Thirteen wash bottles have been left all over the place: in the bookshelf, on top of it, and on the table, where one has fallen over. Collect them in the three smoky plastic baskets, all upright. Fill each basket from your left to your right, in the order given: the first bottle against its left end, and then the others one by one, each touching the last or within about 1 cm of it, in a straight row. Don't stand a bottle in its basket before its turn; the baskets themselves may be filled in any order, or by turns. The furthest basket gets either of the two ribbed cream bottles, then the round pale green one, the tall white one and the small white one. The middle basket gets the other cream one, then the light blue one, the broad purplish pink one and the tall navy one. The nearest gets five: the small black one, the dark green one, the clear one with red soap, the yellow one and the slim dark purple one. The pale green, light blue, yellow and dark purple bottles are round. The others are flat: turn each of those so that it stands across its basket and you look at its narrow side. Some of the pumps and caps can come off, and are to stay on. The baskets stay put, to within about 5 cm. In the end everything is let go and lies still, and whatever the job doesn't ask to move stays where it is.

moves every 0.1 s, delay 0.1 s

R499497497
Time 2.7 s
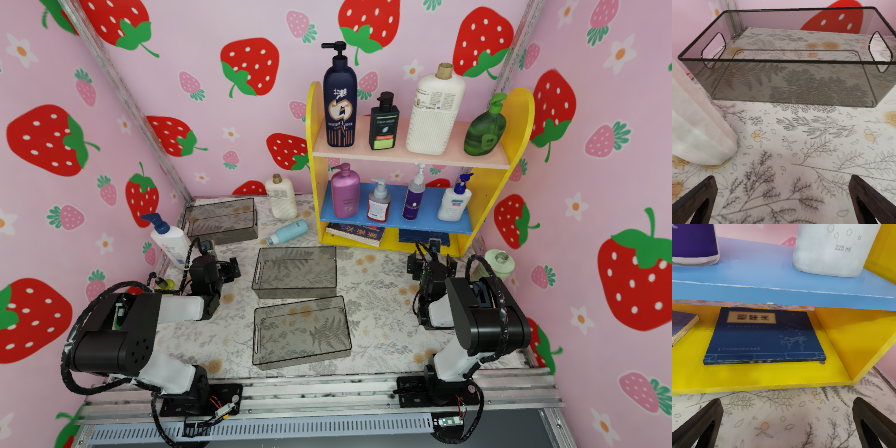C549 R571687377530529591595485473093 L395692379474547584596505527093

R499493495
R500487490500501500500
R500482488500502501500
R503482485498503502500
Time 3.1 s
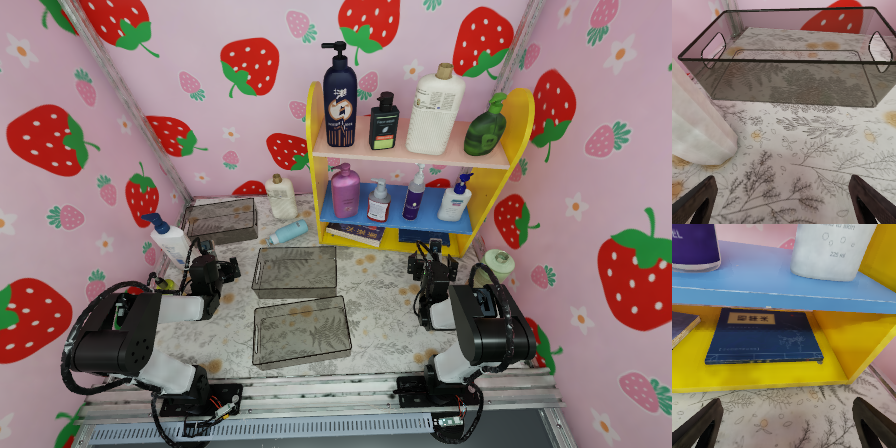C549 R571684375530528591595485473093 L395692379474547584596505527093

R505485483495504503500
R508488480492506504500
R512489479490508505500
R514486479489509506500
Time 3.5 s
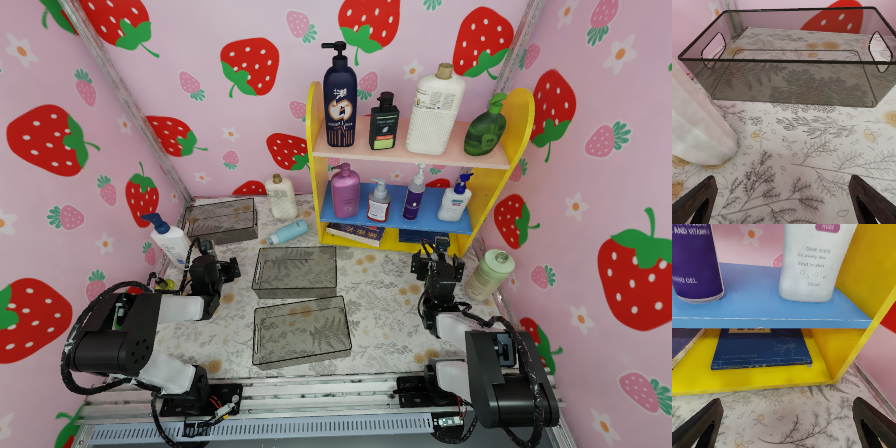C549 R571676370531529590595487471093 L395692379474547584596505527093

R515483478488510507500
R517482474487511507500
R518483470486511508500
R521483465485512509500
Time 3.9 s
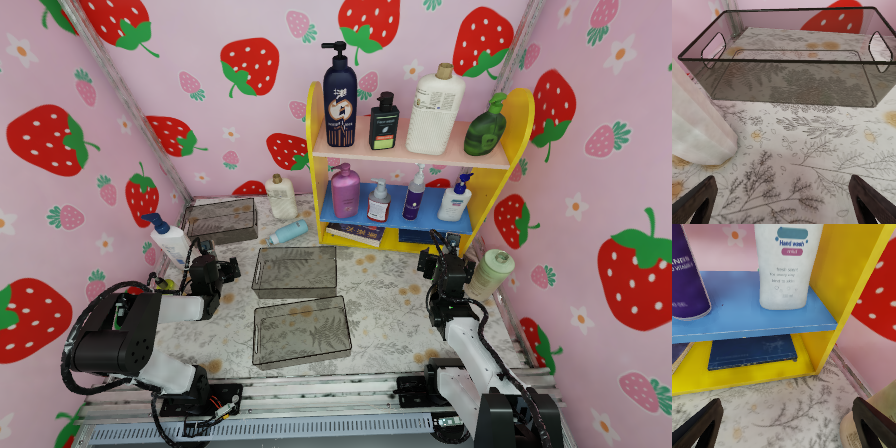C549 R575667365536536586593491465093 L395692379474547584596505527093

R522482461484513509500
R523480458484513511500
R523480456484513512500
R522482457485512513500
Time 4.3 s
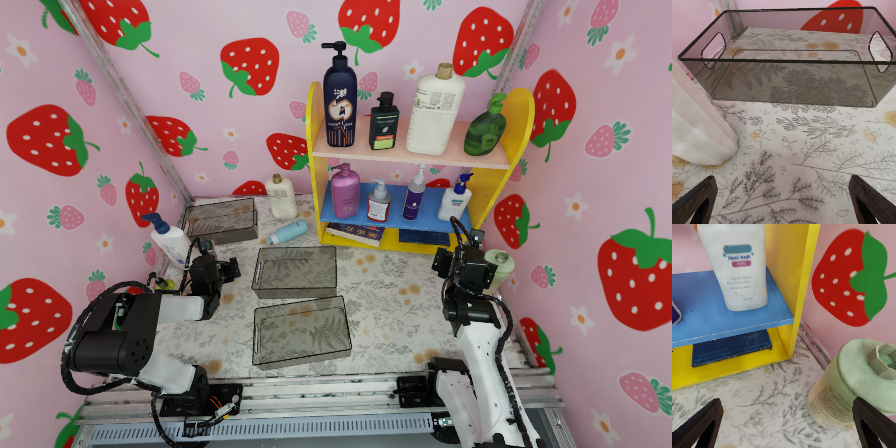C549 R583657355544548576588493454093 L395692379474547584596505527093

R519484459486511513500
R514488464487509513500
R510488469489508512500
R509497480491505511500
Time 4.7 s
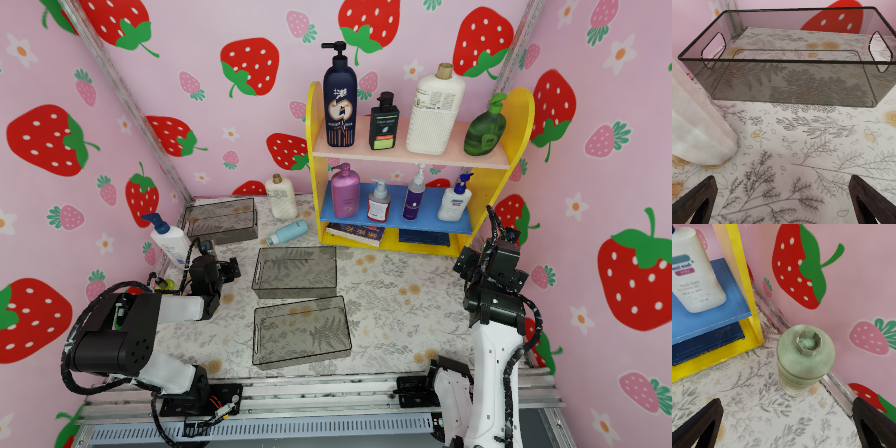C549 R593649342549561563580497441093 L395692379474547584596505527093

R509503488492504510500
R509510499495502507500
R508511508498500504500
R508509511
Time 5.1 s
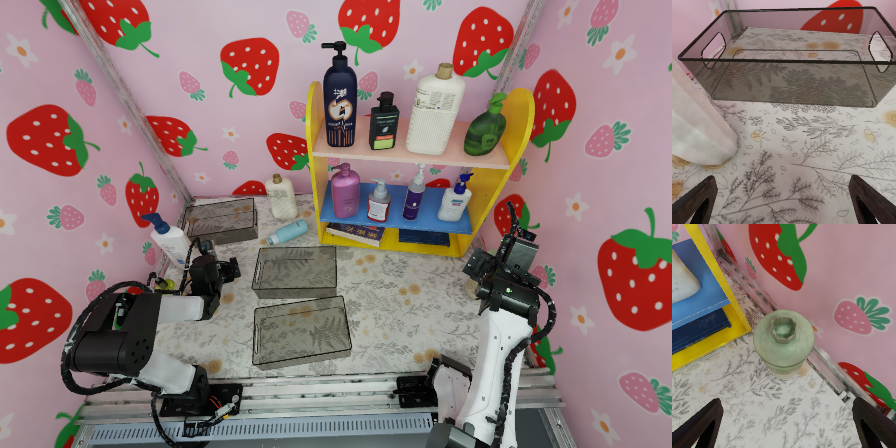C549 R596652340546569555578499437093 L395692379474547584596505527093

R509507512
R509506512
R508503512502499498500
R507501509502499498500
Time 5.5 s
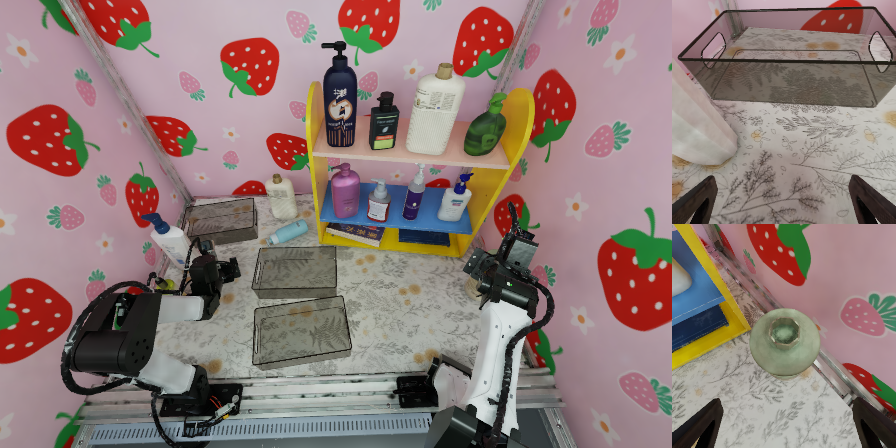C549 R598656342545571554578499437093 L395692379474547584596505527093

R506500507502499498500
R504498504503499498500
R503497504
R502497503
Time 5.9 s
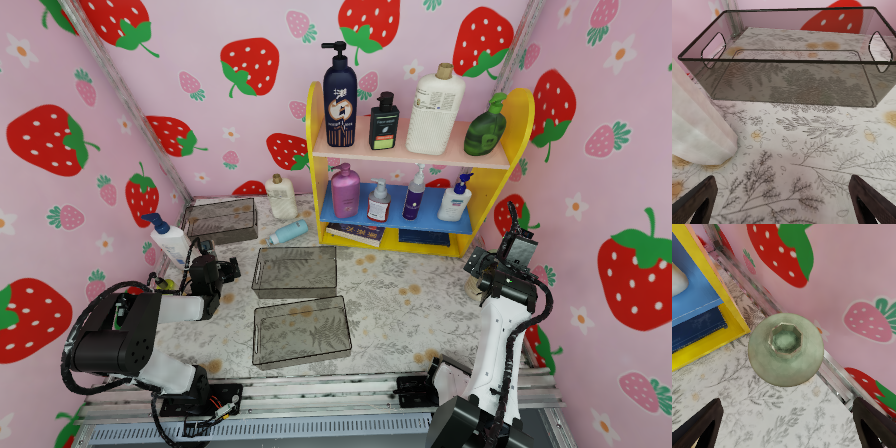C549 R599657344545571555578499438093 L395692379474547584596505527093

R502497502
R502497502
R502497502
R501498501
R501498501
R501498501
R501497501
R502497501
R501497501
R501497501
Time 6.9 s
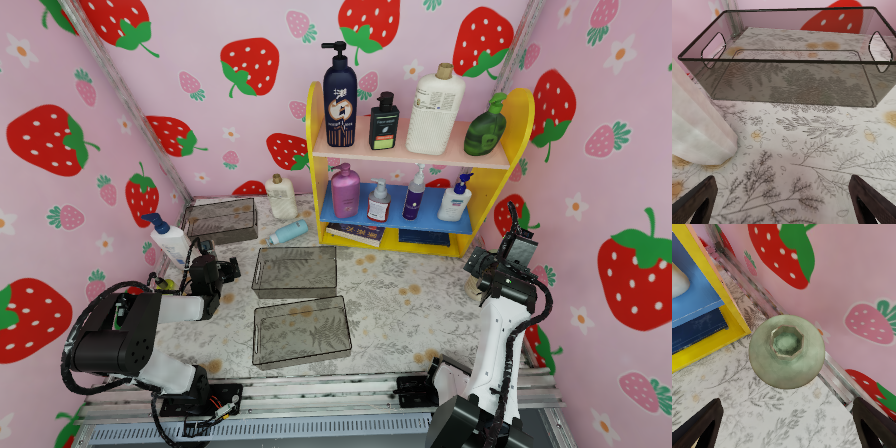C549 R599657344545570556578499438093 L395692379474547584596505527093

R501498501
R501498501
R504503505
R507508508
R511516513
R514520517501501498500
R515518520
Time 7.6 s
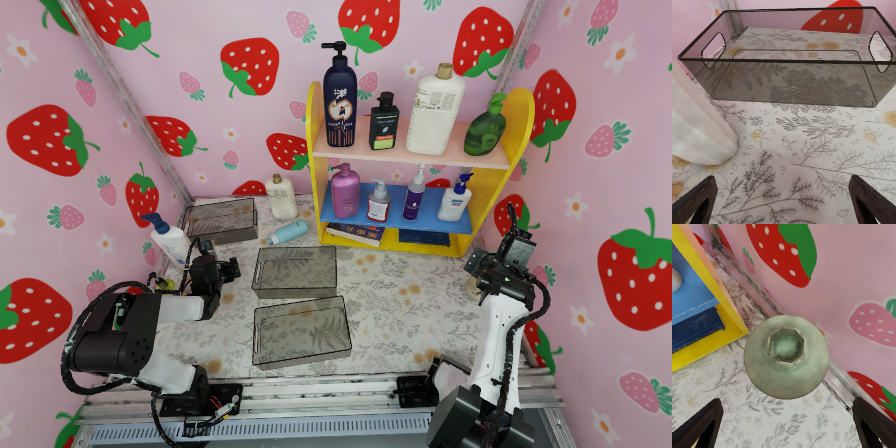C549 R601662346544571555578499438093 L395692379474547584596505527093

R516514521503500497500
R516508519504500497500
R514506516503500497500
R511504513503500498500
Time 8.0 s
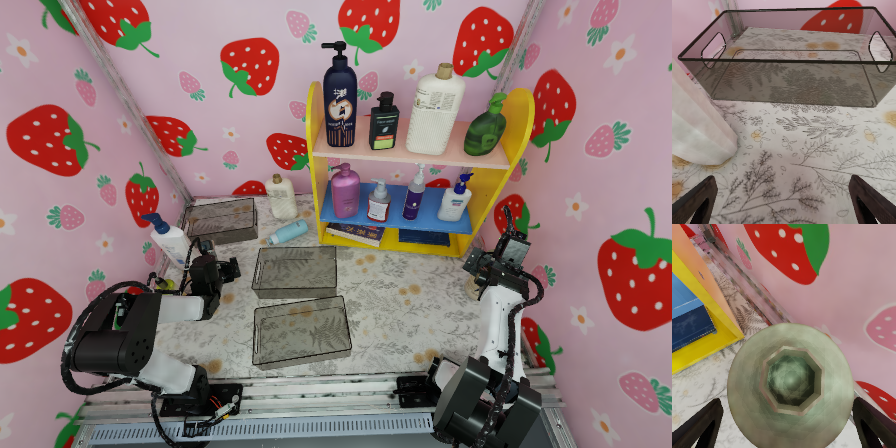C549 R605669351544572554578499438093 L395692379474547584596505527093

R509504511503500498500
R507503508
R506503506
R504500505
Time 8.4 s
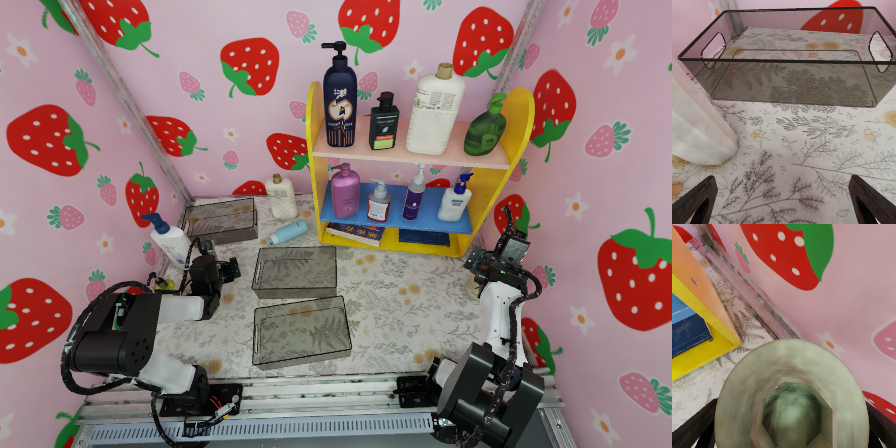C549 R607671354545571555578499437093 L395692379474547584596505527093

R503499503
R503499502
R502500501
R502500501
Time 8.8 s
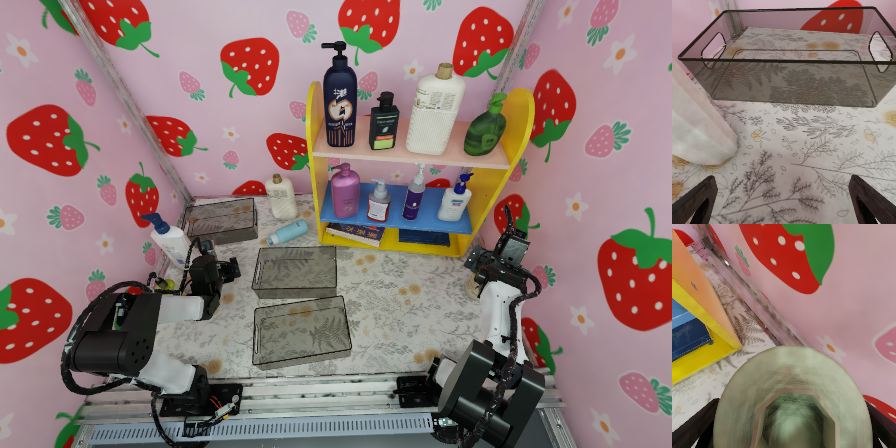C549 R607671355546570555578499437093 L395692379474547584596505527093

hold
hold
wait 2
R501500501500500500460
R501500500500500500460
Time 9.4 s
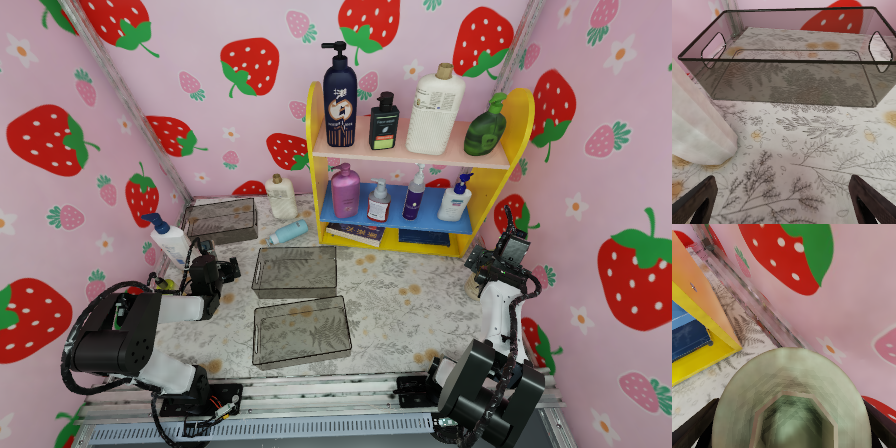C549 R608671355546569556578499437085 L395692379474547584596505527093

R500500500500500500460
R500500500500500500460
R500500500500500500460
R503474506505500497490
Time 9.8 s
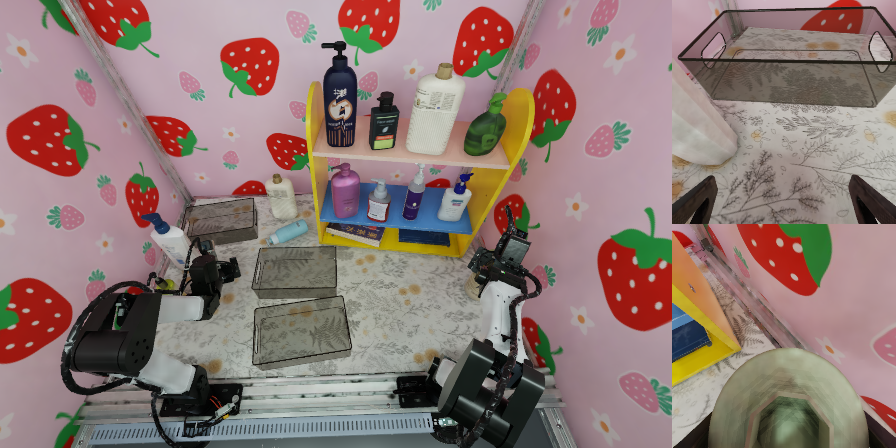C549 R608671355546569556578499437076 L395692379474547584596505527093

R507447512511500493490
R508421513515500490490
R510397515519500487490
R510392515520500487490
R508398511517501489490
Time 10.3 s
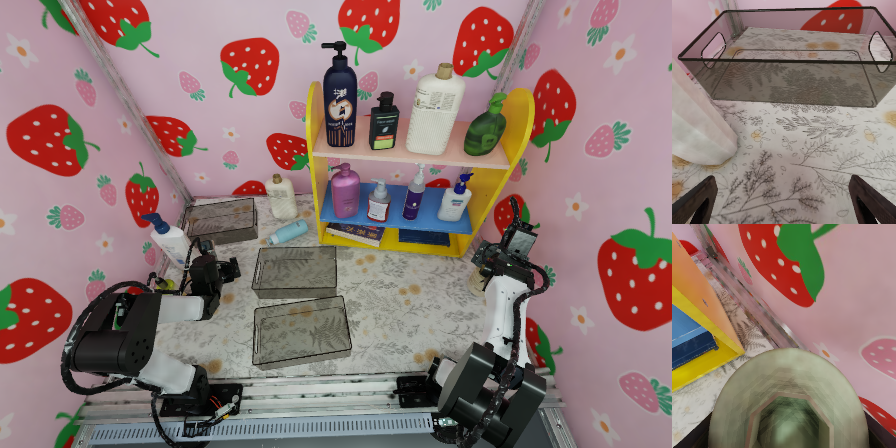C549 R608661356546568557578499437076 L395692379474547584596505527093

R503411505513501491490
R499421501510501493490
R492433503510502494490
R486440505510504495490
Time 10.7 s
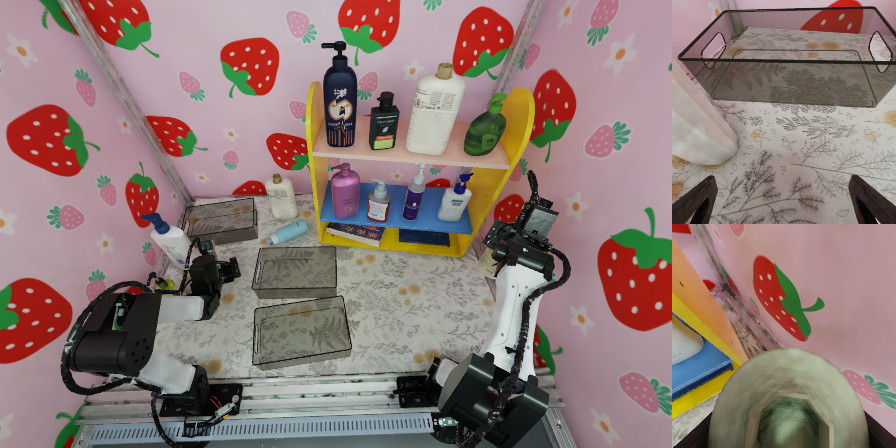C549 R609642357549563560578500437076 L395692379474547584596505527093

R474448508511504496490
R466451510513505497490
R459457512513506498490
R456460513514508499490
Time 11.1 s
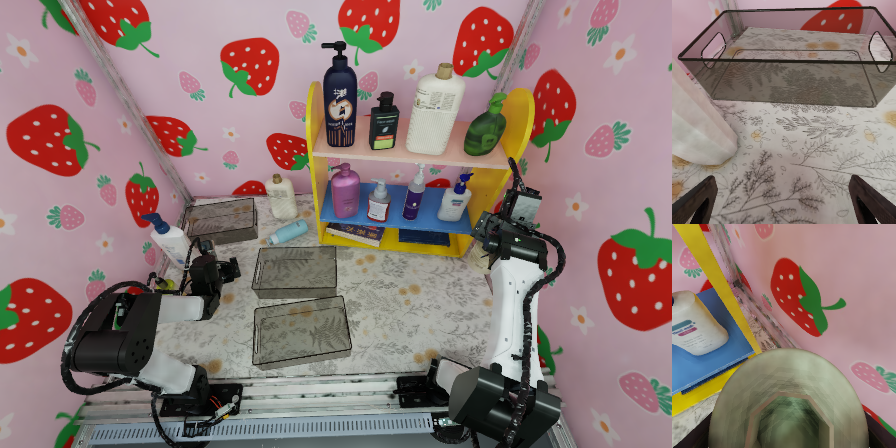C549 R596638360546566560580499440076 L395692379474547584596505527093

R454461513514509499490
R455463513514510499490
R455465511514511499490
R456467510514512499490
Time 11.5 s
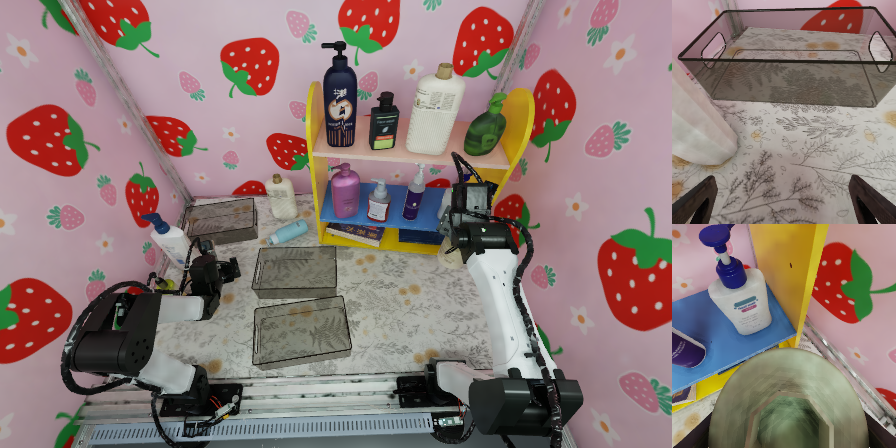C549 R577638365542567561582500443076 L395692379474547584596505527093

R455469509514513499490
R455470509514513499490
R457472508514512498490
R459474507514512498490
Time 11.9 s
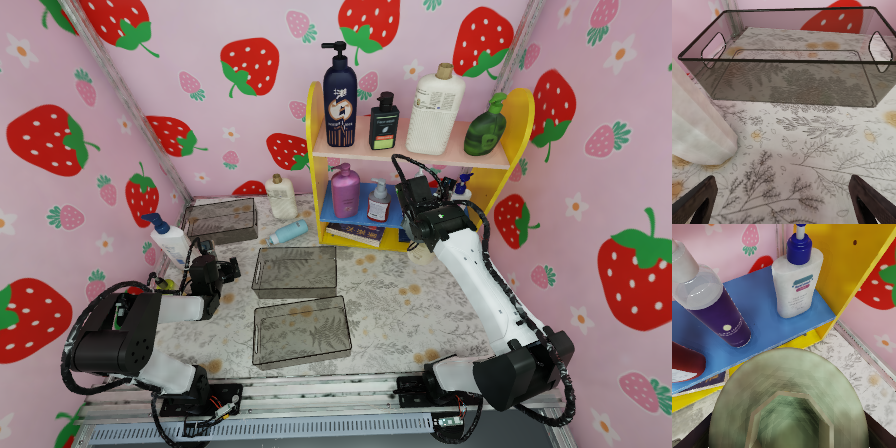C549 R554639370541568561583500444076 L395692379474547584596505527093

R467474505513512497490
R472474505513512497490
R482486504513512496490
R489499504512511495490
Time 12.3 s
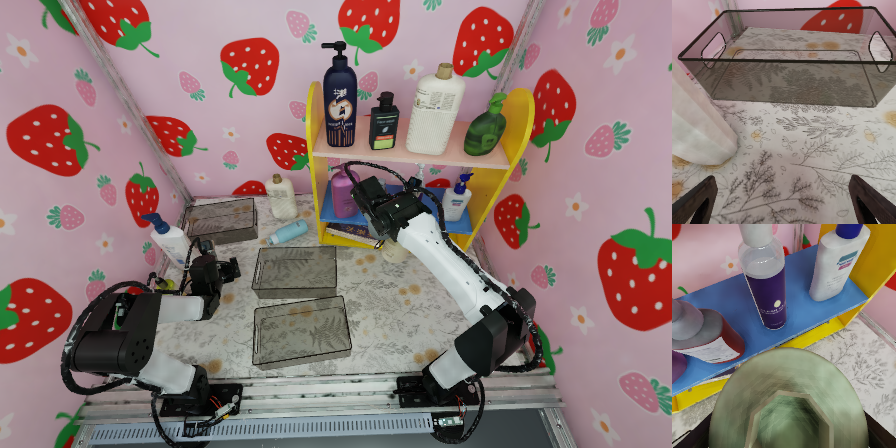C549 R539641372541569560582502442076 L395692379474547584596505527093

R501505501513510495490
R509507500513508495490
R511506502514507495490
R510500504516506496490
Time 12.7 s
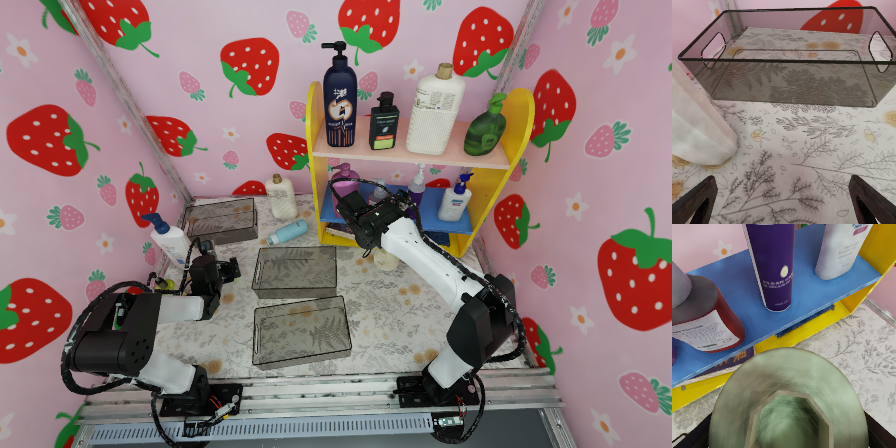C549 R536653372544569557579499439076 L395692379474547584596505527093

R508495506517505497490
R508494506516505497490
R506499504512504497490
R505506502508503497490
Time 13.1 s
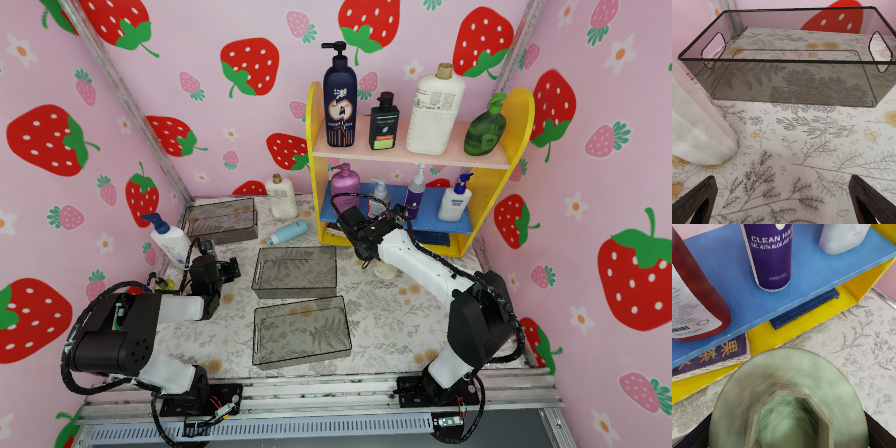C549 R536665371545569557579500438076 L395692379474547584596505527093

R505511500505502496490
R503516499502502496490
R502506501503502497490
R502501502503502497490
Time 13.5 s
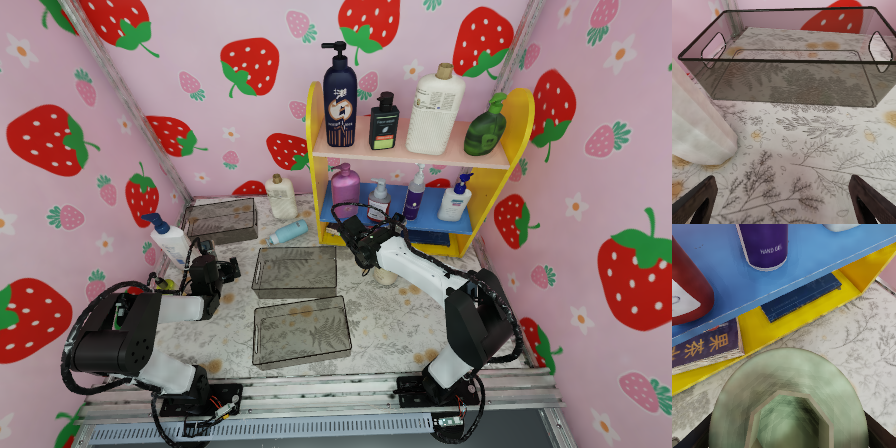C549 R536671371545569556579499438076 L395692379474547584596505527093

R504499501501502497490
R506497500500502498490
R506498500
R504498500
R504498500
R504498500
R503497500
R504498500
R503498500
R503498500
R503498500
R503498500
R503497500
R503498500
R503498500
R503498500500501498518
R503498500500501498518
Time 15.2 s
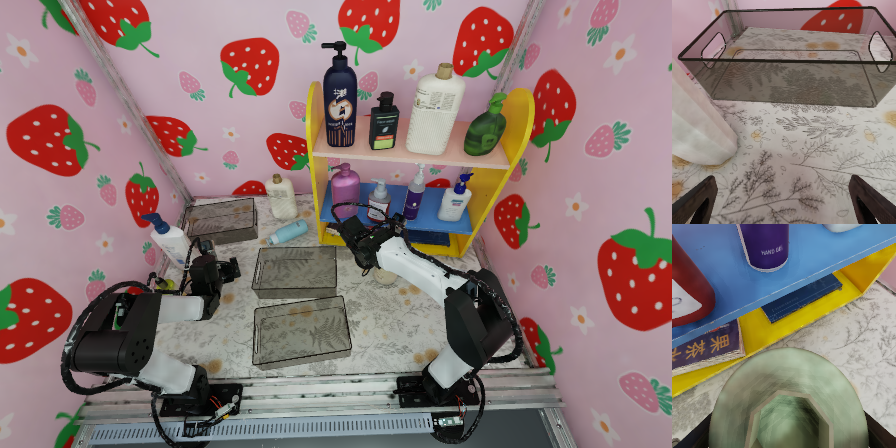C549 R536671371545569556579499438077 L395692379474547584596505527093

R503498500500501498516
R503497499
R503496499
R503496499
R499492495 L502495497
R494487492501500498500 L503489494500501500500
R491482488502500498500 L507481498502504500500
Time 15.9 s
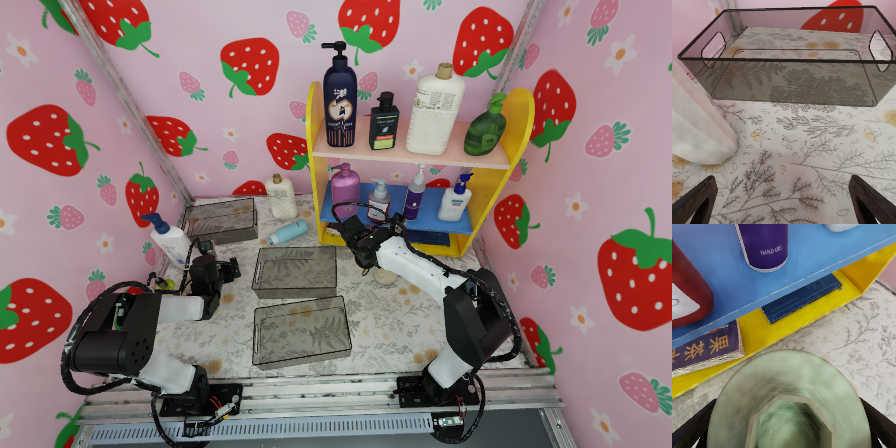C549 R536671371545569556578500437092 L395692379474548584596505527093

R490479486503500497500 L510473502503508500500
R492479484503500497500 L517471514504514500491
R495478483502501497500 L522468525504519501491
R494477481501501496500 L529458539506525501482
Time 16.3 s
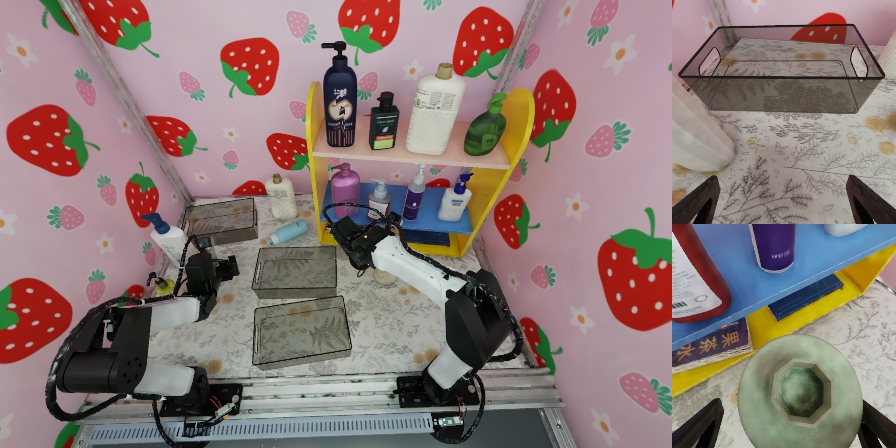C549 R532667369544568558579501438092 L398686380481546587598503520087

R492474478501501496500 L533454545507528500487
R493471477501500496500 L536454548507532500486
R497471476501499496500 L539459547506534500493
R511479482501498493500 L541461546506536499500
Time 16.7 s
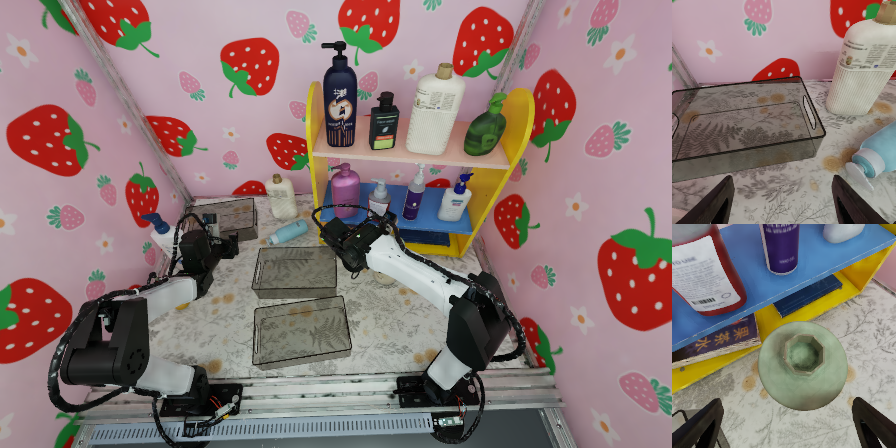C549 R527660364543568559579503439092 L408669397507536593600502492065

R523485488502496492500 L542459545507536498500
R531482494504493492494 L541462540507534497500
R532479498505490491494 L539465535507532497500
R533473505508488491487 L535474529505527497500
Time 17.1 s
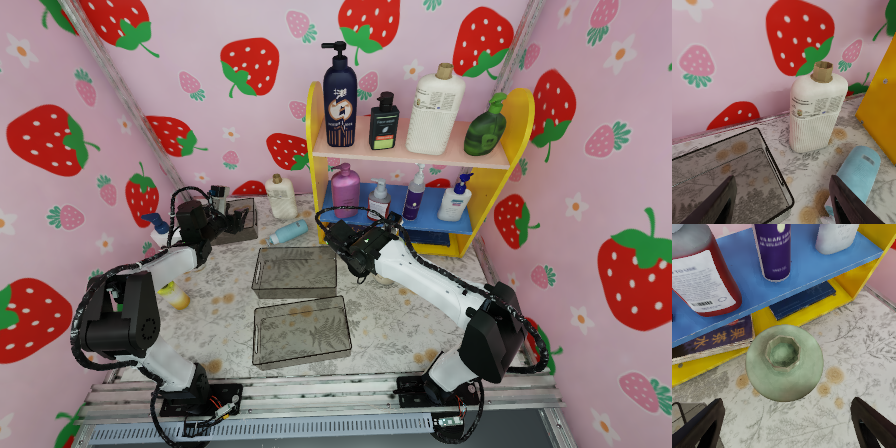C549 R532657361542566562582502443089 L417658410533529590594501465065

R533472508509486491490 L531481527503523497500
R537475510511486490483 L526492524502516498500
R538477513512485489488 L525499522501511499500
R537482515514484489486 L521503518500507500500
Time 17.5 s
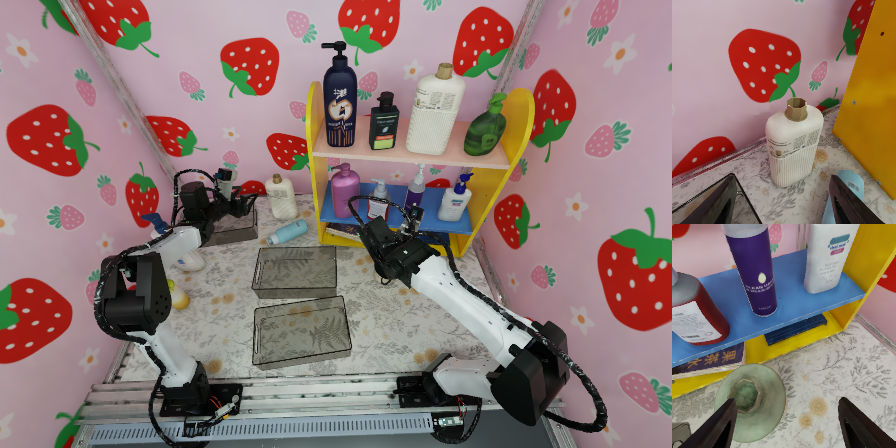C549 R545650363540557571586502450069 L425652421550524583586500448065

R534483518515482490492 L520503516500505500500
R533483519519481490495 L517499513501504500500
R531479520522480490500 L513498512
R528476520525479490500 L509498510
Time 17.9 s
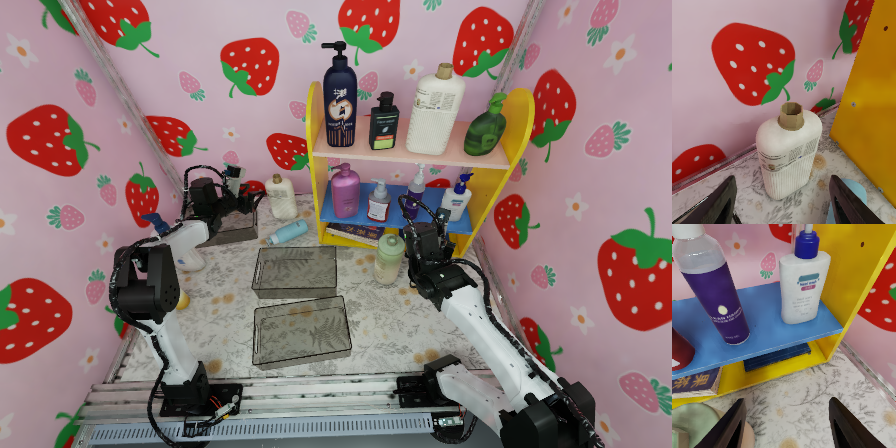C549 R565650365539544581590499457059 L430655426554525581583499445065

R525472521528479490500 L508498508
R519469520529478490500 L506497505
R514467518529478490500 L505496504
R507465516528478491500 L504495503
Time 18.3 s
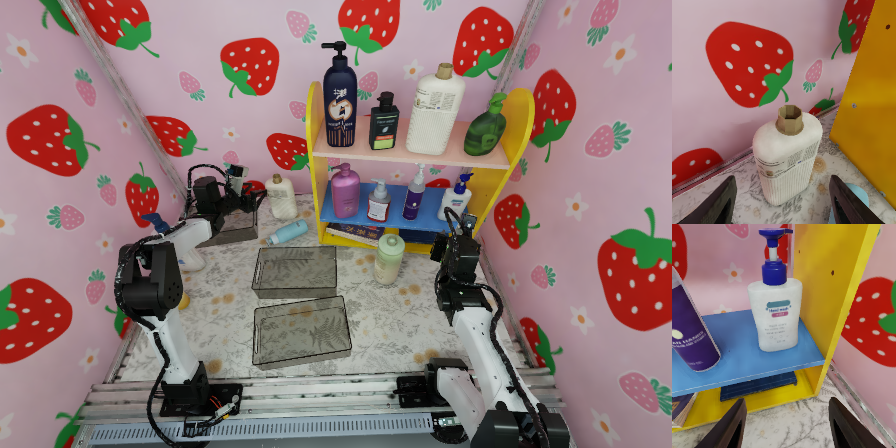C549 R578651369535529589593500464059 L431655427554525580583499444065

R504466515526479491500 L503496503
R499468518522482492500 L503496503
R496469521519484492500 L503496503
R492471523516487494500 L503496503
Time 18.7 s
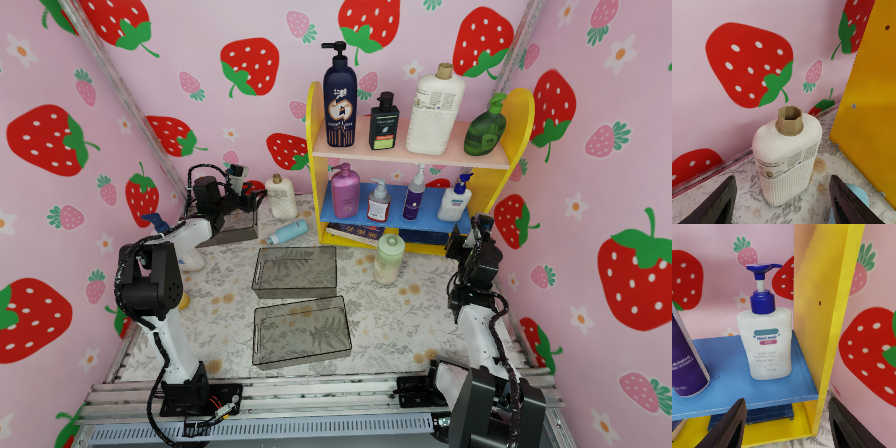C549 R586649373526513596596502474058 L431655427554525580583499444065

R491471523513490494500 L503496503
R493468520512493495500 L503496503
R494465519512495495500 L503496503
R494468515511496495500 L503496503
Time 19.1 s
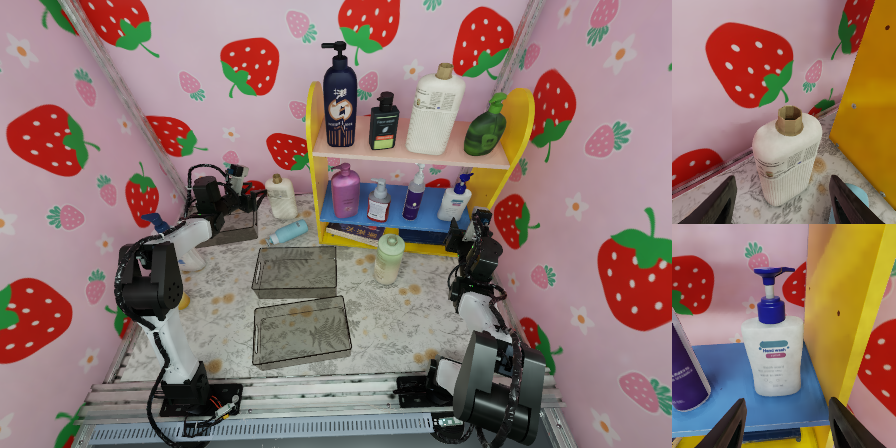C549 R586649380520510597598502479058 L431655427554525580583499444065

R494473514509496496500 L503497503
R492475511508496496500 L502498502
R491476509508495496500
R490477506508496496500
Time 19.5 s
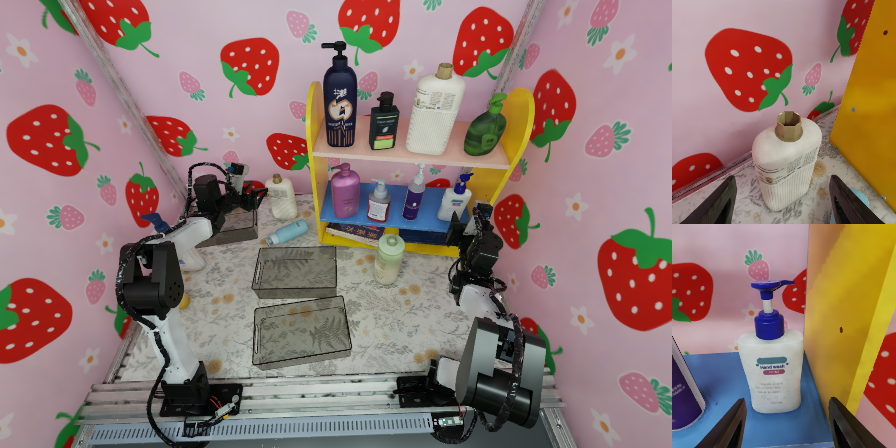C549 R587647384520507598598501480058 L431654428555524580583499444065

R491477504508496497500
R490477503507496497500
R491477503507496497500
R491478503507496497500
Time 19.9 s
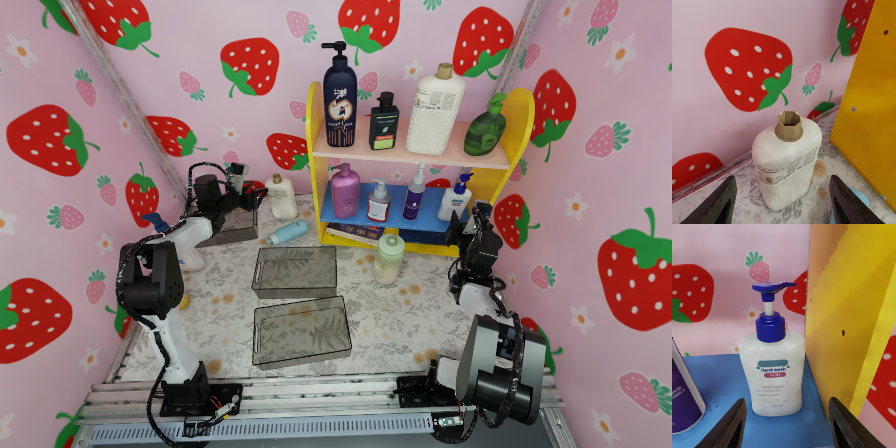C549 R587647385520507598598501480058 L431654428555524580583499444065

R491479503507496497500
R491479502507496497500
R491479502507496497500
R491479503507496497500
R491479502507496497500
R491479502507496497500
R491480502507496497500
R491480502507496497500
R491480502507496497500
R491480502506496497500
R491481502506496497500
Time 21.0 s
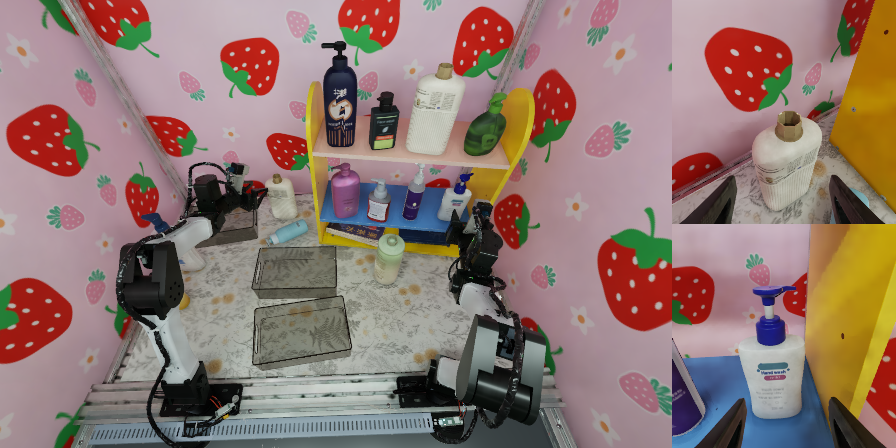C549 R587646385520506598598501480058 L431654428555524580583499444065

R491482502506496497500
R492483502505496497500
R492484502505497497500
R492485502505497498500
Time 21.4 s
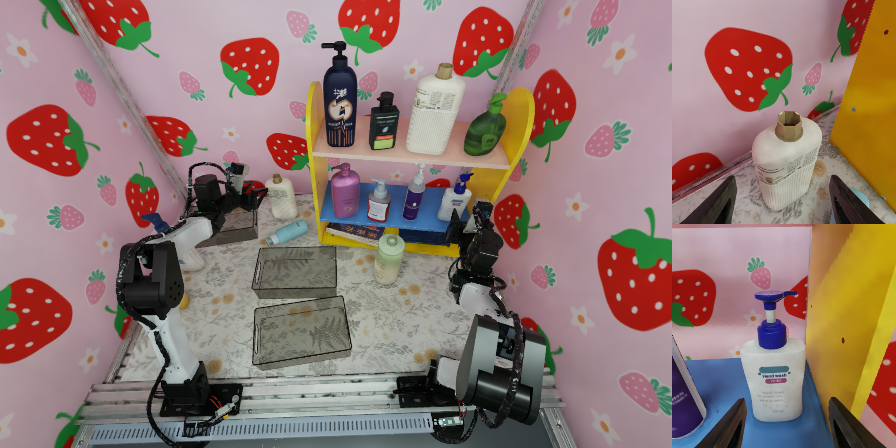C549 R587645385520505598598501480058 L431654428555524580583499444065

R492485502505497498500
R493485502505497498500
R493486502504497498500
R493486502504497498500
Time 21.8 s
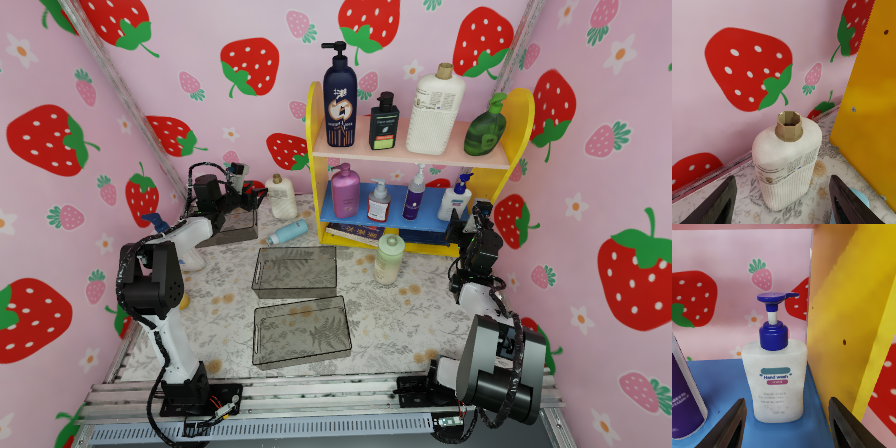C549 R587645385519504598598501481058 L431654428555524580583499444065

R493486502504497498500
R493486501504497498500
R493487501504497498500
R493487501504497498500
R493487501504497498500
R493487501504497498500
R493486501504497498500
R494487501504498498500
R496489501504498498500
R497491500503499499500
R497492500
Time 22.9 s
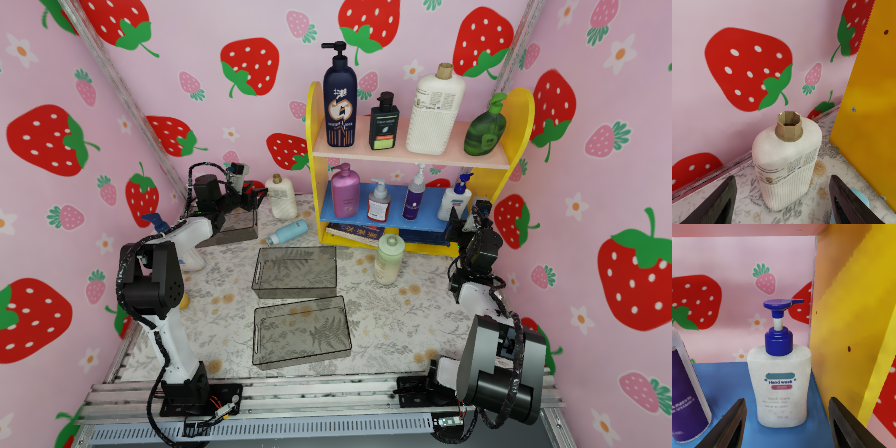C549 R586643385518502598598500482058 L431654428555524580583499444065

R498493500
R498493500
R498493500
R498494500
R498494500
R498494500
R499494500
R499494500
R499495499
R499495499
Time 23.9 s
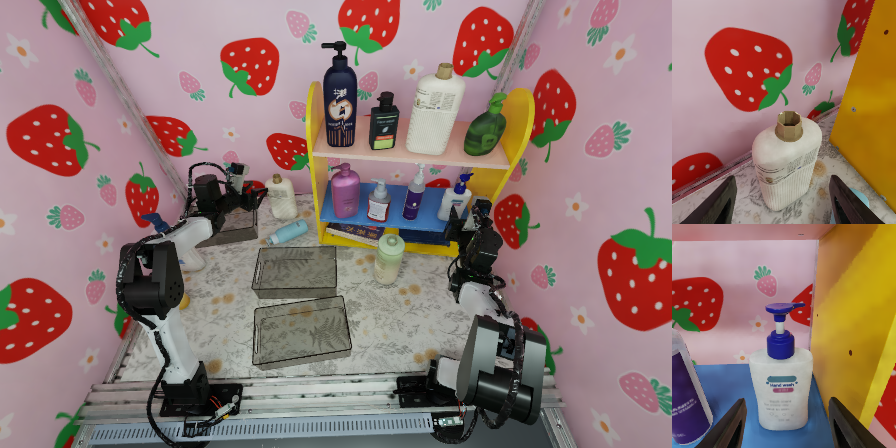C549 R585643385517502598598500483058 L431654428555524580583499444065

R499495499
R499496499 L504501504
R499495499 L508502509
R499495499 L515503516
R499495499 L519504520499499499500
R499495499 L518507522
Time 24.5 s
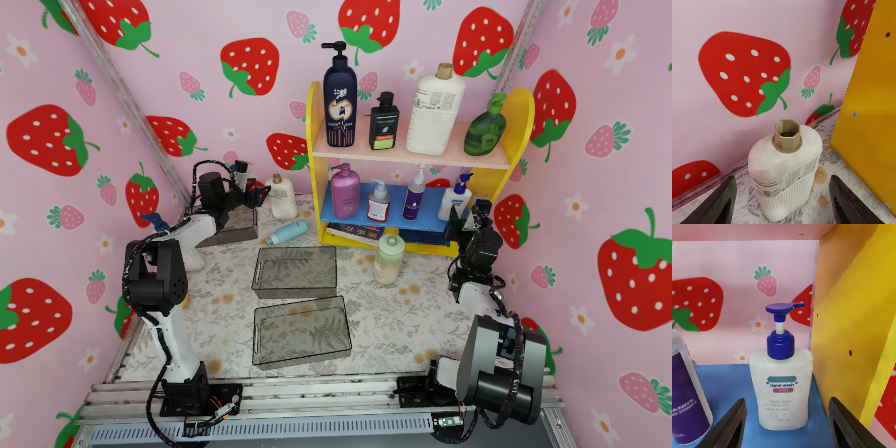C549 R585643385517502598598500483058 L436654432556523580582501443065

R499495499 L515508522
R499495499 L510508520
R499496500 L507508517
R499497500 L506507514
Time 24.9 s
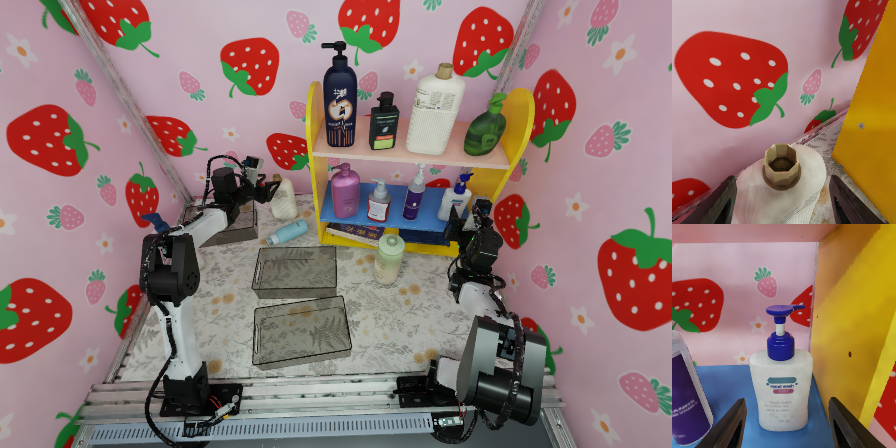C549 R585642385517501598598500483058 L441656439556523580582500443065

L505506512
L505505510
L503504508
L502504506
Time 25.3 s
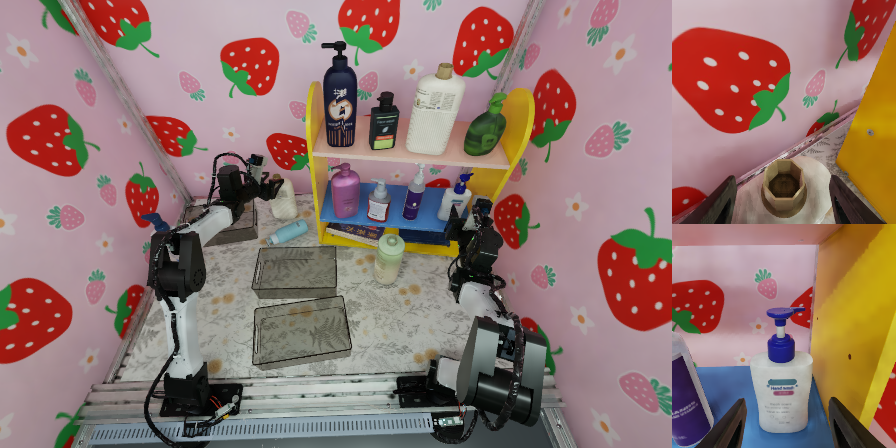C549 R585642385517501599599500483058 L443657442555523580582500443065

L501503504
L500503503
L500503502
L500503501
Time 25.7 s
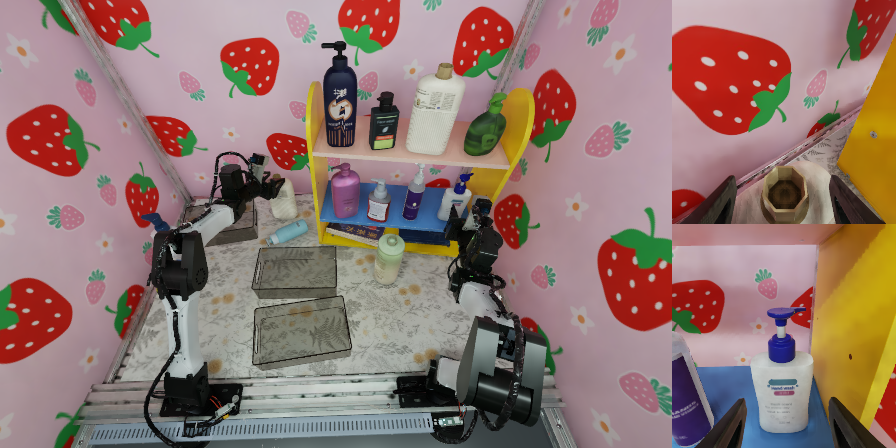C549 R585642385517501599599500483058 L443657444555524580582500443065

L500502501
L499502501
L499502501
L499502501
L499502501
L499502501
L499502500
hold
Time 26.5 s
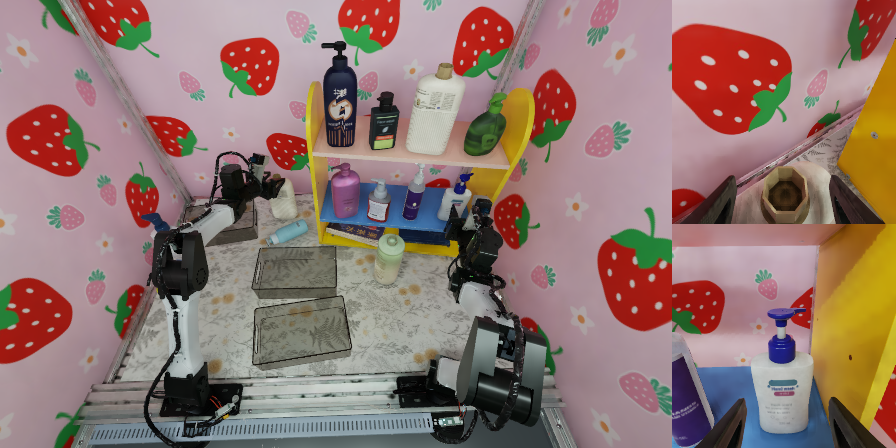C549 R585642385517500599599500483058 L443658444555524580583499444065

hold
hold
L500501500500500500460
L500501500500500500460
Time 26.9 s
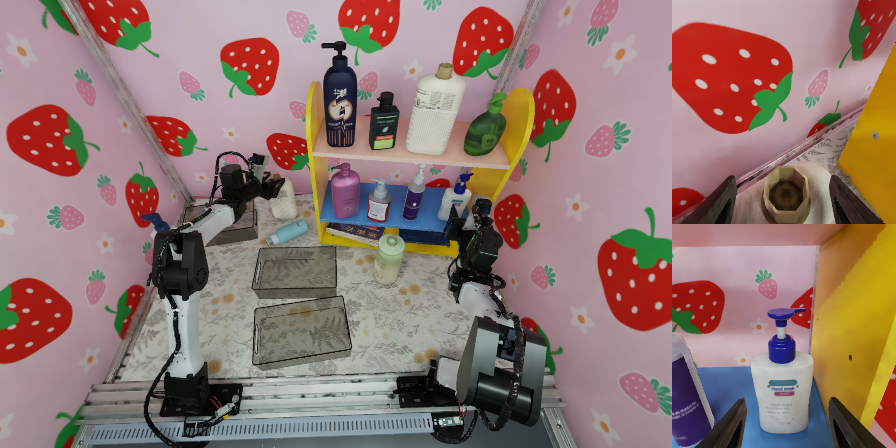C549 R585642385517500599599500483058 L443658444555524580583499444056

L500501500500501500460
L499501500500500500472
L499501500500500500473
L499501500500500500472
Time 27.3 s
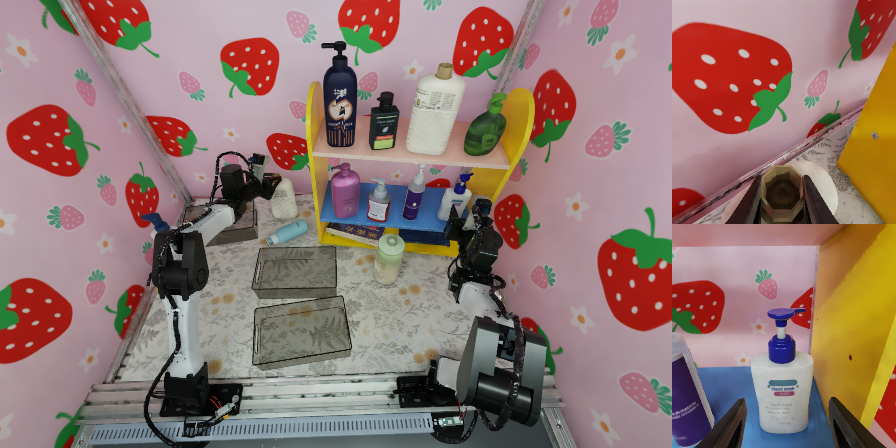C549 R585642385517500599599500483058 L444658444555524580583499444028

L500465499508501499490
L500429499517501498490
L500399495522501497490
L500370491529502496490
L500359490530502496490
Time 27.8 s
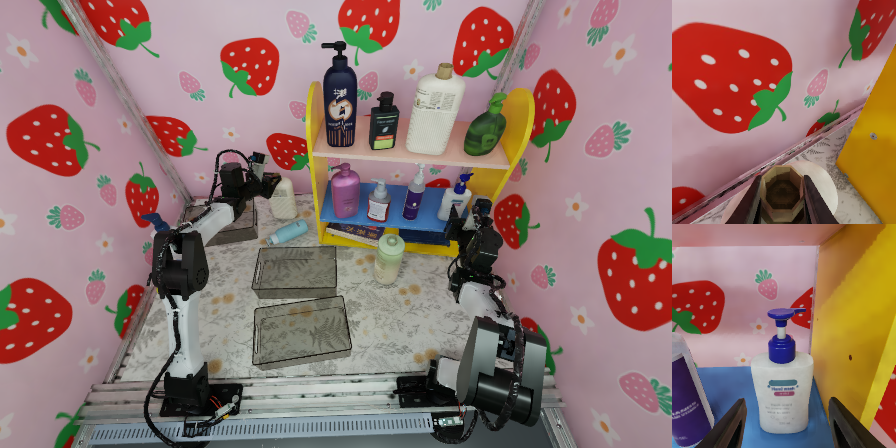C549 R585642385517500599599500483058 L444656444555525580583498444028

L500356486529502497490
L499369485524501497490
L499385484520501498490
L493389480519498497490
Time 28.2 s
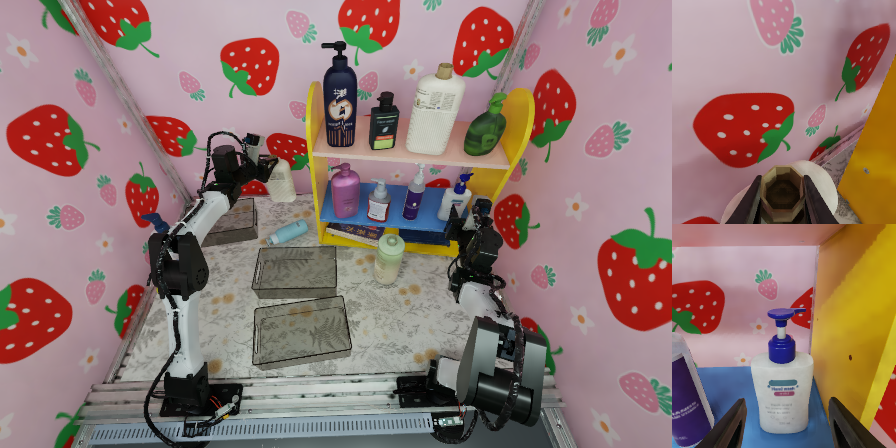C549 R585642385517500599599500483058 L444638446555518582583502444028

L488389477519494497490
L478405479519487496490
L469414480519482495490
L460411479520475493490
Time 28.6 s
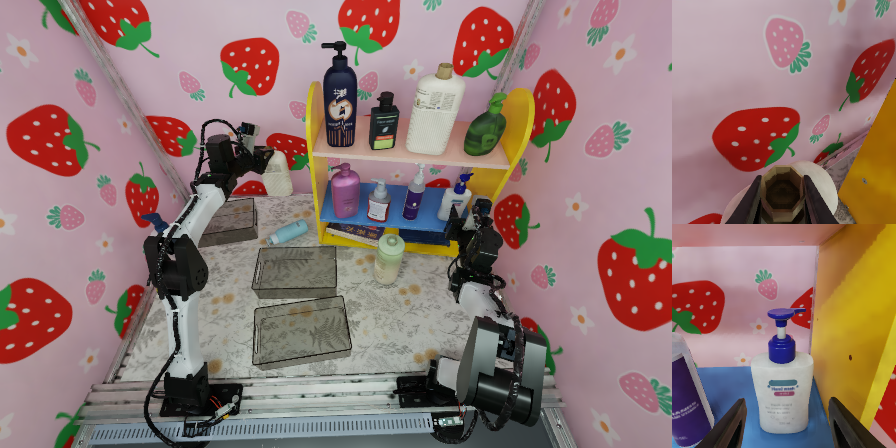C549 R585642385517500599599500483058 L440631445547521586588501452028

L453405479522471492490
L446405480522467493490
L442406479521465494490
L439408477521464494490
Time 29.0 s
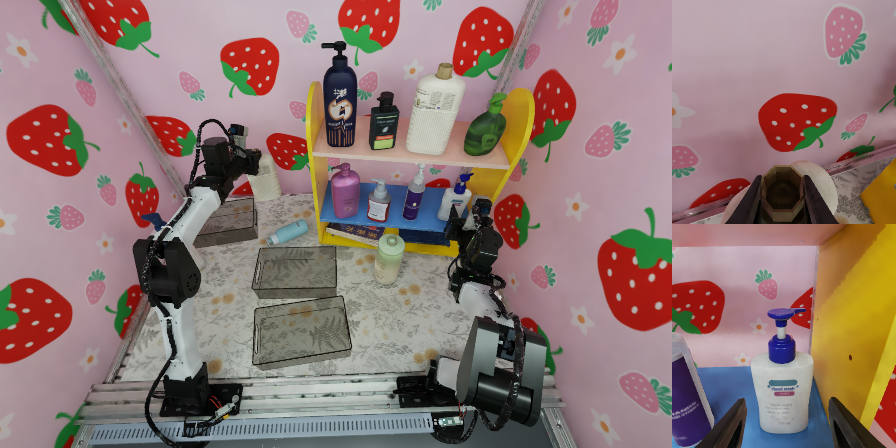C549 R585642385517500599599500483058 L429631445525524594597499475028

L437413476520463494490
L433408472521463493490
L430402469523462492490
L428409469523461493490
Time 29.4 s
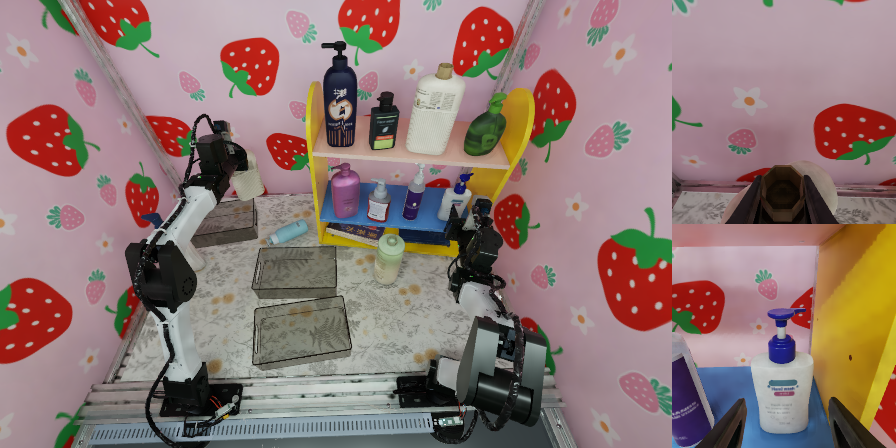C549 R585642385517500599599500483058 L413627443489525596599500511028

L426414469523460493490
L425420466522460494490
L426429464520459495490
L429442462518460495490
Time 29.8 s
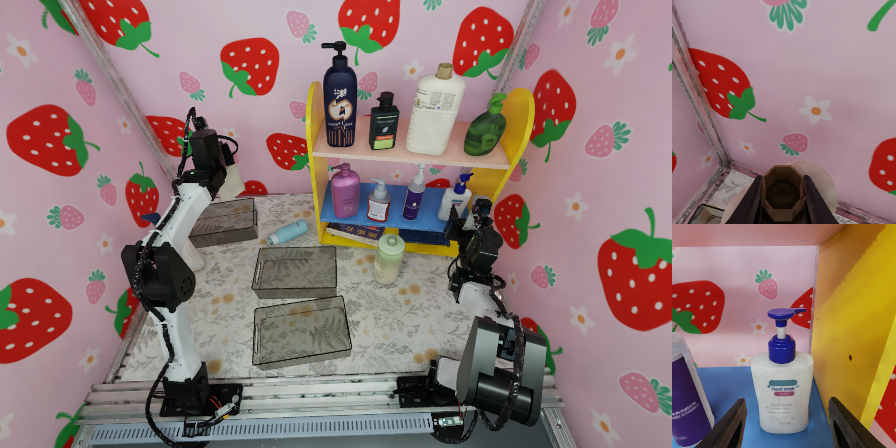C549 R585642385517500599599500483058 L397621439461522589591498541028

L432454462516460496490
L433468463513461496490
L433477463511461497490
L438481462510462497490
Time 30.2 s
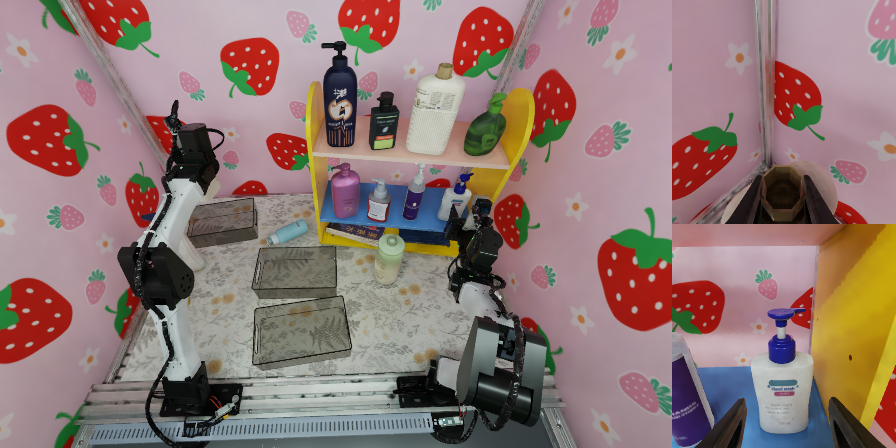C549 R585642385517500599599500483058 L379617432432520571572495570028

L443481461509464498490
L453481463510468500490
L460484465509471501490
L471491470509477501490
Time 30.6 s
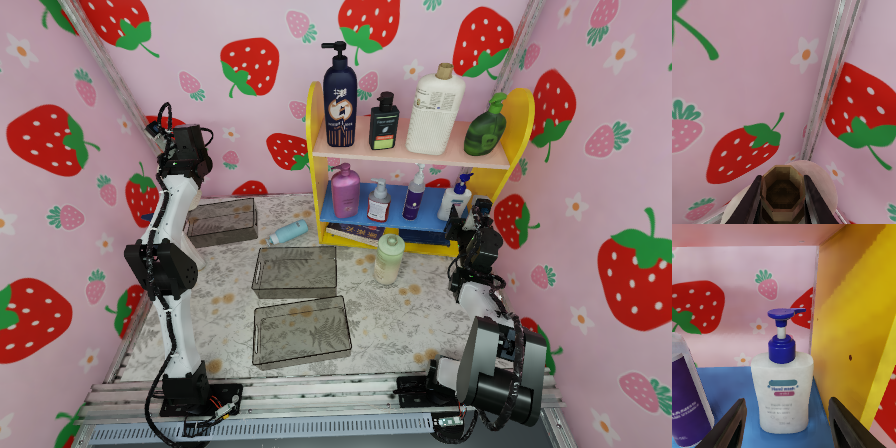C549 R585642385517500599599500483058 L363621426415521548548494588028

L478497476510482502490
L485503480510487502490
L489505482510490503490
L490491481514492503490
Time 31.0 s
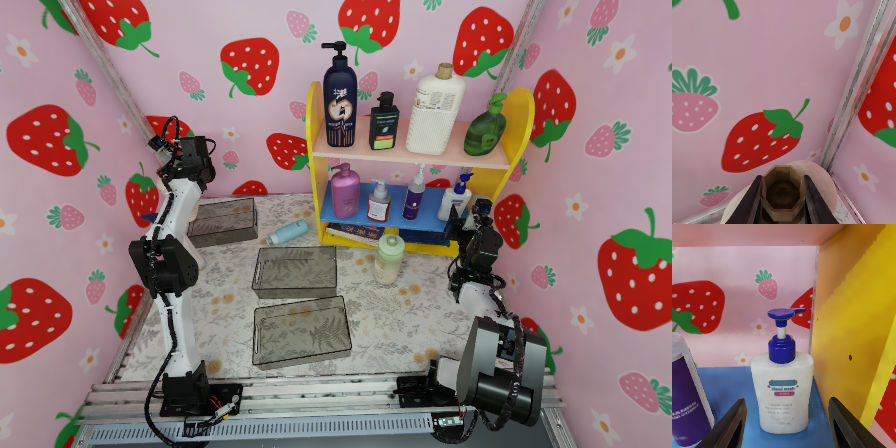C549 R585642385517500599599500483058 L359639425410525536538502593028

L490475480519493504490
L488463481521494504490
L485459484521496504490
L482462486519496503490
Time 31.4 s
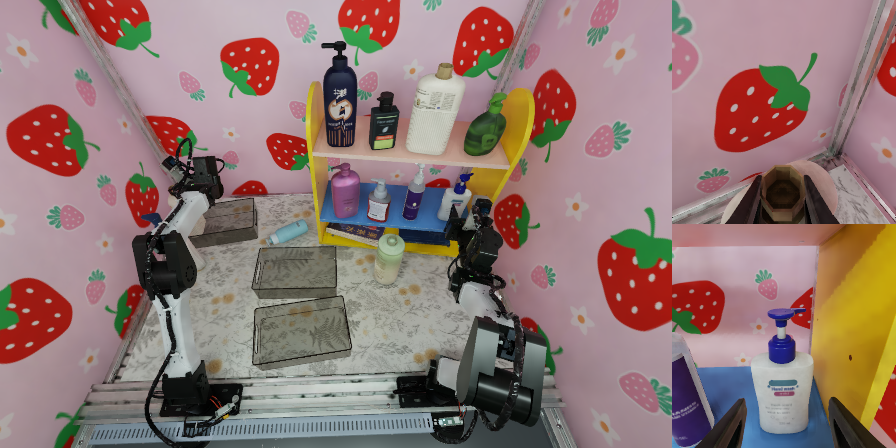C549 R585642385517500599599500483058 L359650424410526535537503593028

L480468487516497503490
L484486489510498502490
L488501491504499502490
L491510492500500501490
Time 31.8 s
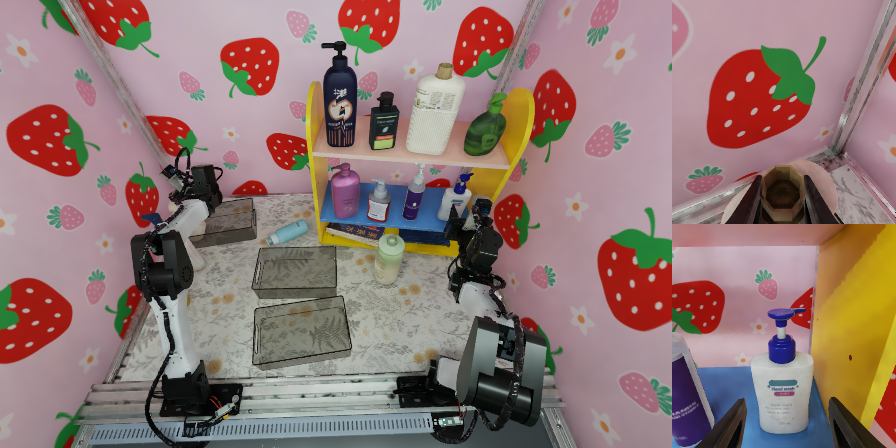C549 R585641385517500599599500483058 L356656423410524537538499593028

L492529493495501500490
L492528493495500499490
L492527493494500499490
L499514495495499498490
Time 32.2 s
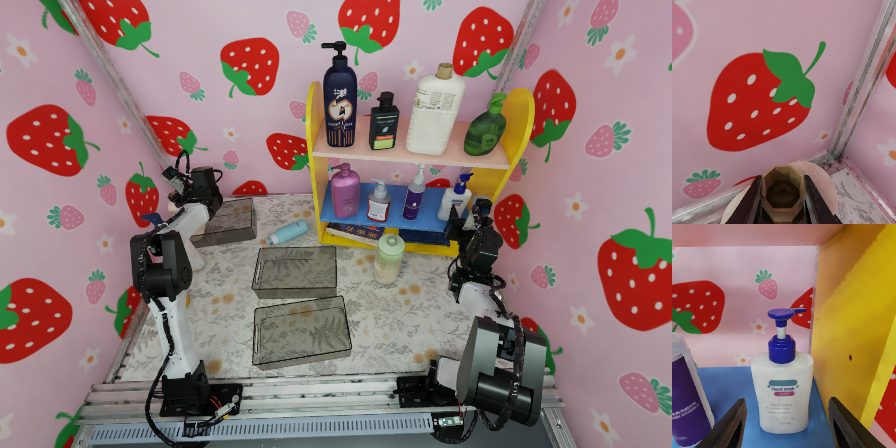C549 R585641385517500599599500483058 L356656423410522538539499592028

L506502497496499499490
L505502496496498499490
L502503496496498499490
L501503495497498500490
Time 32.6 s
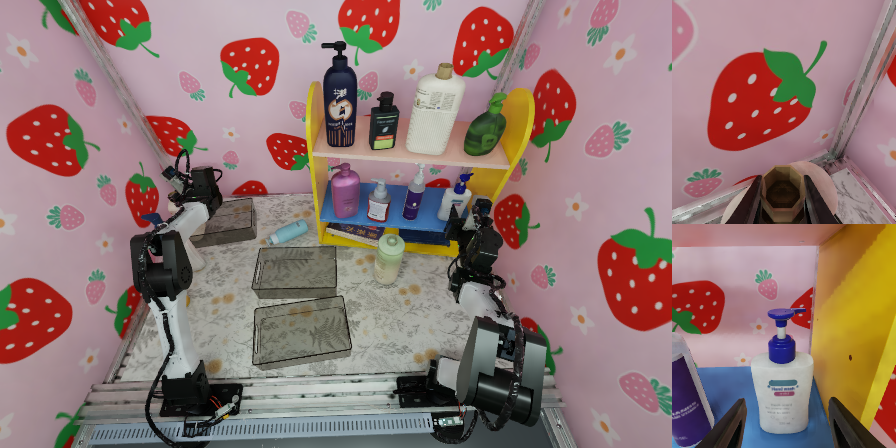C549 R585641385517500599599500483058 L356656423410523537538499593028

L501503495497499500490
L502503496497499500490
L502503496496499500490
L502503496497499500490
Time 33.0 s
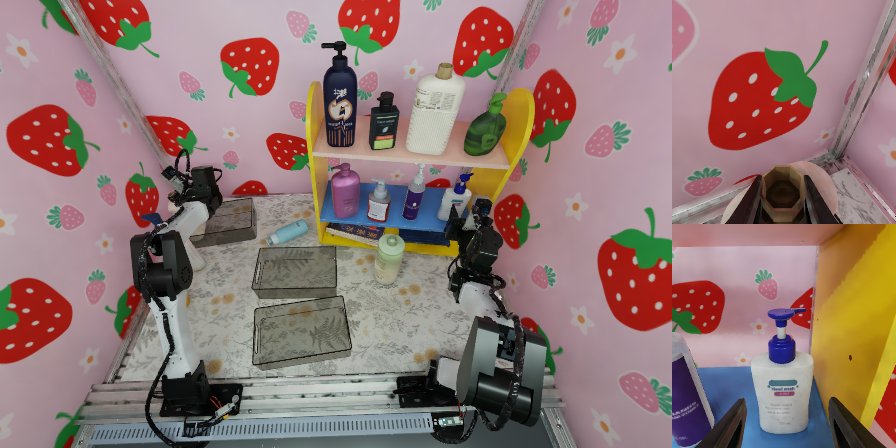C549 R585641385517500599599500483058 L356656423410523537538499593028

L502503496496499500490
L502503496496499500490
L501503496496499500490
L501503496496499501490
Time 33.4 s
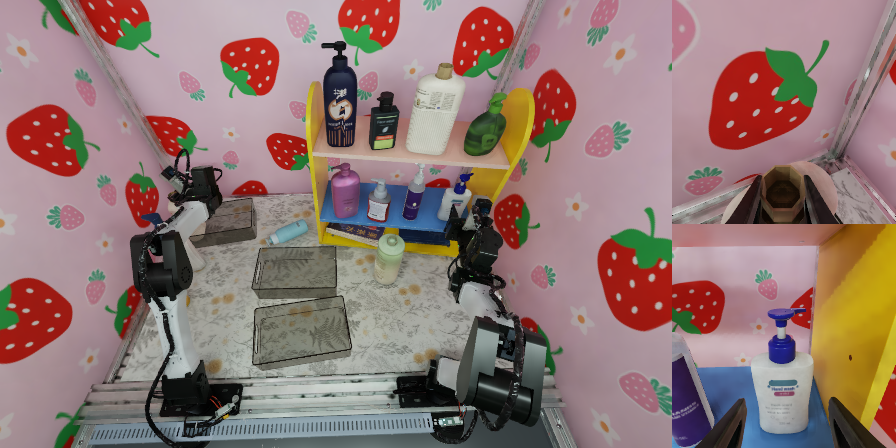C549 R585641385517500599599500483058 L356656423410523537537499593028

L502503496496499501490
L502503496497499501490
L501503496497499501530
L501503496496499501530
L502503496496499501526
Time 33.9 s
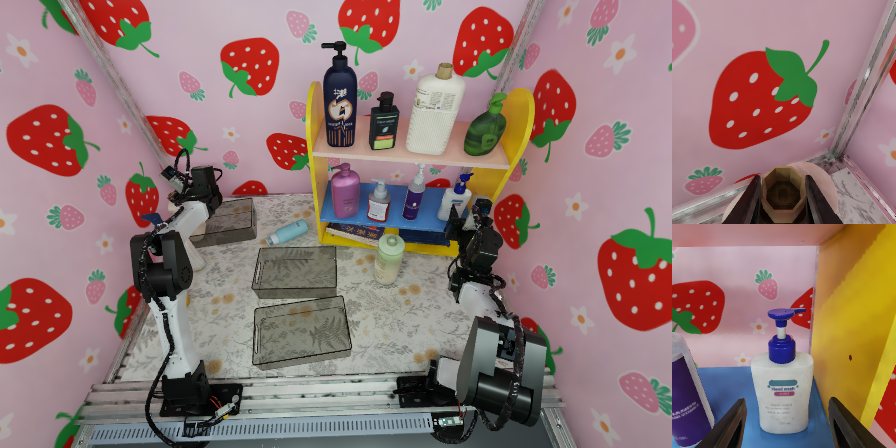C549 R585641385517500599599500483058 L356656423410524537537499593056

L501503496497499501500
L500503496497499501500
L500503496496499501500
L504499493497499501500
L509495491497499501500
L514490489
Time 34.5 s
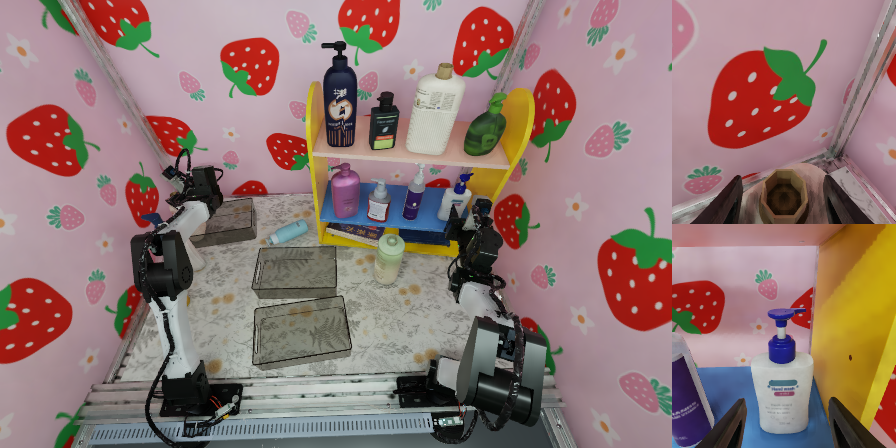C549 R585641385517500599599500483058 L357656423410524537538499592056

L516485486498498501500
L517480483
L517474481500497501500
L521466477500497501500
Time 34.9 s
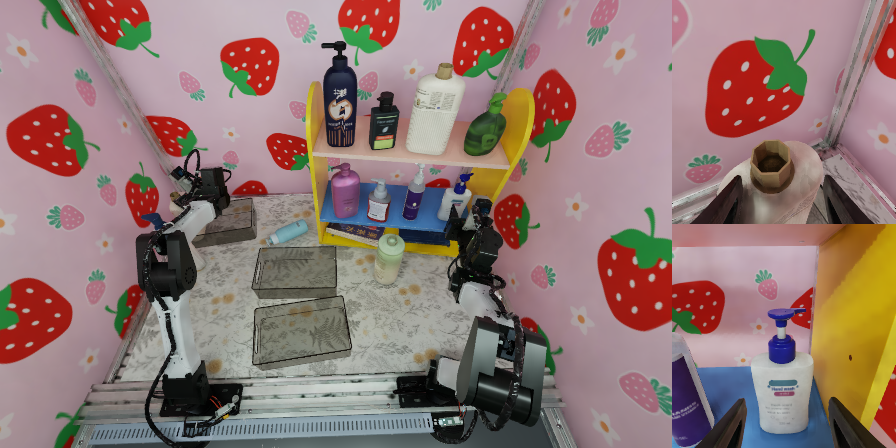C549 R585641385517500599599500483058 L363658423411525538540501592056

L526460474501497501500
L534468471501501501500
L540479468500505501500
L547487463498510502505
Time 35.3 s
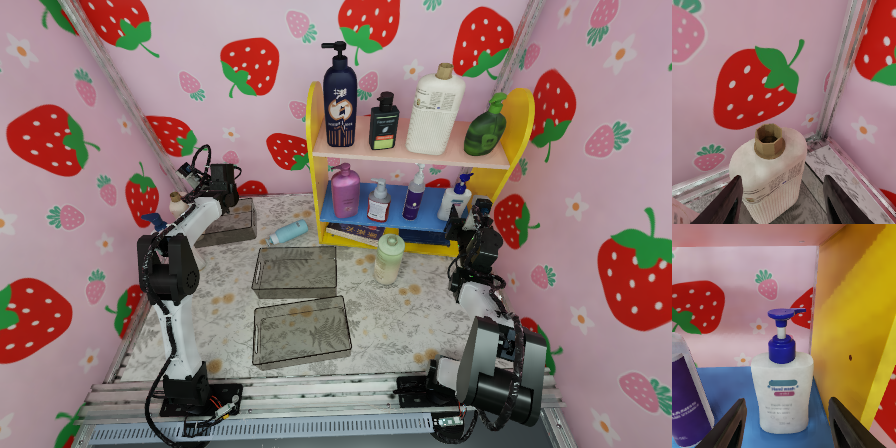C549 R585641385517500599599500483058 L374652420413525541542499591056

L553489464498513502505
L559489464500517502509
L562488465501520501507
L564492464501522501512
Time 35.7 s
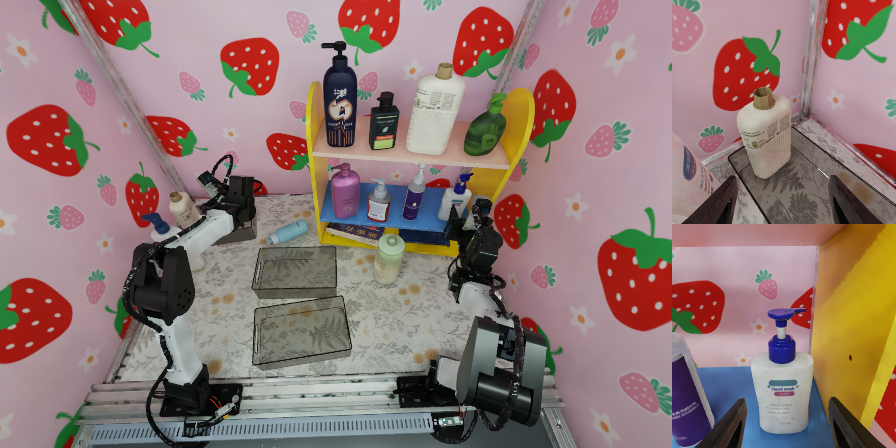C549 R585641385517500599599500483058 L397652408422526557559502580067

L564494466501523501508
L564497466501524501512
L564499466500525501508
L564500466501526501511
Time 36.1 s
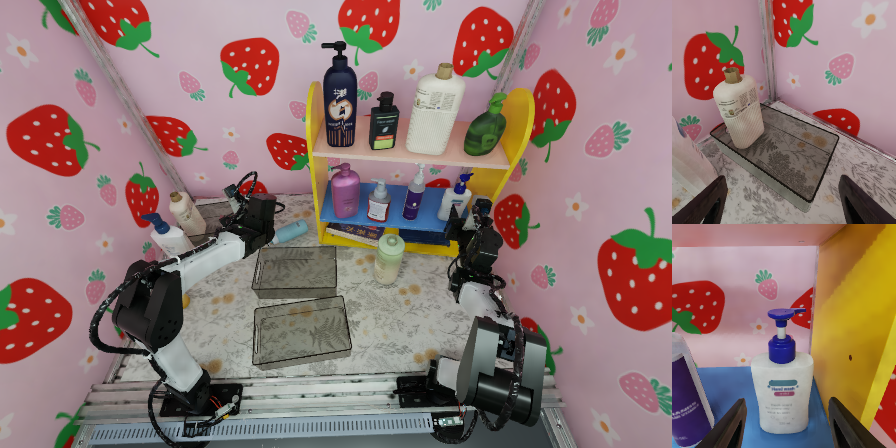C549 R585641385517500599599500483058 L418652399437526574576502564080

L564500466501526501507
L563501465502527501507
L563502465502527501500
L562502464502527501500
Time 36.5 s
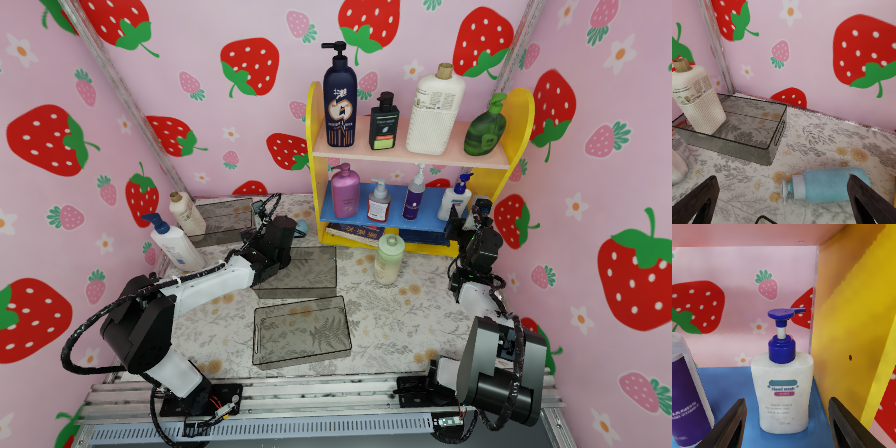C549 R585641385517500599599500483058 L444655387465525590593502536092

L562501464503528500500
L562501463503528500500
L562501463504528500500
L563500463504529500500
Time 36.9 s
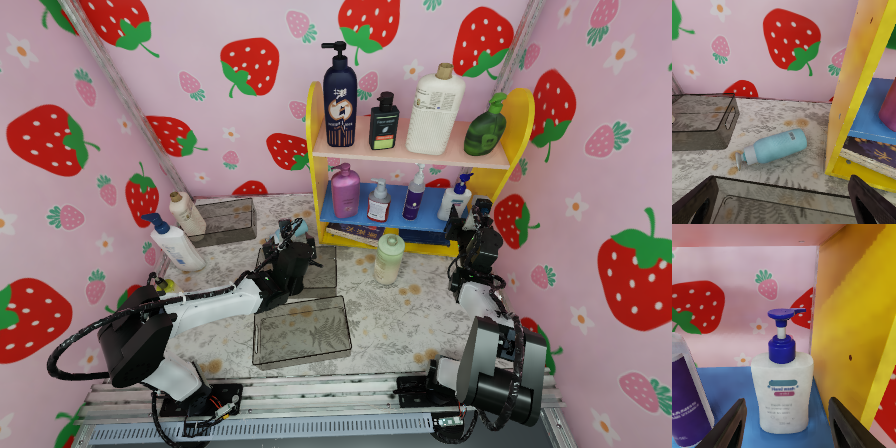C549 R585641385517500599599500483058 L464658376490524596599502510092

L563501462504529499500
L563504462504529500500
L565507462504529500500
L564511463504529501500
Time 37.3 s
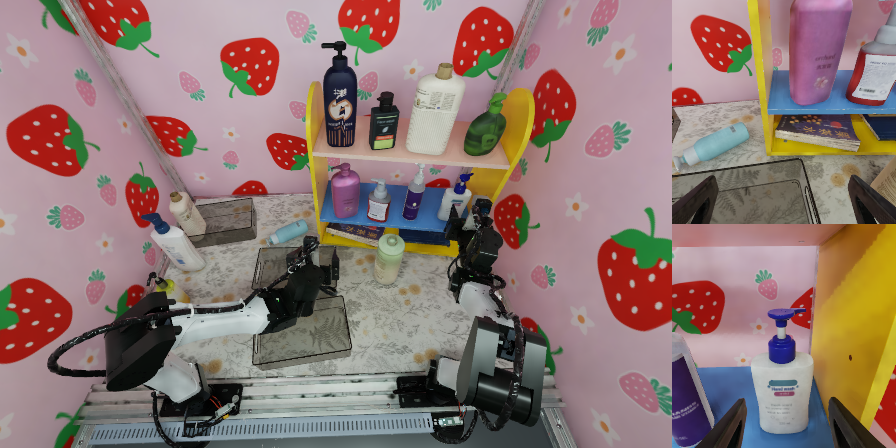C549 R585641385517500599599500483058 L485658363520521596598500480092

L562513463505529501500
L557509467506528500500
L553505470506526499500
L547501479506522498500
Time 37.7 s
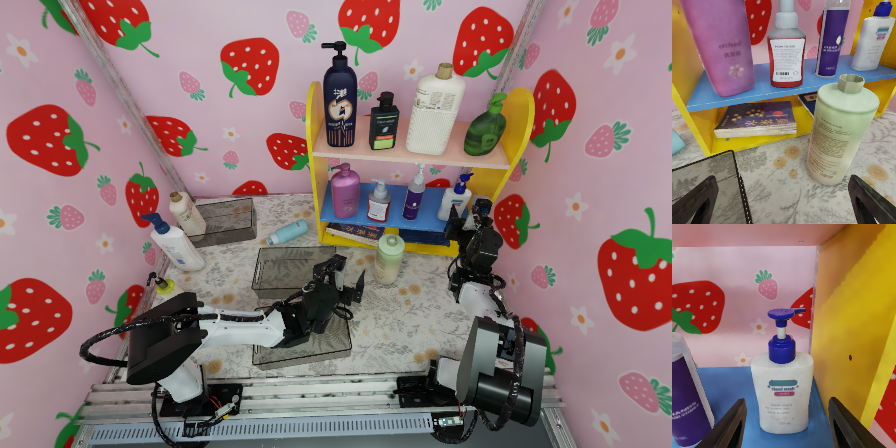C549 R585641385517500599599500483058 L507664351549519585587502450092

L543496486506519497500
L534491503505513496500
L525490516505507496500
L518492520504504498500
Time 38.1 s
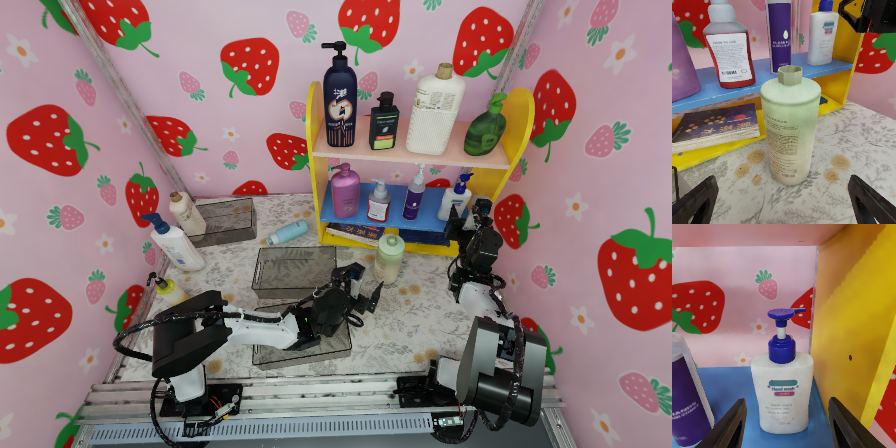C549 R585641385517500599599500483058 L518666349560517578579502439092

L512495521503502499500
L509498516
L508498512
L506499509
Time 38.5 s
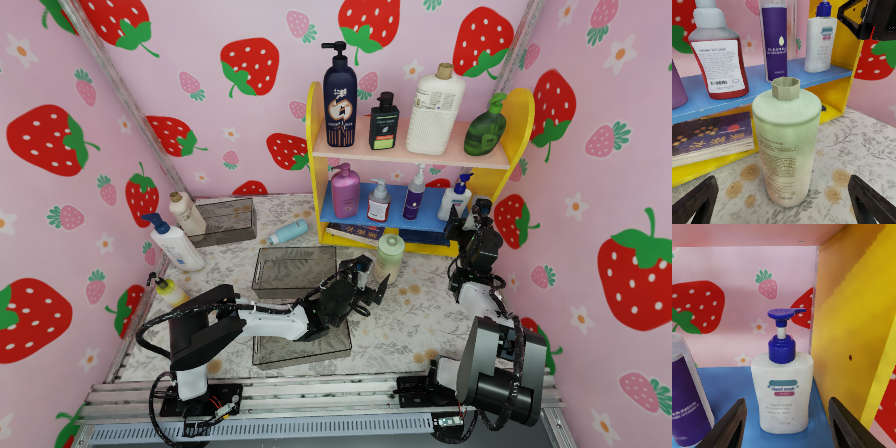C549 R585641385517500599599500483058 L522666354561515577578502438092

L504498509502501501500
L501497508
L500496506
L500497501501500500500
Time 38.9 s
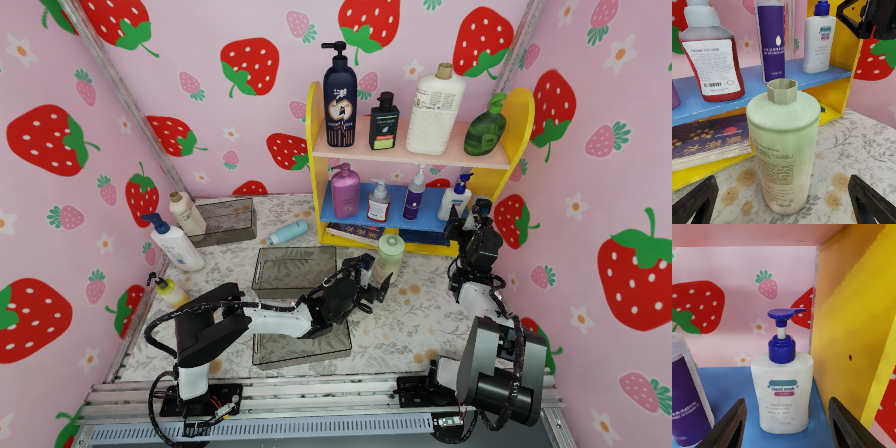C549 R585641385517500599599500483058 L524666355562515577578502437092

L500498498
L500498498
L500498499
L499498501
L499498501
L499498501
L499498501
L499498501
L499498501
L499498500
L499498500
L499498500
L499498501
L499498500
L503498505500499499500
L507498509
L513497516499499498500
L517500520499499498500
L517505524
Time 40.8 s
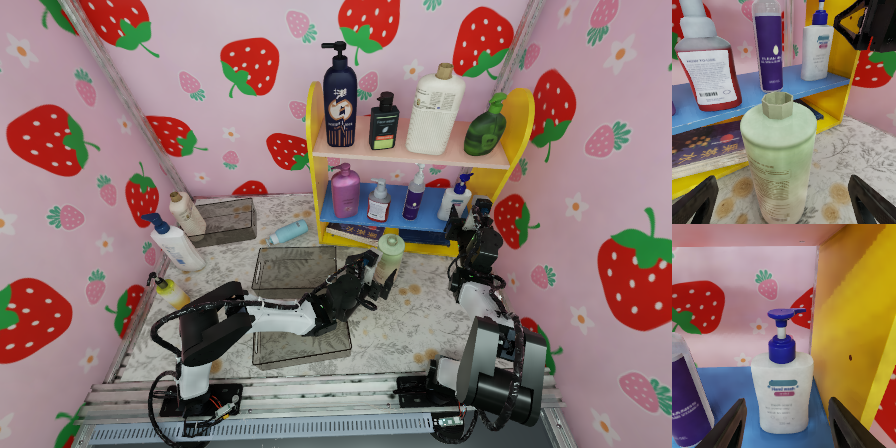C549 R585641385517500599599500483058 L527664357562512577578501437092

L515509526
L513511522
L512510518497501501500
L511509514498502501500
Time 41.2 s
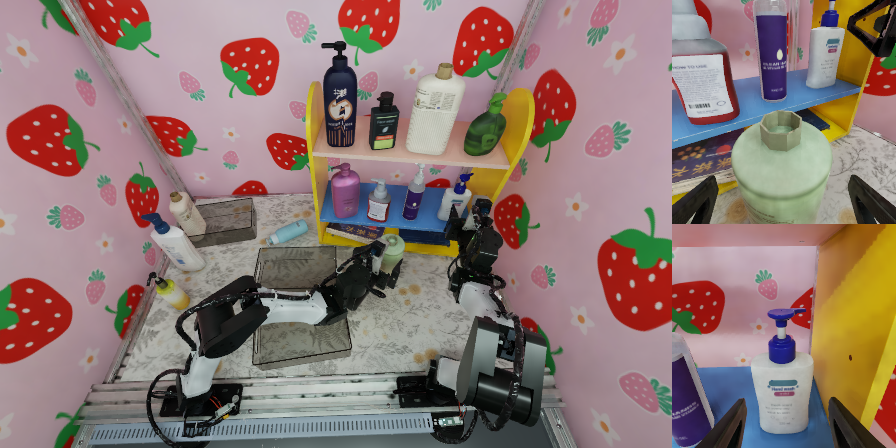C549 R585641385517500599599500483058 L533665366561511579579500439092

L510508512498502501500
L508508510
L507508509
L505508508
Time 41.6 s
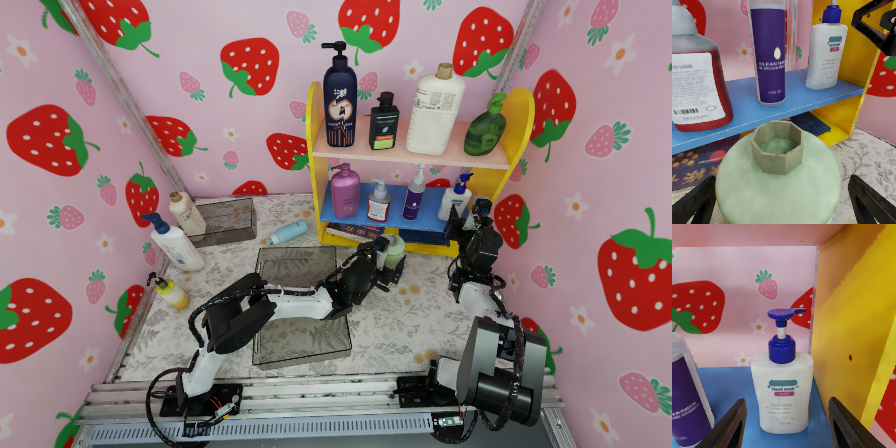C549 R585641385517500599599500483058 L535666368561511578579500438092

L504508507
L502507505
L501506504
L500505503
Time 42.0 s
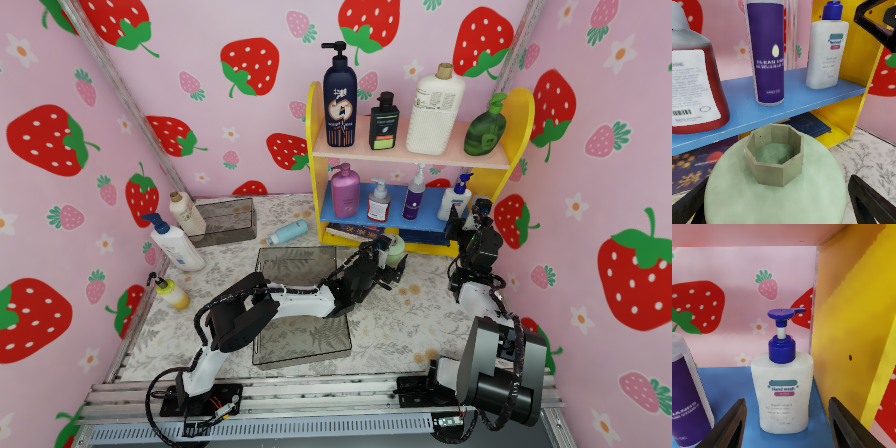C549 R585641385517500599599500483058 L536666370562512578578500438092

L500504503
L500504503
L500505503
L500504503
L500504503
L500504503
L500504503
L500504503
L500504503
L500504502
L500503501
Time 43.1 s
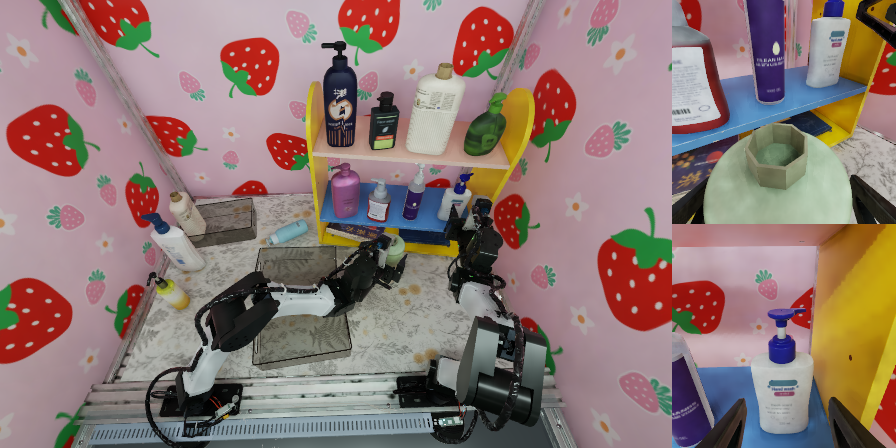C549 R585641385517500599599500483058 L536667370562513578578500438092

hold
hold
hold
L500500500499500500460
L500500500500500500460
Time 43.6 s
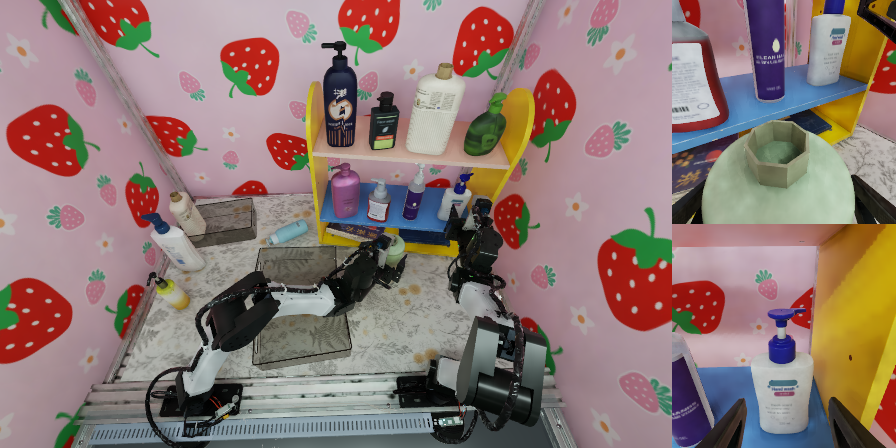C549 R585641385517500599599500483058 L536667370562513578578500438084

L501500500500500500460
L501500499500500500460
L501500499500500500460
L500465499504500493490
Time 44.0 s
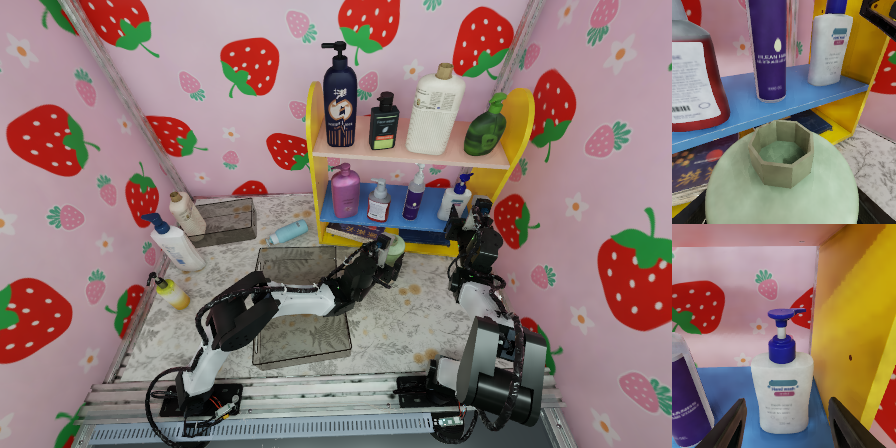C549 R585641385517500599599500483058 L536668371562513578578499438076

L500429499508500485490
L497400498511500480490
L494371496514500475490
L491357495514500475490
L489345494515499474490
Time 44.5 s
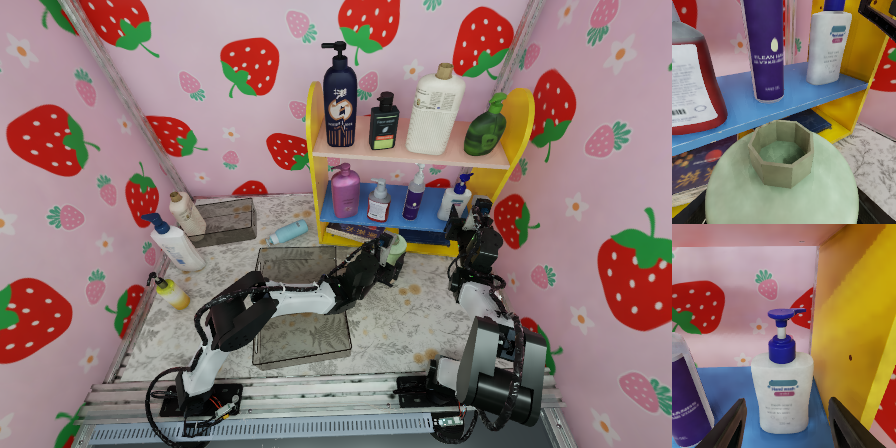C549 R585641385517500599599500483058 L537665371562516577578500437076

L485345494515498474490
L482356494514497476490
L472384497510493480490
L463409500507489483490
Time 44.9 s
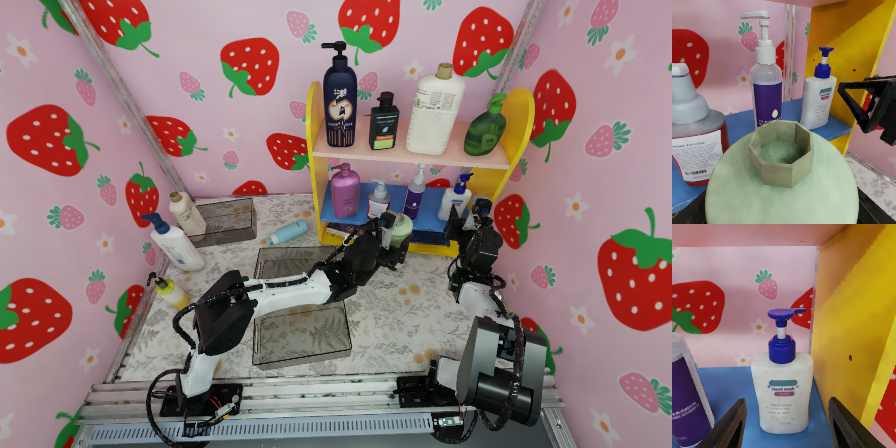C549 R585641385517500599599500483058 L538643371563508577578497437076

L449430504505484486490
L438440508504480487490
L425440511505475486490
L418435513506472485490
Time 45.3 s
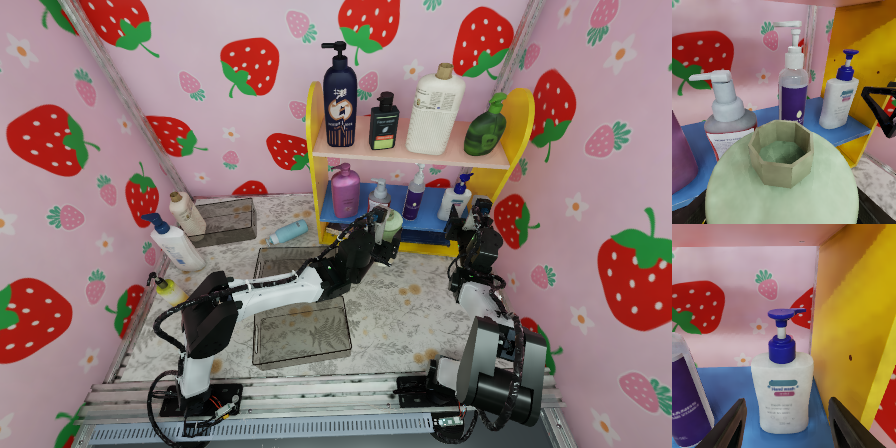C549 R585641385517500599599500483058 L528642373553513584585499447076

L415429514508470483490
L414427512509469483490
L413430512509468483490
L413437511509468484490
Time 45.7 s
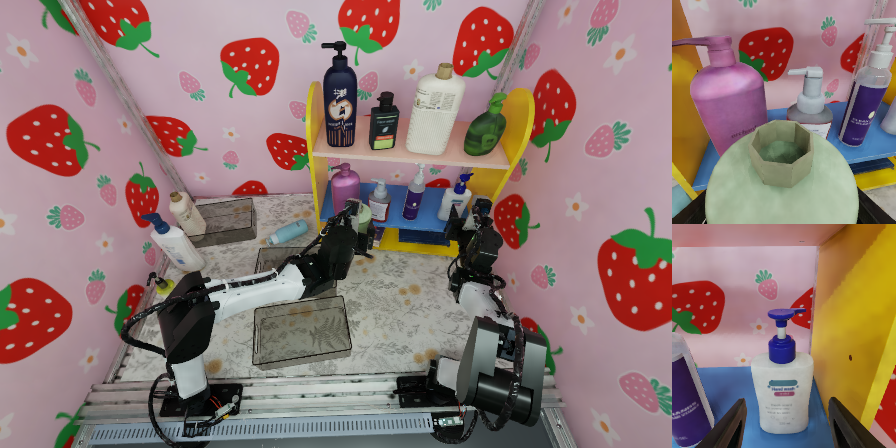C549 R585641385517500599599500483058 L505639380526514595596500474076

L414445511508468486490
L414451510508469487490
L415449510508469487490
L416446510510469486490
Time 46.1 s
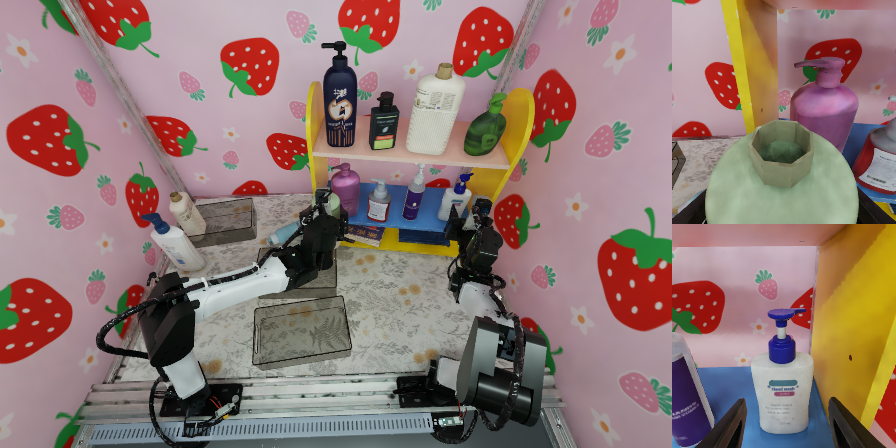C549 R585641385517500599599500483058 L486636387502514599600500498076

L418443512511469486490
L421440513512469486490
L423443514512470488490
L425449514512470489490
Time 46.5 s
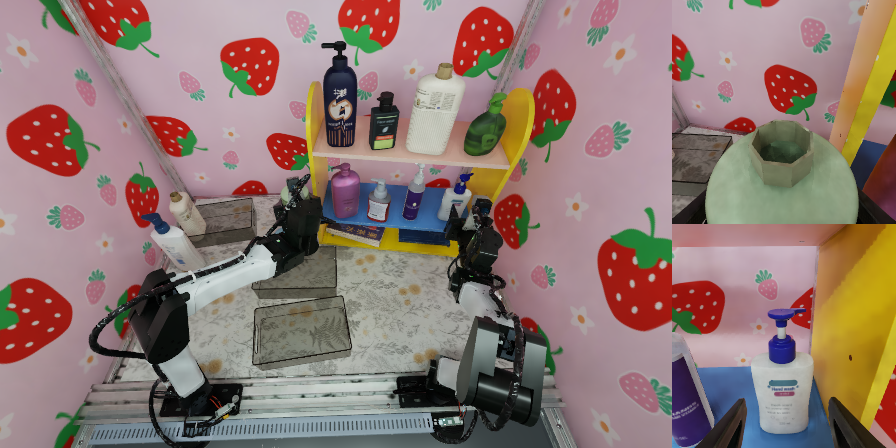C549 R585641385517500599599500483058 L462631396472513595596497529076

L426460514511470491490
L428469514509471494490
L430475516508472495490
L432478516507472496490
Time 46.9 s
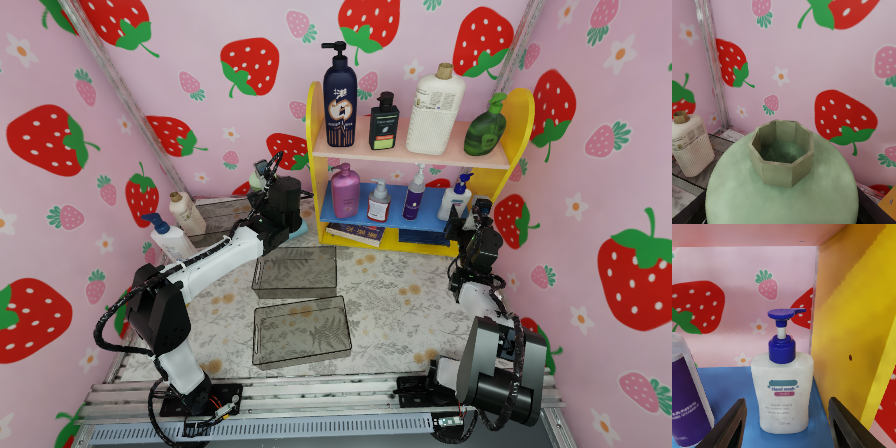C549 R585641385517500599599500483058 L442627403451511586586494550076

L432476515508473496490
L433474513509473497490
L433474510509474498490
L433474509509474498490
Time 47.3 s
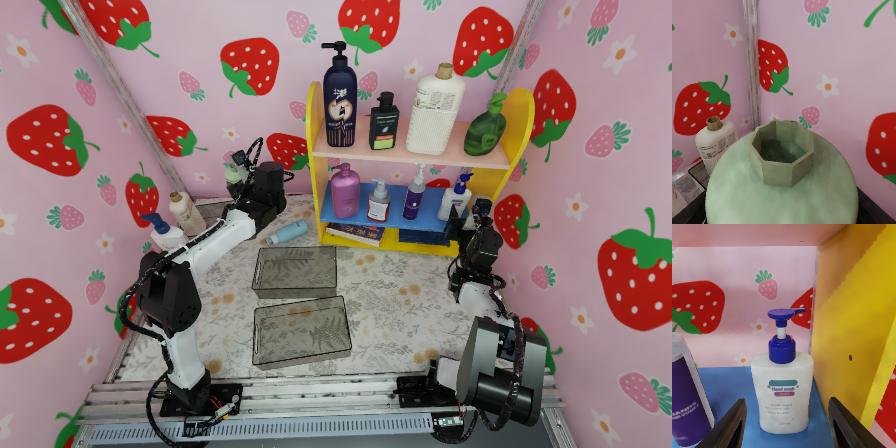C549 R585641385517500599599500483058 L421628413431512572572494569076

L434476508509475499490
L434476508509475499490
L436477506508476500490
L438477504508476500490
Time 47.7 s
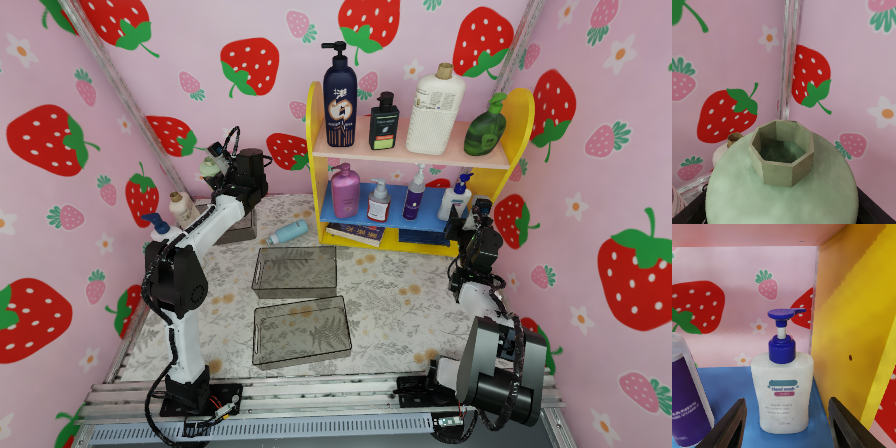C549 R585641385517500599599500483058 L400629421418511556555493583076

L445479500507478501490
L452481497507480501490
L463485494508483501490
L472488493509485501490
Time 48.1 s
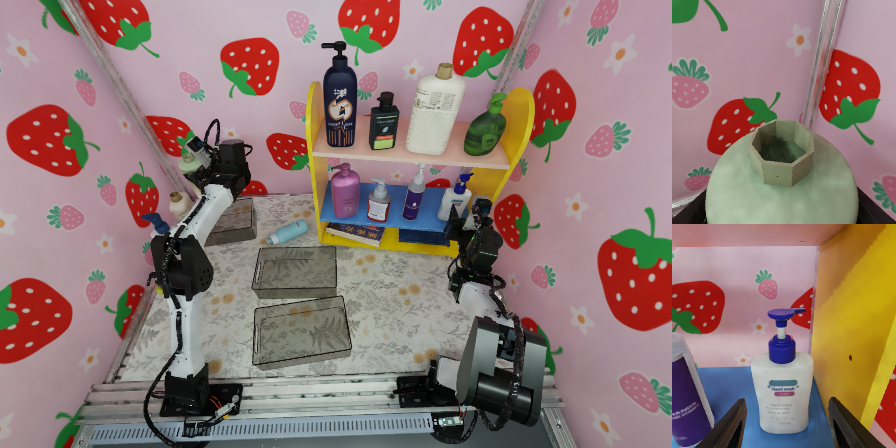C549 R585641385517500599599500483058 L381631428409511539539492592076

L484500488508489502490
L492510485507491502490
L495515485507494502490
L494506486509496502490
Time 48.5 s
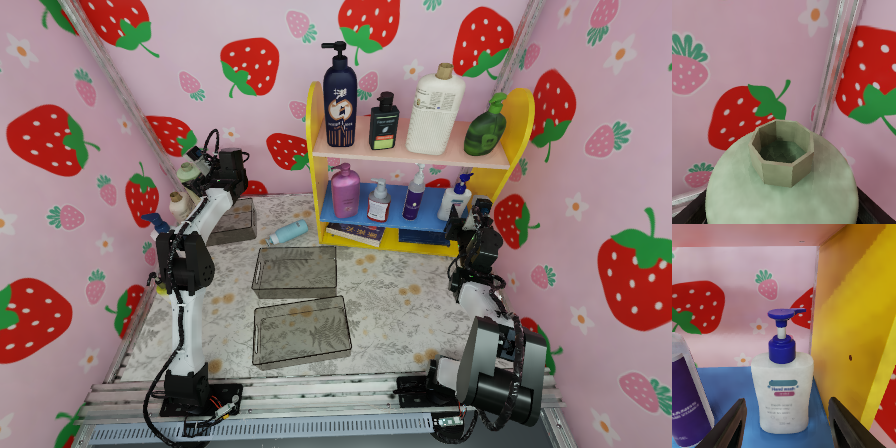C549 R585641385517500599599500483058 L377647428407513535535499594076

L490490488514496501490
L486480489516497500490
L485480491515497500490
L487489492513497501490
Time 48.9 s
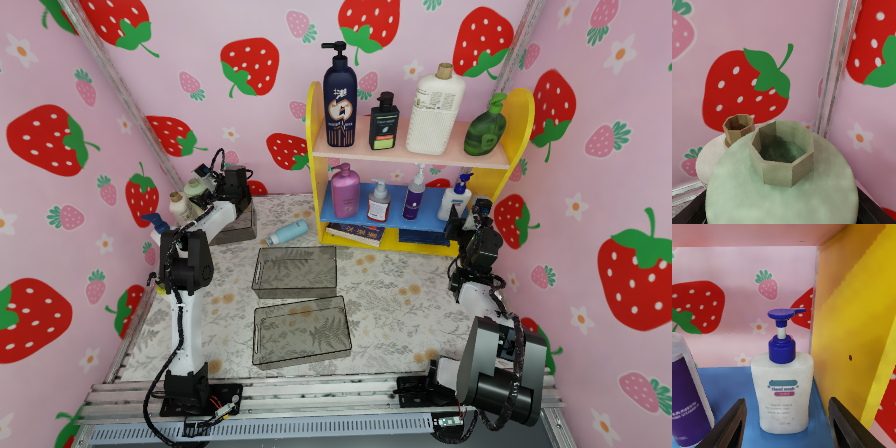C549 R585641385517500599599500483058 L375658428407513535536500593076

L493502493507498502490
L498514495502499502490
L499521495499499502490
L499528496496499501490
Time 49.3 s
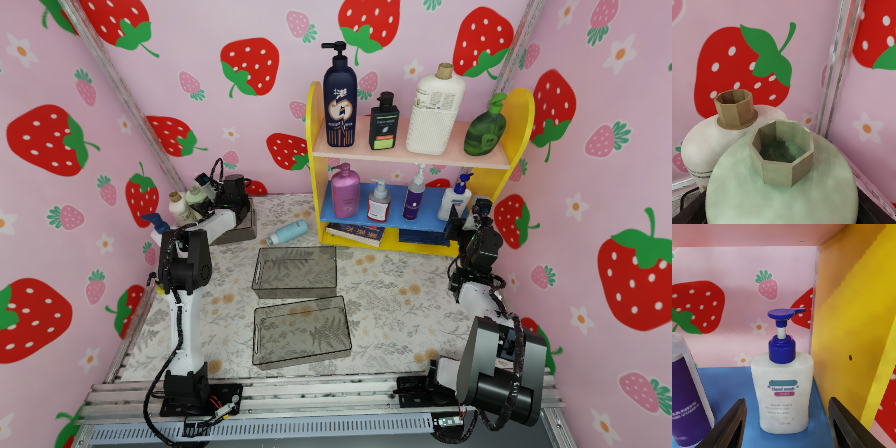C549 R585641385517500599599500483058 L373666427408513537537500593076

L499523496496499501490
L499522495496499501490
L500512498497499501490
L502501501
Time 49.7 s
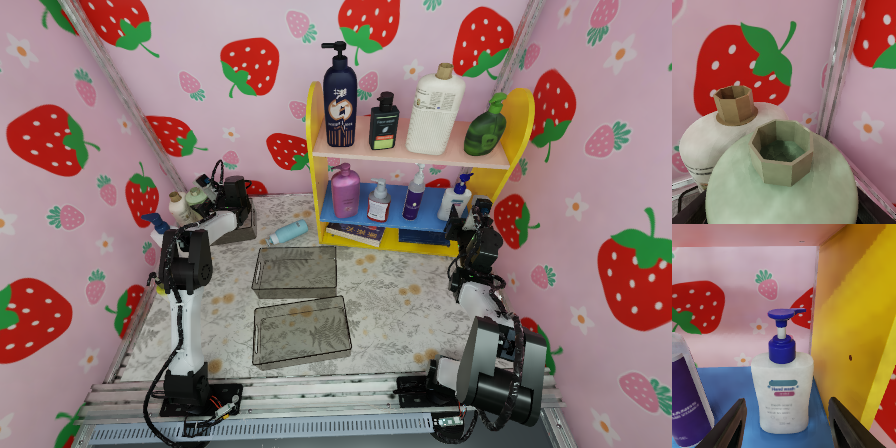C549 R585641385517500599599500483058 L373666427408512537537500593076

L501501501
L501502500
L501502498
L501502498
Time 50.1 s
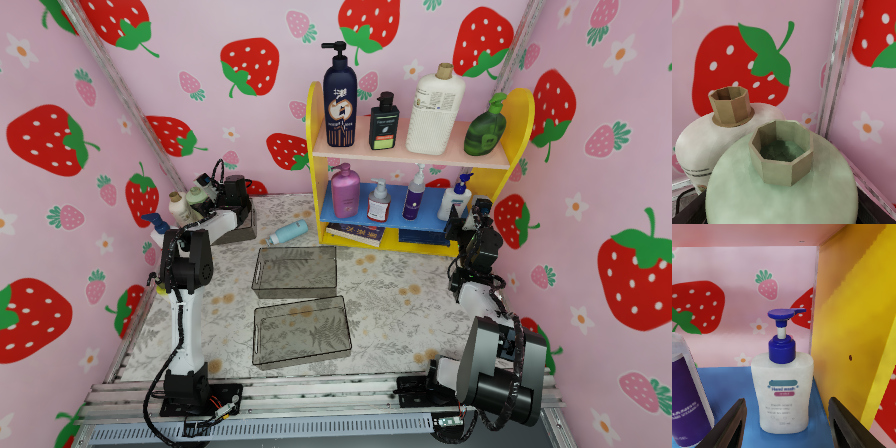C549 R585641385517500599599500483058 L373666428408512536537500593076

L501502498
L501502498
L501502498
L501502498
L501502498
L501502498
L501502498
L501502498
L501502498
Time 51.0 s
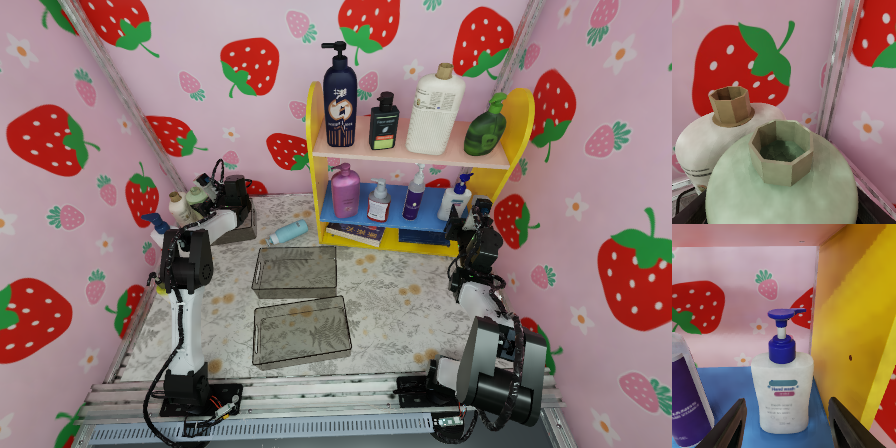C549 R585641385517500599599500483058 L373666428408512536536500593076

L501502498499499500517
L501502498499499500517
L500502498499499500515
L500501498
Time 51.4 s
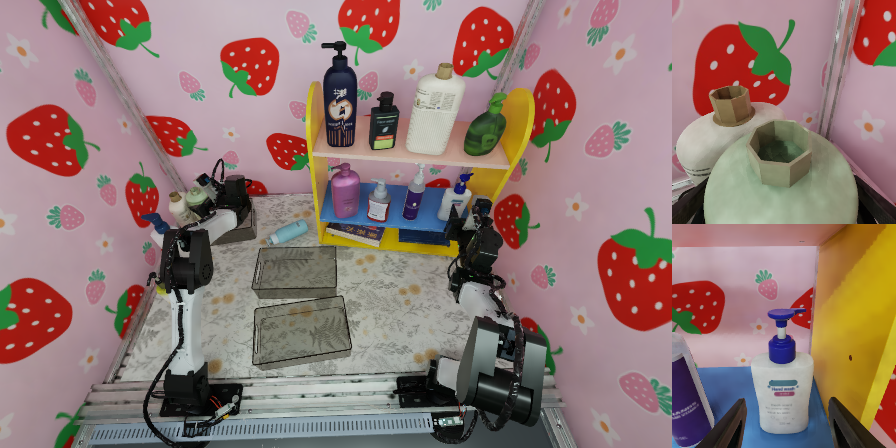C549 R585641385517500599599500483058 L373666428408513536536501593091

hold
hold
R498500497 L499493499
R496499494500501500500 L499485499
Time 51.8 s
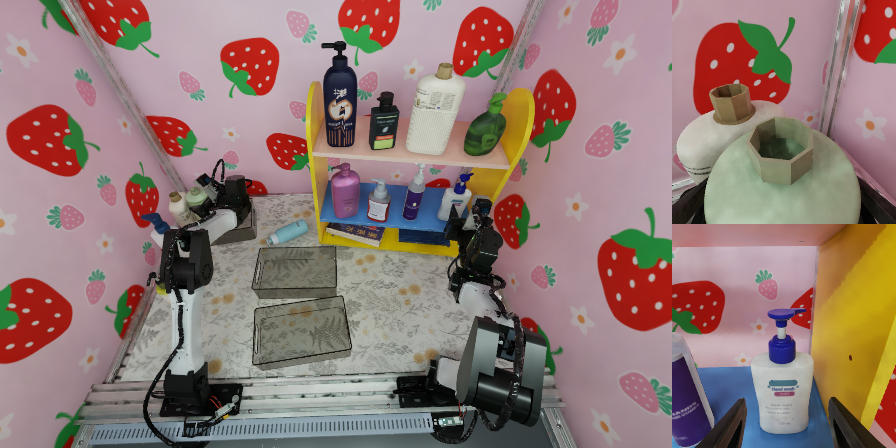C549 R585641385517500599599500483058 L373667428408513536536502593092

R495499493500502500509 L500478499
R494501493499503500509 L500473498
R498507497498503501506 L500469497
R502510500497504501500 L500465496502500500500
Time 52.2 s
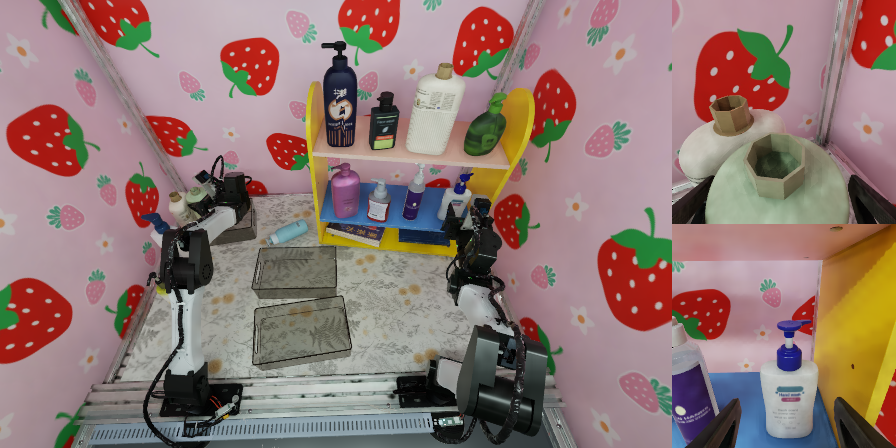C549 R582638384517497599599500483067 L373663429408514536536503593092

R504511501496503501500 L500456496503500500500
R503511501496503501500 L500447495504500500500
R503511501496502501500 L506451488501502499500
R502511501497502501500 L511460480498504498500
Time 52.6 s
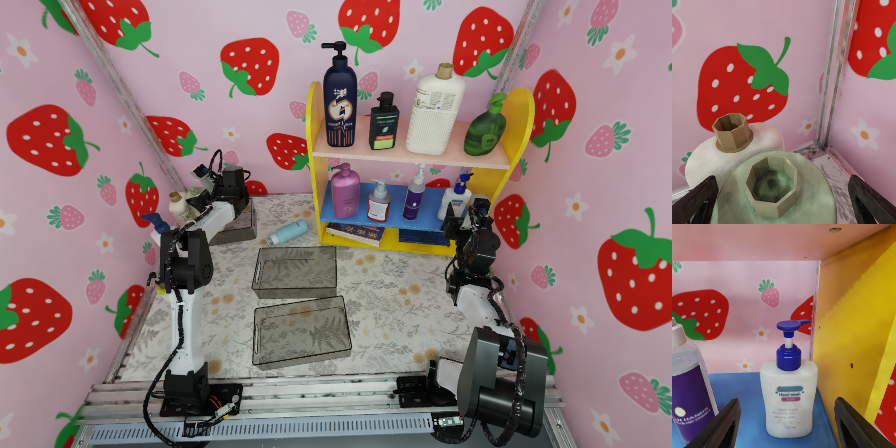C549 R582638384518497598598500482067 L373658429408514535536504593092

R502510500497502501500 L511464467498504495494
R502510500497502501500 L512468458499505493494
R502510500497501501500 L512469447500505491487
R502510501497501501500 L512469438500506489490
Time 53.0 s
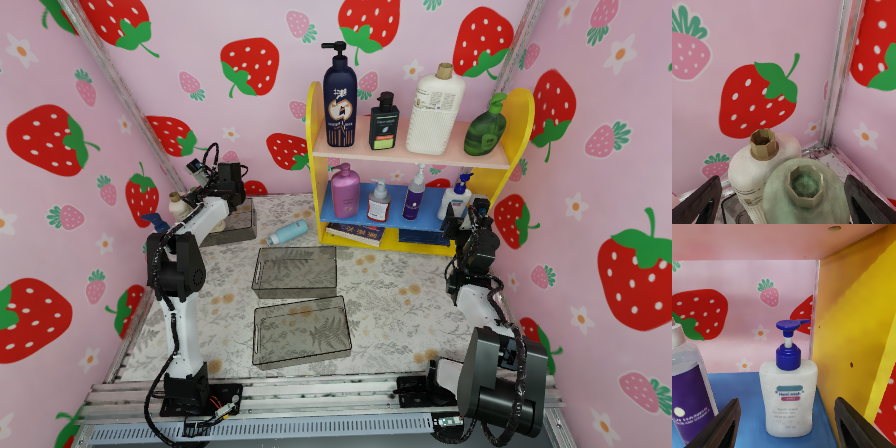C549 R583638384518497598598500482067 L376648419409519537539506592082

R502510501497501501500 L515474430499507487490
R502510501497501501500 L519480425498508486495
R502510500497501501500 L520489427496508486500
R502510500497501501500 L519496431495508487500
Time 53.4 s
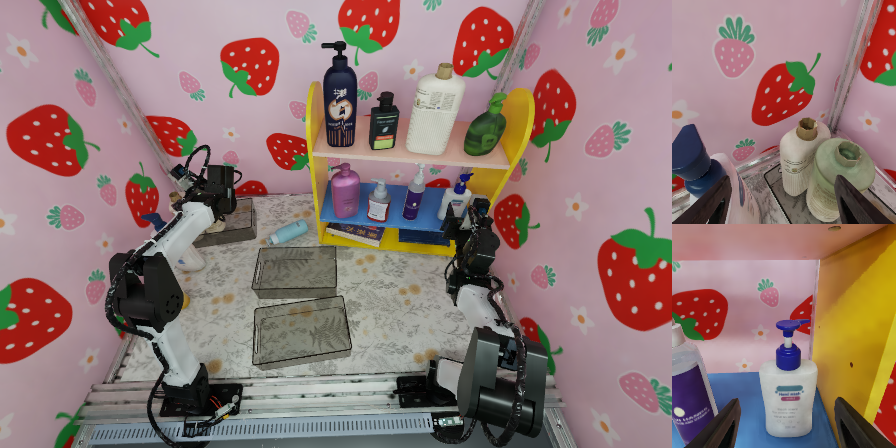C549 R583638384518497598598500482067 L379640400414528542544502590072

R502510501497501501500 L515501439494506488500
R502510501497501501500 L513505445494505490500
R502510500497501501500 L509506454494504491500
R502509500497501500500 L506508459494503492500
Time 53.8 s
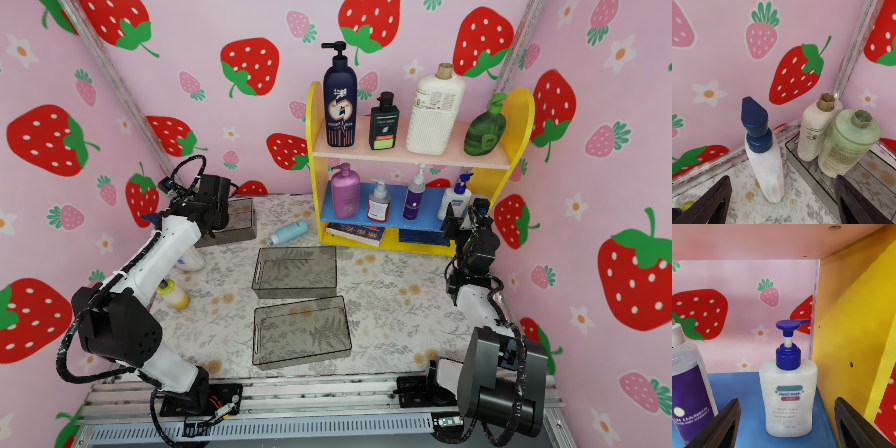C549 R583638384518497598598500482067 L384637383420539546550500587072

R502509500497501500500 L497510473495502494500
R502510500497501501500 L490513485497502495500
R502509500497501501500 L487515495498502497500
R502509500497501501500 L485512502
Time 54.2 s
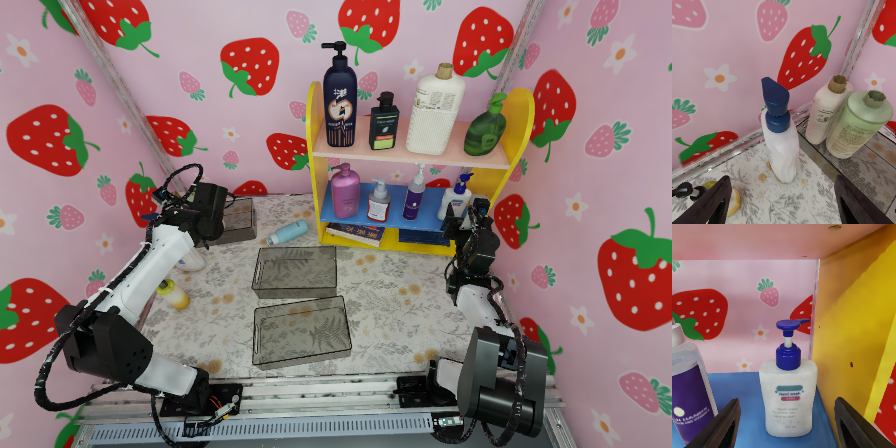C549 R583638384518497598598500482067 L384640376423545545551501586072

R502509500497501501500 L487507506
R502509500497501501500 L489503507502502499500
R502509500497501500500 L490503506502502499500
R502508500 L491503505
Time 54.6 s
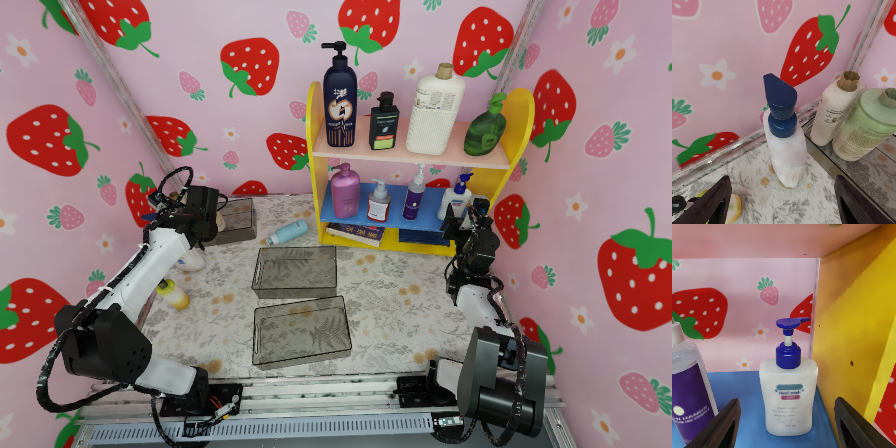C549 R583639384518498598598500482067 L379643377424546545551502586072

R502507500 L494504504
R502507500 L496504503
R502507500 L498503502
R502507500 L498503500
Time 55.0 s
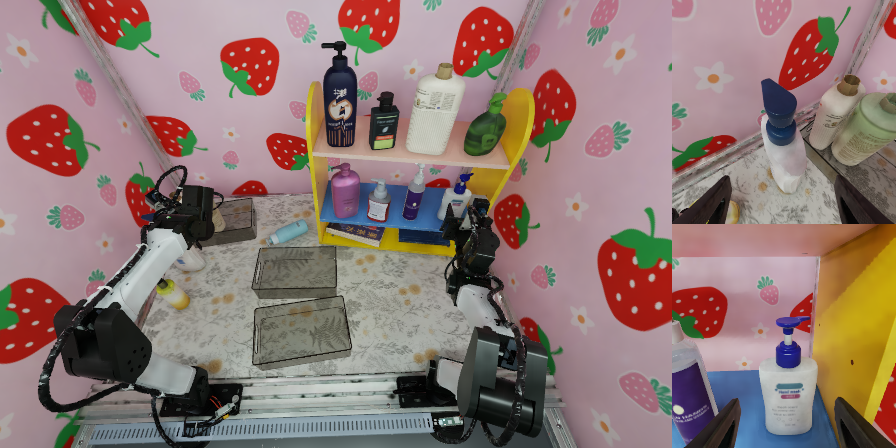C549 R583639384518498598598500482067 L378644379424546546552501586072

R502506500 L498503500
R502506500 L498503499
R502506500 L499503499
R502506500 L499503498
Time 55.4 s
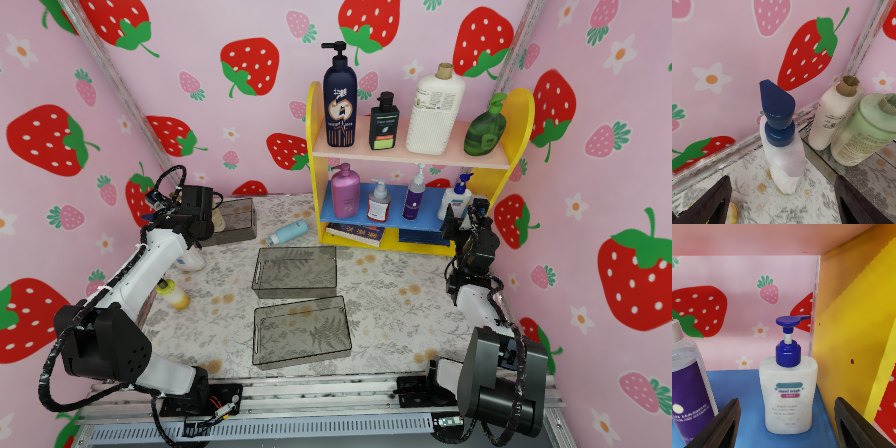C549 R583639384518499598598500482067 L377644379424546546552500585072

R502506500 L499503498
R502505500 L499503499
R501503500 L499503498
L499503498
L499503498
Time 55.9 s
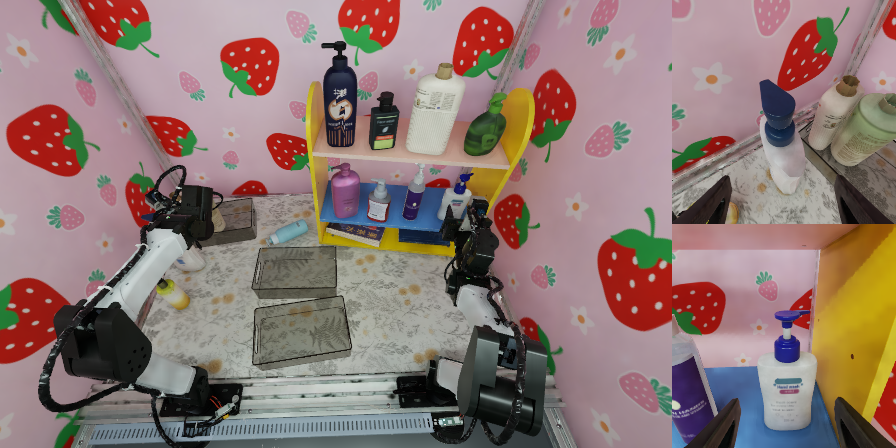C549 R583641384519500598598499481067 L377644379424546546552500585072

L499503499
L499503499
L499501499
hold
L498500499
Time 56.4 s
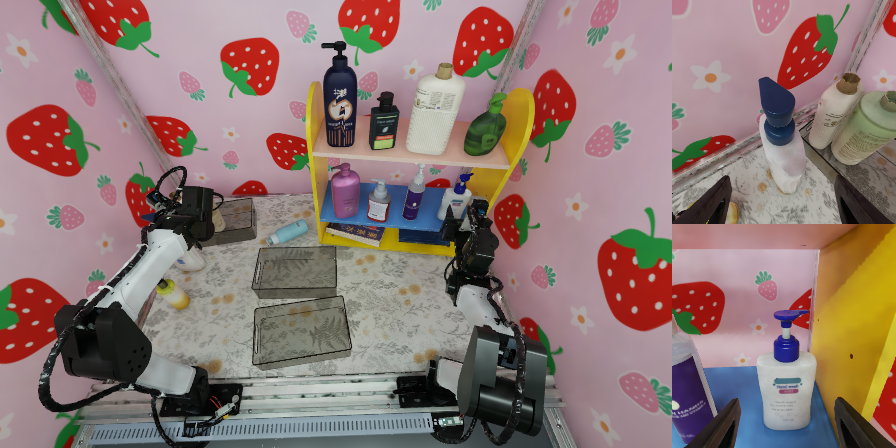C549 R583641384519500598598499481067 L377645379424547546552501585072

L499500499
L499500499
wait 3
L499499498
L499498498
L499497499
L499496499
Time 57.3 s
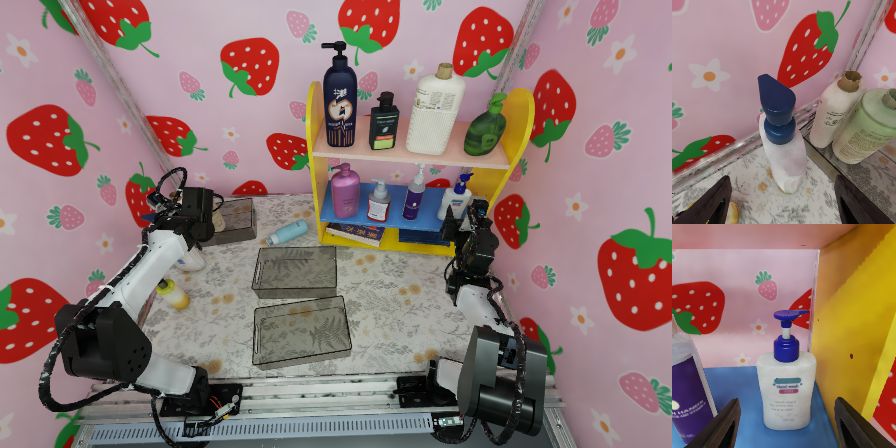C549 R583641384519500598598499481067 L377646379424547546553501585072

L499496498
R502500507 L500496498
R503499514 L500496498
R505496525 L500496498
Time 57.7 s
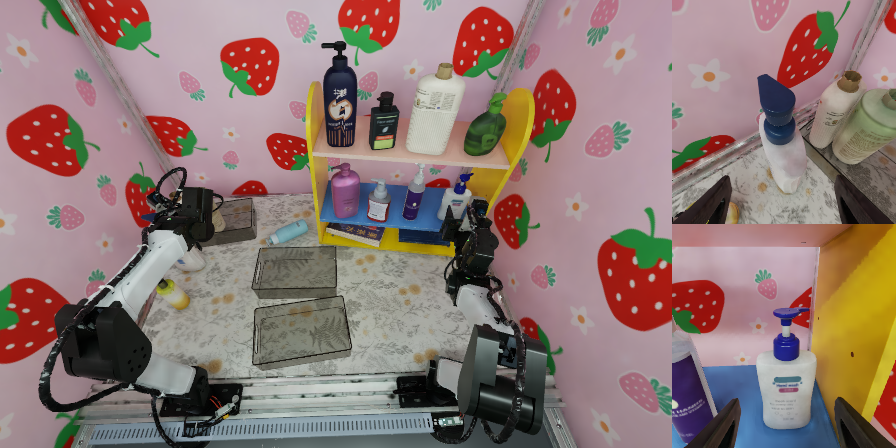C549 R583644385519504598598500481067 L377646379425547546553501585072

R506484531504500500500 L500496498
R506475534507500499500 L500496498
R505474533508500499500 L500496498
R504475528508500499500 L500498499
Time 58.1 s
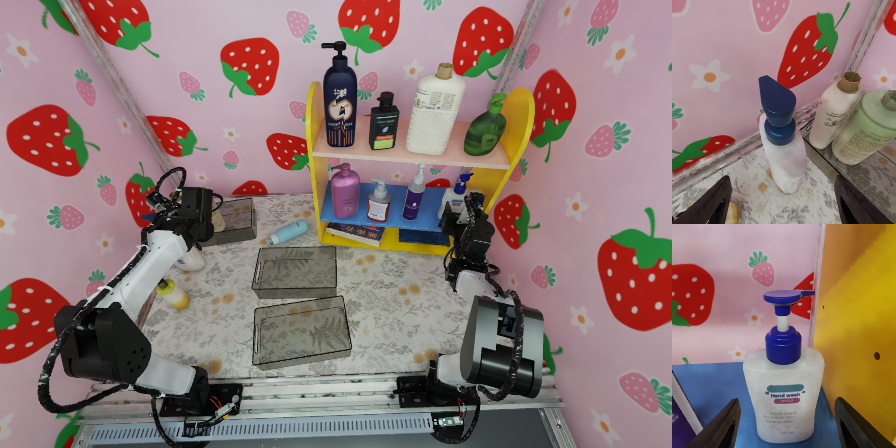C549 R586646394520507598598500480067 L377645379425547546553501585072

R503475524507499499500
R501475520507499498500
R501476518507499498500
R500478514506499499500
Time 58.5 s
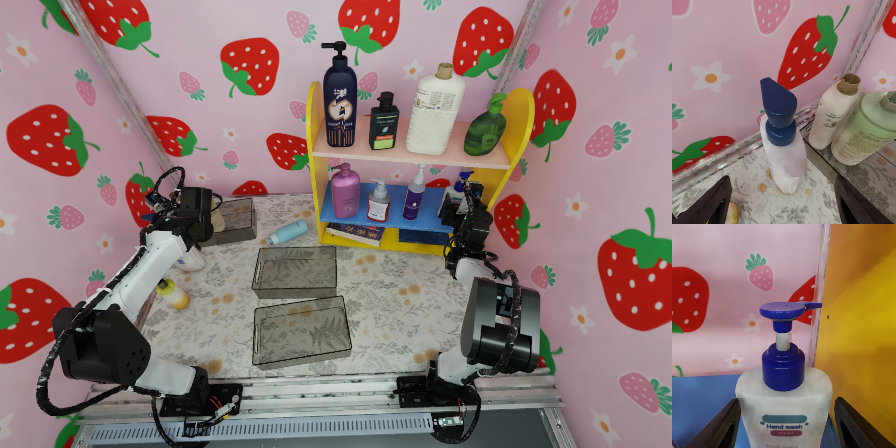C549 R587645401520506598598500480067 L377645379425546546553500585072

R500479511506500499500
R499480508506500499500
R499480506506500499500
R498481505506499499500
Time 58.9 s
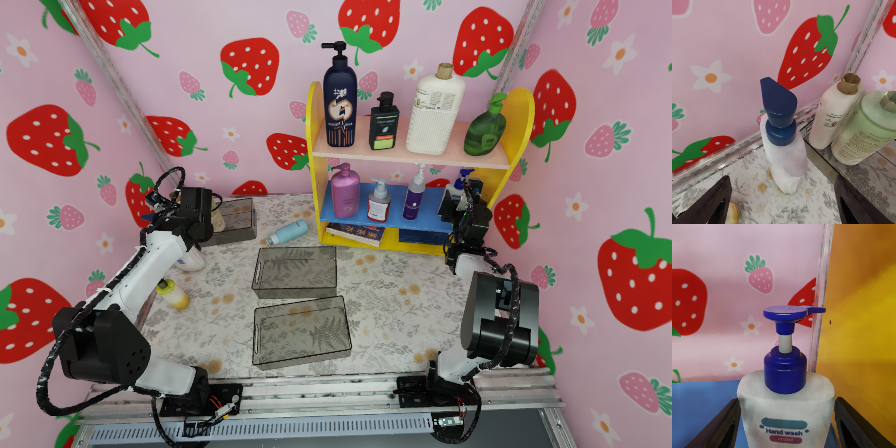C549 R588645403520506598598500480067 L377645379425546546553500585072

R498481504506499499500
R498481504506499499500
R498481504506499499500
R498481504506499499500
R498481504506499499500
R498482504505499499500
R498485502504499499500
R498492501
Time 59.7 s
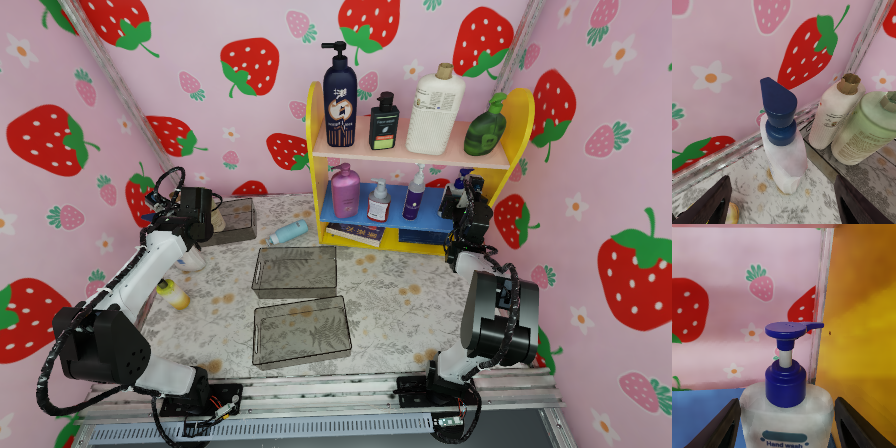C549 R588641404520502598598500480067 L377645379425546546553500585072

R498498500
hold
hold
hold
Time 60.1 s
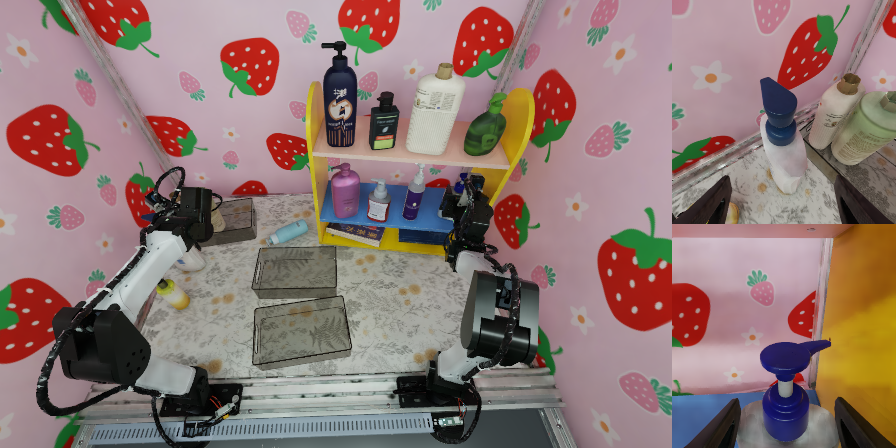C549 R587640404520501598598499480067 L377645379425546546553500585072

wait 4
R500499500501500500460
R500499500501500500460
R499500500500500500460
R501503500499500501470
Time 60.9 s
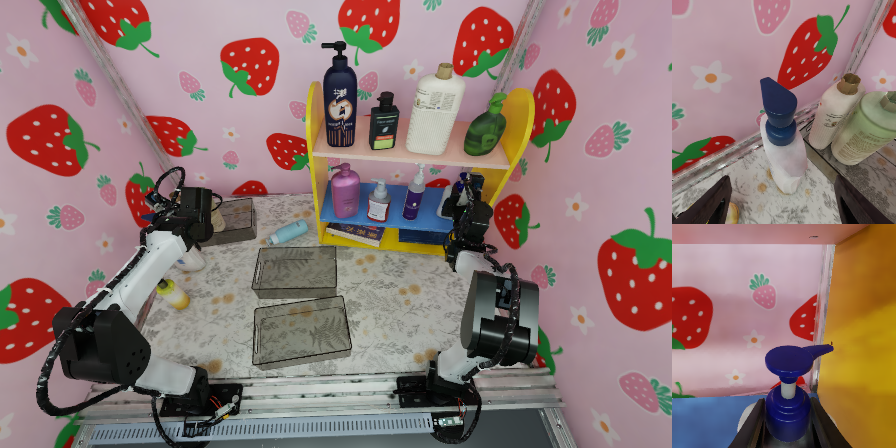C549 R587639404519499598598499481030 L377645379425546546553500585072

R501503500499500501471
R501503500499500501471
R501503500499500501472
R500498491
R499493482500501500490
R499493470
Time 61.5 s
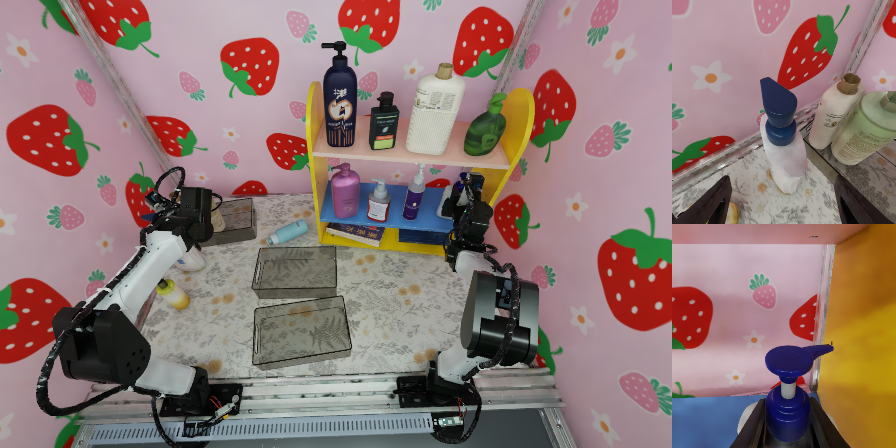C549 R587639404519500598598499481029 L377645379425546546553500585072

R499492460500500500490
R498491455
R497489454
R495487456
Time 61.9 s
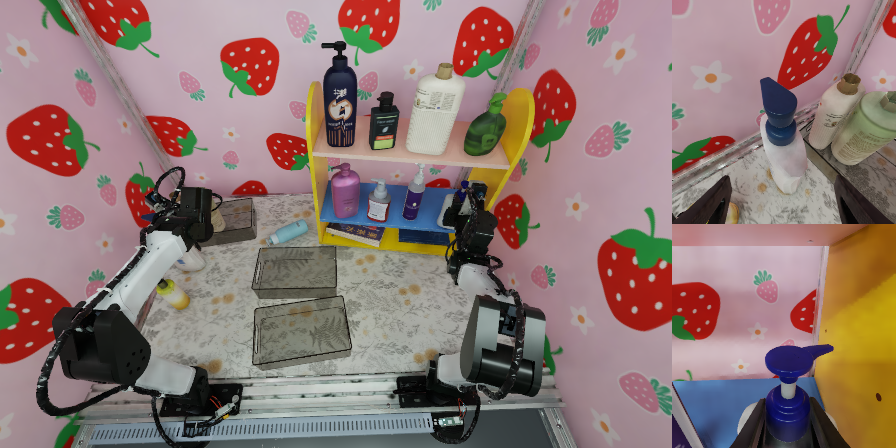C549 R585639393518503598598499482029 L377645379425546546553500585072

R491486458503500499490
R481484467504501499490
R473483475503501499490
R462489484503501499490
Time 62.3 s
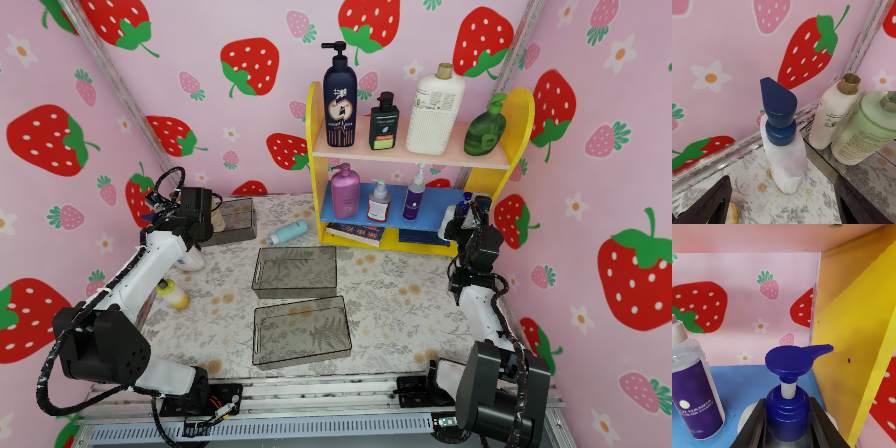C549 R581637382518503598598500482029 L377645379425546546553500585072

R455496489502501499490
R453503493503503499490
R455504496504505500490
R457504498505506500490
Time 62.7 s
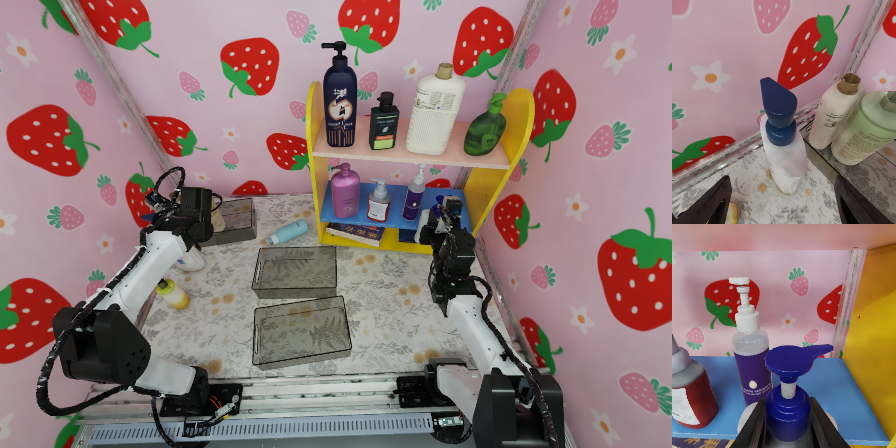C549 R558640380510507599600499490029 L377645379425546546553500585072

R458502500506507500490
R458488504510508503490
R456474507514508506490
R459474510514509508490
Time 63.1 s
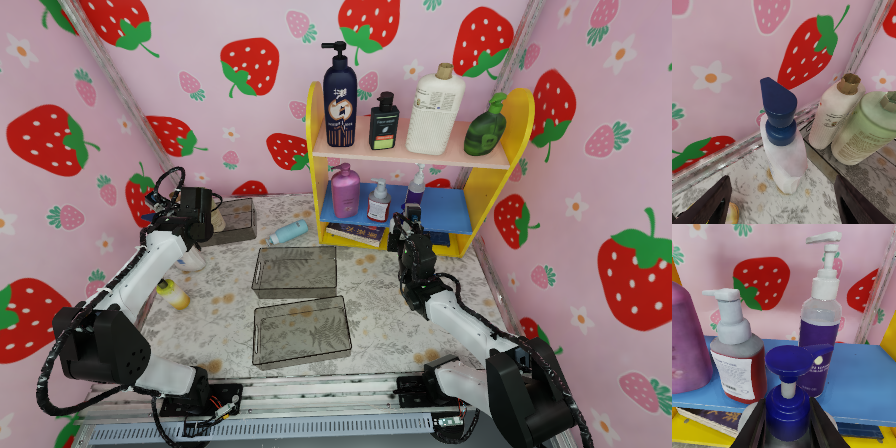C549 R538648381507512599600495493029 L377645379425546546553500585072

R461473511514509510490
R470480510513509510490
R476488509511509509490
R491509503507509506490
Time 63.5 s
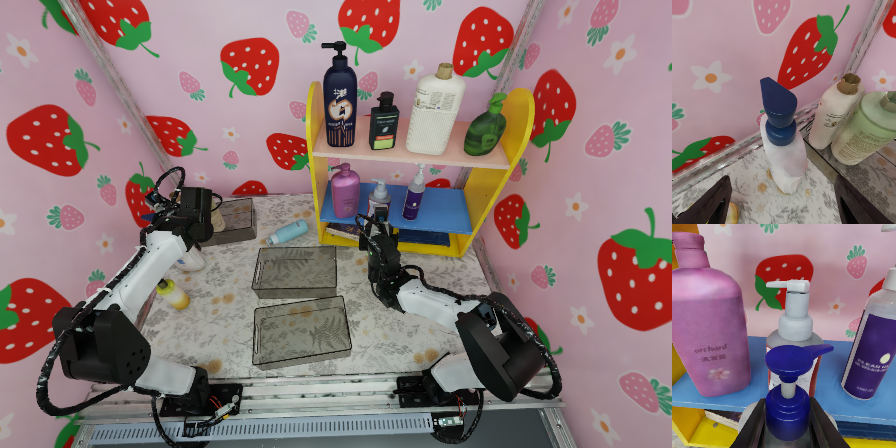C549 R523650385508509599600497492029 L377645379425546546553500585072

R501525497505508504490
R508527495505506504490
R511527494505505505490
R509518496507504506490
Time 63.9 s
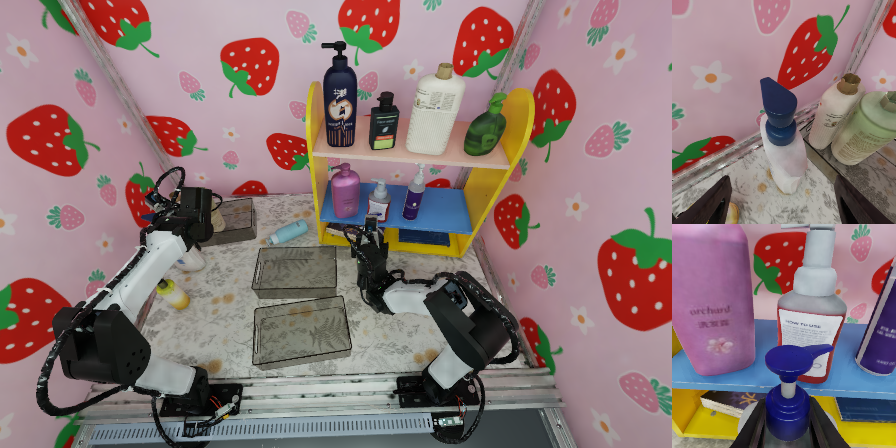C549 R521663385513512599599494488029 L377645379425546546553500585072

R507510497509503507490
R507507497509503506490
R507507496508503506490
R508510496506503504490
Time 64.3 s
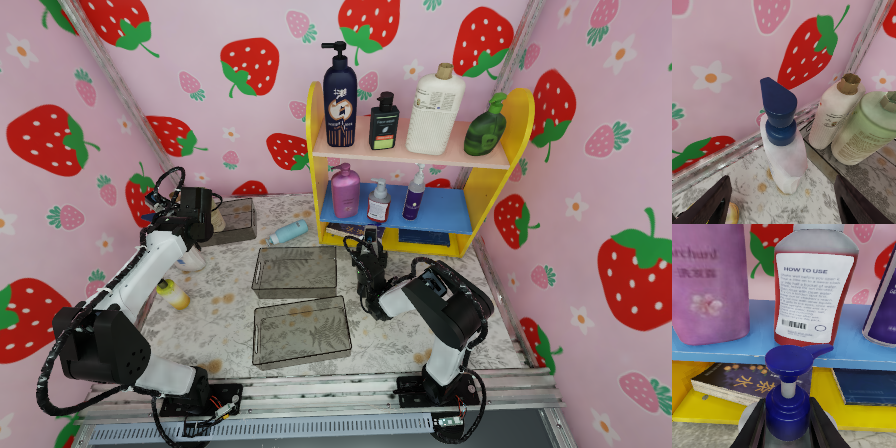C549 R521674385513512598599494487029 L377645379425546546553500585072

R508513496504503503490
R508517495502503501490
R508525494499502499490
R508524494497502497490
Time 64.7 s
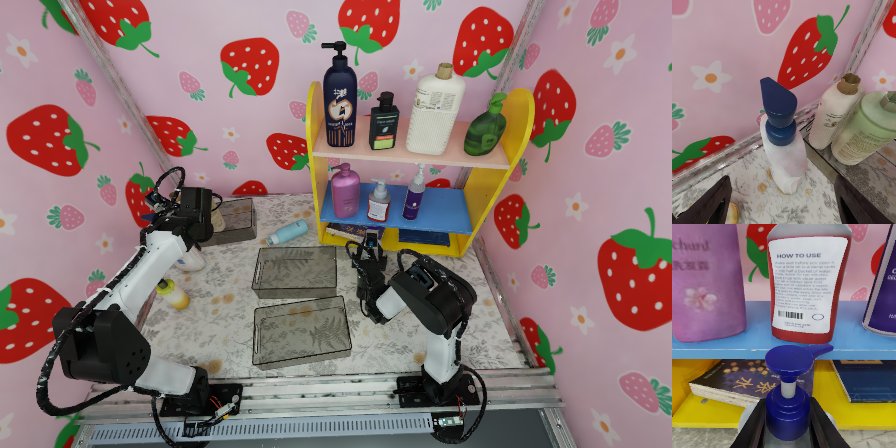C549 R522675385514506599599500486029 L377645379425546546553500585072

R507524494494501496490
R502515499494501496490
R498506505496501496490
R498506505496501496490
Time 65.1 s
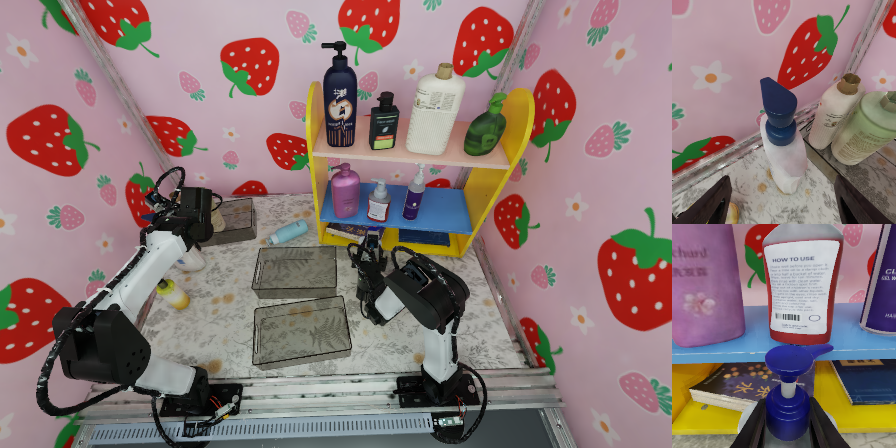C549 R522675385515504599599501485029 L377645379425546546553500585072

R499507503496501497490
R501507500497501497490
R502507500497501498490
R502507500497501498490
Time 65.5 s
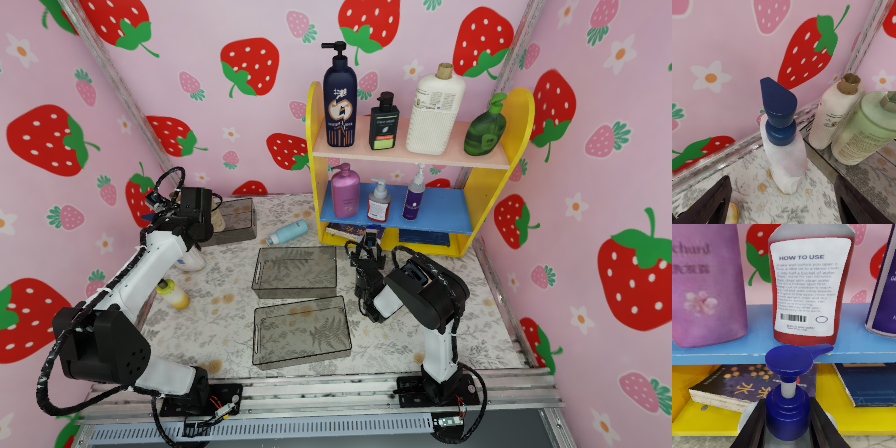C549 R521675386515505599599500485029 L377645379425546546553500585072

R502507499497501498490
R502507499498501498490
R502507499498501498490
R502507499498501498490
R502507499497501498490
R502507499498501498490
R502507499498501498490
R502506499498501498490
R502507499497501498539
R502507499497501498539
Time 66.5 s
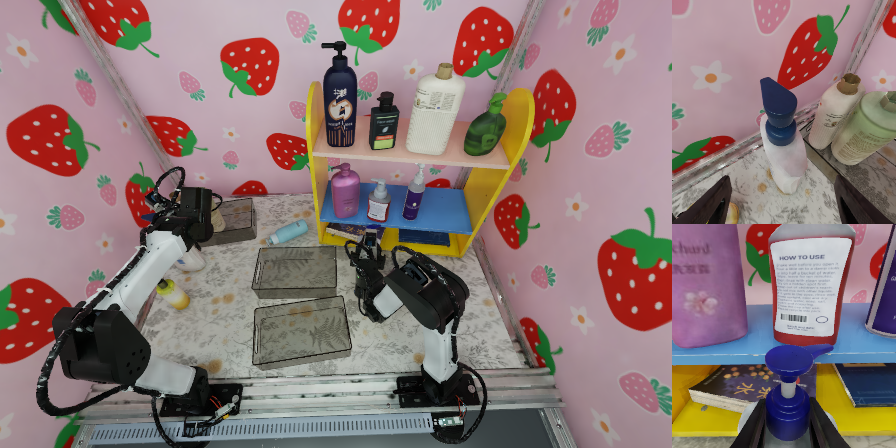C549 R521675386515505599599500485032 L377645379425546546553500585072

R502507499497501498532
R502506499498501498500
R502506499498501498500
R502506499
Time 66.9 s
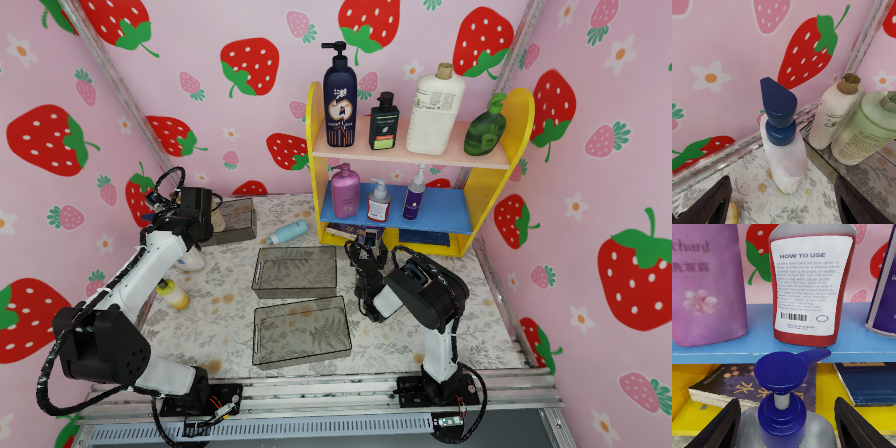C549 R521675386515505599599499485067 L377645379425546546553500585072

R502506499
R502507491498501498500 L501499498500502500500
R503507483 L501498496500503500500
R504508475 L501497494500505500500
R507506470 L500493494501506500500
R507501470 L499491495502506499500
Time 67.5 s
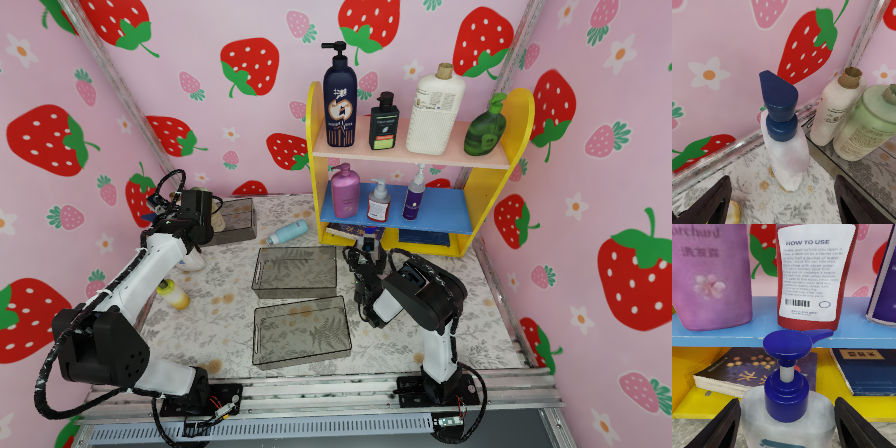C549 R520678382514507599599497486067 L377646378426547547555502584072

R506495470501502501500 L498492497502506499500
R504491468502502502500 L498495500501504500500
R504490464502503503500 L498497502501503500500
R507488470500503500500 L499497502
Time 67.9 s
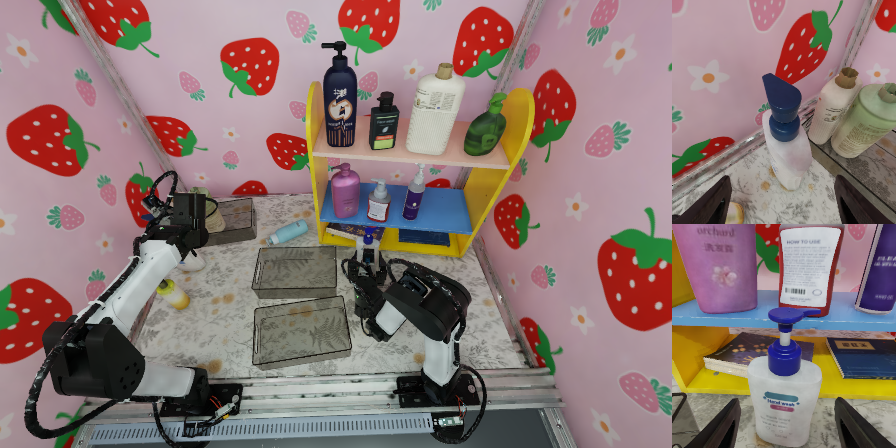C549 R518677371512507599599497488067 L377645377428547551558501581072

R510486477499504497500 L499497501
R514468493501506498500 L499496500
R512456503502506498500 L499496500
R513445507502505497505 L499496500
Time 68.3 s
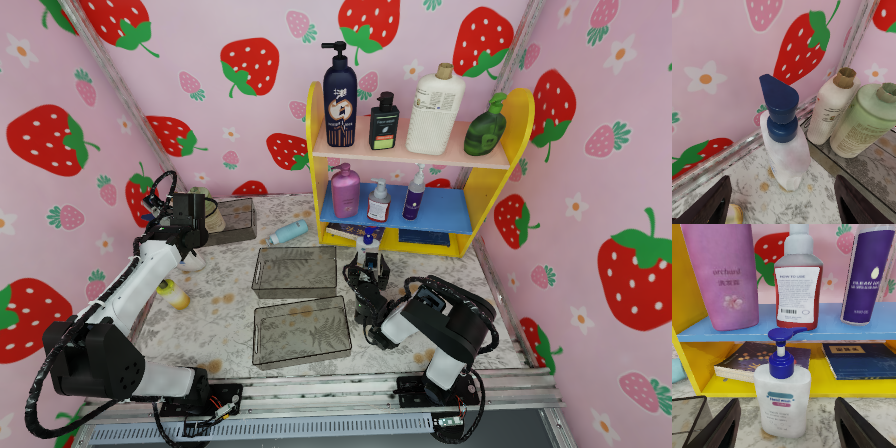C549 R519668367514504599599501486067 L377645377428547551559501581072

R514438507501504495505 L499496500
R520439506499504492506 L499496500
R521441507498504490500 L499496500
R520443508497503489506 L499496499
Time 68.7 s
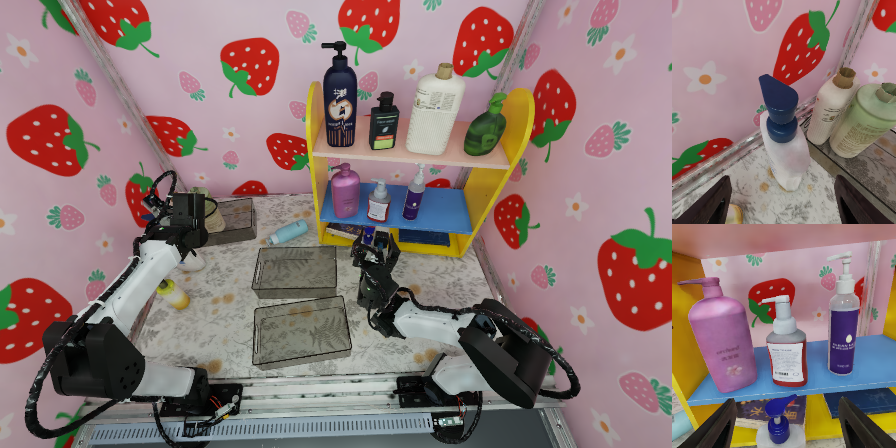C549 R524643368519495598598509482074 L377645377428547552559501581072

R518444509496501488500 L499496499
R518442508496500488500 L500497499
R518440508496499489500 L500498499
R518439507496498490500
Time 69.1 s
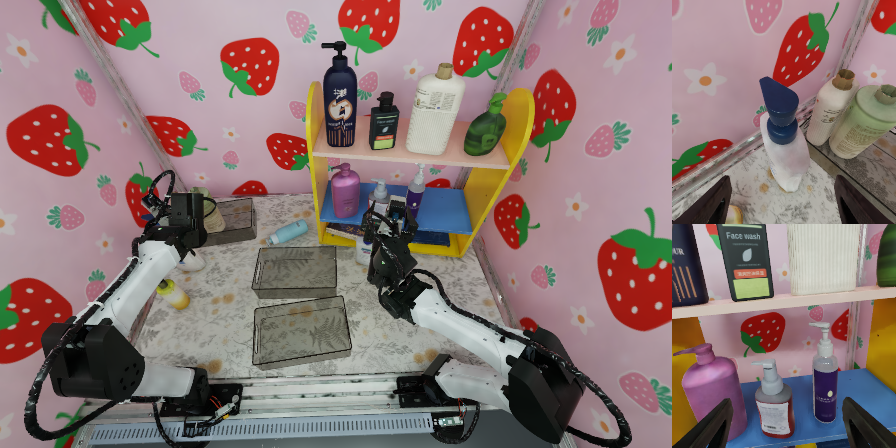C549 R531619371523491597597507478078 L377645377429547552559500581072

R518440506496498490500
R518441505496498490500
R518442505496497491500
R518443506496497491500
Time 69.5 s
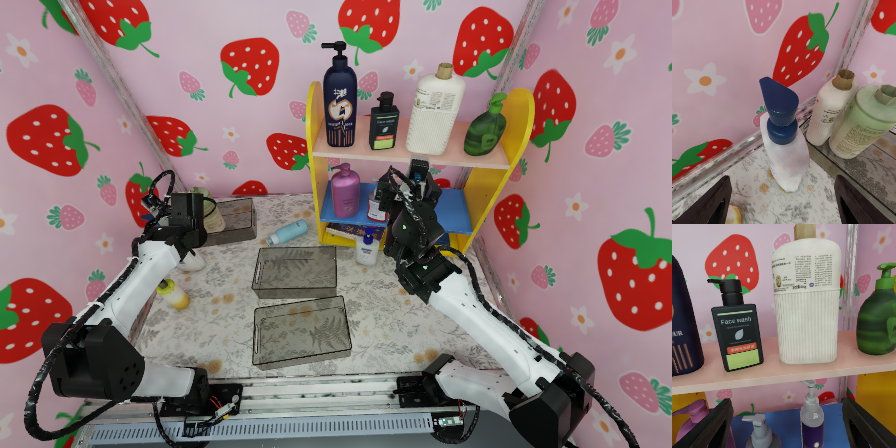C549 R538594372524487596597506477078 L377645377429547552559500581072

R516446508495497491500
R512455510494496491500
R510462510494496492500
R509473514494496493500
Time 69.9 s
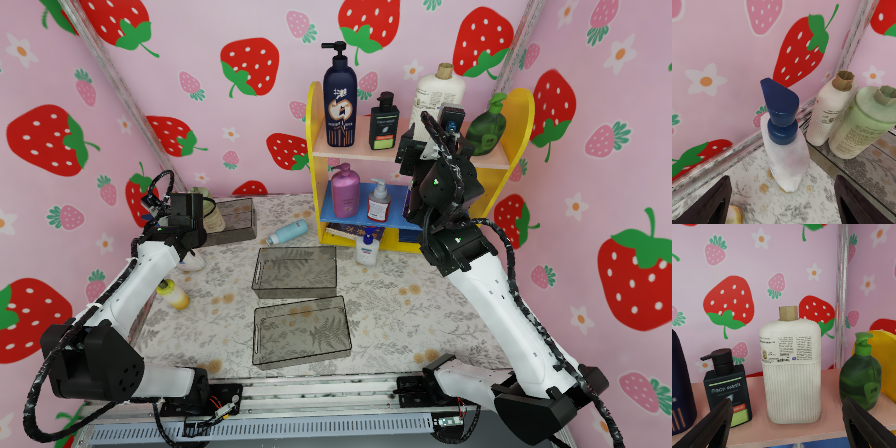C549 R546568373524482596597505477078 L377644377429547552559500581072

R507480517494496494500
R505491524494497495500
R503498528494497496500
R502504527495497497500
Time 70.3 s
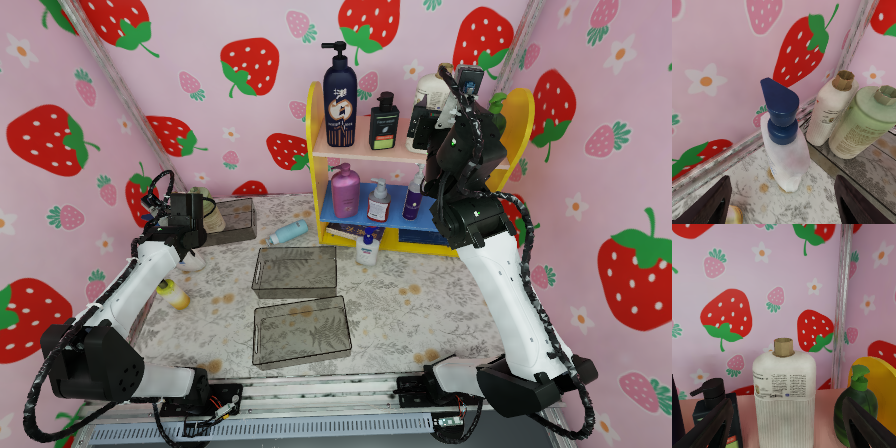C549 R549560378523483596597502477078 L377644377429547552559500581072

R502504524496497498500
R502502517498497499500
R503498513
R503498509
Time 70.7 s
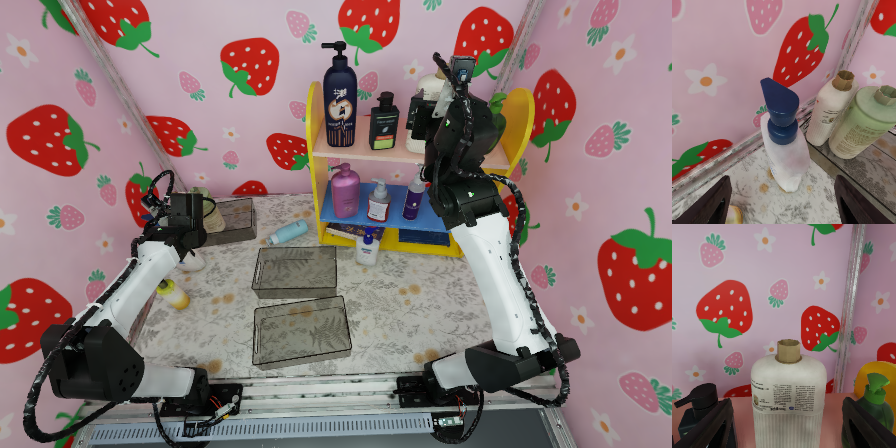C549 R549561386521486597598499479078 L377644377429547552559500581072

R503498507
R502500504
R502500502
R502500500
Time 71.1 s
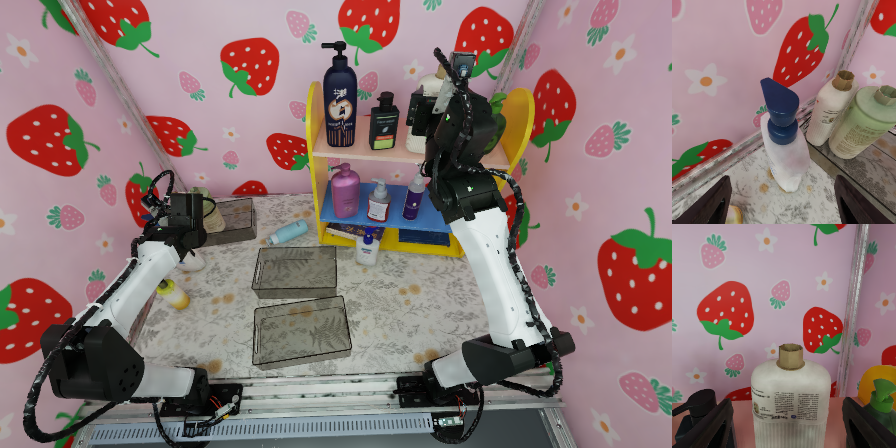C549 R549560388520485597598499480078 L377644377429547552559500581072

R503500500
R503500500
R503500500
R503500500
R503500500
R503500500
R502500500
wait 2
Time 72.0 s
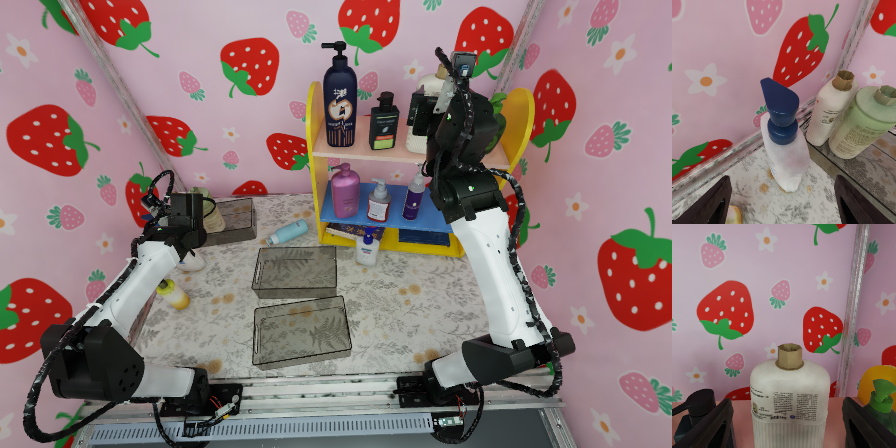C549 R550560388520486597598499480078 L377644377429547552559500581072

hold
L495503504
L490507508
L482513513499500500500
L478518518
L478521522
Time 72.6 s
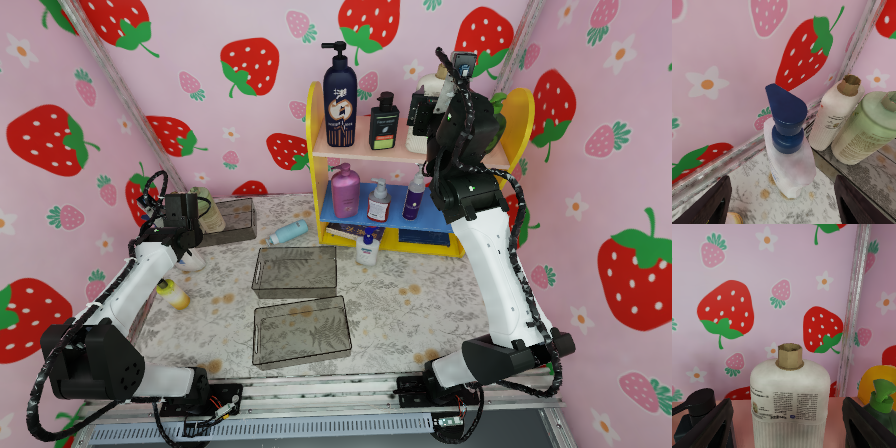C549 R550560388519486597598499480078 L371646378428546551558499582072

L480522524
L484518523
L486514521
L489511517
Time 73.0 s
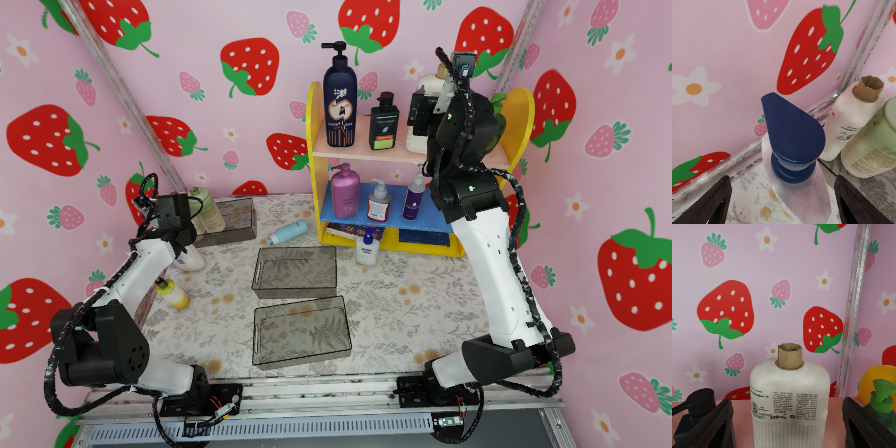C549 R550560388519486597598499480078 L365651383428547551558501582072

L491510515
L494509512
L495509511
L497508509
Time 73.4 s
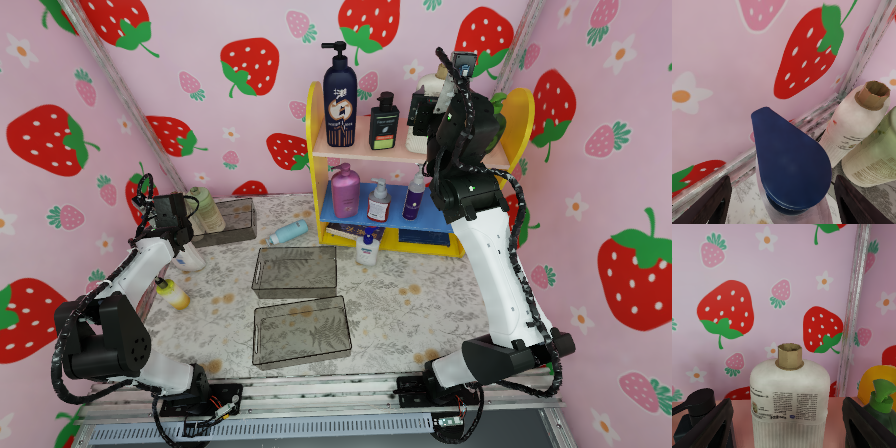C549 R550560388519486597598499480078 L362652385428547552559500581072

L499507507
L500506506
L500506505
L500506505
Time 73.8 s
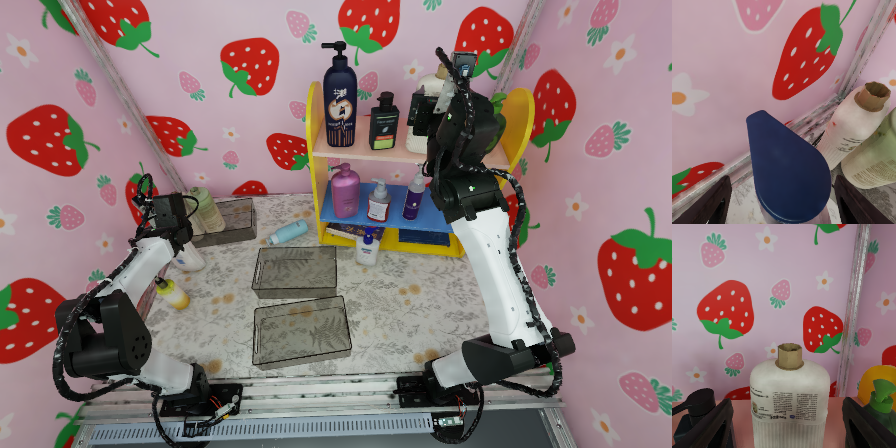C549 R550560388519486597598499480078 L362653386429547552559500581072

L500506505
L500506505
L500506505
L500505504
L500503503
hold
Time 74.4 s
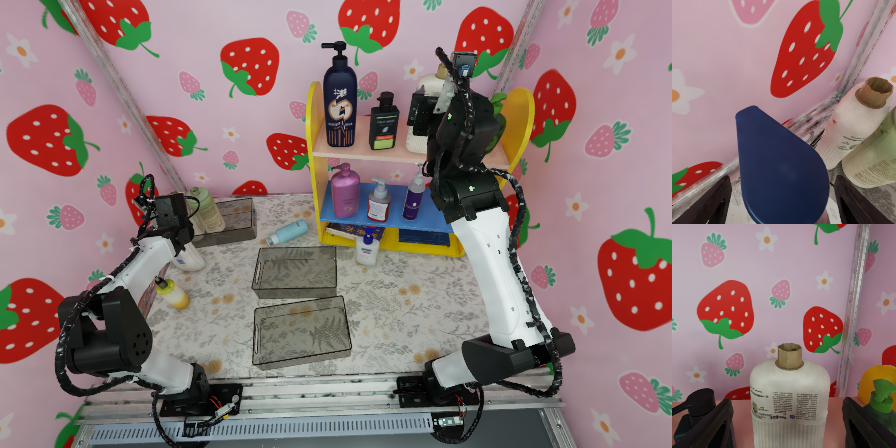C549 R550560388519486597598499480078 L362655387429548552559501581072

hold
hold
hold
L500499500500500500460
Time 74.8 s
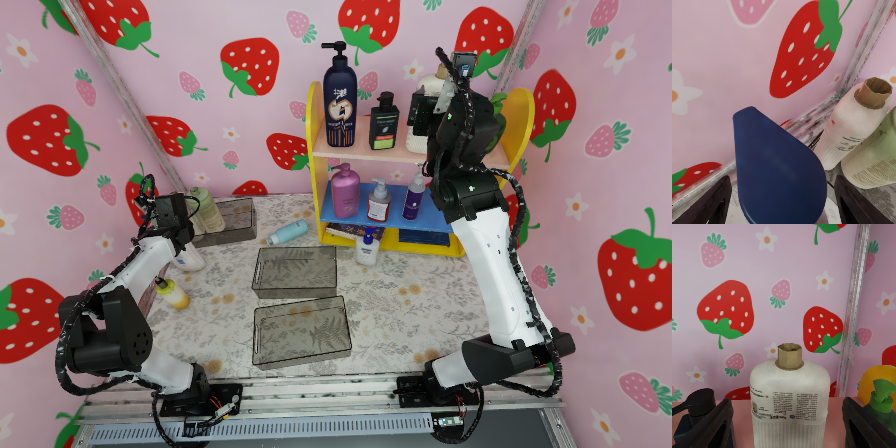C549 R550560388519486597598499480078 L362655387429547552559500581072

L500499500500500500460
L500499500500500500460
L500499500500500500464
L500499500500500500465
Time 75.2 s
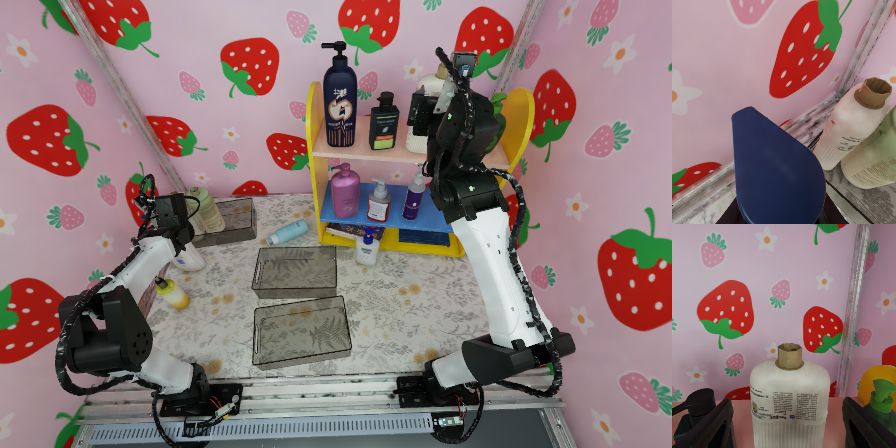C549 R550560388519486597598499480078 L362655387429547552559500581036

L500499500500500500465
L498474502506499501490
L496448504511497503490
L495424502515497504490
L494401501521495505490
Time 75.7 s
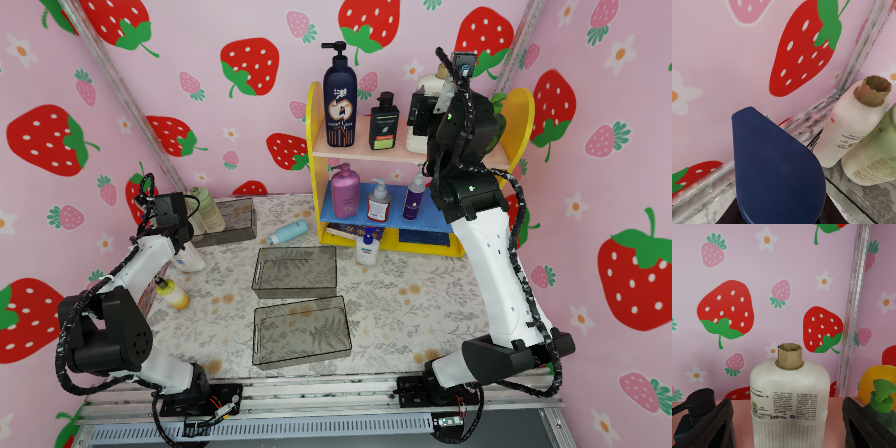C549 R550560388519486597598499480078 L362652387430549551560502580035

L494398500521495505490
L495404496518495505490
L496416491514496504490
L497426489511496504490
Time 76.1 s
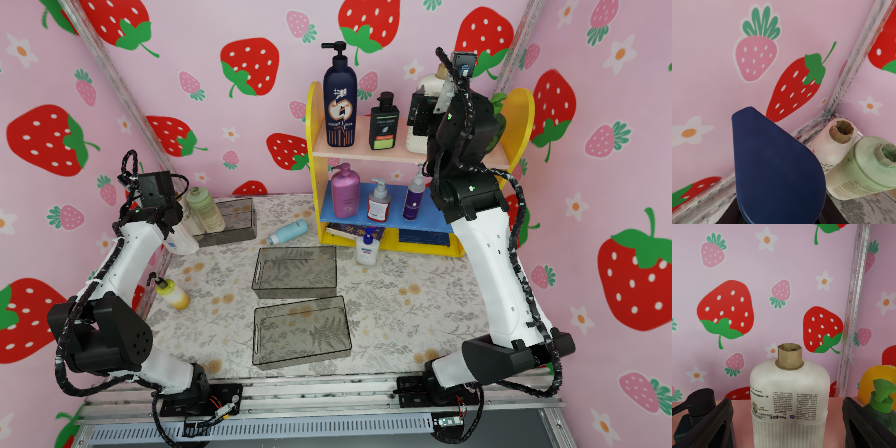C549 R550560388519486597598499480078 L362632390429544556560495580035

L505434493510500504490
L514438499510504504490
L522434505515510505490
L529429511520515505490
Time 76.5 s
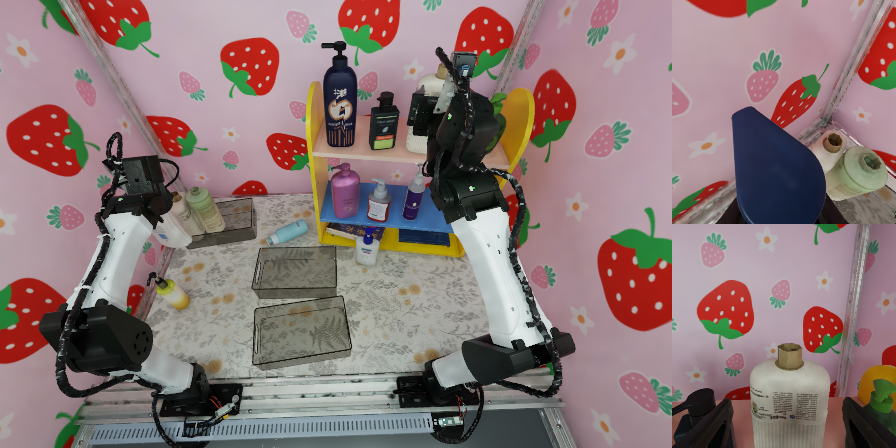C549 R550560388519486597598499480078 L363623388430543557562497579035

L538429517521522505490
L543424519522526505490
L549423524522530505490
L553423528522532505490
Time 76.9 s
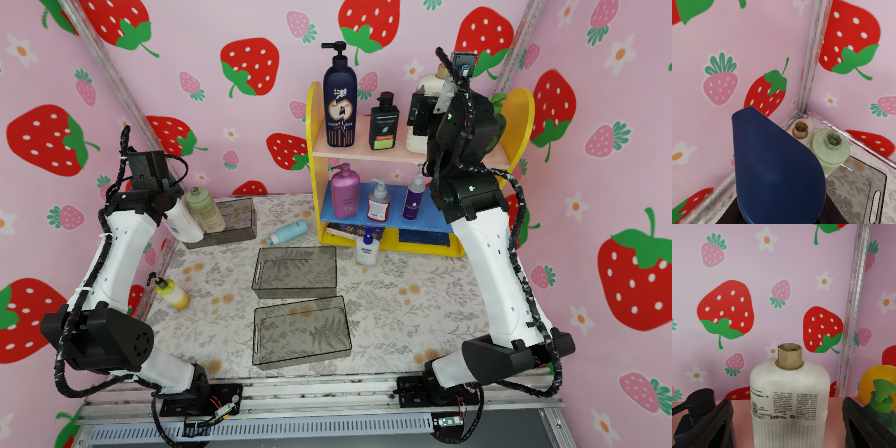C549 R550560388519486597598499480078 L374621394444545570577499563035

L554424529522533505490
L555426530522534505490
L548434533520534505490
L541440534518534505490
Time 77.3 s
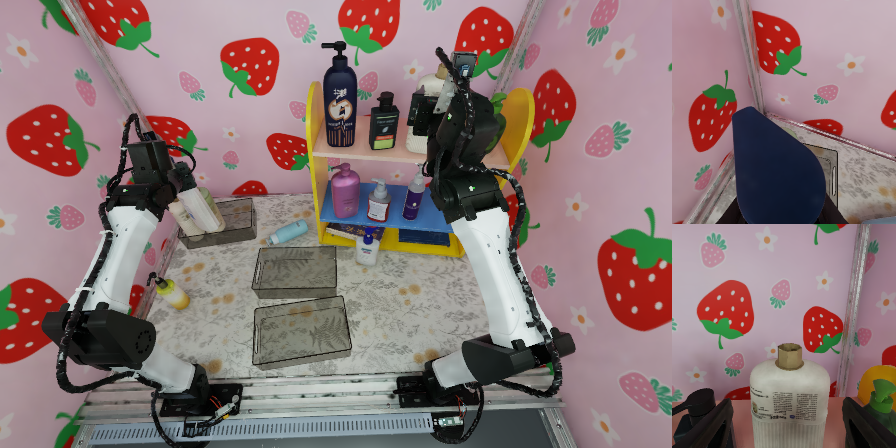C549 R550560388519486597598499480078 L389615402469544584594499535035

L536442537518534505490
L535443539518534505490
L527444537519532505490
L522445535520531505490
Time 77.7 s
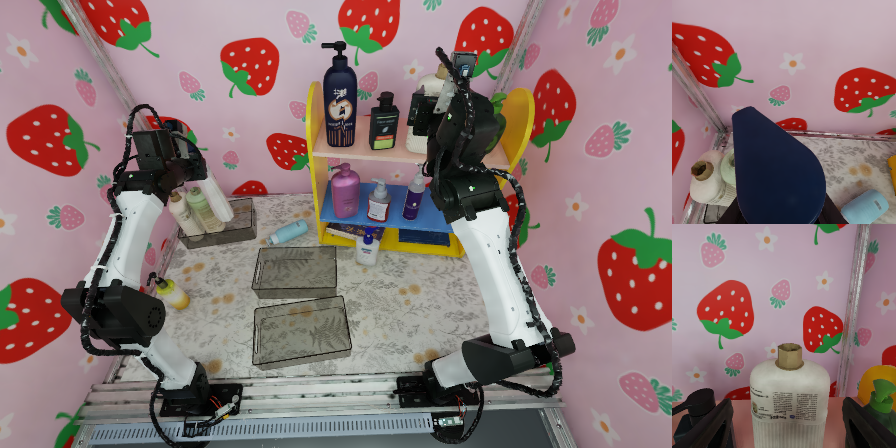C549 R550560388519486597598499480078 L400616415497546589600499504035

L512446528520528505490
L505447523519526505490
L500450516519523505490
L498453512519520505490
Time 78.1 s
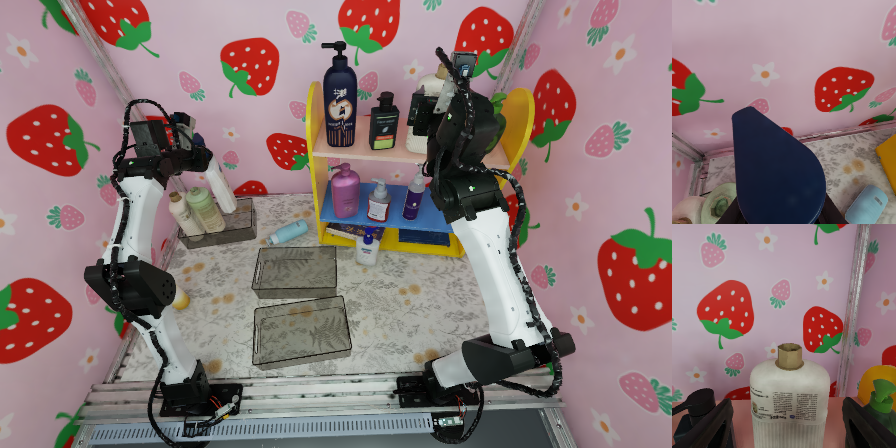C549 R550560388519486597598499480078 L400618427517545587598500481035

L501462506519517505490
L506468504519514504490
L510473502519511503490
L511470502521508502490
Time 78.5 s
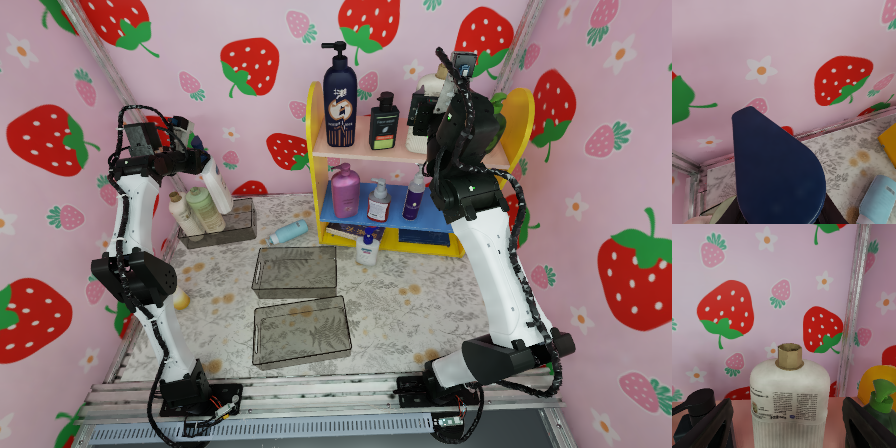C549 R550560388519486597598499480078 L396626430526548584595501470035

L508459499525507503490
L504442497529506503490
L499428497533505504490
L494424499534505504490
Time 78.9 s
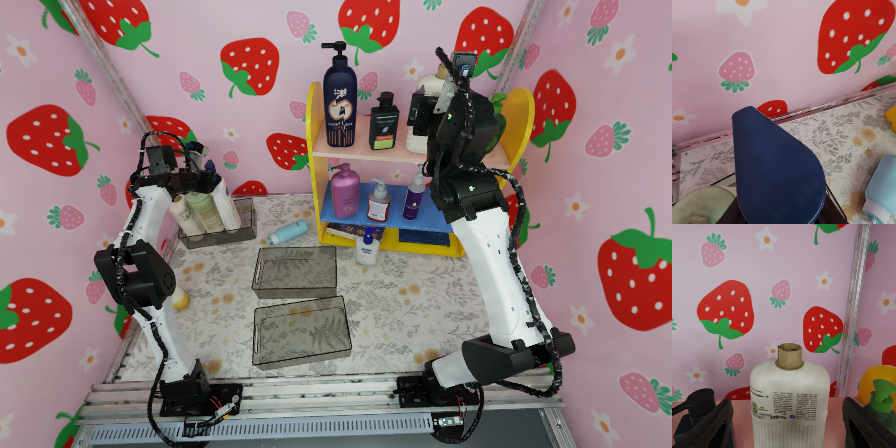C549 R550560388519486597598499480078 L396646431529555578595496468035

L494430500532505504490
L496440501528505504490
L501460500521504503490
L501477499515503502490
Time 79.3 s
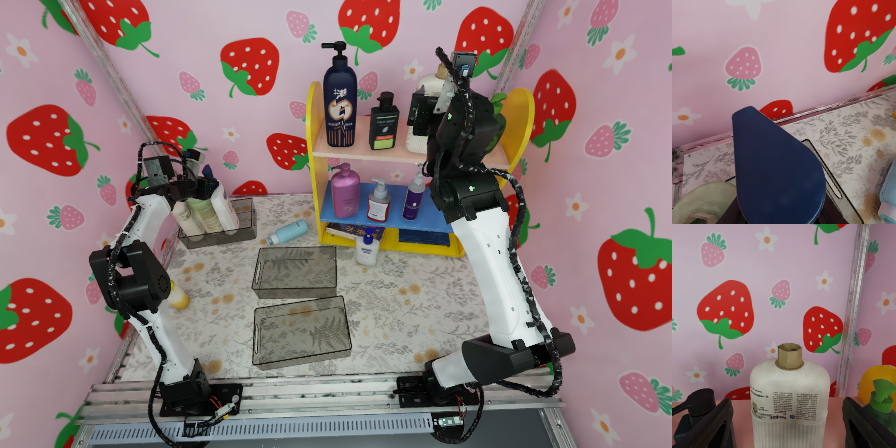C549 R550560388519486597598499480078 L393653430529552581594497467035

L501485498511502501490
L500503497505501500490
L500502498504501500490
hold
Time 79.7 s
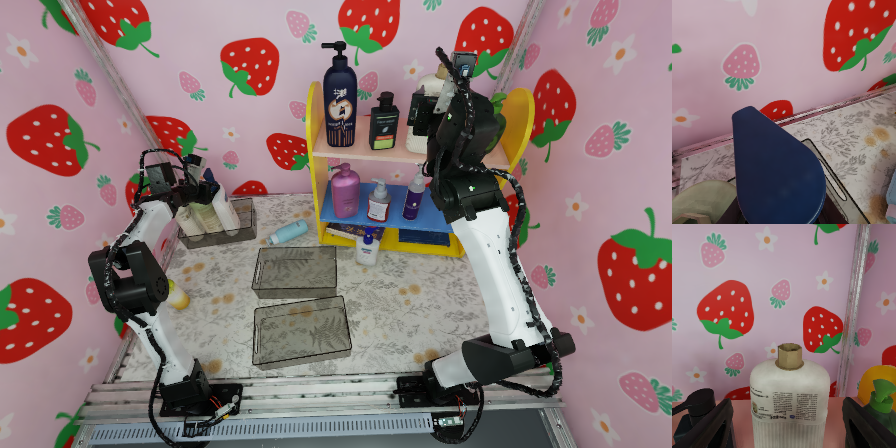C549 R550560388519486597598499480078 L393653430530547583594500466035

L501501499500500500490
L503503500
L502502500
L502502500
L502502500
L502502500
L502502500
L501502500
L500502500
L499502500
L499502500
L500502500
L500502500
L500502500
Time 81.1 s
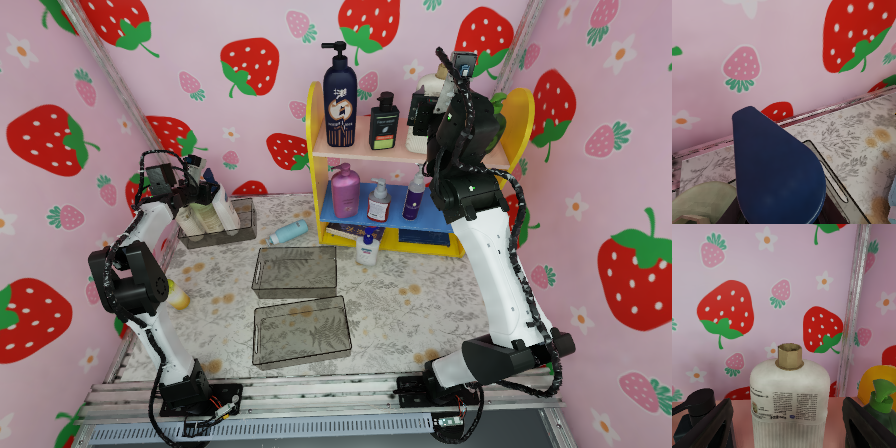C549 R550560388519486597598499480078 L393653430530547583594500466035

L500502500
L500502499499500500529
L500502499499500500529
L500502499499501500526
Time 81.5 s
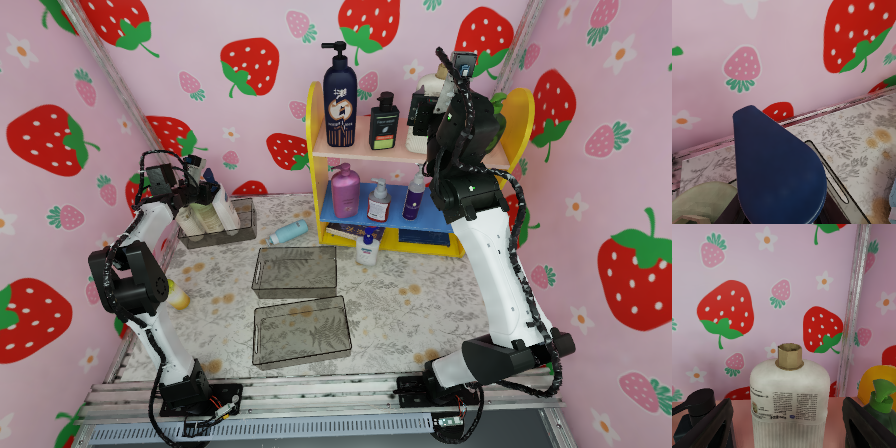C549 R550560388519486597598499480078 L393654430529547583594500467050

L501497500
L502495500
L503495501
L501494494500502499500
L499492488499503499500
L499490482498503498500
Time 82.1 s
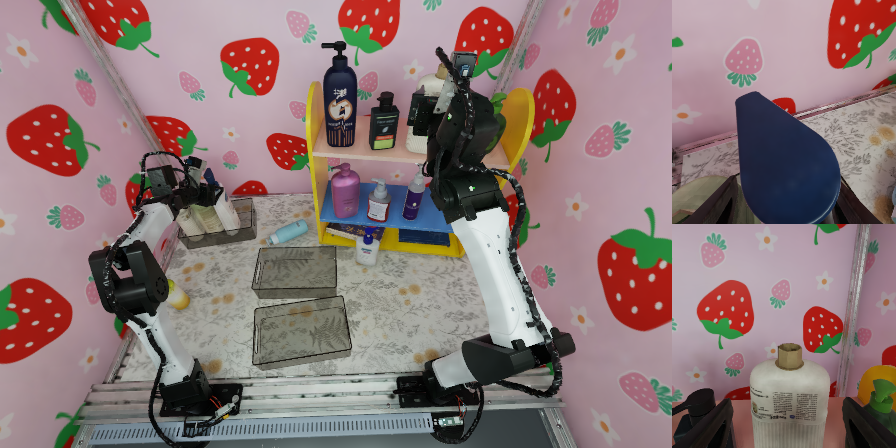C549 R550560388519486597598499480078 L393656429528548583595500468063

L499484477499504497500
L496475474500503498500
L495467473501503498500
L495460472502503499500
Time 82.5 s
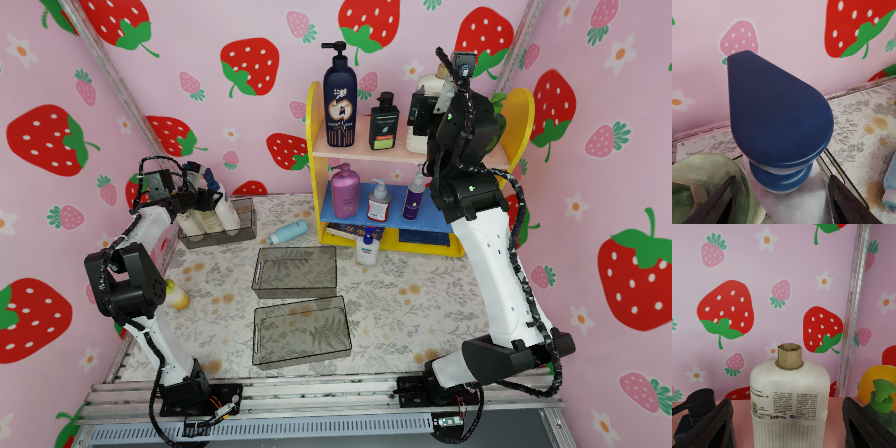C549 R550560388519486597598499480078 L391657425530551581594497467063

L496455469503504499500
L509454470506506499500
L523456473509508499500
L536467475509508498500
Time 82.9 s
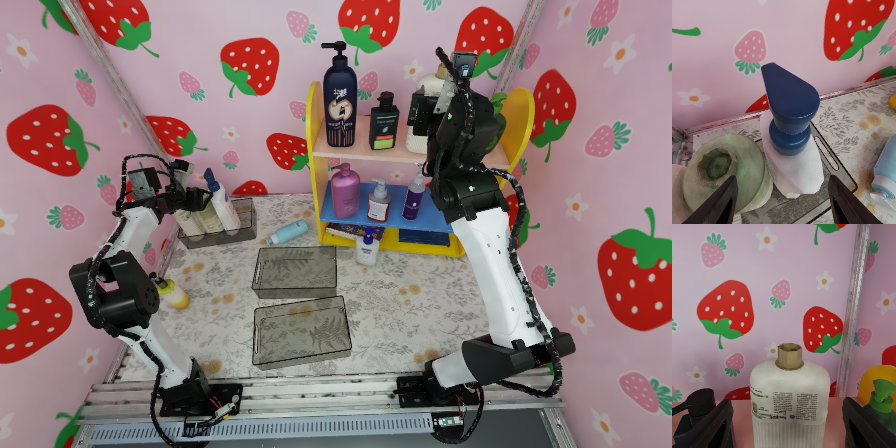C549 R550560388519486597598499480078 L389649417529550581595497468063

L541475477508507498500
L551480478509508498500
L553480478510508498500
L558482476512509498500
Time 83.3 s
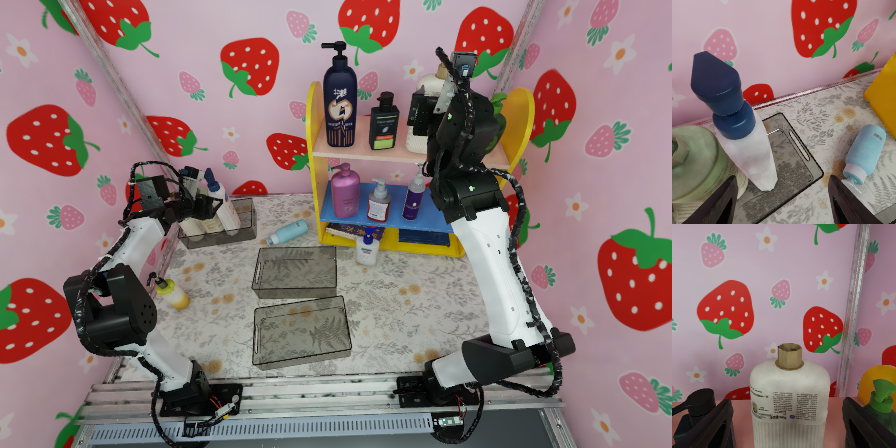C549 R550560388519486597598499480078 L401651410534550580593497462063

L563483474513509497500
L567485473514510497500
L569485474514510496500
L567485476515509495500
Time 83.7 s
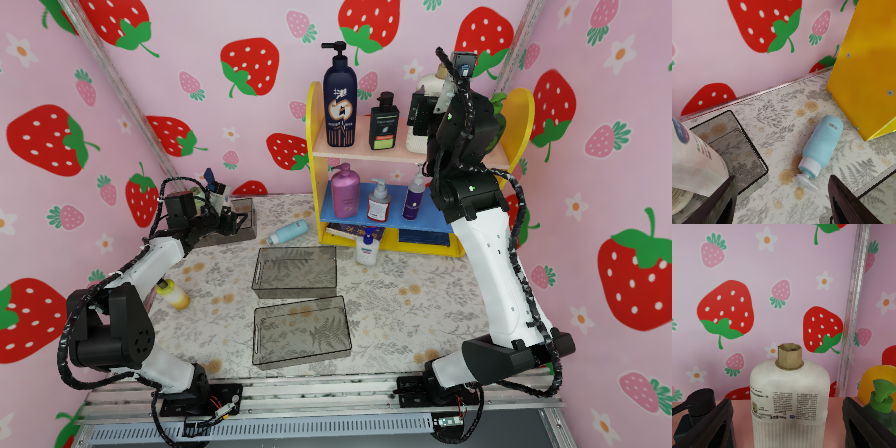C549 R550560388519486597598499480078 L422657399544546577588497452063

L566485476515509494500
L565486475515509493500
L564485475515509492500
L564484475515508491500
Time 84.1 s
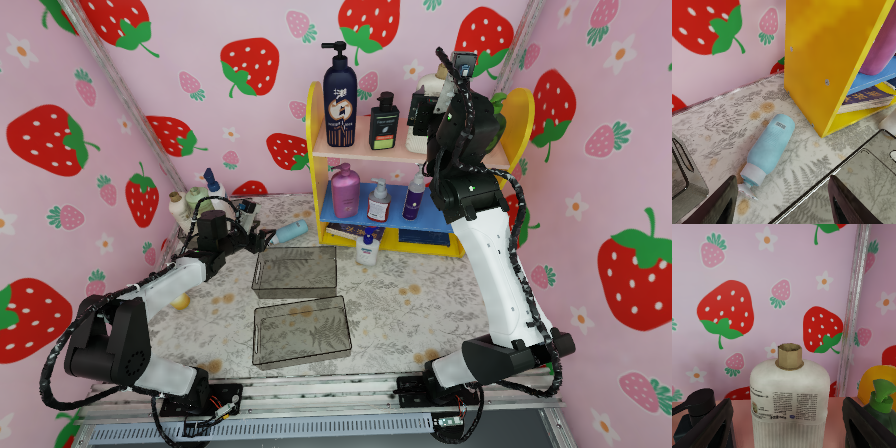C549 R550560388519486597598499480078 L445663389554542573581498442063

L564483475515508491500
L565483475515508490500
L564485476514508489500
L563491476512507489500
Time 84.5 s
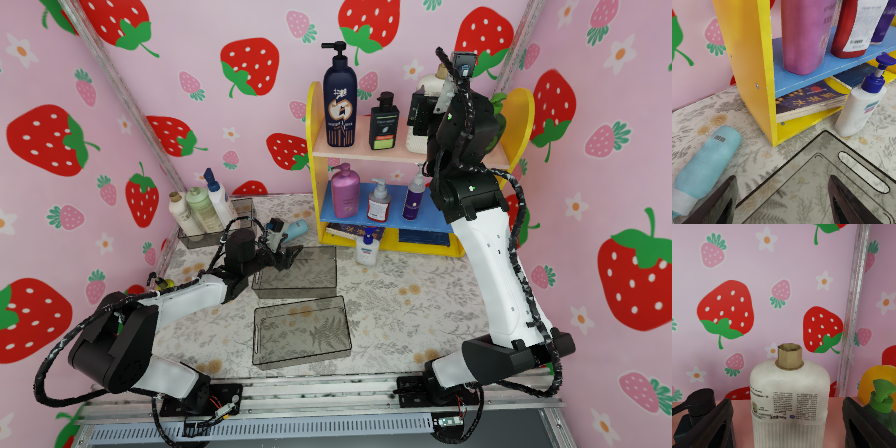C549 R550560388519486597598499480078 L466667377564533569574499432063

L562496476510506489500
L558493478510505488500
L554488482510505487500
L547483492510503487500
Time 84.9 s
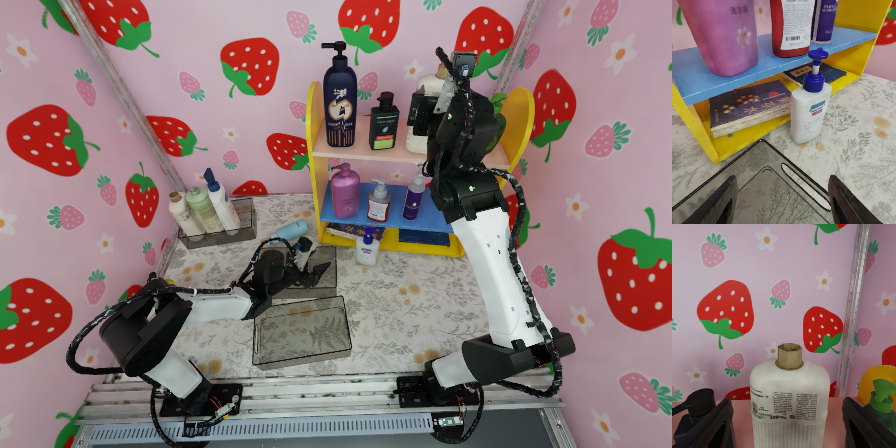C549 R550560388519486597598499480078 L487673366572527564566500425063

L543479500509502487500
L537476511508501489500
L533473517507500490500
L526475518505500492500
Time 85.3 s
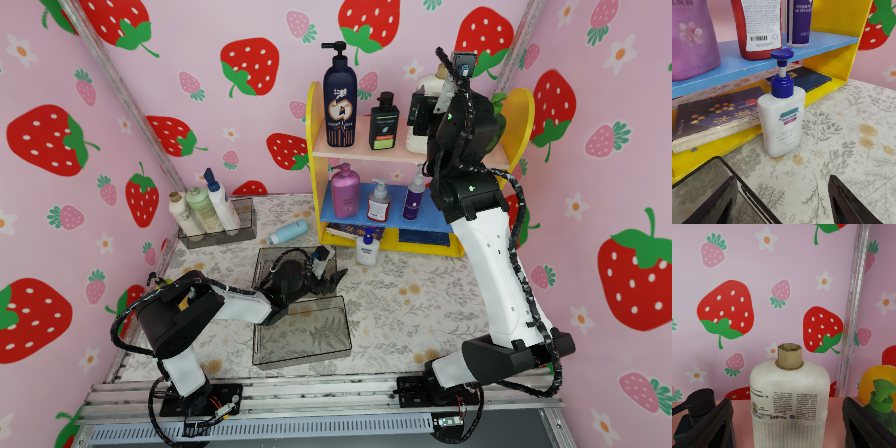C549 R550560388519486597598499480078 L499676365575520563564500423063

L523481515504501494500
L520484512503501495500
L519485510503502495500
L516484507502502496500
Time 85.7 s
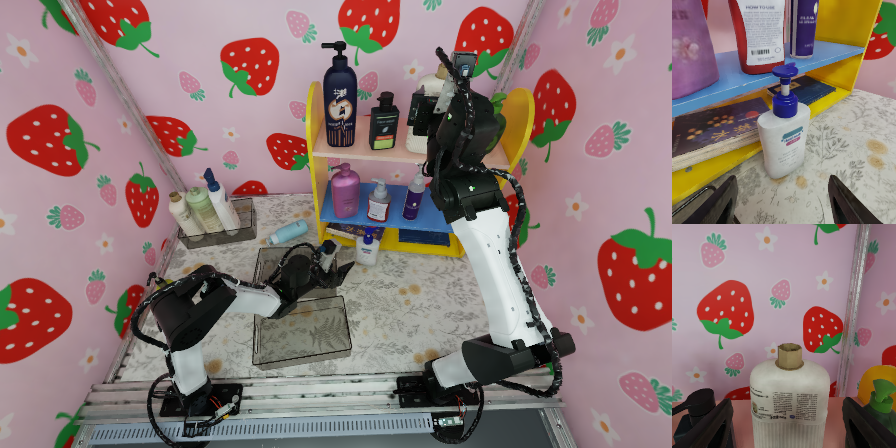C549 R550560388519486597598499480078 L503675369575519564565500424063

L515484506502502496500
L512484503502502496500
L511487502502502496500
L508488503502501497500
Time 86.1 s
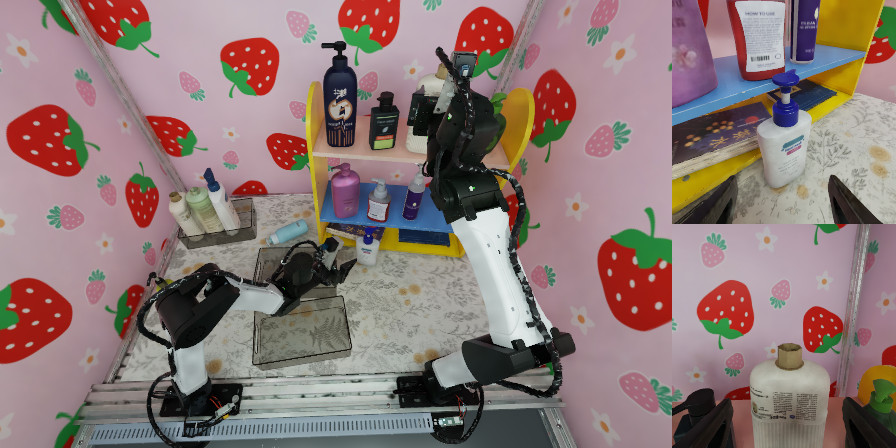C549 R550560388519486597598499480078 L504674371575517564565500424063

L506488505503501498500
L506486505503501497500
L507486505503501497500
L507486504503502497500
L507485504503502497500
L508485504503502497500
L508485503503502497500
L508485503503502497500
L508485503503502497500
L508485503503502497500
L508485503503502497500
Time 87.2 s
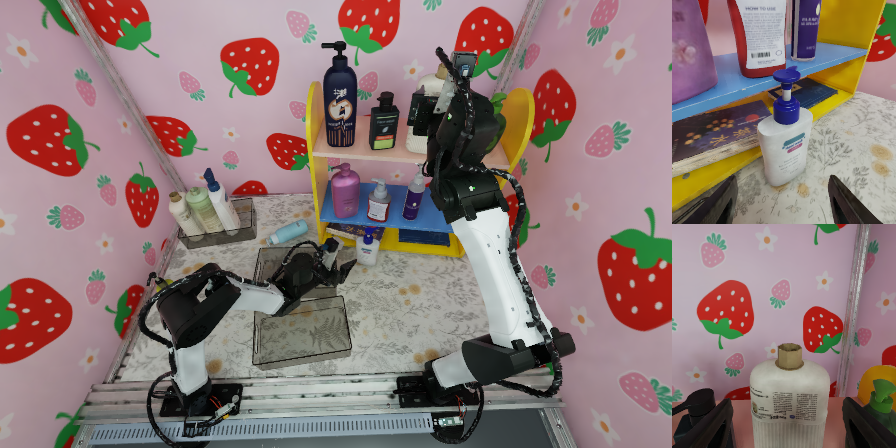C549 R550560388519486597598499480078 L504675371574517565566500424063

L507487502502502497500
L505492501
L503497499
L502498499
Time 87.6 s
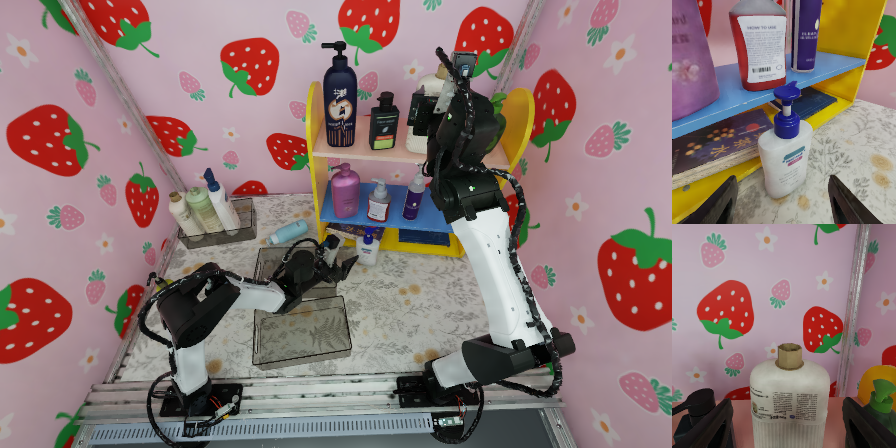C549 R550560388519486597598499480078 L505672372575515565566500424063

L502498499
L502498499
L503498499
L503498499
L502499499
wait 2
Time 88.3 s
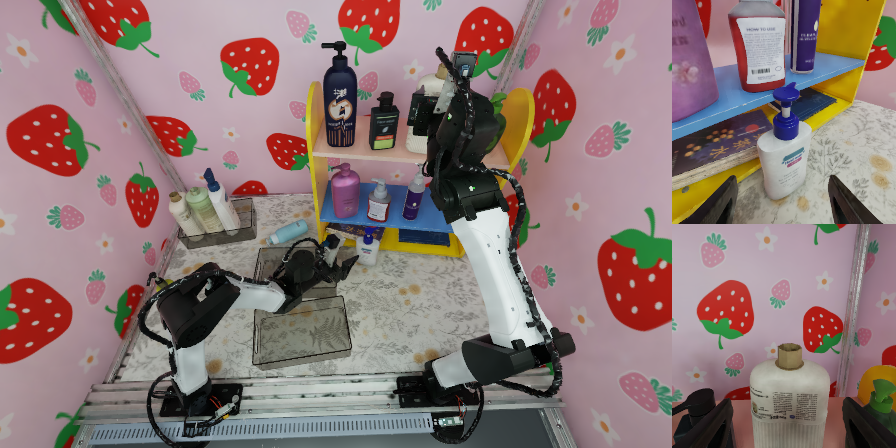C549 R550560388519486597598499480078 L506672372575514564565500424063

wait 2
L506500503
L511500507
L517500513
L521502516
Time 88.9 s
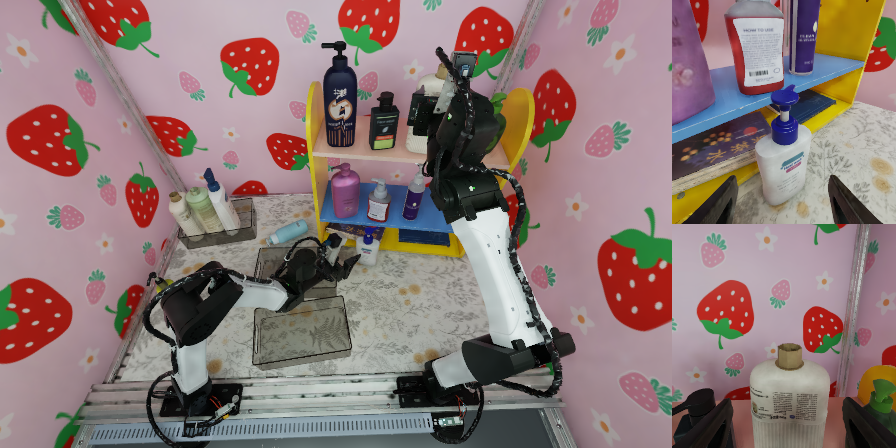C549 R550560388519486597598499480078 L508671374576513564565500424063

L522506518
L522509518498501502500
L519510515498501502500
L516510512498501502500
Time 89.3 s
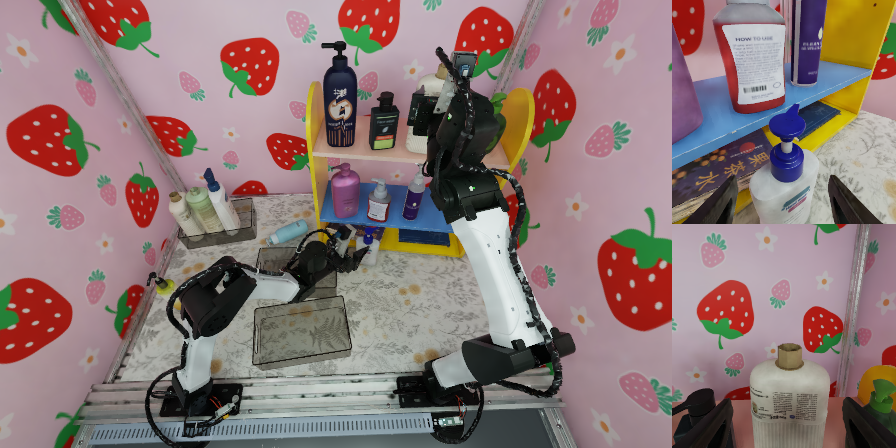C549 R550560388519486597598499480078 L515671380576511564565500424063

L512509509498500502500
L510508508498500502500
L509507506498500502500
L508507506498500502500
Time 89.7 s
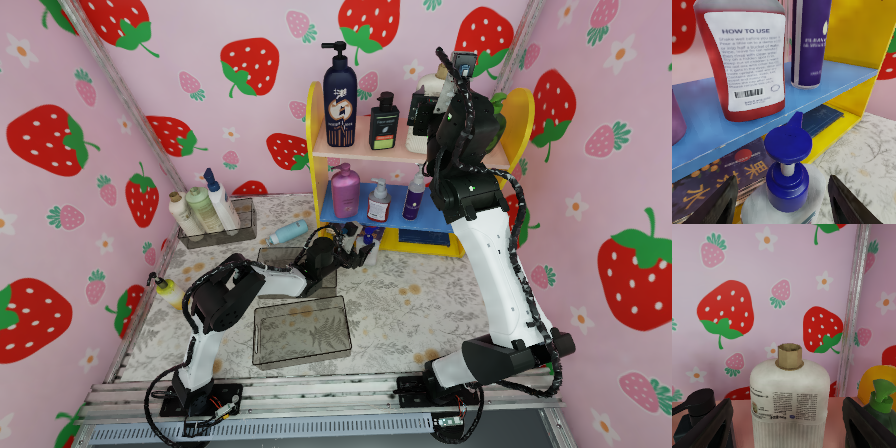C549 R550560388519486597598499480078 L519673384576511564564500423063

L506507504498500502500
L504507502498499502500
L502506501498499502500
L502505500
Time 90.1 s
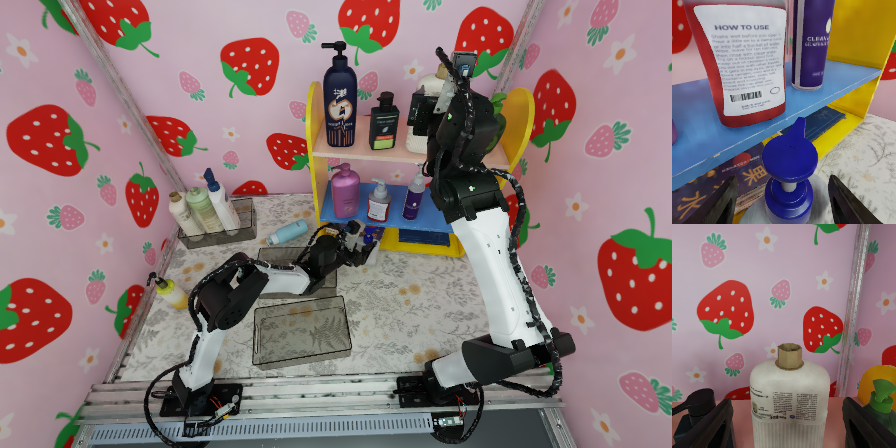C549 R550560388519486597598499480078 L521673386576512564564500423063

L501505500
L501504499
L501505499
L501505499
L501505499
L501505499
L501505499
L501504499
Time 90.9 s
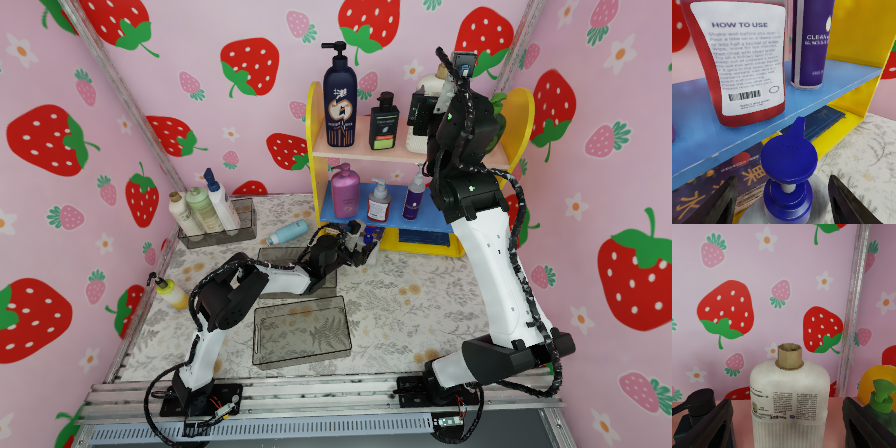C549 R550560388519486597598499480078 L521673385576513564564500423063

L500503500
hold
hold
hold
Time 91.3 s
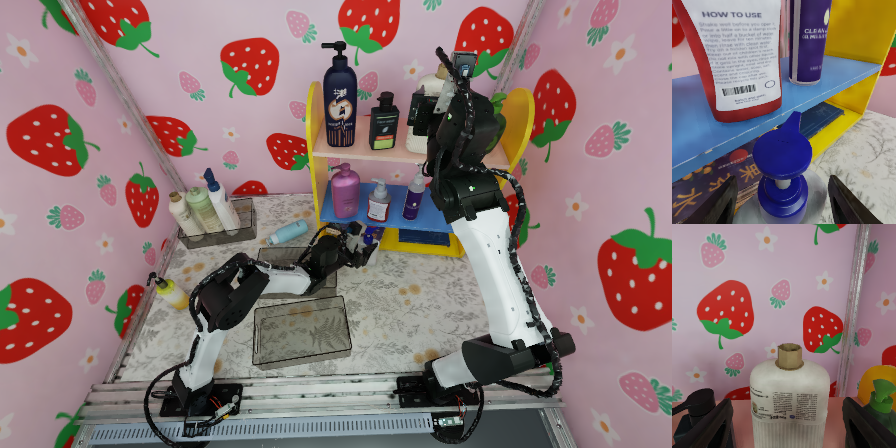C549 R550560388519486597598499480078 L521674385576514563564500423063

hold
L499500501500500500460
L500500501500500500460
L500500501500500500460
L499503499499501500469
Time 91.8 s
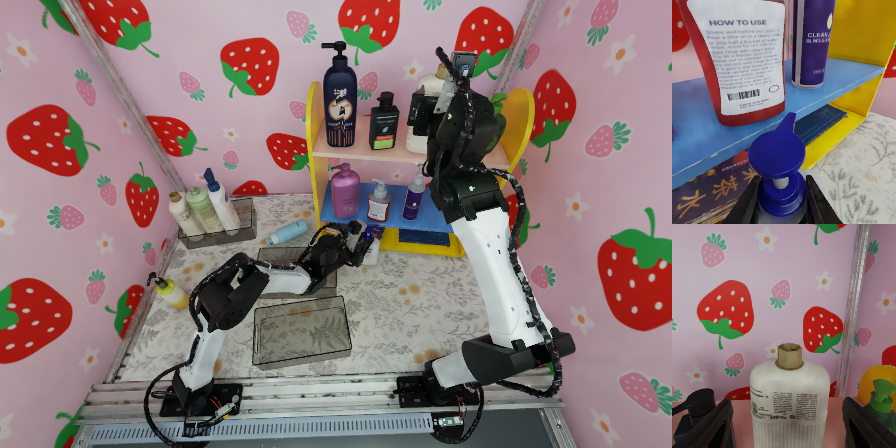C549 R550560388519486597598499480078 L521674386575513564565501424031

L499503499499501500470
L500503499499501500470
L500482499501501498490
L500462500504501495490
L500442499506501493490
L499422497508501491490
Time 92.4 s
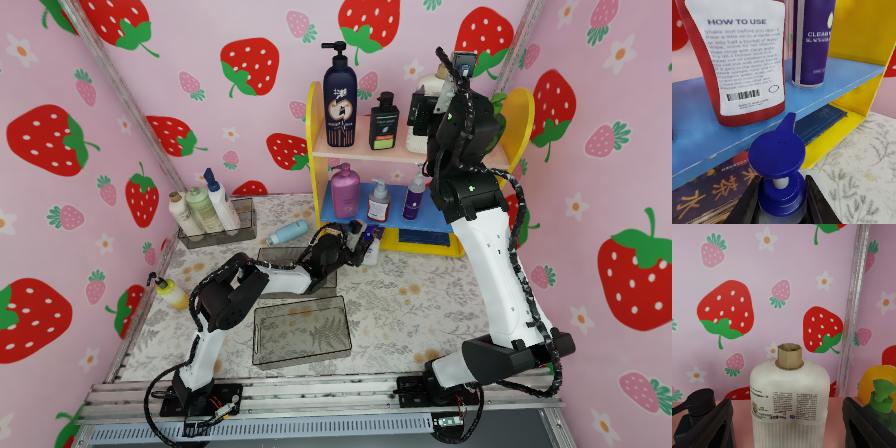C549 R550560388519486597598499480078 L522674386575514564565500424030

L498408496508501490490
L498394496510501489490
L498389496511501487490
L497393495510500488490
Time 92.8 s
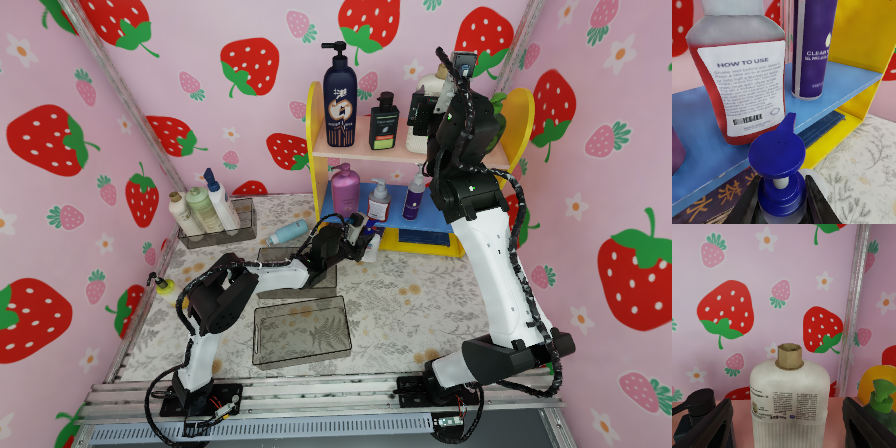C549 R550560388519486597598499480078 L522665386575517564565500424030

L486423491506497491490
L477451488502493495490
L464461487501487495490
L455462490502481494490
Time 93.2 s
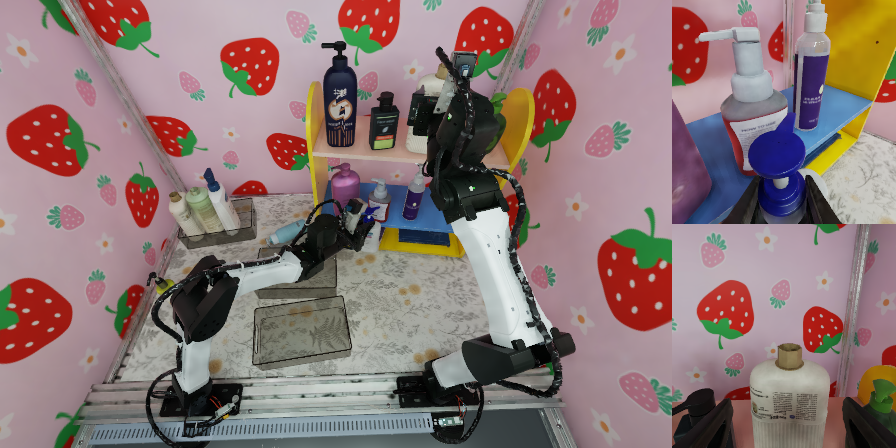C549 R550560388519486597598499480078 L518653384572517567568500427030

L444456495504475493490
L437447499507471491490
L427444505508467490490
L421446510508465490490
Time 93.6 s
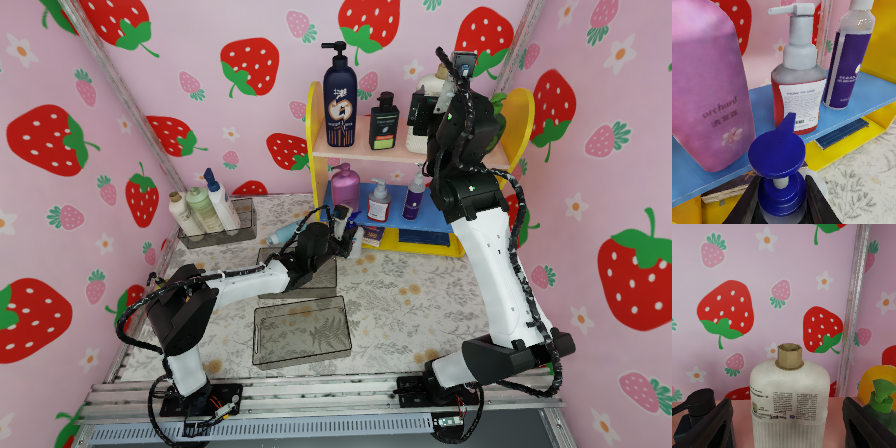C549 R550560388519486597598499480078 L503652383553521582584502445030

L419453514508464490490
L419460515507464491490
L420453519508463490490
L422444521509463489490
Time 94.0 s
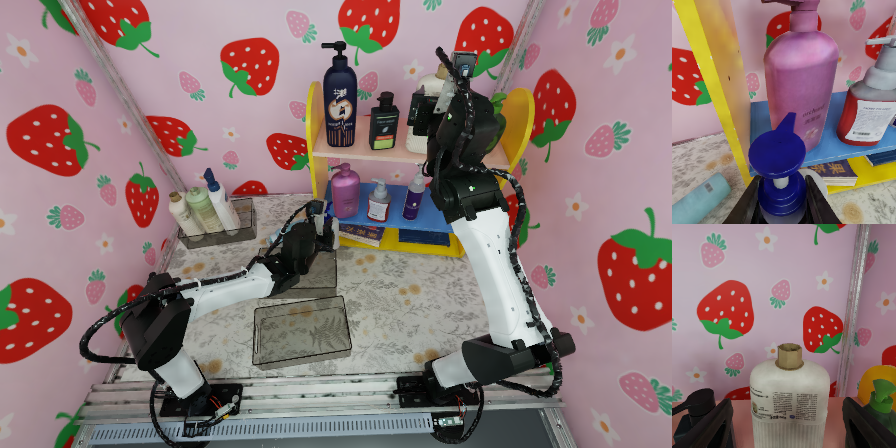C549 R550560388519486597598499480078 L486648387529519594595502470030

L426449522509463490490
L429454524509464490490
L429461526509464491490
L430471528507464493490
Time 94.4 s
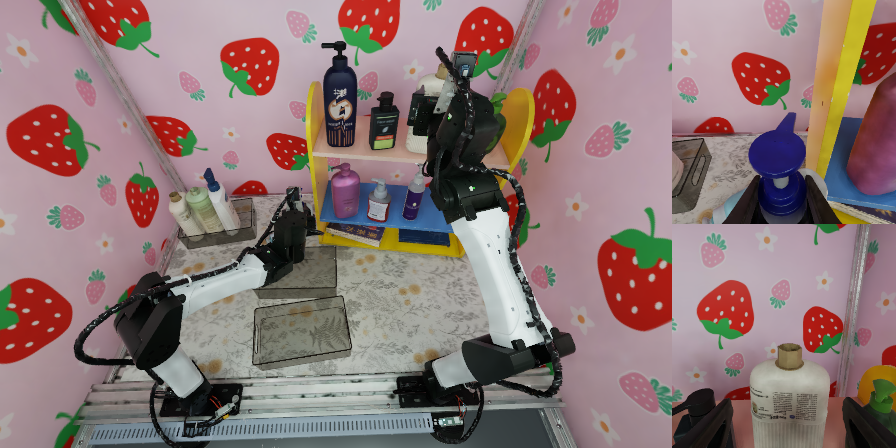C549 R550560388519486597598499480078 L467641395496515599600501504030

L432481531505465495490
L434486531503466496490
L435487530503466497490
L436487530504467497490
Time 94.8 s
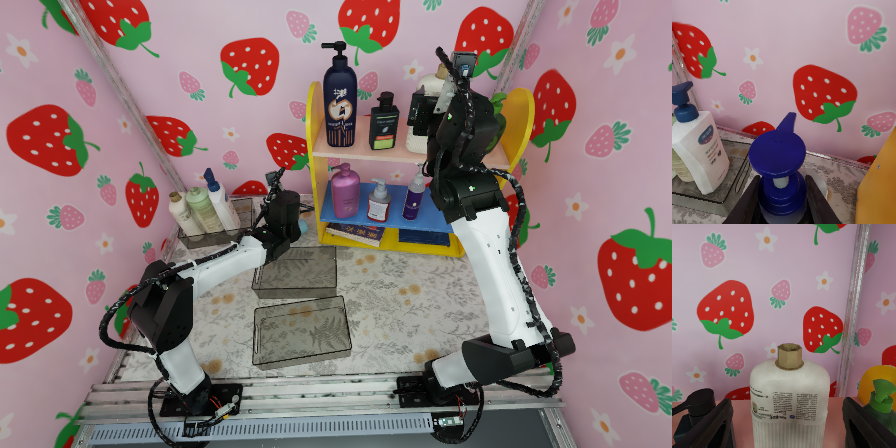C549 R550560388519486597598499480078 L448639407464514592593499536030

L435488527504467497490
L434491525503468498490
L433492521503469499490
L432492518502470500490
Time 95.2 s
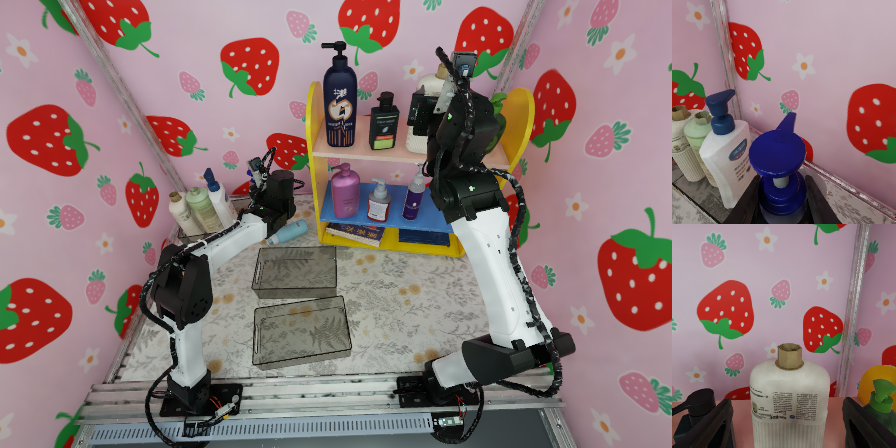C549 R550560388519486597598499480078 L430639419438513577578497563030

L436494512502473500490
L441496509502475500490
L451500503501479501490
L459504501501482502490
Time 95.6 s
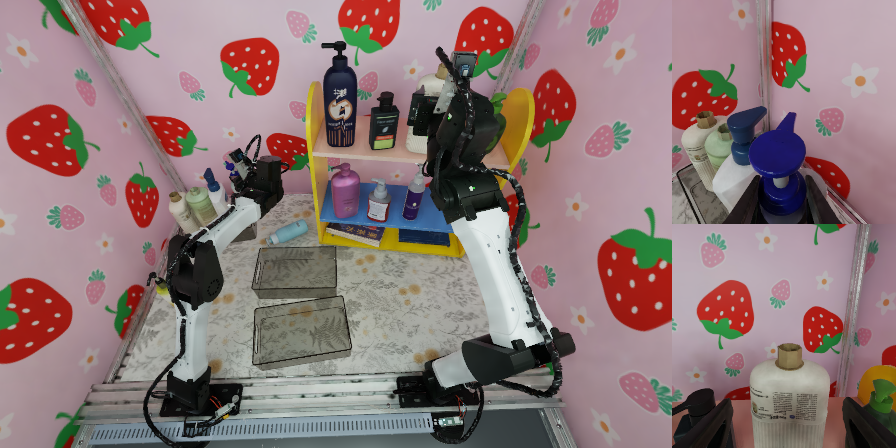C549 R550560388519486597598499480078 L411640428421513560560496580030

L471520495500486502490
L480533493500490502490
L486539491501492502490
L490542491502494502490
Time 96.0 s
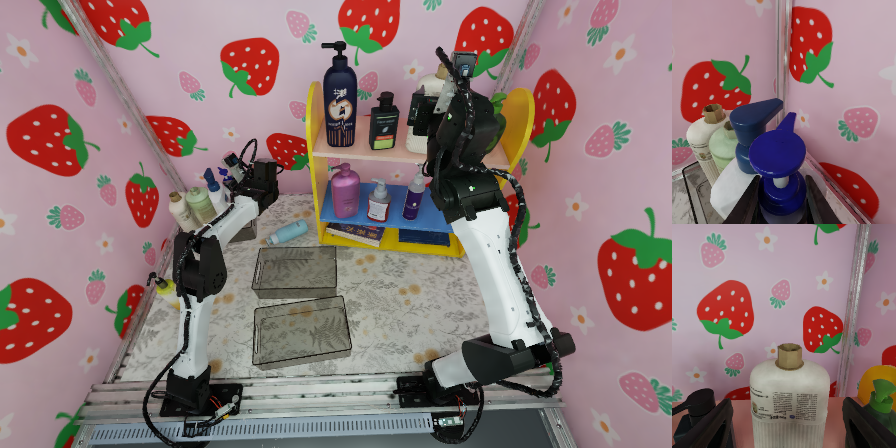C549 R550560388519486597598499480078 L404649429416514552553498585030

L490536494503495502490
L489528495504495501490
L487520500505496500490
L485517504504498500490
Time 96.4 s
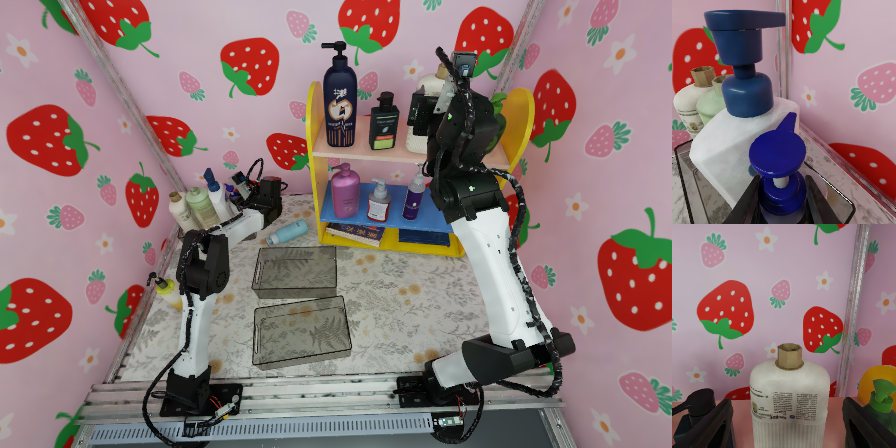C549 R550560388519486597598499480078 L404666429416515552553501585030

L483521505502498500490
L484526504500499501490
L487527502498499501490
L490527499497500501490
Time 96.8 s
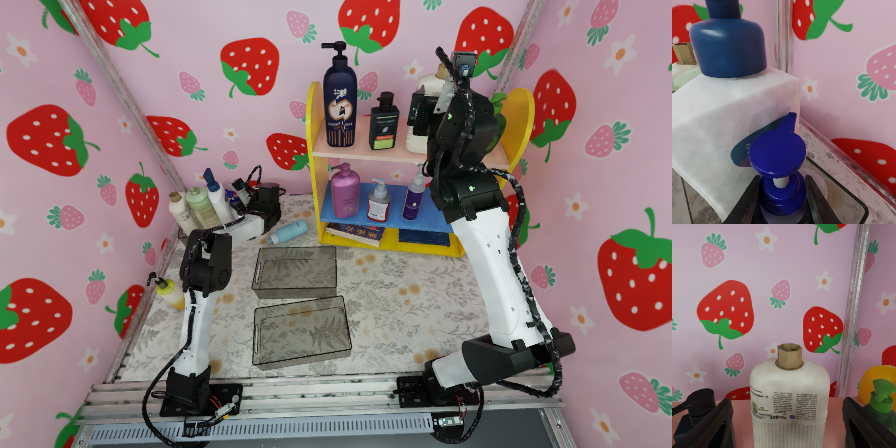C549 R550560388519486597598499480078 L401672431416514552552500585030

L491526498496499501490
L491525497495500501490
L497515498495499501490
L504506499496499501490
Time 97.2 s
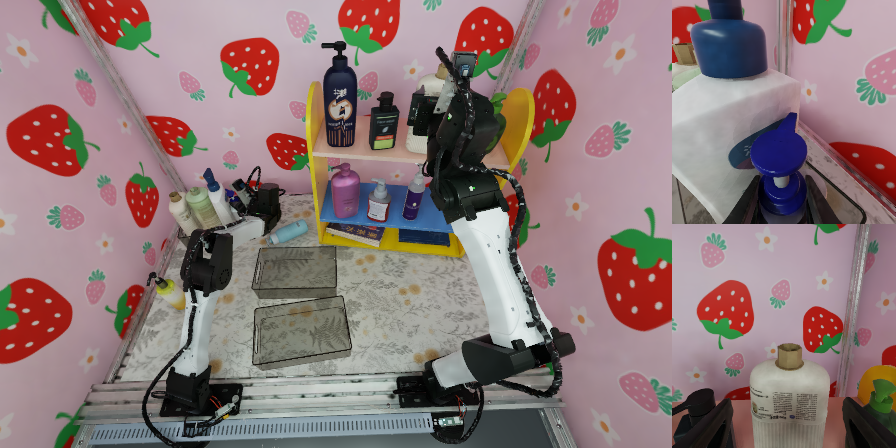C549 R550560388519486597598499480078 L401672431416513552552498585030

L503506499496499501490
L501506498496499501490
L498506496497499501490
L498506496497499501490
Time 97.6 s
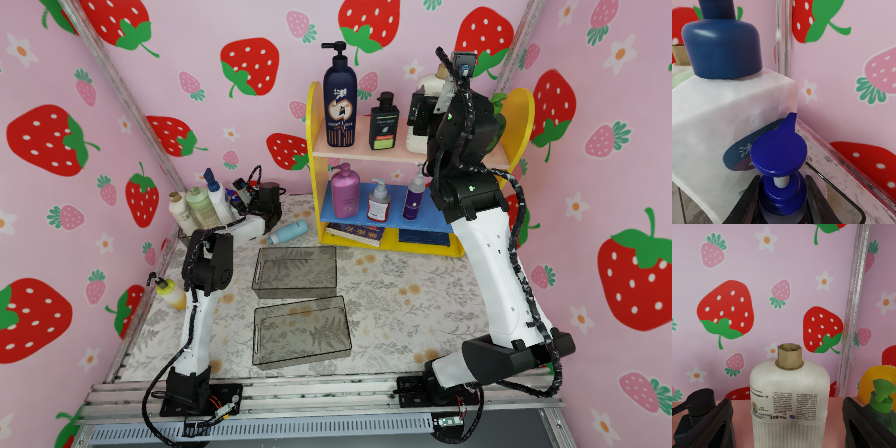C549 R550560388519486597598499480078 L401672432415513551552499585030

L498506496497499501490
L498506497497499501490
L498506496497499501490
L499506496497499501490
L499506496497499501490
L498506496497499501490
L498506497497499501490
L498506496497499501490
L498506496497499501490
L499506496497499501514
L499506497497499501507
L498506496497499501506
L498506496497499501500
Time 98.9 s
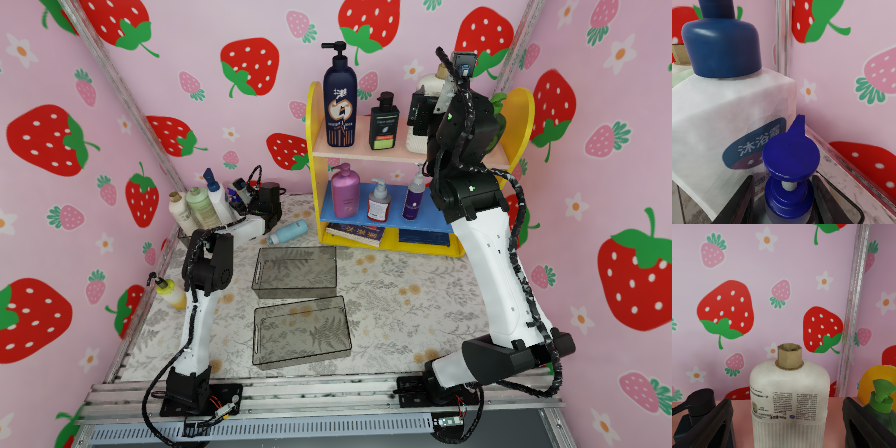C549 R550560388519486597598499480078 L402672432415513552552499585037

L497507496497498501500
L497507496497498501500
L497506496496499502500
L497499496496499502500
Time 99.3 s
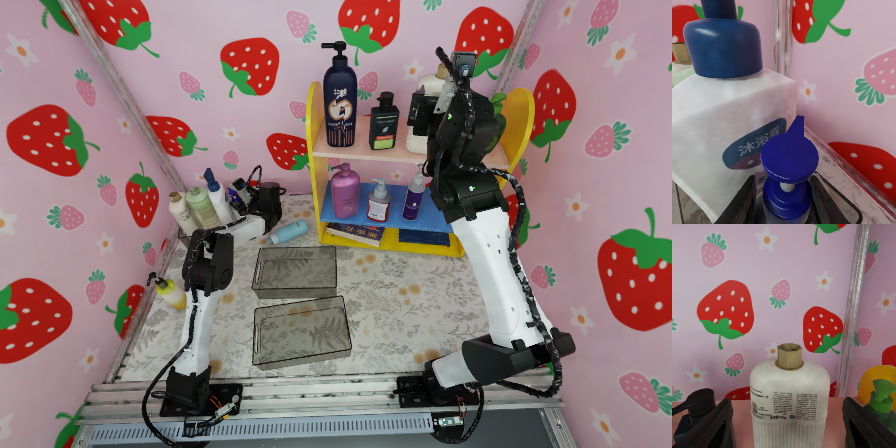C549 R550560388519486597598499480078 L402672432415513552552498585037

L497491496497499502500
L497483496497499502500
L497475495497499501500
L497468495498499501500
L497462494
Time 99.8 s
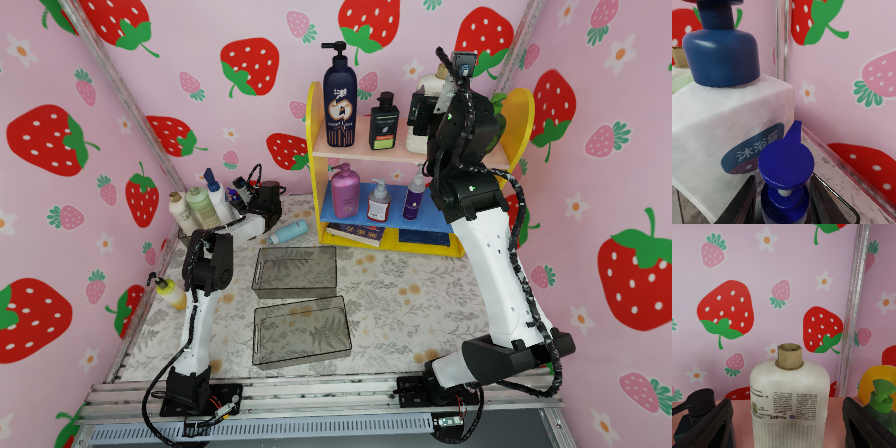C549 R550560388519486597598499480078 L402671432415513552552499585037

L497455494
L498447494499500500500
L503455492496505499500
L509467489492510497500
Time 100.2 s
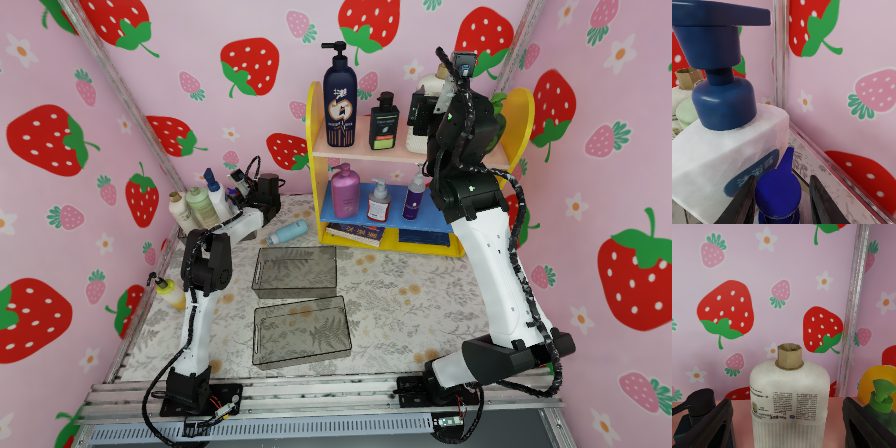C549 R550560388519486597598499480078 L402663433416513552552499585037

L517476488490516496505
L523484488488520494505
L525488489488524492512
L525487490488527490509
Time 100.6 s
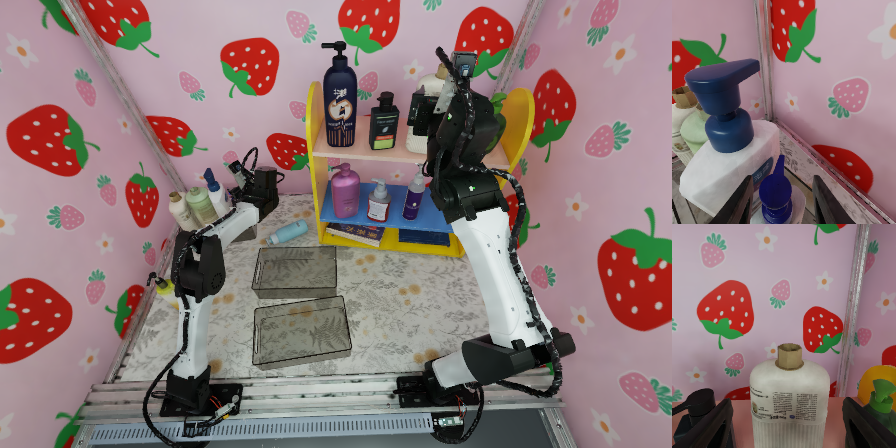C549 R550560388519486597598499480078 L407656432424521562563501577043

L521492488485530490515
L519496487483533490511
L517503486481535491517
L515509485480536492511
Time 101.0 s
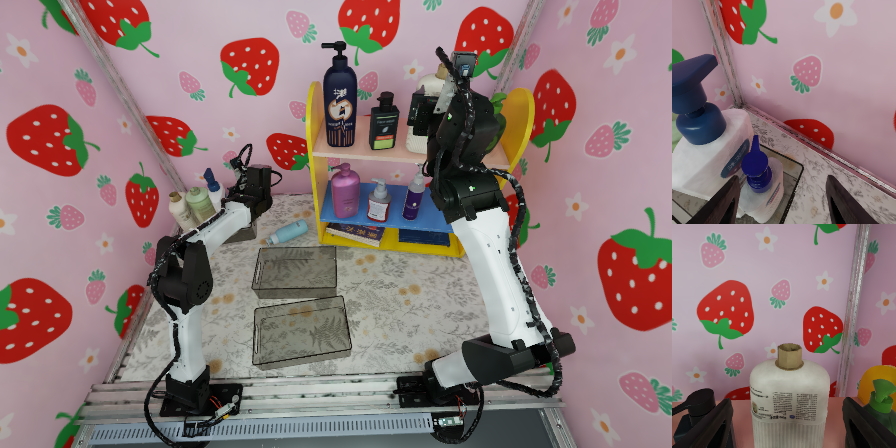C549 R550560388519486597598499480078 L415654430448536577583500556063

L513512484480537494514
L515513481480538495509
L519511478481540497510
L521509476482541498505
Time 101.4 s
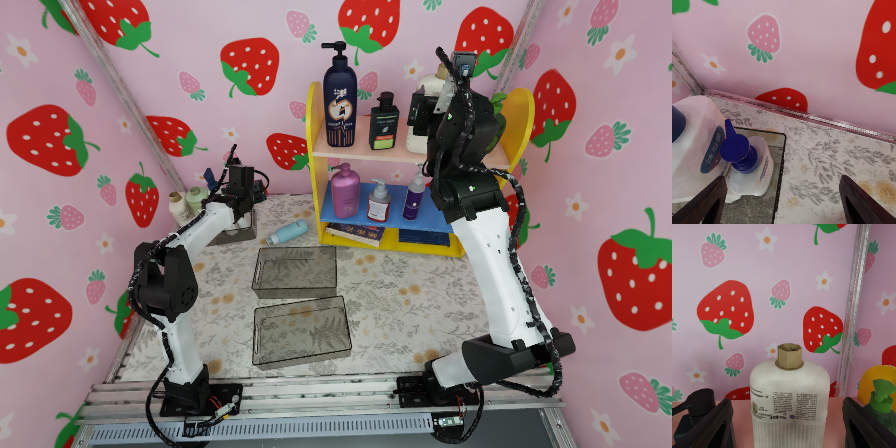C549 R550560388519486597598499480078 L419658428478554581597501526080

L521509473483542500500
L520510471484542501500
L519509469486543502500
L519505468488543502500
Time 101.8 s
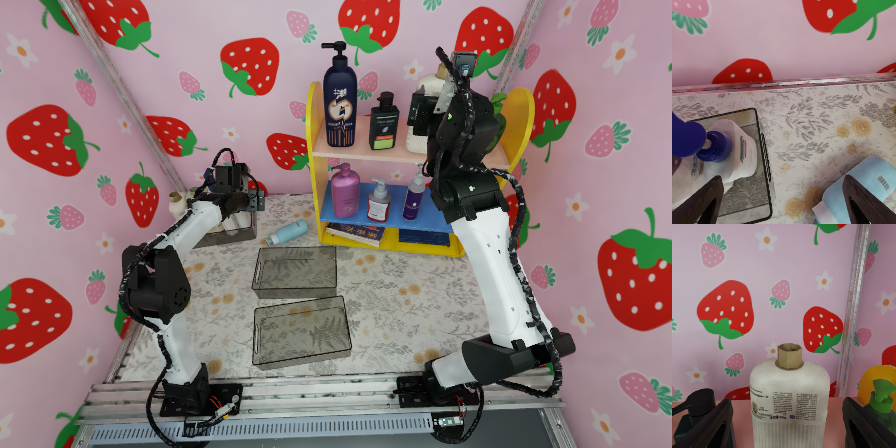C549 R550560388519486597598499480078 L424665422507568573599501489084

L520503469491543502500
L520505469492543503500
L519512468492543504500
L518519468491542504500
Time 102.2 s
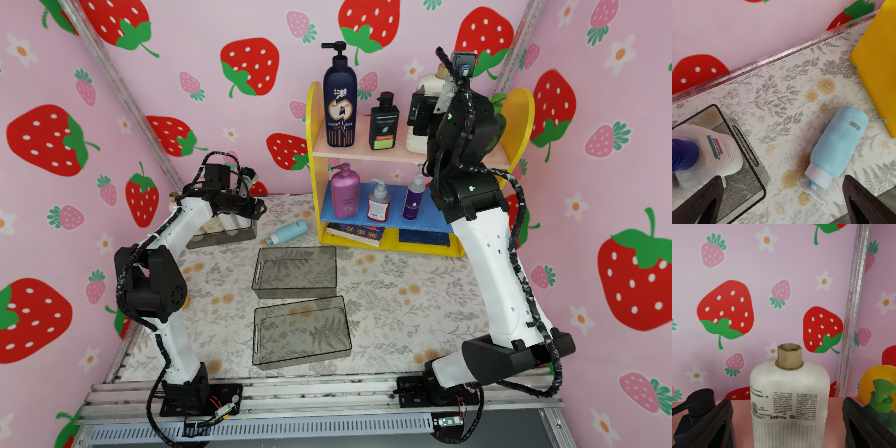C549 R550560388519486597598499480078 L429665416530574559588502453084

L515523469490539504500
L514523470491536503500
L514521473492531502500
L514521475493527501500
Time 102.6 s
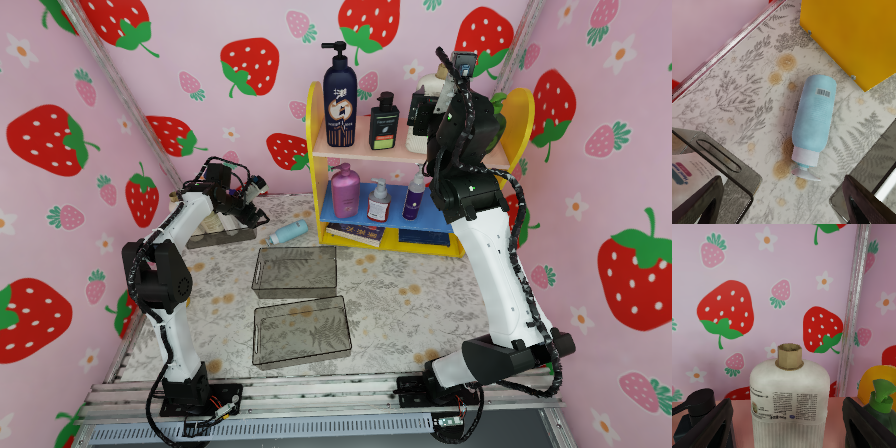C549 R550560388519486597598499480078 L433671410543580541566503425084

L515523482495520500500
L517525488495514499500
L516523492496509498500
L517521494496506497500
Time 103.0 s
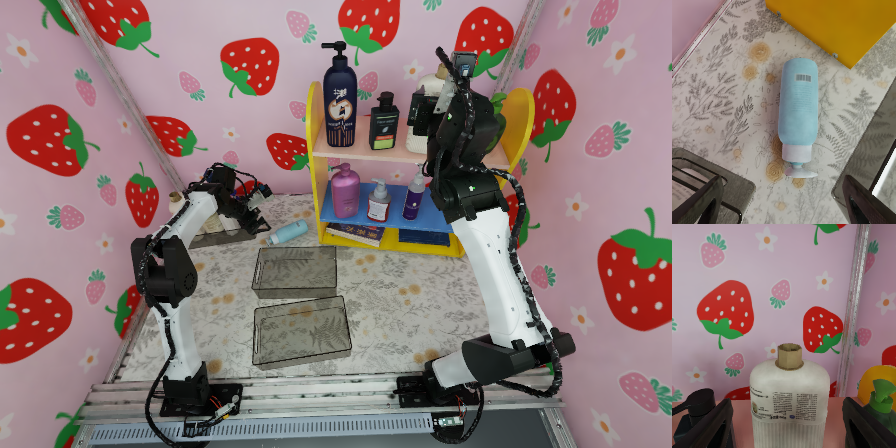C549 R550560388519486597598499480078 L436679408547583531553502415084

L516517495497504497500
L513515496498503496500
L510515494497502496500
L508515494496502497500
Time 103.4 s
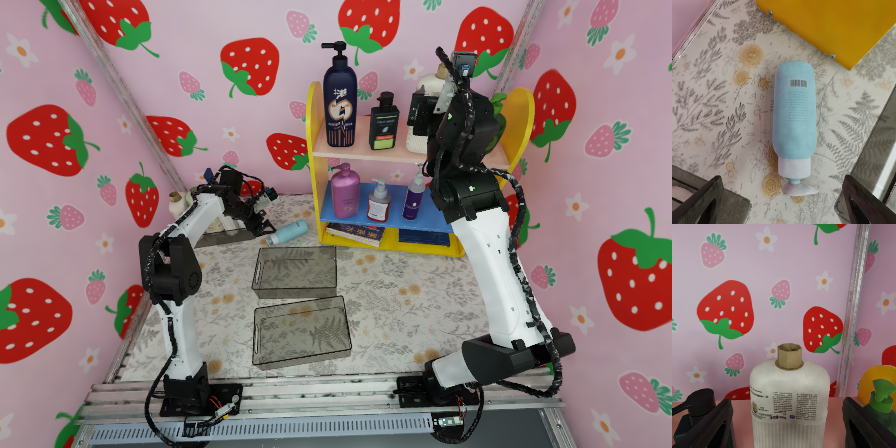C549 R550560388519486597598499480078 L439681409548582531551503414084

L507512493496502497500
L507509492496502497500
L506507491496502497500
L505506491496502497500
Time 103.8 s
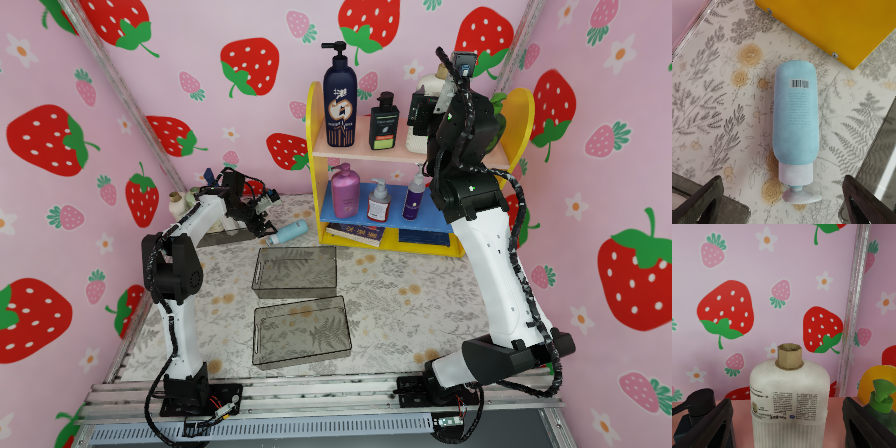C549 R550560388519486597598499480078 L439683409548582531550503414084

L505506490495501497500
L505506490495501497500
L505506490495501497500
L505506490495501497500
L505506490495501497500
L504506491496501497500
L503506492496501498500
L502504494497501498500
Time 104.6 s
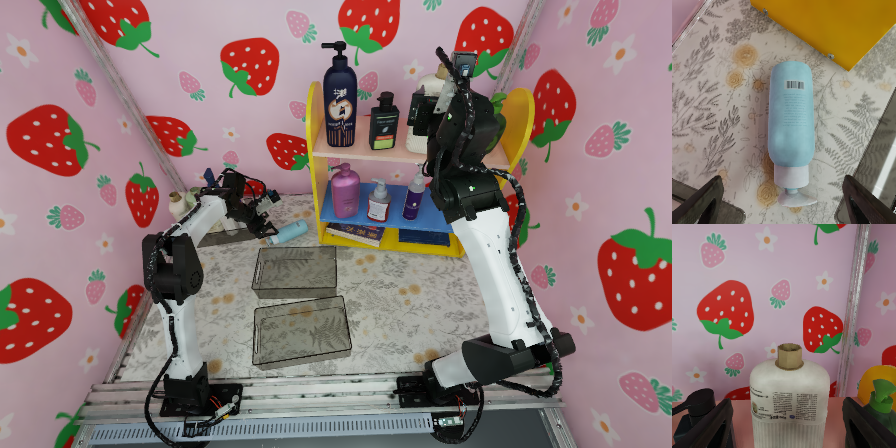C549 R550560388519486597598499480078 L440684408549582529550501413084

L501501496
L501501496
L500502496
L500502496
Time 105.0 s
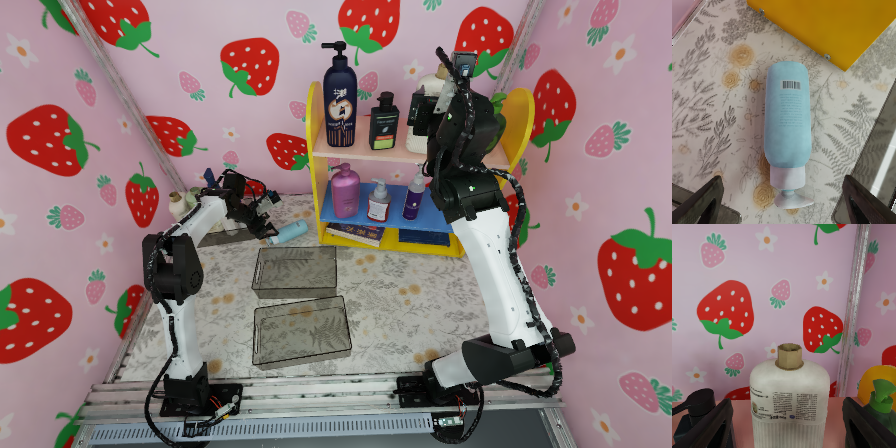C549 R550560388519486597598499480078 L441684408550582529549500413084

L500502496
L500502496
L500502496
L499502497
L499501498
hold
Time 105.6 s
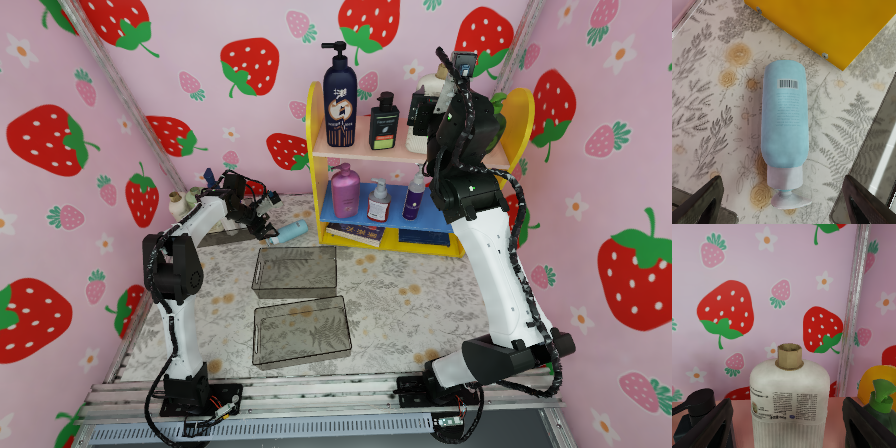C549 R550560388519486597598499480078 L441684407551582528549499413084

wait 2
L503506502
L507512504
L514520508
L520526511500500501500
L521528513
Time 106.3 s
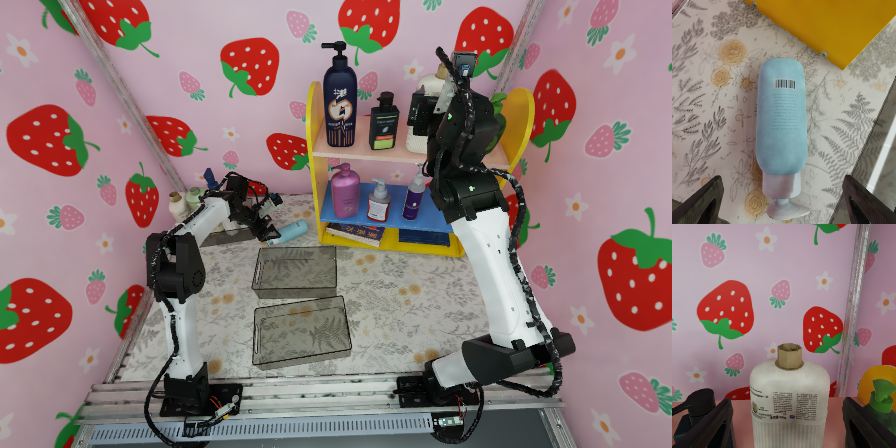C549 R550560388519486597598499480078 L444689407551582525548496413084

L519527515
L513519517504498501500
L510514518505497501500
L507511517505497502500
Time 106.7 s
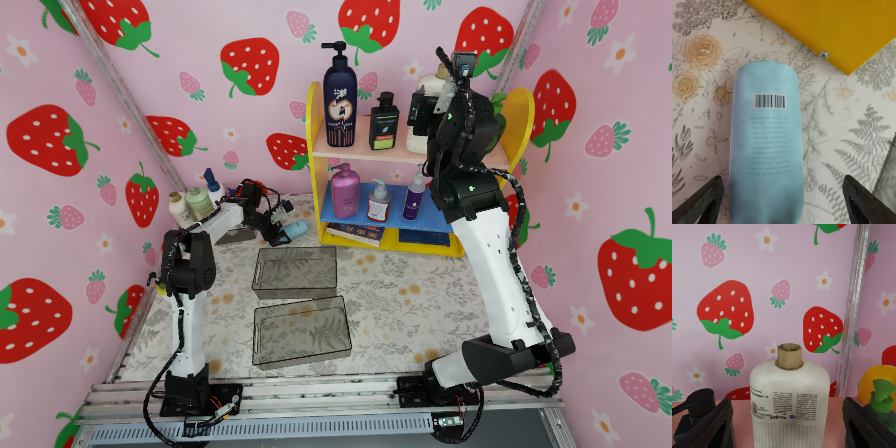C549 R550560388519486597598499480078 L450697409552582523548494412084

L507511514504498502500
L505508513504498502500
L503503513505498502500
L500498513505498502500
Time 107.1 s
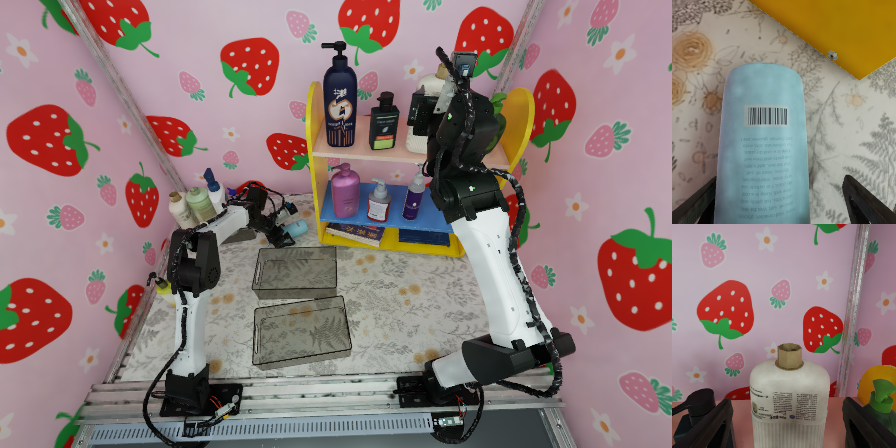C549 R550560388519486597598499480078 L452702410552582523548494413084

L499497512505498502500
L499497510504498502500
L499497510504498502500
L499497510504499502500
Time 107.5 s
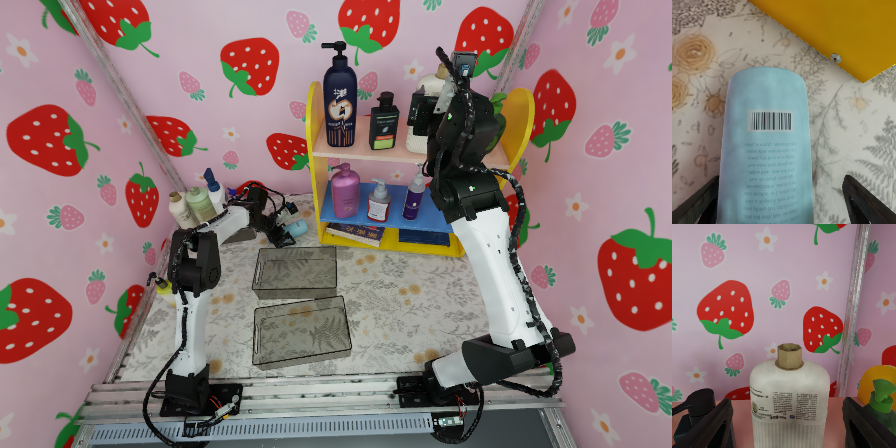C549 R550560388519486597598499480078 L452702410552582524548494413084

L499497510504499502500
L499497510504499502500
L499497510504499502500
L499496510504499502500
L499496510504499502500
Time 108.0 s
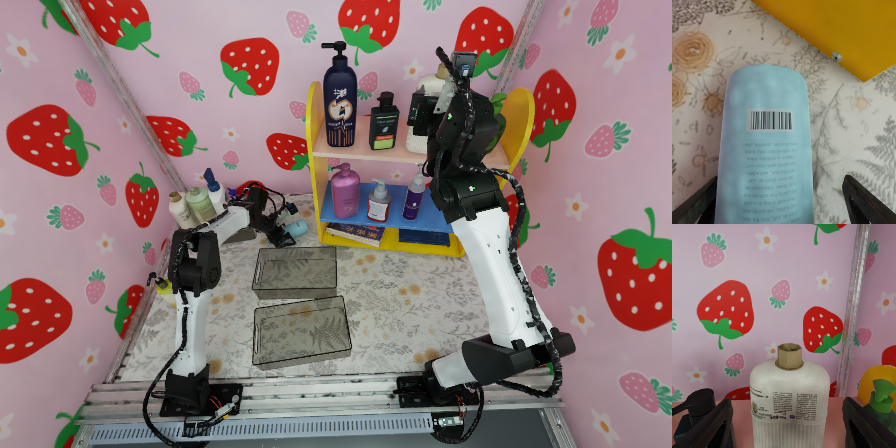C549 R550560388519486597598499480078 L452703410552582523549494413084

L499495510505499502500
L499495510505499502500
L499495510505499502500
L499495510504499502500
L499495509504499502500
L499495509504499502500
L499496507503499502500
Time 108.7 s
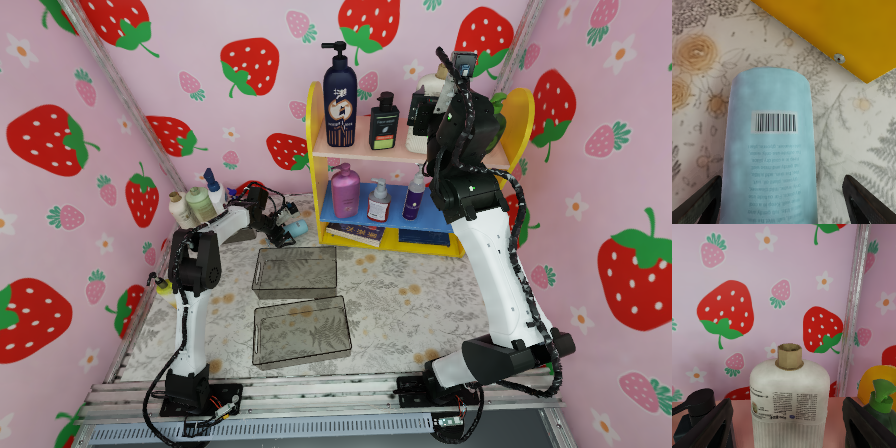C549 R550560388519486597598499480078 L452702411552582524549495413084

L499496507503499502500
L500496507503499502460
L500496507503499501460
L500496507503499501460
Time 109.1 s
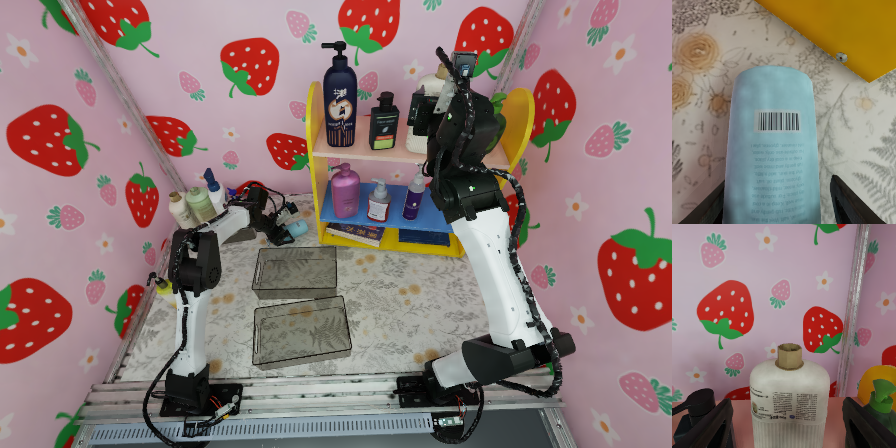C549 R550560388519486597598499480078 L452703411551582525549496413054

L500496506503500501460
L500496506503500501460
L500496506503500501460
L501482504503500500490
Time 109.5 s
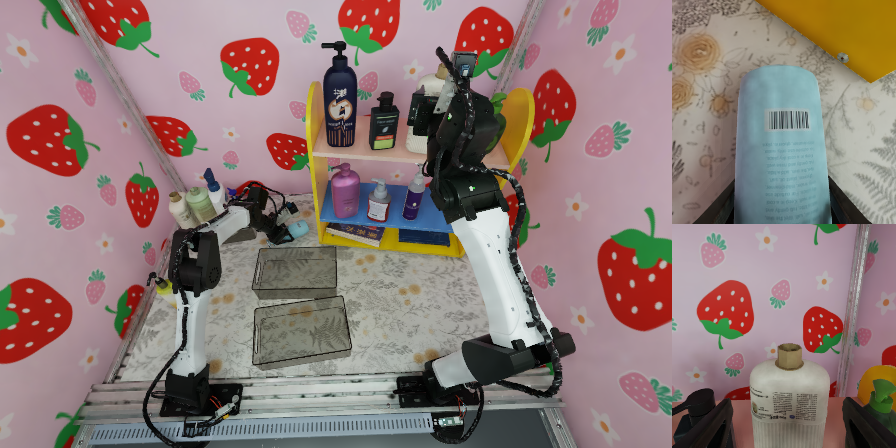C549 R550560388519486597598499480078 L452703411551582525549496413054

L502469503503500499490
L503454500503501498490
L504440499503501497490
L504428501505501496490
L504419502507501496490
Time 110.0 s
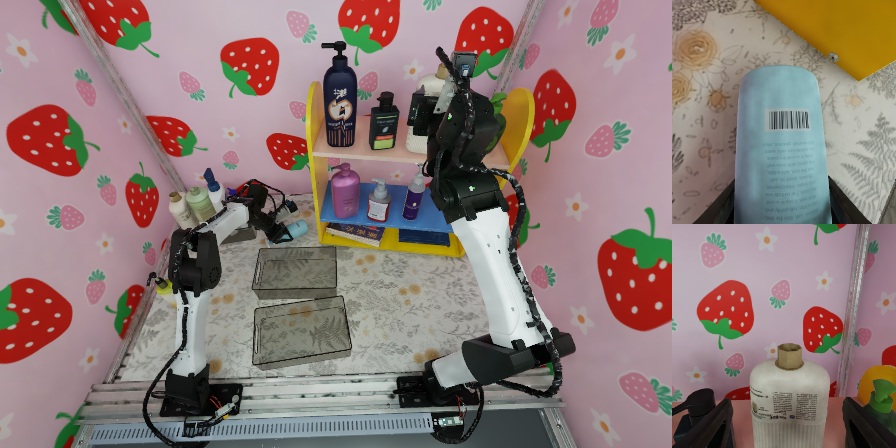C549 R550560388519486597598499480078 L452699410550584521549492413054

L504417499507501496490
L504418496507502496490
L503435479504504496490
L503452464501506497490
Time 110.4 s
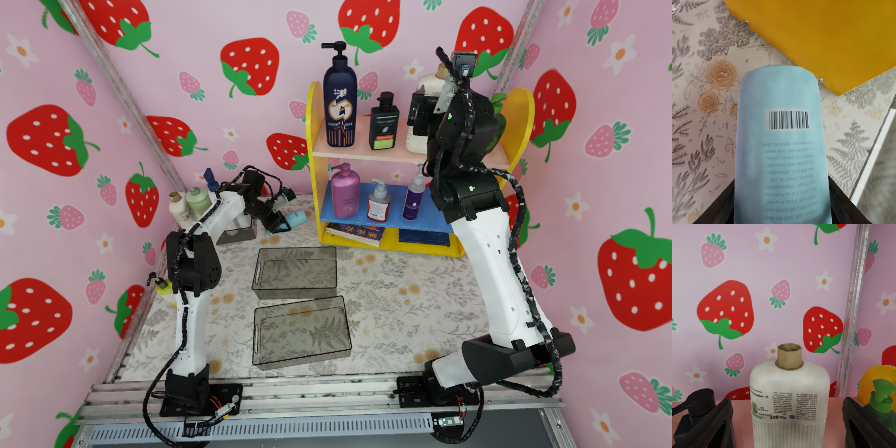C549 R550560388519486597598499480078 L452686411550584522549493413054

L508459455503508496490
L514456456508509494490
L523453454511510493490
L530450453513510492490
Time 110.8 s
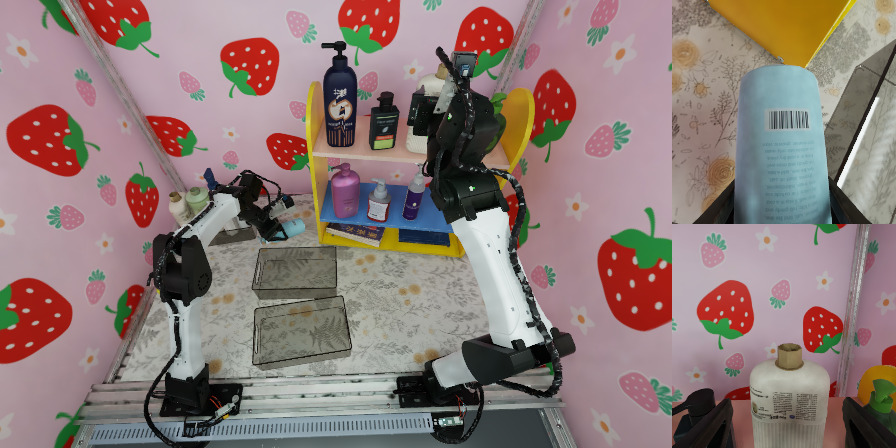C549 R550560388519486597598499480078 L452683396549586513546487412054

L541453457513510492490
L549459460512509493490
L558467469511507493490
L561473474509505494490
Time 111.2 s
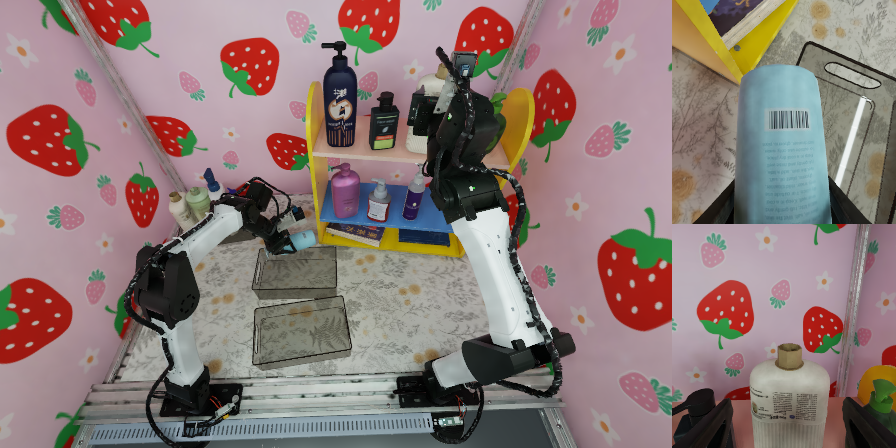C549 R550560388519486597598499480078 L464677379552585511535490407054

L565471485510502493490
L568467493512501492490
L569466494512499491490
L571467495512499491490
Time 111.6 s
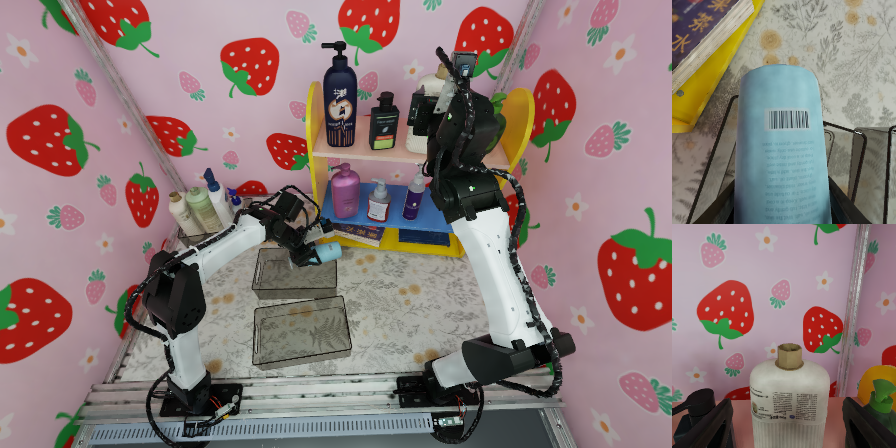C549 R550560388519486597598499480078 L487675367554584508527492404054

L571474494510498491490
L570480492508498492490
L569484490507497492490
L569484489507496491490
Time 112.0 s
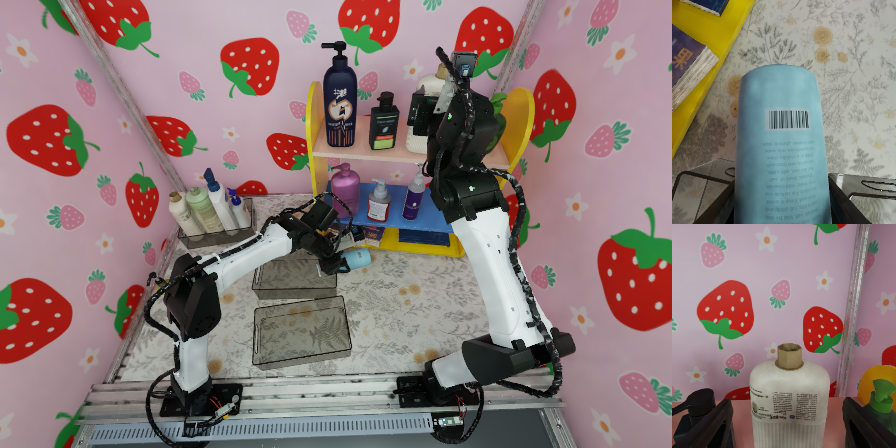C549 R550560388519486597598499480078 L505676360554583508524494403054

L566485490508496491490
L564485492508495490490
L557489503508495490490
L551491512507495489490
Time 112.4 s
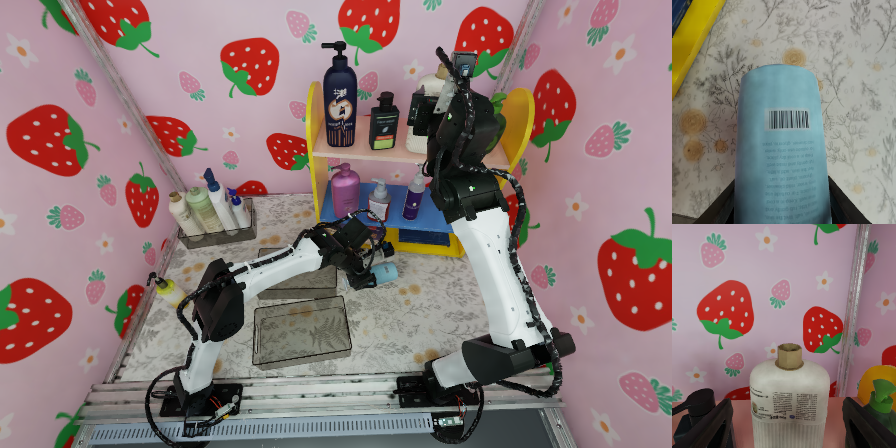C549 R550560388519486597598499480078 L526682350554584508523494403054

L546494523507495489490
L542496530508495489490
L537497531508496490490
L533497527507497492490
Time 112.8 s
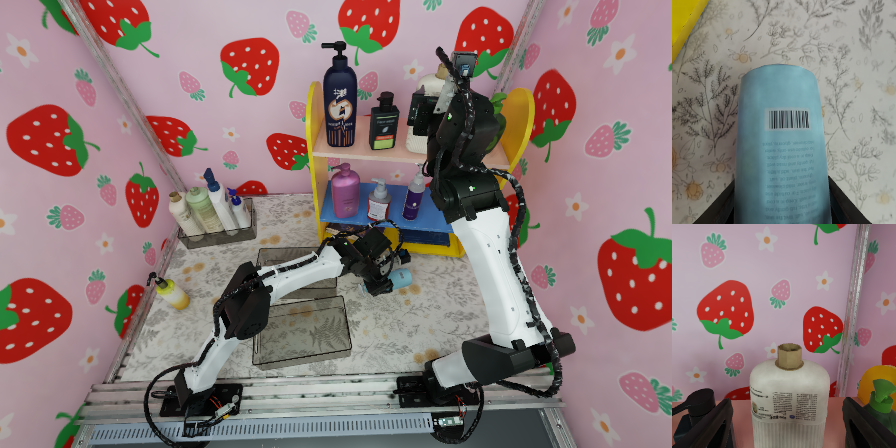C549 R550560388519486597598499480078 L535691352553584508525494403054

L528495523506497493490
L525494521505498493490
L521497519505498493490
L521499519506498493490
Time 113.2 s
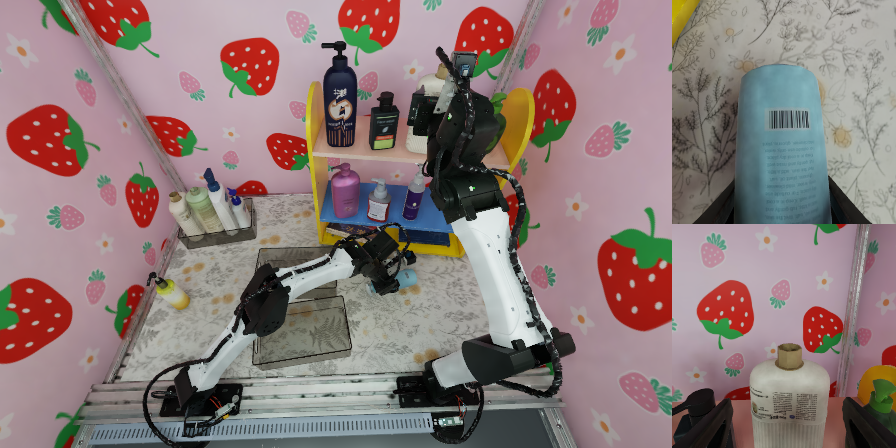C549 R550560388519486597598499480078 L541699357553584509526494404054

L517504516505498494490
L513509515505498495490
L508508512504498497490
L505506509503498498490
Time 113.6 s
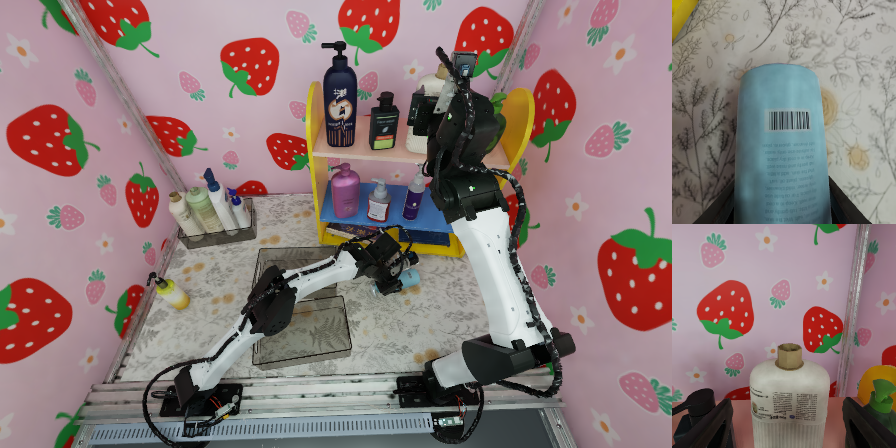C549 R550560388519486597598499480078 L544703359555583510526495404054

L503505508
L503503507501499499490
L503503507
L503503507
L502504506
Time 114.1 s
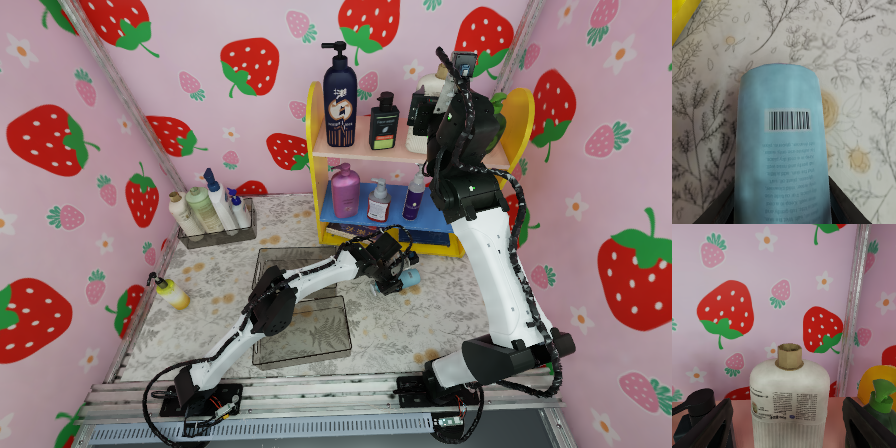C549 R550560388519486597598499480078 L544703359555583510526495404054

L502503506
L502504505
L502504505
L502503505
L502503506
L502503505
L502503505
L502503505
L502503505
L502503505
L502503505501499499531
L502503504501499499531
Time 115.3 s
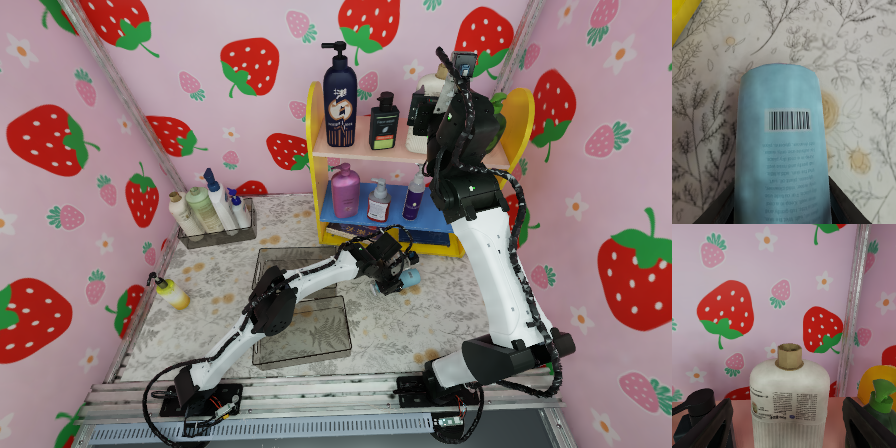C549 R550560388519486597598499480078 L544703359555583510526495404056

L502503503501499499527
L501497502
L501493502
L500494502
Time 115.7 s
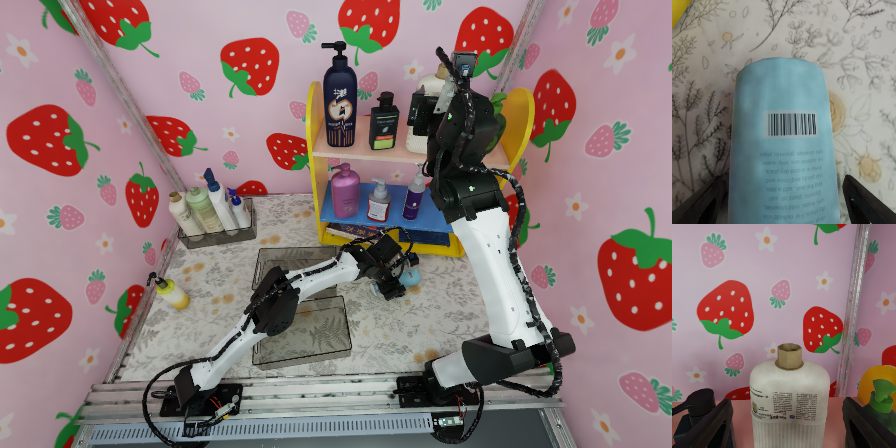C549 R550560388519486597598499480079 L545705359555583510526495404084

L499494502
L495490502
L491485501
L485481502
L478476503501499501500
L474470504
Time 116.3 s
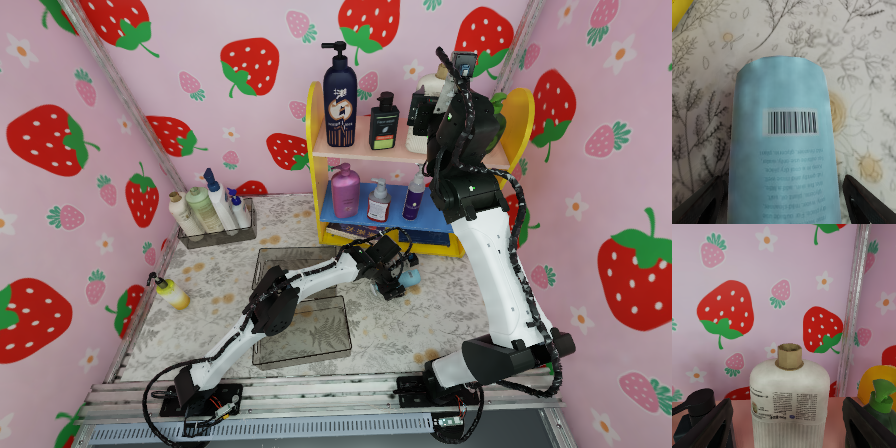C549 R550560388519486597598499480079 L544705359556582511526495404084

L473463506
L473453502
L473444498
L473438498504495497500
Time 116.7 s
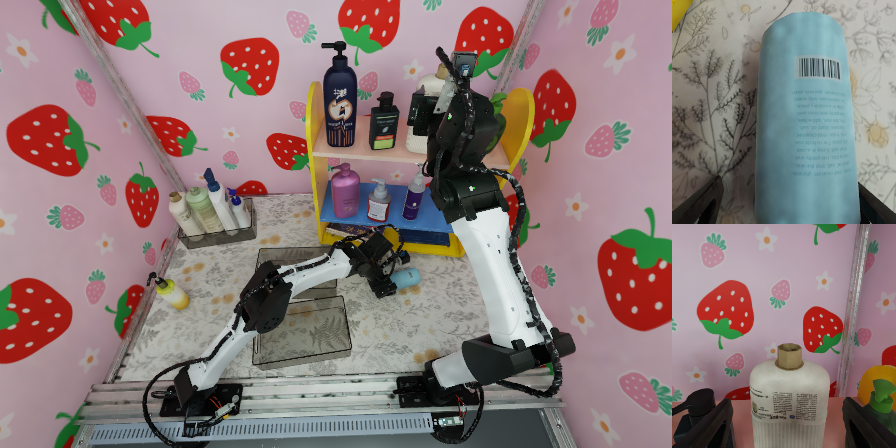C549 R550560388519486597598499480079 L537703360553584511528495404084

L472438501506490495500
L465447494504485497500
L459454489503481498500
L450458488502476498500
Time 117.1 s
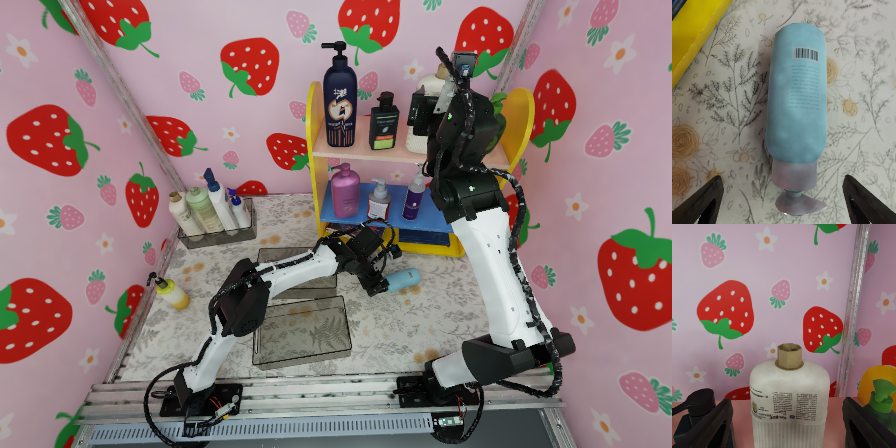C549 R550560388519486597598499480079 L528692357552584515535495406084

L444459490503471497500
L438458495504467496500
L436458498506464495500
L433461499507463494500
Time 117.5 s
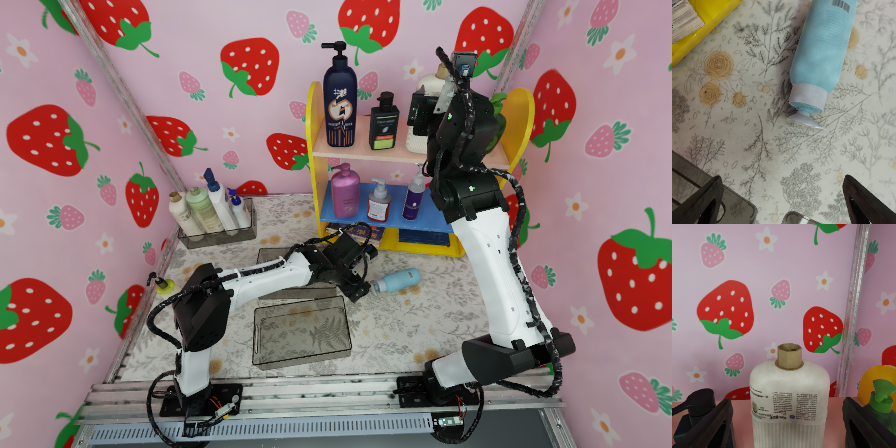C549 R550560388519486597598499480079 L510686352544586526558495418084

L430466499508462495500
L427470499508462495500
L425472499509462495500
L423475498509461496500
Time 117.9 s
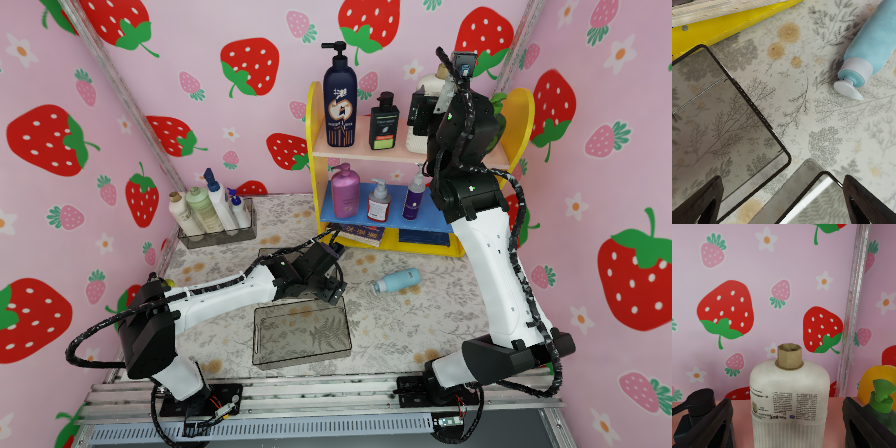C549 R550560388519486597598499480079 L490679350535583543581497441084

L420477498510461497500
L416481497510461498500
L412485494510461500500
L410487492511461501500
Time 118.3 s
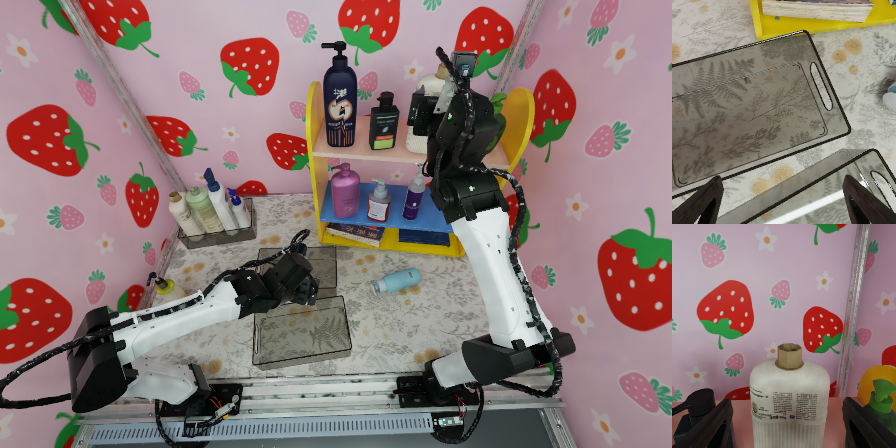C549 R550560388519486597598499480079 L469673348521578559596496471084

L410487491511461502500
L408489490512461504500
L407491489512461505500
L405492487512462507500
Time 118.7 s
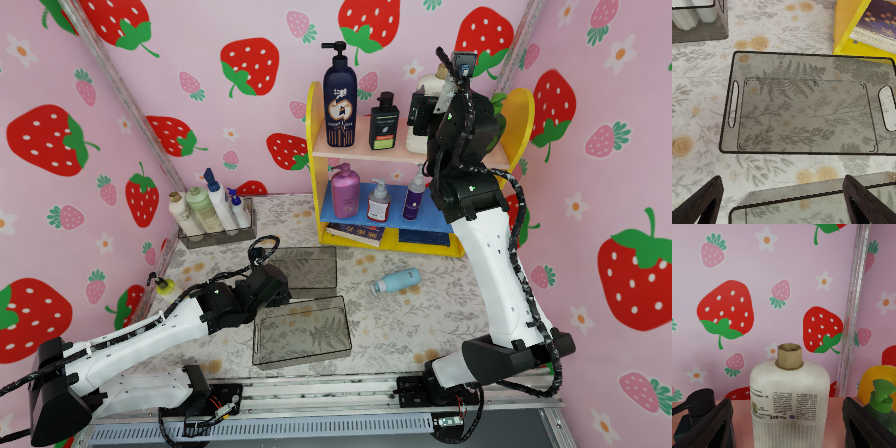C549 R550560388519486597598499480079 L446669346501572569600494505084

L405493485512463509500
L406492482512463510500
L408492479511463512500
L415492477511465513500
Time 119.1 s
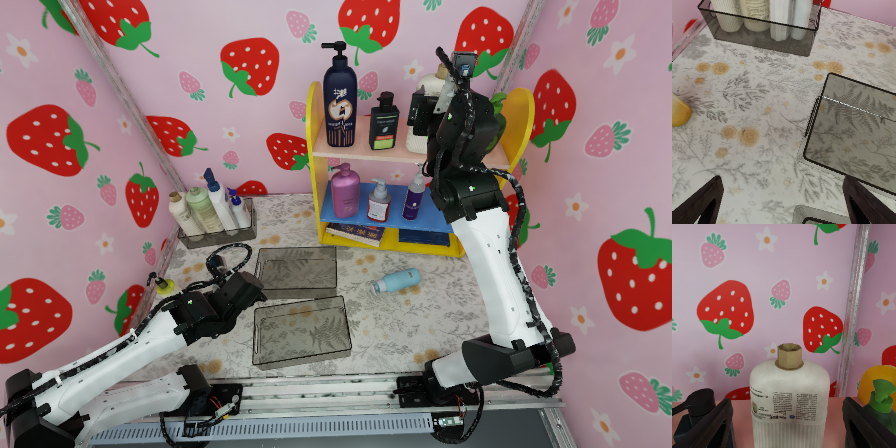C549 R550560388519486597598499480079 L418667342470564571590494543084

L421492475510466515500
L430494476508470515500
L436494477507473515500
L446496482506479514500
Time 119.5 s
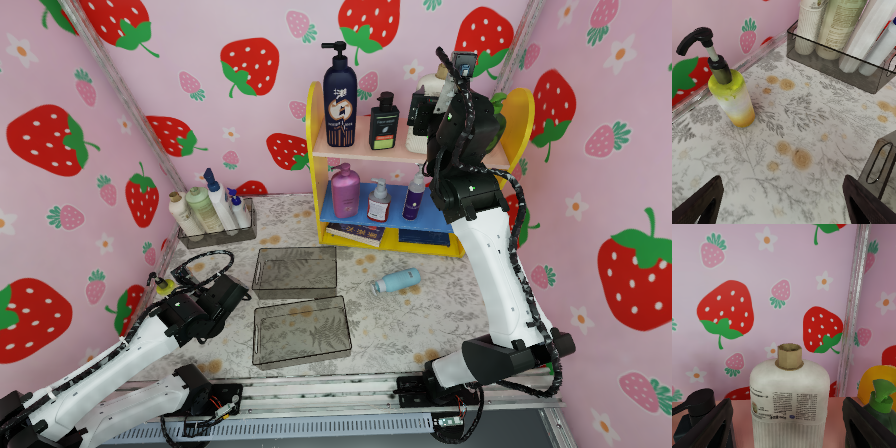C549 R550560388519486597598499480079 L401667338448557563575495566084

L455497487504485512500
L466498493503491511500
L474498498502495509500
L481499500500499509500
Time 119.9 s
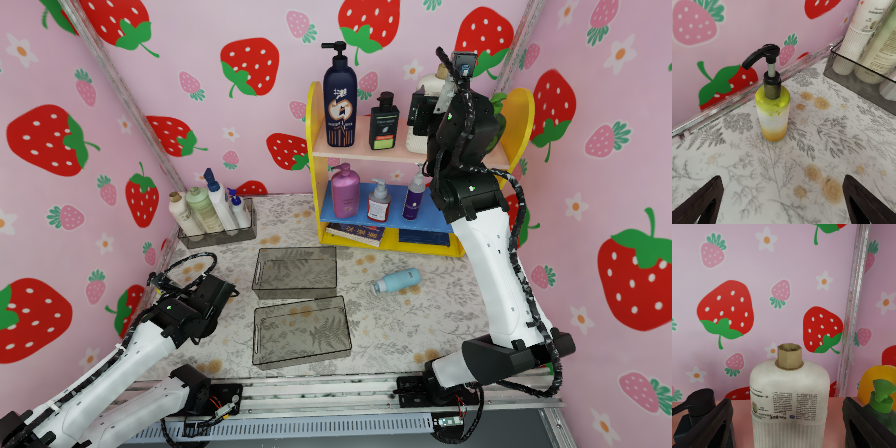C549 R550560388519486597598499480079 L389668336435552556563495577084

L483499501500499508500
L485500500499500508500
L486501500499500507500
L488502499498500506500
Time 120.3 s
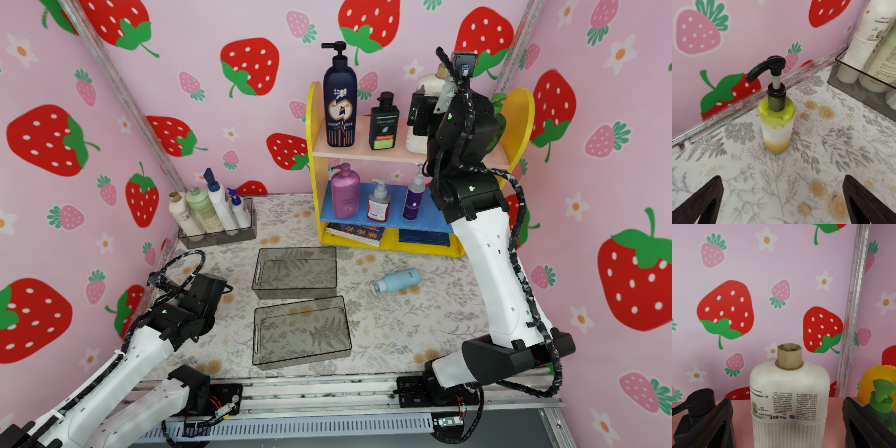C549 R550560388519486597598499480079 L386668337433549556563496578084

L489503499498501505500
L490503499498501504500
L490504498498500503500
L491503498498500503500
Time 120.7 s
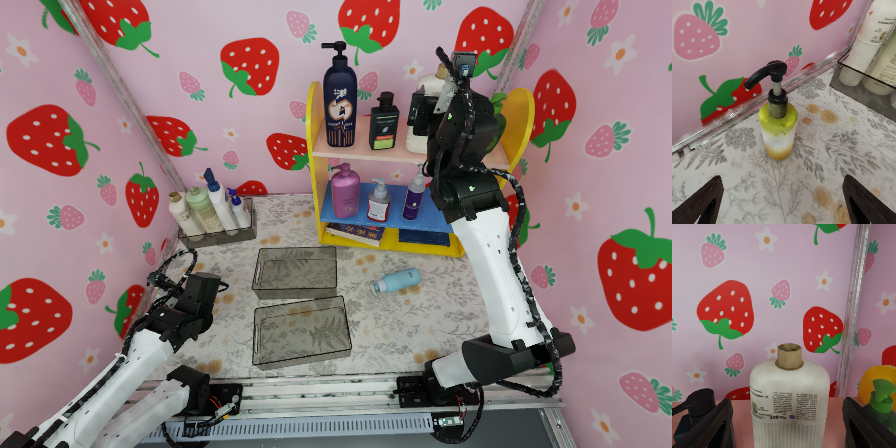C549 R550560388519486597598499480079 L384669339433548556563498578084

L492503498499500503500
L493504497498500503500
L493503496498500503500
L493502496499500503500
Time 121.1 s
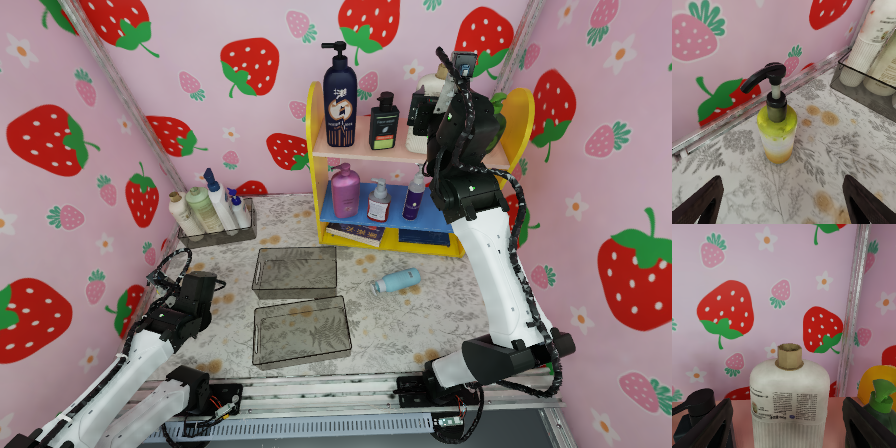C549 R550560388519486597598499480079 L383670340433548556563498577084

L493503495499500503500
L494502494499499503500
L495501494499499503500
L495501493499499503500
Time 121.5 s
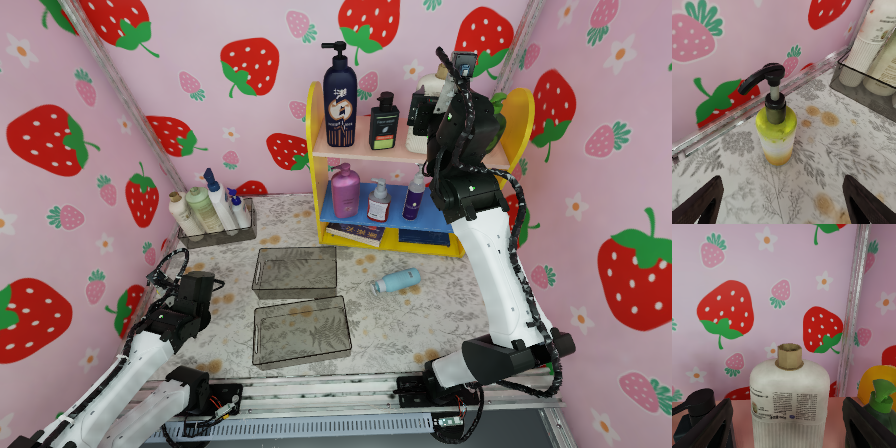C549 R550560388519486597598499480079 L382670340433548557564498577084

L495501493499499503500
L495501493498499503500
L495501493498499503500
L495501493498499503500
L495501493498499503500
L495501493499499503500
L495501493499499503500
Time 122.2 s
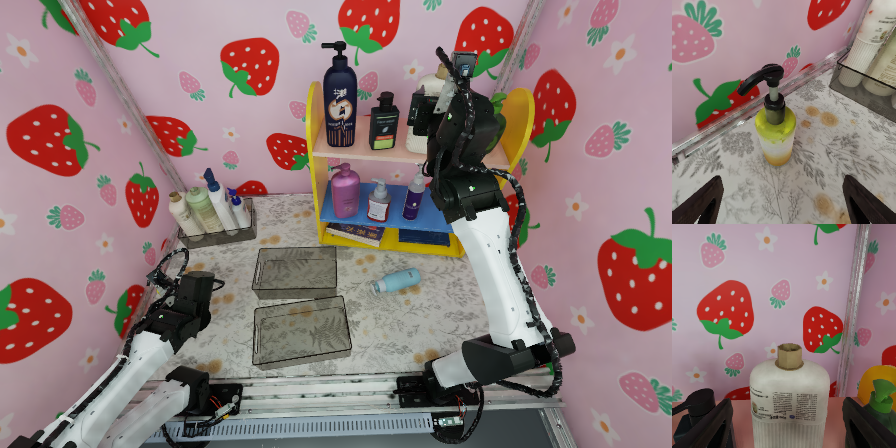C549 R550560388519486597598499480079 L382670341433548557564498577084

L495501493499498502500
L495500494499498502500
L496501494499498502500
L496500494499498502500
L495500494499498502500
L495500494
L495500494
L496500494499498502500
L496500494499498502500
L496500494499498502500
L493502496499498502500
L490504498499498502500
L486508501499498503500
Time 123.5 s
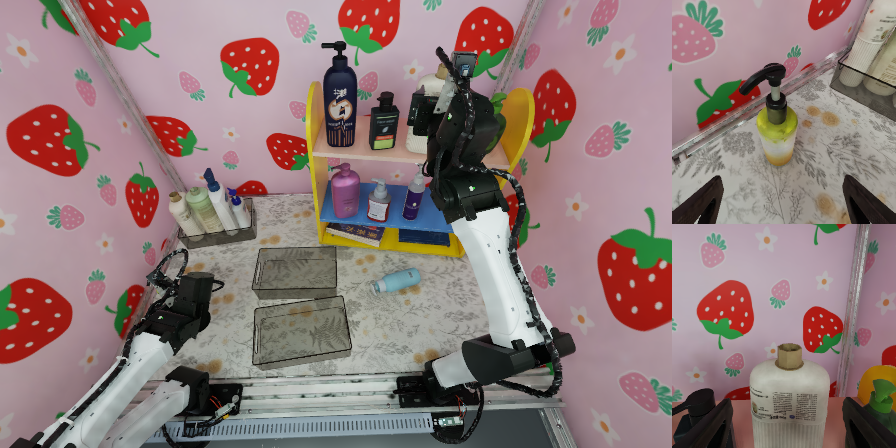C549 R550560388519486597598499480079 L382671340433547557564499577084

L485512504498499503500
L485512508
L485510510
L486510513500502502500
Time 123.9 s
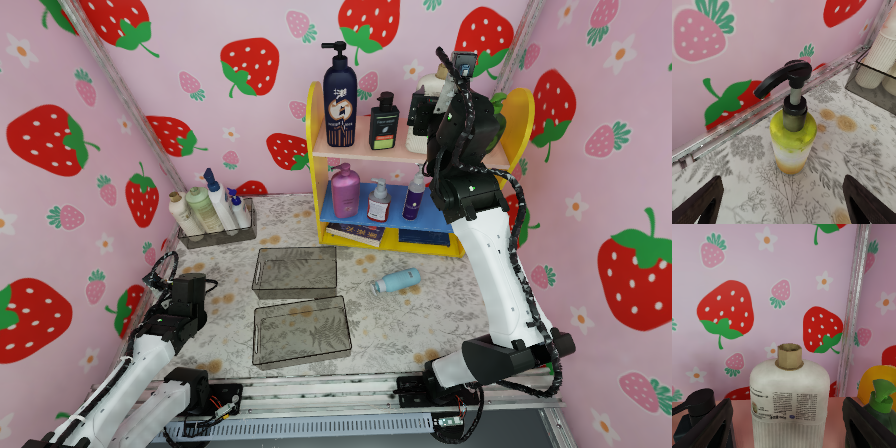C549 R550560388519486597598499480079 L376674340430547553561501580084

L487509515501502502500
L488507517502503502500
L488505517503503501500
L489503516504503501500
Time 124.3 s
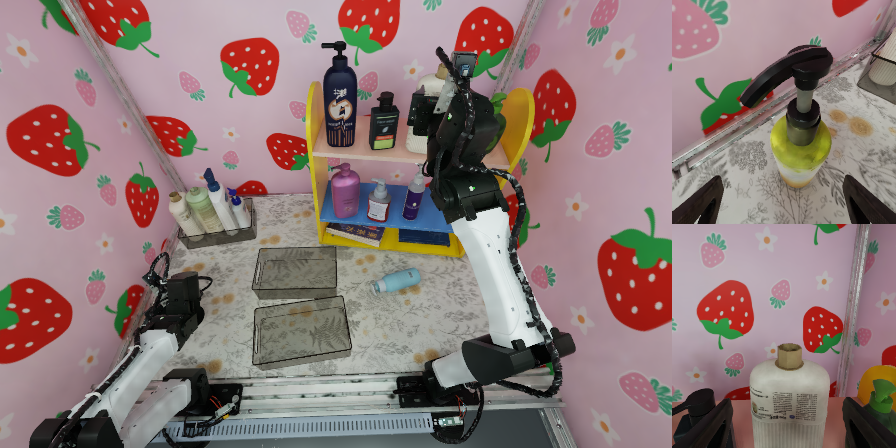C549 R550560388519486597598499480079 L371680343429549550560505580084

L490500516504503501500
L492501514504503501500
L493501513504502500500
L495500512504502500500
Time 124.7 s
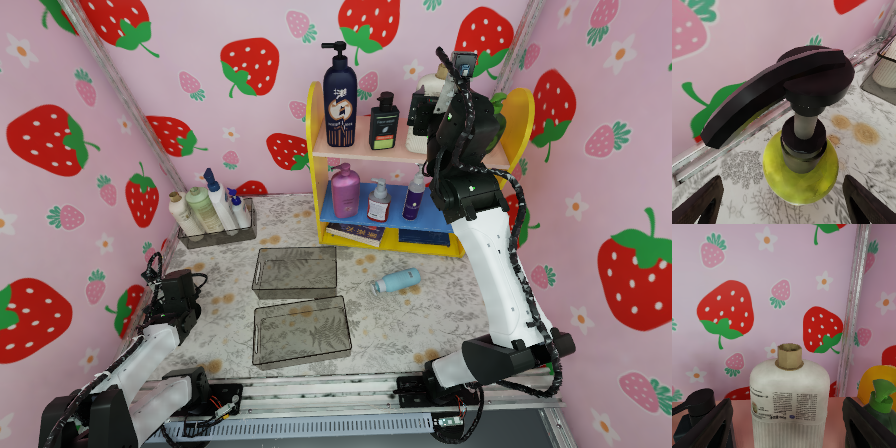C549 R550560388519486597598499480079 L368682346429549551561505579084

L496499512504502500500
L497498512504503500500
L497497511504502500500
L498496509504502500500
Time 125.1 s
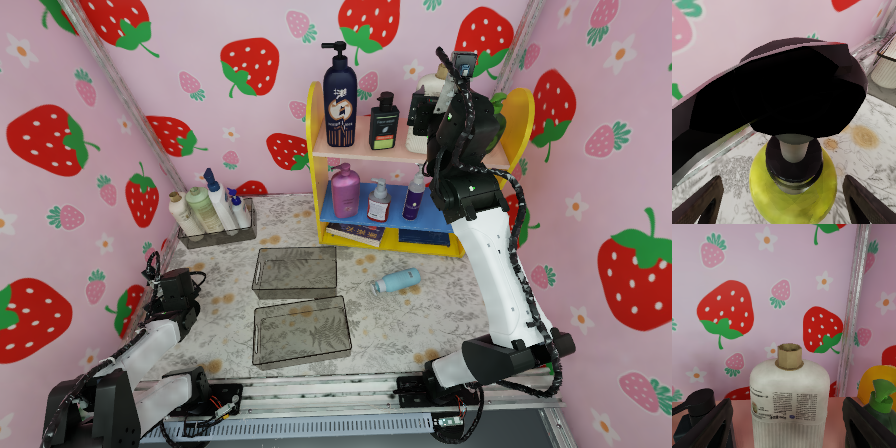C549 R550560388519486597598499480079 L367684349430549552562503579084

L498495508504502500500
L498494507504501500500
L498494505503501501500
L499494504
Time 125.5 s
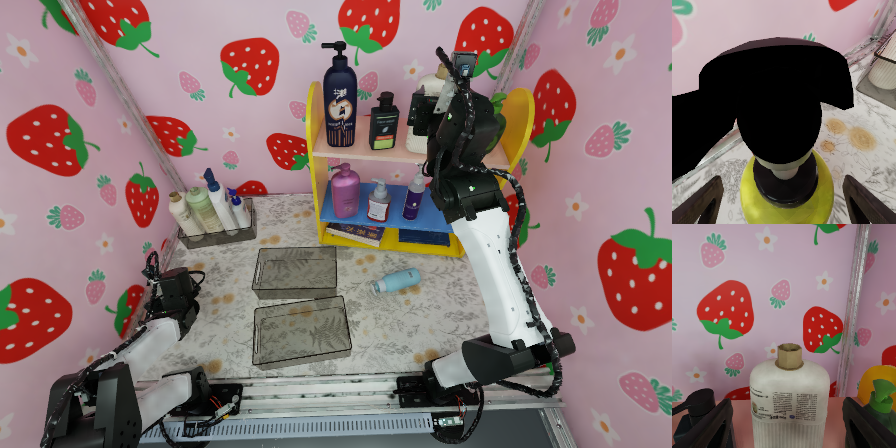C549 R550560388519486597598499480079 L366684350432549554563502578084

L499493504503500501500
L499493504503500501500
L498493504503500501500
L499493504503500501500
L499493504503500501500
L499493503503500501500
L498493503503500501500
L499493503503500501500
L499493503503500501500
L499493503503500501500
L499493503503500501500
L499493503503500501500
L499493503503500501460
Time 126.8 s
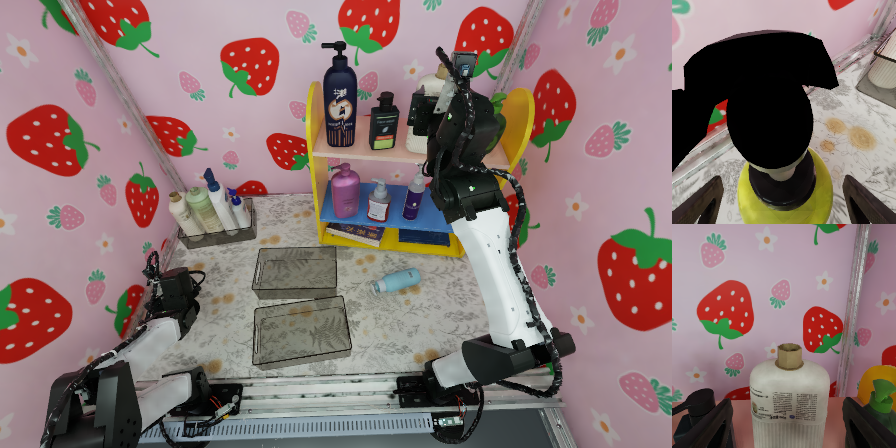C549 R550560388519486597598499480079 L366684351432549554563502578084

L499494503503500501460
L499495502502500501460
L499495502502500500460
L499495502502500500460
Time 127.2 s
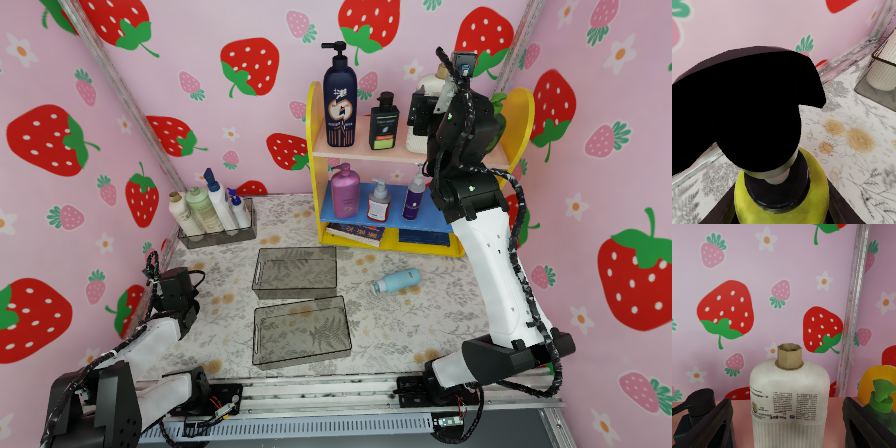C549 R550560388519486597598499480079 L366684351432549554563502578049

L499495502502500500460
L499495502
L499495502
L499495502
L499495501
L499495502
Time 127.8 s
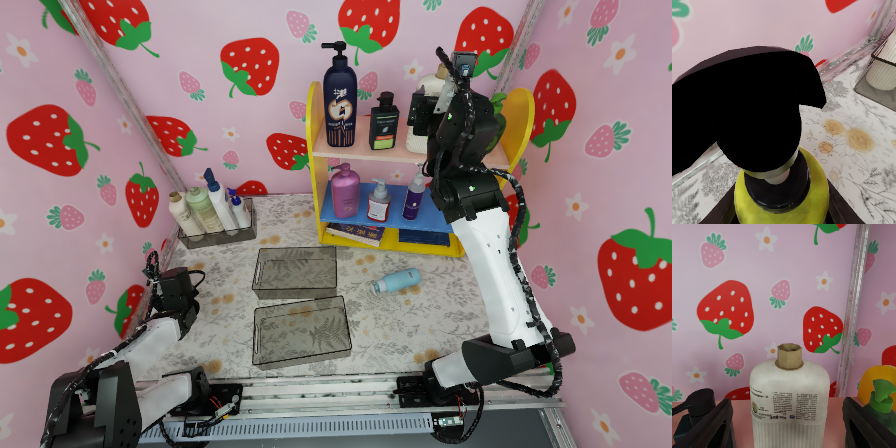C549 R550560388519486597598499480079 L366684351432549554563502577049

L499495501
L499495501
L499495501
L499495501
L498496501
L498496501
L499496501
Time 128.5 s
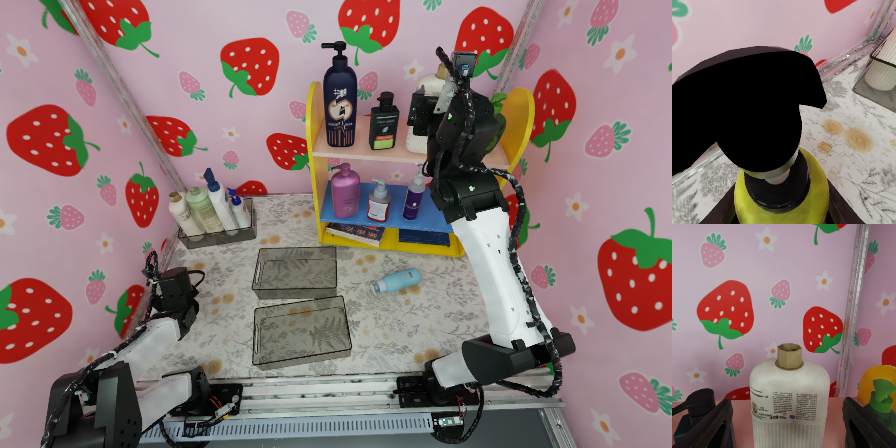C549 R550560388519486597598499480079 L366684351432549555563501577049

L499496501
L499496501
L499487501
L498479501503499502490
L498470500503499502490
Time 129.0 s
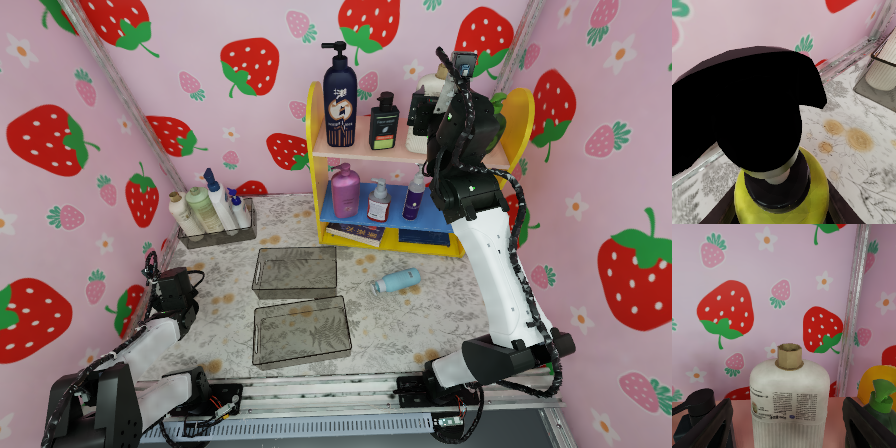C549 R550560388519486597598499480079 L366683351432549555563501577049

L498465499502499502490
L499463498
L499463497
L500462495
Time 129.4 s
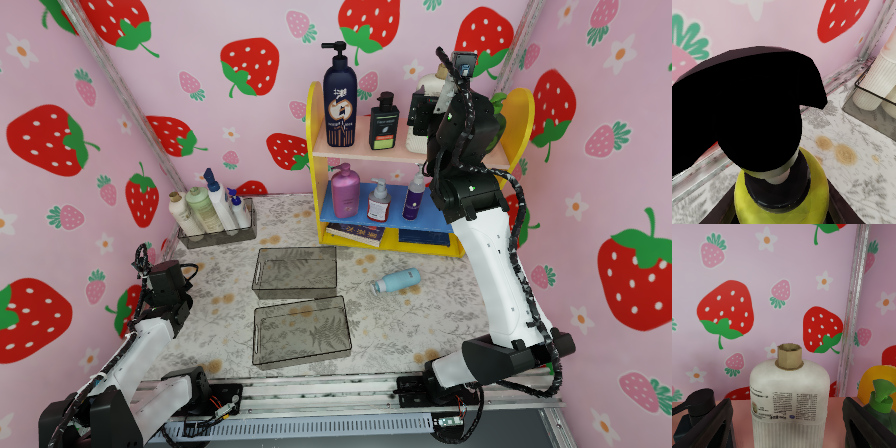C549 R550560388519486597598499480079 L366670352432545557564498577049

L500460494497498500490
L504463493498498501490
L507468493499497501490
L517482492497496501490
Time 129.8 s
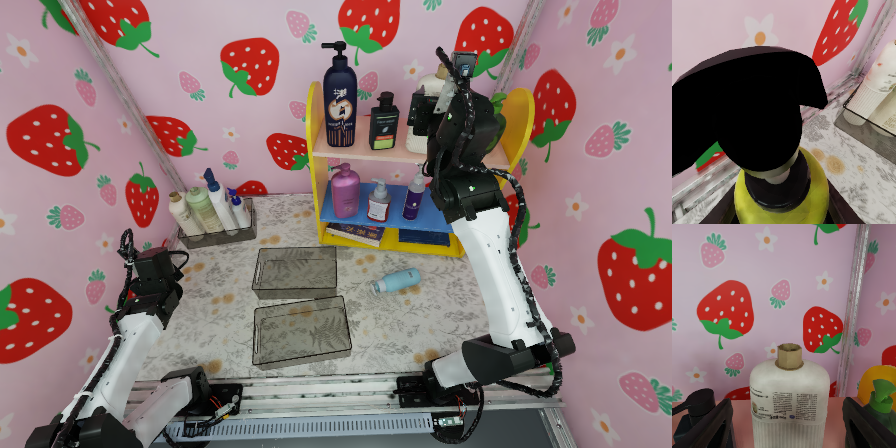C549 R550560388519486597598499480079 L366658352432545557563498577049

L526492493496496501490
L534497492497495501490
L536499490497494502490
L531499488498493503490
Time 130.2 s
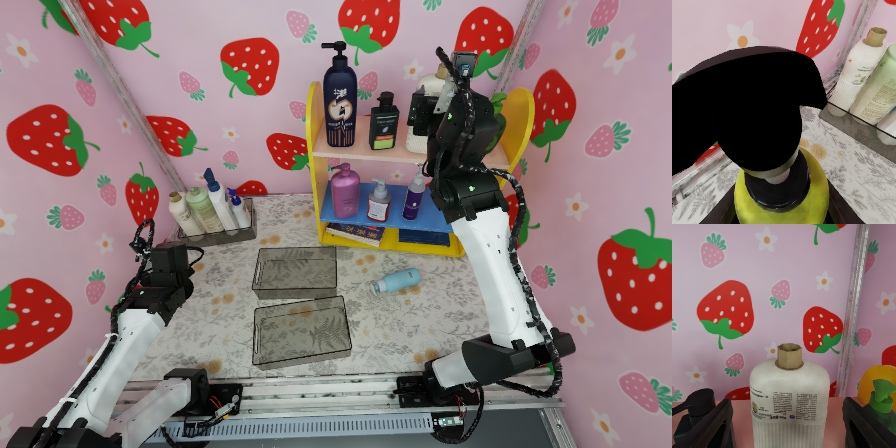C549 R550560388519486597598499480079 L378655352434547559567500575049

L525498486500492504490
L512514481497491506490
L503529478494491508490
L496537483497491507490
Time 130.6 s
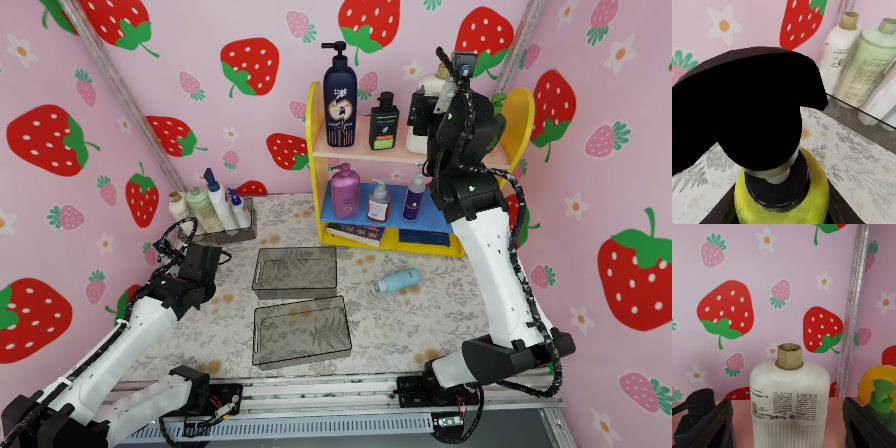C549 R550560388519486597598499480079 L389657352435548559567500574049

L494541489501493506490
L494536494503495505490
L495530498505496504490
L495525499504496504490
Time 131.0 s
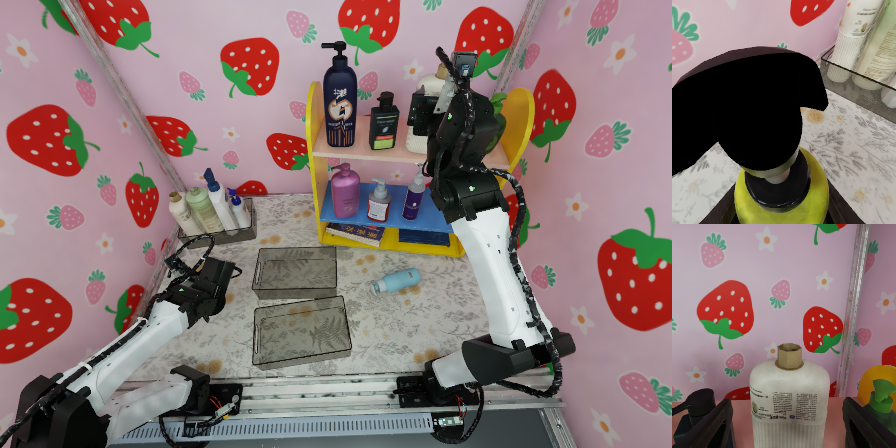C549 R550560388519486597598499480079 L389671348432549555564503576049

L495524498503496505490
L495524496501497505490
L495525494500497505490
L495523493499498505490
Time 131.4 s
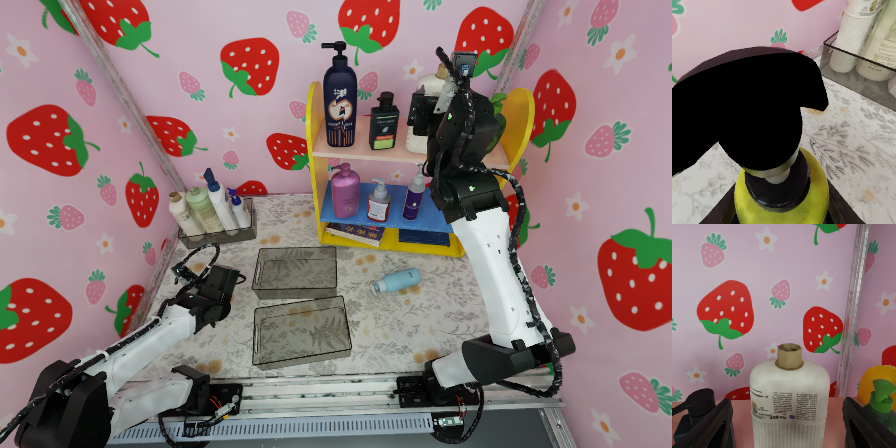C549 R550560388519486597598499480079 L389680348432549555564502577049

L495521493499498504490
L495513494499498504490
L495507494499498504490
L497499499499498502490
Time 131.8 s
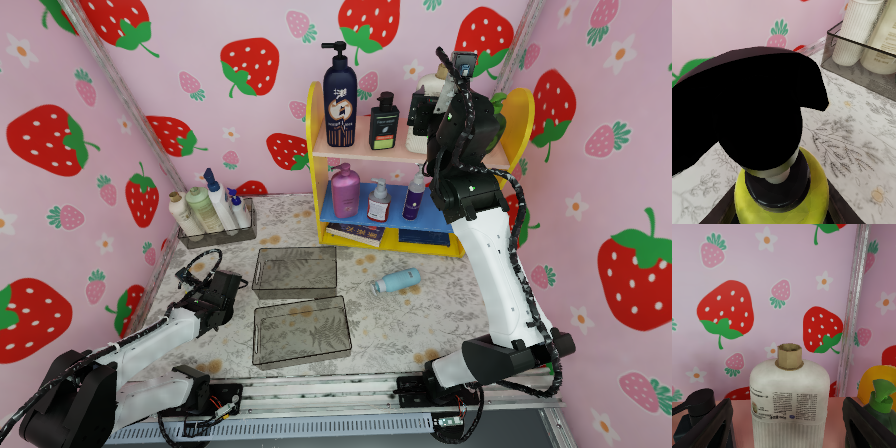C549 R550560388519486597598499480079 L389684348432548555564501577049

L499491505500499500490
L499492505
L499493503
L497499498497499503490
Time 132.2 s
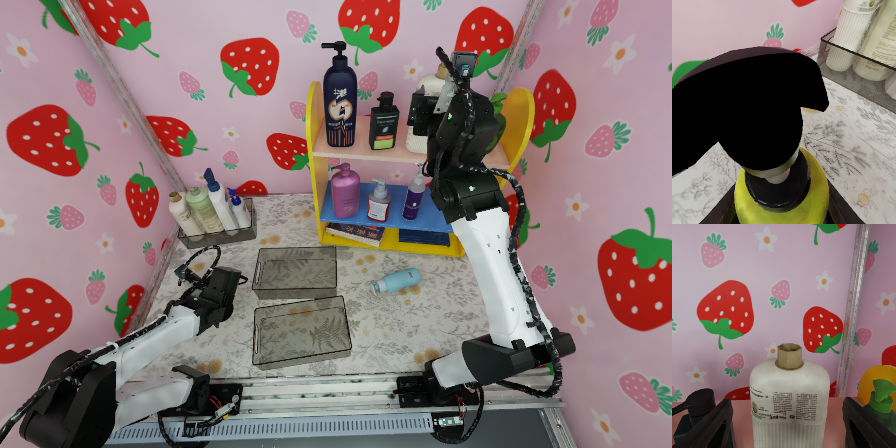C549 R550560388519486597598499480079 L390682350433548557564498577049

L497501496497499503490
L496501496497499503490
L496501496497499503490
L496501496497499503490
L496500496497499503490
L496500496497498503490
L497500496497498503490
L497500497497499503490
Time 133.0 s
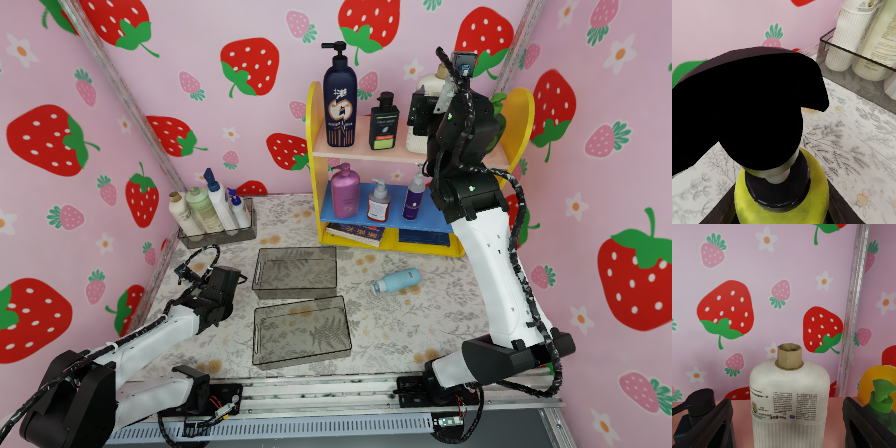C549 R550560388519486597598499480079 L390682350434549557564498577049

L497500497498499503490
L497501497498499503490
L497500497498499503490
L497501497498499503537
L497501497498499503537
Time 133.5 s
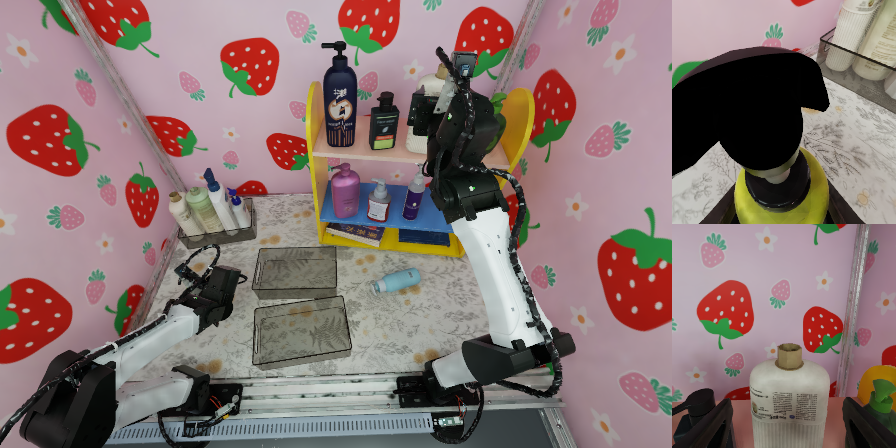C549 R550560388519486597598499480079 L390682351434549557564498577051

L497500497498499503531
L497501496497499503500
L497501496497498503500
L497502496497498503500
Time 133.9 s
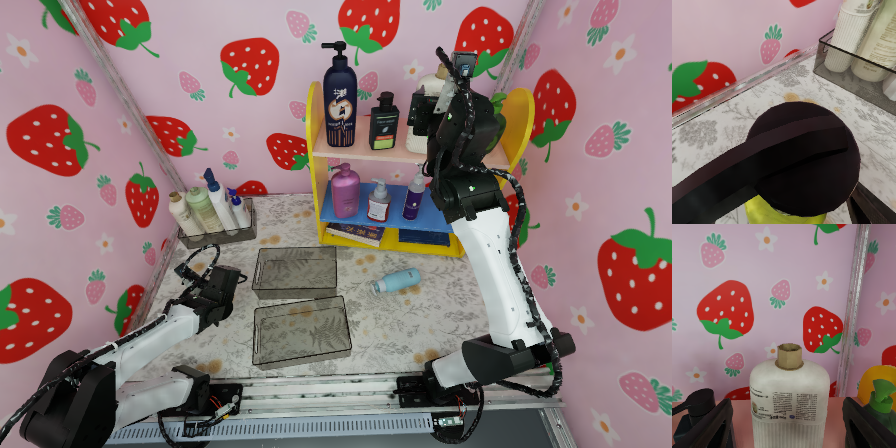C549 R550560388519486597598499480079 L390681351434549557564497577085

L496502495497498503500
L499501492497499504500
L502499490498499504500
L505496488499499504500
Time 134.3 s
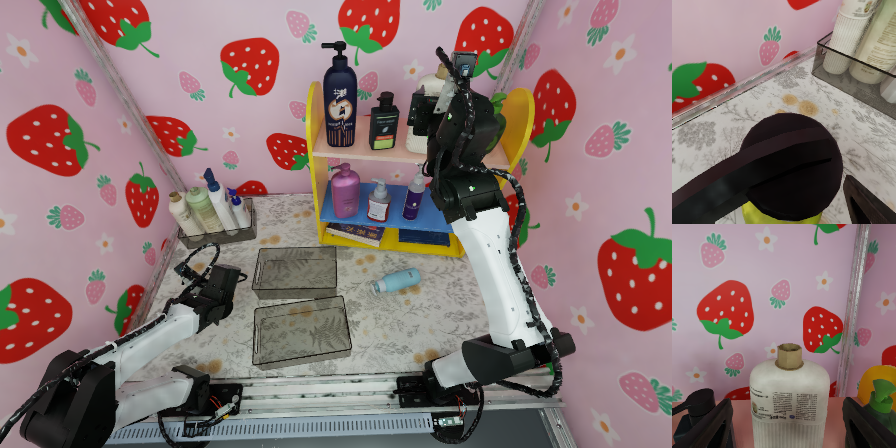C549 R550560388519486597598499480079 L390681351434548557564497577085

L506493488500499504500
L504493487499498504500
L502494486498497504500
L501496485497497505500
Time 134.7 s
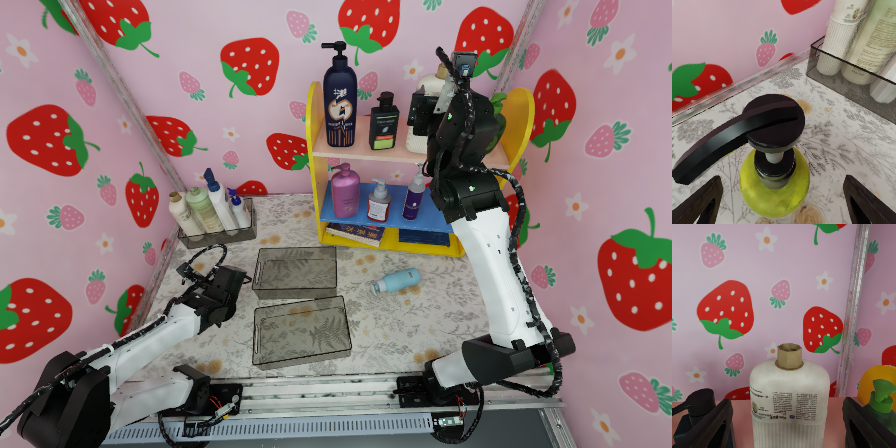C549 R550560388519486597598499480079 L393678350435547559565495576085

L501497485497498505500
L501499484496498505500
L501499484496498505500
L503497484496498506500
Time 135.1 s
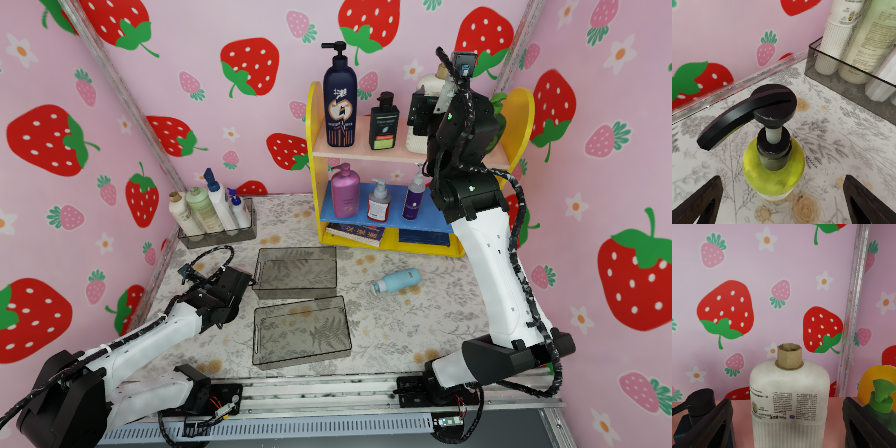C549 R550560388519486597598499480079 L396677349435547559565494576085

L503497483495498506500
L505496481495498507500
L504494479496498507500
L504492478496498507500
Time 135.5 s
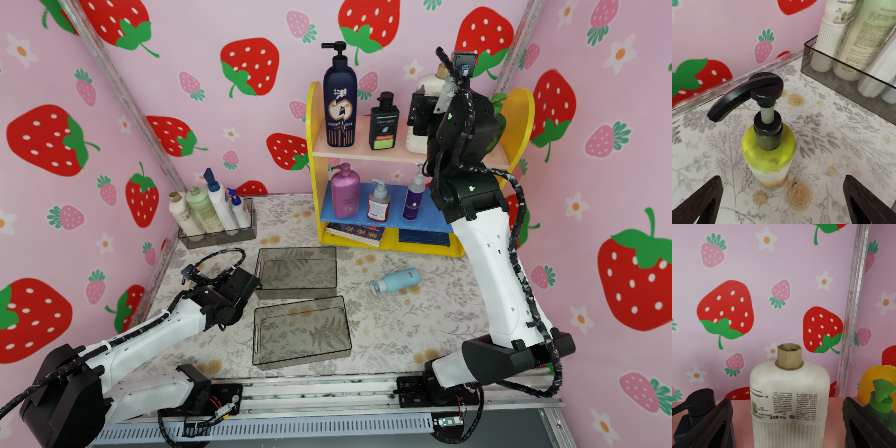C549 R550560388519486597598499480079 L400675347436548560565493575085

L502490477496498507500
L494485477494499505500
L486481478492500504500
L478477482492502502494
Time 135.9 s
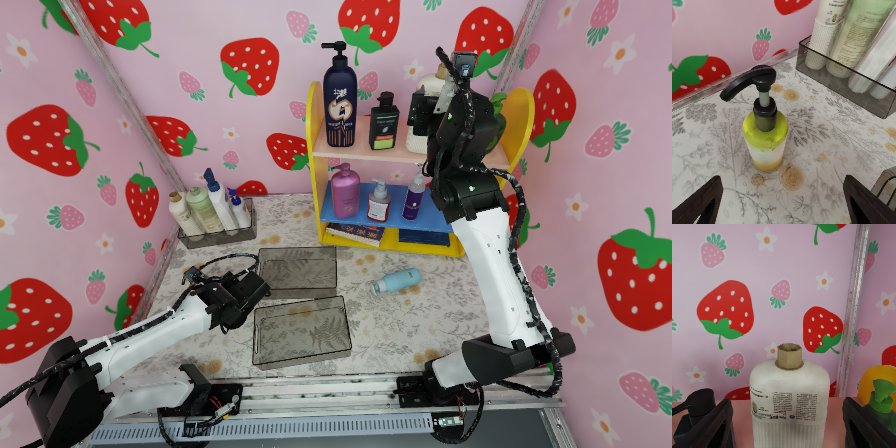C549 R550560388519486597598499480079 L404671344438549561566491575085

L477476487492504501494
L471472486488506503487
L470469484484508505490
L467468485483509506487
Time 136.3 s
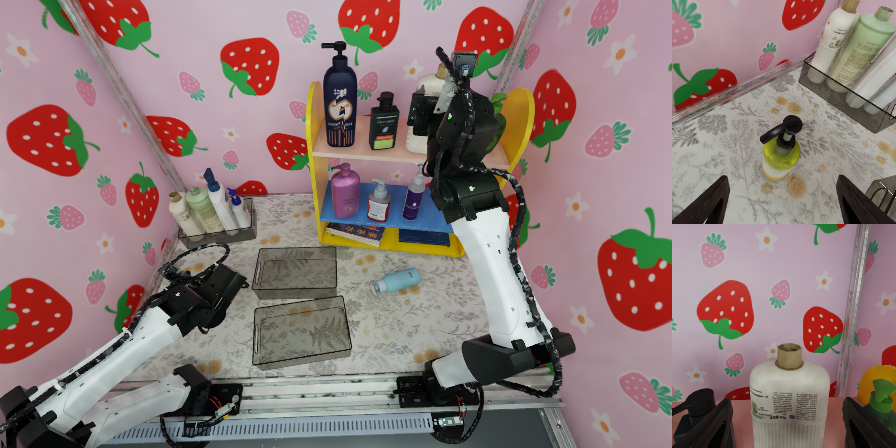C549 R550560388519486597598499480079 L397659341440551562565485575073

L466472486483510506492
L465480488483510506493
L467482492484511504500
R502499507 L470482496487512503500
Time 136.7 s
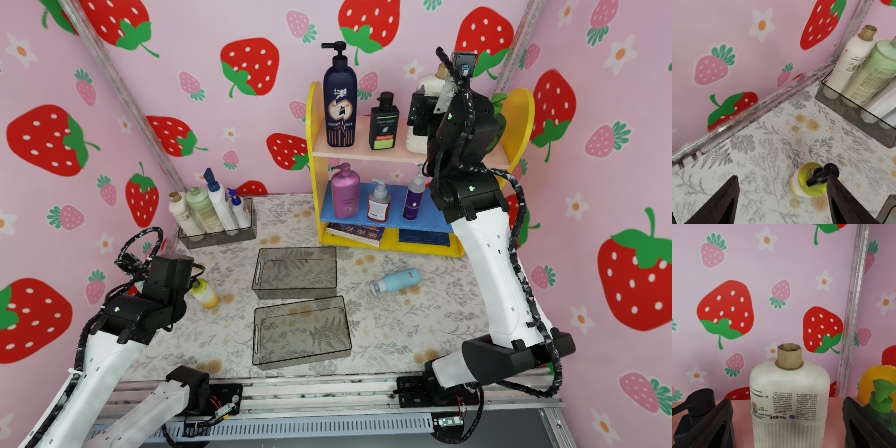C549 R550560388519486597598499480079 L382646336439554558564491576061

R504498514 L472482501489514502500
R507496524 L477484504492515502500
R508495531499500500500 L480483506495516501500
R506497532 L485482509497517501500
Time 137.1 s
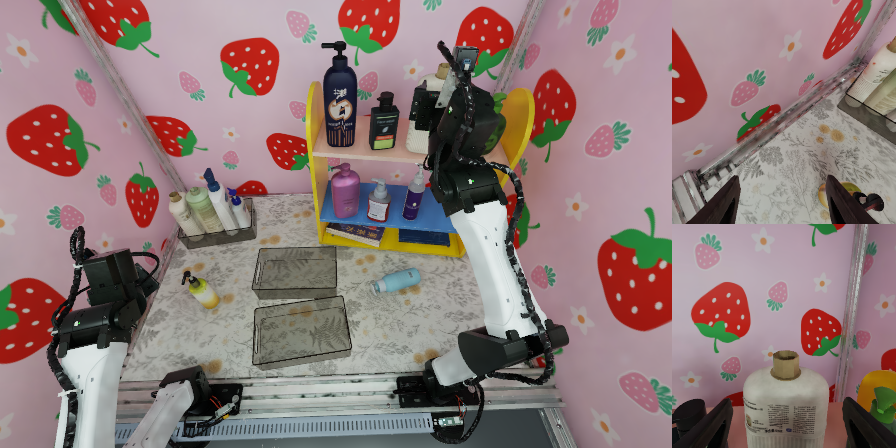C549 R552558393521485596598499478079 L368638331438557554565498576060

R504498531 L486481510499516501500
R503500525 L493477512499515501500
R502500520 L498473513500513500500
R501501516 L504474513500511499500
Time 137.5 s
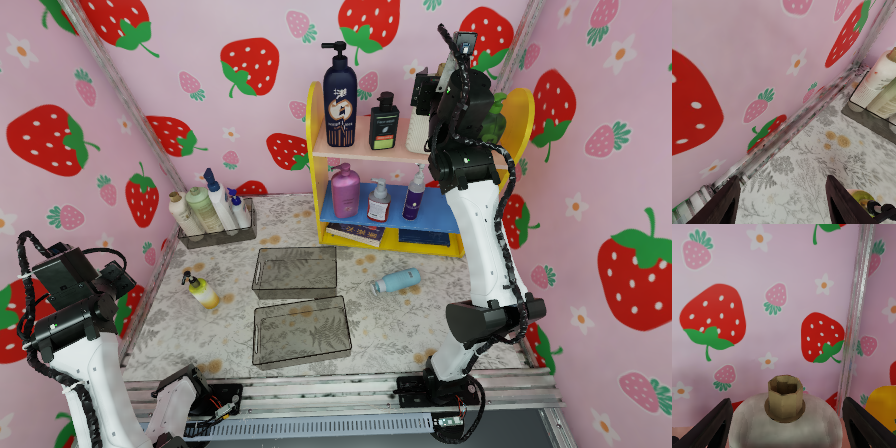C549 R554557401522485597598499478079 L362631331440556557569500572060

R501501513 L506481509499508498500
R501501512 L506491504498506497500
R502503511 L505495503497504497500
R501503510 L504496502497503497500
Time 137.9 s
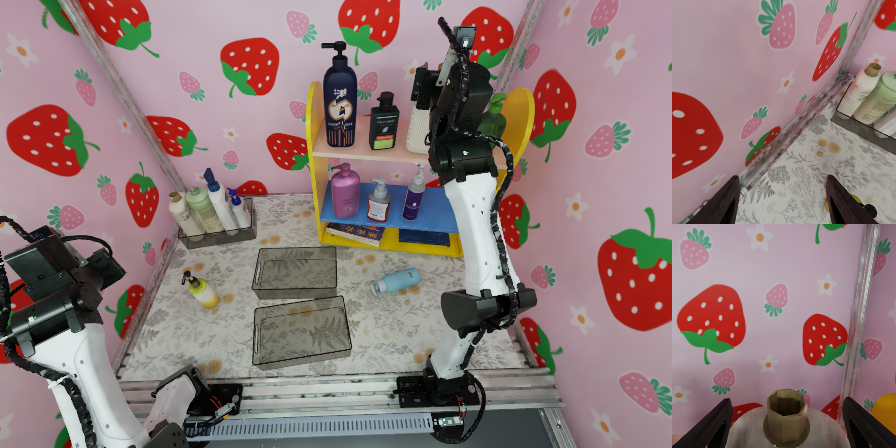C549 R554556405521485597598499479079 L362622333443554562573500568060

R501503509 L504497503498503497500
R501503507 L504499503498503497500
R500503506 L504502503498503497500
R501504505 L503503503498502497500
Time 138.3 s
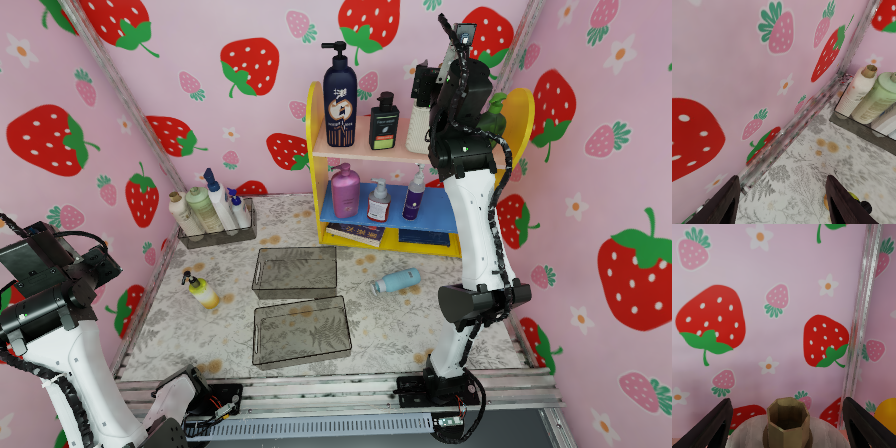C549 R555556407521485597598499479079 L363619333444554562574500567060

R500503504 L503504503498502497500
R500503504 L502505504498502497500
R500504504 L502505504499502498500
R500503504 L502504504499502498500
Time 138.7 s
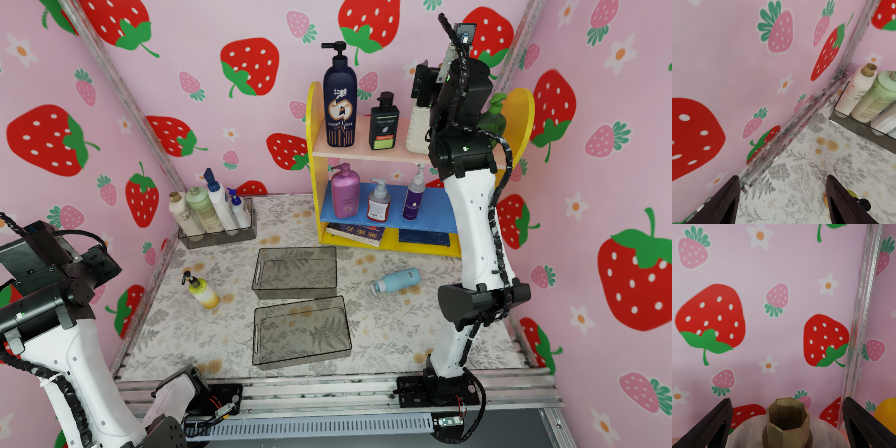C549 R555556407521485597598499479079 L363619333444555562574500567060

R500504504 L502504503
R500504504 L502504504499502498500
R500504504 L502504504499502498500
R500504505 L502504504499502498500
R500504504 L502504504499502498500
R500504504 L502504504499502498500
R501503503 L502504503
R501502503 L502503502
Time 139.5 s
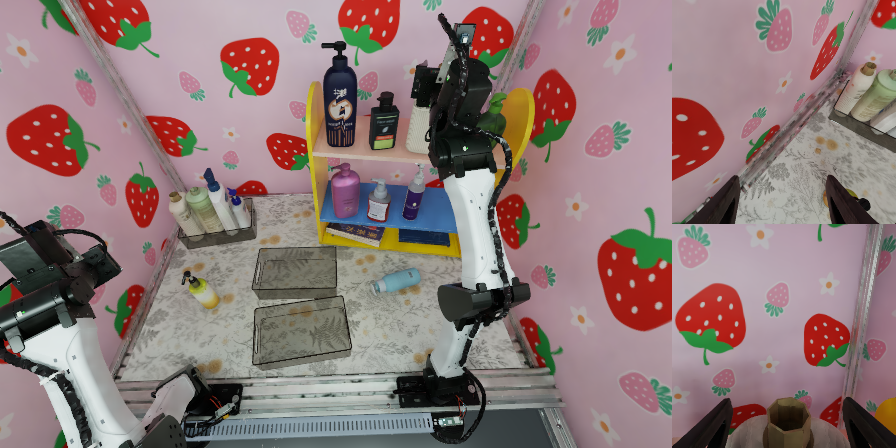C549 R554556407520486597598499479079 L363620333445556562575500567060

R501502503 L502501501
R500502503
R500503503
R500502502
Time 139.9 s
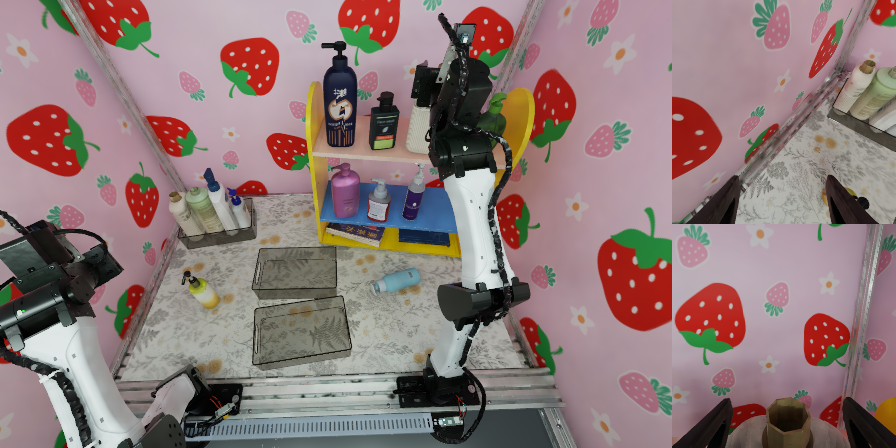C549 R555556407520486597598499479079 L363621333446557562575500566060

R500502502
R500502502
R500502502
R500502502
R500502502
R500503503500500500492
R501504504500500500492
R501505505500500500481
R501504505500500500485
R501503503500500500480
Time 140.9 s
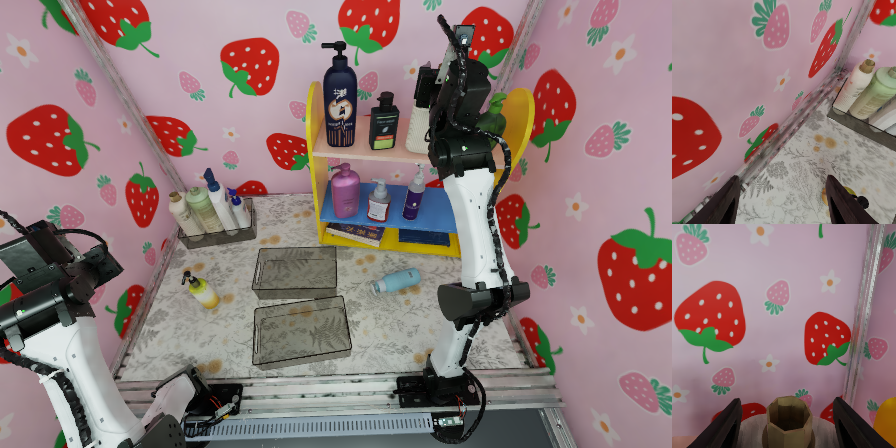C549 R555557408520486597598499479061 L363621333446557562575500566060

R500505504499500500487
R500505504499500500493
R500506504
R500506504
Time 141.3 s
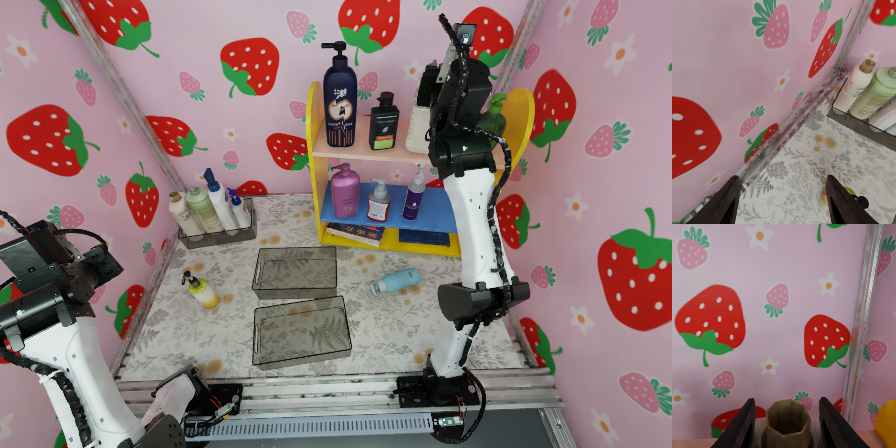C549 R555556408520485597598499479045 L363621333446557562575500566060

R500506504
R500506504499500500460
R500506504499500500460
R500507503498500500472
R500507503497500500472
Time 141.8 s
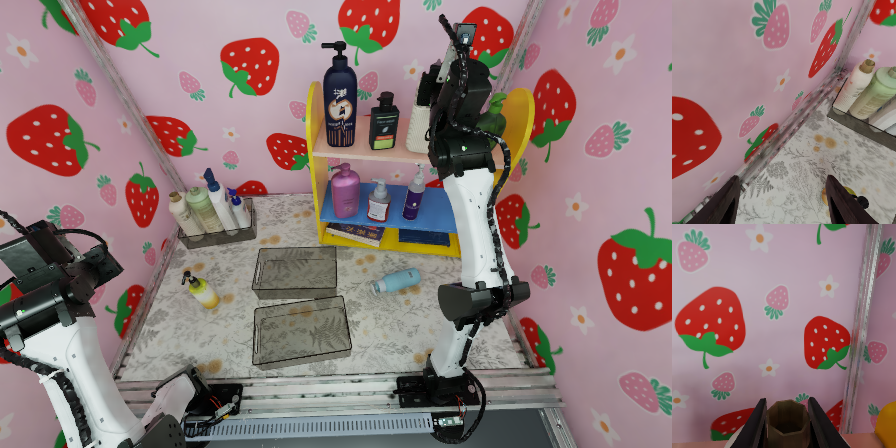C549 R555556408520484597598499479029 L363621333446557562575500566060

R500507503497500500472
R500507503
R500507503
R500507503
R500507503
R500507503
R500507503
R500507503
R500507503
R500507503
R500507503
R500507503
R500507503
R500507503
R501477485507500500490
R502448468516499501490
R500435449520500501490
R499423432524500501490
R500425421524501501490
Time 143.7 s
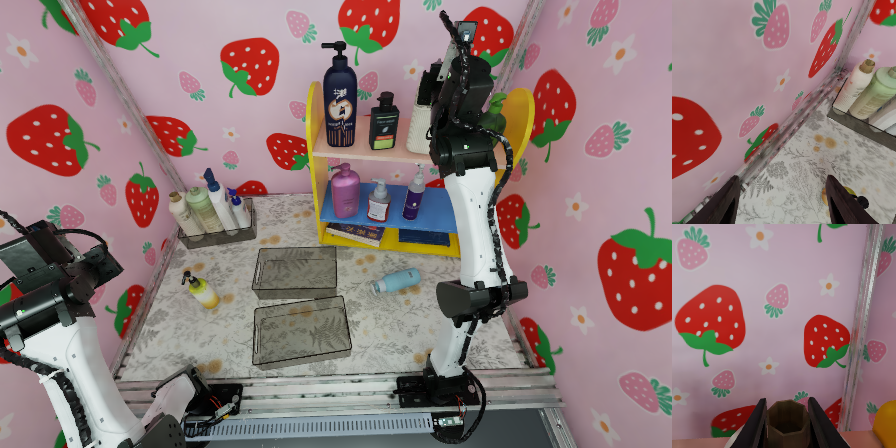C549 R555555407520486597598499479029 L363620333446557562575500566060

R501425410524501502490
R503427404524501503490
R506432407524501503490
R499435418526496504490
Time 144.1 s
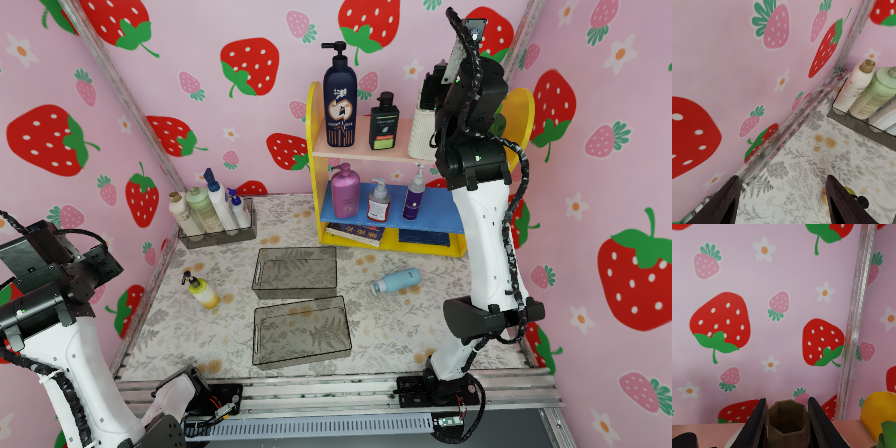C549 R553549391519483597598499480029 L363620333446557562575500566060

R490440429527492504490
R476449442526486505490
R466455448525481505490
R458461451524476505490
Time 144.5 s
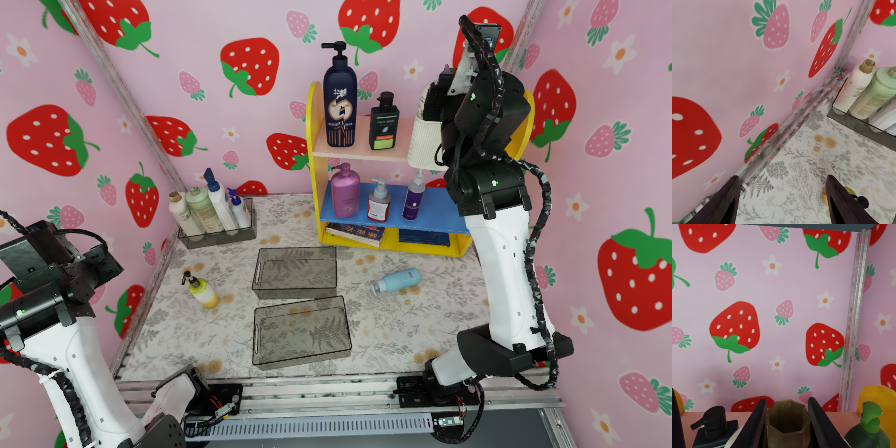C549 R546550382510482598599499489029 L363620333446557562575500566060

R454462451525473506490
R452462452526472507490
R452460453527471508490
R453459455528471509490
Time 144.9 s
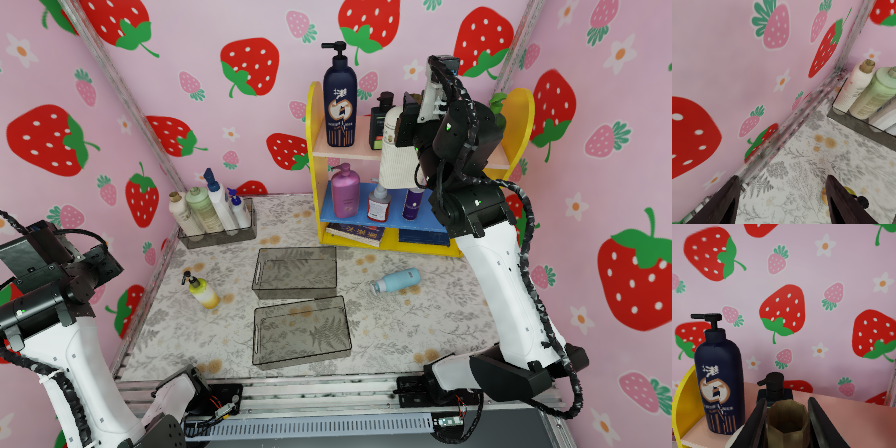C549 R531560380488486598599498512029 L363620333446557562575500566060

R454458457528471510490
R453460459527471510490
R451460460527471511490
R451461461526471511490
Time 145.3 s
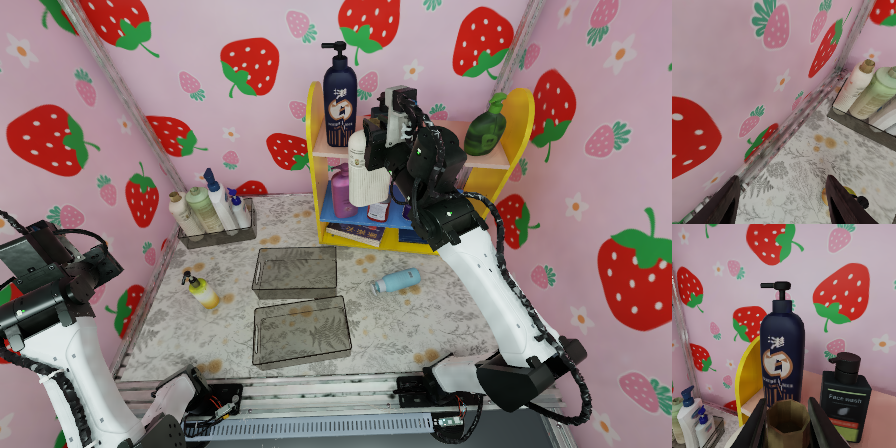C549 R512571380461488591592499539029 L363620333446557562575500566060

R451463463526471512490
R451464465526472512490
R451467466525472512490
R451469465524472512490
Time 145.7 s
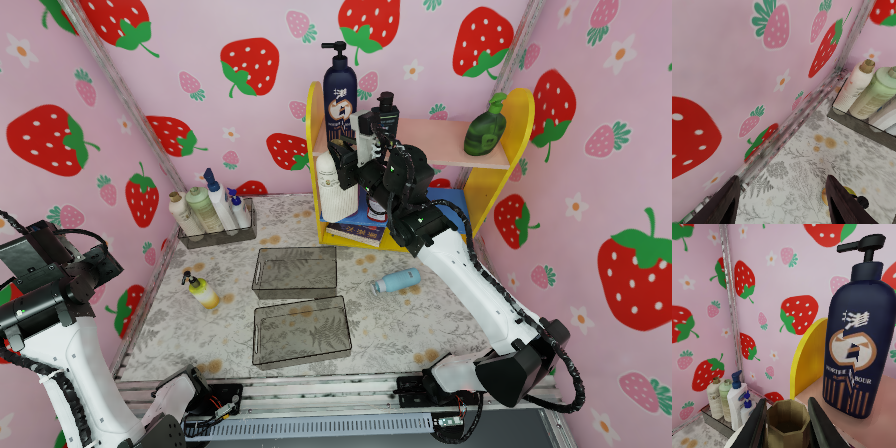C549 R493582379438488577578500563029 L363620333446557562575500566060

R453467464524472513490
R455467463524473513490
R455468463524473514490
R457466462525473515490
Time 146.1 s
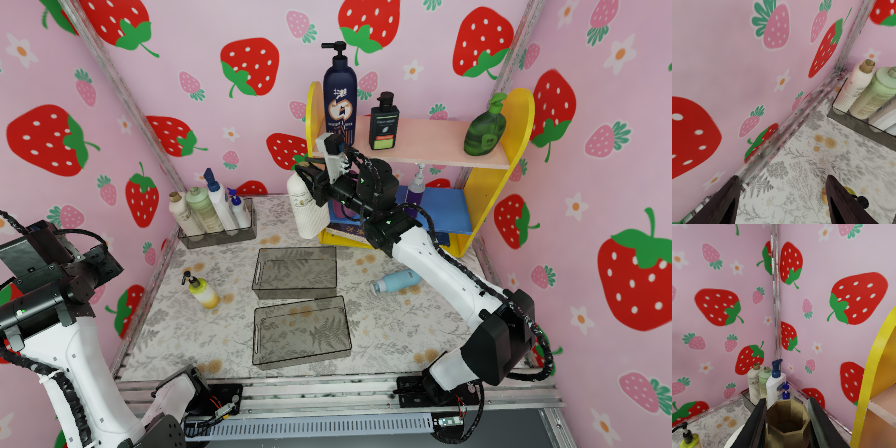C549 R473595377419490558558501582029 L363620333446557562575500566060

R457464462525473515490
R459459461527473517490
R461453460527474518490
R462453460527474518490
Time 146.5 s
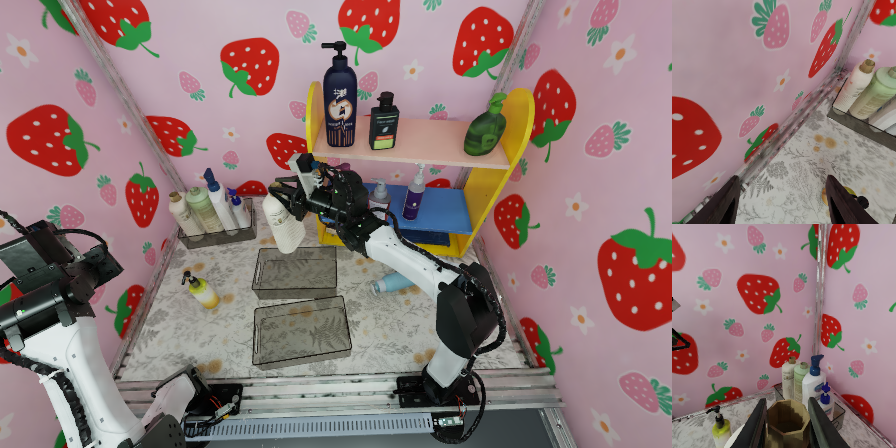C549 R455608375407490535535502594029 L363620333446557562575500566060

R463453461527475518490
R470457462526477518490
R475464466524480517490
R485482471519485515490
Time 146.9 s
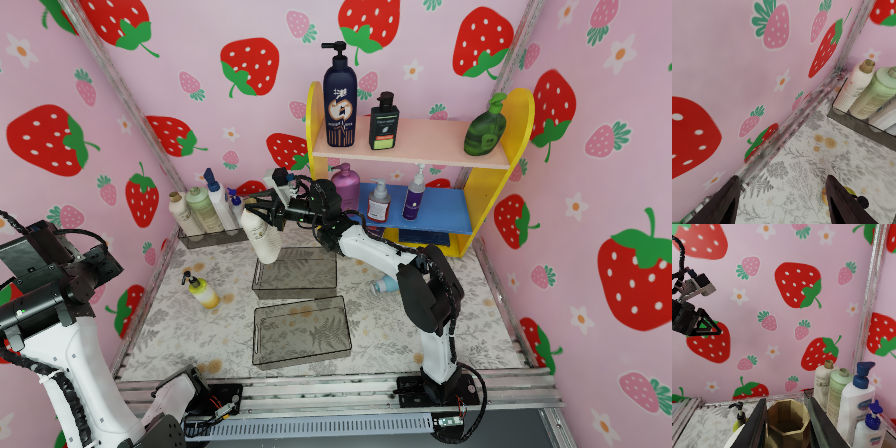C549 R439618371401488511511500599029 L363620333446557562575500566060

R492496476515490513490
R500498479515495514490
R504499482515497514490
R502494486516500515490
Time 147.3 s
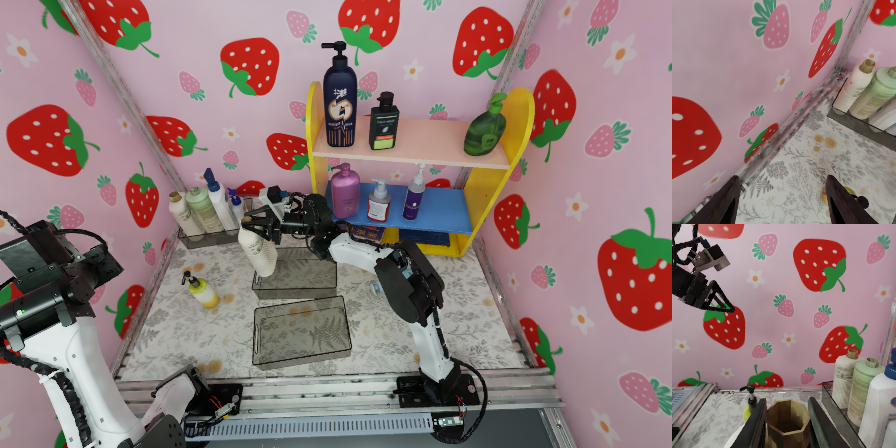C549 R434633369401490501500502600029 L363620333446557562575500566060

R499486488517502517490
R495471490519502519490
R491459491521503520490
R492481493515503514490
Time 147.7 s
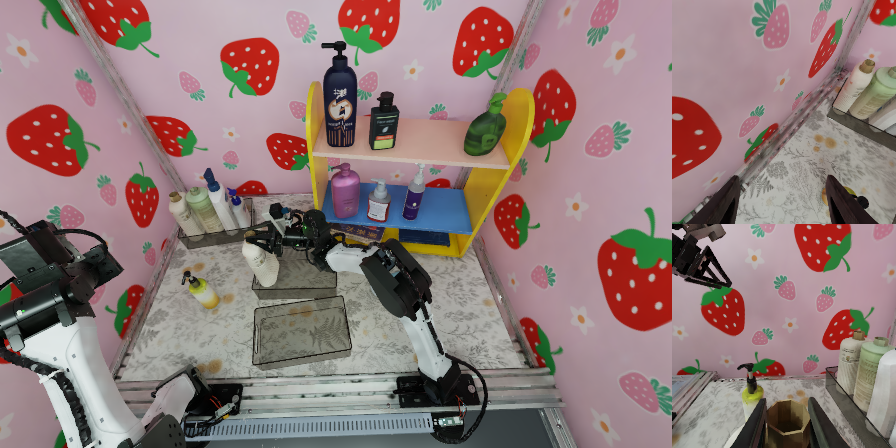C549 R431648369401490499499502600029 L363620333446557562575500566060

R493503495509503508490
R496514495506502505490
R497523495504502502490
R497513495504502503490
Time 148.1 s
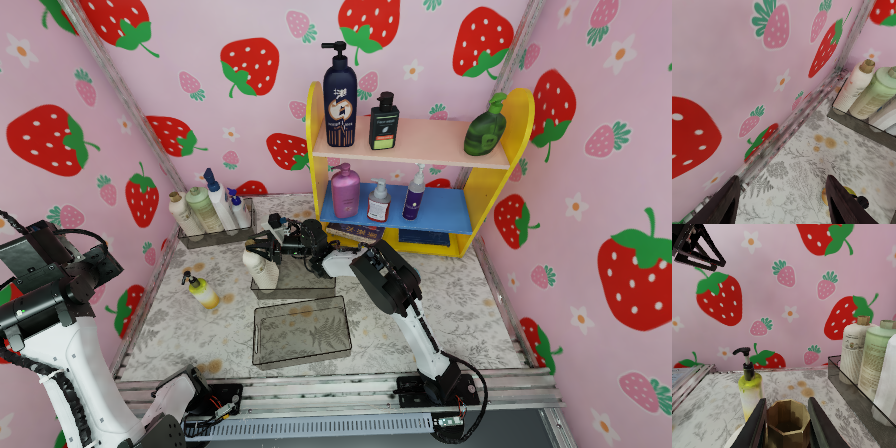C549 R430655369401490500499502600029 L363620333446557562575500566060

R496512496503502502490
R501507499
R506502503501501500490
R505502503
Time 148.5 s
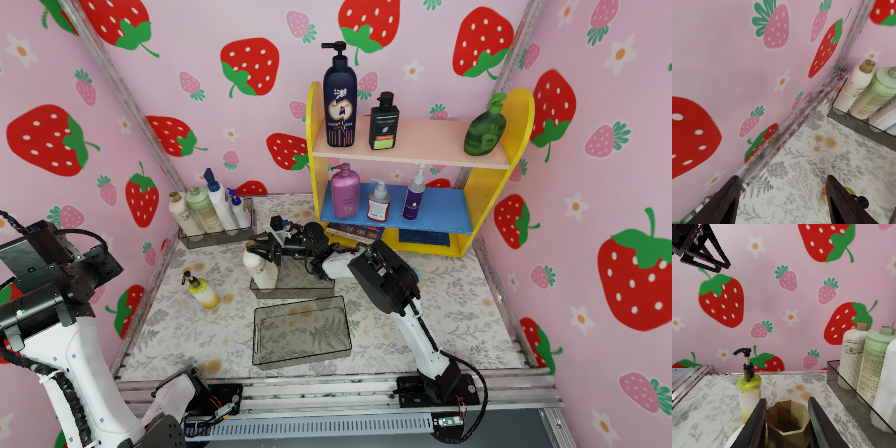C549 R430655368401488499499500600029 L363620333446557562575500566060

R503503501
R502502500
R502503500
R502503500
R502502500
R502503500
R502503500
R502502500
R502502500
R502503500
R502503500
R502502500
R502502500500500499529
R502503500500500499529
R502503500500500499525
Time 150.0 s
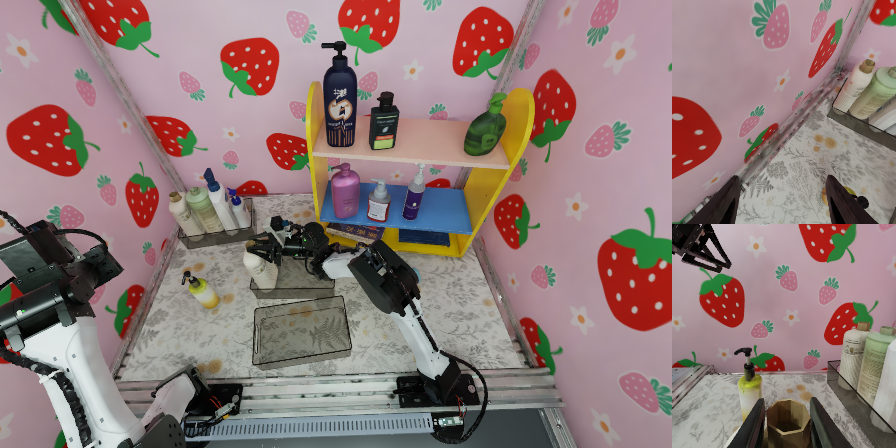C549 R431656368401488499499500600056 L363620333446557562575500566060

R501501499
hold
hold
R507498499501501501500
R513495498502501501500
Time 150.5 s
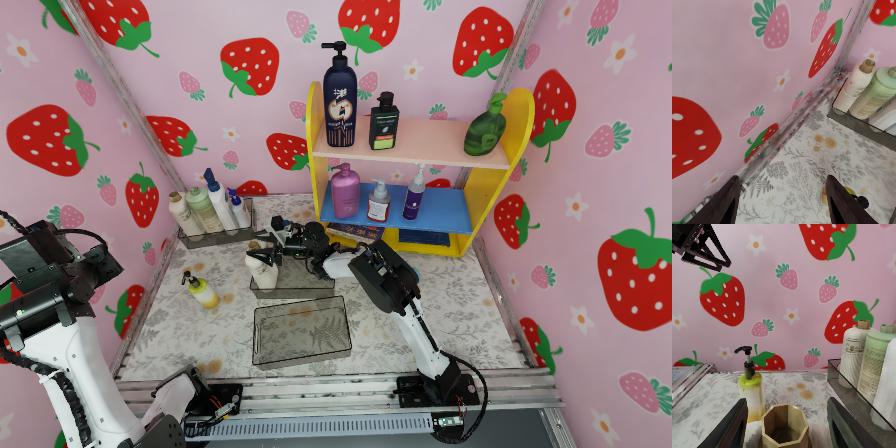C549 R431656368401488499499500600056 L363620333446557562575500566060

R519493498503501502500
R522489498504501502500
R525484497505500503500
R527480496506500504500
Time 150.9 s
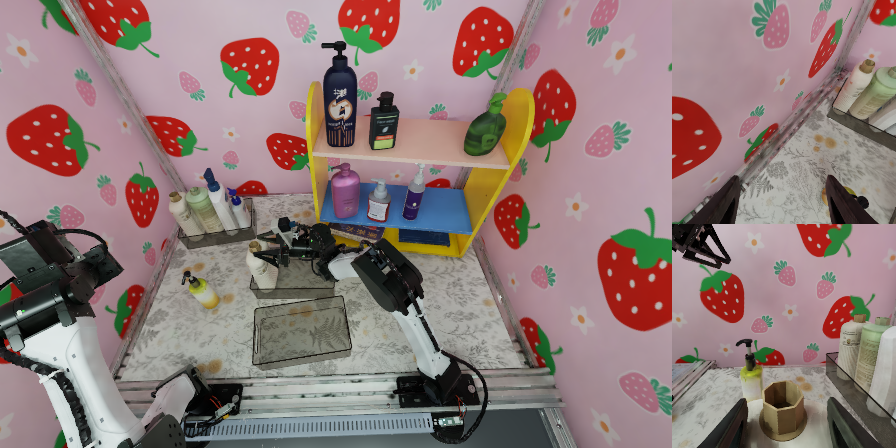C549 R437659369400490500500503600057 L363620333446557562575500566060

R533475495507500504500
R538469494508500504500
R536472493507500500500
R531477493507500495500
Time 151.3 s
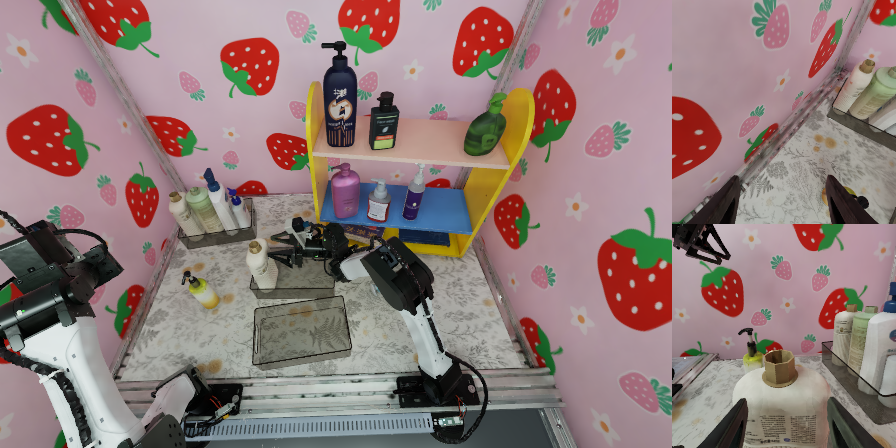C549 R446660370400492501501504600057 L363620333446557562575500566060

R524485492506500491500
R520493491505500487500
R518499492503501485505
R519503492502502482505
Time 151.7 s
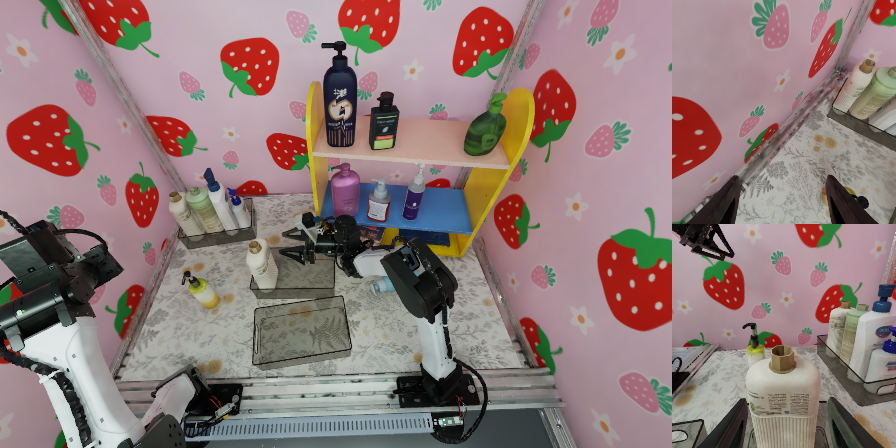C549 R454656369400501502502502600058 L363620333446557562575500566060

R520506491502502481506
R522509490501501480500
R524512490501501478506
R526512491501501478500
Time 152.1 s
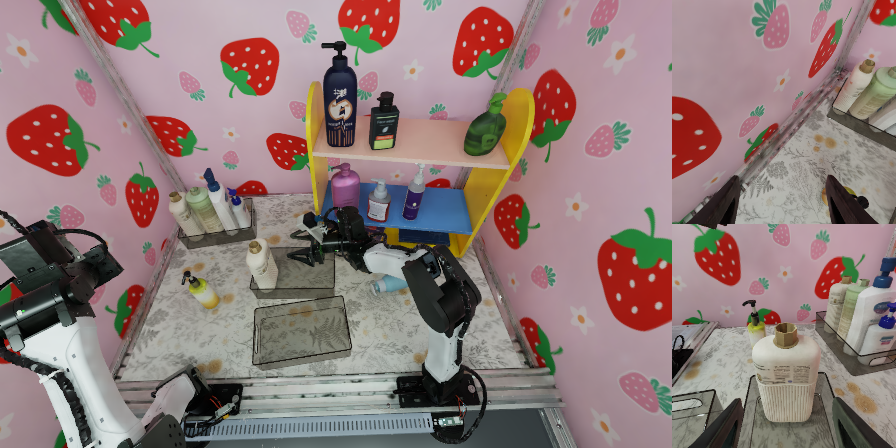C549 R460658367402520504504502600065 L363620333446557562575500566060

R527508491503501477507
R529504491504500477505
R531504489504499475508
R533505488504498474506
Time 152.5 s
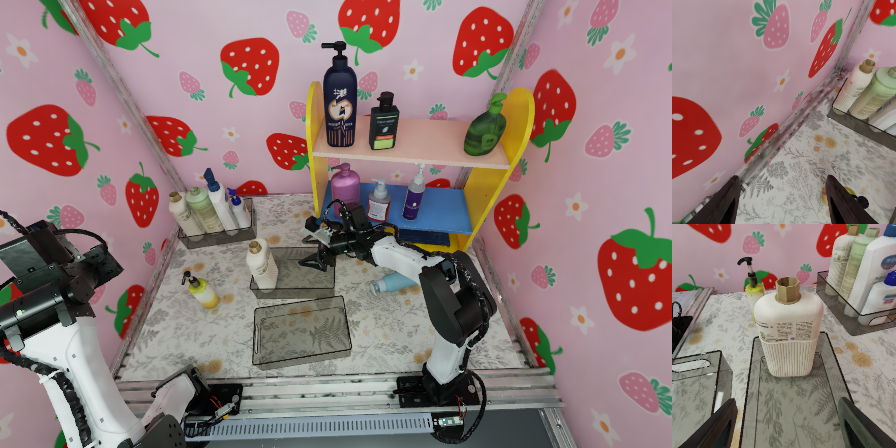C549 R468663365409542505506503600073 L363620333446557562575500566060

R536507486503498471508
R539508484503497469505
R543507483503495467506
R547506483502494465500
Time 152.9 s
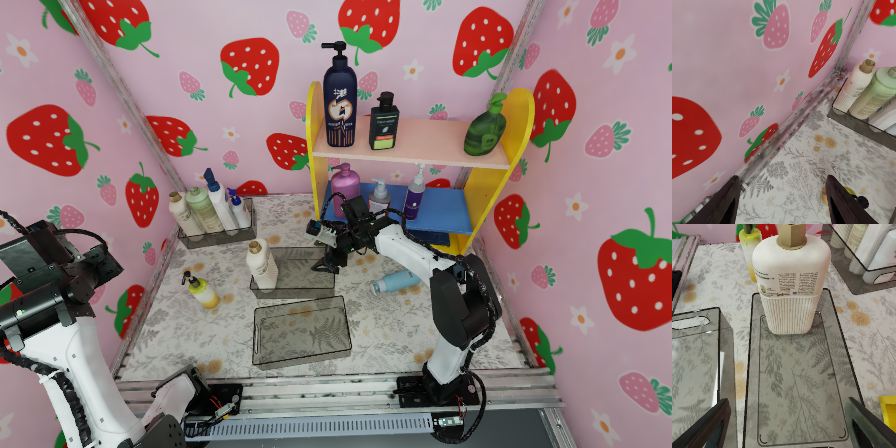C549 R478668363427568504506501600083 L363620333446557562575500566060

R552506483502492462500
R554509482502491460500
R557514482501490458500
R558517481500489457500
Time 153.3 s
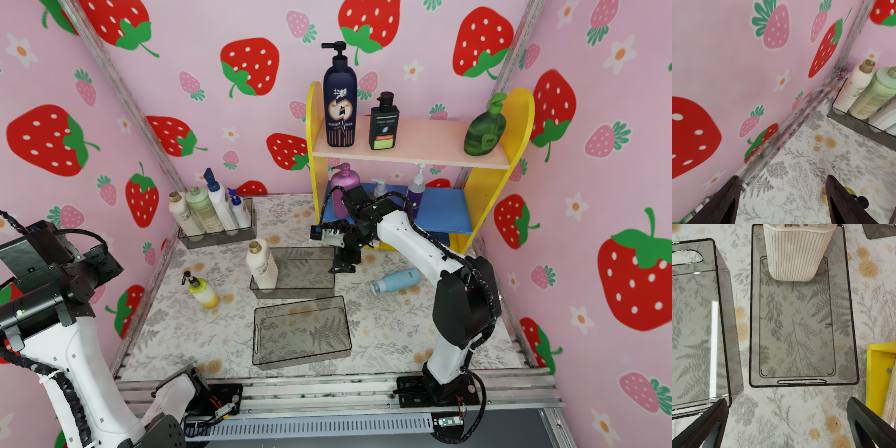C549 R490667361450586505501495600085 L363620333446557562575500566060

R558514483500488457500
R557510485501486457500
R553505487502485458500
R550501489503485459500
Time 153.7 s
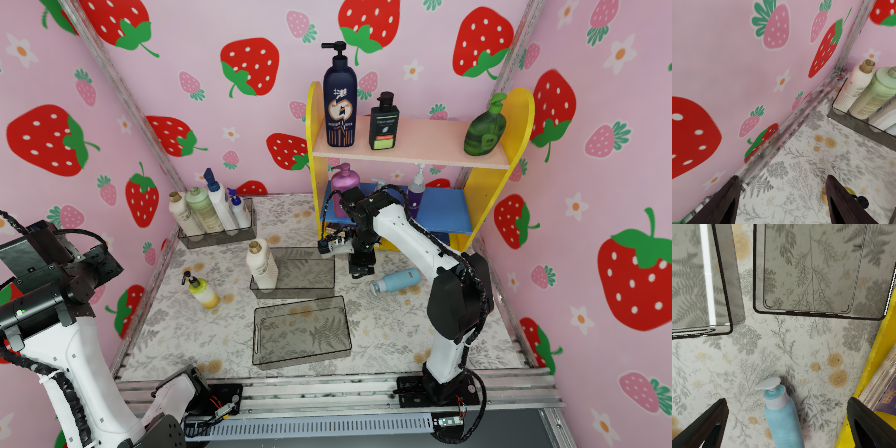C549 R505672358487599504491495600085 L363620333446557562575500566060

R546500491503486461500
R542499493503486464500
R536502497503488469500
R532506500503489473500
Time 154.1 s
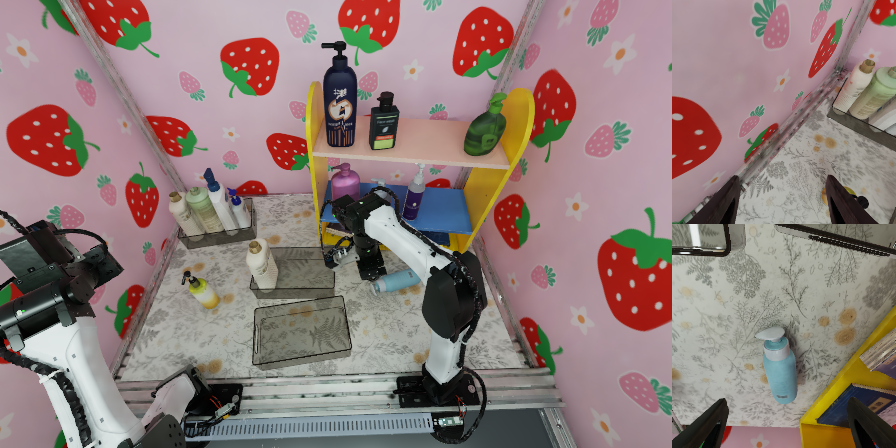C549 R516673357519598509479495598085 L363620333446557562575500566060

R530514500502492480500
R527519502501494485500
R521518503501496491500
R514514504501496494500
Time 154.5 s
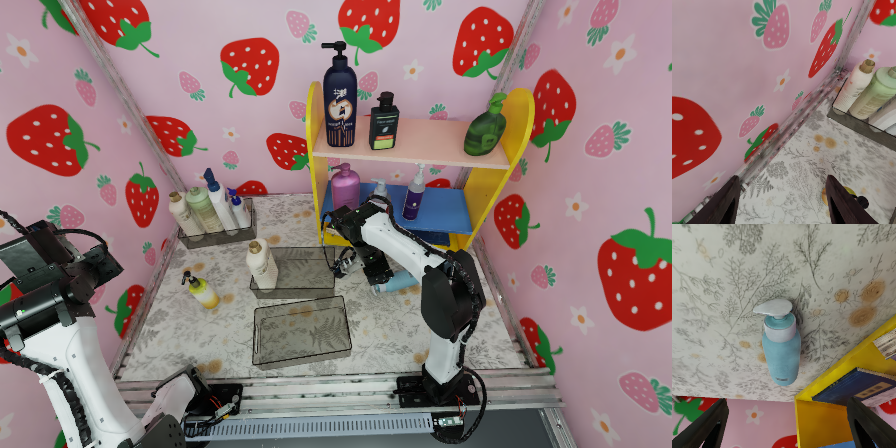C549 R523679357535593512473498596085 L363620333446557562575500566060

R512510503501497496500
R510508502501496497500
R509505500500496497500
R508503499500497497500
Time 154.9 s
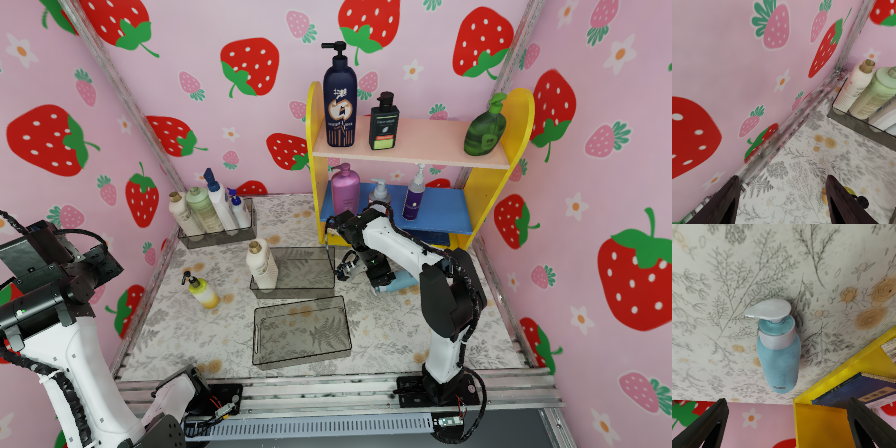C549 R526684358536592513473497596085 L363620333446557562575500566060

R507499499500497497500
R507497497500497497500
R507497493498498497500
R507497489496499498500
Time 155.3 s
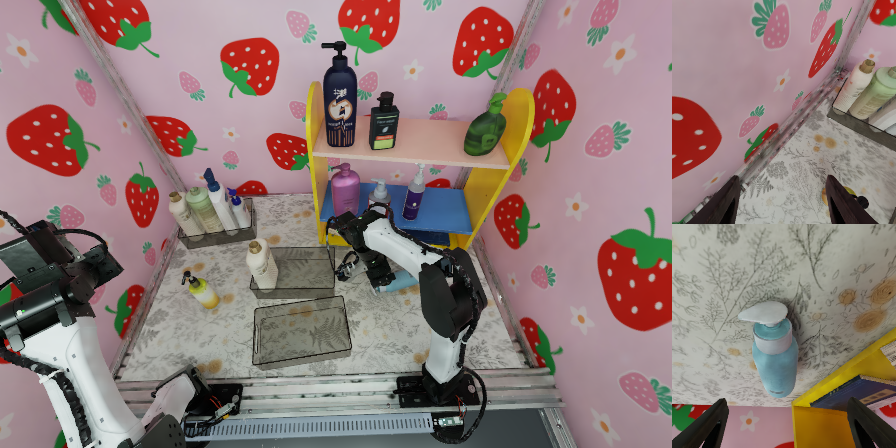C549 R526685359536592514473496596085 L363620333446557562575500566060

R507496490496499498500
R507496490496499498500
R507496490496499497500
R507496490496499497500
R507496490496499497500
R506496491497499498500
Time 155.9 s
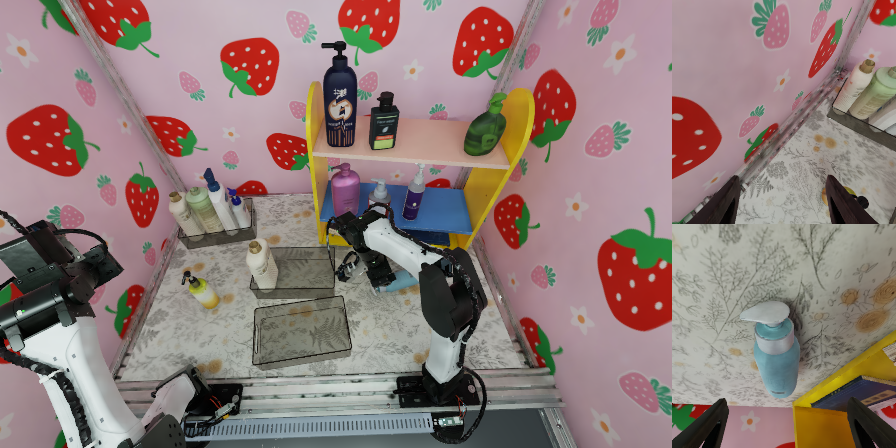C549 R526685359536592513473497596085 L363620333446557562575500566060

R506496491497499498500
R505496492497499498500
R505496493498499498500
R504496493
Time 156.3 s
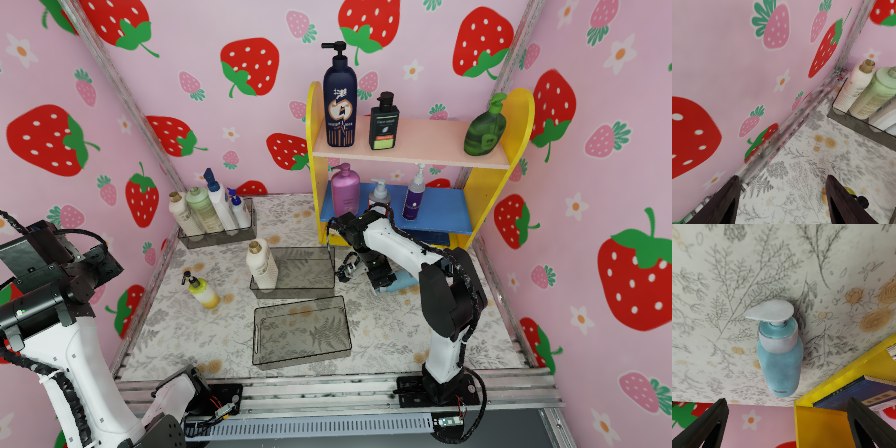C549 R526685358537592512473498596085 L363620333446557562575500566060

R504496494
R504496494
R504496494
R504496494
R504496494
R504496495
R503497496
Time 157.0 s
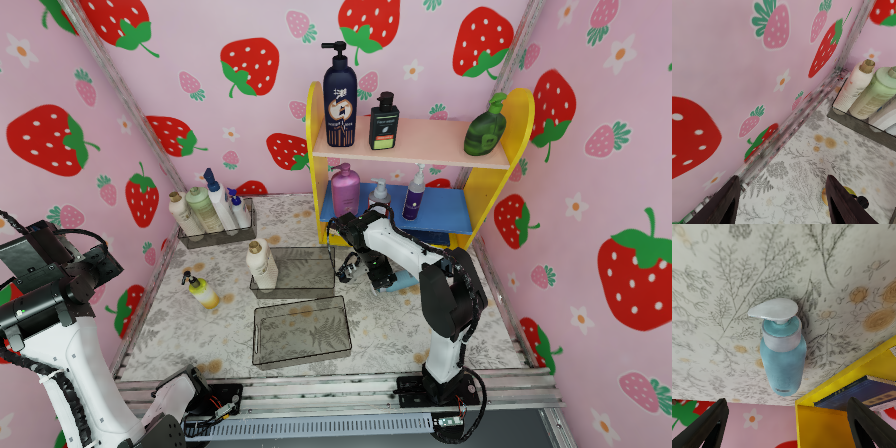C549 R527685357537592511473499596085 L363620333446557562575500566060

R502499497
R501500498
hold
hold
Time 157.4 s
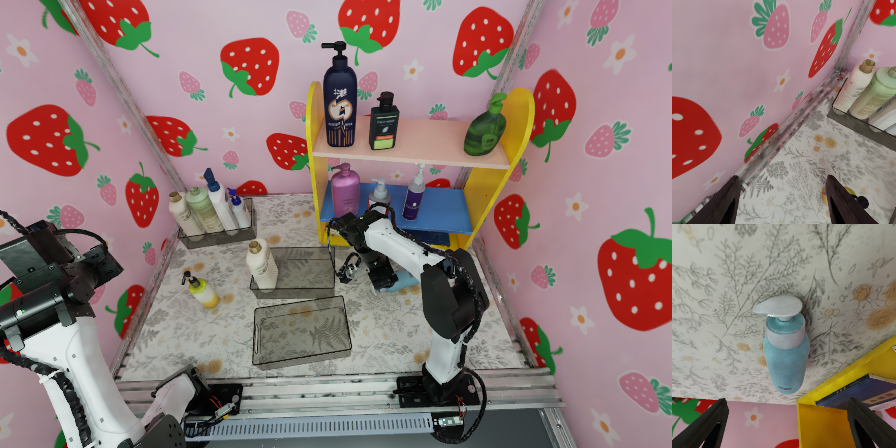C549 R527685357537592511473500596085 L363620333446557562575500566060

hold
R503505500
R504511501499499500500
R505520502499498500500
R505526506500497501500
R505530508501497501500
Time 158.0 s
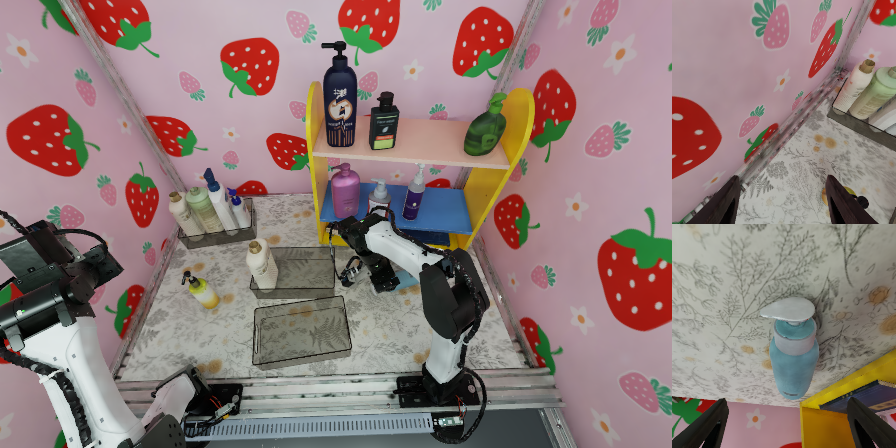C549 R529688355539592509472502596085 L363620333446557562575500566060

R505531510502497502500
R504529512503498502500
R503526512502498502500
R502523512502498501500
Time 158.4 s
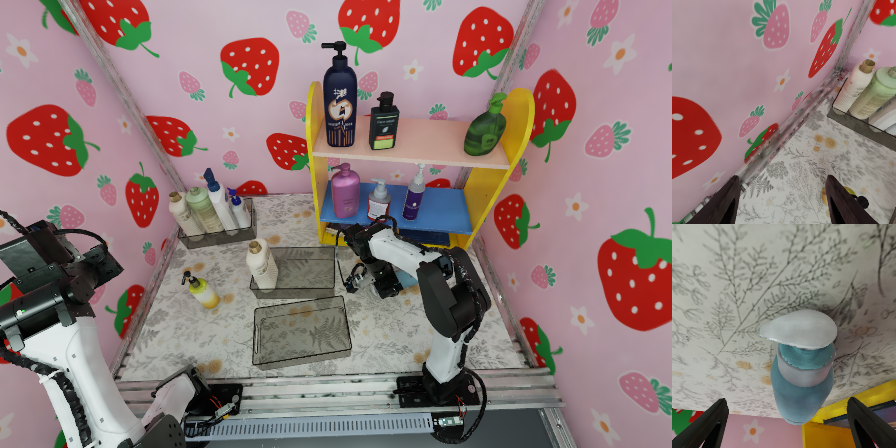C549 R532696355538592509471503596085 L363620333446557562575500566060

R502522510
R502521508501499500500
R502519507
R501515507
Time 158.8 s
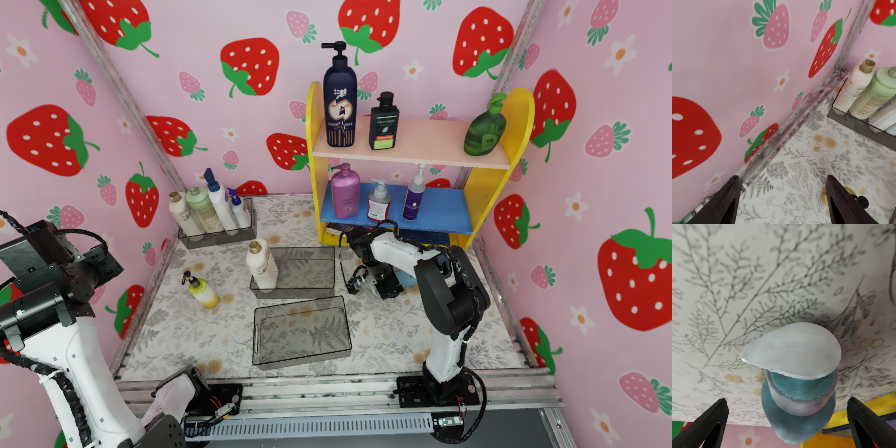C549 R533701357537592511471501596085 L363620333446557562575500566060

R501514506
R501511505
R501510504
R501509504
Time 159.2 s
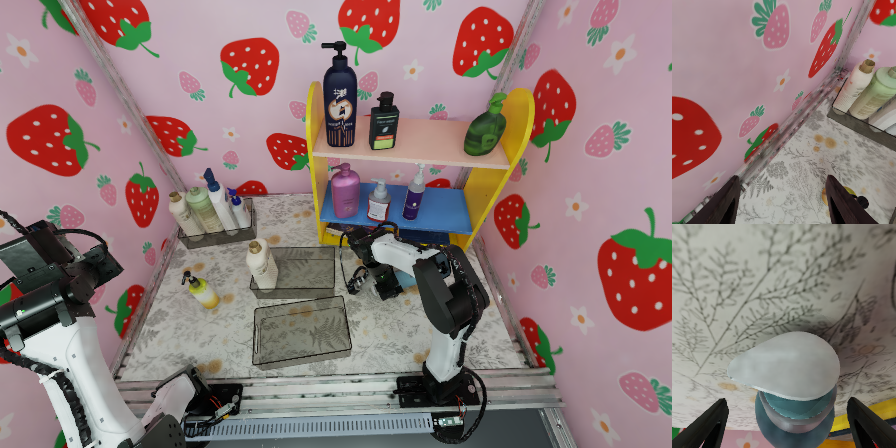C549 R533702357537592512471500596085 L363620333446557562575500566060

R502509503
R502508503
R502508503
R502508503
R501508503
R501508503
R501508503
R501508503
R501508503
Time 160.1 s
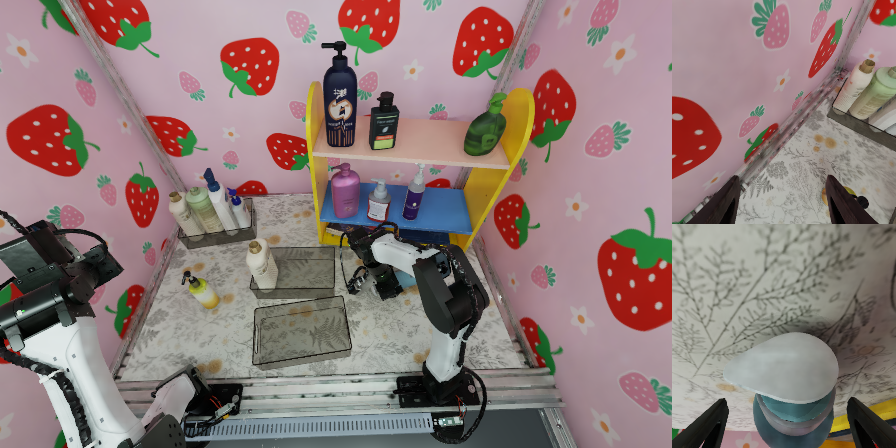C549 R533703358537592511471500596085 L363620333446557562575500566060

R501506503
R501503502
hold
hold
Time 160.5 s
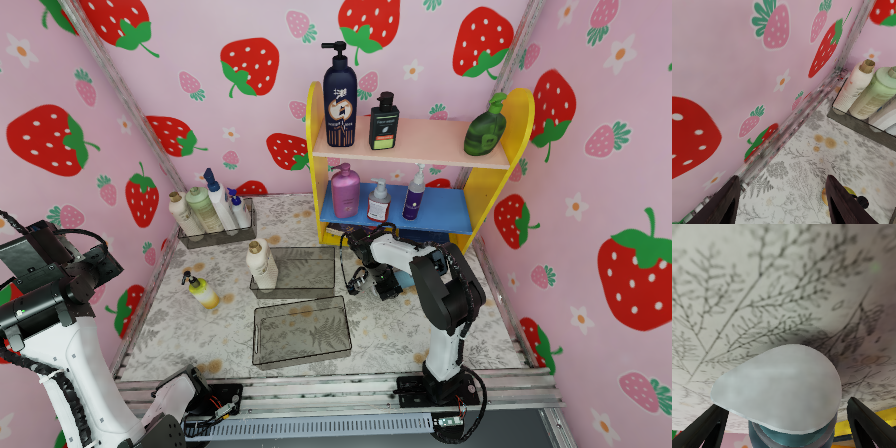C549 R533705358537592511471501596085 L363620333446557562575500566060

hold
hold
R501500500500500500460
R501500500500500500460
R501500500500500500460
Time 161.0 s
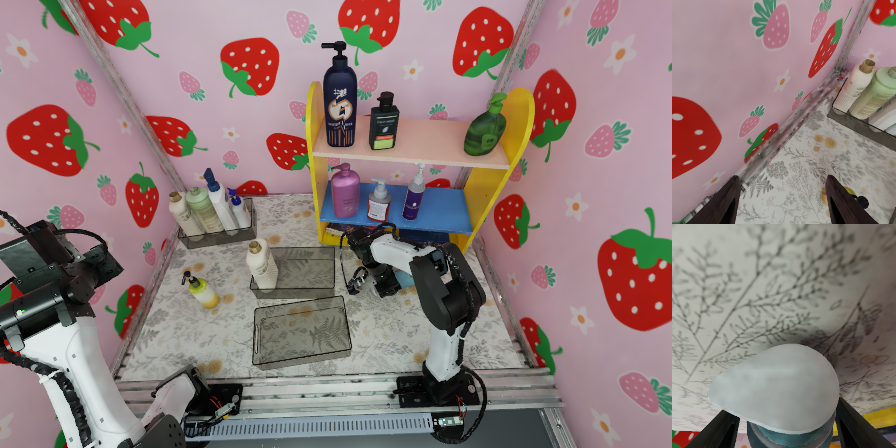C549 R533705358537592511470500595060 L363620333446557562575500566060

R500500500500500500460
R500500500500500500460
R500500499500500500460
hold
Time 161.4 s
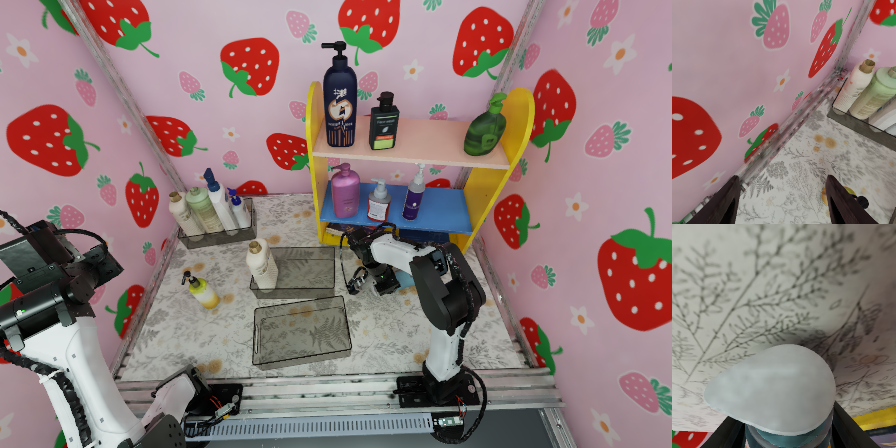C549 R533705358537592511470500595054 L363620333446557562575500566060

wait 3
R500486502501500500490
R500471505503500500490
R500454506504500500490
R500438509506500500490
R500430507506500501490
R503430501505500500490
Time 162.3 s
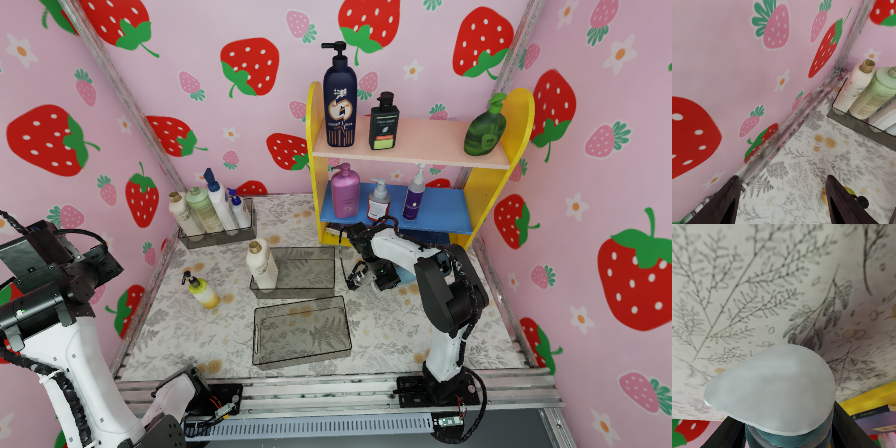C549 R532696360536592512470499595054 L363620333446557562575500566060

R506437495
R507443492500500499490
R500451492498501503490
R493458493497503507490
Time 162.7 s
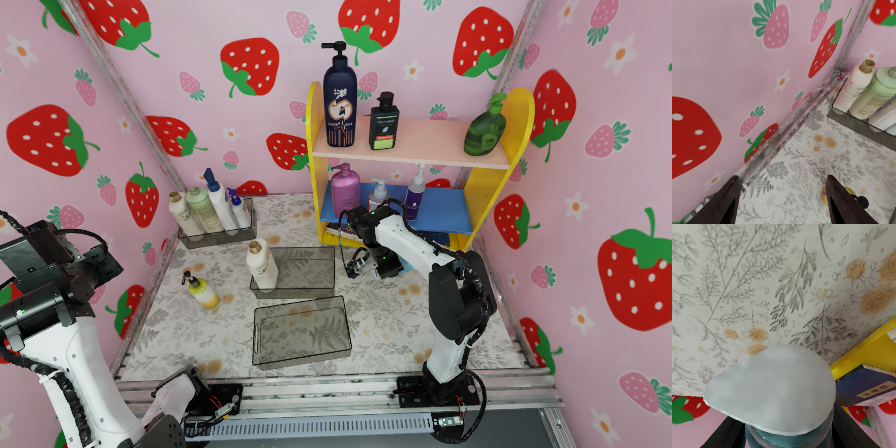C549 R532681361536592514470497595054 L363620333446557562575500566060

R481466493496504515490
R472473493494506521490
R460477493493507527490
R451477494492508531490
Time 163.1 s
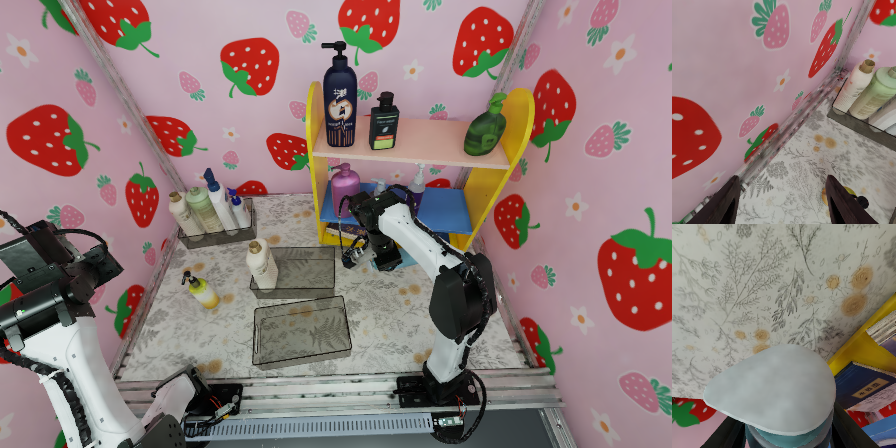C549 R527672360523597509473497596054 L363620333446557562575500566060

R437474497494506535490
R427470500496505538490
R422466503497505539490
R418463505498505540490
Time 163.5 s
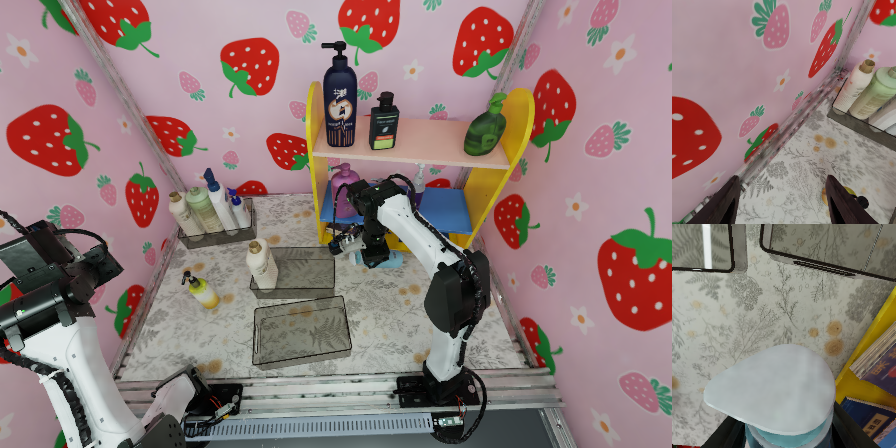C549 R510667360491600502481497598054 L363620333446557562575500566060

R417460505498504541490
R417457504498503542490
R418455505497502543490
R418453505497500544490
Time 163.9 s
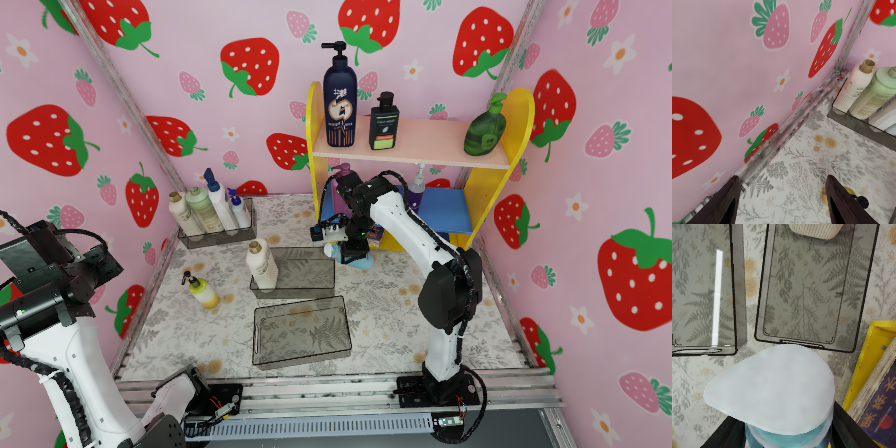C549 R493662361465594499487496599054 L363620333446557562575500566060

R420460505495499543490
R422467503494497543490
R425468503494494543490
R427465504496492543490
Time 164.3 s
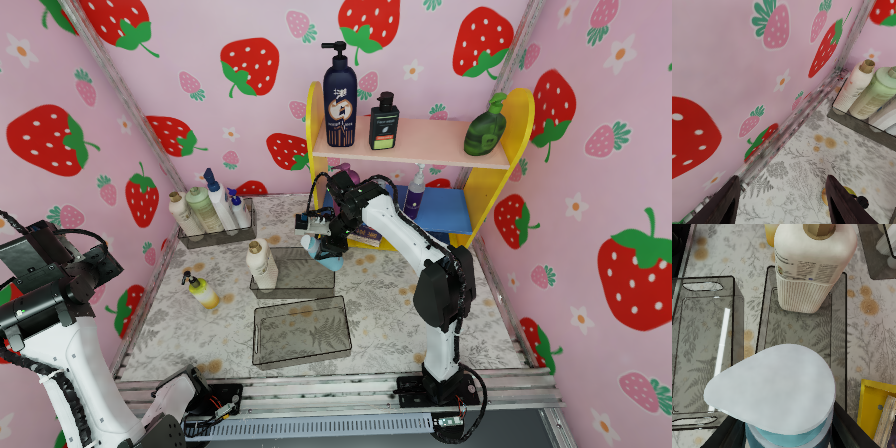C549 R475659363439579495491500600054 L363620333446557562575500566060

R430458506498491542490
R435452505501490542490
R444454502502490538490
R453459499502489534490
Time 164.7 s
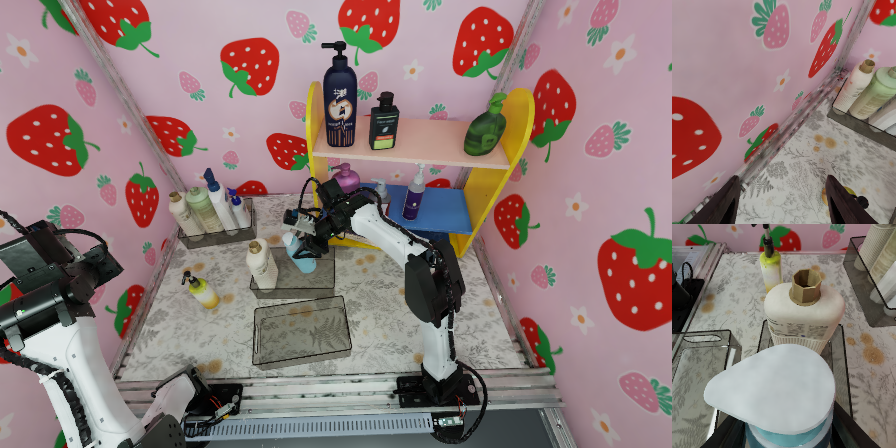C549 R460660366421560490490503599054 L363620333446557562575500566060

R464469497503490528490
R471478496504490523490
R477491495505491519490
R479500495506492517490
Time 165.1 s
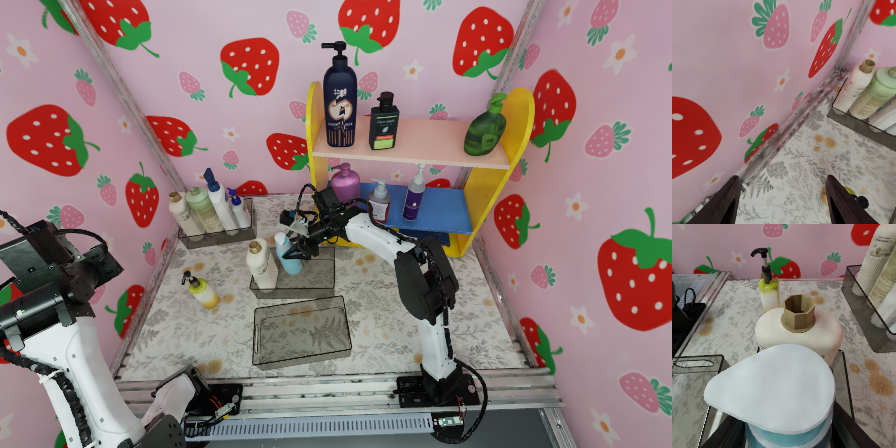C549 R453664367413549487488505599054 L363620333446557562575500566060

R476503496507493515490
R471500498508494514490
R469494500509494514490
R471492500510495514490
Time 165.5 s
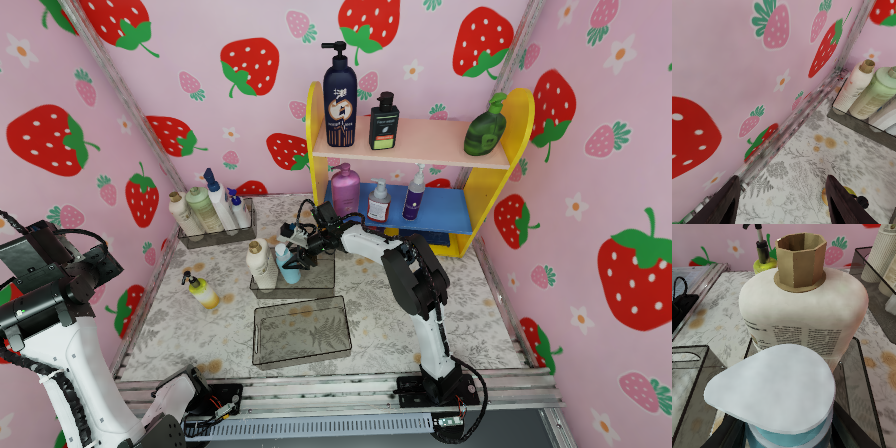C549 R451677367413548486488507599054 L363620333446557562575500566060

R478495500508496512490
R483500501506497510490
R486504500505497508490
R489514498502497506490
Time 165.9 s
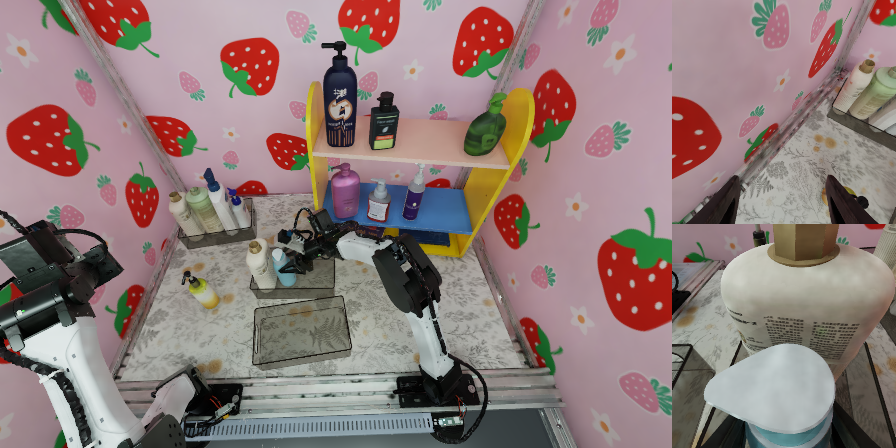C549 R447681367411544487487502599054 L363620333446557562575500566060

R491513497501498504490
R492512496
R498510499499498501490
R503508502500498501490
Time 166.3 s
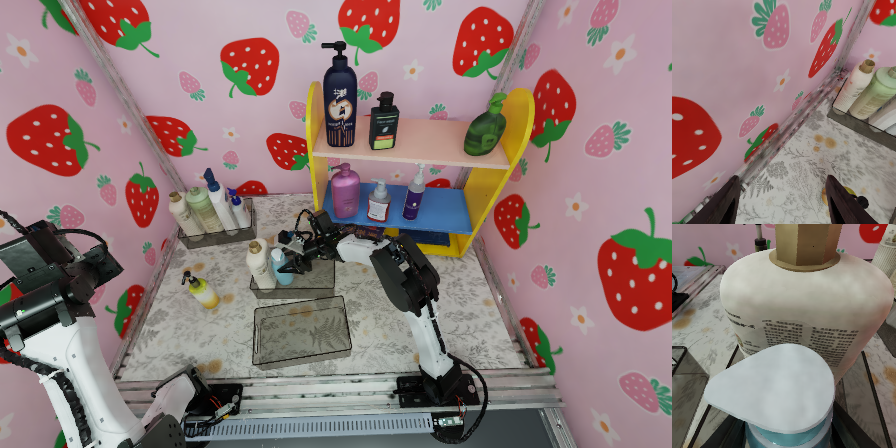C549 R446681367410541487486500599054 L363620333446557562575500566060

R502508501
R500508499
R500508499
R500508499
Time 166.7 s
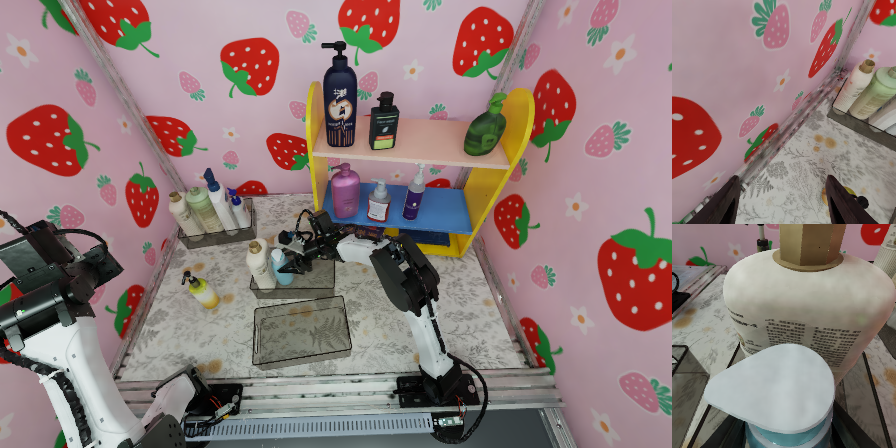C549 R446681367410540486485499599054 L363620333446557562575500566060

R500508499
R500508499
R500508499
R500507499
R499507499
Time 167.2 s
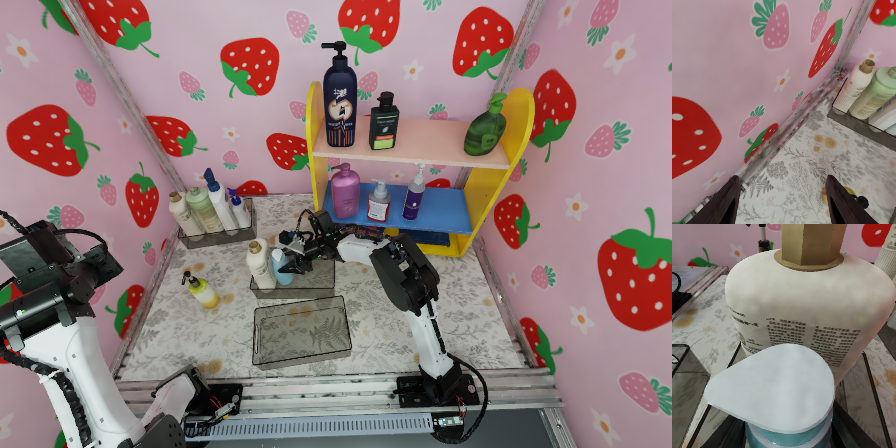C549 R447681367409540486484499599054 L363620333446557562575500566060

R499507499
R499507499
R499507499
R499507499
R499507499499500499530
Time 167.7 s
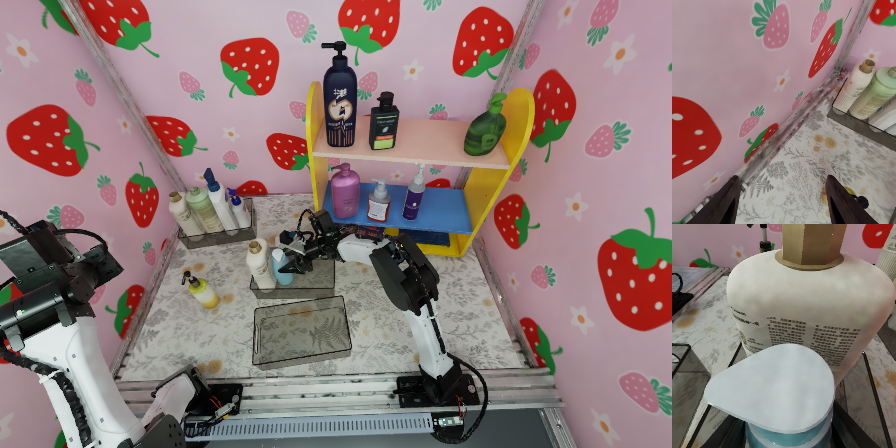C549 R447681367409539485483499599054 L363620333446557562575500566060

R499507499499500499530
R499506500499500499526
R498492500
R496478501504499505500
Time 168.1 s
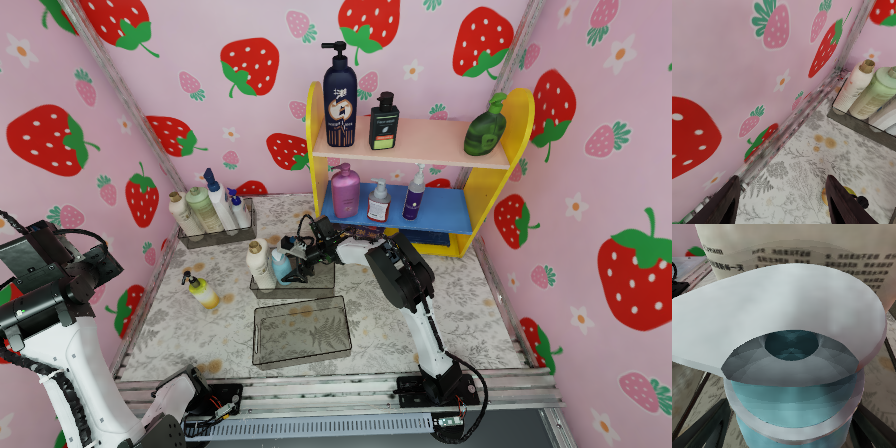C549 R448689367411543484484504599082 L363620333446557562575500566060

R495475502504499505500
R495475501504499505500
R497465503505499506500
R498456505506499507500
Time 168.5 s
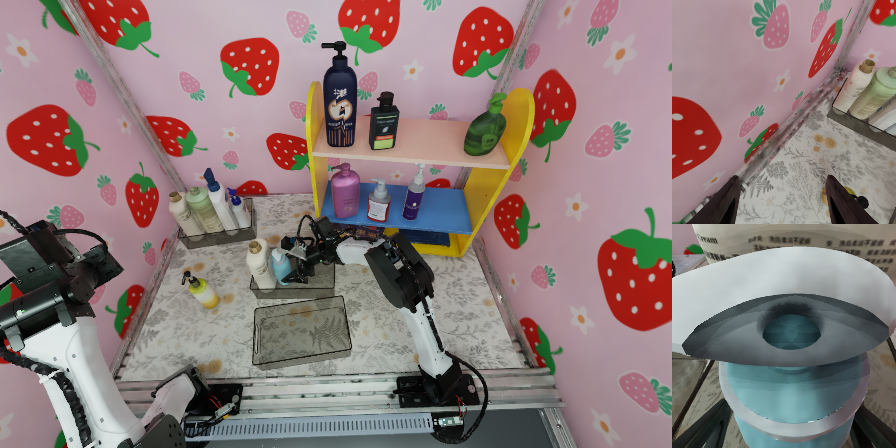C549 R448690367412544485485504599082 L363620333446557562575500566060

R499444508507499508500
R498431511509499510500
R501423511510499510500
R503418509510498510500
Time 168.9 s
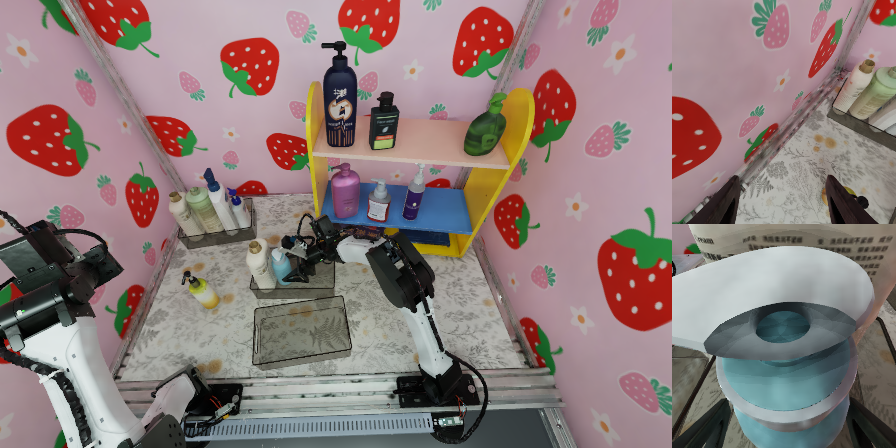C549 R449689368412545485485505599082 L363620333446557562575500566060

R508416505509498510500
R512415503508498509500
R521421500504503506500
R528427497501508503500
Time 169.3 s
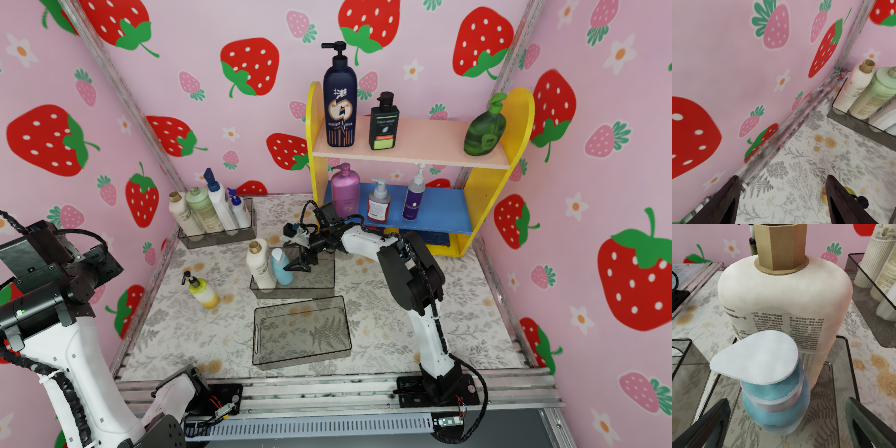C549 R452677371411545488487502599082 L363620333446557562575500566060

R534419497502514503500
R538414498502520502500
R541409502503525502506
R544406505503528502506
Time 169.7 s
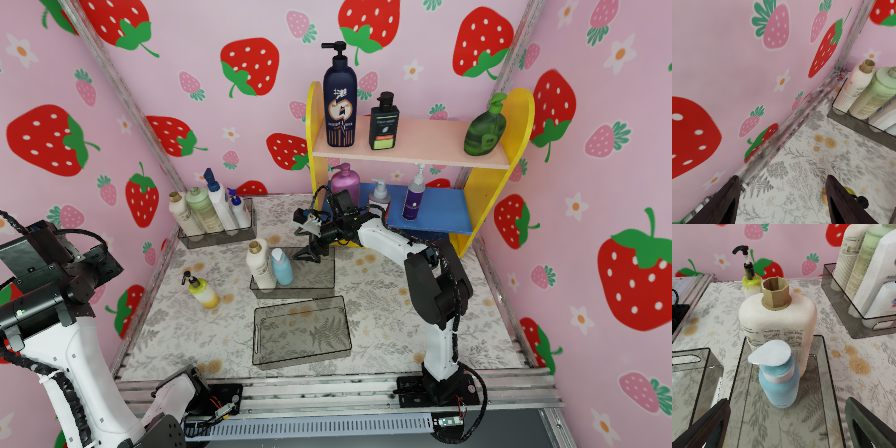C549 R463661371412547500501502600083 L363620333446557562575500566060

R547410505502531503506
R549413505501533503500
R549414505502534505500
R550410505503535506500
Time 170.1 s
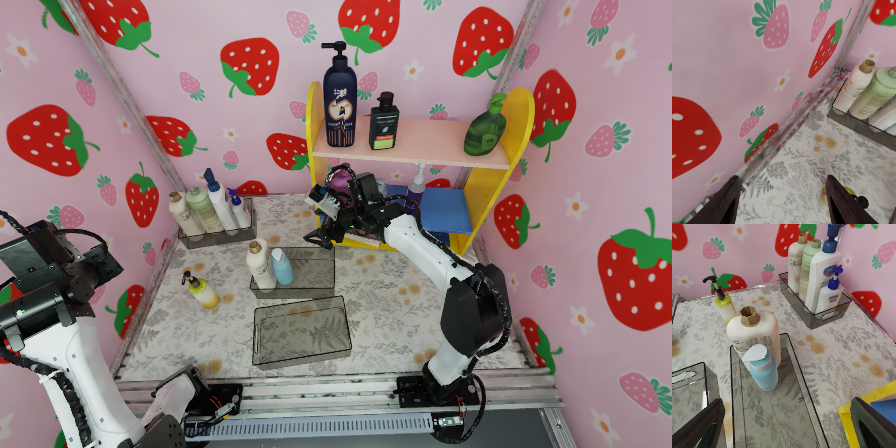C549 R479640374419550529535501594090 L363620333446557562575500566060

R552407504506536508500
R554405502508537508500
R556406500509537509500
R557407499510537510500
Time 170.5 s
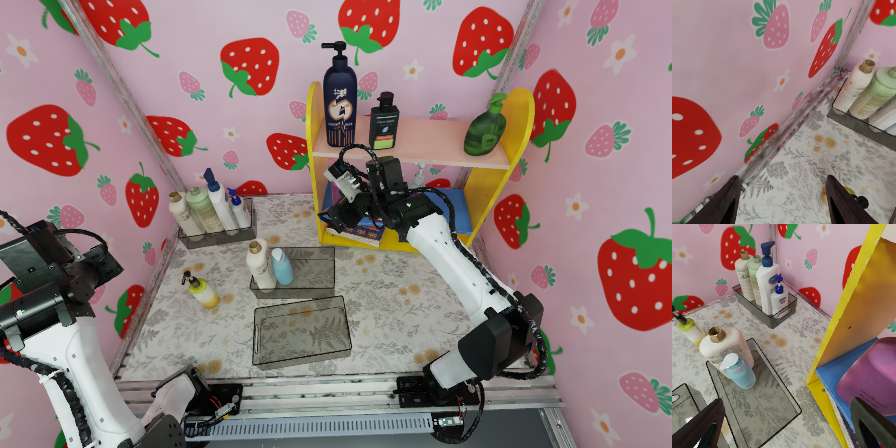C549 R492623377432550553561499579090 L363620333446557562575500566060

R560410498511538510500
R561411496512538511500
R561413494514537511500
R560415492515536511500
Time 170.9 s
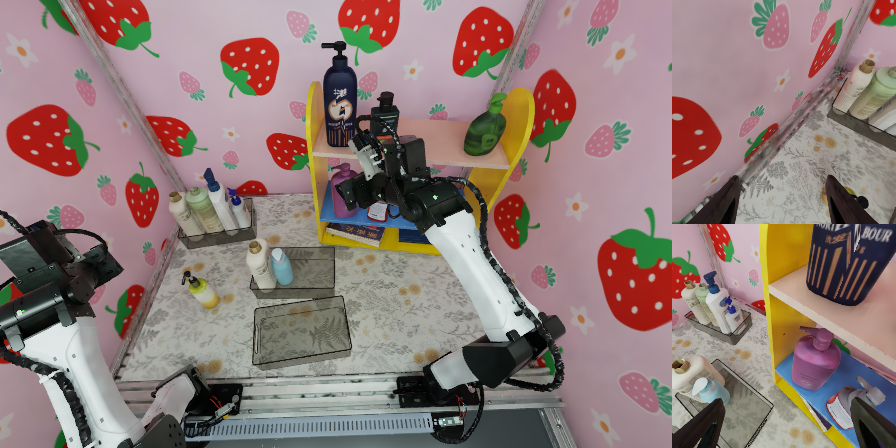C549 R509603380457545578586496550090 L363620333446557562575500566060

R555423492515533510500
R549429493515530510500
R542441498513526509500
R537448502513523509500
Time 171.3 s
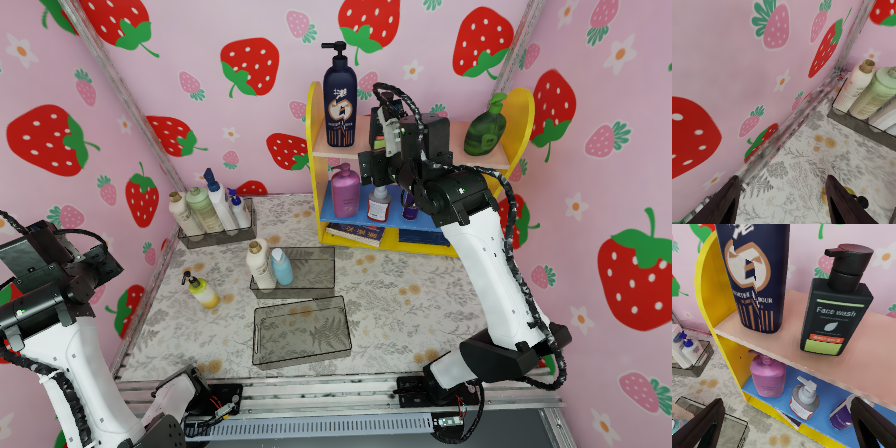C549 R521589381478538590596494526090 L363620333446557562575500566060

R526455507513515510500
R517459510514509510500
R511462510513505509500
R506460508514502509500
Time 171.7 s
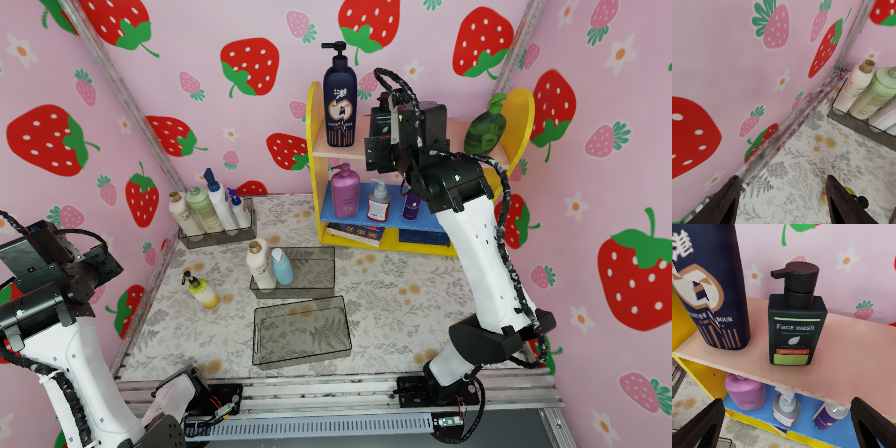C549 R526588387492537592599493512090 L363620333446557562575500566060

R504456505516501509500
R504455501516500509500
R503452498517499509500
R502452496516499509500
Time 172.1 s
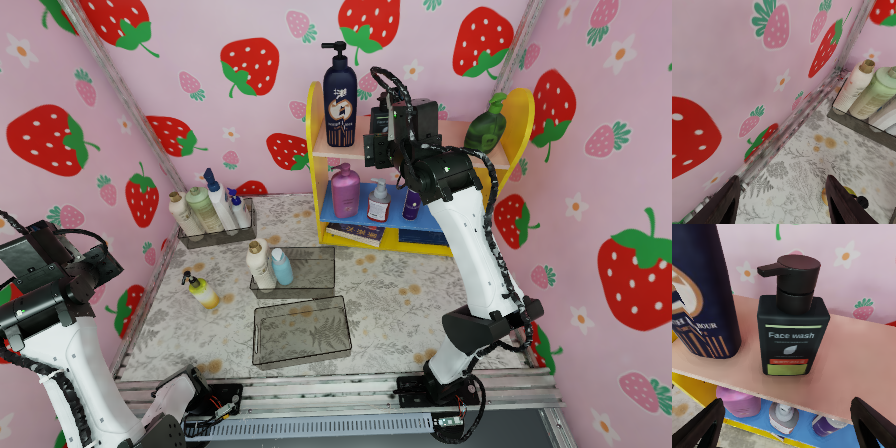C549 R527590392494538592599493510090 L363620333446557562575500566060

R502452493516499509500
R502452490516499509500
R503459488514499508500
R503465488512499507500
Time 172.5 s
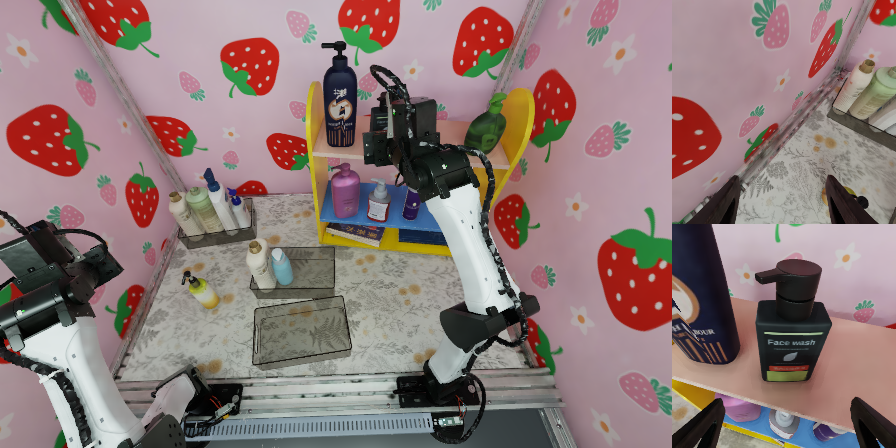C549 R527590394494538592599493510090 L363620333446557562575500566060

R503465488511499507500
R504462487512499508500
R504459486513499508500
R504459486513499508500
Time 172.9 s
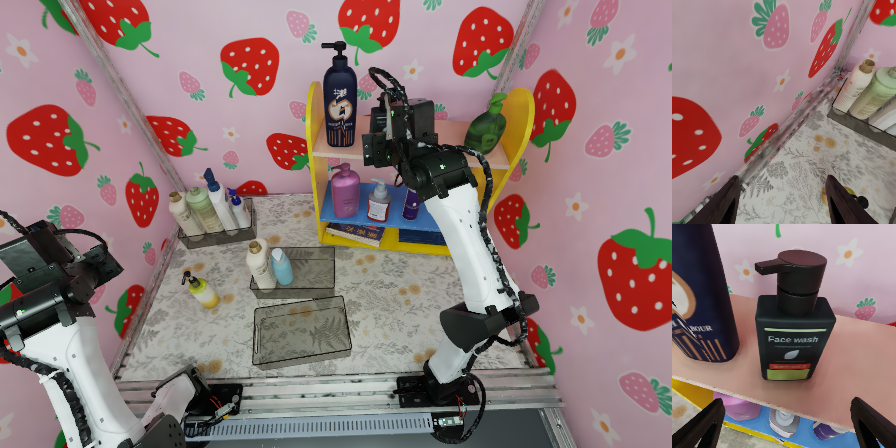C549 R526591394494539592599492510090 L363620333446557562575500566060

R504459486513499508500
R504459486513499508500
R504459486513499508500
R504460487513499507500
R503465489511499507500
R502476494508500505500
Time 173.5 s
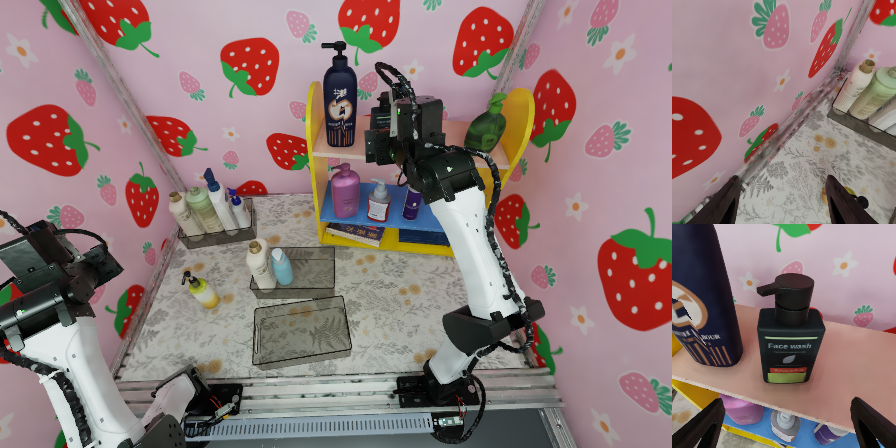C549 R527584391492532594599495510090 L363620333446557562575500566060

R500486499505500503500
R499491501503500503500
R499491501503500503500
R499491501503500502500
R499491501503500502500
R499491501503500502500
R499492501503500502500
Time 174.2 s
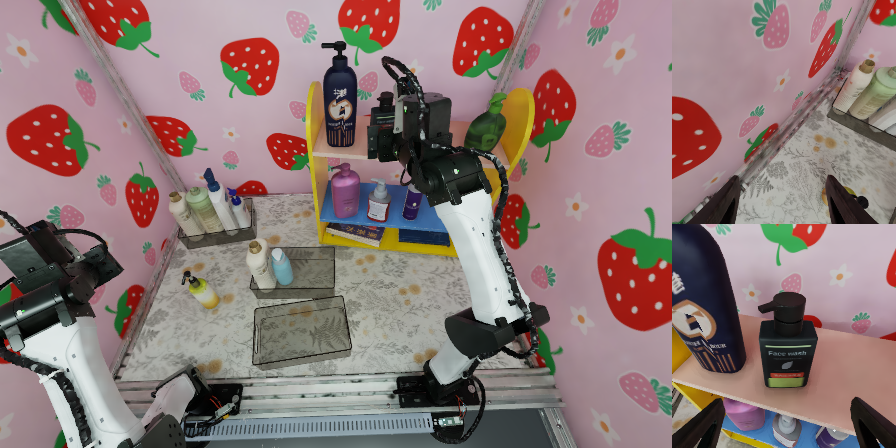C549 R528583391491530595599496511090 L363620333446557562575500566060

R499493501503500502500
R499493501503500502500
R499493501503500502500
R499493501502500502500
R499494501
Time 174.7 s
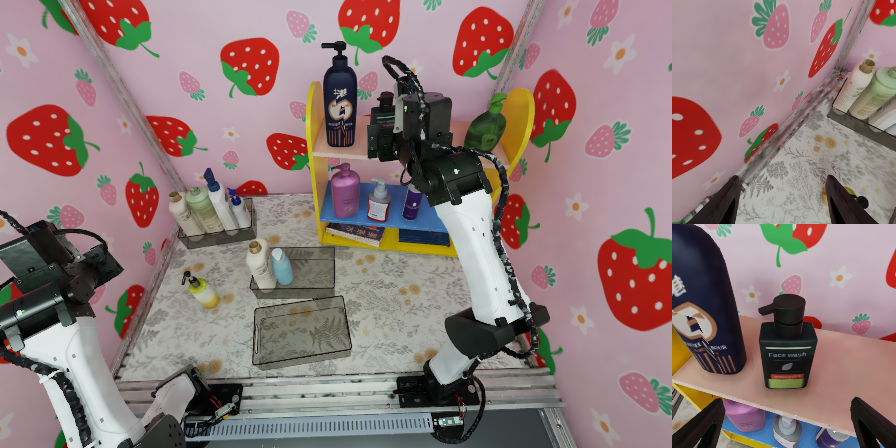C549 R528582391491530595599497511090 L363620333446557562575500566060

R500494501
R499495501
R499495501
R499495501
R499495501
R499496501
R499496501
R499496501
R499496501
R499496501
R499496501
R499498508
R498500514
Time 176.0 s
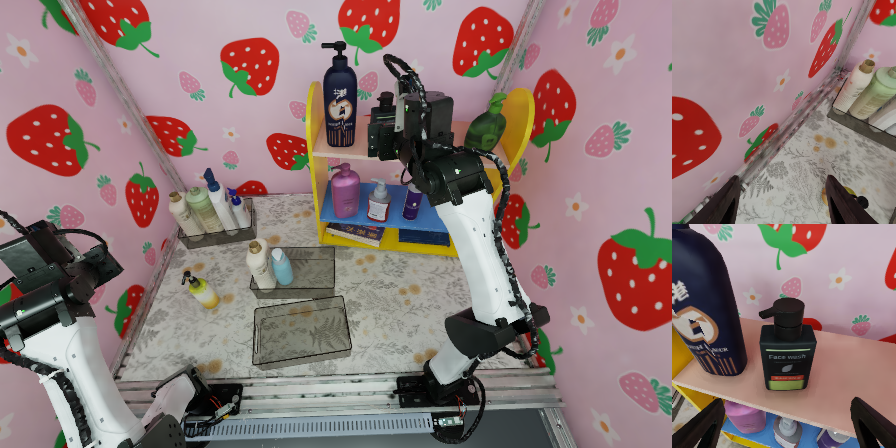C549 R528581391491529595599497511090 L363620333446557562575500566060

R497504525501499502500
R496508533501498502500
R495509536
R494507536502498502500
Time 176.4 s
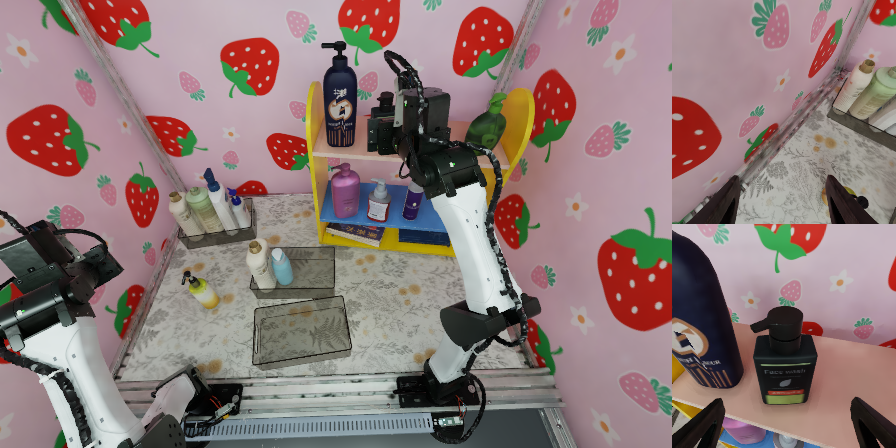C549 R528583397490528595599499510090 L363620333446557562575500566060

R493504531502498501500
R495503527
R496502521
R497503518
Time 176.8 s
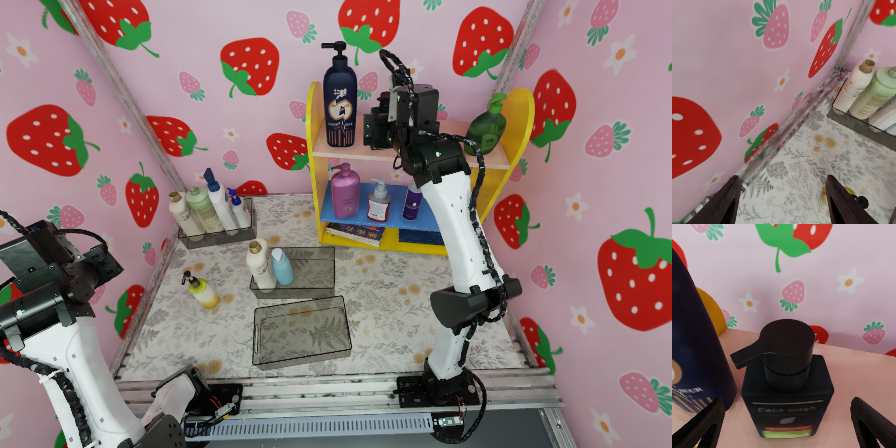C549 R526585406489528595599500511090 L363620333446557562575500566060

R498503515500499499500
R498503514
R499505511
R499510508498499498500
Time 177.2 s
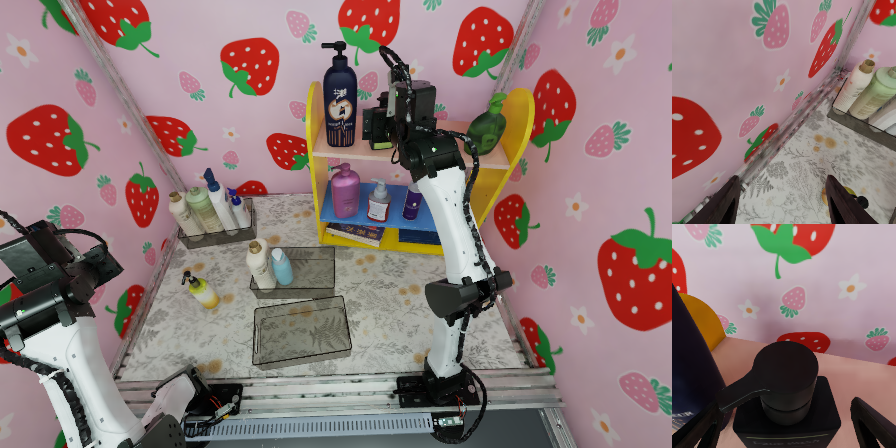C549 R526584411489526596599501511090 L363620333446557562575500566060

R499509506498499498500
R499509506498500498500
R498509505498500498500
R498509505498500498500
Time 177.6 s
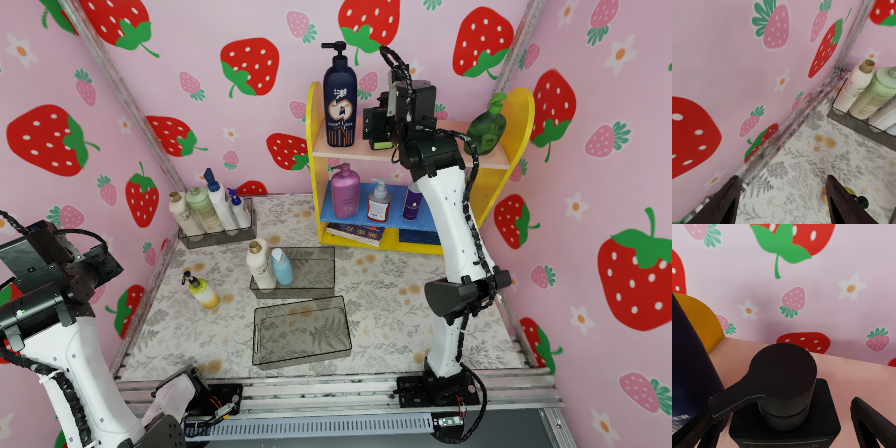C549 R526585411488526596599501512090 L363620333446557562575500566060

R498509505498499498500
R498509505498499498500
R498509505498499498500
R498509505498500498500
R499509505498500498500
R499509505498500498500
R498508505498500498500
R498508505498500498500
R498508505
R499506503
R499504502
R499504502
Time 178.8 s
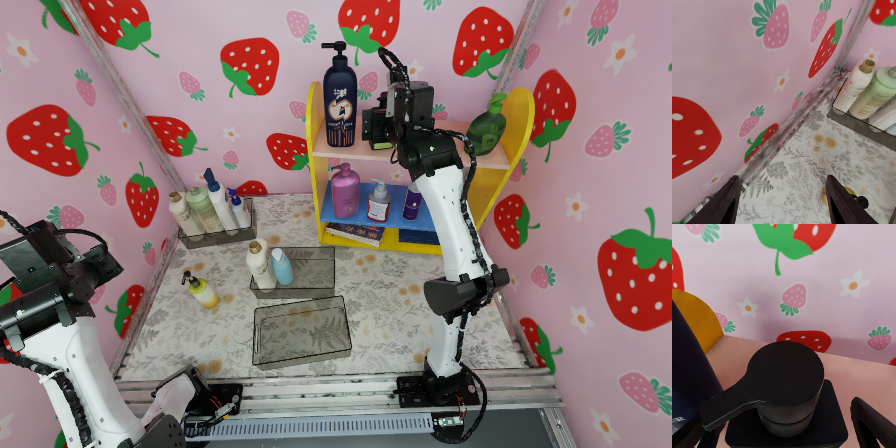C549 R526586412488527596599500512090 L363620333446557562575500566060

R499503502
R499503501
R499504502
R499504502
R499504501
R499504502
R499504502
R499504501
R499504501499500498460
R499504501499500498460
R499504502499500498460
R500504502499500499460
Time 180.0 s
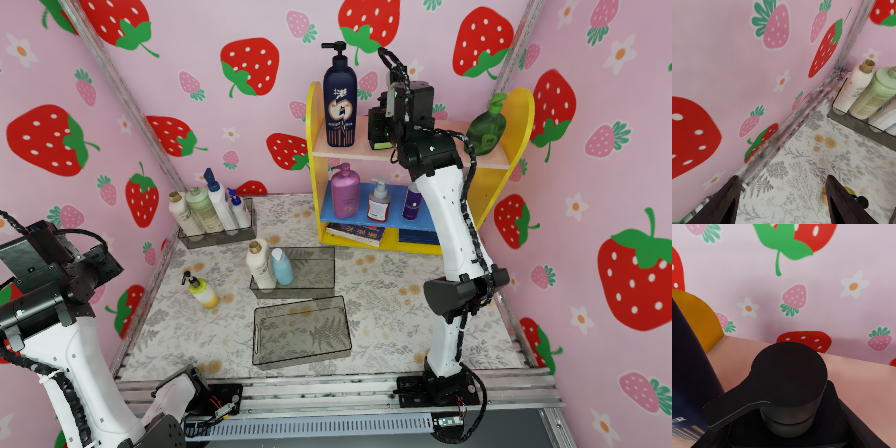C549 R526586412488527596599500512062 L363620333446557562575500566060

R500504502499500499460
R500504501499500499460
R500490491502500500490
R500477482505500501490
R499480472503501501490
R500483463
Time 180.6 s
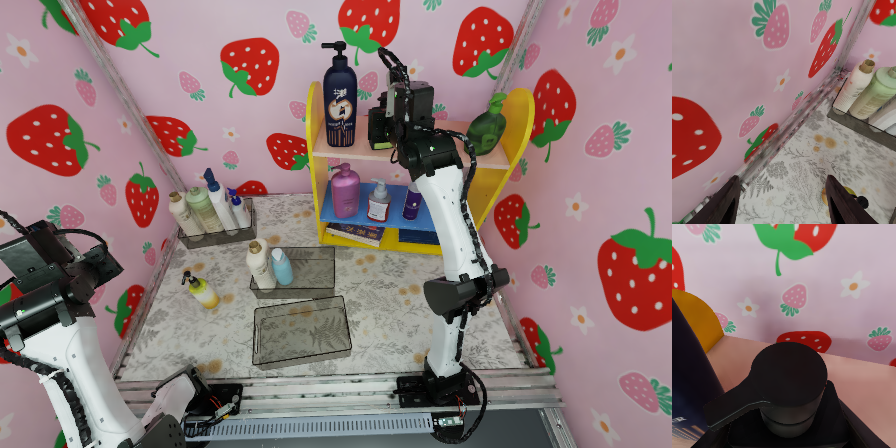C549 R526586412488527596599500512062 L363620333446557562575500566060

R501481451502502501490
R502479446503502503490
R501476450506501504490
R500477454507500504490
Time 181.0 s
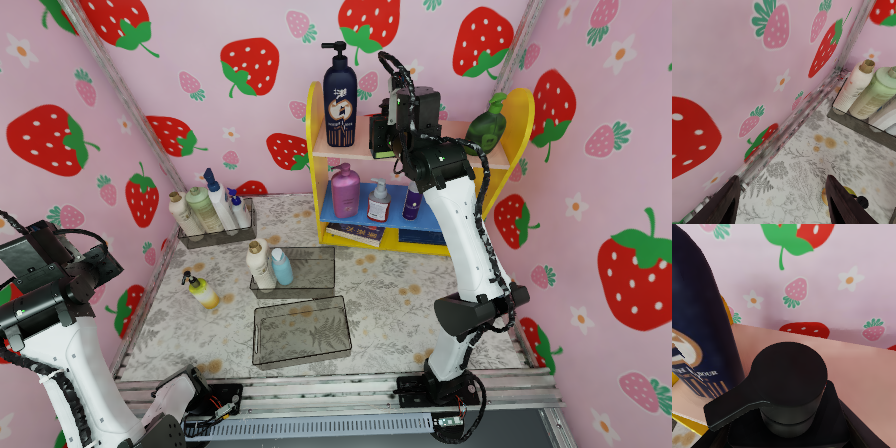C549 R526584399488529595599500512062 L363620333446557562575500566060

R489481457509494504490
R477482459510488504490
R466492459510482503490
R458495459511478503490
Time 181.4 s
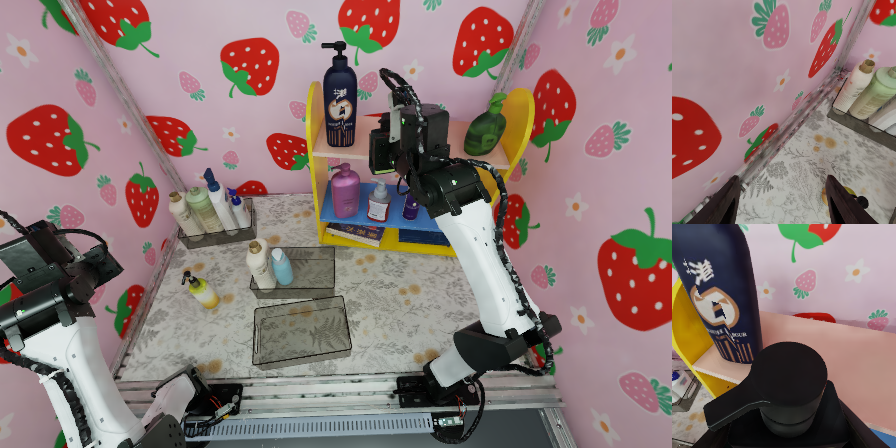C549 R521586385479529593598500521062 L363620333446557562575500566060

R454502459511475503490
R452503460511474504490
R452504461511474505490
R451504462511473505490
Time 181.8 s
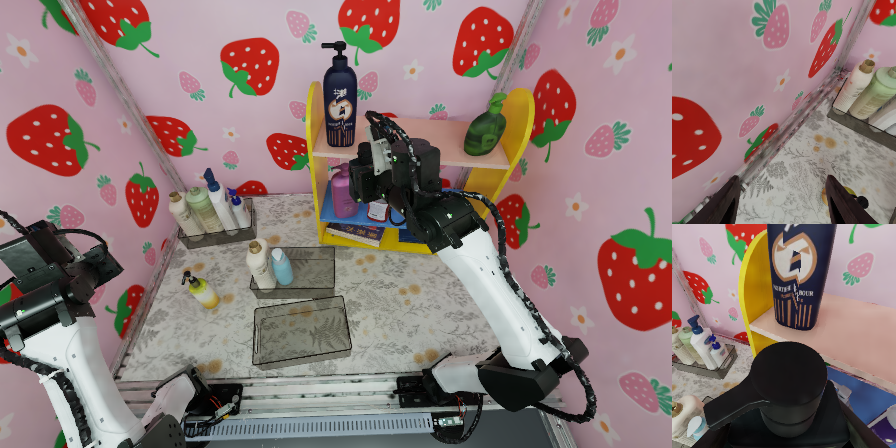C549 R509596374460530587591500542062 L363620333446557562575500566060

R451505461511473506490
R451505460511473506490
R451506459511473506490
R452506459511473507490
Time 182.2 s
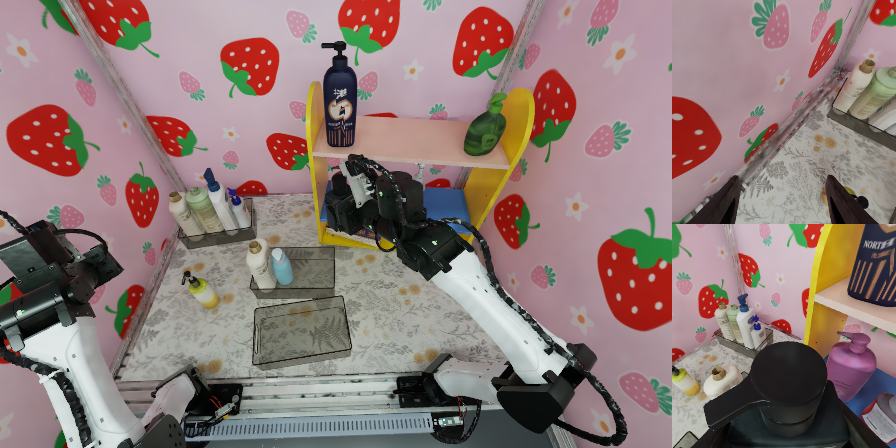C549 R494608363439531573577501564062 L363620333446557562575500566060

R453506459511473507490
R454507458511473508490
R452511459510472508490
R451515459508472507490
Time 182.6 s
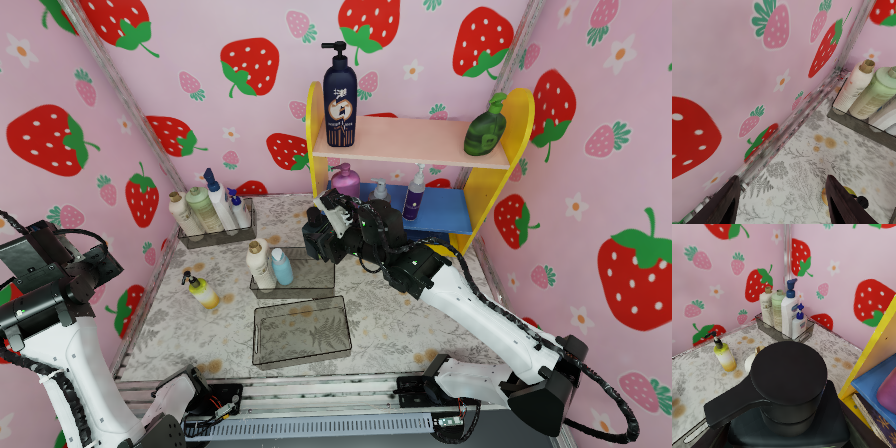C549 R480621352422531555558501582062 L363620333446557562575500566060

R452515458508472507490
R452516458508473508490
R455518456508473508490
R456518456508473508490
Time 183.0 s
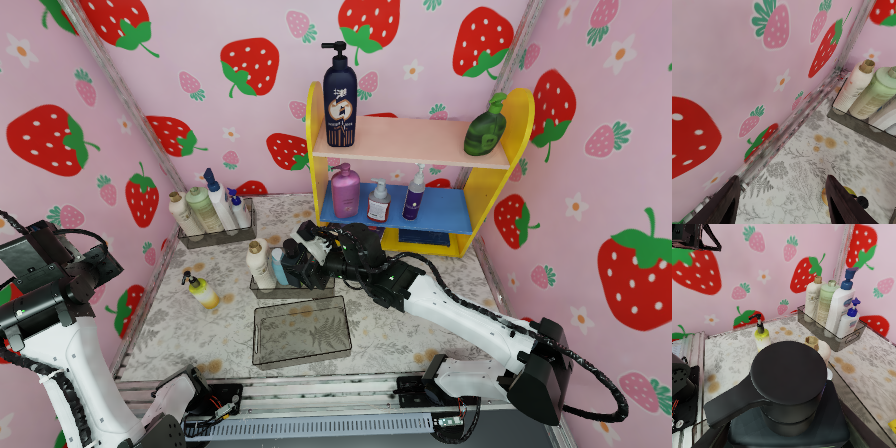C549 R466634340411531532535502594062 L363620333446557562575500566060

R458517456508473509490
R459517455507473509490
R461518455507474509490
R463518455507474509490
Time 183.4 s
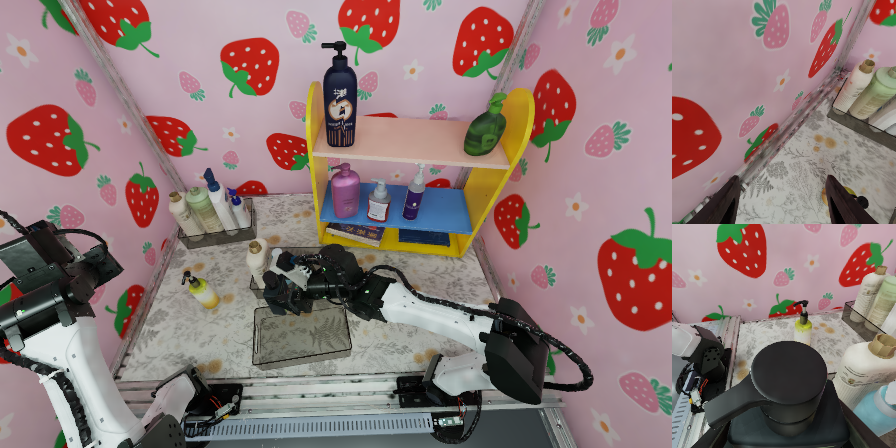C549 R453648327405531509510503599062 L363620333446557562575500566060

R470517461507478510490
R476517467506481510490
R486518477505487509490
R491519483505491509490
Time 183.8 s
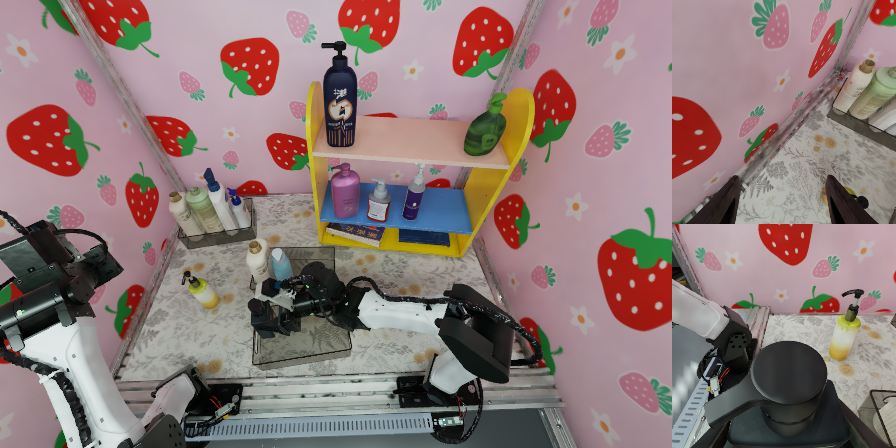C549 R444660317405530491491503600062 L363620333446557562575500566060

R496521488505494509490
R497522490505495508490
R494520493505497508490
R490516496505499508490
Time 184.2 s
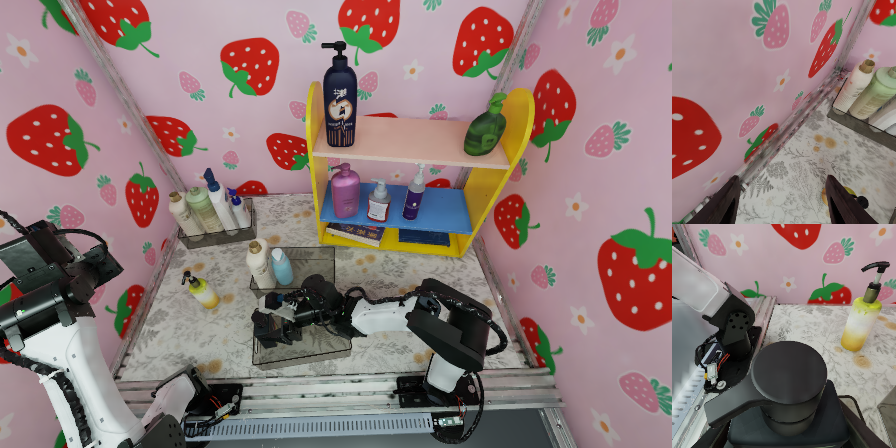C549 R444673316405530488488503599062 L363620333446557562575500566060

R484508497505500509490
R481502497505500510490
R488510495503500507490
R495518494501500503490
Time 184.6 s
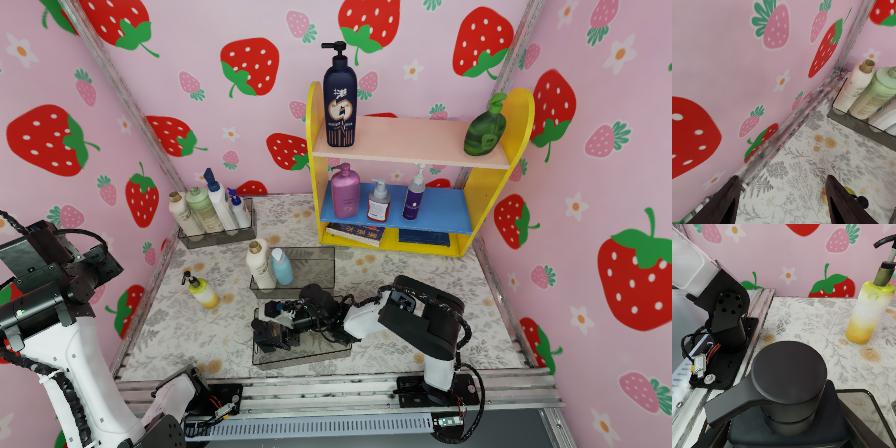C549 R441682315405529488488502599062 L363620333446557562575500566060

R499520495500500502490
R501520494500500501490
R502517494
R503516493
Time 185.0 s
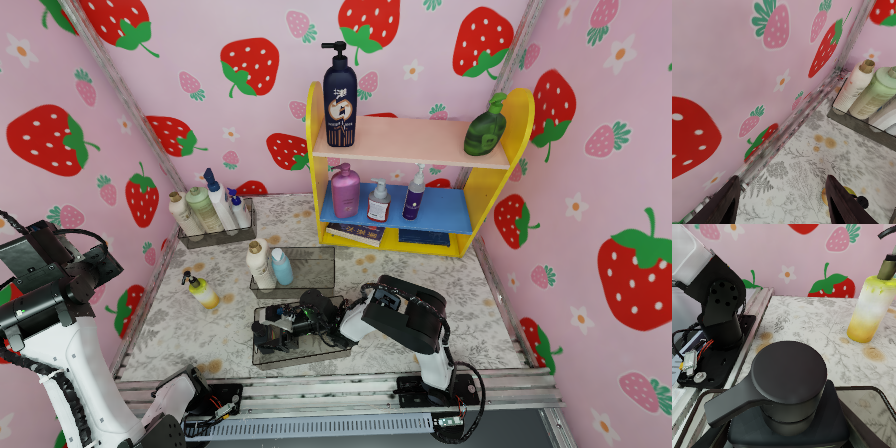C549 R439686316404525489488499599061 L363620333446557562575500566060

R501508499498499497490
R498501505499499497490
R498501505499499497490
R498502501499498497490
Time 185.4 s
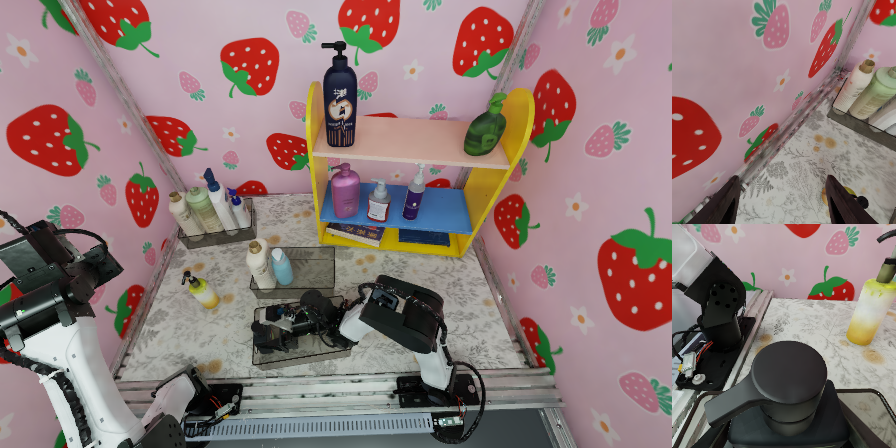C549 R439686316404525488488500599061 L363620333446557562575500566060

hold
hold
hold
hold
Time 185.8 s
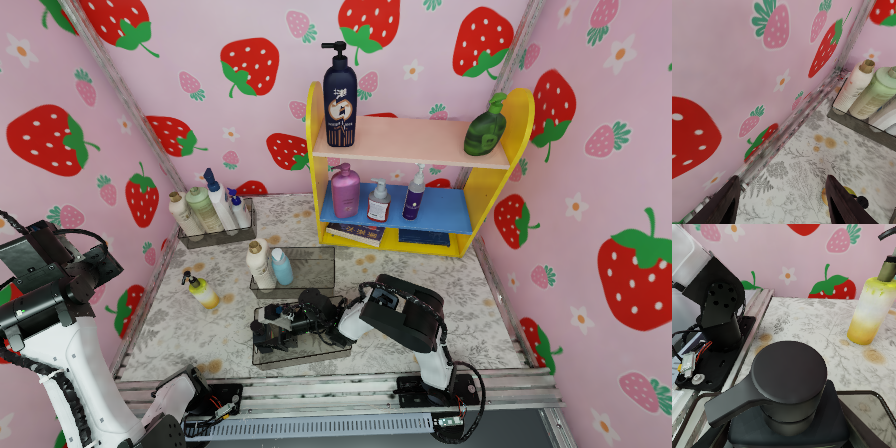C549 R439686316404526488487500599061 L363620333446557562575500566060

hold
hold
hold
hold
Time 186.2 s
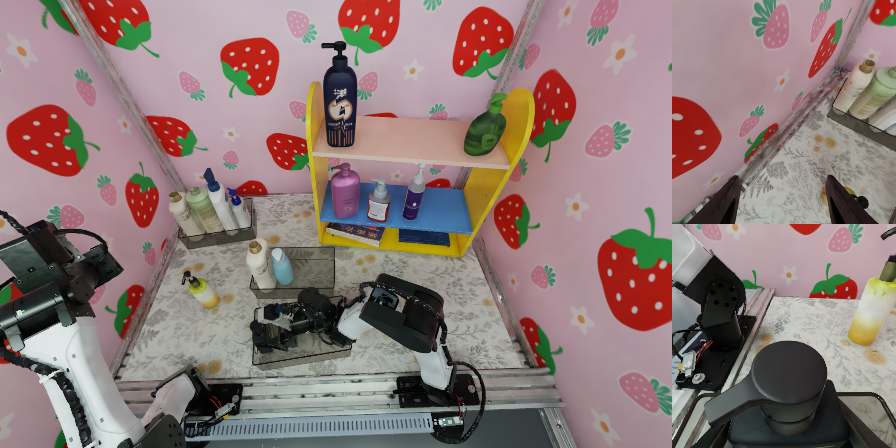C549 R439686316404526487486500599061 L363620333446557562575500566060

R501501500499500499526
R501501500499500499526
R501501500499500499523
R500498500
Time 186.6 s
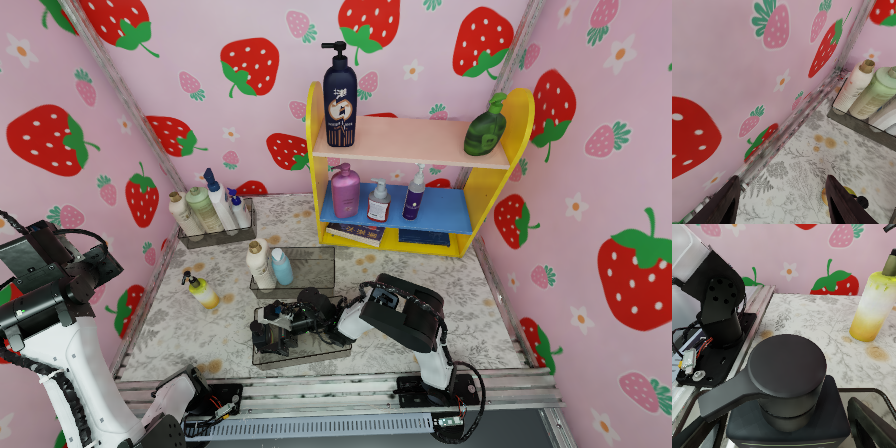C549 R439687316405528486486501599086 L363620333446557562575500566060

R500496500
R499495500
R505494499
R510493498500500500500
R516493497499500499500
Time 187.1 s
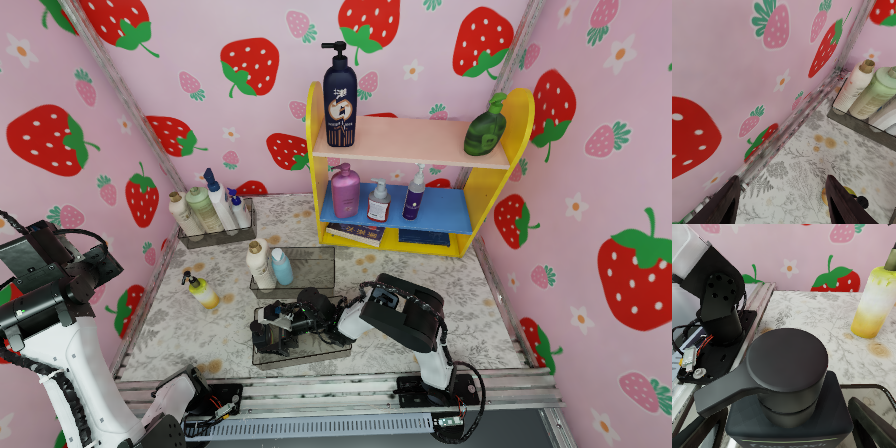C549 R439687316405529486486502599086 L363620333446557562575500566060

R520494495499500498500
R519492496
R517490497
R517482499
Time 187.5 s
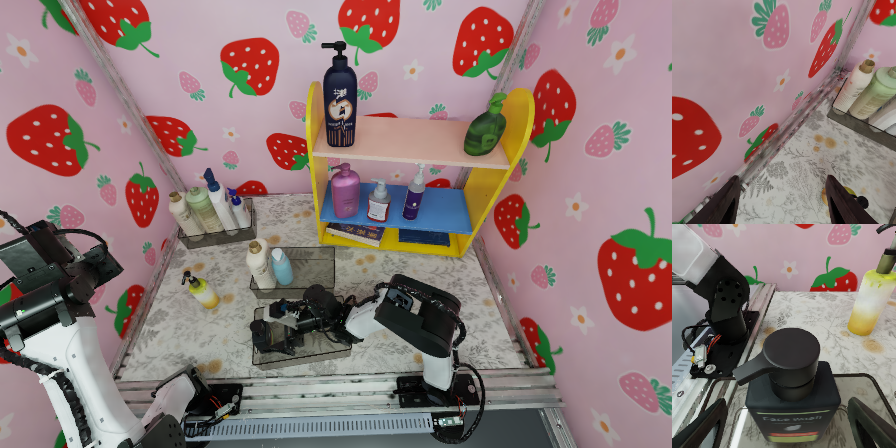C549 R444684316406530487487503599086 L363620333446557562575500566060

R520477499
R525473504500504499500
R530471510500508498500
R535462516500512499500
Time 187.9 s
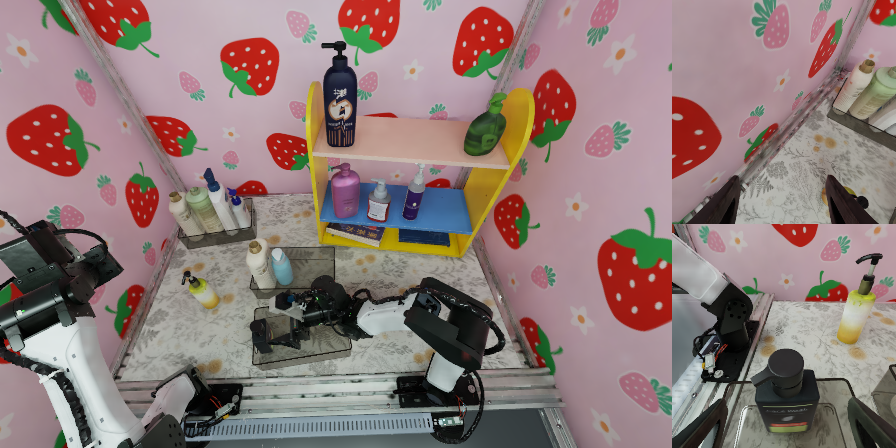C549 R449673318405528489489501599086 L363620333446557562575500566060

R538454522500515500500
R545456525499519499500
R549462527497522497500
R551468529496525496500
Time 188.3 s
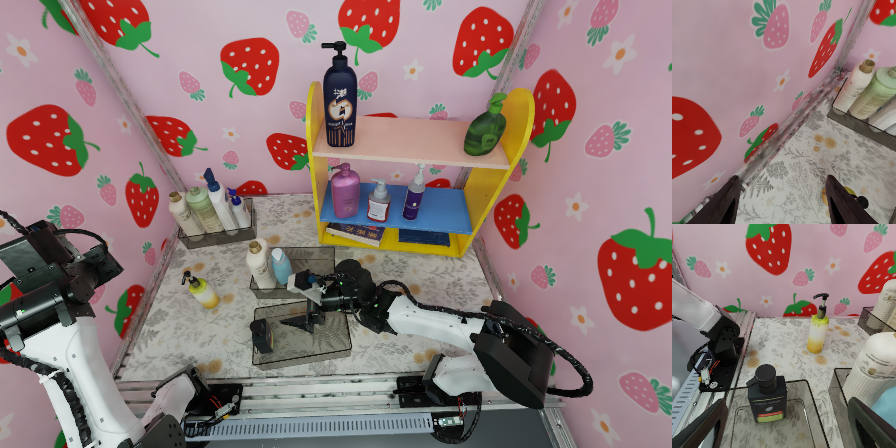C549 R462653324403523504504497600086 L363620333446557562575500566060

R552469531495526496500
R553468532495527497505
R554466532495528498505
R555466531495529498500
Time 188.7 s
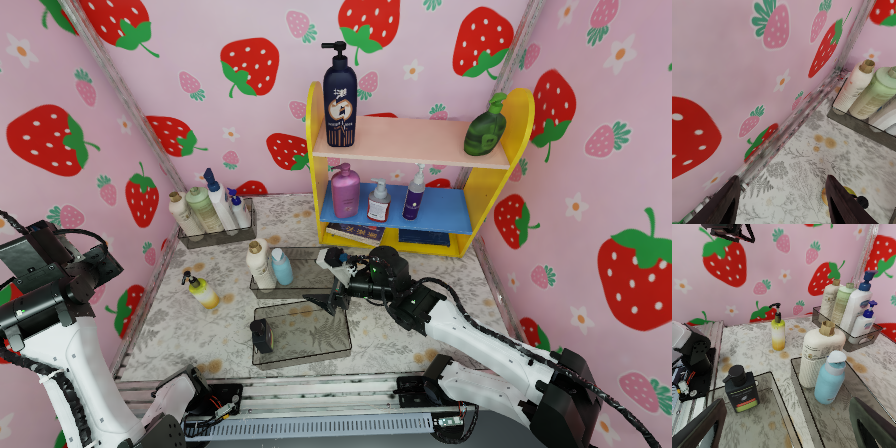C549 R480639333407523529529497596089 L363620333446557562575500566060

R555466530495529498500
R557467530496530499500
R558467529496530499500
R559467527496530500500
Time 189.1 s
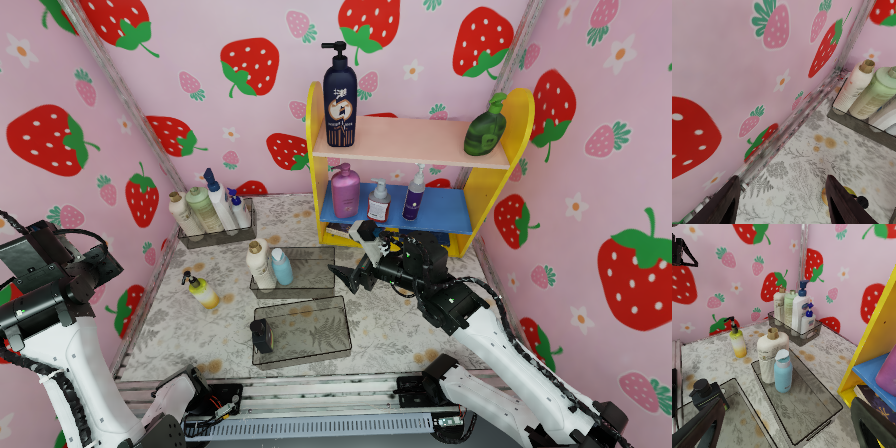C549 R500623343421523557559498581090 L363620333446557562575500566060

R559465527497530500500
R559464525498531501500
R560464525498531501500
R561463524499531501500
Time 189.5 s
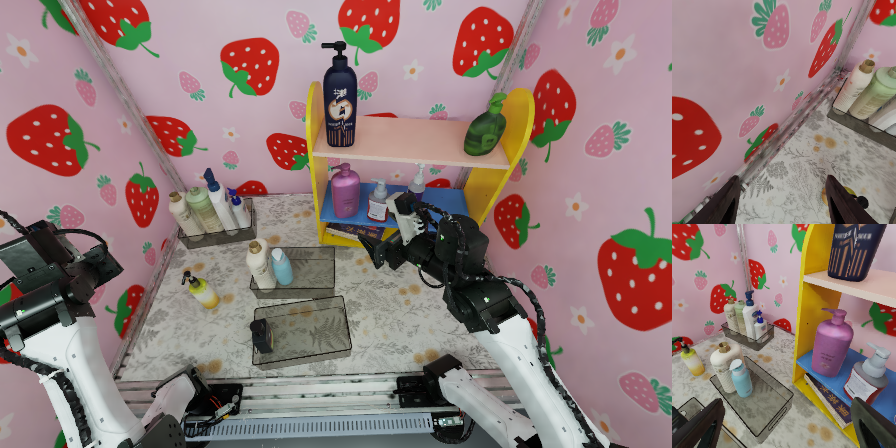C549 R517611349439521577578498562090 L363620333446557562575500566060

R562463525499531501500
R561466526499531501500
R561467526499531502500
R562466526499531502500
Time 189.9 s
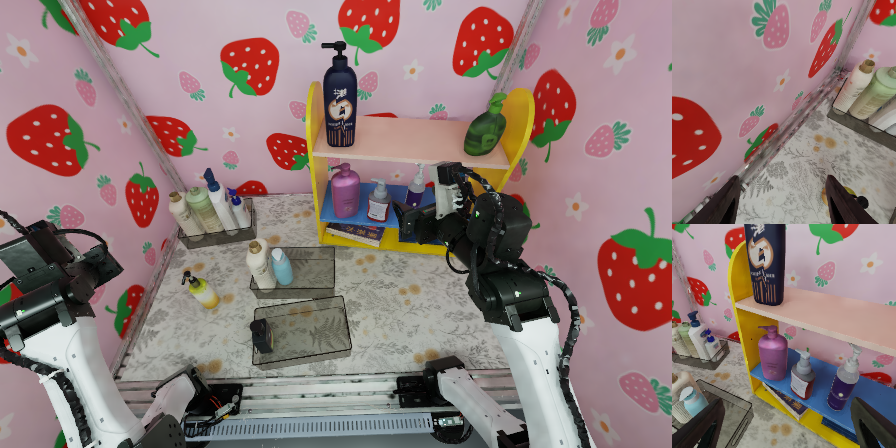C549 R537596355466519592594498535090 L363620333446557562575500566060

R564463525500531502500
R563463524501530501500
R563465522501529501500
R558470521501526501500
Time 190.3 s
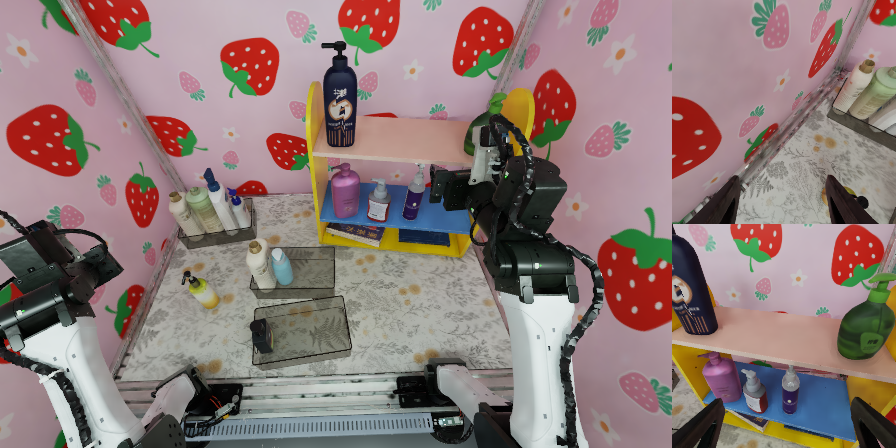C549 R559582363499518598600498501090 L363620333446557562575500566060

R554472520502524501500
R545480523501520501500
R539483523501517501500
R530489524502513501500
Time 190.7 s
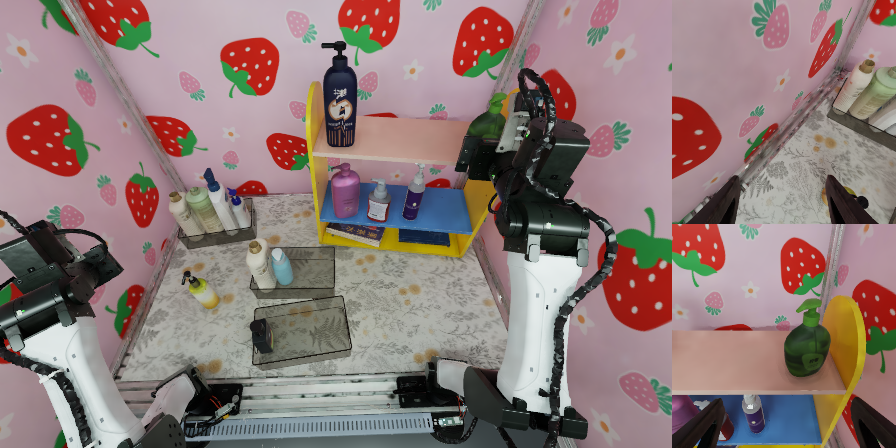C549 R572575369517519597598498483090 L363620333446557562575500566060

R523495527502509501500
R517500526502506501500
R514497525503504501500
R511493521505504500500
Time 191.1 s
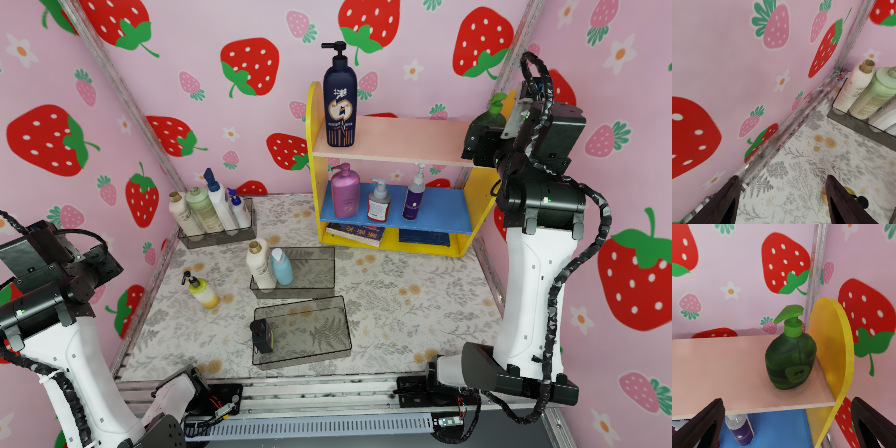C549 R578577376524522594597498476090 L363620333446557562575500566060

R509488518507503500500
R508487514507503500500
R507487513507503500500
R506487510507503500500
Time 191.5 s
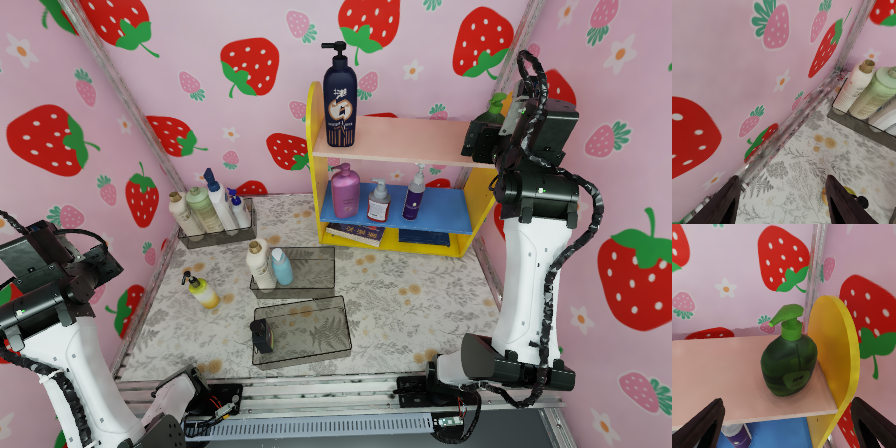C549 R579578380525523594597498475090 L363620333446557562575500566060

R506487509507502500500
R506487507506502499500
R505488507506502499500
R504489508506502500500
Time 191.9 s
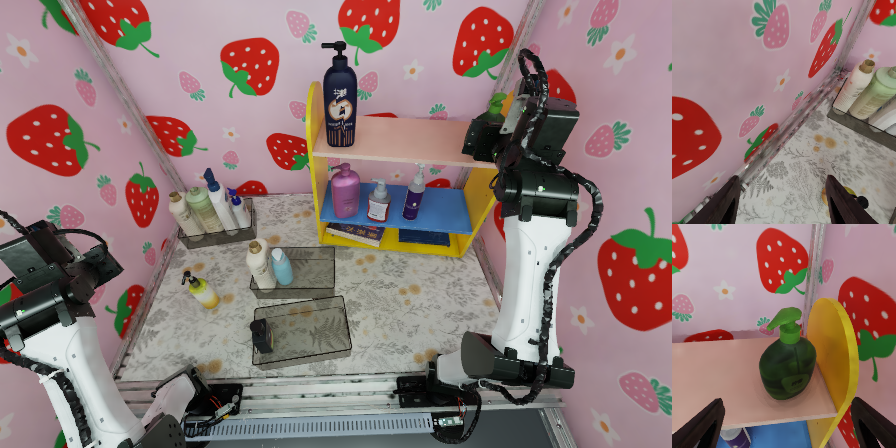C549 R580577380525522594597498475090 L363620333446557562575500566060

R504490508506502500500
R504490508506502500500
R504490508505502500500
R504491508505502500500
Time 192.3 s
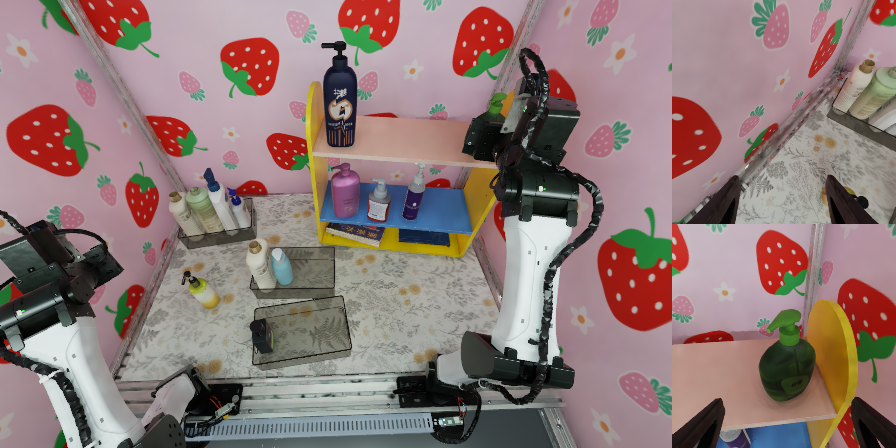C549 R580577380525522594597498475090 L363620333446557562575500566060

R504491508505502500500
R504491507505502500500
R503491507505502500500
R504492507505502500500
R504491507505502500500
R504492507505502500500
R504491507505502500500
R504491507505502500500
R504491507505502500500
R505492514505502500500
R508492520506502499500
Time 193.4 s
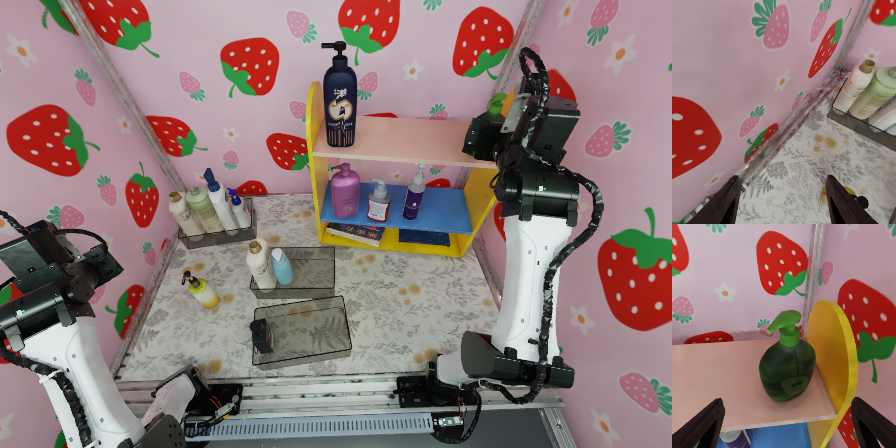C549 R580576380525522594597498475090 L363620333446557562575500566060

R511492529507503499500
R513492533508504499500
R514491536508504499500
R515489536509504499500
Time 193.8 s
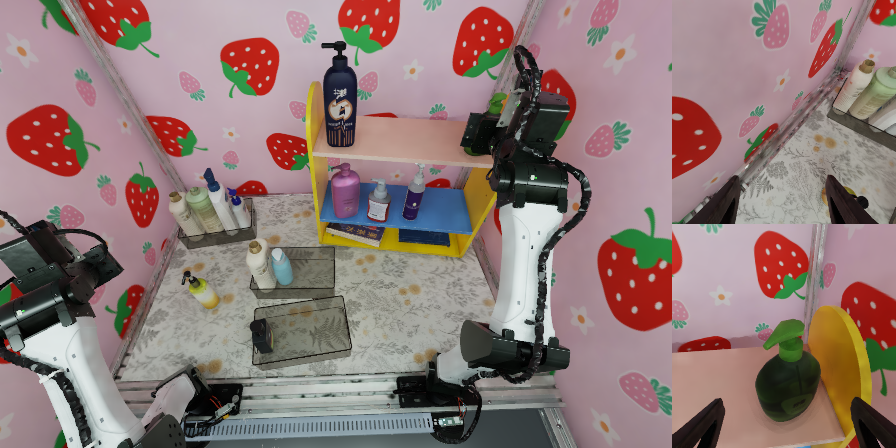C549 R582578390526520594596499474090 L363620333446557562575500566060

R513489532508503499500
R512490528507503499500
R510492521505502499500
R509493517504501499500
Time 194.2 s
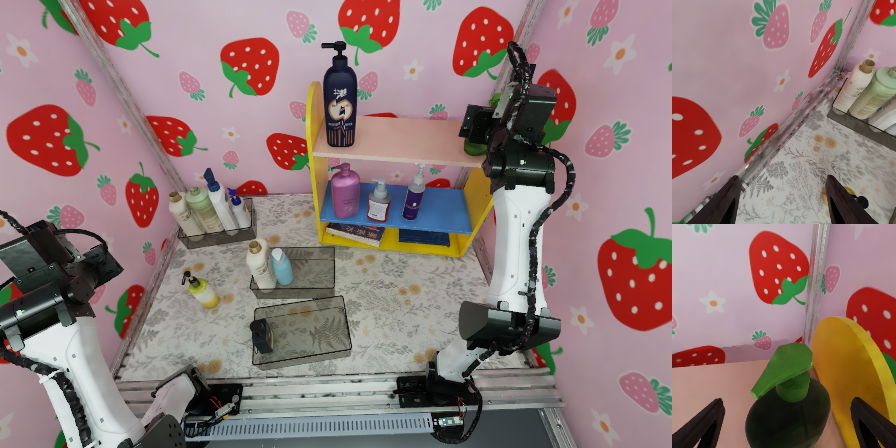C549 R585579398527518595596499473090 L363620333446557562575500566060

R507495513
R505497511502500499500
R503497510
R503497509501500499500
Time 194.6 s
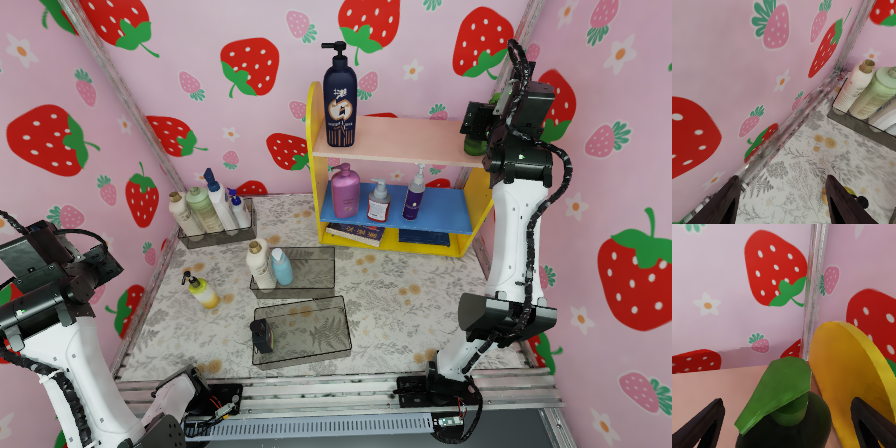C549 R587579401528518594596499472090 L363620333446557562575500566060

R502498507
R502499505
R502501504
R501501504
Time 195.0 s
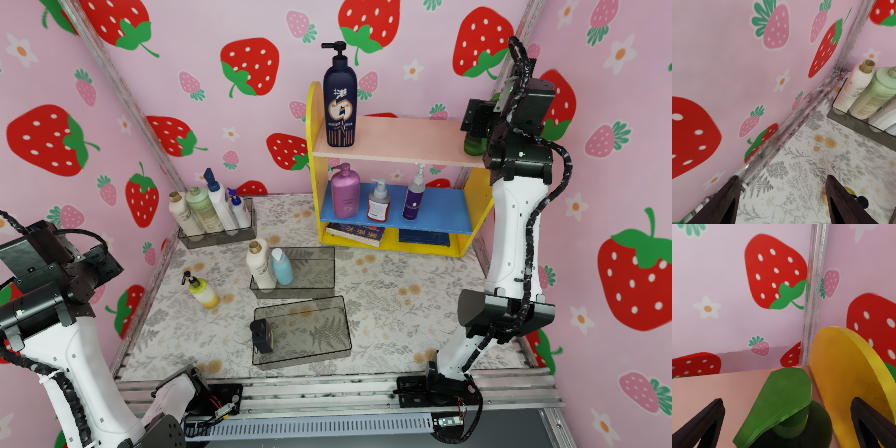C549 R587578402528518594596499472090 L363620333446557562575500566060

R502501505
R502501505
R502501505
R501501505
R502501505
R501500504
R501499503
R501498502
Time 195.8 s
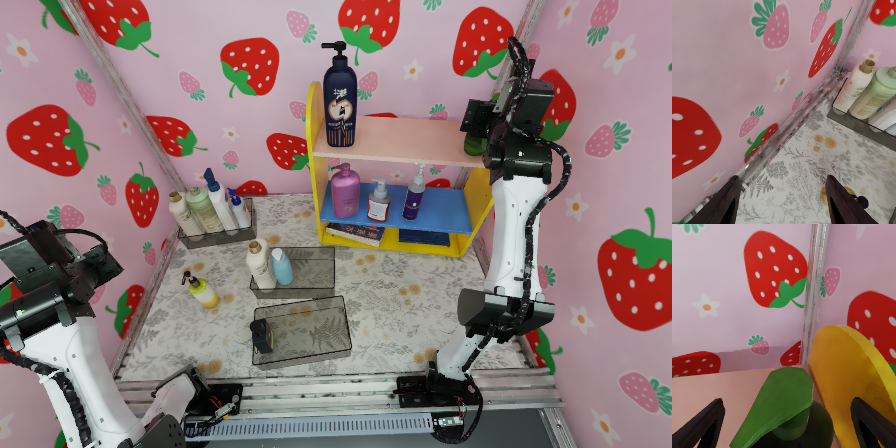C549 R587579403528518594596499472090 L363620333446557562575500566060

R501498502
R501498502
R501498502
R501498502
R501499502
R501499502
R501499502
R500499502
hold
R500498501
R500498501
R500498501501500500460
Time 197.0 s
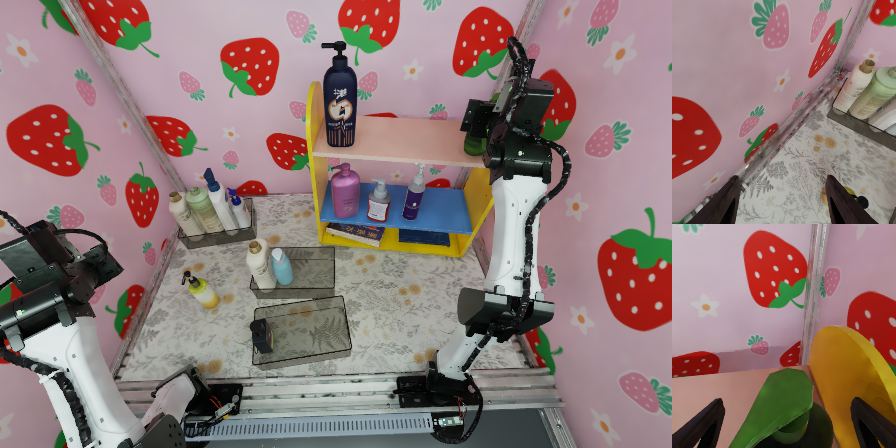C549 R587579403528518594596498472090 L363620333446557562575500566060

R500498501501500500460
R500498501501500500460
R501498501501500500460
R501498501501500500460
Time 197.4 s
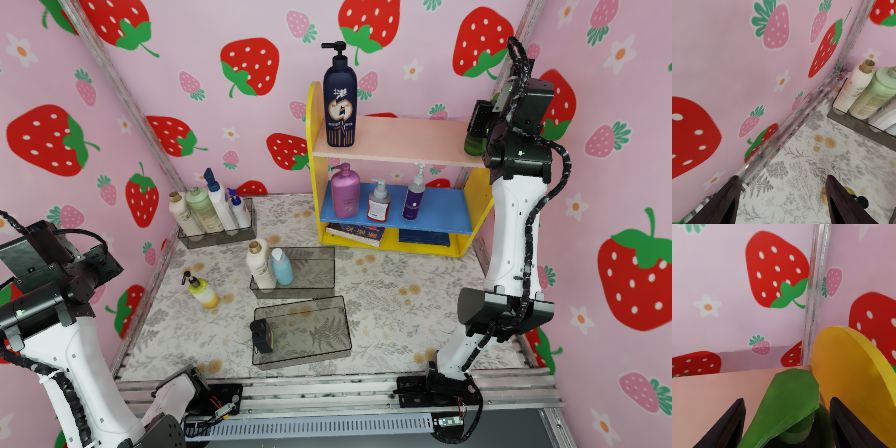C549 R587579403527518595596498473060 L363620333446557562575500566060

R501498501501500500460
R500487497504501499490
R500475493507501499490
R497461479510501498490
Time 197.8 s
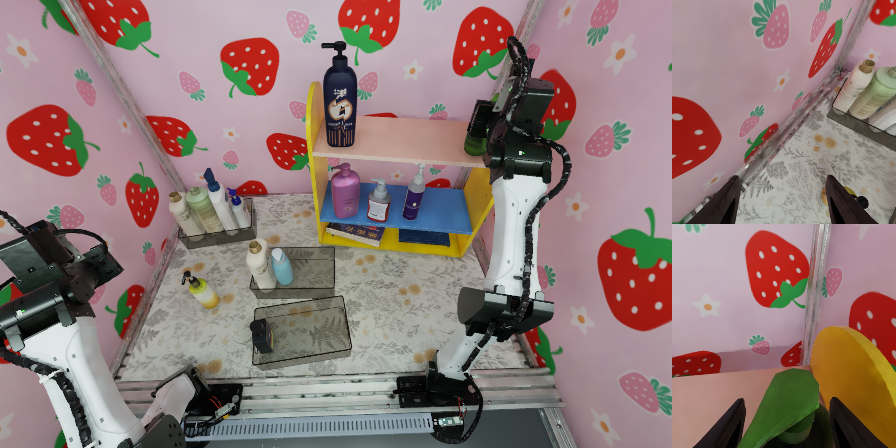C549 R587579404527519594596498473060 L363620333446557562575500566060

R494447465513501497490
R494458459510501498490
R493471455507500498490
R491474446507500498490
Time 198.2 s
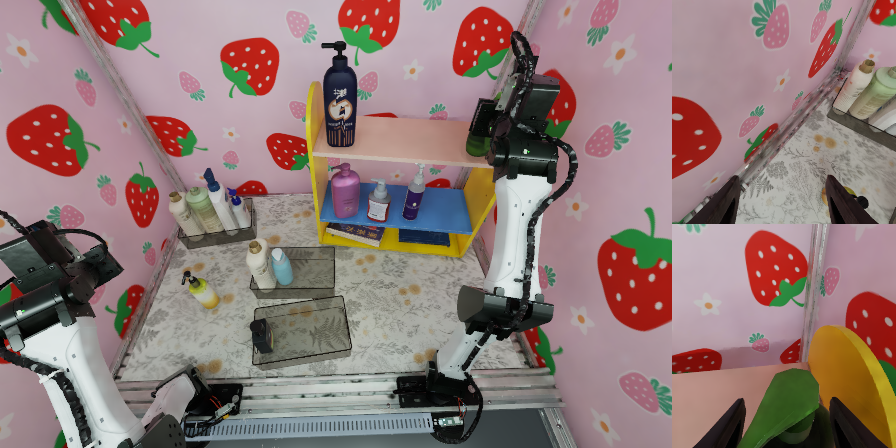C549 R587577400527521594596498472060 L363620333446557562575500566060

R489474442508500498490
R477465448513496497490
R467462455517492496490
R456471461516488497490
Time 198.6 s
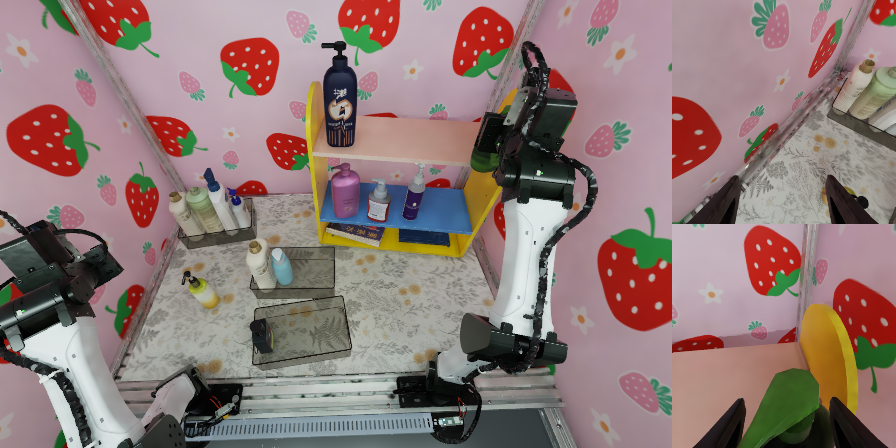C549 R584578385528523593596498472060 L363620333446557562575500566060

R447479465516485497490
R441485467515483498490
R442488467515484498490
R443489468516484499490
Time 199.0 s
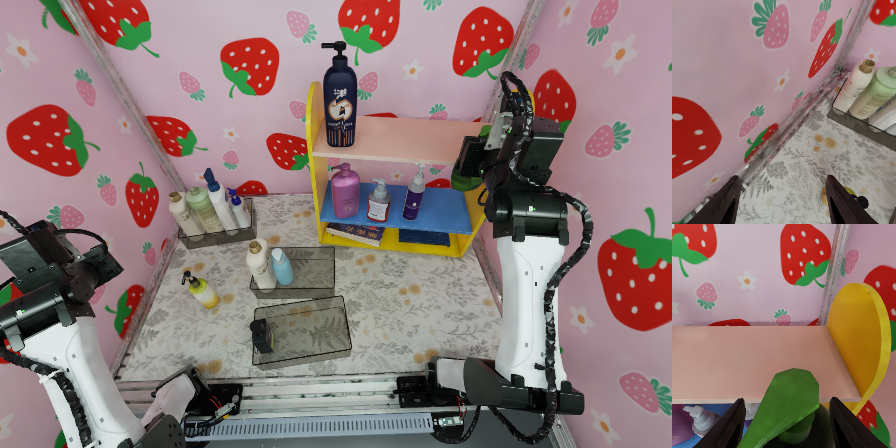C549 R569583376514523596599499486060 L363620333446557562575500566060

R445491470516484500490
R448493472516484501490
R449494474516483502490
R448495474516483503490
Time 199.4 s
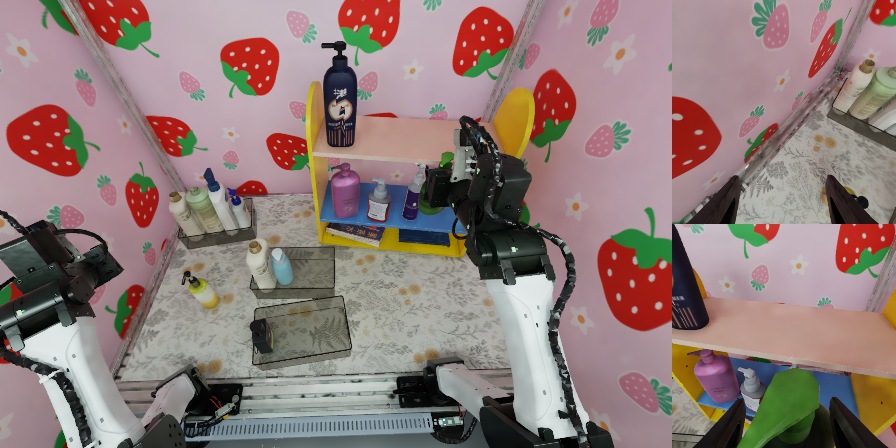C549 R549592367493523597600498508060 L363620333446557562575500566060

R448496474516482505490
R448496474515482506490
R450495475515483508490
R450495475514483509490
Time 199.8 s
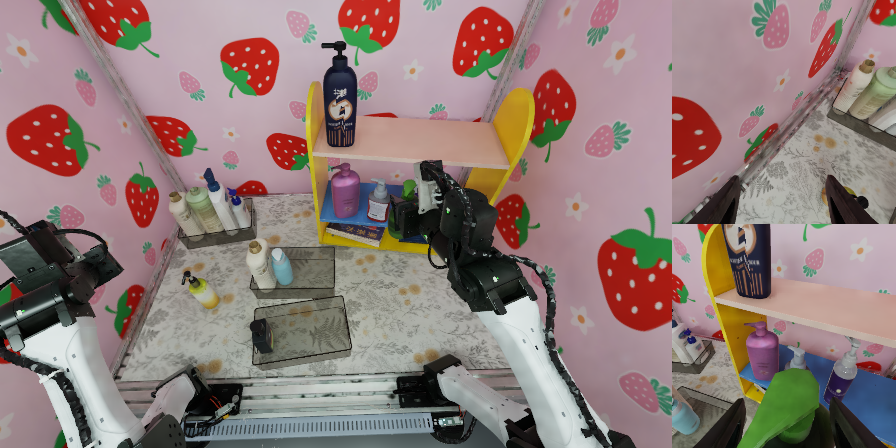C549 R530604360471524593595497531060 L363620333446557562575500566060

R450495475514483510490
R451495475513483511490
R452494474513483512490
R450496475511484513490
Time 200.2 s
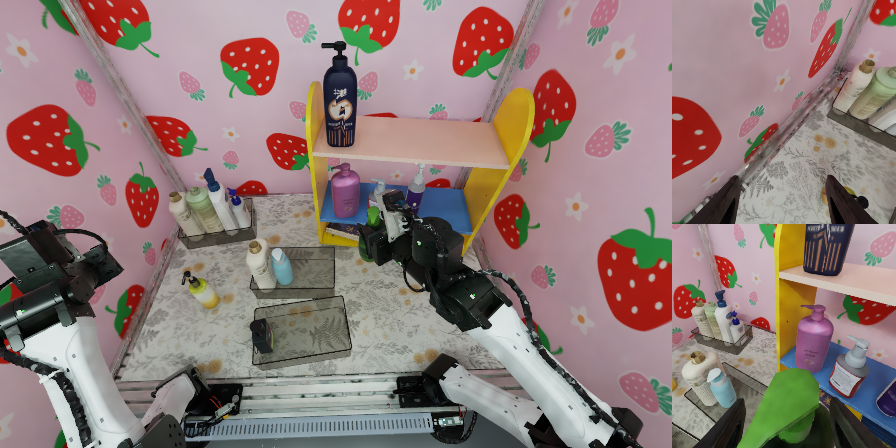C549 R511615352450524583585497552060 L363620333446557562575500566060

R448499476510484513490
R448499475509484513490
R448499475509484514490
R449498471509483515490
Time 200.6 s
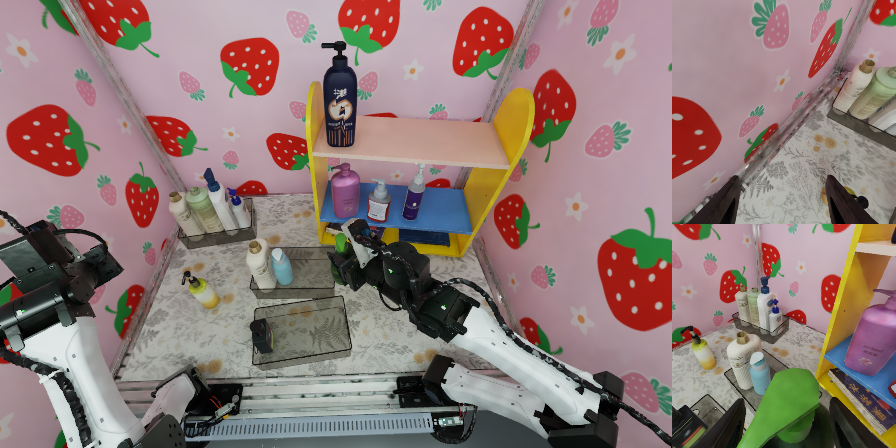C549 R491629342432526569571497571060 L363620333446557562575500566060

R448496468508482516490
R449493467508482516490
R449491467508482517490
R451491467508483518490
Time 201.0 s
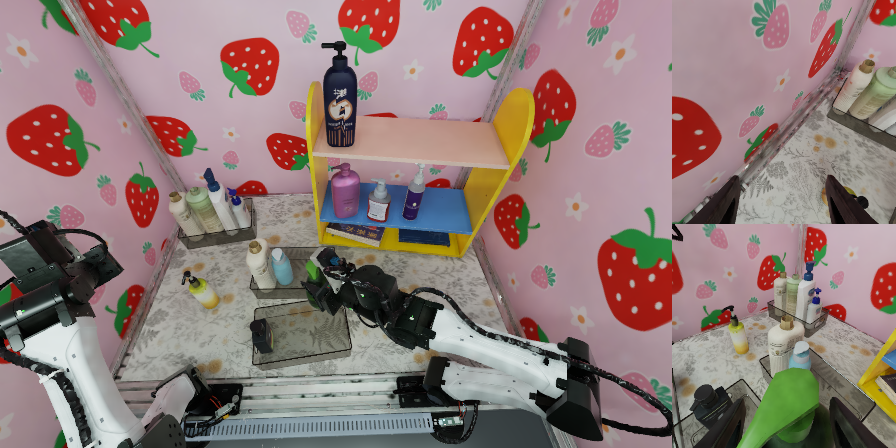C549 R476640333422527556558497582060 L363620333446557562575500566060

R452492467507483518490
R457491469507485518490
R462489472507487518490
R474488478507490519490
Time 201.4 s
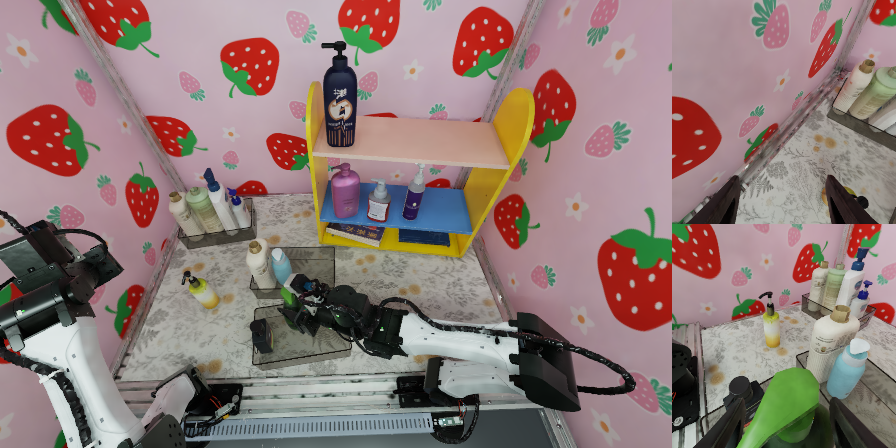C549 R462652324414528542543498590060 L363620333446557562575500566060

R483489484507493519490
R492492490506496518490
R495495492506498518490
R494493495506500518490
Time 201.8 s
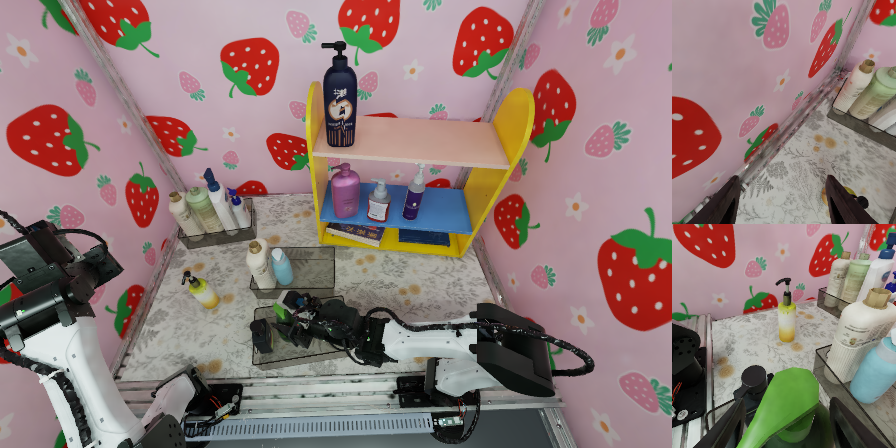C549 R457663321411527537538499592060 L363620333446557562575500566060

R491491497506501518490
R488485498505502518490
R487481498505502519490
R491480497505501518490
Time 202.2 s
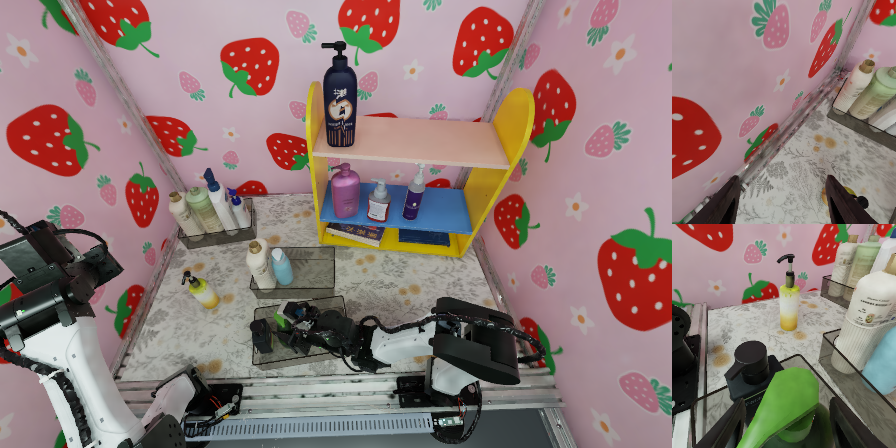C549 R455674320411527537538498593060 L363620333446557562575500566060

R494483497504501517490
R499489497503501514490
R501495496502501511490
R503502495501501508490
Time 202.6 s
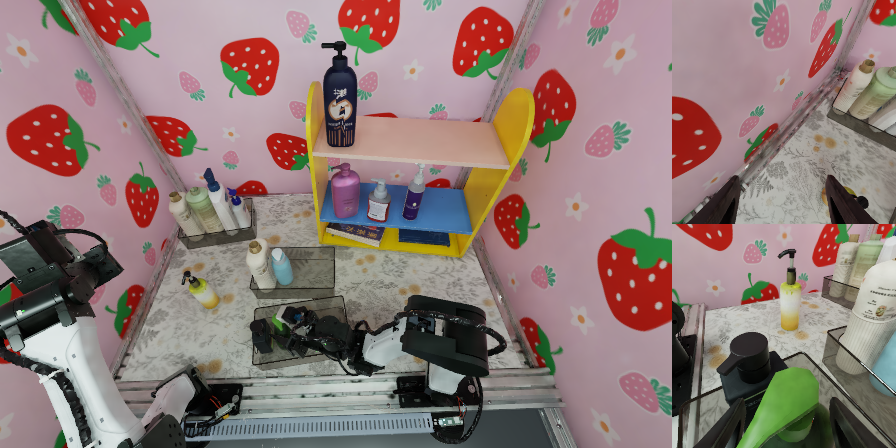C549 R453678320410522538539498592060 L363620333446557562575500566060

R505511494500500504490
R505510494
R506510494
R500505499499500498490
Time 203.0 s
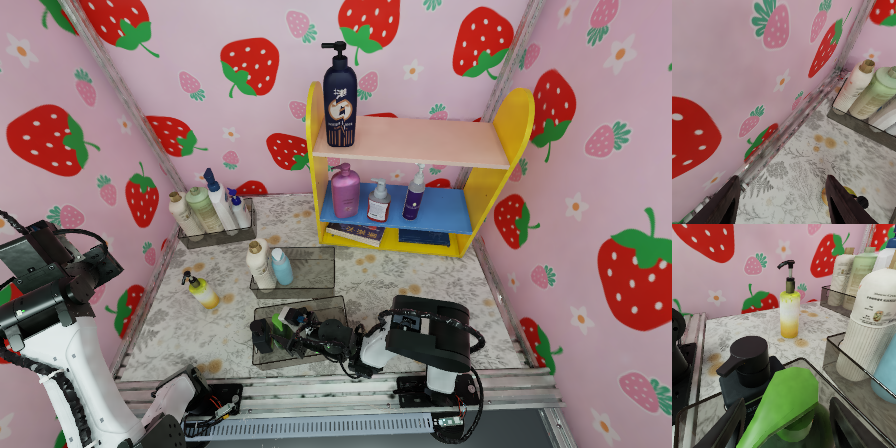C549 R452678320409516539539499592060 L363620333446557562575500566060

R494500504500499497490
R494500503500499497490
R496500500
hold
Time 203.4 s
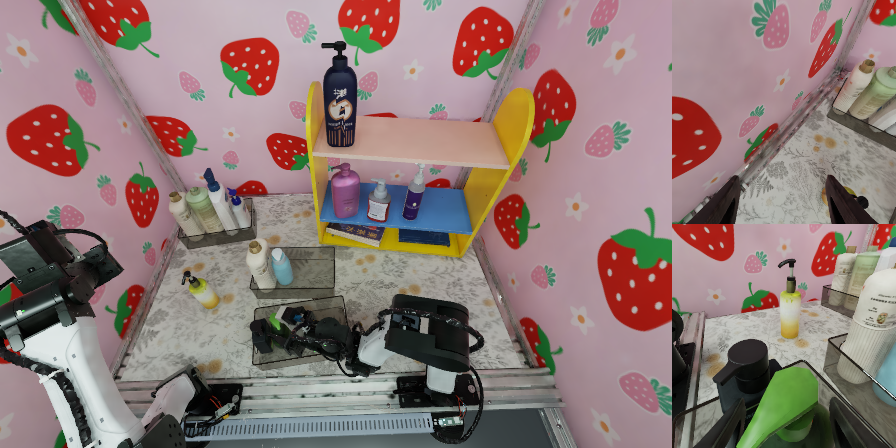C549 R451678321409518538539498592060 L363620333446557562575500566060

hold
hold
R501500499499499499517
R501500499499500499517
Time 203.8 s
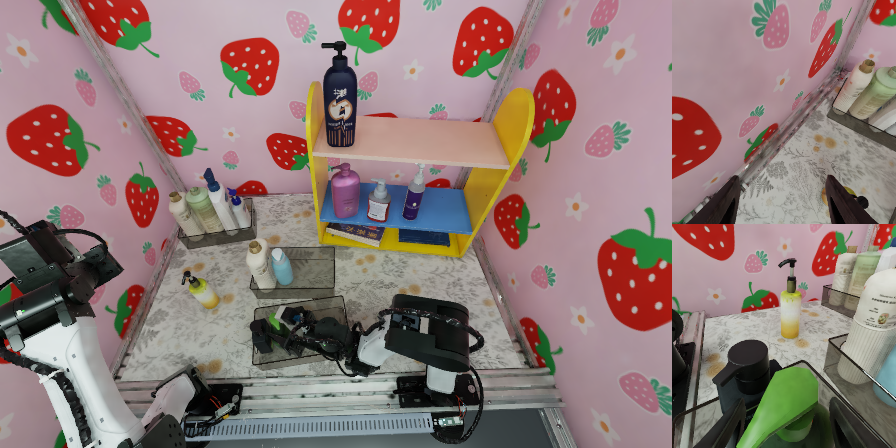C549 R451678321409518538538498592060 L363620333446557562575500566060

R501500499499500499515
R501498499
R500496499
R500495499
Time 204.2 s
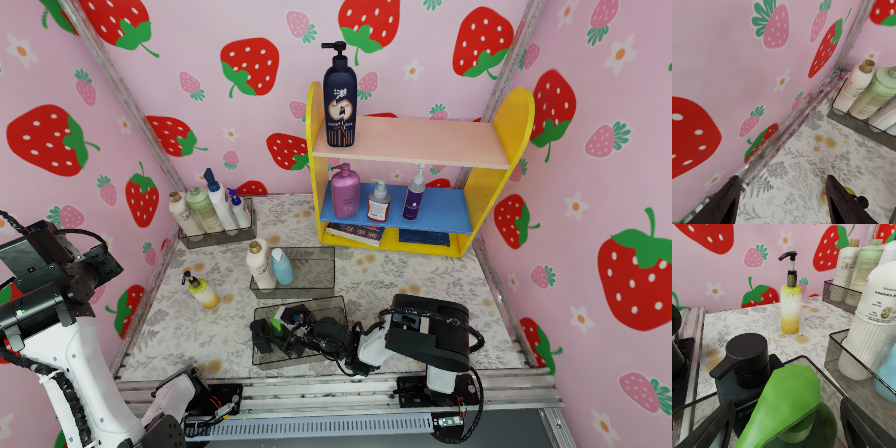C549 R451680321410520538538498592075 L363620333446557562575500566060

R508497496500500501500
R515499492500500499500
R522502488499500498500
R526506486499500496500
R525506486499500496500
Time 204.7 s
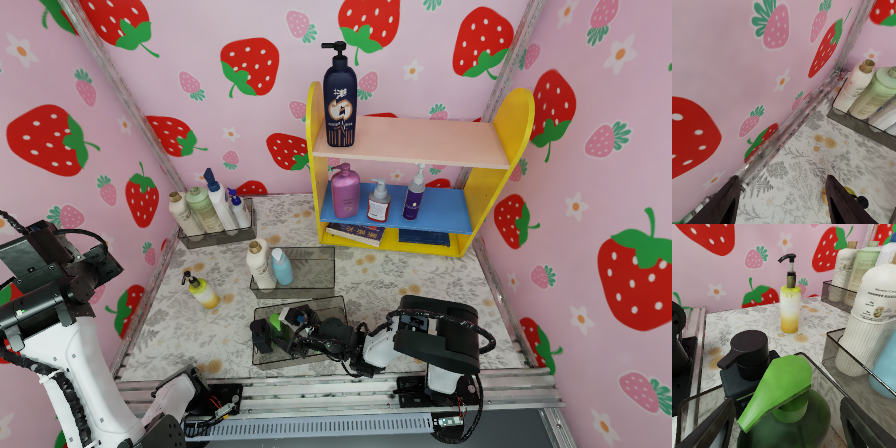C549 R454679320410520538538498592075 L363620333446557562575500566060

R522503486499500497500
R524499486
R526497487
R530497489500502498500
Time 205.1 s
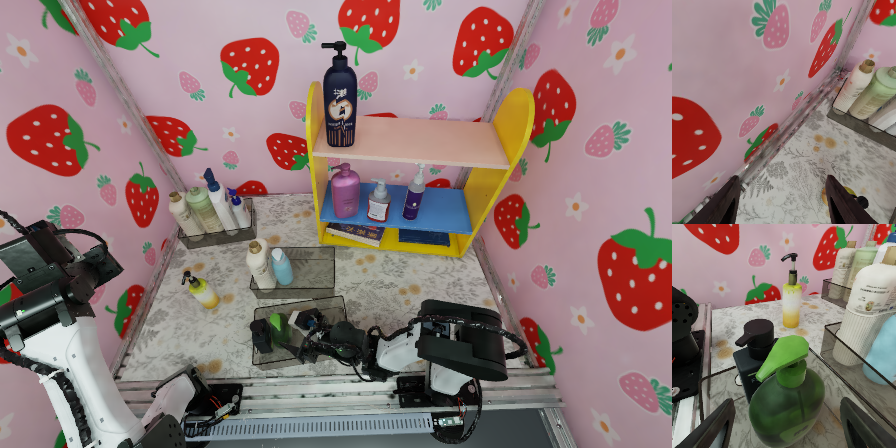C549 R461677316409521537537498593075 L363620333446557562575500566060

R531497491499503497500
R532497505499509498500
R533497517499514498500
R531491529499519500500
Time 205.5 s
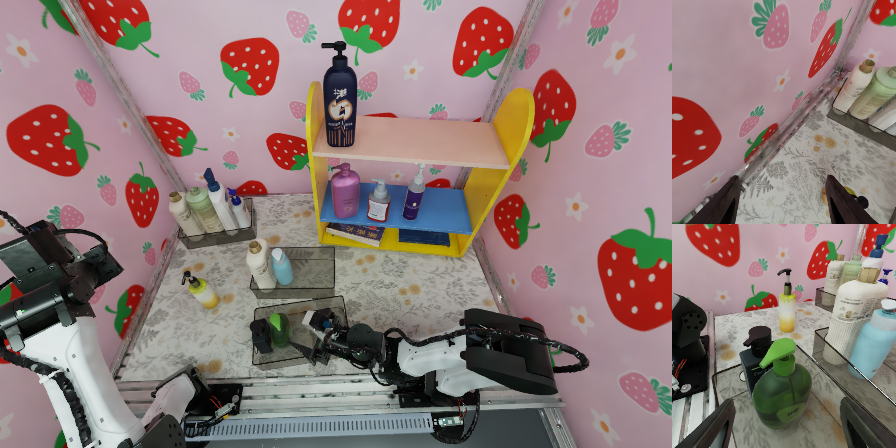C549 R469670315410517540540497592075 L363620333446557562575500566060

R530485537500523501500
R536482544500528501500
R540480549500532501500
R545478553500535501500
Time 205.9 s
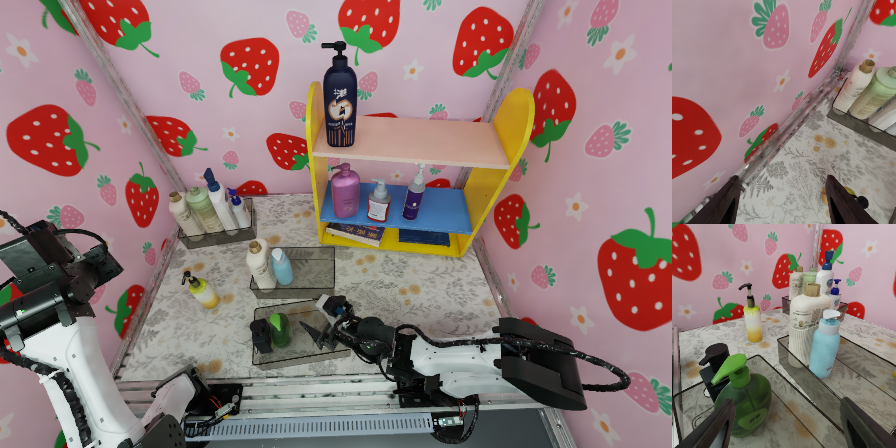C549 R479662327422513561562497579075 L363620333446557562575500566060

R548479555500536501500
R550481554500537500500
R552481552499537500500
R553479549499537500500
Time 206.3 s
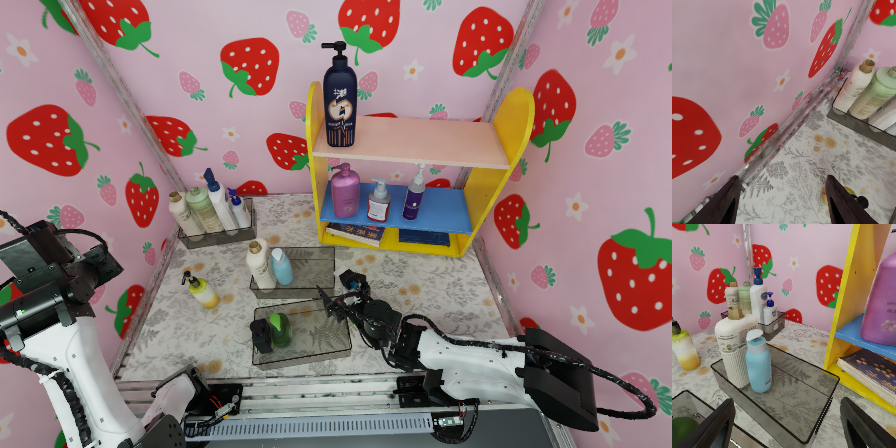C549 R491655343445510583583498556075 L363620333446557562575500566060

R554477548499537500500
R554478546499536500500
R553481545499535499500
R550485541498532499500
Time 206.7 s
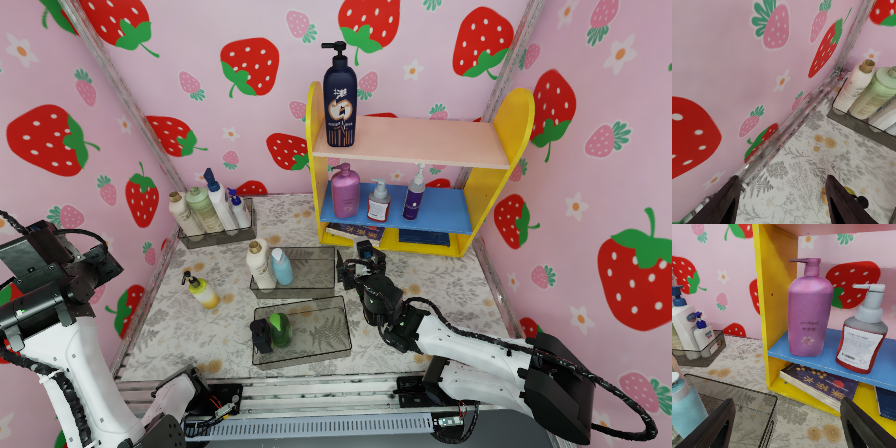C549 R507645358478508597597499522075 L363620333446557562575500566060

R546486536498530499500
R537489533498524500500
R531493531498520500500
R522500529498513500500
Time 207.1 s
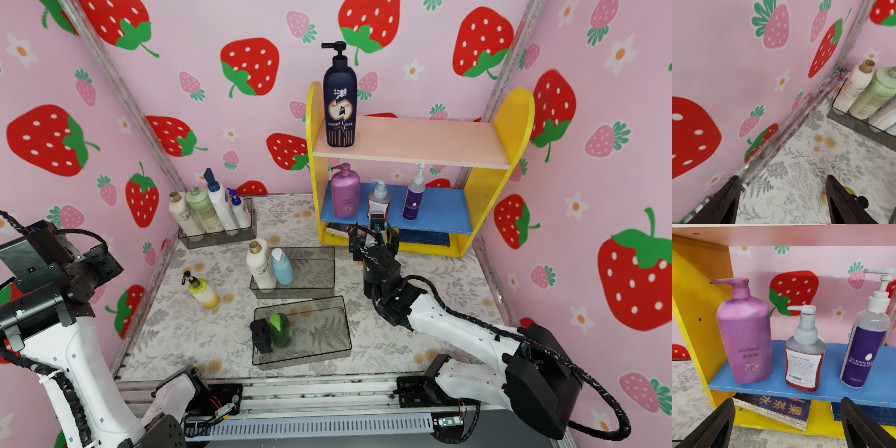C549 R521638373509509599600498491075 L363620333446557562575500566060

R515504527498508500500
R508505523499504500500
R503503520
R500500516
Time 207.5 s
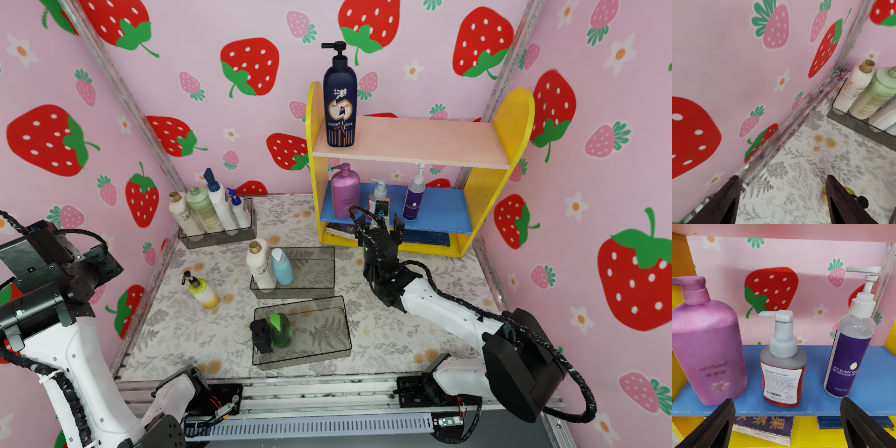C549 R526640380517511598599496483075 L363620333446557562575500566060

R499497514
R499496511502499502500
R499497508
R498497505
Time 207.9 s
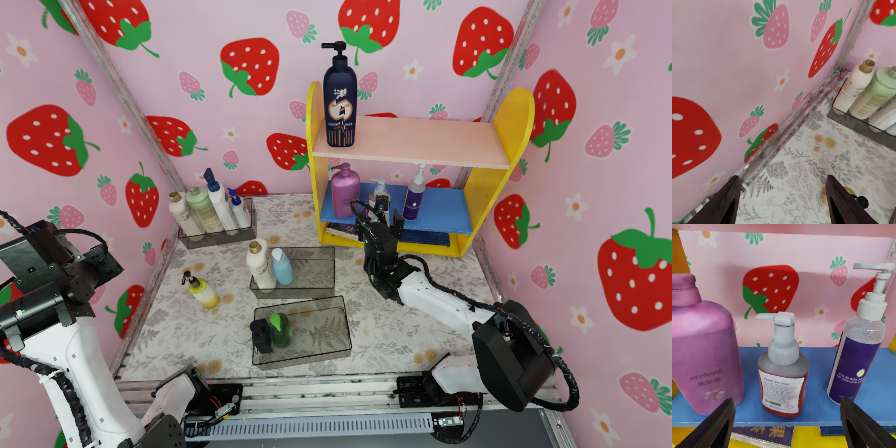C549 R526640384517511598599496484075 L363620333446557562575500566060

R498497503
R498497502
R499497502
R499497502
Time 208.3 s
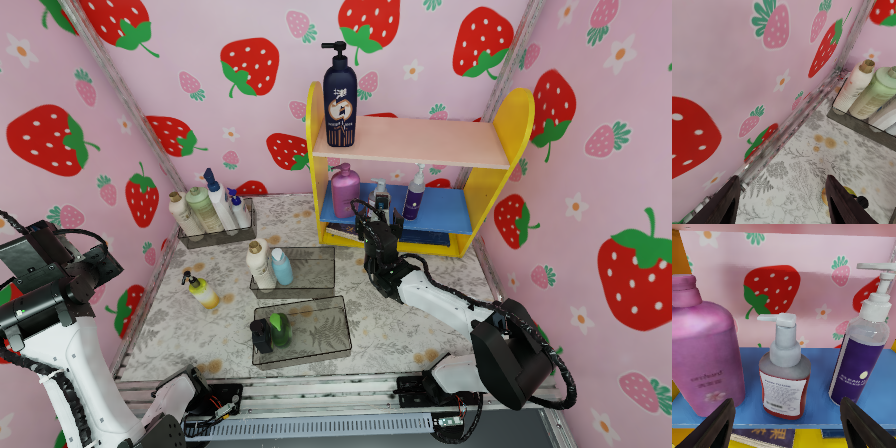C549 R526640385516511598599497484075 L363620333446557562575500566060

R499497502
R499497501
R499498501
R499498501
R499498501
R499498501
R499498501
R499498501
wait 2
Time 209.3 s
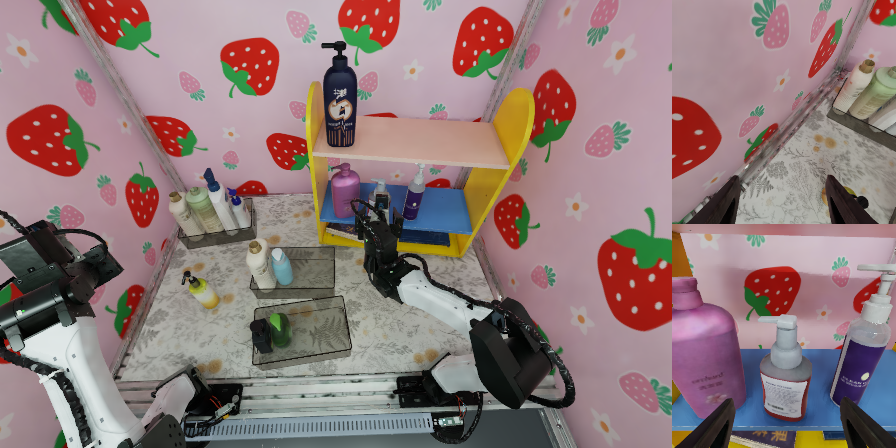C549 R526640385516511598599497484075 L363620333446557562575500566060

hold
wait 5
R502501507
R504502515
R505503526
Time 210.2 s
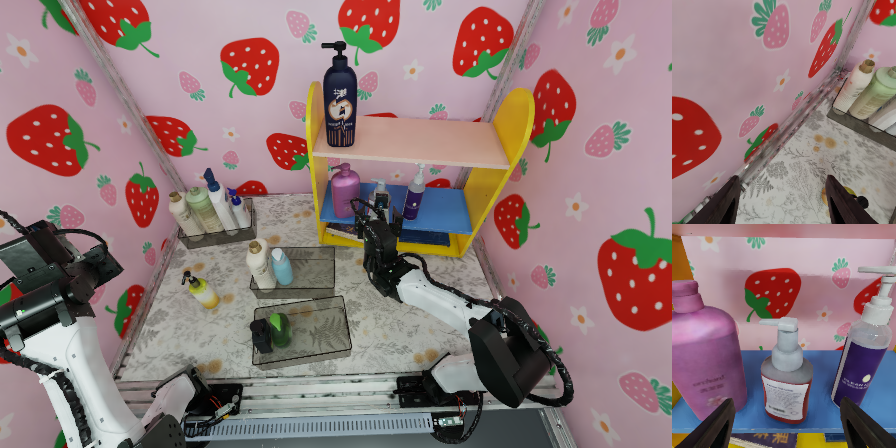C549 R526640386516510598599498484075 L363620333446557562575500566060

R506503532
R504502534
R502501533500497501500
R500500528501497501500
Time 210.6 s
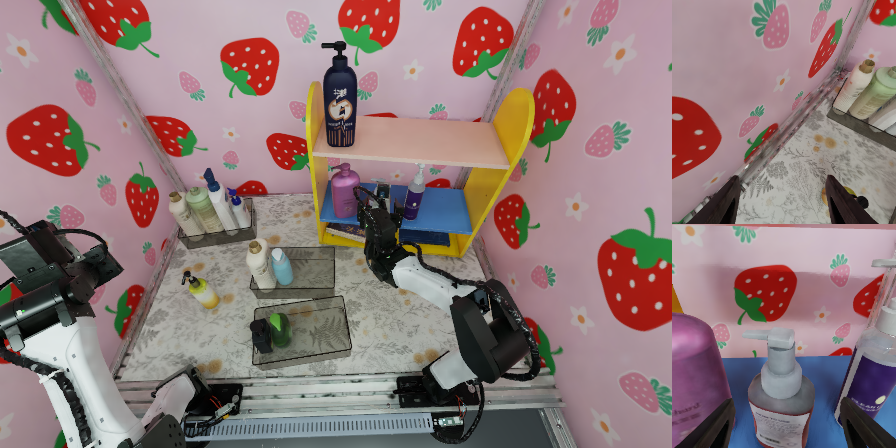C549 R528641396519511598598498481075 L363620333446557562575500566060

R500500523501496501500
R499501518500497500500
R500500515
R499499512
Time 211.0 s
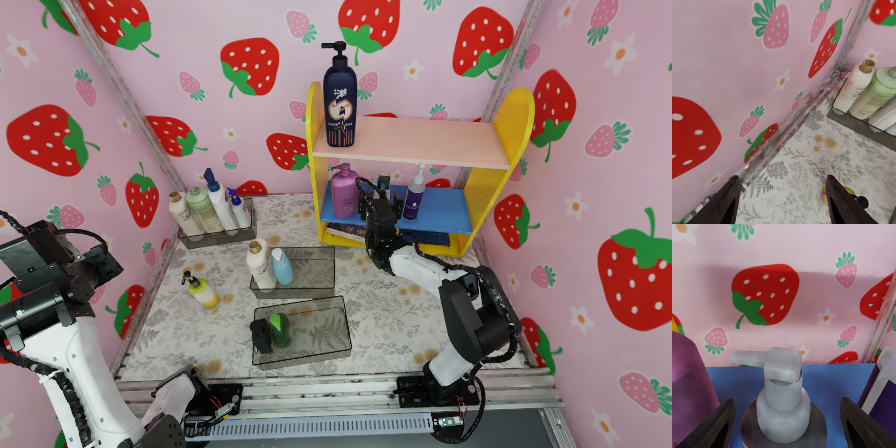C549 R529642404518511598598498482075 L363620333446557562575500566060

R500501509
R499502505
R499502503
R499501502
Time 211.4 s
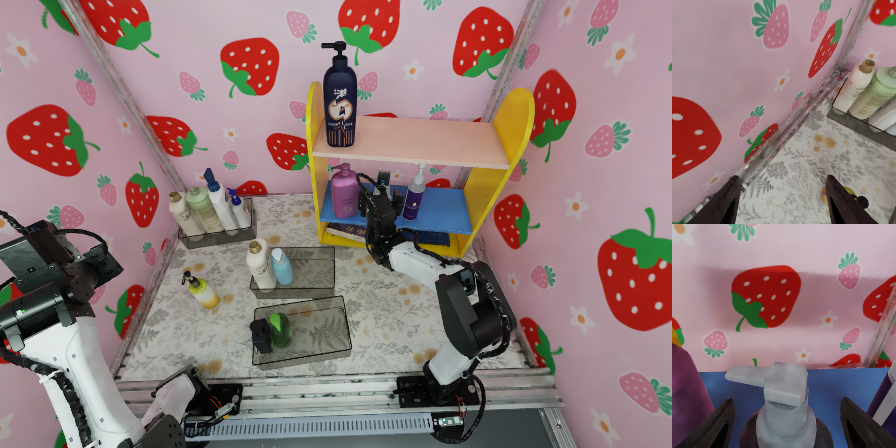C549 R529642406518511598598499482075 L363620333446557562575500566060

R499501502
R499501501
R499502501
hold
hold
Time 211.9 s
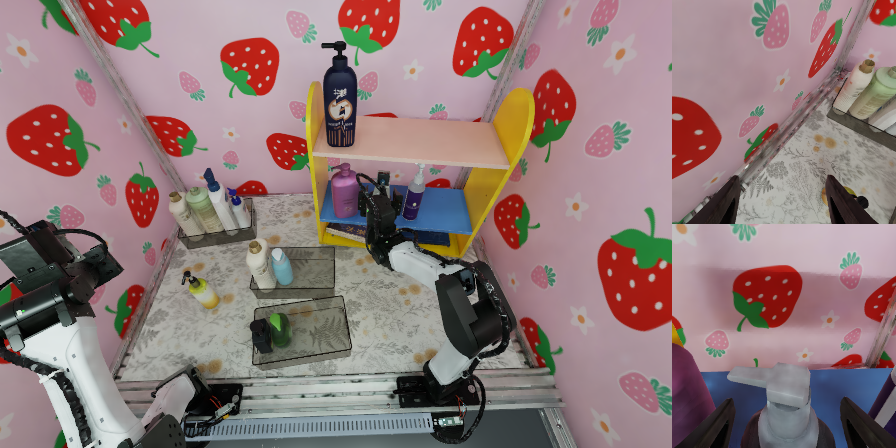C549 R529642407517511598599499483075 L363620333446557562575500566060

R500501501500499500460
R500501501500499500460
R500501501500499500460
R500501500500499499463
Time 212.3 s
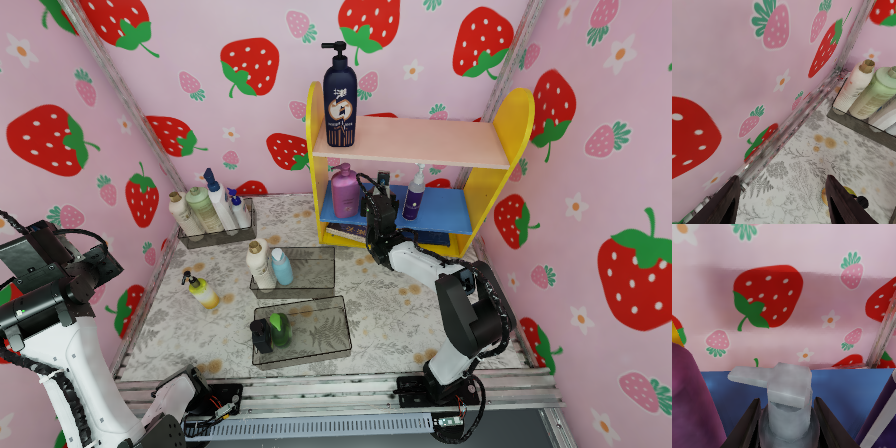C549 R529642407517511598599499483037 L363620333446557562575500566060

R500501500500499499465
R501501500500500500465
R501500500500500500465
R501491492
R500482484502500501490
R501484470500501500490
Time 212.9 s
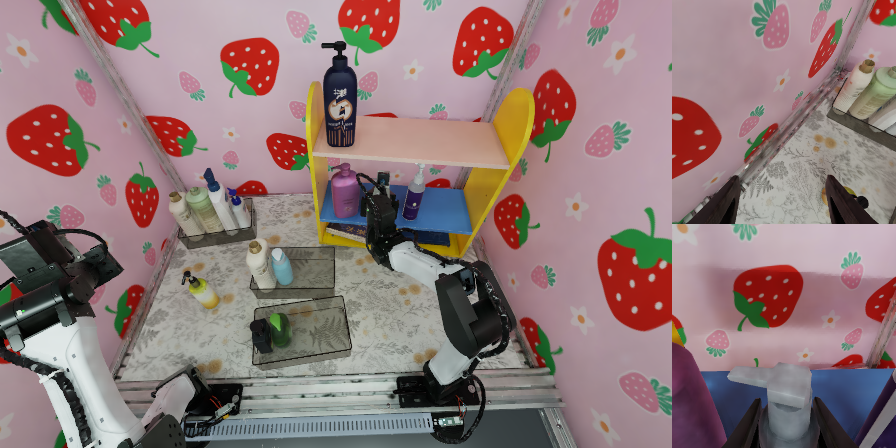C549 R529642407517511598599499483036 L363620333446557562575500566060

R504487458499502500490
R504486448
R505486447502502502490
R505486451504501503490
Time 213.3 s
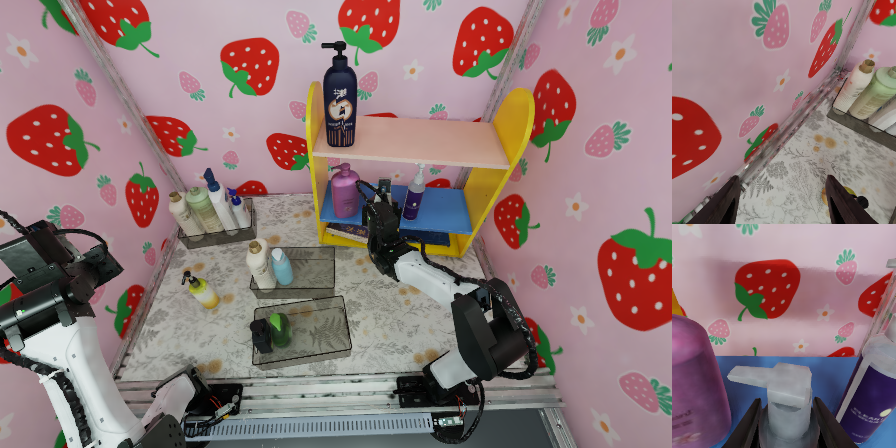C549 R529641396516515598599495484036 L363620333446557562575500566060

R504488455504500503490
R494491460504491503490
R484493464503484502490
R474494465503476502490
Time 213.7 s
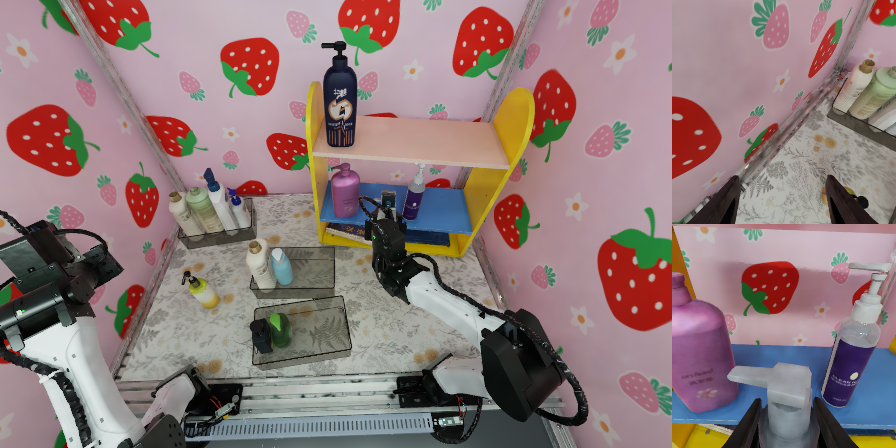C549 R529640383512514598599496488036 L363620333446557562575500566060

R465494466503470502490
R459495465503466502490
R456496464503464502490
R453497462503462502490
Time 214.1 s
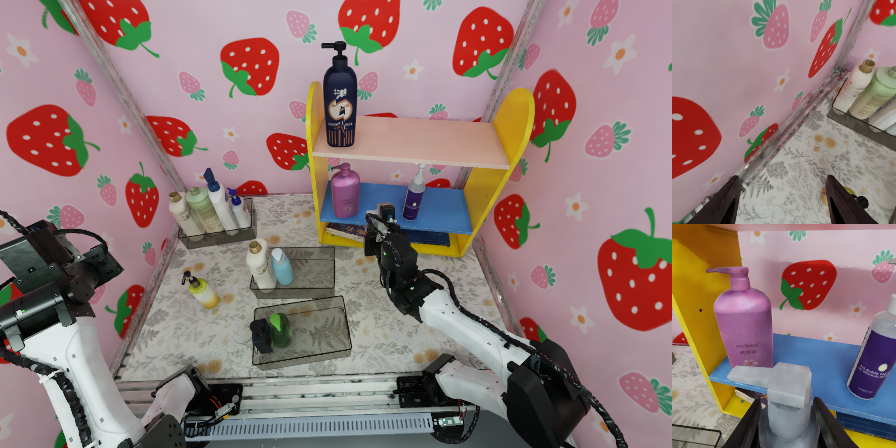C549 R521640374486515598599498514036 L363620333446557562575500566060

R453497460504462502490
R453496458504461502490
R453495456504461502490
R454489455506461503490
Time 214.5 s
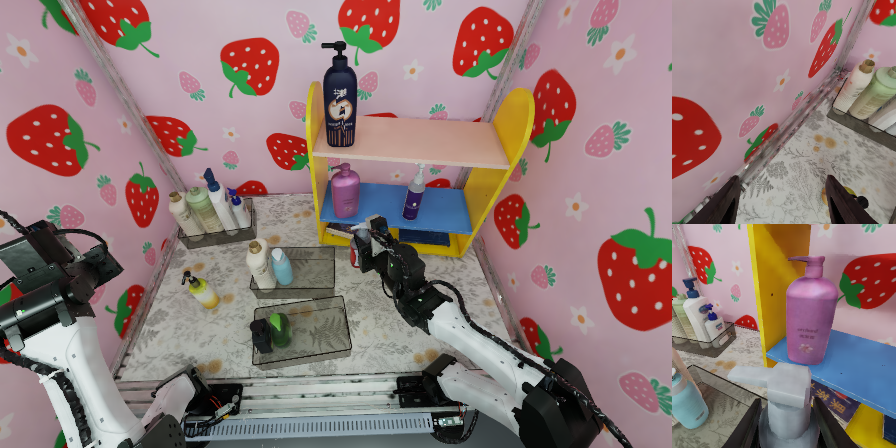C549 R508643364451517585587500550036 L363620333446557562575500566060

R455485454508461505490
R455487453508460505490
R455489453508460505490
R456477452510460506490
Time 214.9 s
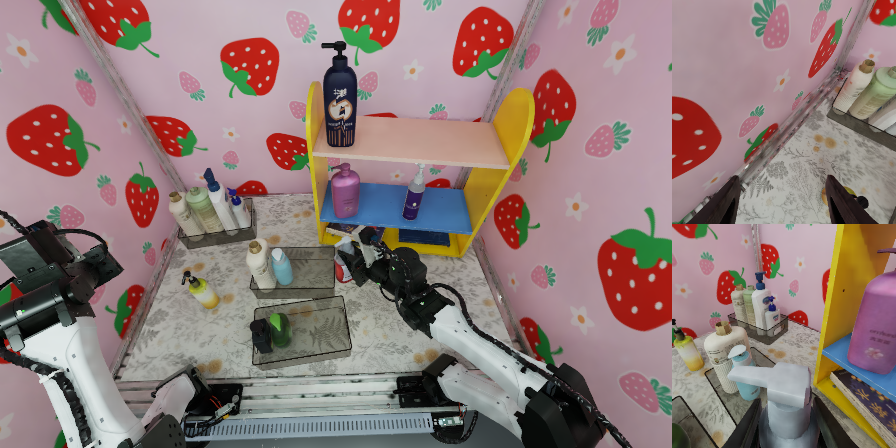C549 R497644355427516566567502574036 L363620333446557562575500566060

R457468452512460507490
R460465450513459507490
R461463450514459508490
R464468448513459508490
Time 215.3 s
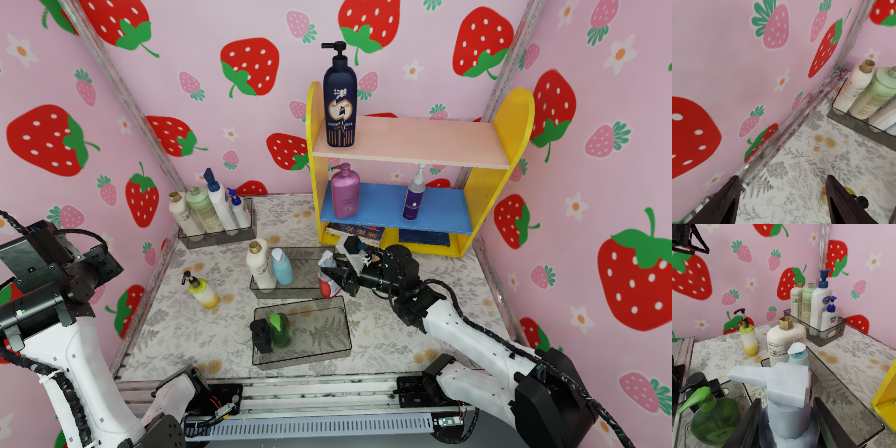C549 R484644344408515536537503593036 L363620333446557562575500566060

R467477446511459507490
R471483448509461506490
R474486450509462506490
R479489456509466506490
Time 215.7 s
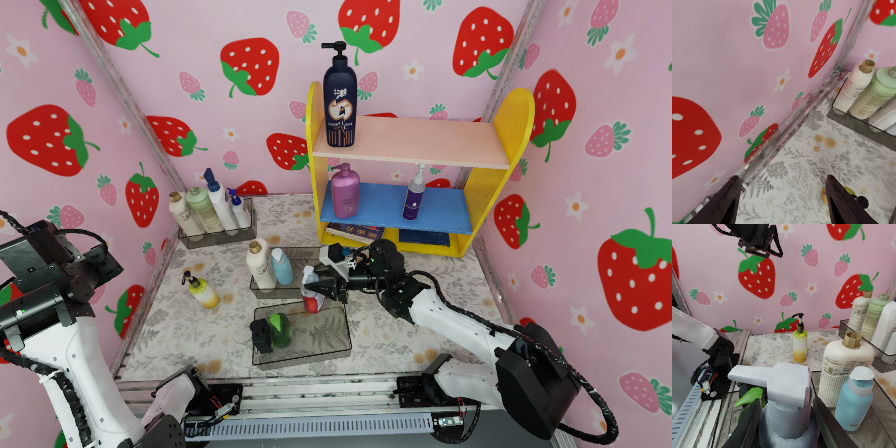C549 R473644332401513501501503600036 L363620333446557562575500566060

R483492460508469506490
R492511465505476504490
R498528468502482502490
R503537475501488502490
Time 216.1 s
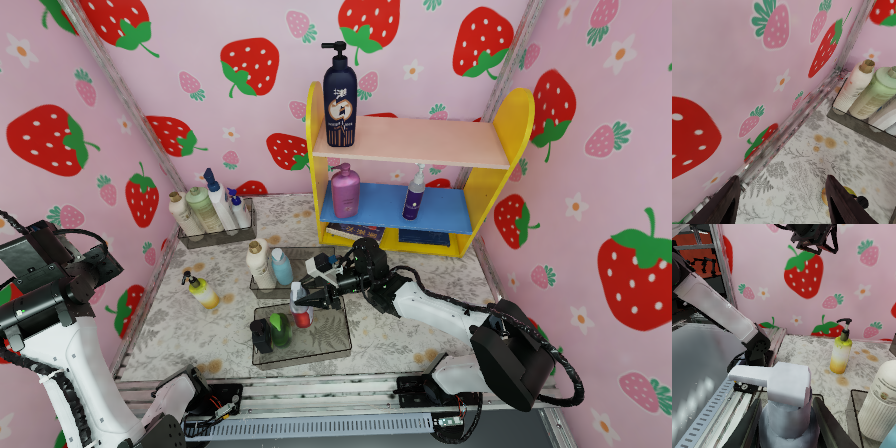C549 R467648322404511474474501597036 L363620333446557562575500566060

R504542480501492501490
R499535487502496502490
R493526491503498504490
R490521492504499505490
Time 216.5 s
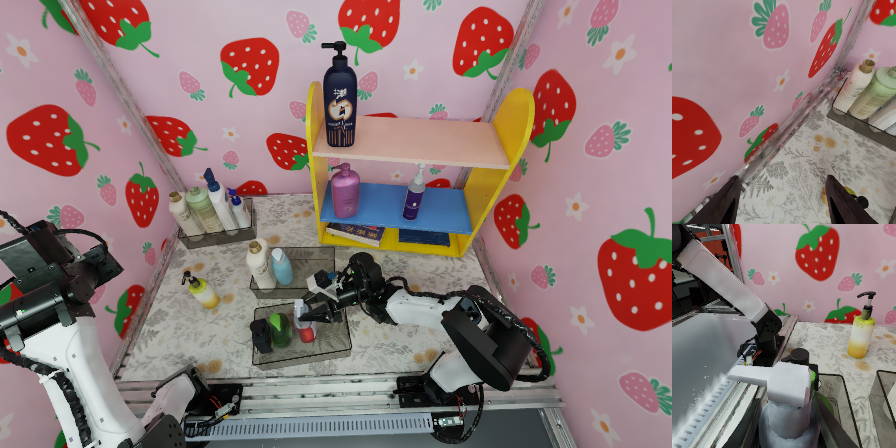C549 R467662320405513470471506595036 L363620333446557562575500566060

R489519492503500504490
R492517492503500504490
R495516492503499504490
R499519493501499502490
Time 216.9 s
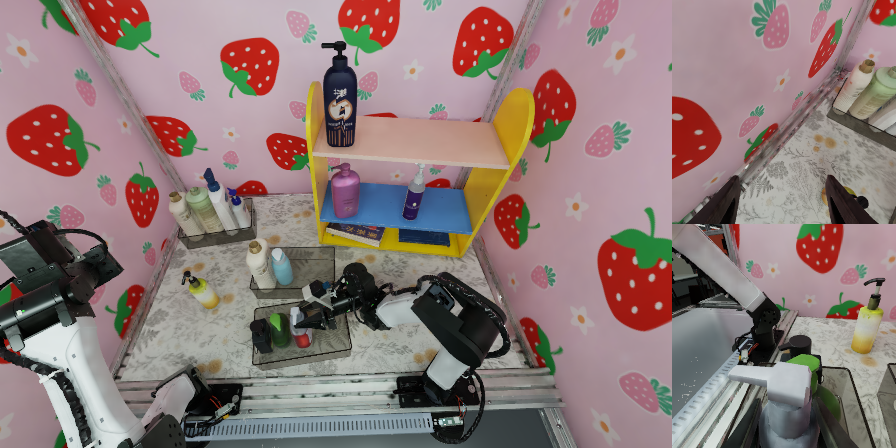C549 R464670319405513470471505595036 L363620333446557562575500566060

R502521492500499501490
R503520491499499500490
R503519491499499500490
R504518491497499498490
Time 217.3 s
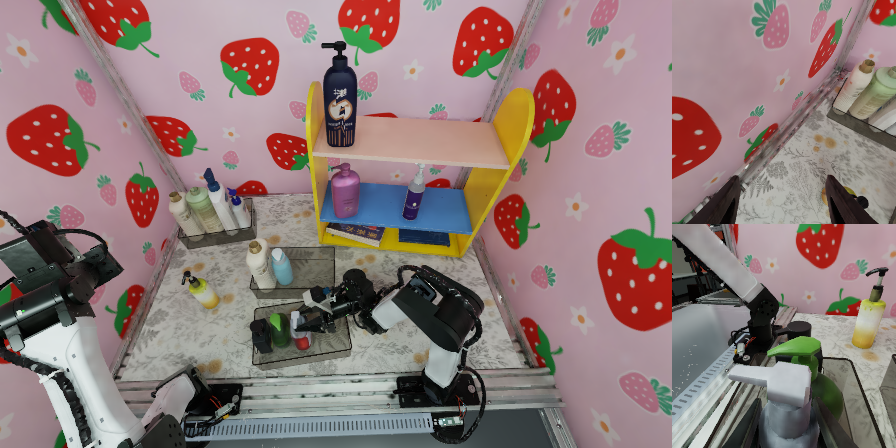C549 R463676319405511471471503596036 L363620333446557562575500566060

R504517490496500496490
R502507498498500497490
R500497506500500499490
R500497505
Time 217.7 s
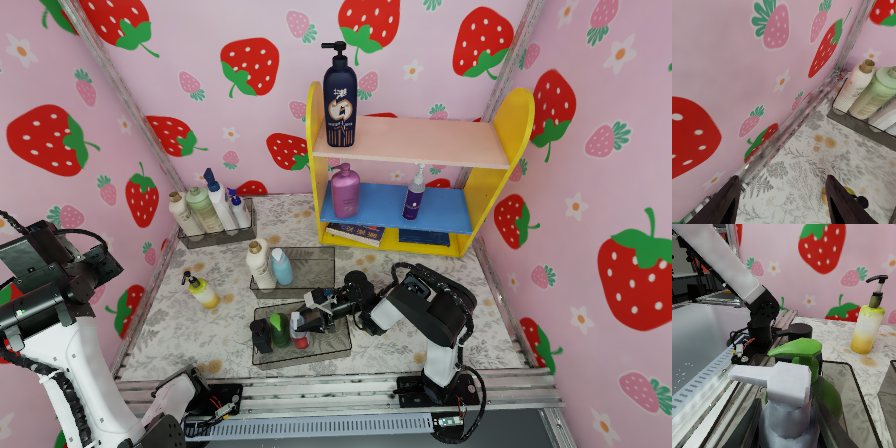C549 R463676319405509470470500595036 L363620333446557562575500566060

R499498503
R501498499
R501498498
R502498498
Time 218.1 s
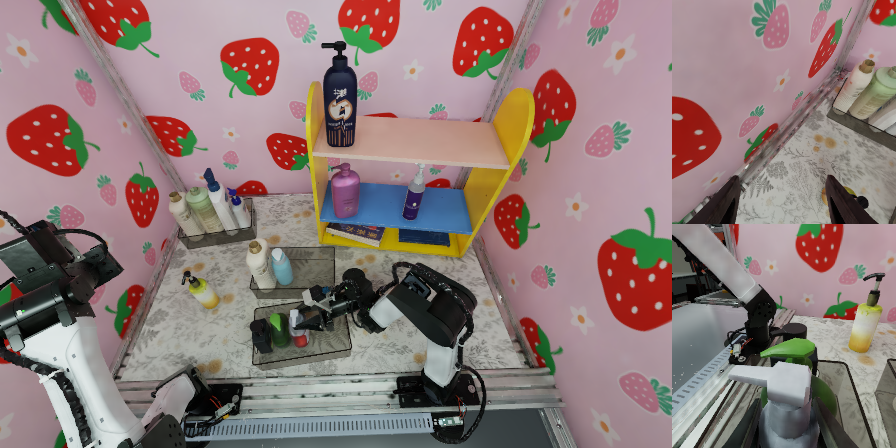C549 R463676320405510471471501596036 L363620333446557562575500566060

R501498498
R502498498
R502498498
R502498498
R502498498
R502498498
R501498498
R501498498
R501498498500499500531
R501498499500499500531
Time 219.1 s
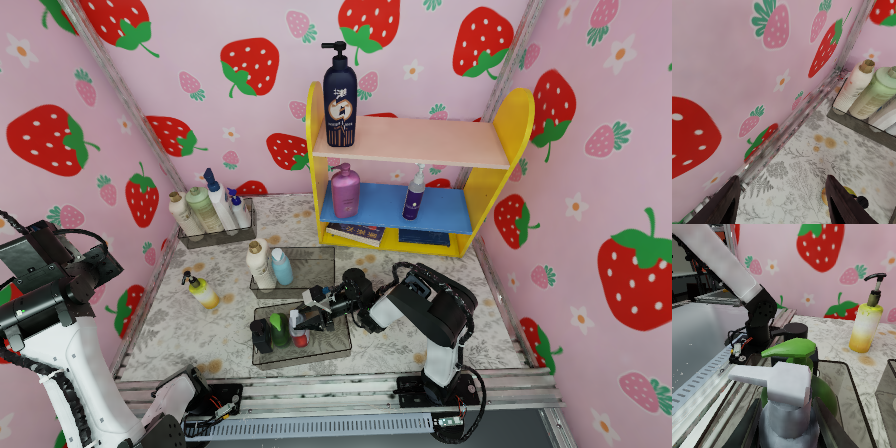C549 R463676320405510470470500595037 L363620333446557562575500566060

R501498499500499500527
hold
R501502498
R501502498
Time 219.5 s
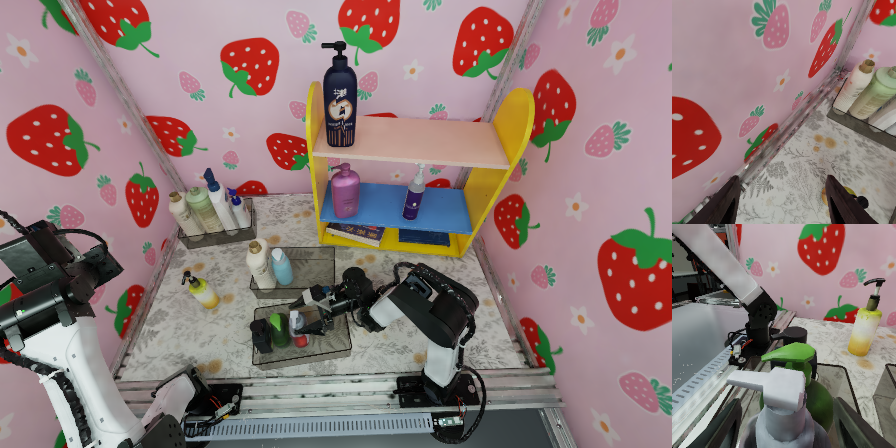C549 R463675320405510470470499595065 L363620333446557562575500566060

R501502498
R501497498
R501493498
R501489498
R500487499
R500487500
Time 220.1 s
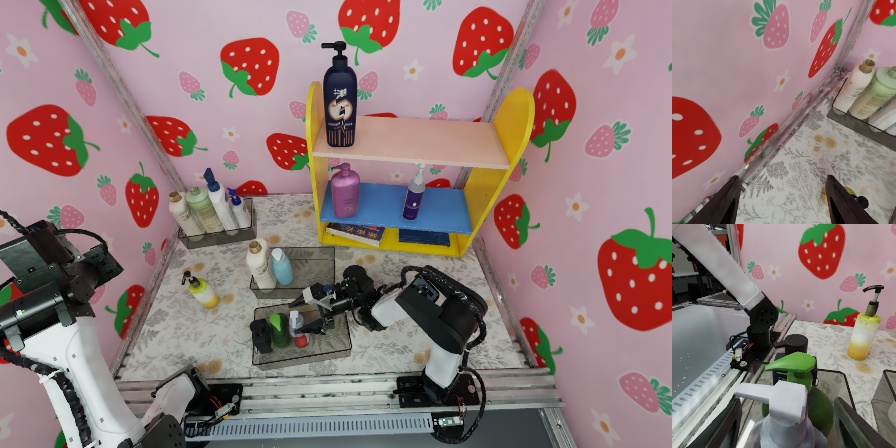C549 R463670320405509470470498595065 L363620333446557562575500566060

R499488500498500498500
R500484500497501498500
R499481500497501498500
R496475499497502497500
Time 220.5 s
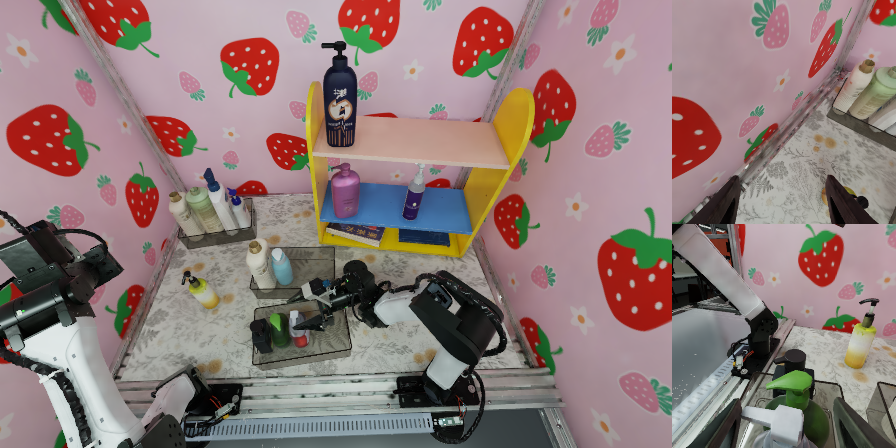C549 R463664320405509470469497595065 L363620333446557562575500566060

R491472498497503496500
R485478501497507494500
R479486503496510492500
R471497511495515488508
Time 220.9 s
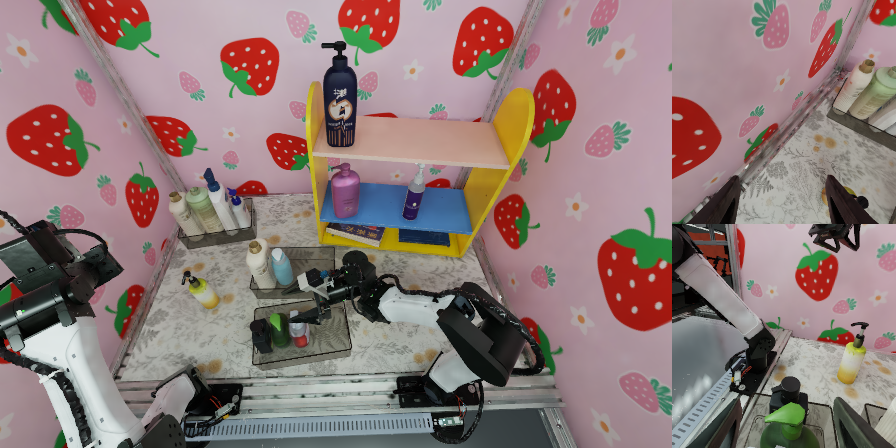C549 R461652320404508472472495596065 L363620333446557562575500566060

R465503518495520485508
R458507523497525483513
R453513525497528481509
R449527527496531480509
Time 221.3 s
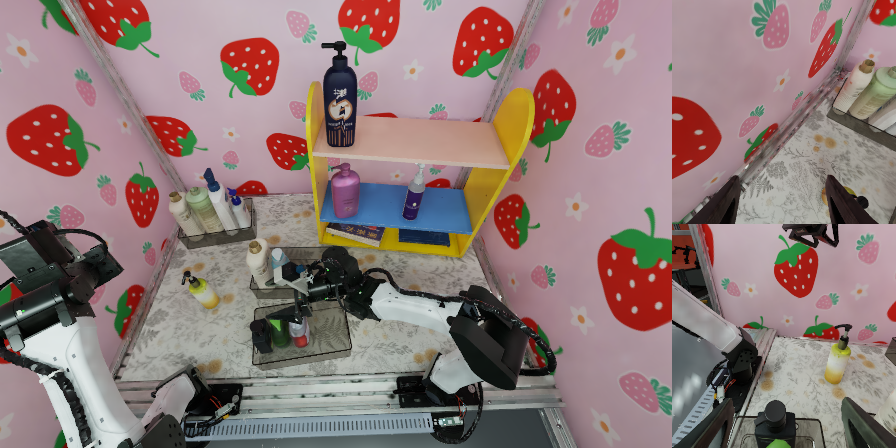C549 R450647322402516486486498599079 L363620333446557562575500566060

R448538530496533478505
R448544531495535479500
R449542531495537480500
R454540530495536484500
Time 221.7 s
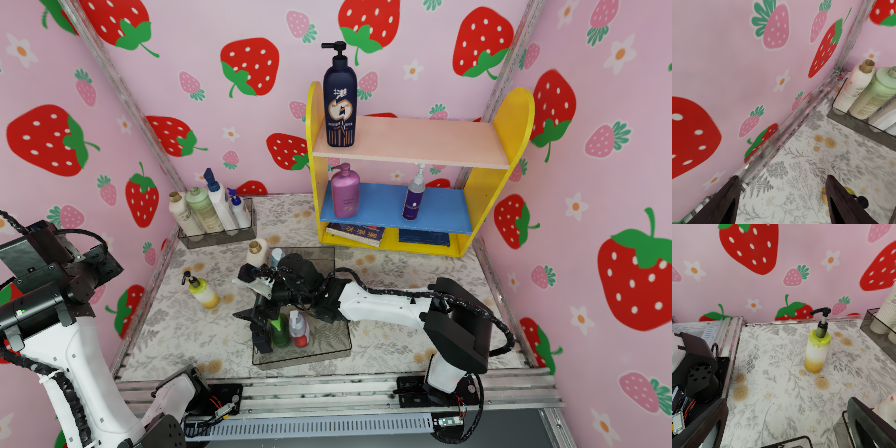C549 R429655328408537514515500599085 L363620333446557562575500566060

R459539528495535486500
R467539527496530490500
R471537525497525492500
R477532522498517495500
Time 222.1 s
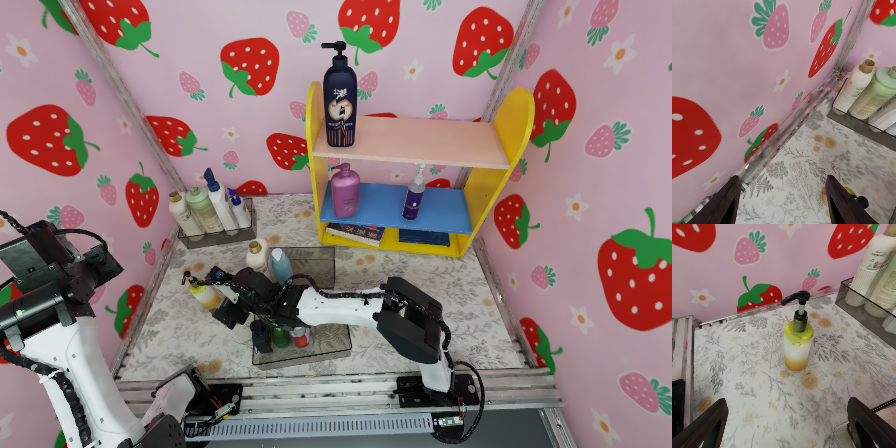C549 R417664334419547534538499592085 L363620333446557562575500566060

R479525519499511498500
R482518514499507499500
R483514511500505500500
R485512510500504501500
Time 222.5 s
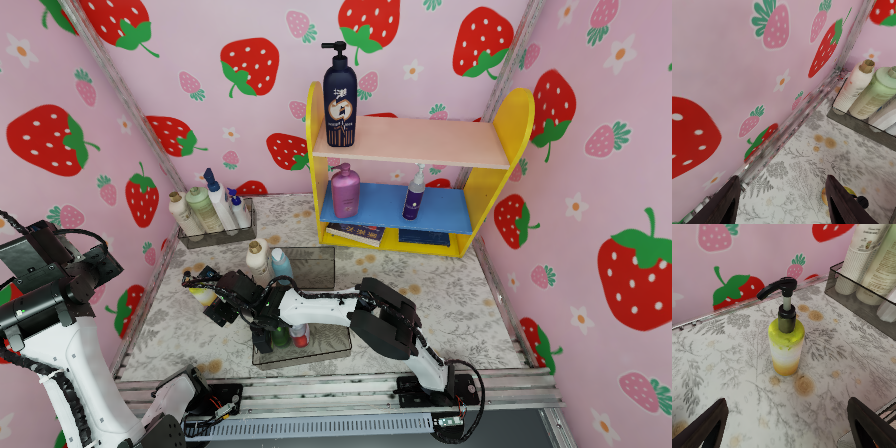C549 R411671339424551541546498589085 L363620333446557562575500566060

R488512508500504501500
R490512507499503500500
R491510506500503500500
R494507505
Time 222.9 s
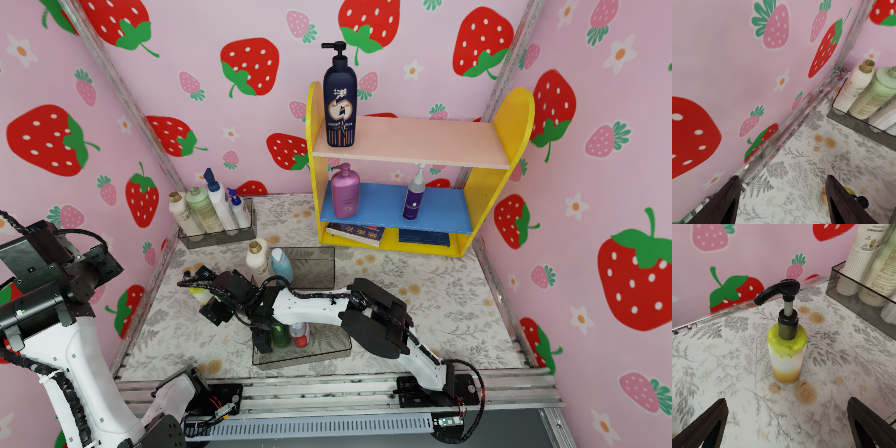C549 R408673340424551541547498588085 L363620333446557562575500566060

R496508503
R497509502
R497509502
R497509503
R497509503
R497509503
R497509502
R497509502
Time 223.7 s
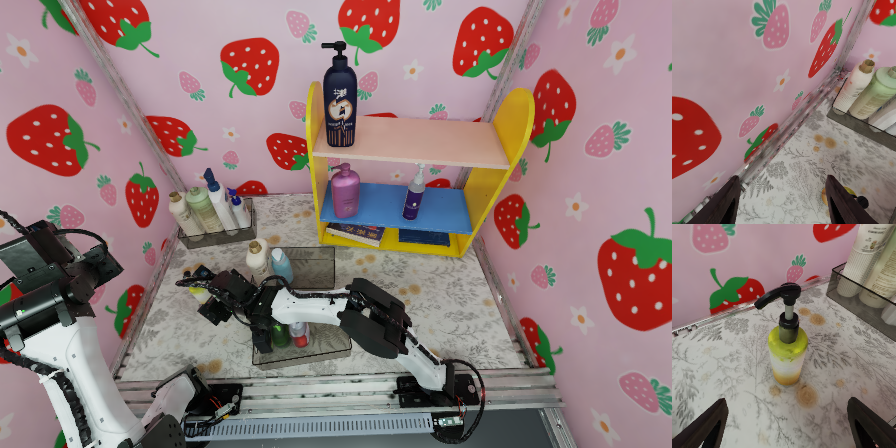C549 R407673340424551541547498588085 L363620333446557562575500566060

R497507503
R497503502
R497502502
R497503502
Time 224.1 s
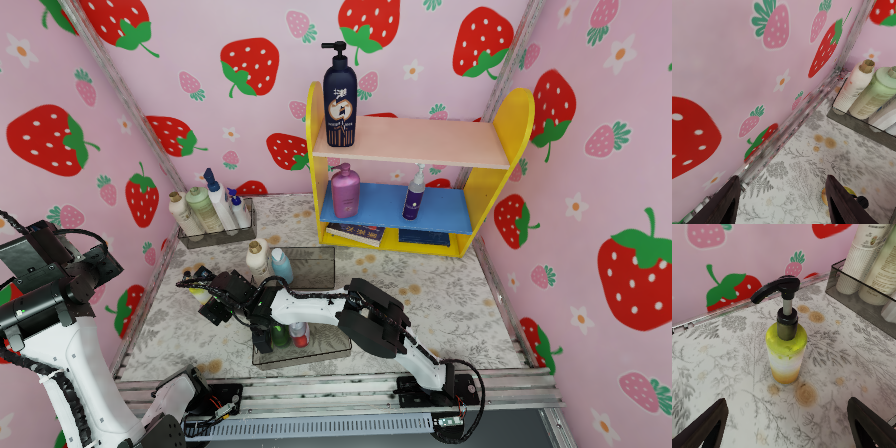C549 R407674341425551542548498588085 L363620333446557562575500566060

R497503502
R497503502
R497503502
R497503502
R497503502
R498502502
R498500502
R498497501
R498496501
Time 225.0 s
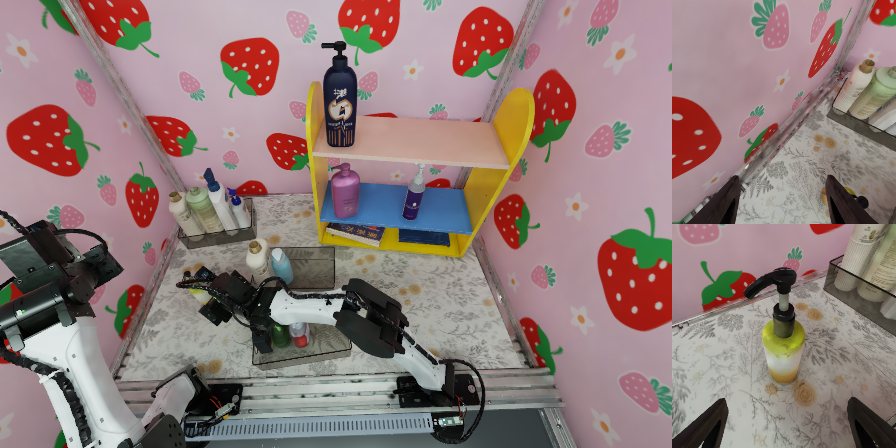C549 R407676341426552543549498587085 L363620333446557562575500566060

R498497500
R499497501
R493499503
R488502506500500502500
R480505509500500503500
R477509509500500503500
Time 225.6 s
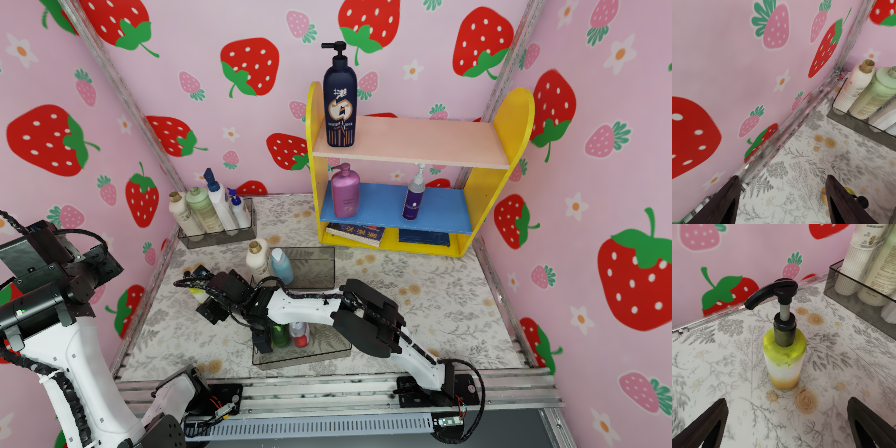C549 R404675342425550543549498587085 L363620333446557562575500566060

R476511510
R477511511
R481509511
R484510511
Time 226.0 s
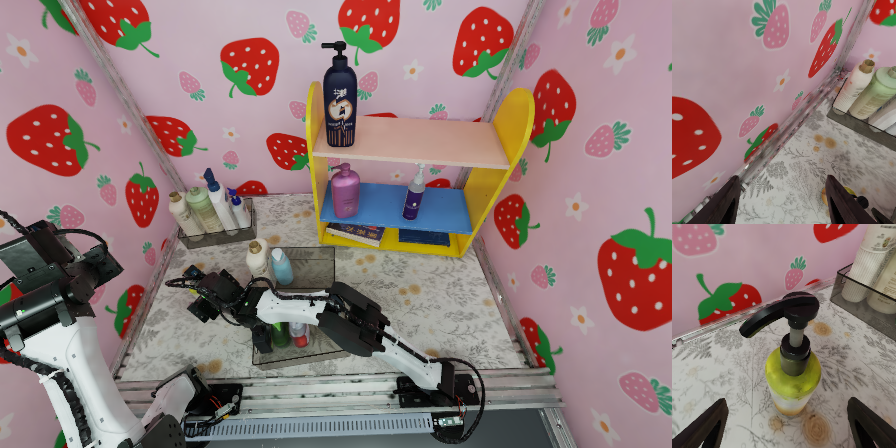C549 R396679345424548544549499587085 L363620333446557562575500566060

R489511509
R491512508
R494513505498499498500
R495512504498498498500
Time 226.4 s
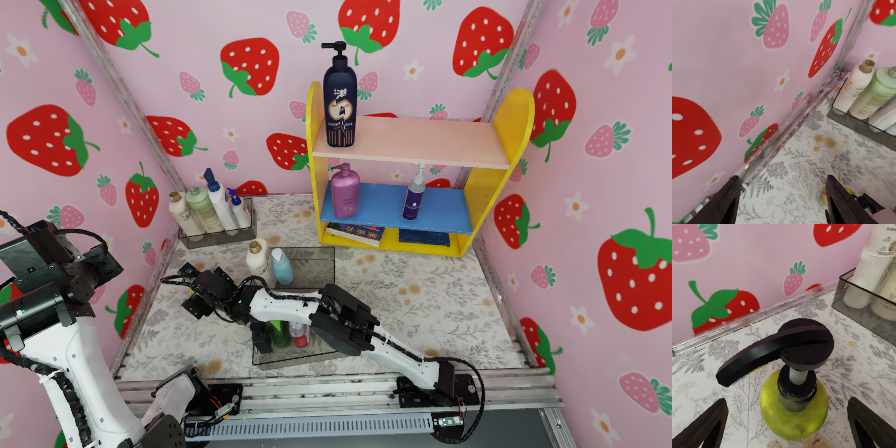C549 R391680348423546545550499587085 L363620333446557562575500566060

R497511503498498497500
R497510503498498497500
R498509502499498497500
R499509501499498497500
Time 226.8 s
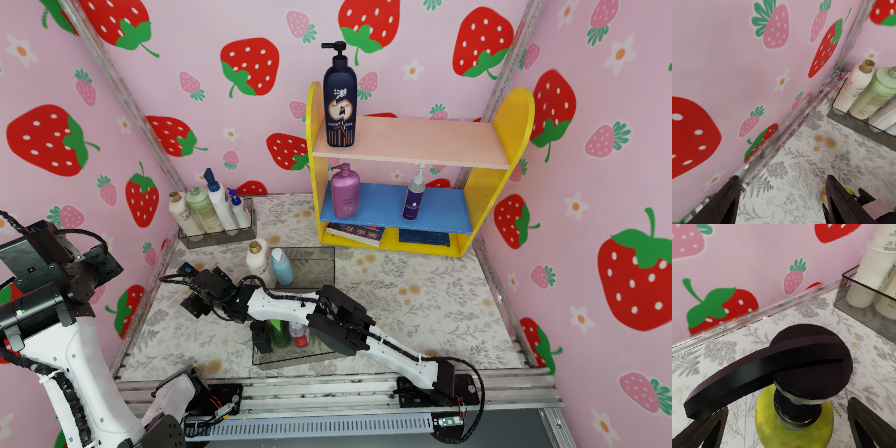C549 R389682350424547544550500587085 L363620333446557562575500566060

R500510501499498497500
R500508501499498497500
R501507500499498497500
R501505500499499498500
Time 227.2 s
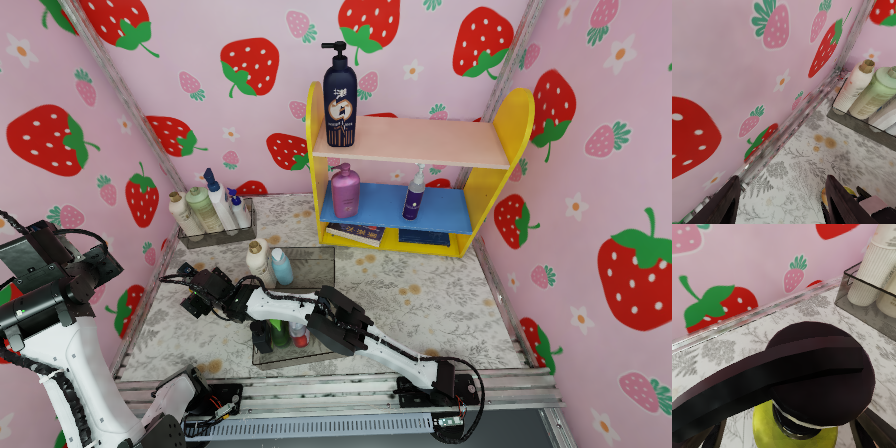C549 R388684350424548544550500587085 L363620333446557562575500566060

R502505500
R501505500
R502505500
R502505500
R501505500
R501505500
R501505500
R502505500
R501505500
R501504500
R501504500
R501504500
R501503500
R501503500
R501503500
R501503500
R501503500
R501503500
R501502500
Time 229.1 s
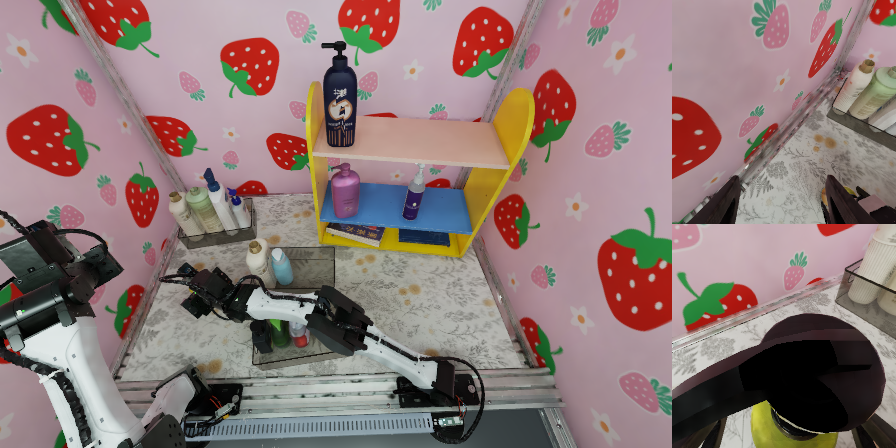C549 R389684350424549543550500587085 L363620333446557562575500566060

hold
hold
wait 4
R500501500500499499460
R500501500500499499460
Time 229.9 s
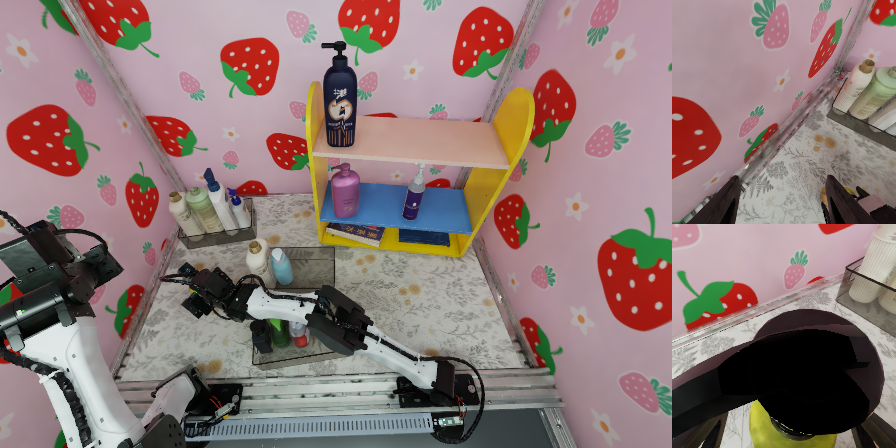C549 R389685350424549543549500587076 L363620333446557562575500566060

R500501500500500499460
R500500500501500500460
R500500500501500500460
R500500500501500500460
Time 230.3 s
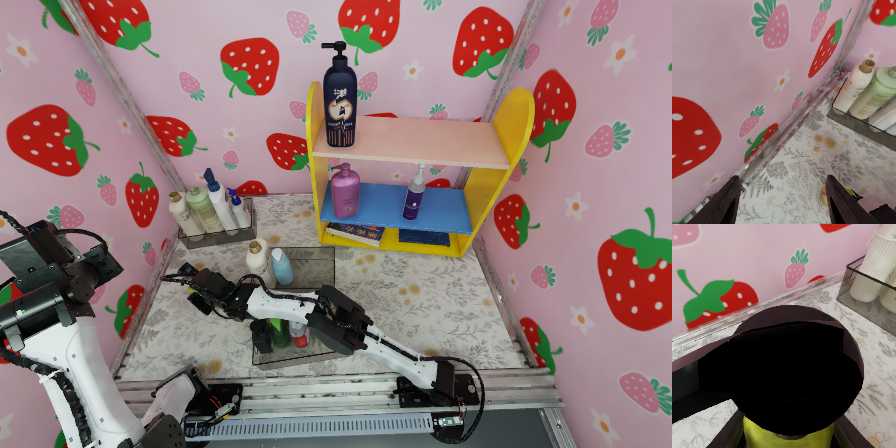C549 R389685350424550542549500587049 L363620333446557562575500566060

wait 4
R503488499501500501490
R505476498501500502490
R512466495501500503490
R519456492501501503490
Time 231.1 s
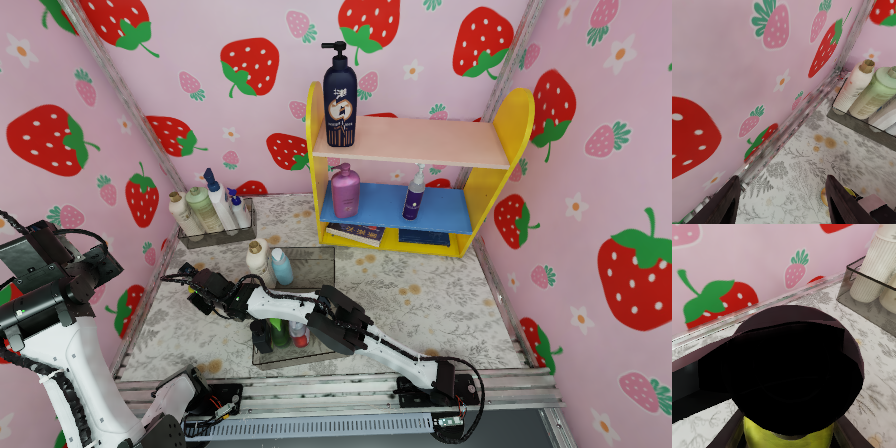C549 R390685350424550542549500587049 L363620333446557562575500566060

R524444489502501505490
R524431488503501508490
R530423485503501509490
R535416484503501509490
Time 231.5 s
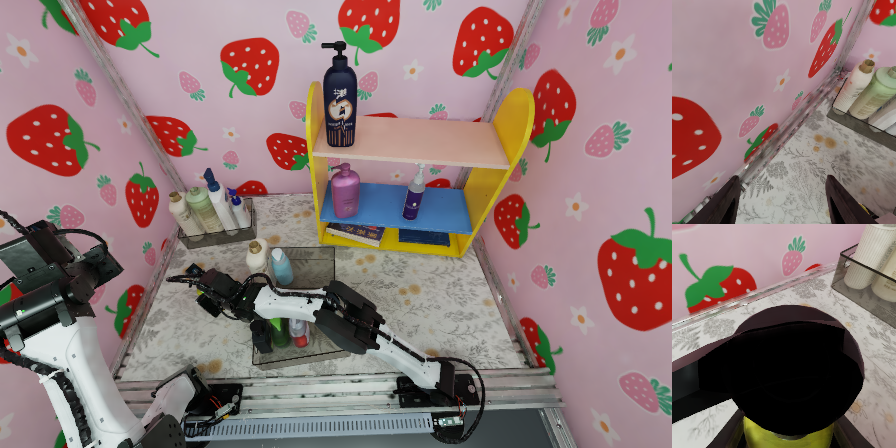C549 R398682347427554541549499587049 L363620333446557562575500566060

R541412488504498512490
R543411491505496515490
R549424491505492514490
R552433492505490512490
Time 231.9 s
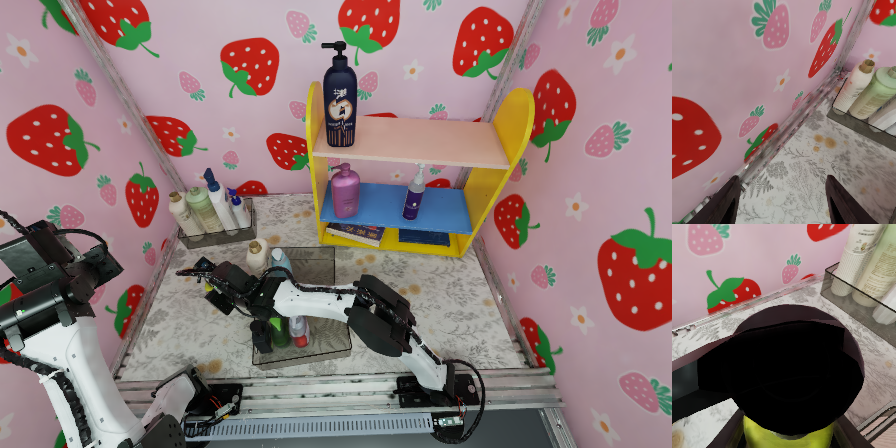C549 R412667342425553540546499589049 L363620333446557562575500566060

R558446493504489509490
R560454490503487506490
R561459489503486506490
R561463488502485505490
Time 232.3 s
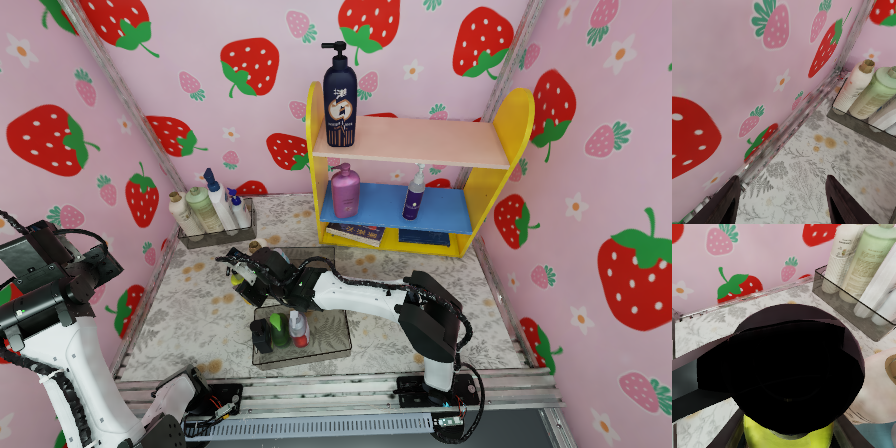C549 R432659342422552534540499592049 L363620333446557562575500566060

R561467488502485505490
R561469487502485505490
R561473483502484504490
R561477479502484504490
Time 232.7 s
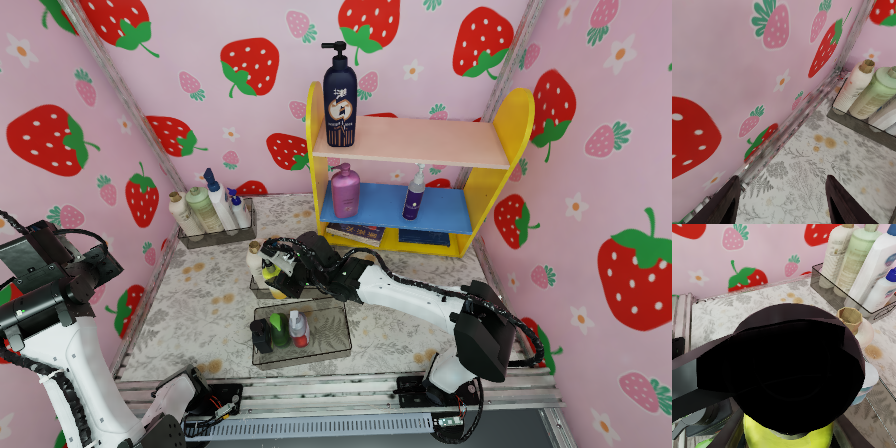C549 R456652343418552526530499595049 L363620333446557562575500566060

R557482471502484504490
R553488465501483503490
R541494458500483502490
R532498454499482502490
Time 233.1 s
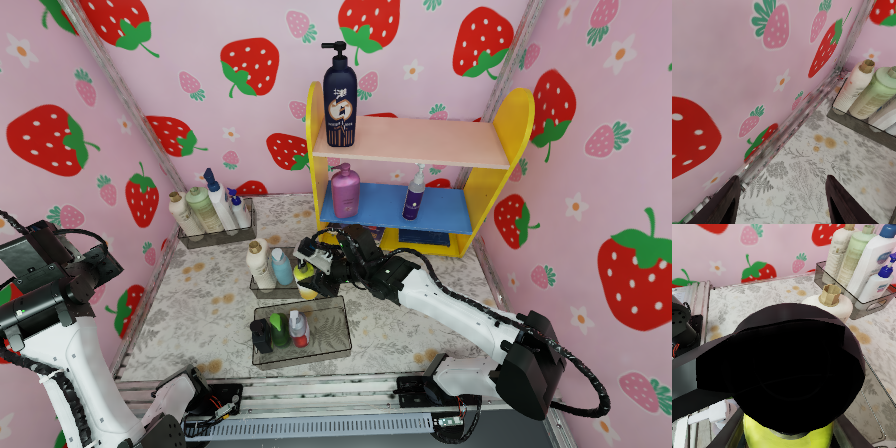C549 R473649339416550520523498597049 L363620333446557562575500566060

R516502451501481504490
R505503451503481506490
R500512462503485506490
R497518472503489506490
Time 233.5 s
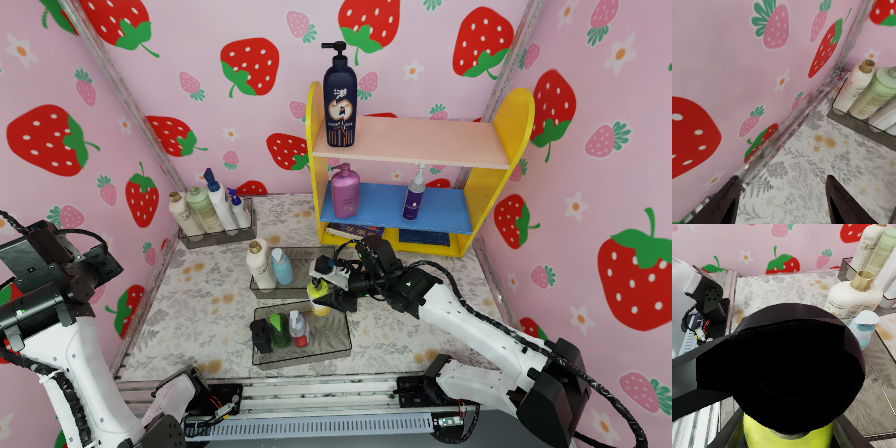C549 R480653328414550509510498600049 L363620333446557562575500566060

R495526484502493506490
R493531491502495505490
R489525495502497506490
R484519498502499506490
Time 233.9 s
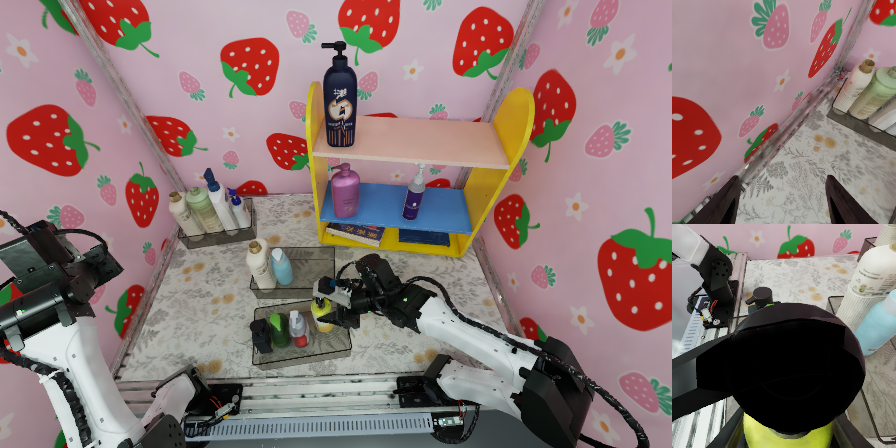C549 R481667323415552505506500600049 L363620333446557562575500566060

R482511498503499507490
R481507499504500507490
R485507499503500507490
R489508499503500506490
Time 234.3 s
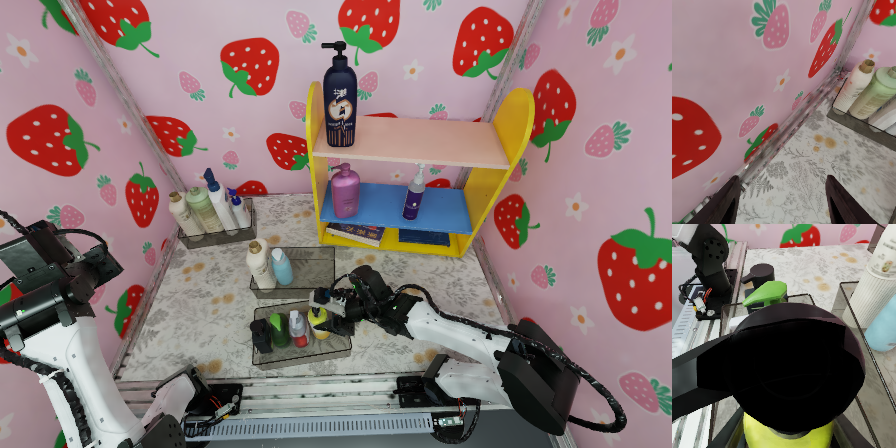C549 R477677322415553504505500600049 L363620333446557562575500566060

R494511499501500505490
R496513498500500504490
R498514496500500503490
R499514496500500502490
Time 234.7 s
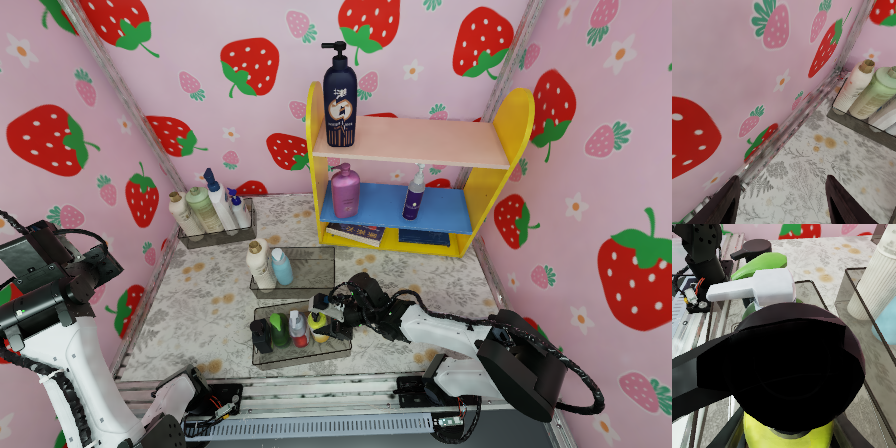C549 R477683322415552505505500600049 L363620333446557562575500566060

R501513494
R502513494497500498490
R503505497496500498490
R502496500497499498490
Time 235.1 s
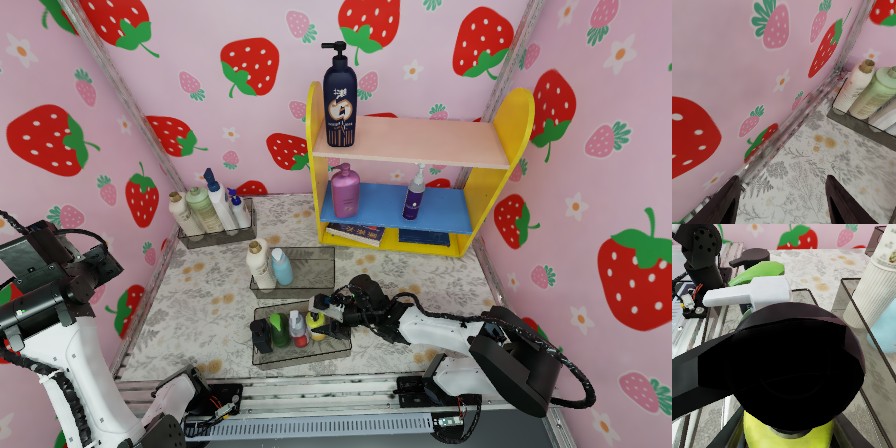C549 R475683323413548506505497600049 L363620333446557562575500566060

R502496500497499498490
R501497498497498498490
R501497497498498500490
R501496497
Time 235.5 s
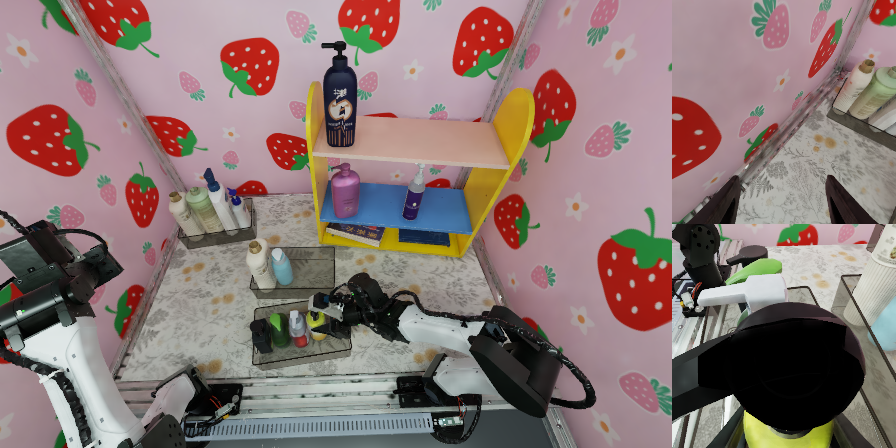C549 R476683323413550505505498600049 L363620333446557562575500566060

R500496497
R500496497
R500496496
R500496497
R500496497
R500496497
R500496497
R500496496
R500496497
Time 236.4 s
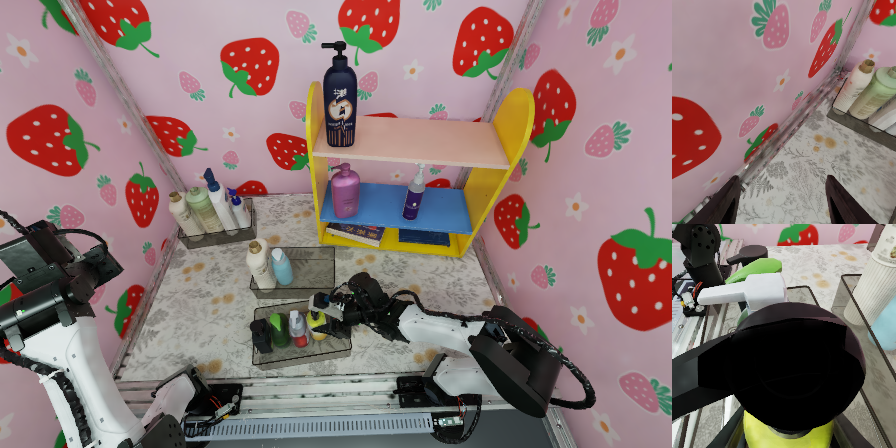C549 R476683323414550505505499600049 L363620333446557562575500566060

R500496497
R499496497
R499496497
R499496497499499500527
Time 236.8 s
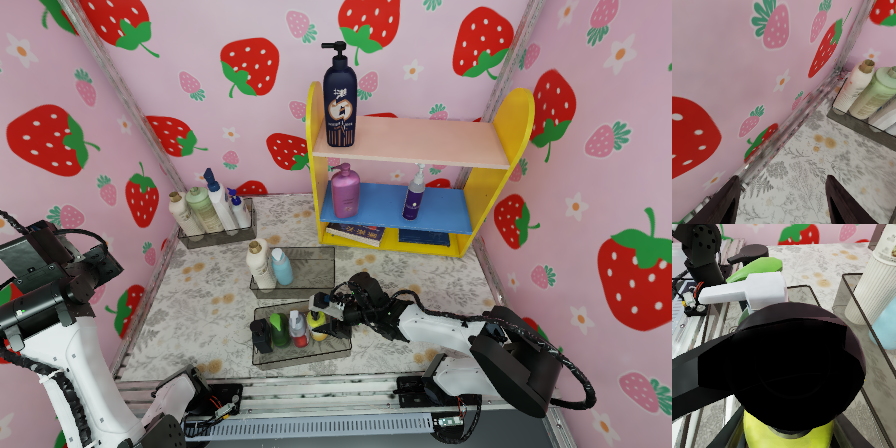C549 R476683323414550505505499600049 L363620333446557562575500566060

R499496497499499500527
R499496497499499501524
R499496497
R499496497
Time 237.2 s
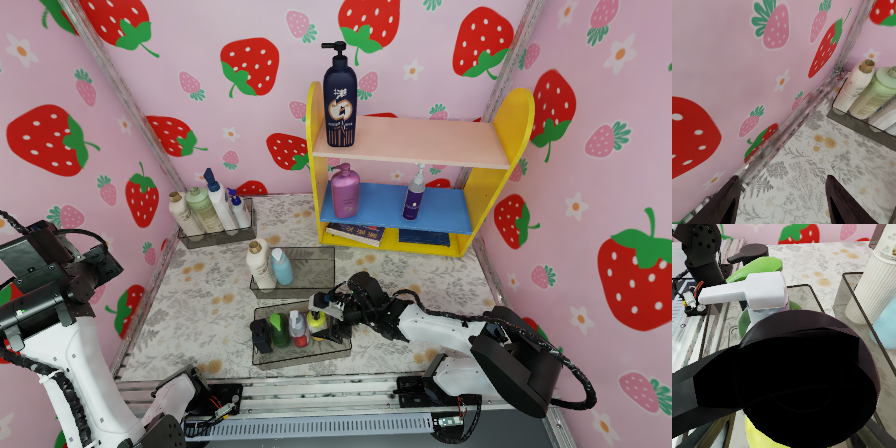C549 R476683323414550504505500600074 L363620333446557562575500566060

R499496498
R502493497
R506491498
R509489498
R511489498
R511491497
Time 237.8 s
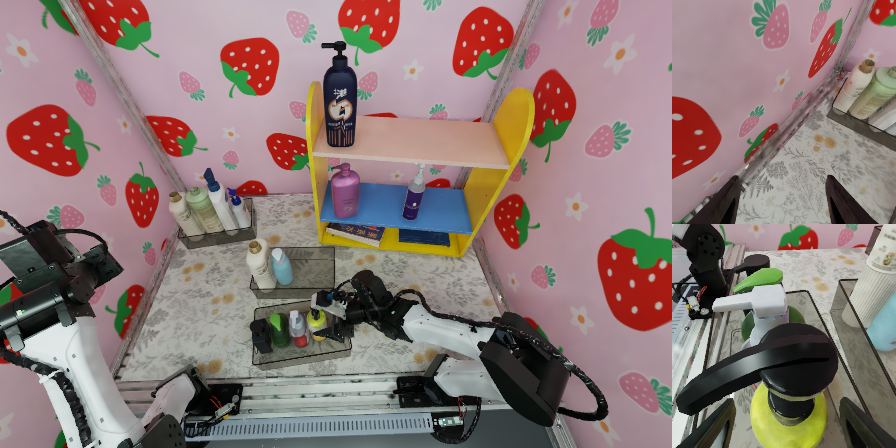C549 R478680323413549505505499600074 L363620333446557562575500566060

R511491497
R513490496
R515489496
R518485495
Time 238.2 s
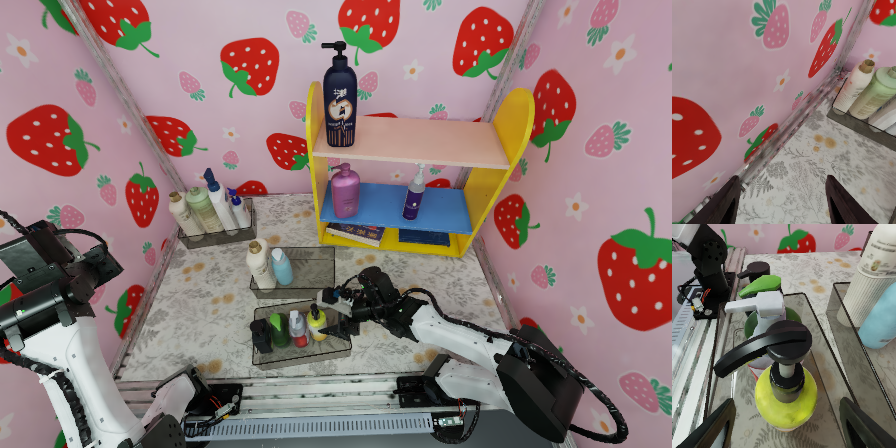C549 R481676323413548505506499600074 L363620333446557562575500566060

R521484495498498498500
R523483497498501498500
R525485499497504499500
R526492505496511500500
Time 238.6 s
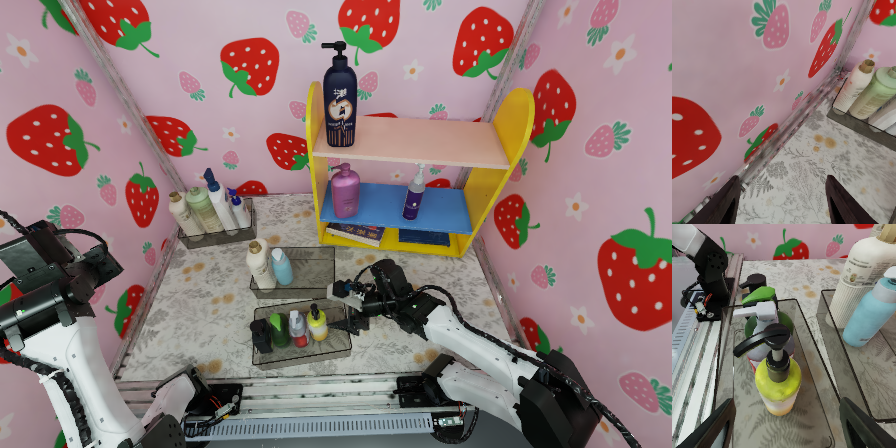C549 R488669325412547509508497600074 L363620333446557562575500566060

R528498512495517501500
R529493520496523503500
R531491527496528504500
R535490533496533505507
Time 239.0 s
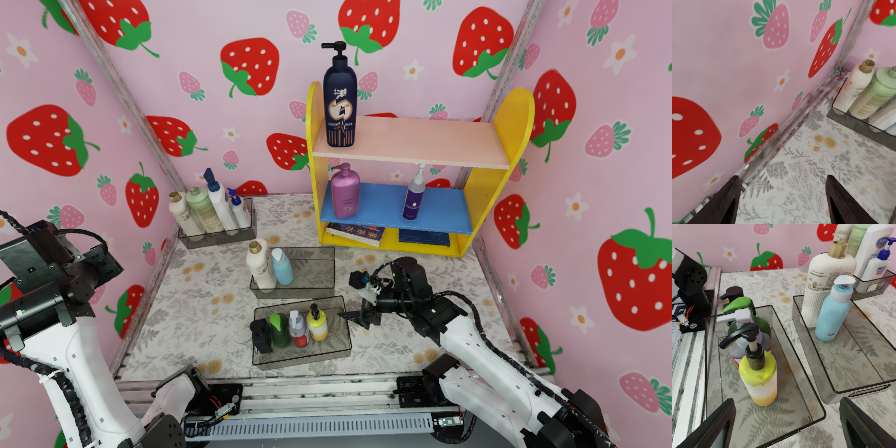C549 R496662330413542525525495597074 L363620333446557562575500566060

R539492538496536506507
R542494542497538506506
R543492544499539507500
R544490545502540507500
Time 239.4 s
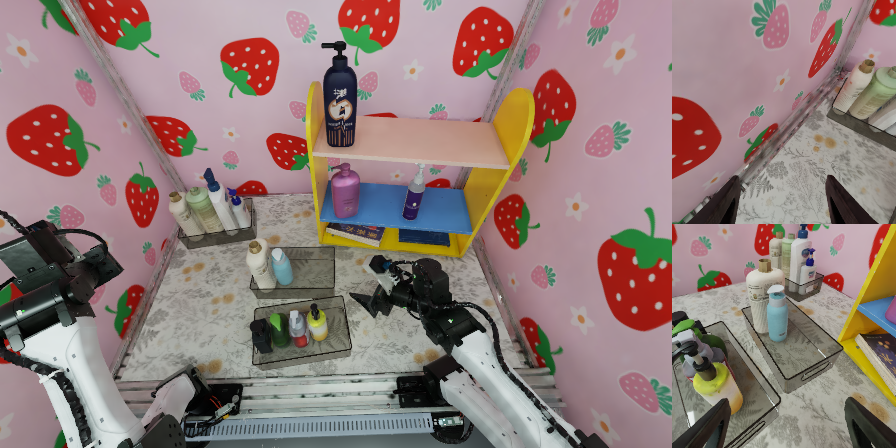C549 R508656340423536553555496583082 L363620333446557562575500566060

R547488545504540508500
R550485545506541508500
R553481544508541508500
R555480543510541507500
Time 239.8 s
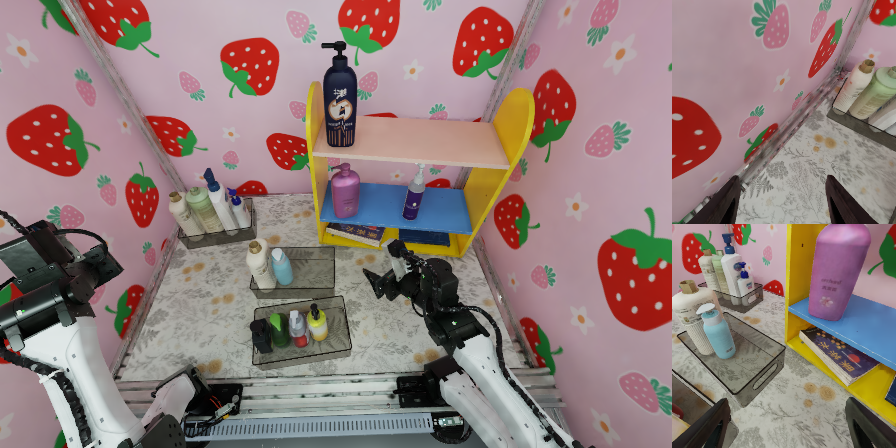C549 R523651353448529581584498554083 L363620333446557562575500566060

R557479543510542506500
R556479541511541505500
R555476538512540505500
R552471534514536504500
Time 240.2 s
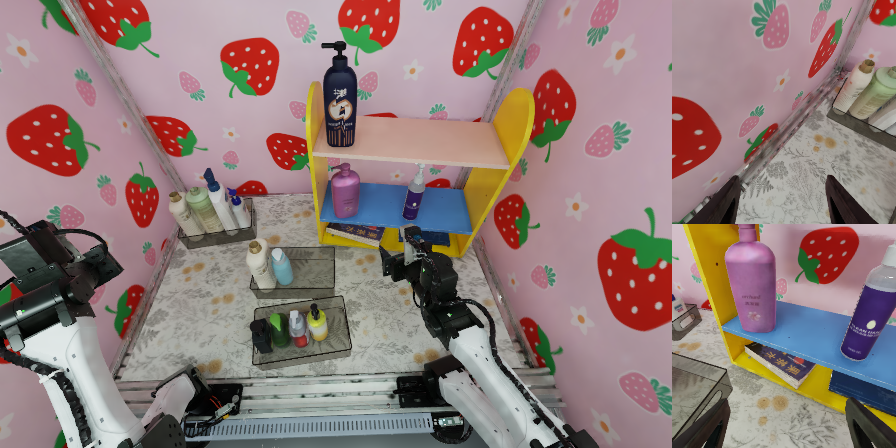C549 R535649364476525594597497526083 L363620333446557562575500566060

R549466531515533504500
R540466530515527504500
R532468530514522504500
R523473528512515504500
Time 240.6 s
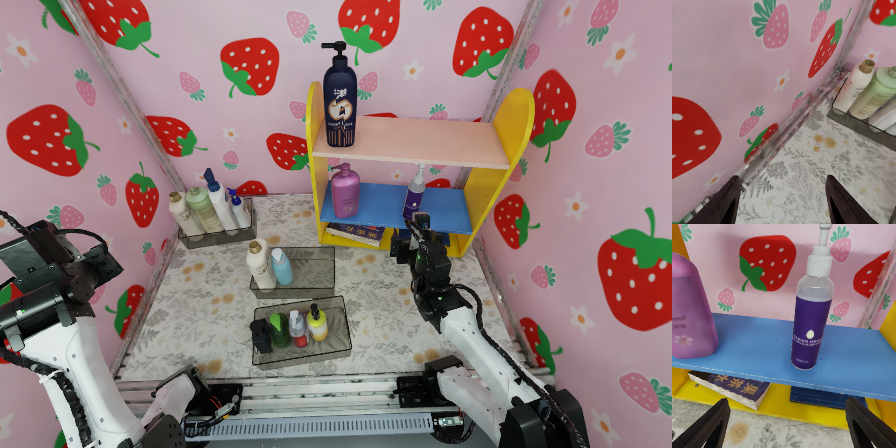C549 R548647375505519598600495496083 L363620333446557562575500566060

R517477526510510504500
R512479521509506503500
R509481518509505503500
R506483515508503503500
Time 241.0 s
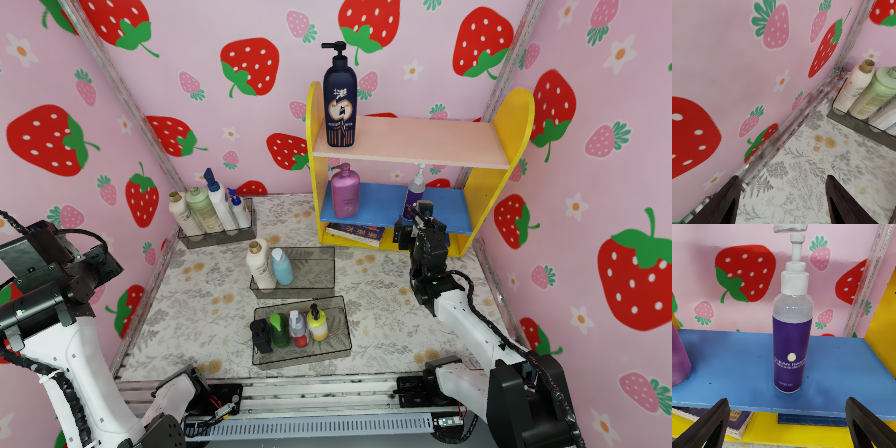C549 R551646382511517598599495490083 L363620333446557562575500566060

R505485514507502503500
R504484511507502503500
R503485509507502502500
R502486506506502502500
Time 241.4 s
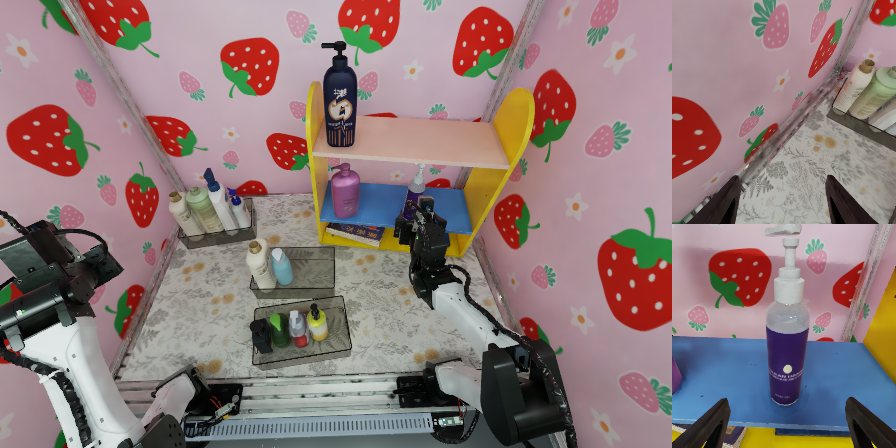C549 R552646385512516598599496488083 L363620333446557562575500566060

R502486504506502502500
R502486503505502502500
R503487503505502502500
R502488502505502502500
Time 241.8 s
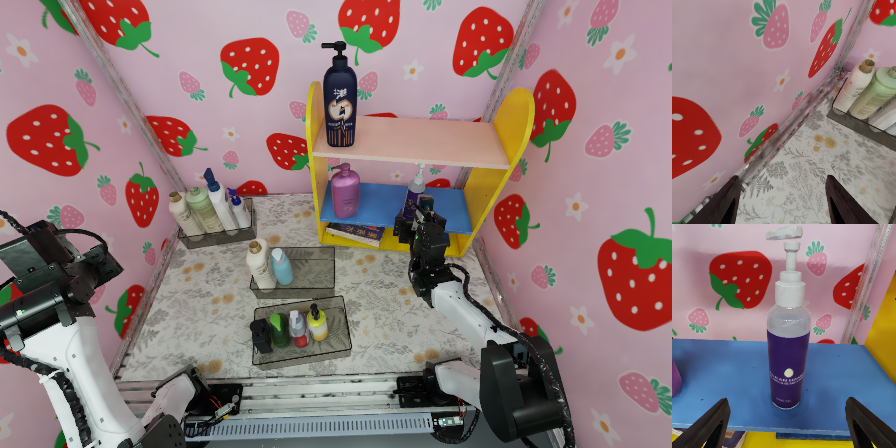C549 R552645386512515598599496488083 L363620333446557562575500566060

R502489502505501502500
R503489502505502502500
R502489502505502502500
R503490502504502502500
R502490502504502502500
R502490502504501502500
R502490502504502502500
R502490502504502502500
R502490502504502502500
R502490502504502502500
R502490502504501502500
R502490502504501502500
R503489508505502502500
R504489514505502502500
R506486522506503502500
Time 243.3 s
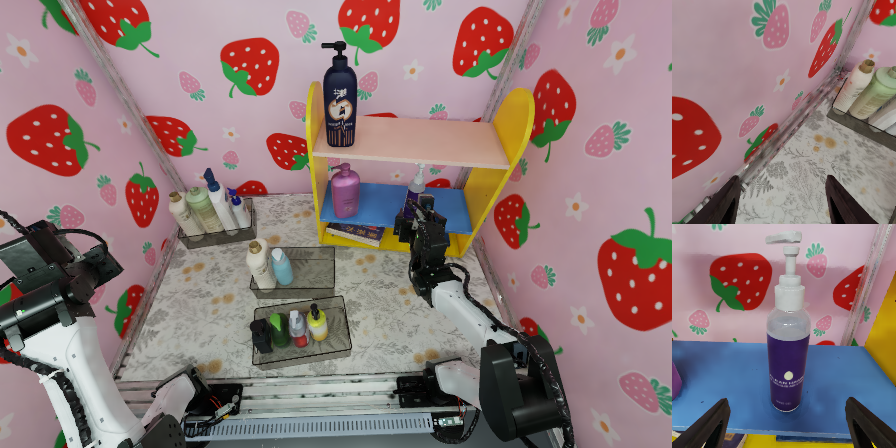C549 R552645387512514598599496488083 L363620333446557562575500566060

R507482527508503503500
R506480530509503503500
R506481531509502503500
R505485528507502502500
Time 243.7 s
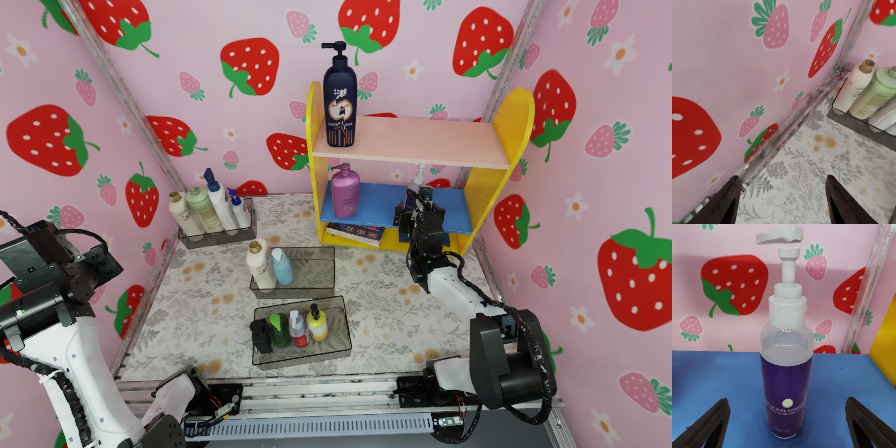C549 R554644395514513598599497486083 L363620333446557562575500566060

R506488525506501502500
R504490520505501502500
R504492518504500501500
R503493514504500501500
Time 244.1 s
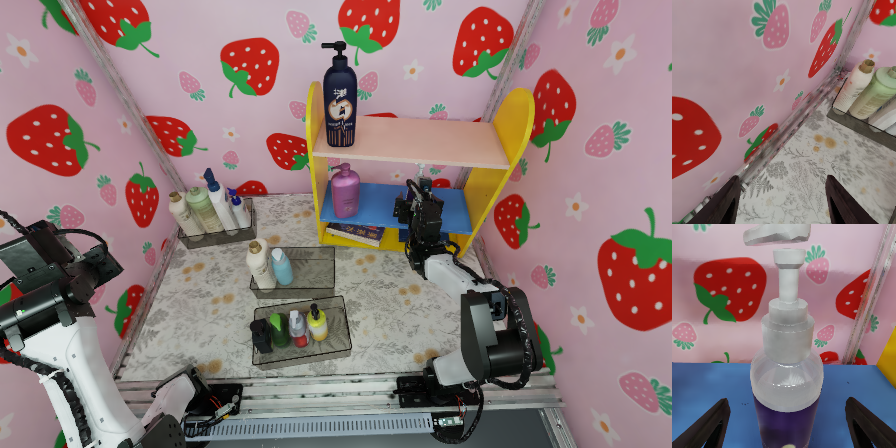C549 R555644403514513598599497486083 L363620333446557562575500566060

R503494513503500501500
R502494510503501500500
R502493509503501500500
R502493506503501500500
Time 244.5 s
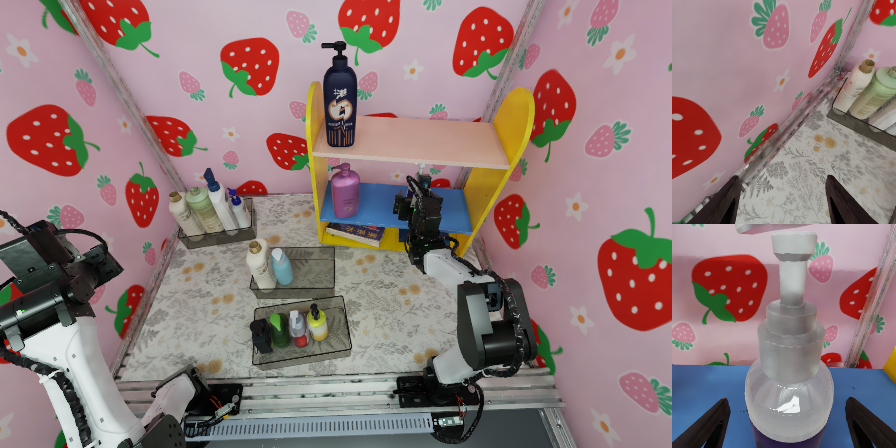C549 R555645406513513598599497487083 L363620333446557562575500566060

R502494504503501500500
R503493503503502500500
R503494503503502501500
R503494503503502501500
R503494503503502501500
R503493503503502501500
R503493503503502501500
R502494502503501500500
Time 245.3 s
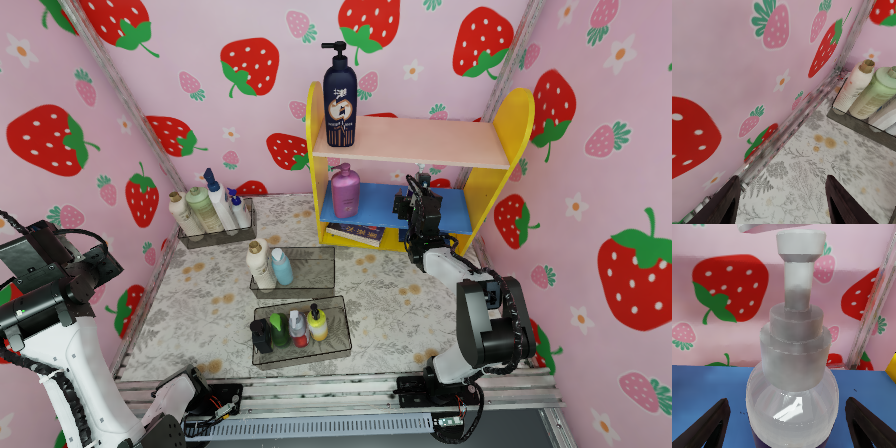C549 R555645407513513598599497488083 L363620333446557562575500566060

R502494502503501500500
R502494501503501500500
R502495501503501501500
R503494501503501501500
R503495501503502501500
R502495501503502500500
R502495501503501500500
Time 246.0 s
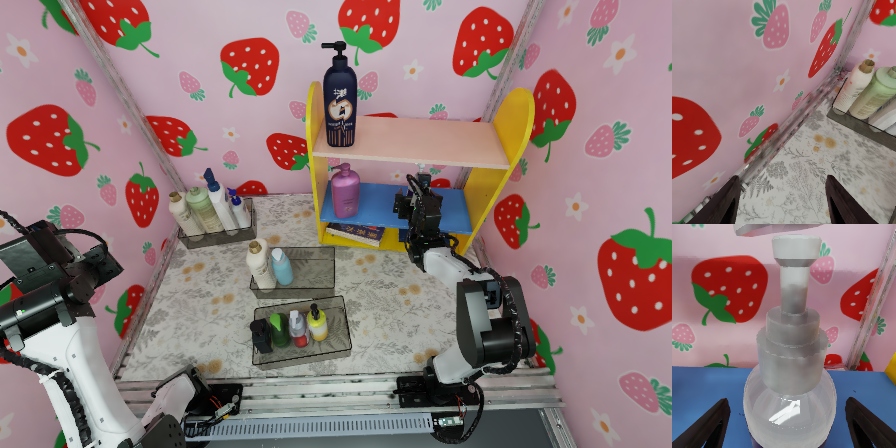C549 R555645407513513598599497488083 L363620333446557562575500566060

R501495501503501500500
R501495501
R501496501
R501496501
R501496501
R501496501
R501496501
R501497501
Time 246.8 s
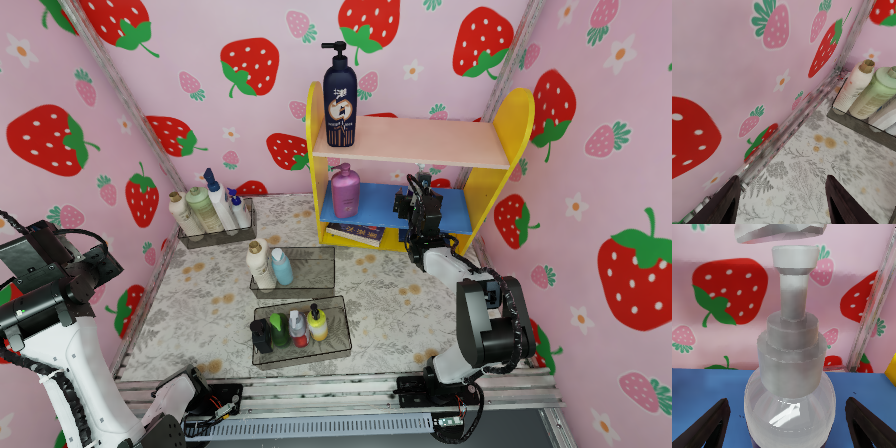C549 R555644407513512598599498487083 L363620333446557562575500566060

R501497501
R501498501
R501498501
R501497501
R501497501
R501497500
R501497501
R501497501
R501497500501501501460
R501497501501501500460
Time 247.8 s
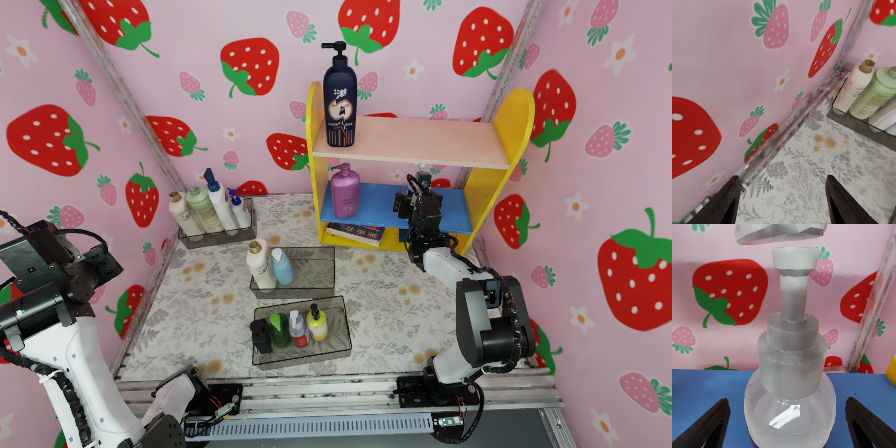C549 R555644407513512598599498487074 L363620333446557562575500566060

R501497501501501500460
R501497501501501500460
R501497500501501500460
R501497501501501501460
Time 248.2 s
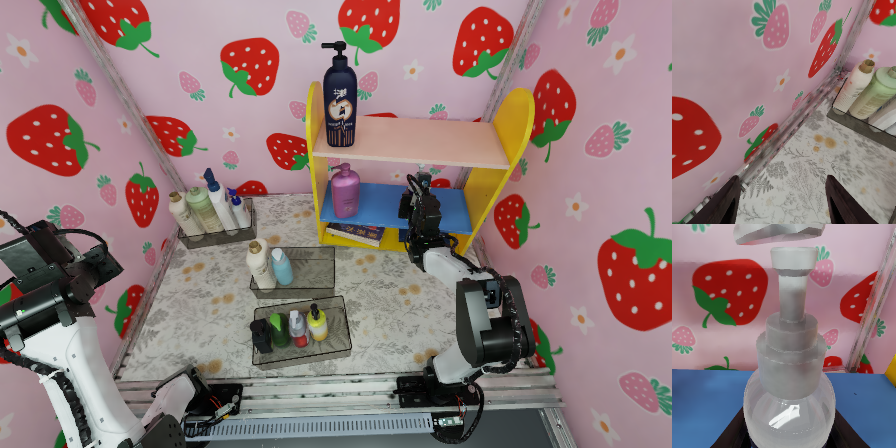C549 R555644407513512598599498487045 L363620333446557562575500566060

R501497501
R501497500
R501497501
R501498501
R501497500
R501497500
R501498501
R501497501
R501497501
R501497500
R501497500
R501497500
R501497501
R501497500
R499491492503501500490
R498484483504501501490
R496483470504501501490
R495481459505502501490
R493479453506502502490
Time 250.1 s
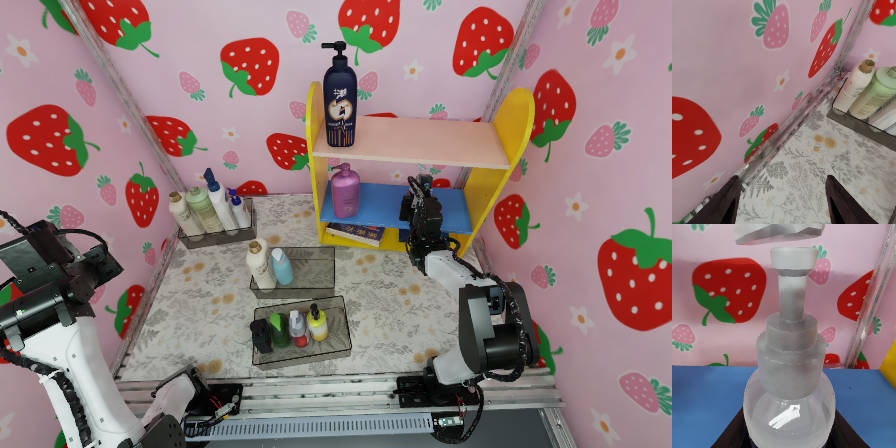C549 R555644403513513598599497487045 L363620333446557562575500566060

R492478453506501502490
R493481455506500502490
R493484457505499502490
R485489461503491501490
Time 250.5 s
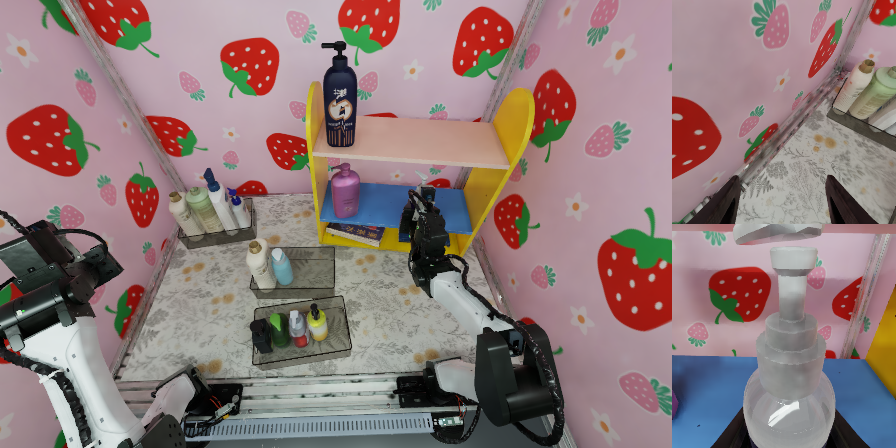C549 R552639387512510599599498488045 L363620333446557562575500566060

R477491464502483501490
R472493466502476500490
R468496467502472500490
R463500467502468499490
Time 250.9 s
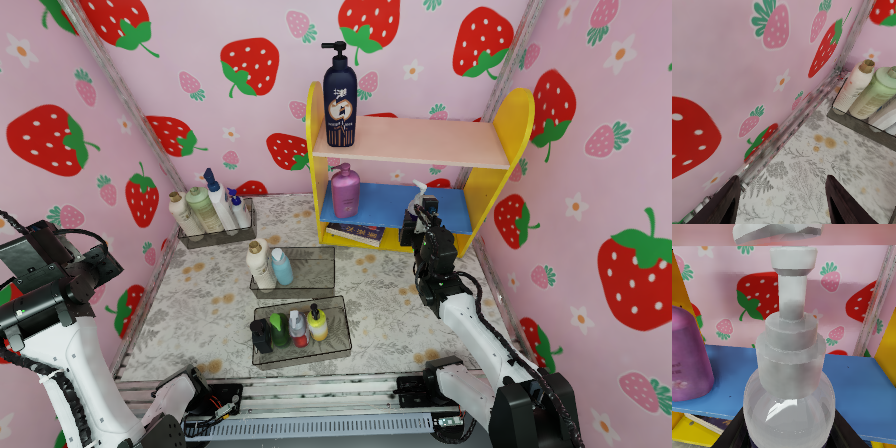C549 R547637378498509600600499502045 L363620333446557562575500566060

R459502466502467498490
R455503465502464498490
R452502463502463498490
R454502461502463499490
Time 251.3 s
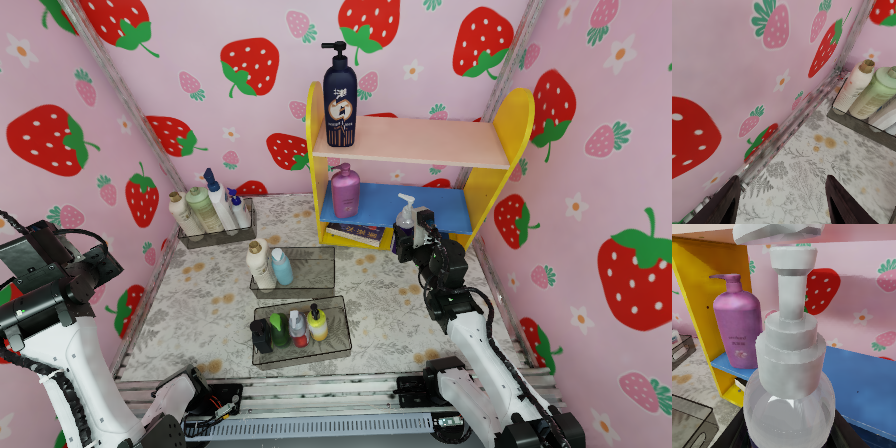C549 R536639368465511593593498536045 L363620333446557562575500566060

R454502460502463499490
R453503457502462499490
R452504455502461499490
R452508453501460499490
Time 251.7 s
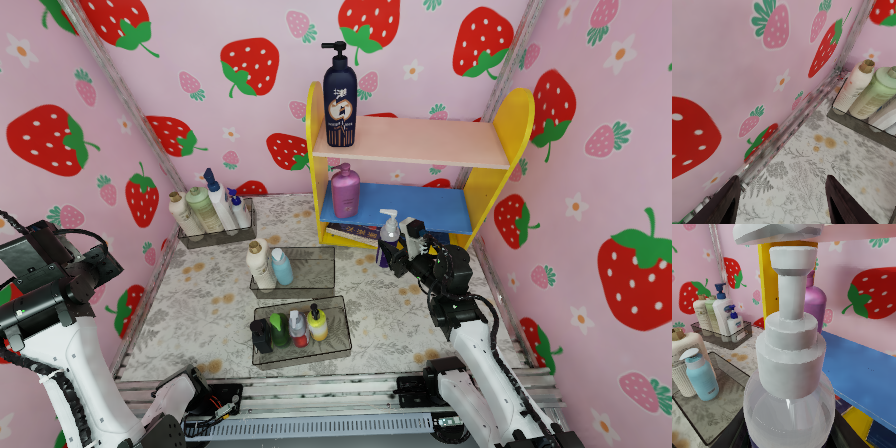C549 R524640359439511578579499562045 L363620333446557562575500566060

R453511452500459499490
R456501452502459499490
R460490451505459500490
R464488450506460500490
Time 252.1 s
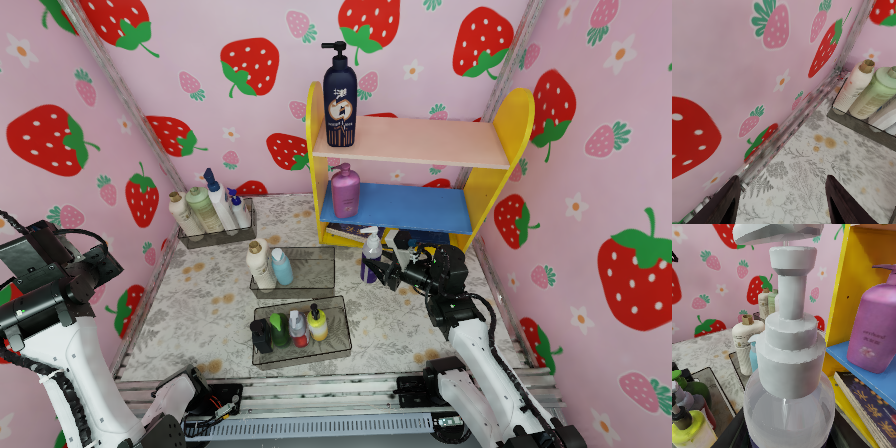C549 R512642348415512551551500586045 L363620333446557562575500566060

R466485449507460501490
R464494449508461501490
R462506451507462501490
R465520454504467501490
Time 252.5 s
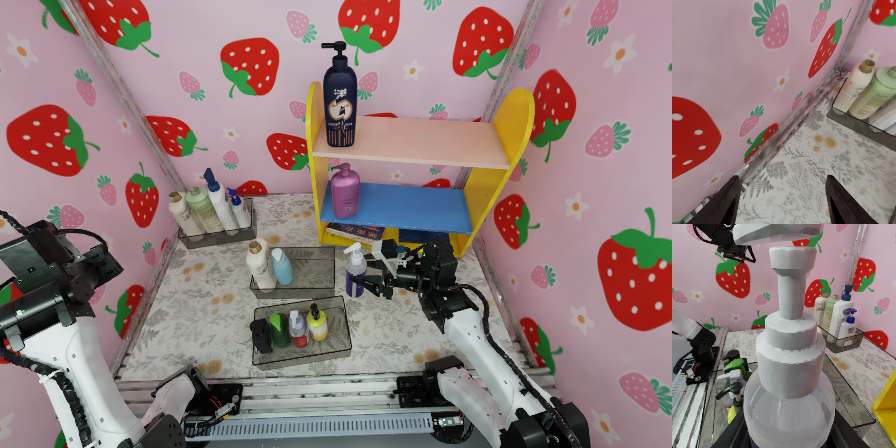C549 R498641334401511512512497599045 L363620333446557562575500566060

R470530458502472501490
R481534467501480501490
R488533476501486501490
R495531484503492502490
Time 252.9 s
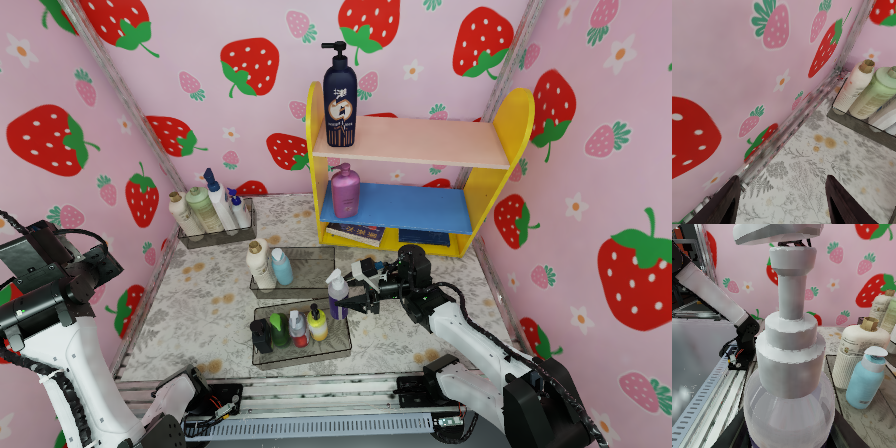C549 R490650325401512491491499600045 L363620333446557562575500566060

R498532487503494503490
R500532488503495502490
R500529489502495502490
R499522491503497503490
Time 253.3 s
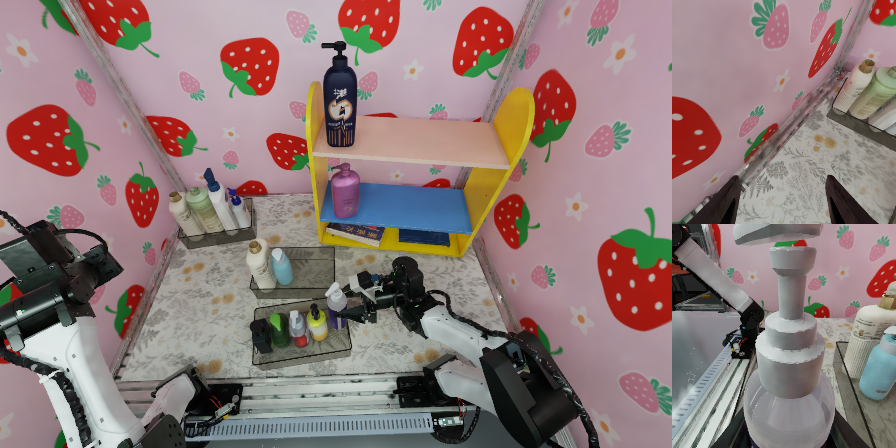C549 R490662324401512488488501599045 L363620333446557562575500566060

R498520492503498503490
R497517492503499502490
R497514493503500502490
R497512493
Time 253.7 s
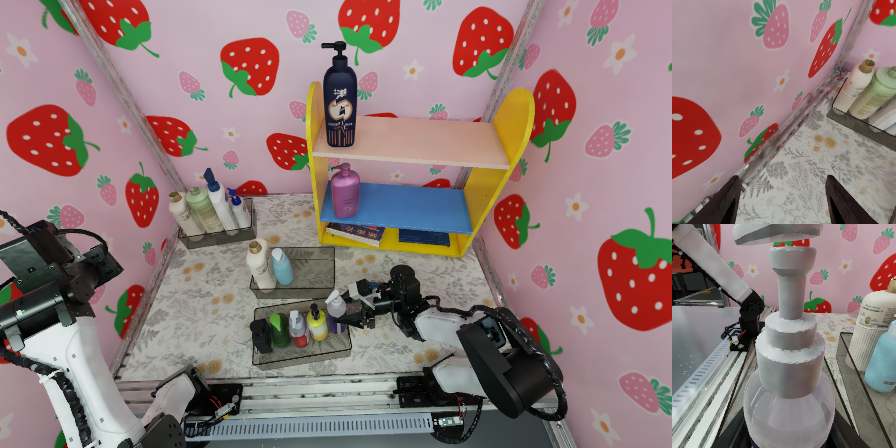C549 R489669323401511488488499599045 L363620333446557562575500566060

R498514493
R499514493
R500513493
R500514492499499500490
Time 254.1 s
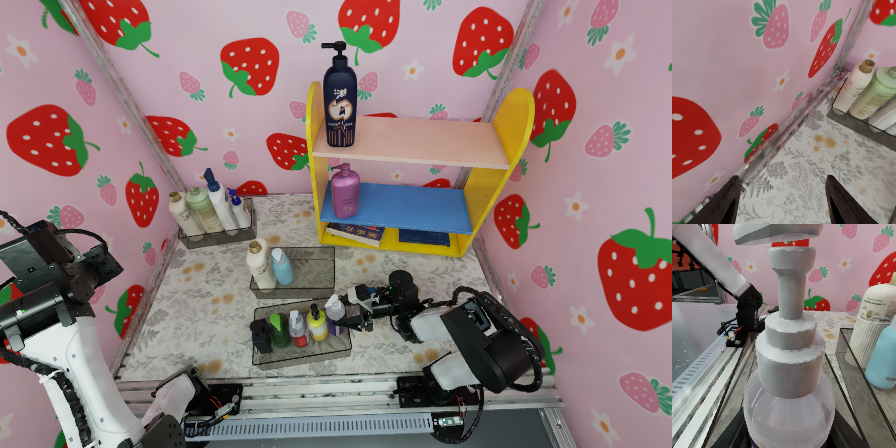C549 R489674323401511489489498599045 L363620333446557562575500566060

R501515491498499500490
R501515491497499499490
R502516490497499499490
R501509491
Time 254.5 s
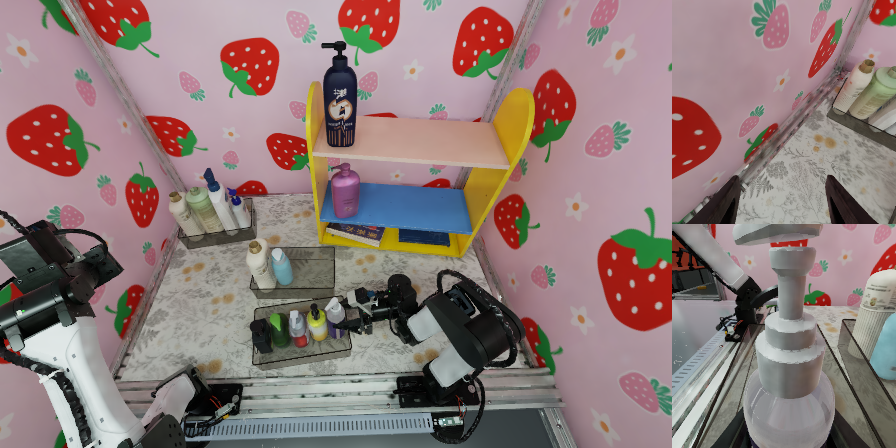C549 R489678323401511489489499599045 L363620333446557562575500566060

R501509491497499499490
R502504497497499499490
R502499504498498499490
R502499504498498499490
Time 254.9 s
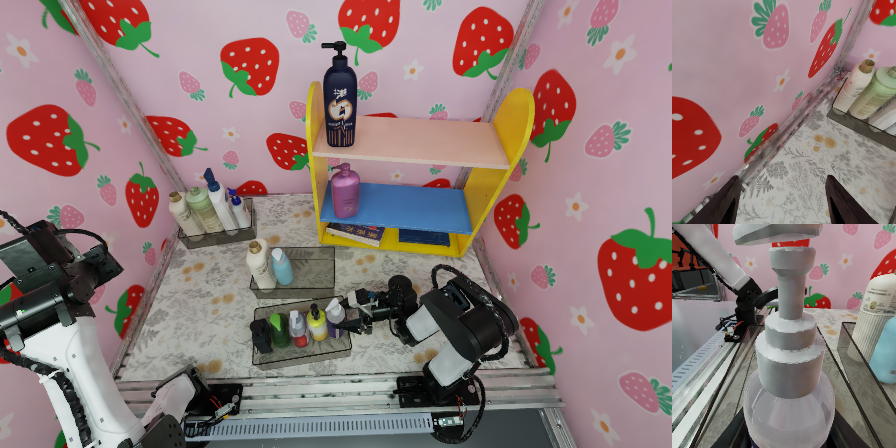C549 R488678323401510489488498599045 L363620333446557562575500566060

R501500501498498499490
R502501496498497499490
R502501493498497499490
R502500494499497500490
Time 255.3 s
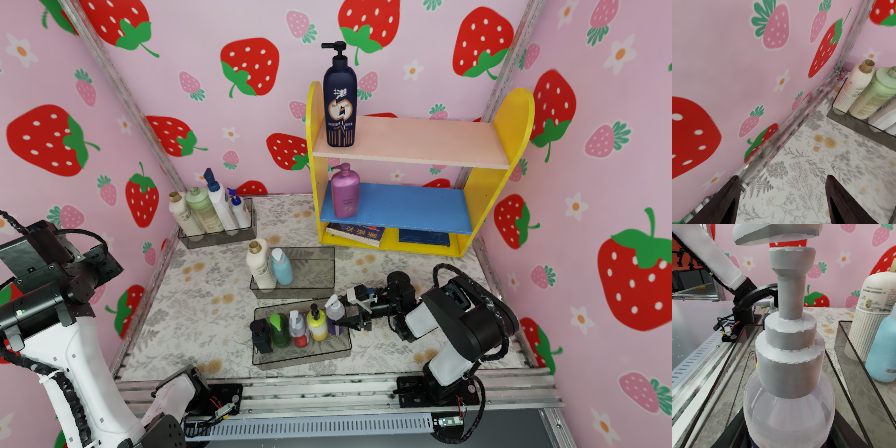C549 R488678325401511489489499599045 L363620333446557562575500566060

R502499494
R502499494
R502499494
R502499494
R502500495
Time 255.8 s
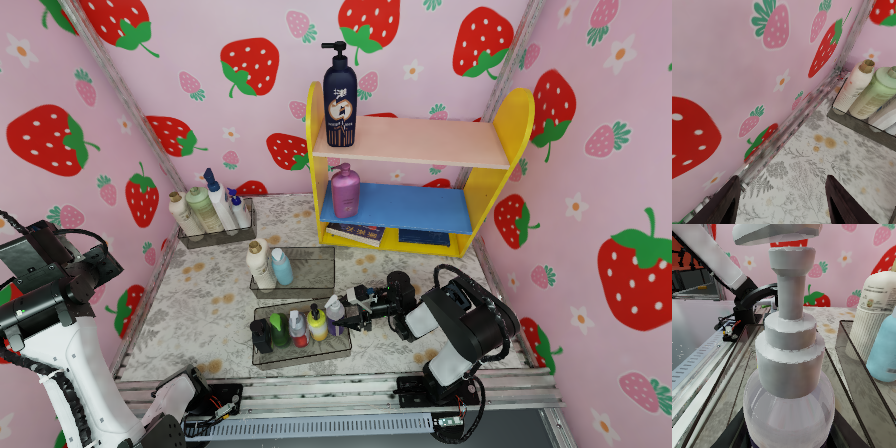C549 R488678325401511488488499599045 L363620333446557562575500566060

R502500495
R501500496
R501500497
R501500497
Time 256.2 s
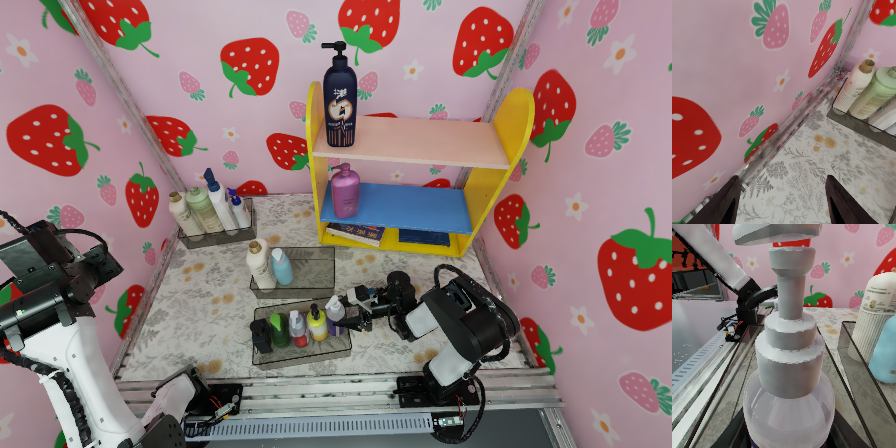C549 R488678324401510487487499599045 L363620333446557562575500566060

R501500497
R501500497
R501500497
R501501497
R501501497
R501502498
R501502498
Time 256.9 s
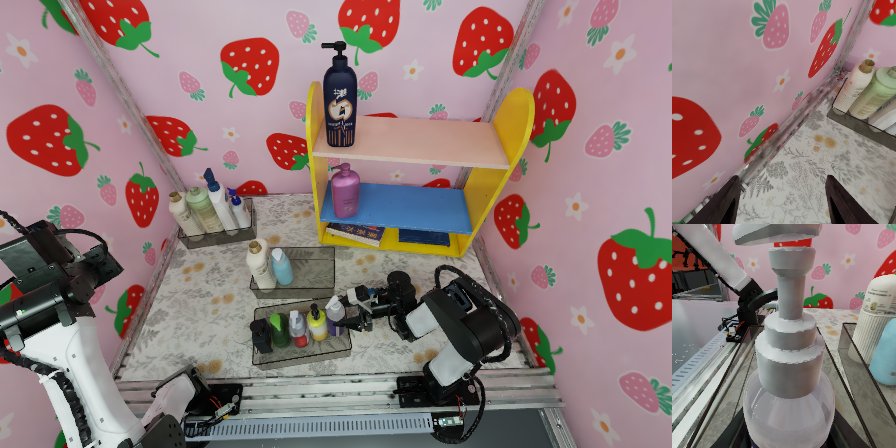C549 R488677324401510487486498599045 L363620333446557562575500566060

R501502498
R501502498499500499532
R501502498499500499532
R501502498499500499528
R500506499497501498500
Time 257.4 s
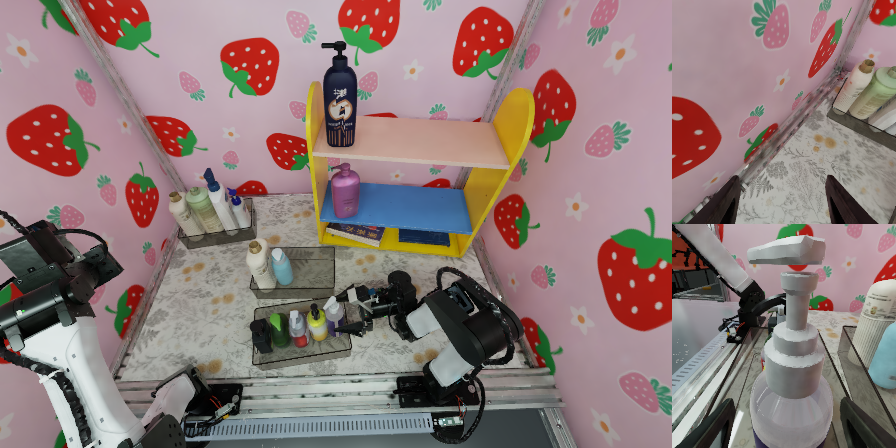C549 R489676324401509486486496599076 L363620333446557562575500566060

R500507500496501498500
R500508500496501498500
R500508500496501498500
R500504500496501498500
R500501500496501498500
R500498500496501498500
R500496500495501498500
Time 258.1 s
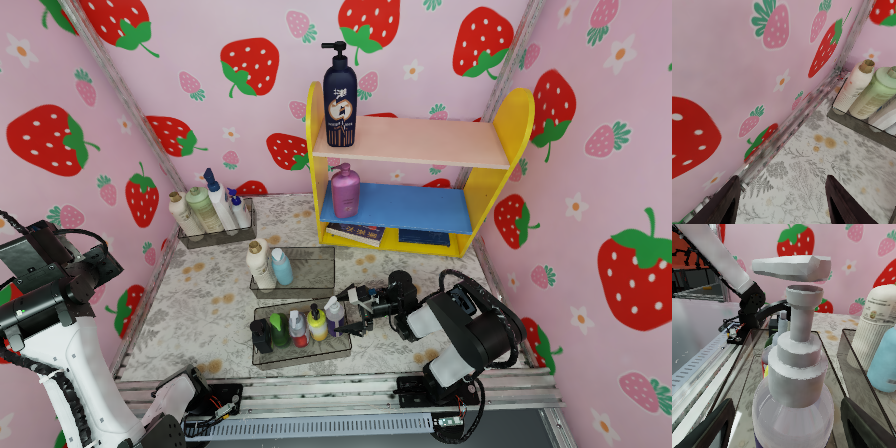C549 R489675324401509486486495599076 L363620333446557562575500566060

R500496501494501497500
R500497501493501497500
R499497501493501496500
R499498501493501496500
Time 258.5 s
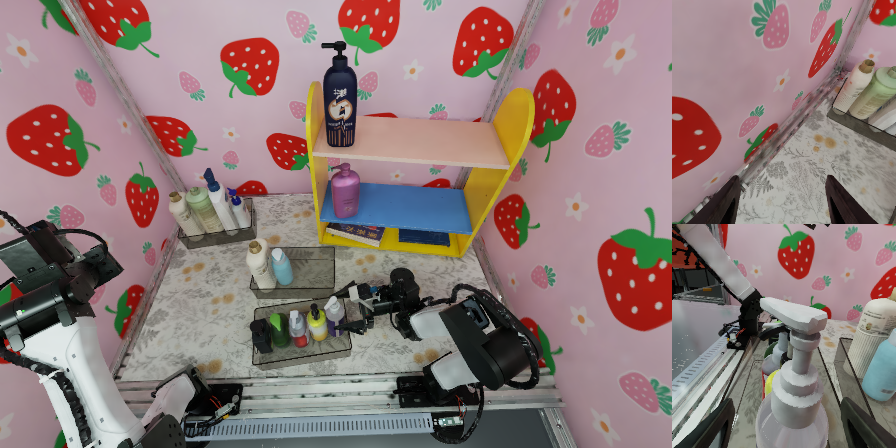C549 R489670324401508486486492599076 L363620333446557562575500566060

R499495501493501496500
R499494501493501496500
R499489501493501496500
R499484502493502496500
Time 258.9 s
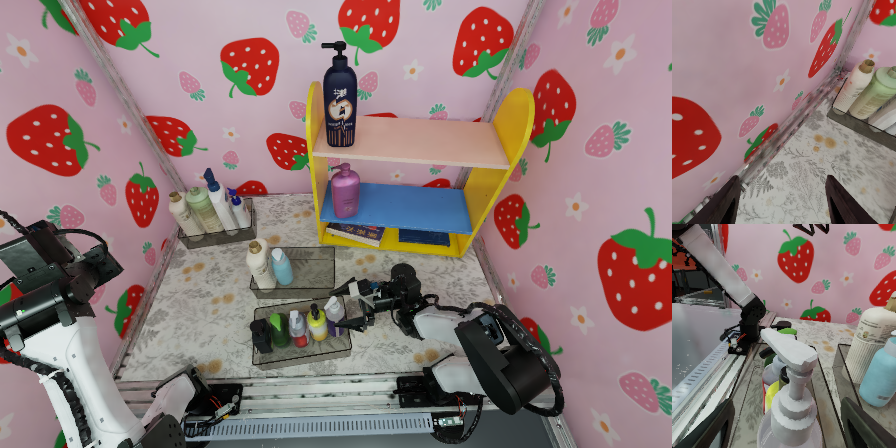C549 R489665324401508486486493599076 L363620333446557562575500566060

R500478502491506497500
R501474502489509497500
R505472504489516498500
R509469507489521500500
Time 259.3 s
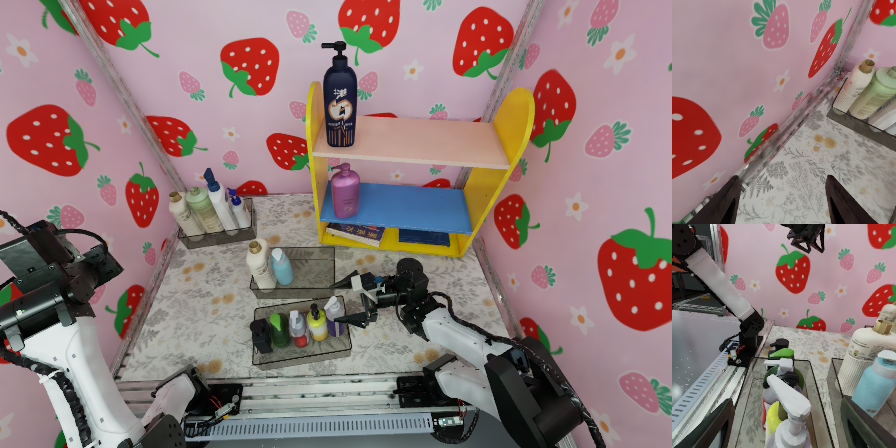C549 R490652323401506491491490599076 L363620333446557562575500566060

R512473519488527500508
R512477532487531501508
R512485550487536500510
R514493562487540500506
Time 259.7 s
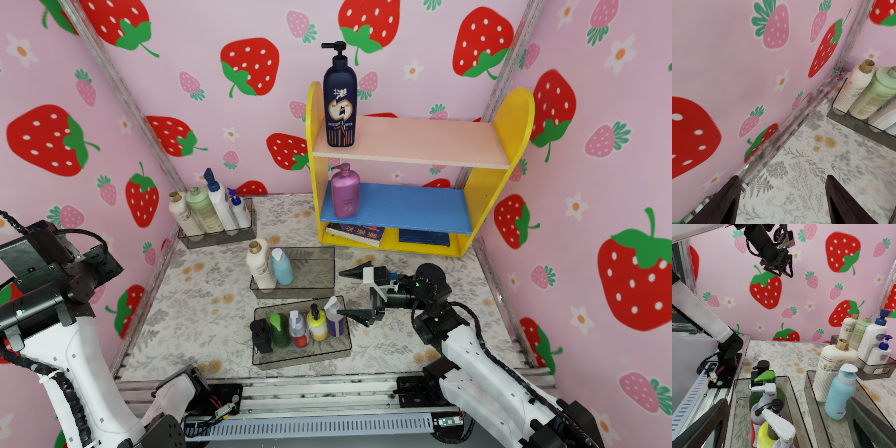C549 R494640325401501511511489599084 L363620333446557562575500566060

R516499567489542500507
R517501568492543501500
R517504568494543501500
R517504566495542501500
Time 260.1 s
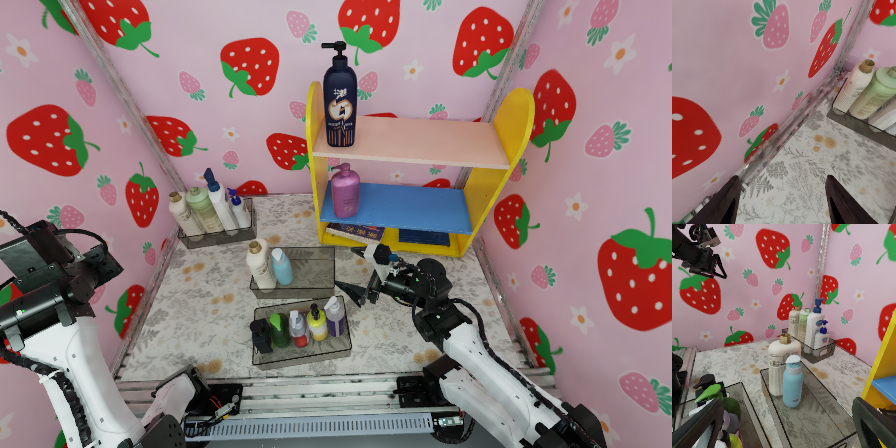C549 R498638341411502545545496589092 L363620333446557562575500566060

R519499564498543501500
R521493562501543502500
R522490559503543503500
R524487558505543504500
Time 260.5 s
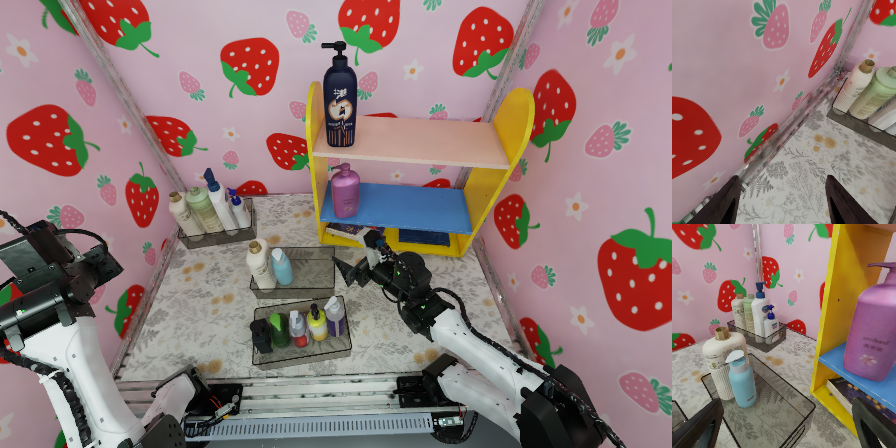C549 R501644358433510573574499568092 L363620333446557562575500566060

R523487552505541504500
R523486547505539504500
R520484543506534505500
R517485542506529505500
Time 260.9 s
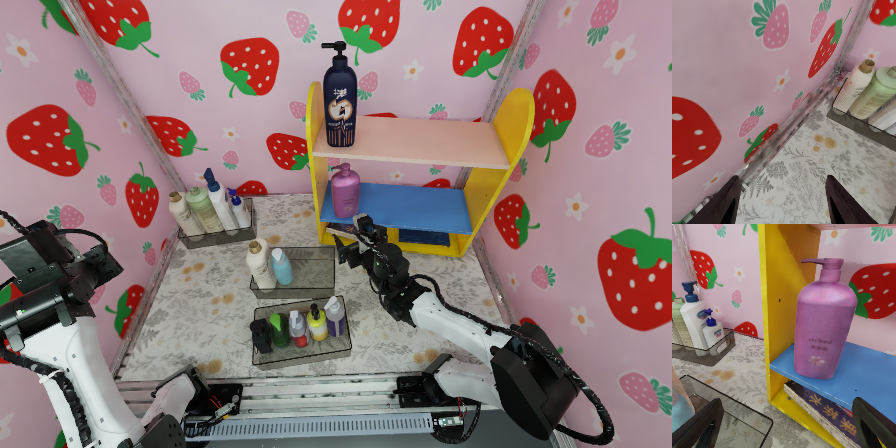C549 R505644375465510593594496535092 L363620333446557562575500566060

R512487538505521505500
R507488534505514504500
R505488528504509504500
R504489524504507504500
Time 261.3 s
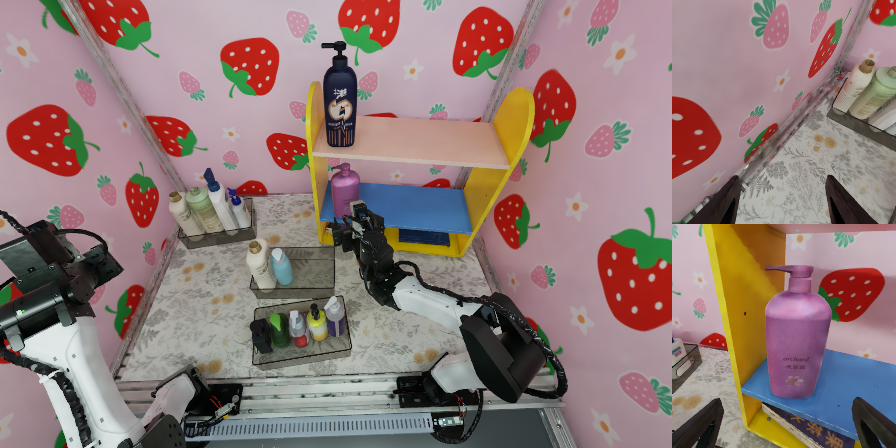C549 R505643385478507597597496522092 L363620333446557562575500566060

R503492520503505503500
R502494517503504503500
R502495514502504503500
R501495511502503503500
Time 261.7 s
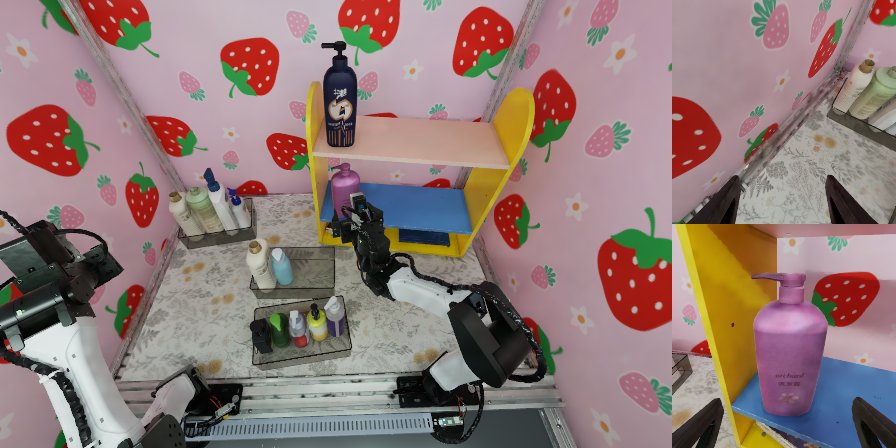C549 R506642389481506598598496520092 L363620333446557562575500566060

R501494508502502503500
R501495506502502503500
R501496505502502502500
R501496505502502502500
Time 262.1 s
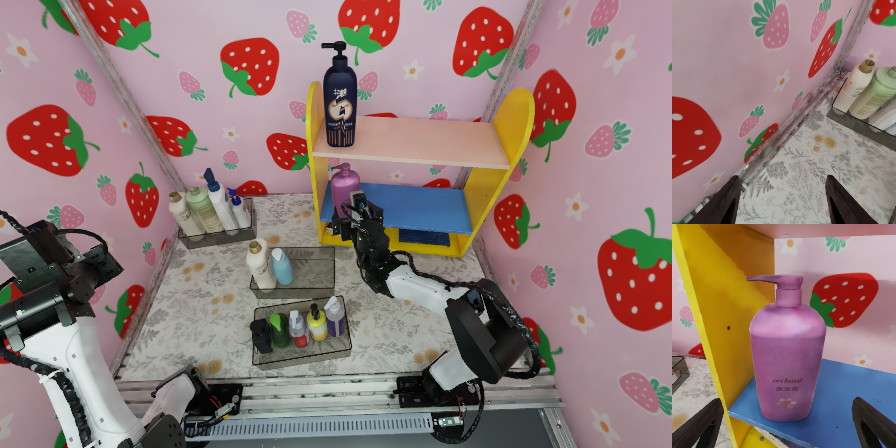C549 R506642391481506598598497519092 L363620333446557562575500566060

R501497505502502502500
R501496505502502502500
R501497505502502502500
R501497505501502502500
R501497504501502502500
R501497504501502502500
R501497504501503502500
R501497504501503502500
R501497504501502502500
R500498504501502502500
R500498504501502502500
R501498504501502502500
R500498504501502502500
R501498504501502502500
R500498510501503502500
R498498517501503502500
R497498526502503503500
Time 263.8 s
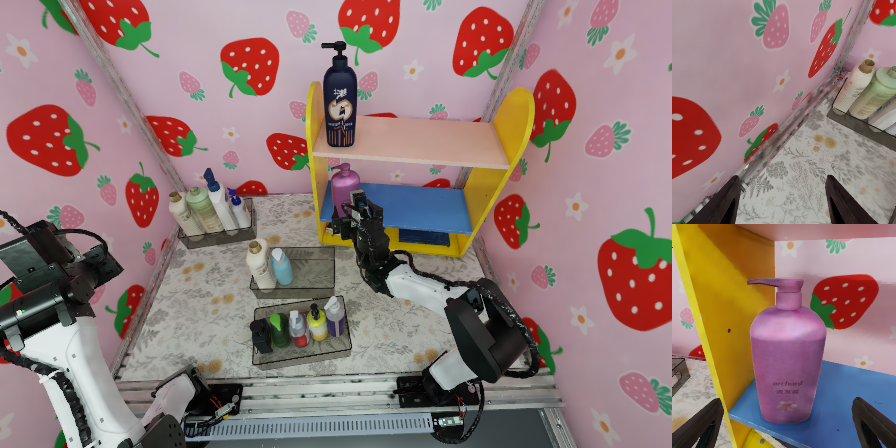C549 R506641392481505598598497519092 L363620333446557562575500566060

R496498532502503504500
R496498534502502504500
R495496534502502504500
R496495530502501504500
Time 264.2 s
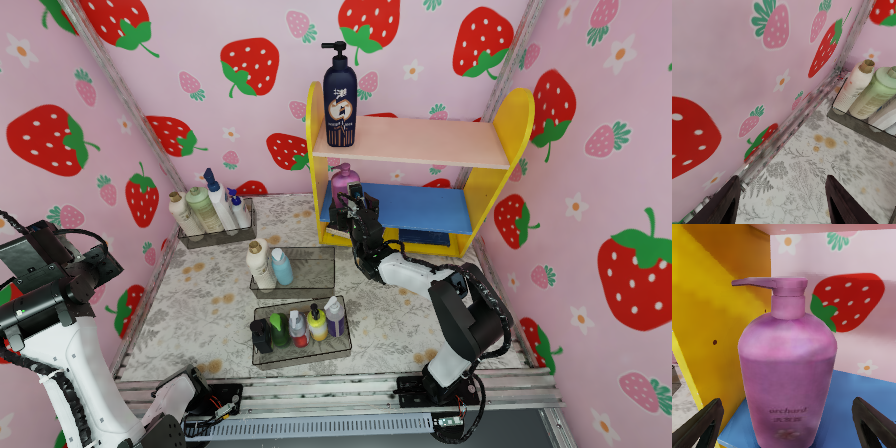C549 R504642401483505598598498517092 L363620333446557562575500566060

R496497527502501503500
R497499522
R497501519500500501500
R497502515
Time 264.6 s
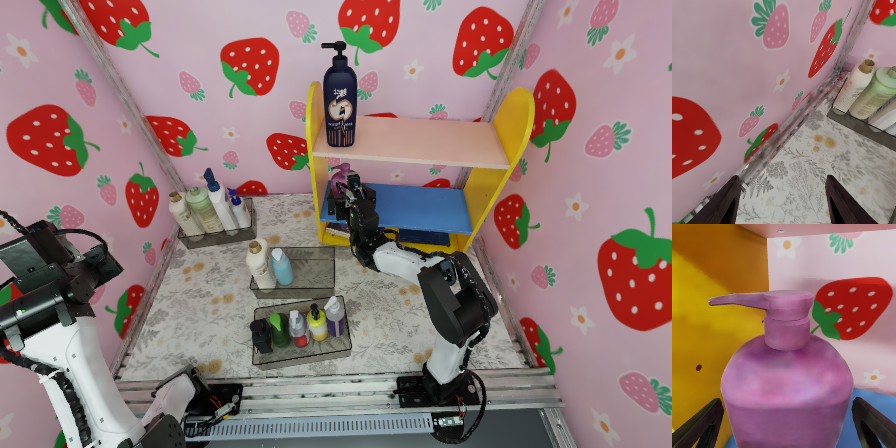C549 R503641408482504598598499518092 L363620333446557562575500566060

R498502513
R499505511499500500500
R499507510
R500507508
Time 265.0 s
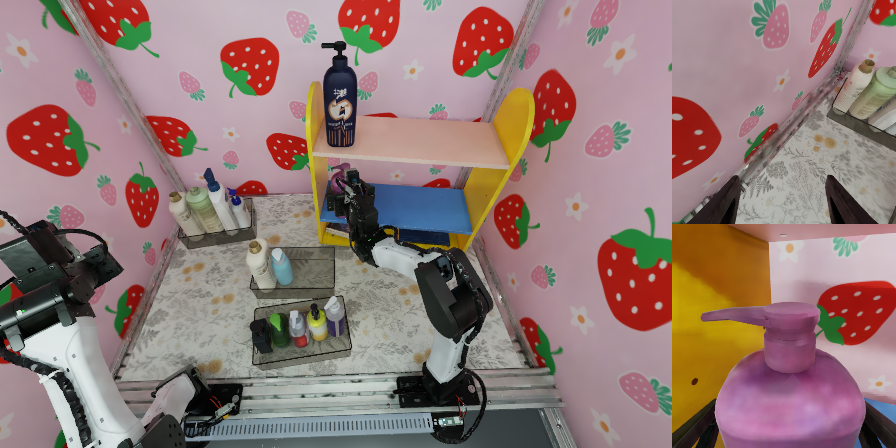C549 R502640411481503598598499519092 L363620333446557562575500566060

R500506506
R500505505
R501505505
R501505505
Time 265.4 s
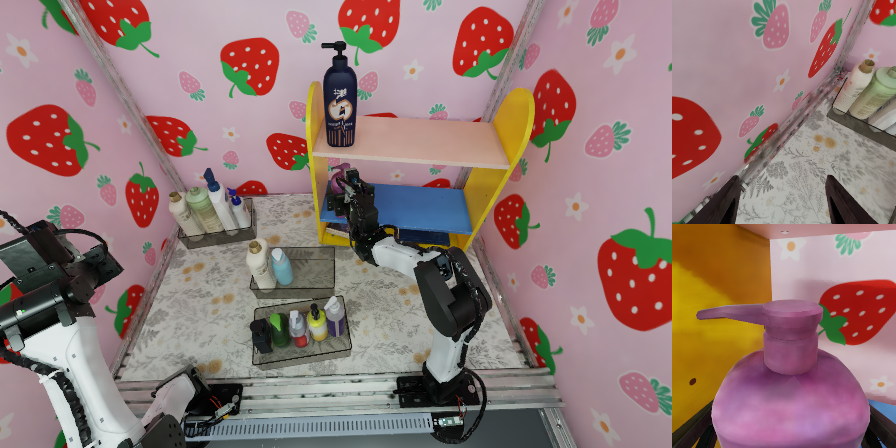C549 R502640412480503598598499520092 L363620333446557562575500566060

R501505505
R501505505
R501505505
R501504504
R501502503
R502501501
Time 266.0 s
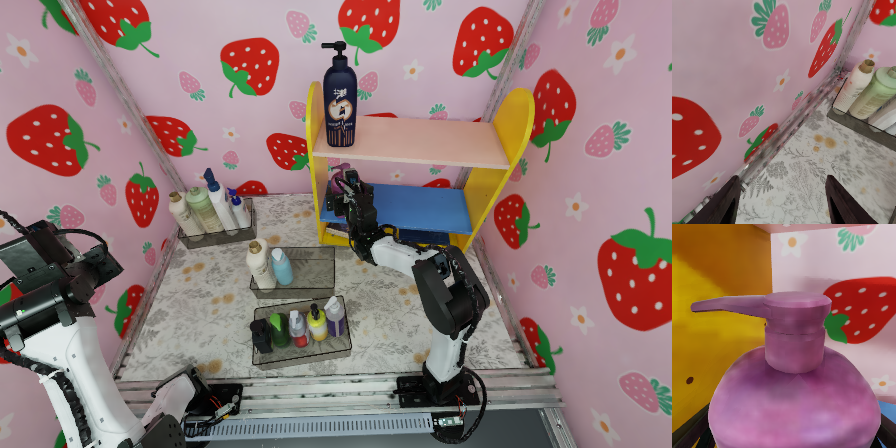C549 R501641413480504598598499520092 L363620333446557562575500566060

R502500501
R502500501
R502500501
R502500501
R502500501
R502500501
R502500501
R502501500
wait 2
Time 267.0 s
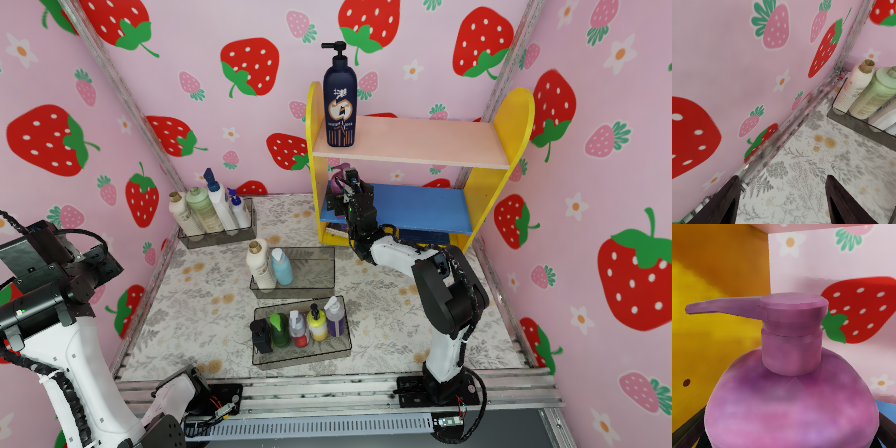C549 R502641413481504598598499519092 L363620333446557562575500566060

hold
hold
R500501500500500500460
R500501500500500500460
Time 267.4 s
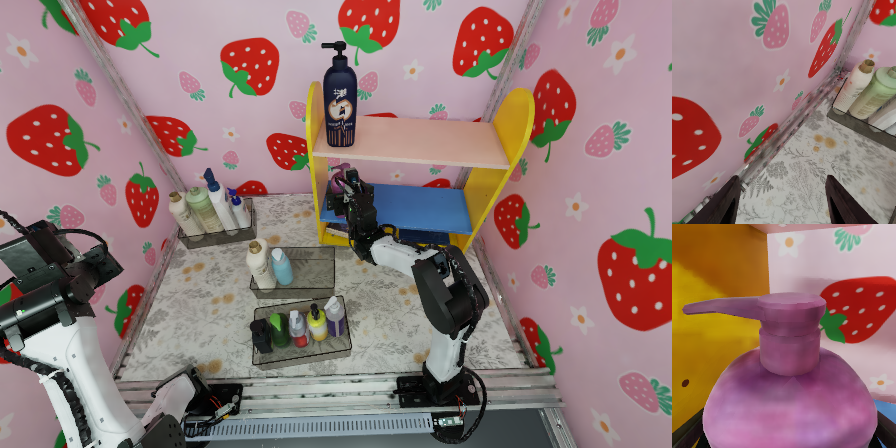C549 R502641413481504598598499519085 L363620333446557562575500566060

R500501500500500500460
R500501500500500500460
R500501500500500500460
R499483489504500502490
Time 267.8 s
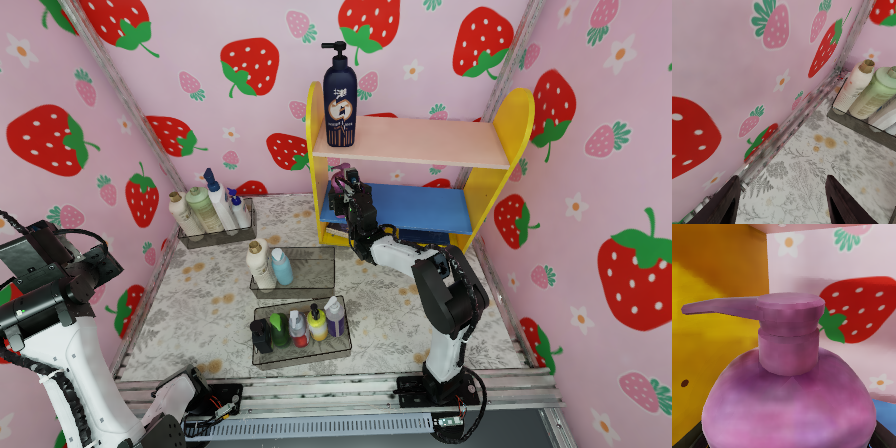C549 R502641413482504598598499519078 L363620333446557562575500566060

R499466478508500505490
R499457464511500506490
R500449452513501508490
R496449445512500508490
R495448444512499508490
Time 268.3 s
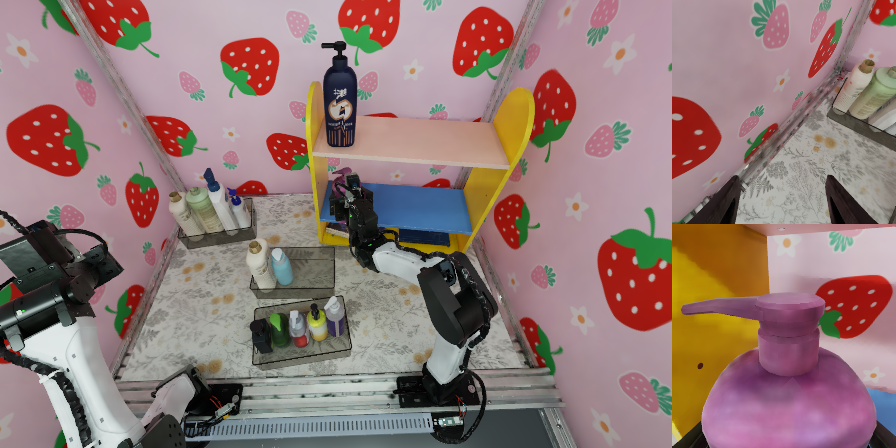C549 R502641406483505598599499517078 L363620333446557562575500566060

R496446447513498509490
R498445452513497509490
R493440459515490510490
R488435463517483511490
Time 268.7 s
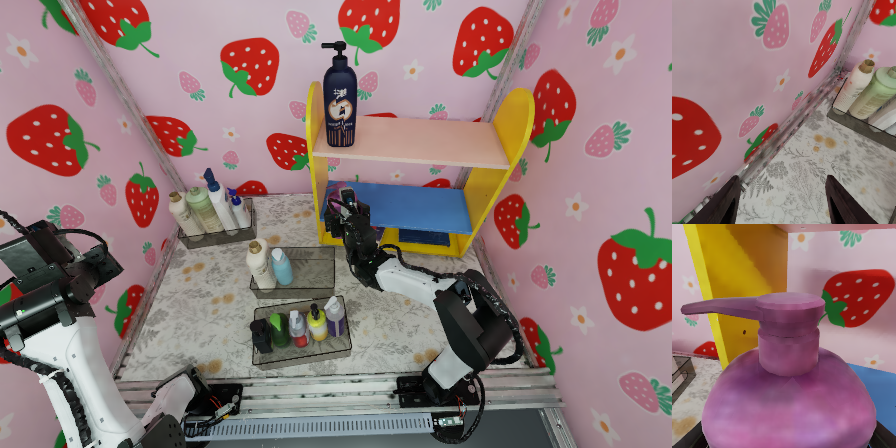C549 R499642392480509598598497521078 L363620333446557562575500566060

R486434469518478512490
R485436473519474511490
R480438474521469512490
R477437473523467512490
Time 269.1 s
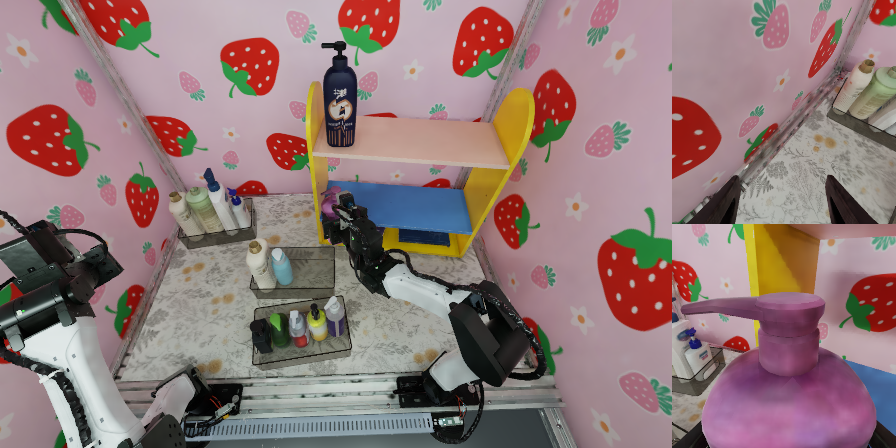C549 R494640387462509592592498538078 L363620333446557562575500566060

R473433471524465513490
R468424469526462513490
R466421469527461513490
R466421470528461513490
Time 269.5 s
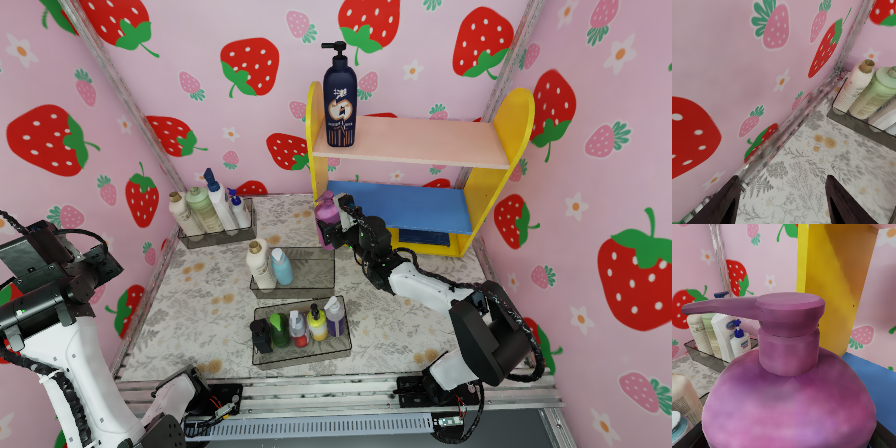C549 R488642384437509578578500563078 L363620333446557562575500566060

R467426469527461512490
R469429466527461511490
R472436463526461510490
R474444463524461509490
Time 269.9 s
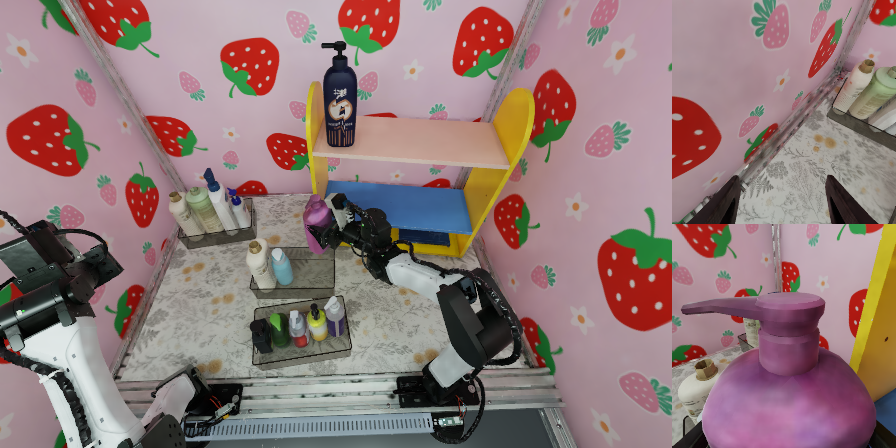C549 R478642380415507553553503585078 L363620333446557562575500566060

R472451463523462509490
R471456463522463508490
R471462464522467508490
R472467465521471509490
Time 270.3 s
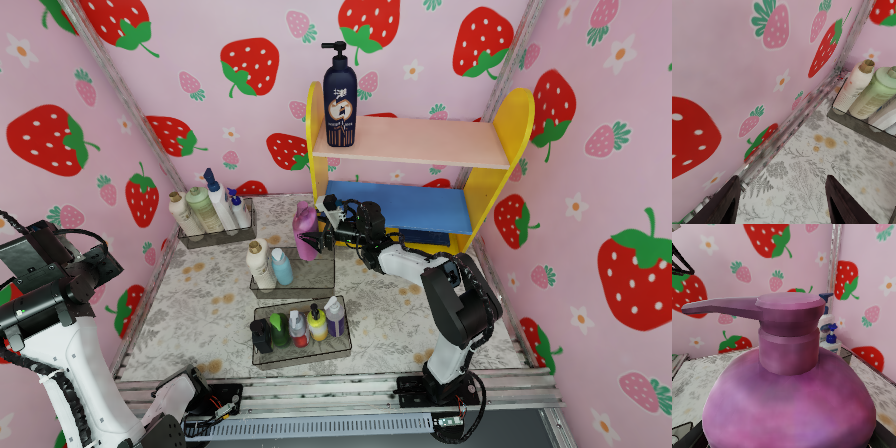C549 R469644375403504523523503597078 L363620333446557562575500566060

R481487468517478508490
R488506469513484506490
R494513476513490507490
R497516483513495507490
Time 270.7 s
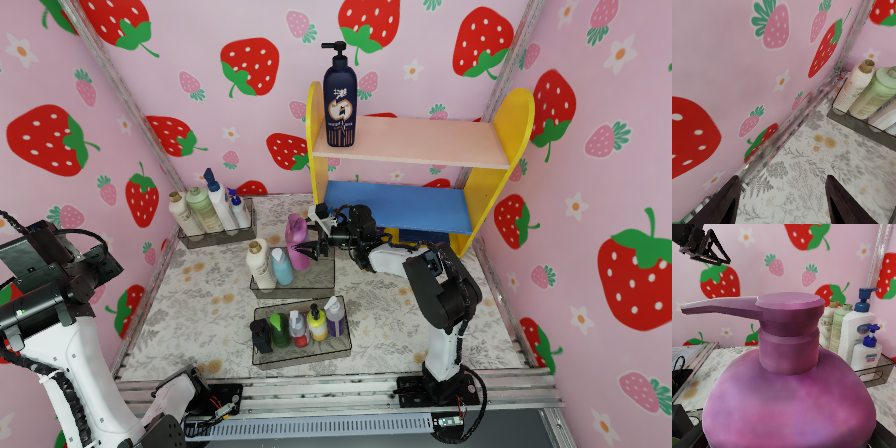C549 R464652370400504505505503600078 L363620333446557562575500566060

R491508489514497508490
R486497492516499510490
R484490493517499510490
R485490493516499510490
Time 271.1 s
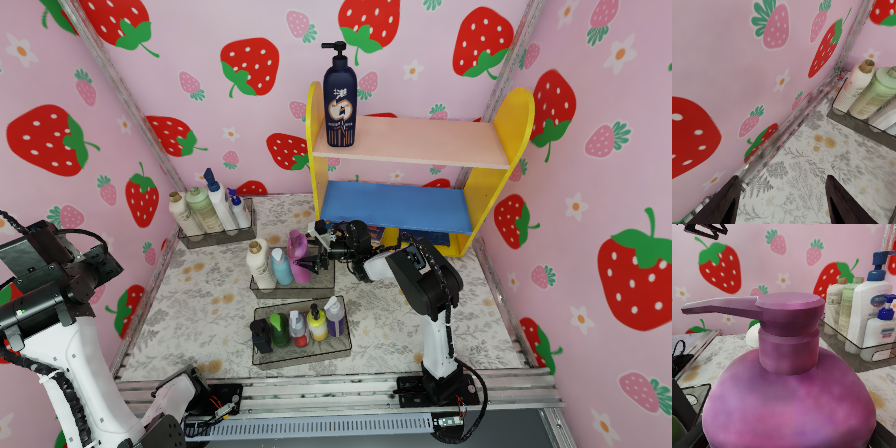C549 R462667369400505503504506600078 L363620333446557562575500566060

R491500492512498507490
R495510492508499505490
R498512491506498504490
R498515489504498502490
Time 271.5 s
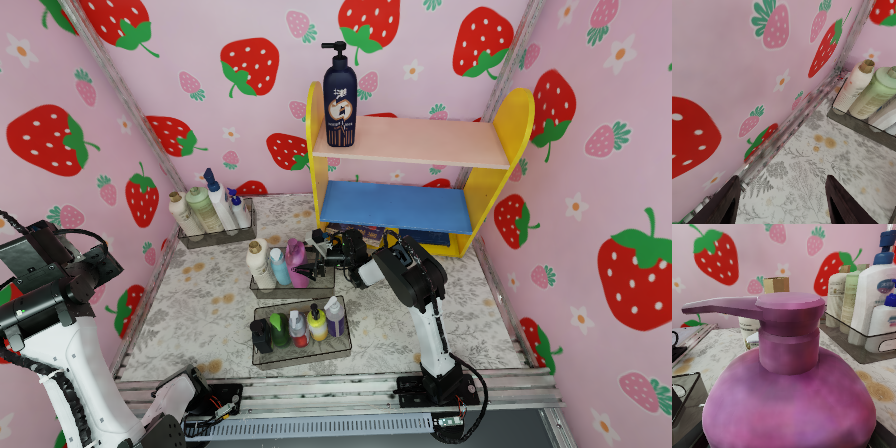C549 R460675369400505503504505600078 L363620333446557562575500566060

R498514490
R498514490
R499505498499498498490
R501497505500498498490
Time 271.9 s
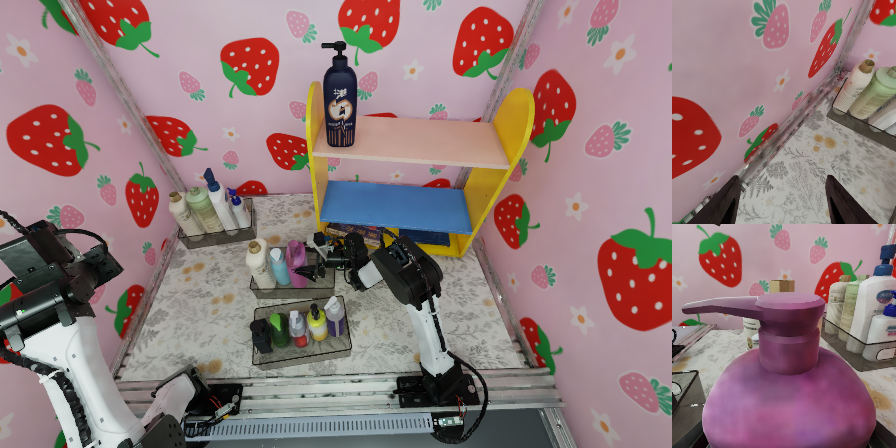C549 R460675368400501503503500600078 L363620333446557562575500566060

R501498505
R499498502
R499498501
R499498500
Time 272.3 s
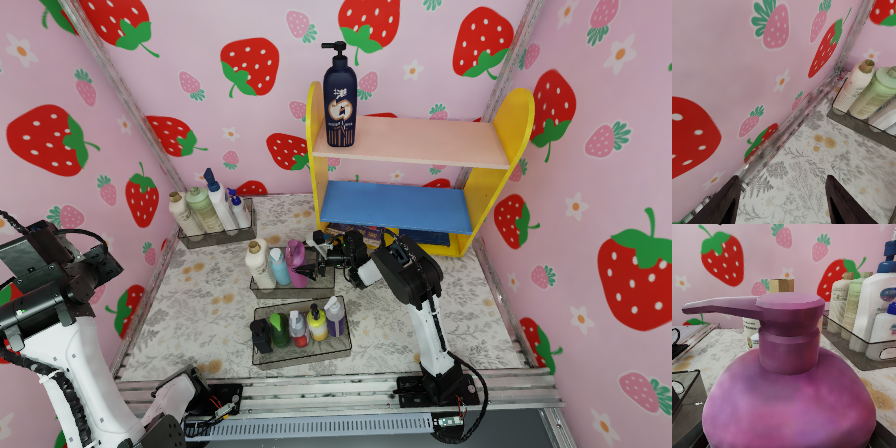C549 R459675369400502501501502600078 L363620333446557562575500566060

R500498500
R500498500
R500498500
R500498500
R500498500
R500498500
R500498501
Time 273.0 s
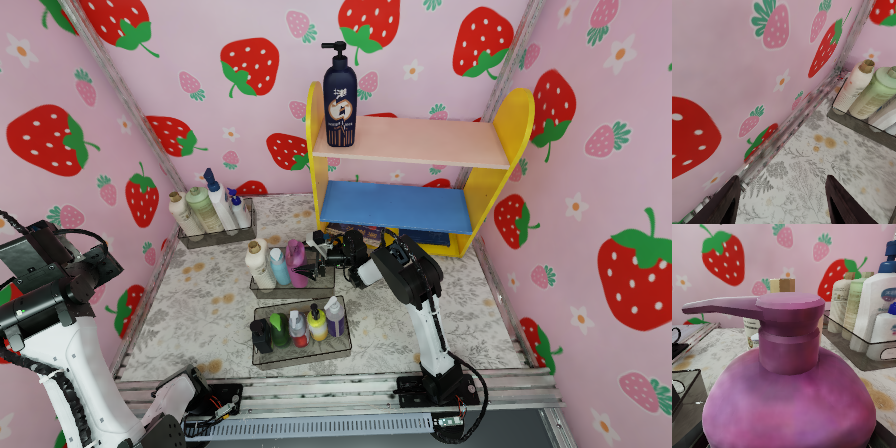C549 R459675369400503500500501600078 L363620333446557562575500566060

R500498501
R500498501
R500498501
R500498501
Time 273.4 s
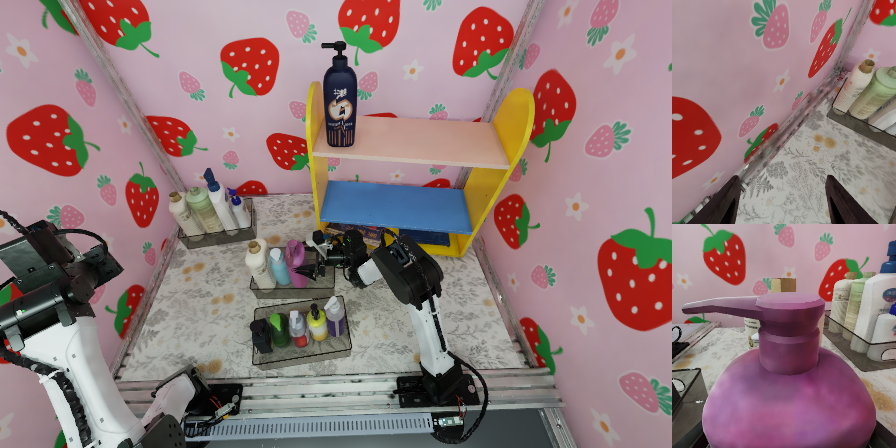C549 R459675369400503500500501600078 L363620333446557562575500566060

R500498501500501500516
R500498501500501500516
R500498501500501500515
R500497499
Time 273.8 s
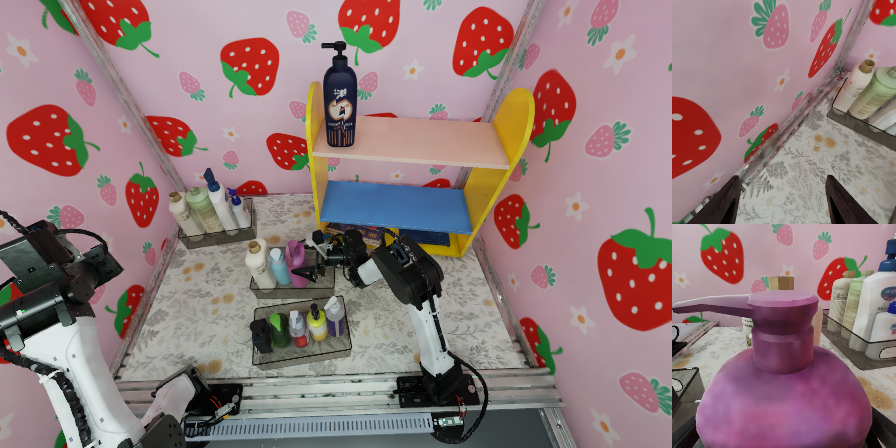C549 R459676369400504501501501600092 L363620333446557562575500566060

R500496498
R500495498
R500490498
R500484498
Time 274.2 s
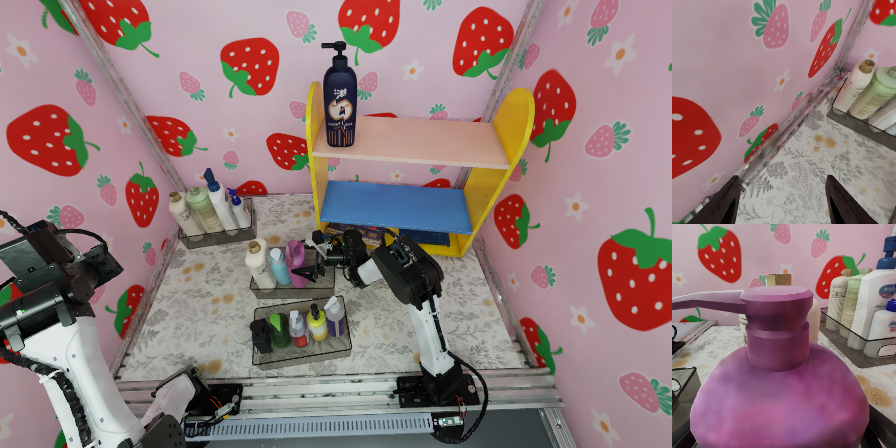C549 R459676369400504502502501600092 L363620333446557562575500566060

R500478497
R500475497
R500475497
R500476497
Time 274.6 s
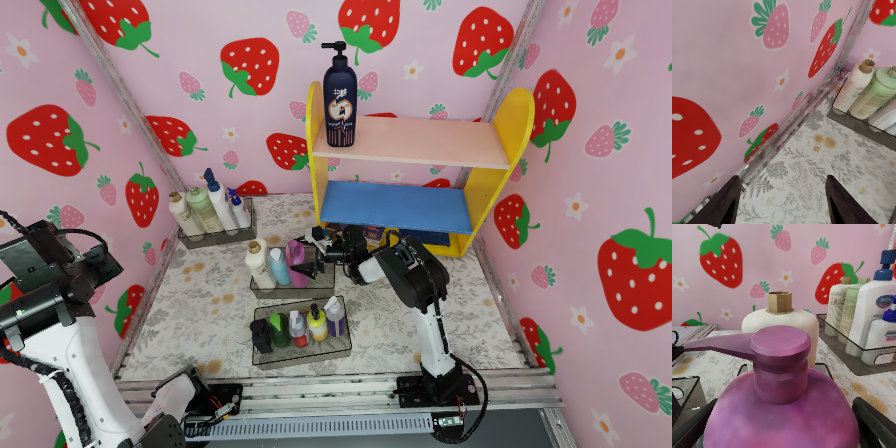C549 R459670369400503502502500600092 L363620333446557562575500566060

R499471497
R499465497
R501466490497502499500
R503471482494505498500
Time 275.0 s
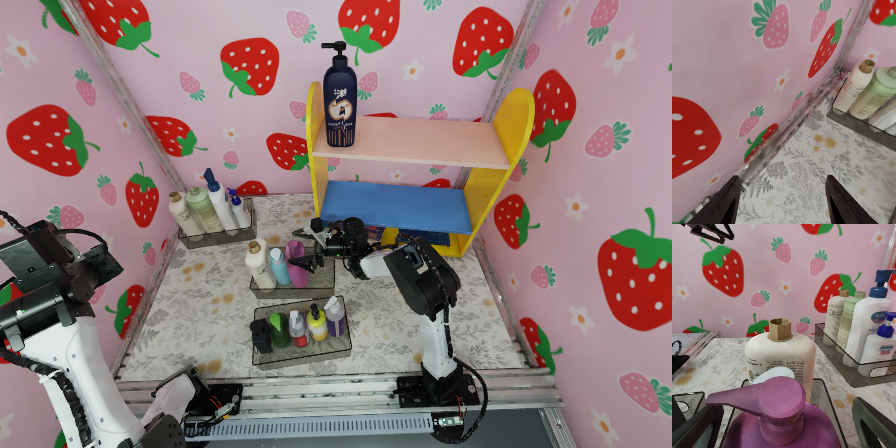C549 R459660370400503502502499600092 L363620333446557562575500566060

R511461481495510499500
R516453484496514500500
R519448492497520501500
R520451500497524501500
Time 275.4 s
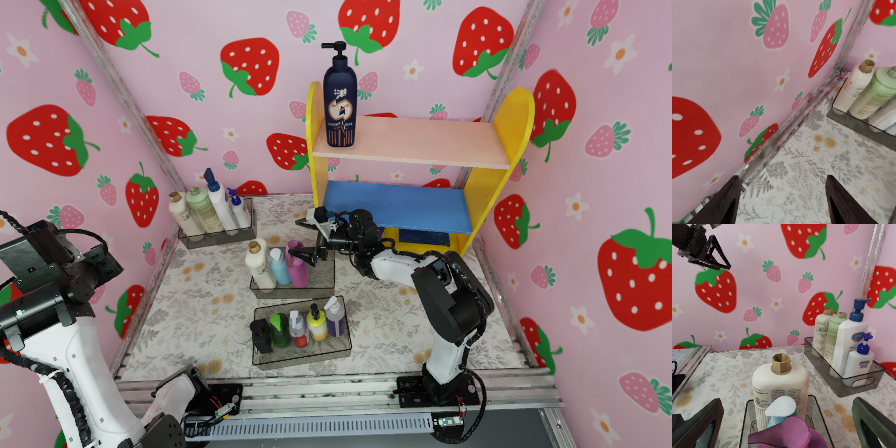C549 R464642366401501514514497599092 L363620333446557562575500566060

R520463510494528501500
R521471519492531500500
R522471523492533500500
R524462523495534501500
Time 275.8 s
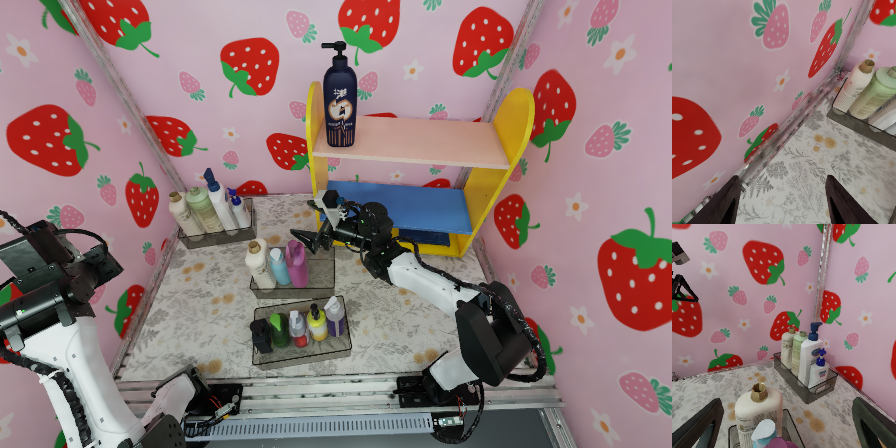C549 R473624369411499545545497589092 L363620333446557562575500566060

R527454519498535503500
R529452518499535503500
R531455518499535502500
R532456519499536502500
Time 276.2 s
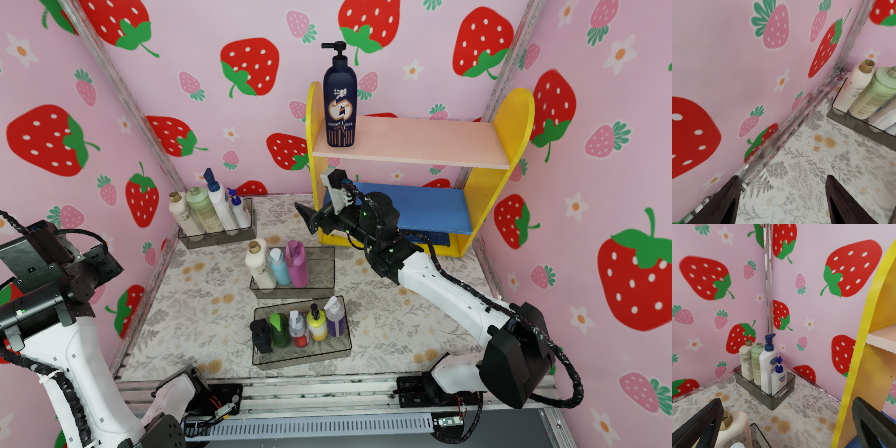C549 R480609373428497569569498572092 L363620333446557562575500566060

R534457518499536502500
R535456517500536502500
R534459516500535502500
R530465517500533501500
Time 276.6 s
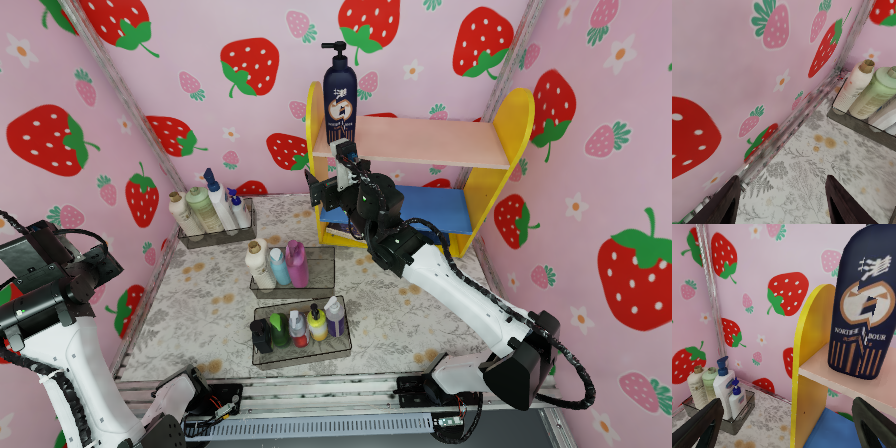C549 R491591377456493589590499544092 L363620333446557562575500566060

R524476518498530500500
R520482518498527499500
R514487520498521499500
R508491522499515499500
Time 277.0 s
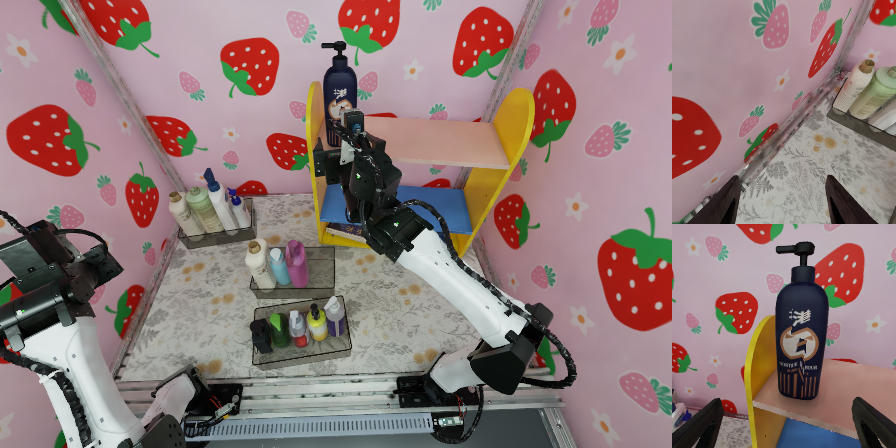C549 R501578382488492599599499512092 L363620333446557562575500566060

R501497525499509499500
R496501528499504500500
R495504527
R493504524
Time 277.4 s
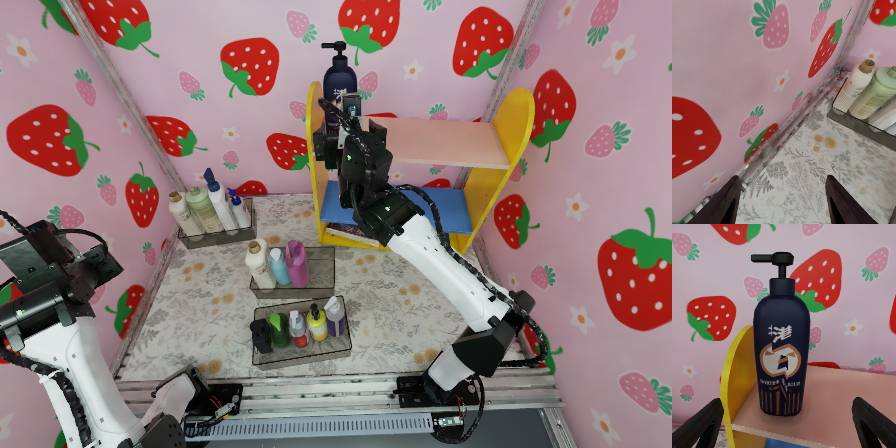C549 R503576387496493600600498504092 L363620333446557562575500566060

R491503519
R489501517501497501500
R488501514501496502500
R488502512501496502500
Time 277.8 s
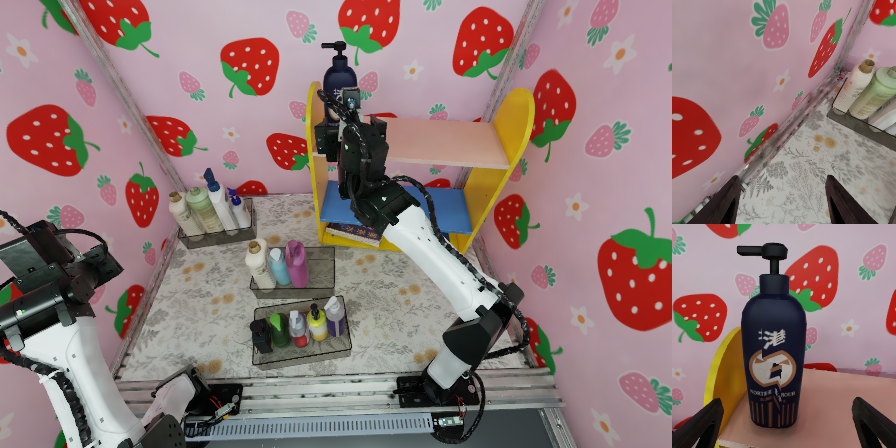C549 R504576392499493600600497501092 L363620333446557562575500566060

R488503509500496502500
R489502508501496502500
R489502507501496502500
R489503507501496502500
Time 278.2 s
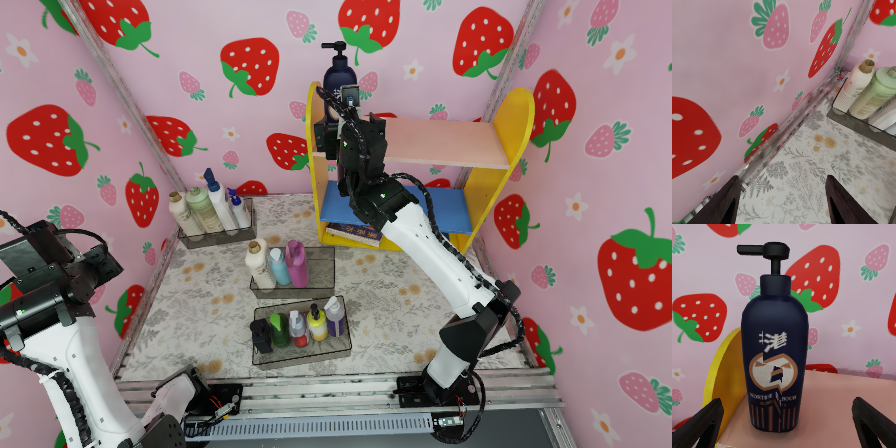C549 R503576393498494600600496501092 L363620333446557562575500566060

R489503506501496502500
R489503506501496502500
R489503506501496502500
R489503506501496502500
R490503506501497502500
R491502506501497502500
R494500504501498503500
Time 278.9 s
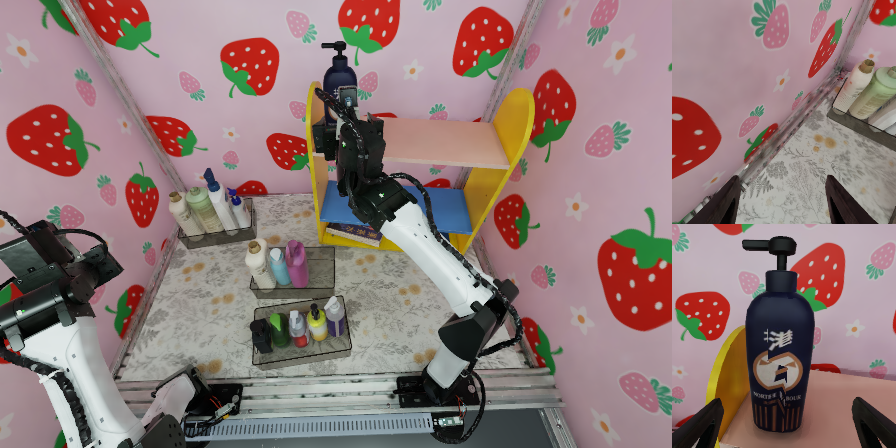C549 R502577394497494600600495503092 L363620333446557562575500566060

R496497502502498503500
R498495501502499503500
R498495501502499503500
R498495501502499503500
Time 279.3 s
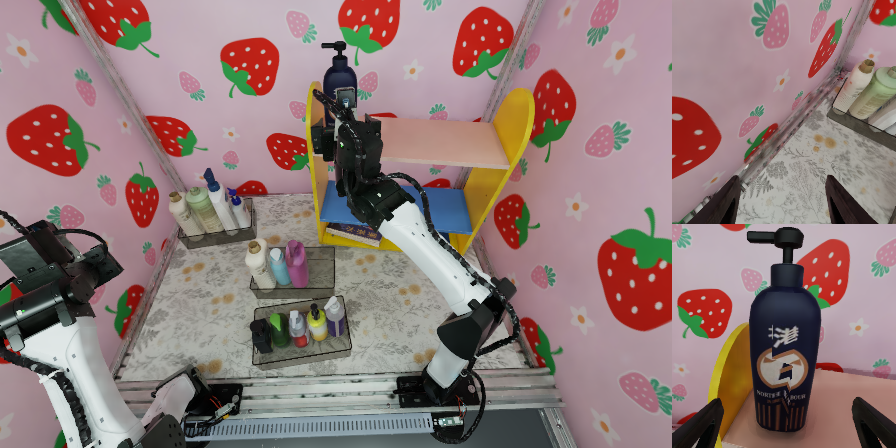C549 R501577395496495600600495504092 L363620333446557562575500566060

R498497501502499503500
R498497501502499503500
R498497501502499503500
R498497501502499503500
R498497501502499503500
R498497501502499503500
R498498501
R499499501
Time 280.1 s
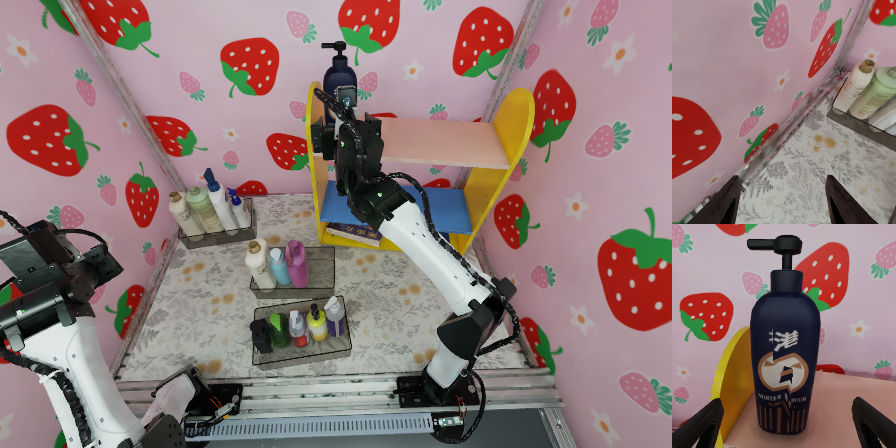C549 R501576394495493600600497505092 L363620333446557562575500566060

R499501502
R499503502
R499503502
R498503502
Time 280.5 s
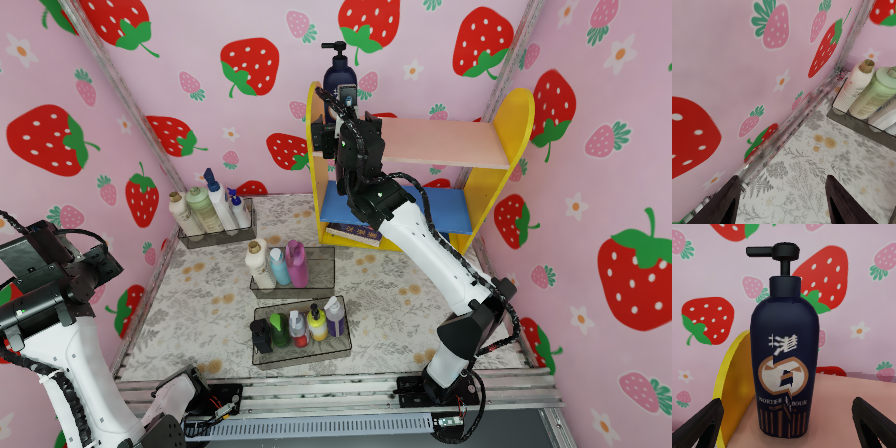C549 R501576394495492600600498505092 L363620333446557562575500566060

R498504501
R498504501
R498503508499501499500
R497503514499502499500
R496503521499505500500
R495505524498507500500
R496504525498507500500
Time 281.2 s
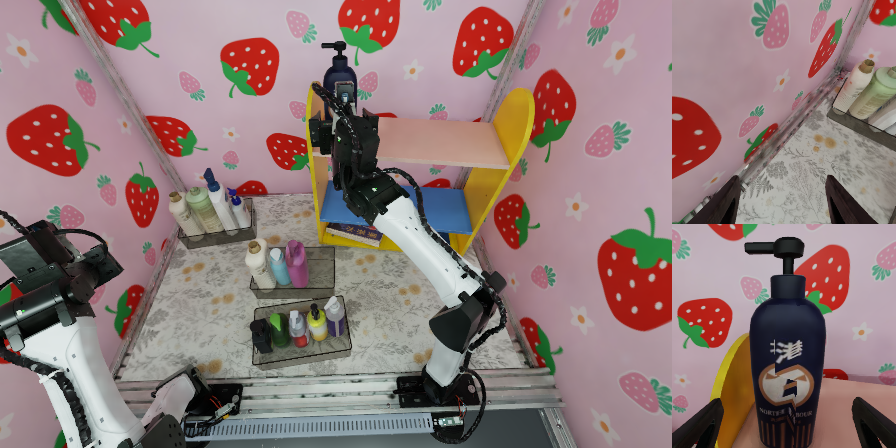C549 R499576400497492600600499503092 L363620333446557562575500566060

R500504525498507499500
R504503523497506499500
R505503521497504498500
R504503517497503498500
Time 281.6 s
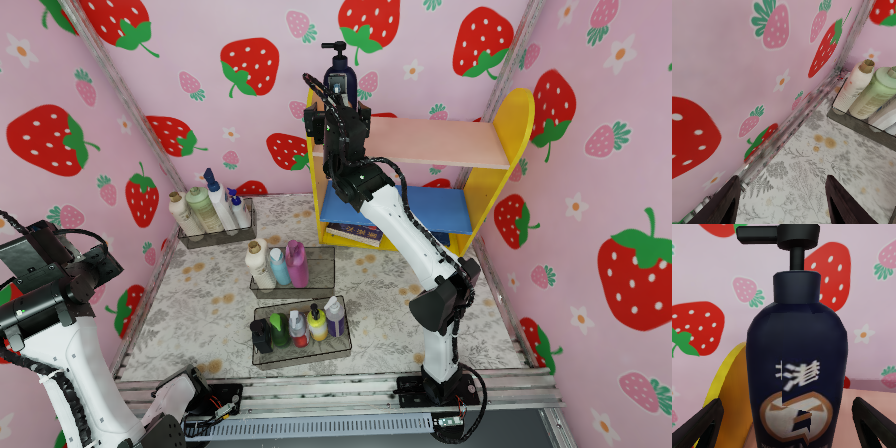C549 R498575408502491600600500498092 L363620333446557562575500566060

R502505514497502498500
R500507512497501498500
R499508511497500498500
R499507510497500498500
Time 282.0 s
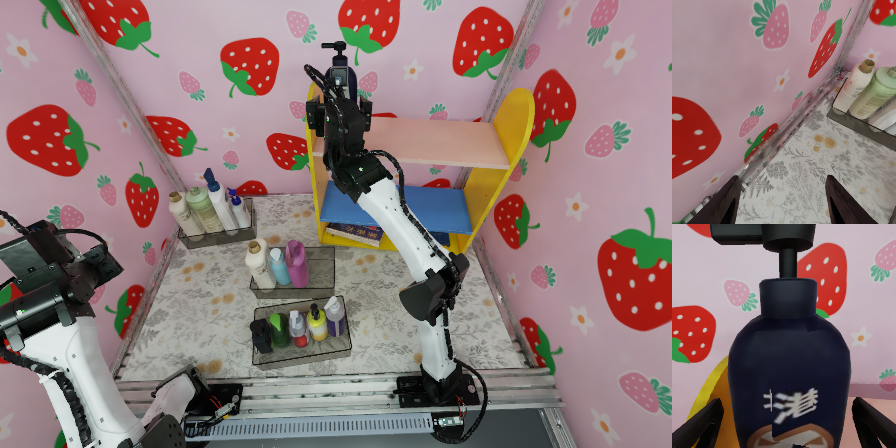C549 R499574412504491600600500496092 L363620333446557562575500566060

R499506509497500498500
R499505507497500498500
R499506506497499498500
R499506506497499498500
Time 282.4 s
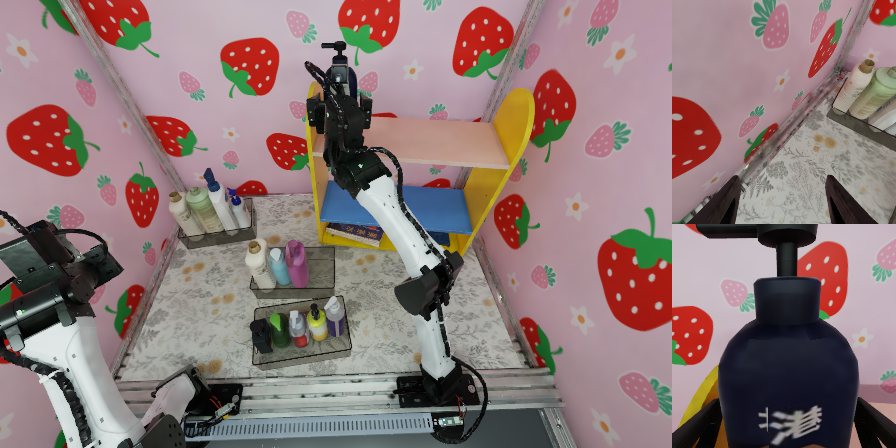C549 R500574414504491599600501496092 L363620333446557562575500566060

R499506505497499498500
R499505504497500498500
R499506503497500498500
R499506503497500498500
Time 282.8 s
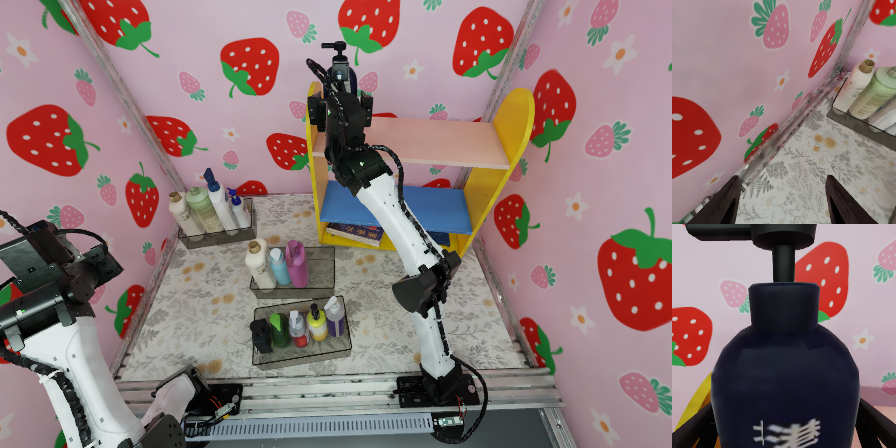C549 R500573415504491599600501496092 L363620333446557562575500566060

R500507503497500498500
R499506503498500498500
R499507503
R498507502
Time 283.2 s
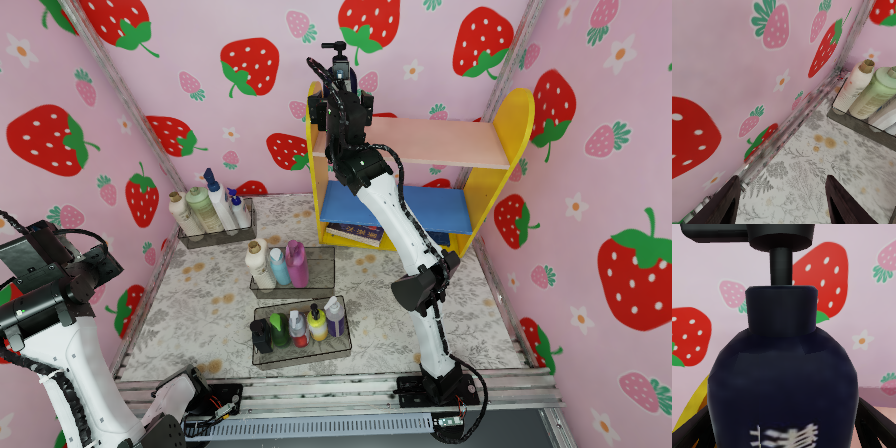C549 R500573415504491600600500496092 L363620333446557562575500566060

R498507502
R498507502
R498507502
R498507502
R499505502
R499502500
hold
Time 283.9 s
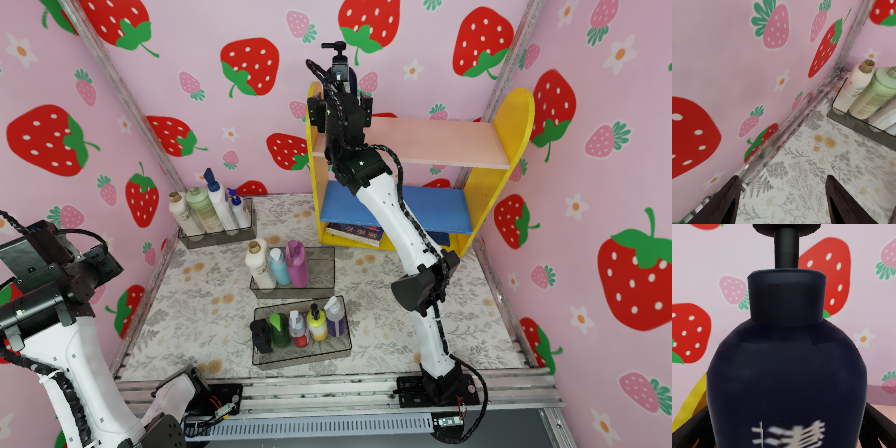C549 R500574416504492600600500496092 L363620333446557562575500566060

hold
R500501500499500499460
R500502500499500499460
R500502500499500499460
R500502500499500499460
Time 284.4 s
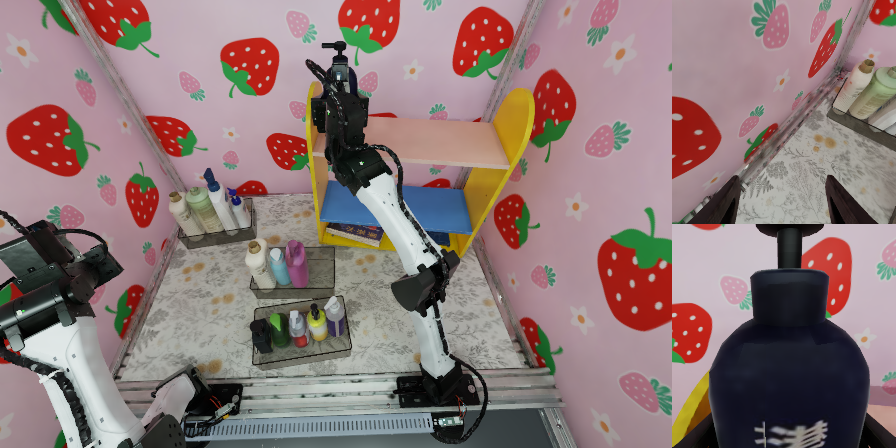C549 R500574416504492600600499496077 L363620333446557562575500566060

R501502500499500499460
R503481488505500502490
R506461476512500505490
R510450463515500507490
R515440450518501509490
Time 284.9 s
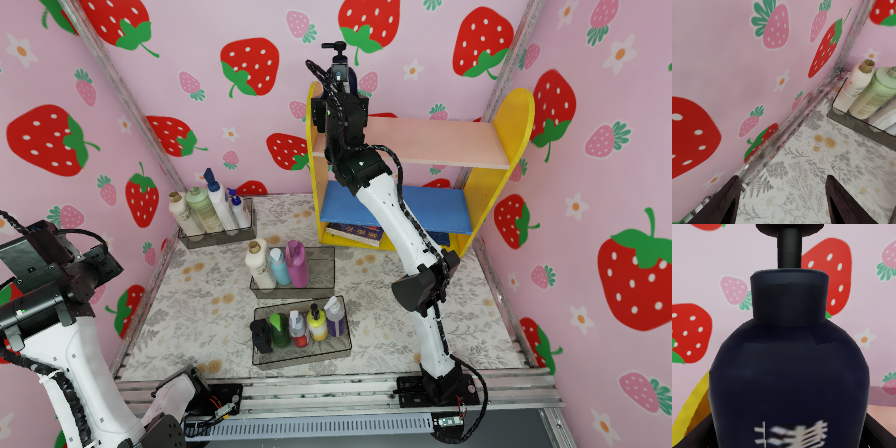C549 R500574416504491600600499496077 L363620333446557562575500566060

R517440440517501509490
R518440433516501510490
R521440429515500510490
R524440429515500512490
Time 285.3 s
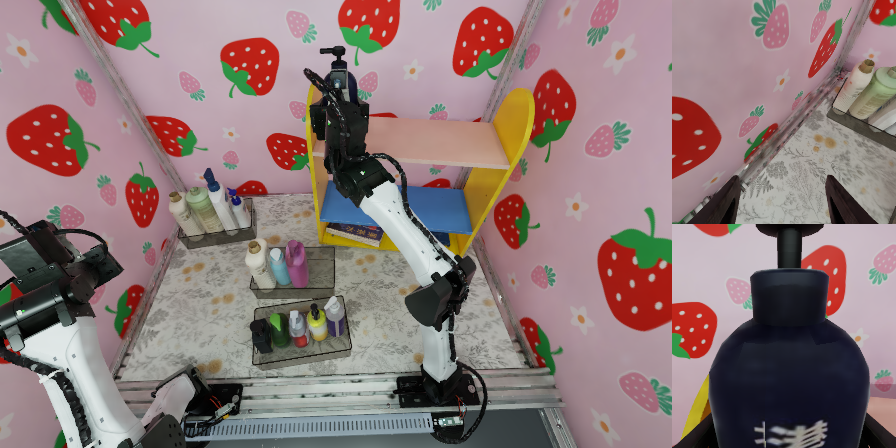C549 R499574407503491600600497496077 L363620333446557562575500566060

R521442432516494513490
R516444435517489515490
R515450442518483515490
R514453448519478515490
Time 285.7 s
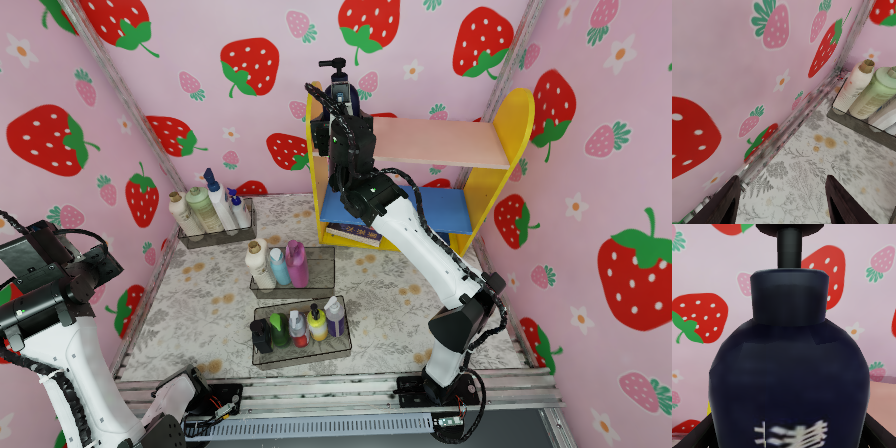C549 R500577394496495600600494504077 L363620333446557562575500566060

R508459452520472516490
R502461455521469516490
R500463459523468516490
R495461460524467516490
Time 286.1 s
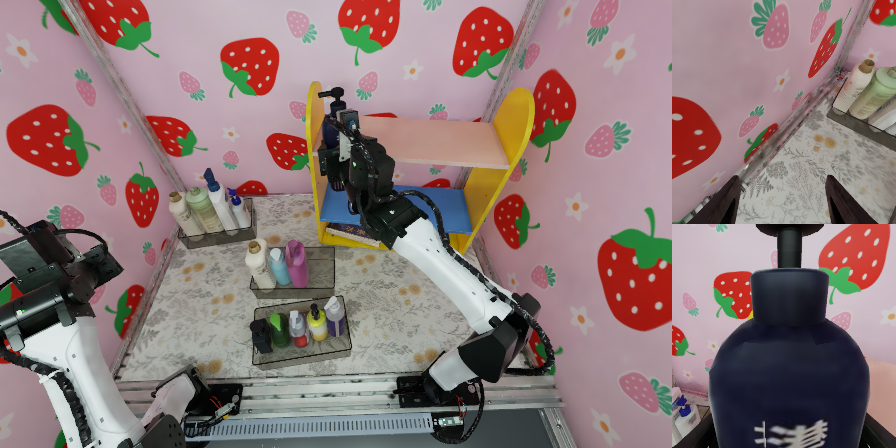C549 R498591388471501596596495529077 L363620333446557562575500566060

R492459459525466516490
R491455458526466516490
R490452456528465516490
R490450455529465516490
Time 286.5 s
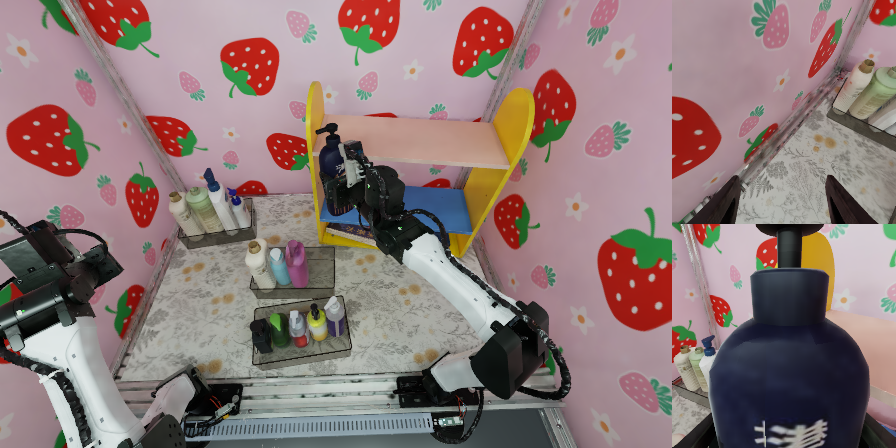C549 R494607387448507585585499553077 L363620333446557562575500566060

R487456458528465514490
R485463461527465513490
R485468461527465512490
R485475463526465510490
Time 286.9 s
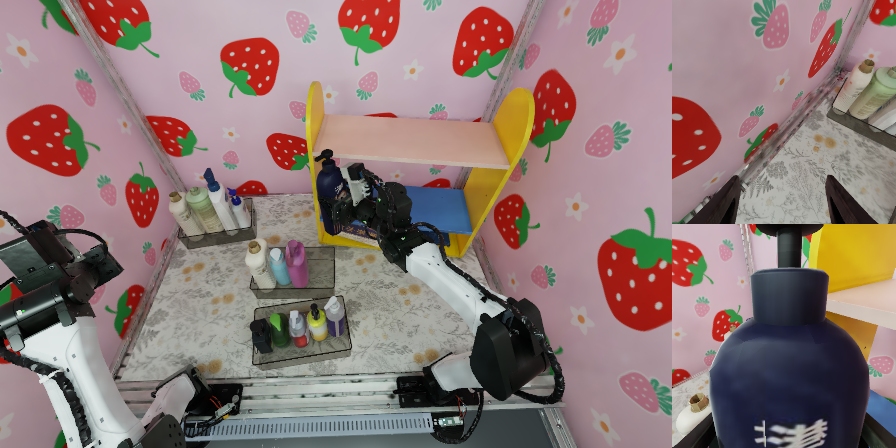C549 R490620382424506565565505576077 L363621333446557562575500566060

R486485465524465508490
R487492465523465507490
R480496462522465507490
R473500459522464507490
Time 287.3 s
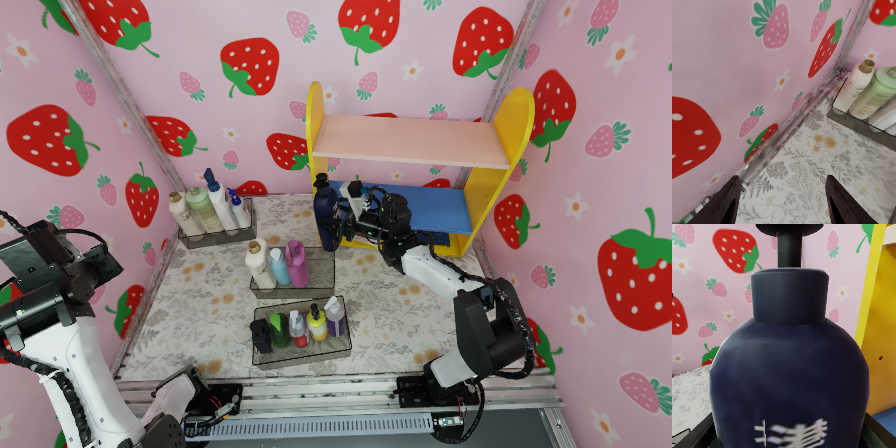C549 R485634377408504538539508592077 L363621333446557562575500566060

R471499462522467507490
R471500465521471508490
R478500471521479508490
R486501477520486508490
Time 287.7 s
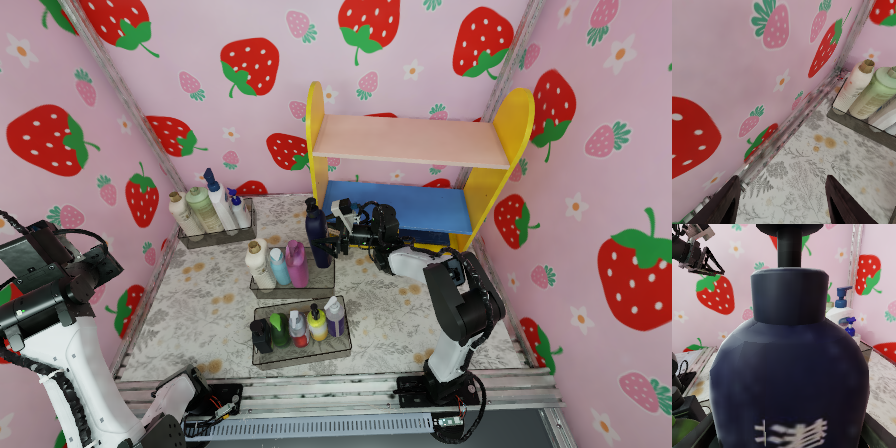C549 R477648371400502510510508599077 L363621333446557562575500566060

R494504484518493508490
R498507490517497508490
R494506495517500508490
R491503499516502508490
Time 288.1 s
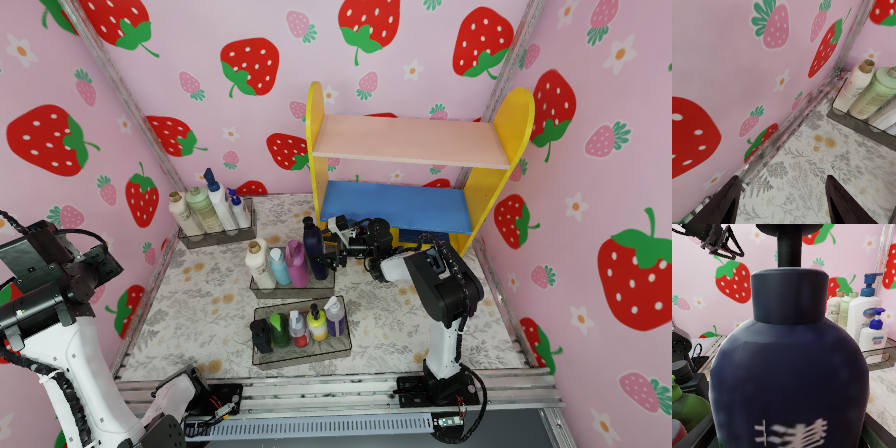C549 R475660367400501501501506600077 L363621333446557562575500566060

R484491503519503509490
R480482506521503510490
R482489506518502508490
R486497506514502507490
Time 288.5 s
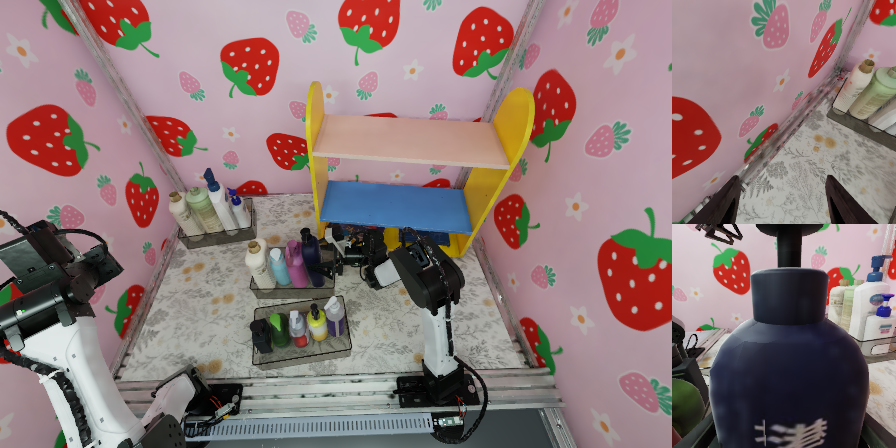C549 R472670367400500501501504600077 L363621333446557562575500566060

R490505503509502505490
R492511500506501503490
R492502499506501503490
R492501499504501502490
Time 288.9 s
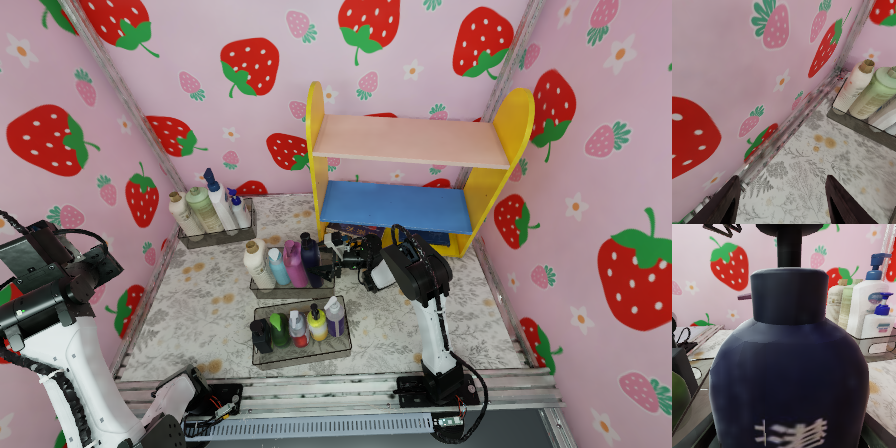C549 R471674367400498501501500600077 L363621333446557562575500566060

R496498503500501500490
R500496506498500499490
R500496506
R499496505
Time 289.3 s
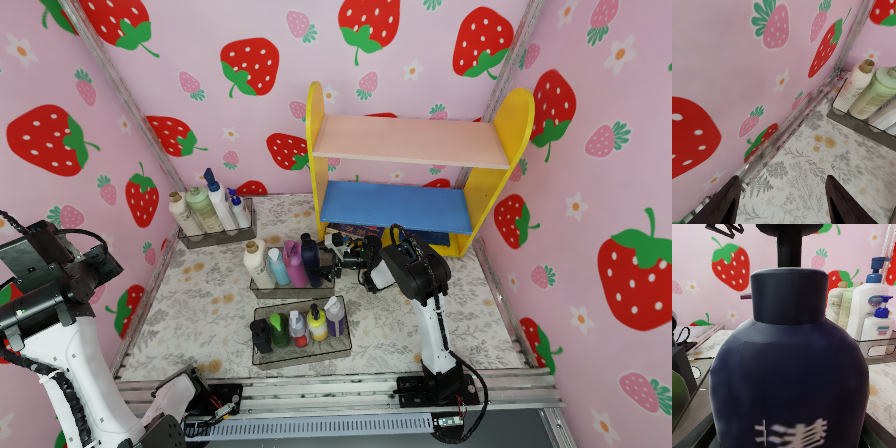C549 R471674367400497501501499600077 L363621333446557562575500566060

R497496503
R497496503
R498496503
R497496503
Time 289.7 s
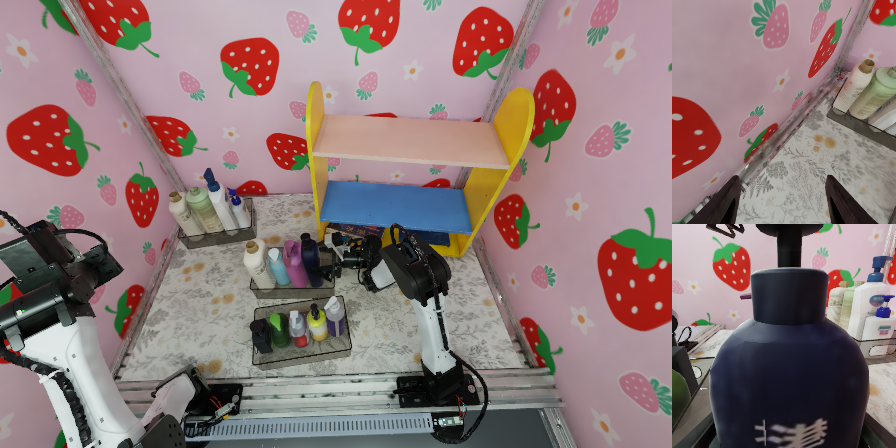C549 R471674367400498500500499600077 L363621333446557562575500566060

R498496503
R498496503
R498496504
R498496504
R498496504
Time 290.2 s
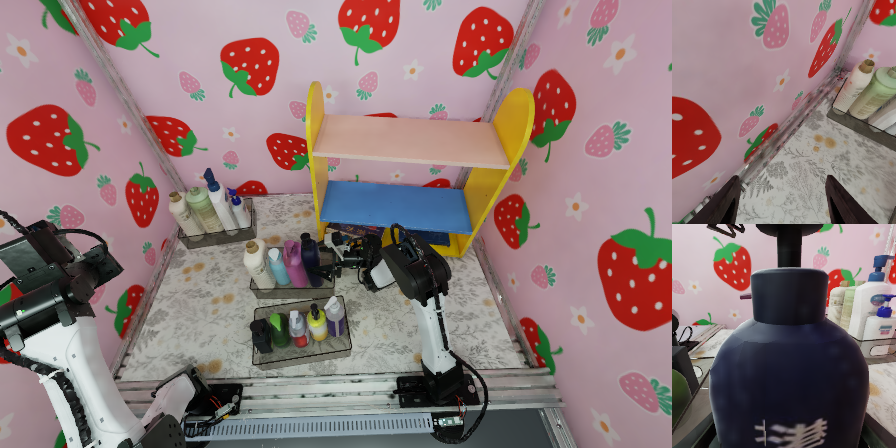C549 R471674367400498500500500600077 L363621333446557562575500566060

R498496504
R498496504
R499497504
R499497503
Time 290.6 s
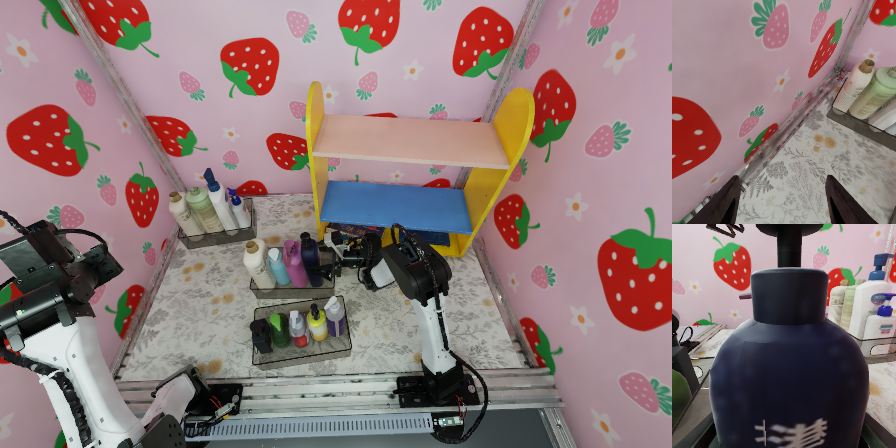C549 R471674368400498499499501600077 L363621333446557562575500566060

R500497503
R500497502
R498493503502502501490
R495488503504502502490
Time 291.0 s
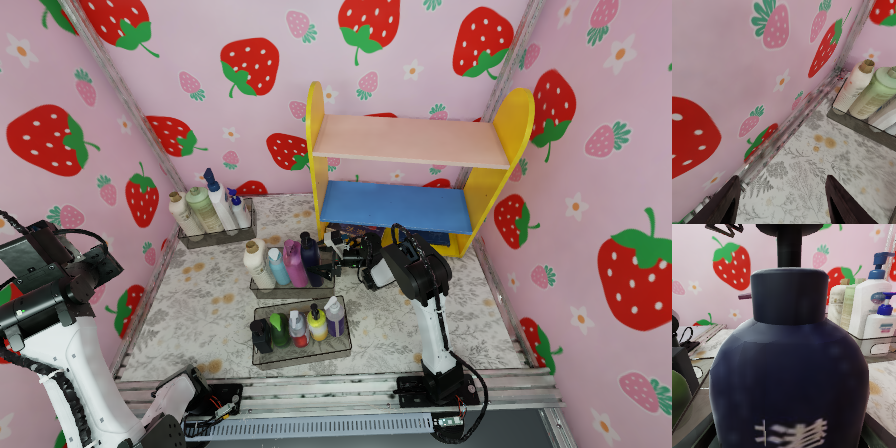C549 R471674368400499499499501600077 L363621333446557562575500566060

R494486504505503503490
R493483504506503504490
R492483504506503504490
R491483504506503504490
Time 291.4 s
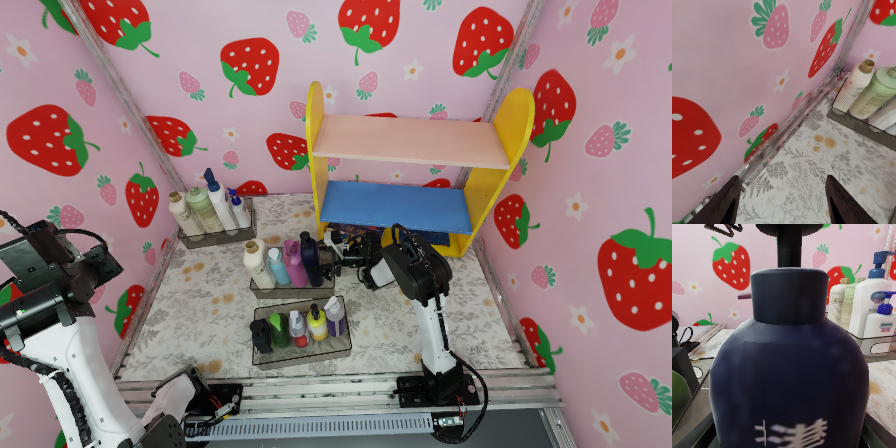C549 R471674368400499499499502600077 L363621333446557562575500566060

R491487503505503503490
R490491503504502502490
R491494502503502502490
R491497502501502501490
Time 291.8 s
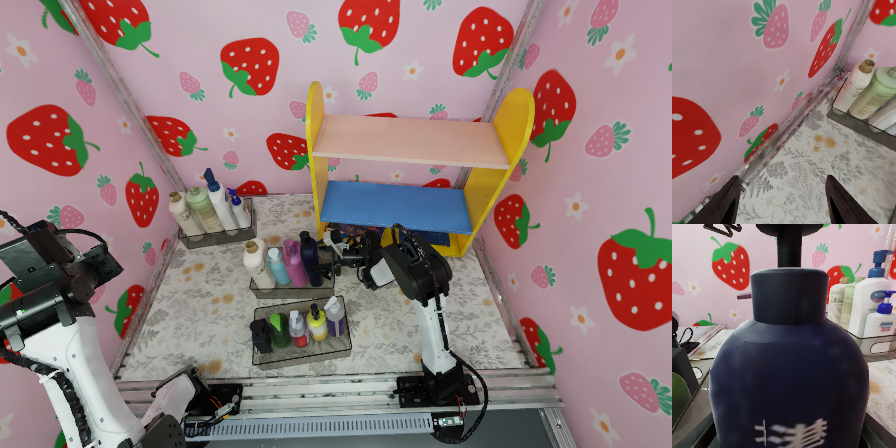C549 R471674369400499499499502600077 L363621333446557562575500566060

R491497501
R491497501
R491497501502502501490
R491497501
R491497501
R492497501502502501490
R492497501502502501490
R492497500502502501490
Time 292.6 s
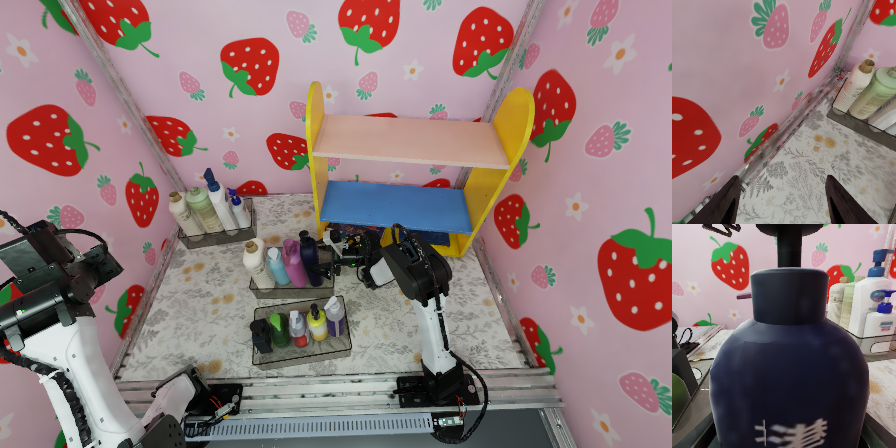C549 R470674369400499500500503600077 L363621333446557562575500566060

R493497500
R493497500
R493497500
R493497500
R493497500
R494497500
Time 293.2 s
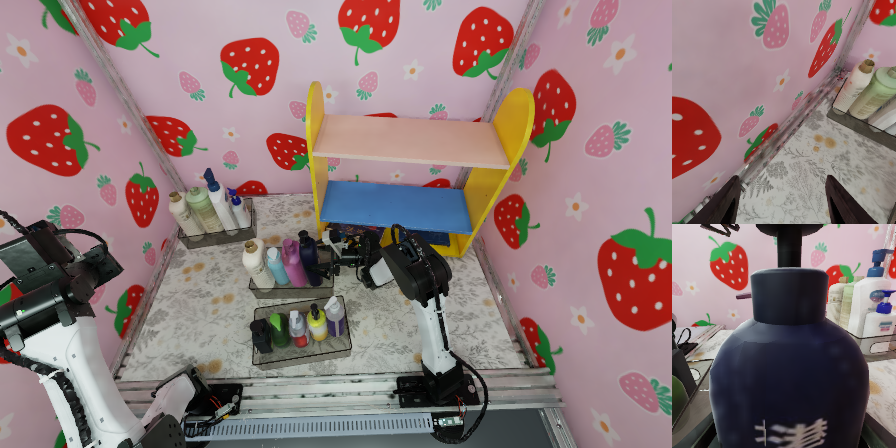C549 R470674369400499500500502600077 L363621333446557562575500566060

R496497500
R496497500
R497497499
R497497499
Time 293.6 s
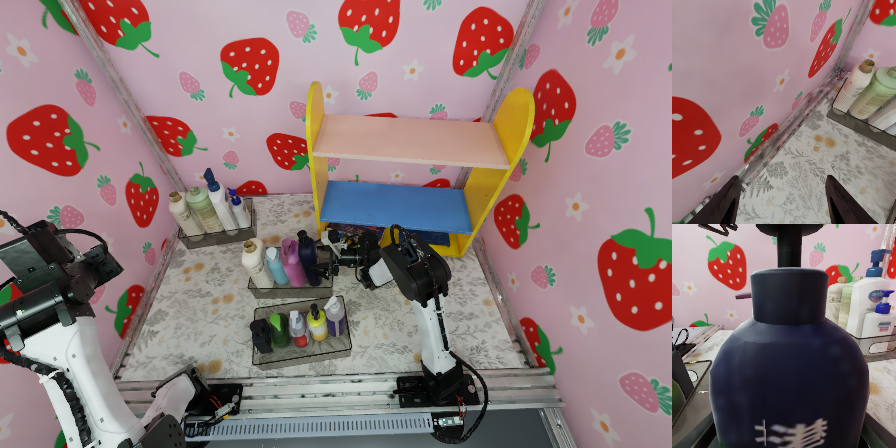C549 R469674369400499501501502600077 L363621333446557562575500566060

R497497499
R497497499
R497498499
R498497499
R498497499
R498497499
R499497499
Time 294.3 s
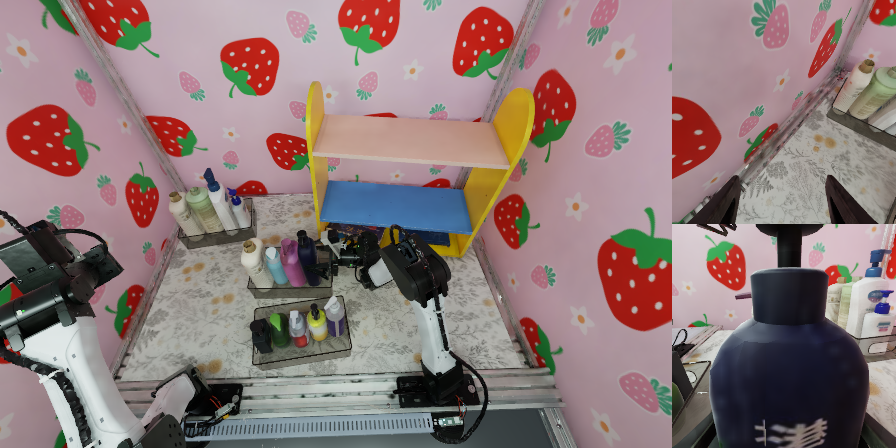C549 R469674369400499502502502600077 L363621333446557562575500566060

R499497499
R499498499
R497493499503500502490
R495488500505500503490
R494486500506500504490
R494484500507500504490
R494484500507500504490
R495484500508499504490
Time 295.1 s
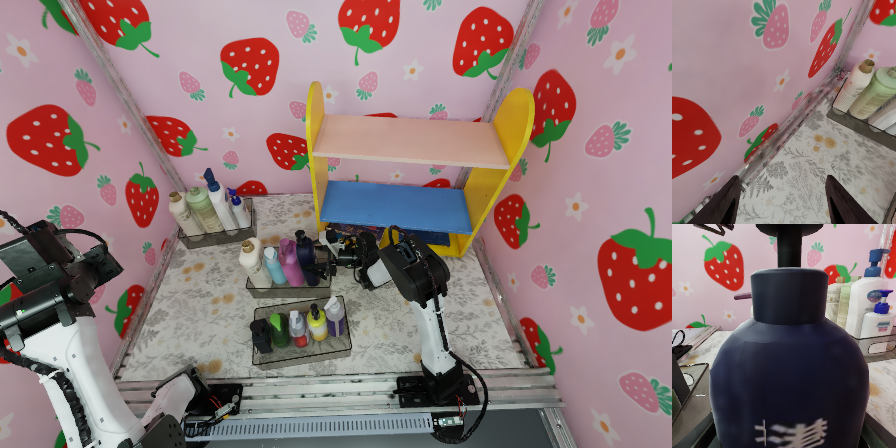C549 R468674369400500503503503600077 L363621333446557562575500566060

R496487499506499503490
R497491499505499503490
R498495498504499502490
R498498498502498501490
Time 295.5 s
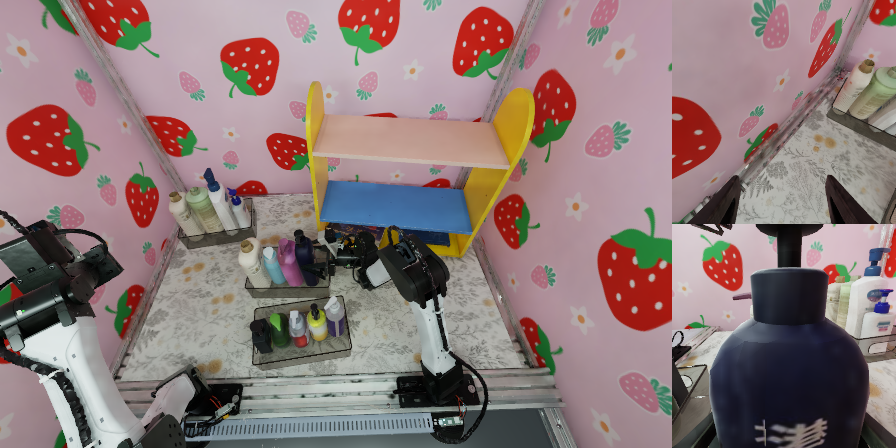C549 R467674369400500503503503600077 L363621333446557562575500566060

R498498498502498501490
R498498498502498501490
R498498498502498501490
R498498498502498501490
R499498498502499501490
R499498498502499501490
R499498498503498501490
R499498498502499501490
R499498498502499501490
R499498498502499501490
R499498498503499501490
R499498498503499502490
R499498498502499501490
R499498498502499501490
R499498498502499501490
R497493498504499502490
R496489499506499503490
R495486499507499504490
R495483499508499505490
R496487499507499504490
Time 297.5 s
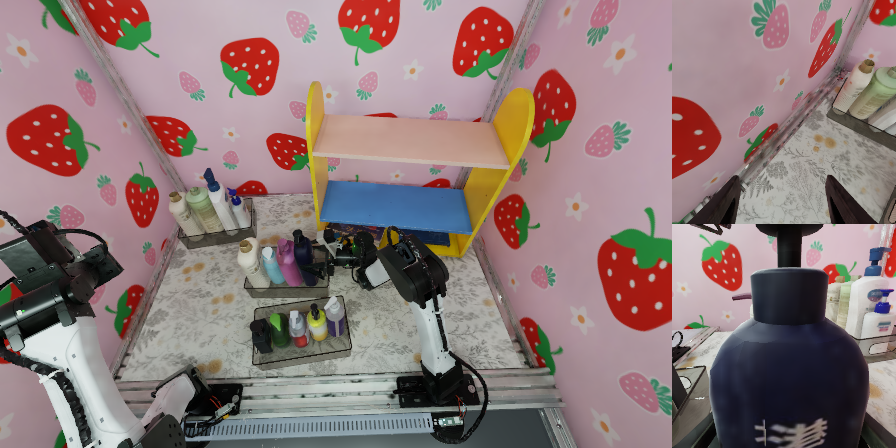C549 R466674369400500503503503600077 L363621333446557562575500566060

R497491499505498503490
R498495499504498502490
R499498498502498501490
R500498498502498501490
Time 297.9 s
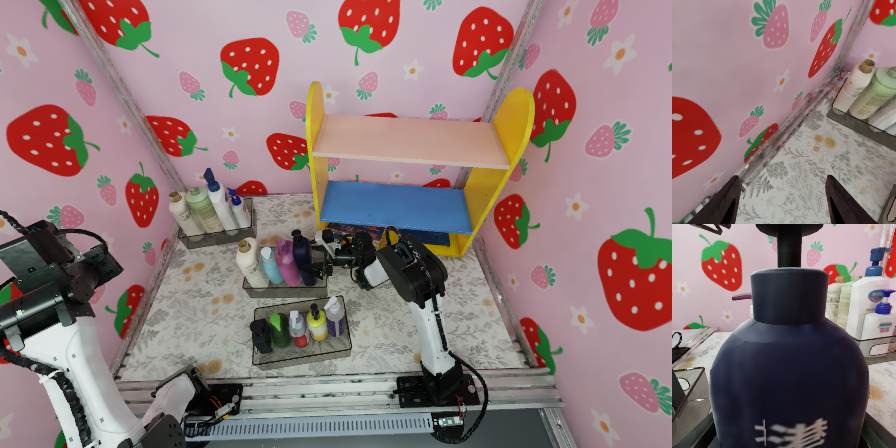C549 R465674370400500503503503600077 L363621333446557562575500566060

R500498498
R500498498
R500498498
R500498498
R500498498
R500498498
R500498498
R500498498
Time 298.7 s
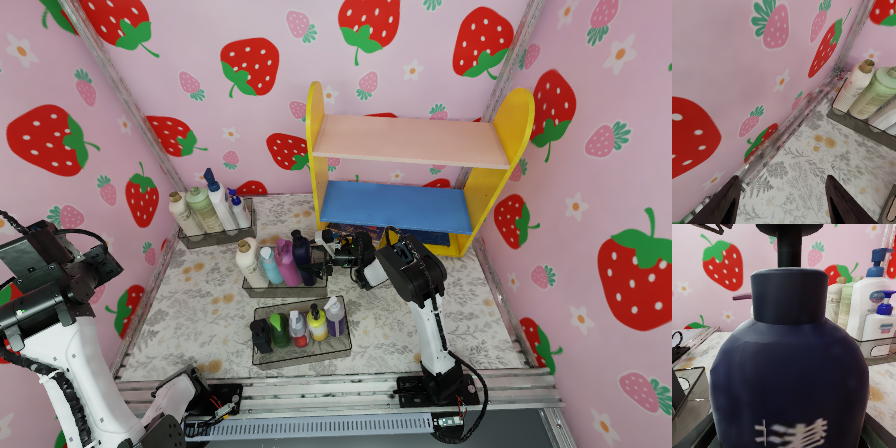C549 R465674369400499502502502600077 L363621333446557562575500566060

R500498498
R500498499
R500498499
R500498499
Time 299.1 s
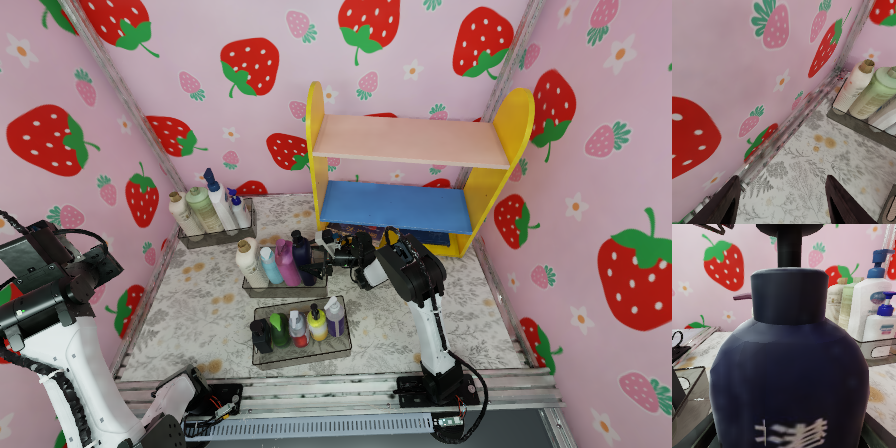C549 R465674369400499502502502600077 L363621333446557562575500566060

R500498499
R500498499
R500498499501500501517
R500498499501500501517
R500498499501500500516
R505508501496501498500
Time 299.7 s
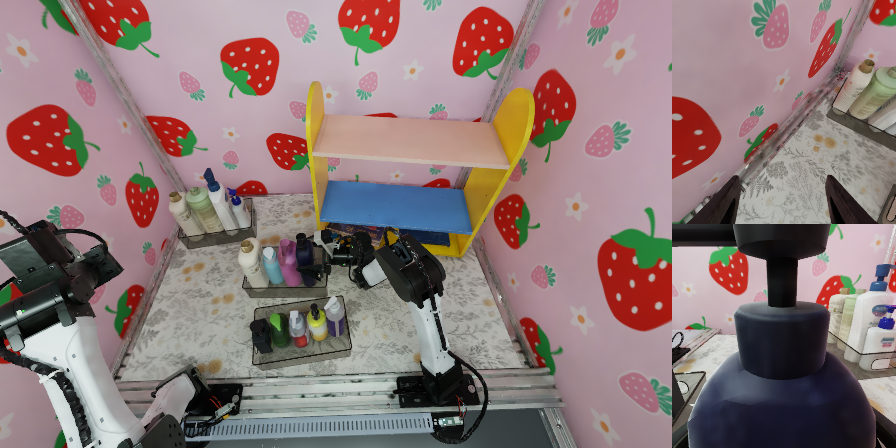C549 R463671368400495500500496600092 L363621333446557562575500566060

R508515504492502496500
R508516505492502495500
R514512506491503495500
R519506506490503495500
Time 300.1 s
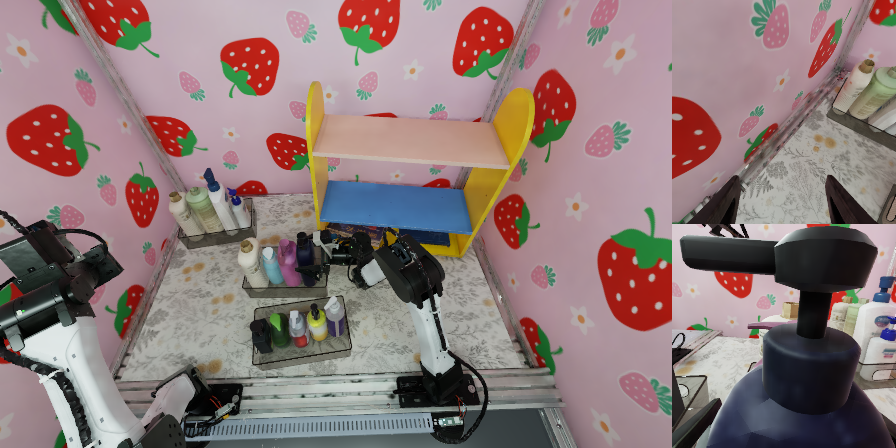C549 R463669367400494498499493600092 L363621333446557562575500566060

R524501507490503495500
R528497506489503494500
R529498506487504494500
R527500505485503493500
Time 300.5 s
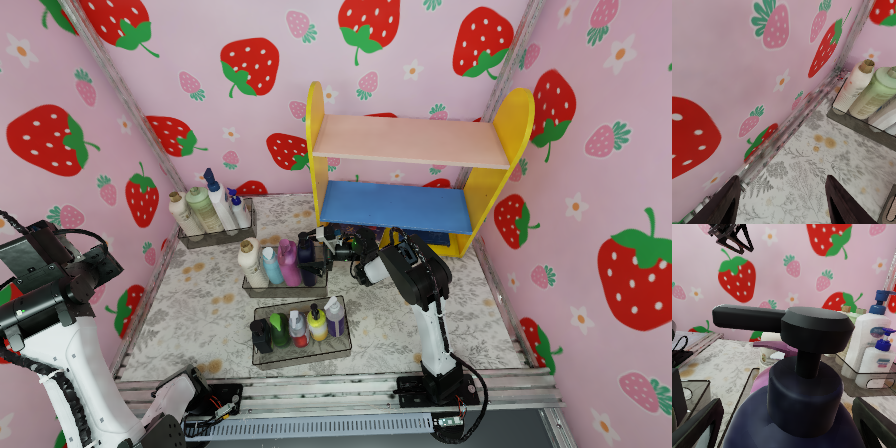C549 R466663368400493498499489599092 L363621333446557562575500566060

R527497504484503493500
R530492504483503493500
R535489505485504493500
R538490505486505493500
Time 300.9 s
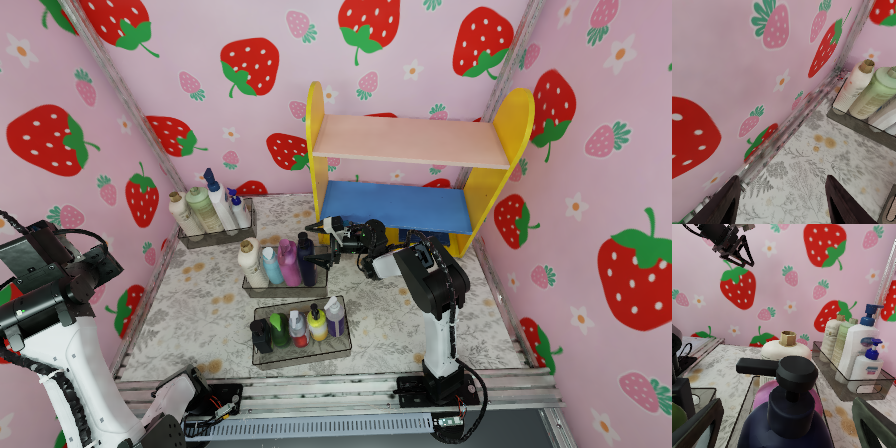C549 R472653368400493498499488599092 L363621333446557562575500566060

R535503504485506491500
R530514502484507490500
R527523502483509488500
R528527503483512488500
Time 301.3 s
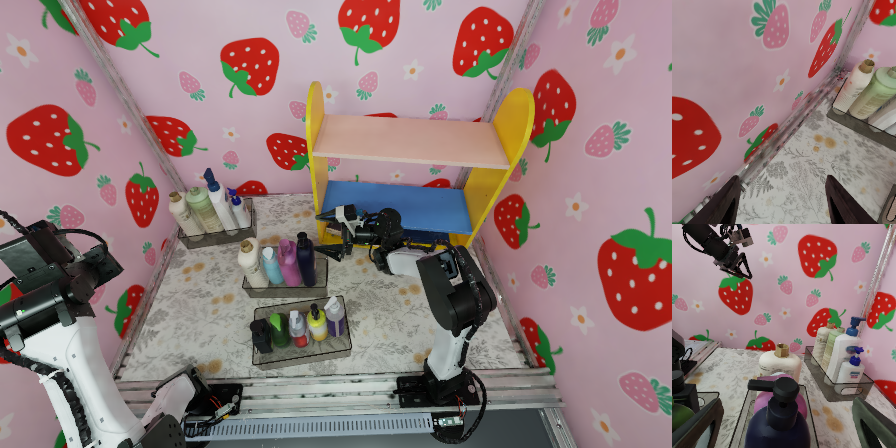C549 R479643368400494502502487599092 L363621333446557562575500566060

R531528503483513488500
R534528504483515488500
R534523504484512490500
R533518503485508491500
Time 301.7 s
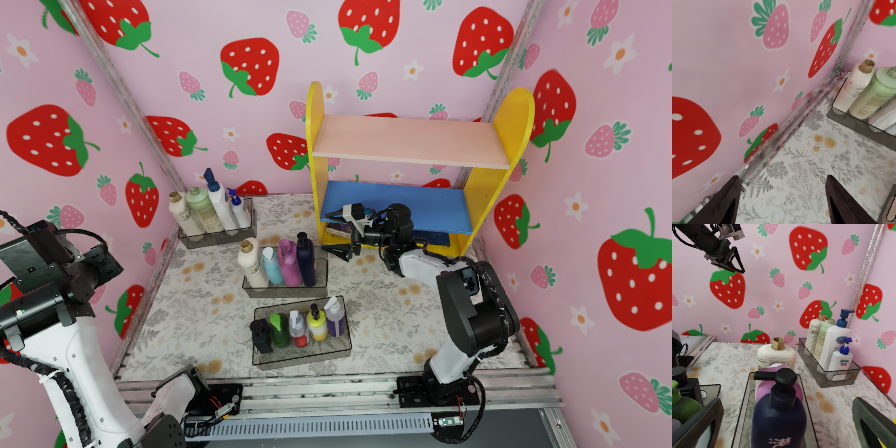C549 R486640367400500510509487599092 L363621333446557562575500566060

R529517503486506493500
R526515503486504494500
R521512502487503496500
R520510501488502496500
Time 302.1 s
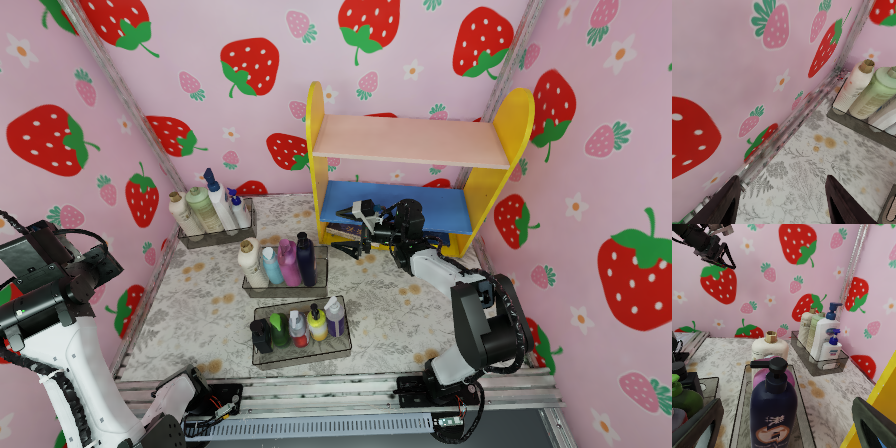C549 R492639368401504514514488598092 L363621333446557562575500566060

R517513500488502497500
R516514500488502497500
R513516500488503497500
R512517501488503497500
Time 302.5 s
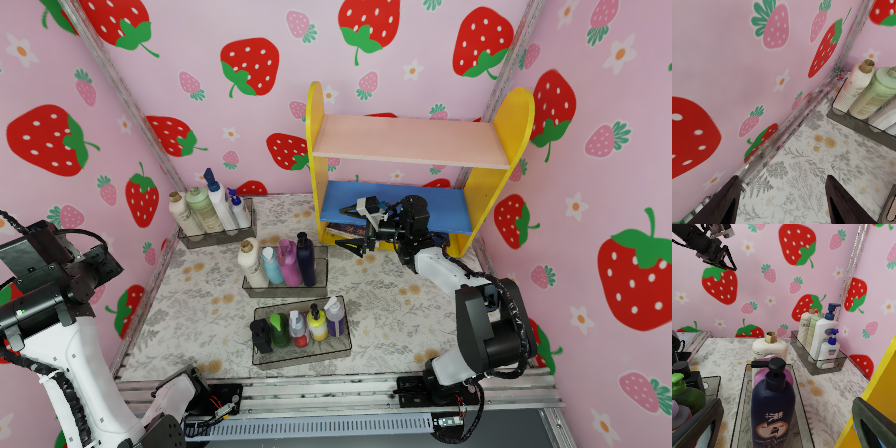C549 R494637367401505514513489598092 L363621333446557562575500566060

R508520500487503497500
R506525500486503497500
R506525501487503497500
R508524502487503497500
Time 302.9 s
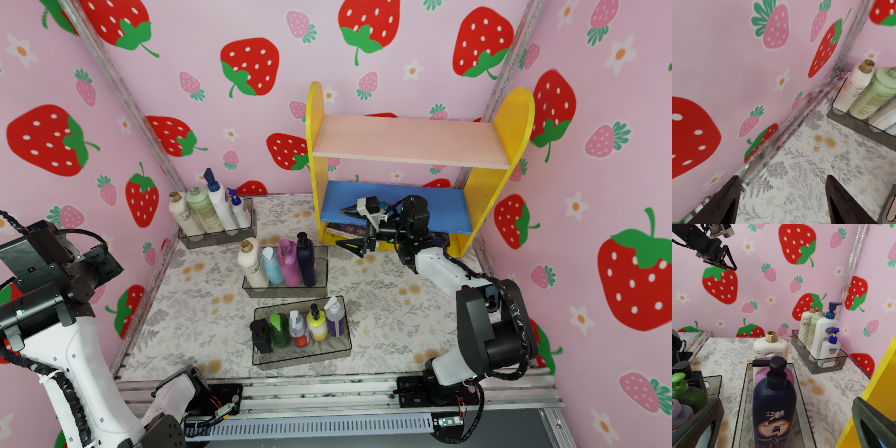C549 R494637367401505514513489599092 L363621333446557562575500566060

R508524501487503497500
R508524501487503497500
R508524502487503497500
R508524501487503497500
R508524502487503497500
R508524502487503497500
R508524502487503497500
R508524502487503497500
R508524502487503497500
R507523501487503497500
R505521500489502497500
R504515500492502498500
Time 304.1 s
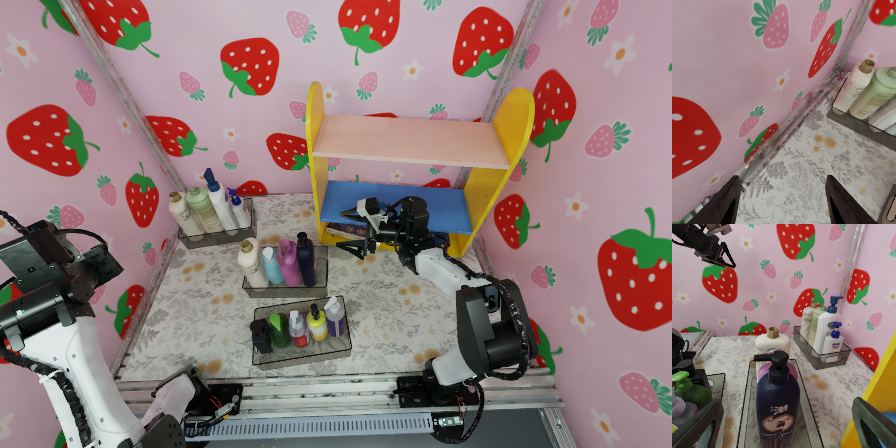C549 R495640367401507514514494599092 L363621333446557562575500566060

R504511501494502498500
R503510501494502499500
R503509501495502499500
R503509501495502499500
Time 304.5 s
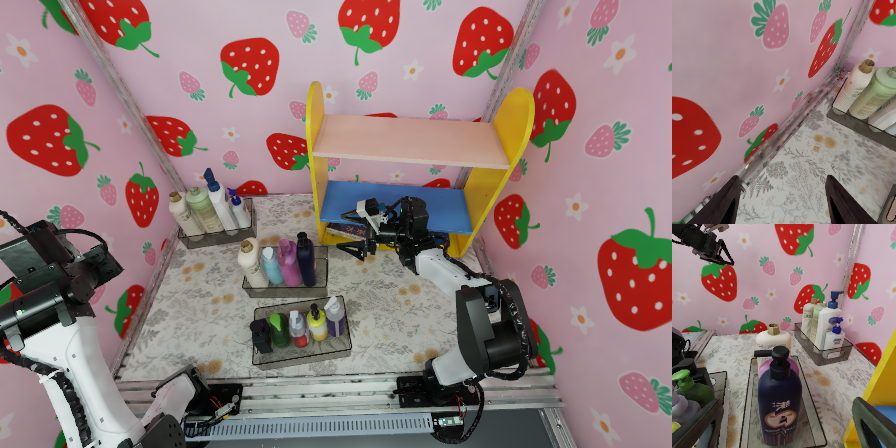C549 R495641367401508514514496599092 L363621333446557562575500566059

R503508500495502499500
R503508500495501499500
R503508500495501499500
R503508500496501499500
R503508501496501499500
R503508501495502499500
R503508501495502499500
R503508501495502499500
R503508500496501499500
R503508500496501499500
R503507500496501499500
R503506500496501499500
R503506500496501499500
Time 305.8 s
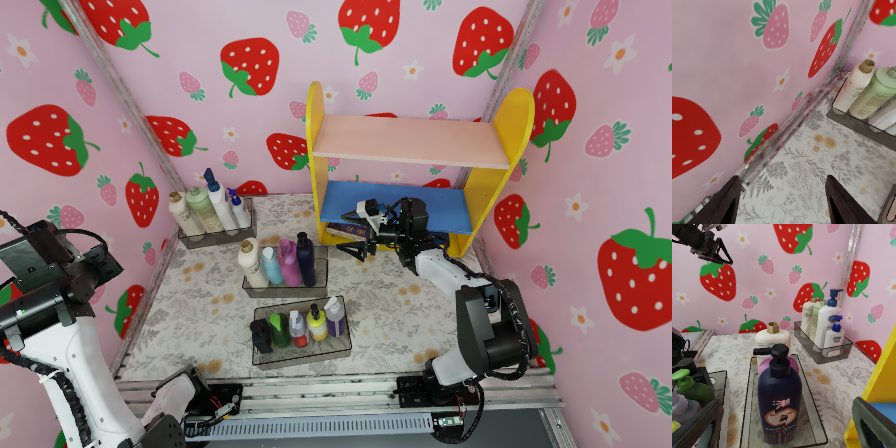C549 R495642367401508515515497599092 L363621333446557562575500566060

R503505501497501499500
R503505500497501499500
R503504500
R503504500
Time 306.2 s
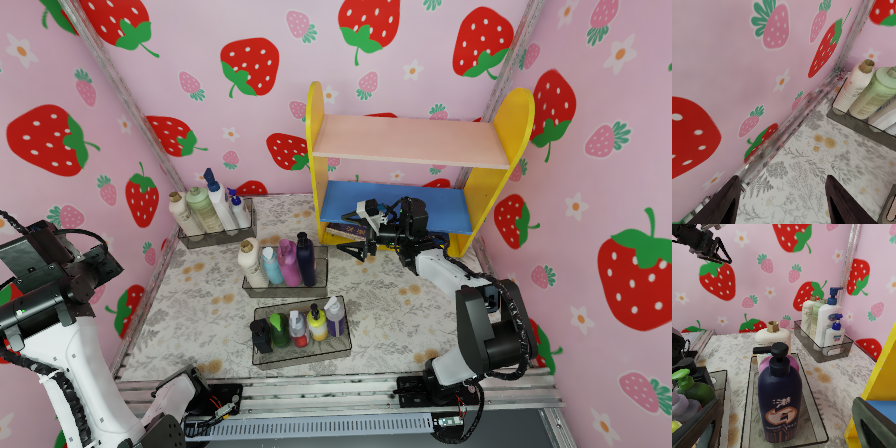C549 R495642367402509515515498599092 L363621333446557562575500566060

R502504500
R502504500
R502503500
R502503500
R502503500
R502503500
R502503500
R502503500
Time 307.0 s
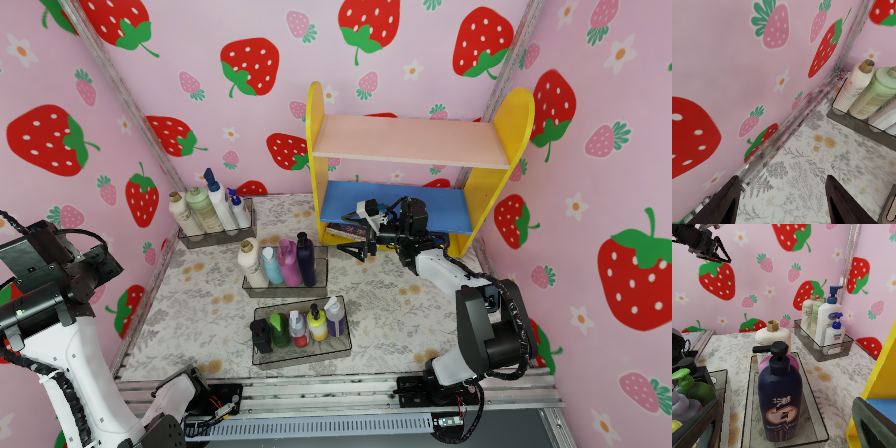C549 R495643367402509515515499599092 L363621333446557562575500566060

R502502500
hold
hold
hold
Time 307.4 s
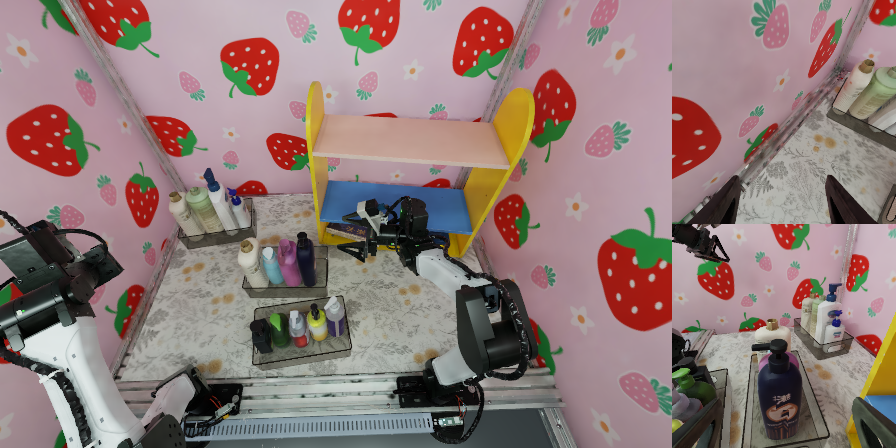C549 R496643368402510515516500599092 L363621333446557562575500566060

hold
hold
hold
hold
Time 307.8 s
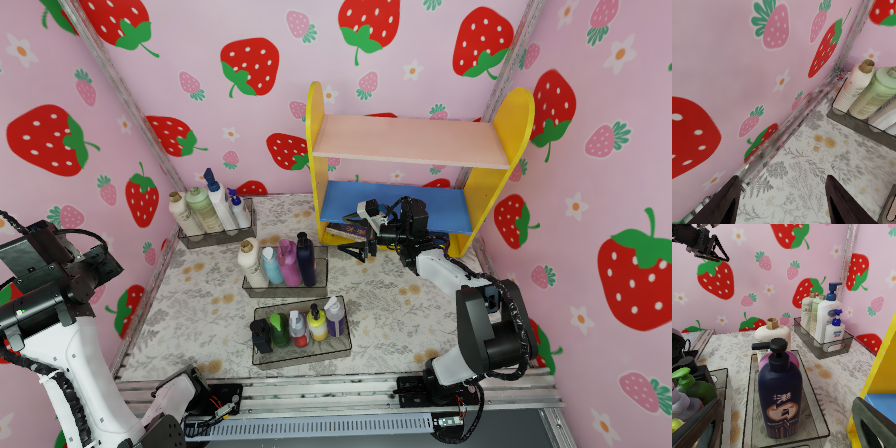C549 R496644367402510516516500599092 L363621333446557562575500566060

done
